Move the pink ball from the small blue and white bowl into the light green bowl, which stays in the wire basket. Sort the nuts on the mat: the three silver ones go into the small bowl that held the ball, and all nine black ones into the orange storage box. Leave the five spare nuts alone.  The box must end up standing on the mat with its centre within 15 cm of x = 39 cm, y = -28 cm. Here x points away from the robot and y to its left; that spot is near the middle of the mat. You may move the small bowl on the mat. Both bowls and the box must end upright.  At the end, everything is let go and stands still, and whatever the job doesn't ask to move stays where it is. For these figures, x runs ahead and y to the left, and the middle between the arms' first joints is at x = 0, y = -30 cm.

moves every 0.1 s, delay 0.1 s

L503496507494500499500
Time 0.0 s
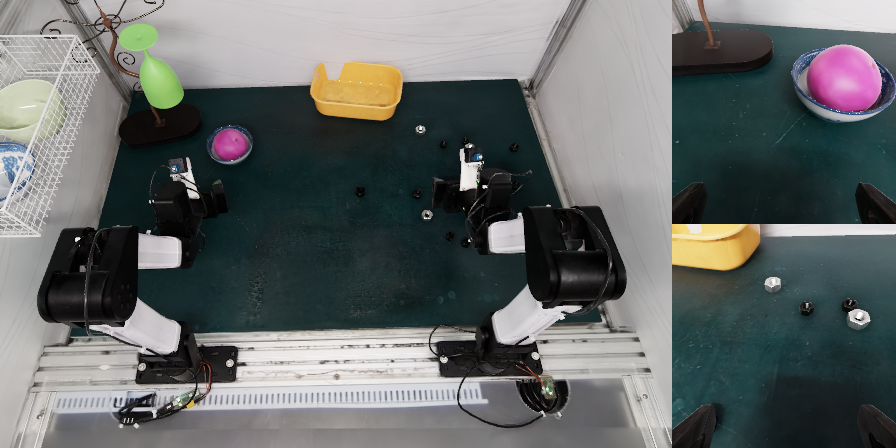C562 R563703390484547587599506516094 L414700385490542590599498512094

L507492514488500499500
L511485523481499498500
L513481525477499497500
L513487520472498497500
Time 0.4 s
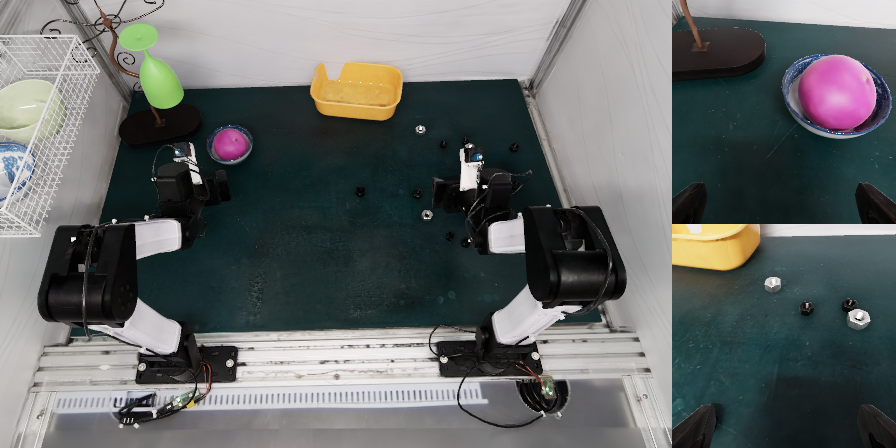C562 R563703390484547587599506516094 L416696393491550586599498511094

L512498513466497497500
L512510508462497497500
L512513505460497497500
L511510502461498497500
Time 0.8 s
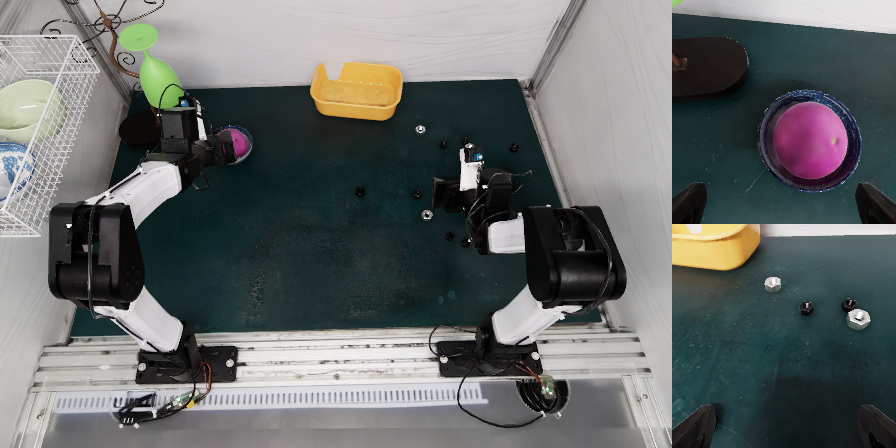C562 R563703390484547587599506516094 L421687407493570571599497512094

L511507499464498498500
L509509490470499498500
L509513486472499498500
L508515486474499498500
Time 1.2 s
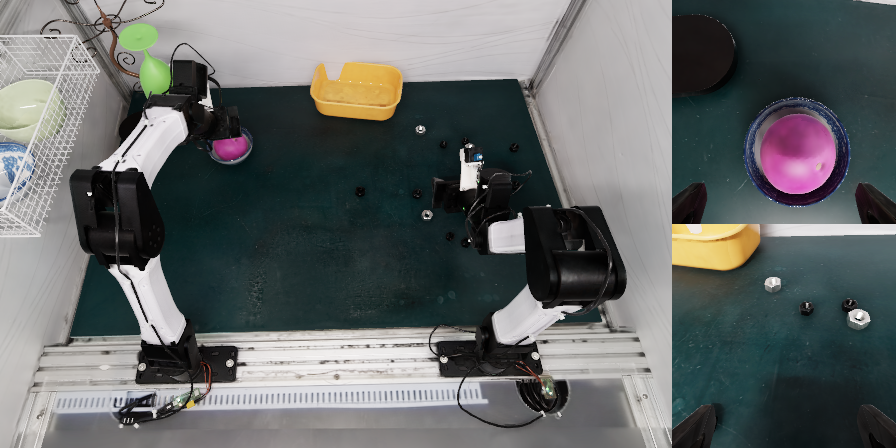C562 R563703390484547587599506516094 L424685413493584554599499514094

L509512492477499498500
L508511490481499498500
L507512486483499498500
L506512486485499498500
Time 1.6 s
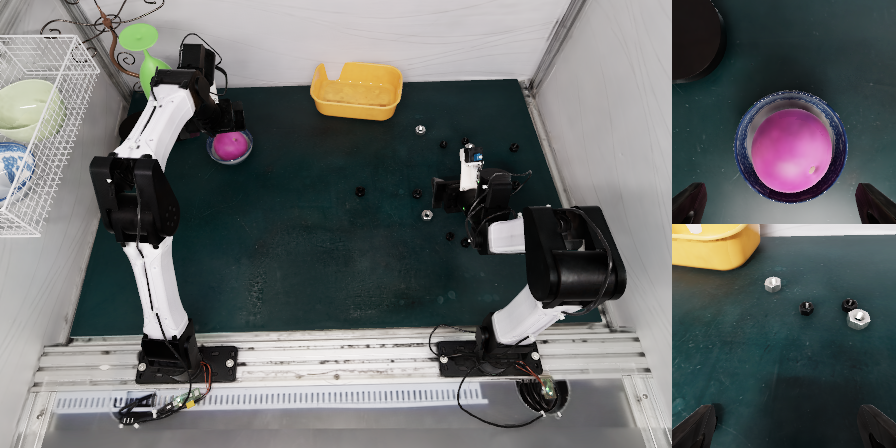C562 R563703390484547587599506516094 L426687415494592539599500515094

L506511490486500498500
L506512492486500498500
L506513492486500498500
L505511489488500498500
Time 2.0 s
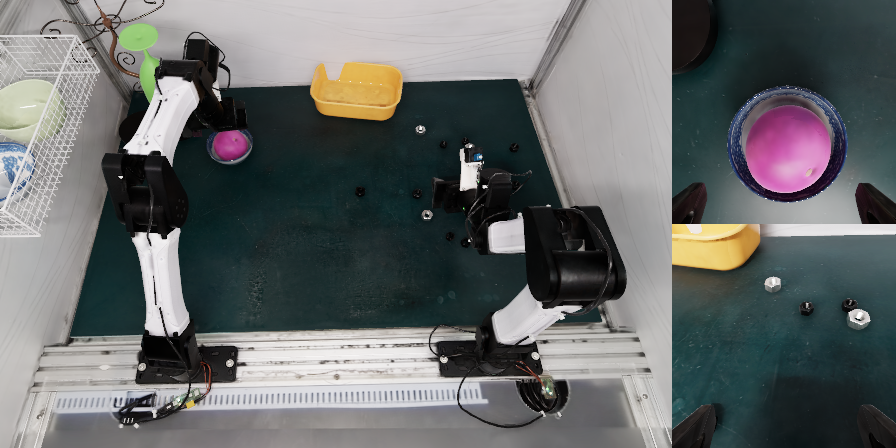C562 R563703390484547587599506516094 L426689417495595532599500515094

L504509486490499499500
L503506485492499499500
L503503489494499499500
L503502491495500499500
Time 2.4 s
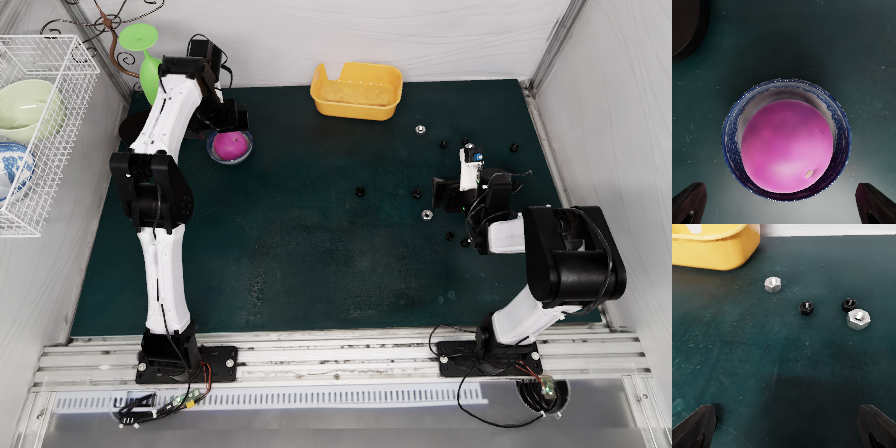C562 R563703390484547587599506516094 L427691416495596527599500516094

L503502492495500499500
L503503493496500499500
L502504495497500500500
L501503497
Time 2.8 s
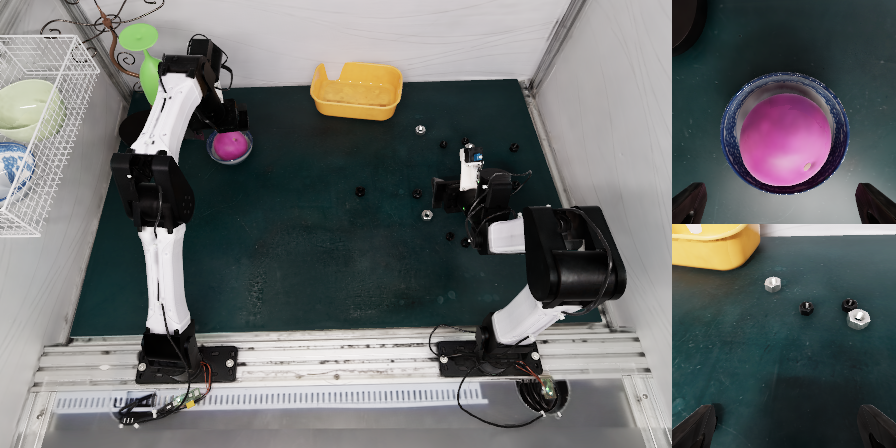C562 R563703390484547587599506516094 L427691414496597525599500516094

L500502499
L500502500
hold
hold
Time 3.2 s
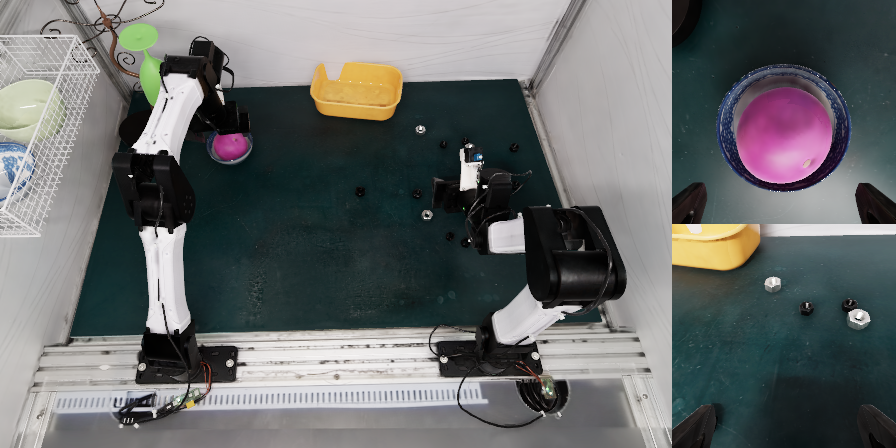C562 R563703390484547587599506516094 L428691414496597523599500516094

hold
L500505507
L500512512
L500517514
L500520512
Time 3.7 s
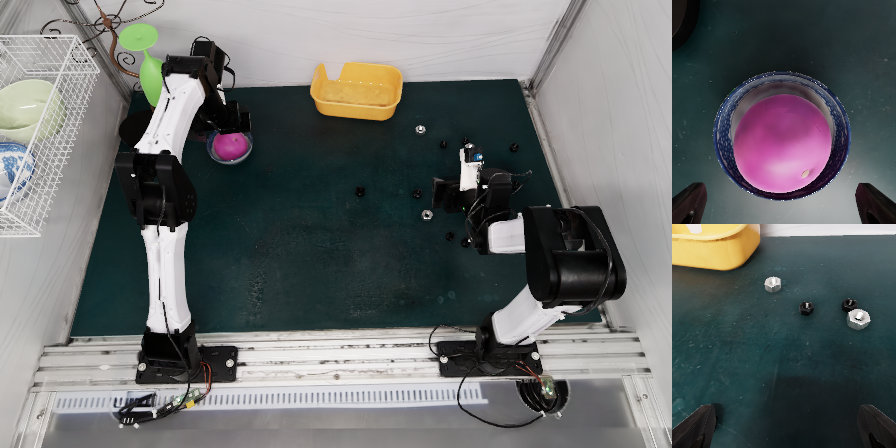C562 R563703390484547587599506516094 L428695416496597523599500516094

L500512508
L500507508
L500505507503500499500
L499508505
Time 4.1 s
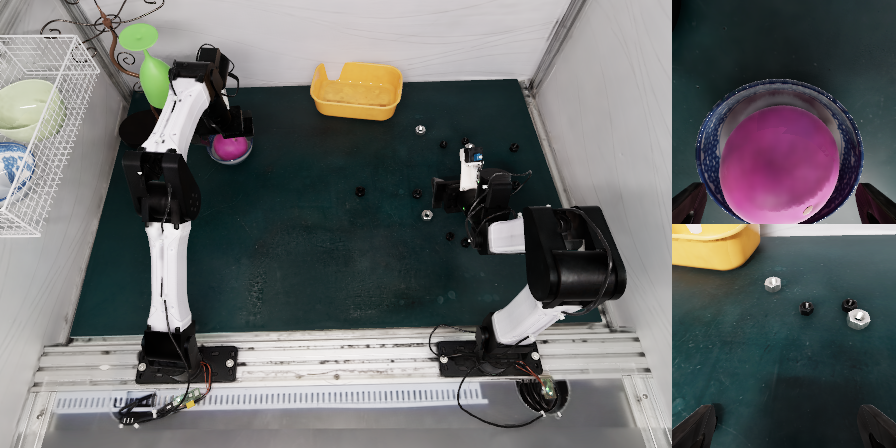C562 R563703390484547587599506516094 L428699417496598522599501516094

L499507503
L499505503
L499502504503500500500
L499504503
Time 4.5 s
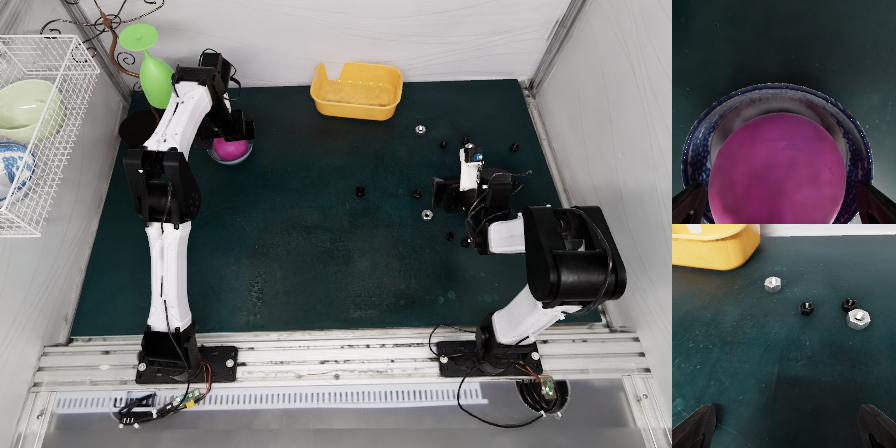C562 R563703390484547587599506516094 L428703417496598521599501516094

L499502503
L499500502
hold
hold
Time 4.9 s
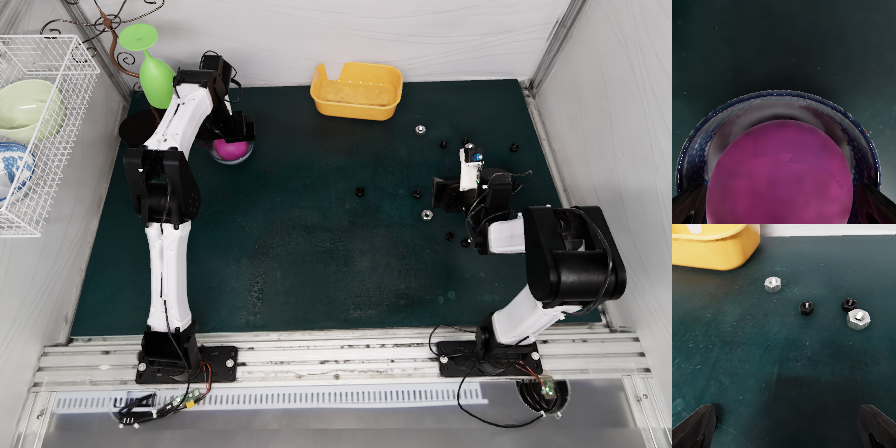C562 R563703390484547587599506516094 L428704418496597522599501516093

hold
L499499501501500499467
L500499501501500499467
L500497501501500499481
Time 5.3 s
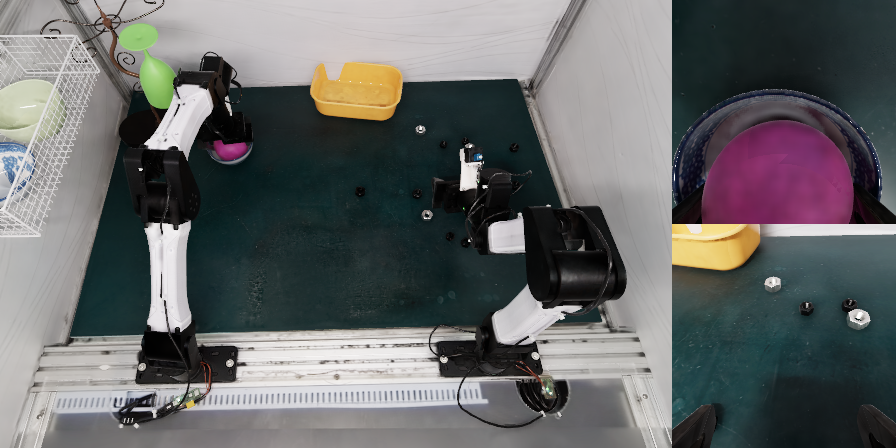C562 R563703390484547587599506516094 L428704418496597522599501516078

L500497501501500499483
L500497501501500499483
L500500500500500500483
L500500500
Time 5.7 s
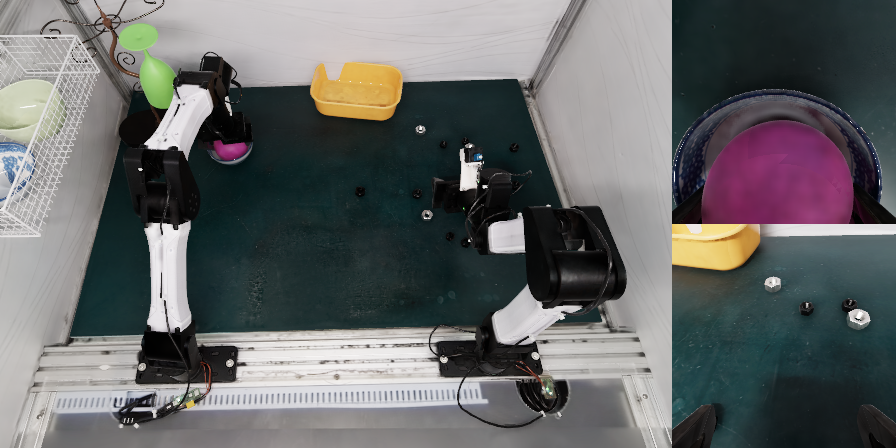C562 R563703390484547587599506516094 L428704418496597522599501516078

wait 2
L500489500502500500490
L500479500504500500490
L499458499508500499490
L497437497512500499490
L493419490516499500490
L490412482518499502490
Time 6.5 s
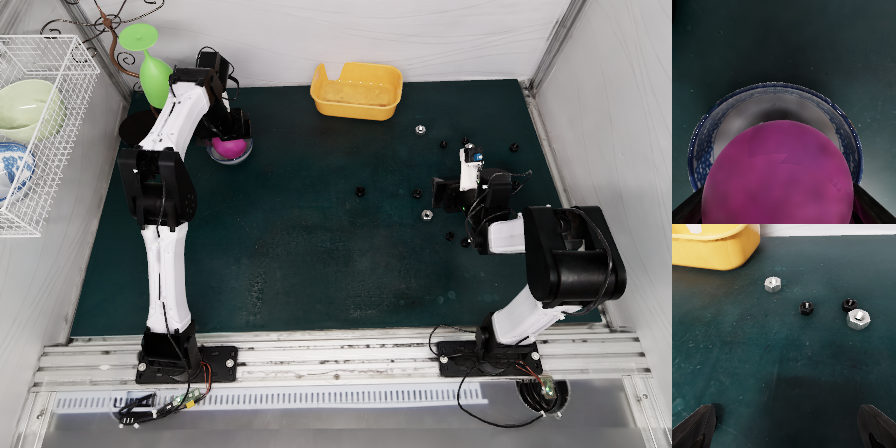C562 R563703390484547587599506516094 L428697417497596527599499515078

L484419471518498503490
L479428466518497505490
L475436463518496506490
L471438464519495507490
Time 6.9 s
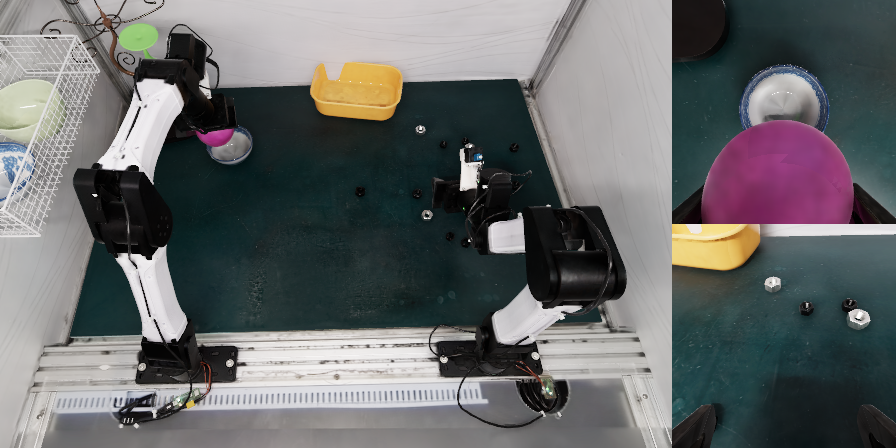C562 R563703390484547587599506516094 L426672403497590543599496516078

L470437466519495507490
L470435466519496507490
L471434468519496508490
L471435466518496508490
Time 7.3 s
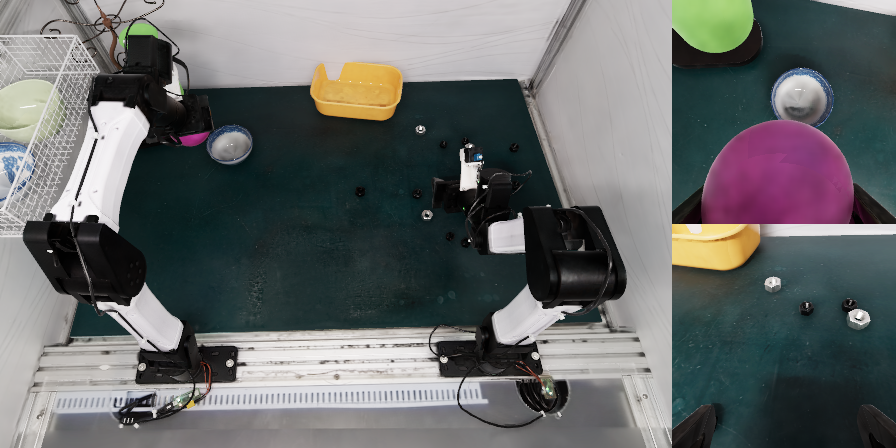C562 R563703390484547587599506516094 L420655392493583556598495518078

L471435467517495508490
L471436466516495508490
L472436466514495508490
L472432467515496508490
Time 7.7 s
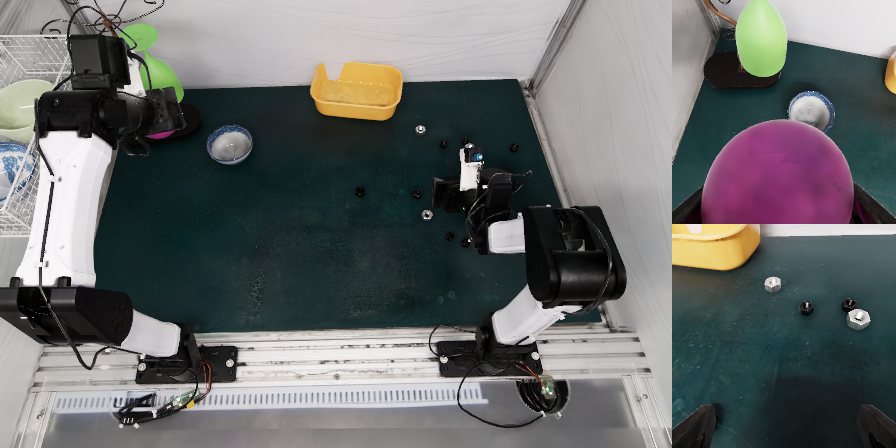C562 R563703390484547587599506516094 L412634380488570571598496521078

L473428467516496508490
L474428465515496508490
L477432466514497507490
L480437468513497507490
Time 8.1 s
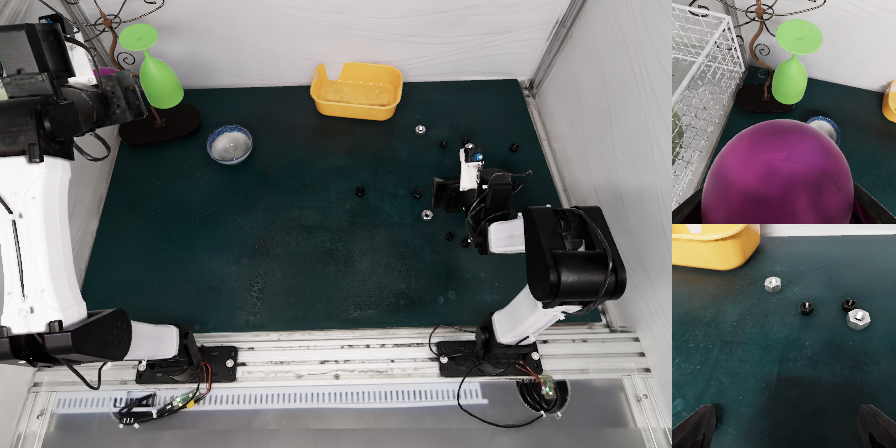C562 R563703390484547587599506516094 L404612370480555581596497526078

L485453474509498505490
L490464479507500504490
L493480488503500503490
L496493496
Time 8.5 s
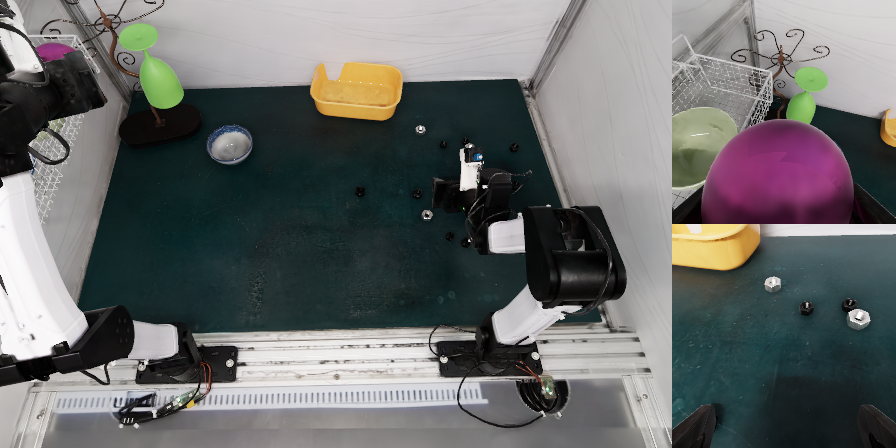C562 R563703390484547587599506516094 L400599363476546586596497528078

L498499501
L498498502
L497496502
L497495502
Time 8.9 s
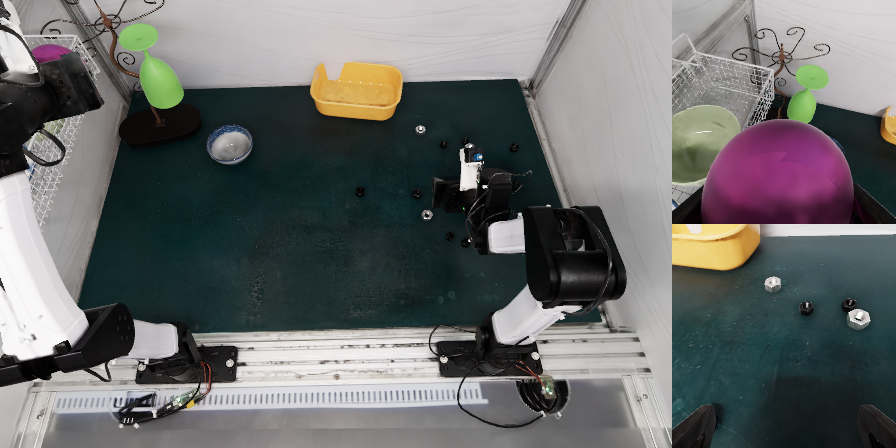C562 R563703390484547587599506516094 L400599363477548585596498528078

L497494501
L498494500
L498496499
L499498500
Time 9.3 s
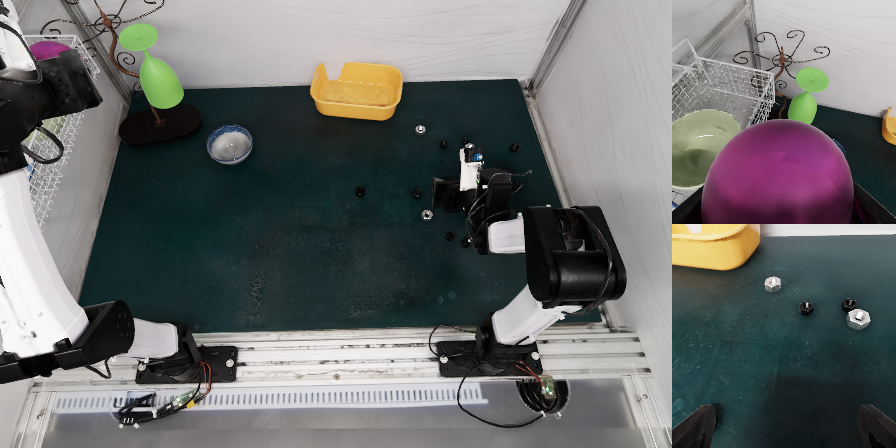C562 R563703390484547587599506516094 L400598363476546585596499527078

L499500500
hold
L490499503
L481499506502499499490
L469497511504498499490
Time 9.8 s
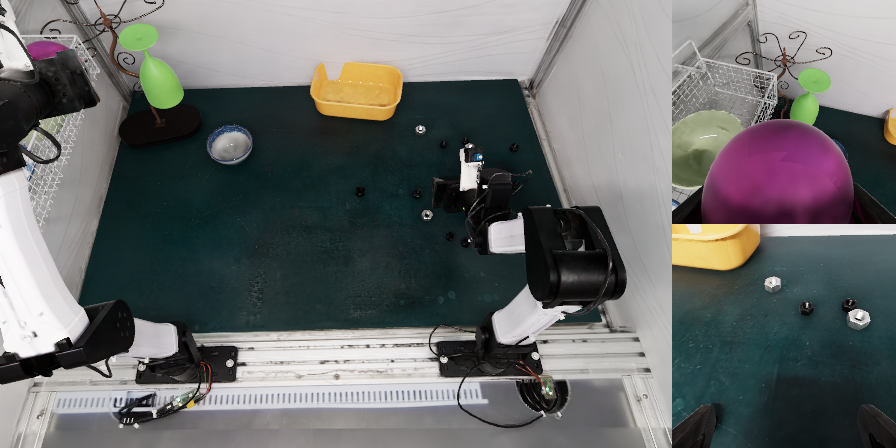C562 R563703390484547587599506516094 L396598363474547584595499530078

L467496516505500498490
L469496520505502498490
L469497523506503498490
L469494522507504498490
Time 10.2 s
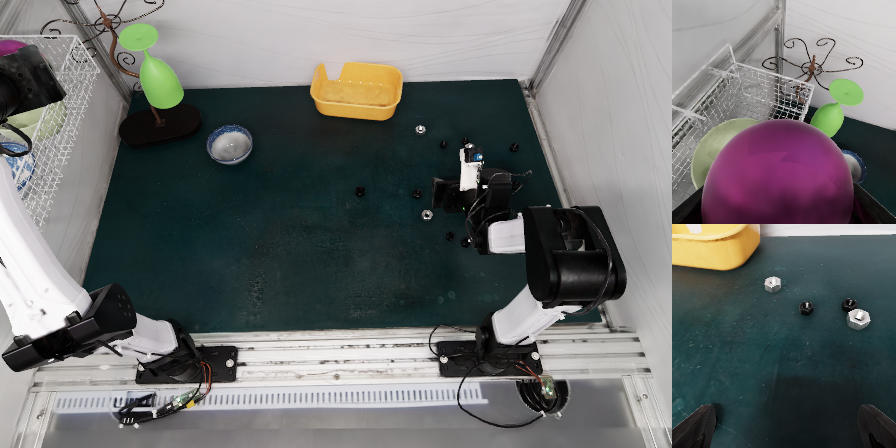C562 R563703390484547587599506516094 L384599365470546584593496536078

L469491519508503499490
L472500518504503496490
L476509517500502494490
L484522514494502490490
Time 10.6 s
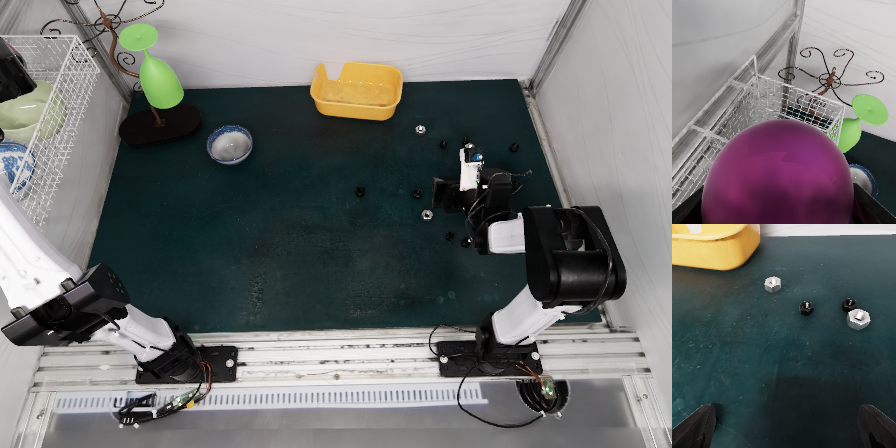C562 R563703390484547587599506516094 L370601370470545584592491538078

L492530509490501487490
L500527504490501488490
L504527500491501489490
L505524497492500490490
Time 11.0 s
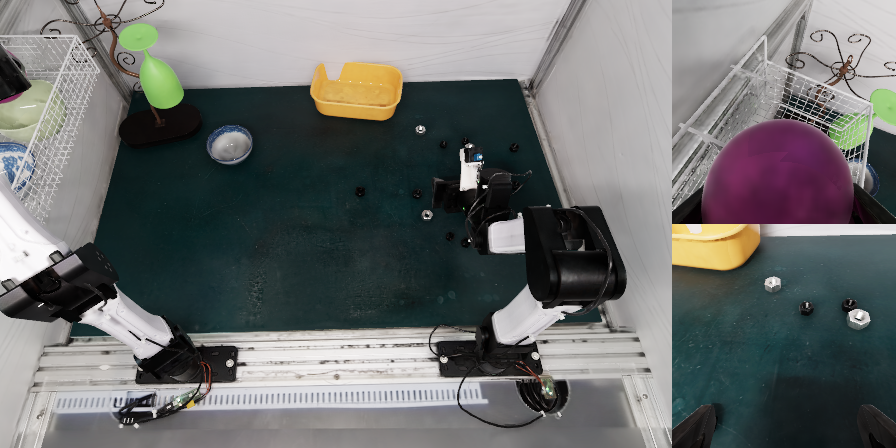C562 R563703390484547587599506516094 L366608373474555579591487539078

L504523497493500490490
L503520499494500491490
L502521501495500492490
L503519502497500493490
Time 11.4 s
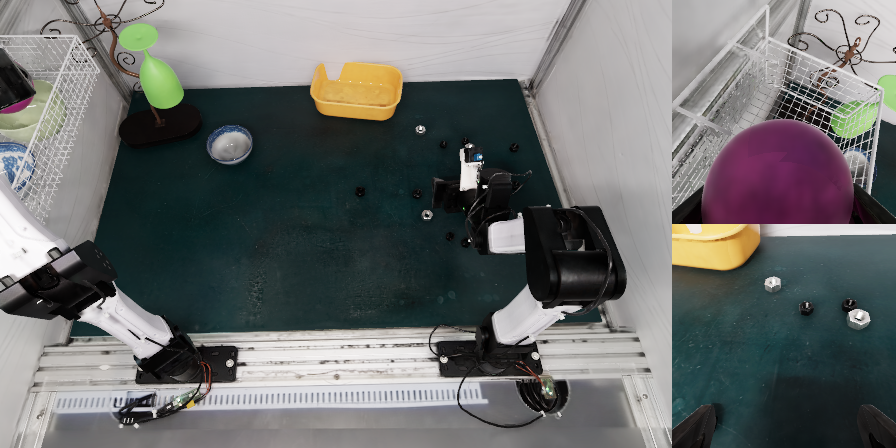C562 R563703390484547587599506516094 L367612372476560576590485540078

L503518501498500494490
L504510500500500496490
L505499499503500499490
L506496498504500500490
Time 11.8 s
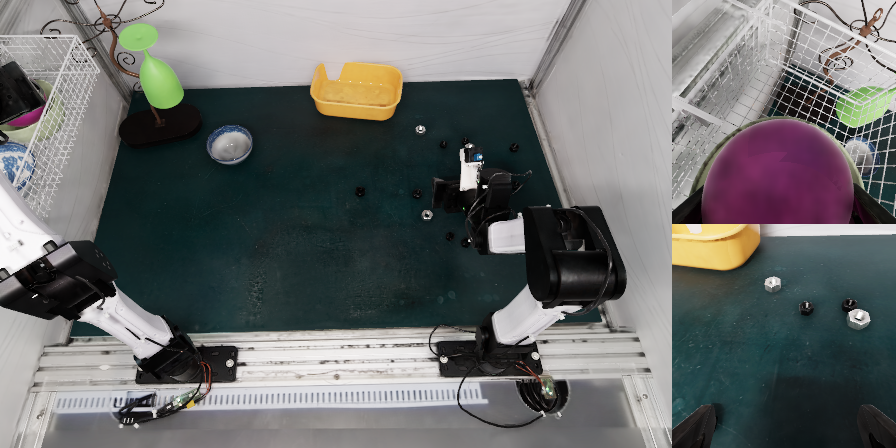C562 R563703390484547587599506516094 L366619373479565573590483541078

L506499498503500499490
L505500498502500499517
L505499499502500498517
L505499499501500498513
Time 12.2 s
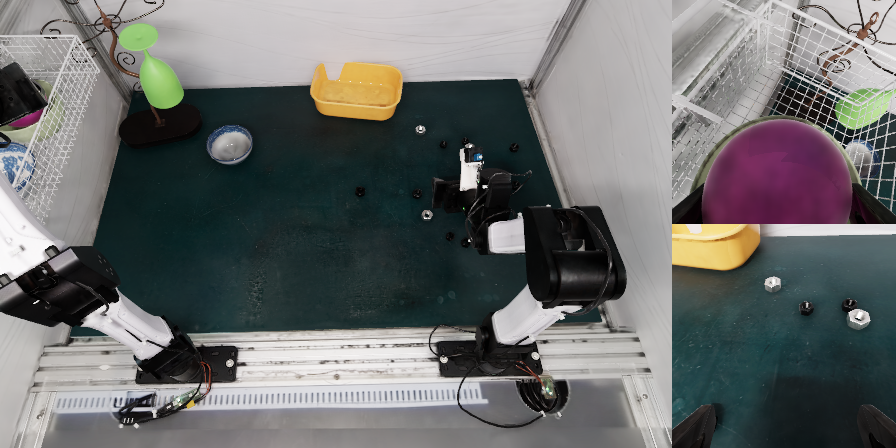C562 R563703390484547587599506516094 L366619373478563574590484541093

L505500498
L505501498
L505500498
L505501498
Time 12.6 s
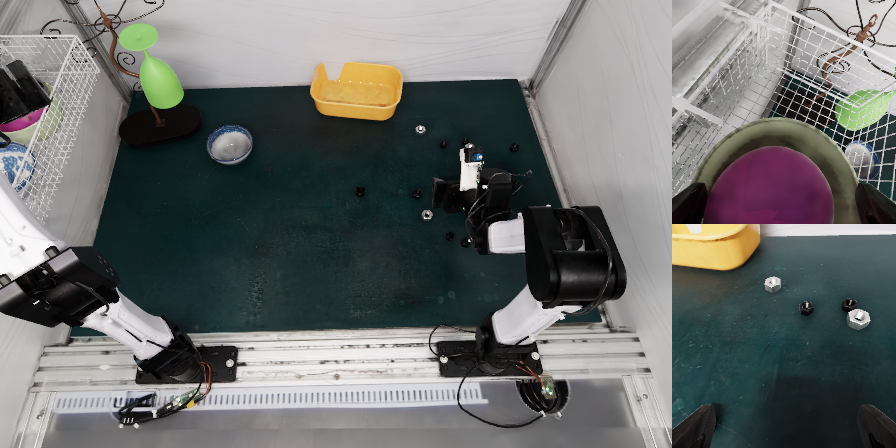C562 R563703390484547587599506516094 L366619373478563575590483541093

L505501498
L504501499
L502501500
L501502500
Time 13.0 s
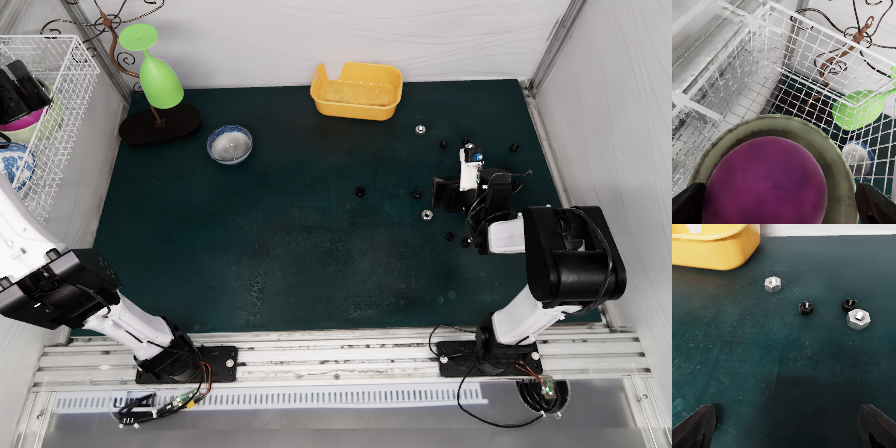C562 R563703390484547587599506516094 L367618373478562575589482541093

L501502500
L501502500
L501502500
L500502500
hold
L500502500
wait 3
L502491496502500501500
L503481493504500502500
L518467489507503505494
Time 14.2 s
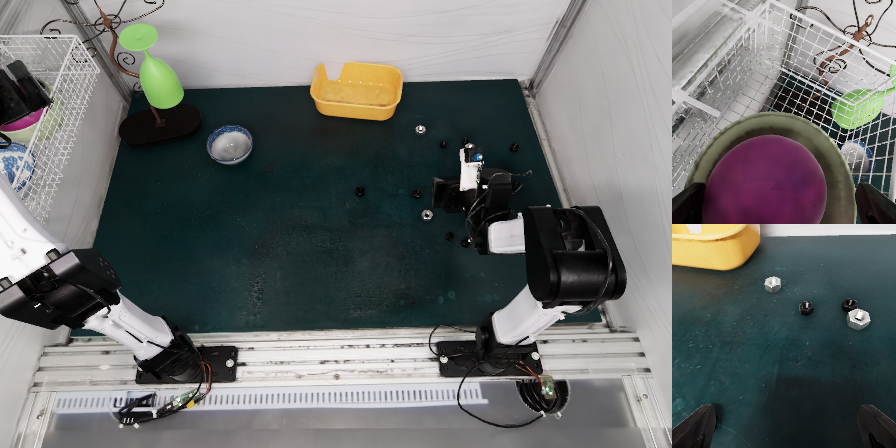C562 R563703390484547587599506516094 L368618372479563575589481541093

L532457486508505508494
L543465489506507509491
L549473491504509509494
L546484492502508509500
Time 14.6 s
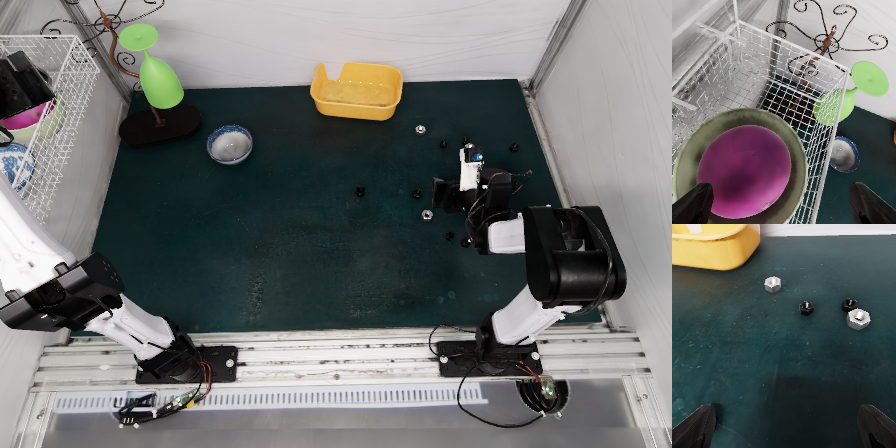C562 R563703390484547587599506516094 L378610370482559579593483534084

L529491495501504507500
L526497498499503507494
L527498499499503507494
L535498499499505508500
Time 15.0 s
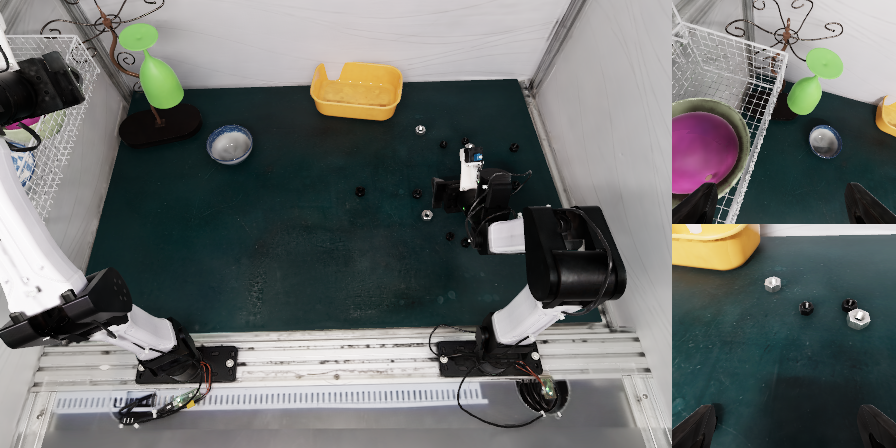C562 R563703390484547587599506516094 L394608369488559580597489523077

L526495497501503507500
L524490497502502508495
L526490499502502508495
L530489501502503508500
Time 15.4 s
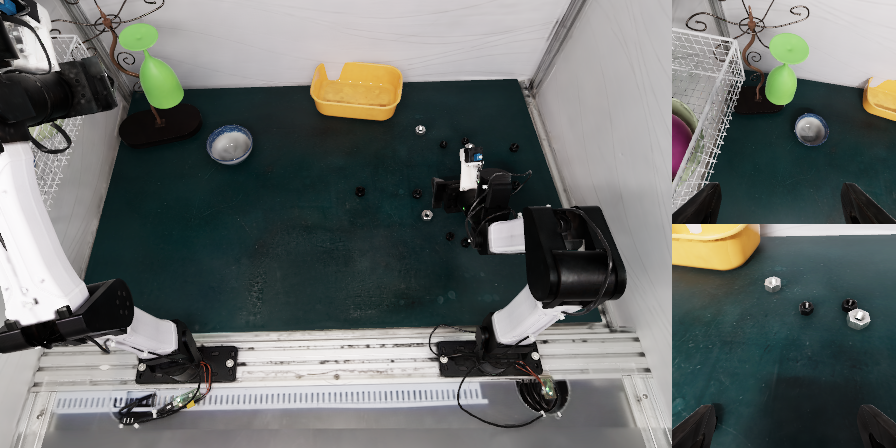C562 R563703390484547587599506516094 L407608368492561579599494514073

L524490512505501508500
L513493523508497508500
L506509531504496508491
L503519532501496508491
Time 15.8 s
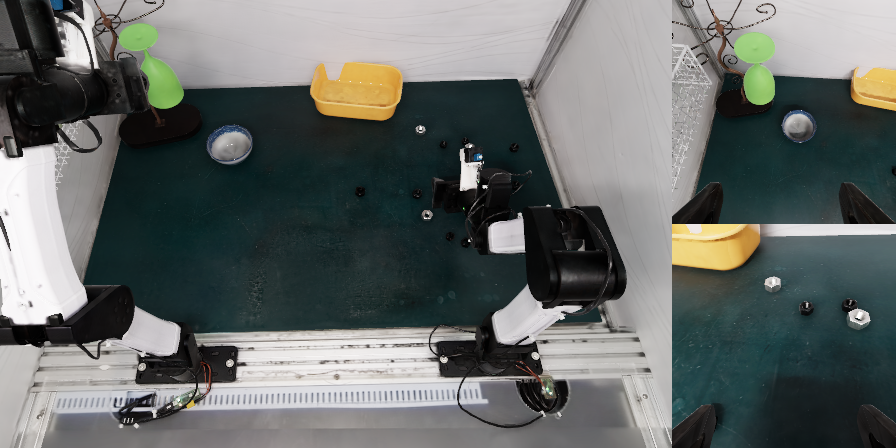C562 R563703390484547587599506516094 L417610371494562579600500507069

L502521531499497508495
L500514526501497506500
L502517527500498506494
L503522527498499507494
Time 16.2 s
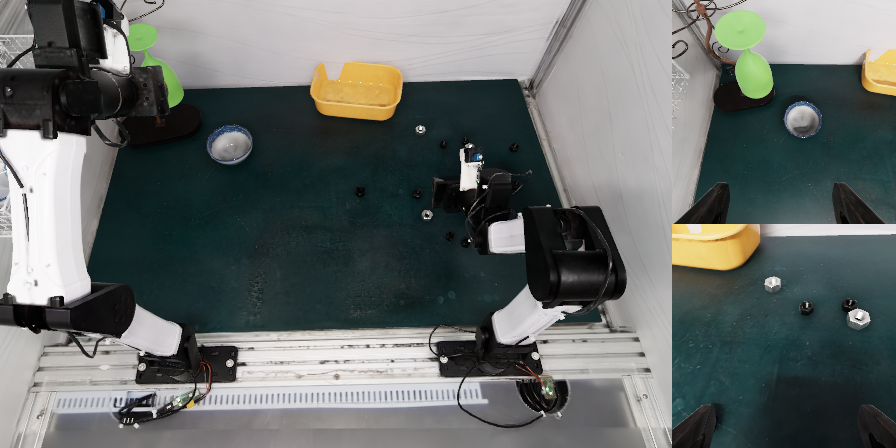C562 R563703390484547587599506516094 L419619377491567574600505507062

L506528530496500507500
L504522527497500507500
L504524527497500507494
L505525527497500508494
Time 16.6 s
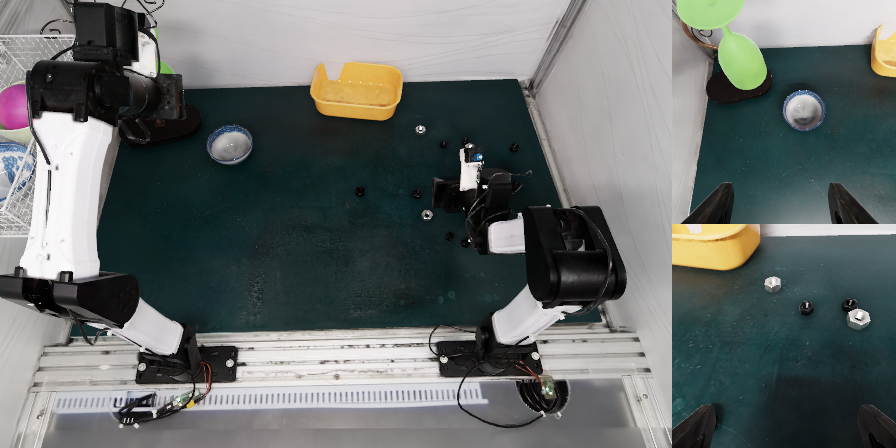C562 R563703390484547587599506516094 L422629382490574567599510504056

L507530528496501508500
L505525526497501508500
L505527526496501508495
L505527526496501508495
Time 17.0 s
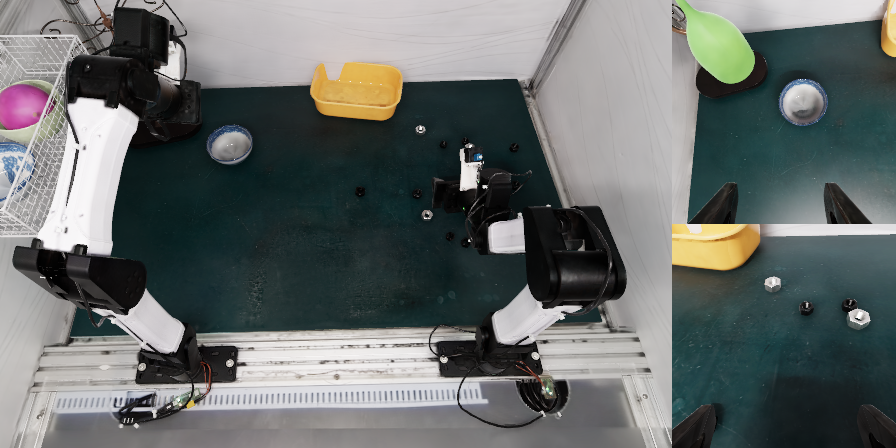C562 R563703390484547587599506516094 L425640387488579560599514501051

L507532528495502508500
L505527525496502508500
L505527525496502508494
L505527525496502508494
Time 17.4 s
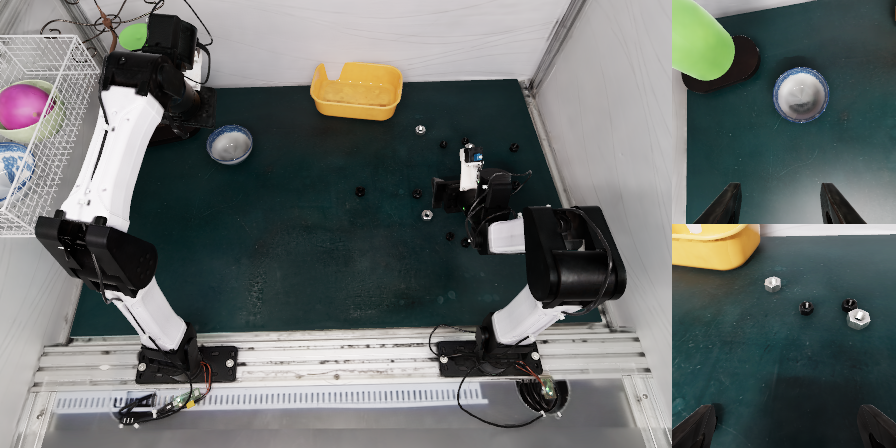C562 R563703390484547587599506516094 L428651393485584552598519497046

L507531527495503509500
L505524524497502508500
L505524523497502508500
L505524524498502507500
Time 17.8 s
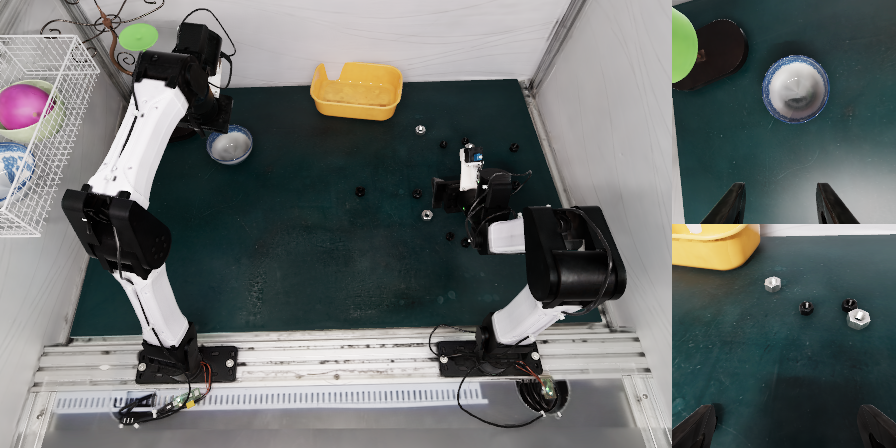C562 R563703390484547587599506516094 L431662398482588543597523493044

L507529526497503508500
L505526522498503507500
L506528523497503508500
L505528524498503508500
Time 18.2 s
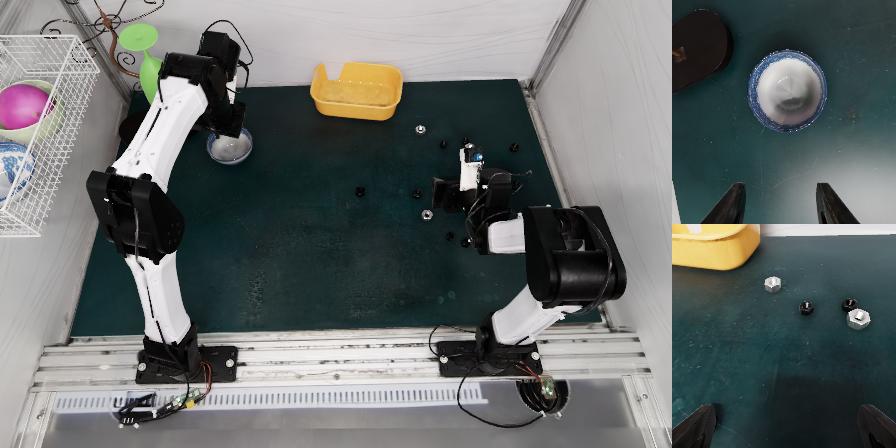C562 R563703390484547587599506516094 L434673402480591537596526489044

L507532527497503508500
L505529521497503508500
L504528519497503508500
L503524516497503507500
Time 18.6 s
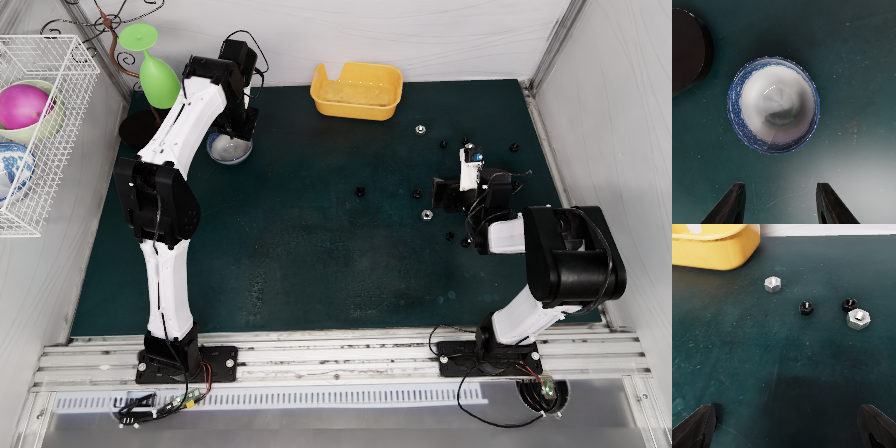C562 R563703390484547587599506516094 L437683408477592532595529485044

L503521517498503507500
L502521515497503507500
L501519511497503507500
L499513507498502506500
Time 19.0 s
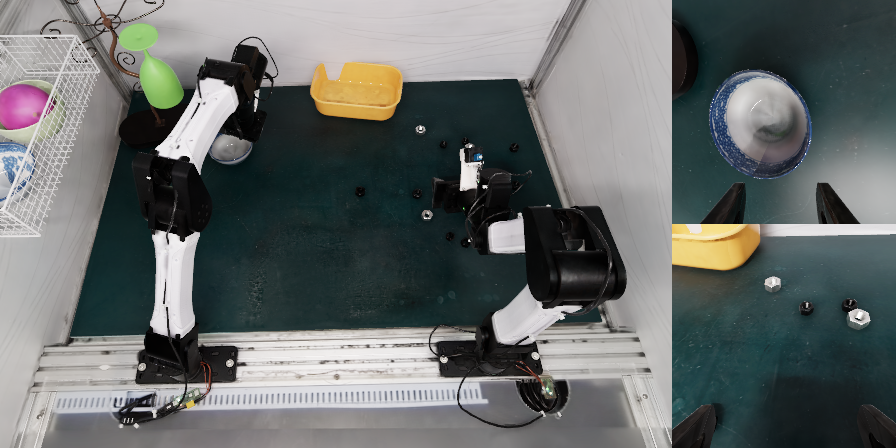C562 R563703390484547587599506516094 L439690413476592530594530483044

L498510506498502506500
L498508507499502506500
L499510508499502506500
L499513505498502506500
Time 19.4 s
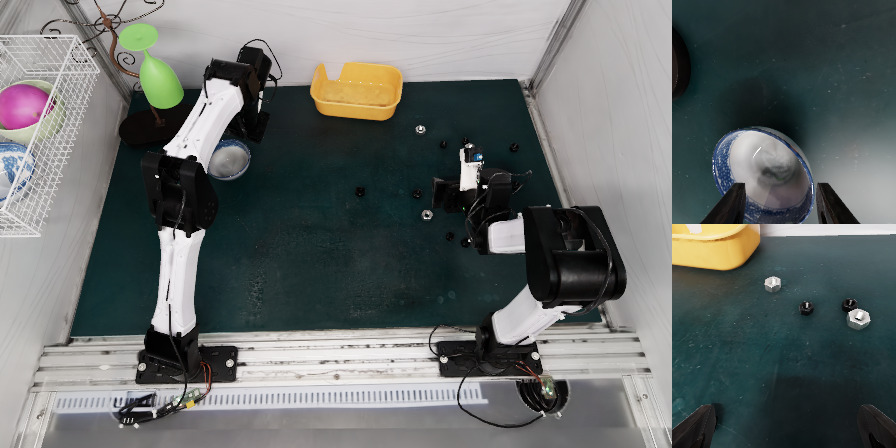C562 R563703390484547587599506516094 L439692414475592529593531482044

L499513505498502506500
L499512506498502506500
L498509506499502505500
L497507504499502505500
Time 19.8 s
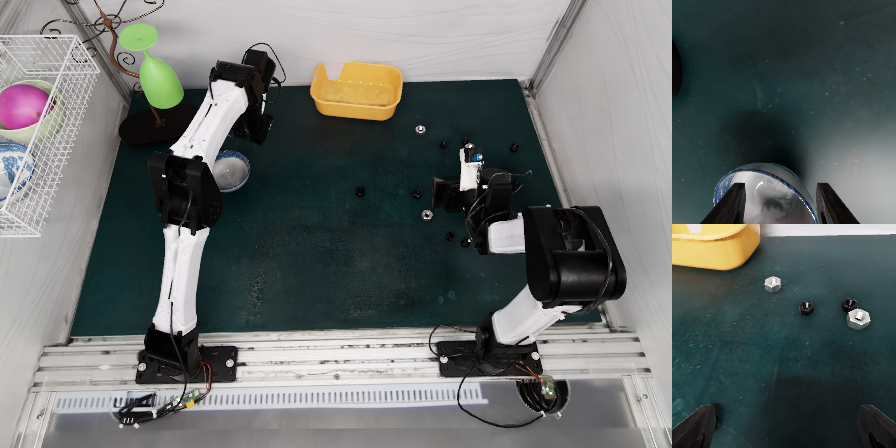C562 R563703390484547587599506516094 L440694415474593527593532481044

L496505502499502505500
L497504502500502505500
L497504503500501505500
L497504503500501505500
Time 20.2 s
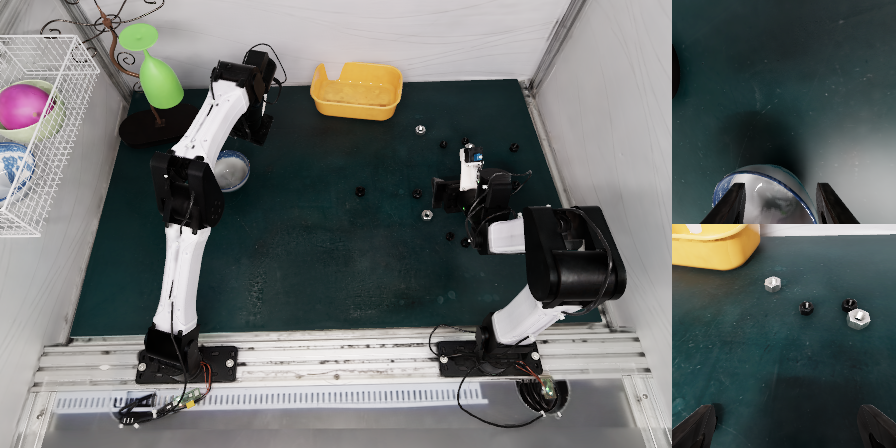C562 R563703390484547587599506516094 L440695415473593526592532480044

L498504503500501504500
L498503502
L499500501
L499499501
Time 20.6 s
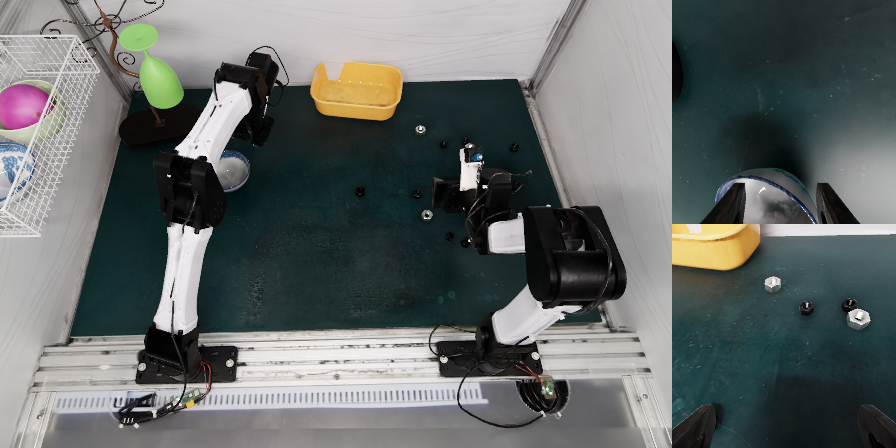C562 R563703390484547587599506516094 L439696415470592526591536479044

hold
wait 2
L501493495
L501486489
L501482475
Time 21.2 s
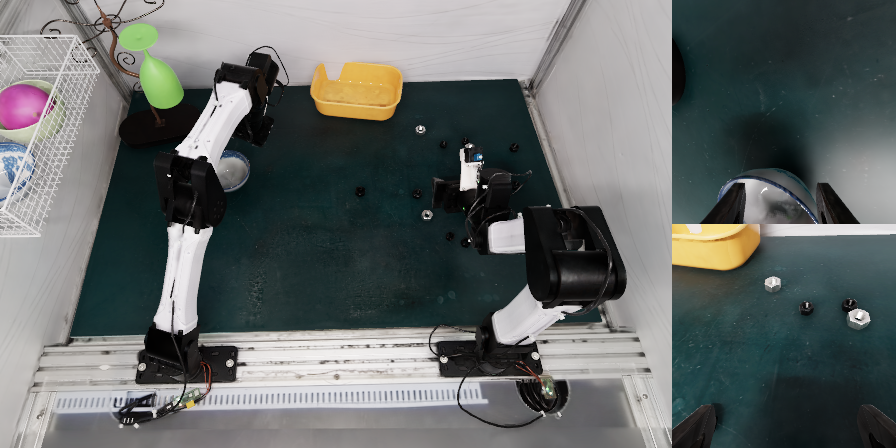C562 R563703390484547587599506516094 L439697414470592525591536478044

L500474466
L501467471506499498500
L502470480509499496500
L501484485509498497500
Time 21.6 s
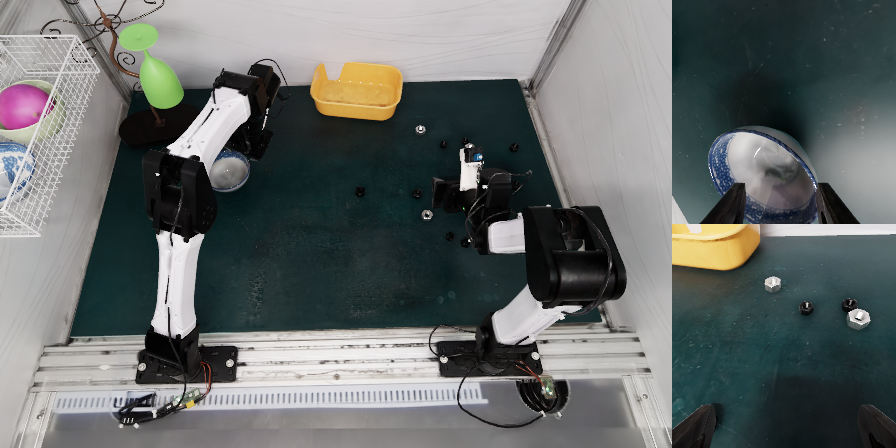C562 R563703390484547587599506516094 L439693403469592523590536475044

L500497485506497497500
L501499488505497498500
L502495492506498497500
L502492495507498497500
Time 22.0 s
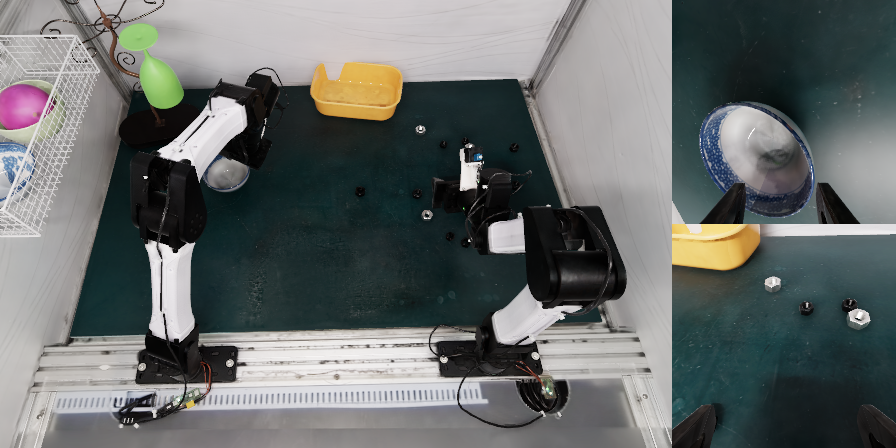C562 R563703390484547587599506516094 L439696398469593522590536475044

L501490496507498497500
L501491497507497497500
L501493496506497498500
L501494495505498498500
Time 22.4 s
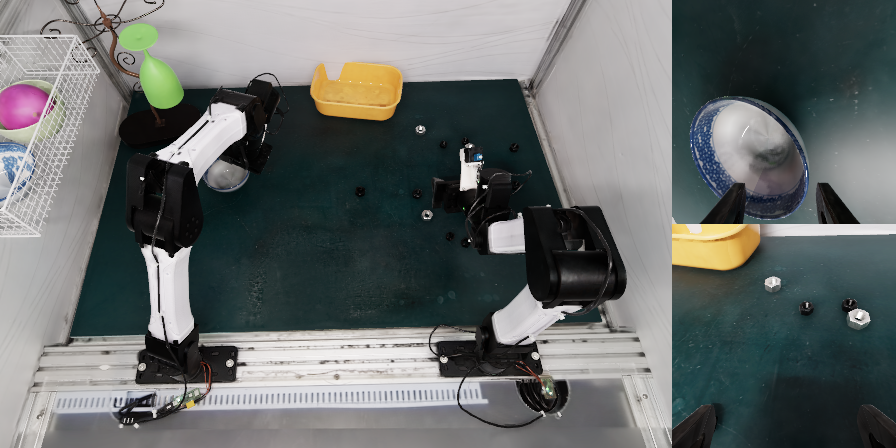C562 R563703390484547587599506516094 L439698396469592523590536476044

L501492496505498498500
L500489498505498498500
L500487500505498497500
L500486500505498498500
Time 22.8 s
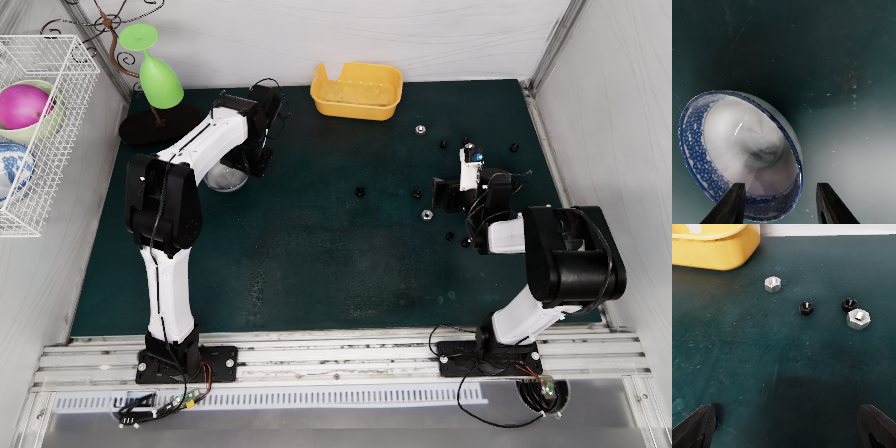C562 R563703390484547587599506516094 L439699395469592523590536475044

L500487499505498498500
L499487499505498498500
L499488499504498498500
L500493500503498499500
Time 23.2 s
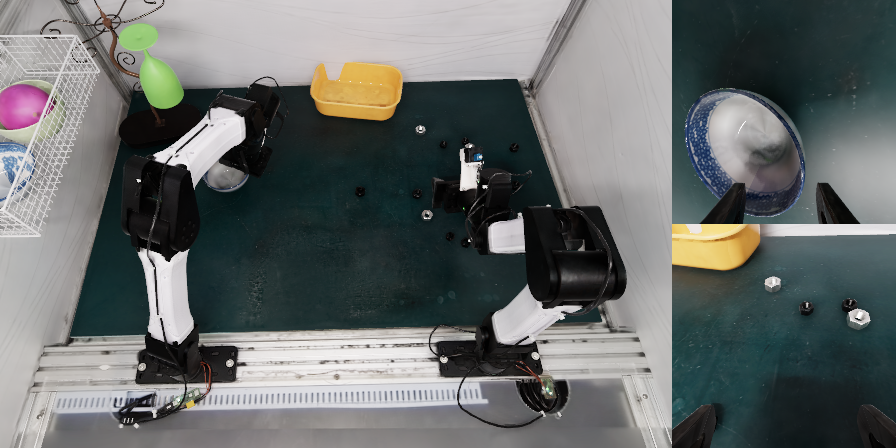C562 R563703390484547587599506516094 L439697395470592526591536477044

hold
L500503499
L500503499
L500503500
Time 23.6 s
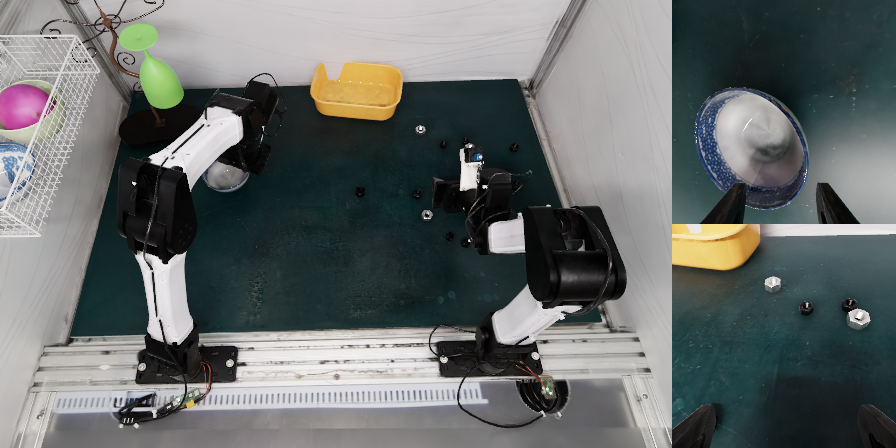C562 R563703390484547587599506516094 L439695395471592527591535480044

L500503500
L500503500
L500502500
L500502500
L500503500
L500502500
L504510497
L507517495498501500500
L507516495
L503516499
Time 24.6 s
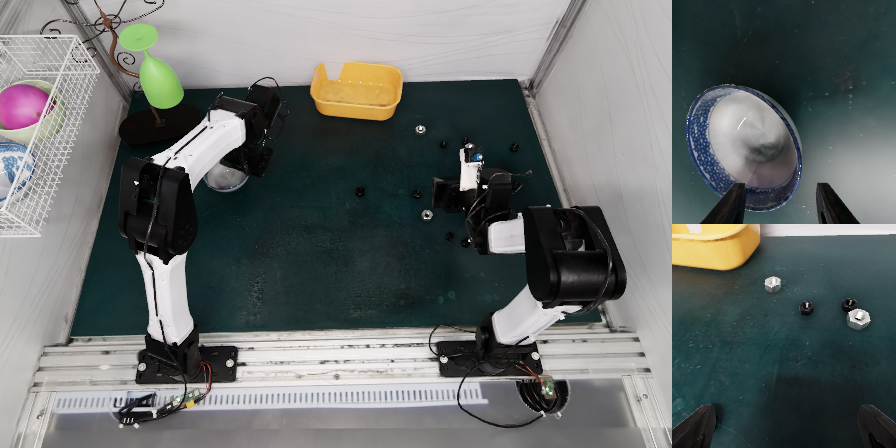C562 R563703390484547587599506516094 L441698393470592526591536478044

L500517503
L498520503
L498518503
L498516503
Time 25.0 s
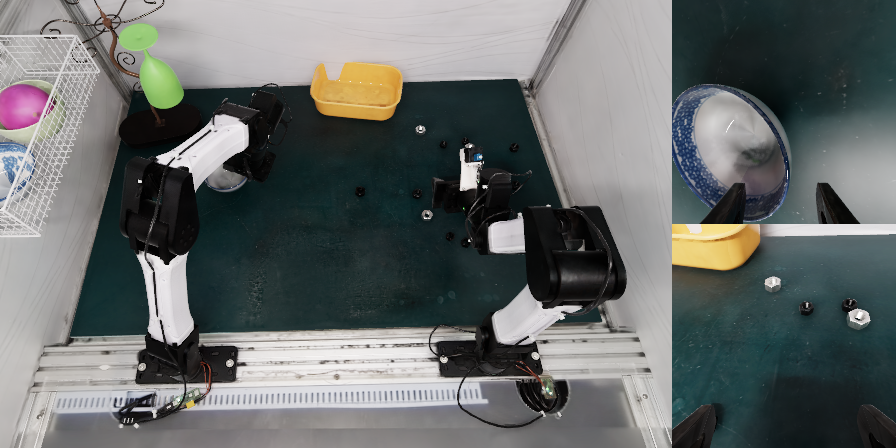C562 R563703390484547587599506516094 L441701394470592527591536478044

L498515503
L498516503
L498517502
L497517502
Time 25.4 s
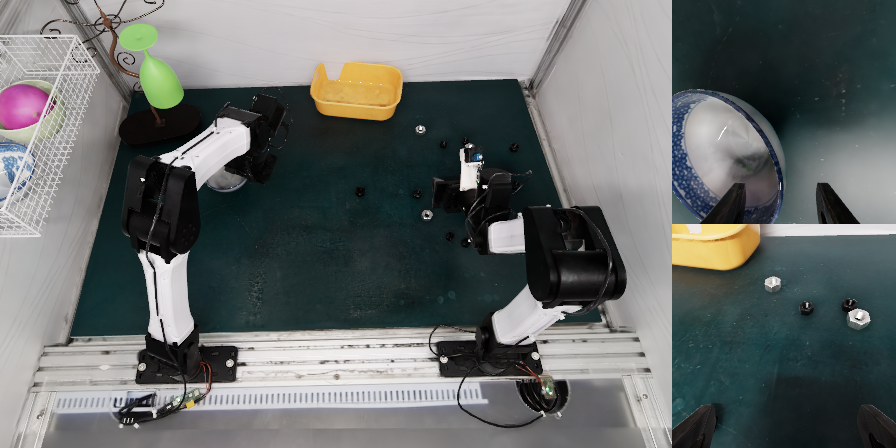C562 R563703390484547587599506516094 L441704394471591528591536478044

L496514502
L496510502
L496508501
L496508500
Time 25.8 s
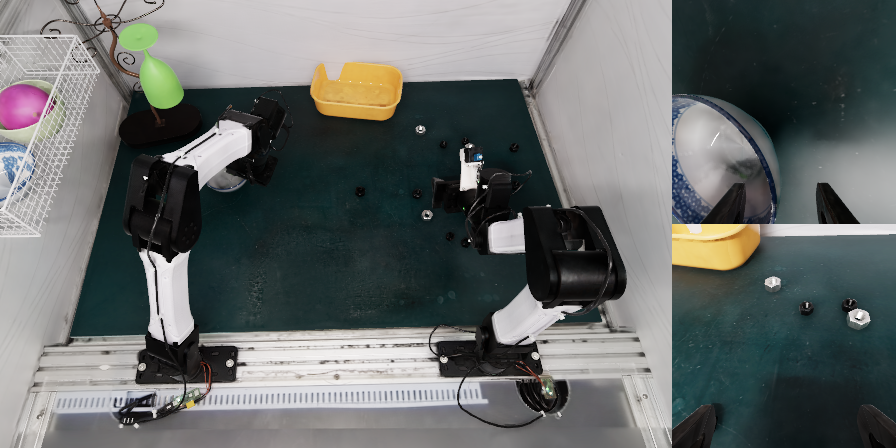C562 R563703390484547587599506516094 L441705395471591528591536478044

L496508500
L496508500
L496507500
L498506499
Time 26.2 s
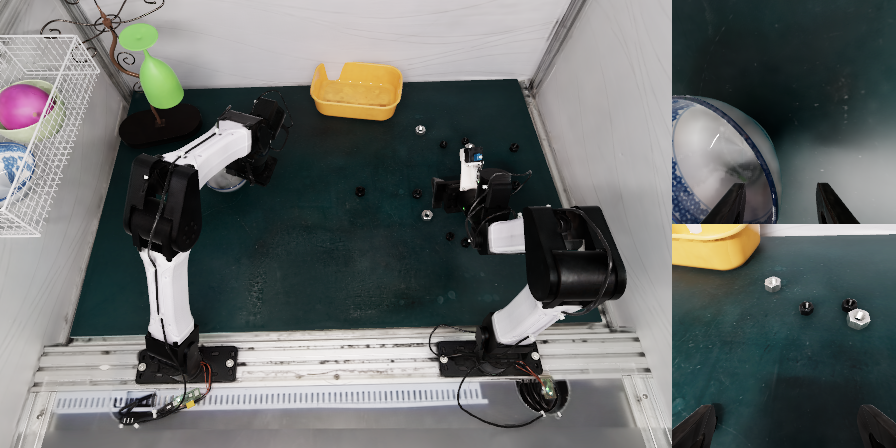C562 R563703390484547587599506516094 L440707395470592527591536479044

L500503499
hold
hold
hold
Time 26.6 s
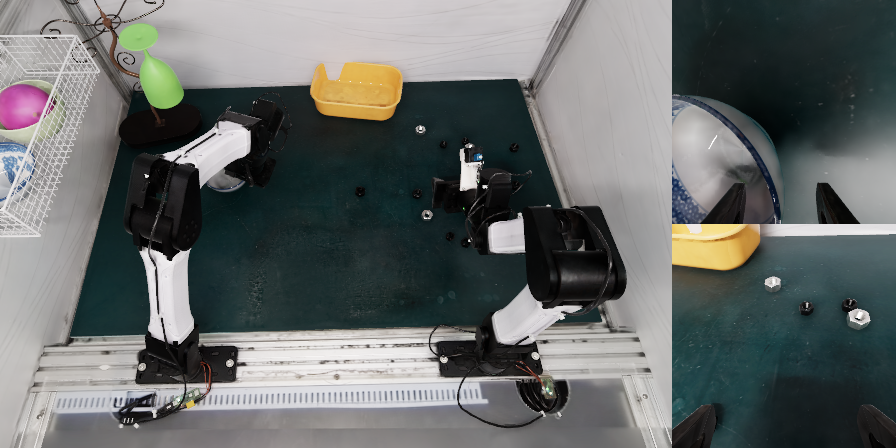C562 R563703390484547587599506516094 L440707395470592526591536478044

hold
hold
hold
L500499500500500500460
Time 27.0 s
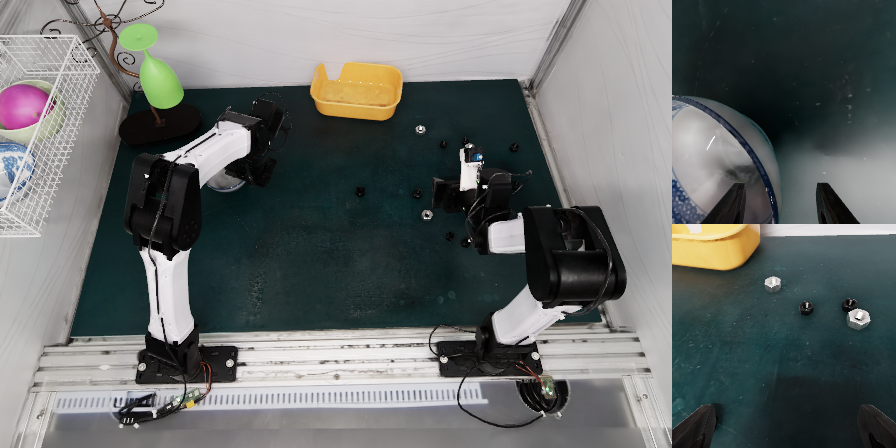C562 R563703390484547587599506516094 L440708395471592526591535478044

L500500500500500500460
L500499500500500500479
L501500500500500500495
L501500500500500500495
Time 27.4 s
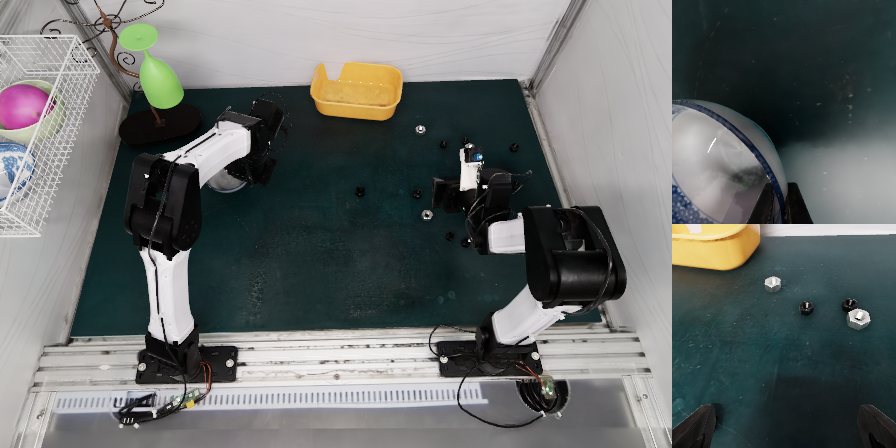C562 R563703390484547587599506516094 L440707395470592526591536478006

L501500500500500500495
L501489500
L502479500
L506466497
L509455496
L518460488503503501495
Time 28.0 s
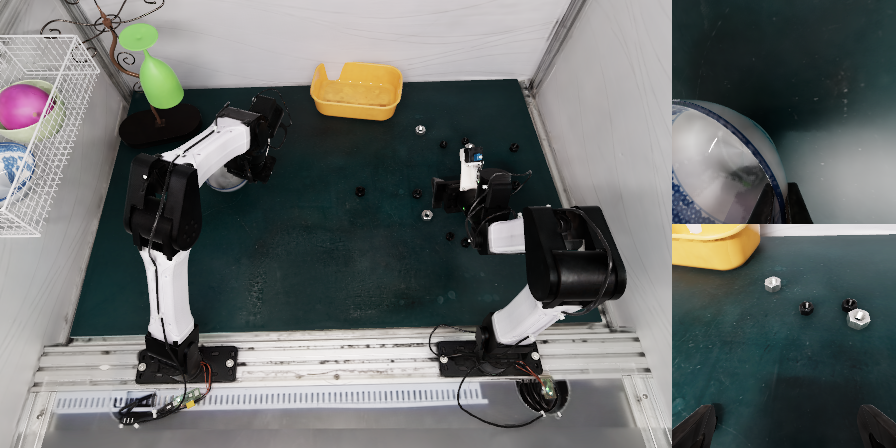C562 R563703390484547587599506516094 L441703394472593524591534477006

L529469479503507501495
L532475475503508501495
L532476473504508500495
L530476475506507499495
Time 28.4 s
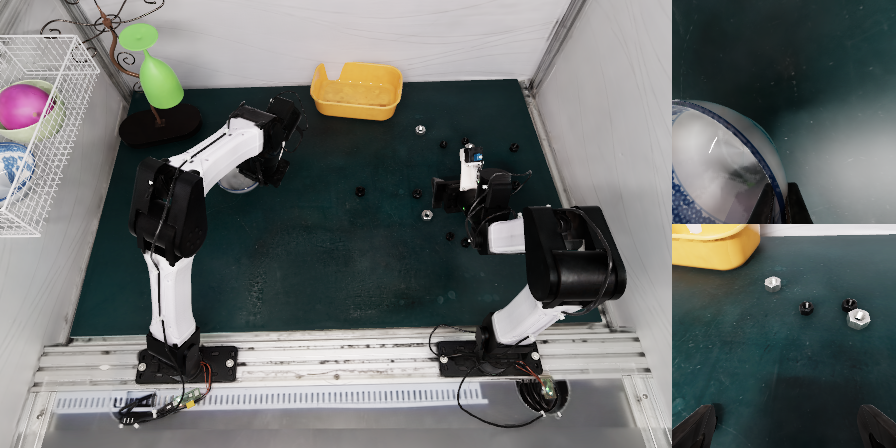C562 R563703390484547587599506516094 L452701387473593525588534466006

L529477476506507499495
L532477478507507499495
L534478479507507498495
L533479479507507498495
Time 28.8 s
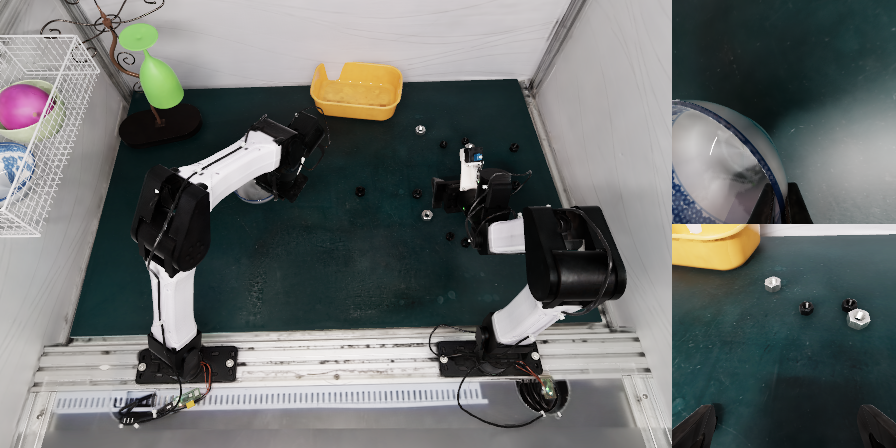C562 R563703390484547587599506516094 L462701379476593526584534458005

L532479479507507498495
L533479479507507498495
L532479480507507498495
L532479479507507498495
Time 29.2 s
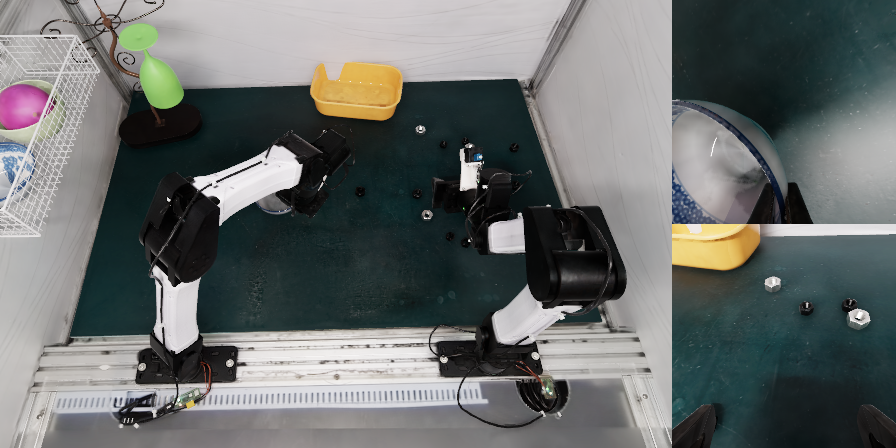C562 R563703390484547587599506516094 L476701370480594529578533448005

L532480479507507498495
L530480480507507498495
L531480480507507498495
L532481480506507498495
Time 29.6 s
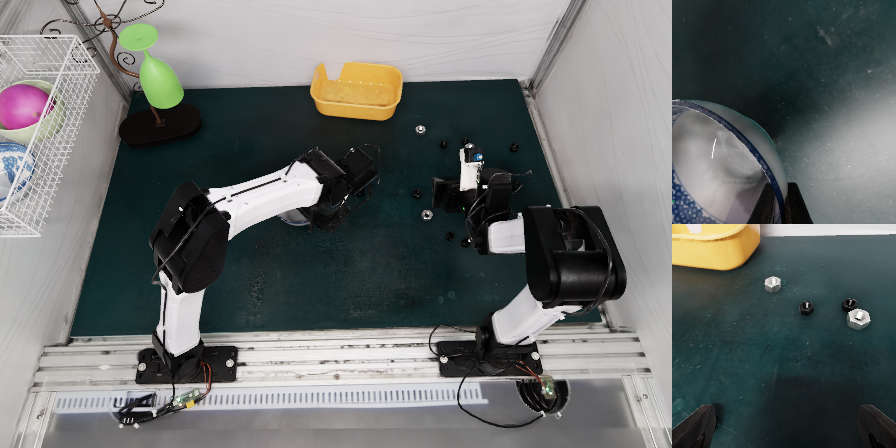C562 R563703390484547587599506516094 L487701361484594532572533439005

L533481482506507498495
L535482482506507499495
L535486482505507500495
L532490481505507501495
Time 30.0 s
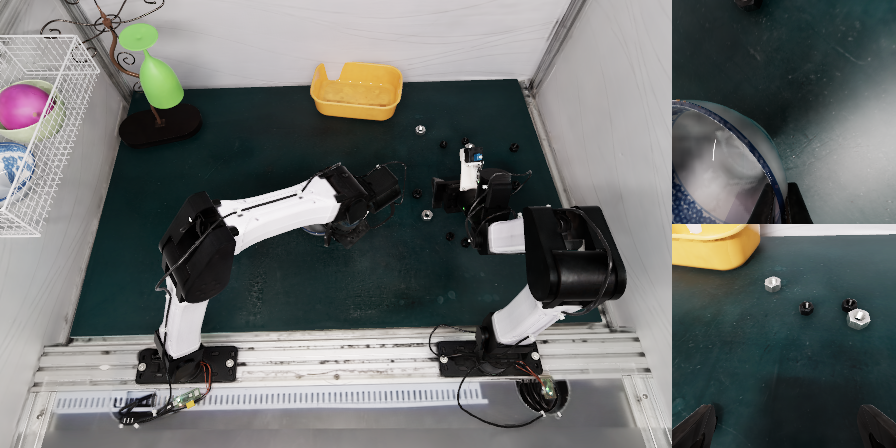C562 R563703390484547587599506516094 L500699354491593535566532432005

L527496483505506501495
L521498487505505501495
L516497493505503500495
L512499500506500499495
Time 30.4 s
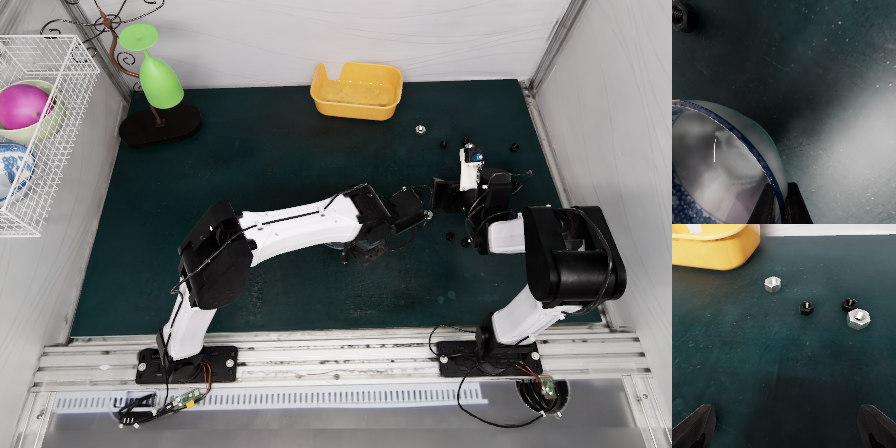C562 R563703390484547587599506516094 L507703346491594534559532426005

L510499504506499498495
L509500505506498498495
L507499505506498499495
L505499504506498499495
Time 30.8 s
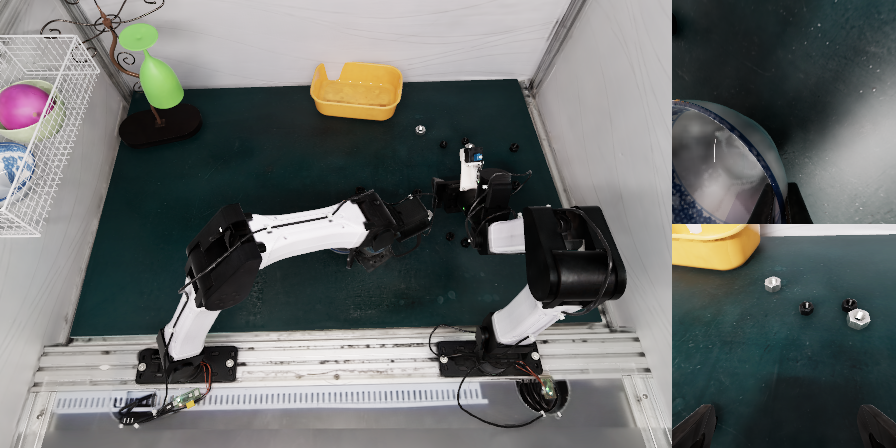C562 R563703390484547587599506516094 L509705346492594534560532426005

L504499504506499499495
L503499505506499499495
L501501505506499500495
L501503504505499500495
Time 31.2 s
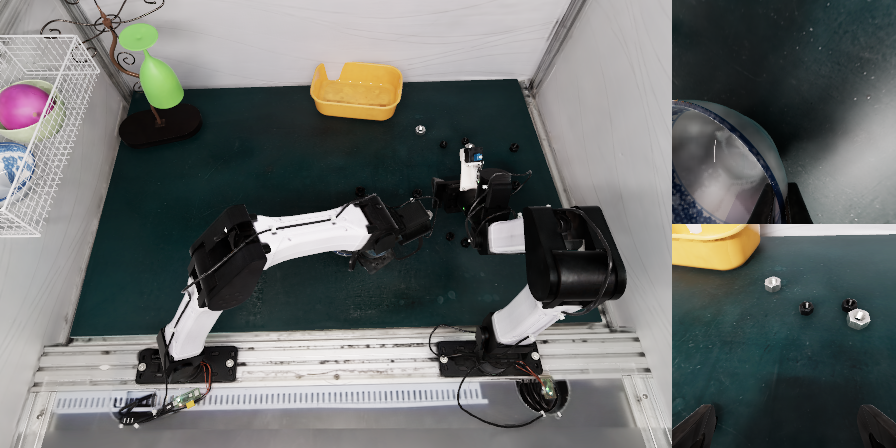C562 R563703390484547587599506516094 L510707345493593535560532426005

L500502504505499500495
L500502504504498500532
L500501504504498500532
L500501504503498500522
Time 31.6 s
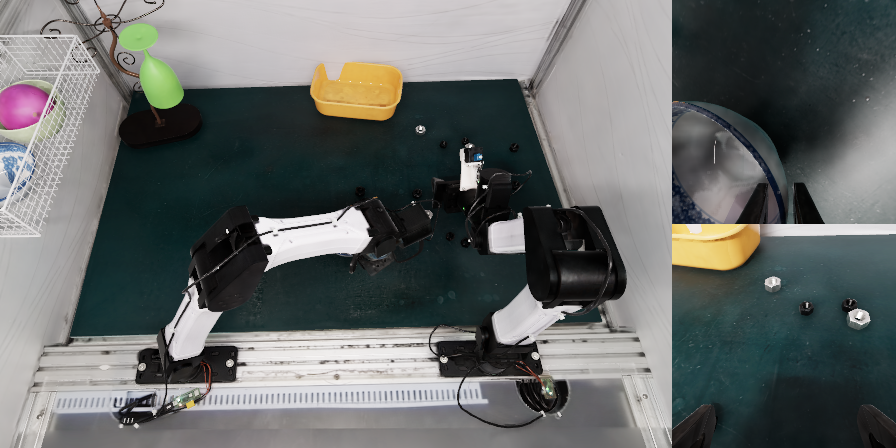C562 R563703390484547587599506516094 L511707345493593537559533427036

L498500503503498500500
L497500503503498501500
L498500502
L499498502
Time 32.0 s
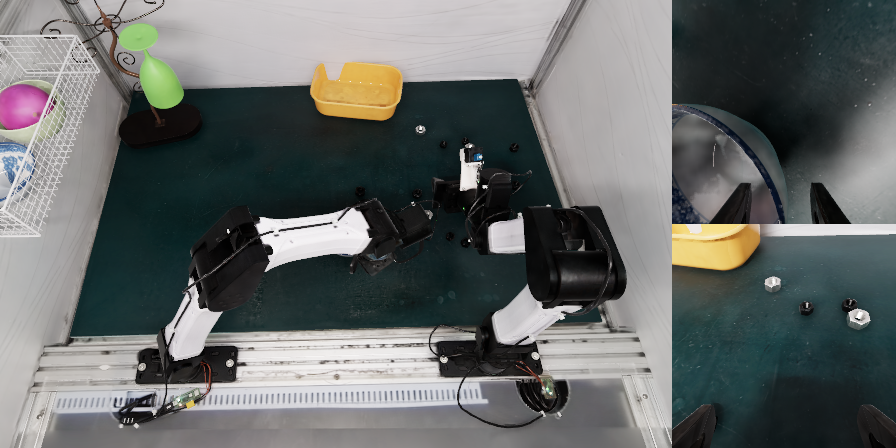C562 R563703390484547587599506516094 L510708346493592538560535428036

L499499502
hold
hold
hold
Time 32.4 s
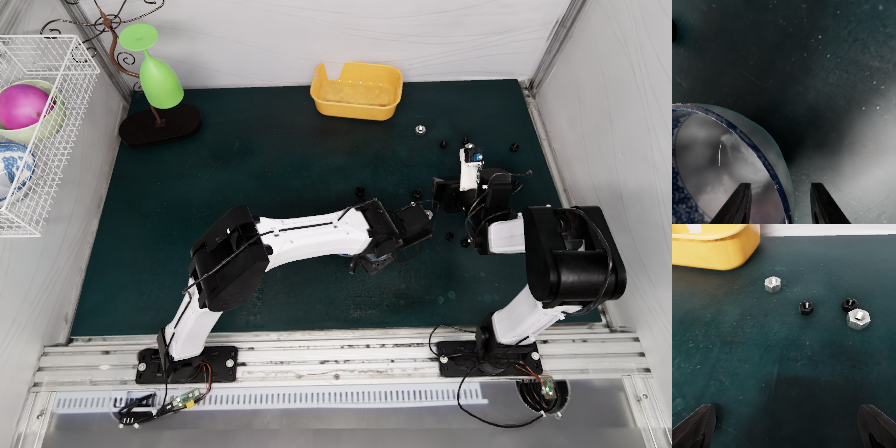C562 R563703390484547587599506516094 L510708347492592539561536429036

hold
R497497509499501501500 L500489499
R494495517 L500479500
R491491530498503502489 L499464500
R487491536497504503489 L497453500
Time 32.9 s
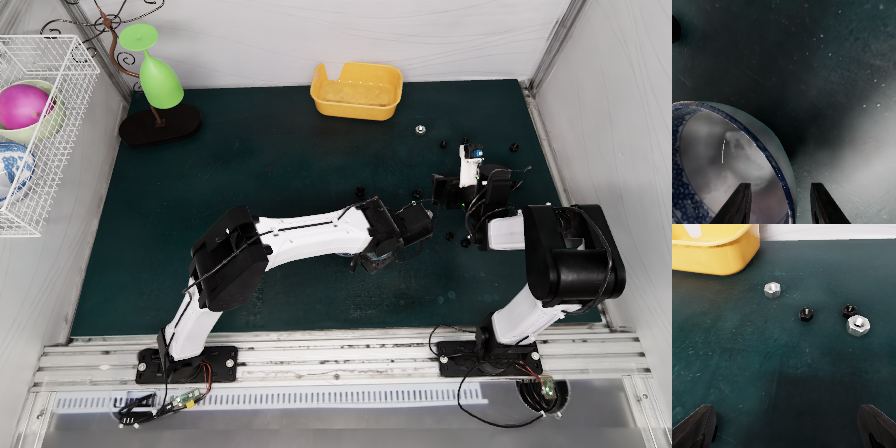C562 R562700395484546588599506515089 L511704347492592539561536429036

R487494536495505503494 L493449500
R488497535494506504492 L477454500500497498500
R489499536493507504492 L464458501500494496500
R489499537493507504495 L454461503501491494500
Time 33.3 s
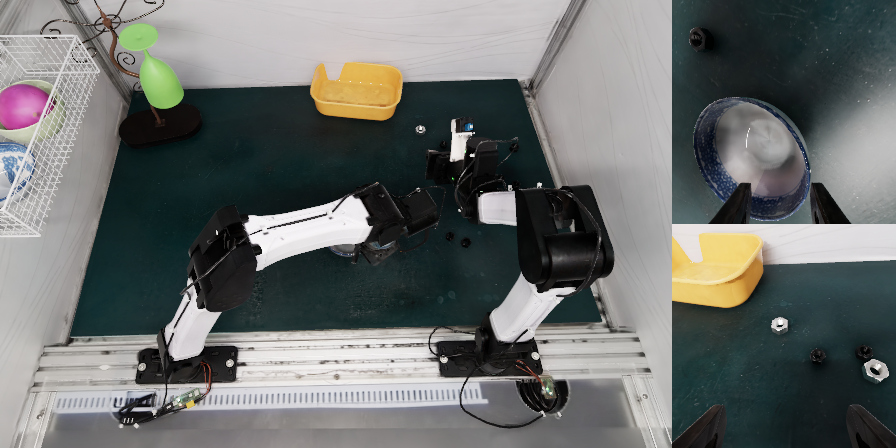C562 R558696407485545588599509513078 L509696347492592539561536429036

R493503524494506502500 L466469504501492494500
R493503522494506502491 L467478504501492493500
R492503525493506502492 L466487502501491493500
R488499535493506503500 L457490503501489492500
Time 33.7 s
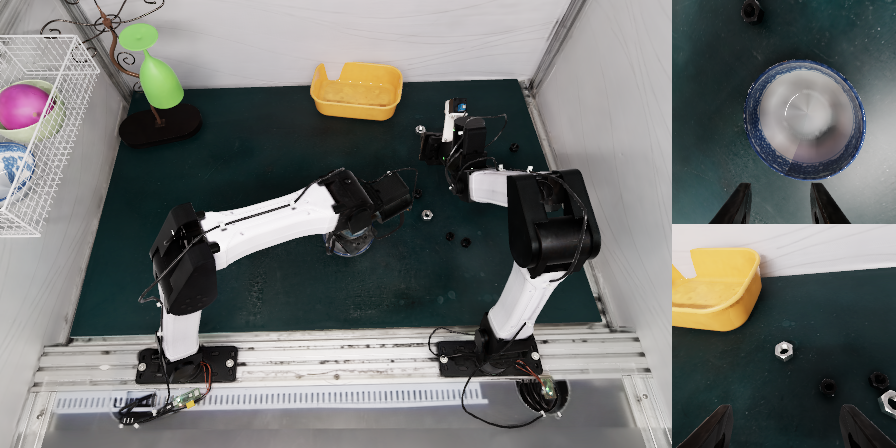C562 R555693417488547587599512508070 L497689349491591540568535436036

R490499527495505502500 L469486505502491490500
R491501524494505502491 L473483507503491488500
R491504525493505502491 L472486505503491488500
R489501534493506503495 L464488506503489488500
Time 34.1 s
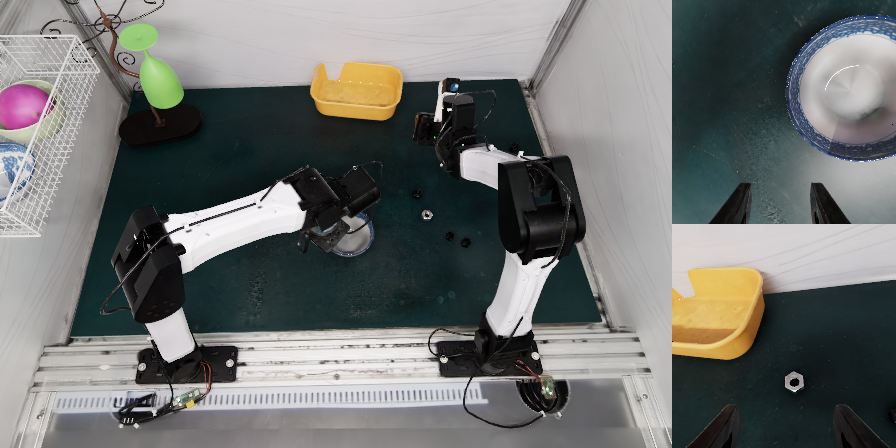C562 R551690428490549587599515503059 L483688350490591540577533445036

R491503525494505502500 L472488505502491489500
R491504524493505502492 L474487505503491488500
R490505525493505502492 L474489505503491488500
R488502533493505503500 L464491505503489488500
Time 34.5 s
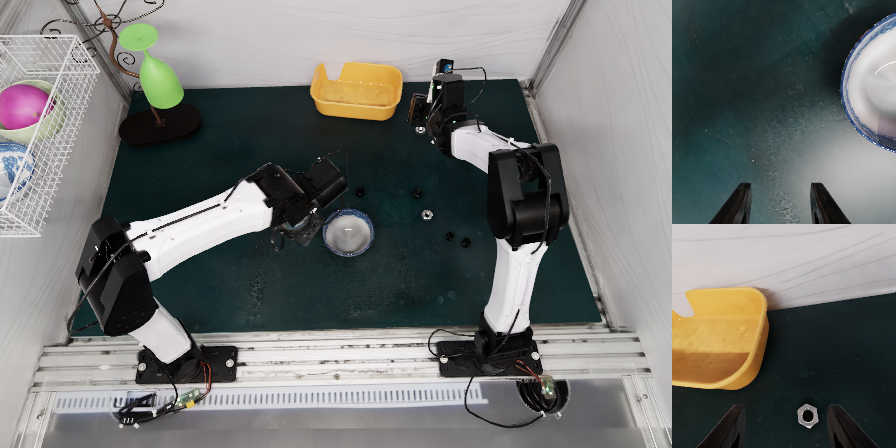C562 R547686439492550586598517499052 L471686352490591541584529455036

R490505523494504502500 L473490504503492489500
R491507520493504502493 L475489504503493489500
R491508519492505501493 L474490505503493489500
R489505526493505502500 L465491505503491488500
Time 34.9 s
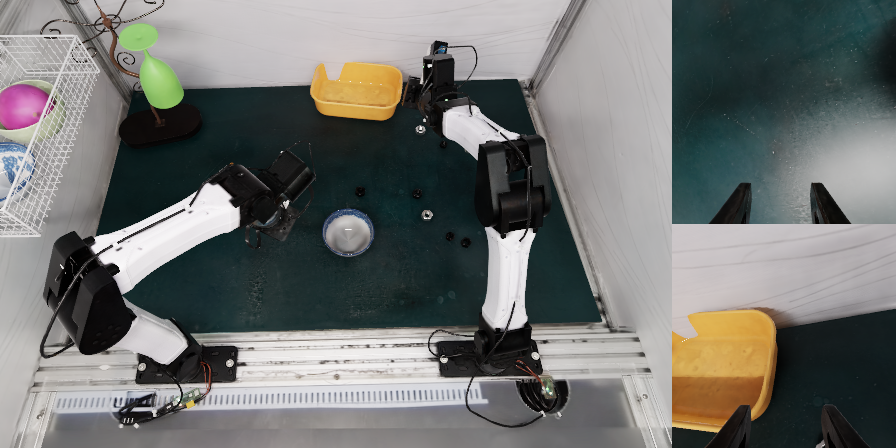C562 R544683449493552585598520496045 L459685354491591541591525466036

R491508518493504501500 L474491504503494490500
R492516515493504501500 L476490504504495490500
R493523515492504501500 L475491505504495490500
R492525521493505501500 L466492506503493489500
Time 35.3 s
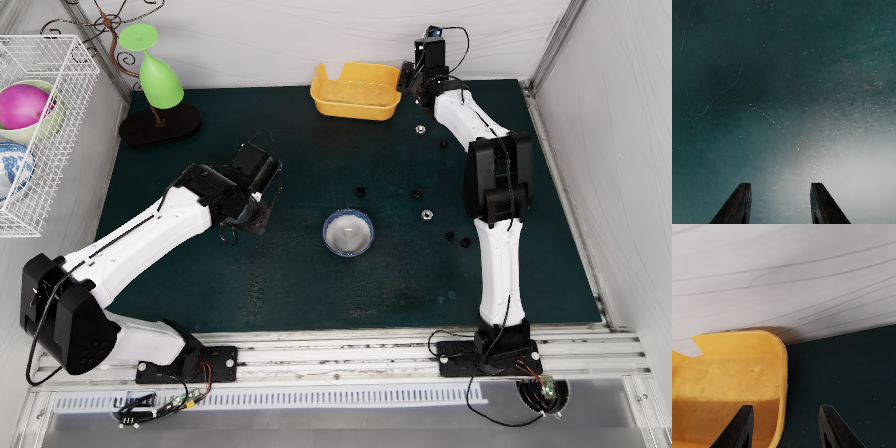C562 R541682456494553585597522493045 L447684355491590542596519478036

R493524514493504500500 L475491505504496491500
R495525508493503500500 L478490505504497491500
R496524504494503500500 L475492505504497490500
R496522507495503501500 L467492507505494490500
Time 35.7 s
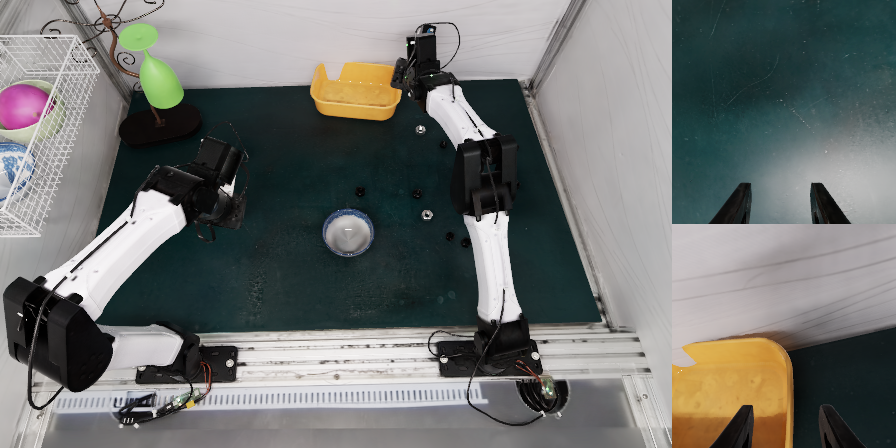C562 R539686461496556583597523490045 L435683357492591541599514490036

R497520505496503500500 L476491506505497491500
R497518501496502500500 L483490506506499492500
R498515498496502499500 L485491506506500492500
R497511498 L482491506506499492500
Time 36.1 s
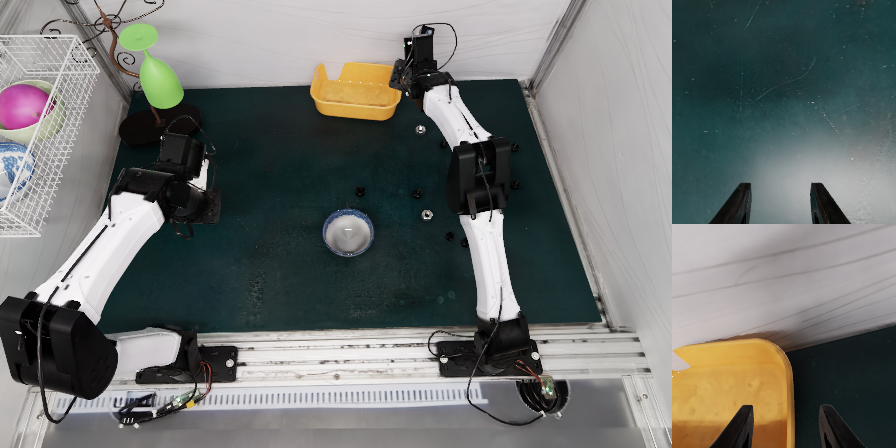C562 R539689463496557582596524488045 L425683358492591542600508500036

R498510499 L485491506506499493500
R498510500 L491491506506501493500
R498509500 L498491505506503495500
R499507499 L499491505506503495500
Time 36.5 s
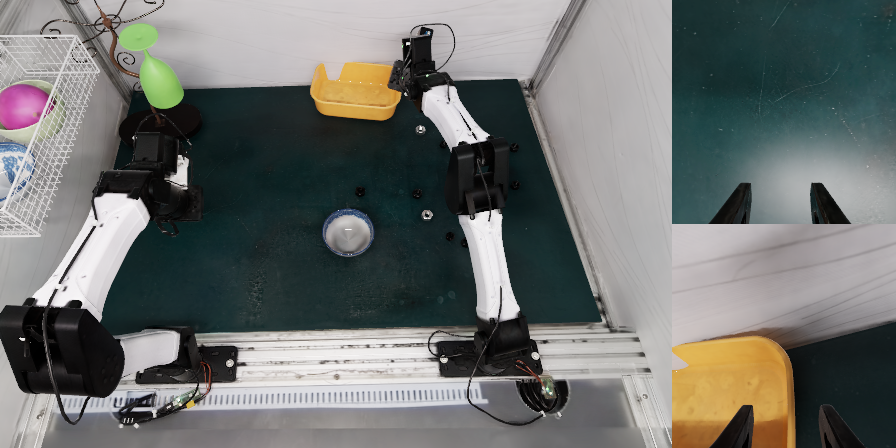C562 R539690463497558582596523487045 L418683359493591542600505507036

R500504499 L499491505506503496500
L497491506506502496500
L497491506506502496500
L497490506506502496500
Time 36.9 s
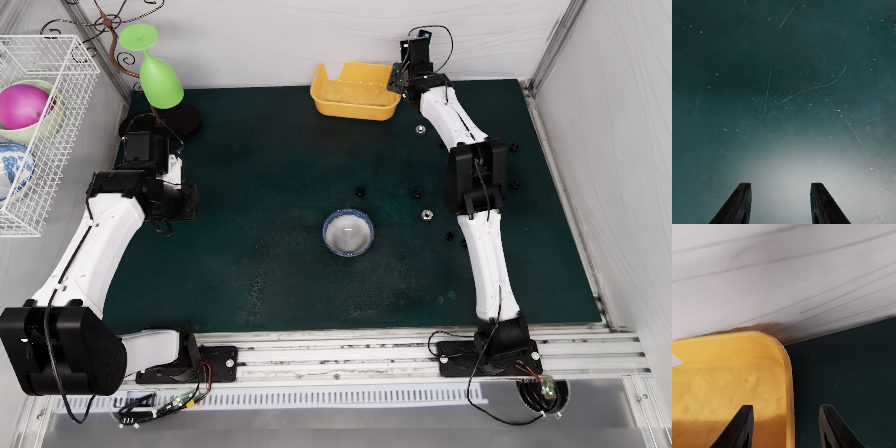C562 R539692463498559581596523486045 L415683359493591542600503508036

L497490506506502496500
L500490506506502496500
L503490507506503497500
L504490507506504497500
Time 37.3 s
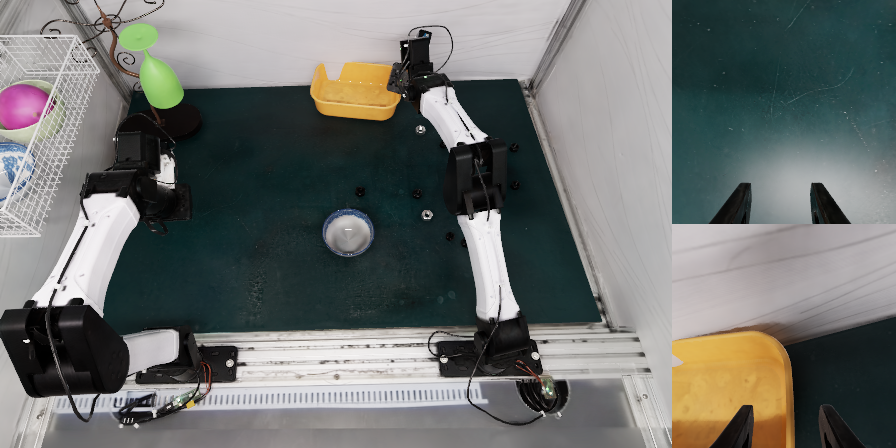C562 R539692463498559581596523486045 L413683359494591542599502511036

L504490507506504497500
L504490507506504498500
L505490507506504498500
L504491506506503498500
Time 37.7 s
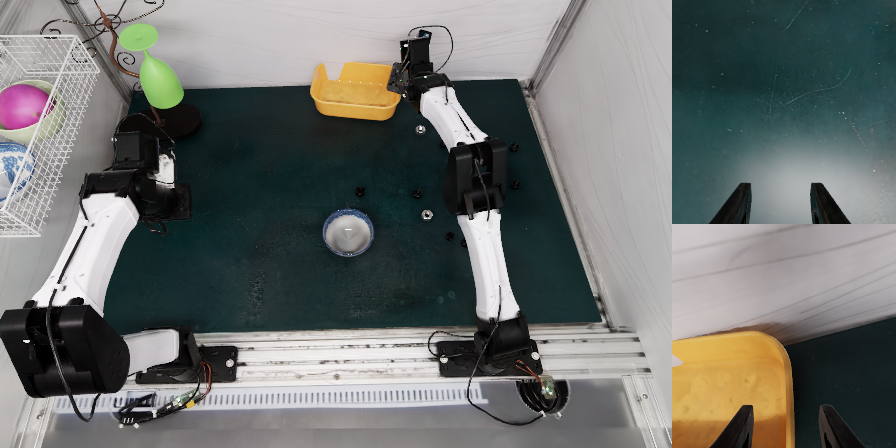C562 R539692463498559581596523486045 L414682359495590543600501509036

L503492504505502499500
L501493502503501499500
L500497501
hold
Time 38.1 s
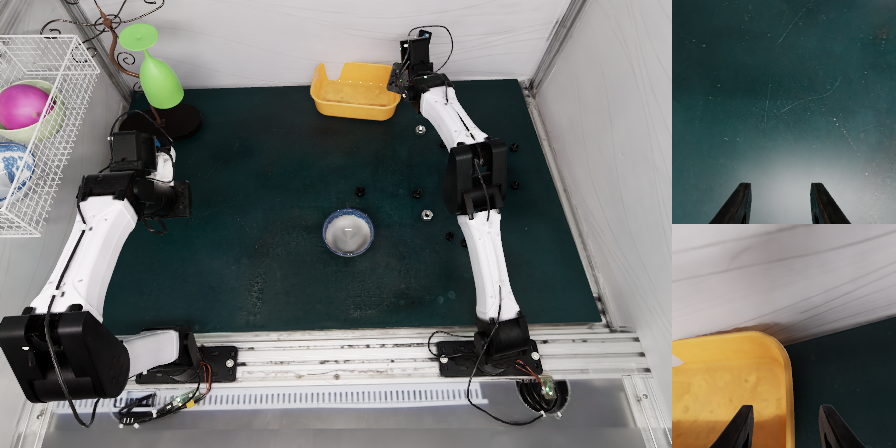C562 R539692463498559581596523486045 L415680360498588547600499507036

hold
hold
hold
R500498501
R500498501
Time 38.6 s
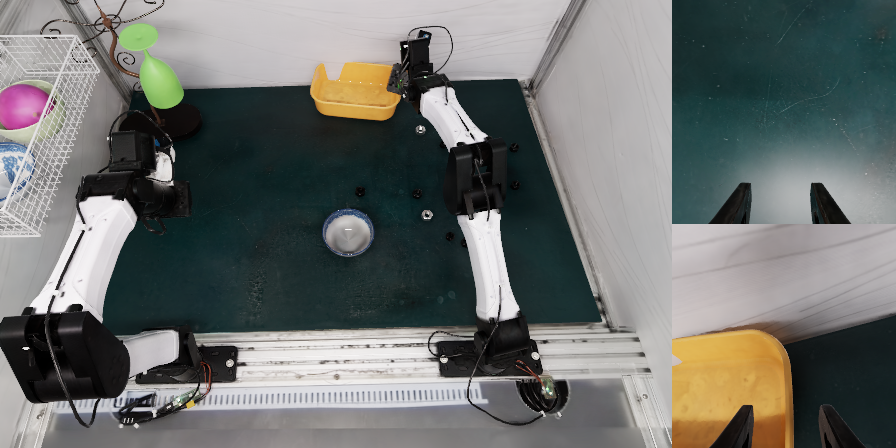C562 R539692462498559581596522486045 L415680361498588547600499507036

R500498501
R500498501 L500502499
R500498501 L500502499
R500498501 L500502499
R500498501 L500501499
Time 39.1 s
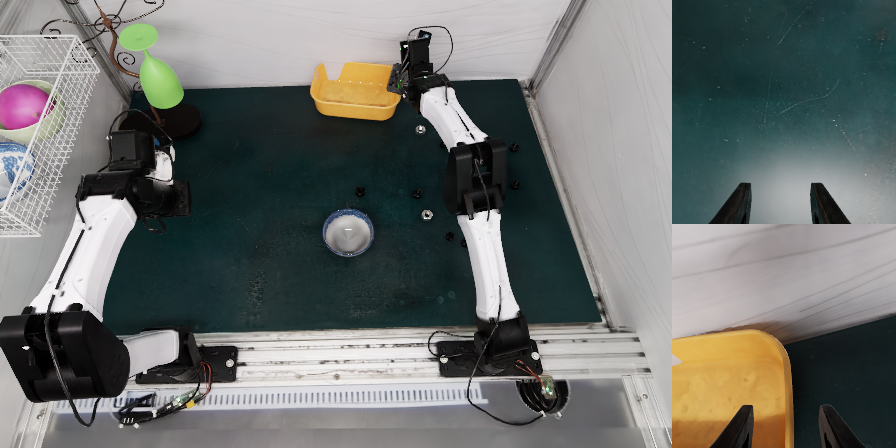C562 R539692462498559581596522486045 L415680361498588547600499507036

R500497501
R500498501
R497506499
R495513497
R495514497
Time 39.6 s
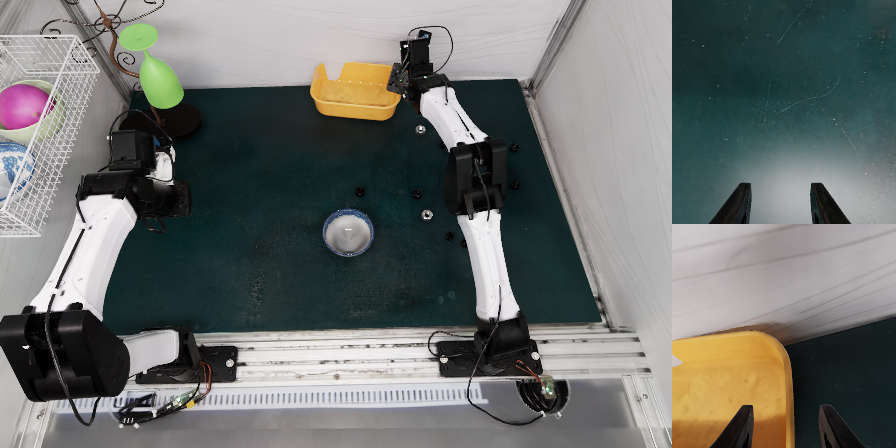C562 R538693463498558581596523486045 L415680361498588547600499507036

R495515499
R495505504
R495507506
R496510505
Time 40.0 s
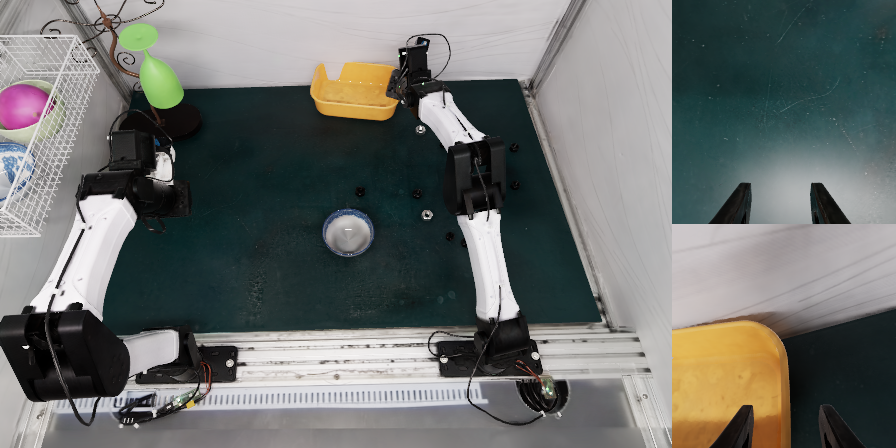C562 R538696463498559581596523486045 L415680361498588547600499507036

R496513505
R496514504
R496512505
R497513504
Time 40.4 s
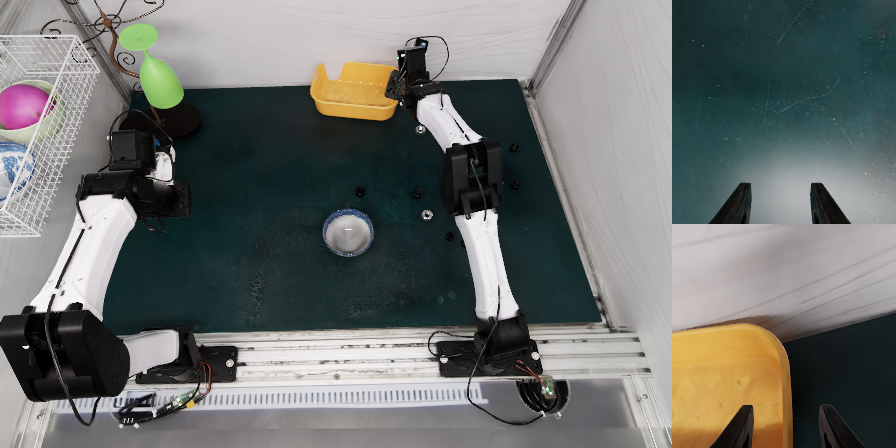C562 R538699465498558582596523486045 L415680361498588547600499507036

R497512503
R498512501
R498509500
R498508499
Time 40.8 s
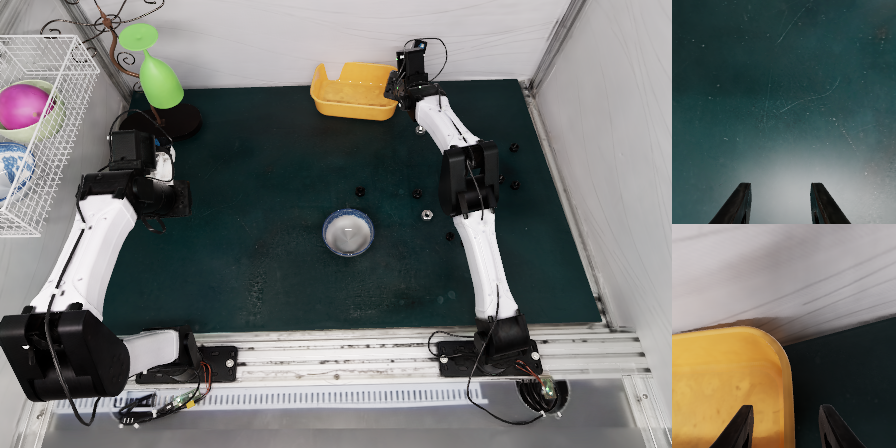C562 R537700466498557582596523486045 L415680361498588547600499507036

R499507498
R499509497
R499509497
R499509497
R499509497
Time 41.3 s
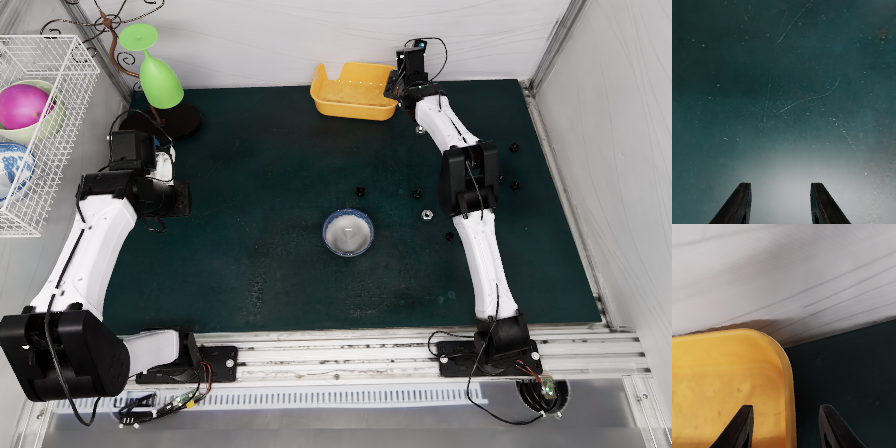C562 R537700466498557582596523486045 L415680361498588547600499507036

R499508497
R499505498
R499503499
R500502499
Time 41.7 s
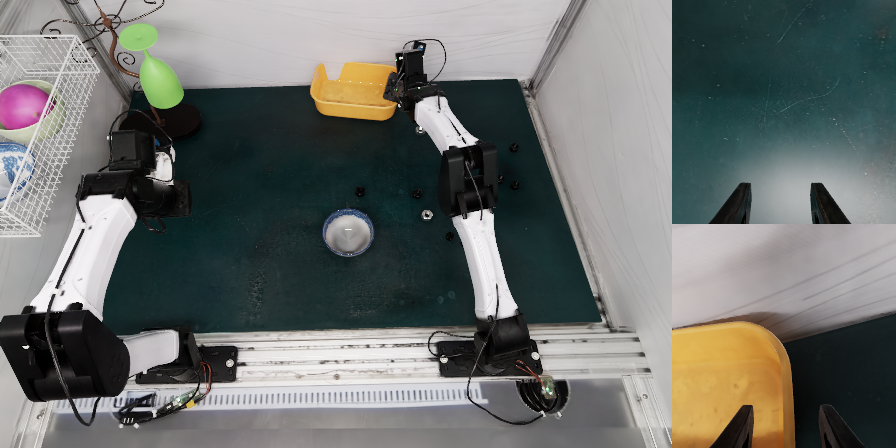C562 R537702466498558581596523486045 L415680361498588547600499507036

hold
hold
hold
R500500500500500500460
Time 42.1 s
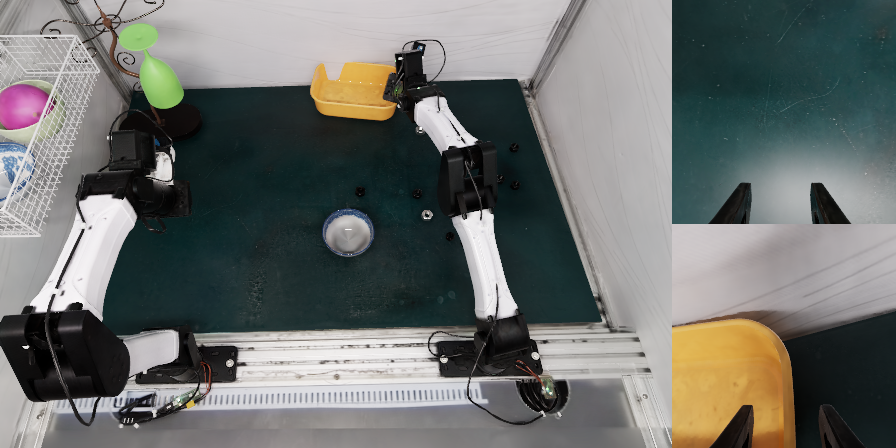C562 R537702466498559581596523486045 L415680361498588547600499507036

R500500500500500500460
R500500500500500500478
R500500500500500500495
R500500500500499500495
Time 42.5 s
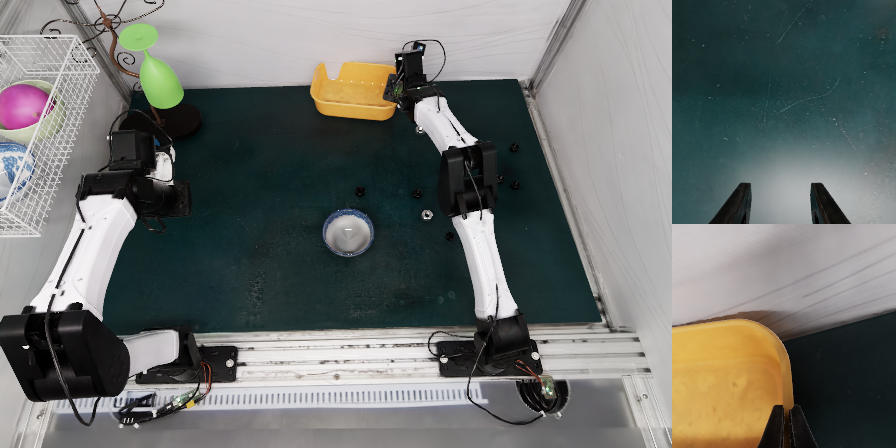C562 R537702466498559581596523486006 L415680361498588547600499507036

R500500500500499500495
R500491497
R501482495
R500470489
R499458484
R492457472501492500495
R484456464502485501495
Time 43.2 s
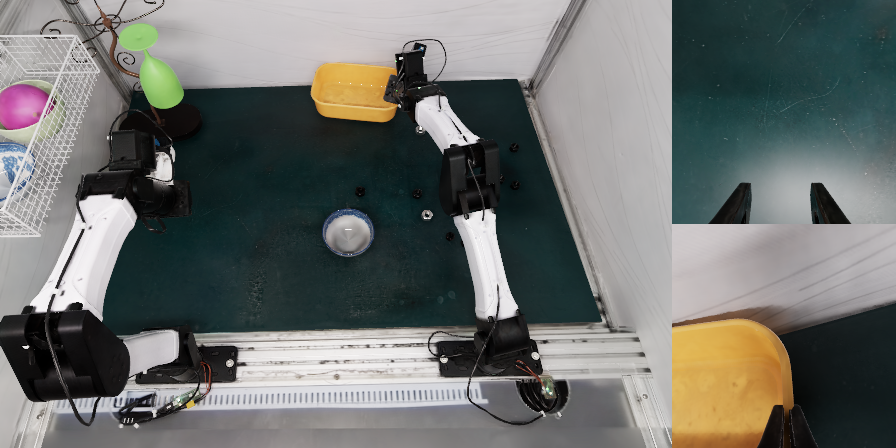C562 R538702461499562578596521485006 L415680361498588547600499507036

R476458460505478502495
R469459463508473503495
R471460479510478504495
R468460480511476505495
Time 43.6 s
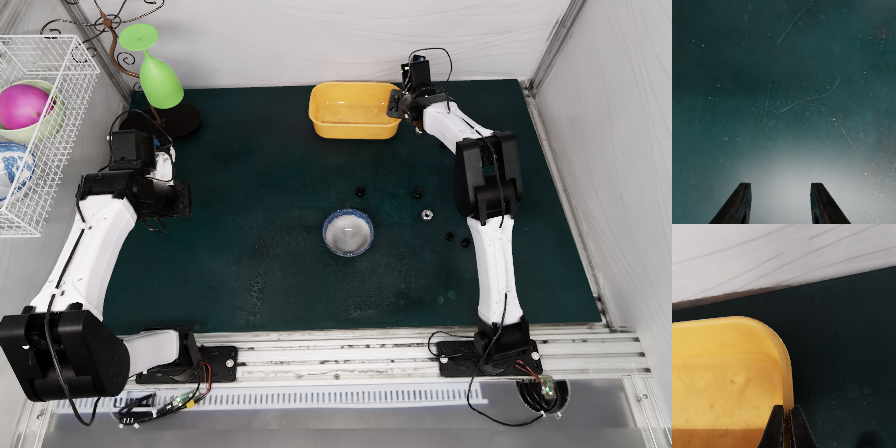C562 R535701447487566573598520500006 L415680361498588547600499507036

R466461477511475505495
R471461479510479505495
R468462475509476505495
R467464473509475506495
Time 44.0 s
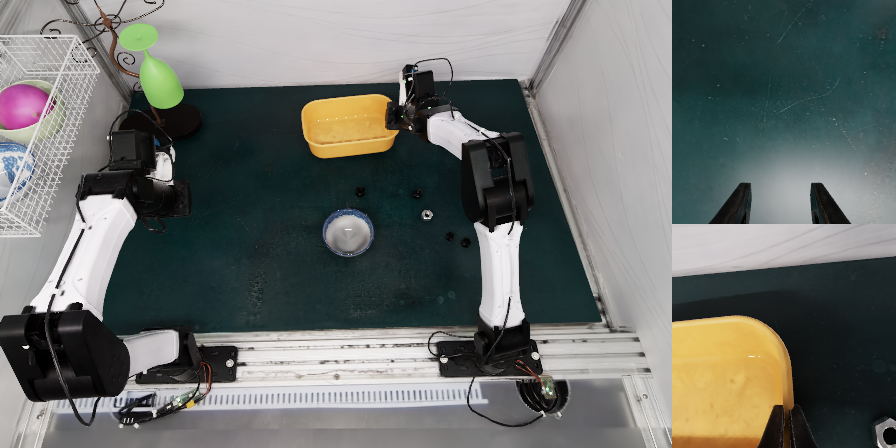C562 R530702439473566570596521517006 L415680361498588547600499507036

R472463477509478506495
R473469479509480506495
R474473482509482506495
R478474486509485505495
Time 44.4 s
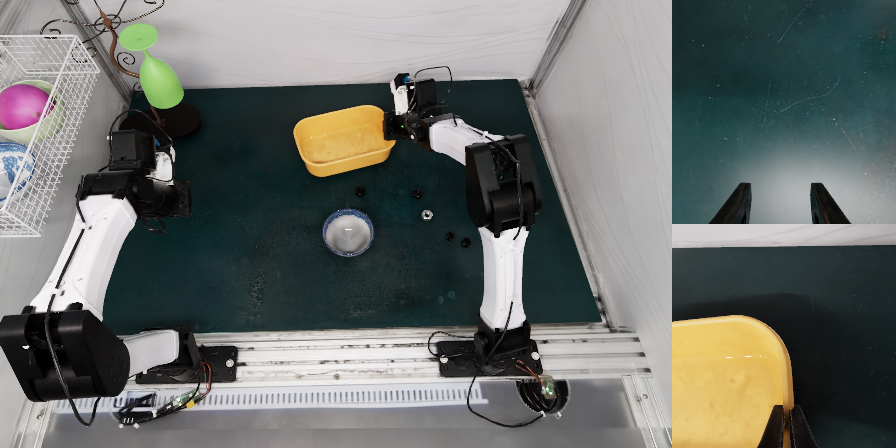C562 R526702432462564567592522531006 L415680361498588547600499507036

R479479488507488505495
R481483490506490505495
R482487490505491505495
R482487490504492505495
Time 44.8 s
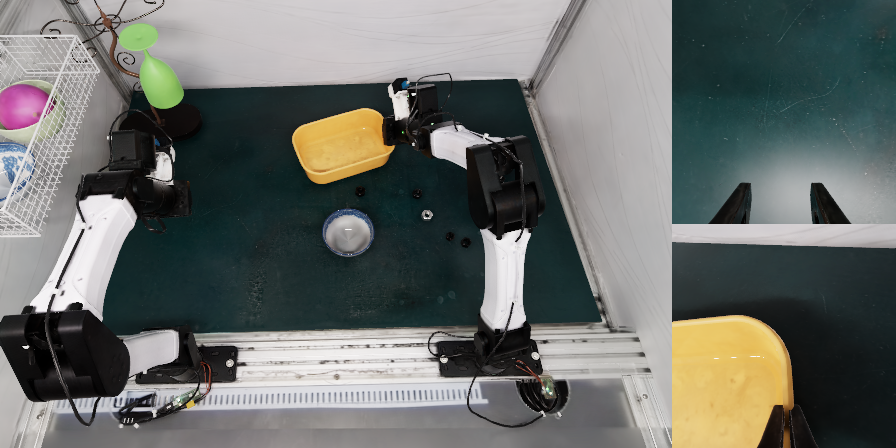C562 R525702430459562567591521536006 L415680361498588547600499507036

R482490491503493505495
R482494491502493505495
R482497491501493504495
R482500491501493504495
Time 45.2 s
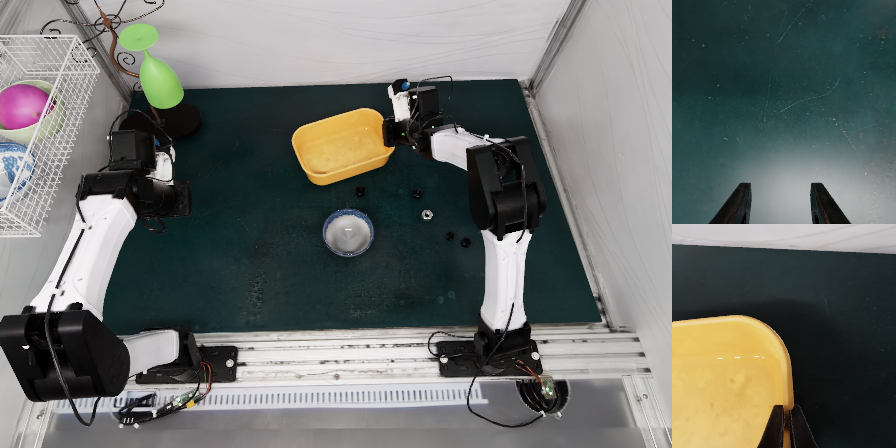C562 R525702430458560568591521537006 L415680361498588547600499507036

R482503491501493504495
R482502491500493504525
R482502491499493504525
R484502491499494504518
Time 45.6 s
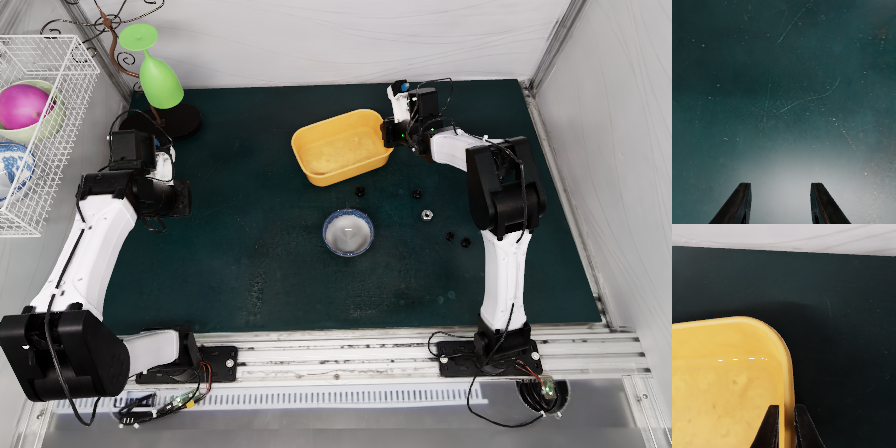C562 R522703429456559567589522540029 L415680361498588547600499507036

R491499496500496503500
R495499497500497503500
R495497498501497503500
R495497498501497502500
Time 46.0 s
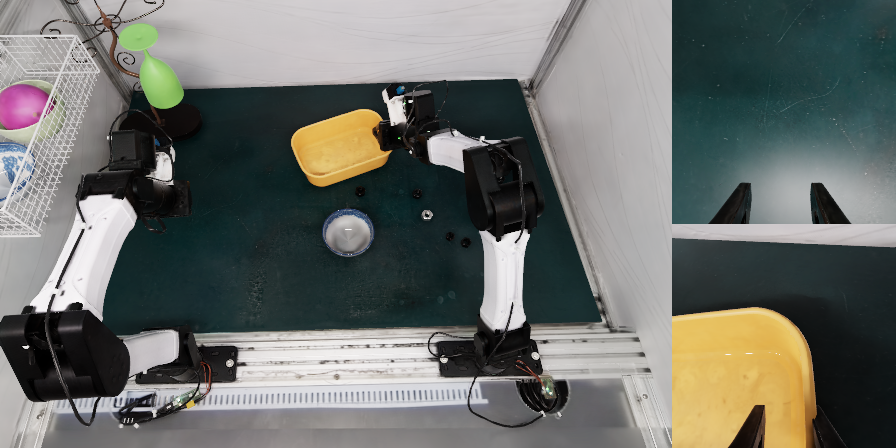C562 R521703428455559566589522541030 L415680361498588547600499507036

R496497499500498502500
R498497500
R499497500
R500497501
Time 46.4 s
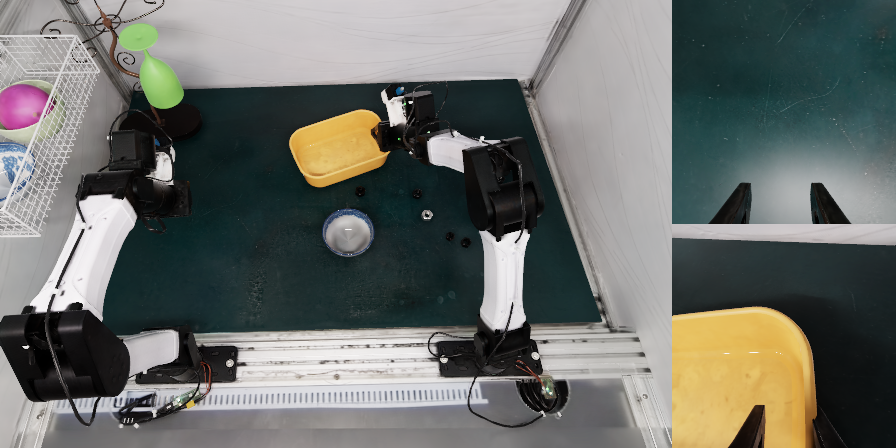C562 R520703428452559565587524542030 L415680361498588547600499507036

R500498501
R501498501
R501498501
R501498501
R500498501
R500498501
R501498501
R501498501
R506490504
R511482507
R515468500500500499500
R520457493499500498500
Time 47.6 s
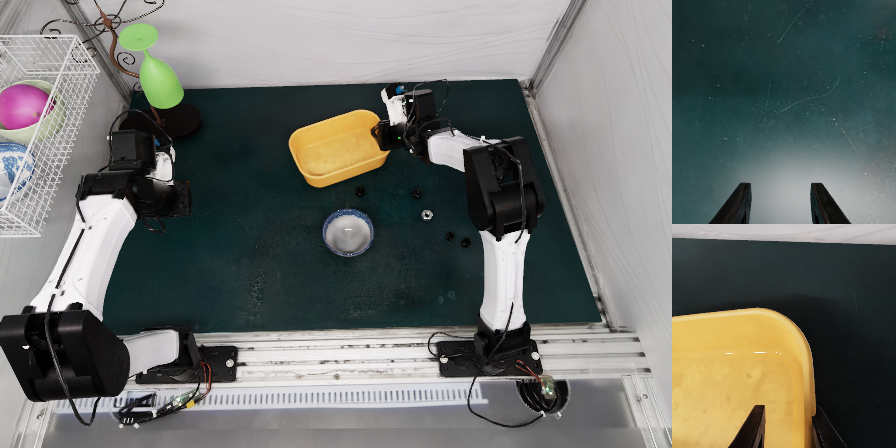C562 R520702428451559564587526542030 L415680361498588547600499507036

R523456478497501495510
R522455469495501493510
R516467473496500494505
R519493467489501489505
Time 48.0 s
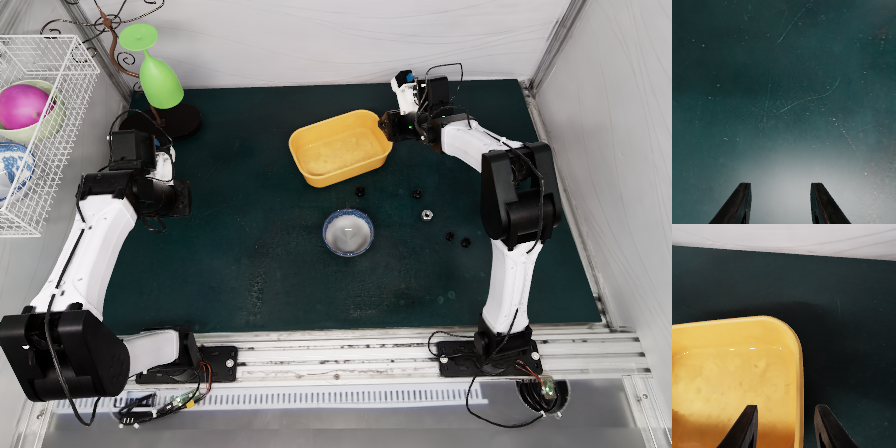C562 R525687423453561563587525542039 L415680361498588547600499507036

R523516462482503485505
R527527455477504481507
R528523452477505480505
R528516452479504480508
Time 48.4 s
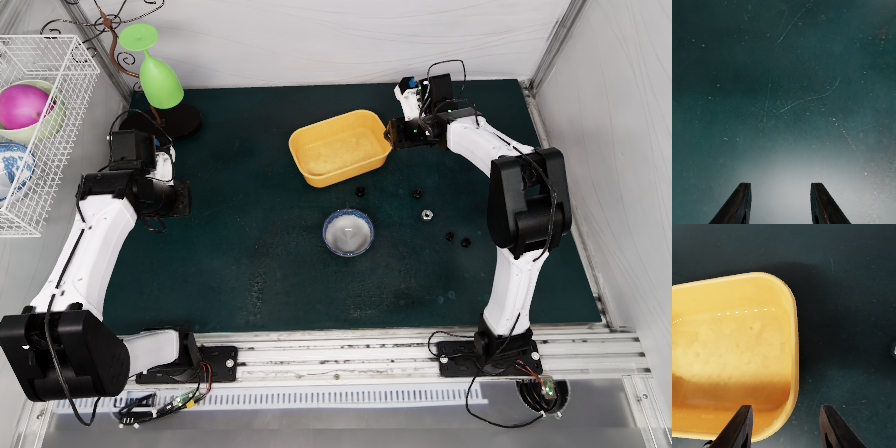C562 R530694414461575553591522536047 L415680361498588547600499507036

R527511453479504480505
R525511453479503479507
R525511453479502479505
R525516455480502480507
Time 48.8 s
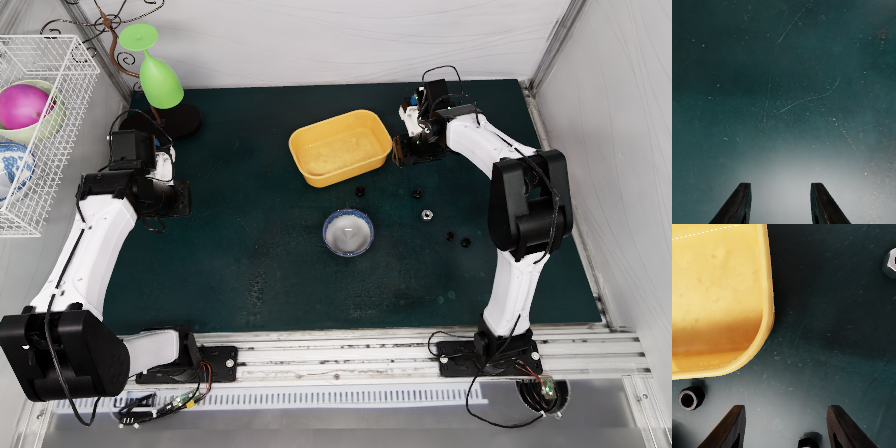C562 R536700401478591534595513528058 L415680361498588547600499507036

R524520458481502481500
R520516468485502485500
R516520475490501489500
R513523480493501492500
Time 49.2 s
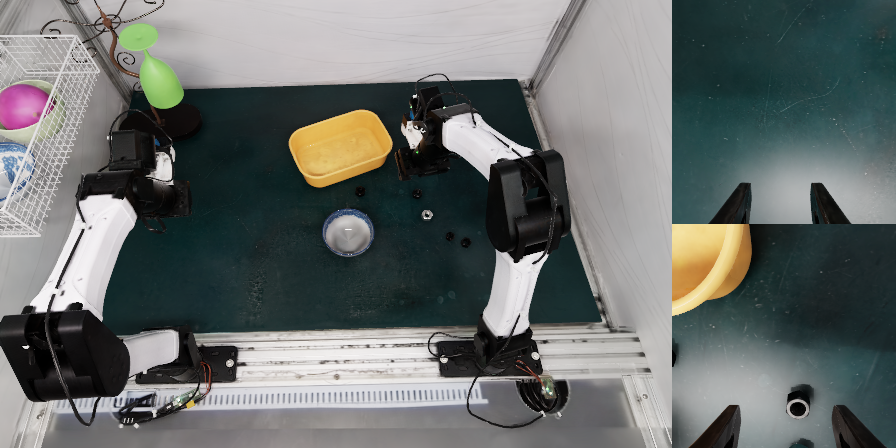C562 R540704393489597522596505526062 L415680361498588547600499507036

R512526481494501493500
R510522485496501495500
R508518491498500496500
R507515494499500496500
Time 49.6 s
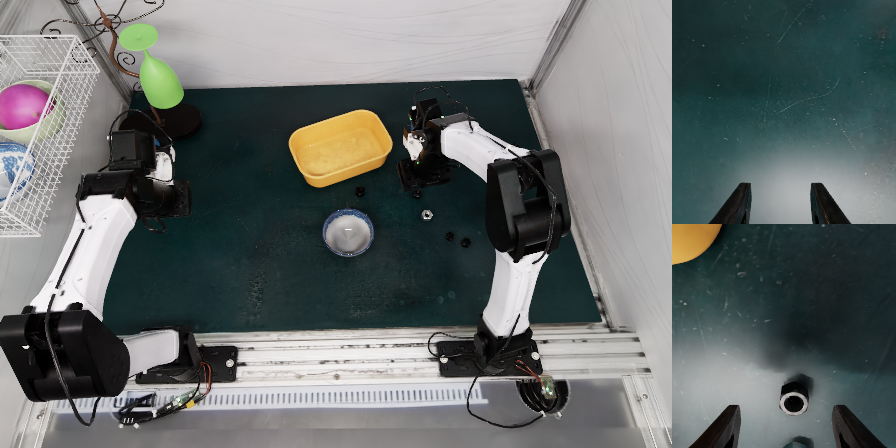C562 R542710388491598518597504526062 L415680361498588547600499507036

R506514495499500496500
R507514494498500496500
R507516493498500496500
R507517492497500496500
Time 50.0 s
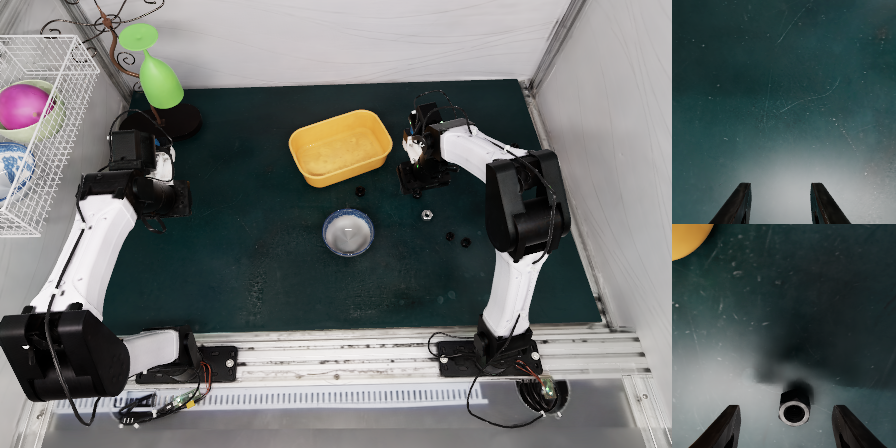C562 R542712389491598520597504526062 L415680361498588547600499507036

R507515492497500495500
R507512493497500496500
R507510493497500496500
R507509492497500496500
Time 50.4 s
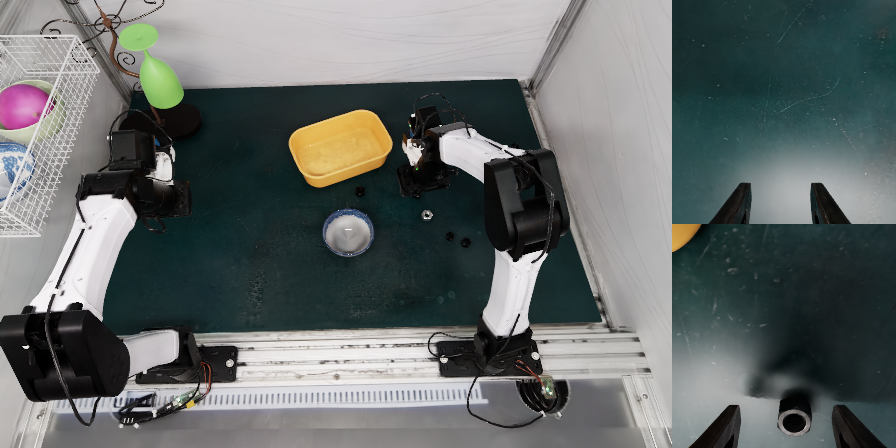C562 R542714389491597520597504526062 L415680361498588547600499507036

R507509492497500495500
R507509491496500495500
R506507493497500496500
R505505494497500497500
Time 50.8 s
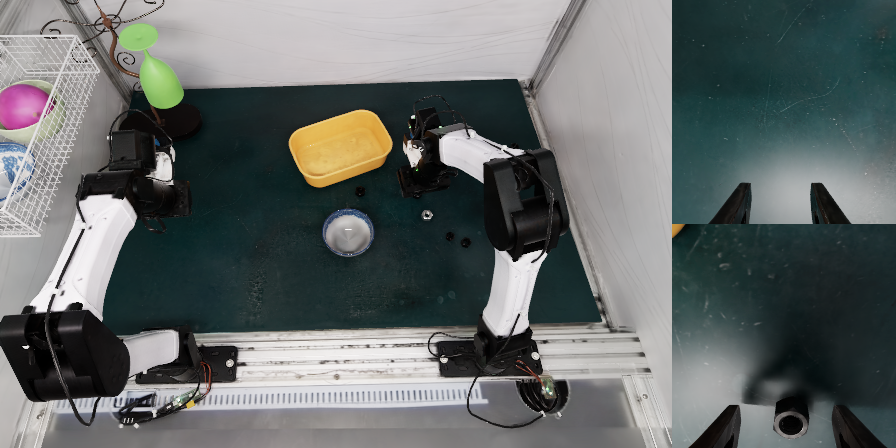C562 R543715388492598520597502525062 L415680361498588547600499507036

R503503494498500498500
R502502496
R501501497
hold
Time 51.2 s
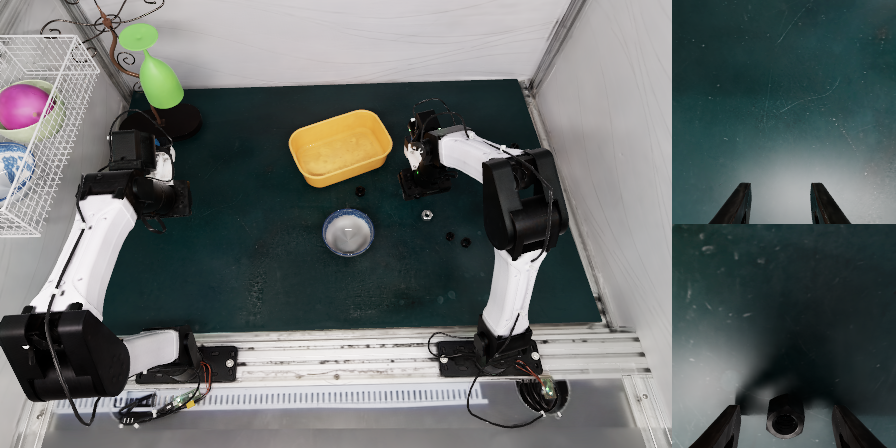C562 R544716387495598518597501525062 L415680361498588547600499507036

hold
hold
hold
R499499500500500500460
R499499500500500500460
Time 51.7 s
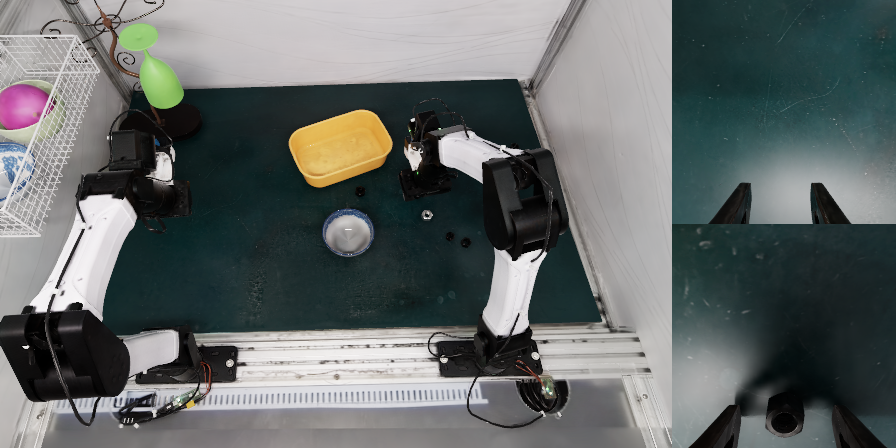C562 R544716387495598517597501525043 L415680361498588547600499507036

R499499501500500500460
R500499501500500500478
R500499501500500501479
R500499501500500501479
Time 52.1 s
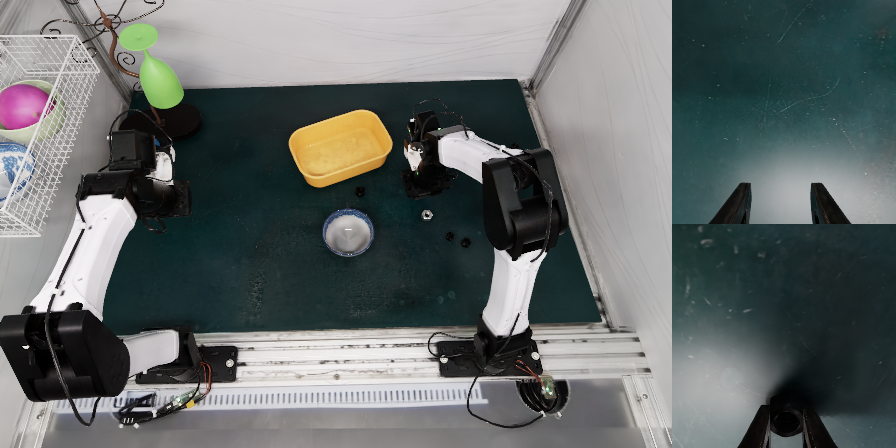C562 R544716387495598517597501525022 L415680361498588547600499507036

R499499501500500501479
R496491504501500501490
R493482507502499501490
R486465513504499501490
R480451519506498502490
R476441521507498503490
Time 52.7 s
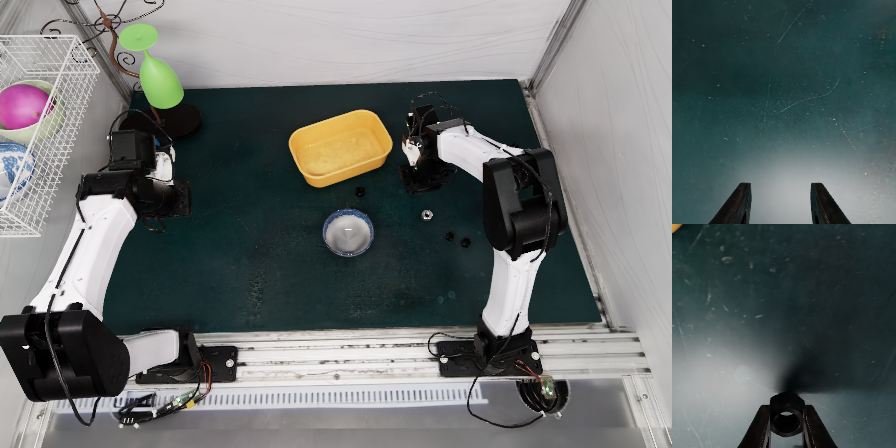C562 R541709390494598519596501527022 L415680361498588547600499507036

R477437520507499502490
R475442520505500502490
R471449521504500502490
R469475522502500501490
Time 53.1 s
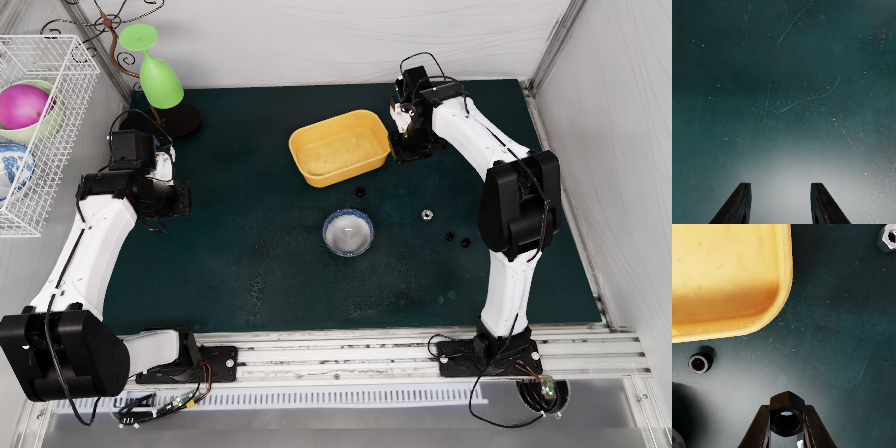C562 R532690398490595529595501530022 L415680361498588547600499507036

R470496521501500500490
R472509521500501499490
R474517523502501500490
R474518526505501501490
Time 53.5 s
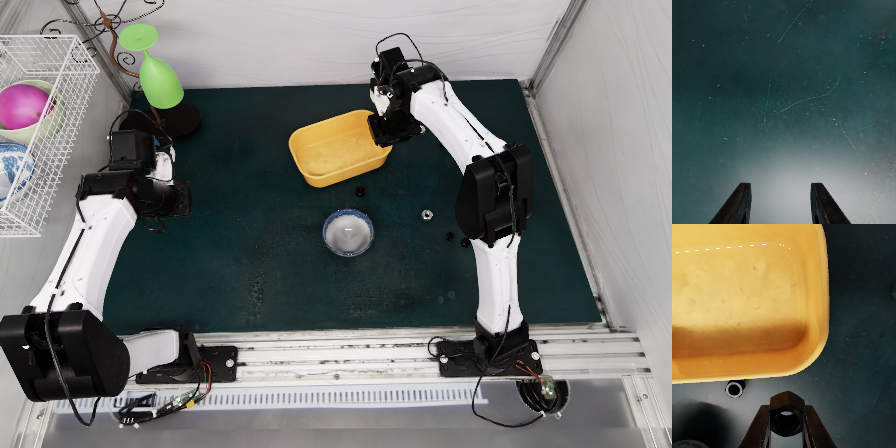C562 R520689406488595530595502532022 L415680361498588547600499507036

R475519526506501501490
R474521530508501502490
R475525531510501503490
R477527529510501504490
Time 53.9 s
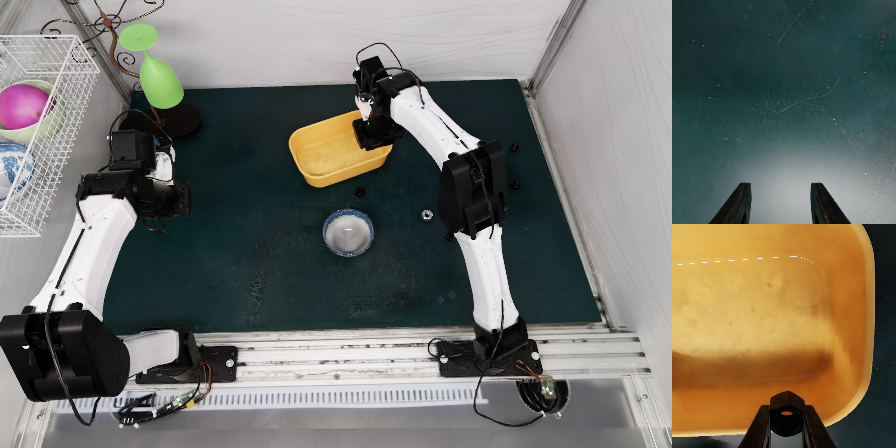C562 R513699411489595530594501534022 L415680361498588547600499507036

R484517524509501504490
R486517522508501503490
R487517520508501503490
R486519519507501502490
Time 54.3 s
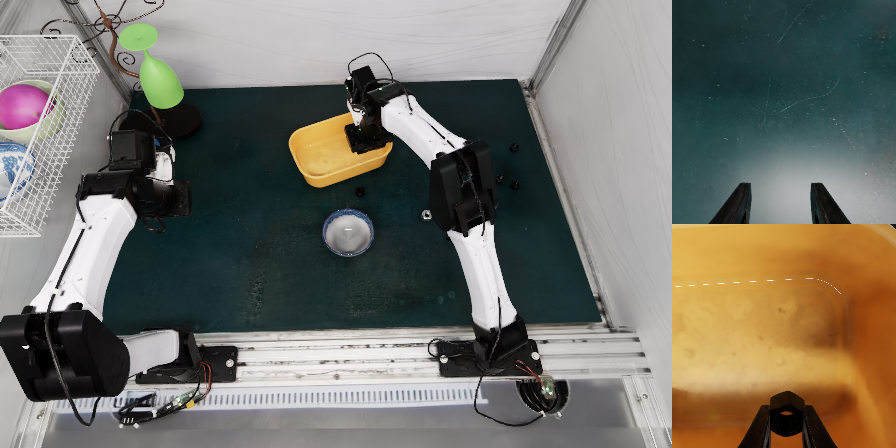C562 R509705415486593535594501534022 L415680361498588547600499507036

R486519516506501502490
R488516515506501502490
R491508514506501502490
R493504513506502502490
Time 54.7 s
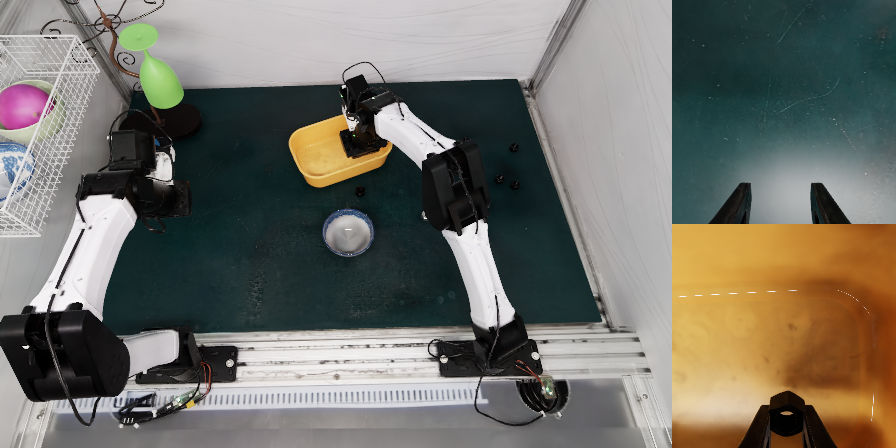C562 R507711417486592536594501535022 L415680361498588547600499507036

R493505512505502502490
R493508512505501502490
R492510511504501502490
R492509511505501502490
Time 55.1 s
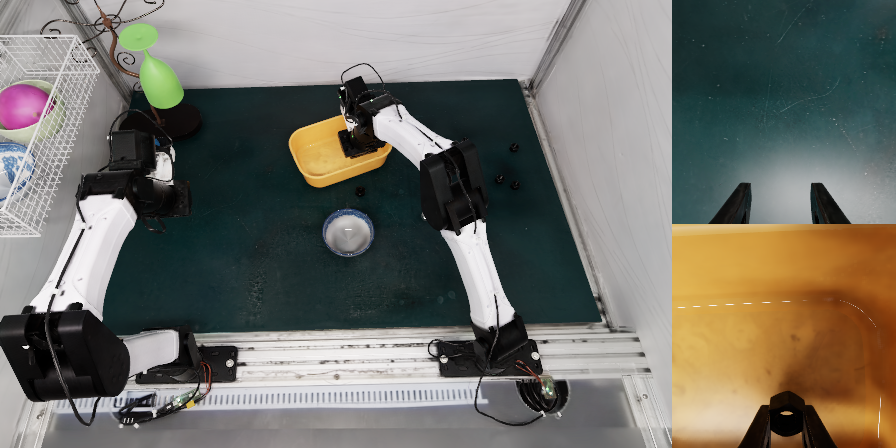C562 R506712419485592537594501535022 L415680361498588547600499507036

R493507511505501502490
R494504510505501502516
R495502509504501501516
R496503507503501501514
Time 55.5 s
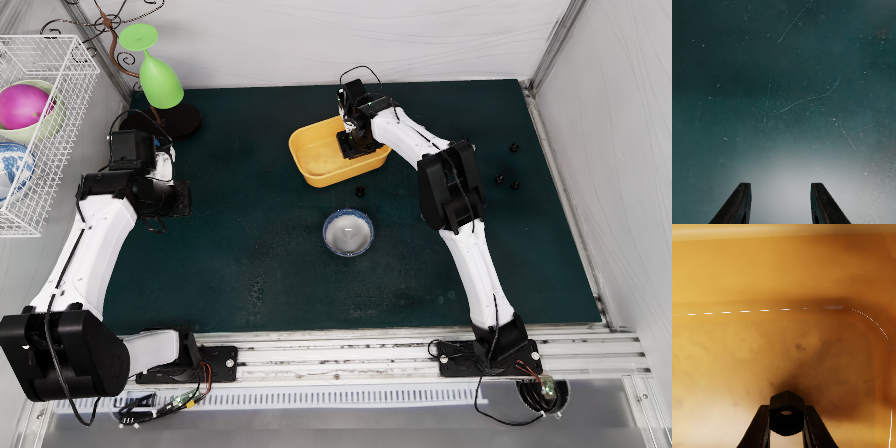C562 R505713420485591539594501535036 L415680361498588547600499507036

R497503506503501501500
R497502506503501501500
R496501506503501501500
R497502505
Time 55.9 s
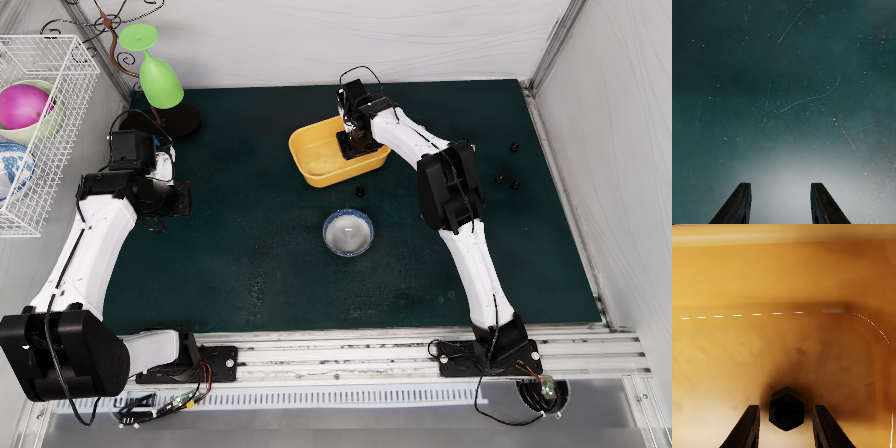C562 R504714420484590540594501535037 L415680361498588547600499507036

R498502503
R500502502
hold
hold
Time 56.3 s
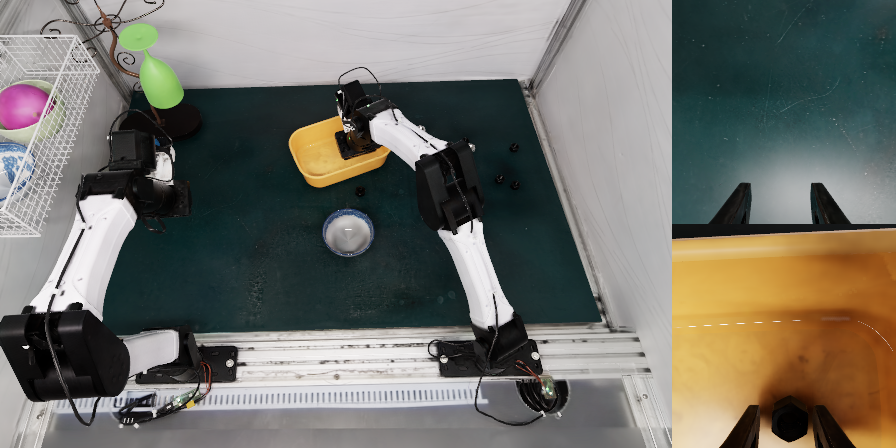C562 R504714421484590541594501534037 L415680361498588547600499507036

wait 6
R501488499501500500500
R502477498502500501500
R505455496504500502506
R507433493505500503506
R515414485508500504507
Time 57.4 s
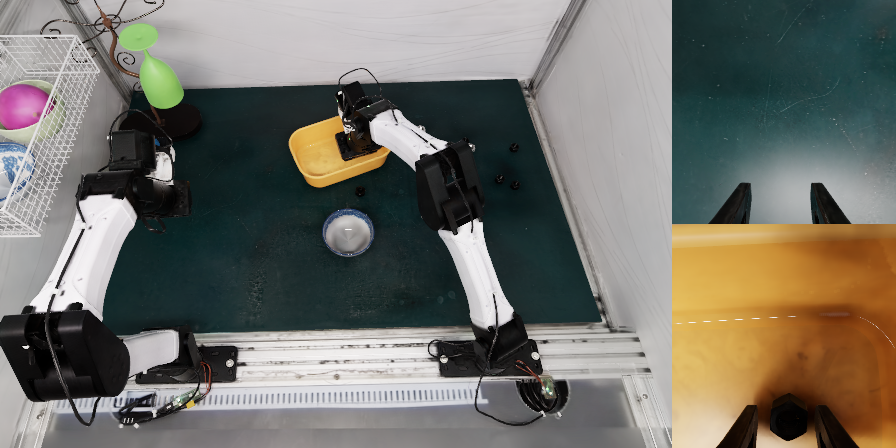C562 R504713420485590540594500534042 L415680361498588547600499507036

R512423488508500505500
R518426480508500504500
R524451476503500502500
R532472467497500500500
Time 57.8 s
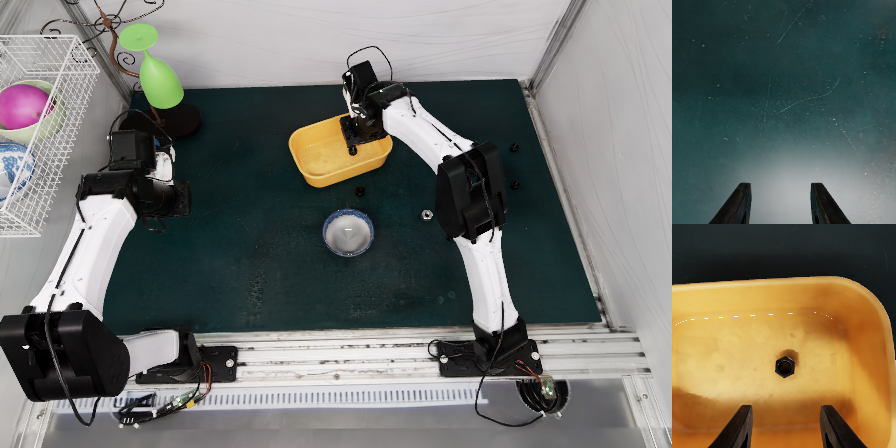C562 R508693414482587546594501534046 L415680361498588547600499507036

R534480466495500499500
R525482475496499499500
R523487474496498500507
R523492471495498500507
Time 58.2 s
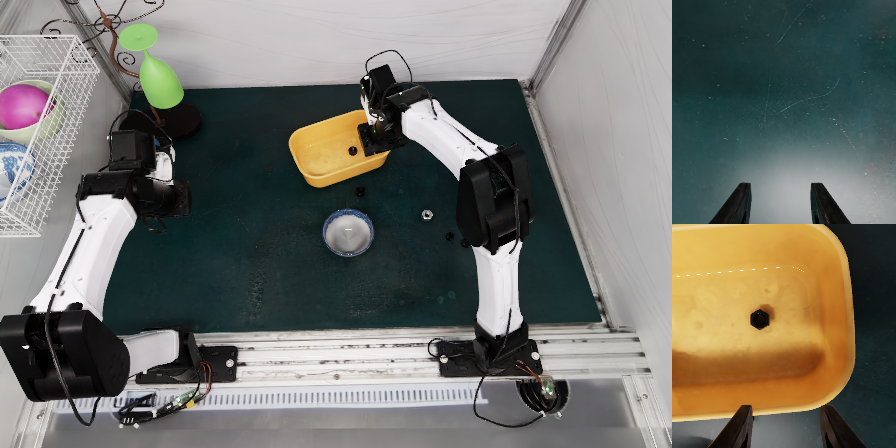C562 R518692406486590541595500531049 L415680361498588547600499507036

R528497465494498499500
R522492475497498500500
R521491475497498500505
R522493473497498501505
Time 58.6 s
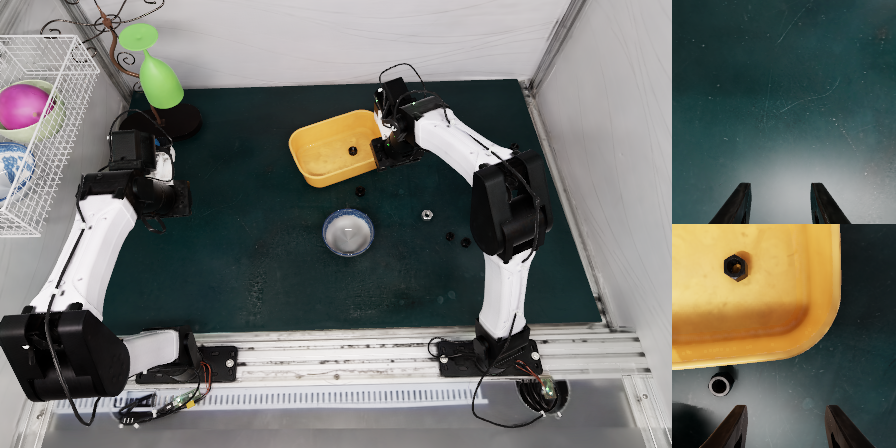C562 R525696397489594534595500531054 L415680361498588547600499507036

R526498468495498500500
R521495475497498501500
R520494477497498501500
R521497474496498500500
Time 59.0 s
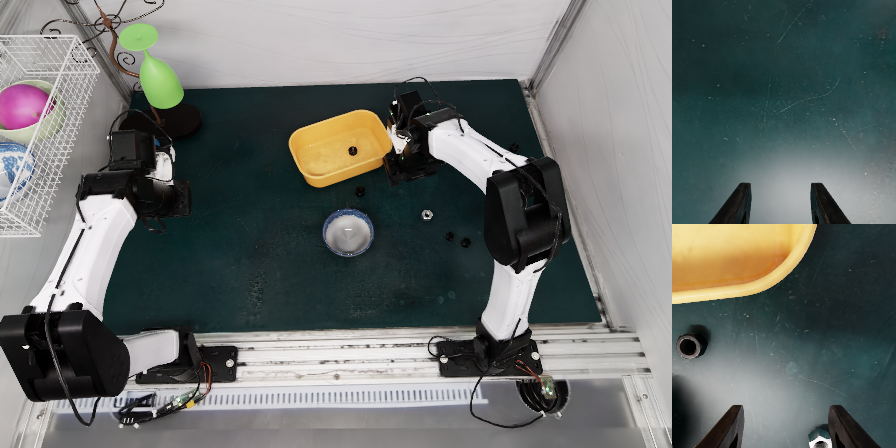C562 R534700388492596527595499530057 L415680361498588547600499507036

R525500469495498500500
R520497475496498500500
R519501476496498501506
R517504477497497501506
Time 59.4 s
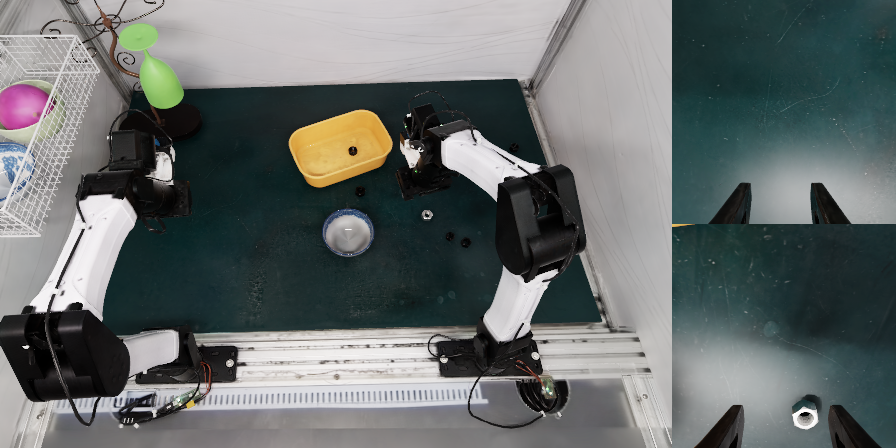C562 R542704380495598520596499530060 L415680361498588547600499507036

R516507477496498501500
R511507485
R505505494502497502500
R503505496504497503500
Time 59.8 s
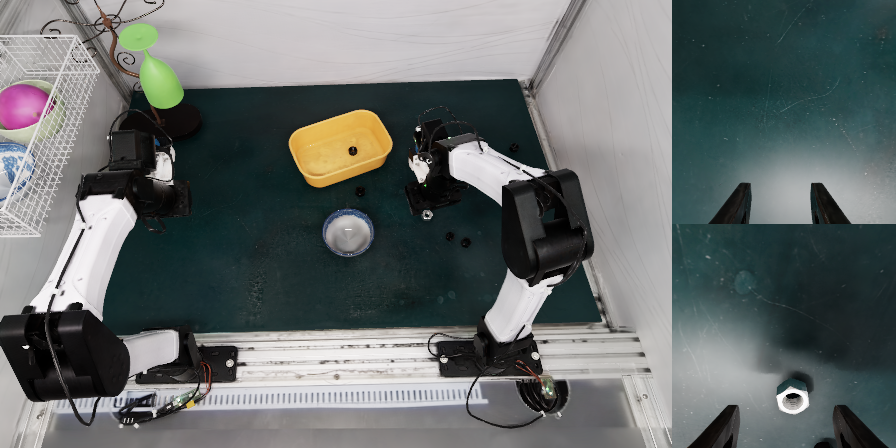C562 R547711372497599514596499530063 L415680361498588547600499507036

R501501499504498503500
R500498502504498503500
R499496504505498504500
R499498503504498503500
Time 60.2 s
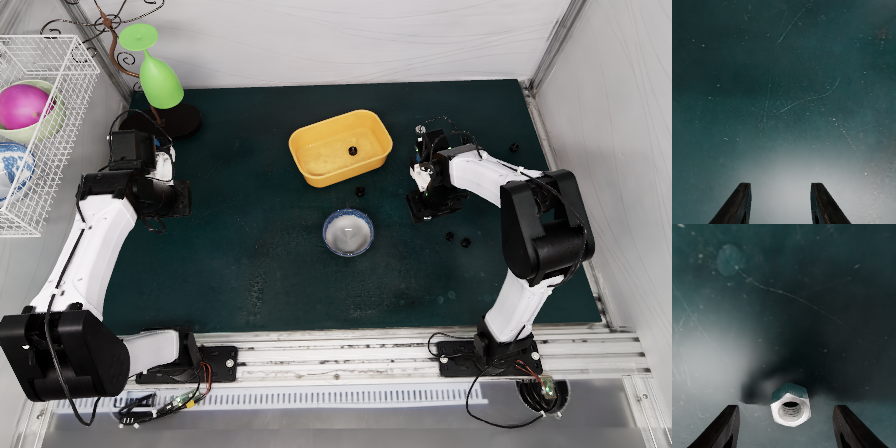C562 R548715372497599515595499530063 L415680361498588547600499507036

R500499501503499503500
R499498502503499503500
R499499502502499503500
R499498501502498503500
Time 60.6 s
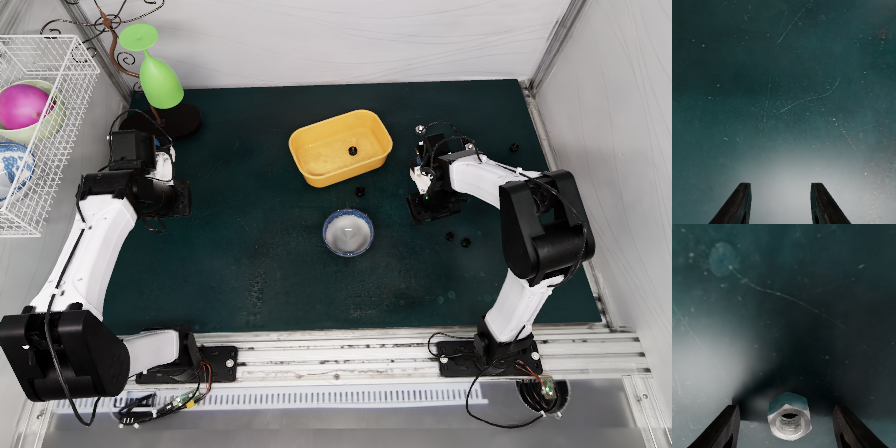C562 R548716371496599516595499530063 L415680361498588547600499507036

R499497501502498502500
R499497501
R499497501
R499497501
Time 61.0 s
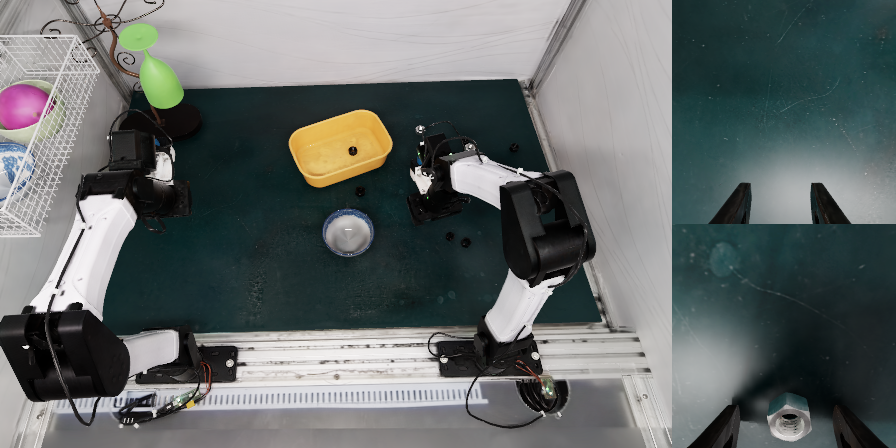C562 R548717371495599516595500531063 L415680361498588547600499507036

R499497501
R499497501
R499497501
R499497501
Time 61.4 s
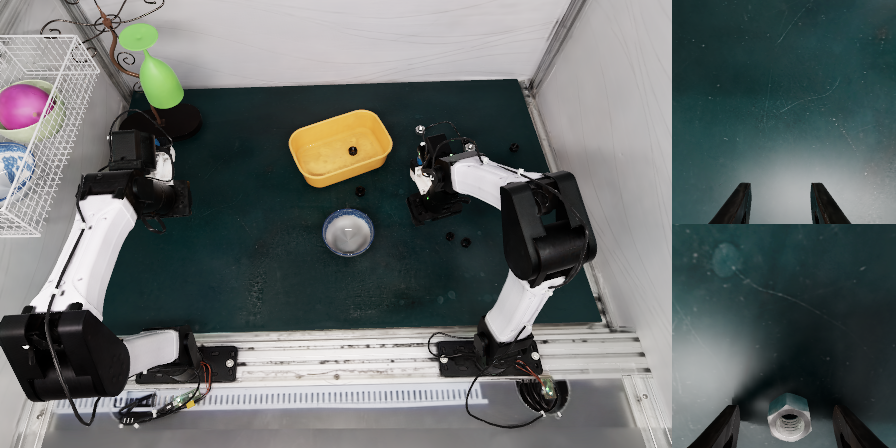C562 R548716371495598517595500532063 L415680361498588547600499507036

R500498500
R500498499
R500498499
R500498499
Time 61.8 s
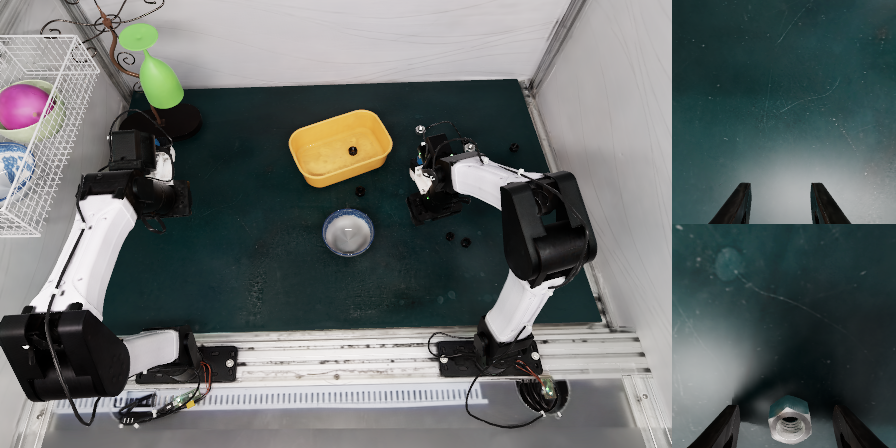C562 R548717372494598518595500532063 L415680361498588547600499507036

R500498499
R500498499499500500460
R500498499499500500460
R500499499499500500460
R500499499499500500476
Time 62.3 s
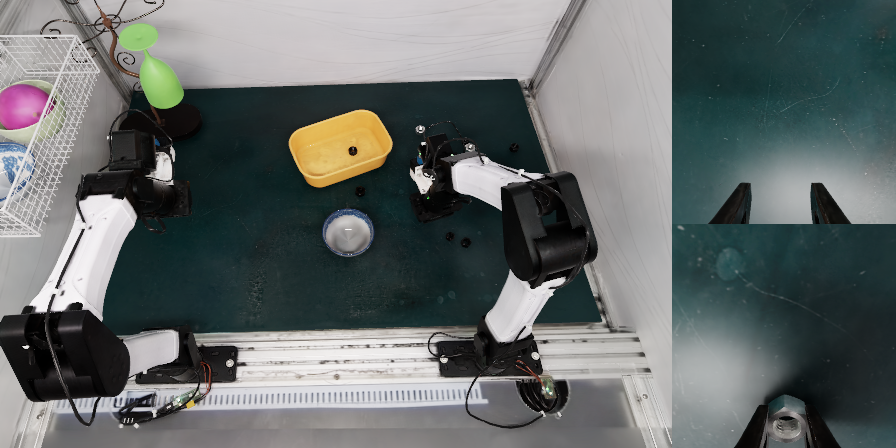C562 R548716372494598518595500532024 L415680361498588547600499507036

R500498499499500500477
R500498500500500500477
R500498501500500500477
R495490500
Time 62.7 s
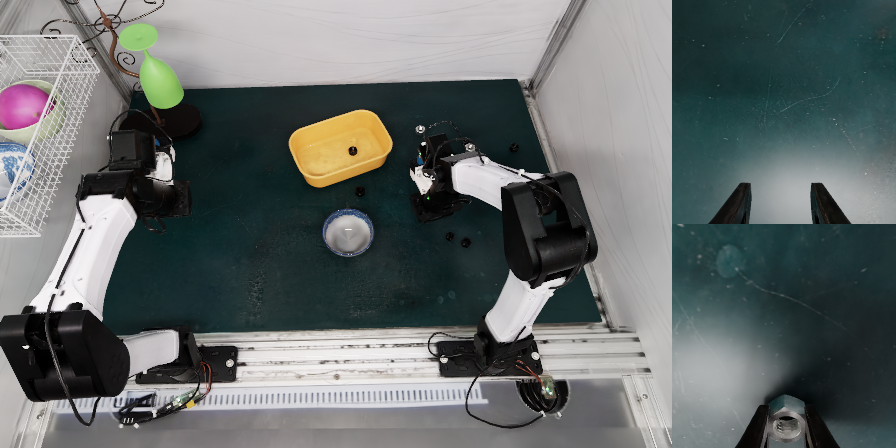C562 R548716371494598517595500532024 L415680361498588547600499507036

R489481499501499500490
R479464498501498501490
R471451495502497501490
R461447490501496500490
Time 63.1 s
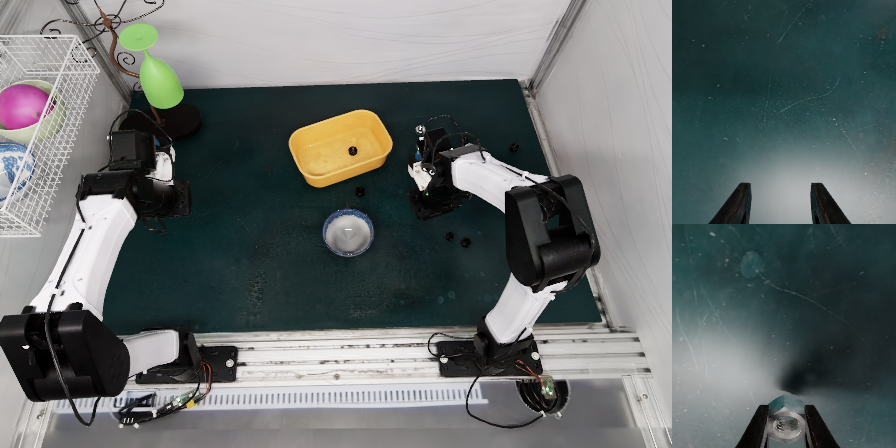C562 R545710371493598517594501534024 L415680361498588547600499507036

R458449483499497499490
R459465480497497498490
R463478479496499497490
R467487480496500496490
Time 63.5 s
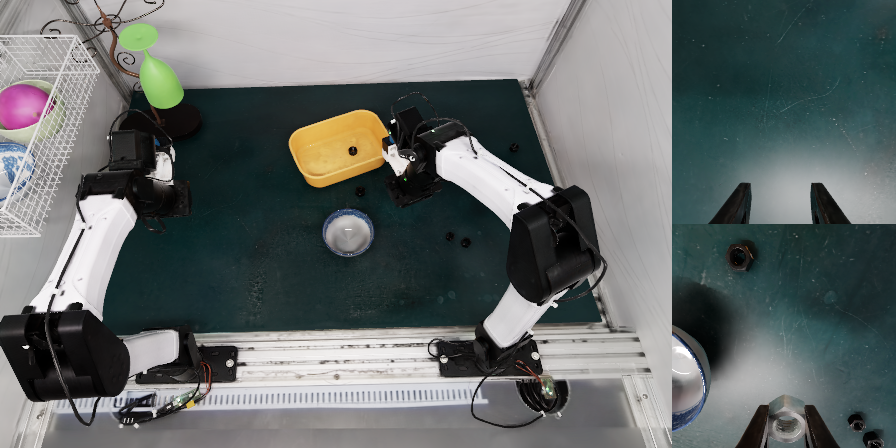C562 R527691367488598519591503542024 L415680361498588547600499507036

R479495487497501496490
R476504491498501496490
R472511491498500496490
R463513490498499496490
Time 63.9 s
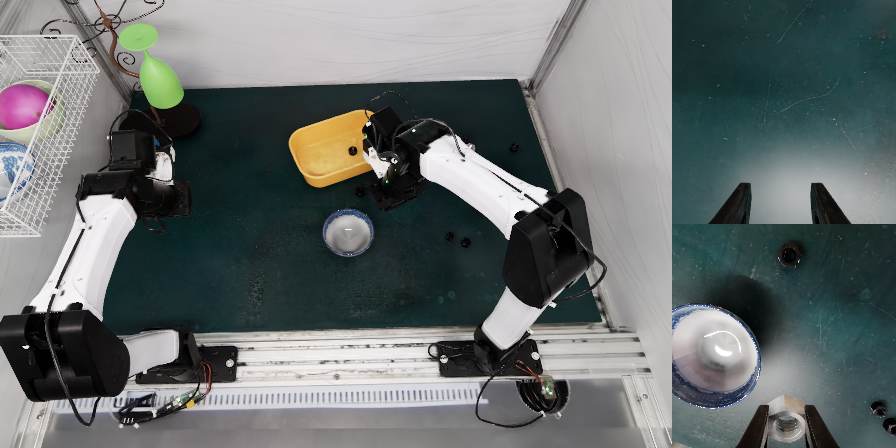C562 R519688363489598517589503545024 L415680361498588547600499507036

R469511493499499497490
R472518496500500497490
R474526497501501497490
R469533497501500497490
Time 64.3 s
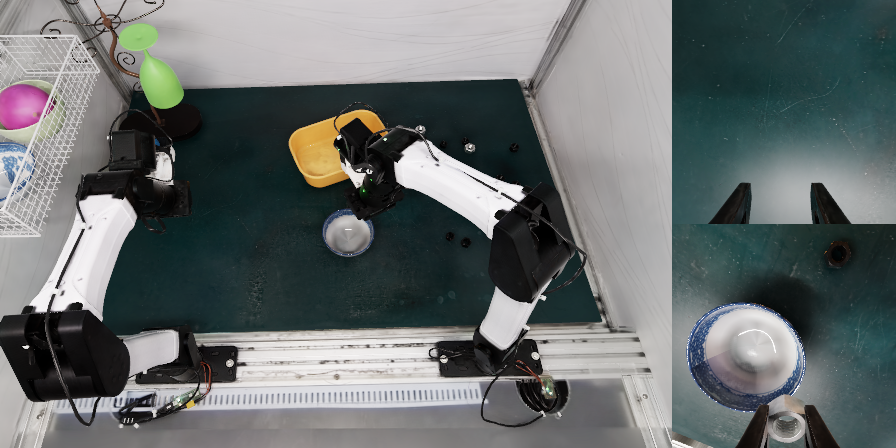C562 R510691358489598514588503548024 L415680361498588547600499507036

R473528499
R481531502
R488532505503502499490
R490536504502502499490
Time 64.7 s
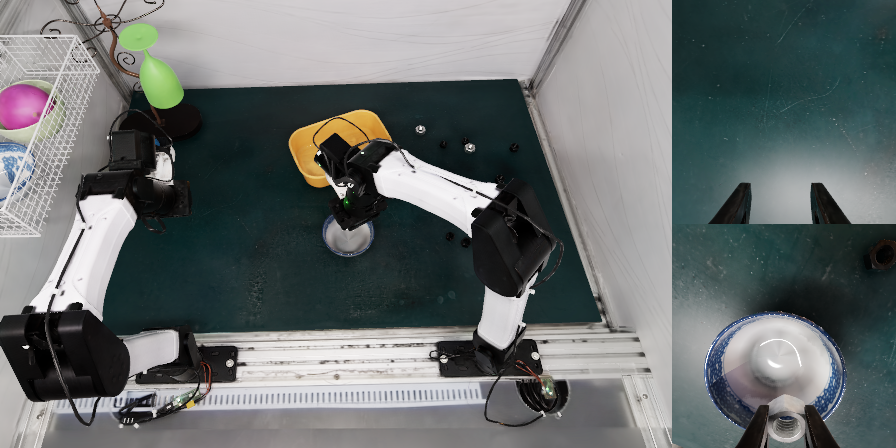C562 R503697357489598514587503550024 L415680361498588547600499507036

R491537503502502498490
R491533502
R492525503
R494522503
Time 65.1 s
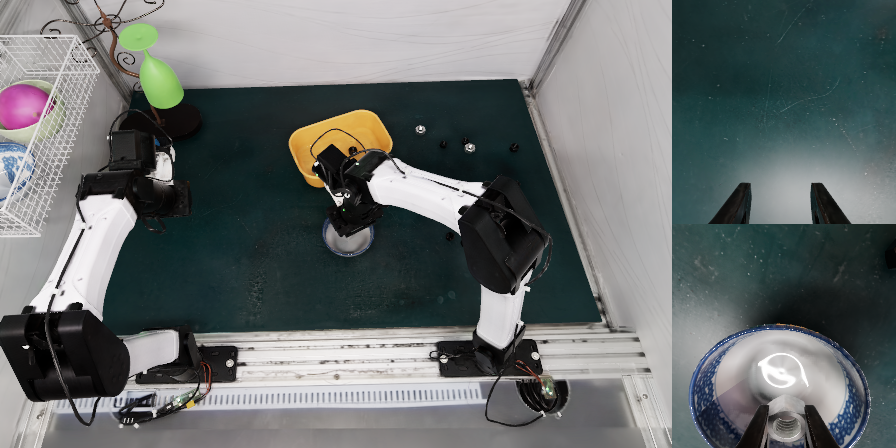C562 R501703356489598514587503550024 L415680361498588547600499507036

R495522503
R497524502
R497525501501500497490
R498525501501500497490
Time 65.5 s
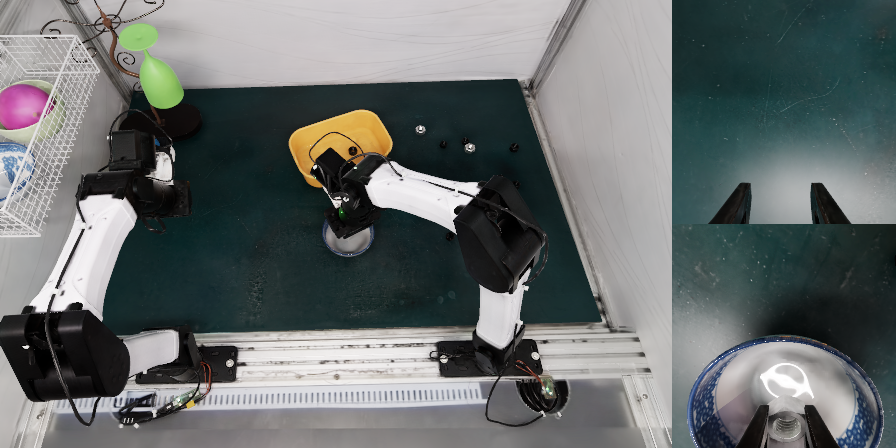C562 R500706357488598515587503549024 L415680361498588547600499507036

R498524500
R498521500501500497516
R498518500501500497515
R498516501501500497514
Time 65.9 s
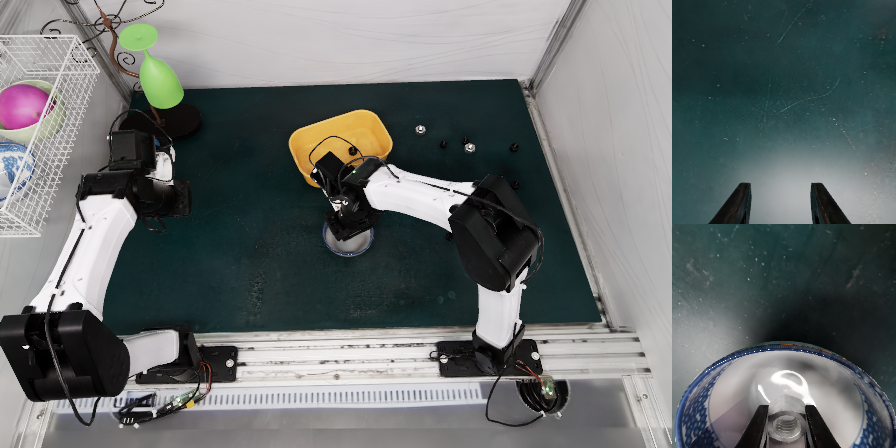C562 R500708357488598515587503550038 L415680361498588547600499507036

R499516500501501497500
R499516500501501497500
R500514499
R501509500
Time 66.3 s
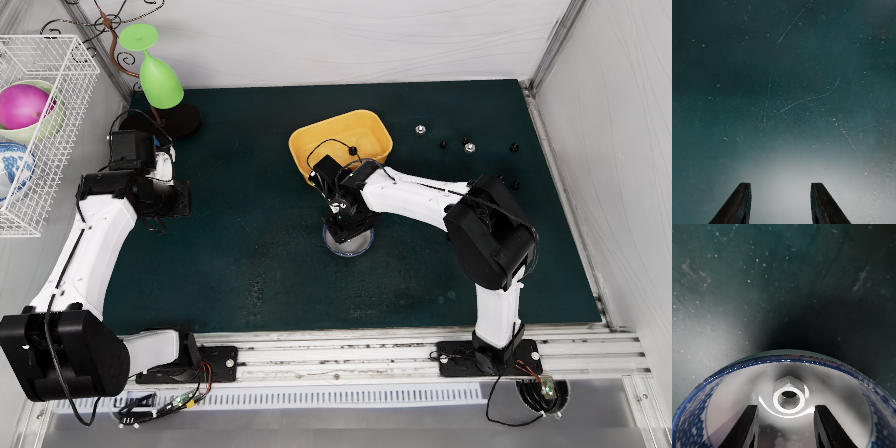C562 R500711357490598515587501550038 L415680361498588547600499507036

R501503501
hold
hold
hold
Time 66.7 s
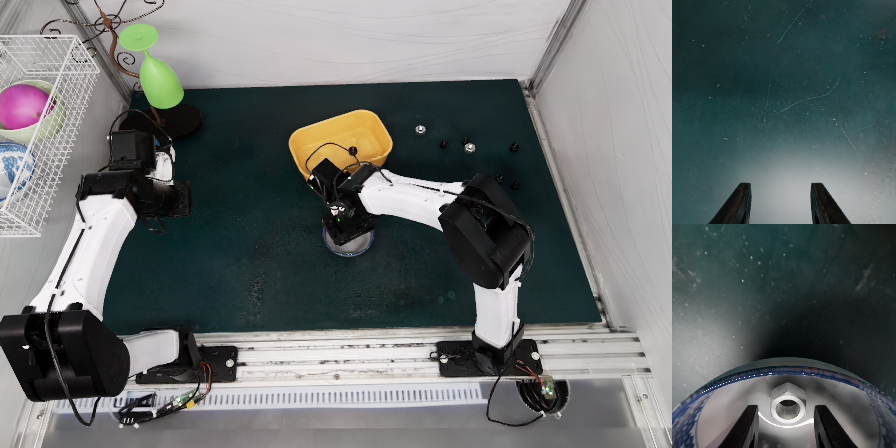C562 R500712357490598516587500549038 L415680361498588547600499507036

hold
R501490500500499500500
R501480502
R501462505501497501507
R501445509503496503507
R503442515505494505507
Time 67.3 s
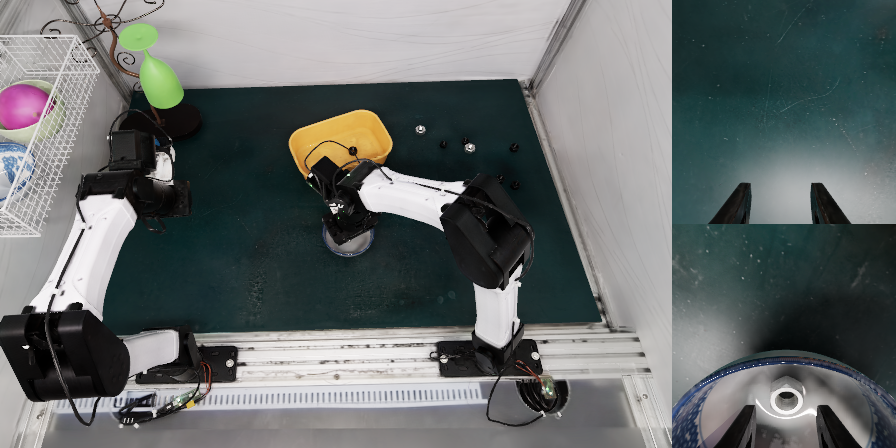C562 R499707358491598516587500550045 L415680361498588547600499507036

R508445518505492506500
R511458523507488508505
R511469525509484509500
R508477526512480511500
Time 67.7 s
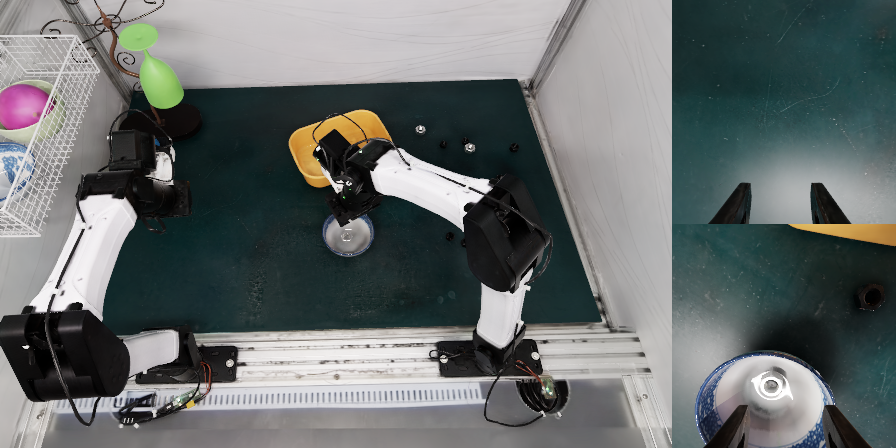C562 R502696365485597521583501555051 L415680361498588547600499507036

R505482528514478514500
R501486531515477515506
R498487534517476517506
R496493536516479515500
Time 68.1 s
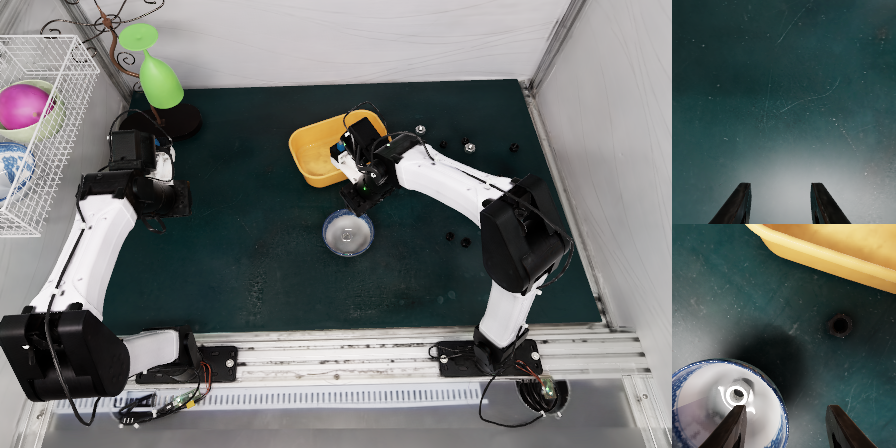C562 R507697373473593526573503568057 L415680361498588547600499507036

R496497537514482513500
R493493528511487511500
R493503524508489508500
R494511518505491506500
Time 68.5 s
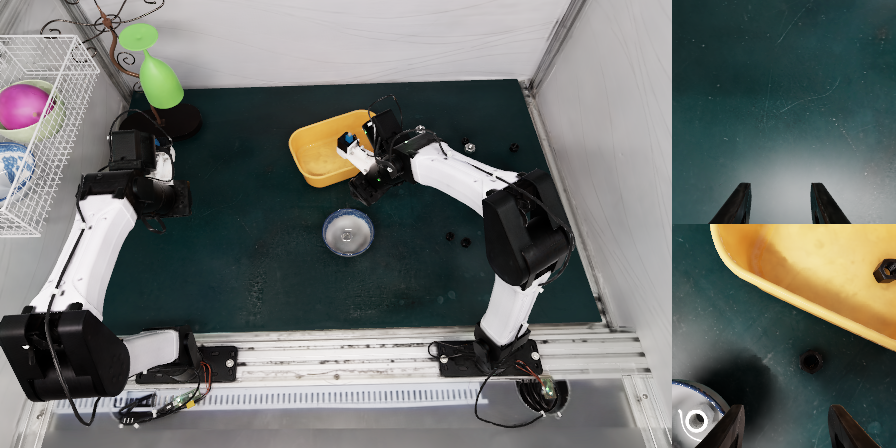C562 R508698381462587531565501576057 L415680361498588547600499507036

R496516516504493505500
R498515515503495505500
R498509513503495505500
R496501511503495505500
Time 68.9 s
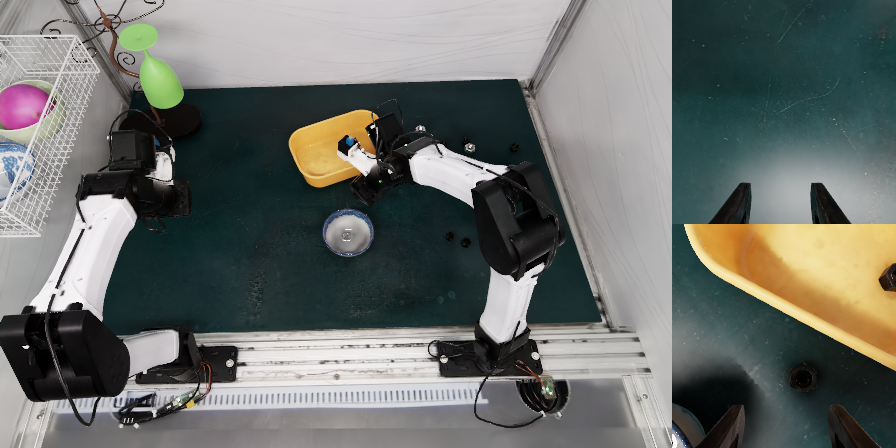C562 R509704384460587530562501578057 L415680361498588547600499507036

R496500510503496505500
R496501509503496505500
R497504509502496504500
R499506508502497504500
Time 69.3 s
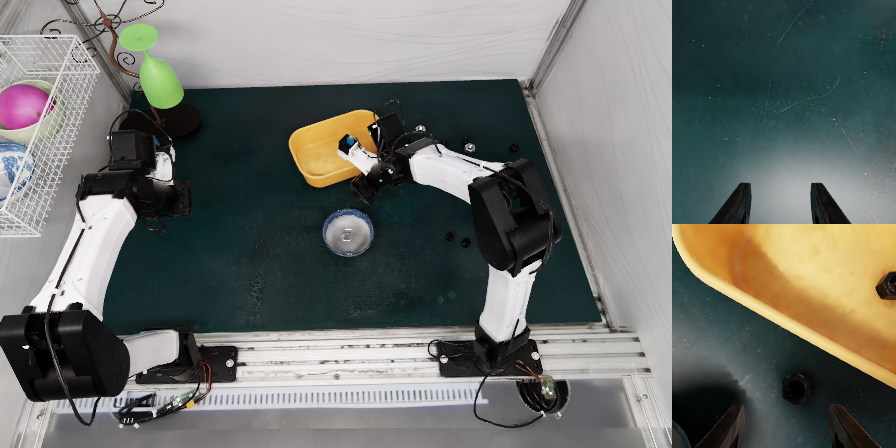C562 R508706387458585531561501579057 L415680361498588547600499507036

R499506508502497504500
R498503507502497504500
R497500507502497504500
R497498505501497503500
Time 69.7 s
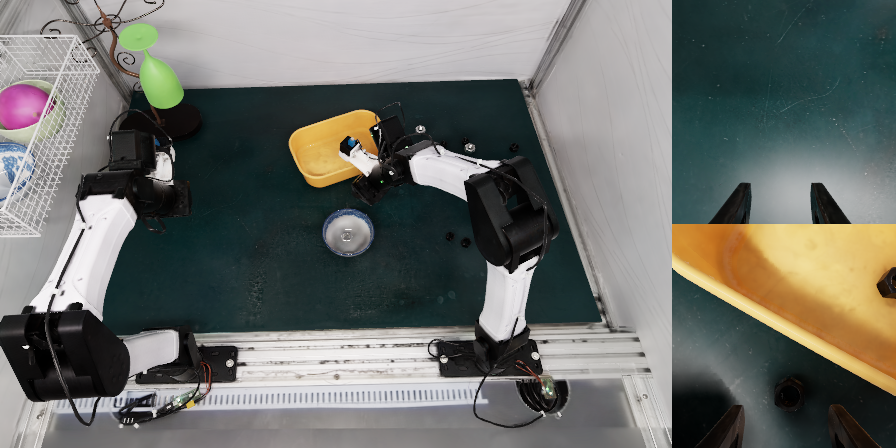C562 R509708388458585531561501579057 L415680361498588547600499507036

R497497504501497503500
R497497504501497503500
R497496504501497503500
R498496504501498503500
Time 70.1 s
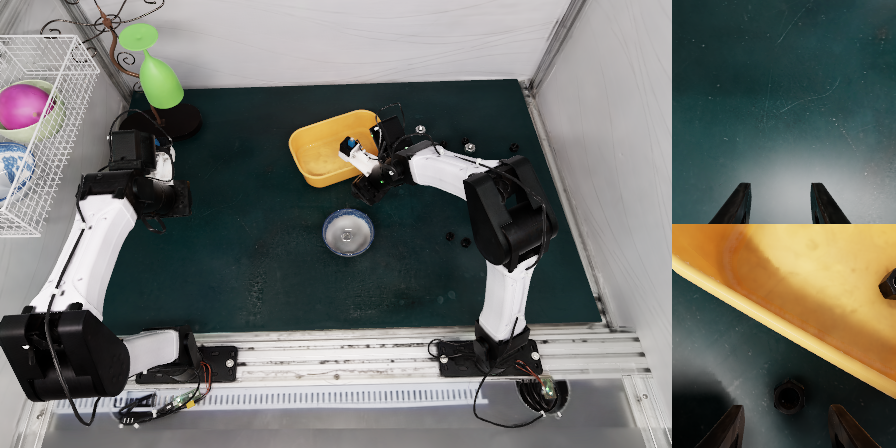C562 R509709388457585531560501580057 L415680361498588547600499507036

R497496504501498503500
R497496503
R497496503
R498497502
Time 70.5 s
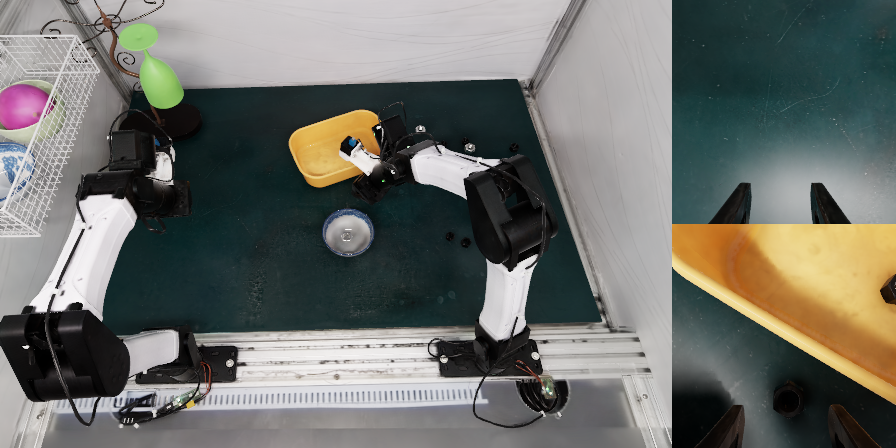C562 R508708388455584530558503581057 L415680361498588547600499507036

R499497502
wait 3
R501506500500501499500
R501511500
R501515500
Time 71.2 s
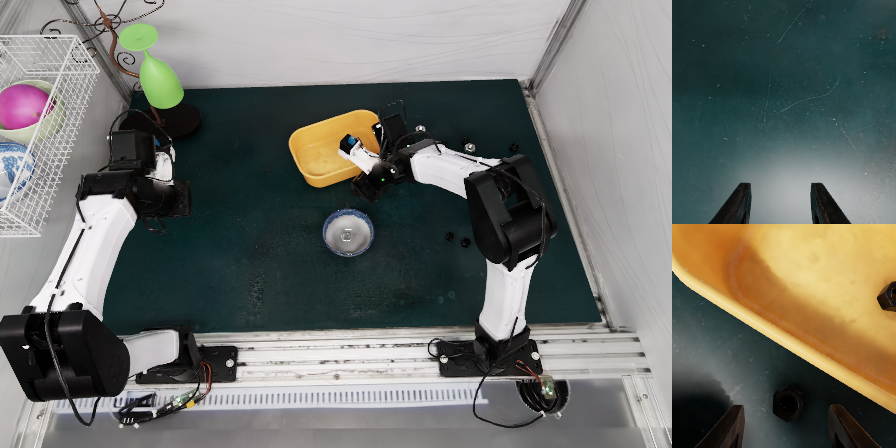C562 R508708389454583531558502581057 L415680361498588547600499507036

R502515499
R503516497
R503516496499502499500
R504517495
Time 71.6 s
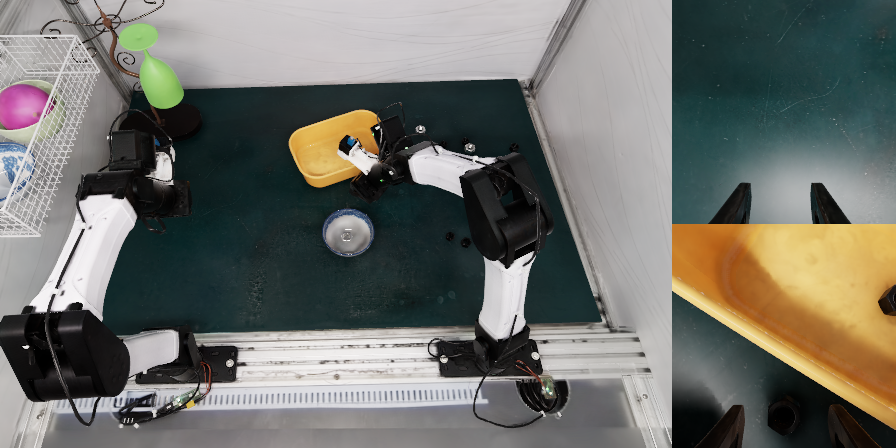C562 R507710390453583532558501581057 L415680361498588547600499507036

R504518495499502498500
R504518495499502498500
R504515495499502498500
R504512495499502498500
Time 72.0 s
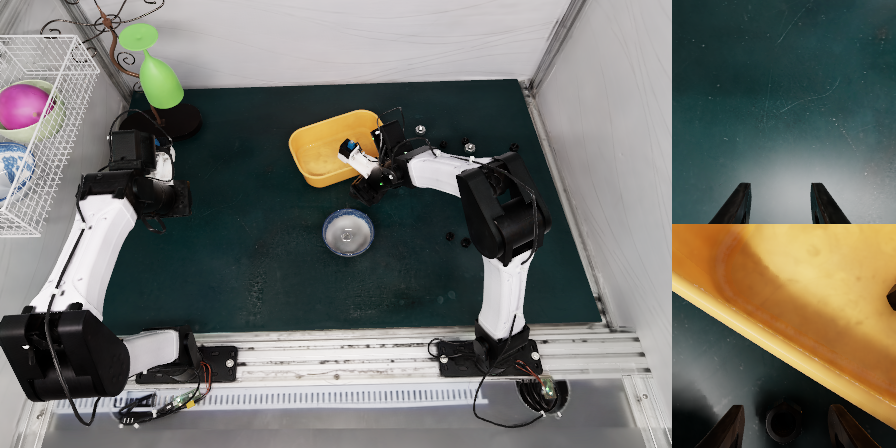C562 R507713390453582532558501581057 L415680361498588547600499507036

R504509496499502498500
R504509495498502498500
R504509495498502498500
R504509494498502498500
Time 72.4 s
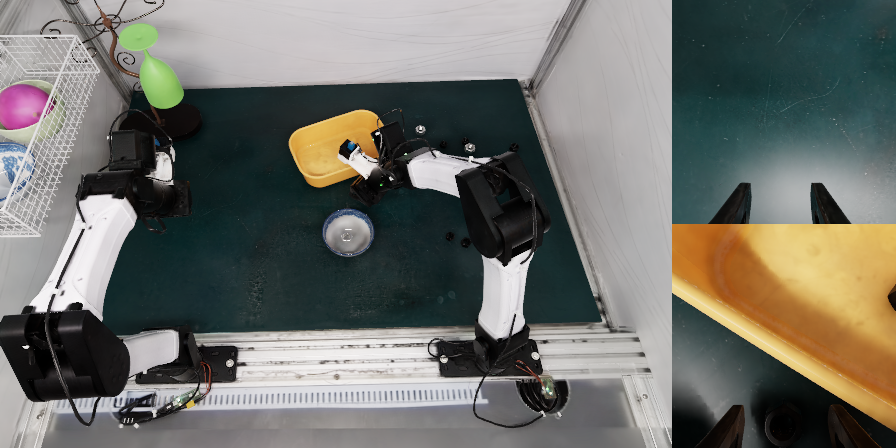C562 R507713390453582533558501581057 L415680361498588547600499507036

R504509495498502498500
R503506497
R501502499
hold
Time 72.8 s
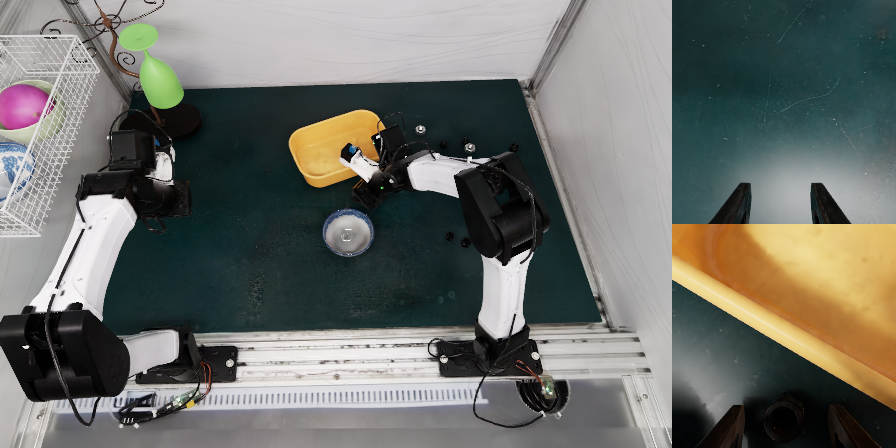C562 R509716389455584532560501580057 L415680361498588547600499507036

hold
hold
hold
R500499500500500500460
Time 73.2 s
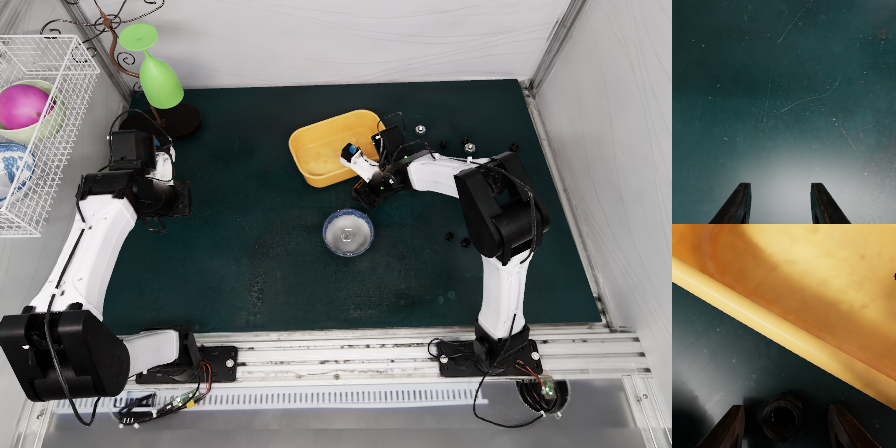C562 R509716389456584532560501580057 L415680361498588547600499507036

R500499500500500500460
R500499500500500500463
R501500500500500500478
R501500500500500500478
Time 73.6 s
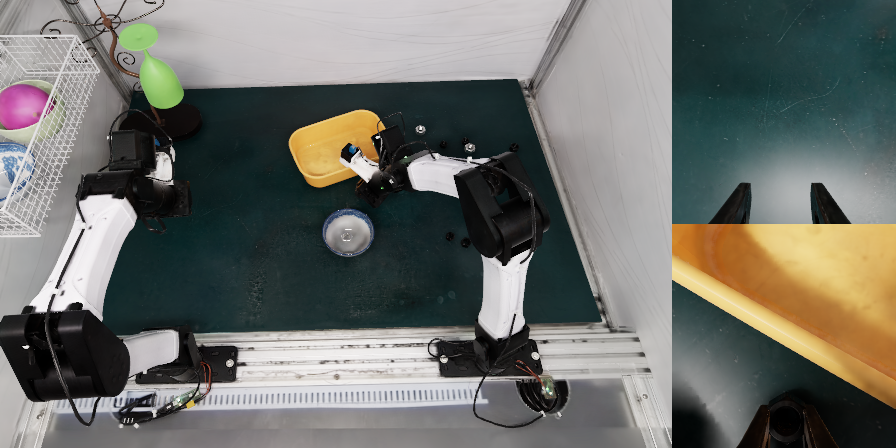C562 R508716389455583532560502580023 L415680361498588547600499507036

R500500500500500500478
R500490500
R500480500
R500461500
R500441500
R498421503
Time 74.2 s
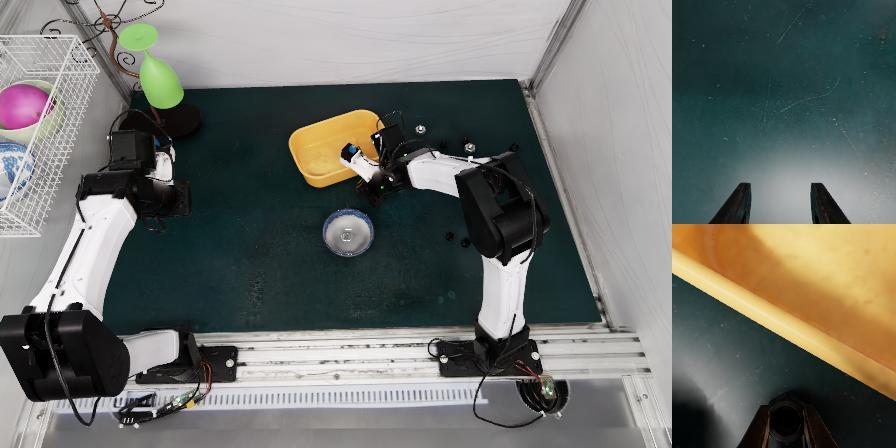C562 R509713388457585529560503580023 L415680361498588547600499507036

R498412504504500502490
R496425506501502501490
R495444507498505499490
R493468513494512497490
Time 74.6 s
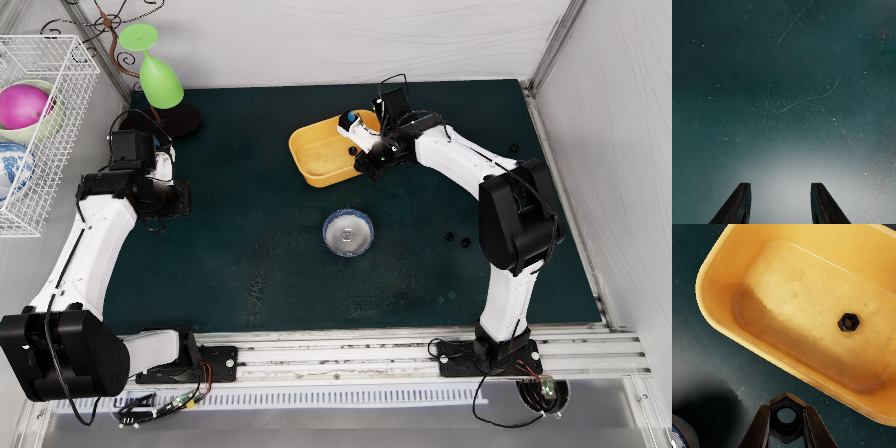C562 R507687394455582536562499578023 L415680361498588547600499507036

R490487517492517496490
R488506520489521495490
R490514521489524494490
R491516522491524495490
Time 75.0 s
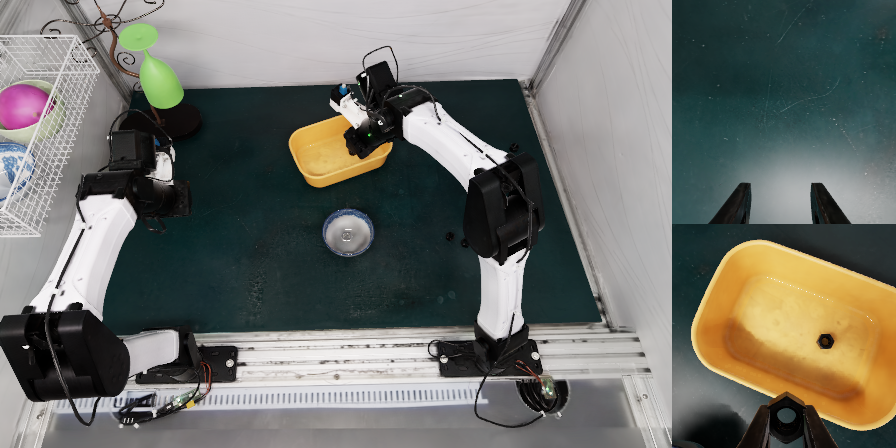C562 R502685403465586538575501567023 L415680361498588547600499507036

R492516522493523496490
R493524519494519497490
R495532517495516497490
R496534513496512498490
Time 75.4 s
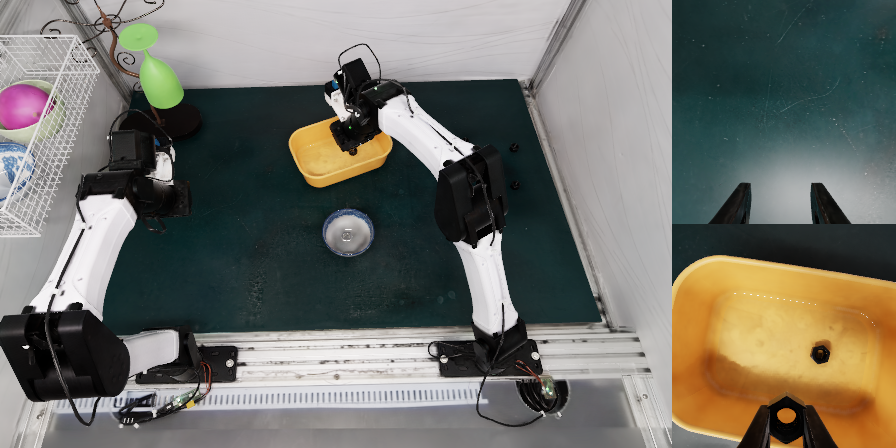C562 R499694410476589539586502551023 L415680361498588547600499507036

R495532511497510498490
R493523511500508499490
R491515512502507500490
R490509512503506501490
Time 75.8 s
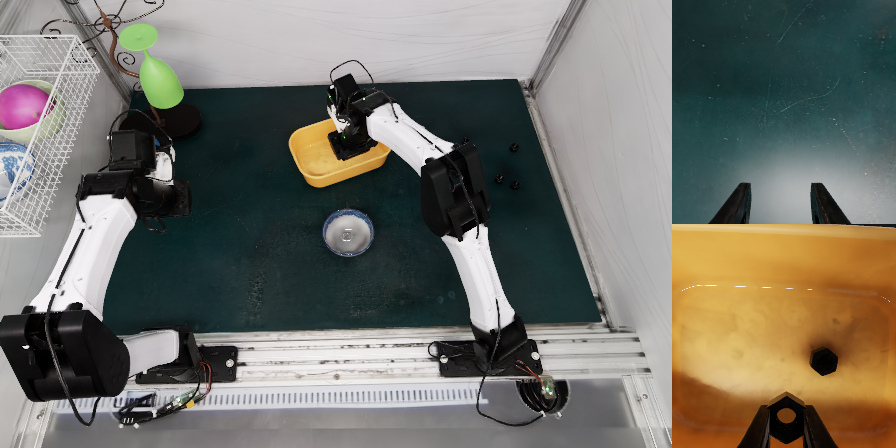C562 R499706412483592535591501543023 L415680361498588547600499507036

R491506512503505502490
R492502510503503502490
R493501509503502501490
R493501509503502501490
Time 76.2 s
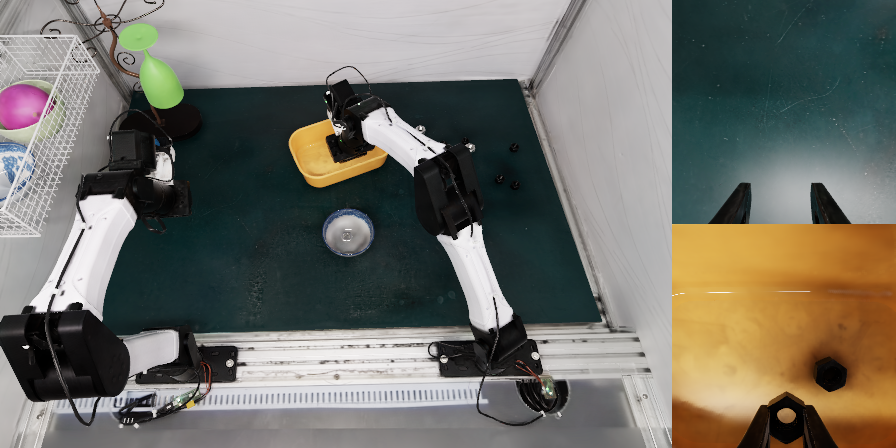C562 R499710413484592536592501539023 L415680361498588547600499507036

R493502509503502501490
R493504508502502501490
R493504508
R492503508502502501490
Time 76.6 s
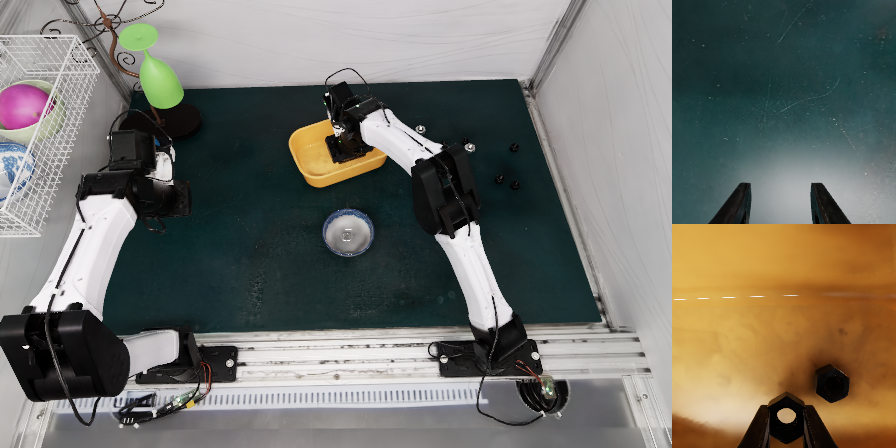C562 R498712414485592536593501537023 L415680361498588547600499507036

R493499506503501501516
R493497505503501501516
R494495504503500501515
R494496503
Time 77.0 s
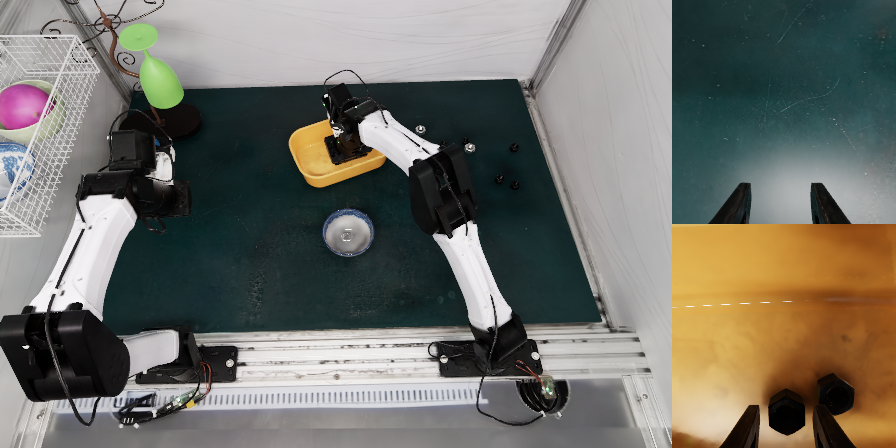C562 R498713415485592537593501536038 L415680361498588547600499507036

R495496502
R496496502
R496497502
R497497502
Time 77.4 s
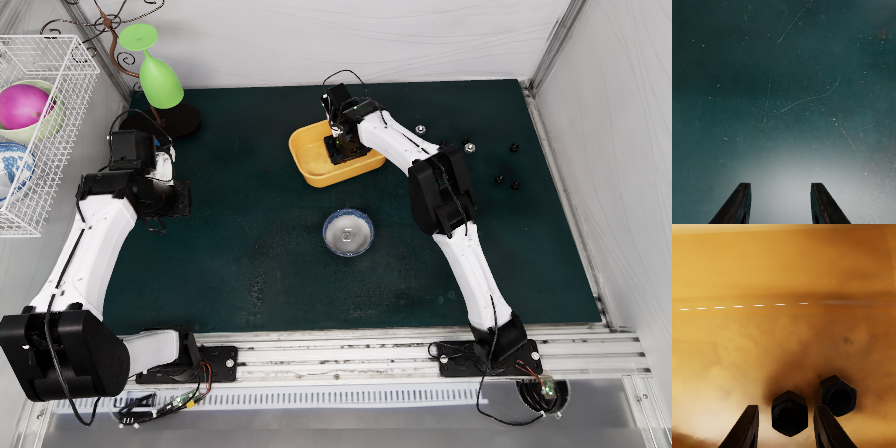C562 R497713415485591538593500536038 L415680361498588547600499507036

R498497502
R499498502
hold
hold
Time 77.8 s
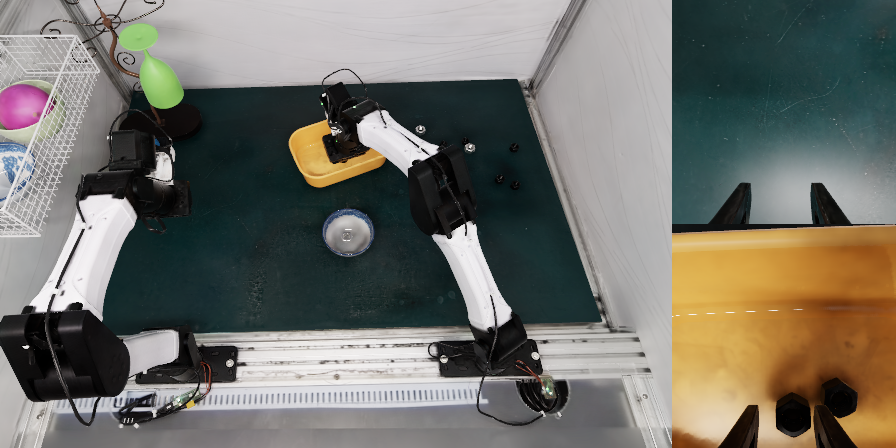C562 R496711416484591539593501536038 L415680361498588547600499507036

hold
R500502500
R500502499
R501502499
R501502499
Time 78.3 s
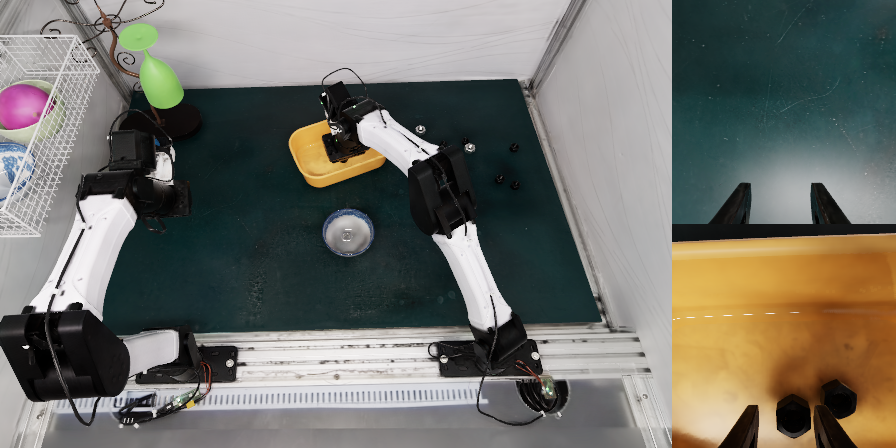C562 R496711416484591539593501536038 L415680361498588547600499507036

R501502499
R501502499
R501502499
R501492499500500500500
R500482499502500501500
R500462499504500502500
R500441500507500504500
R510424501508501505507
R510427501508501505507
R519422502509501505500
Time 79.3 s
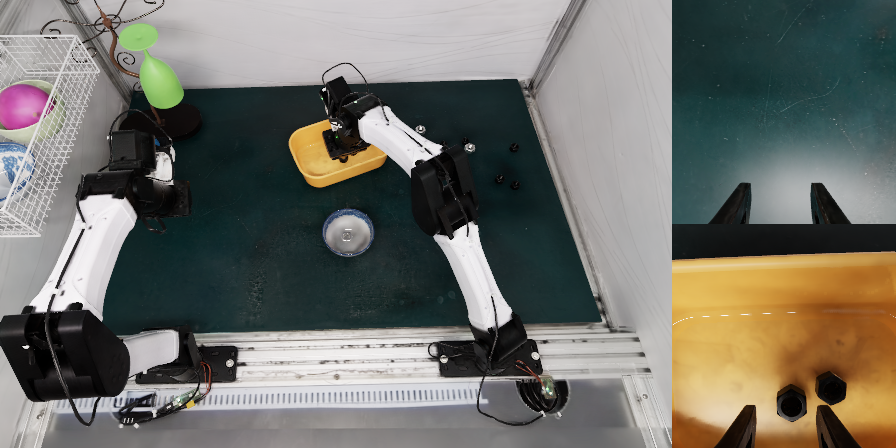C562 R497702416483589542593501536045 L415680361498588547600499507036

R531443502505502504500
R545462502501504502500
R553478501497505500500
R539486497497503500500
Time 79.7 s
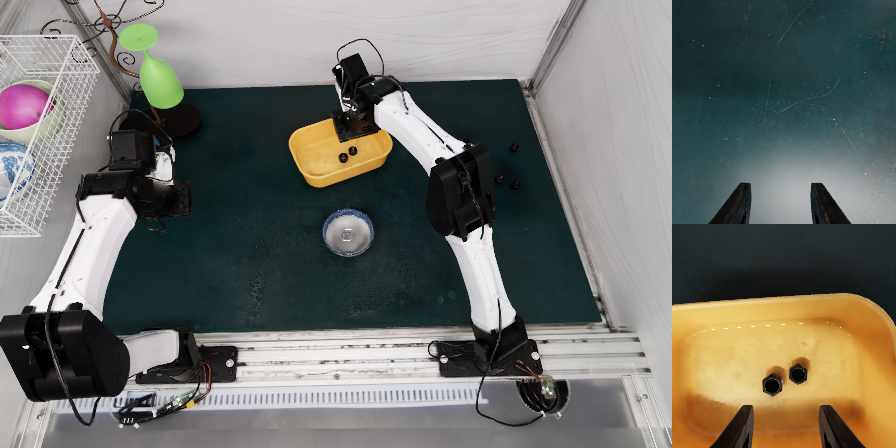C562 R507691419484587546595502531045 L415680361498588547600499507036

R535489495496501500506
R537489494497501500506
R541486494497501500500
R533482495
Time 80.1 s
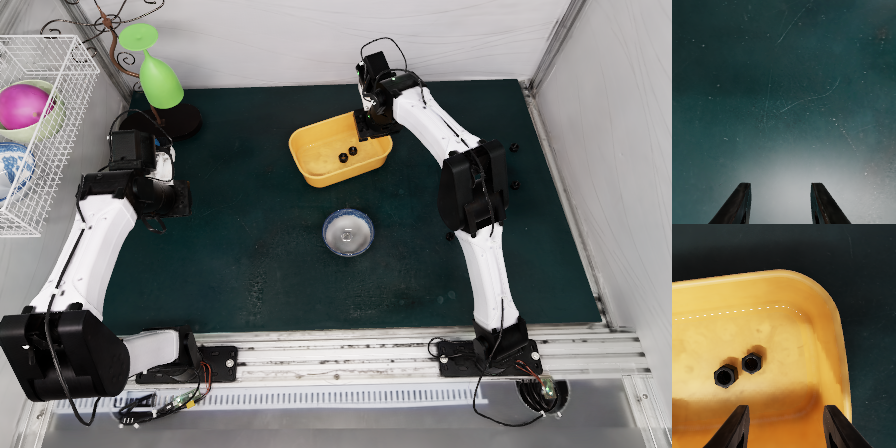C562 R518696418487591540596501527050 L415680361498588547600499507036

R536481498499502501500
R537483496498502501500
R543486495497502501500
R533485494
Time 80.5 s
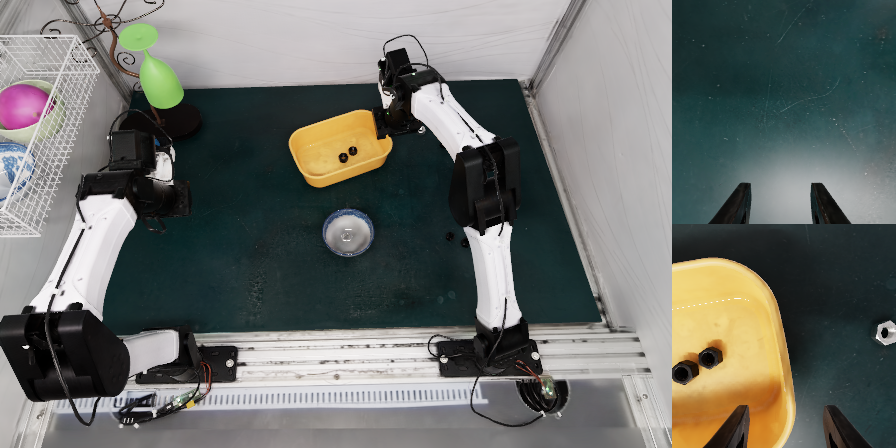C562 R528696420490592539598501522050 L415680361498588547600499507036

R535485494498501501506
R535485494497501501506
R541486494497502501500
R531485493
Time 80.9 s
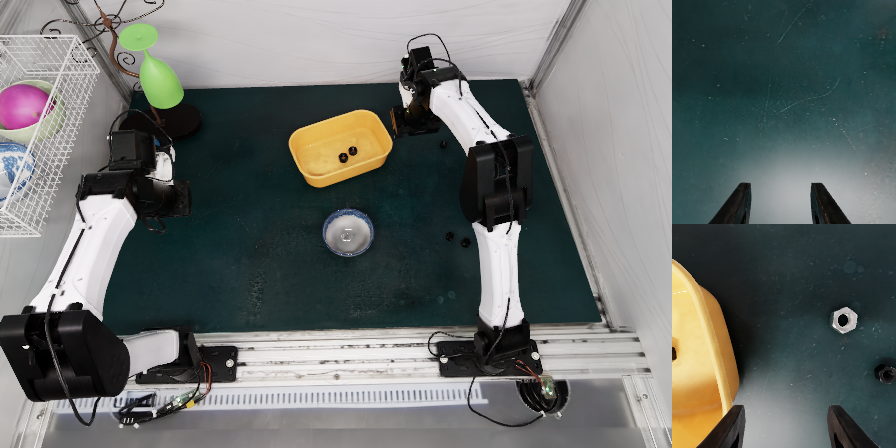C562 R539697421493593535598501517056 L415680361498588547600499507036

R534486495498502501500
R535488494497501500500
R541490494496502500500
R531488496
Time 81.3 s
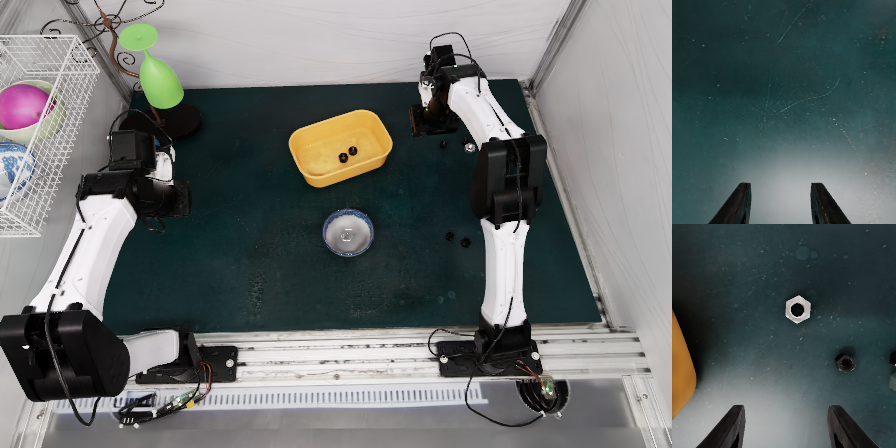C562 R552698421496595532599500512056 L415680361498588547600499507036

R533491497497501501506
R534497497495501501506
R540502497494502500500
R530505495494501501500
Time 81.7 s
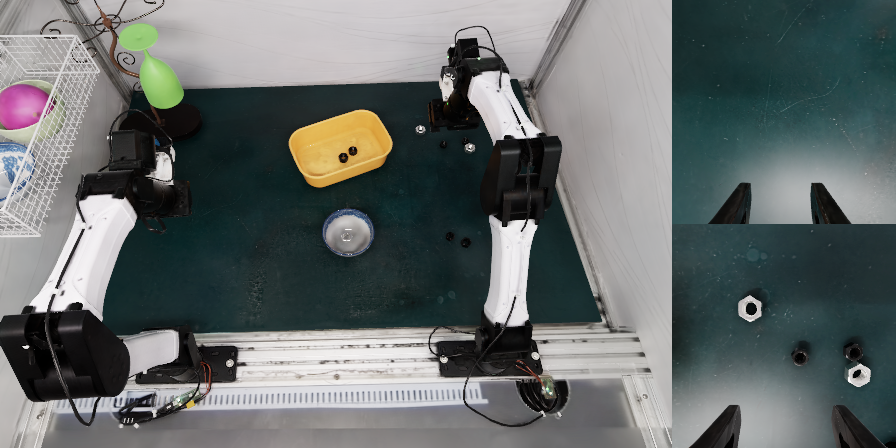C562 R562696422498595532600500508061 L415680361498588547600499507036

R531512492493501500500
R531515493493501500500
R526513496494501501500
R523518496494500501500
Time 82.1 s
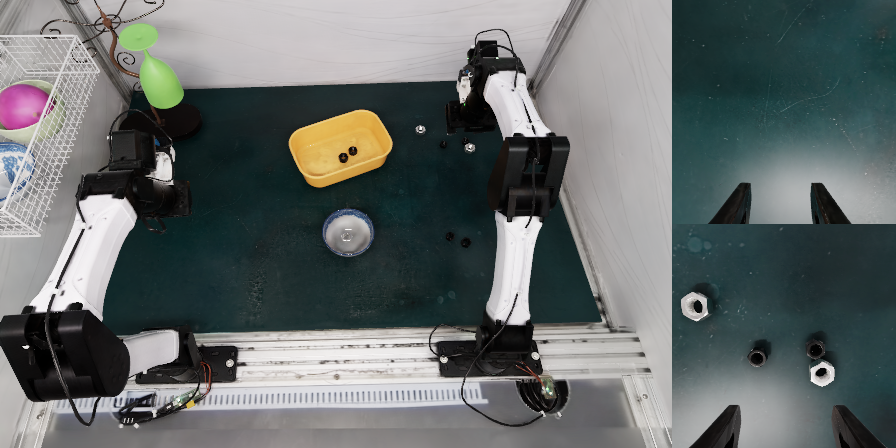C562 R574701423500596526600499504061 L415680361498588547600499507036

R521521495494499501500
R513515494496498502500
R508516495496498502500
R505516496497498502500
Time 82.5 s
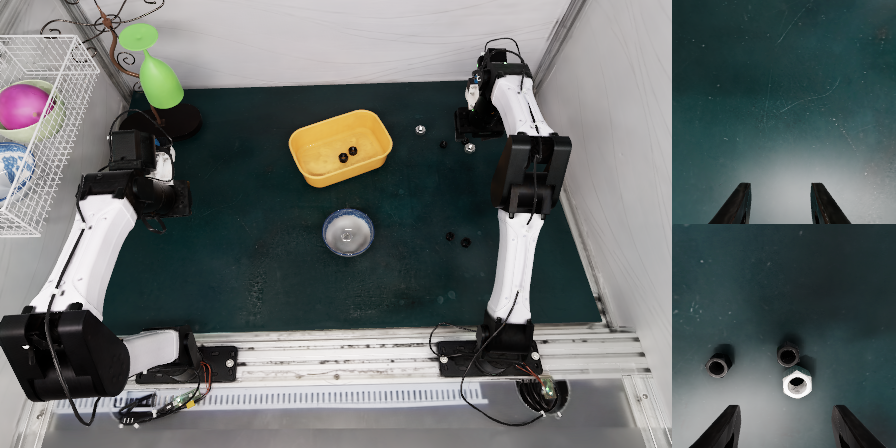C562 R579706422501597522600498502061 L415680361498588547600499507037

R504519497497498502500
R505521496496498502500
R505518495496498502500
R504515495497498503500
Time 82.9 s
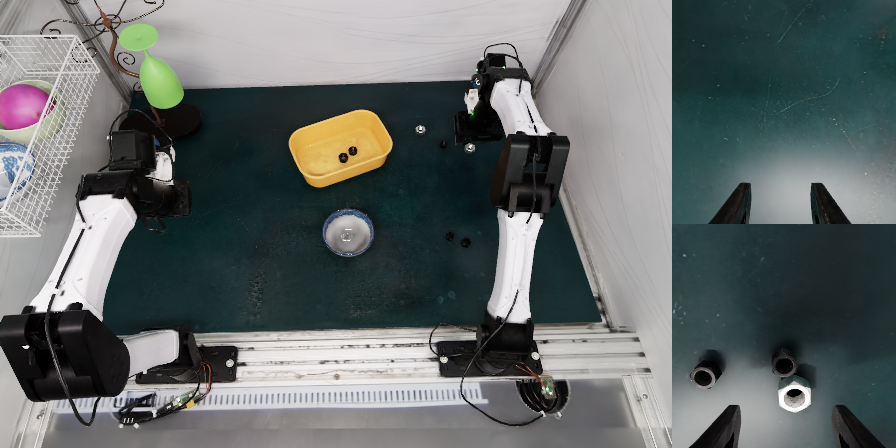C562 R580711422501598520600498503061 L415680361498588547600499507037

R504512496498499503500
R503512496498499503500
R503513496497499502500
R502513495497499502500
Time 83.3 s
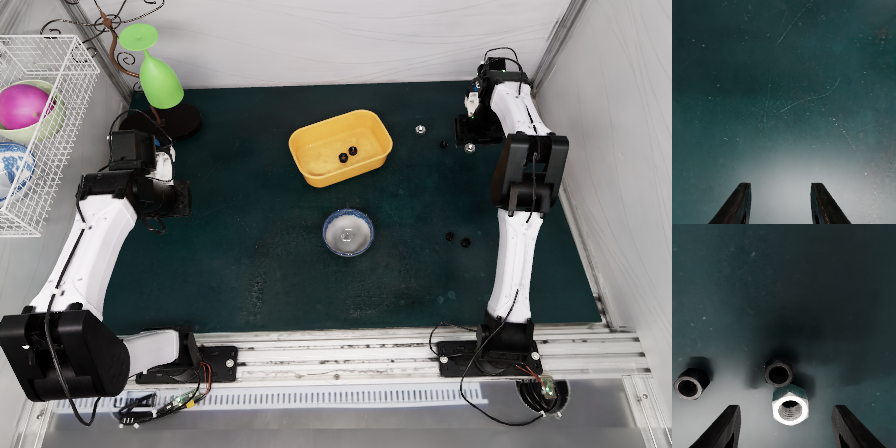C562 R580713423501598520600498503061 L415680361498588547600499507037

R502511494497499502500
R502506495498499502500
R502504495498499502500
R502504495498499502500
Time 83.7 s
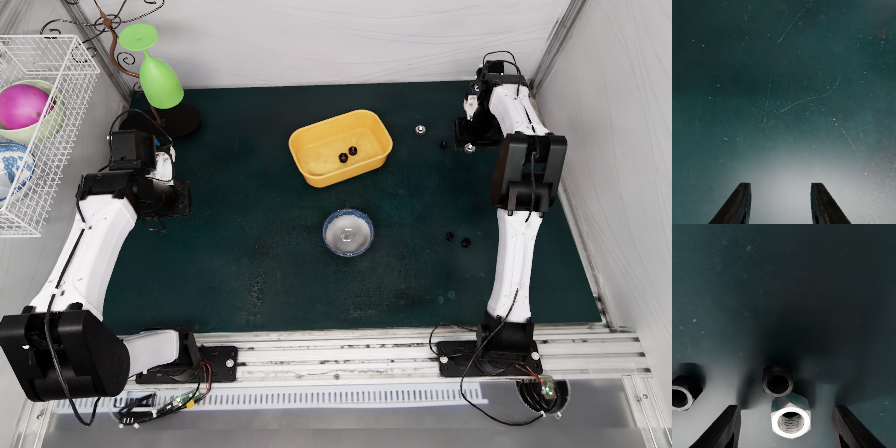C562 R580715423501598519600499503061 L415680361498588547600499507037

R502504495498499502500
R502504495498499502500
R502504495498499502500
R501503495
R500502497
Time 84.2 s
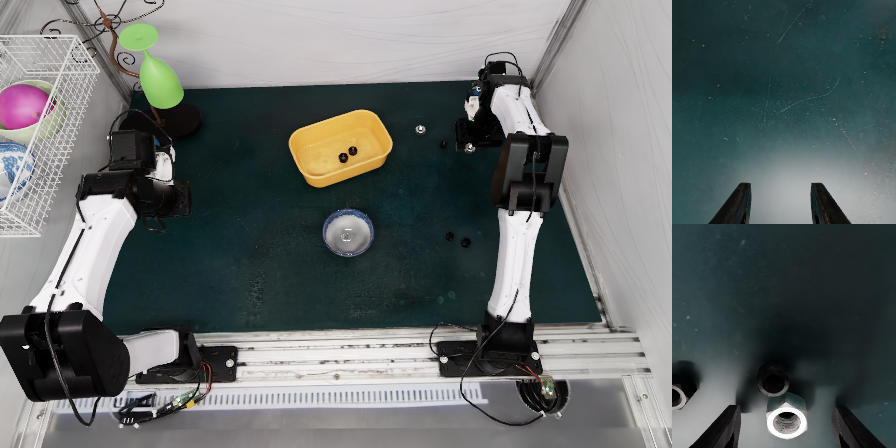C562 R581716422500598519600500504061 L415680361498588547600499507037

R499500498
R499499499
hold
hold
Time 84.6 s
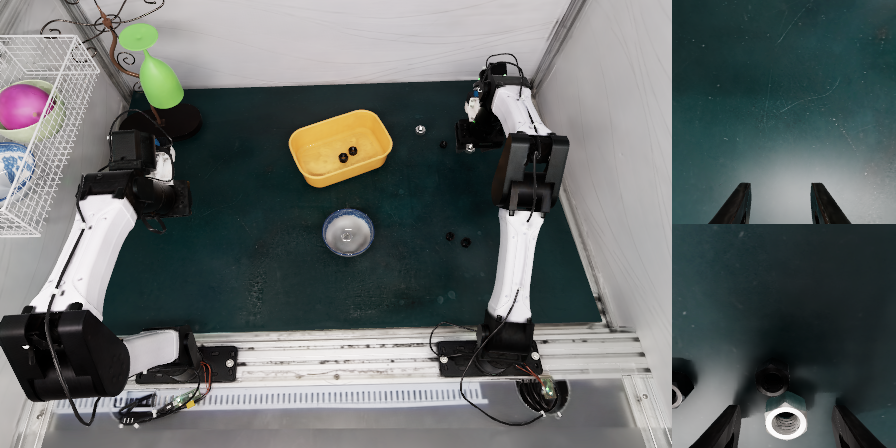C562 R581716422499598518600501504061 L415680361498588547600499507037

R500499499500500500460
R499499499500500500460
R500499499500500500460
R500499499500500500477
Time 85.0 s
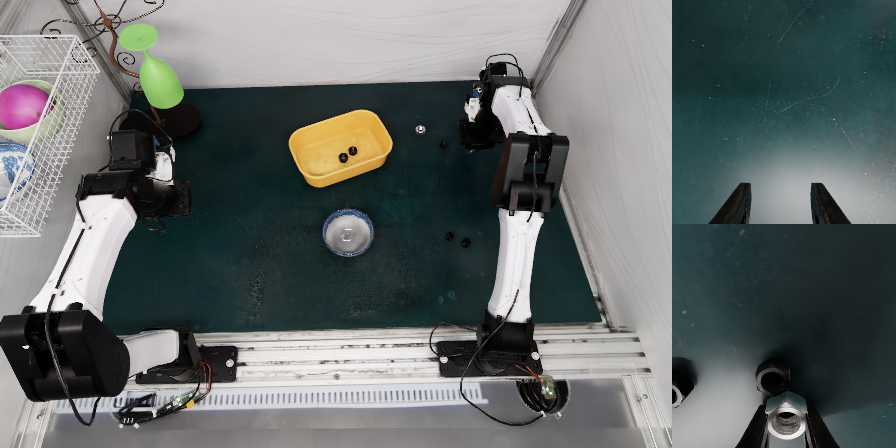C562 R581716421499598518600501504023 L415680361498588547600499507037

R500499500500500500478
R500499500500500500478
hold
R495491496
R490484491
R481477483500497500490
R474470476500496500490
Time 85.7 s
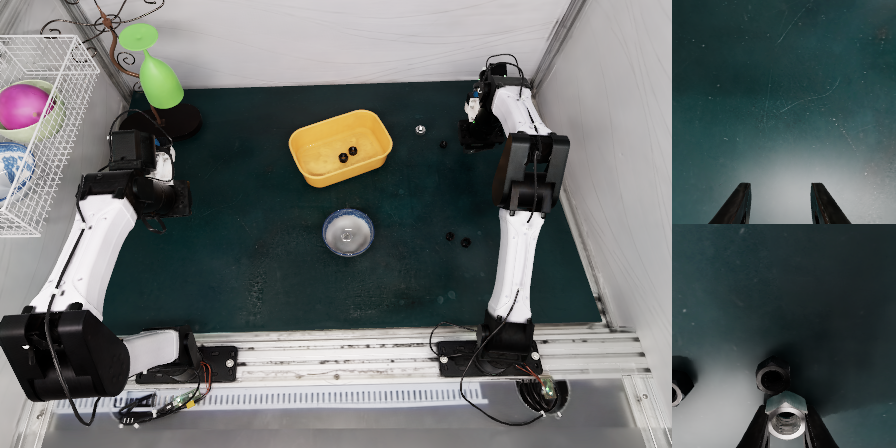C562 R581716419499599517600501504023 L415680361498588547600499507037

R469465477502495500490
R465463480504494500490
R466462483506494500490
R466465482507494500490
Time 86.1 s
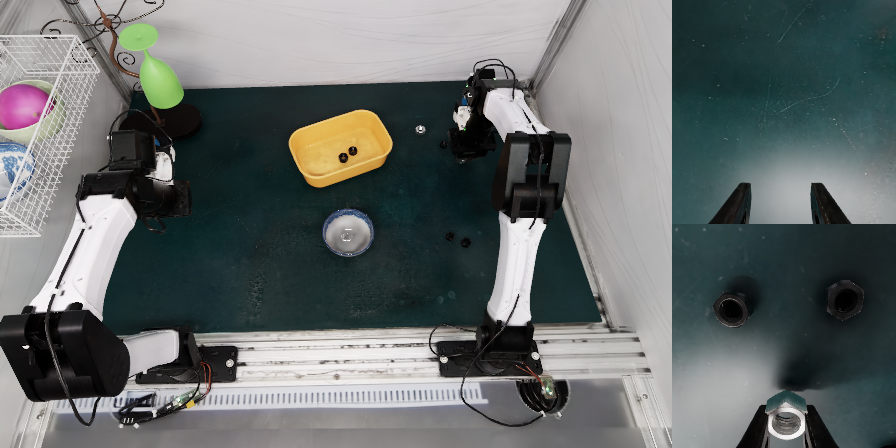C562 R571711408497599511599501512023 L415680361498588547600499507037

R476471491507497500490
R475472491507497500490
R474472490507497500490
R469471482506495500490
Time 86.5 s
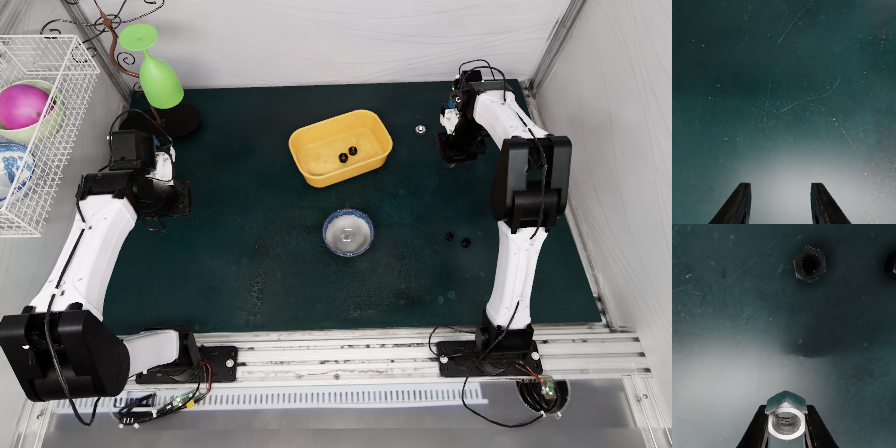C562 R563707402497599511598501518023 L415680361498588547600499507037

R475472490507496500490
R475471490508496500490
R474472487507497501490
R470472480506496500490
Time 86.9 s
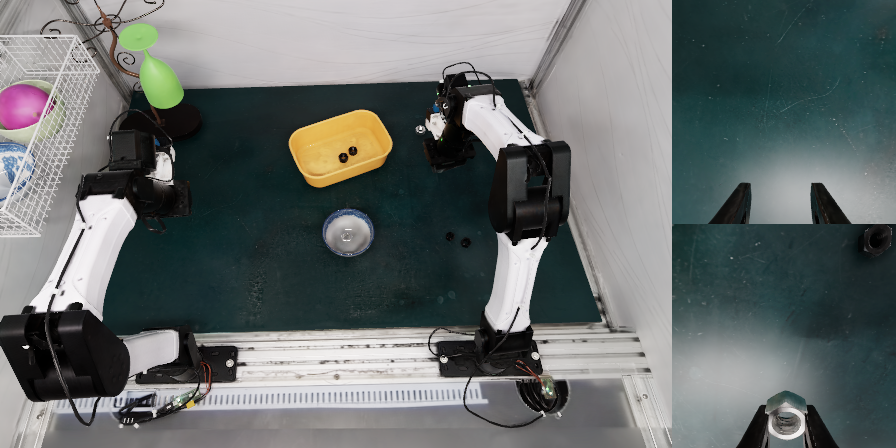C562 R555703395495599512597502524023 L415680361498588547600499507037

R476474488506497500490
R475474487506497500490
R475475484505497500490
R471475477504496500490
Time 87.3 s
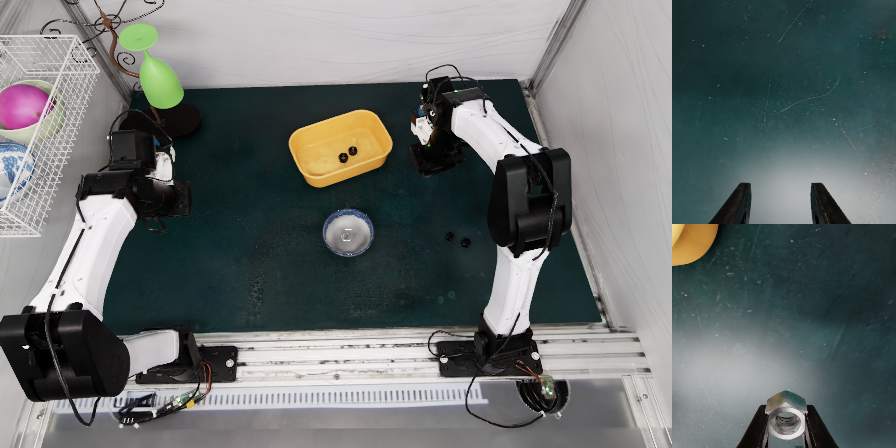C562 R546699389494599513595502530023 L415680361498588547600499507037

R477476483504497500490
R476475482504497500490
R477476480504497500490
R473476475504496500490
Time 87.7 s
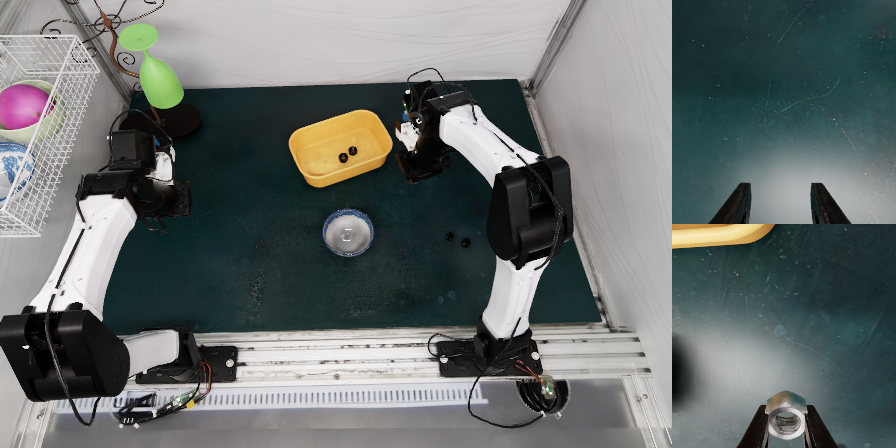C562 R538695383493599513593502536023 L415680361498588547600499507037

R479478481504497500490
R477480481504497500490
R476484480504498500490
R472486474503497500490
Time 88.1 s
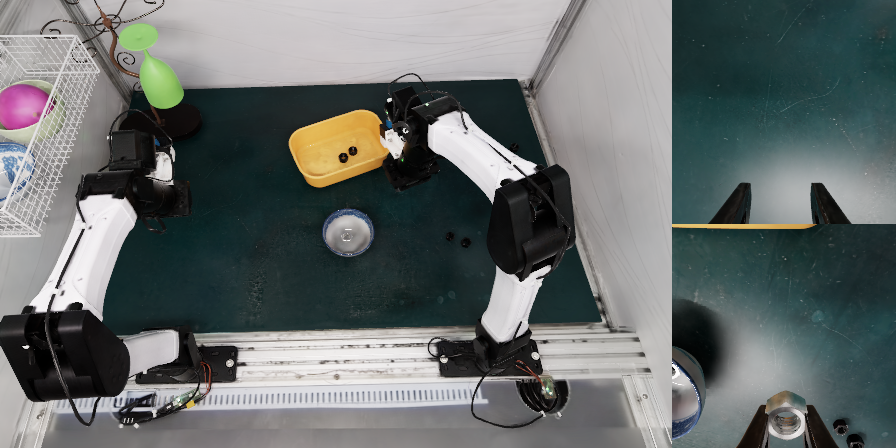C562 R529692375492599513591502542023 L415680361498588547600499507037

R478486480504498500490
R478490482505499501490
R478495482505500501490
R473499478505499500490
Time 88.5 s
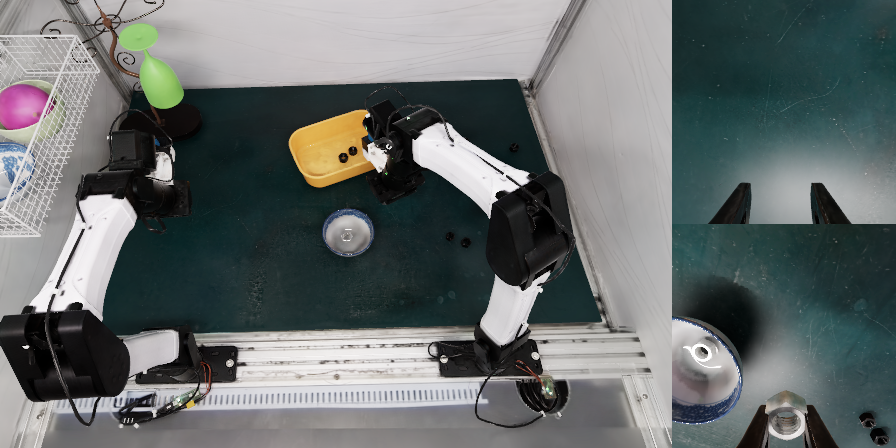C562 R522692367492599511588502547023 L415680361498588547600499507037

R476495487506500501490
R476500490507501502490
R477505492507502503490
R475512489507502503490
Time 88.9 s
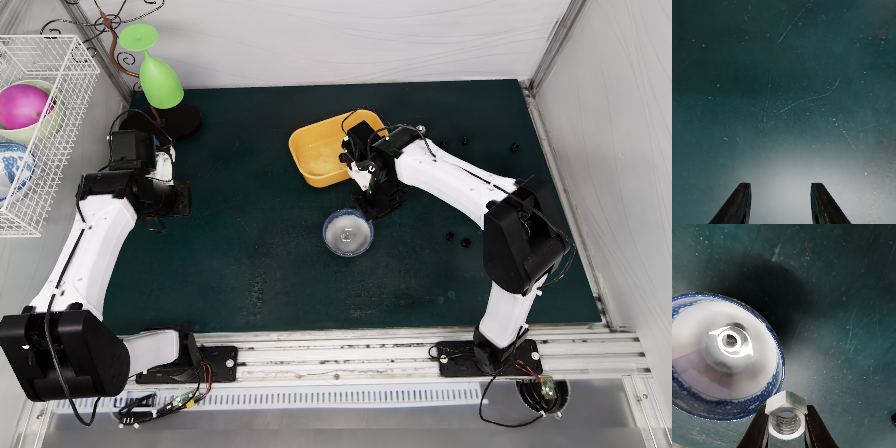C562 R515697359493599509587501550023 L415680361498588547600499507037

R478505493507502503490
R479505498507502504490
R482506502508503503490
R483510500507503503490
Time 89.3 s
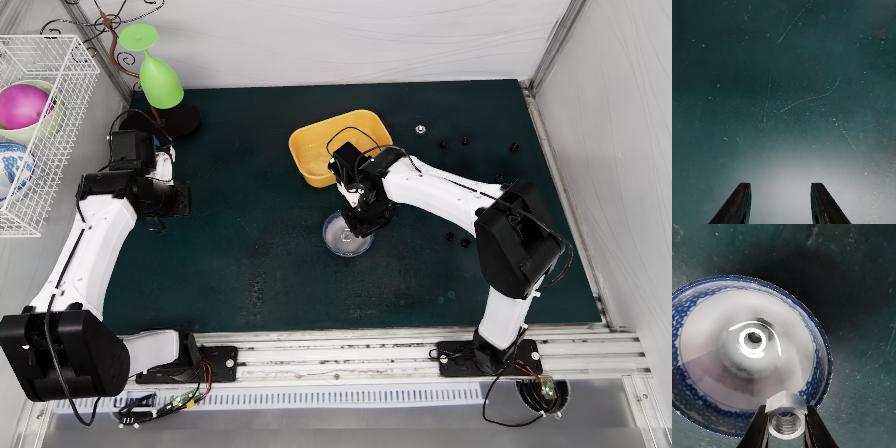C562 R510702354492599510586501551023 L415680361498588547600499507037

R483510499506502502490
R484508501505502502490
R488505505505502502490
R490505505505502501490
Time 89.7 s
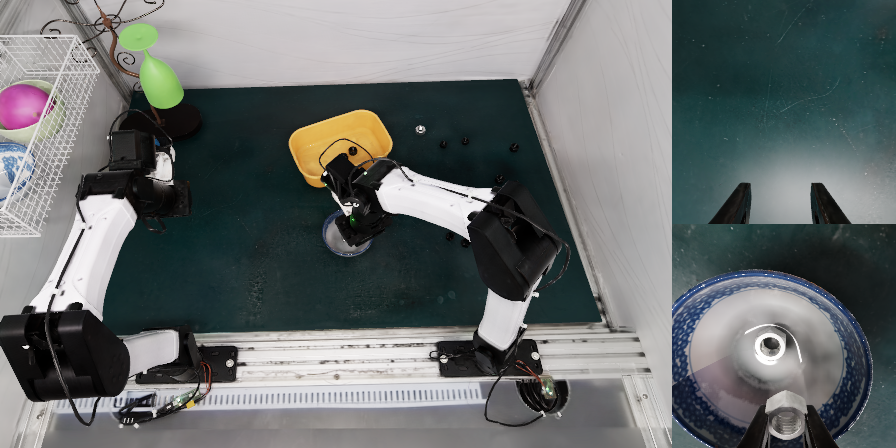C562 R506705352491599512586502551023 L415680361498588547600499507037

R492505504505502501490
R491506502504502501490
R491506502504501501490
R491506502504501500490
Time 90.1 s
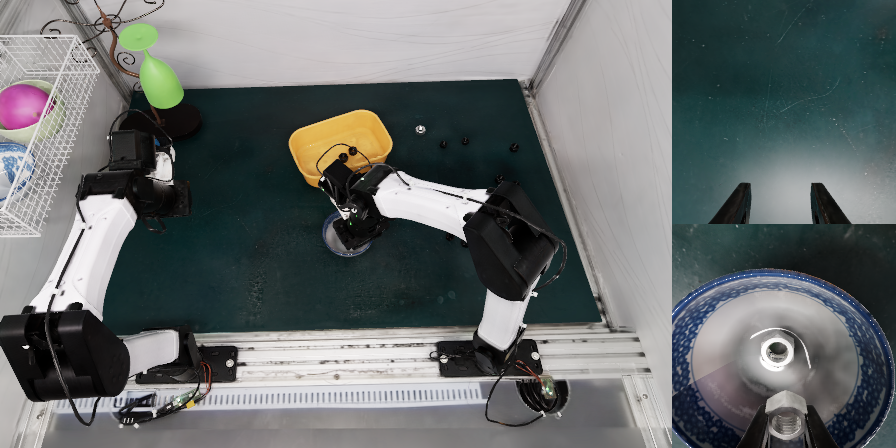C562 R505707351491599512586502551023 L415680361498588547600499507037

R491506503504501500490
R492503504504502500518
R494501505504502501518
R495500505504502501515
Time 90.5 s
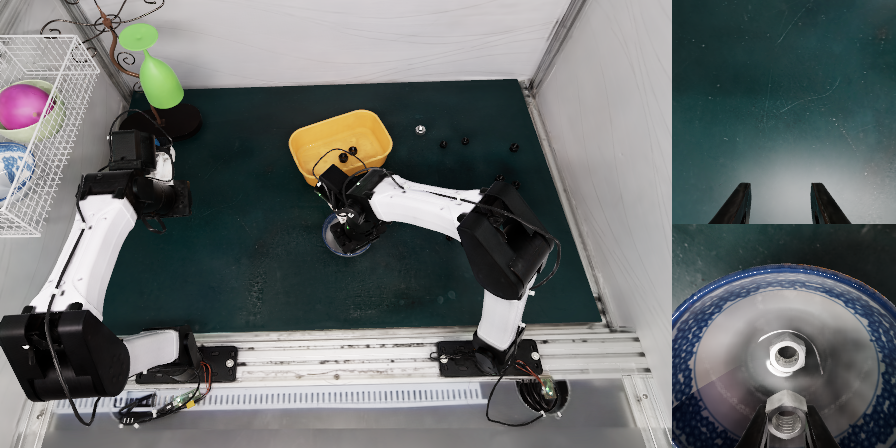C562 R504709350491599512586502551032 L415680361498588547600499507037

R496499505504501501500
R496498505504501500500
R496498505504501500500
R496498504503501500500
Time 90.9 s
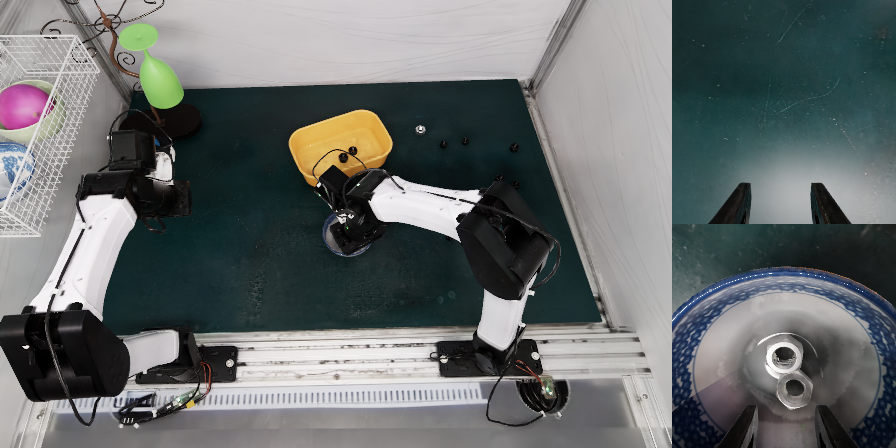C562 R504709350491599514586501551040 L415680361498588547600499507037

R497498504
R498498503
R498499502
R498499502
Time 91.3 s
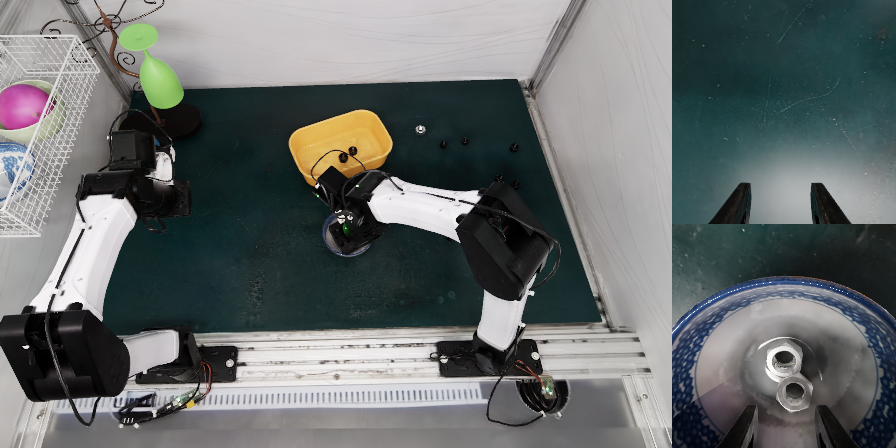C562 R503709351491598515586500550040 L415680361498588547600499507037

R498499502
R498499501
R498498501
R499498500
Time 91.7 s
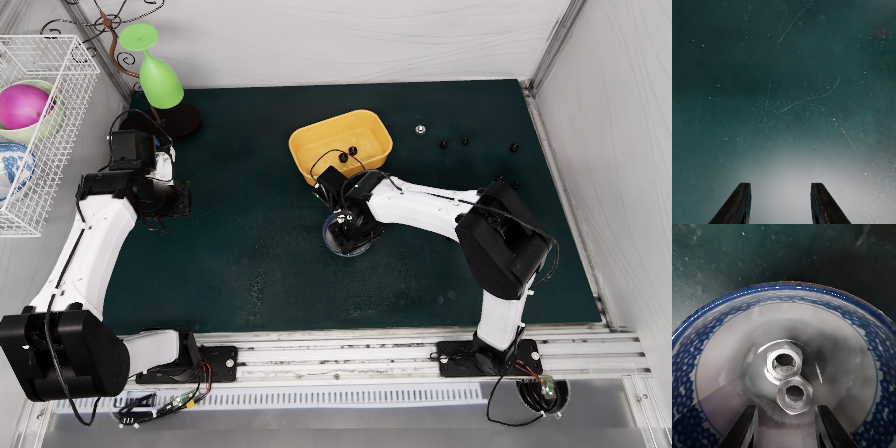C562 R503709351491598516586500550040 L415680361498588547600499507037

hold
hold
hold
R502491499
R503481499
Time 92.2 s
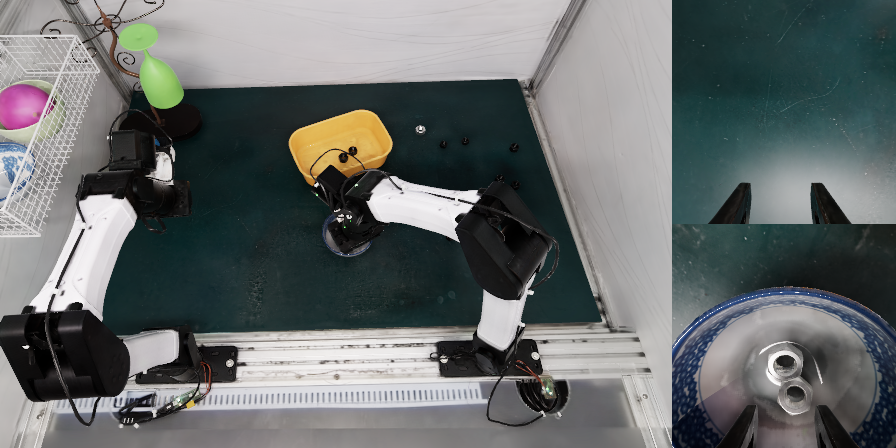C562 R503709351491598516586500550040 L415680361498588547600499507037

R511463500
R518448499500501500500
R533451498500502501500
R545461497500503501500
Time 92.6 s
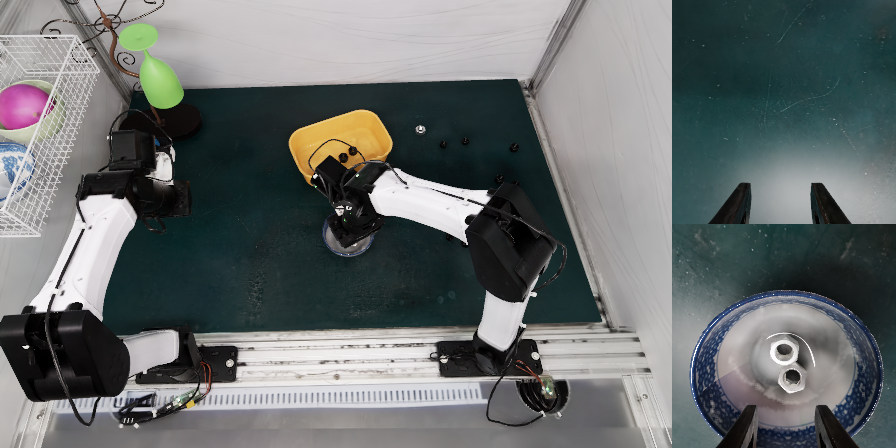C562 R504698352490598517587500550040 L415680361498588547600499507037

R552477496498503499500
R553496492496501498504
R551507491496500498500
R550511491496500499500
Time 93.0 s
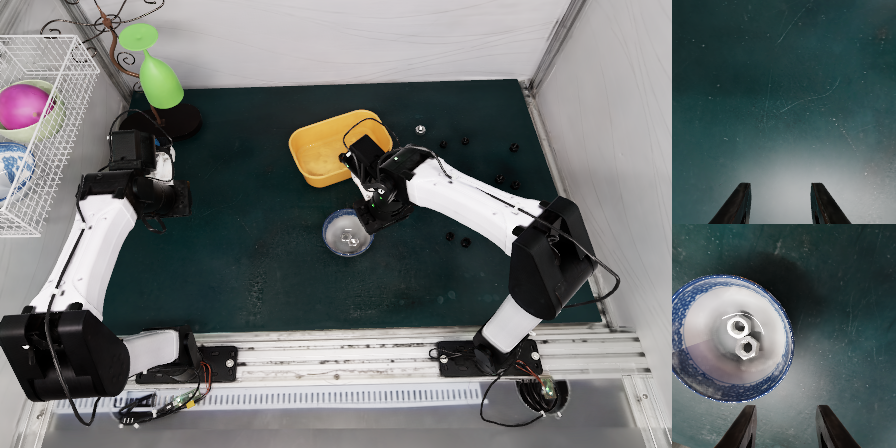C562 R520693354492598518590499544043 L415680361498588547600499507037

R533505493
R530503497500499502500
R532505498501499502500
R541509496500500502500
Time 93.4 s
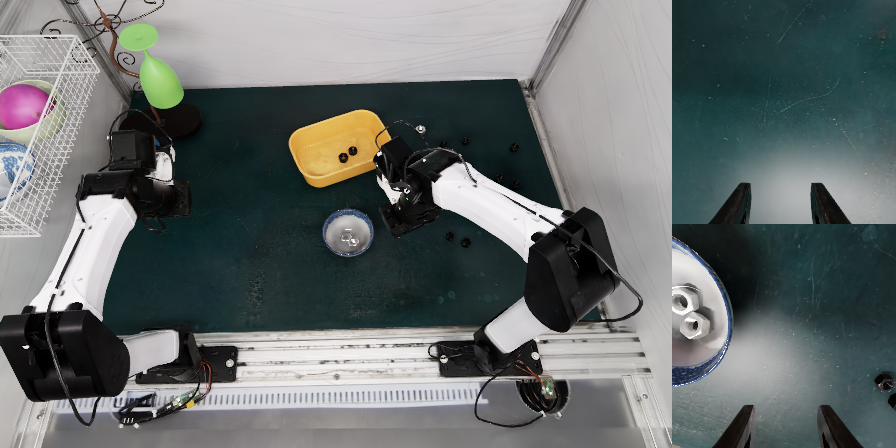C562 R531696353494599516591499542043 L415680361498588547600499507037

R531505498
R528504499501499502500
R530506499502498503500
R538509497501499503500
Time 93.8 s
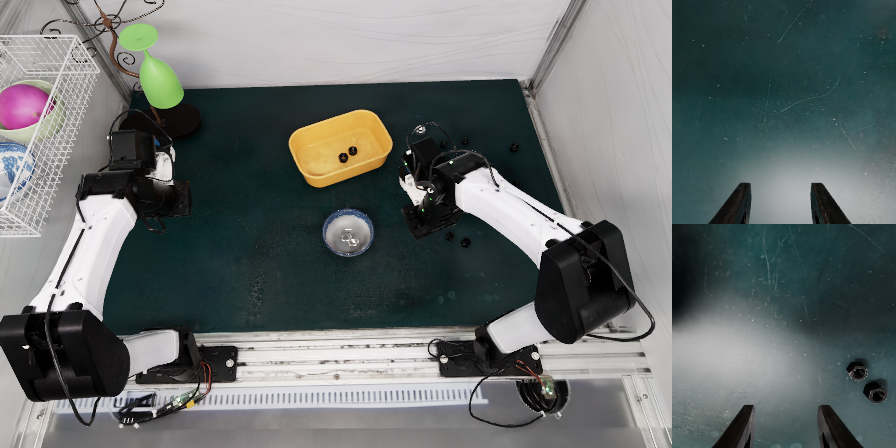C562 R543698353494599516592499539043 L415680361498588547600499507037

R530506497
R527505498502498503505
R529507499502498503505
R537510497501499503500
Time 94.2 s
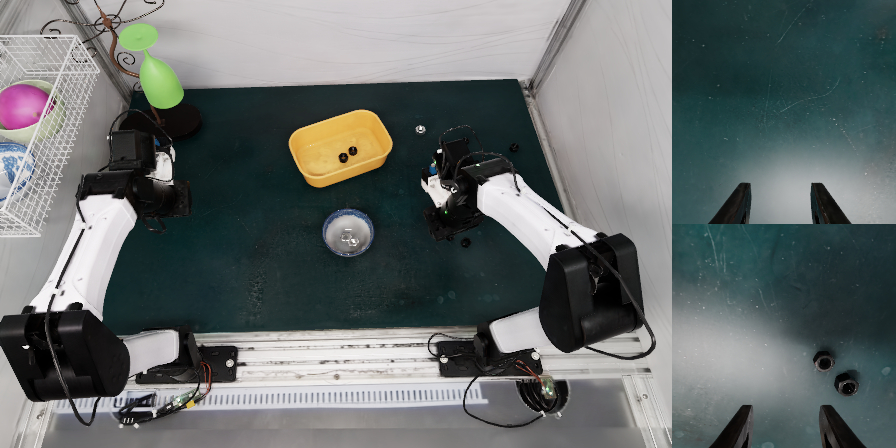C562 R554701353495599516593499536047 L415680361498588547600499507037

R537515498501499502500
R529518498502497502500
R518516498502496503500
R511516499502496503500
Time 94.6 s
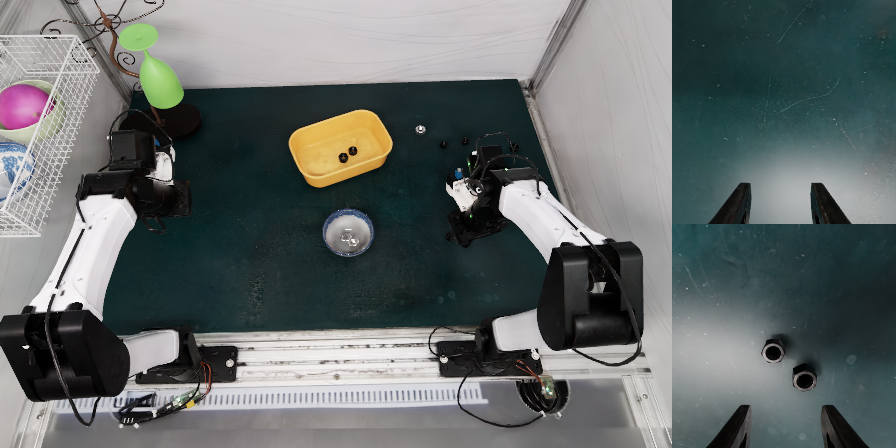C562 R566705353496599515595499532048 L415680361498588547600499507037

R506517500502496503500
R504519499501497503500
R503519498500497503500
R502516498500498503500
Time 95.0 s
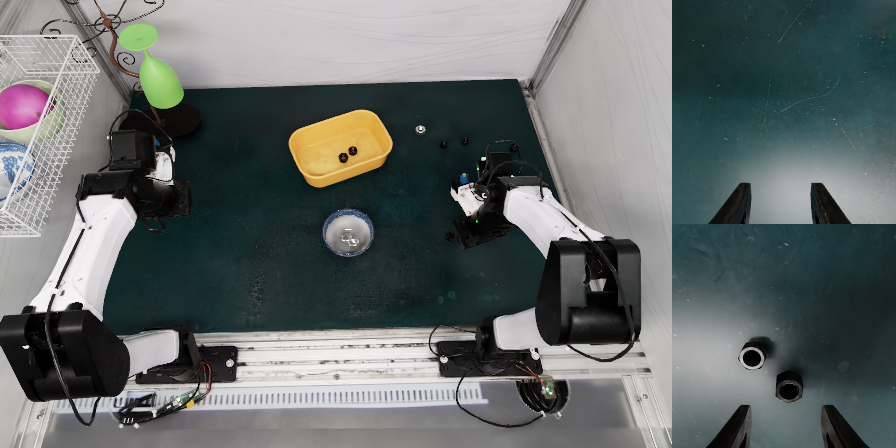C562 R569710353495599516594499534048 L415680361498588547600499507037

R500514498501498503500
R499513497501498503500
R499513497
R500513497
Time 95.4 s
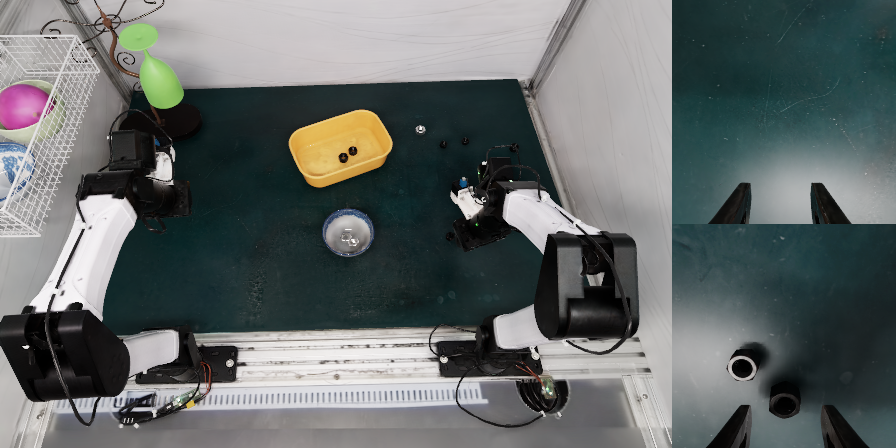C562 R569713354495598517594499535048 L415680361498588547600499507037

R500512497
R499509496
R499506496
R499505495
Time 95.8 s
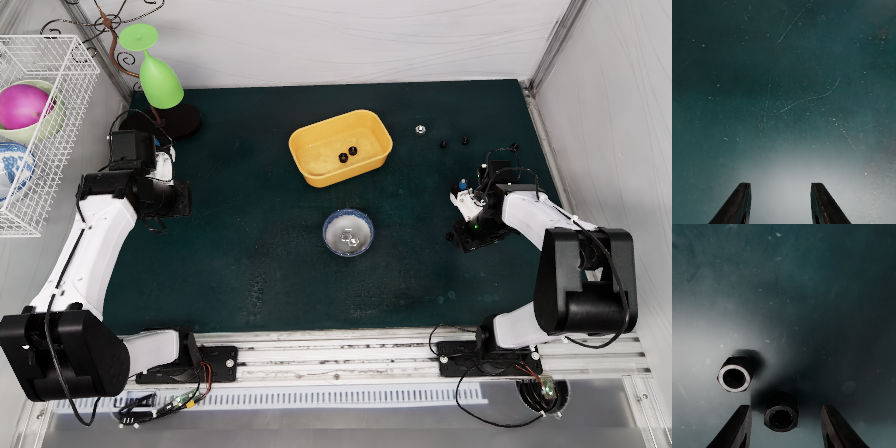C562 R570715355495598518594499535048 L415680361498588547600499507037

R499505494
R498505493
R498503494
R498501497
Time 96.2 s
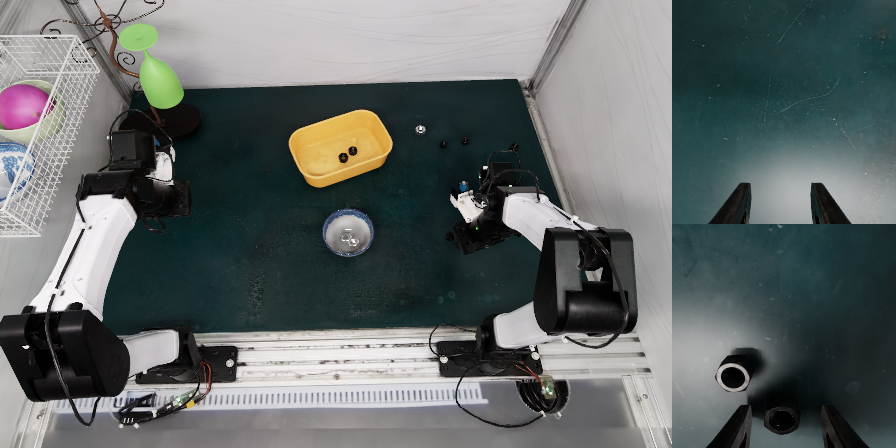C562 R570716353493598517594500535048 L415680361498588547600499507037

hold
hold
hold
hold
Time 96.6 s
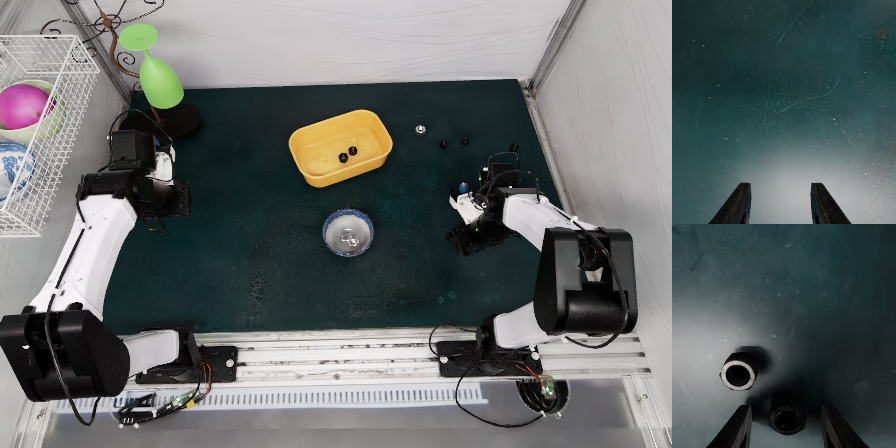C562 R569716353492598517593502536048 L415680361498588547600499507037

hold
R501499501500501499460
R501499501500501499460
R501499501500501499473
R500499500500501499481
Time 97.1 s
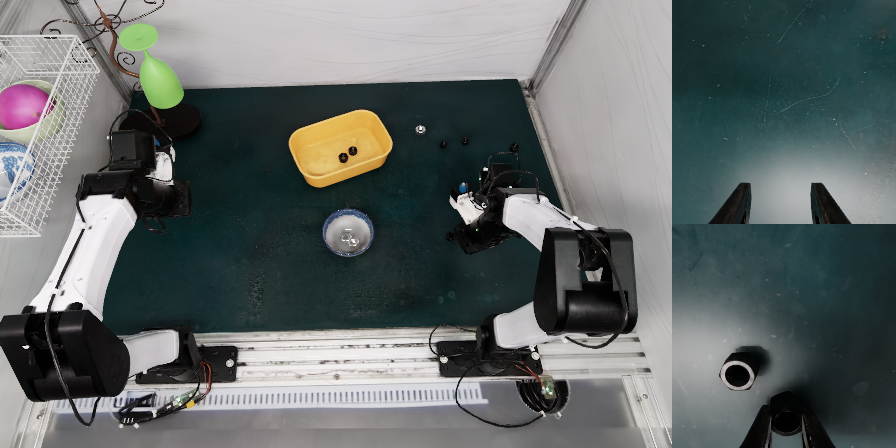C562 R569716353492598517593502536020 L415680361498588547600499507037

R500499500500500499481
R500499500500500499481
R500489501
R499478502
R491459509501500500490
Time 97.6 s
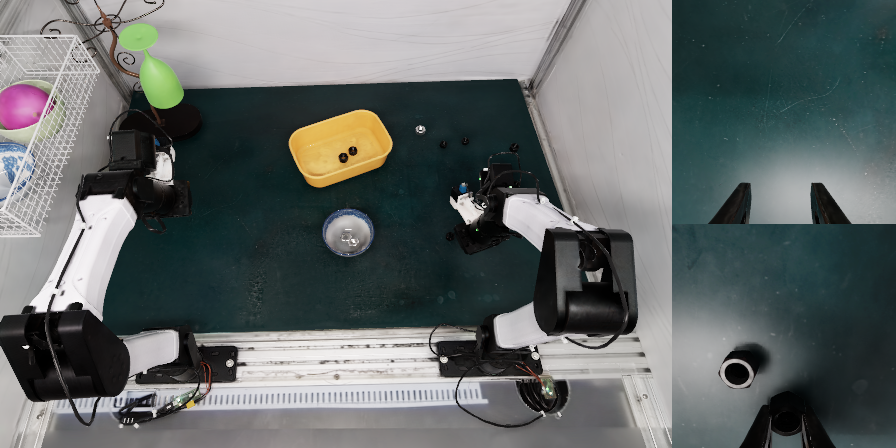C562 R570715352493598516594501535020 L415680361498588547600499507037

R483446515
R474453518502499501490
R470467515
R470480512498501501490
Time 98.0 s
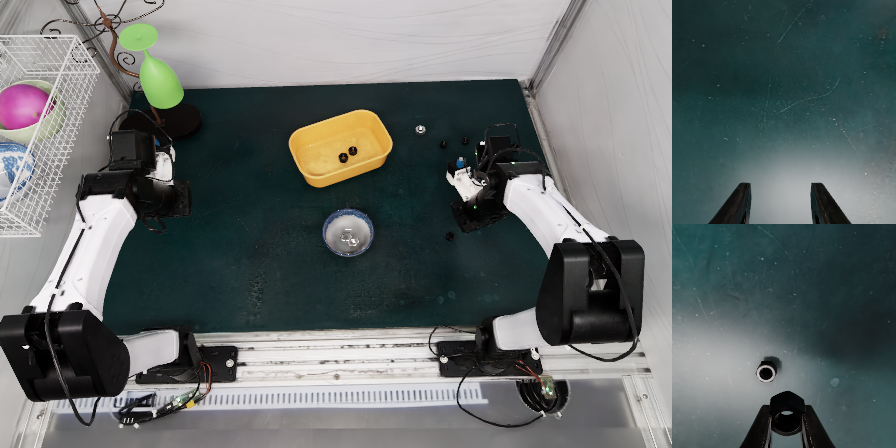C562 R562699361491597523593500538020 L415680361498588547600499507037

R479489508497502501490
R478492514498502501490
R474492518499502501490
R466490525501500501490
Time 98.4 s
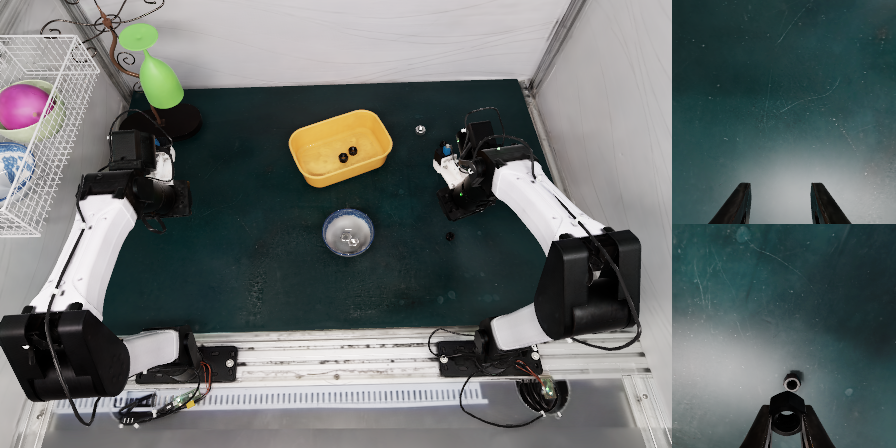C562 R554695365490597522593501538020 L415680361498588547600499507037

R474493520
R475493520501501500490
R474492523501502500490
R467489528502501500490
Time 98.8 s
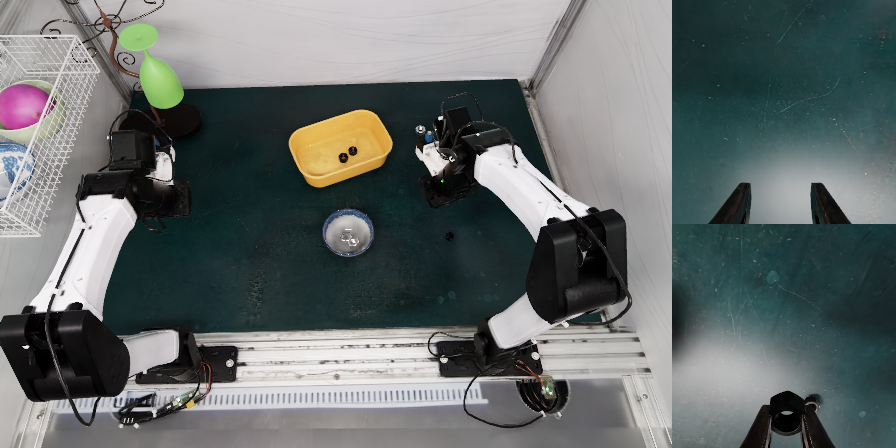C562 R545691371488596524592502539020 L415680361498588547600499507037

R474492522
R475493520502501500490
R474494521502501500490
R467492526
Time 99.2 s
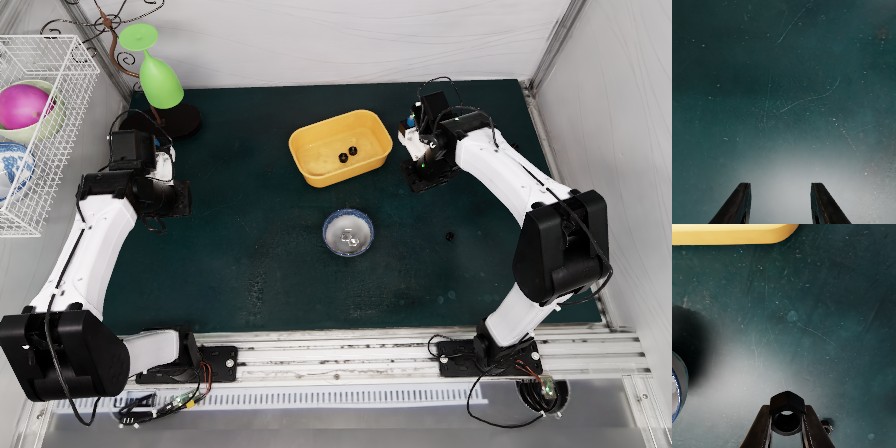C562 R536688378487595528592502539020 L415680361498588547600499507037

R473495522502500500490
R474497522
R473498522501501500490
R466497528503500500490
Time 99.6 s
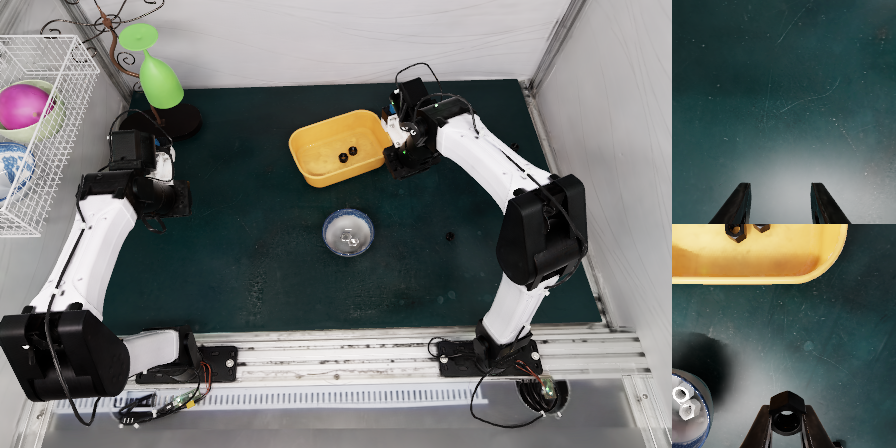C562 R527685385485594530592502540020 L415680361498588547600499507037

R472500521
R473505520501500500490
R471508523501500500490
R466510529503500500490
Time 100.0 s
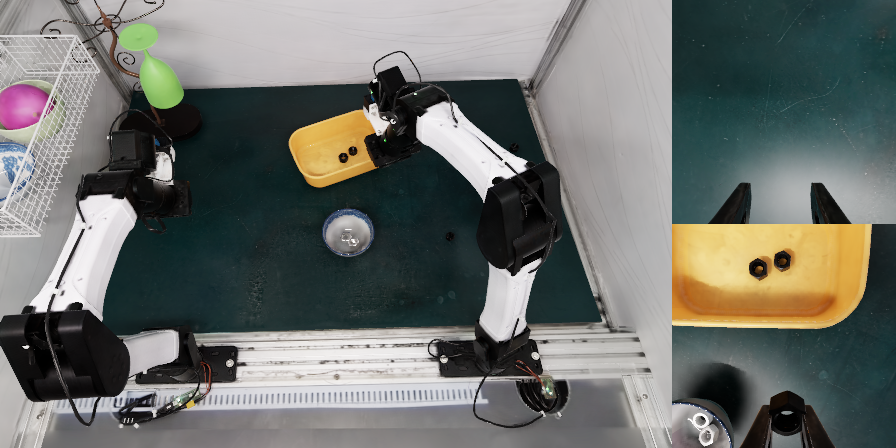C562 R518684392483593532591502541020 L415680361498588547600499507037

R472511521
R472516520
R471518524503500500490
R466521529504500500490
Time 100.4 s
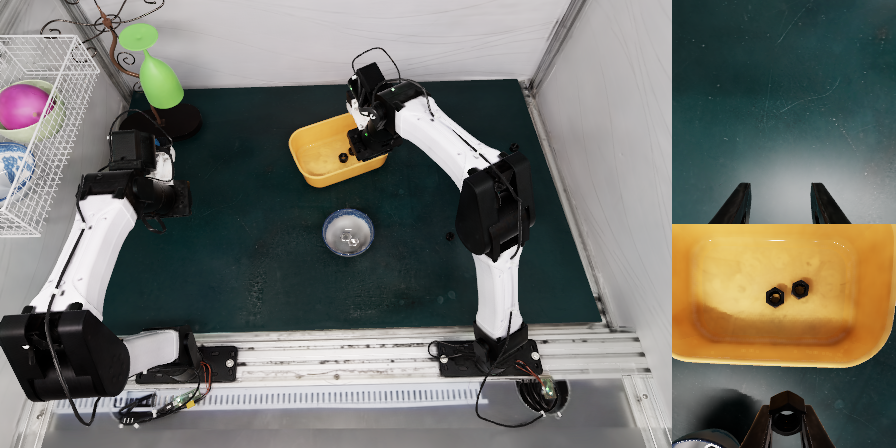C562 R510686397483593533591502542020 L415680361498588547600499507037

R473520521503500500490
R474524521504500500490
R474525523505500501490
R469529529506500502490
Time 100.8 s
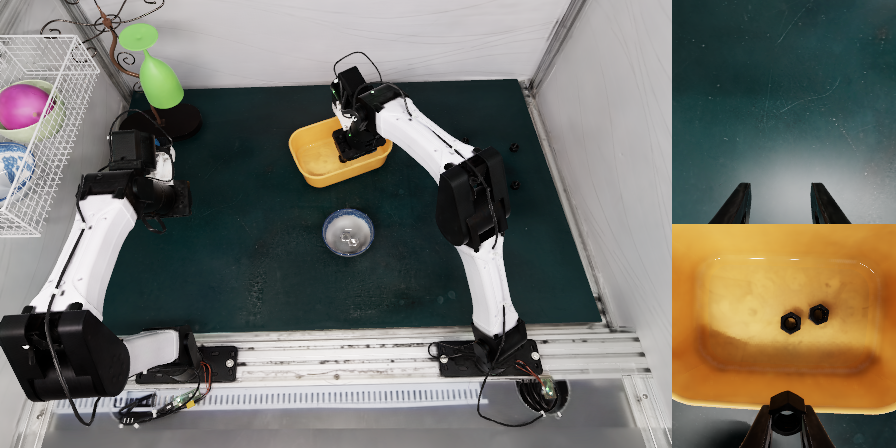C562 R502693403483592534590501543020 L415680361498588547600499507037

R474526524505500502490
R476527521505500501490
R479524519505500501490
R478521521506500502490
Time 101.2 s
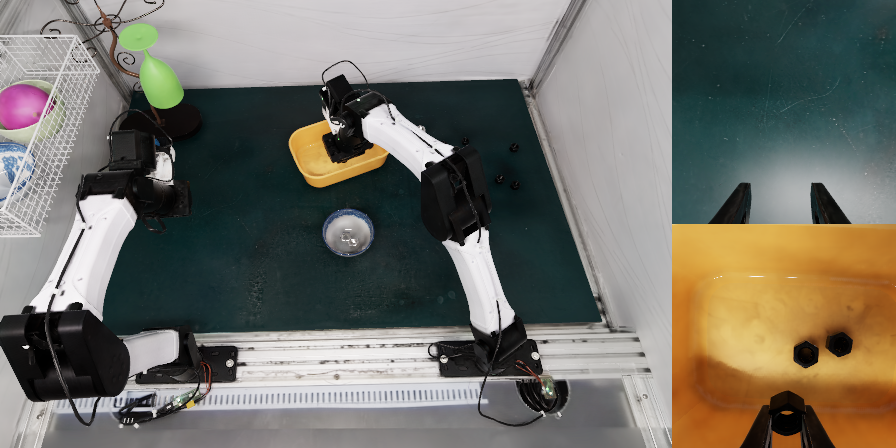C562 R496702408482592536590501543020 L415680361498588547600499507037

R479521518506500502490
R482520515505500501490
R485514513504500501490
R486512512504500501490
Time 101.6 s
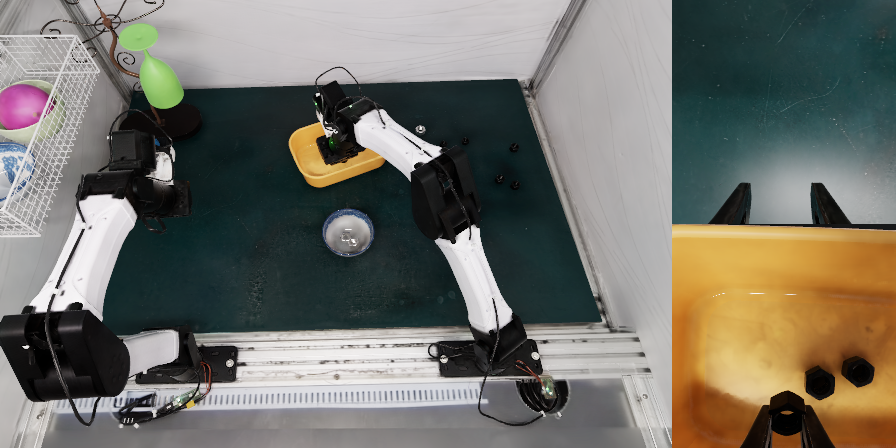C562 R492707410481591537590501543020 L415680361498588547600499507037

R488511512504500501490
R488512511504500501490
R487514510503500501490
R487515510503500501490
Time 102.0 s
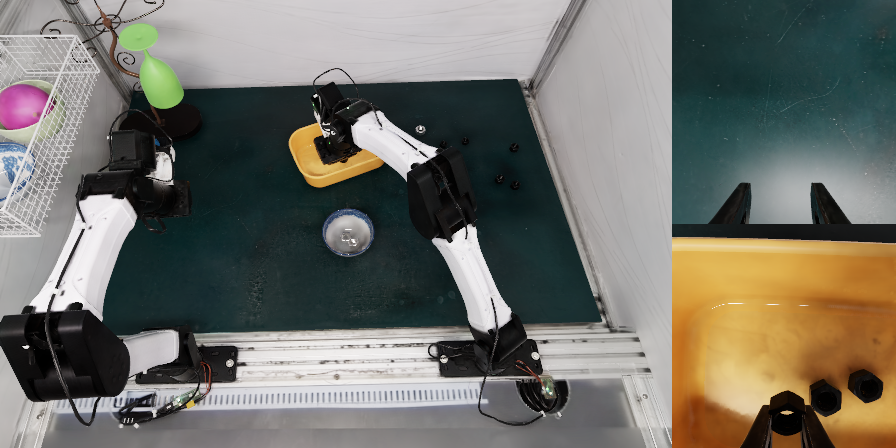C562 R491708412480590539590501543020 L415680361498588547600499507037

R487514510503500501490
R489512509503500500490
R490509508503500500517
R492507507503500500517
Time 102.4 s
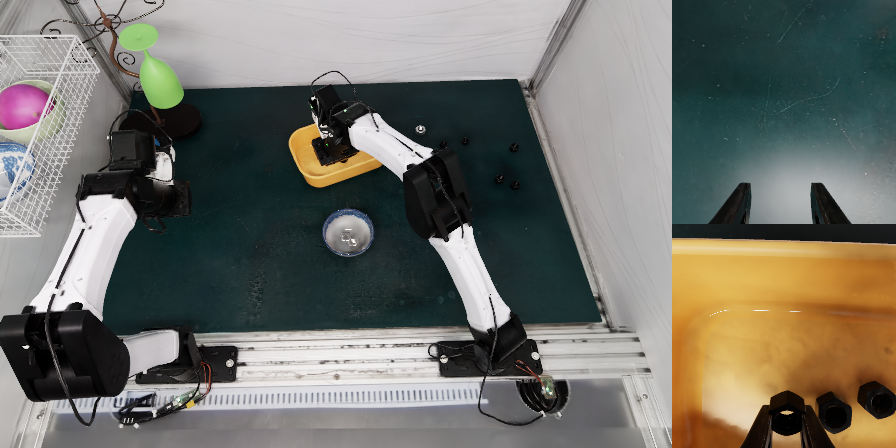C562 R489710413480590539590501543021 L415680361498588547600499507037

R492507505503500500515
R493508505
R493508505
R494508504
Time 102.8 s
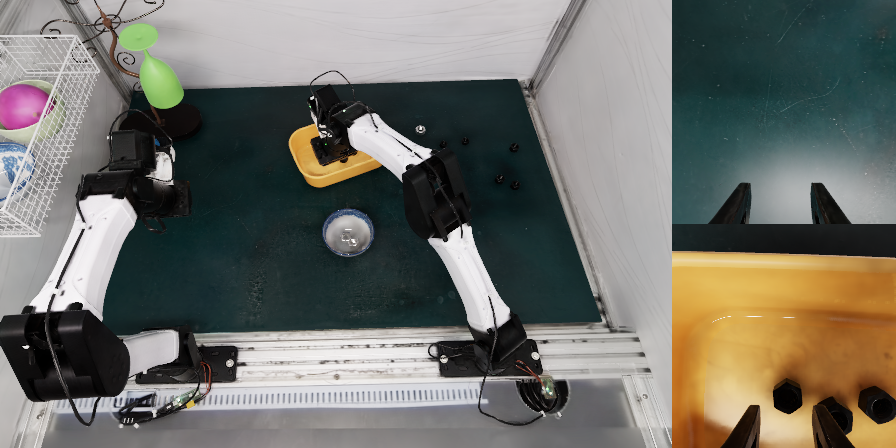C562 R488710414480589541590501544036 L415680361498588547600499507037

R497507502
R499503502
hold
R500498501
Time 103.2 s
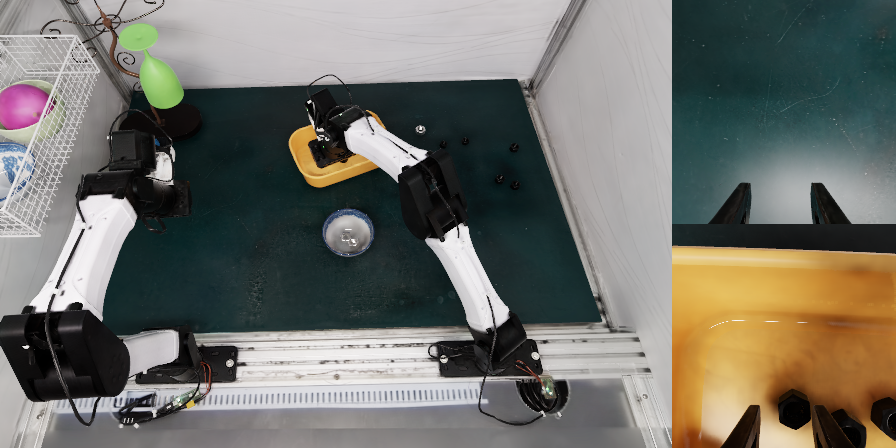C562 R487712414480589541590500544036 L415680361498588547600499507037

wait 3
R507491501
R513482502
R527466503499501501500
R538450504
R553435506500501501506
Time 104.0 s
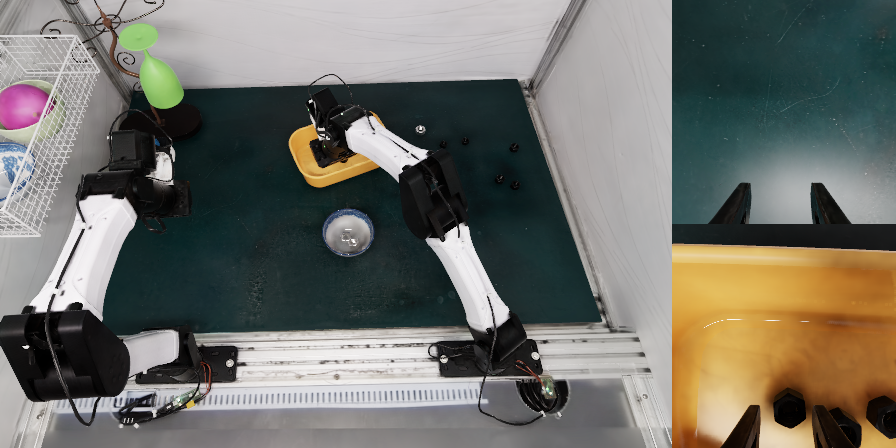C562 R491711415482590539590500543036 L415680361498588547600499507037

R542440505502500502507
R542440503502499502500
R539454499500498501500
R541465495497497500500
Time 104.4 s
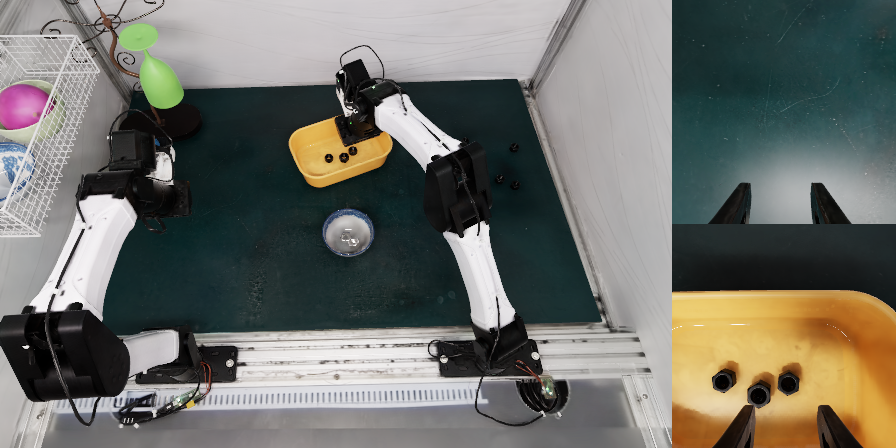C562 R506696420483589543592499538043 L415680361498588547600499507037

R543468495497498499500
R535471496
R536471497499498500505
R536473496499498500505
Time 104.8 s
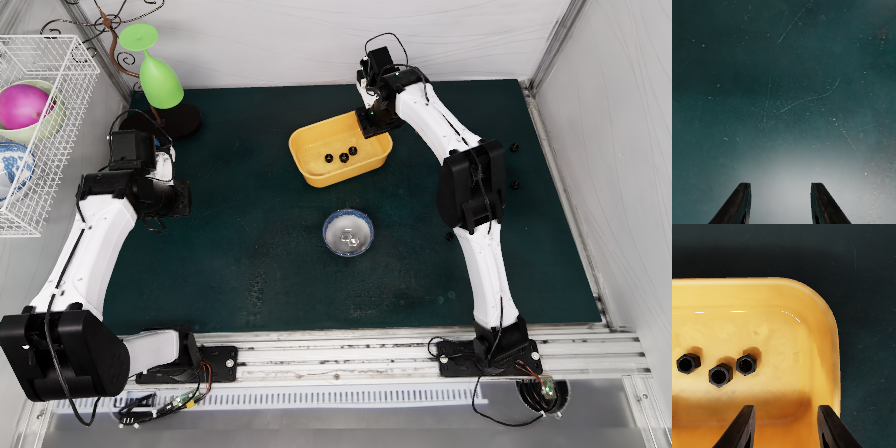C562 R517694421485590540593499536044 L415680361498588547600499507037

R542474497498498500500
R534475496
R537477497499498500500
R537480496499498500500
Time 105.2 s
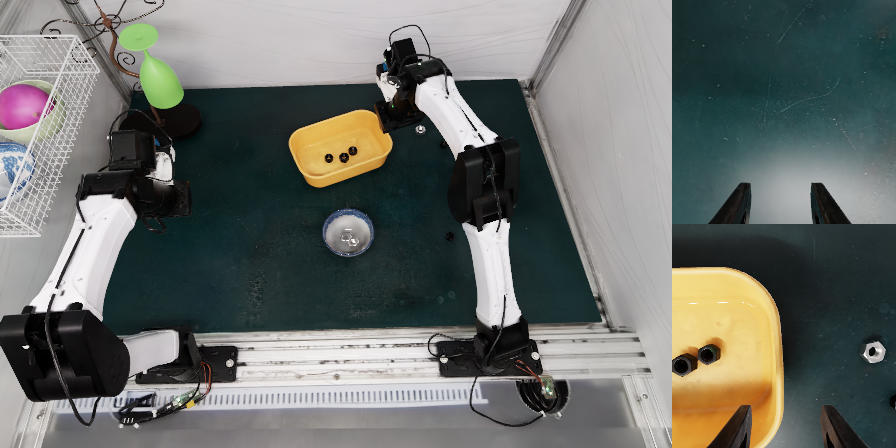C562 R530692423488592538594498534047 L415680361498588547600499507037

R541481496499498500500
R533481496
R535484496499498501506
R536487496499498500506
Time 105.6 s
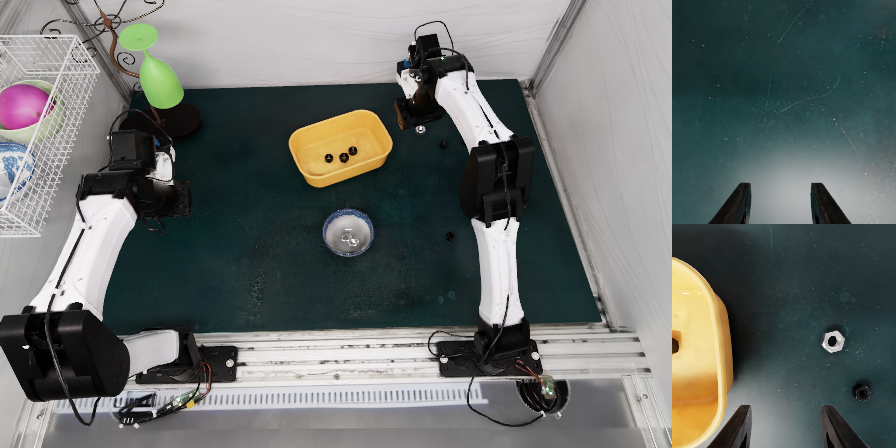C562 R541693425490592537594497533049 L415680361498588547600499507037

R539491496498498500500
R530490495
R529499495498498501500
R527507496497497501500
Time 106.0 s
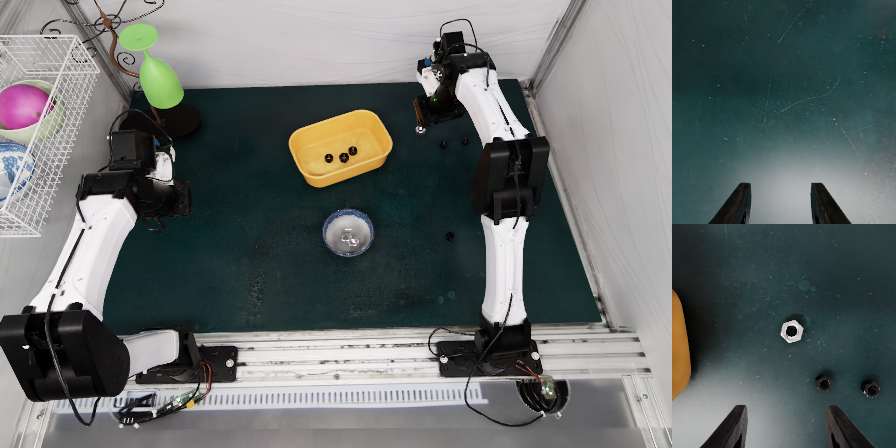C562 R554693426492593536595496531053 L415680361498588547600499507037

R525517496495497501500
R523527496494497501500
R519538495492497501500
R513545494491497502500
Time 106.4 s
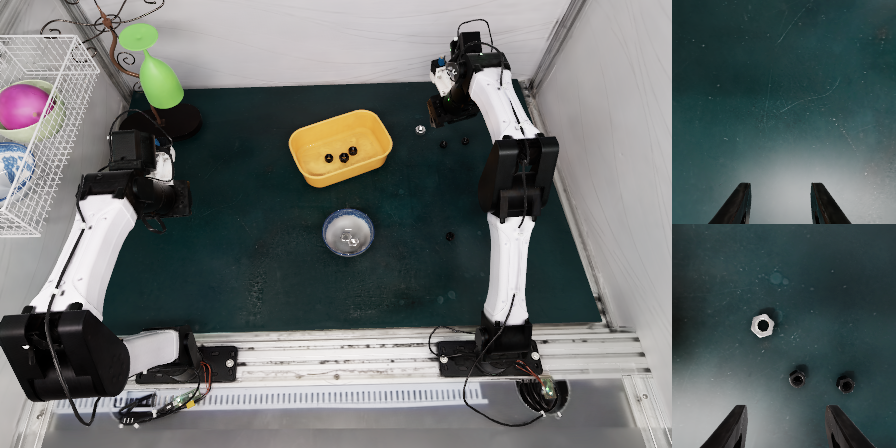C562 R560695427493593535595496531053 L415680361498588547600499507037

R506536493492496502500
R503531493493497502500
R502526494495497502500
R503525495495497502500
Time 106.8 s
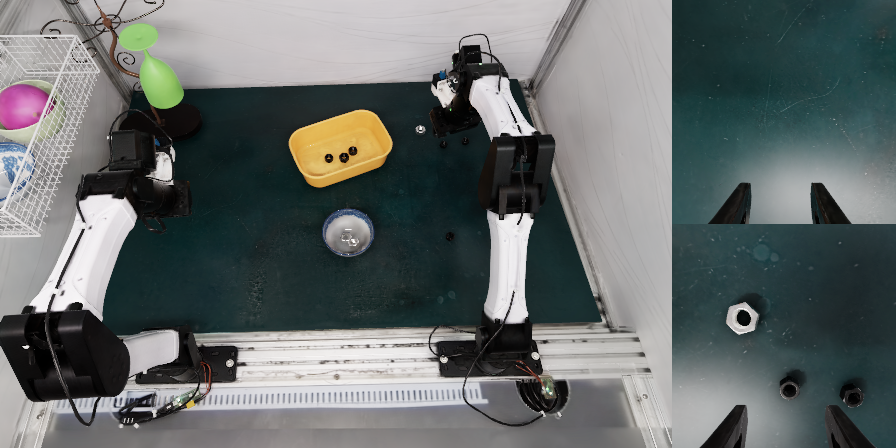C562 R563705427493595530595497532053 L415680361498588547600499507037

R503526493494498502500
R504525493494498502500
R504521493495498502500
R504518493496498502500
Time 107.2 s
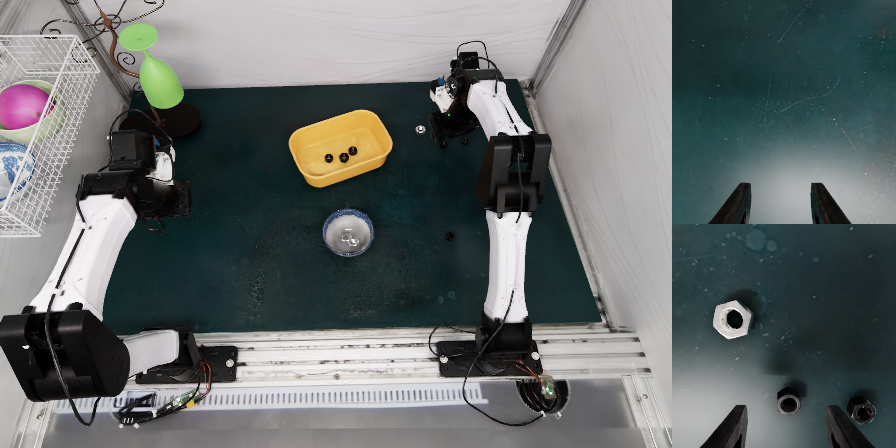C562 R563710427493596528594497533053 L415680361498588547600499507037

R503518493495498503500
R503519492495498503500
R502520492495498503500
R502515493496498502500
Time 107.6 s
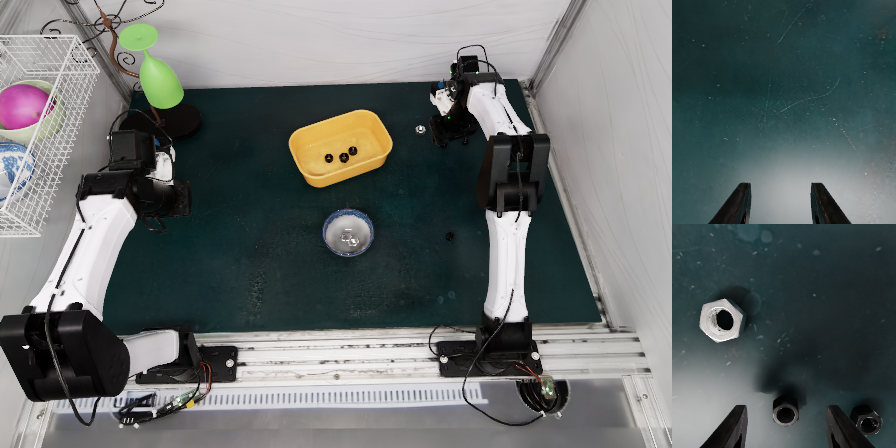C562 R564713427493596527594498533053 L415680361498588547600499507037

R501512492496498502500
R501511491495498502500
R501511491495499502500
R501511491495499502500
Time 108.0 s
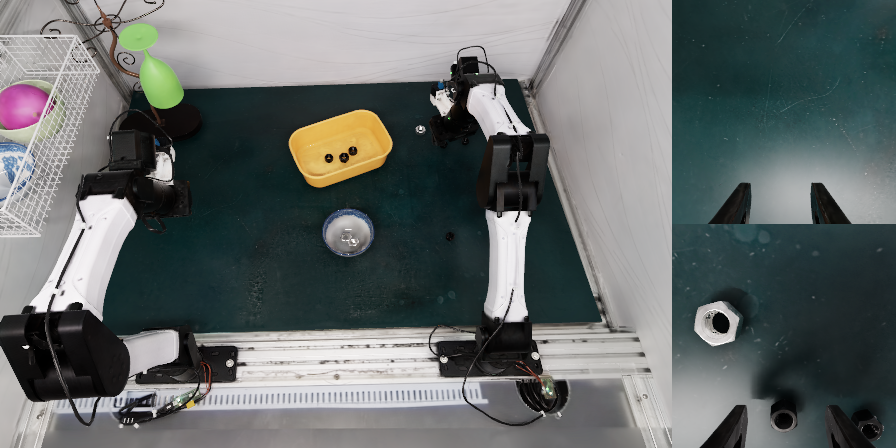C562 R564713428493596527594498533053 L415680361498588547600499507037

R501509491496499502500
R501507491496499502500
R501506492496499502500
R501503495
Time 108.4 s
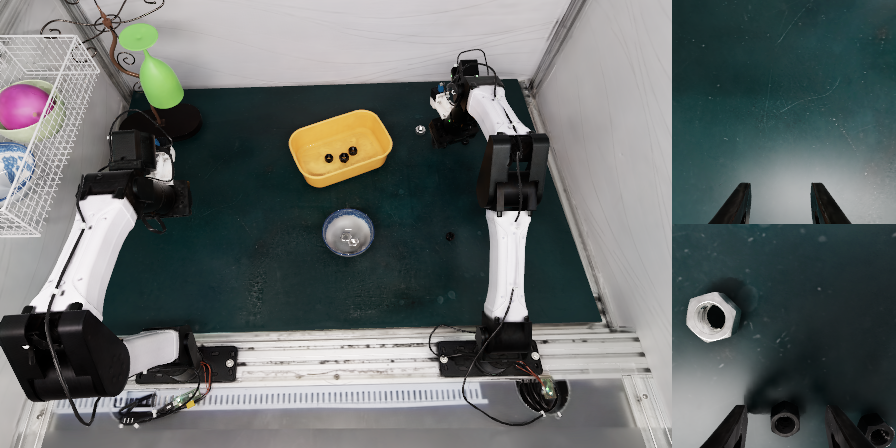C562 R565715426491597525594500533053 L415680361498588547600499507037

R499502496
R499501498
hold
hold
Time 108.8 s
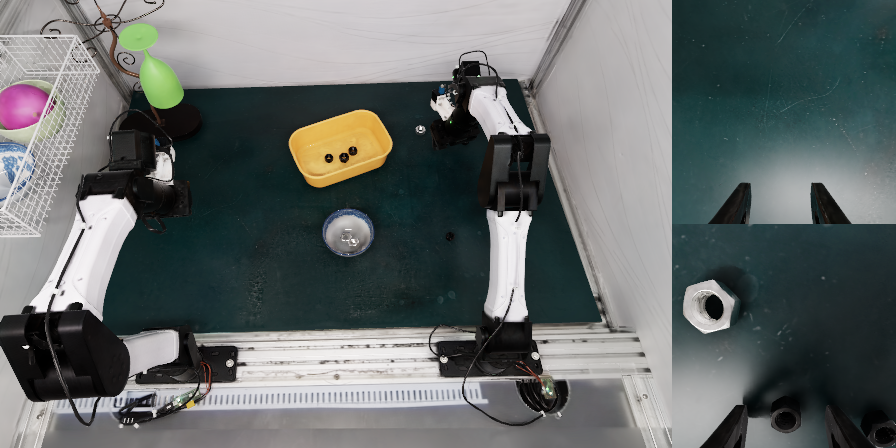C562 R565716425490597523594501534053 L415680361498588547600499507037

hold
hold
R500500501500500500460
R500500501500500500460
R499500501501500500467
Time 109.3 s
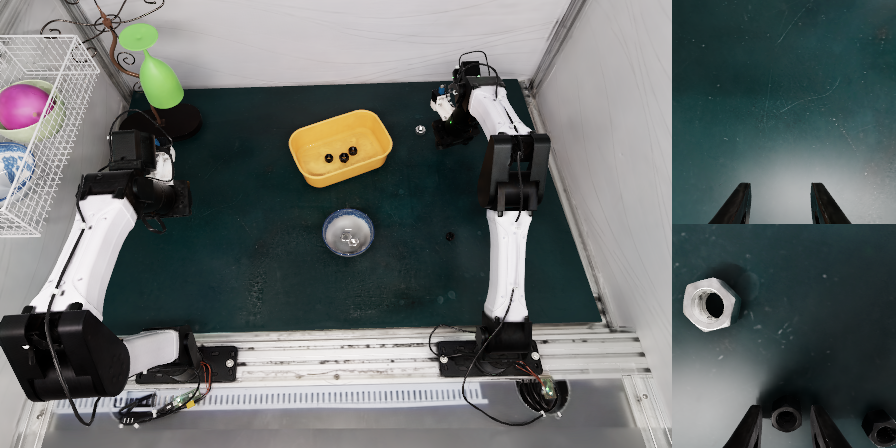C562 R565716425490597523594501534017 L415680361498588547600499507037

R500499501501500500483
R500499501501500500484
R500499501501500500484
R494490502503500500490
R488480502504500501490
R477461503508500502490
R467442504511500503490
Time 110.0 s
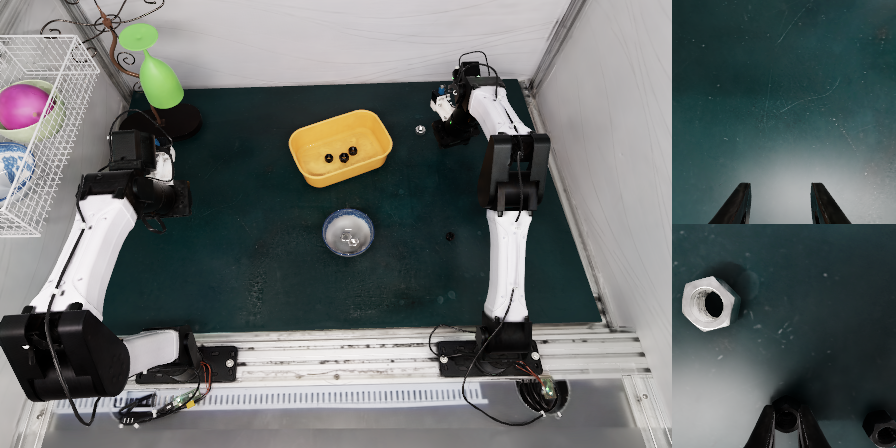C562 R564716425490597523594502534017 L415680361498588547600499507037

R454424505515499504490
R464430506515499503490
R464426506515501504490
R466439506513502504490
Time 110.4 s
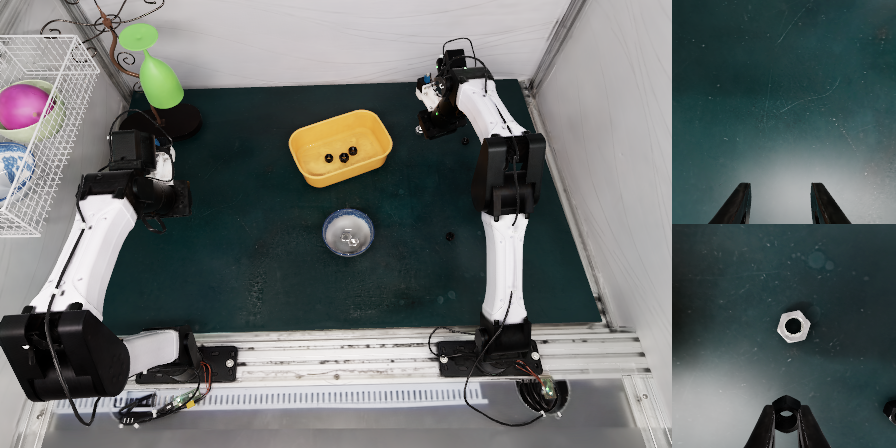C562 R551702425487594531593500538017 L415680361498588547600499507037

R462447506512503504490
R459450505512502504490
R466454504511502503490
R466457506512503503490
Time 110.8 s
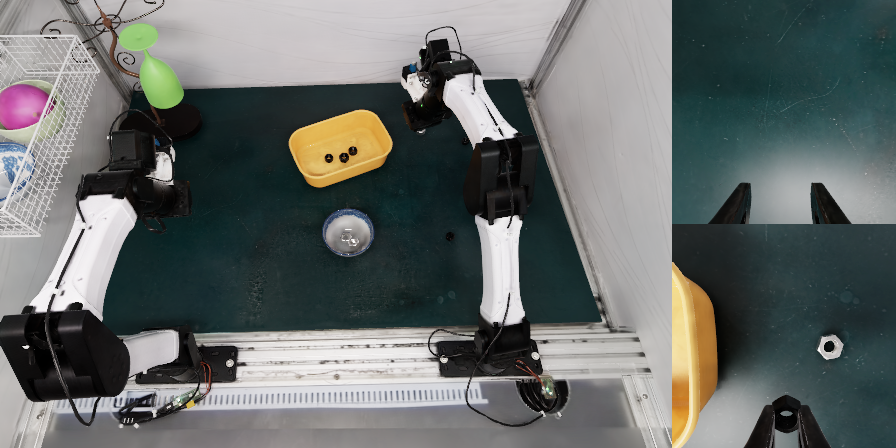C562 R538696426483592536592502539017 L415680361498588547600499507037

R466461507513504503490
R461462509514504504490
R466463510514503504490
R464469510514503504490
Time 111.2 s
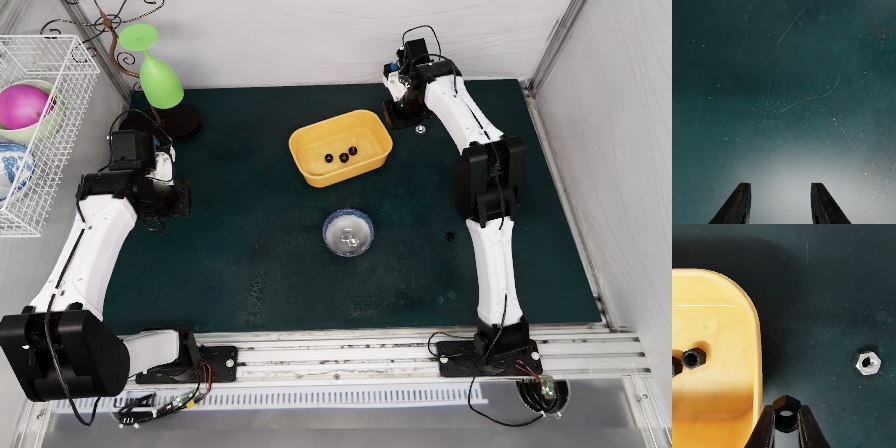C562 R527695426481590539592502539017 L415680361498588547600499507037

R465475512514503504490
R462482512514504505490
R468485510512503504490
R470496509510503503490
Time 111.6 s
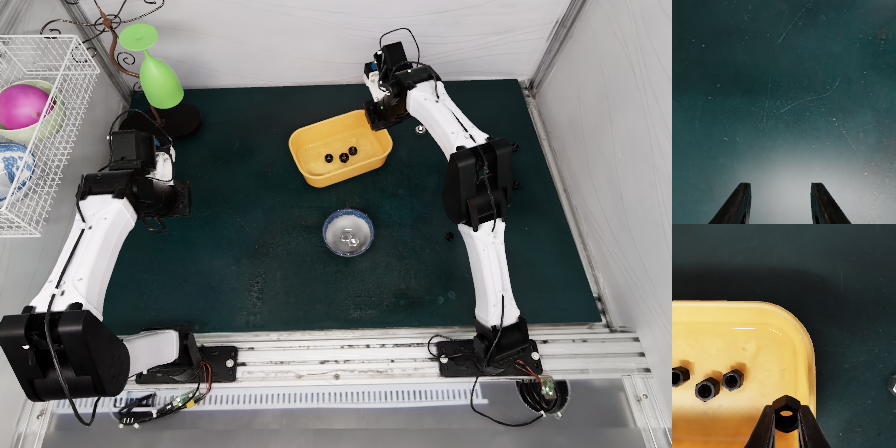C562 R516695426478587545592502540017 L415680361498588547600499507037

R473504512508504502490
R473516512507504501490
R478517511505504501490
R483522509504503500490
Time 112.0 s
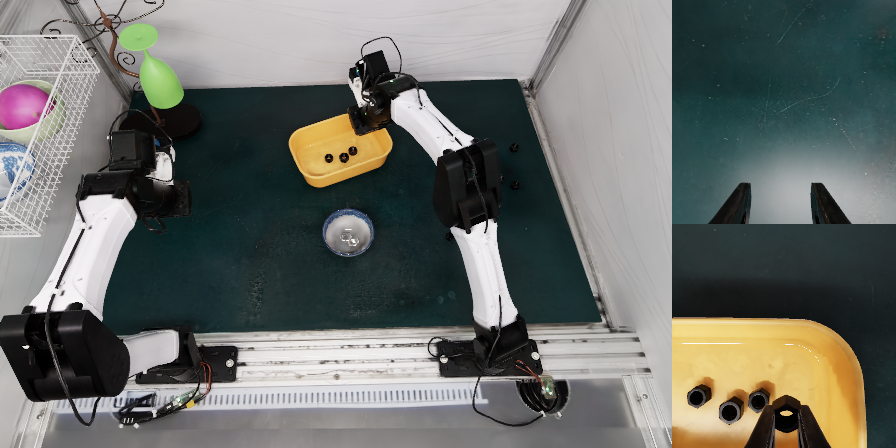C562 R508700427477585547592502540017 L415680361498588547600499507037

R489520509504503500490
R493519510504503500490
R493518509503503500490
R493516507503503500490
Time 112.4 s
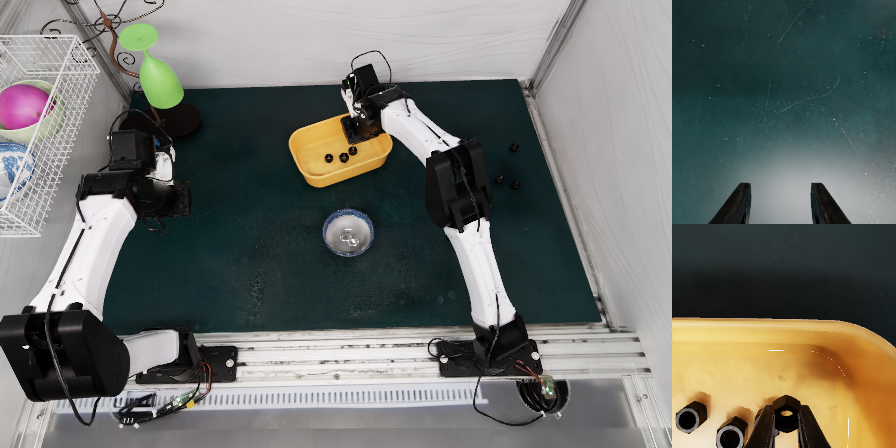C562 R506706427478586547592502540017 L415680361498588547600499507037

R493509506503503500490
R494506506504502500490
R494504507504502500490
R495505507504502500490
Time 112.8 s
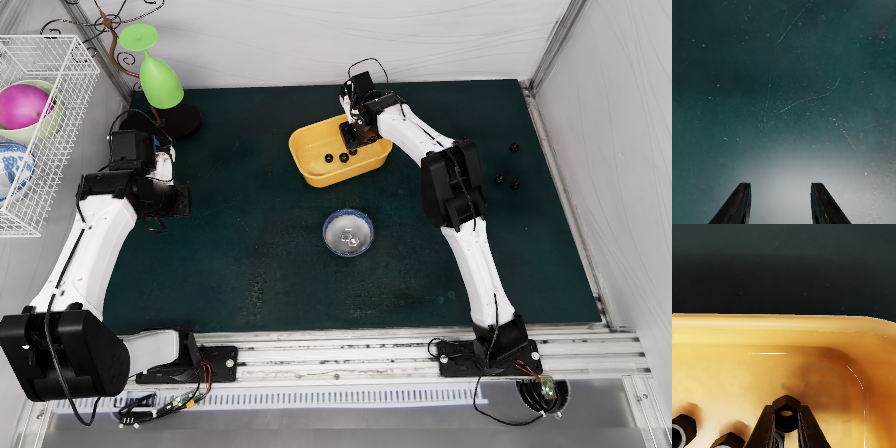C562 R505711427478586546592502540017 L415680361498588547600499507037

R496507506503502500490
R496507505503502500490
R495507504503502500490
R495505504503502500490
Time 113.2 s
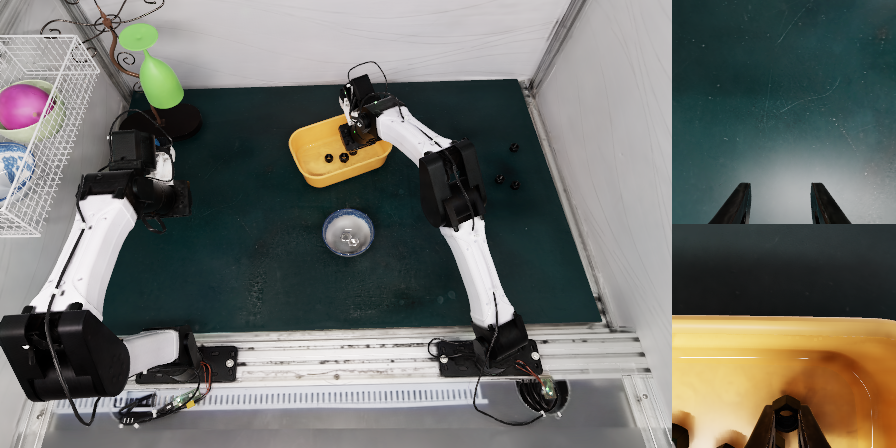C562 R504714428478586546592502540017 L415680361498588547600499507037

R495503504503502500518
R496503504502502499518
R497502503502502499515
R497501503502502499500
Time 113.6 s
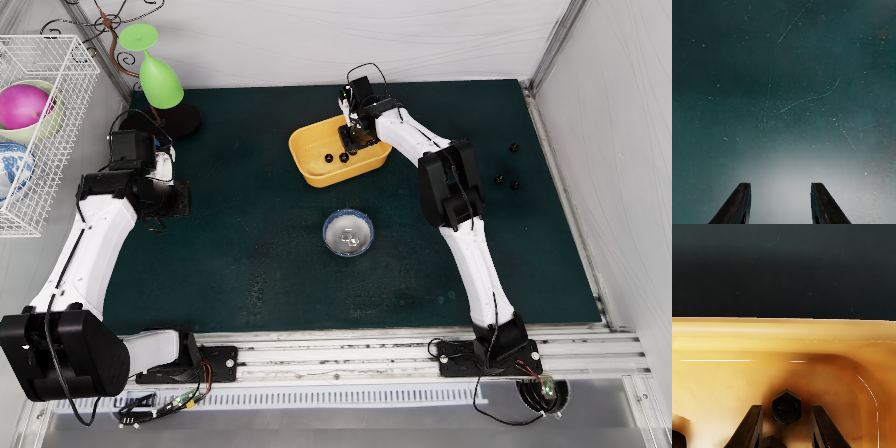C562 R504715428478586546592502540034 L415680361498588547600499507037

R498499503502502499500
R498499503502502499500
R498499503502502500500
R498499503
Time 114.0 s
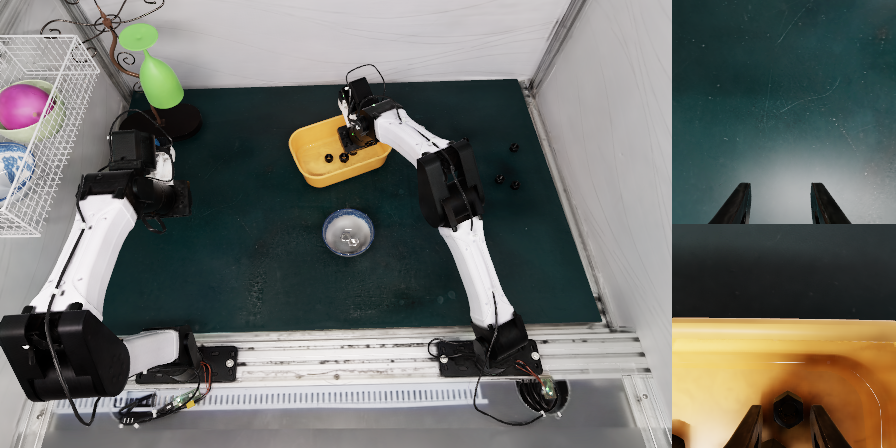C562 R504715428479586547592501539034 L415680361498588547600499507037

R499498503
R500498503
R500498502
R500498502
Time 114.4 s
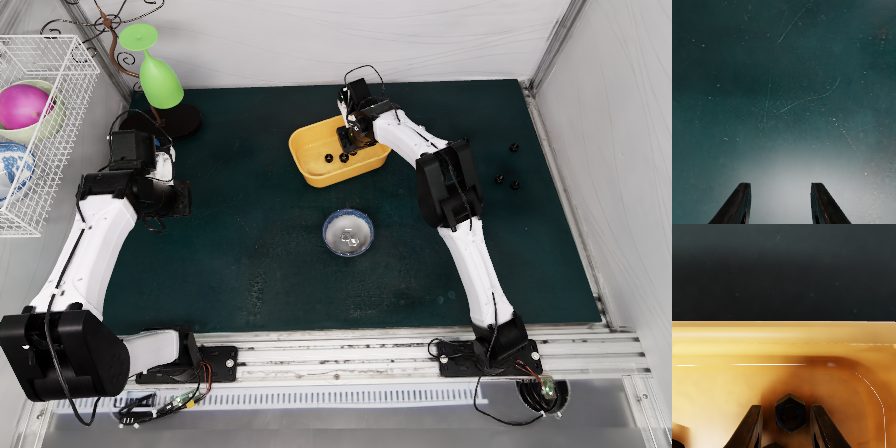C562 R503715428480586548592501538034 L415680361498588547600499507037

R500498502
R500498502
R500498501
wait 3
R500488500501500500500
R500477500503500501500
R500455501505500502507
R500434500507500503507
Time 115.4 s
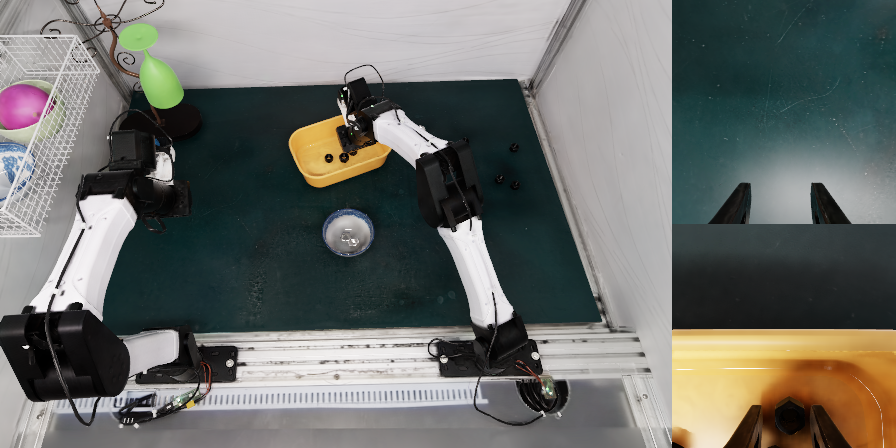C562 R503715429480585548592501538035 L415680361498588547600499507037

R502411501510500505509
R502417501510500505506
R504411500511500505500
R519437500506503503505
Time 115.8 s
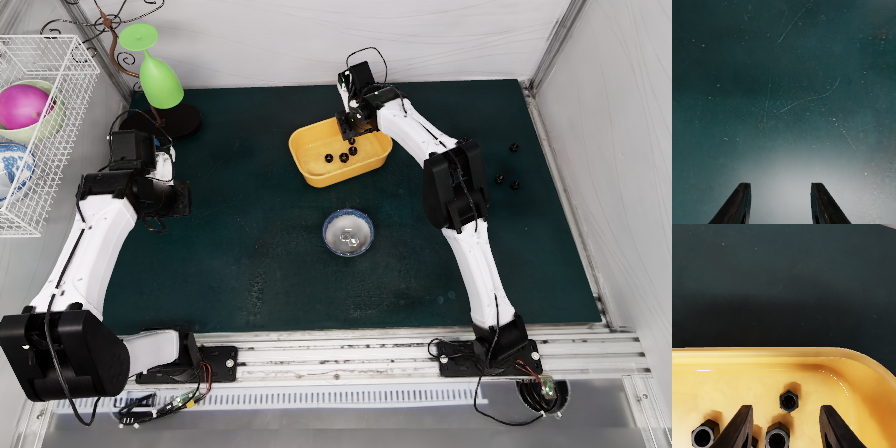C562 R502696431476580556592501538046 L415680361498588547600499507037

R535460500500506501505
R546476501497508499500
R553487503495511499505
R551491503495511499505
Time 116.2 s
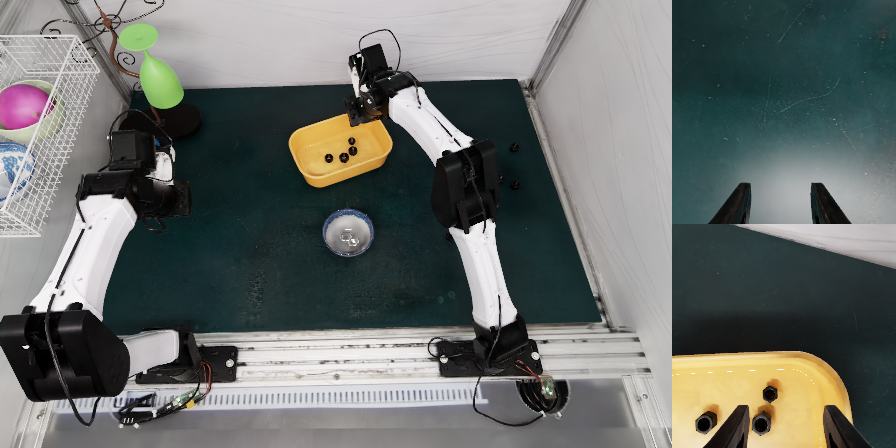C562 R510691432479580556594501533051 L415680361498588547600499507037

R546494502495511500500
R533492500497508500500
R533496500496508499505
R537500501496509499505
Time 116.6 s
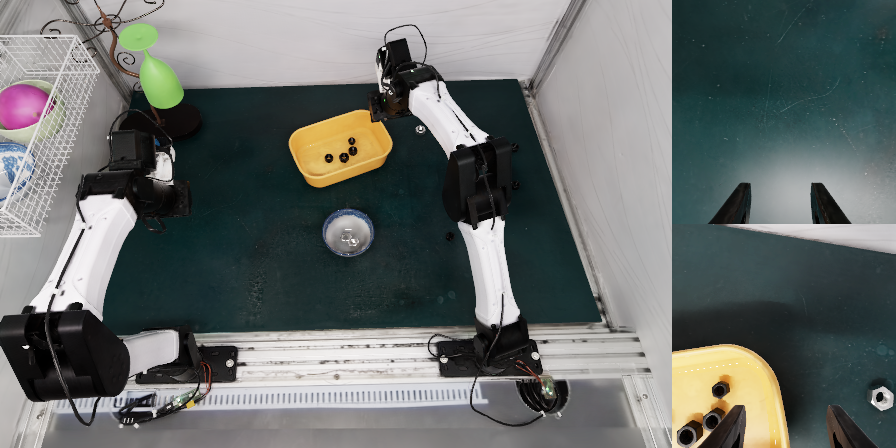C562 R525693435486583554598502522057 L415680361498588547600499507037

R543505503494511498500
R538508502494510498500
R537517501493510498505
R535526498491510498505
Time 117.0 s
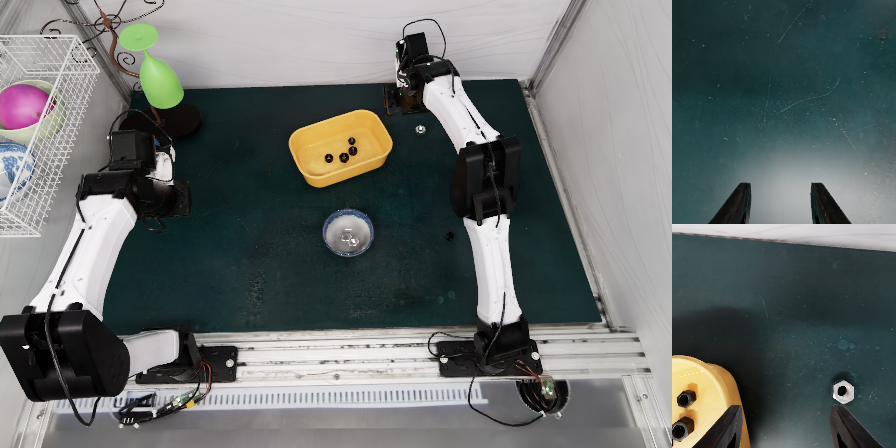C562 R536693438492584554599502512062 L415680361498588547600499507037

R533527498491509498500
R530531498492507498500
R527531497494505498500
R519522496495503499500
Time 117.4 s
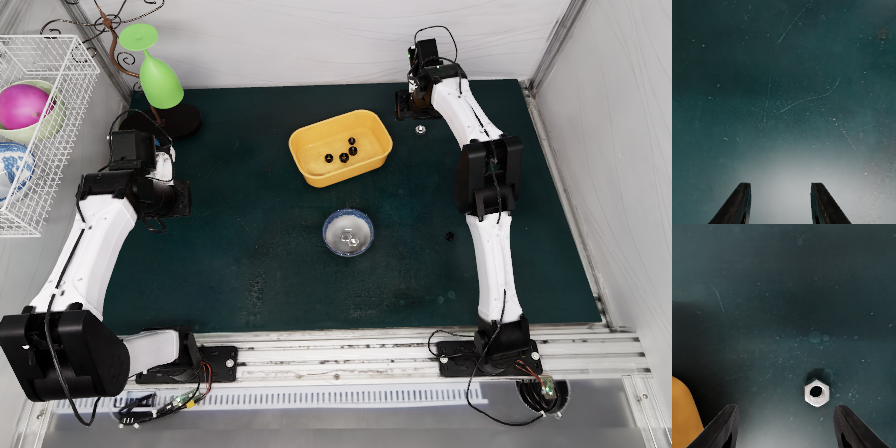C562 R545701439497587549600501504064 L415680361498588547600499507037

R513524497496501499500
R509523498
R508525498497500499500
R507524497497500499500
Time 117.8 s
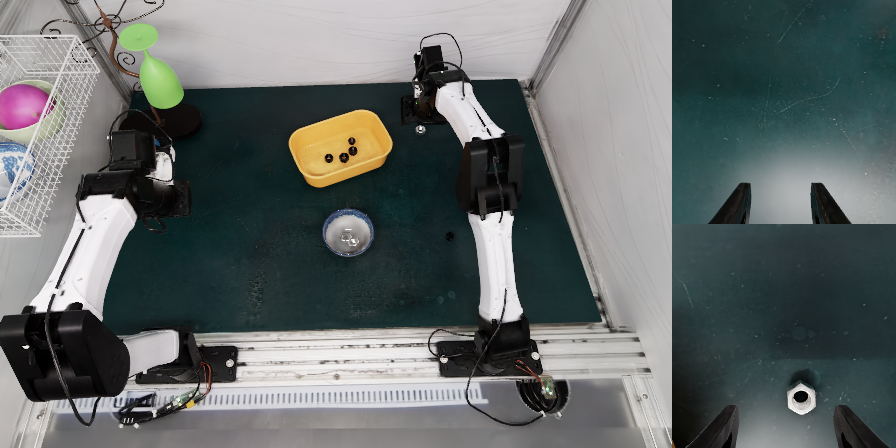C562 R547707439498588547600501503064 L415680361498588547600499507037

R507520498
R506517497
R506516497497499499500
R506515498497499499500
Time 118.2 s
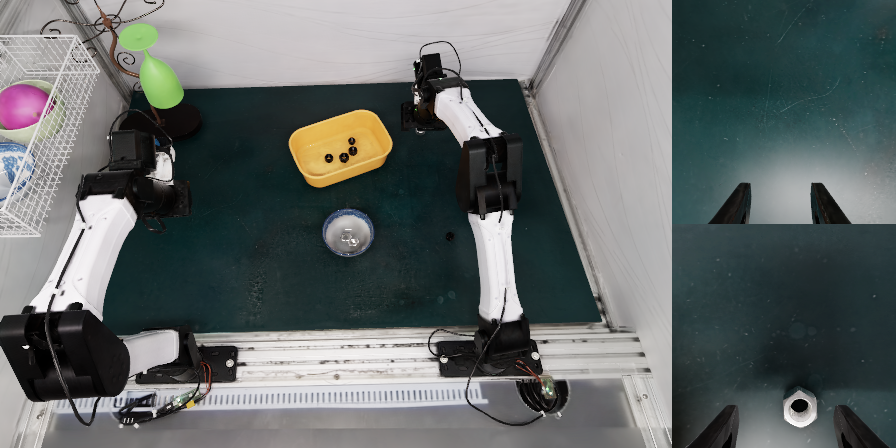C562 R548711439498589546600501502064 L415680361498588547600499507037

R506516497497499499500
R506515498
R506510498
R505509497
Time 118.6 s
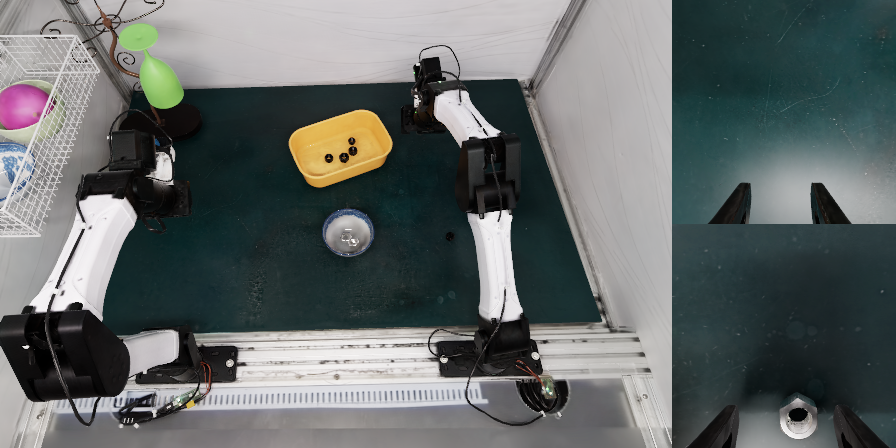C562 R548713439498589546600501502064 L415680361498588547600499507037

R505509495497499499500
R505509495497499499500
R505509495497499499500
R504509495497499499500
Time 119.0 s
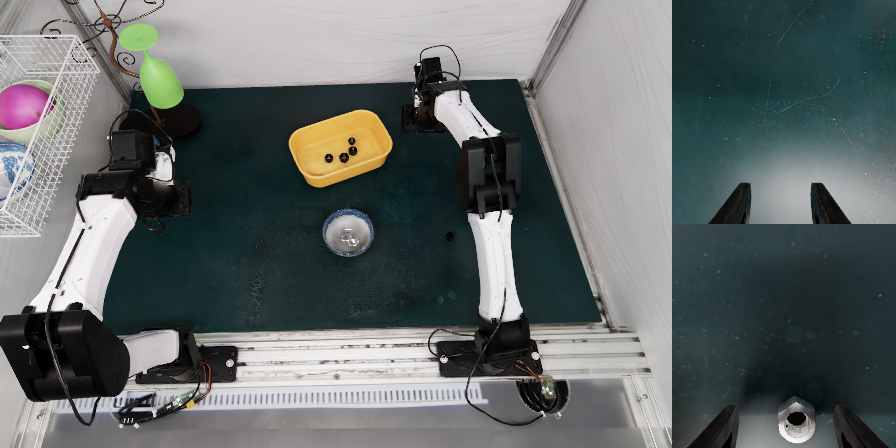C562 R549714439498589546600501502064 L415680361498588547600499507037

R502507496
R500504497
R499501498
R499500498
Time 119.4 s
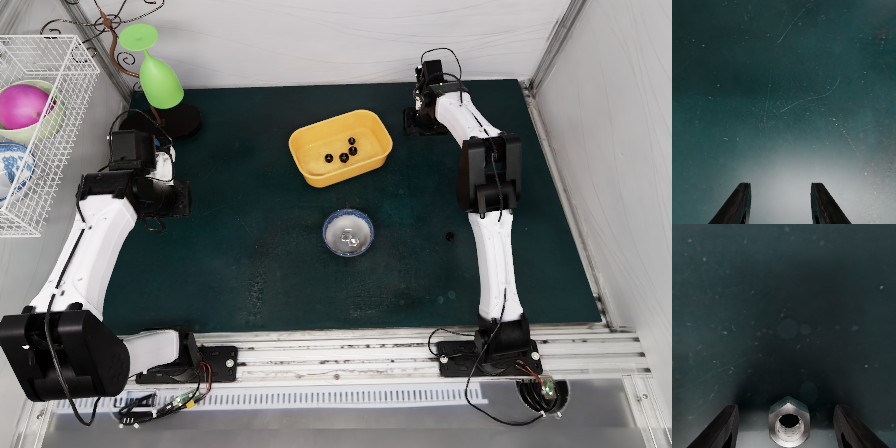C562 R550716439499590544600500503064 L415680361498588547600499507037

R499500498
R499500498
R499500498
R499500498
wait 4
R500500498499500500460
R500500498499500500460
R501500499500500500460
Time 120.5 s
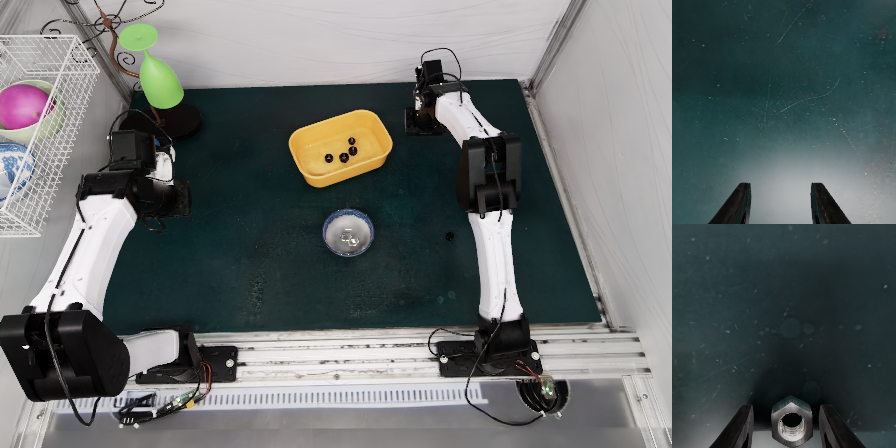C562 R549716438498590544600501504025 L415680361498588547600499507037

R502500499500501499475
R502500499500501499478
R502500499500501499478
R502500499500501499478
R498492493499500499490
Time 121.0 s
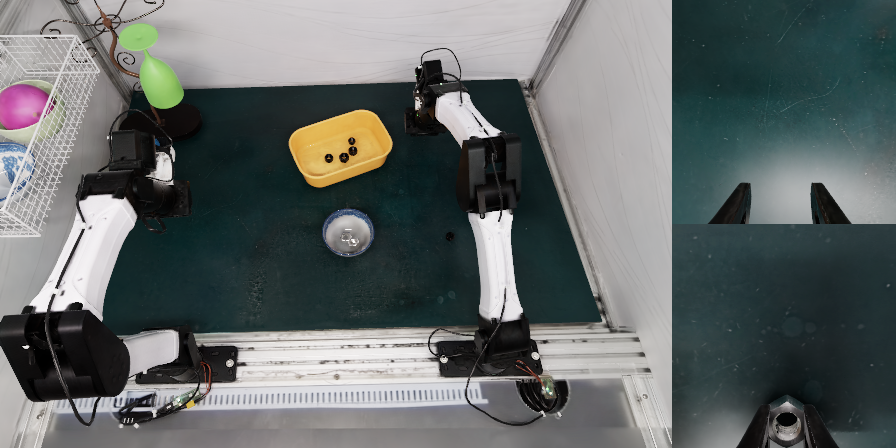C562 R549716438497590544600501504023 L415680361498588547600499507037

R495483488
R489466476497500499490
R483449468496500500490
R473435461497499501490
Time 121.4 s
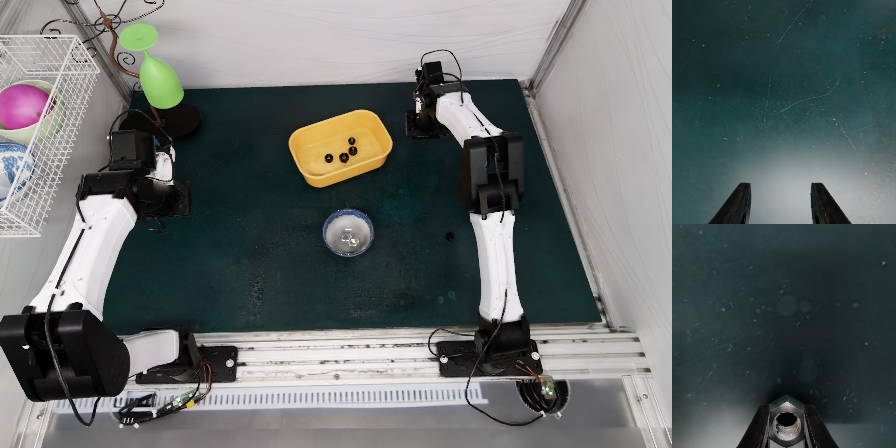C562 R549715431500593537600498504023 L415680361498588547600499507037

R476439476
R475435474503500503490
R478446474503502503490
R478455468501502502490
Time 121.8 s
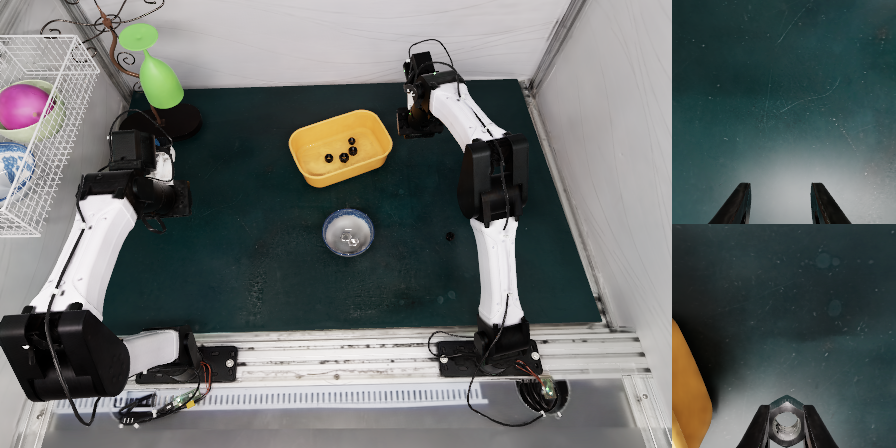C562 R542701421500594534600498506023 L415680361498588547600499507037

R476457466501501502490
R480462478503501503490
R480465478503502503490
R480469475503502503490
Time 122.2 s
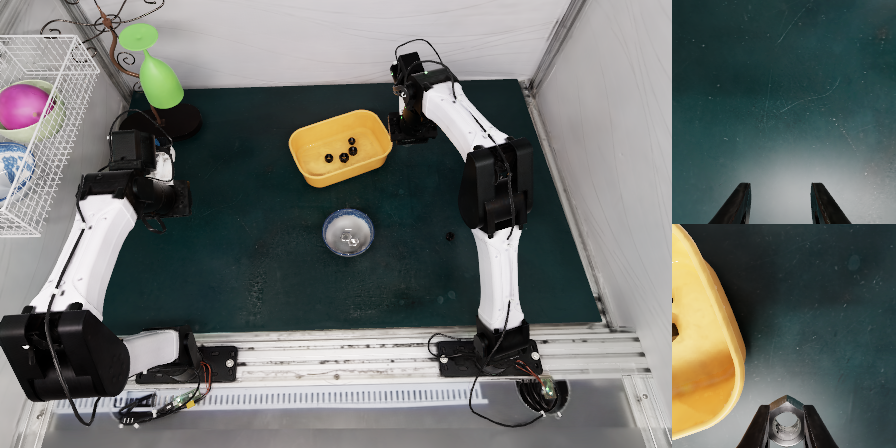C562 R536695411500595530600498507023 L415680361498588547600499507037

R477470468502502503490
R478470476503501503490
R477472477504502504490
R479477475504502504490
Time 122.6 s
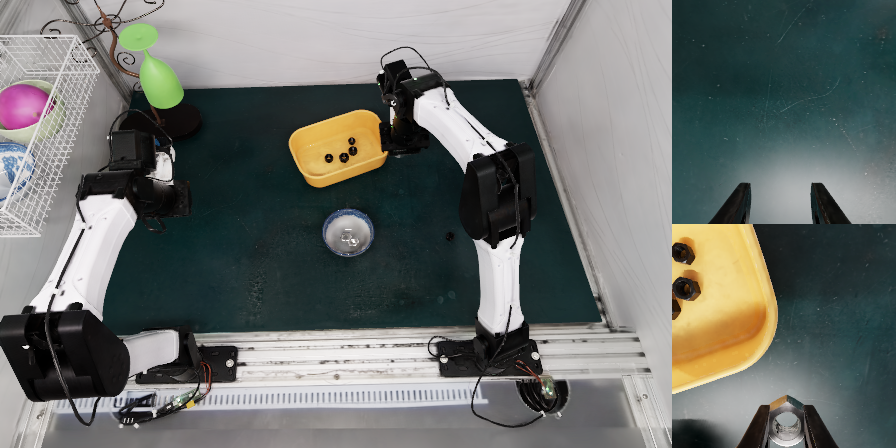C562 R530693401501596526600497508023 L415680361498588547600499507037

R477481468503502503490
R478479478504502504490
R477480480505502504490
R478483477504503504490
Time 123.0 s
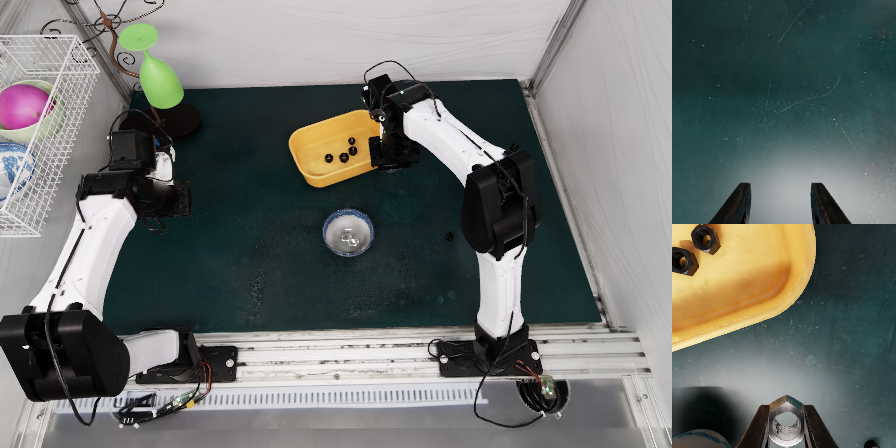C562 R524692389501597523600497509023 L415680361498588547600499507037

R477487471503503504490
R477484479505502505490
R476483479505502505490
R476484479505503505490
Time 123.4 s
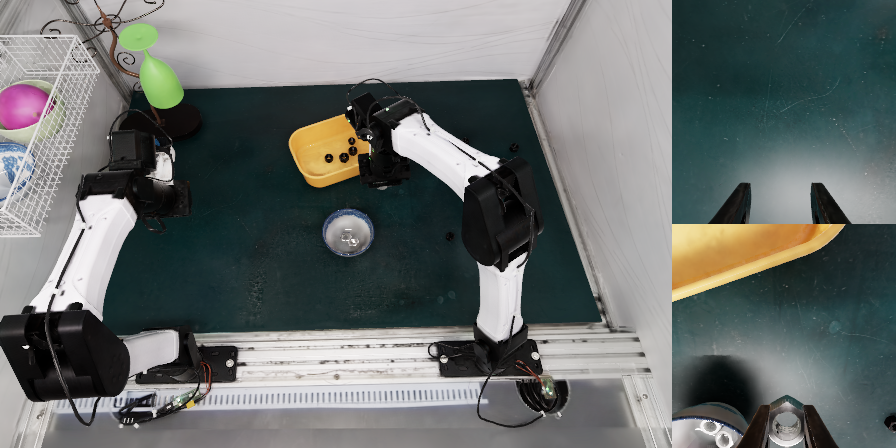C562 R519694378503598519599495509023 L415680361498588547600499507037

R473486473504503505490
R476486480504502506490
R477490480503503506490
R477494479503503506490
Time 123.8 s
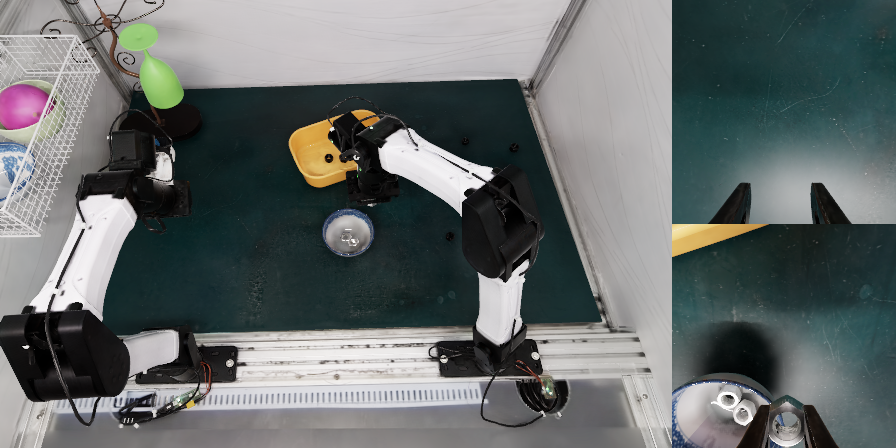C562 R513696368503598517599495511023 L415680361498588547600499507037

R474498473502503506490
R475494480503502506490
R477498489505503507490
R482503497505504508490
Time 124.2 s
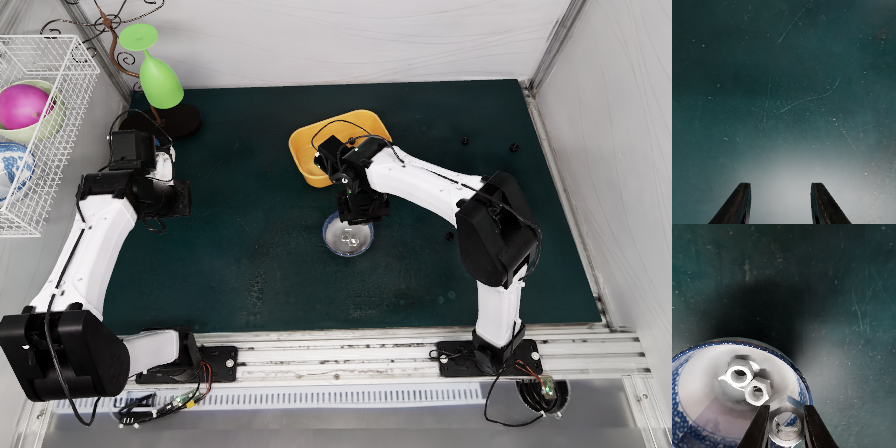C562 R508700359505599514599494511023 L415680361498588547600499507037

R485507498505503507490
R484505501505502507490
R481501502506501508490
R482496505506502508490
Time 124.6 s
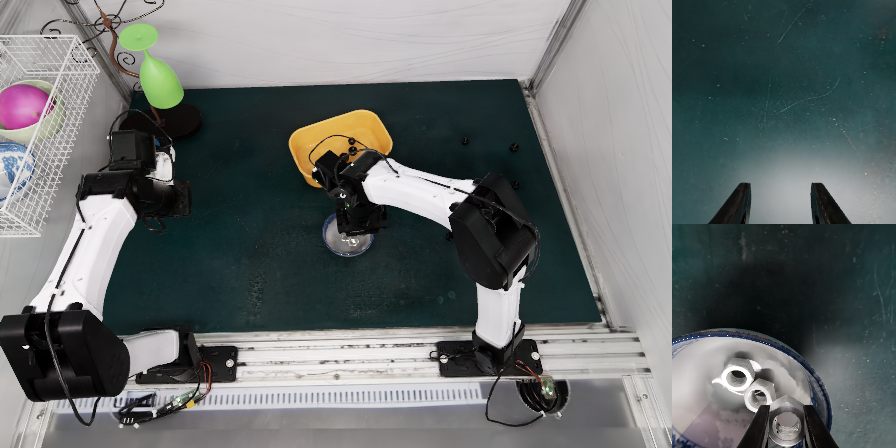C562 R508706356505599514599494509023 L415680361498588547600499507037

R484496506505502507490
R485496507505502507490
R486498506504501506490
R487500504504501505490
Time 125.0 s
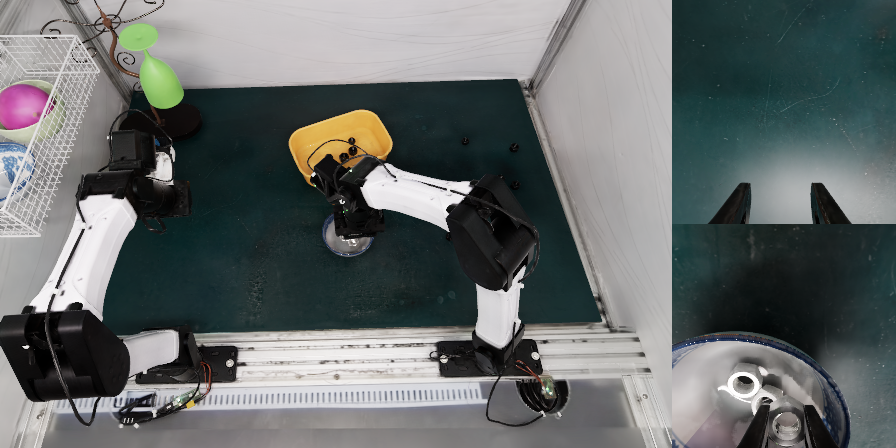C562 R508708356504599515600495508023 L415680361498588547600499507037

R487500505503501505490
R487501504503501505490
R488500505503501505490
R488499505503501505518
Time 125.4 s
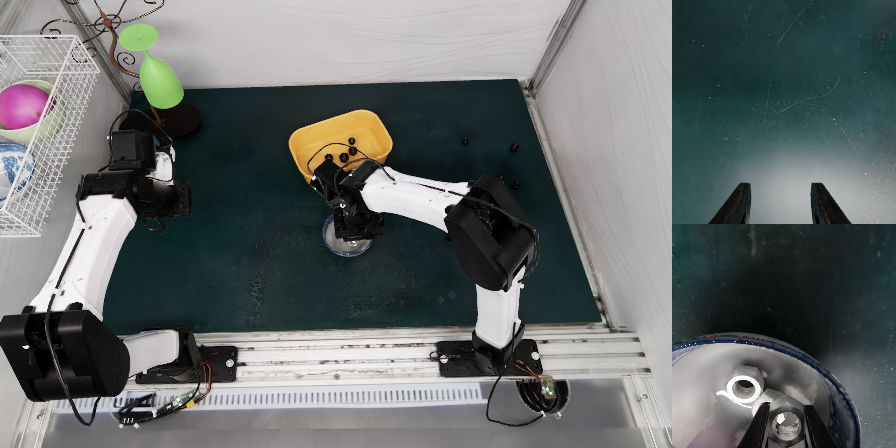C562 R507710356503599516600496508023 L415680361498588547600499507037

R488497505503500504518
R488496505503500504515
R490496504502501503500
R492496504502501503500
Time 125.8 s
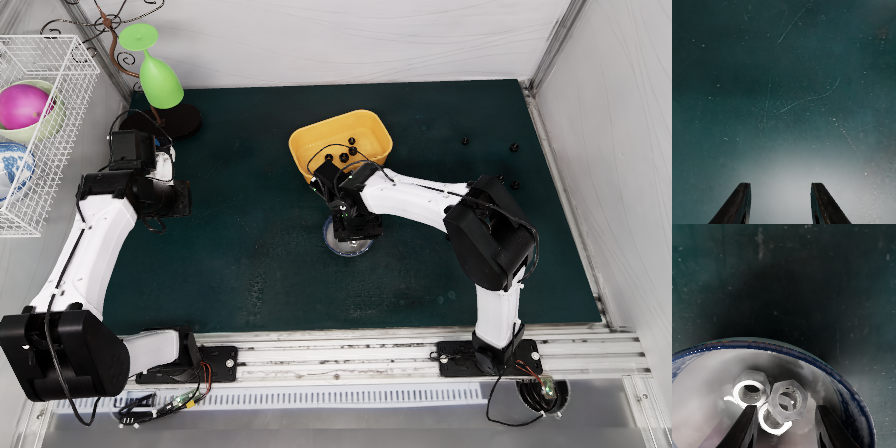C562 R506710356501599517600497508040 L415680361498588547600499507037

R493496503501501503500
R493496504
R493496504
R494496504
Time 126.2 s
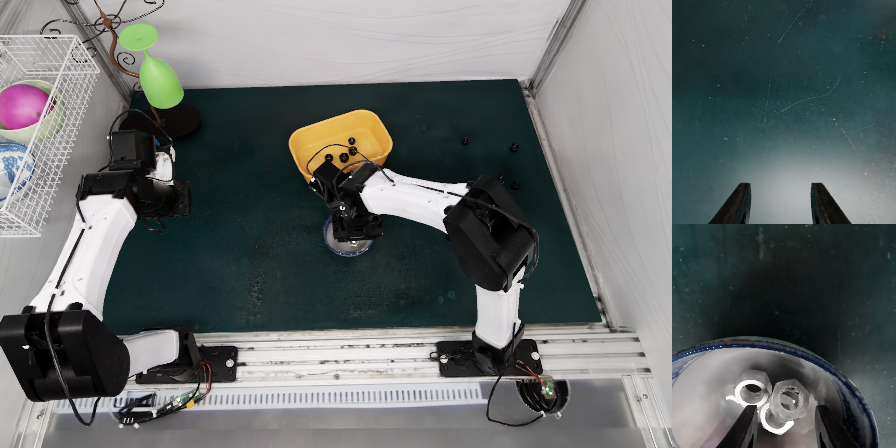C562 R505710356501598518600498507040 L415680361498588547600499507037

R495498502
R498500500
hold
hold
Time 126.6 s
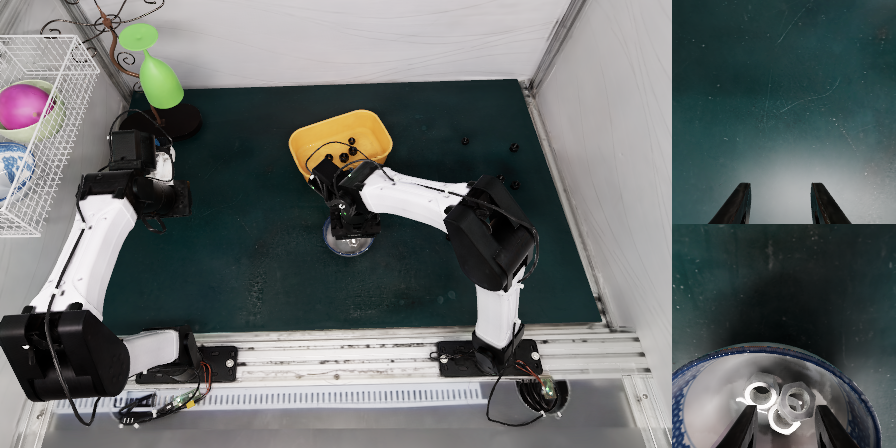C562 R504709357499598518600500507040 L415680361498588547600499507037

hold
hold
R501490500
R503481500
R511462500500500499505
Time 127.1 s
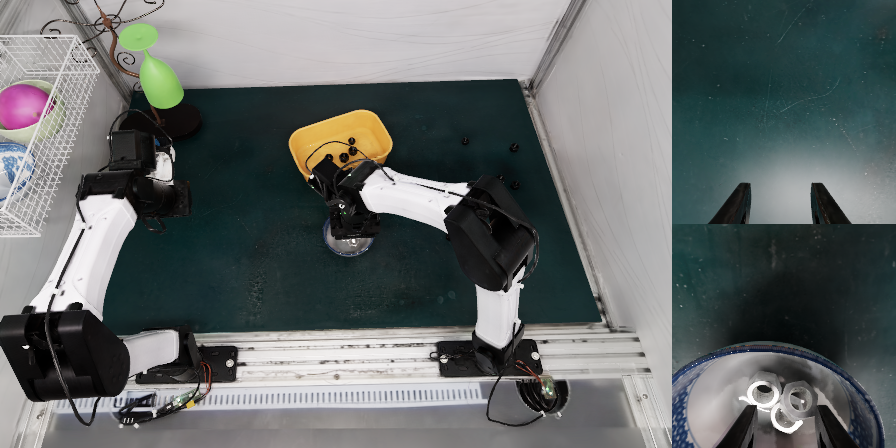C562 R504708357498598519600501507040 L415680361498588547600499507037

R521449498500501499505
R536453497500502499506
R548462496
R554476496499503498500
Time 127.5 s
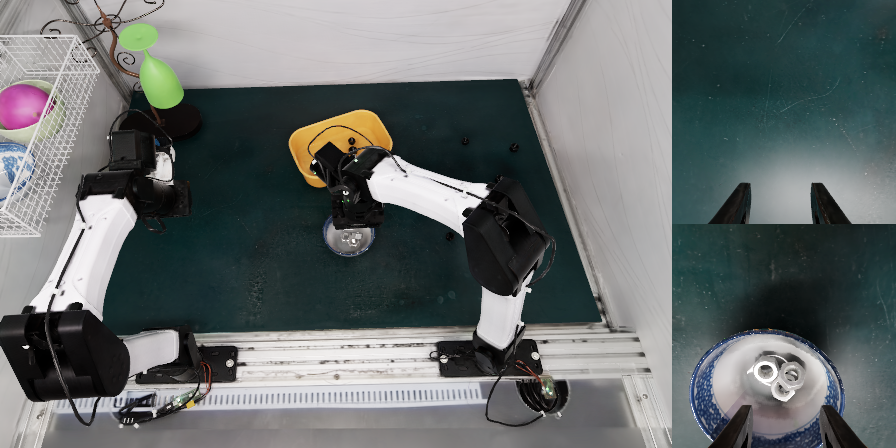C562 R508695359496598521600503505047 L415680361498588547600499507037

R556495493498502497500
R553506492497501497500
R551510493498501498500
R534504497
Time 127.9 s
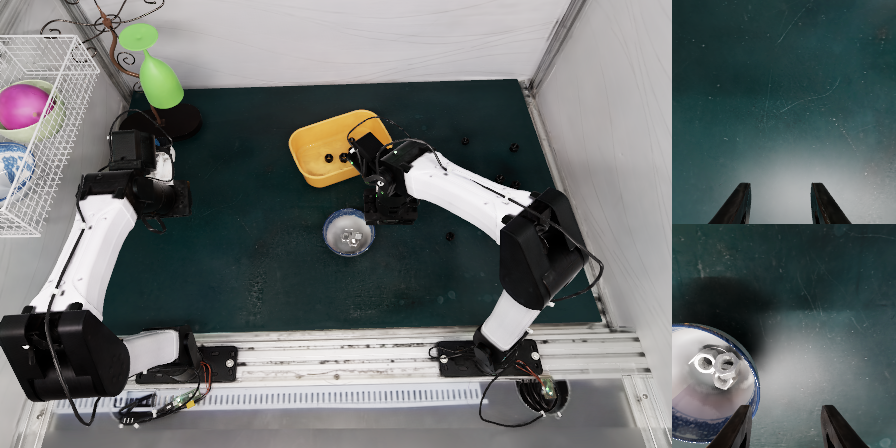C562 R526696357501599516600499499047 L415680361498588547600499507037

R531502500502499501507
R534503501503500502507
R542507499
R533503500
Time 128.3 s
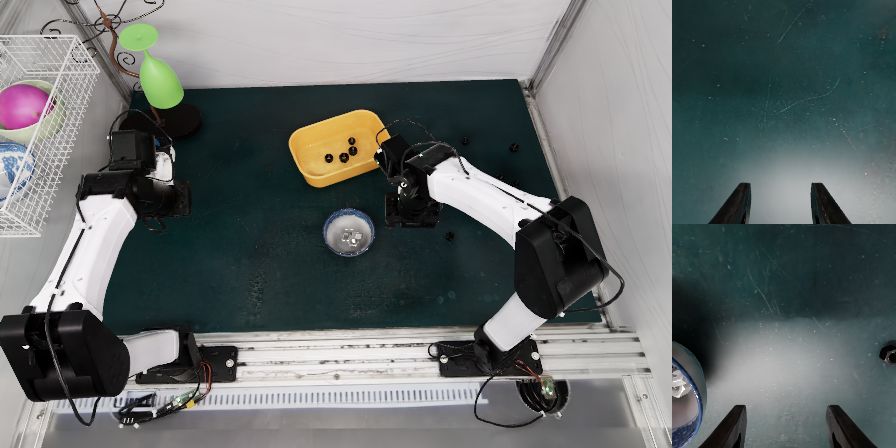C562 R537699357502599516600499496054 L415680361498588547600499507037

R530503500503499501500
R532505501503499501500
R541509498502501501500
R533505499
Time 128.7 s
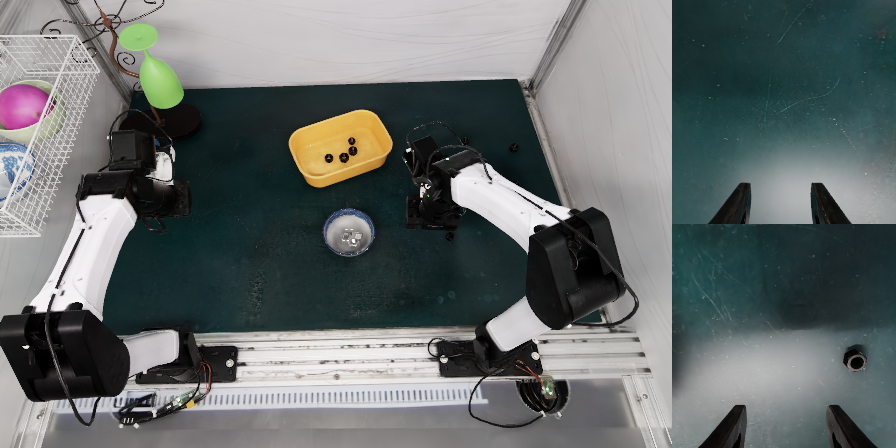C562 R548702357502599516600500492054 L415680361498588547600499507037

R527509500502499500505
R523513500503498500505
R521514498502498500500
R518515499
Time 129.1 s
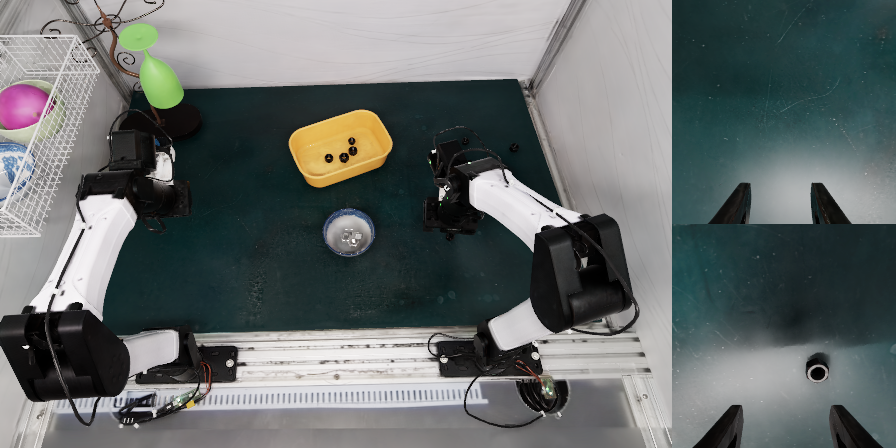C562 R556707357503599515600499490058 L415680361498588547600499507037

R511513502504497501500
R508514501503497501500
R508513500502498501500
R506511501
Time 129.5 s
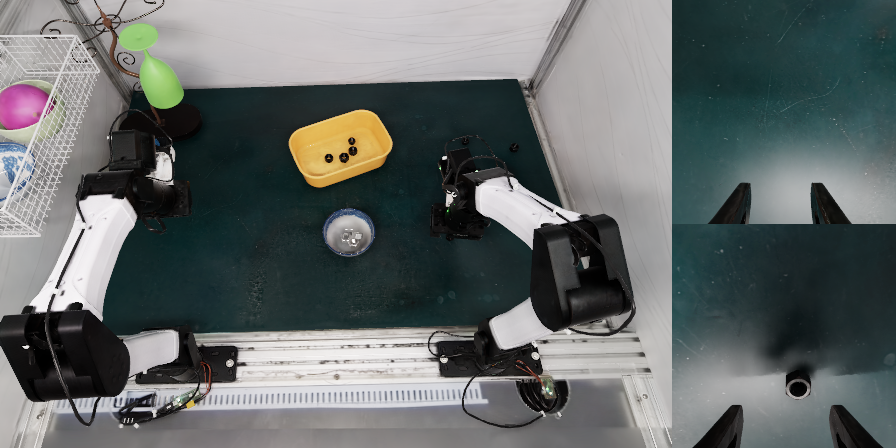C562 R559711357502599517600500491058 L415680361498588547600499507037

R505512500
R504513498
R505513496
R505512497
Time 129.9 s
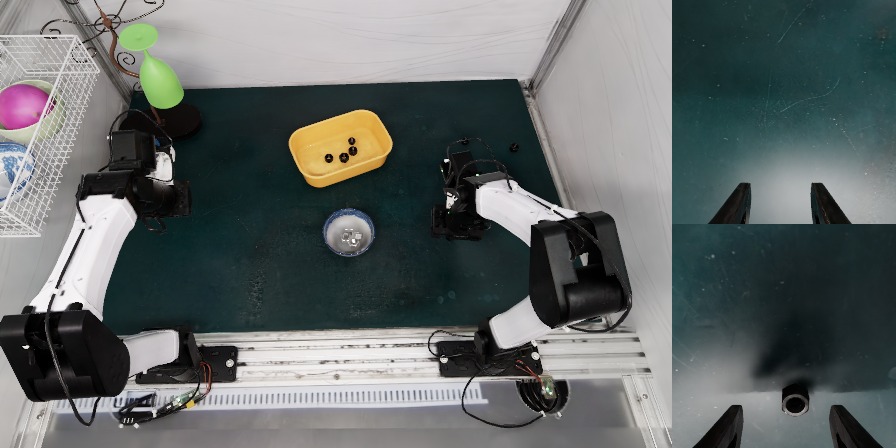C562 R559714358501598518600500492058 L415680361498588547600499507037

R505511497
R504508497
R504506496
R504504496
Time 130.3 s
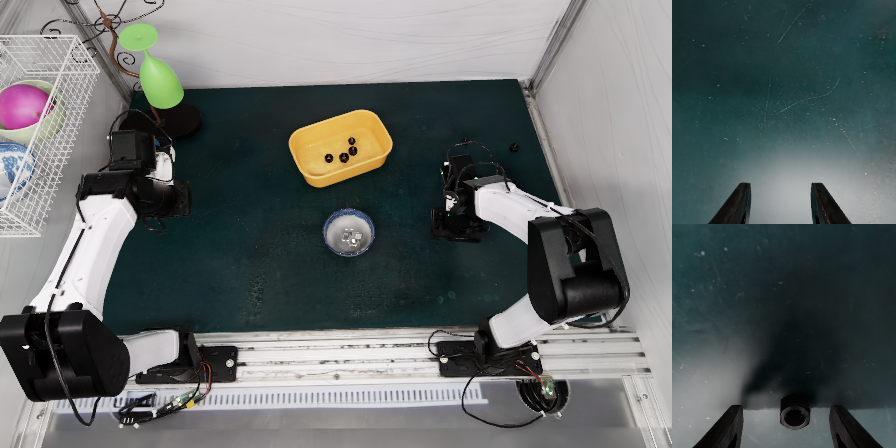C562 R559715358501598518600500492058 L415680361498588547600499507037

R504504495
R504504495
R504504494
R503503495
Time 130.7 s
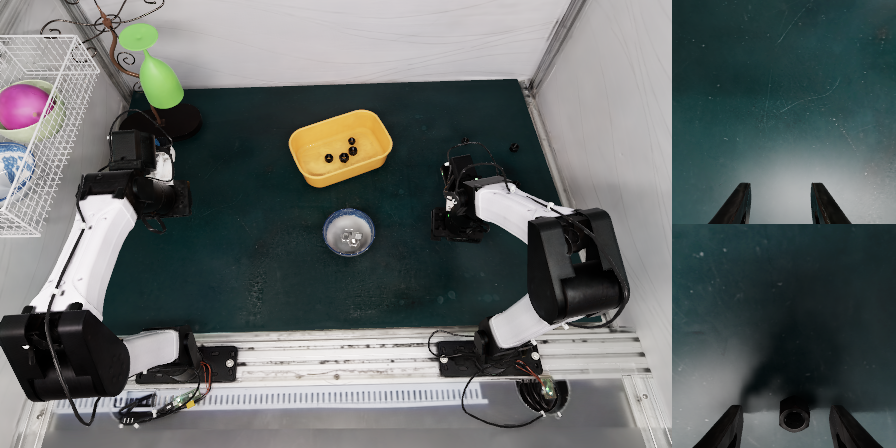C562 R560716358501598518600500492059 L415680361498588547600499507037

R502501498
hold
hold
hold
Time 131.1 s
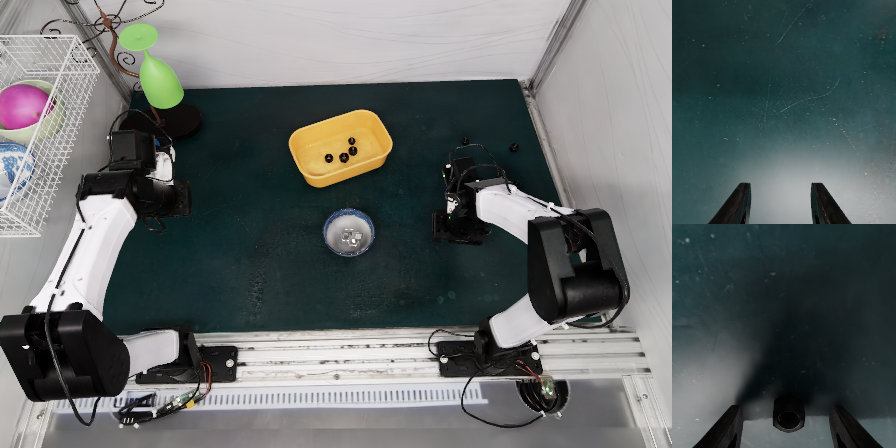C562 R560717357501598517600500493059 L415680361498588547600499507037

hold
R500499500501500500460
R500499500501500500460
R500499499500500500461
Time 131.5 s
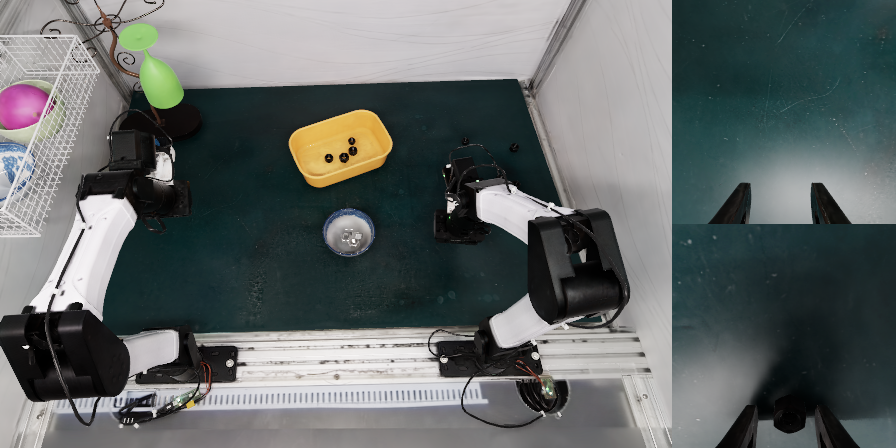C562 R560717357500598518600501493019 L415680361498588547600499507037

R501499500500500499481
R501499500500500499484
R501499500500500499484
R501499500500500499484
R496491504501499499490
R492483509502499500490
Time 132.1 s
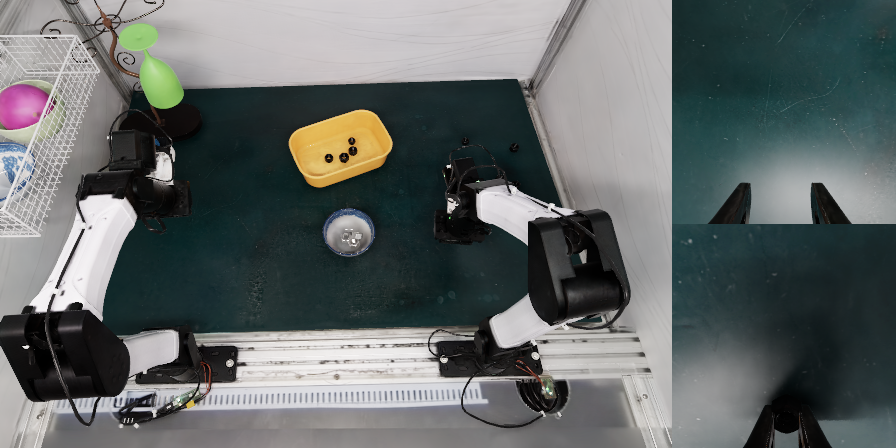C562 R560717357501598518600501493017 L415680361498588547600499507037

R483467519504498500490
R474452529507496500490
R468445535508496501490
R467445533507496500490
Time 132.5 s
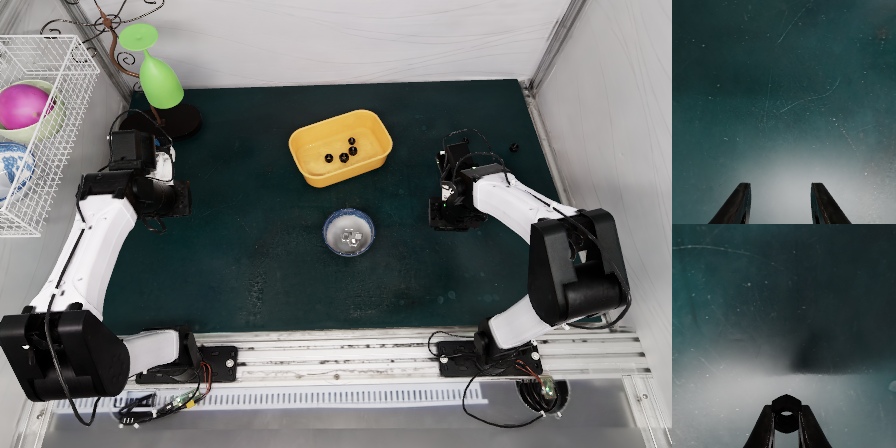C562 R555707364499597523600501497017 L415680361498588547600499507037

R465455533504497500490
R462465534502497499490
R464480532501498498490
R468488529501499498490
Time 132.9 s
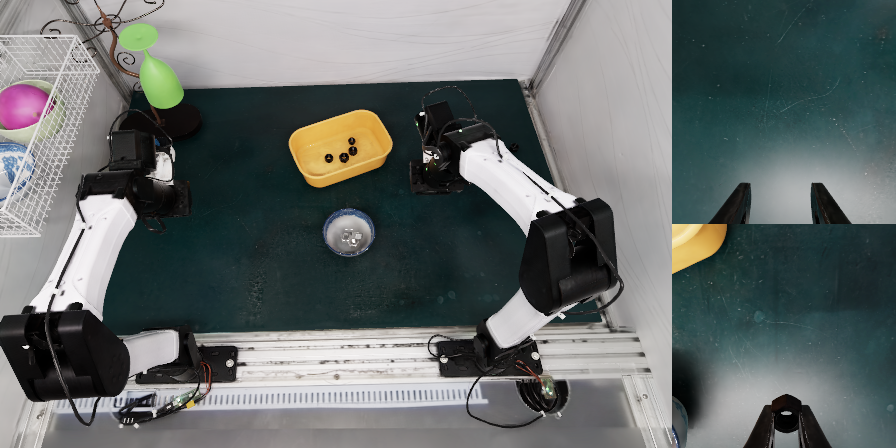C562 R541689379496594533600503504017 L415680361498588547600499507037

R471492528501499499490
R480496521
R478499523502500499490
R474502525503499499490
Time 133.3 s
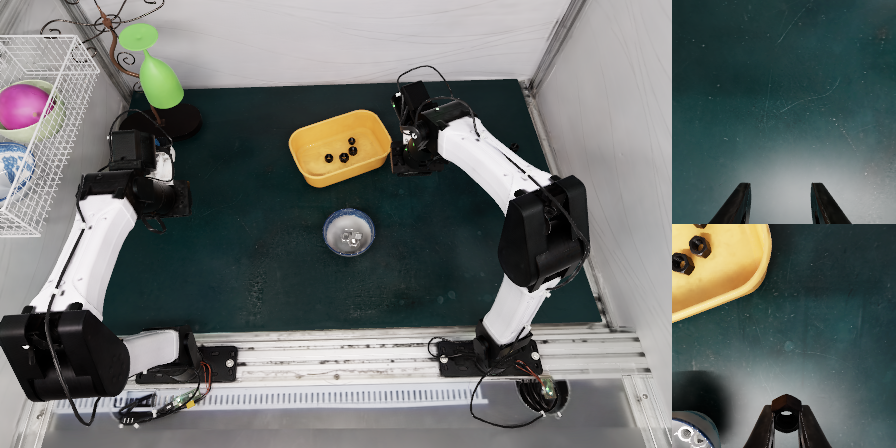C562 R534686386496594535600502507017 L415680361498588547600499507037

R467502533504498500490
R473503526503499500490
R474504528504499500490
R472505530504499500490
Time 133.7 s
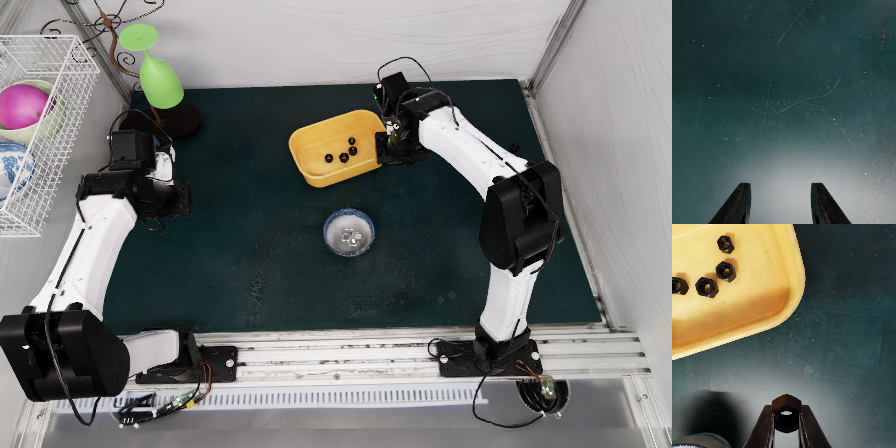C562 R526687393495593537600501510017 L415680361498588547600499507037

R466507536505498501490
R473508527504499500490
R474513525504499500490
R472514528505498500490
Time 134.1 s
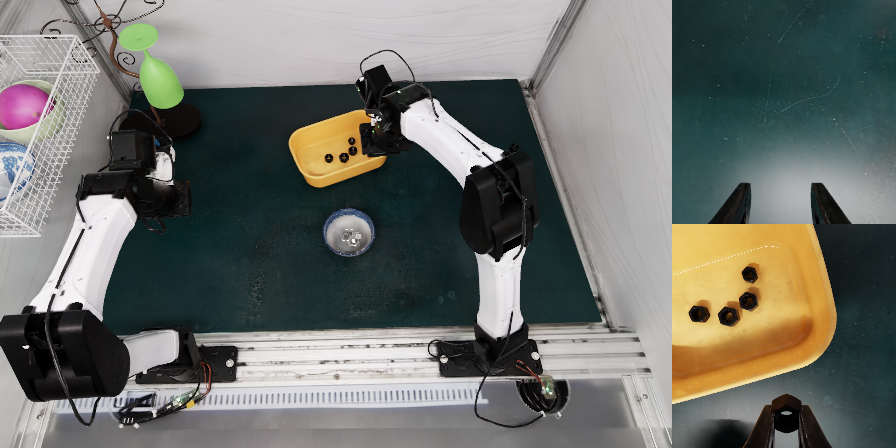C562 R518689401494592539599501512017 L415680361498588547600499507037

R466515536507498501490
R471513529506498501490
R472518527506498501490
R472521528506497501490
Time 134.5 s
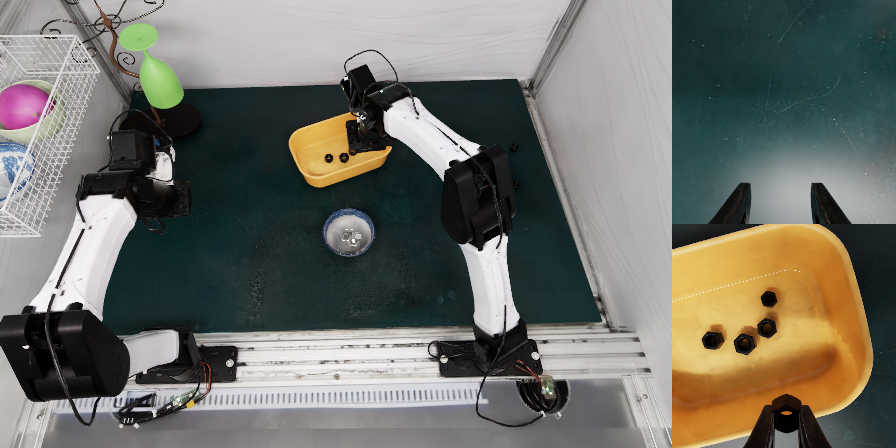C562 R511694408494591542599500515018 L415680361498588547600499507037

R468524534508497502490
R473521528506497501490
R476523523506497501490
R478520521506497501490
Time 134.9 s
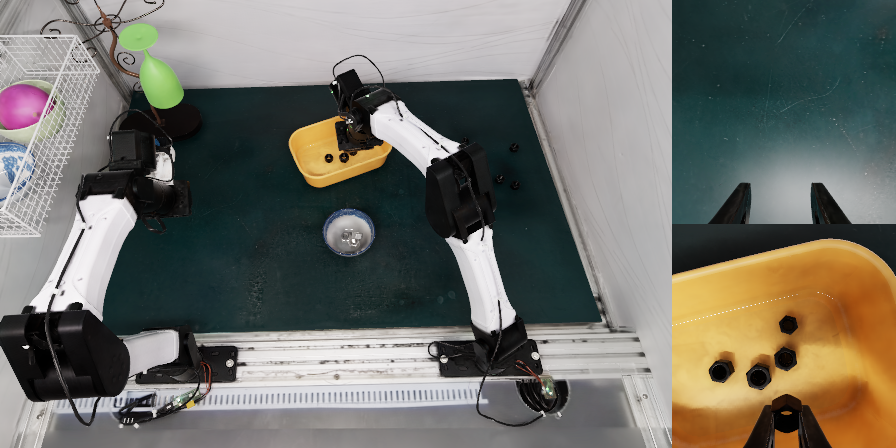C562 R505701415492589544599500517018 L415680361498588547600499507037

R478519522507497501490
R479519521507497501490
R481517518506498501490
R484511514505498501490
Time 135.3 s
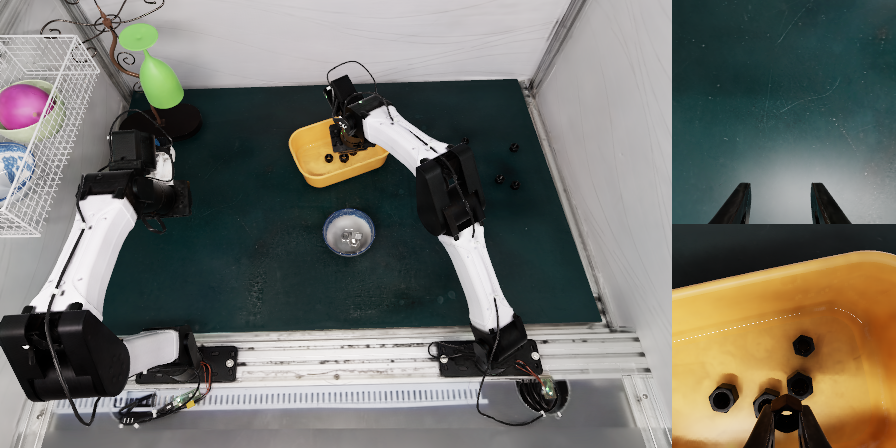C562 R502706418491588547598500519018 L415680361498588547600499507037

R485509514505499502490
R486508512505499502490
R486510512504499501490
R486512512504498501490
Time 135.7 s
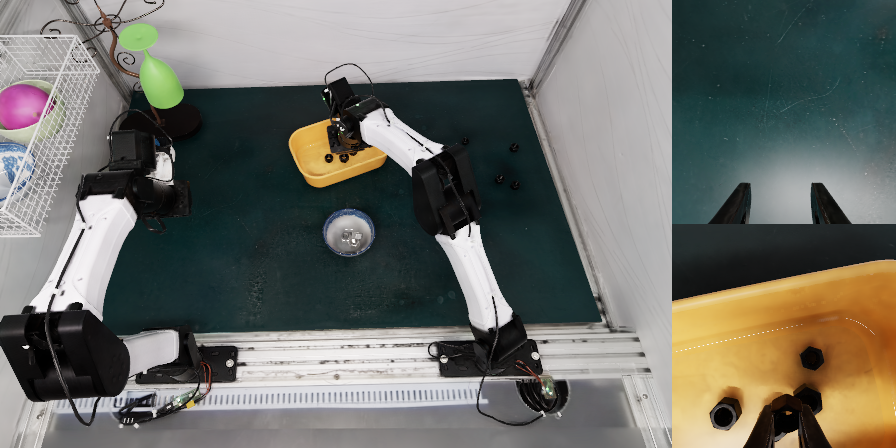C562 R500708421490587549598500519018 L415680361498588547600499507037

R486513511504498501490
R486514509503498501490
R487511509503499501518
R488510508503499501518
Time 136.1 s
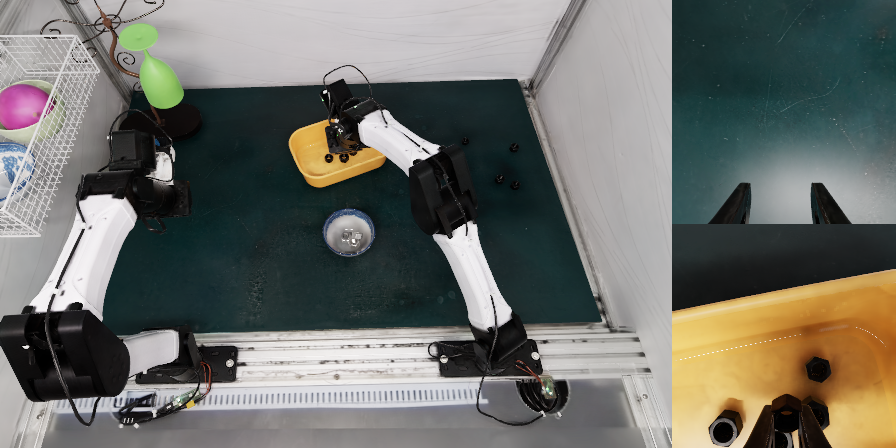C562 R499710422490586549598500520019 L415680361498588547600499507037

R489507507503499501515
R490506506503499501500
R490506505503499501500
R491506505
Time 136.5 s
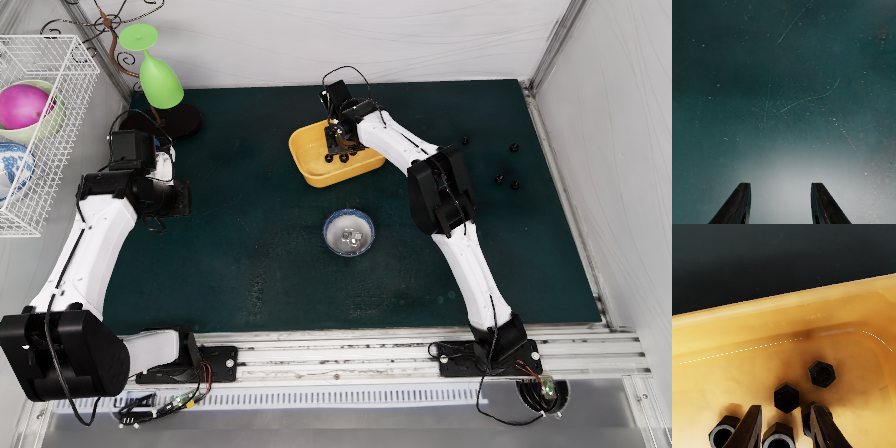C562 R498710423489586550598500520034 L415680361498588547600499507037

R492506504
R495505503
R498503502
R500499502
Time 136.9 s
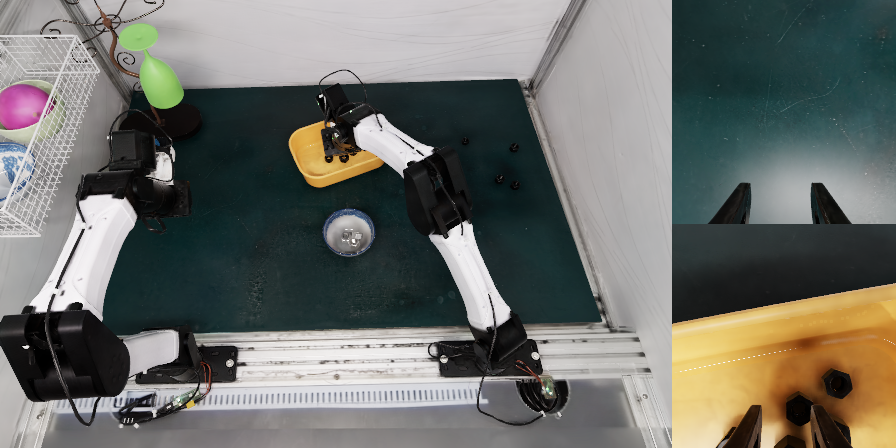C562 R496712423489585551598500521034 L415680361498588547600499507037

R500497502
R500497501
R501498500
hold
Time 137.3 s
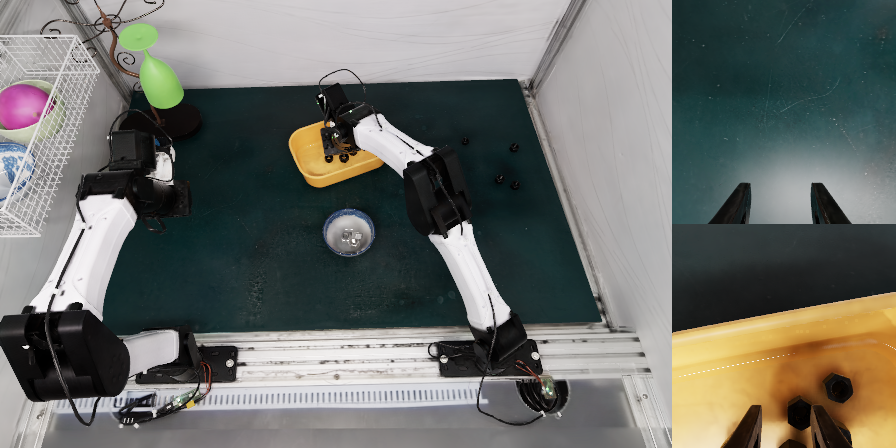C562 R496712424488585552598501521034 L415680361498588547600499507037

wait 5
R503491499
R504481499501501501500
R508461499503502503500
R512441500506502505500
R525426501507503506507
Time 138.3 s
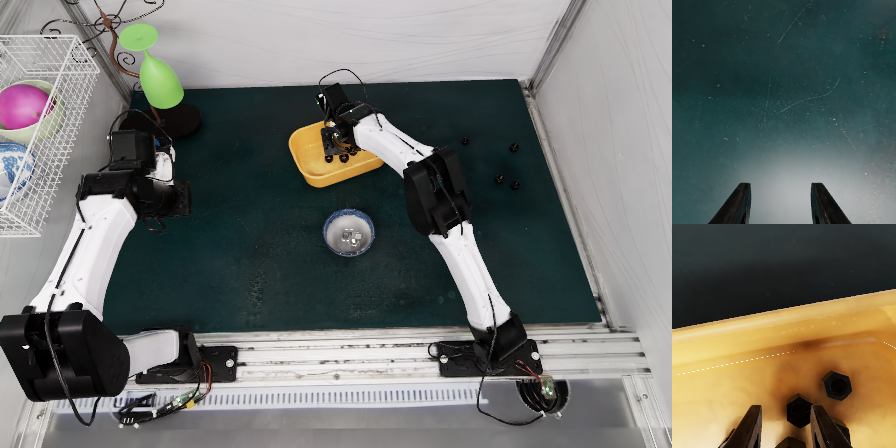C562 R496709423488585552598500521034 L415680361498588547600499507037

R538419503507504507507
R549438503503504505507
R552463501498503502500
R549485496494502500500
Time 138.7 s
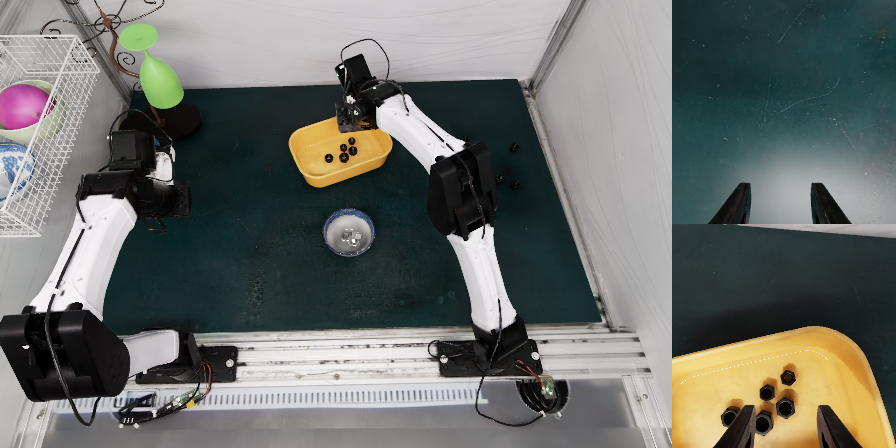C562 R507689426487580559599504516043 L415680361498588547600499507037

R530498492493500499500
R528499490493499500500
R531494492494499500500
R538492493494499501500
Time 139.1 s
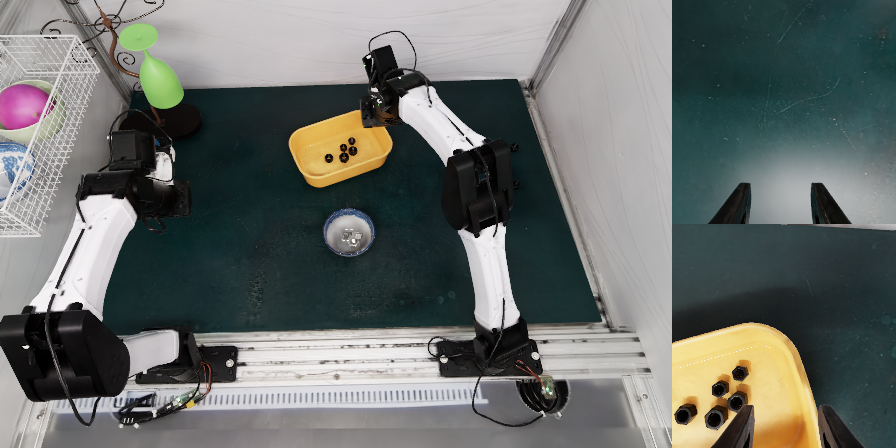C562 R520691427491584553599502513044 L415680361498588547600499507037

R531488494496500501500
R534487495497500501506
R534487494496500501506
R538489494495500501500
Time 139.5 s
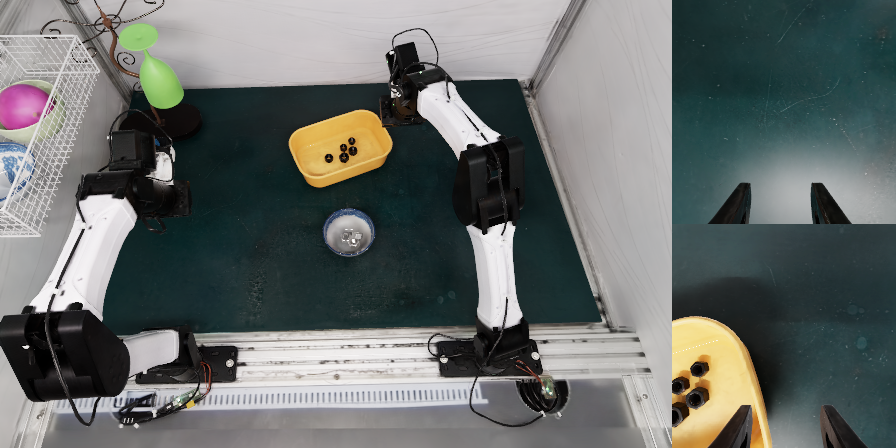C562 R533693428494587550599501510049 L415680361498588547600499507037

R528489493496499501500
R532488495497500501500
R533488496497500501500
R538488496496500501500
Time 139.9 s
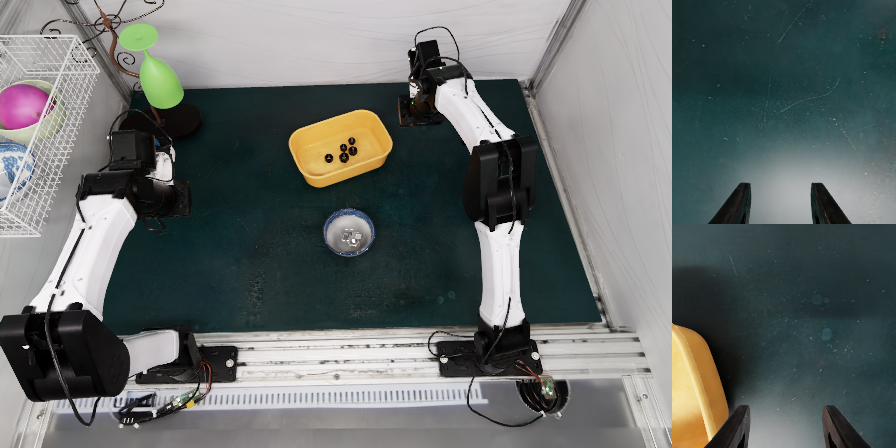C562 R544694428496589545600500508049 L415680361498588547600499507037

R528487496497500502500
R530488498497500502506
R530493497496499501506
R536497497495499501500
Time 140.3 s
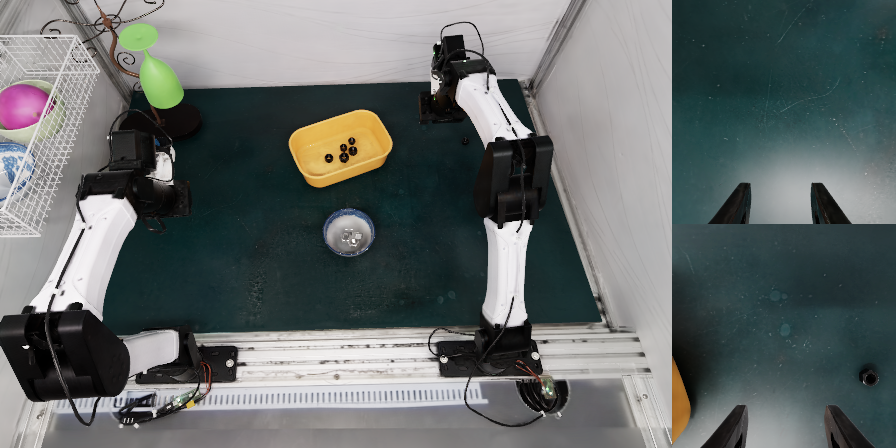C562 R556692428498590543600500506055 L415680361498588547600499507037

R526501496495499501500
R529512496493500501500
R529520496491500501500
R528522496492500501500
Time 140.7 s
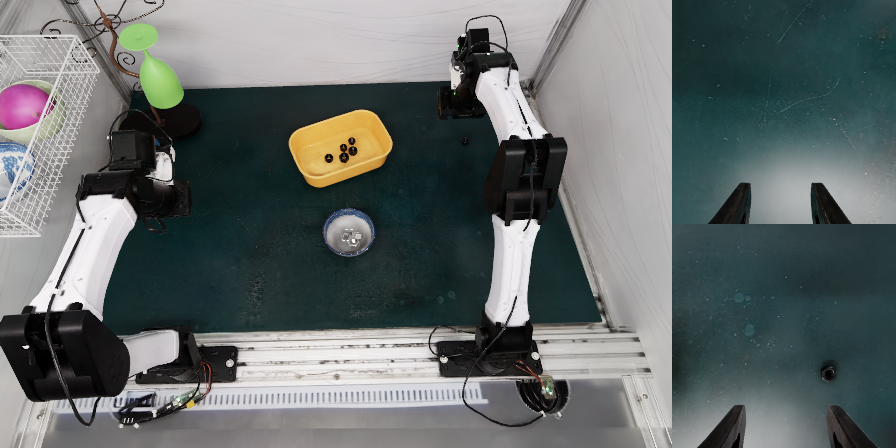C562 R566691429500591542600498504055 L415680361498588547600499507037

R526526496492500502500
R524527495492499502500
R517532496493499503500
R512535496493498503500
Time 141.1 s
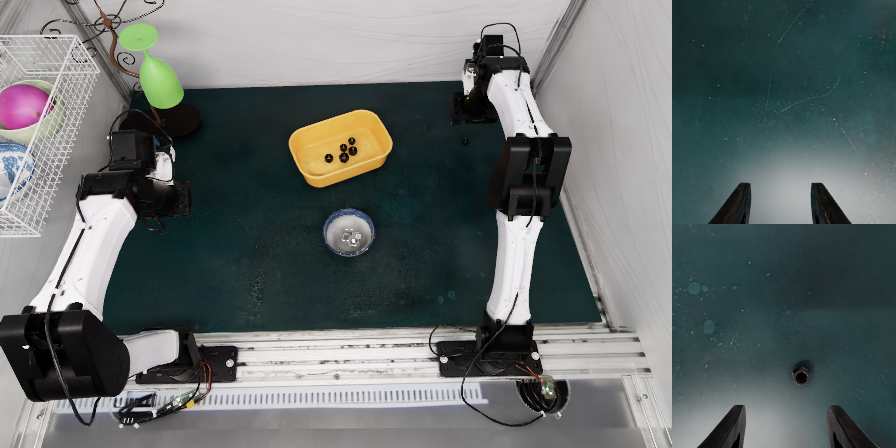C562 R576699429502593536600497502055 L415680361498588547600499507037

R505526497495498503500
R502526497496498503500
R501526498496499503500
R501527498496499503500
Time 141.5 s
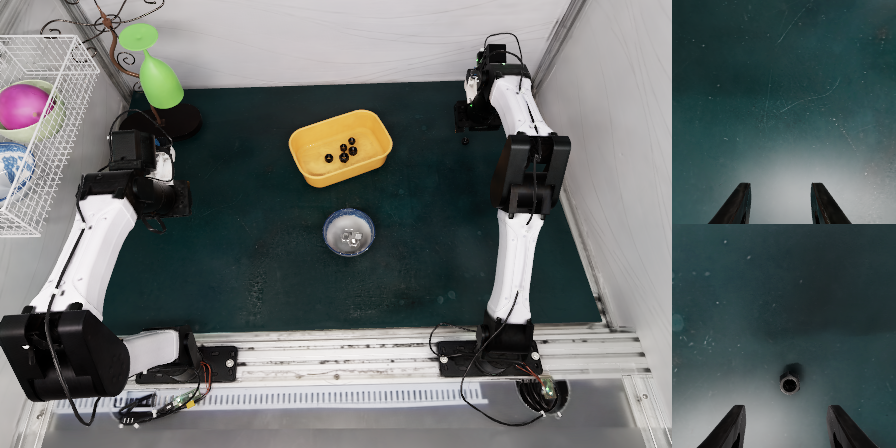C562 R578704429501594533600497503055 L415680361498588547600499507037

R502526498496499503500
R502523497496500503500
R501520497496500503500
R500519497497500503500
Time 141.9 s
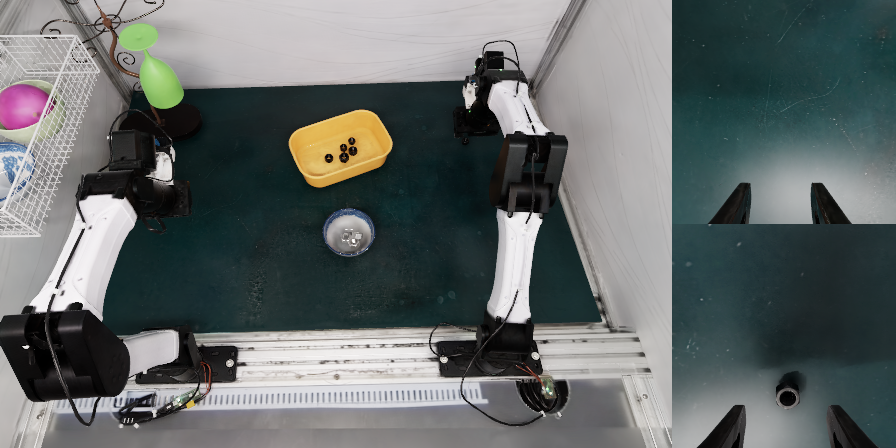C562 R579710429501595531600497504055 L415680361498588547600499507037

R500518496497500503500
R501518496497500503500
R501517497497500503500
R501515497497500503500
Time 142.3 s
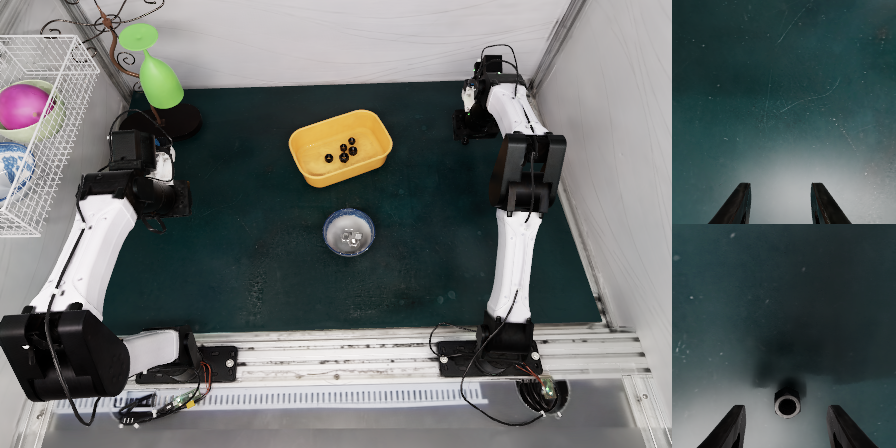C562 R579712429501595530600497504055 L415680361498588547600499507037

R500514496497500503500
R499511496497500503500
R499510496497500503500
R499510496497500503500
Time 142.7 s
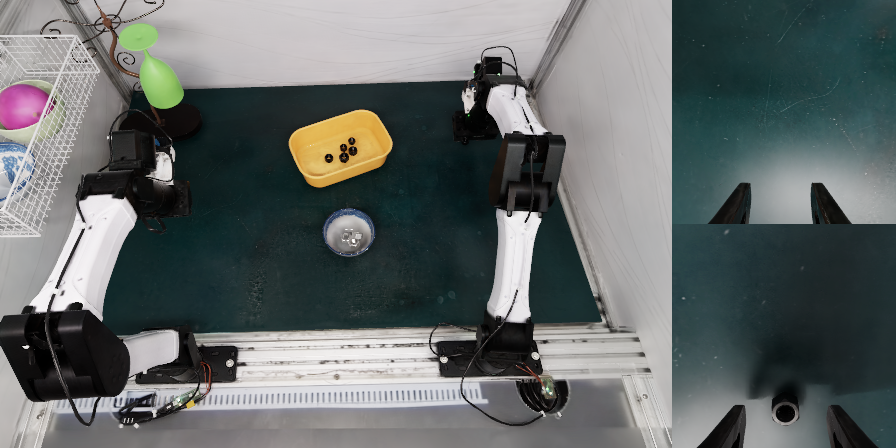C562 R579713429501595530600497504055 L415680361498588547600499507037

R499509496497500503500
R499508496498500503500
R500504497498500502500
R499501497
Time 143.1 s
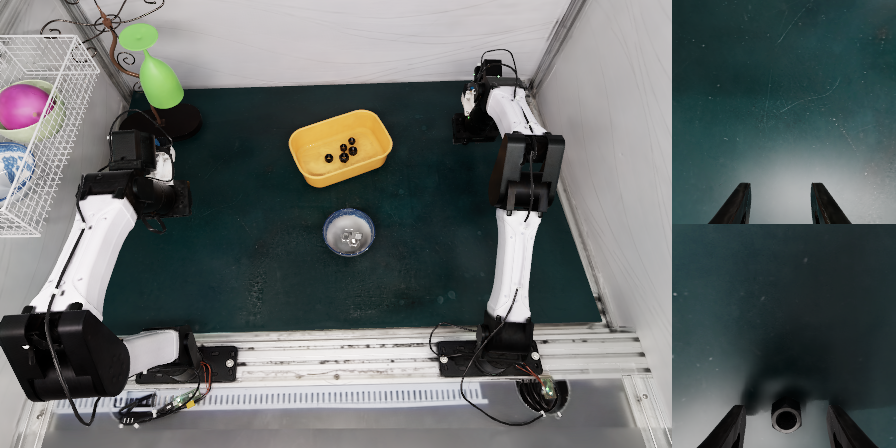C562 R579716428499596528600500504055 L415680361498588547600499507037

R499501498
hold
hold
hold
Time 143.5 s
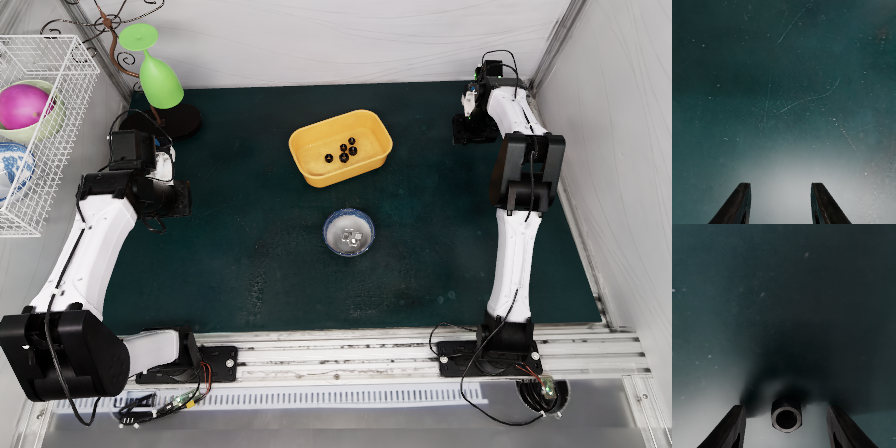C562 R579716428499596528600500504055 L415680361498588547600499507037

hold
hold
hold
R500498500500500500460
R500499501500500500460
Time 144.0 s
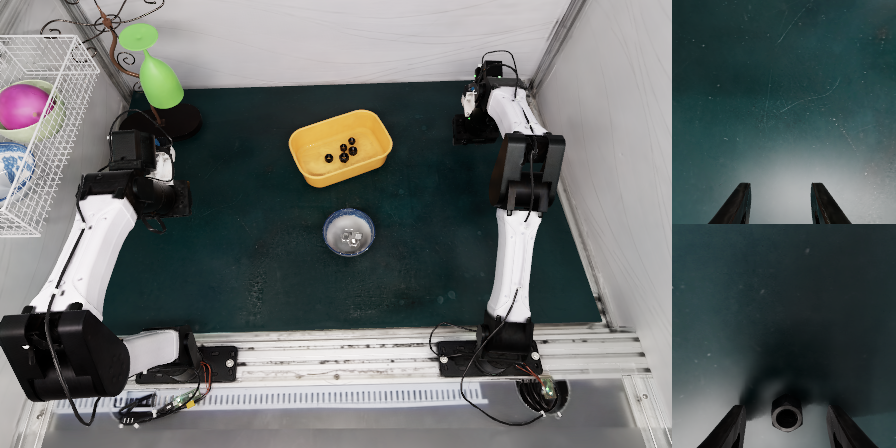C562 R579716428498596527600501504036 L415680361498588547600499507037

R500499501501500500464
R500499501501500500483
R500499501501500500484
R500499501501500500484
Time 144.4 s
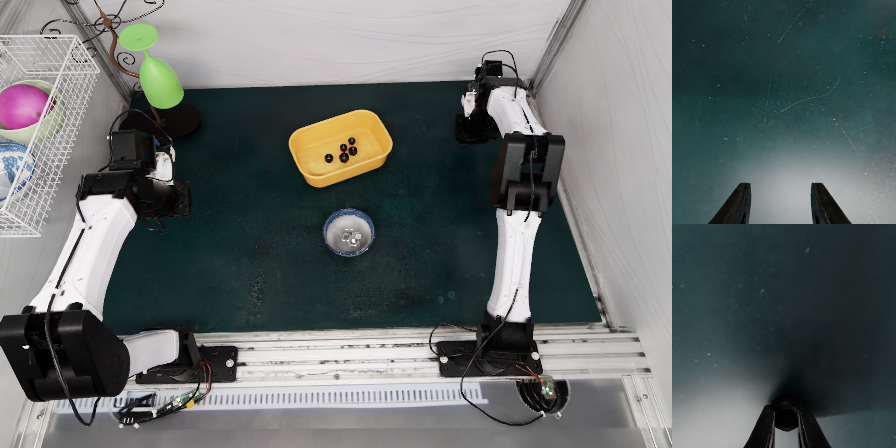C562 R579716428499596527600500504017 L415680361498588547600499507037

R500499501501500500484
R493490501502499500490
R486482500
R473464499504498501490
R461447498506497501490
R446432498509497501490
R458436500509498501490
R459434501510500500490
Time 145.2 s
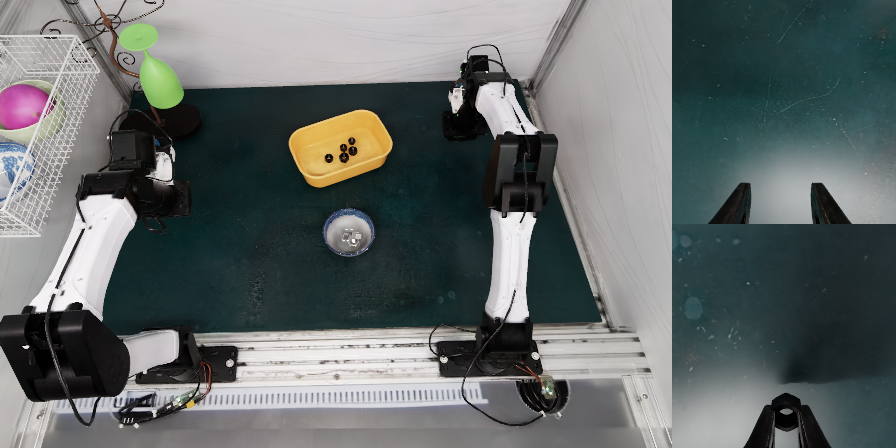C562 R565707427496595529599501510017 L415680361498588547600499507037

R464444500509501501490
R464452497508502501490
R462455496508501501490
R469459498508501501490
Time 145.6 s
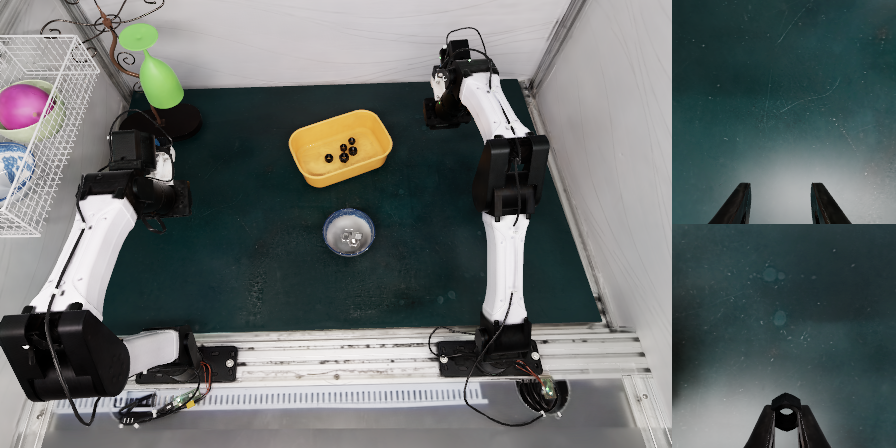C562 R555699427494594534599502511017 L415680361498588547600499507037

R468459499510501501490
R467460499511502501490
R462460500512502502490
R467464501511502502490
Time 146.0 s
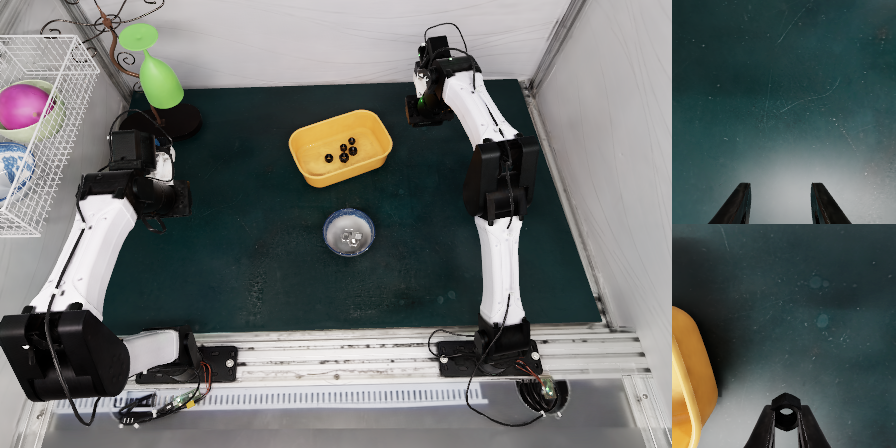C562 R542693426492592538599503514017 L415680361498588547600499507037

R465471501511502502490
R465475502511502502490
R462476502512502502490
R467474503512502502490
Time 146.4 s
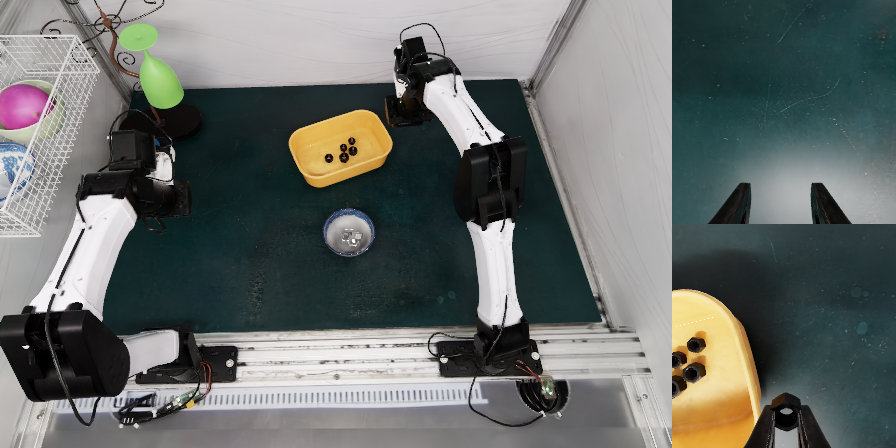C562 R530693425490590542599504516017 L415680361498588547600499507037

R468483503510502502490
R472492504509502501490
R471501505507502500490
R477502504506502500490
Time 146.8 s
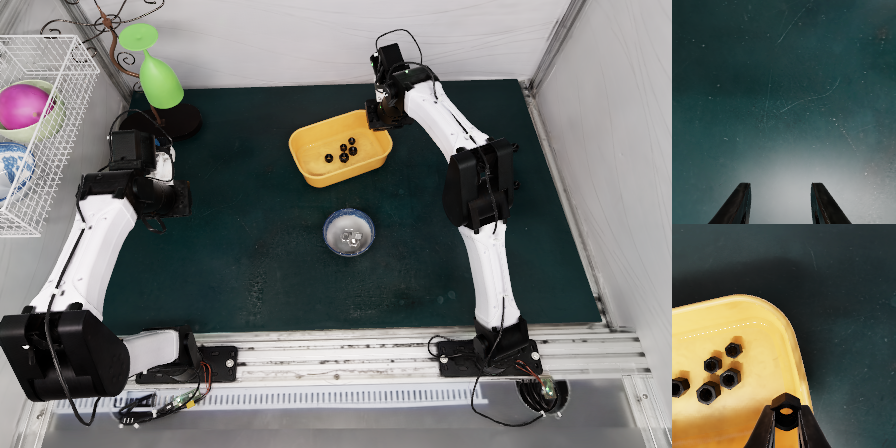C562 R521693424488589545598504518017 L415680361498588547600499507037

R482512505503502499490
R489523506501502498490
R494530506499502497490
R494527505499502497490
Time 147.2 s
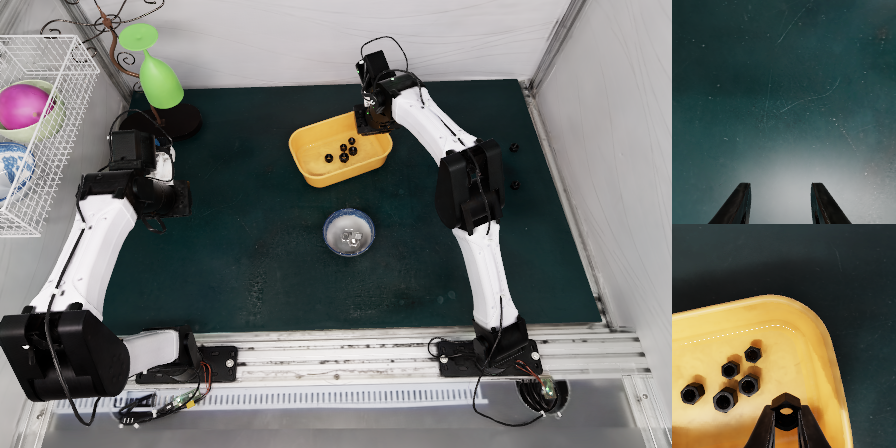C562 R515699424488589545598503519017 L415680361498588547600499507037

R493519504
R493509504
R494505504503501499490
R496507504
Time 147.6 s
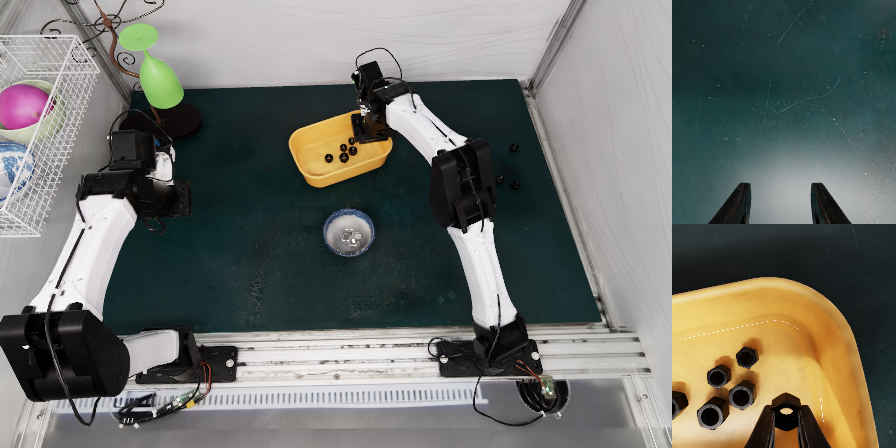C562 R514704424489589543598502520017 L415680361498588547600499507037

R497510503501501498490
R497513502
R497514502500501498490
R496512502
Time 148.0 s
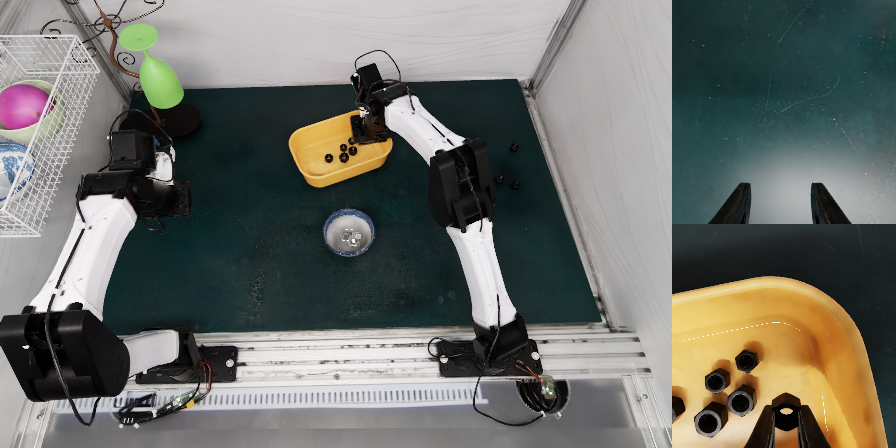C562 R513707424490590542598502520017 L415680361498588547600499507037

R496509502
R496506502501501498518
R497504502501501498518
R497504502501501498515
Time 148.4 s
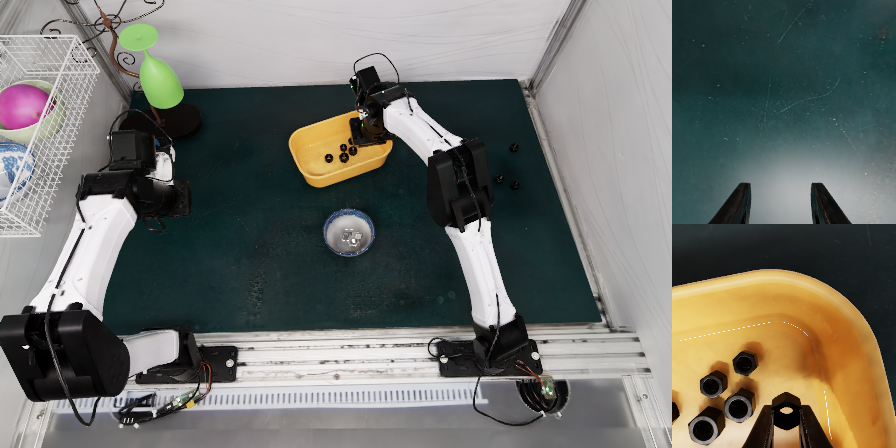C562 R513709424490590542598502520033 L415680361498588547600499507037

R498501502
R498498502
R497497503
R498498503
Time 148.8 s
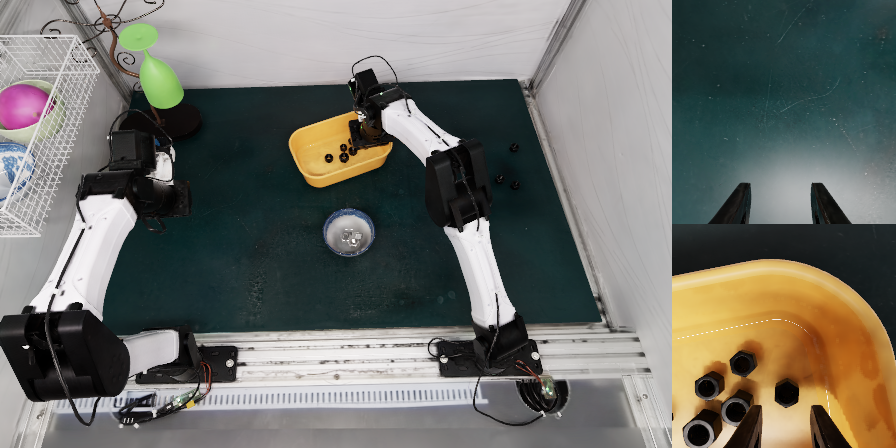C562 R513709424491590542598500520034 L415680361498588547600499507037

R499499502
hold
hold
hold
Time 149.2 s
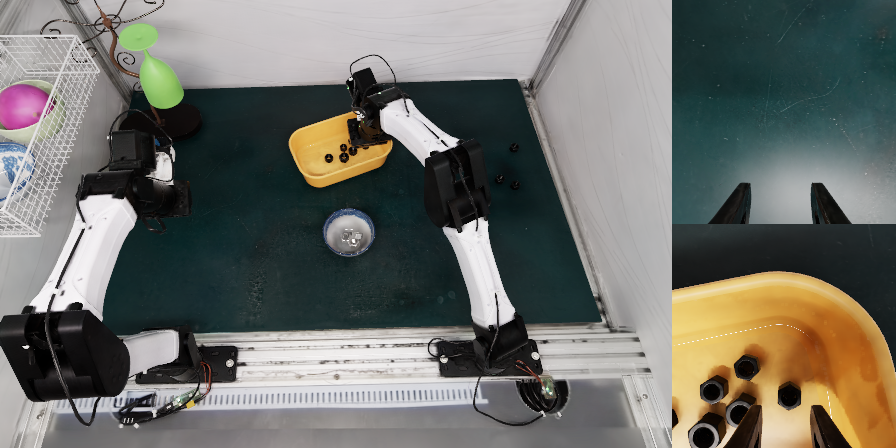C562 R512709425492590543598500519034 L415680361498588547600499507037

hold
R500491500501500501500
R500480500503500502500
R500458500506500503500
R500437500510500505500
R514421500511502506507
R514428500510502505507
R525431498508503505500
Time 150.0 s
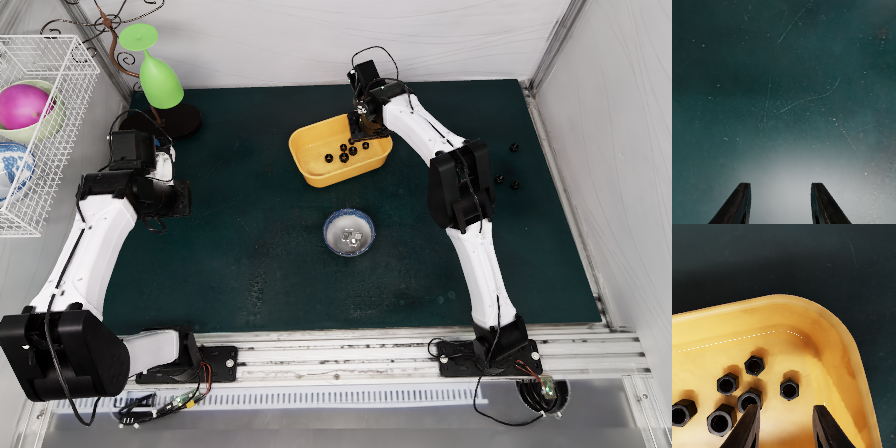C562 R512695425489586550598502519040 L415680361498588547600499507037

R538460496502506503500
R550481494498508501500
R554492492495509501500
R539492491496507502500
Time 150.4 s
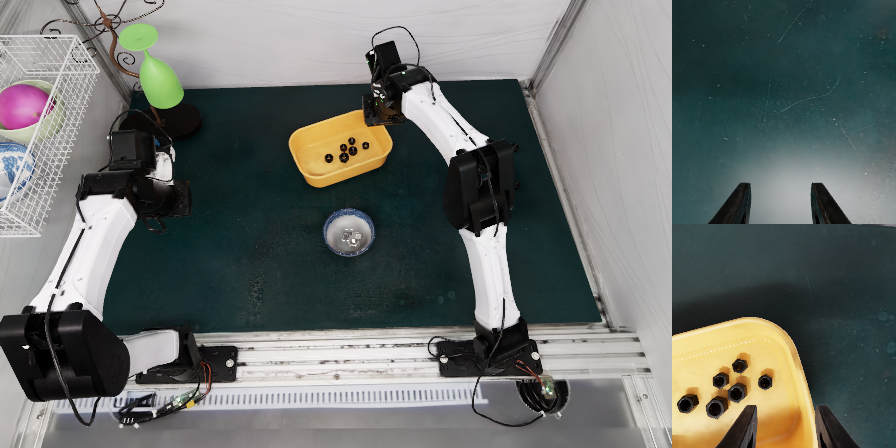C562 R525690426493586551599502511040 L415680361498588547600499507037

R534489492498506503506
R535487491498507503506
R541486492498508503500
R533483494500506503500
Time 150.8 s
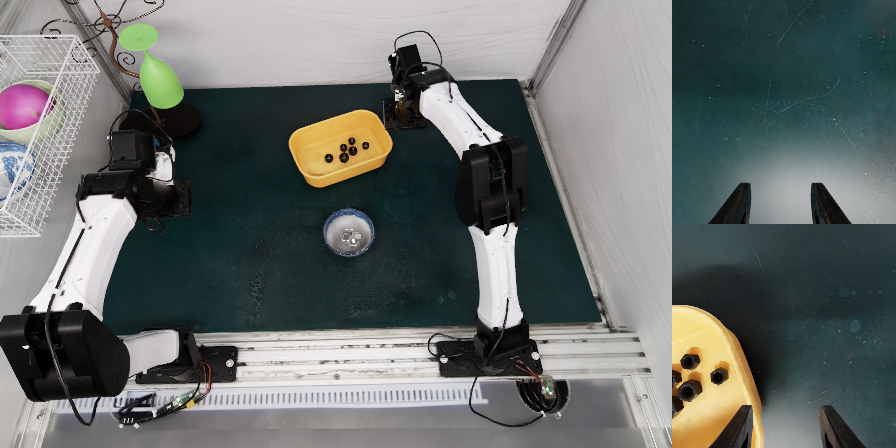C562 R536694425497588547600502503046 L415680361498588547600499507037

R537486493499507503500
R538488492498507503500
R541489492498508503500
R534488492498507503500
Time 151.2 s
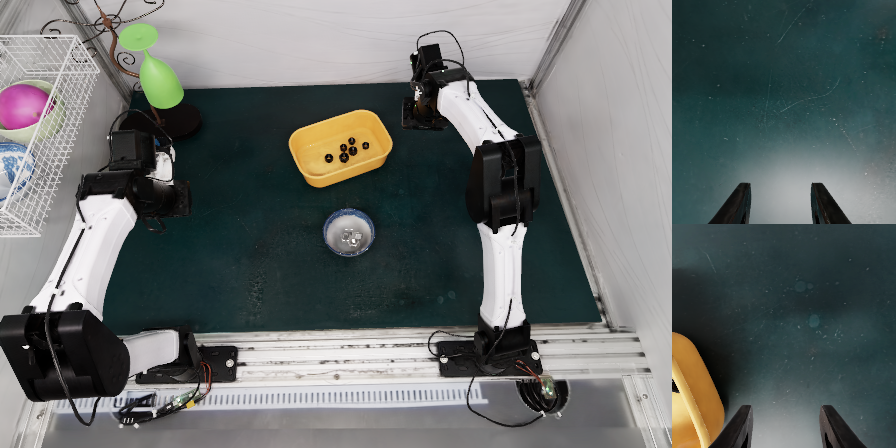C562 R548695426501590544600503494046 L415680361498588547600499507037

R535489491498507503505
R536489490498507503505
R541491490497508503500
R534490490497507503500
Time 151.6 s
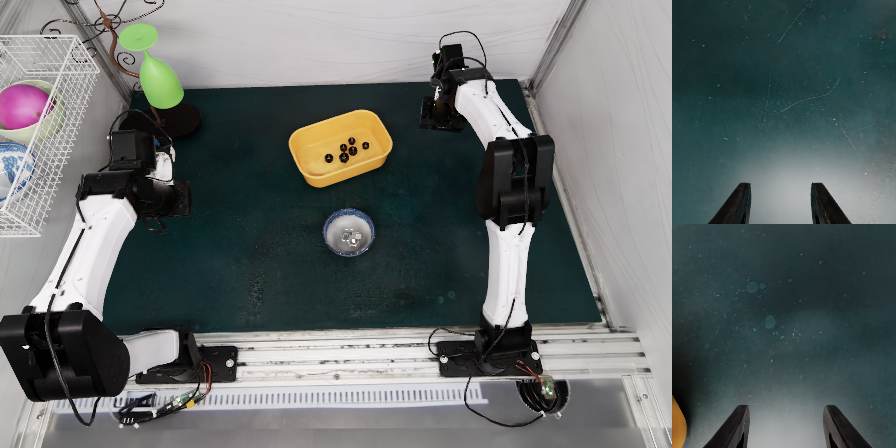C562 R560697425504591541599503485050 L415680361498588547600499507037

R535491490497507503500
R535493491497507502500
R539495492497508502500
R532495494497506502500
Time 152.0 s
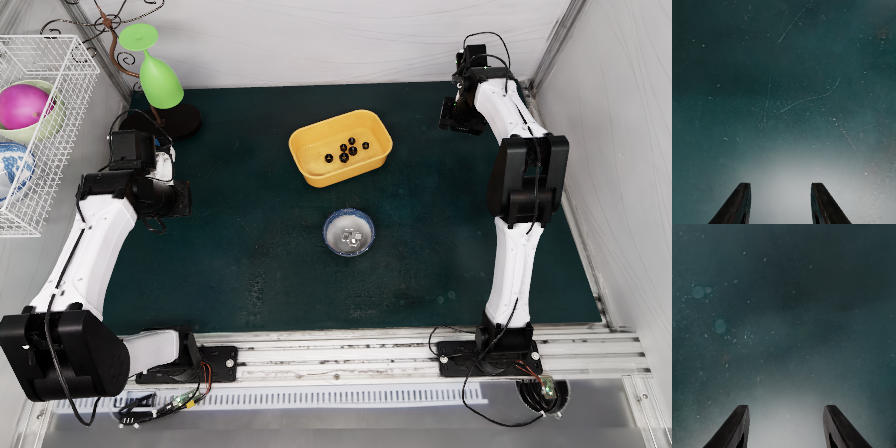C562 R572698424507592538597503476050 L415680361498588547600499507037

R534498495497507502506
R536503494496507503506
R540509493494508503500
R533509492494507503500
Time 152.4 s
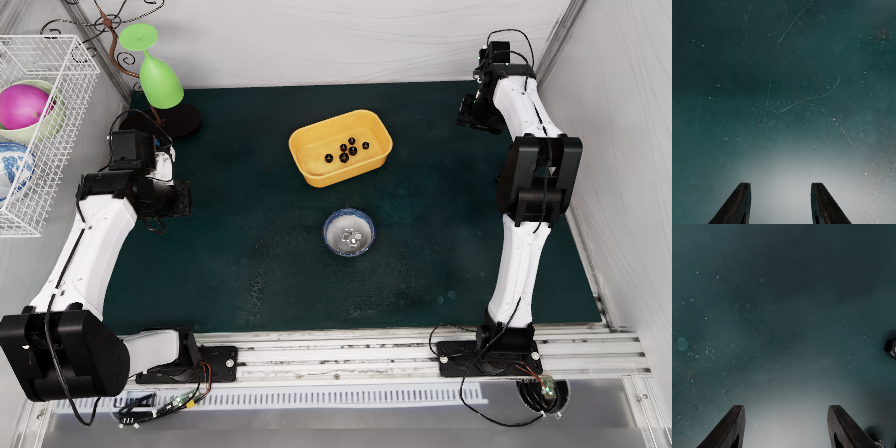C562 R584698424510593536595503468056 L415680361498588547600499507037

R533508492494507503500
R533507491494507503500
R539507493494508503500
R531507492494506503500
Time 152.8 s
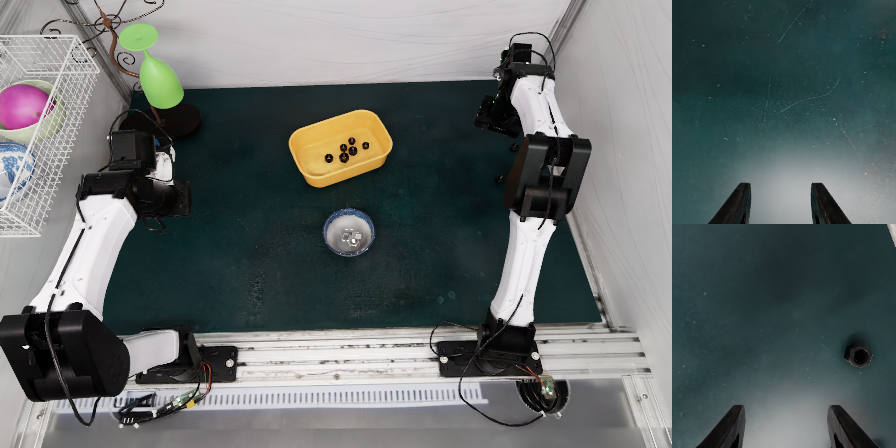C562 R595700425512594532591502460056 L415680361498588547600499507037

R532513490493507503505
R527516488493506503505
R523515490494505503500
R518518490495503502500
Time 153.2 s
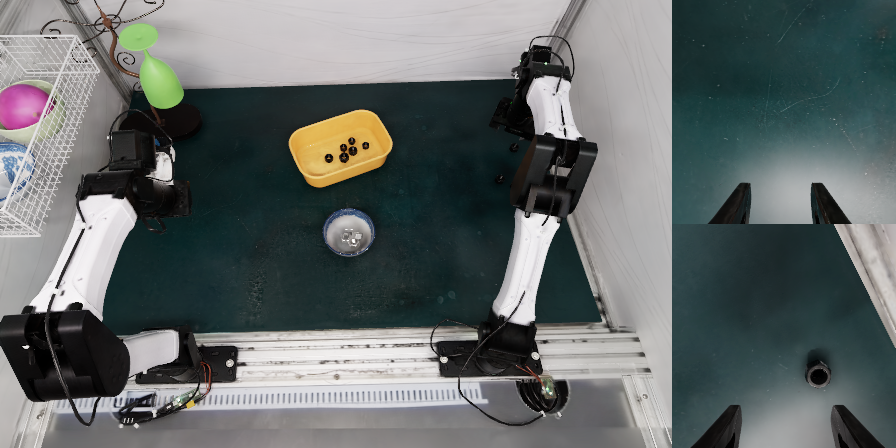C562 R604704424514595528589501454060 L415680361498588547600499507037

R513517492496502502500
R509517494497501502500
R507517495497500502500
R506518495497499502500
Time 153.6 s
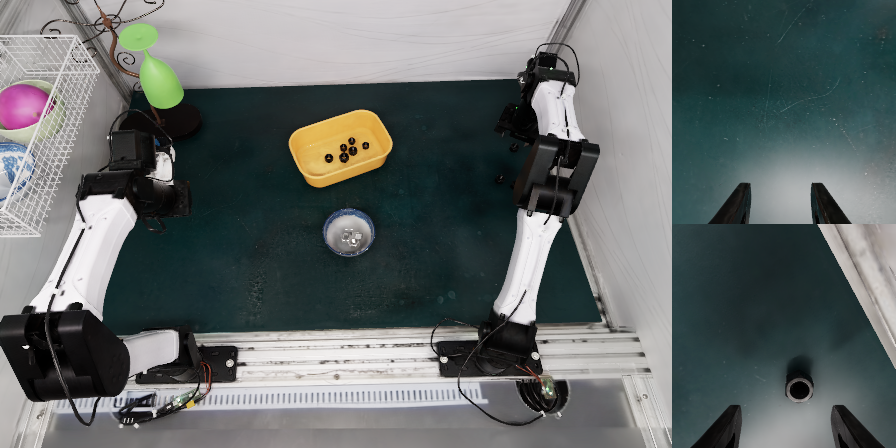C562 R608709423514596525587500451060 L415680361498588547600499507037

R505516494498499502500
R505515494
R504513494
R504510496499499502500
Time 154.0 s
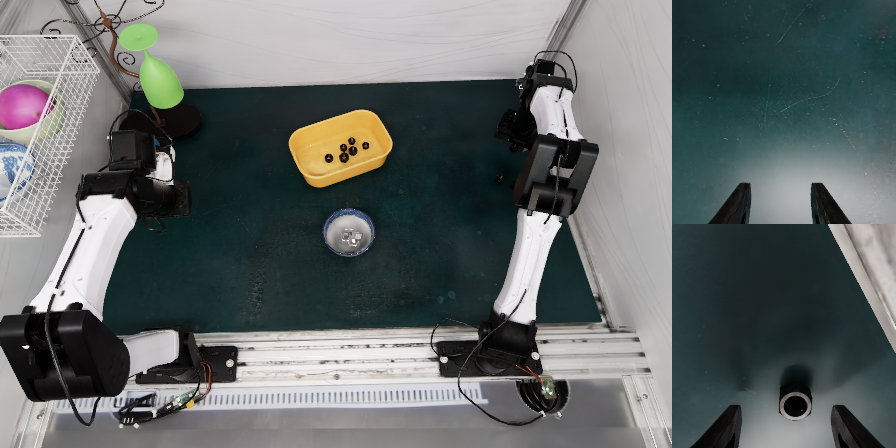C562 R609714422514596523587499451060 L415680361498588547600499507037

R504509497
R503507497
R502507496
R502506495498499502500
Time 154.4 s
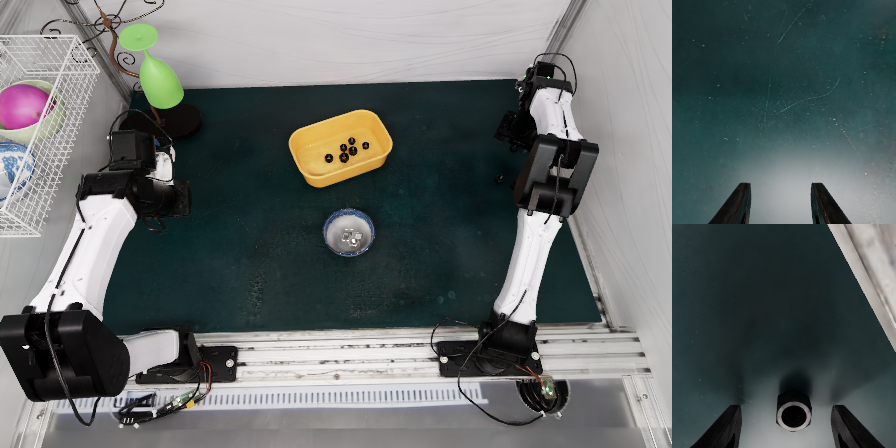C562 R609715423514596524587500450060 L415680361498588547600499507037

R502505495
R502504495
R502504495
R500503495
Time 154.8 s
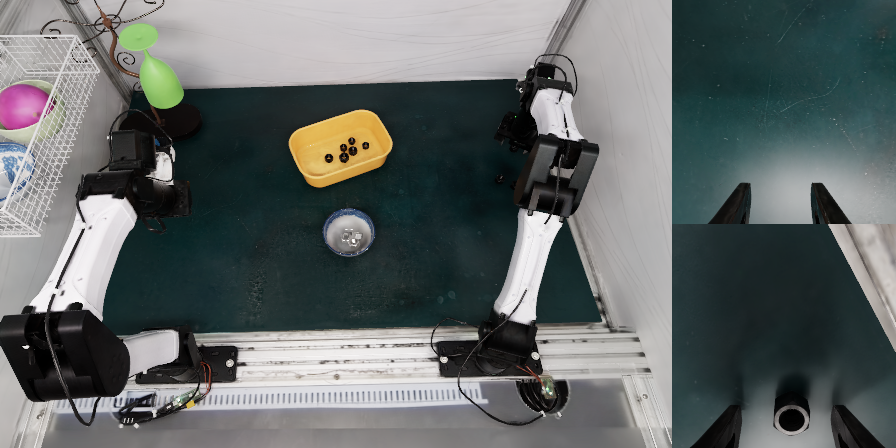C562 R610715423513596523587500451060 L415680361498588547600499507037

R499503496
R498502497
R498500498
R499500498
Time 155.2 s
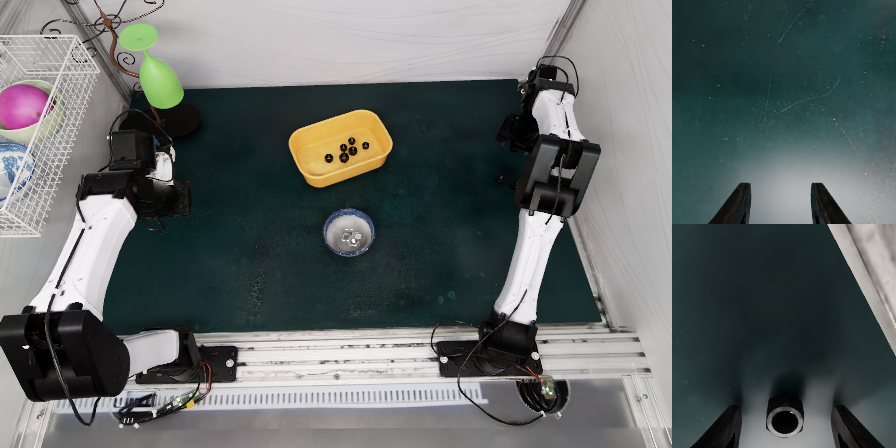C562 R610716422512597522587500451060 L415680361498588547600499507037

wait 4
R499499500500500500460
R499500500500500500460
R499500500500500500460
R500500500500500499479
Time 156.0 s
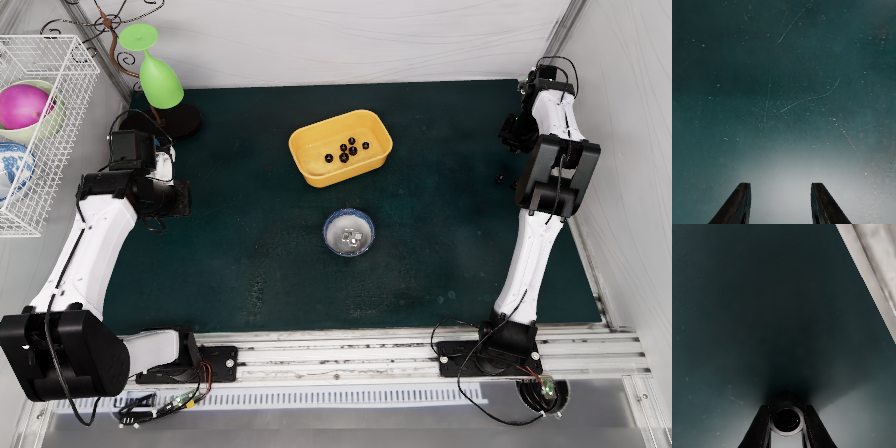C562 R610716422511597522587501451021 L415680361498588547600499507037

R500499500500500499480
R501499500500500499480
R501499500500500499480
R494491500501498499490
R487483500501497499490
R475477499503495499490
R463470500504493499490
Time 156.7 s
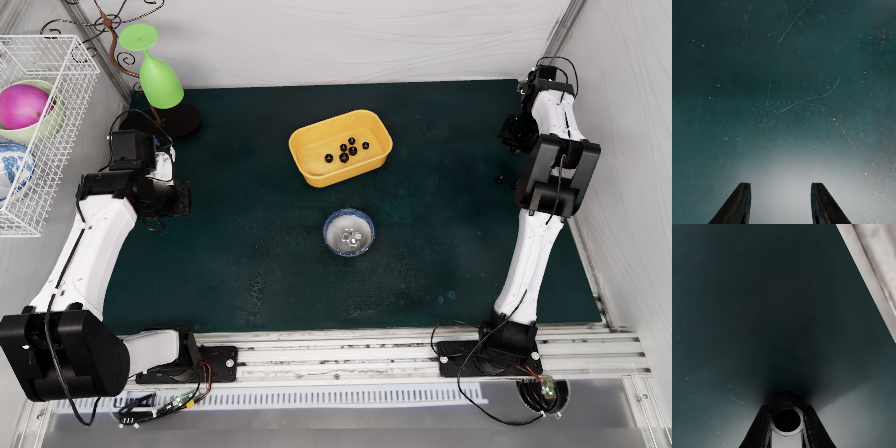C562 R609716421512597522588500452021 L415680361498588547600499507037

R455464502506491500490
R453461509509491499490
R456458511511492499490
R458458512513494500490
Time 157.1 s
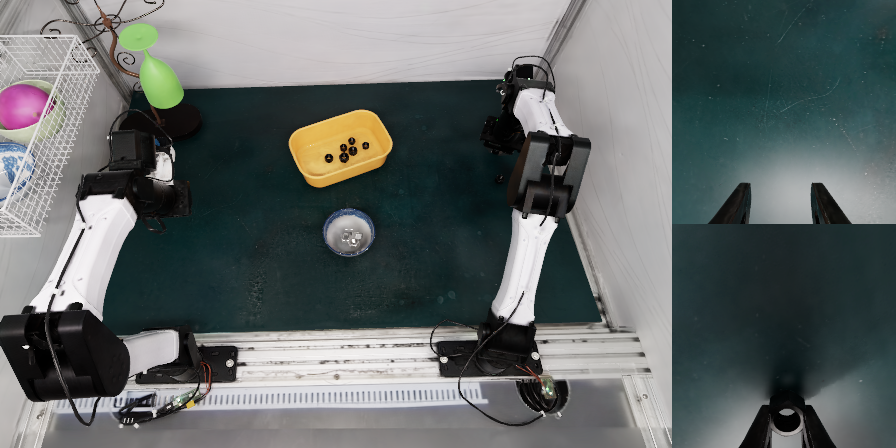C562 R595713418509597521592499461021 L415680361498588547600499507037

R470462513513496500490
R470463513513496500490
R467463514513496500490
R460462513513495500490
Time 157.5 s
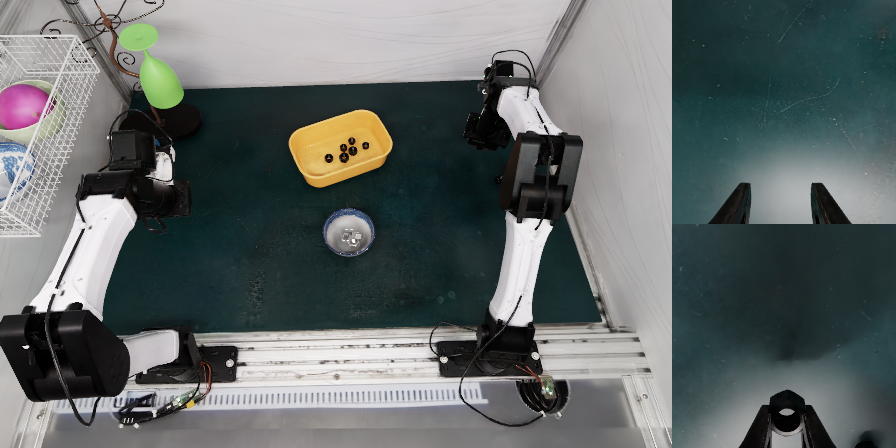C562 R584709418508596525595501467021 L415680361498588547600499507037

R466464513513496500490
R465462513513496500490
R466462513513497501490
R462461512513496501490
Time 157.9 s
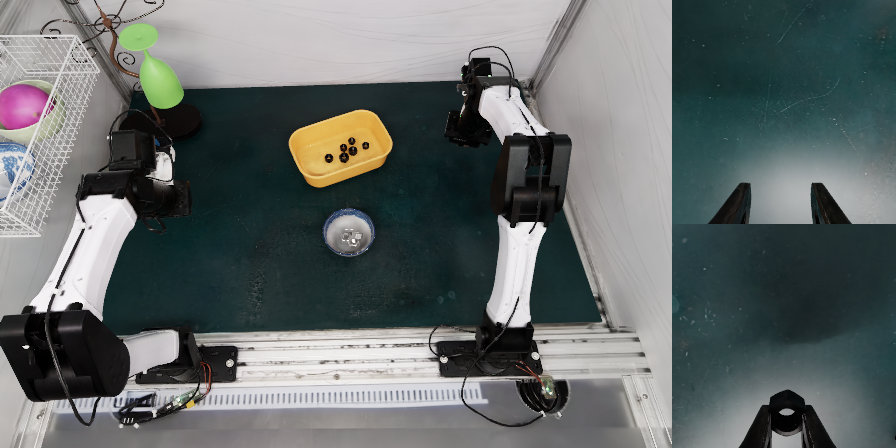C562 R571705419505595530597502475021 L415680361498588547600499507037

R469463511512497501490
R466462511513497501490
R465461511513497501490
R461460511513496501490
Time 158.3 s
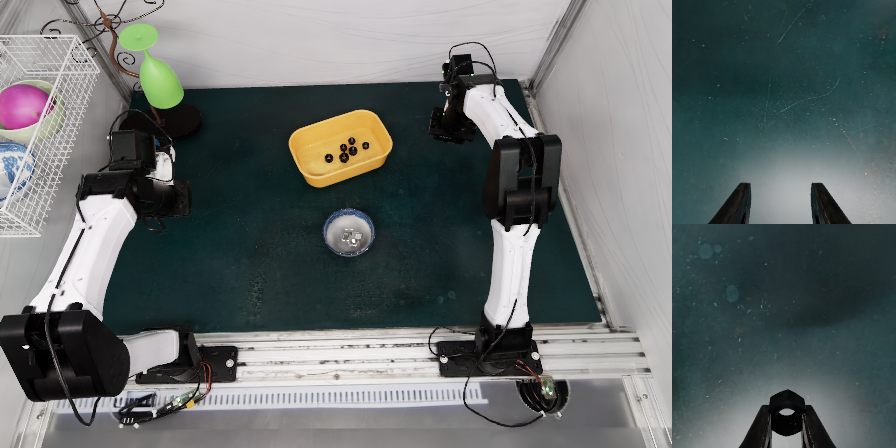C562 R561702419504594533598503481021 L415680361498588547600499507037

R467462511513497501490
R465460512513496501490
R465456514514497502490
R460452515515496502490
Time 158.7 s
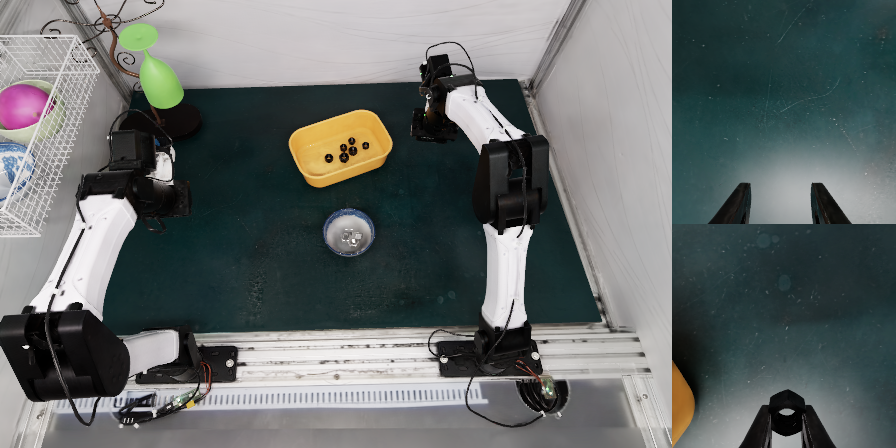C562 R550700418502593536599503487021 L415680361498588547600499507037

R466454514514497502490
R464458511514496502490
R463462510513497502490
R458462511513496502490
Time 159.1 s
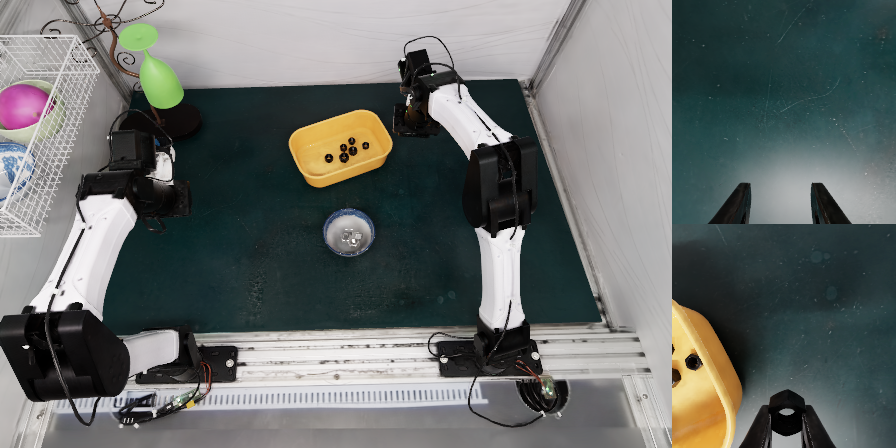C562 R538695419500591541600503494021 L415680361498588547600499507037

R464462512513497503490
R462470512512497503490
R463482510510497503490
R457485512511496503490
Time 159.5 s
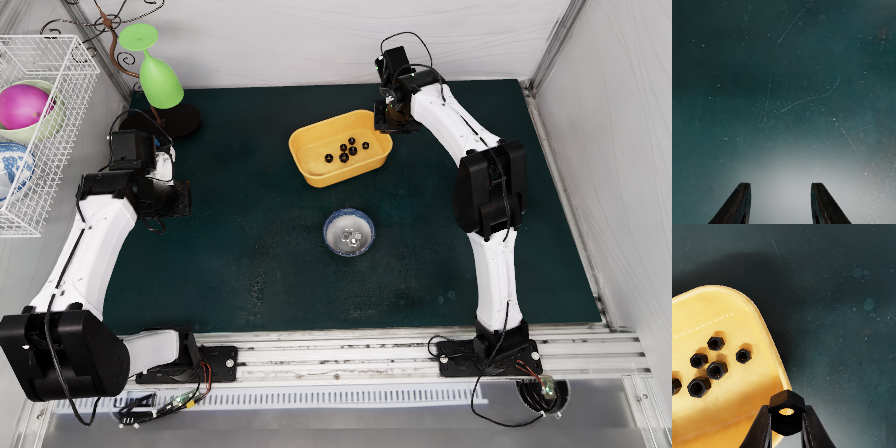C562 R526690419496588547600504501021 L415680361498588547600499507037

R462487513510497503490
R461495514509496502490
R461500514508496502490
R457503515509495502490
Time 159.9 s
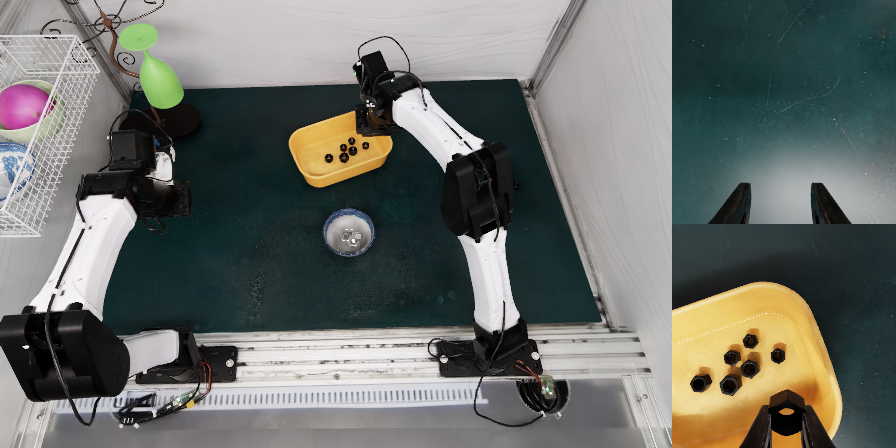C562 R514692419493587549600503508021 L415680361498588547600499507037

R464500513508496502490
R464502513508496502490
R465505514509496502490
R462509516509495502490
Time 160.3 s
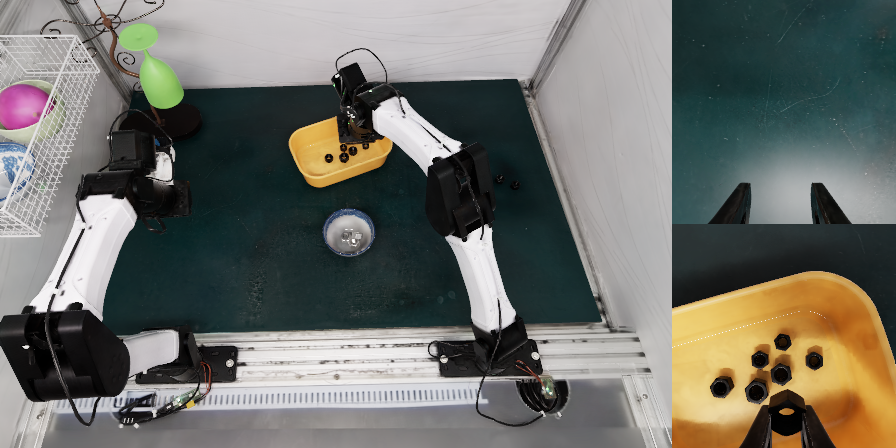C562 R504698419492587549599502514021 L415680361498588547600499507037

R468507514508495502490
R469508513508495502490
R473505513509495503490
R474503515509495503490
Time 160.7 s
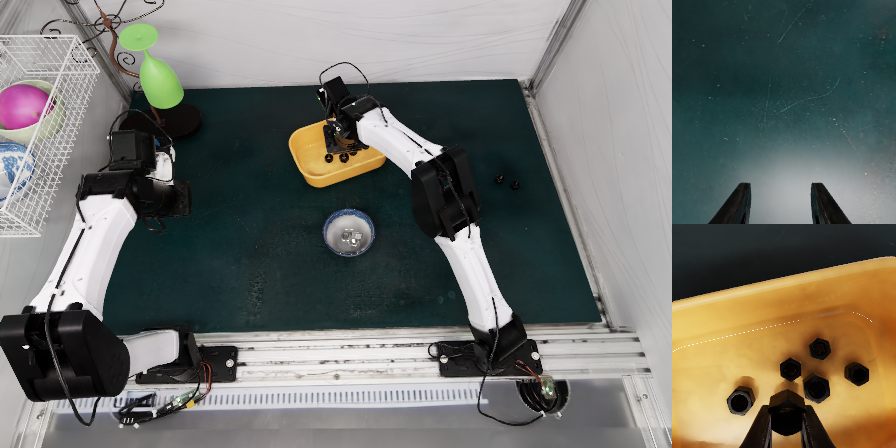C562 R497706418490587549598500519021 L415680361498588547600499507037

R475504514508496503490
R478506512507496502490
R481500512507497502490
R483493513508498503490
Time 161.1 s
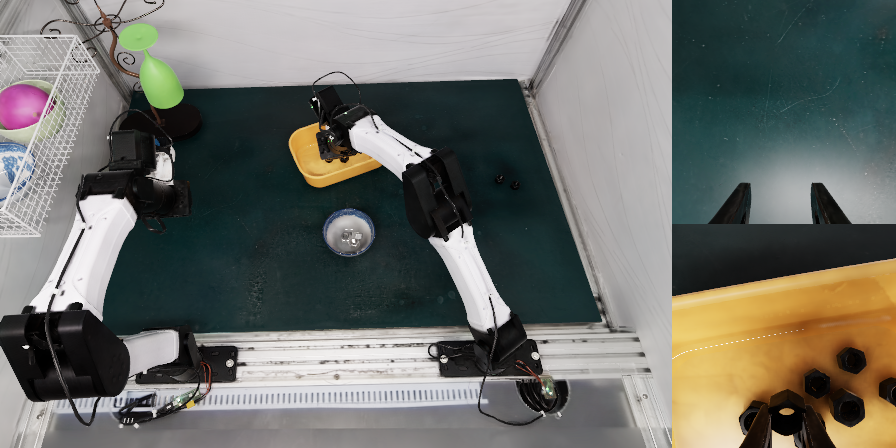C562 R493711418489586549597499523021 L415680361498588547600499507037

R483490513508498504490
R483491513508498504490
R483494512507498503490
R482496511506498503490
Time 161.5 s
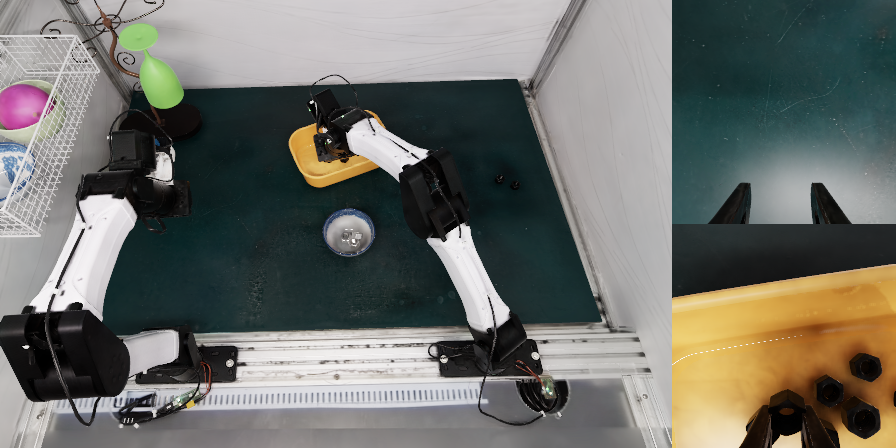C562 R491712419488585551597499525021 L415680361498588547600499507037

R483498510506498503490
R485498509505498503490
R487497508505498502516
R489496507504499502516
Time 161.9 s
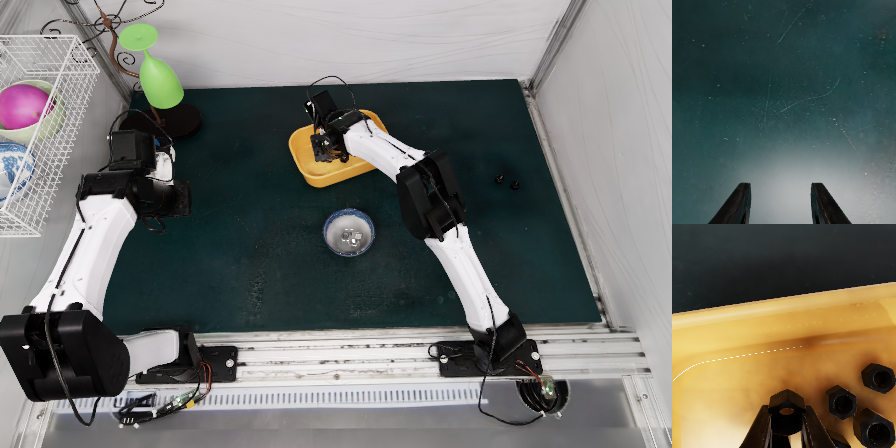C562 R489713420487584552597499526022 L415680361498588547600499507037

R489496506504499502514
R490494507504499502500
R490492507504499502500
R492492507504499502500
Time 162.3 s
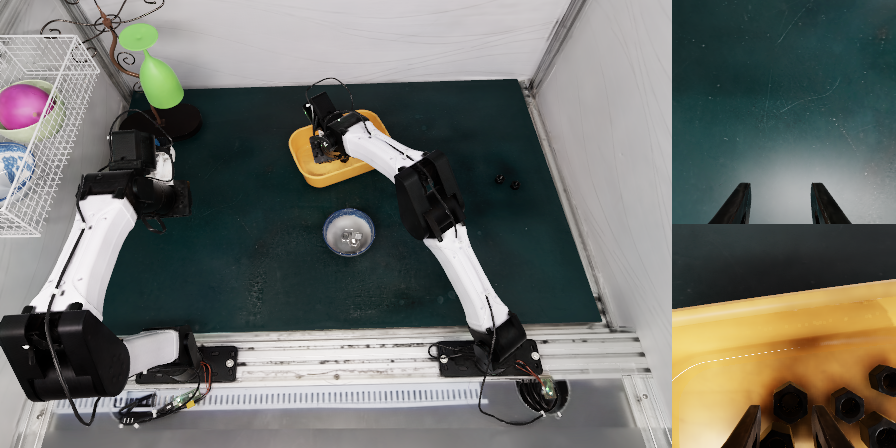C562 R488713420486584552596499526036 L415680361498588547600499507037

R494494505503500502500
R497497503
R498498502
R499498502
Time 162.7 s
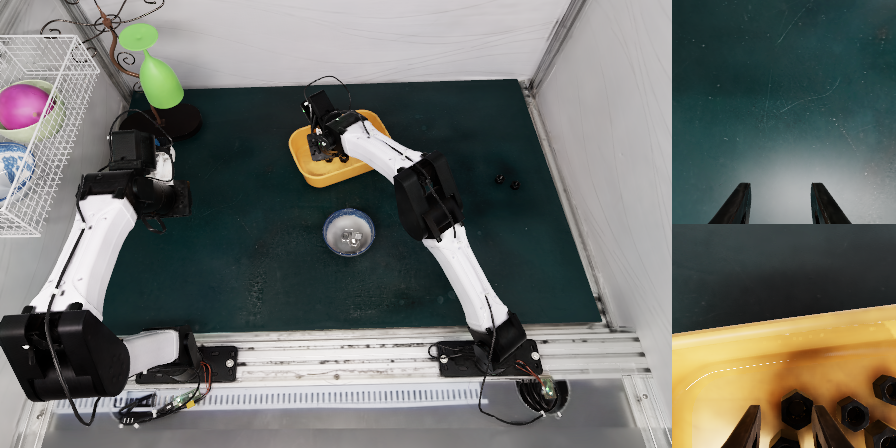C562 R487712421485583554596500527036 L415680361498588547600499507037

hold
hold
hold
hold
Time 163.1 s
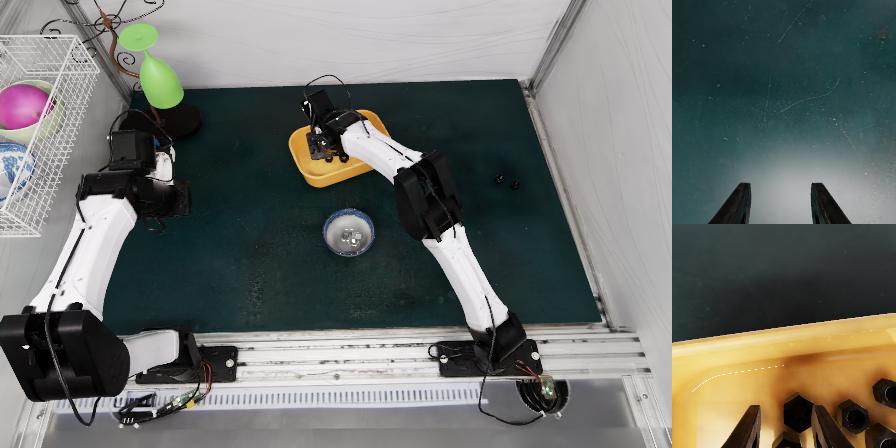C562 R487712422485582554596500527036 L415680361498588547600499507037

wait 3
R507493498499499500500
R513485497498499499500
R526469493496498498500
R537453489495496498500
R551438487494495498500
R542443490497496500500
R544444487496495500500
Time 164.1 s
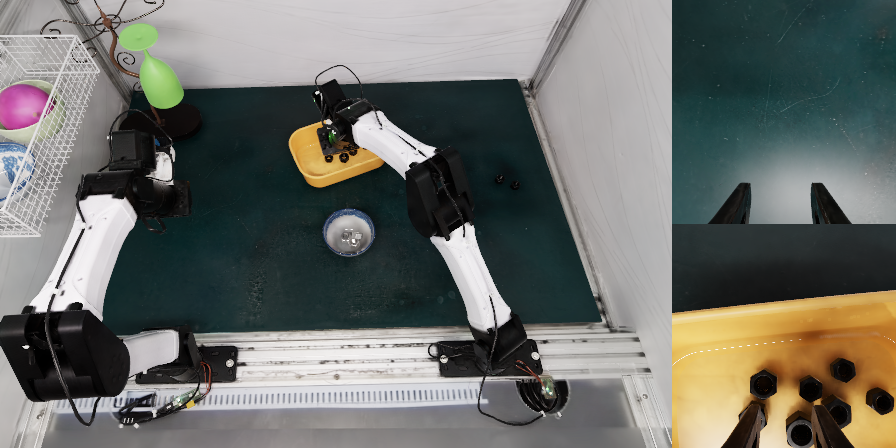C562 R498701421486585551596499528036 L415680361498588547600499507037

R542463481494494499505
R544475476491493498505
R545478475491493498500
R534479482494494499500
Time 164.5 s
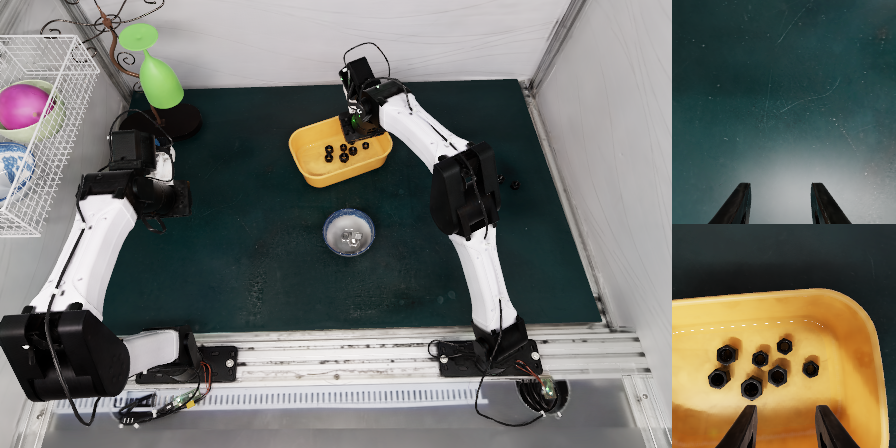C562 R508694419486587547595498531040 L415680361498588547600499507037

R535481482495494500500
R536484480495494500500
R543486477494493500500
R533484483496495500500
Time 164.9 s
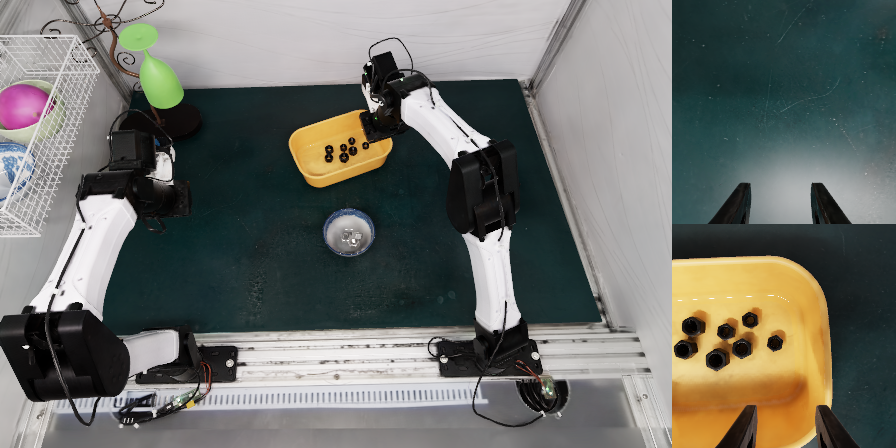C562 R522693415488591540594498534040 L415680361498588547600499507037

R535485484497495501500
R535489482497494501500
R540493478495493500500
R530490484497494501500
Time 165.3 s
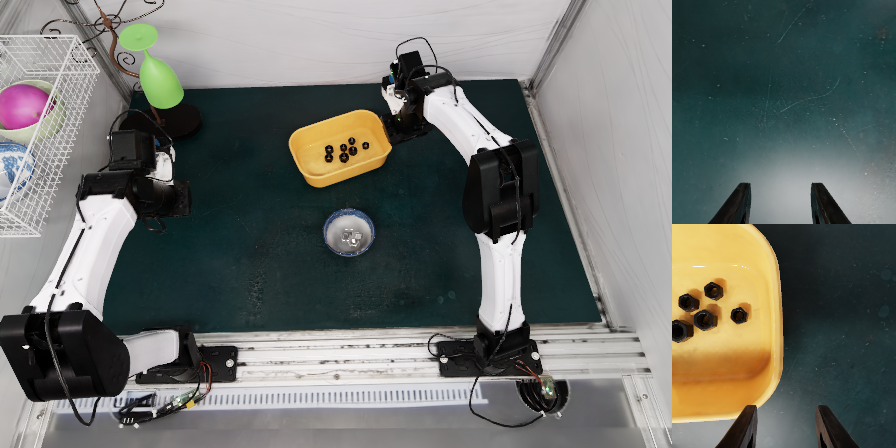C562 R534694413488593536593497537040 L415680361498588547600499507037

R532489485497494501500
R533491481497493501500
R539493477495493501500
R531491480496494501500
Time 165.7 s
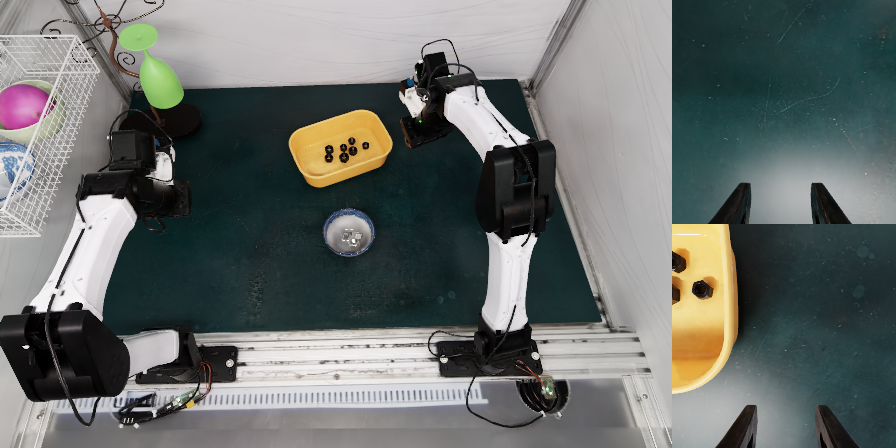C562 R543695412489594533592497539040 L415680361498588547600499507037

R532490481497494501506
R531493479496493501506
R536494476495493501500
R528492480496494502500
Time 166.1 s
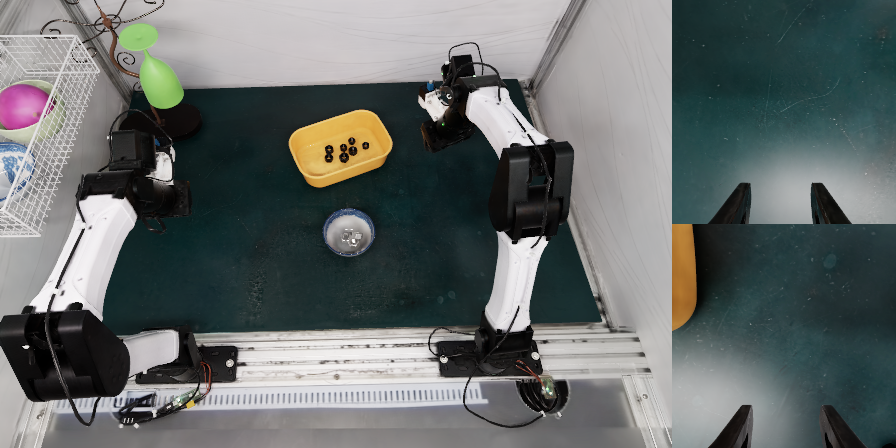C562 R557696409489595529591497542046 L415680361498588547600499507037

R531493479496495502500
R530493477495494502500
R535494475494493502500
R527493478495494502500
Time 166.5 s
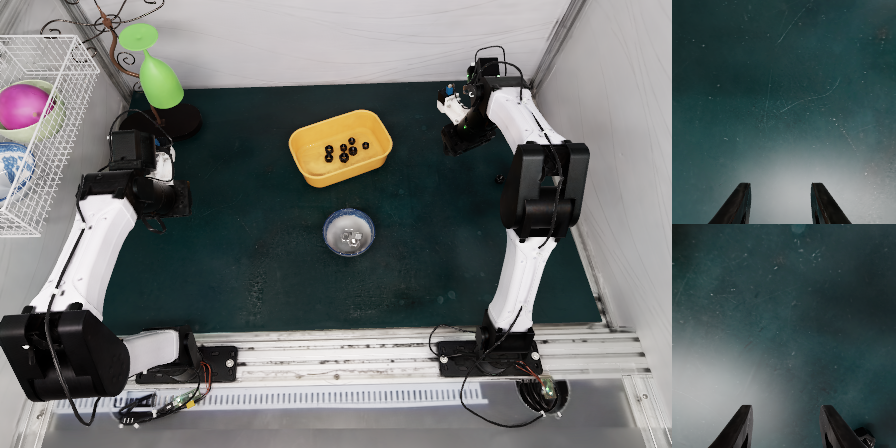C562 R568698407490596525590498544046 L415680361498588547600499507037

R528494478495494502500
R528495478495493502500
R533497477494493502500
R525497480495494502500
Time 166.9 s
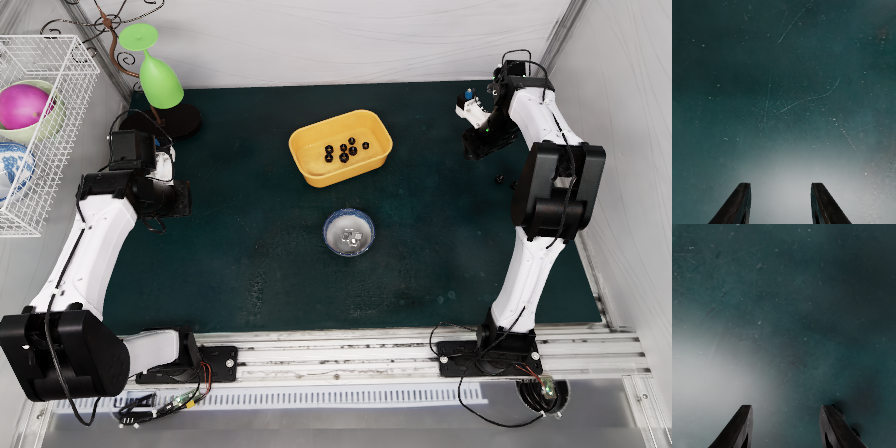C562 R580698404491597521588498547046 L415680361498588547600499507037

R526502481495494502500
R525509482494493502500
R522512483494494502500
R520520483494495503500
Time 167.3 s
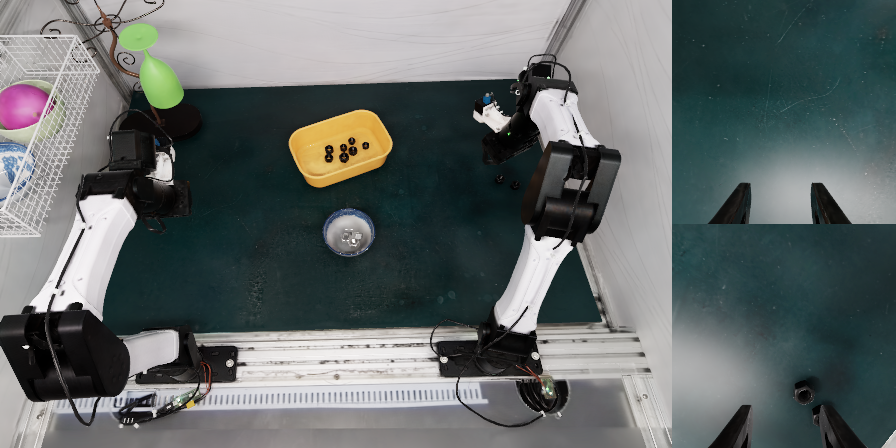C562 R590700401492598519587497550046 L415680361498588547600499507037

R516524484495496504500
R508519486496497504500
R503523487497497504500
R499522490498498504500
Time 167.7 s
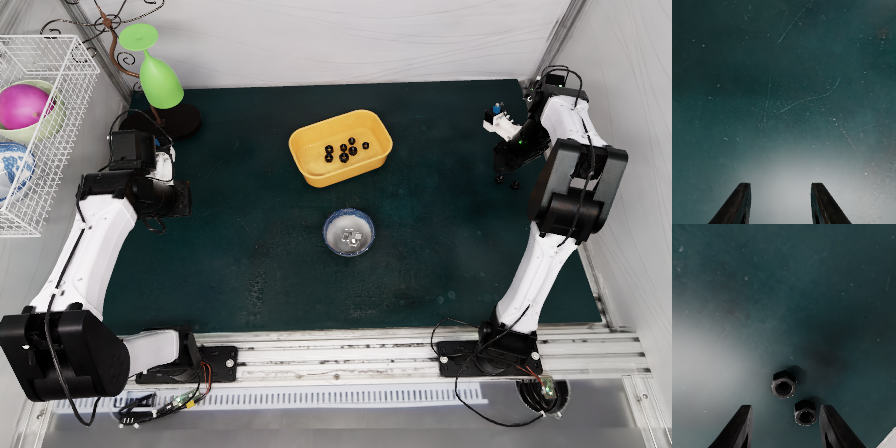C562 R596705399493598517586498551046 L415680361498588547600499507037

R499522490498498504500
R500519491498499504500
R500517491498499505500
R499515491498499505500
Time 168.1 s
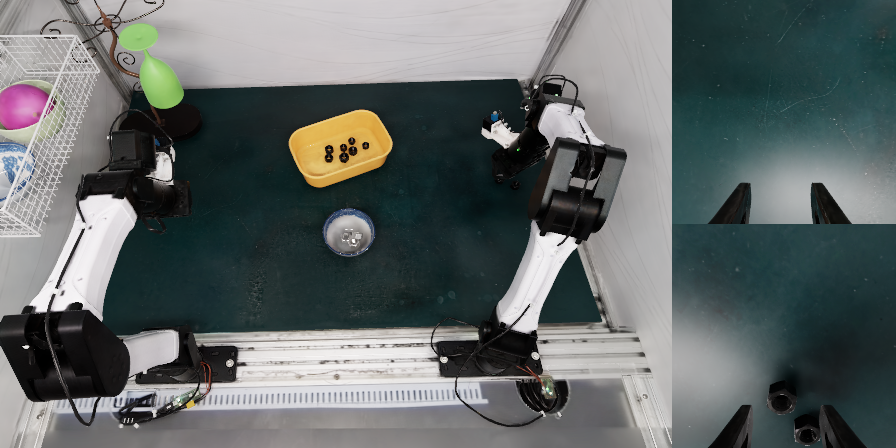C562 R597711399493598517585497552046 L415680361498588547600499507037

R498514490497499505500
R497514489497499505500
R496514489497499505500
R496514488497500505500
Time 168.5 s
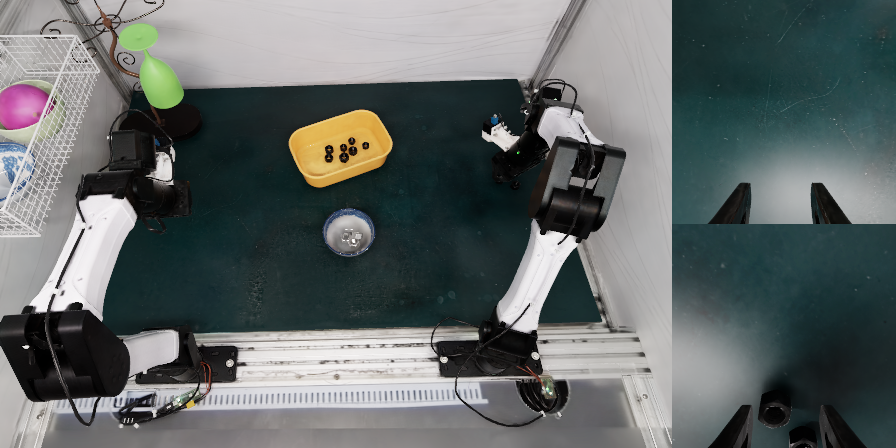C562 R597713399493598517585497552046 L415680361498588547600499507037

R496511489497500505500
R496508489497500505500
R496506489497500505500
R496506488497500505500
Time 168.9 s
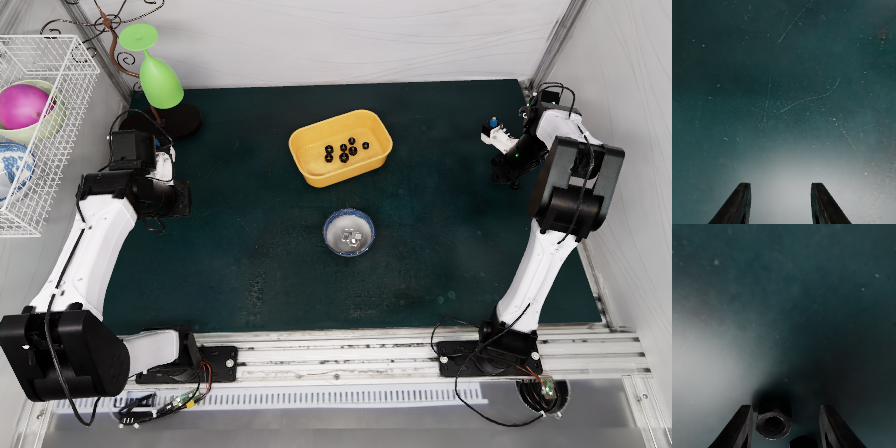C562 R597715400493598517585497552046 L415680361498588547600499507037

R495506488497500505500
R496504489497500504500
R496501494498499503500
R496500495
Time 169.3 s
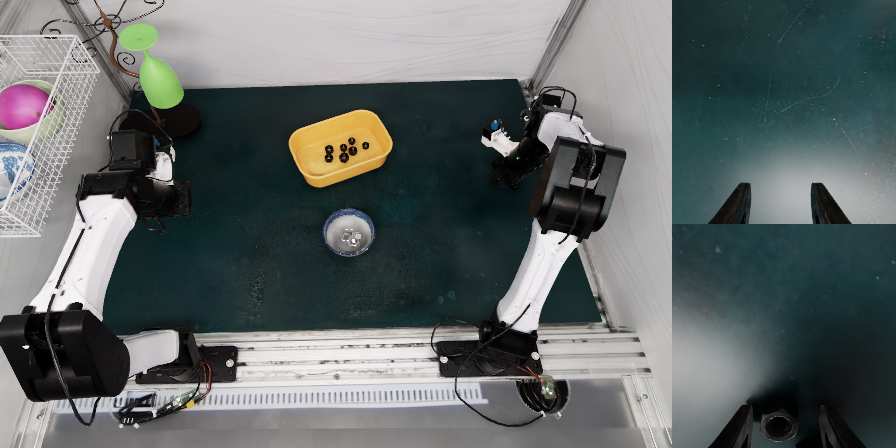C562 R597716398490598516586500552046 L415680361498588547600499507037

R497500496
R498500496
R499500497
R499500497
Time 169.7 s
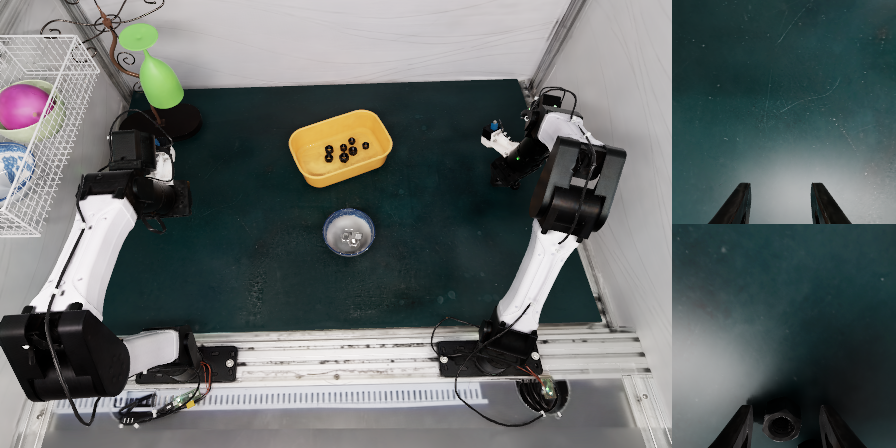C562 R597716398489598516585501553046 L415680361498588547600499507037

R499500497
R499500497
R499500497
R499500497
R499500497
R499500497
R499500497
R499500497499500500460
R499500497499500501460
R499500498499500500476
R500500500500500500479
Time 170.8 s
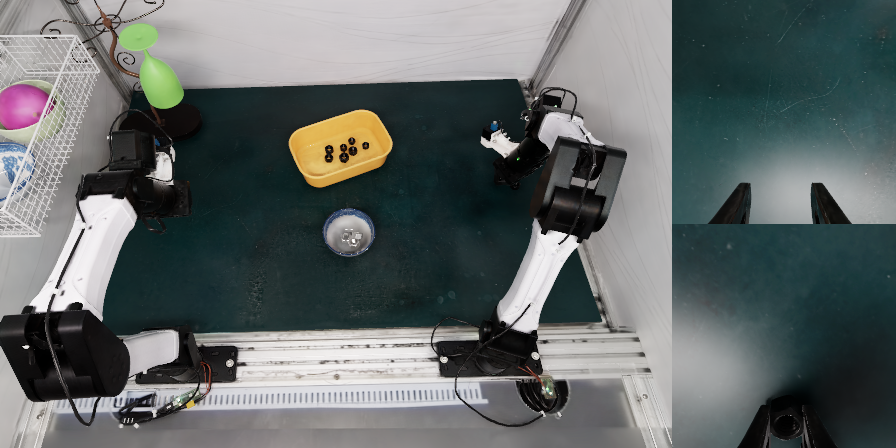C562 R597716397489598515585502553022 L415680361498588547600499507037

R500500500500500500479
R500500500500500500479
R494492501
R487484502
R472470505501500500490
R459456509503501501490
R453452518508500500490
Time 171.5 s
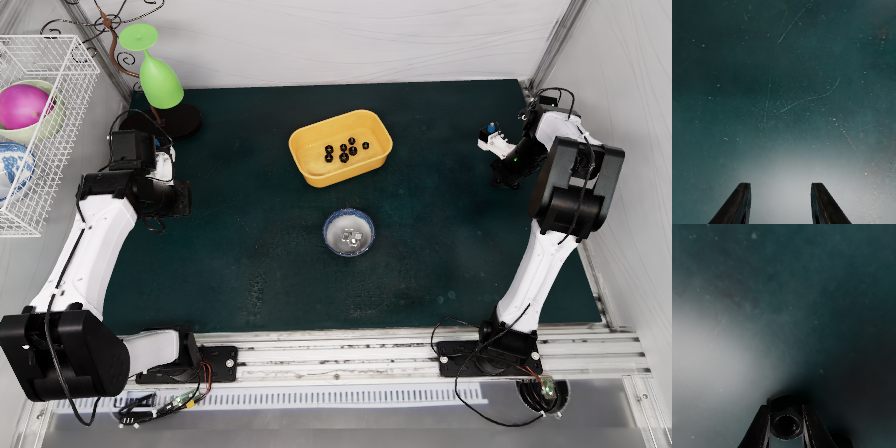C562 R590715393486599508584508553022 L415680361498588547600499507037

R456450526513502500490
R461456528514503500490
R475466526513504500490
R473469527513503501490
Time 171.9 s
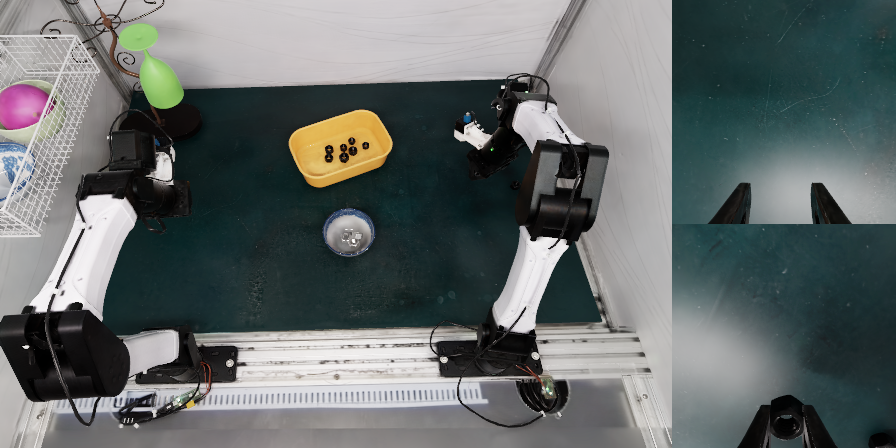C562 R575707395485598510584507555022 L415680361498588547600499507037

R469468527514503501490
R462464529516503502490
R467464529516502501490
R467463531517502502490
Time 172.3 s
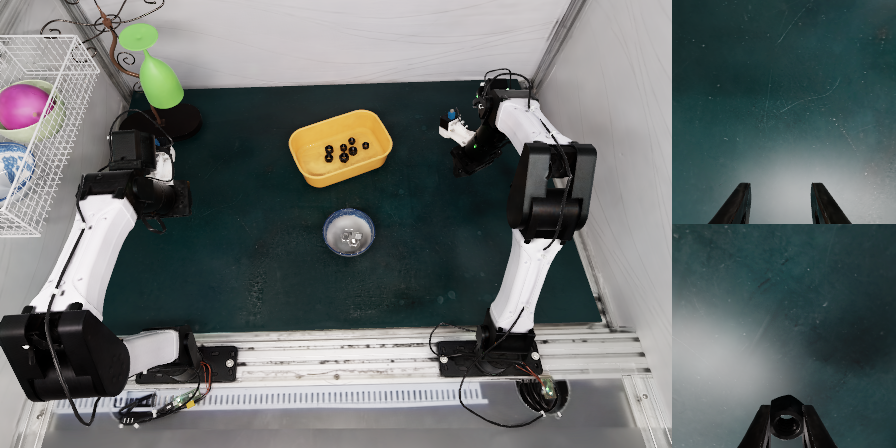C562 R565704395484598511583508555022 L415680361498588547600499507037

R467464533517503502490
R461463533517503503490
R467464532517502502490
R465464532517502503490
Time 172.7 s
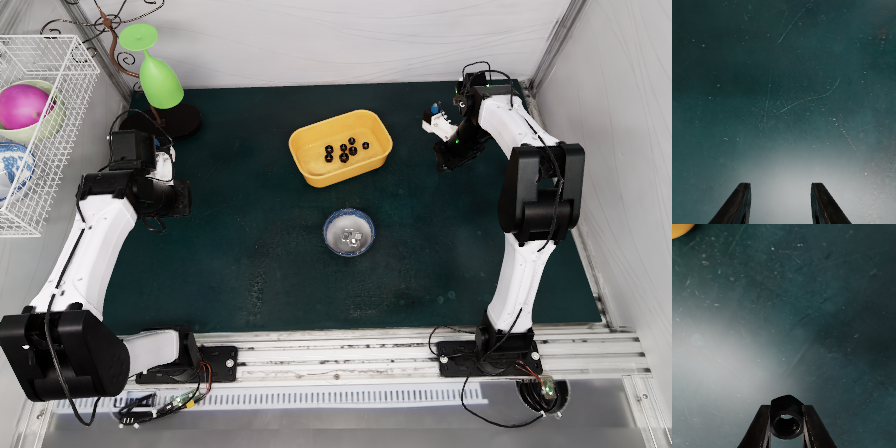C562 R556701397482598513584508554022 L415680361498588547600499507037

R464463533517503503490
R459461534518503503490
R465465532517503503490
R465468530516503503490
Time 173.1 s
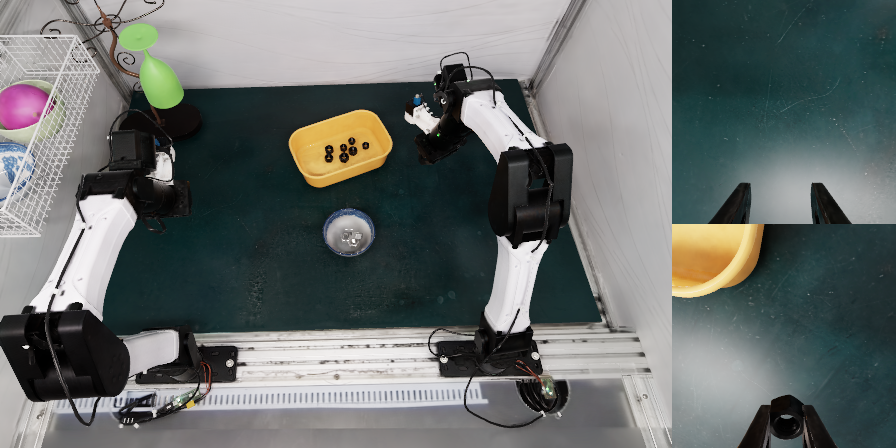C562 R545696399480596518583507555022 L415680361498588547600499507037

R465469531516504503490
R459467534517504503490
R466472532515503503490
R463478531514503503490
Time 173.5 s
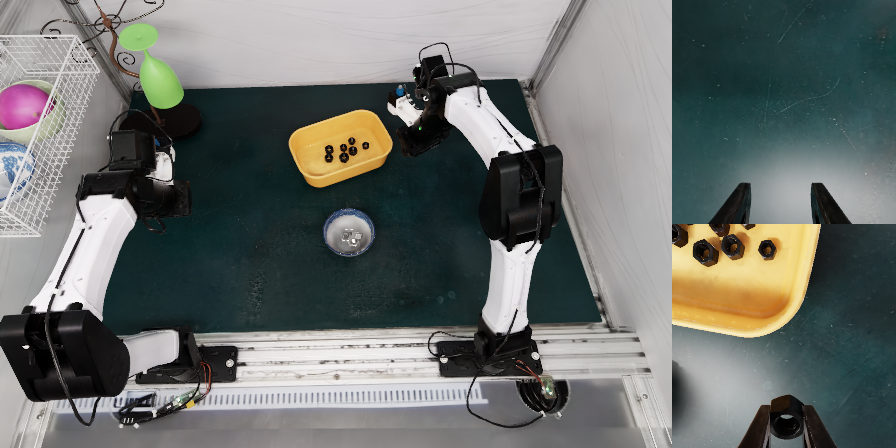C562 R532689402477594524583505556022 L415680361498588547600499507037

R463484530513504503490
R457485531513504503490
R463484529513503503490
R460486530514503503490
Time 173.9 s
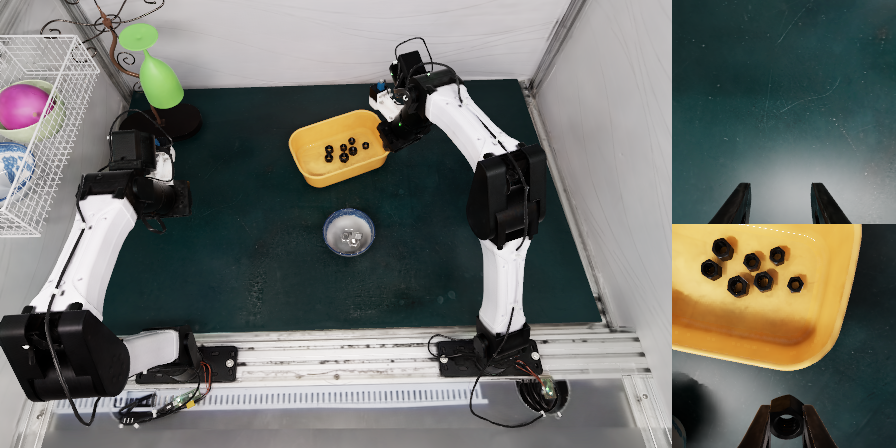C562 R521689403476593526583505556022 L415680361498588547600499507037

R460488531515504504490
R454491534515504504490
R460490532515503504490
R459493532515503505490
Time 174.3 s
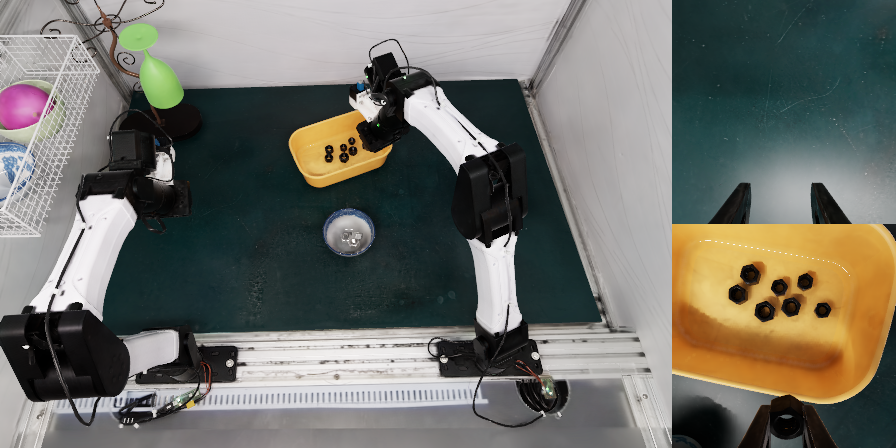C562 R510691405475593528582505557022 L415680361498588547600499507037

R460497532515504505490
R455500535515504506490
R460497533515503505490
R460501532515503506490
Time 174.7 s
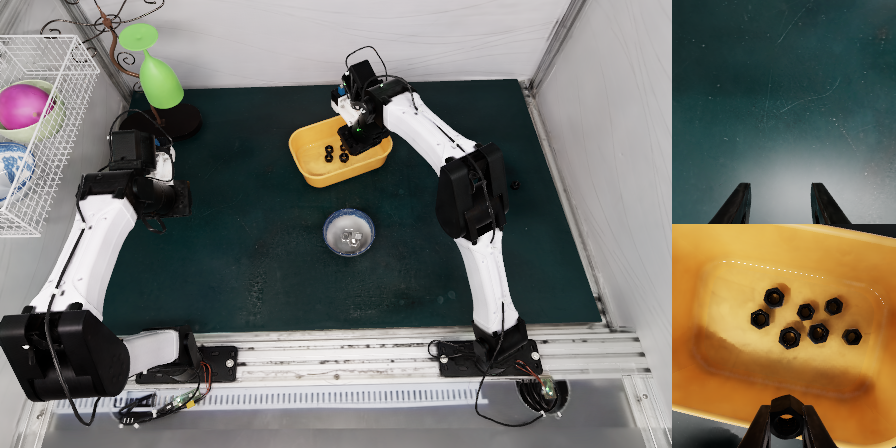C562 R501696406475592530582504557022 L415680361498588547600499507037

R461503532515503506490
R458507534516504507490
R463503532515503506490
R465503530515503506490
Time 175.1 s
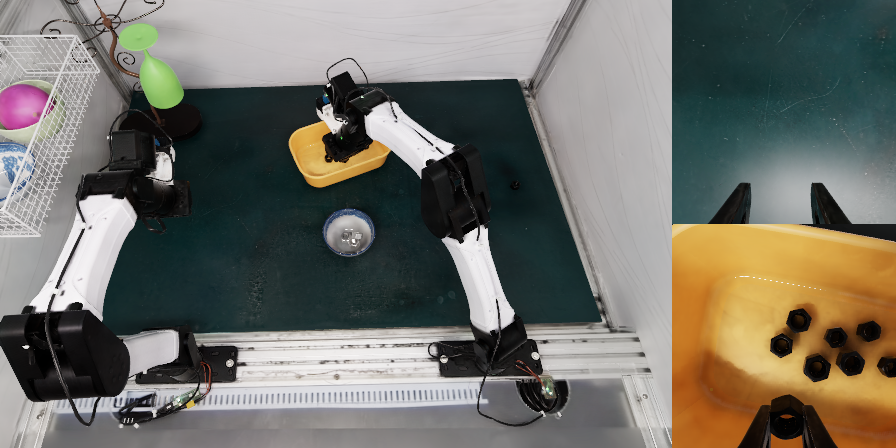C562 R493704408475592531582504557022 L415680361498588547600499507037

R467499531515503507490
R469498532516503507490
R470498531515503507490
R472496529515503507490
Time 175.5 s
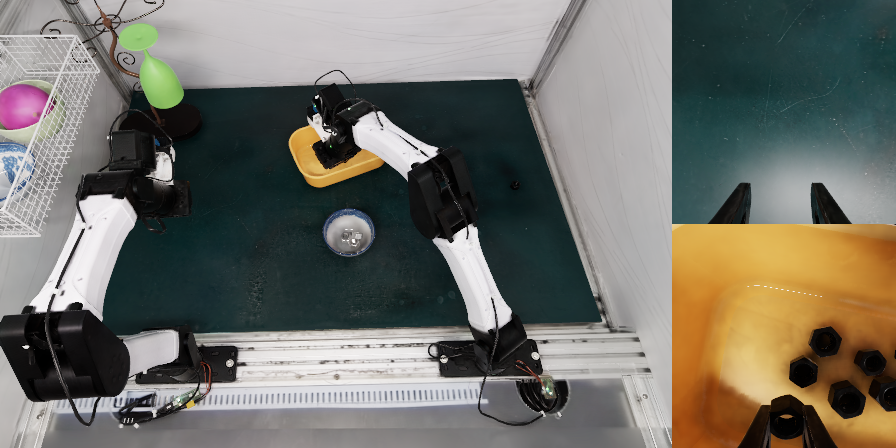C562 R488710409474591533582503557022 L415680361498588547600499507037

R475490528514503507490
R477488528514503507490
R478487527514503507490
R478489527514503506490
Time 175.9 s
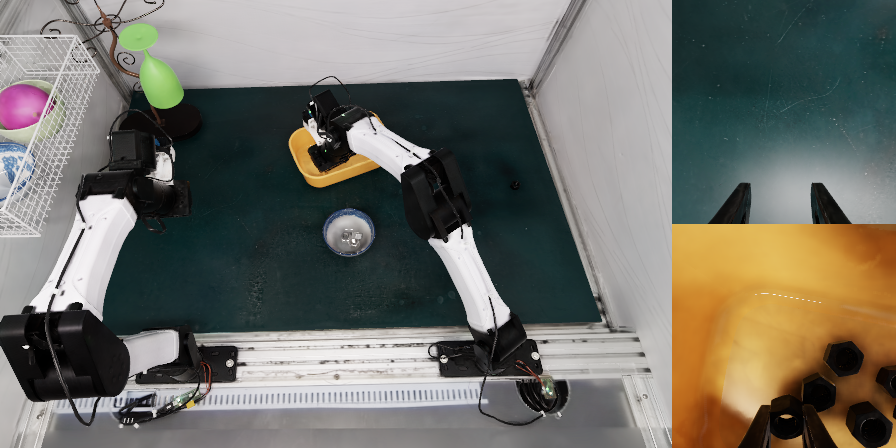C562 R485713410473590534583503556022 L415680361498588547600499507037

R478491526513502506490
R478493525513502506490
R478495525513502506490
R480495524512503505490
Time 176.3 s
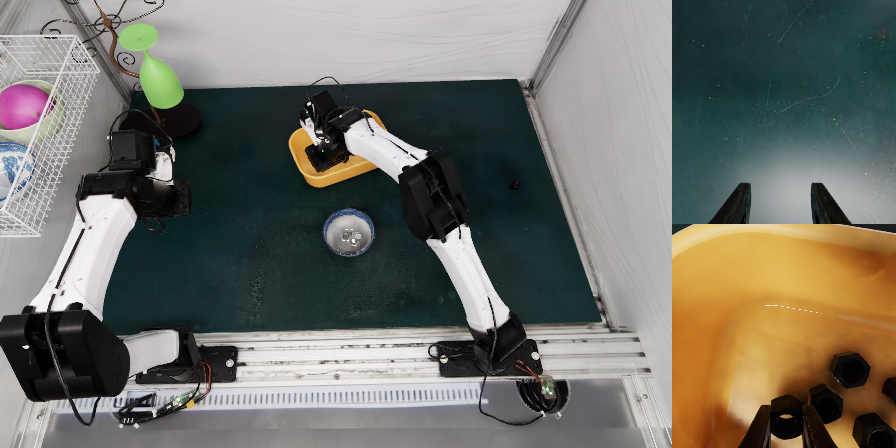C562 R483713410472589535582503557022 L415680361498588547600499507037

R483492523512503505517
R483486523512503505517
R484486523512502505515
R485486523512502505500
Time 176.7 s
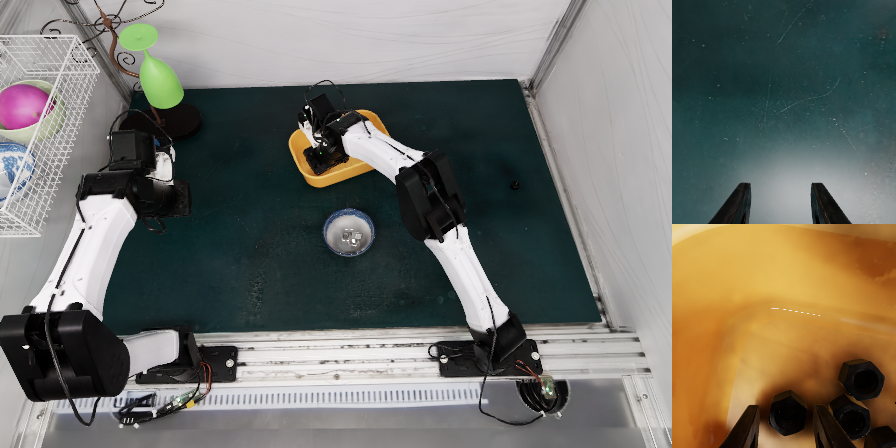C562 R482715411473589536582503556038 L415680361498588547600499507037

R486487522511502505500
R486487520510502505500
R489489515508502505500
R492491511506501504500
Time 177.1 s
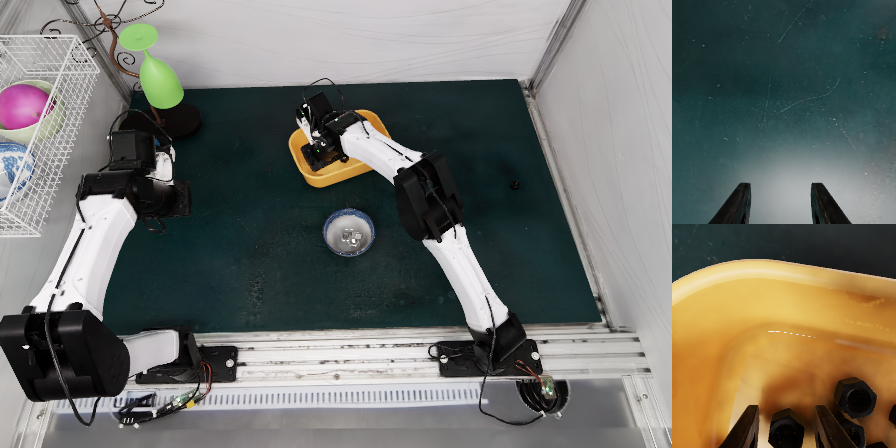C562 R480713414471587541583501555038 L415680361498588547600499507037

R496495507504500502500
R498497503
hold
hold
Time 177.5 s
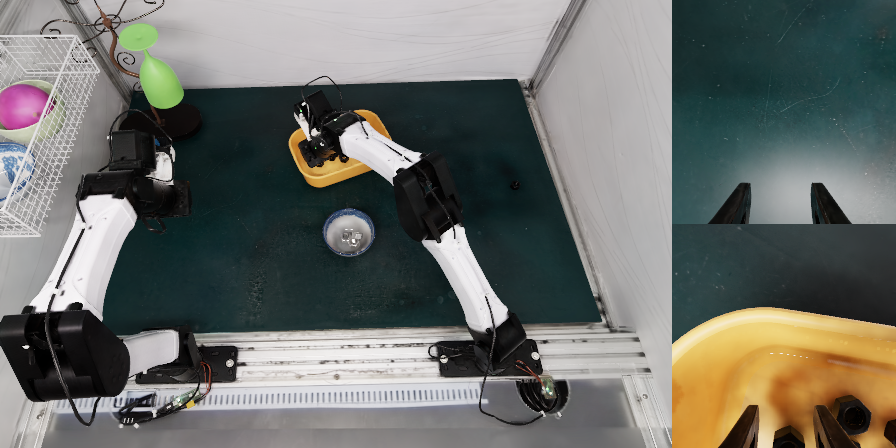C562 R479712417469584545584501555038 L415680361498588547600499507037

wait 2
R507493497498502500500
R514485496498504500500
R528468494496509500500
R541452491494513500500
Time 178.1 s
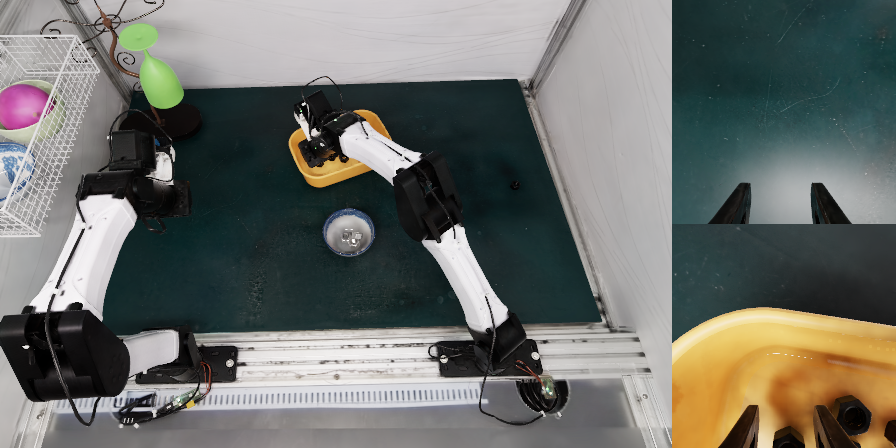C562 R480713415471585544584501554038 L415680361498588547600499507037

R553434490495516500505
R545441494498513501505
R552446492496514501500
R551465487494513500500
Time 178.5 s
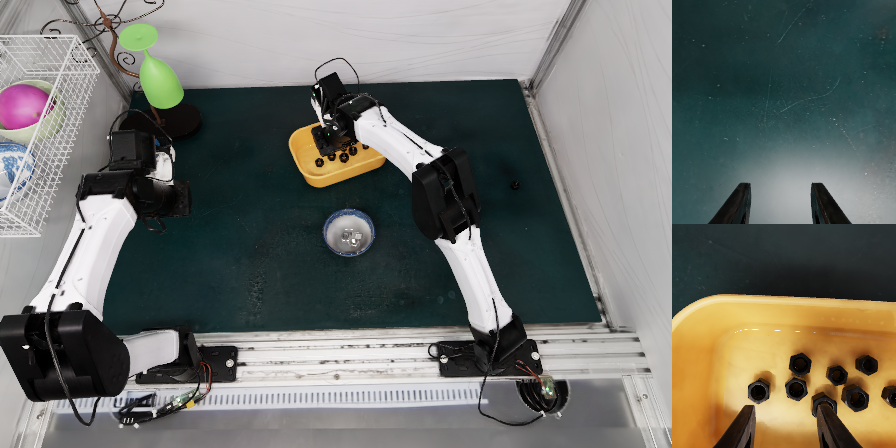C562 R491696415475585546590504542042 L415680361498588547600499507037

R554477483492513498500
R555479483492514498500
R542478487495511499500
R542480487496511500505
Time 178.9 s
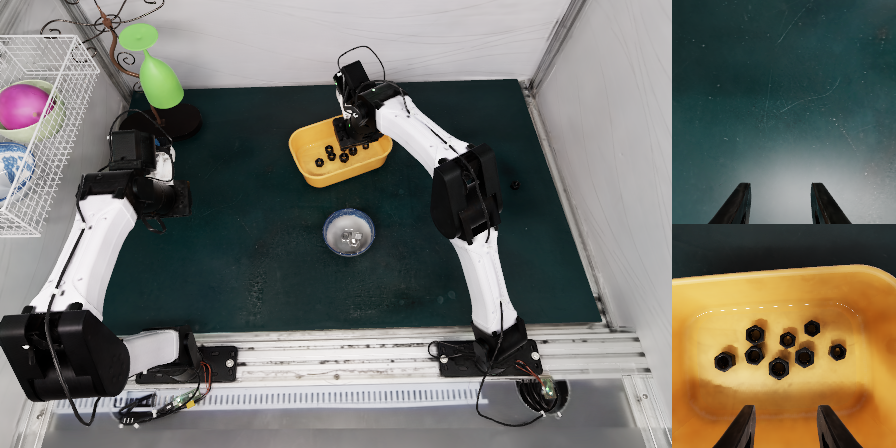C562 R504693413481589542595504532042 L415680361498588547600499507037

R545484485496511500505
R551486484495512500500
R542485489497510501500
R541486489497510501500
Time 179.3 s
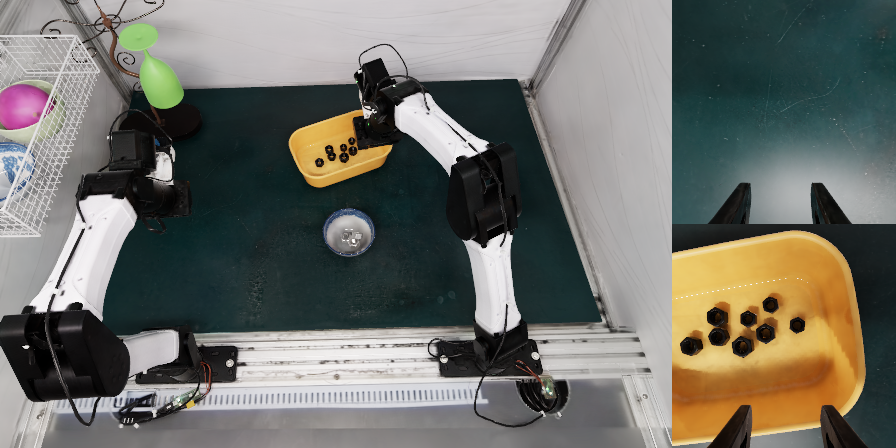C562 R518692410487591540598505521047 L415680361498588547600499507037

R542490487497510501500
R547493484496512501500
R538491488497510501500
R538489490498510502500
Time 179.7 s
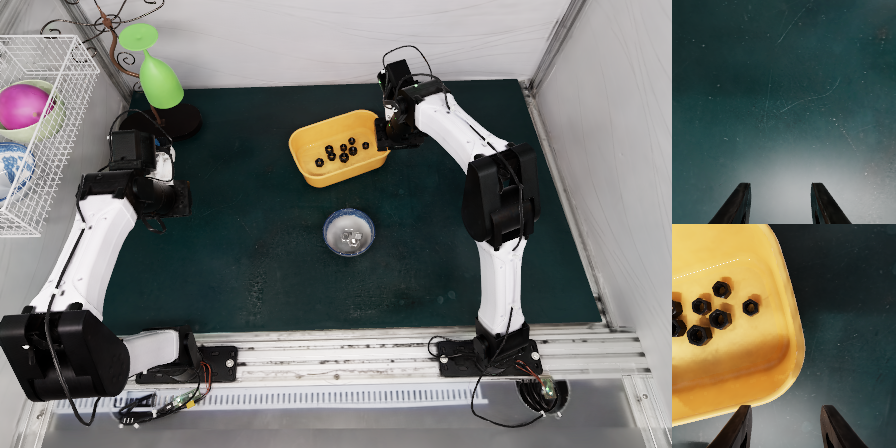C562 R530693408492593537599505510047 L415680361498588547600499507037

R539489488498510502500
R545492484497511501500
R537490488498510502500
R537490488498510502506
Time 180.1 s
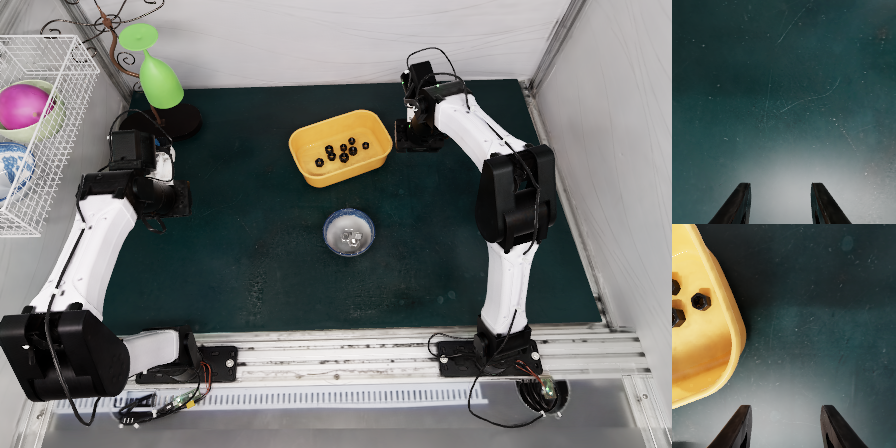C562 R540694406495594535600504502047 L415680361498588547600499507037

R538492486497510502506
R543495483496511502500
R536493486497509502500
R536493485497509501500
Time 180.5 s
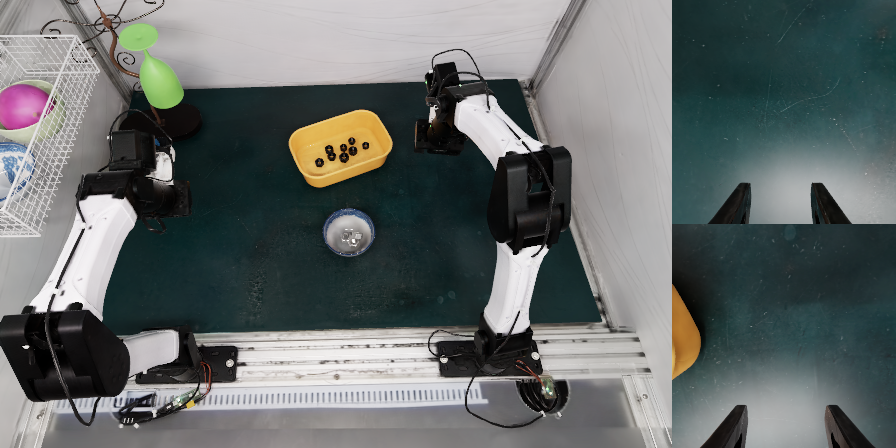C562 R554695405500595532599504489053 L415680361498588547600499507037

R536493483496509501500
R542495480495511502500
R535493482496509502500
R537494481496509502505
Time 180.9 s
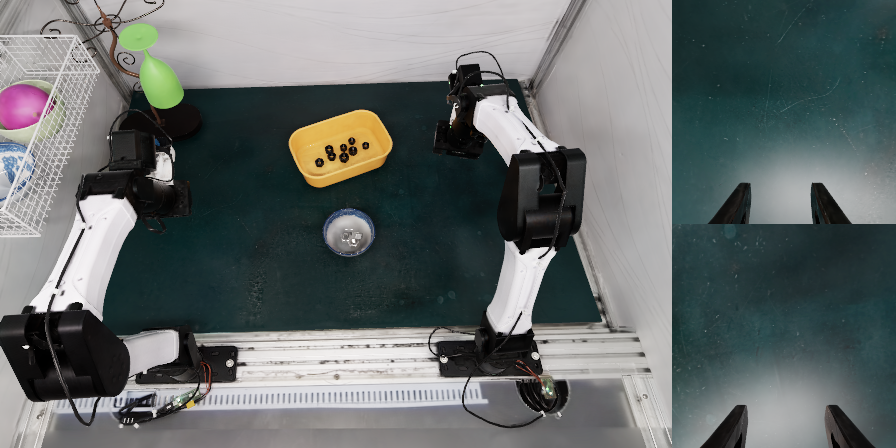C562 R566697403503596529598503480053 L415680361498588547600499507037

R536494481495509502505
R540496479495510501500
R533495481495508501500
R534496481495509501500
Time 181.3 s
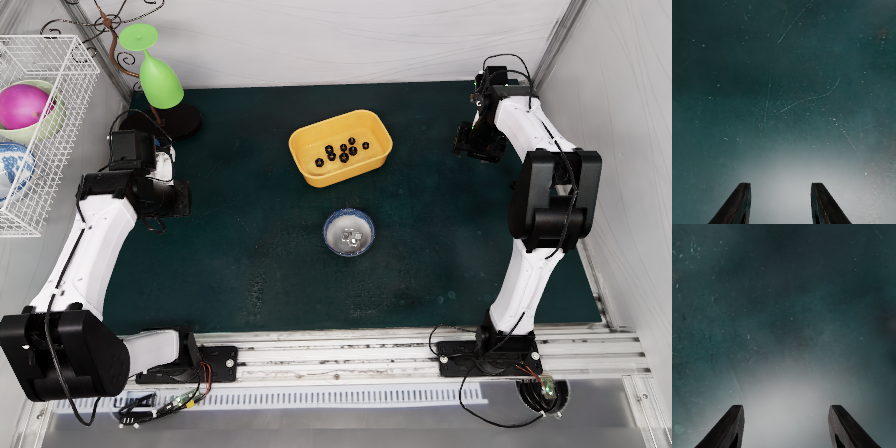C562 R576697401505596527596503471057 L415680361498588547600499507037

R535497480494509501500
R540498480494510501500
R534498482495508501500
R533503483494508501500
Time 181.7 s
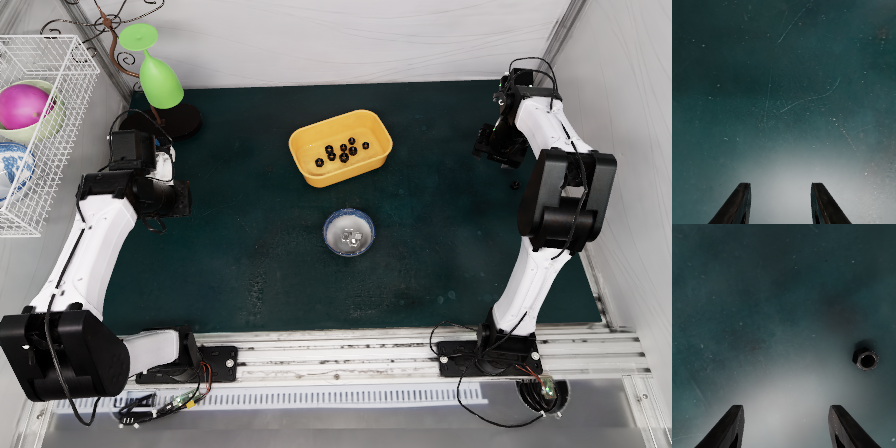C562 R590698398508597522591502459057 L415680361498588547600499507037

R532508484494508501500
R531511485493508501500
R529520486494506501500
R525524487495503501500
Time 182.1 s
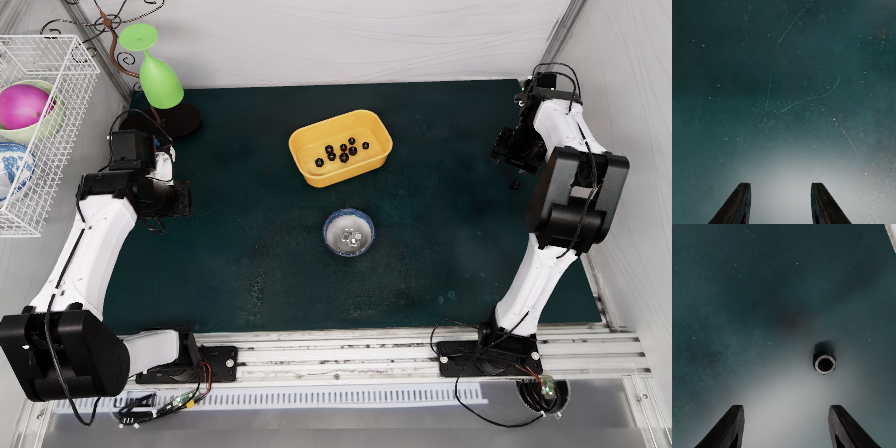C562 R599701396509598518587501451057 L415680361498588547600499507037

R516518490497501501500
R510521490497499501500
R507522492
R506524492497499501500
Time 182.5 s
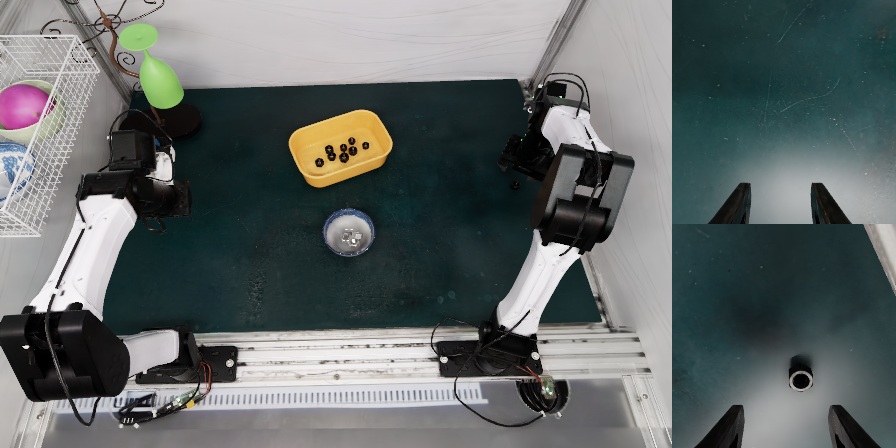C562 R603706395509598518587501451057 L415680361498588547600499507037

R506522492497500501500
R505518492
R504514492
R504513492
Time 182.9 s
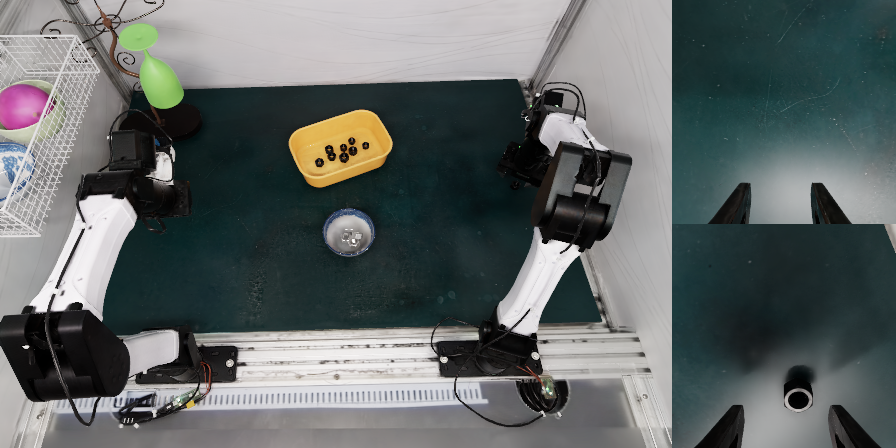C562 R604711395510598518587500451057 L415680361498588547600499507037

R504514492
R504515491497500502500
R503516490497500502500
R503512490497500502500
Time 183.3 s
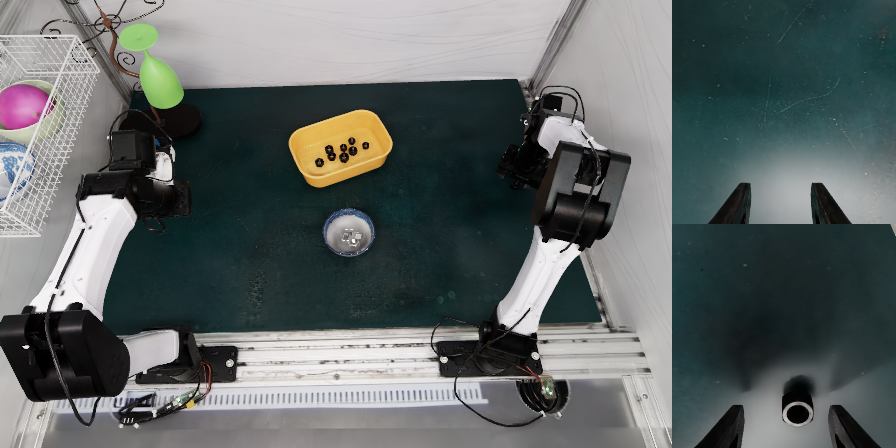C562 R605714395510598518587500451057 L415680361498588547600499507037

R502509491497500502500
R501506491497500502500
R501506491497500502500
R501506490497499502500
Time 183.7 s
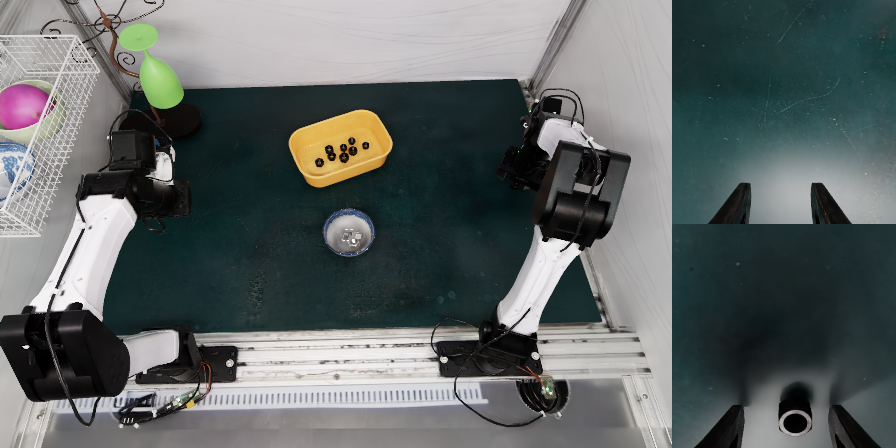C562 R605715395510598519587501451057 L415680361498588547600499507037

R501506490496499502500
R500505491497500502500
R499503493
R497502495
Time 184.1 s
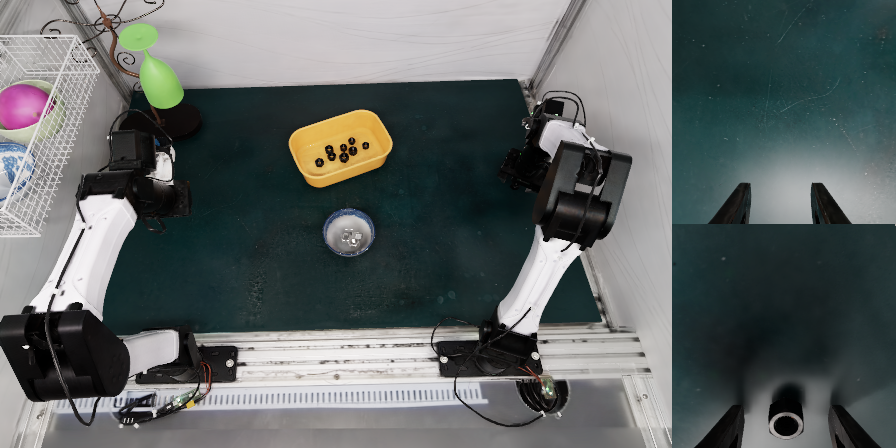C562 R606716393510598517587500451057 L415680361498588547600499507037

R498501496
R498500497
R498500498
R499499498
hold
R499499499499500500460
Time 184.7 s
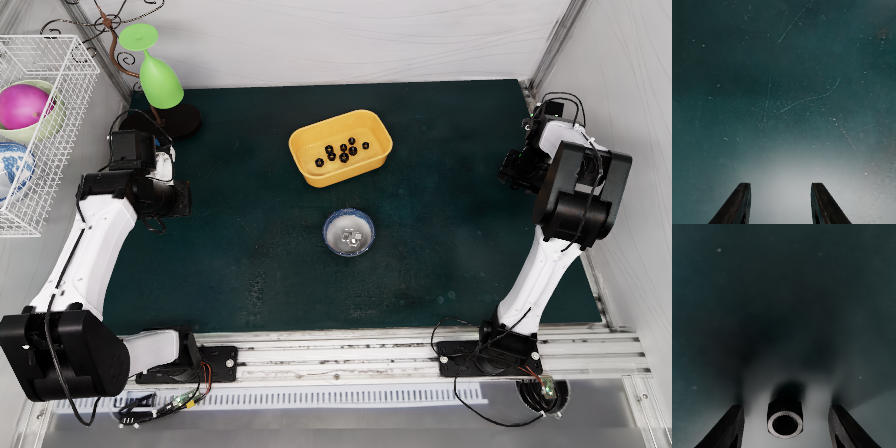C562 R605716393509598517587500451057 L415680361498588547600499507037

R499499499499500500460
R500499500500500499462
R501499501500500499480
R501499502501500499481
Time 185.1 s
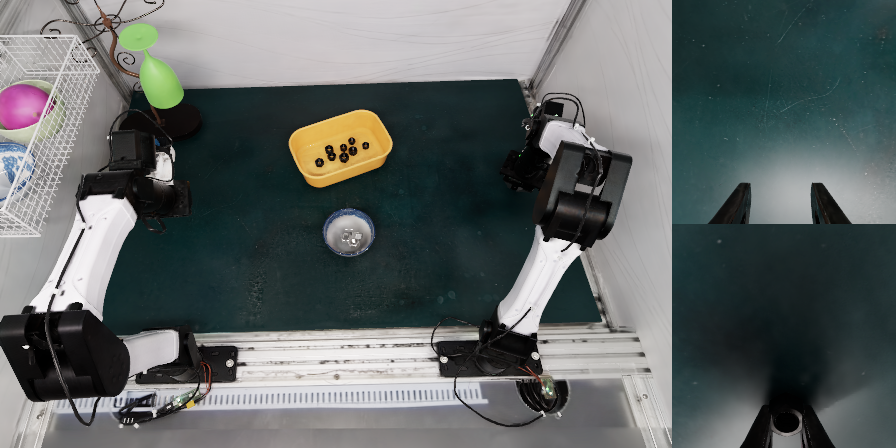C562 R605716392508598516587501451020 L415680361498588547600499507037

R501499502501500499481
R495491503501497499490
R489484504501495499490
R478468507502490499490
R467452512504486499490
R457438518506483499490
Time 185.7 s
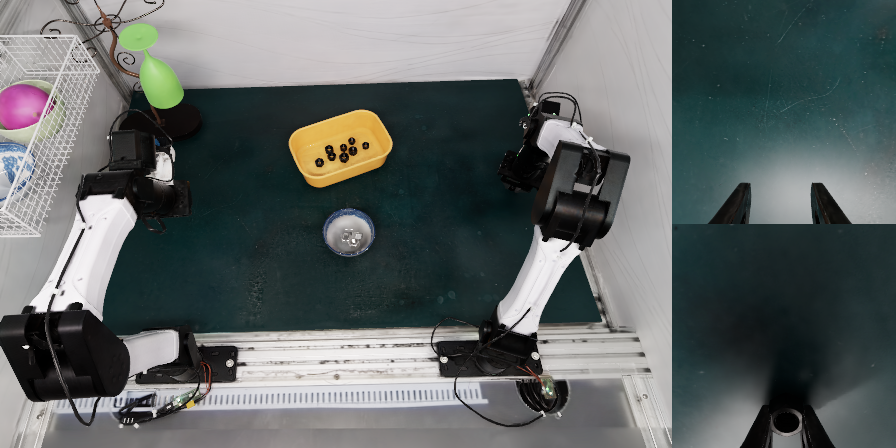C562 R600714392506599512590500457020 L415680361498588547600499507037

R453430521509481500490
R449434520509481500490
R445442516507481500490
R447456513505483501490
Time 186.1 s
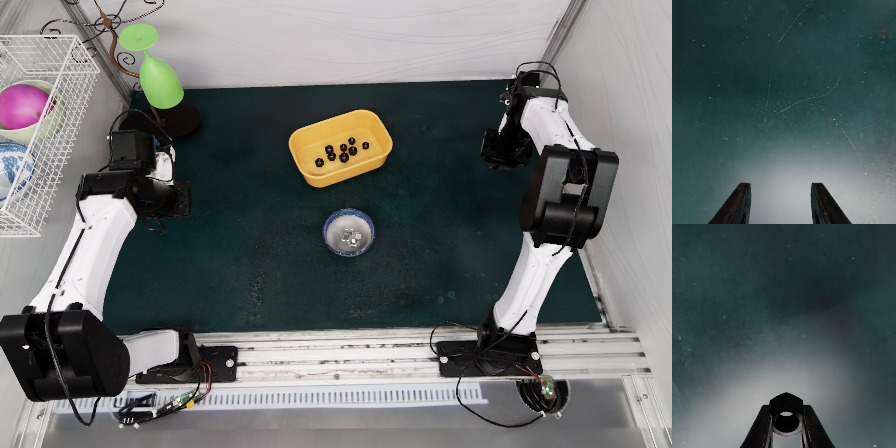C562 R584697399504598520597501475020 L415680361498588547600499507037

R451465512505485501490
R456473511505488501490
R472481508504492501490
R470486511505492501490
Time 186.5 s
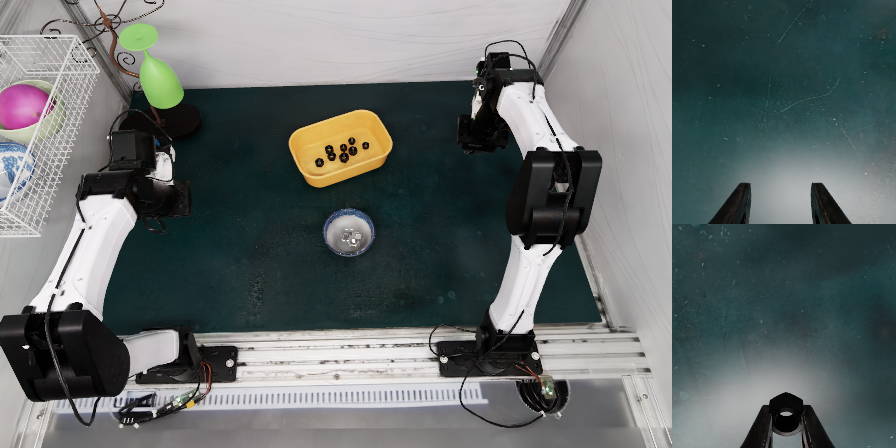C562 R569690401501597523599502490020 L415680361498588547600499507037

R466490513505491501490
R458491517506489501490
R465493515505491501490
R466496515505491501490
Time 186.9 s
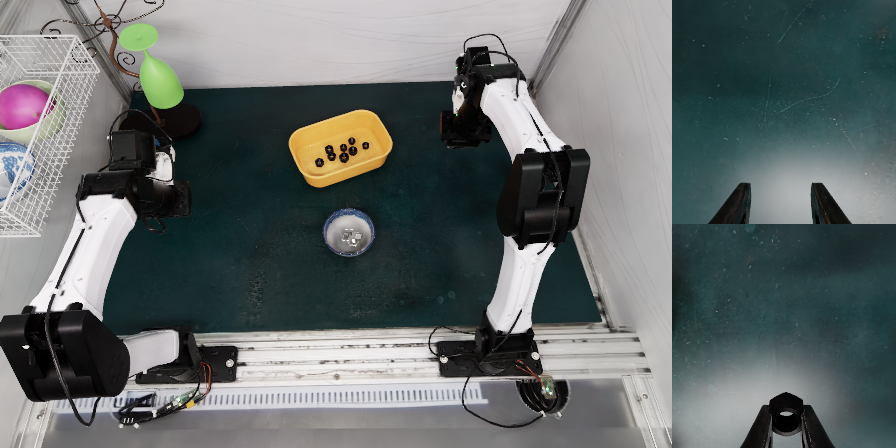C562 R560688403499597525600502498020 L415680361498588547600499507037

R466498517506491502490
R459498520507489502490
R466497518507491502490
R462497520507490502490
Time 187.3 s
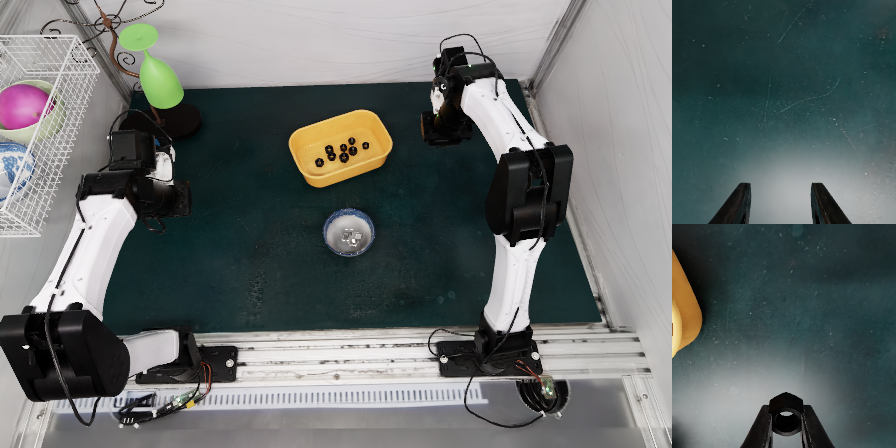C562 R549690405496597525600502509020 L415680361498588547600499507037

R461496521508490502490
R455497524509489502490
R464497519507491502490
R463497519507491502490
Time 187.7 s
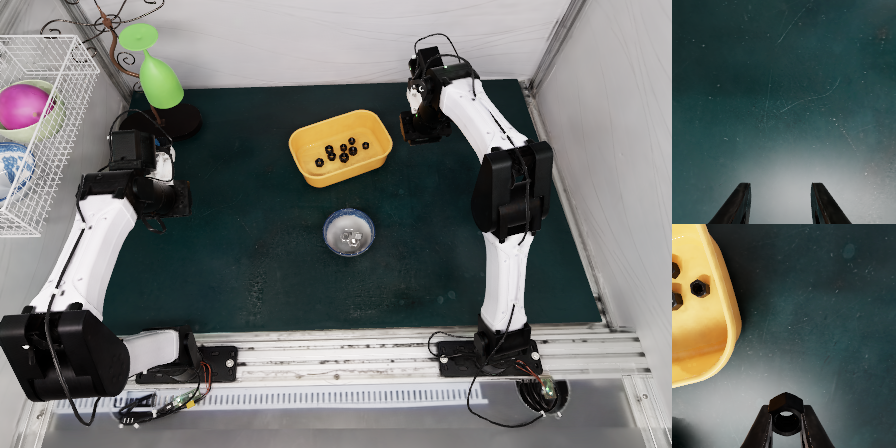C562 R537691408493596527598502519020 L415680361498588547600499507037

R462496521508490503490
R456497522508489503490
R464497518507491503490
R462502516507490503490
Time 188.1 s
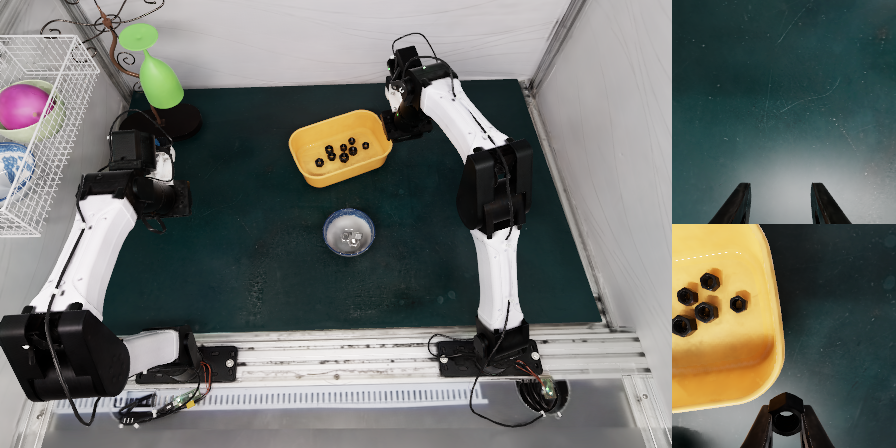C562 R527693412490595530596502528020 L415680361498588547600499507037

R462507517507489503490
R458509521508488503490
R464505519507491503490
R471510515505491503490
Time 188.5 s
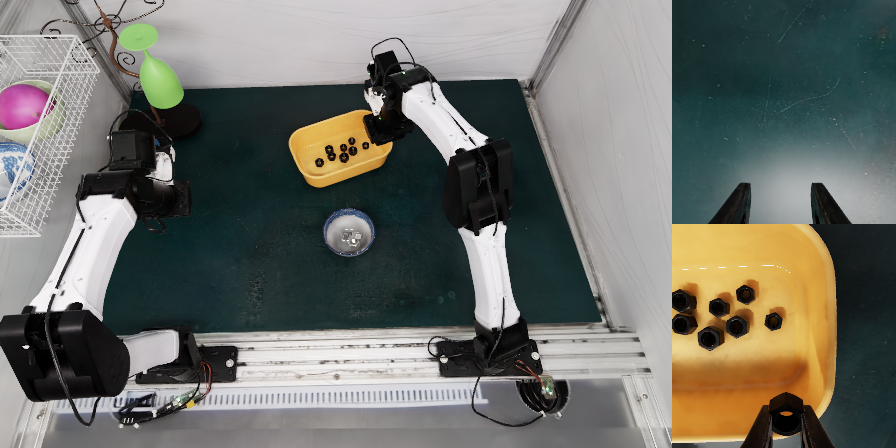C562 R518698414487595530593501538020 L415680361498588547600499507037

R480511513504492502490
R483513513504492502490
R483513513504492502490
R483510512505493503490
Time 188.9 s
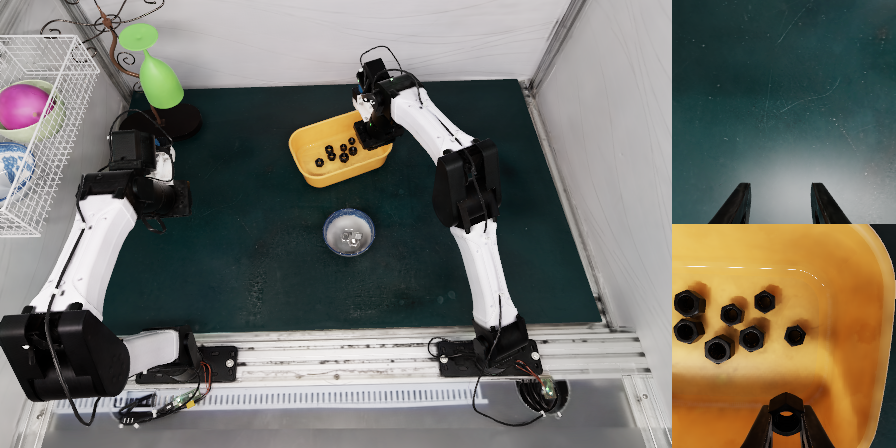C562 R515704415486595527590501543020 L415680361498588547600499507037

R484503511505494503490
R485501511505495504490
R487503510504495503490
R487506509504495503490
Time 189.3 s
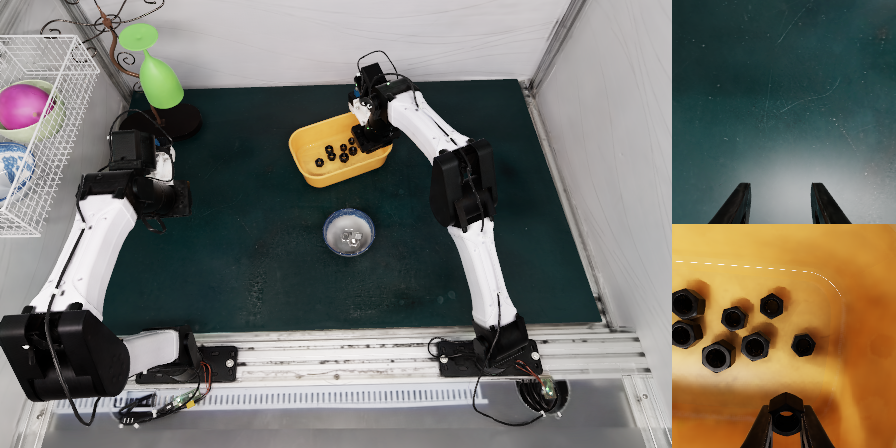C562 R514706415485595527588500547020 L415680361498588547600499507037

R488506509504496503490
R488505509504496503490
R488507508503496503490
R489507506502496502518
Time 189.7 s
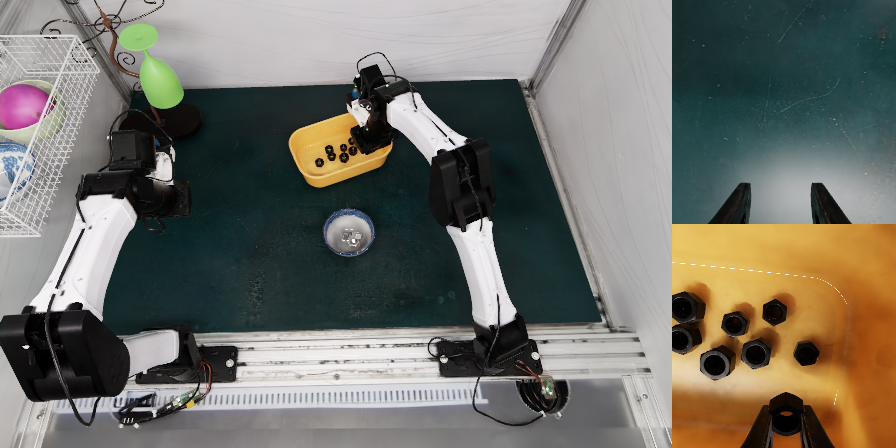C562 R513708416484595528587500549020 L415680361498588547600499507037

R490506505502497502518
R490502506503498503515
R490498506504498503500
R490498506503498503500
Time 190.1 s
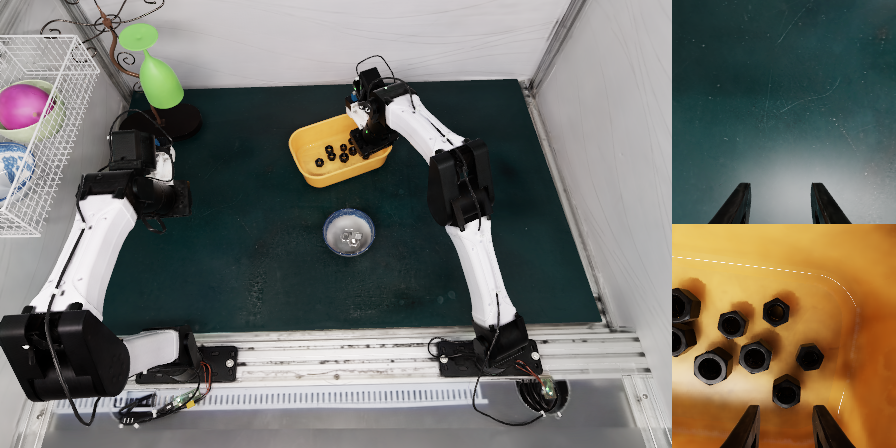C562 R513710416484595527587500550037 L415680361498588547600499507037

R491499505503498503500
R492498504503498502500
R494499504
R497500502
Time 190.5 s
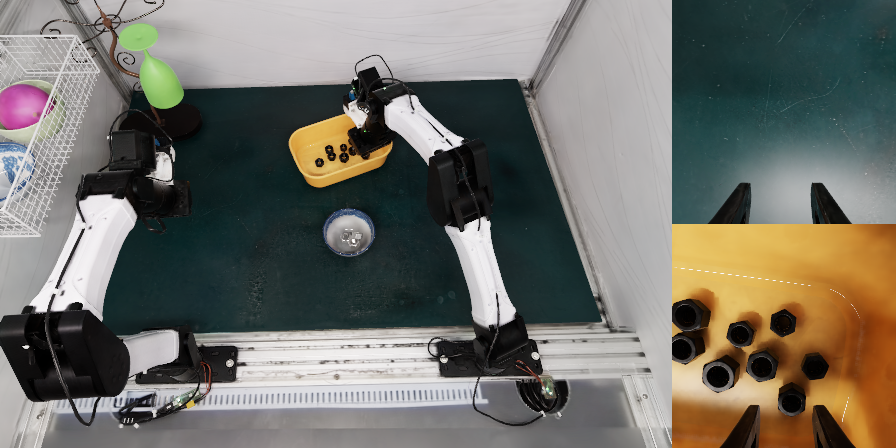C562 R511709417482594529586501552037 L415680361498588547600499507037

hold
hold
R501502499
R501501499
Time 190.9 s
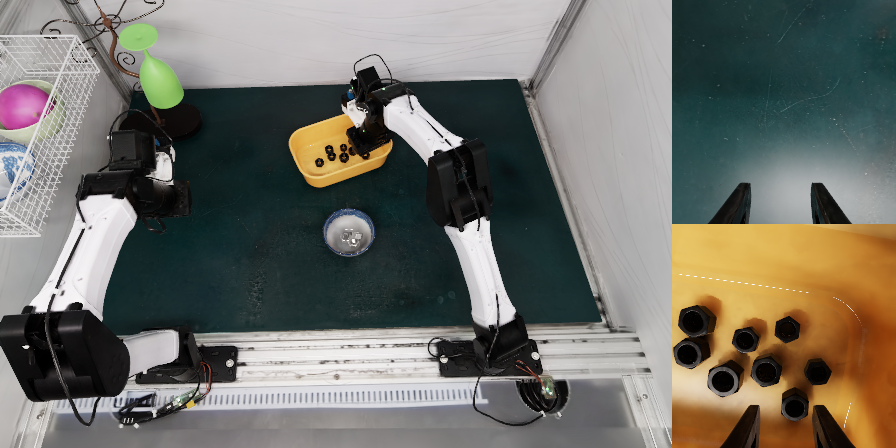C562 R510709418481594530585501552037 L415680361498588547600499507037

R501501499
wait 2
R502491499500501500500
R503481498500502501500
R508462494502503501510
R513442491504504502510
R525429482506507503513
R522435485507507503508
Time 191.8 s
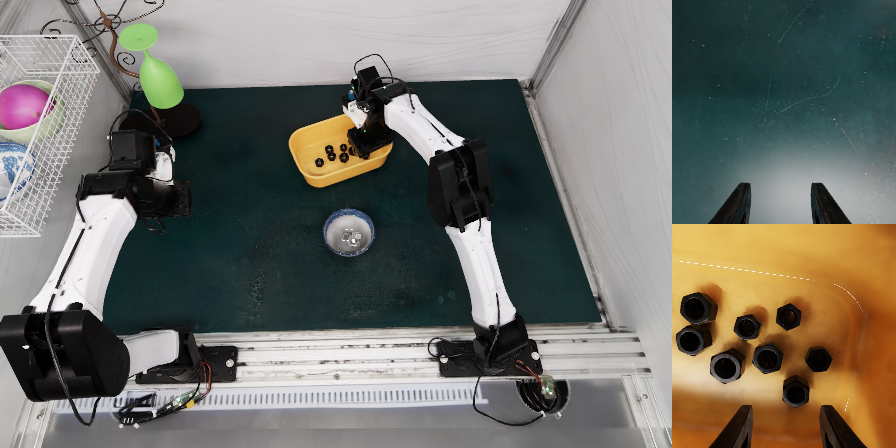C562 R512704414482594528586501551050 L415680361498588547600499507037

R530437479507509503500
R535454481506511502507
R542469474504512501507
R542472477505513501500
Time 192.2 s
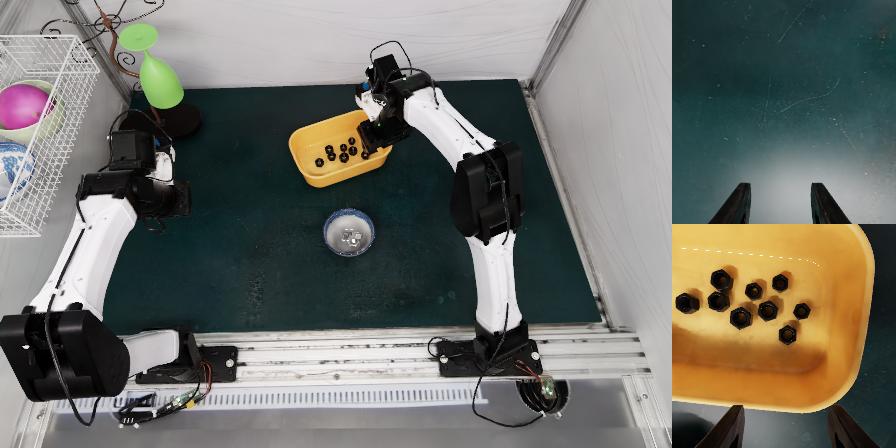C562 R520692405483594530589502546060 L415680361498588547600499507037

R529472489507510502500
R527470491508510502508
R529472488509511502508
R537474479507512501500
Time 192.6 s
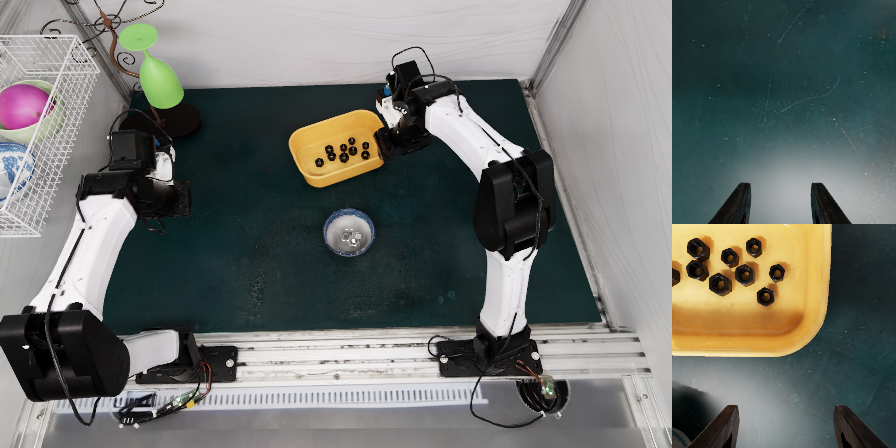C562 R529690398485594532592502539067 L415680361498588547600499507037

R530473487507511501500
R530471490509511501507
R531475486508511501507
R538479477506512501500
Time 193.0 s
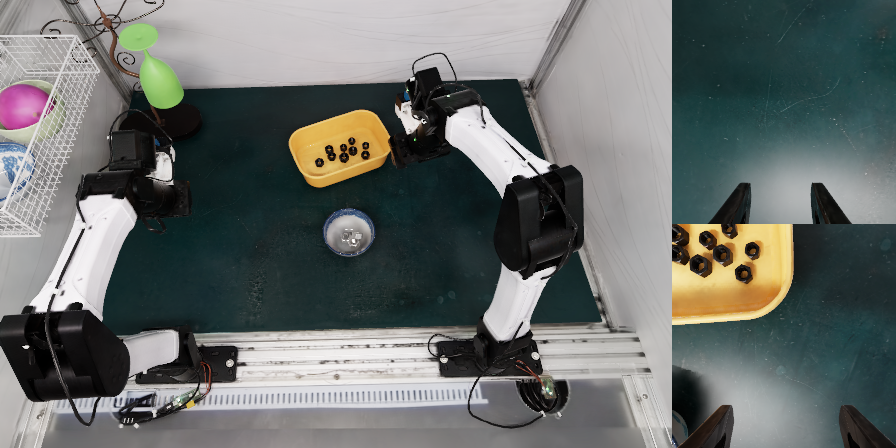C562 R537687391487593535595501532074 L415680361498588547600499507037

R530477486506510501500
R530475487507510501508
R531478483507510500508
R538481475505512500500
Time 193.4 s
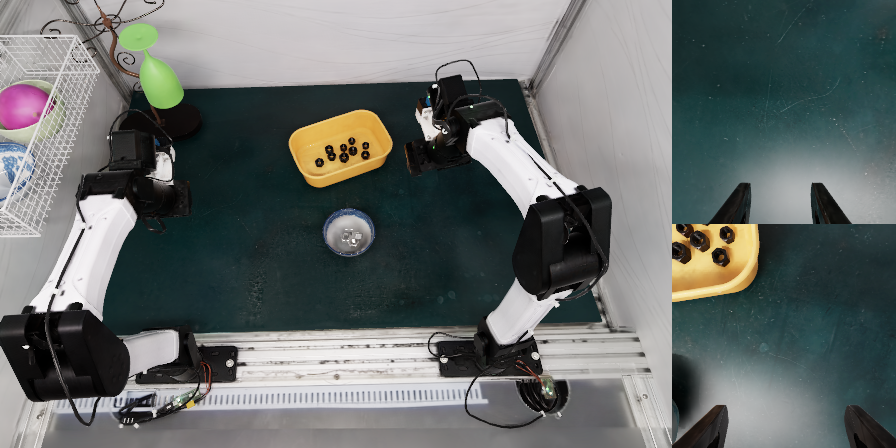C562 R546684385489592538597501525082 L415680361498588547600499507037

R530480483506510500500
R530479483506510500508
R532483478504510500508
R538485472503512500500
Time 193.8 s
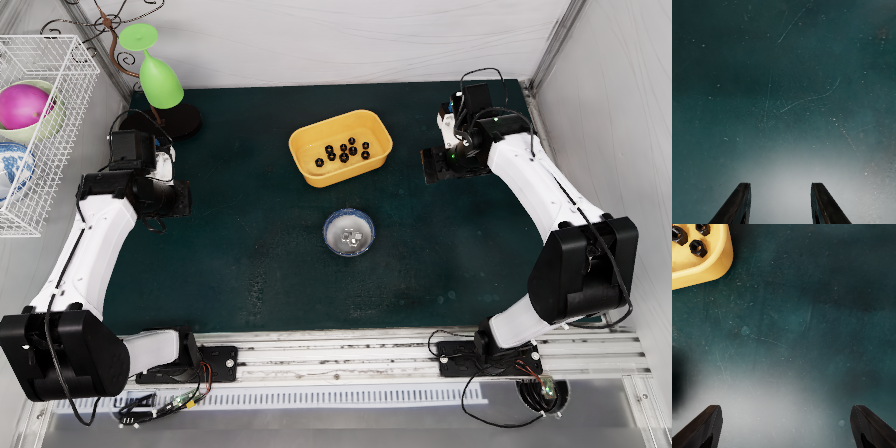C562 R555681379492591541599501517089 L415680361498588547600499507037

R529484478504509500500
R525486479503508500505
R522491481502507500505
R524495480502507499500
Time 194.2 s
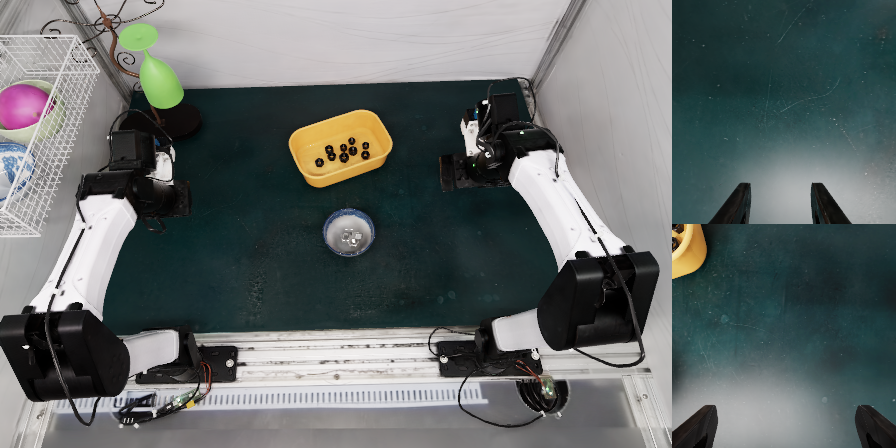C562 R563678373495590544600501508094 L415680361498588547600499507037

R522494481502506499500
R517492484503505499500
R512491489503503499500
R510495491502503500500
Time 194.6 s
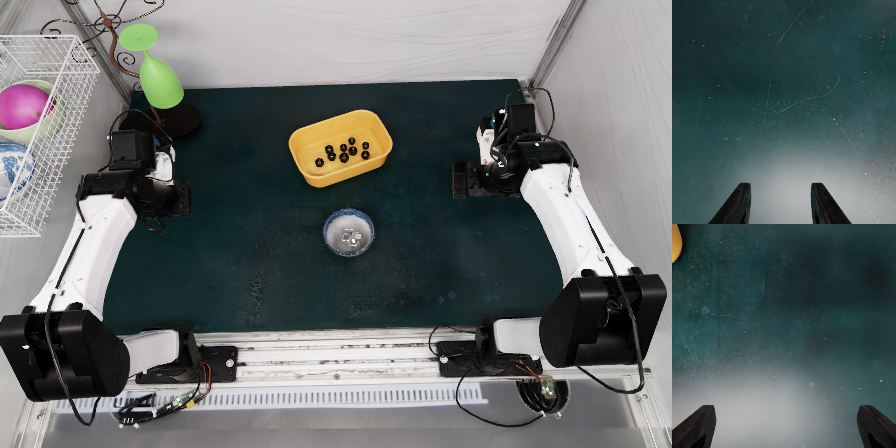C562 R569678369498590544600501503094 L415680361498588547600499507037

R509498492502502500500
R509500492502503500500
R508498493503502500500
R507496496504502500500
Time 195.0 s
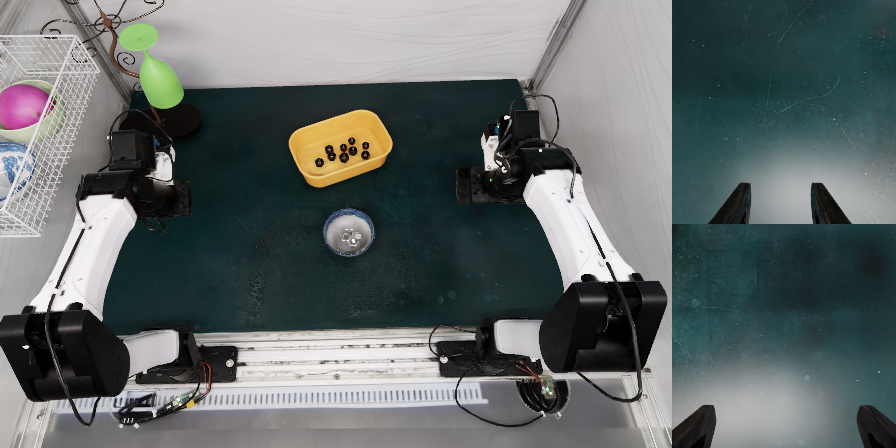C562 R570681366499591542600501501094 L415680361498588547600499507037

R508495498505502500500
R506493500505502500500
R504491501505502500500
R503489502506501500500
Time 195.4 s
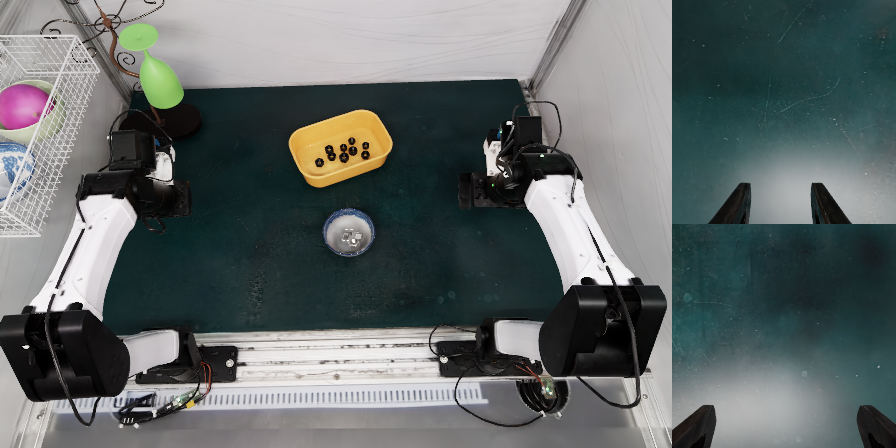C562 R572682365499591542600501500094 L415680361498588547600499507037

R503489501505501500500
R503490501505501500500
R503490501505501500500
R503491501504501500500
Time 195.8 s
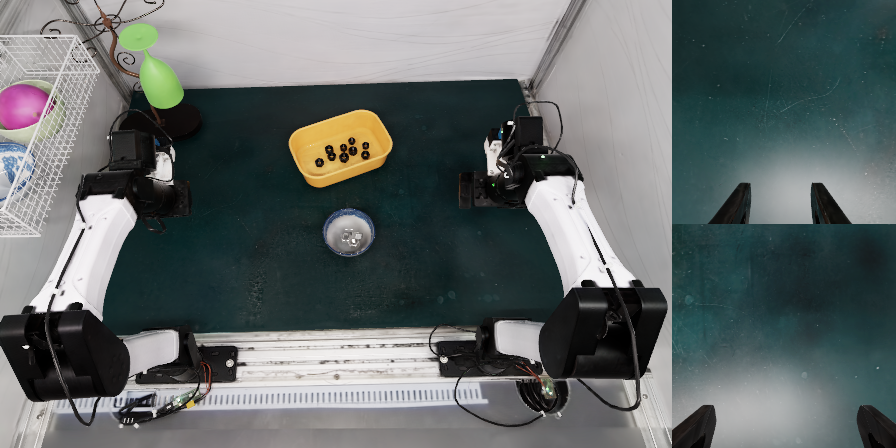C562 R572681365499590544600501500094 L415680361498588547600499507037

R502495501
hold
hold
hold
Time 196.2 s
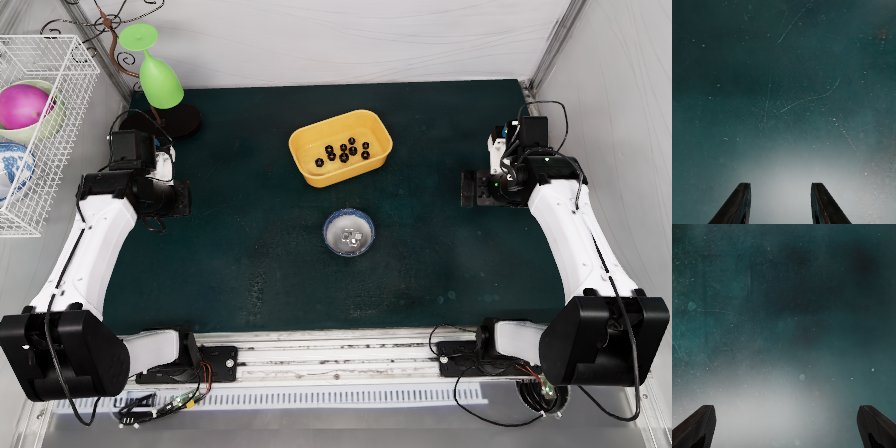C562 R572680365500589546600501499094 L415680361498588547600499507037

hold
hold
hold
hold
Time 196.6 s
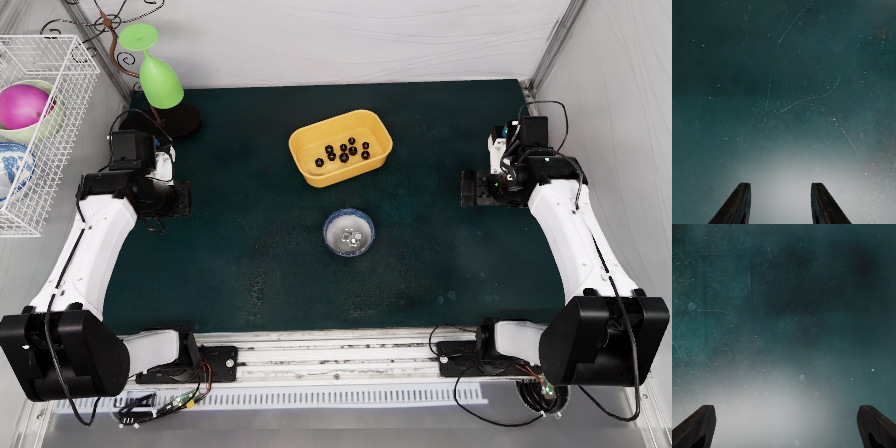C562 R572680365500589546600501499094 L415680361498588547600499507037

hold
hold
hold
hold
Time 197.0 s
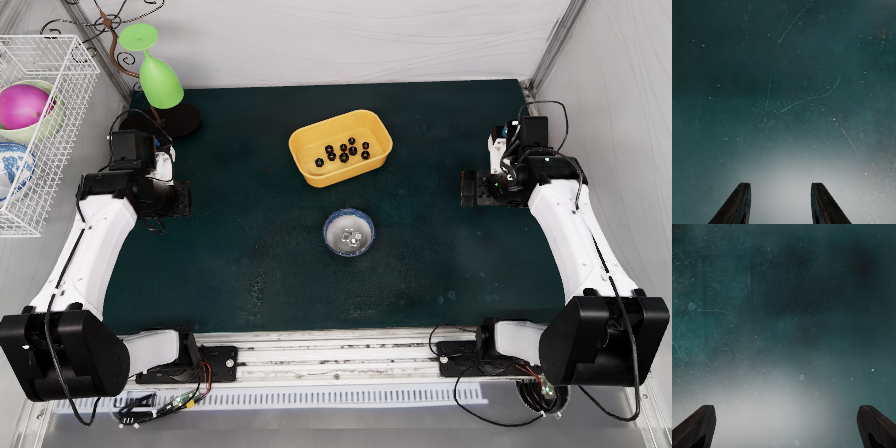C562 R572680365500589546600501499094 L415680361498588547600499507037

hold
hold
hold
hold
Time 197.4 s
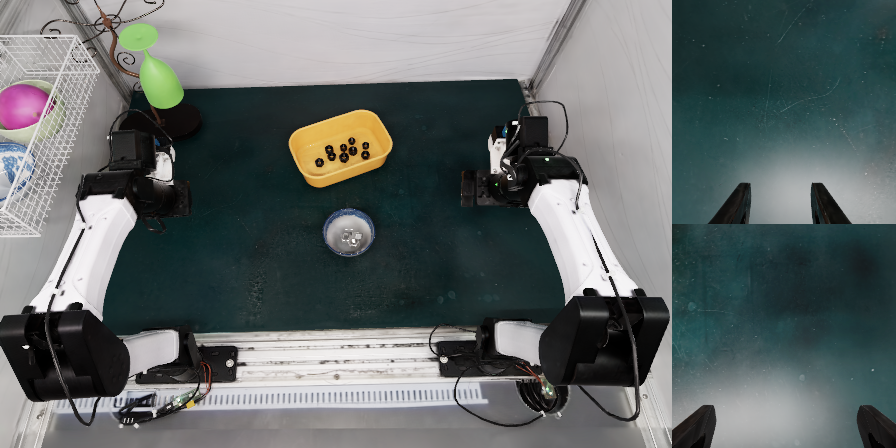C562 R572680365500589546600501499094 L415680361498588547600499507037

done
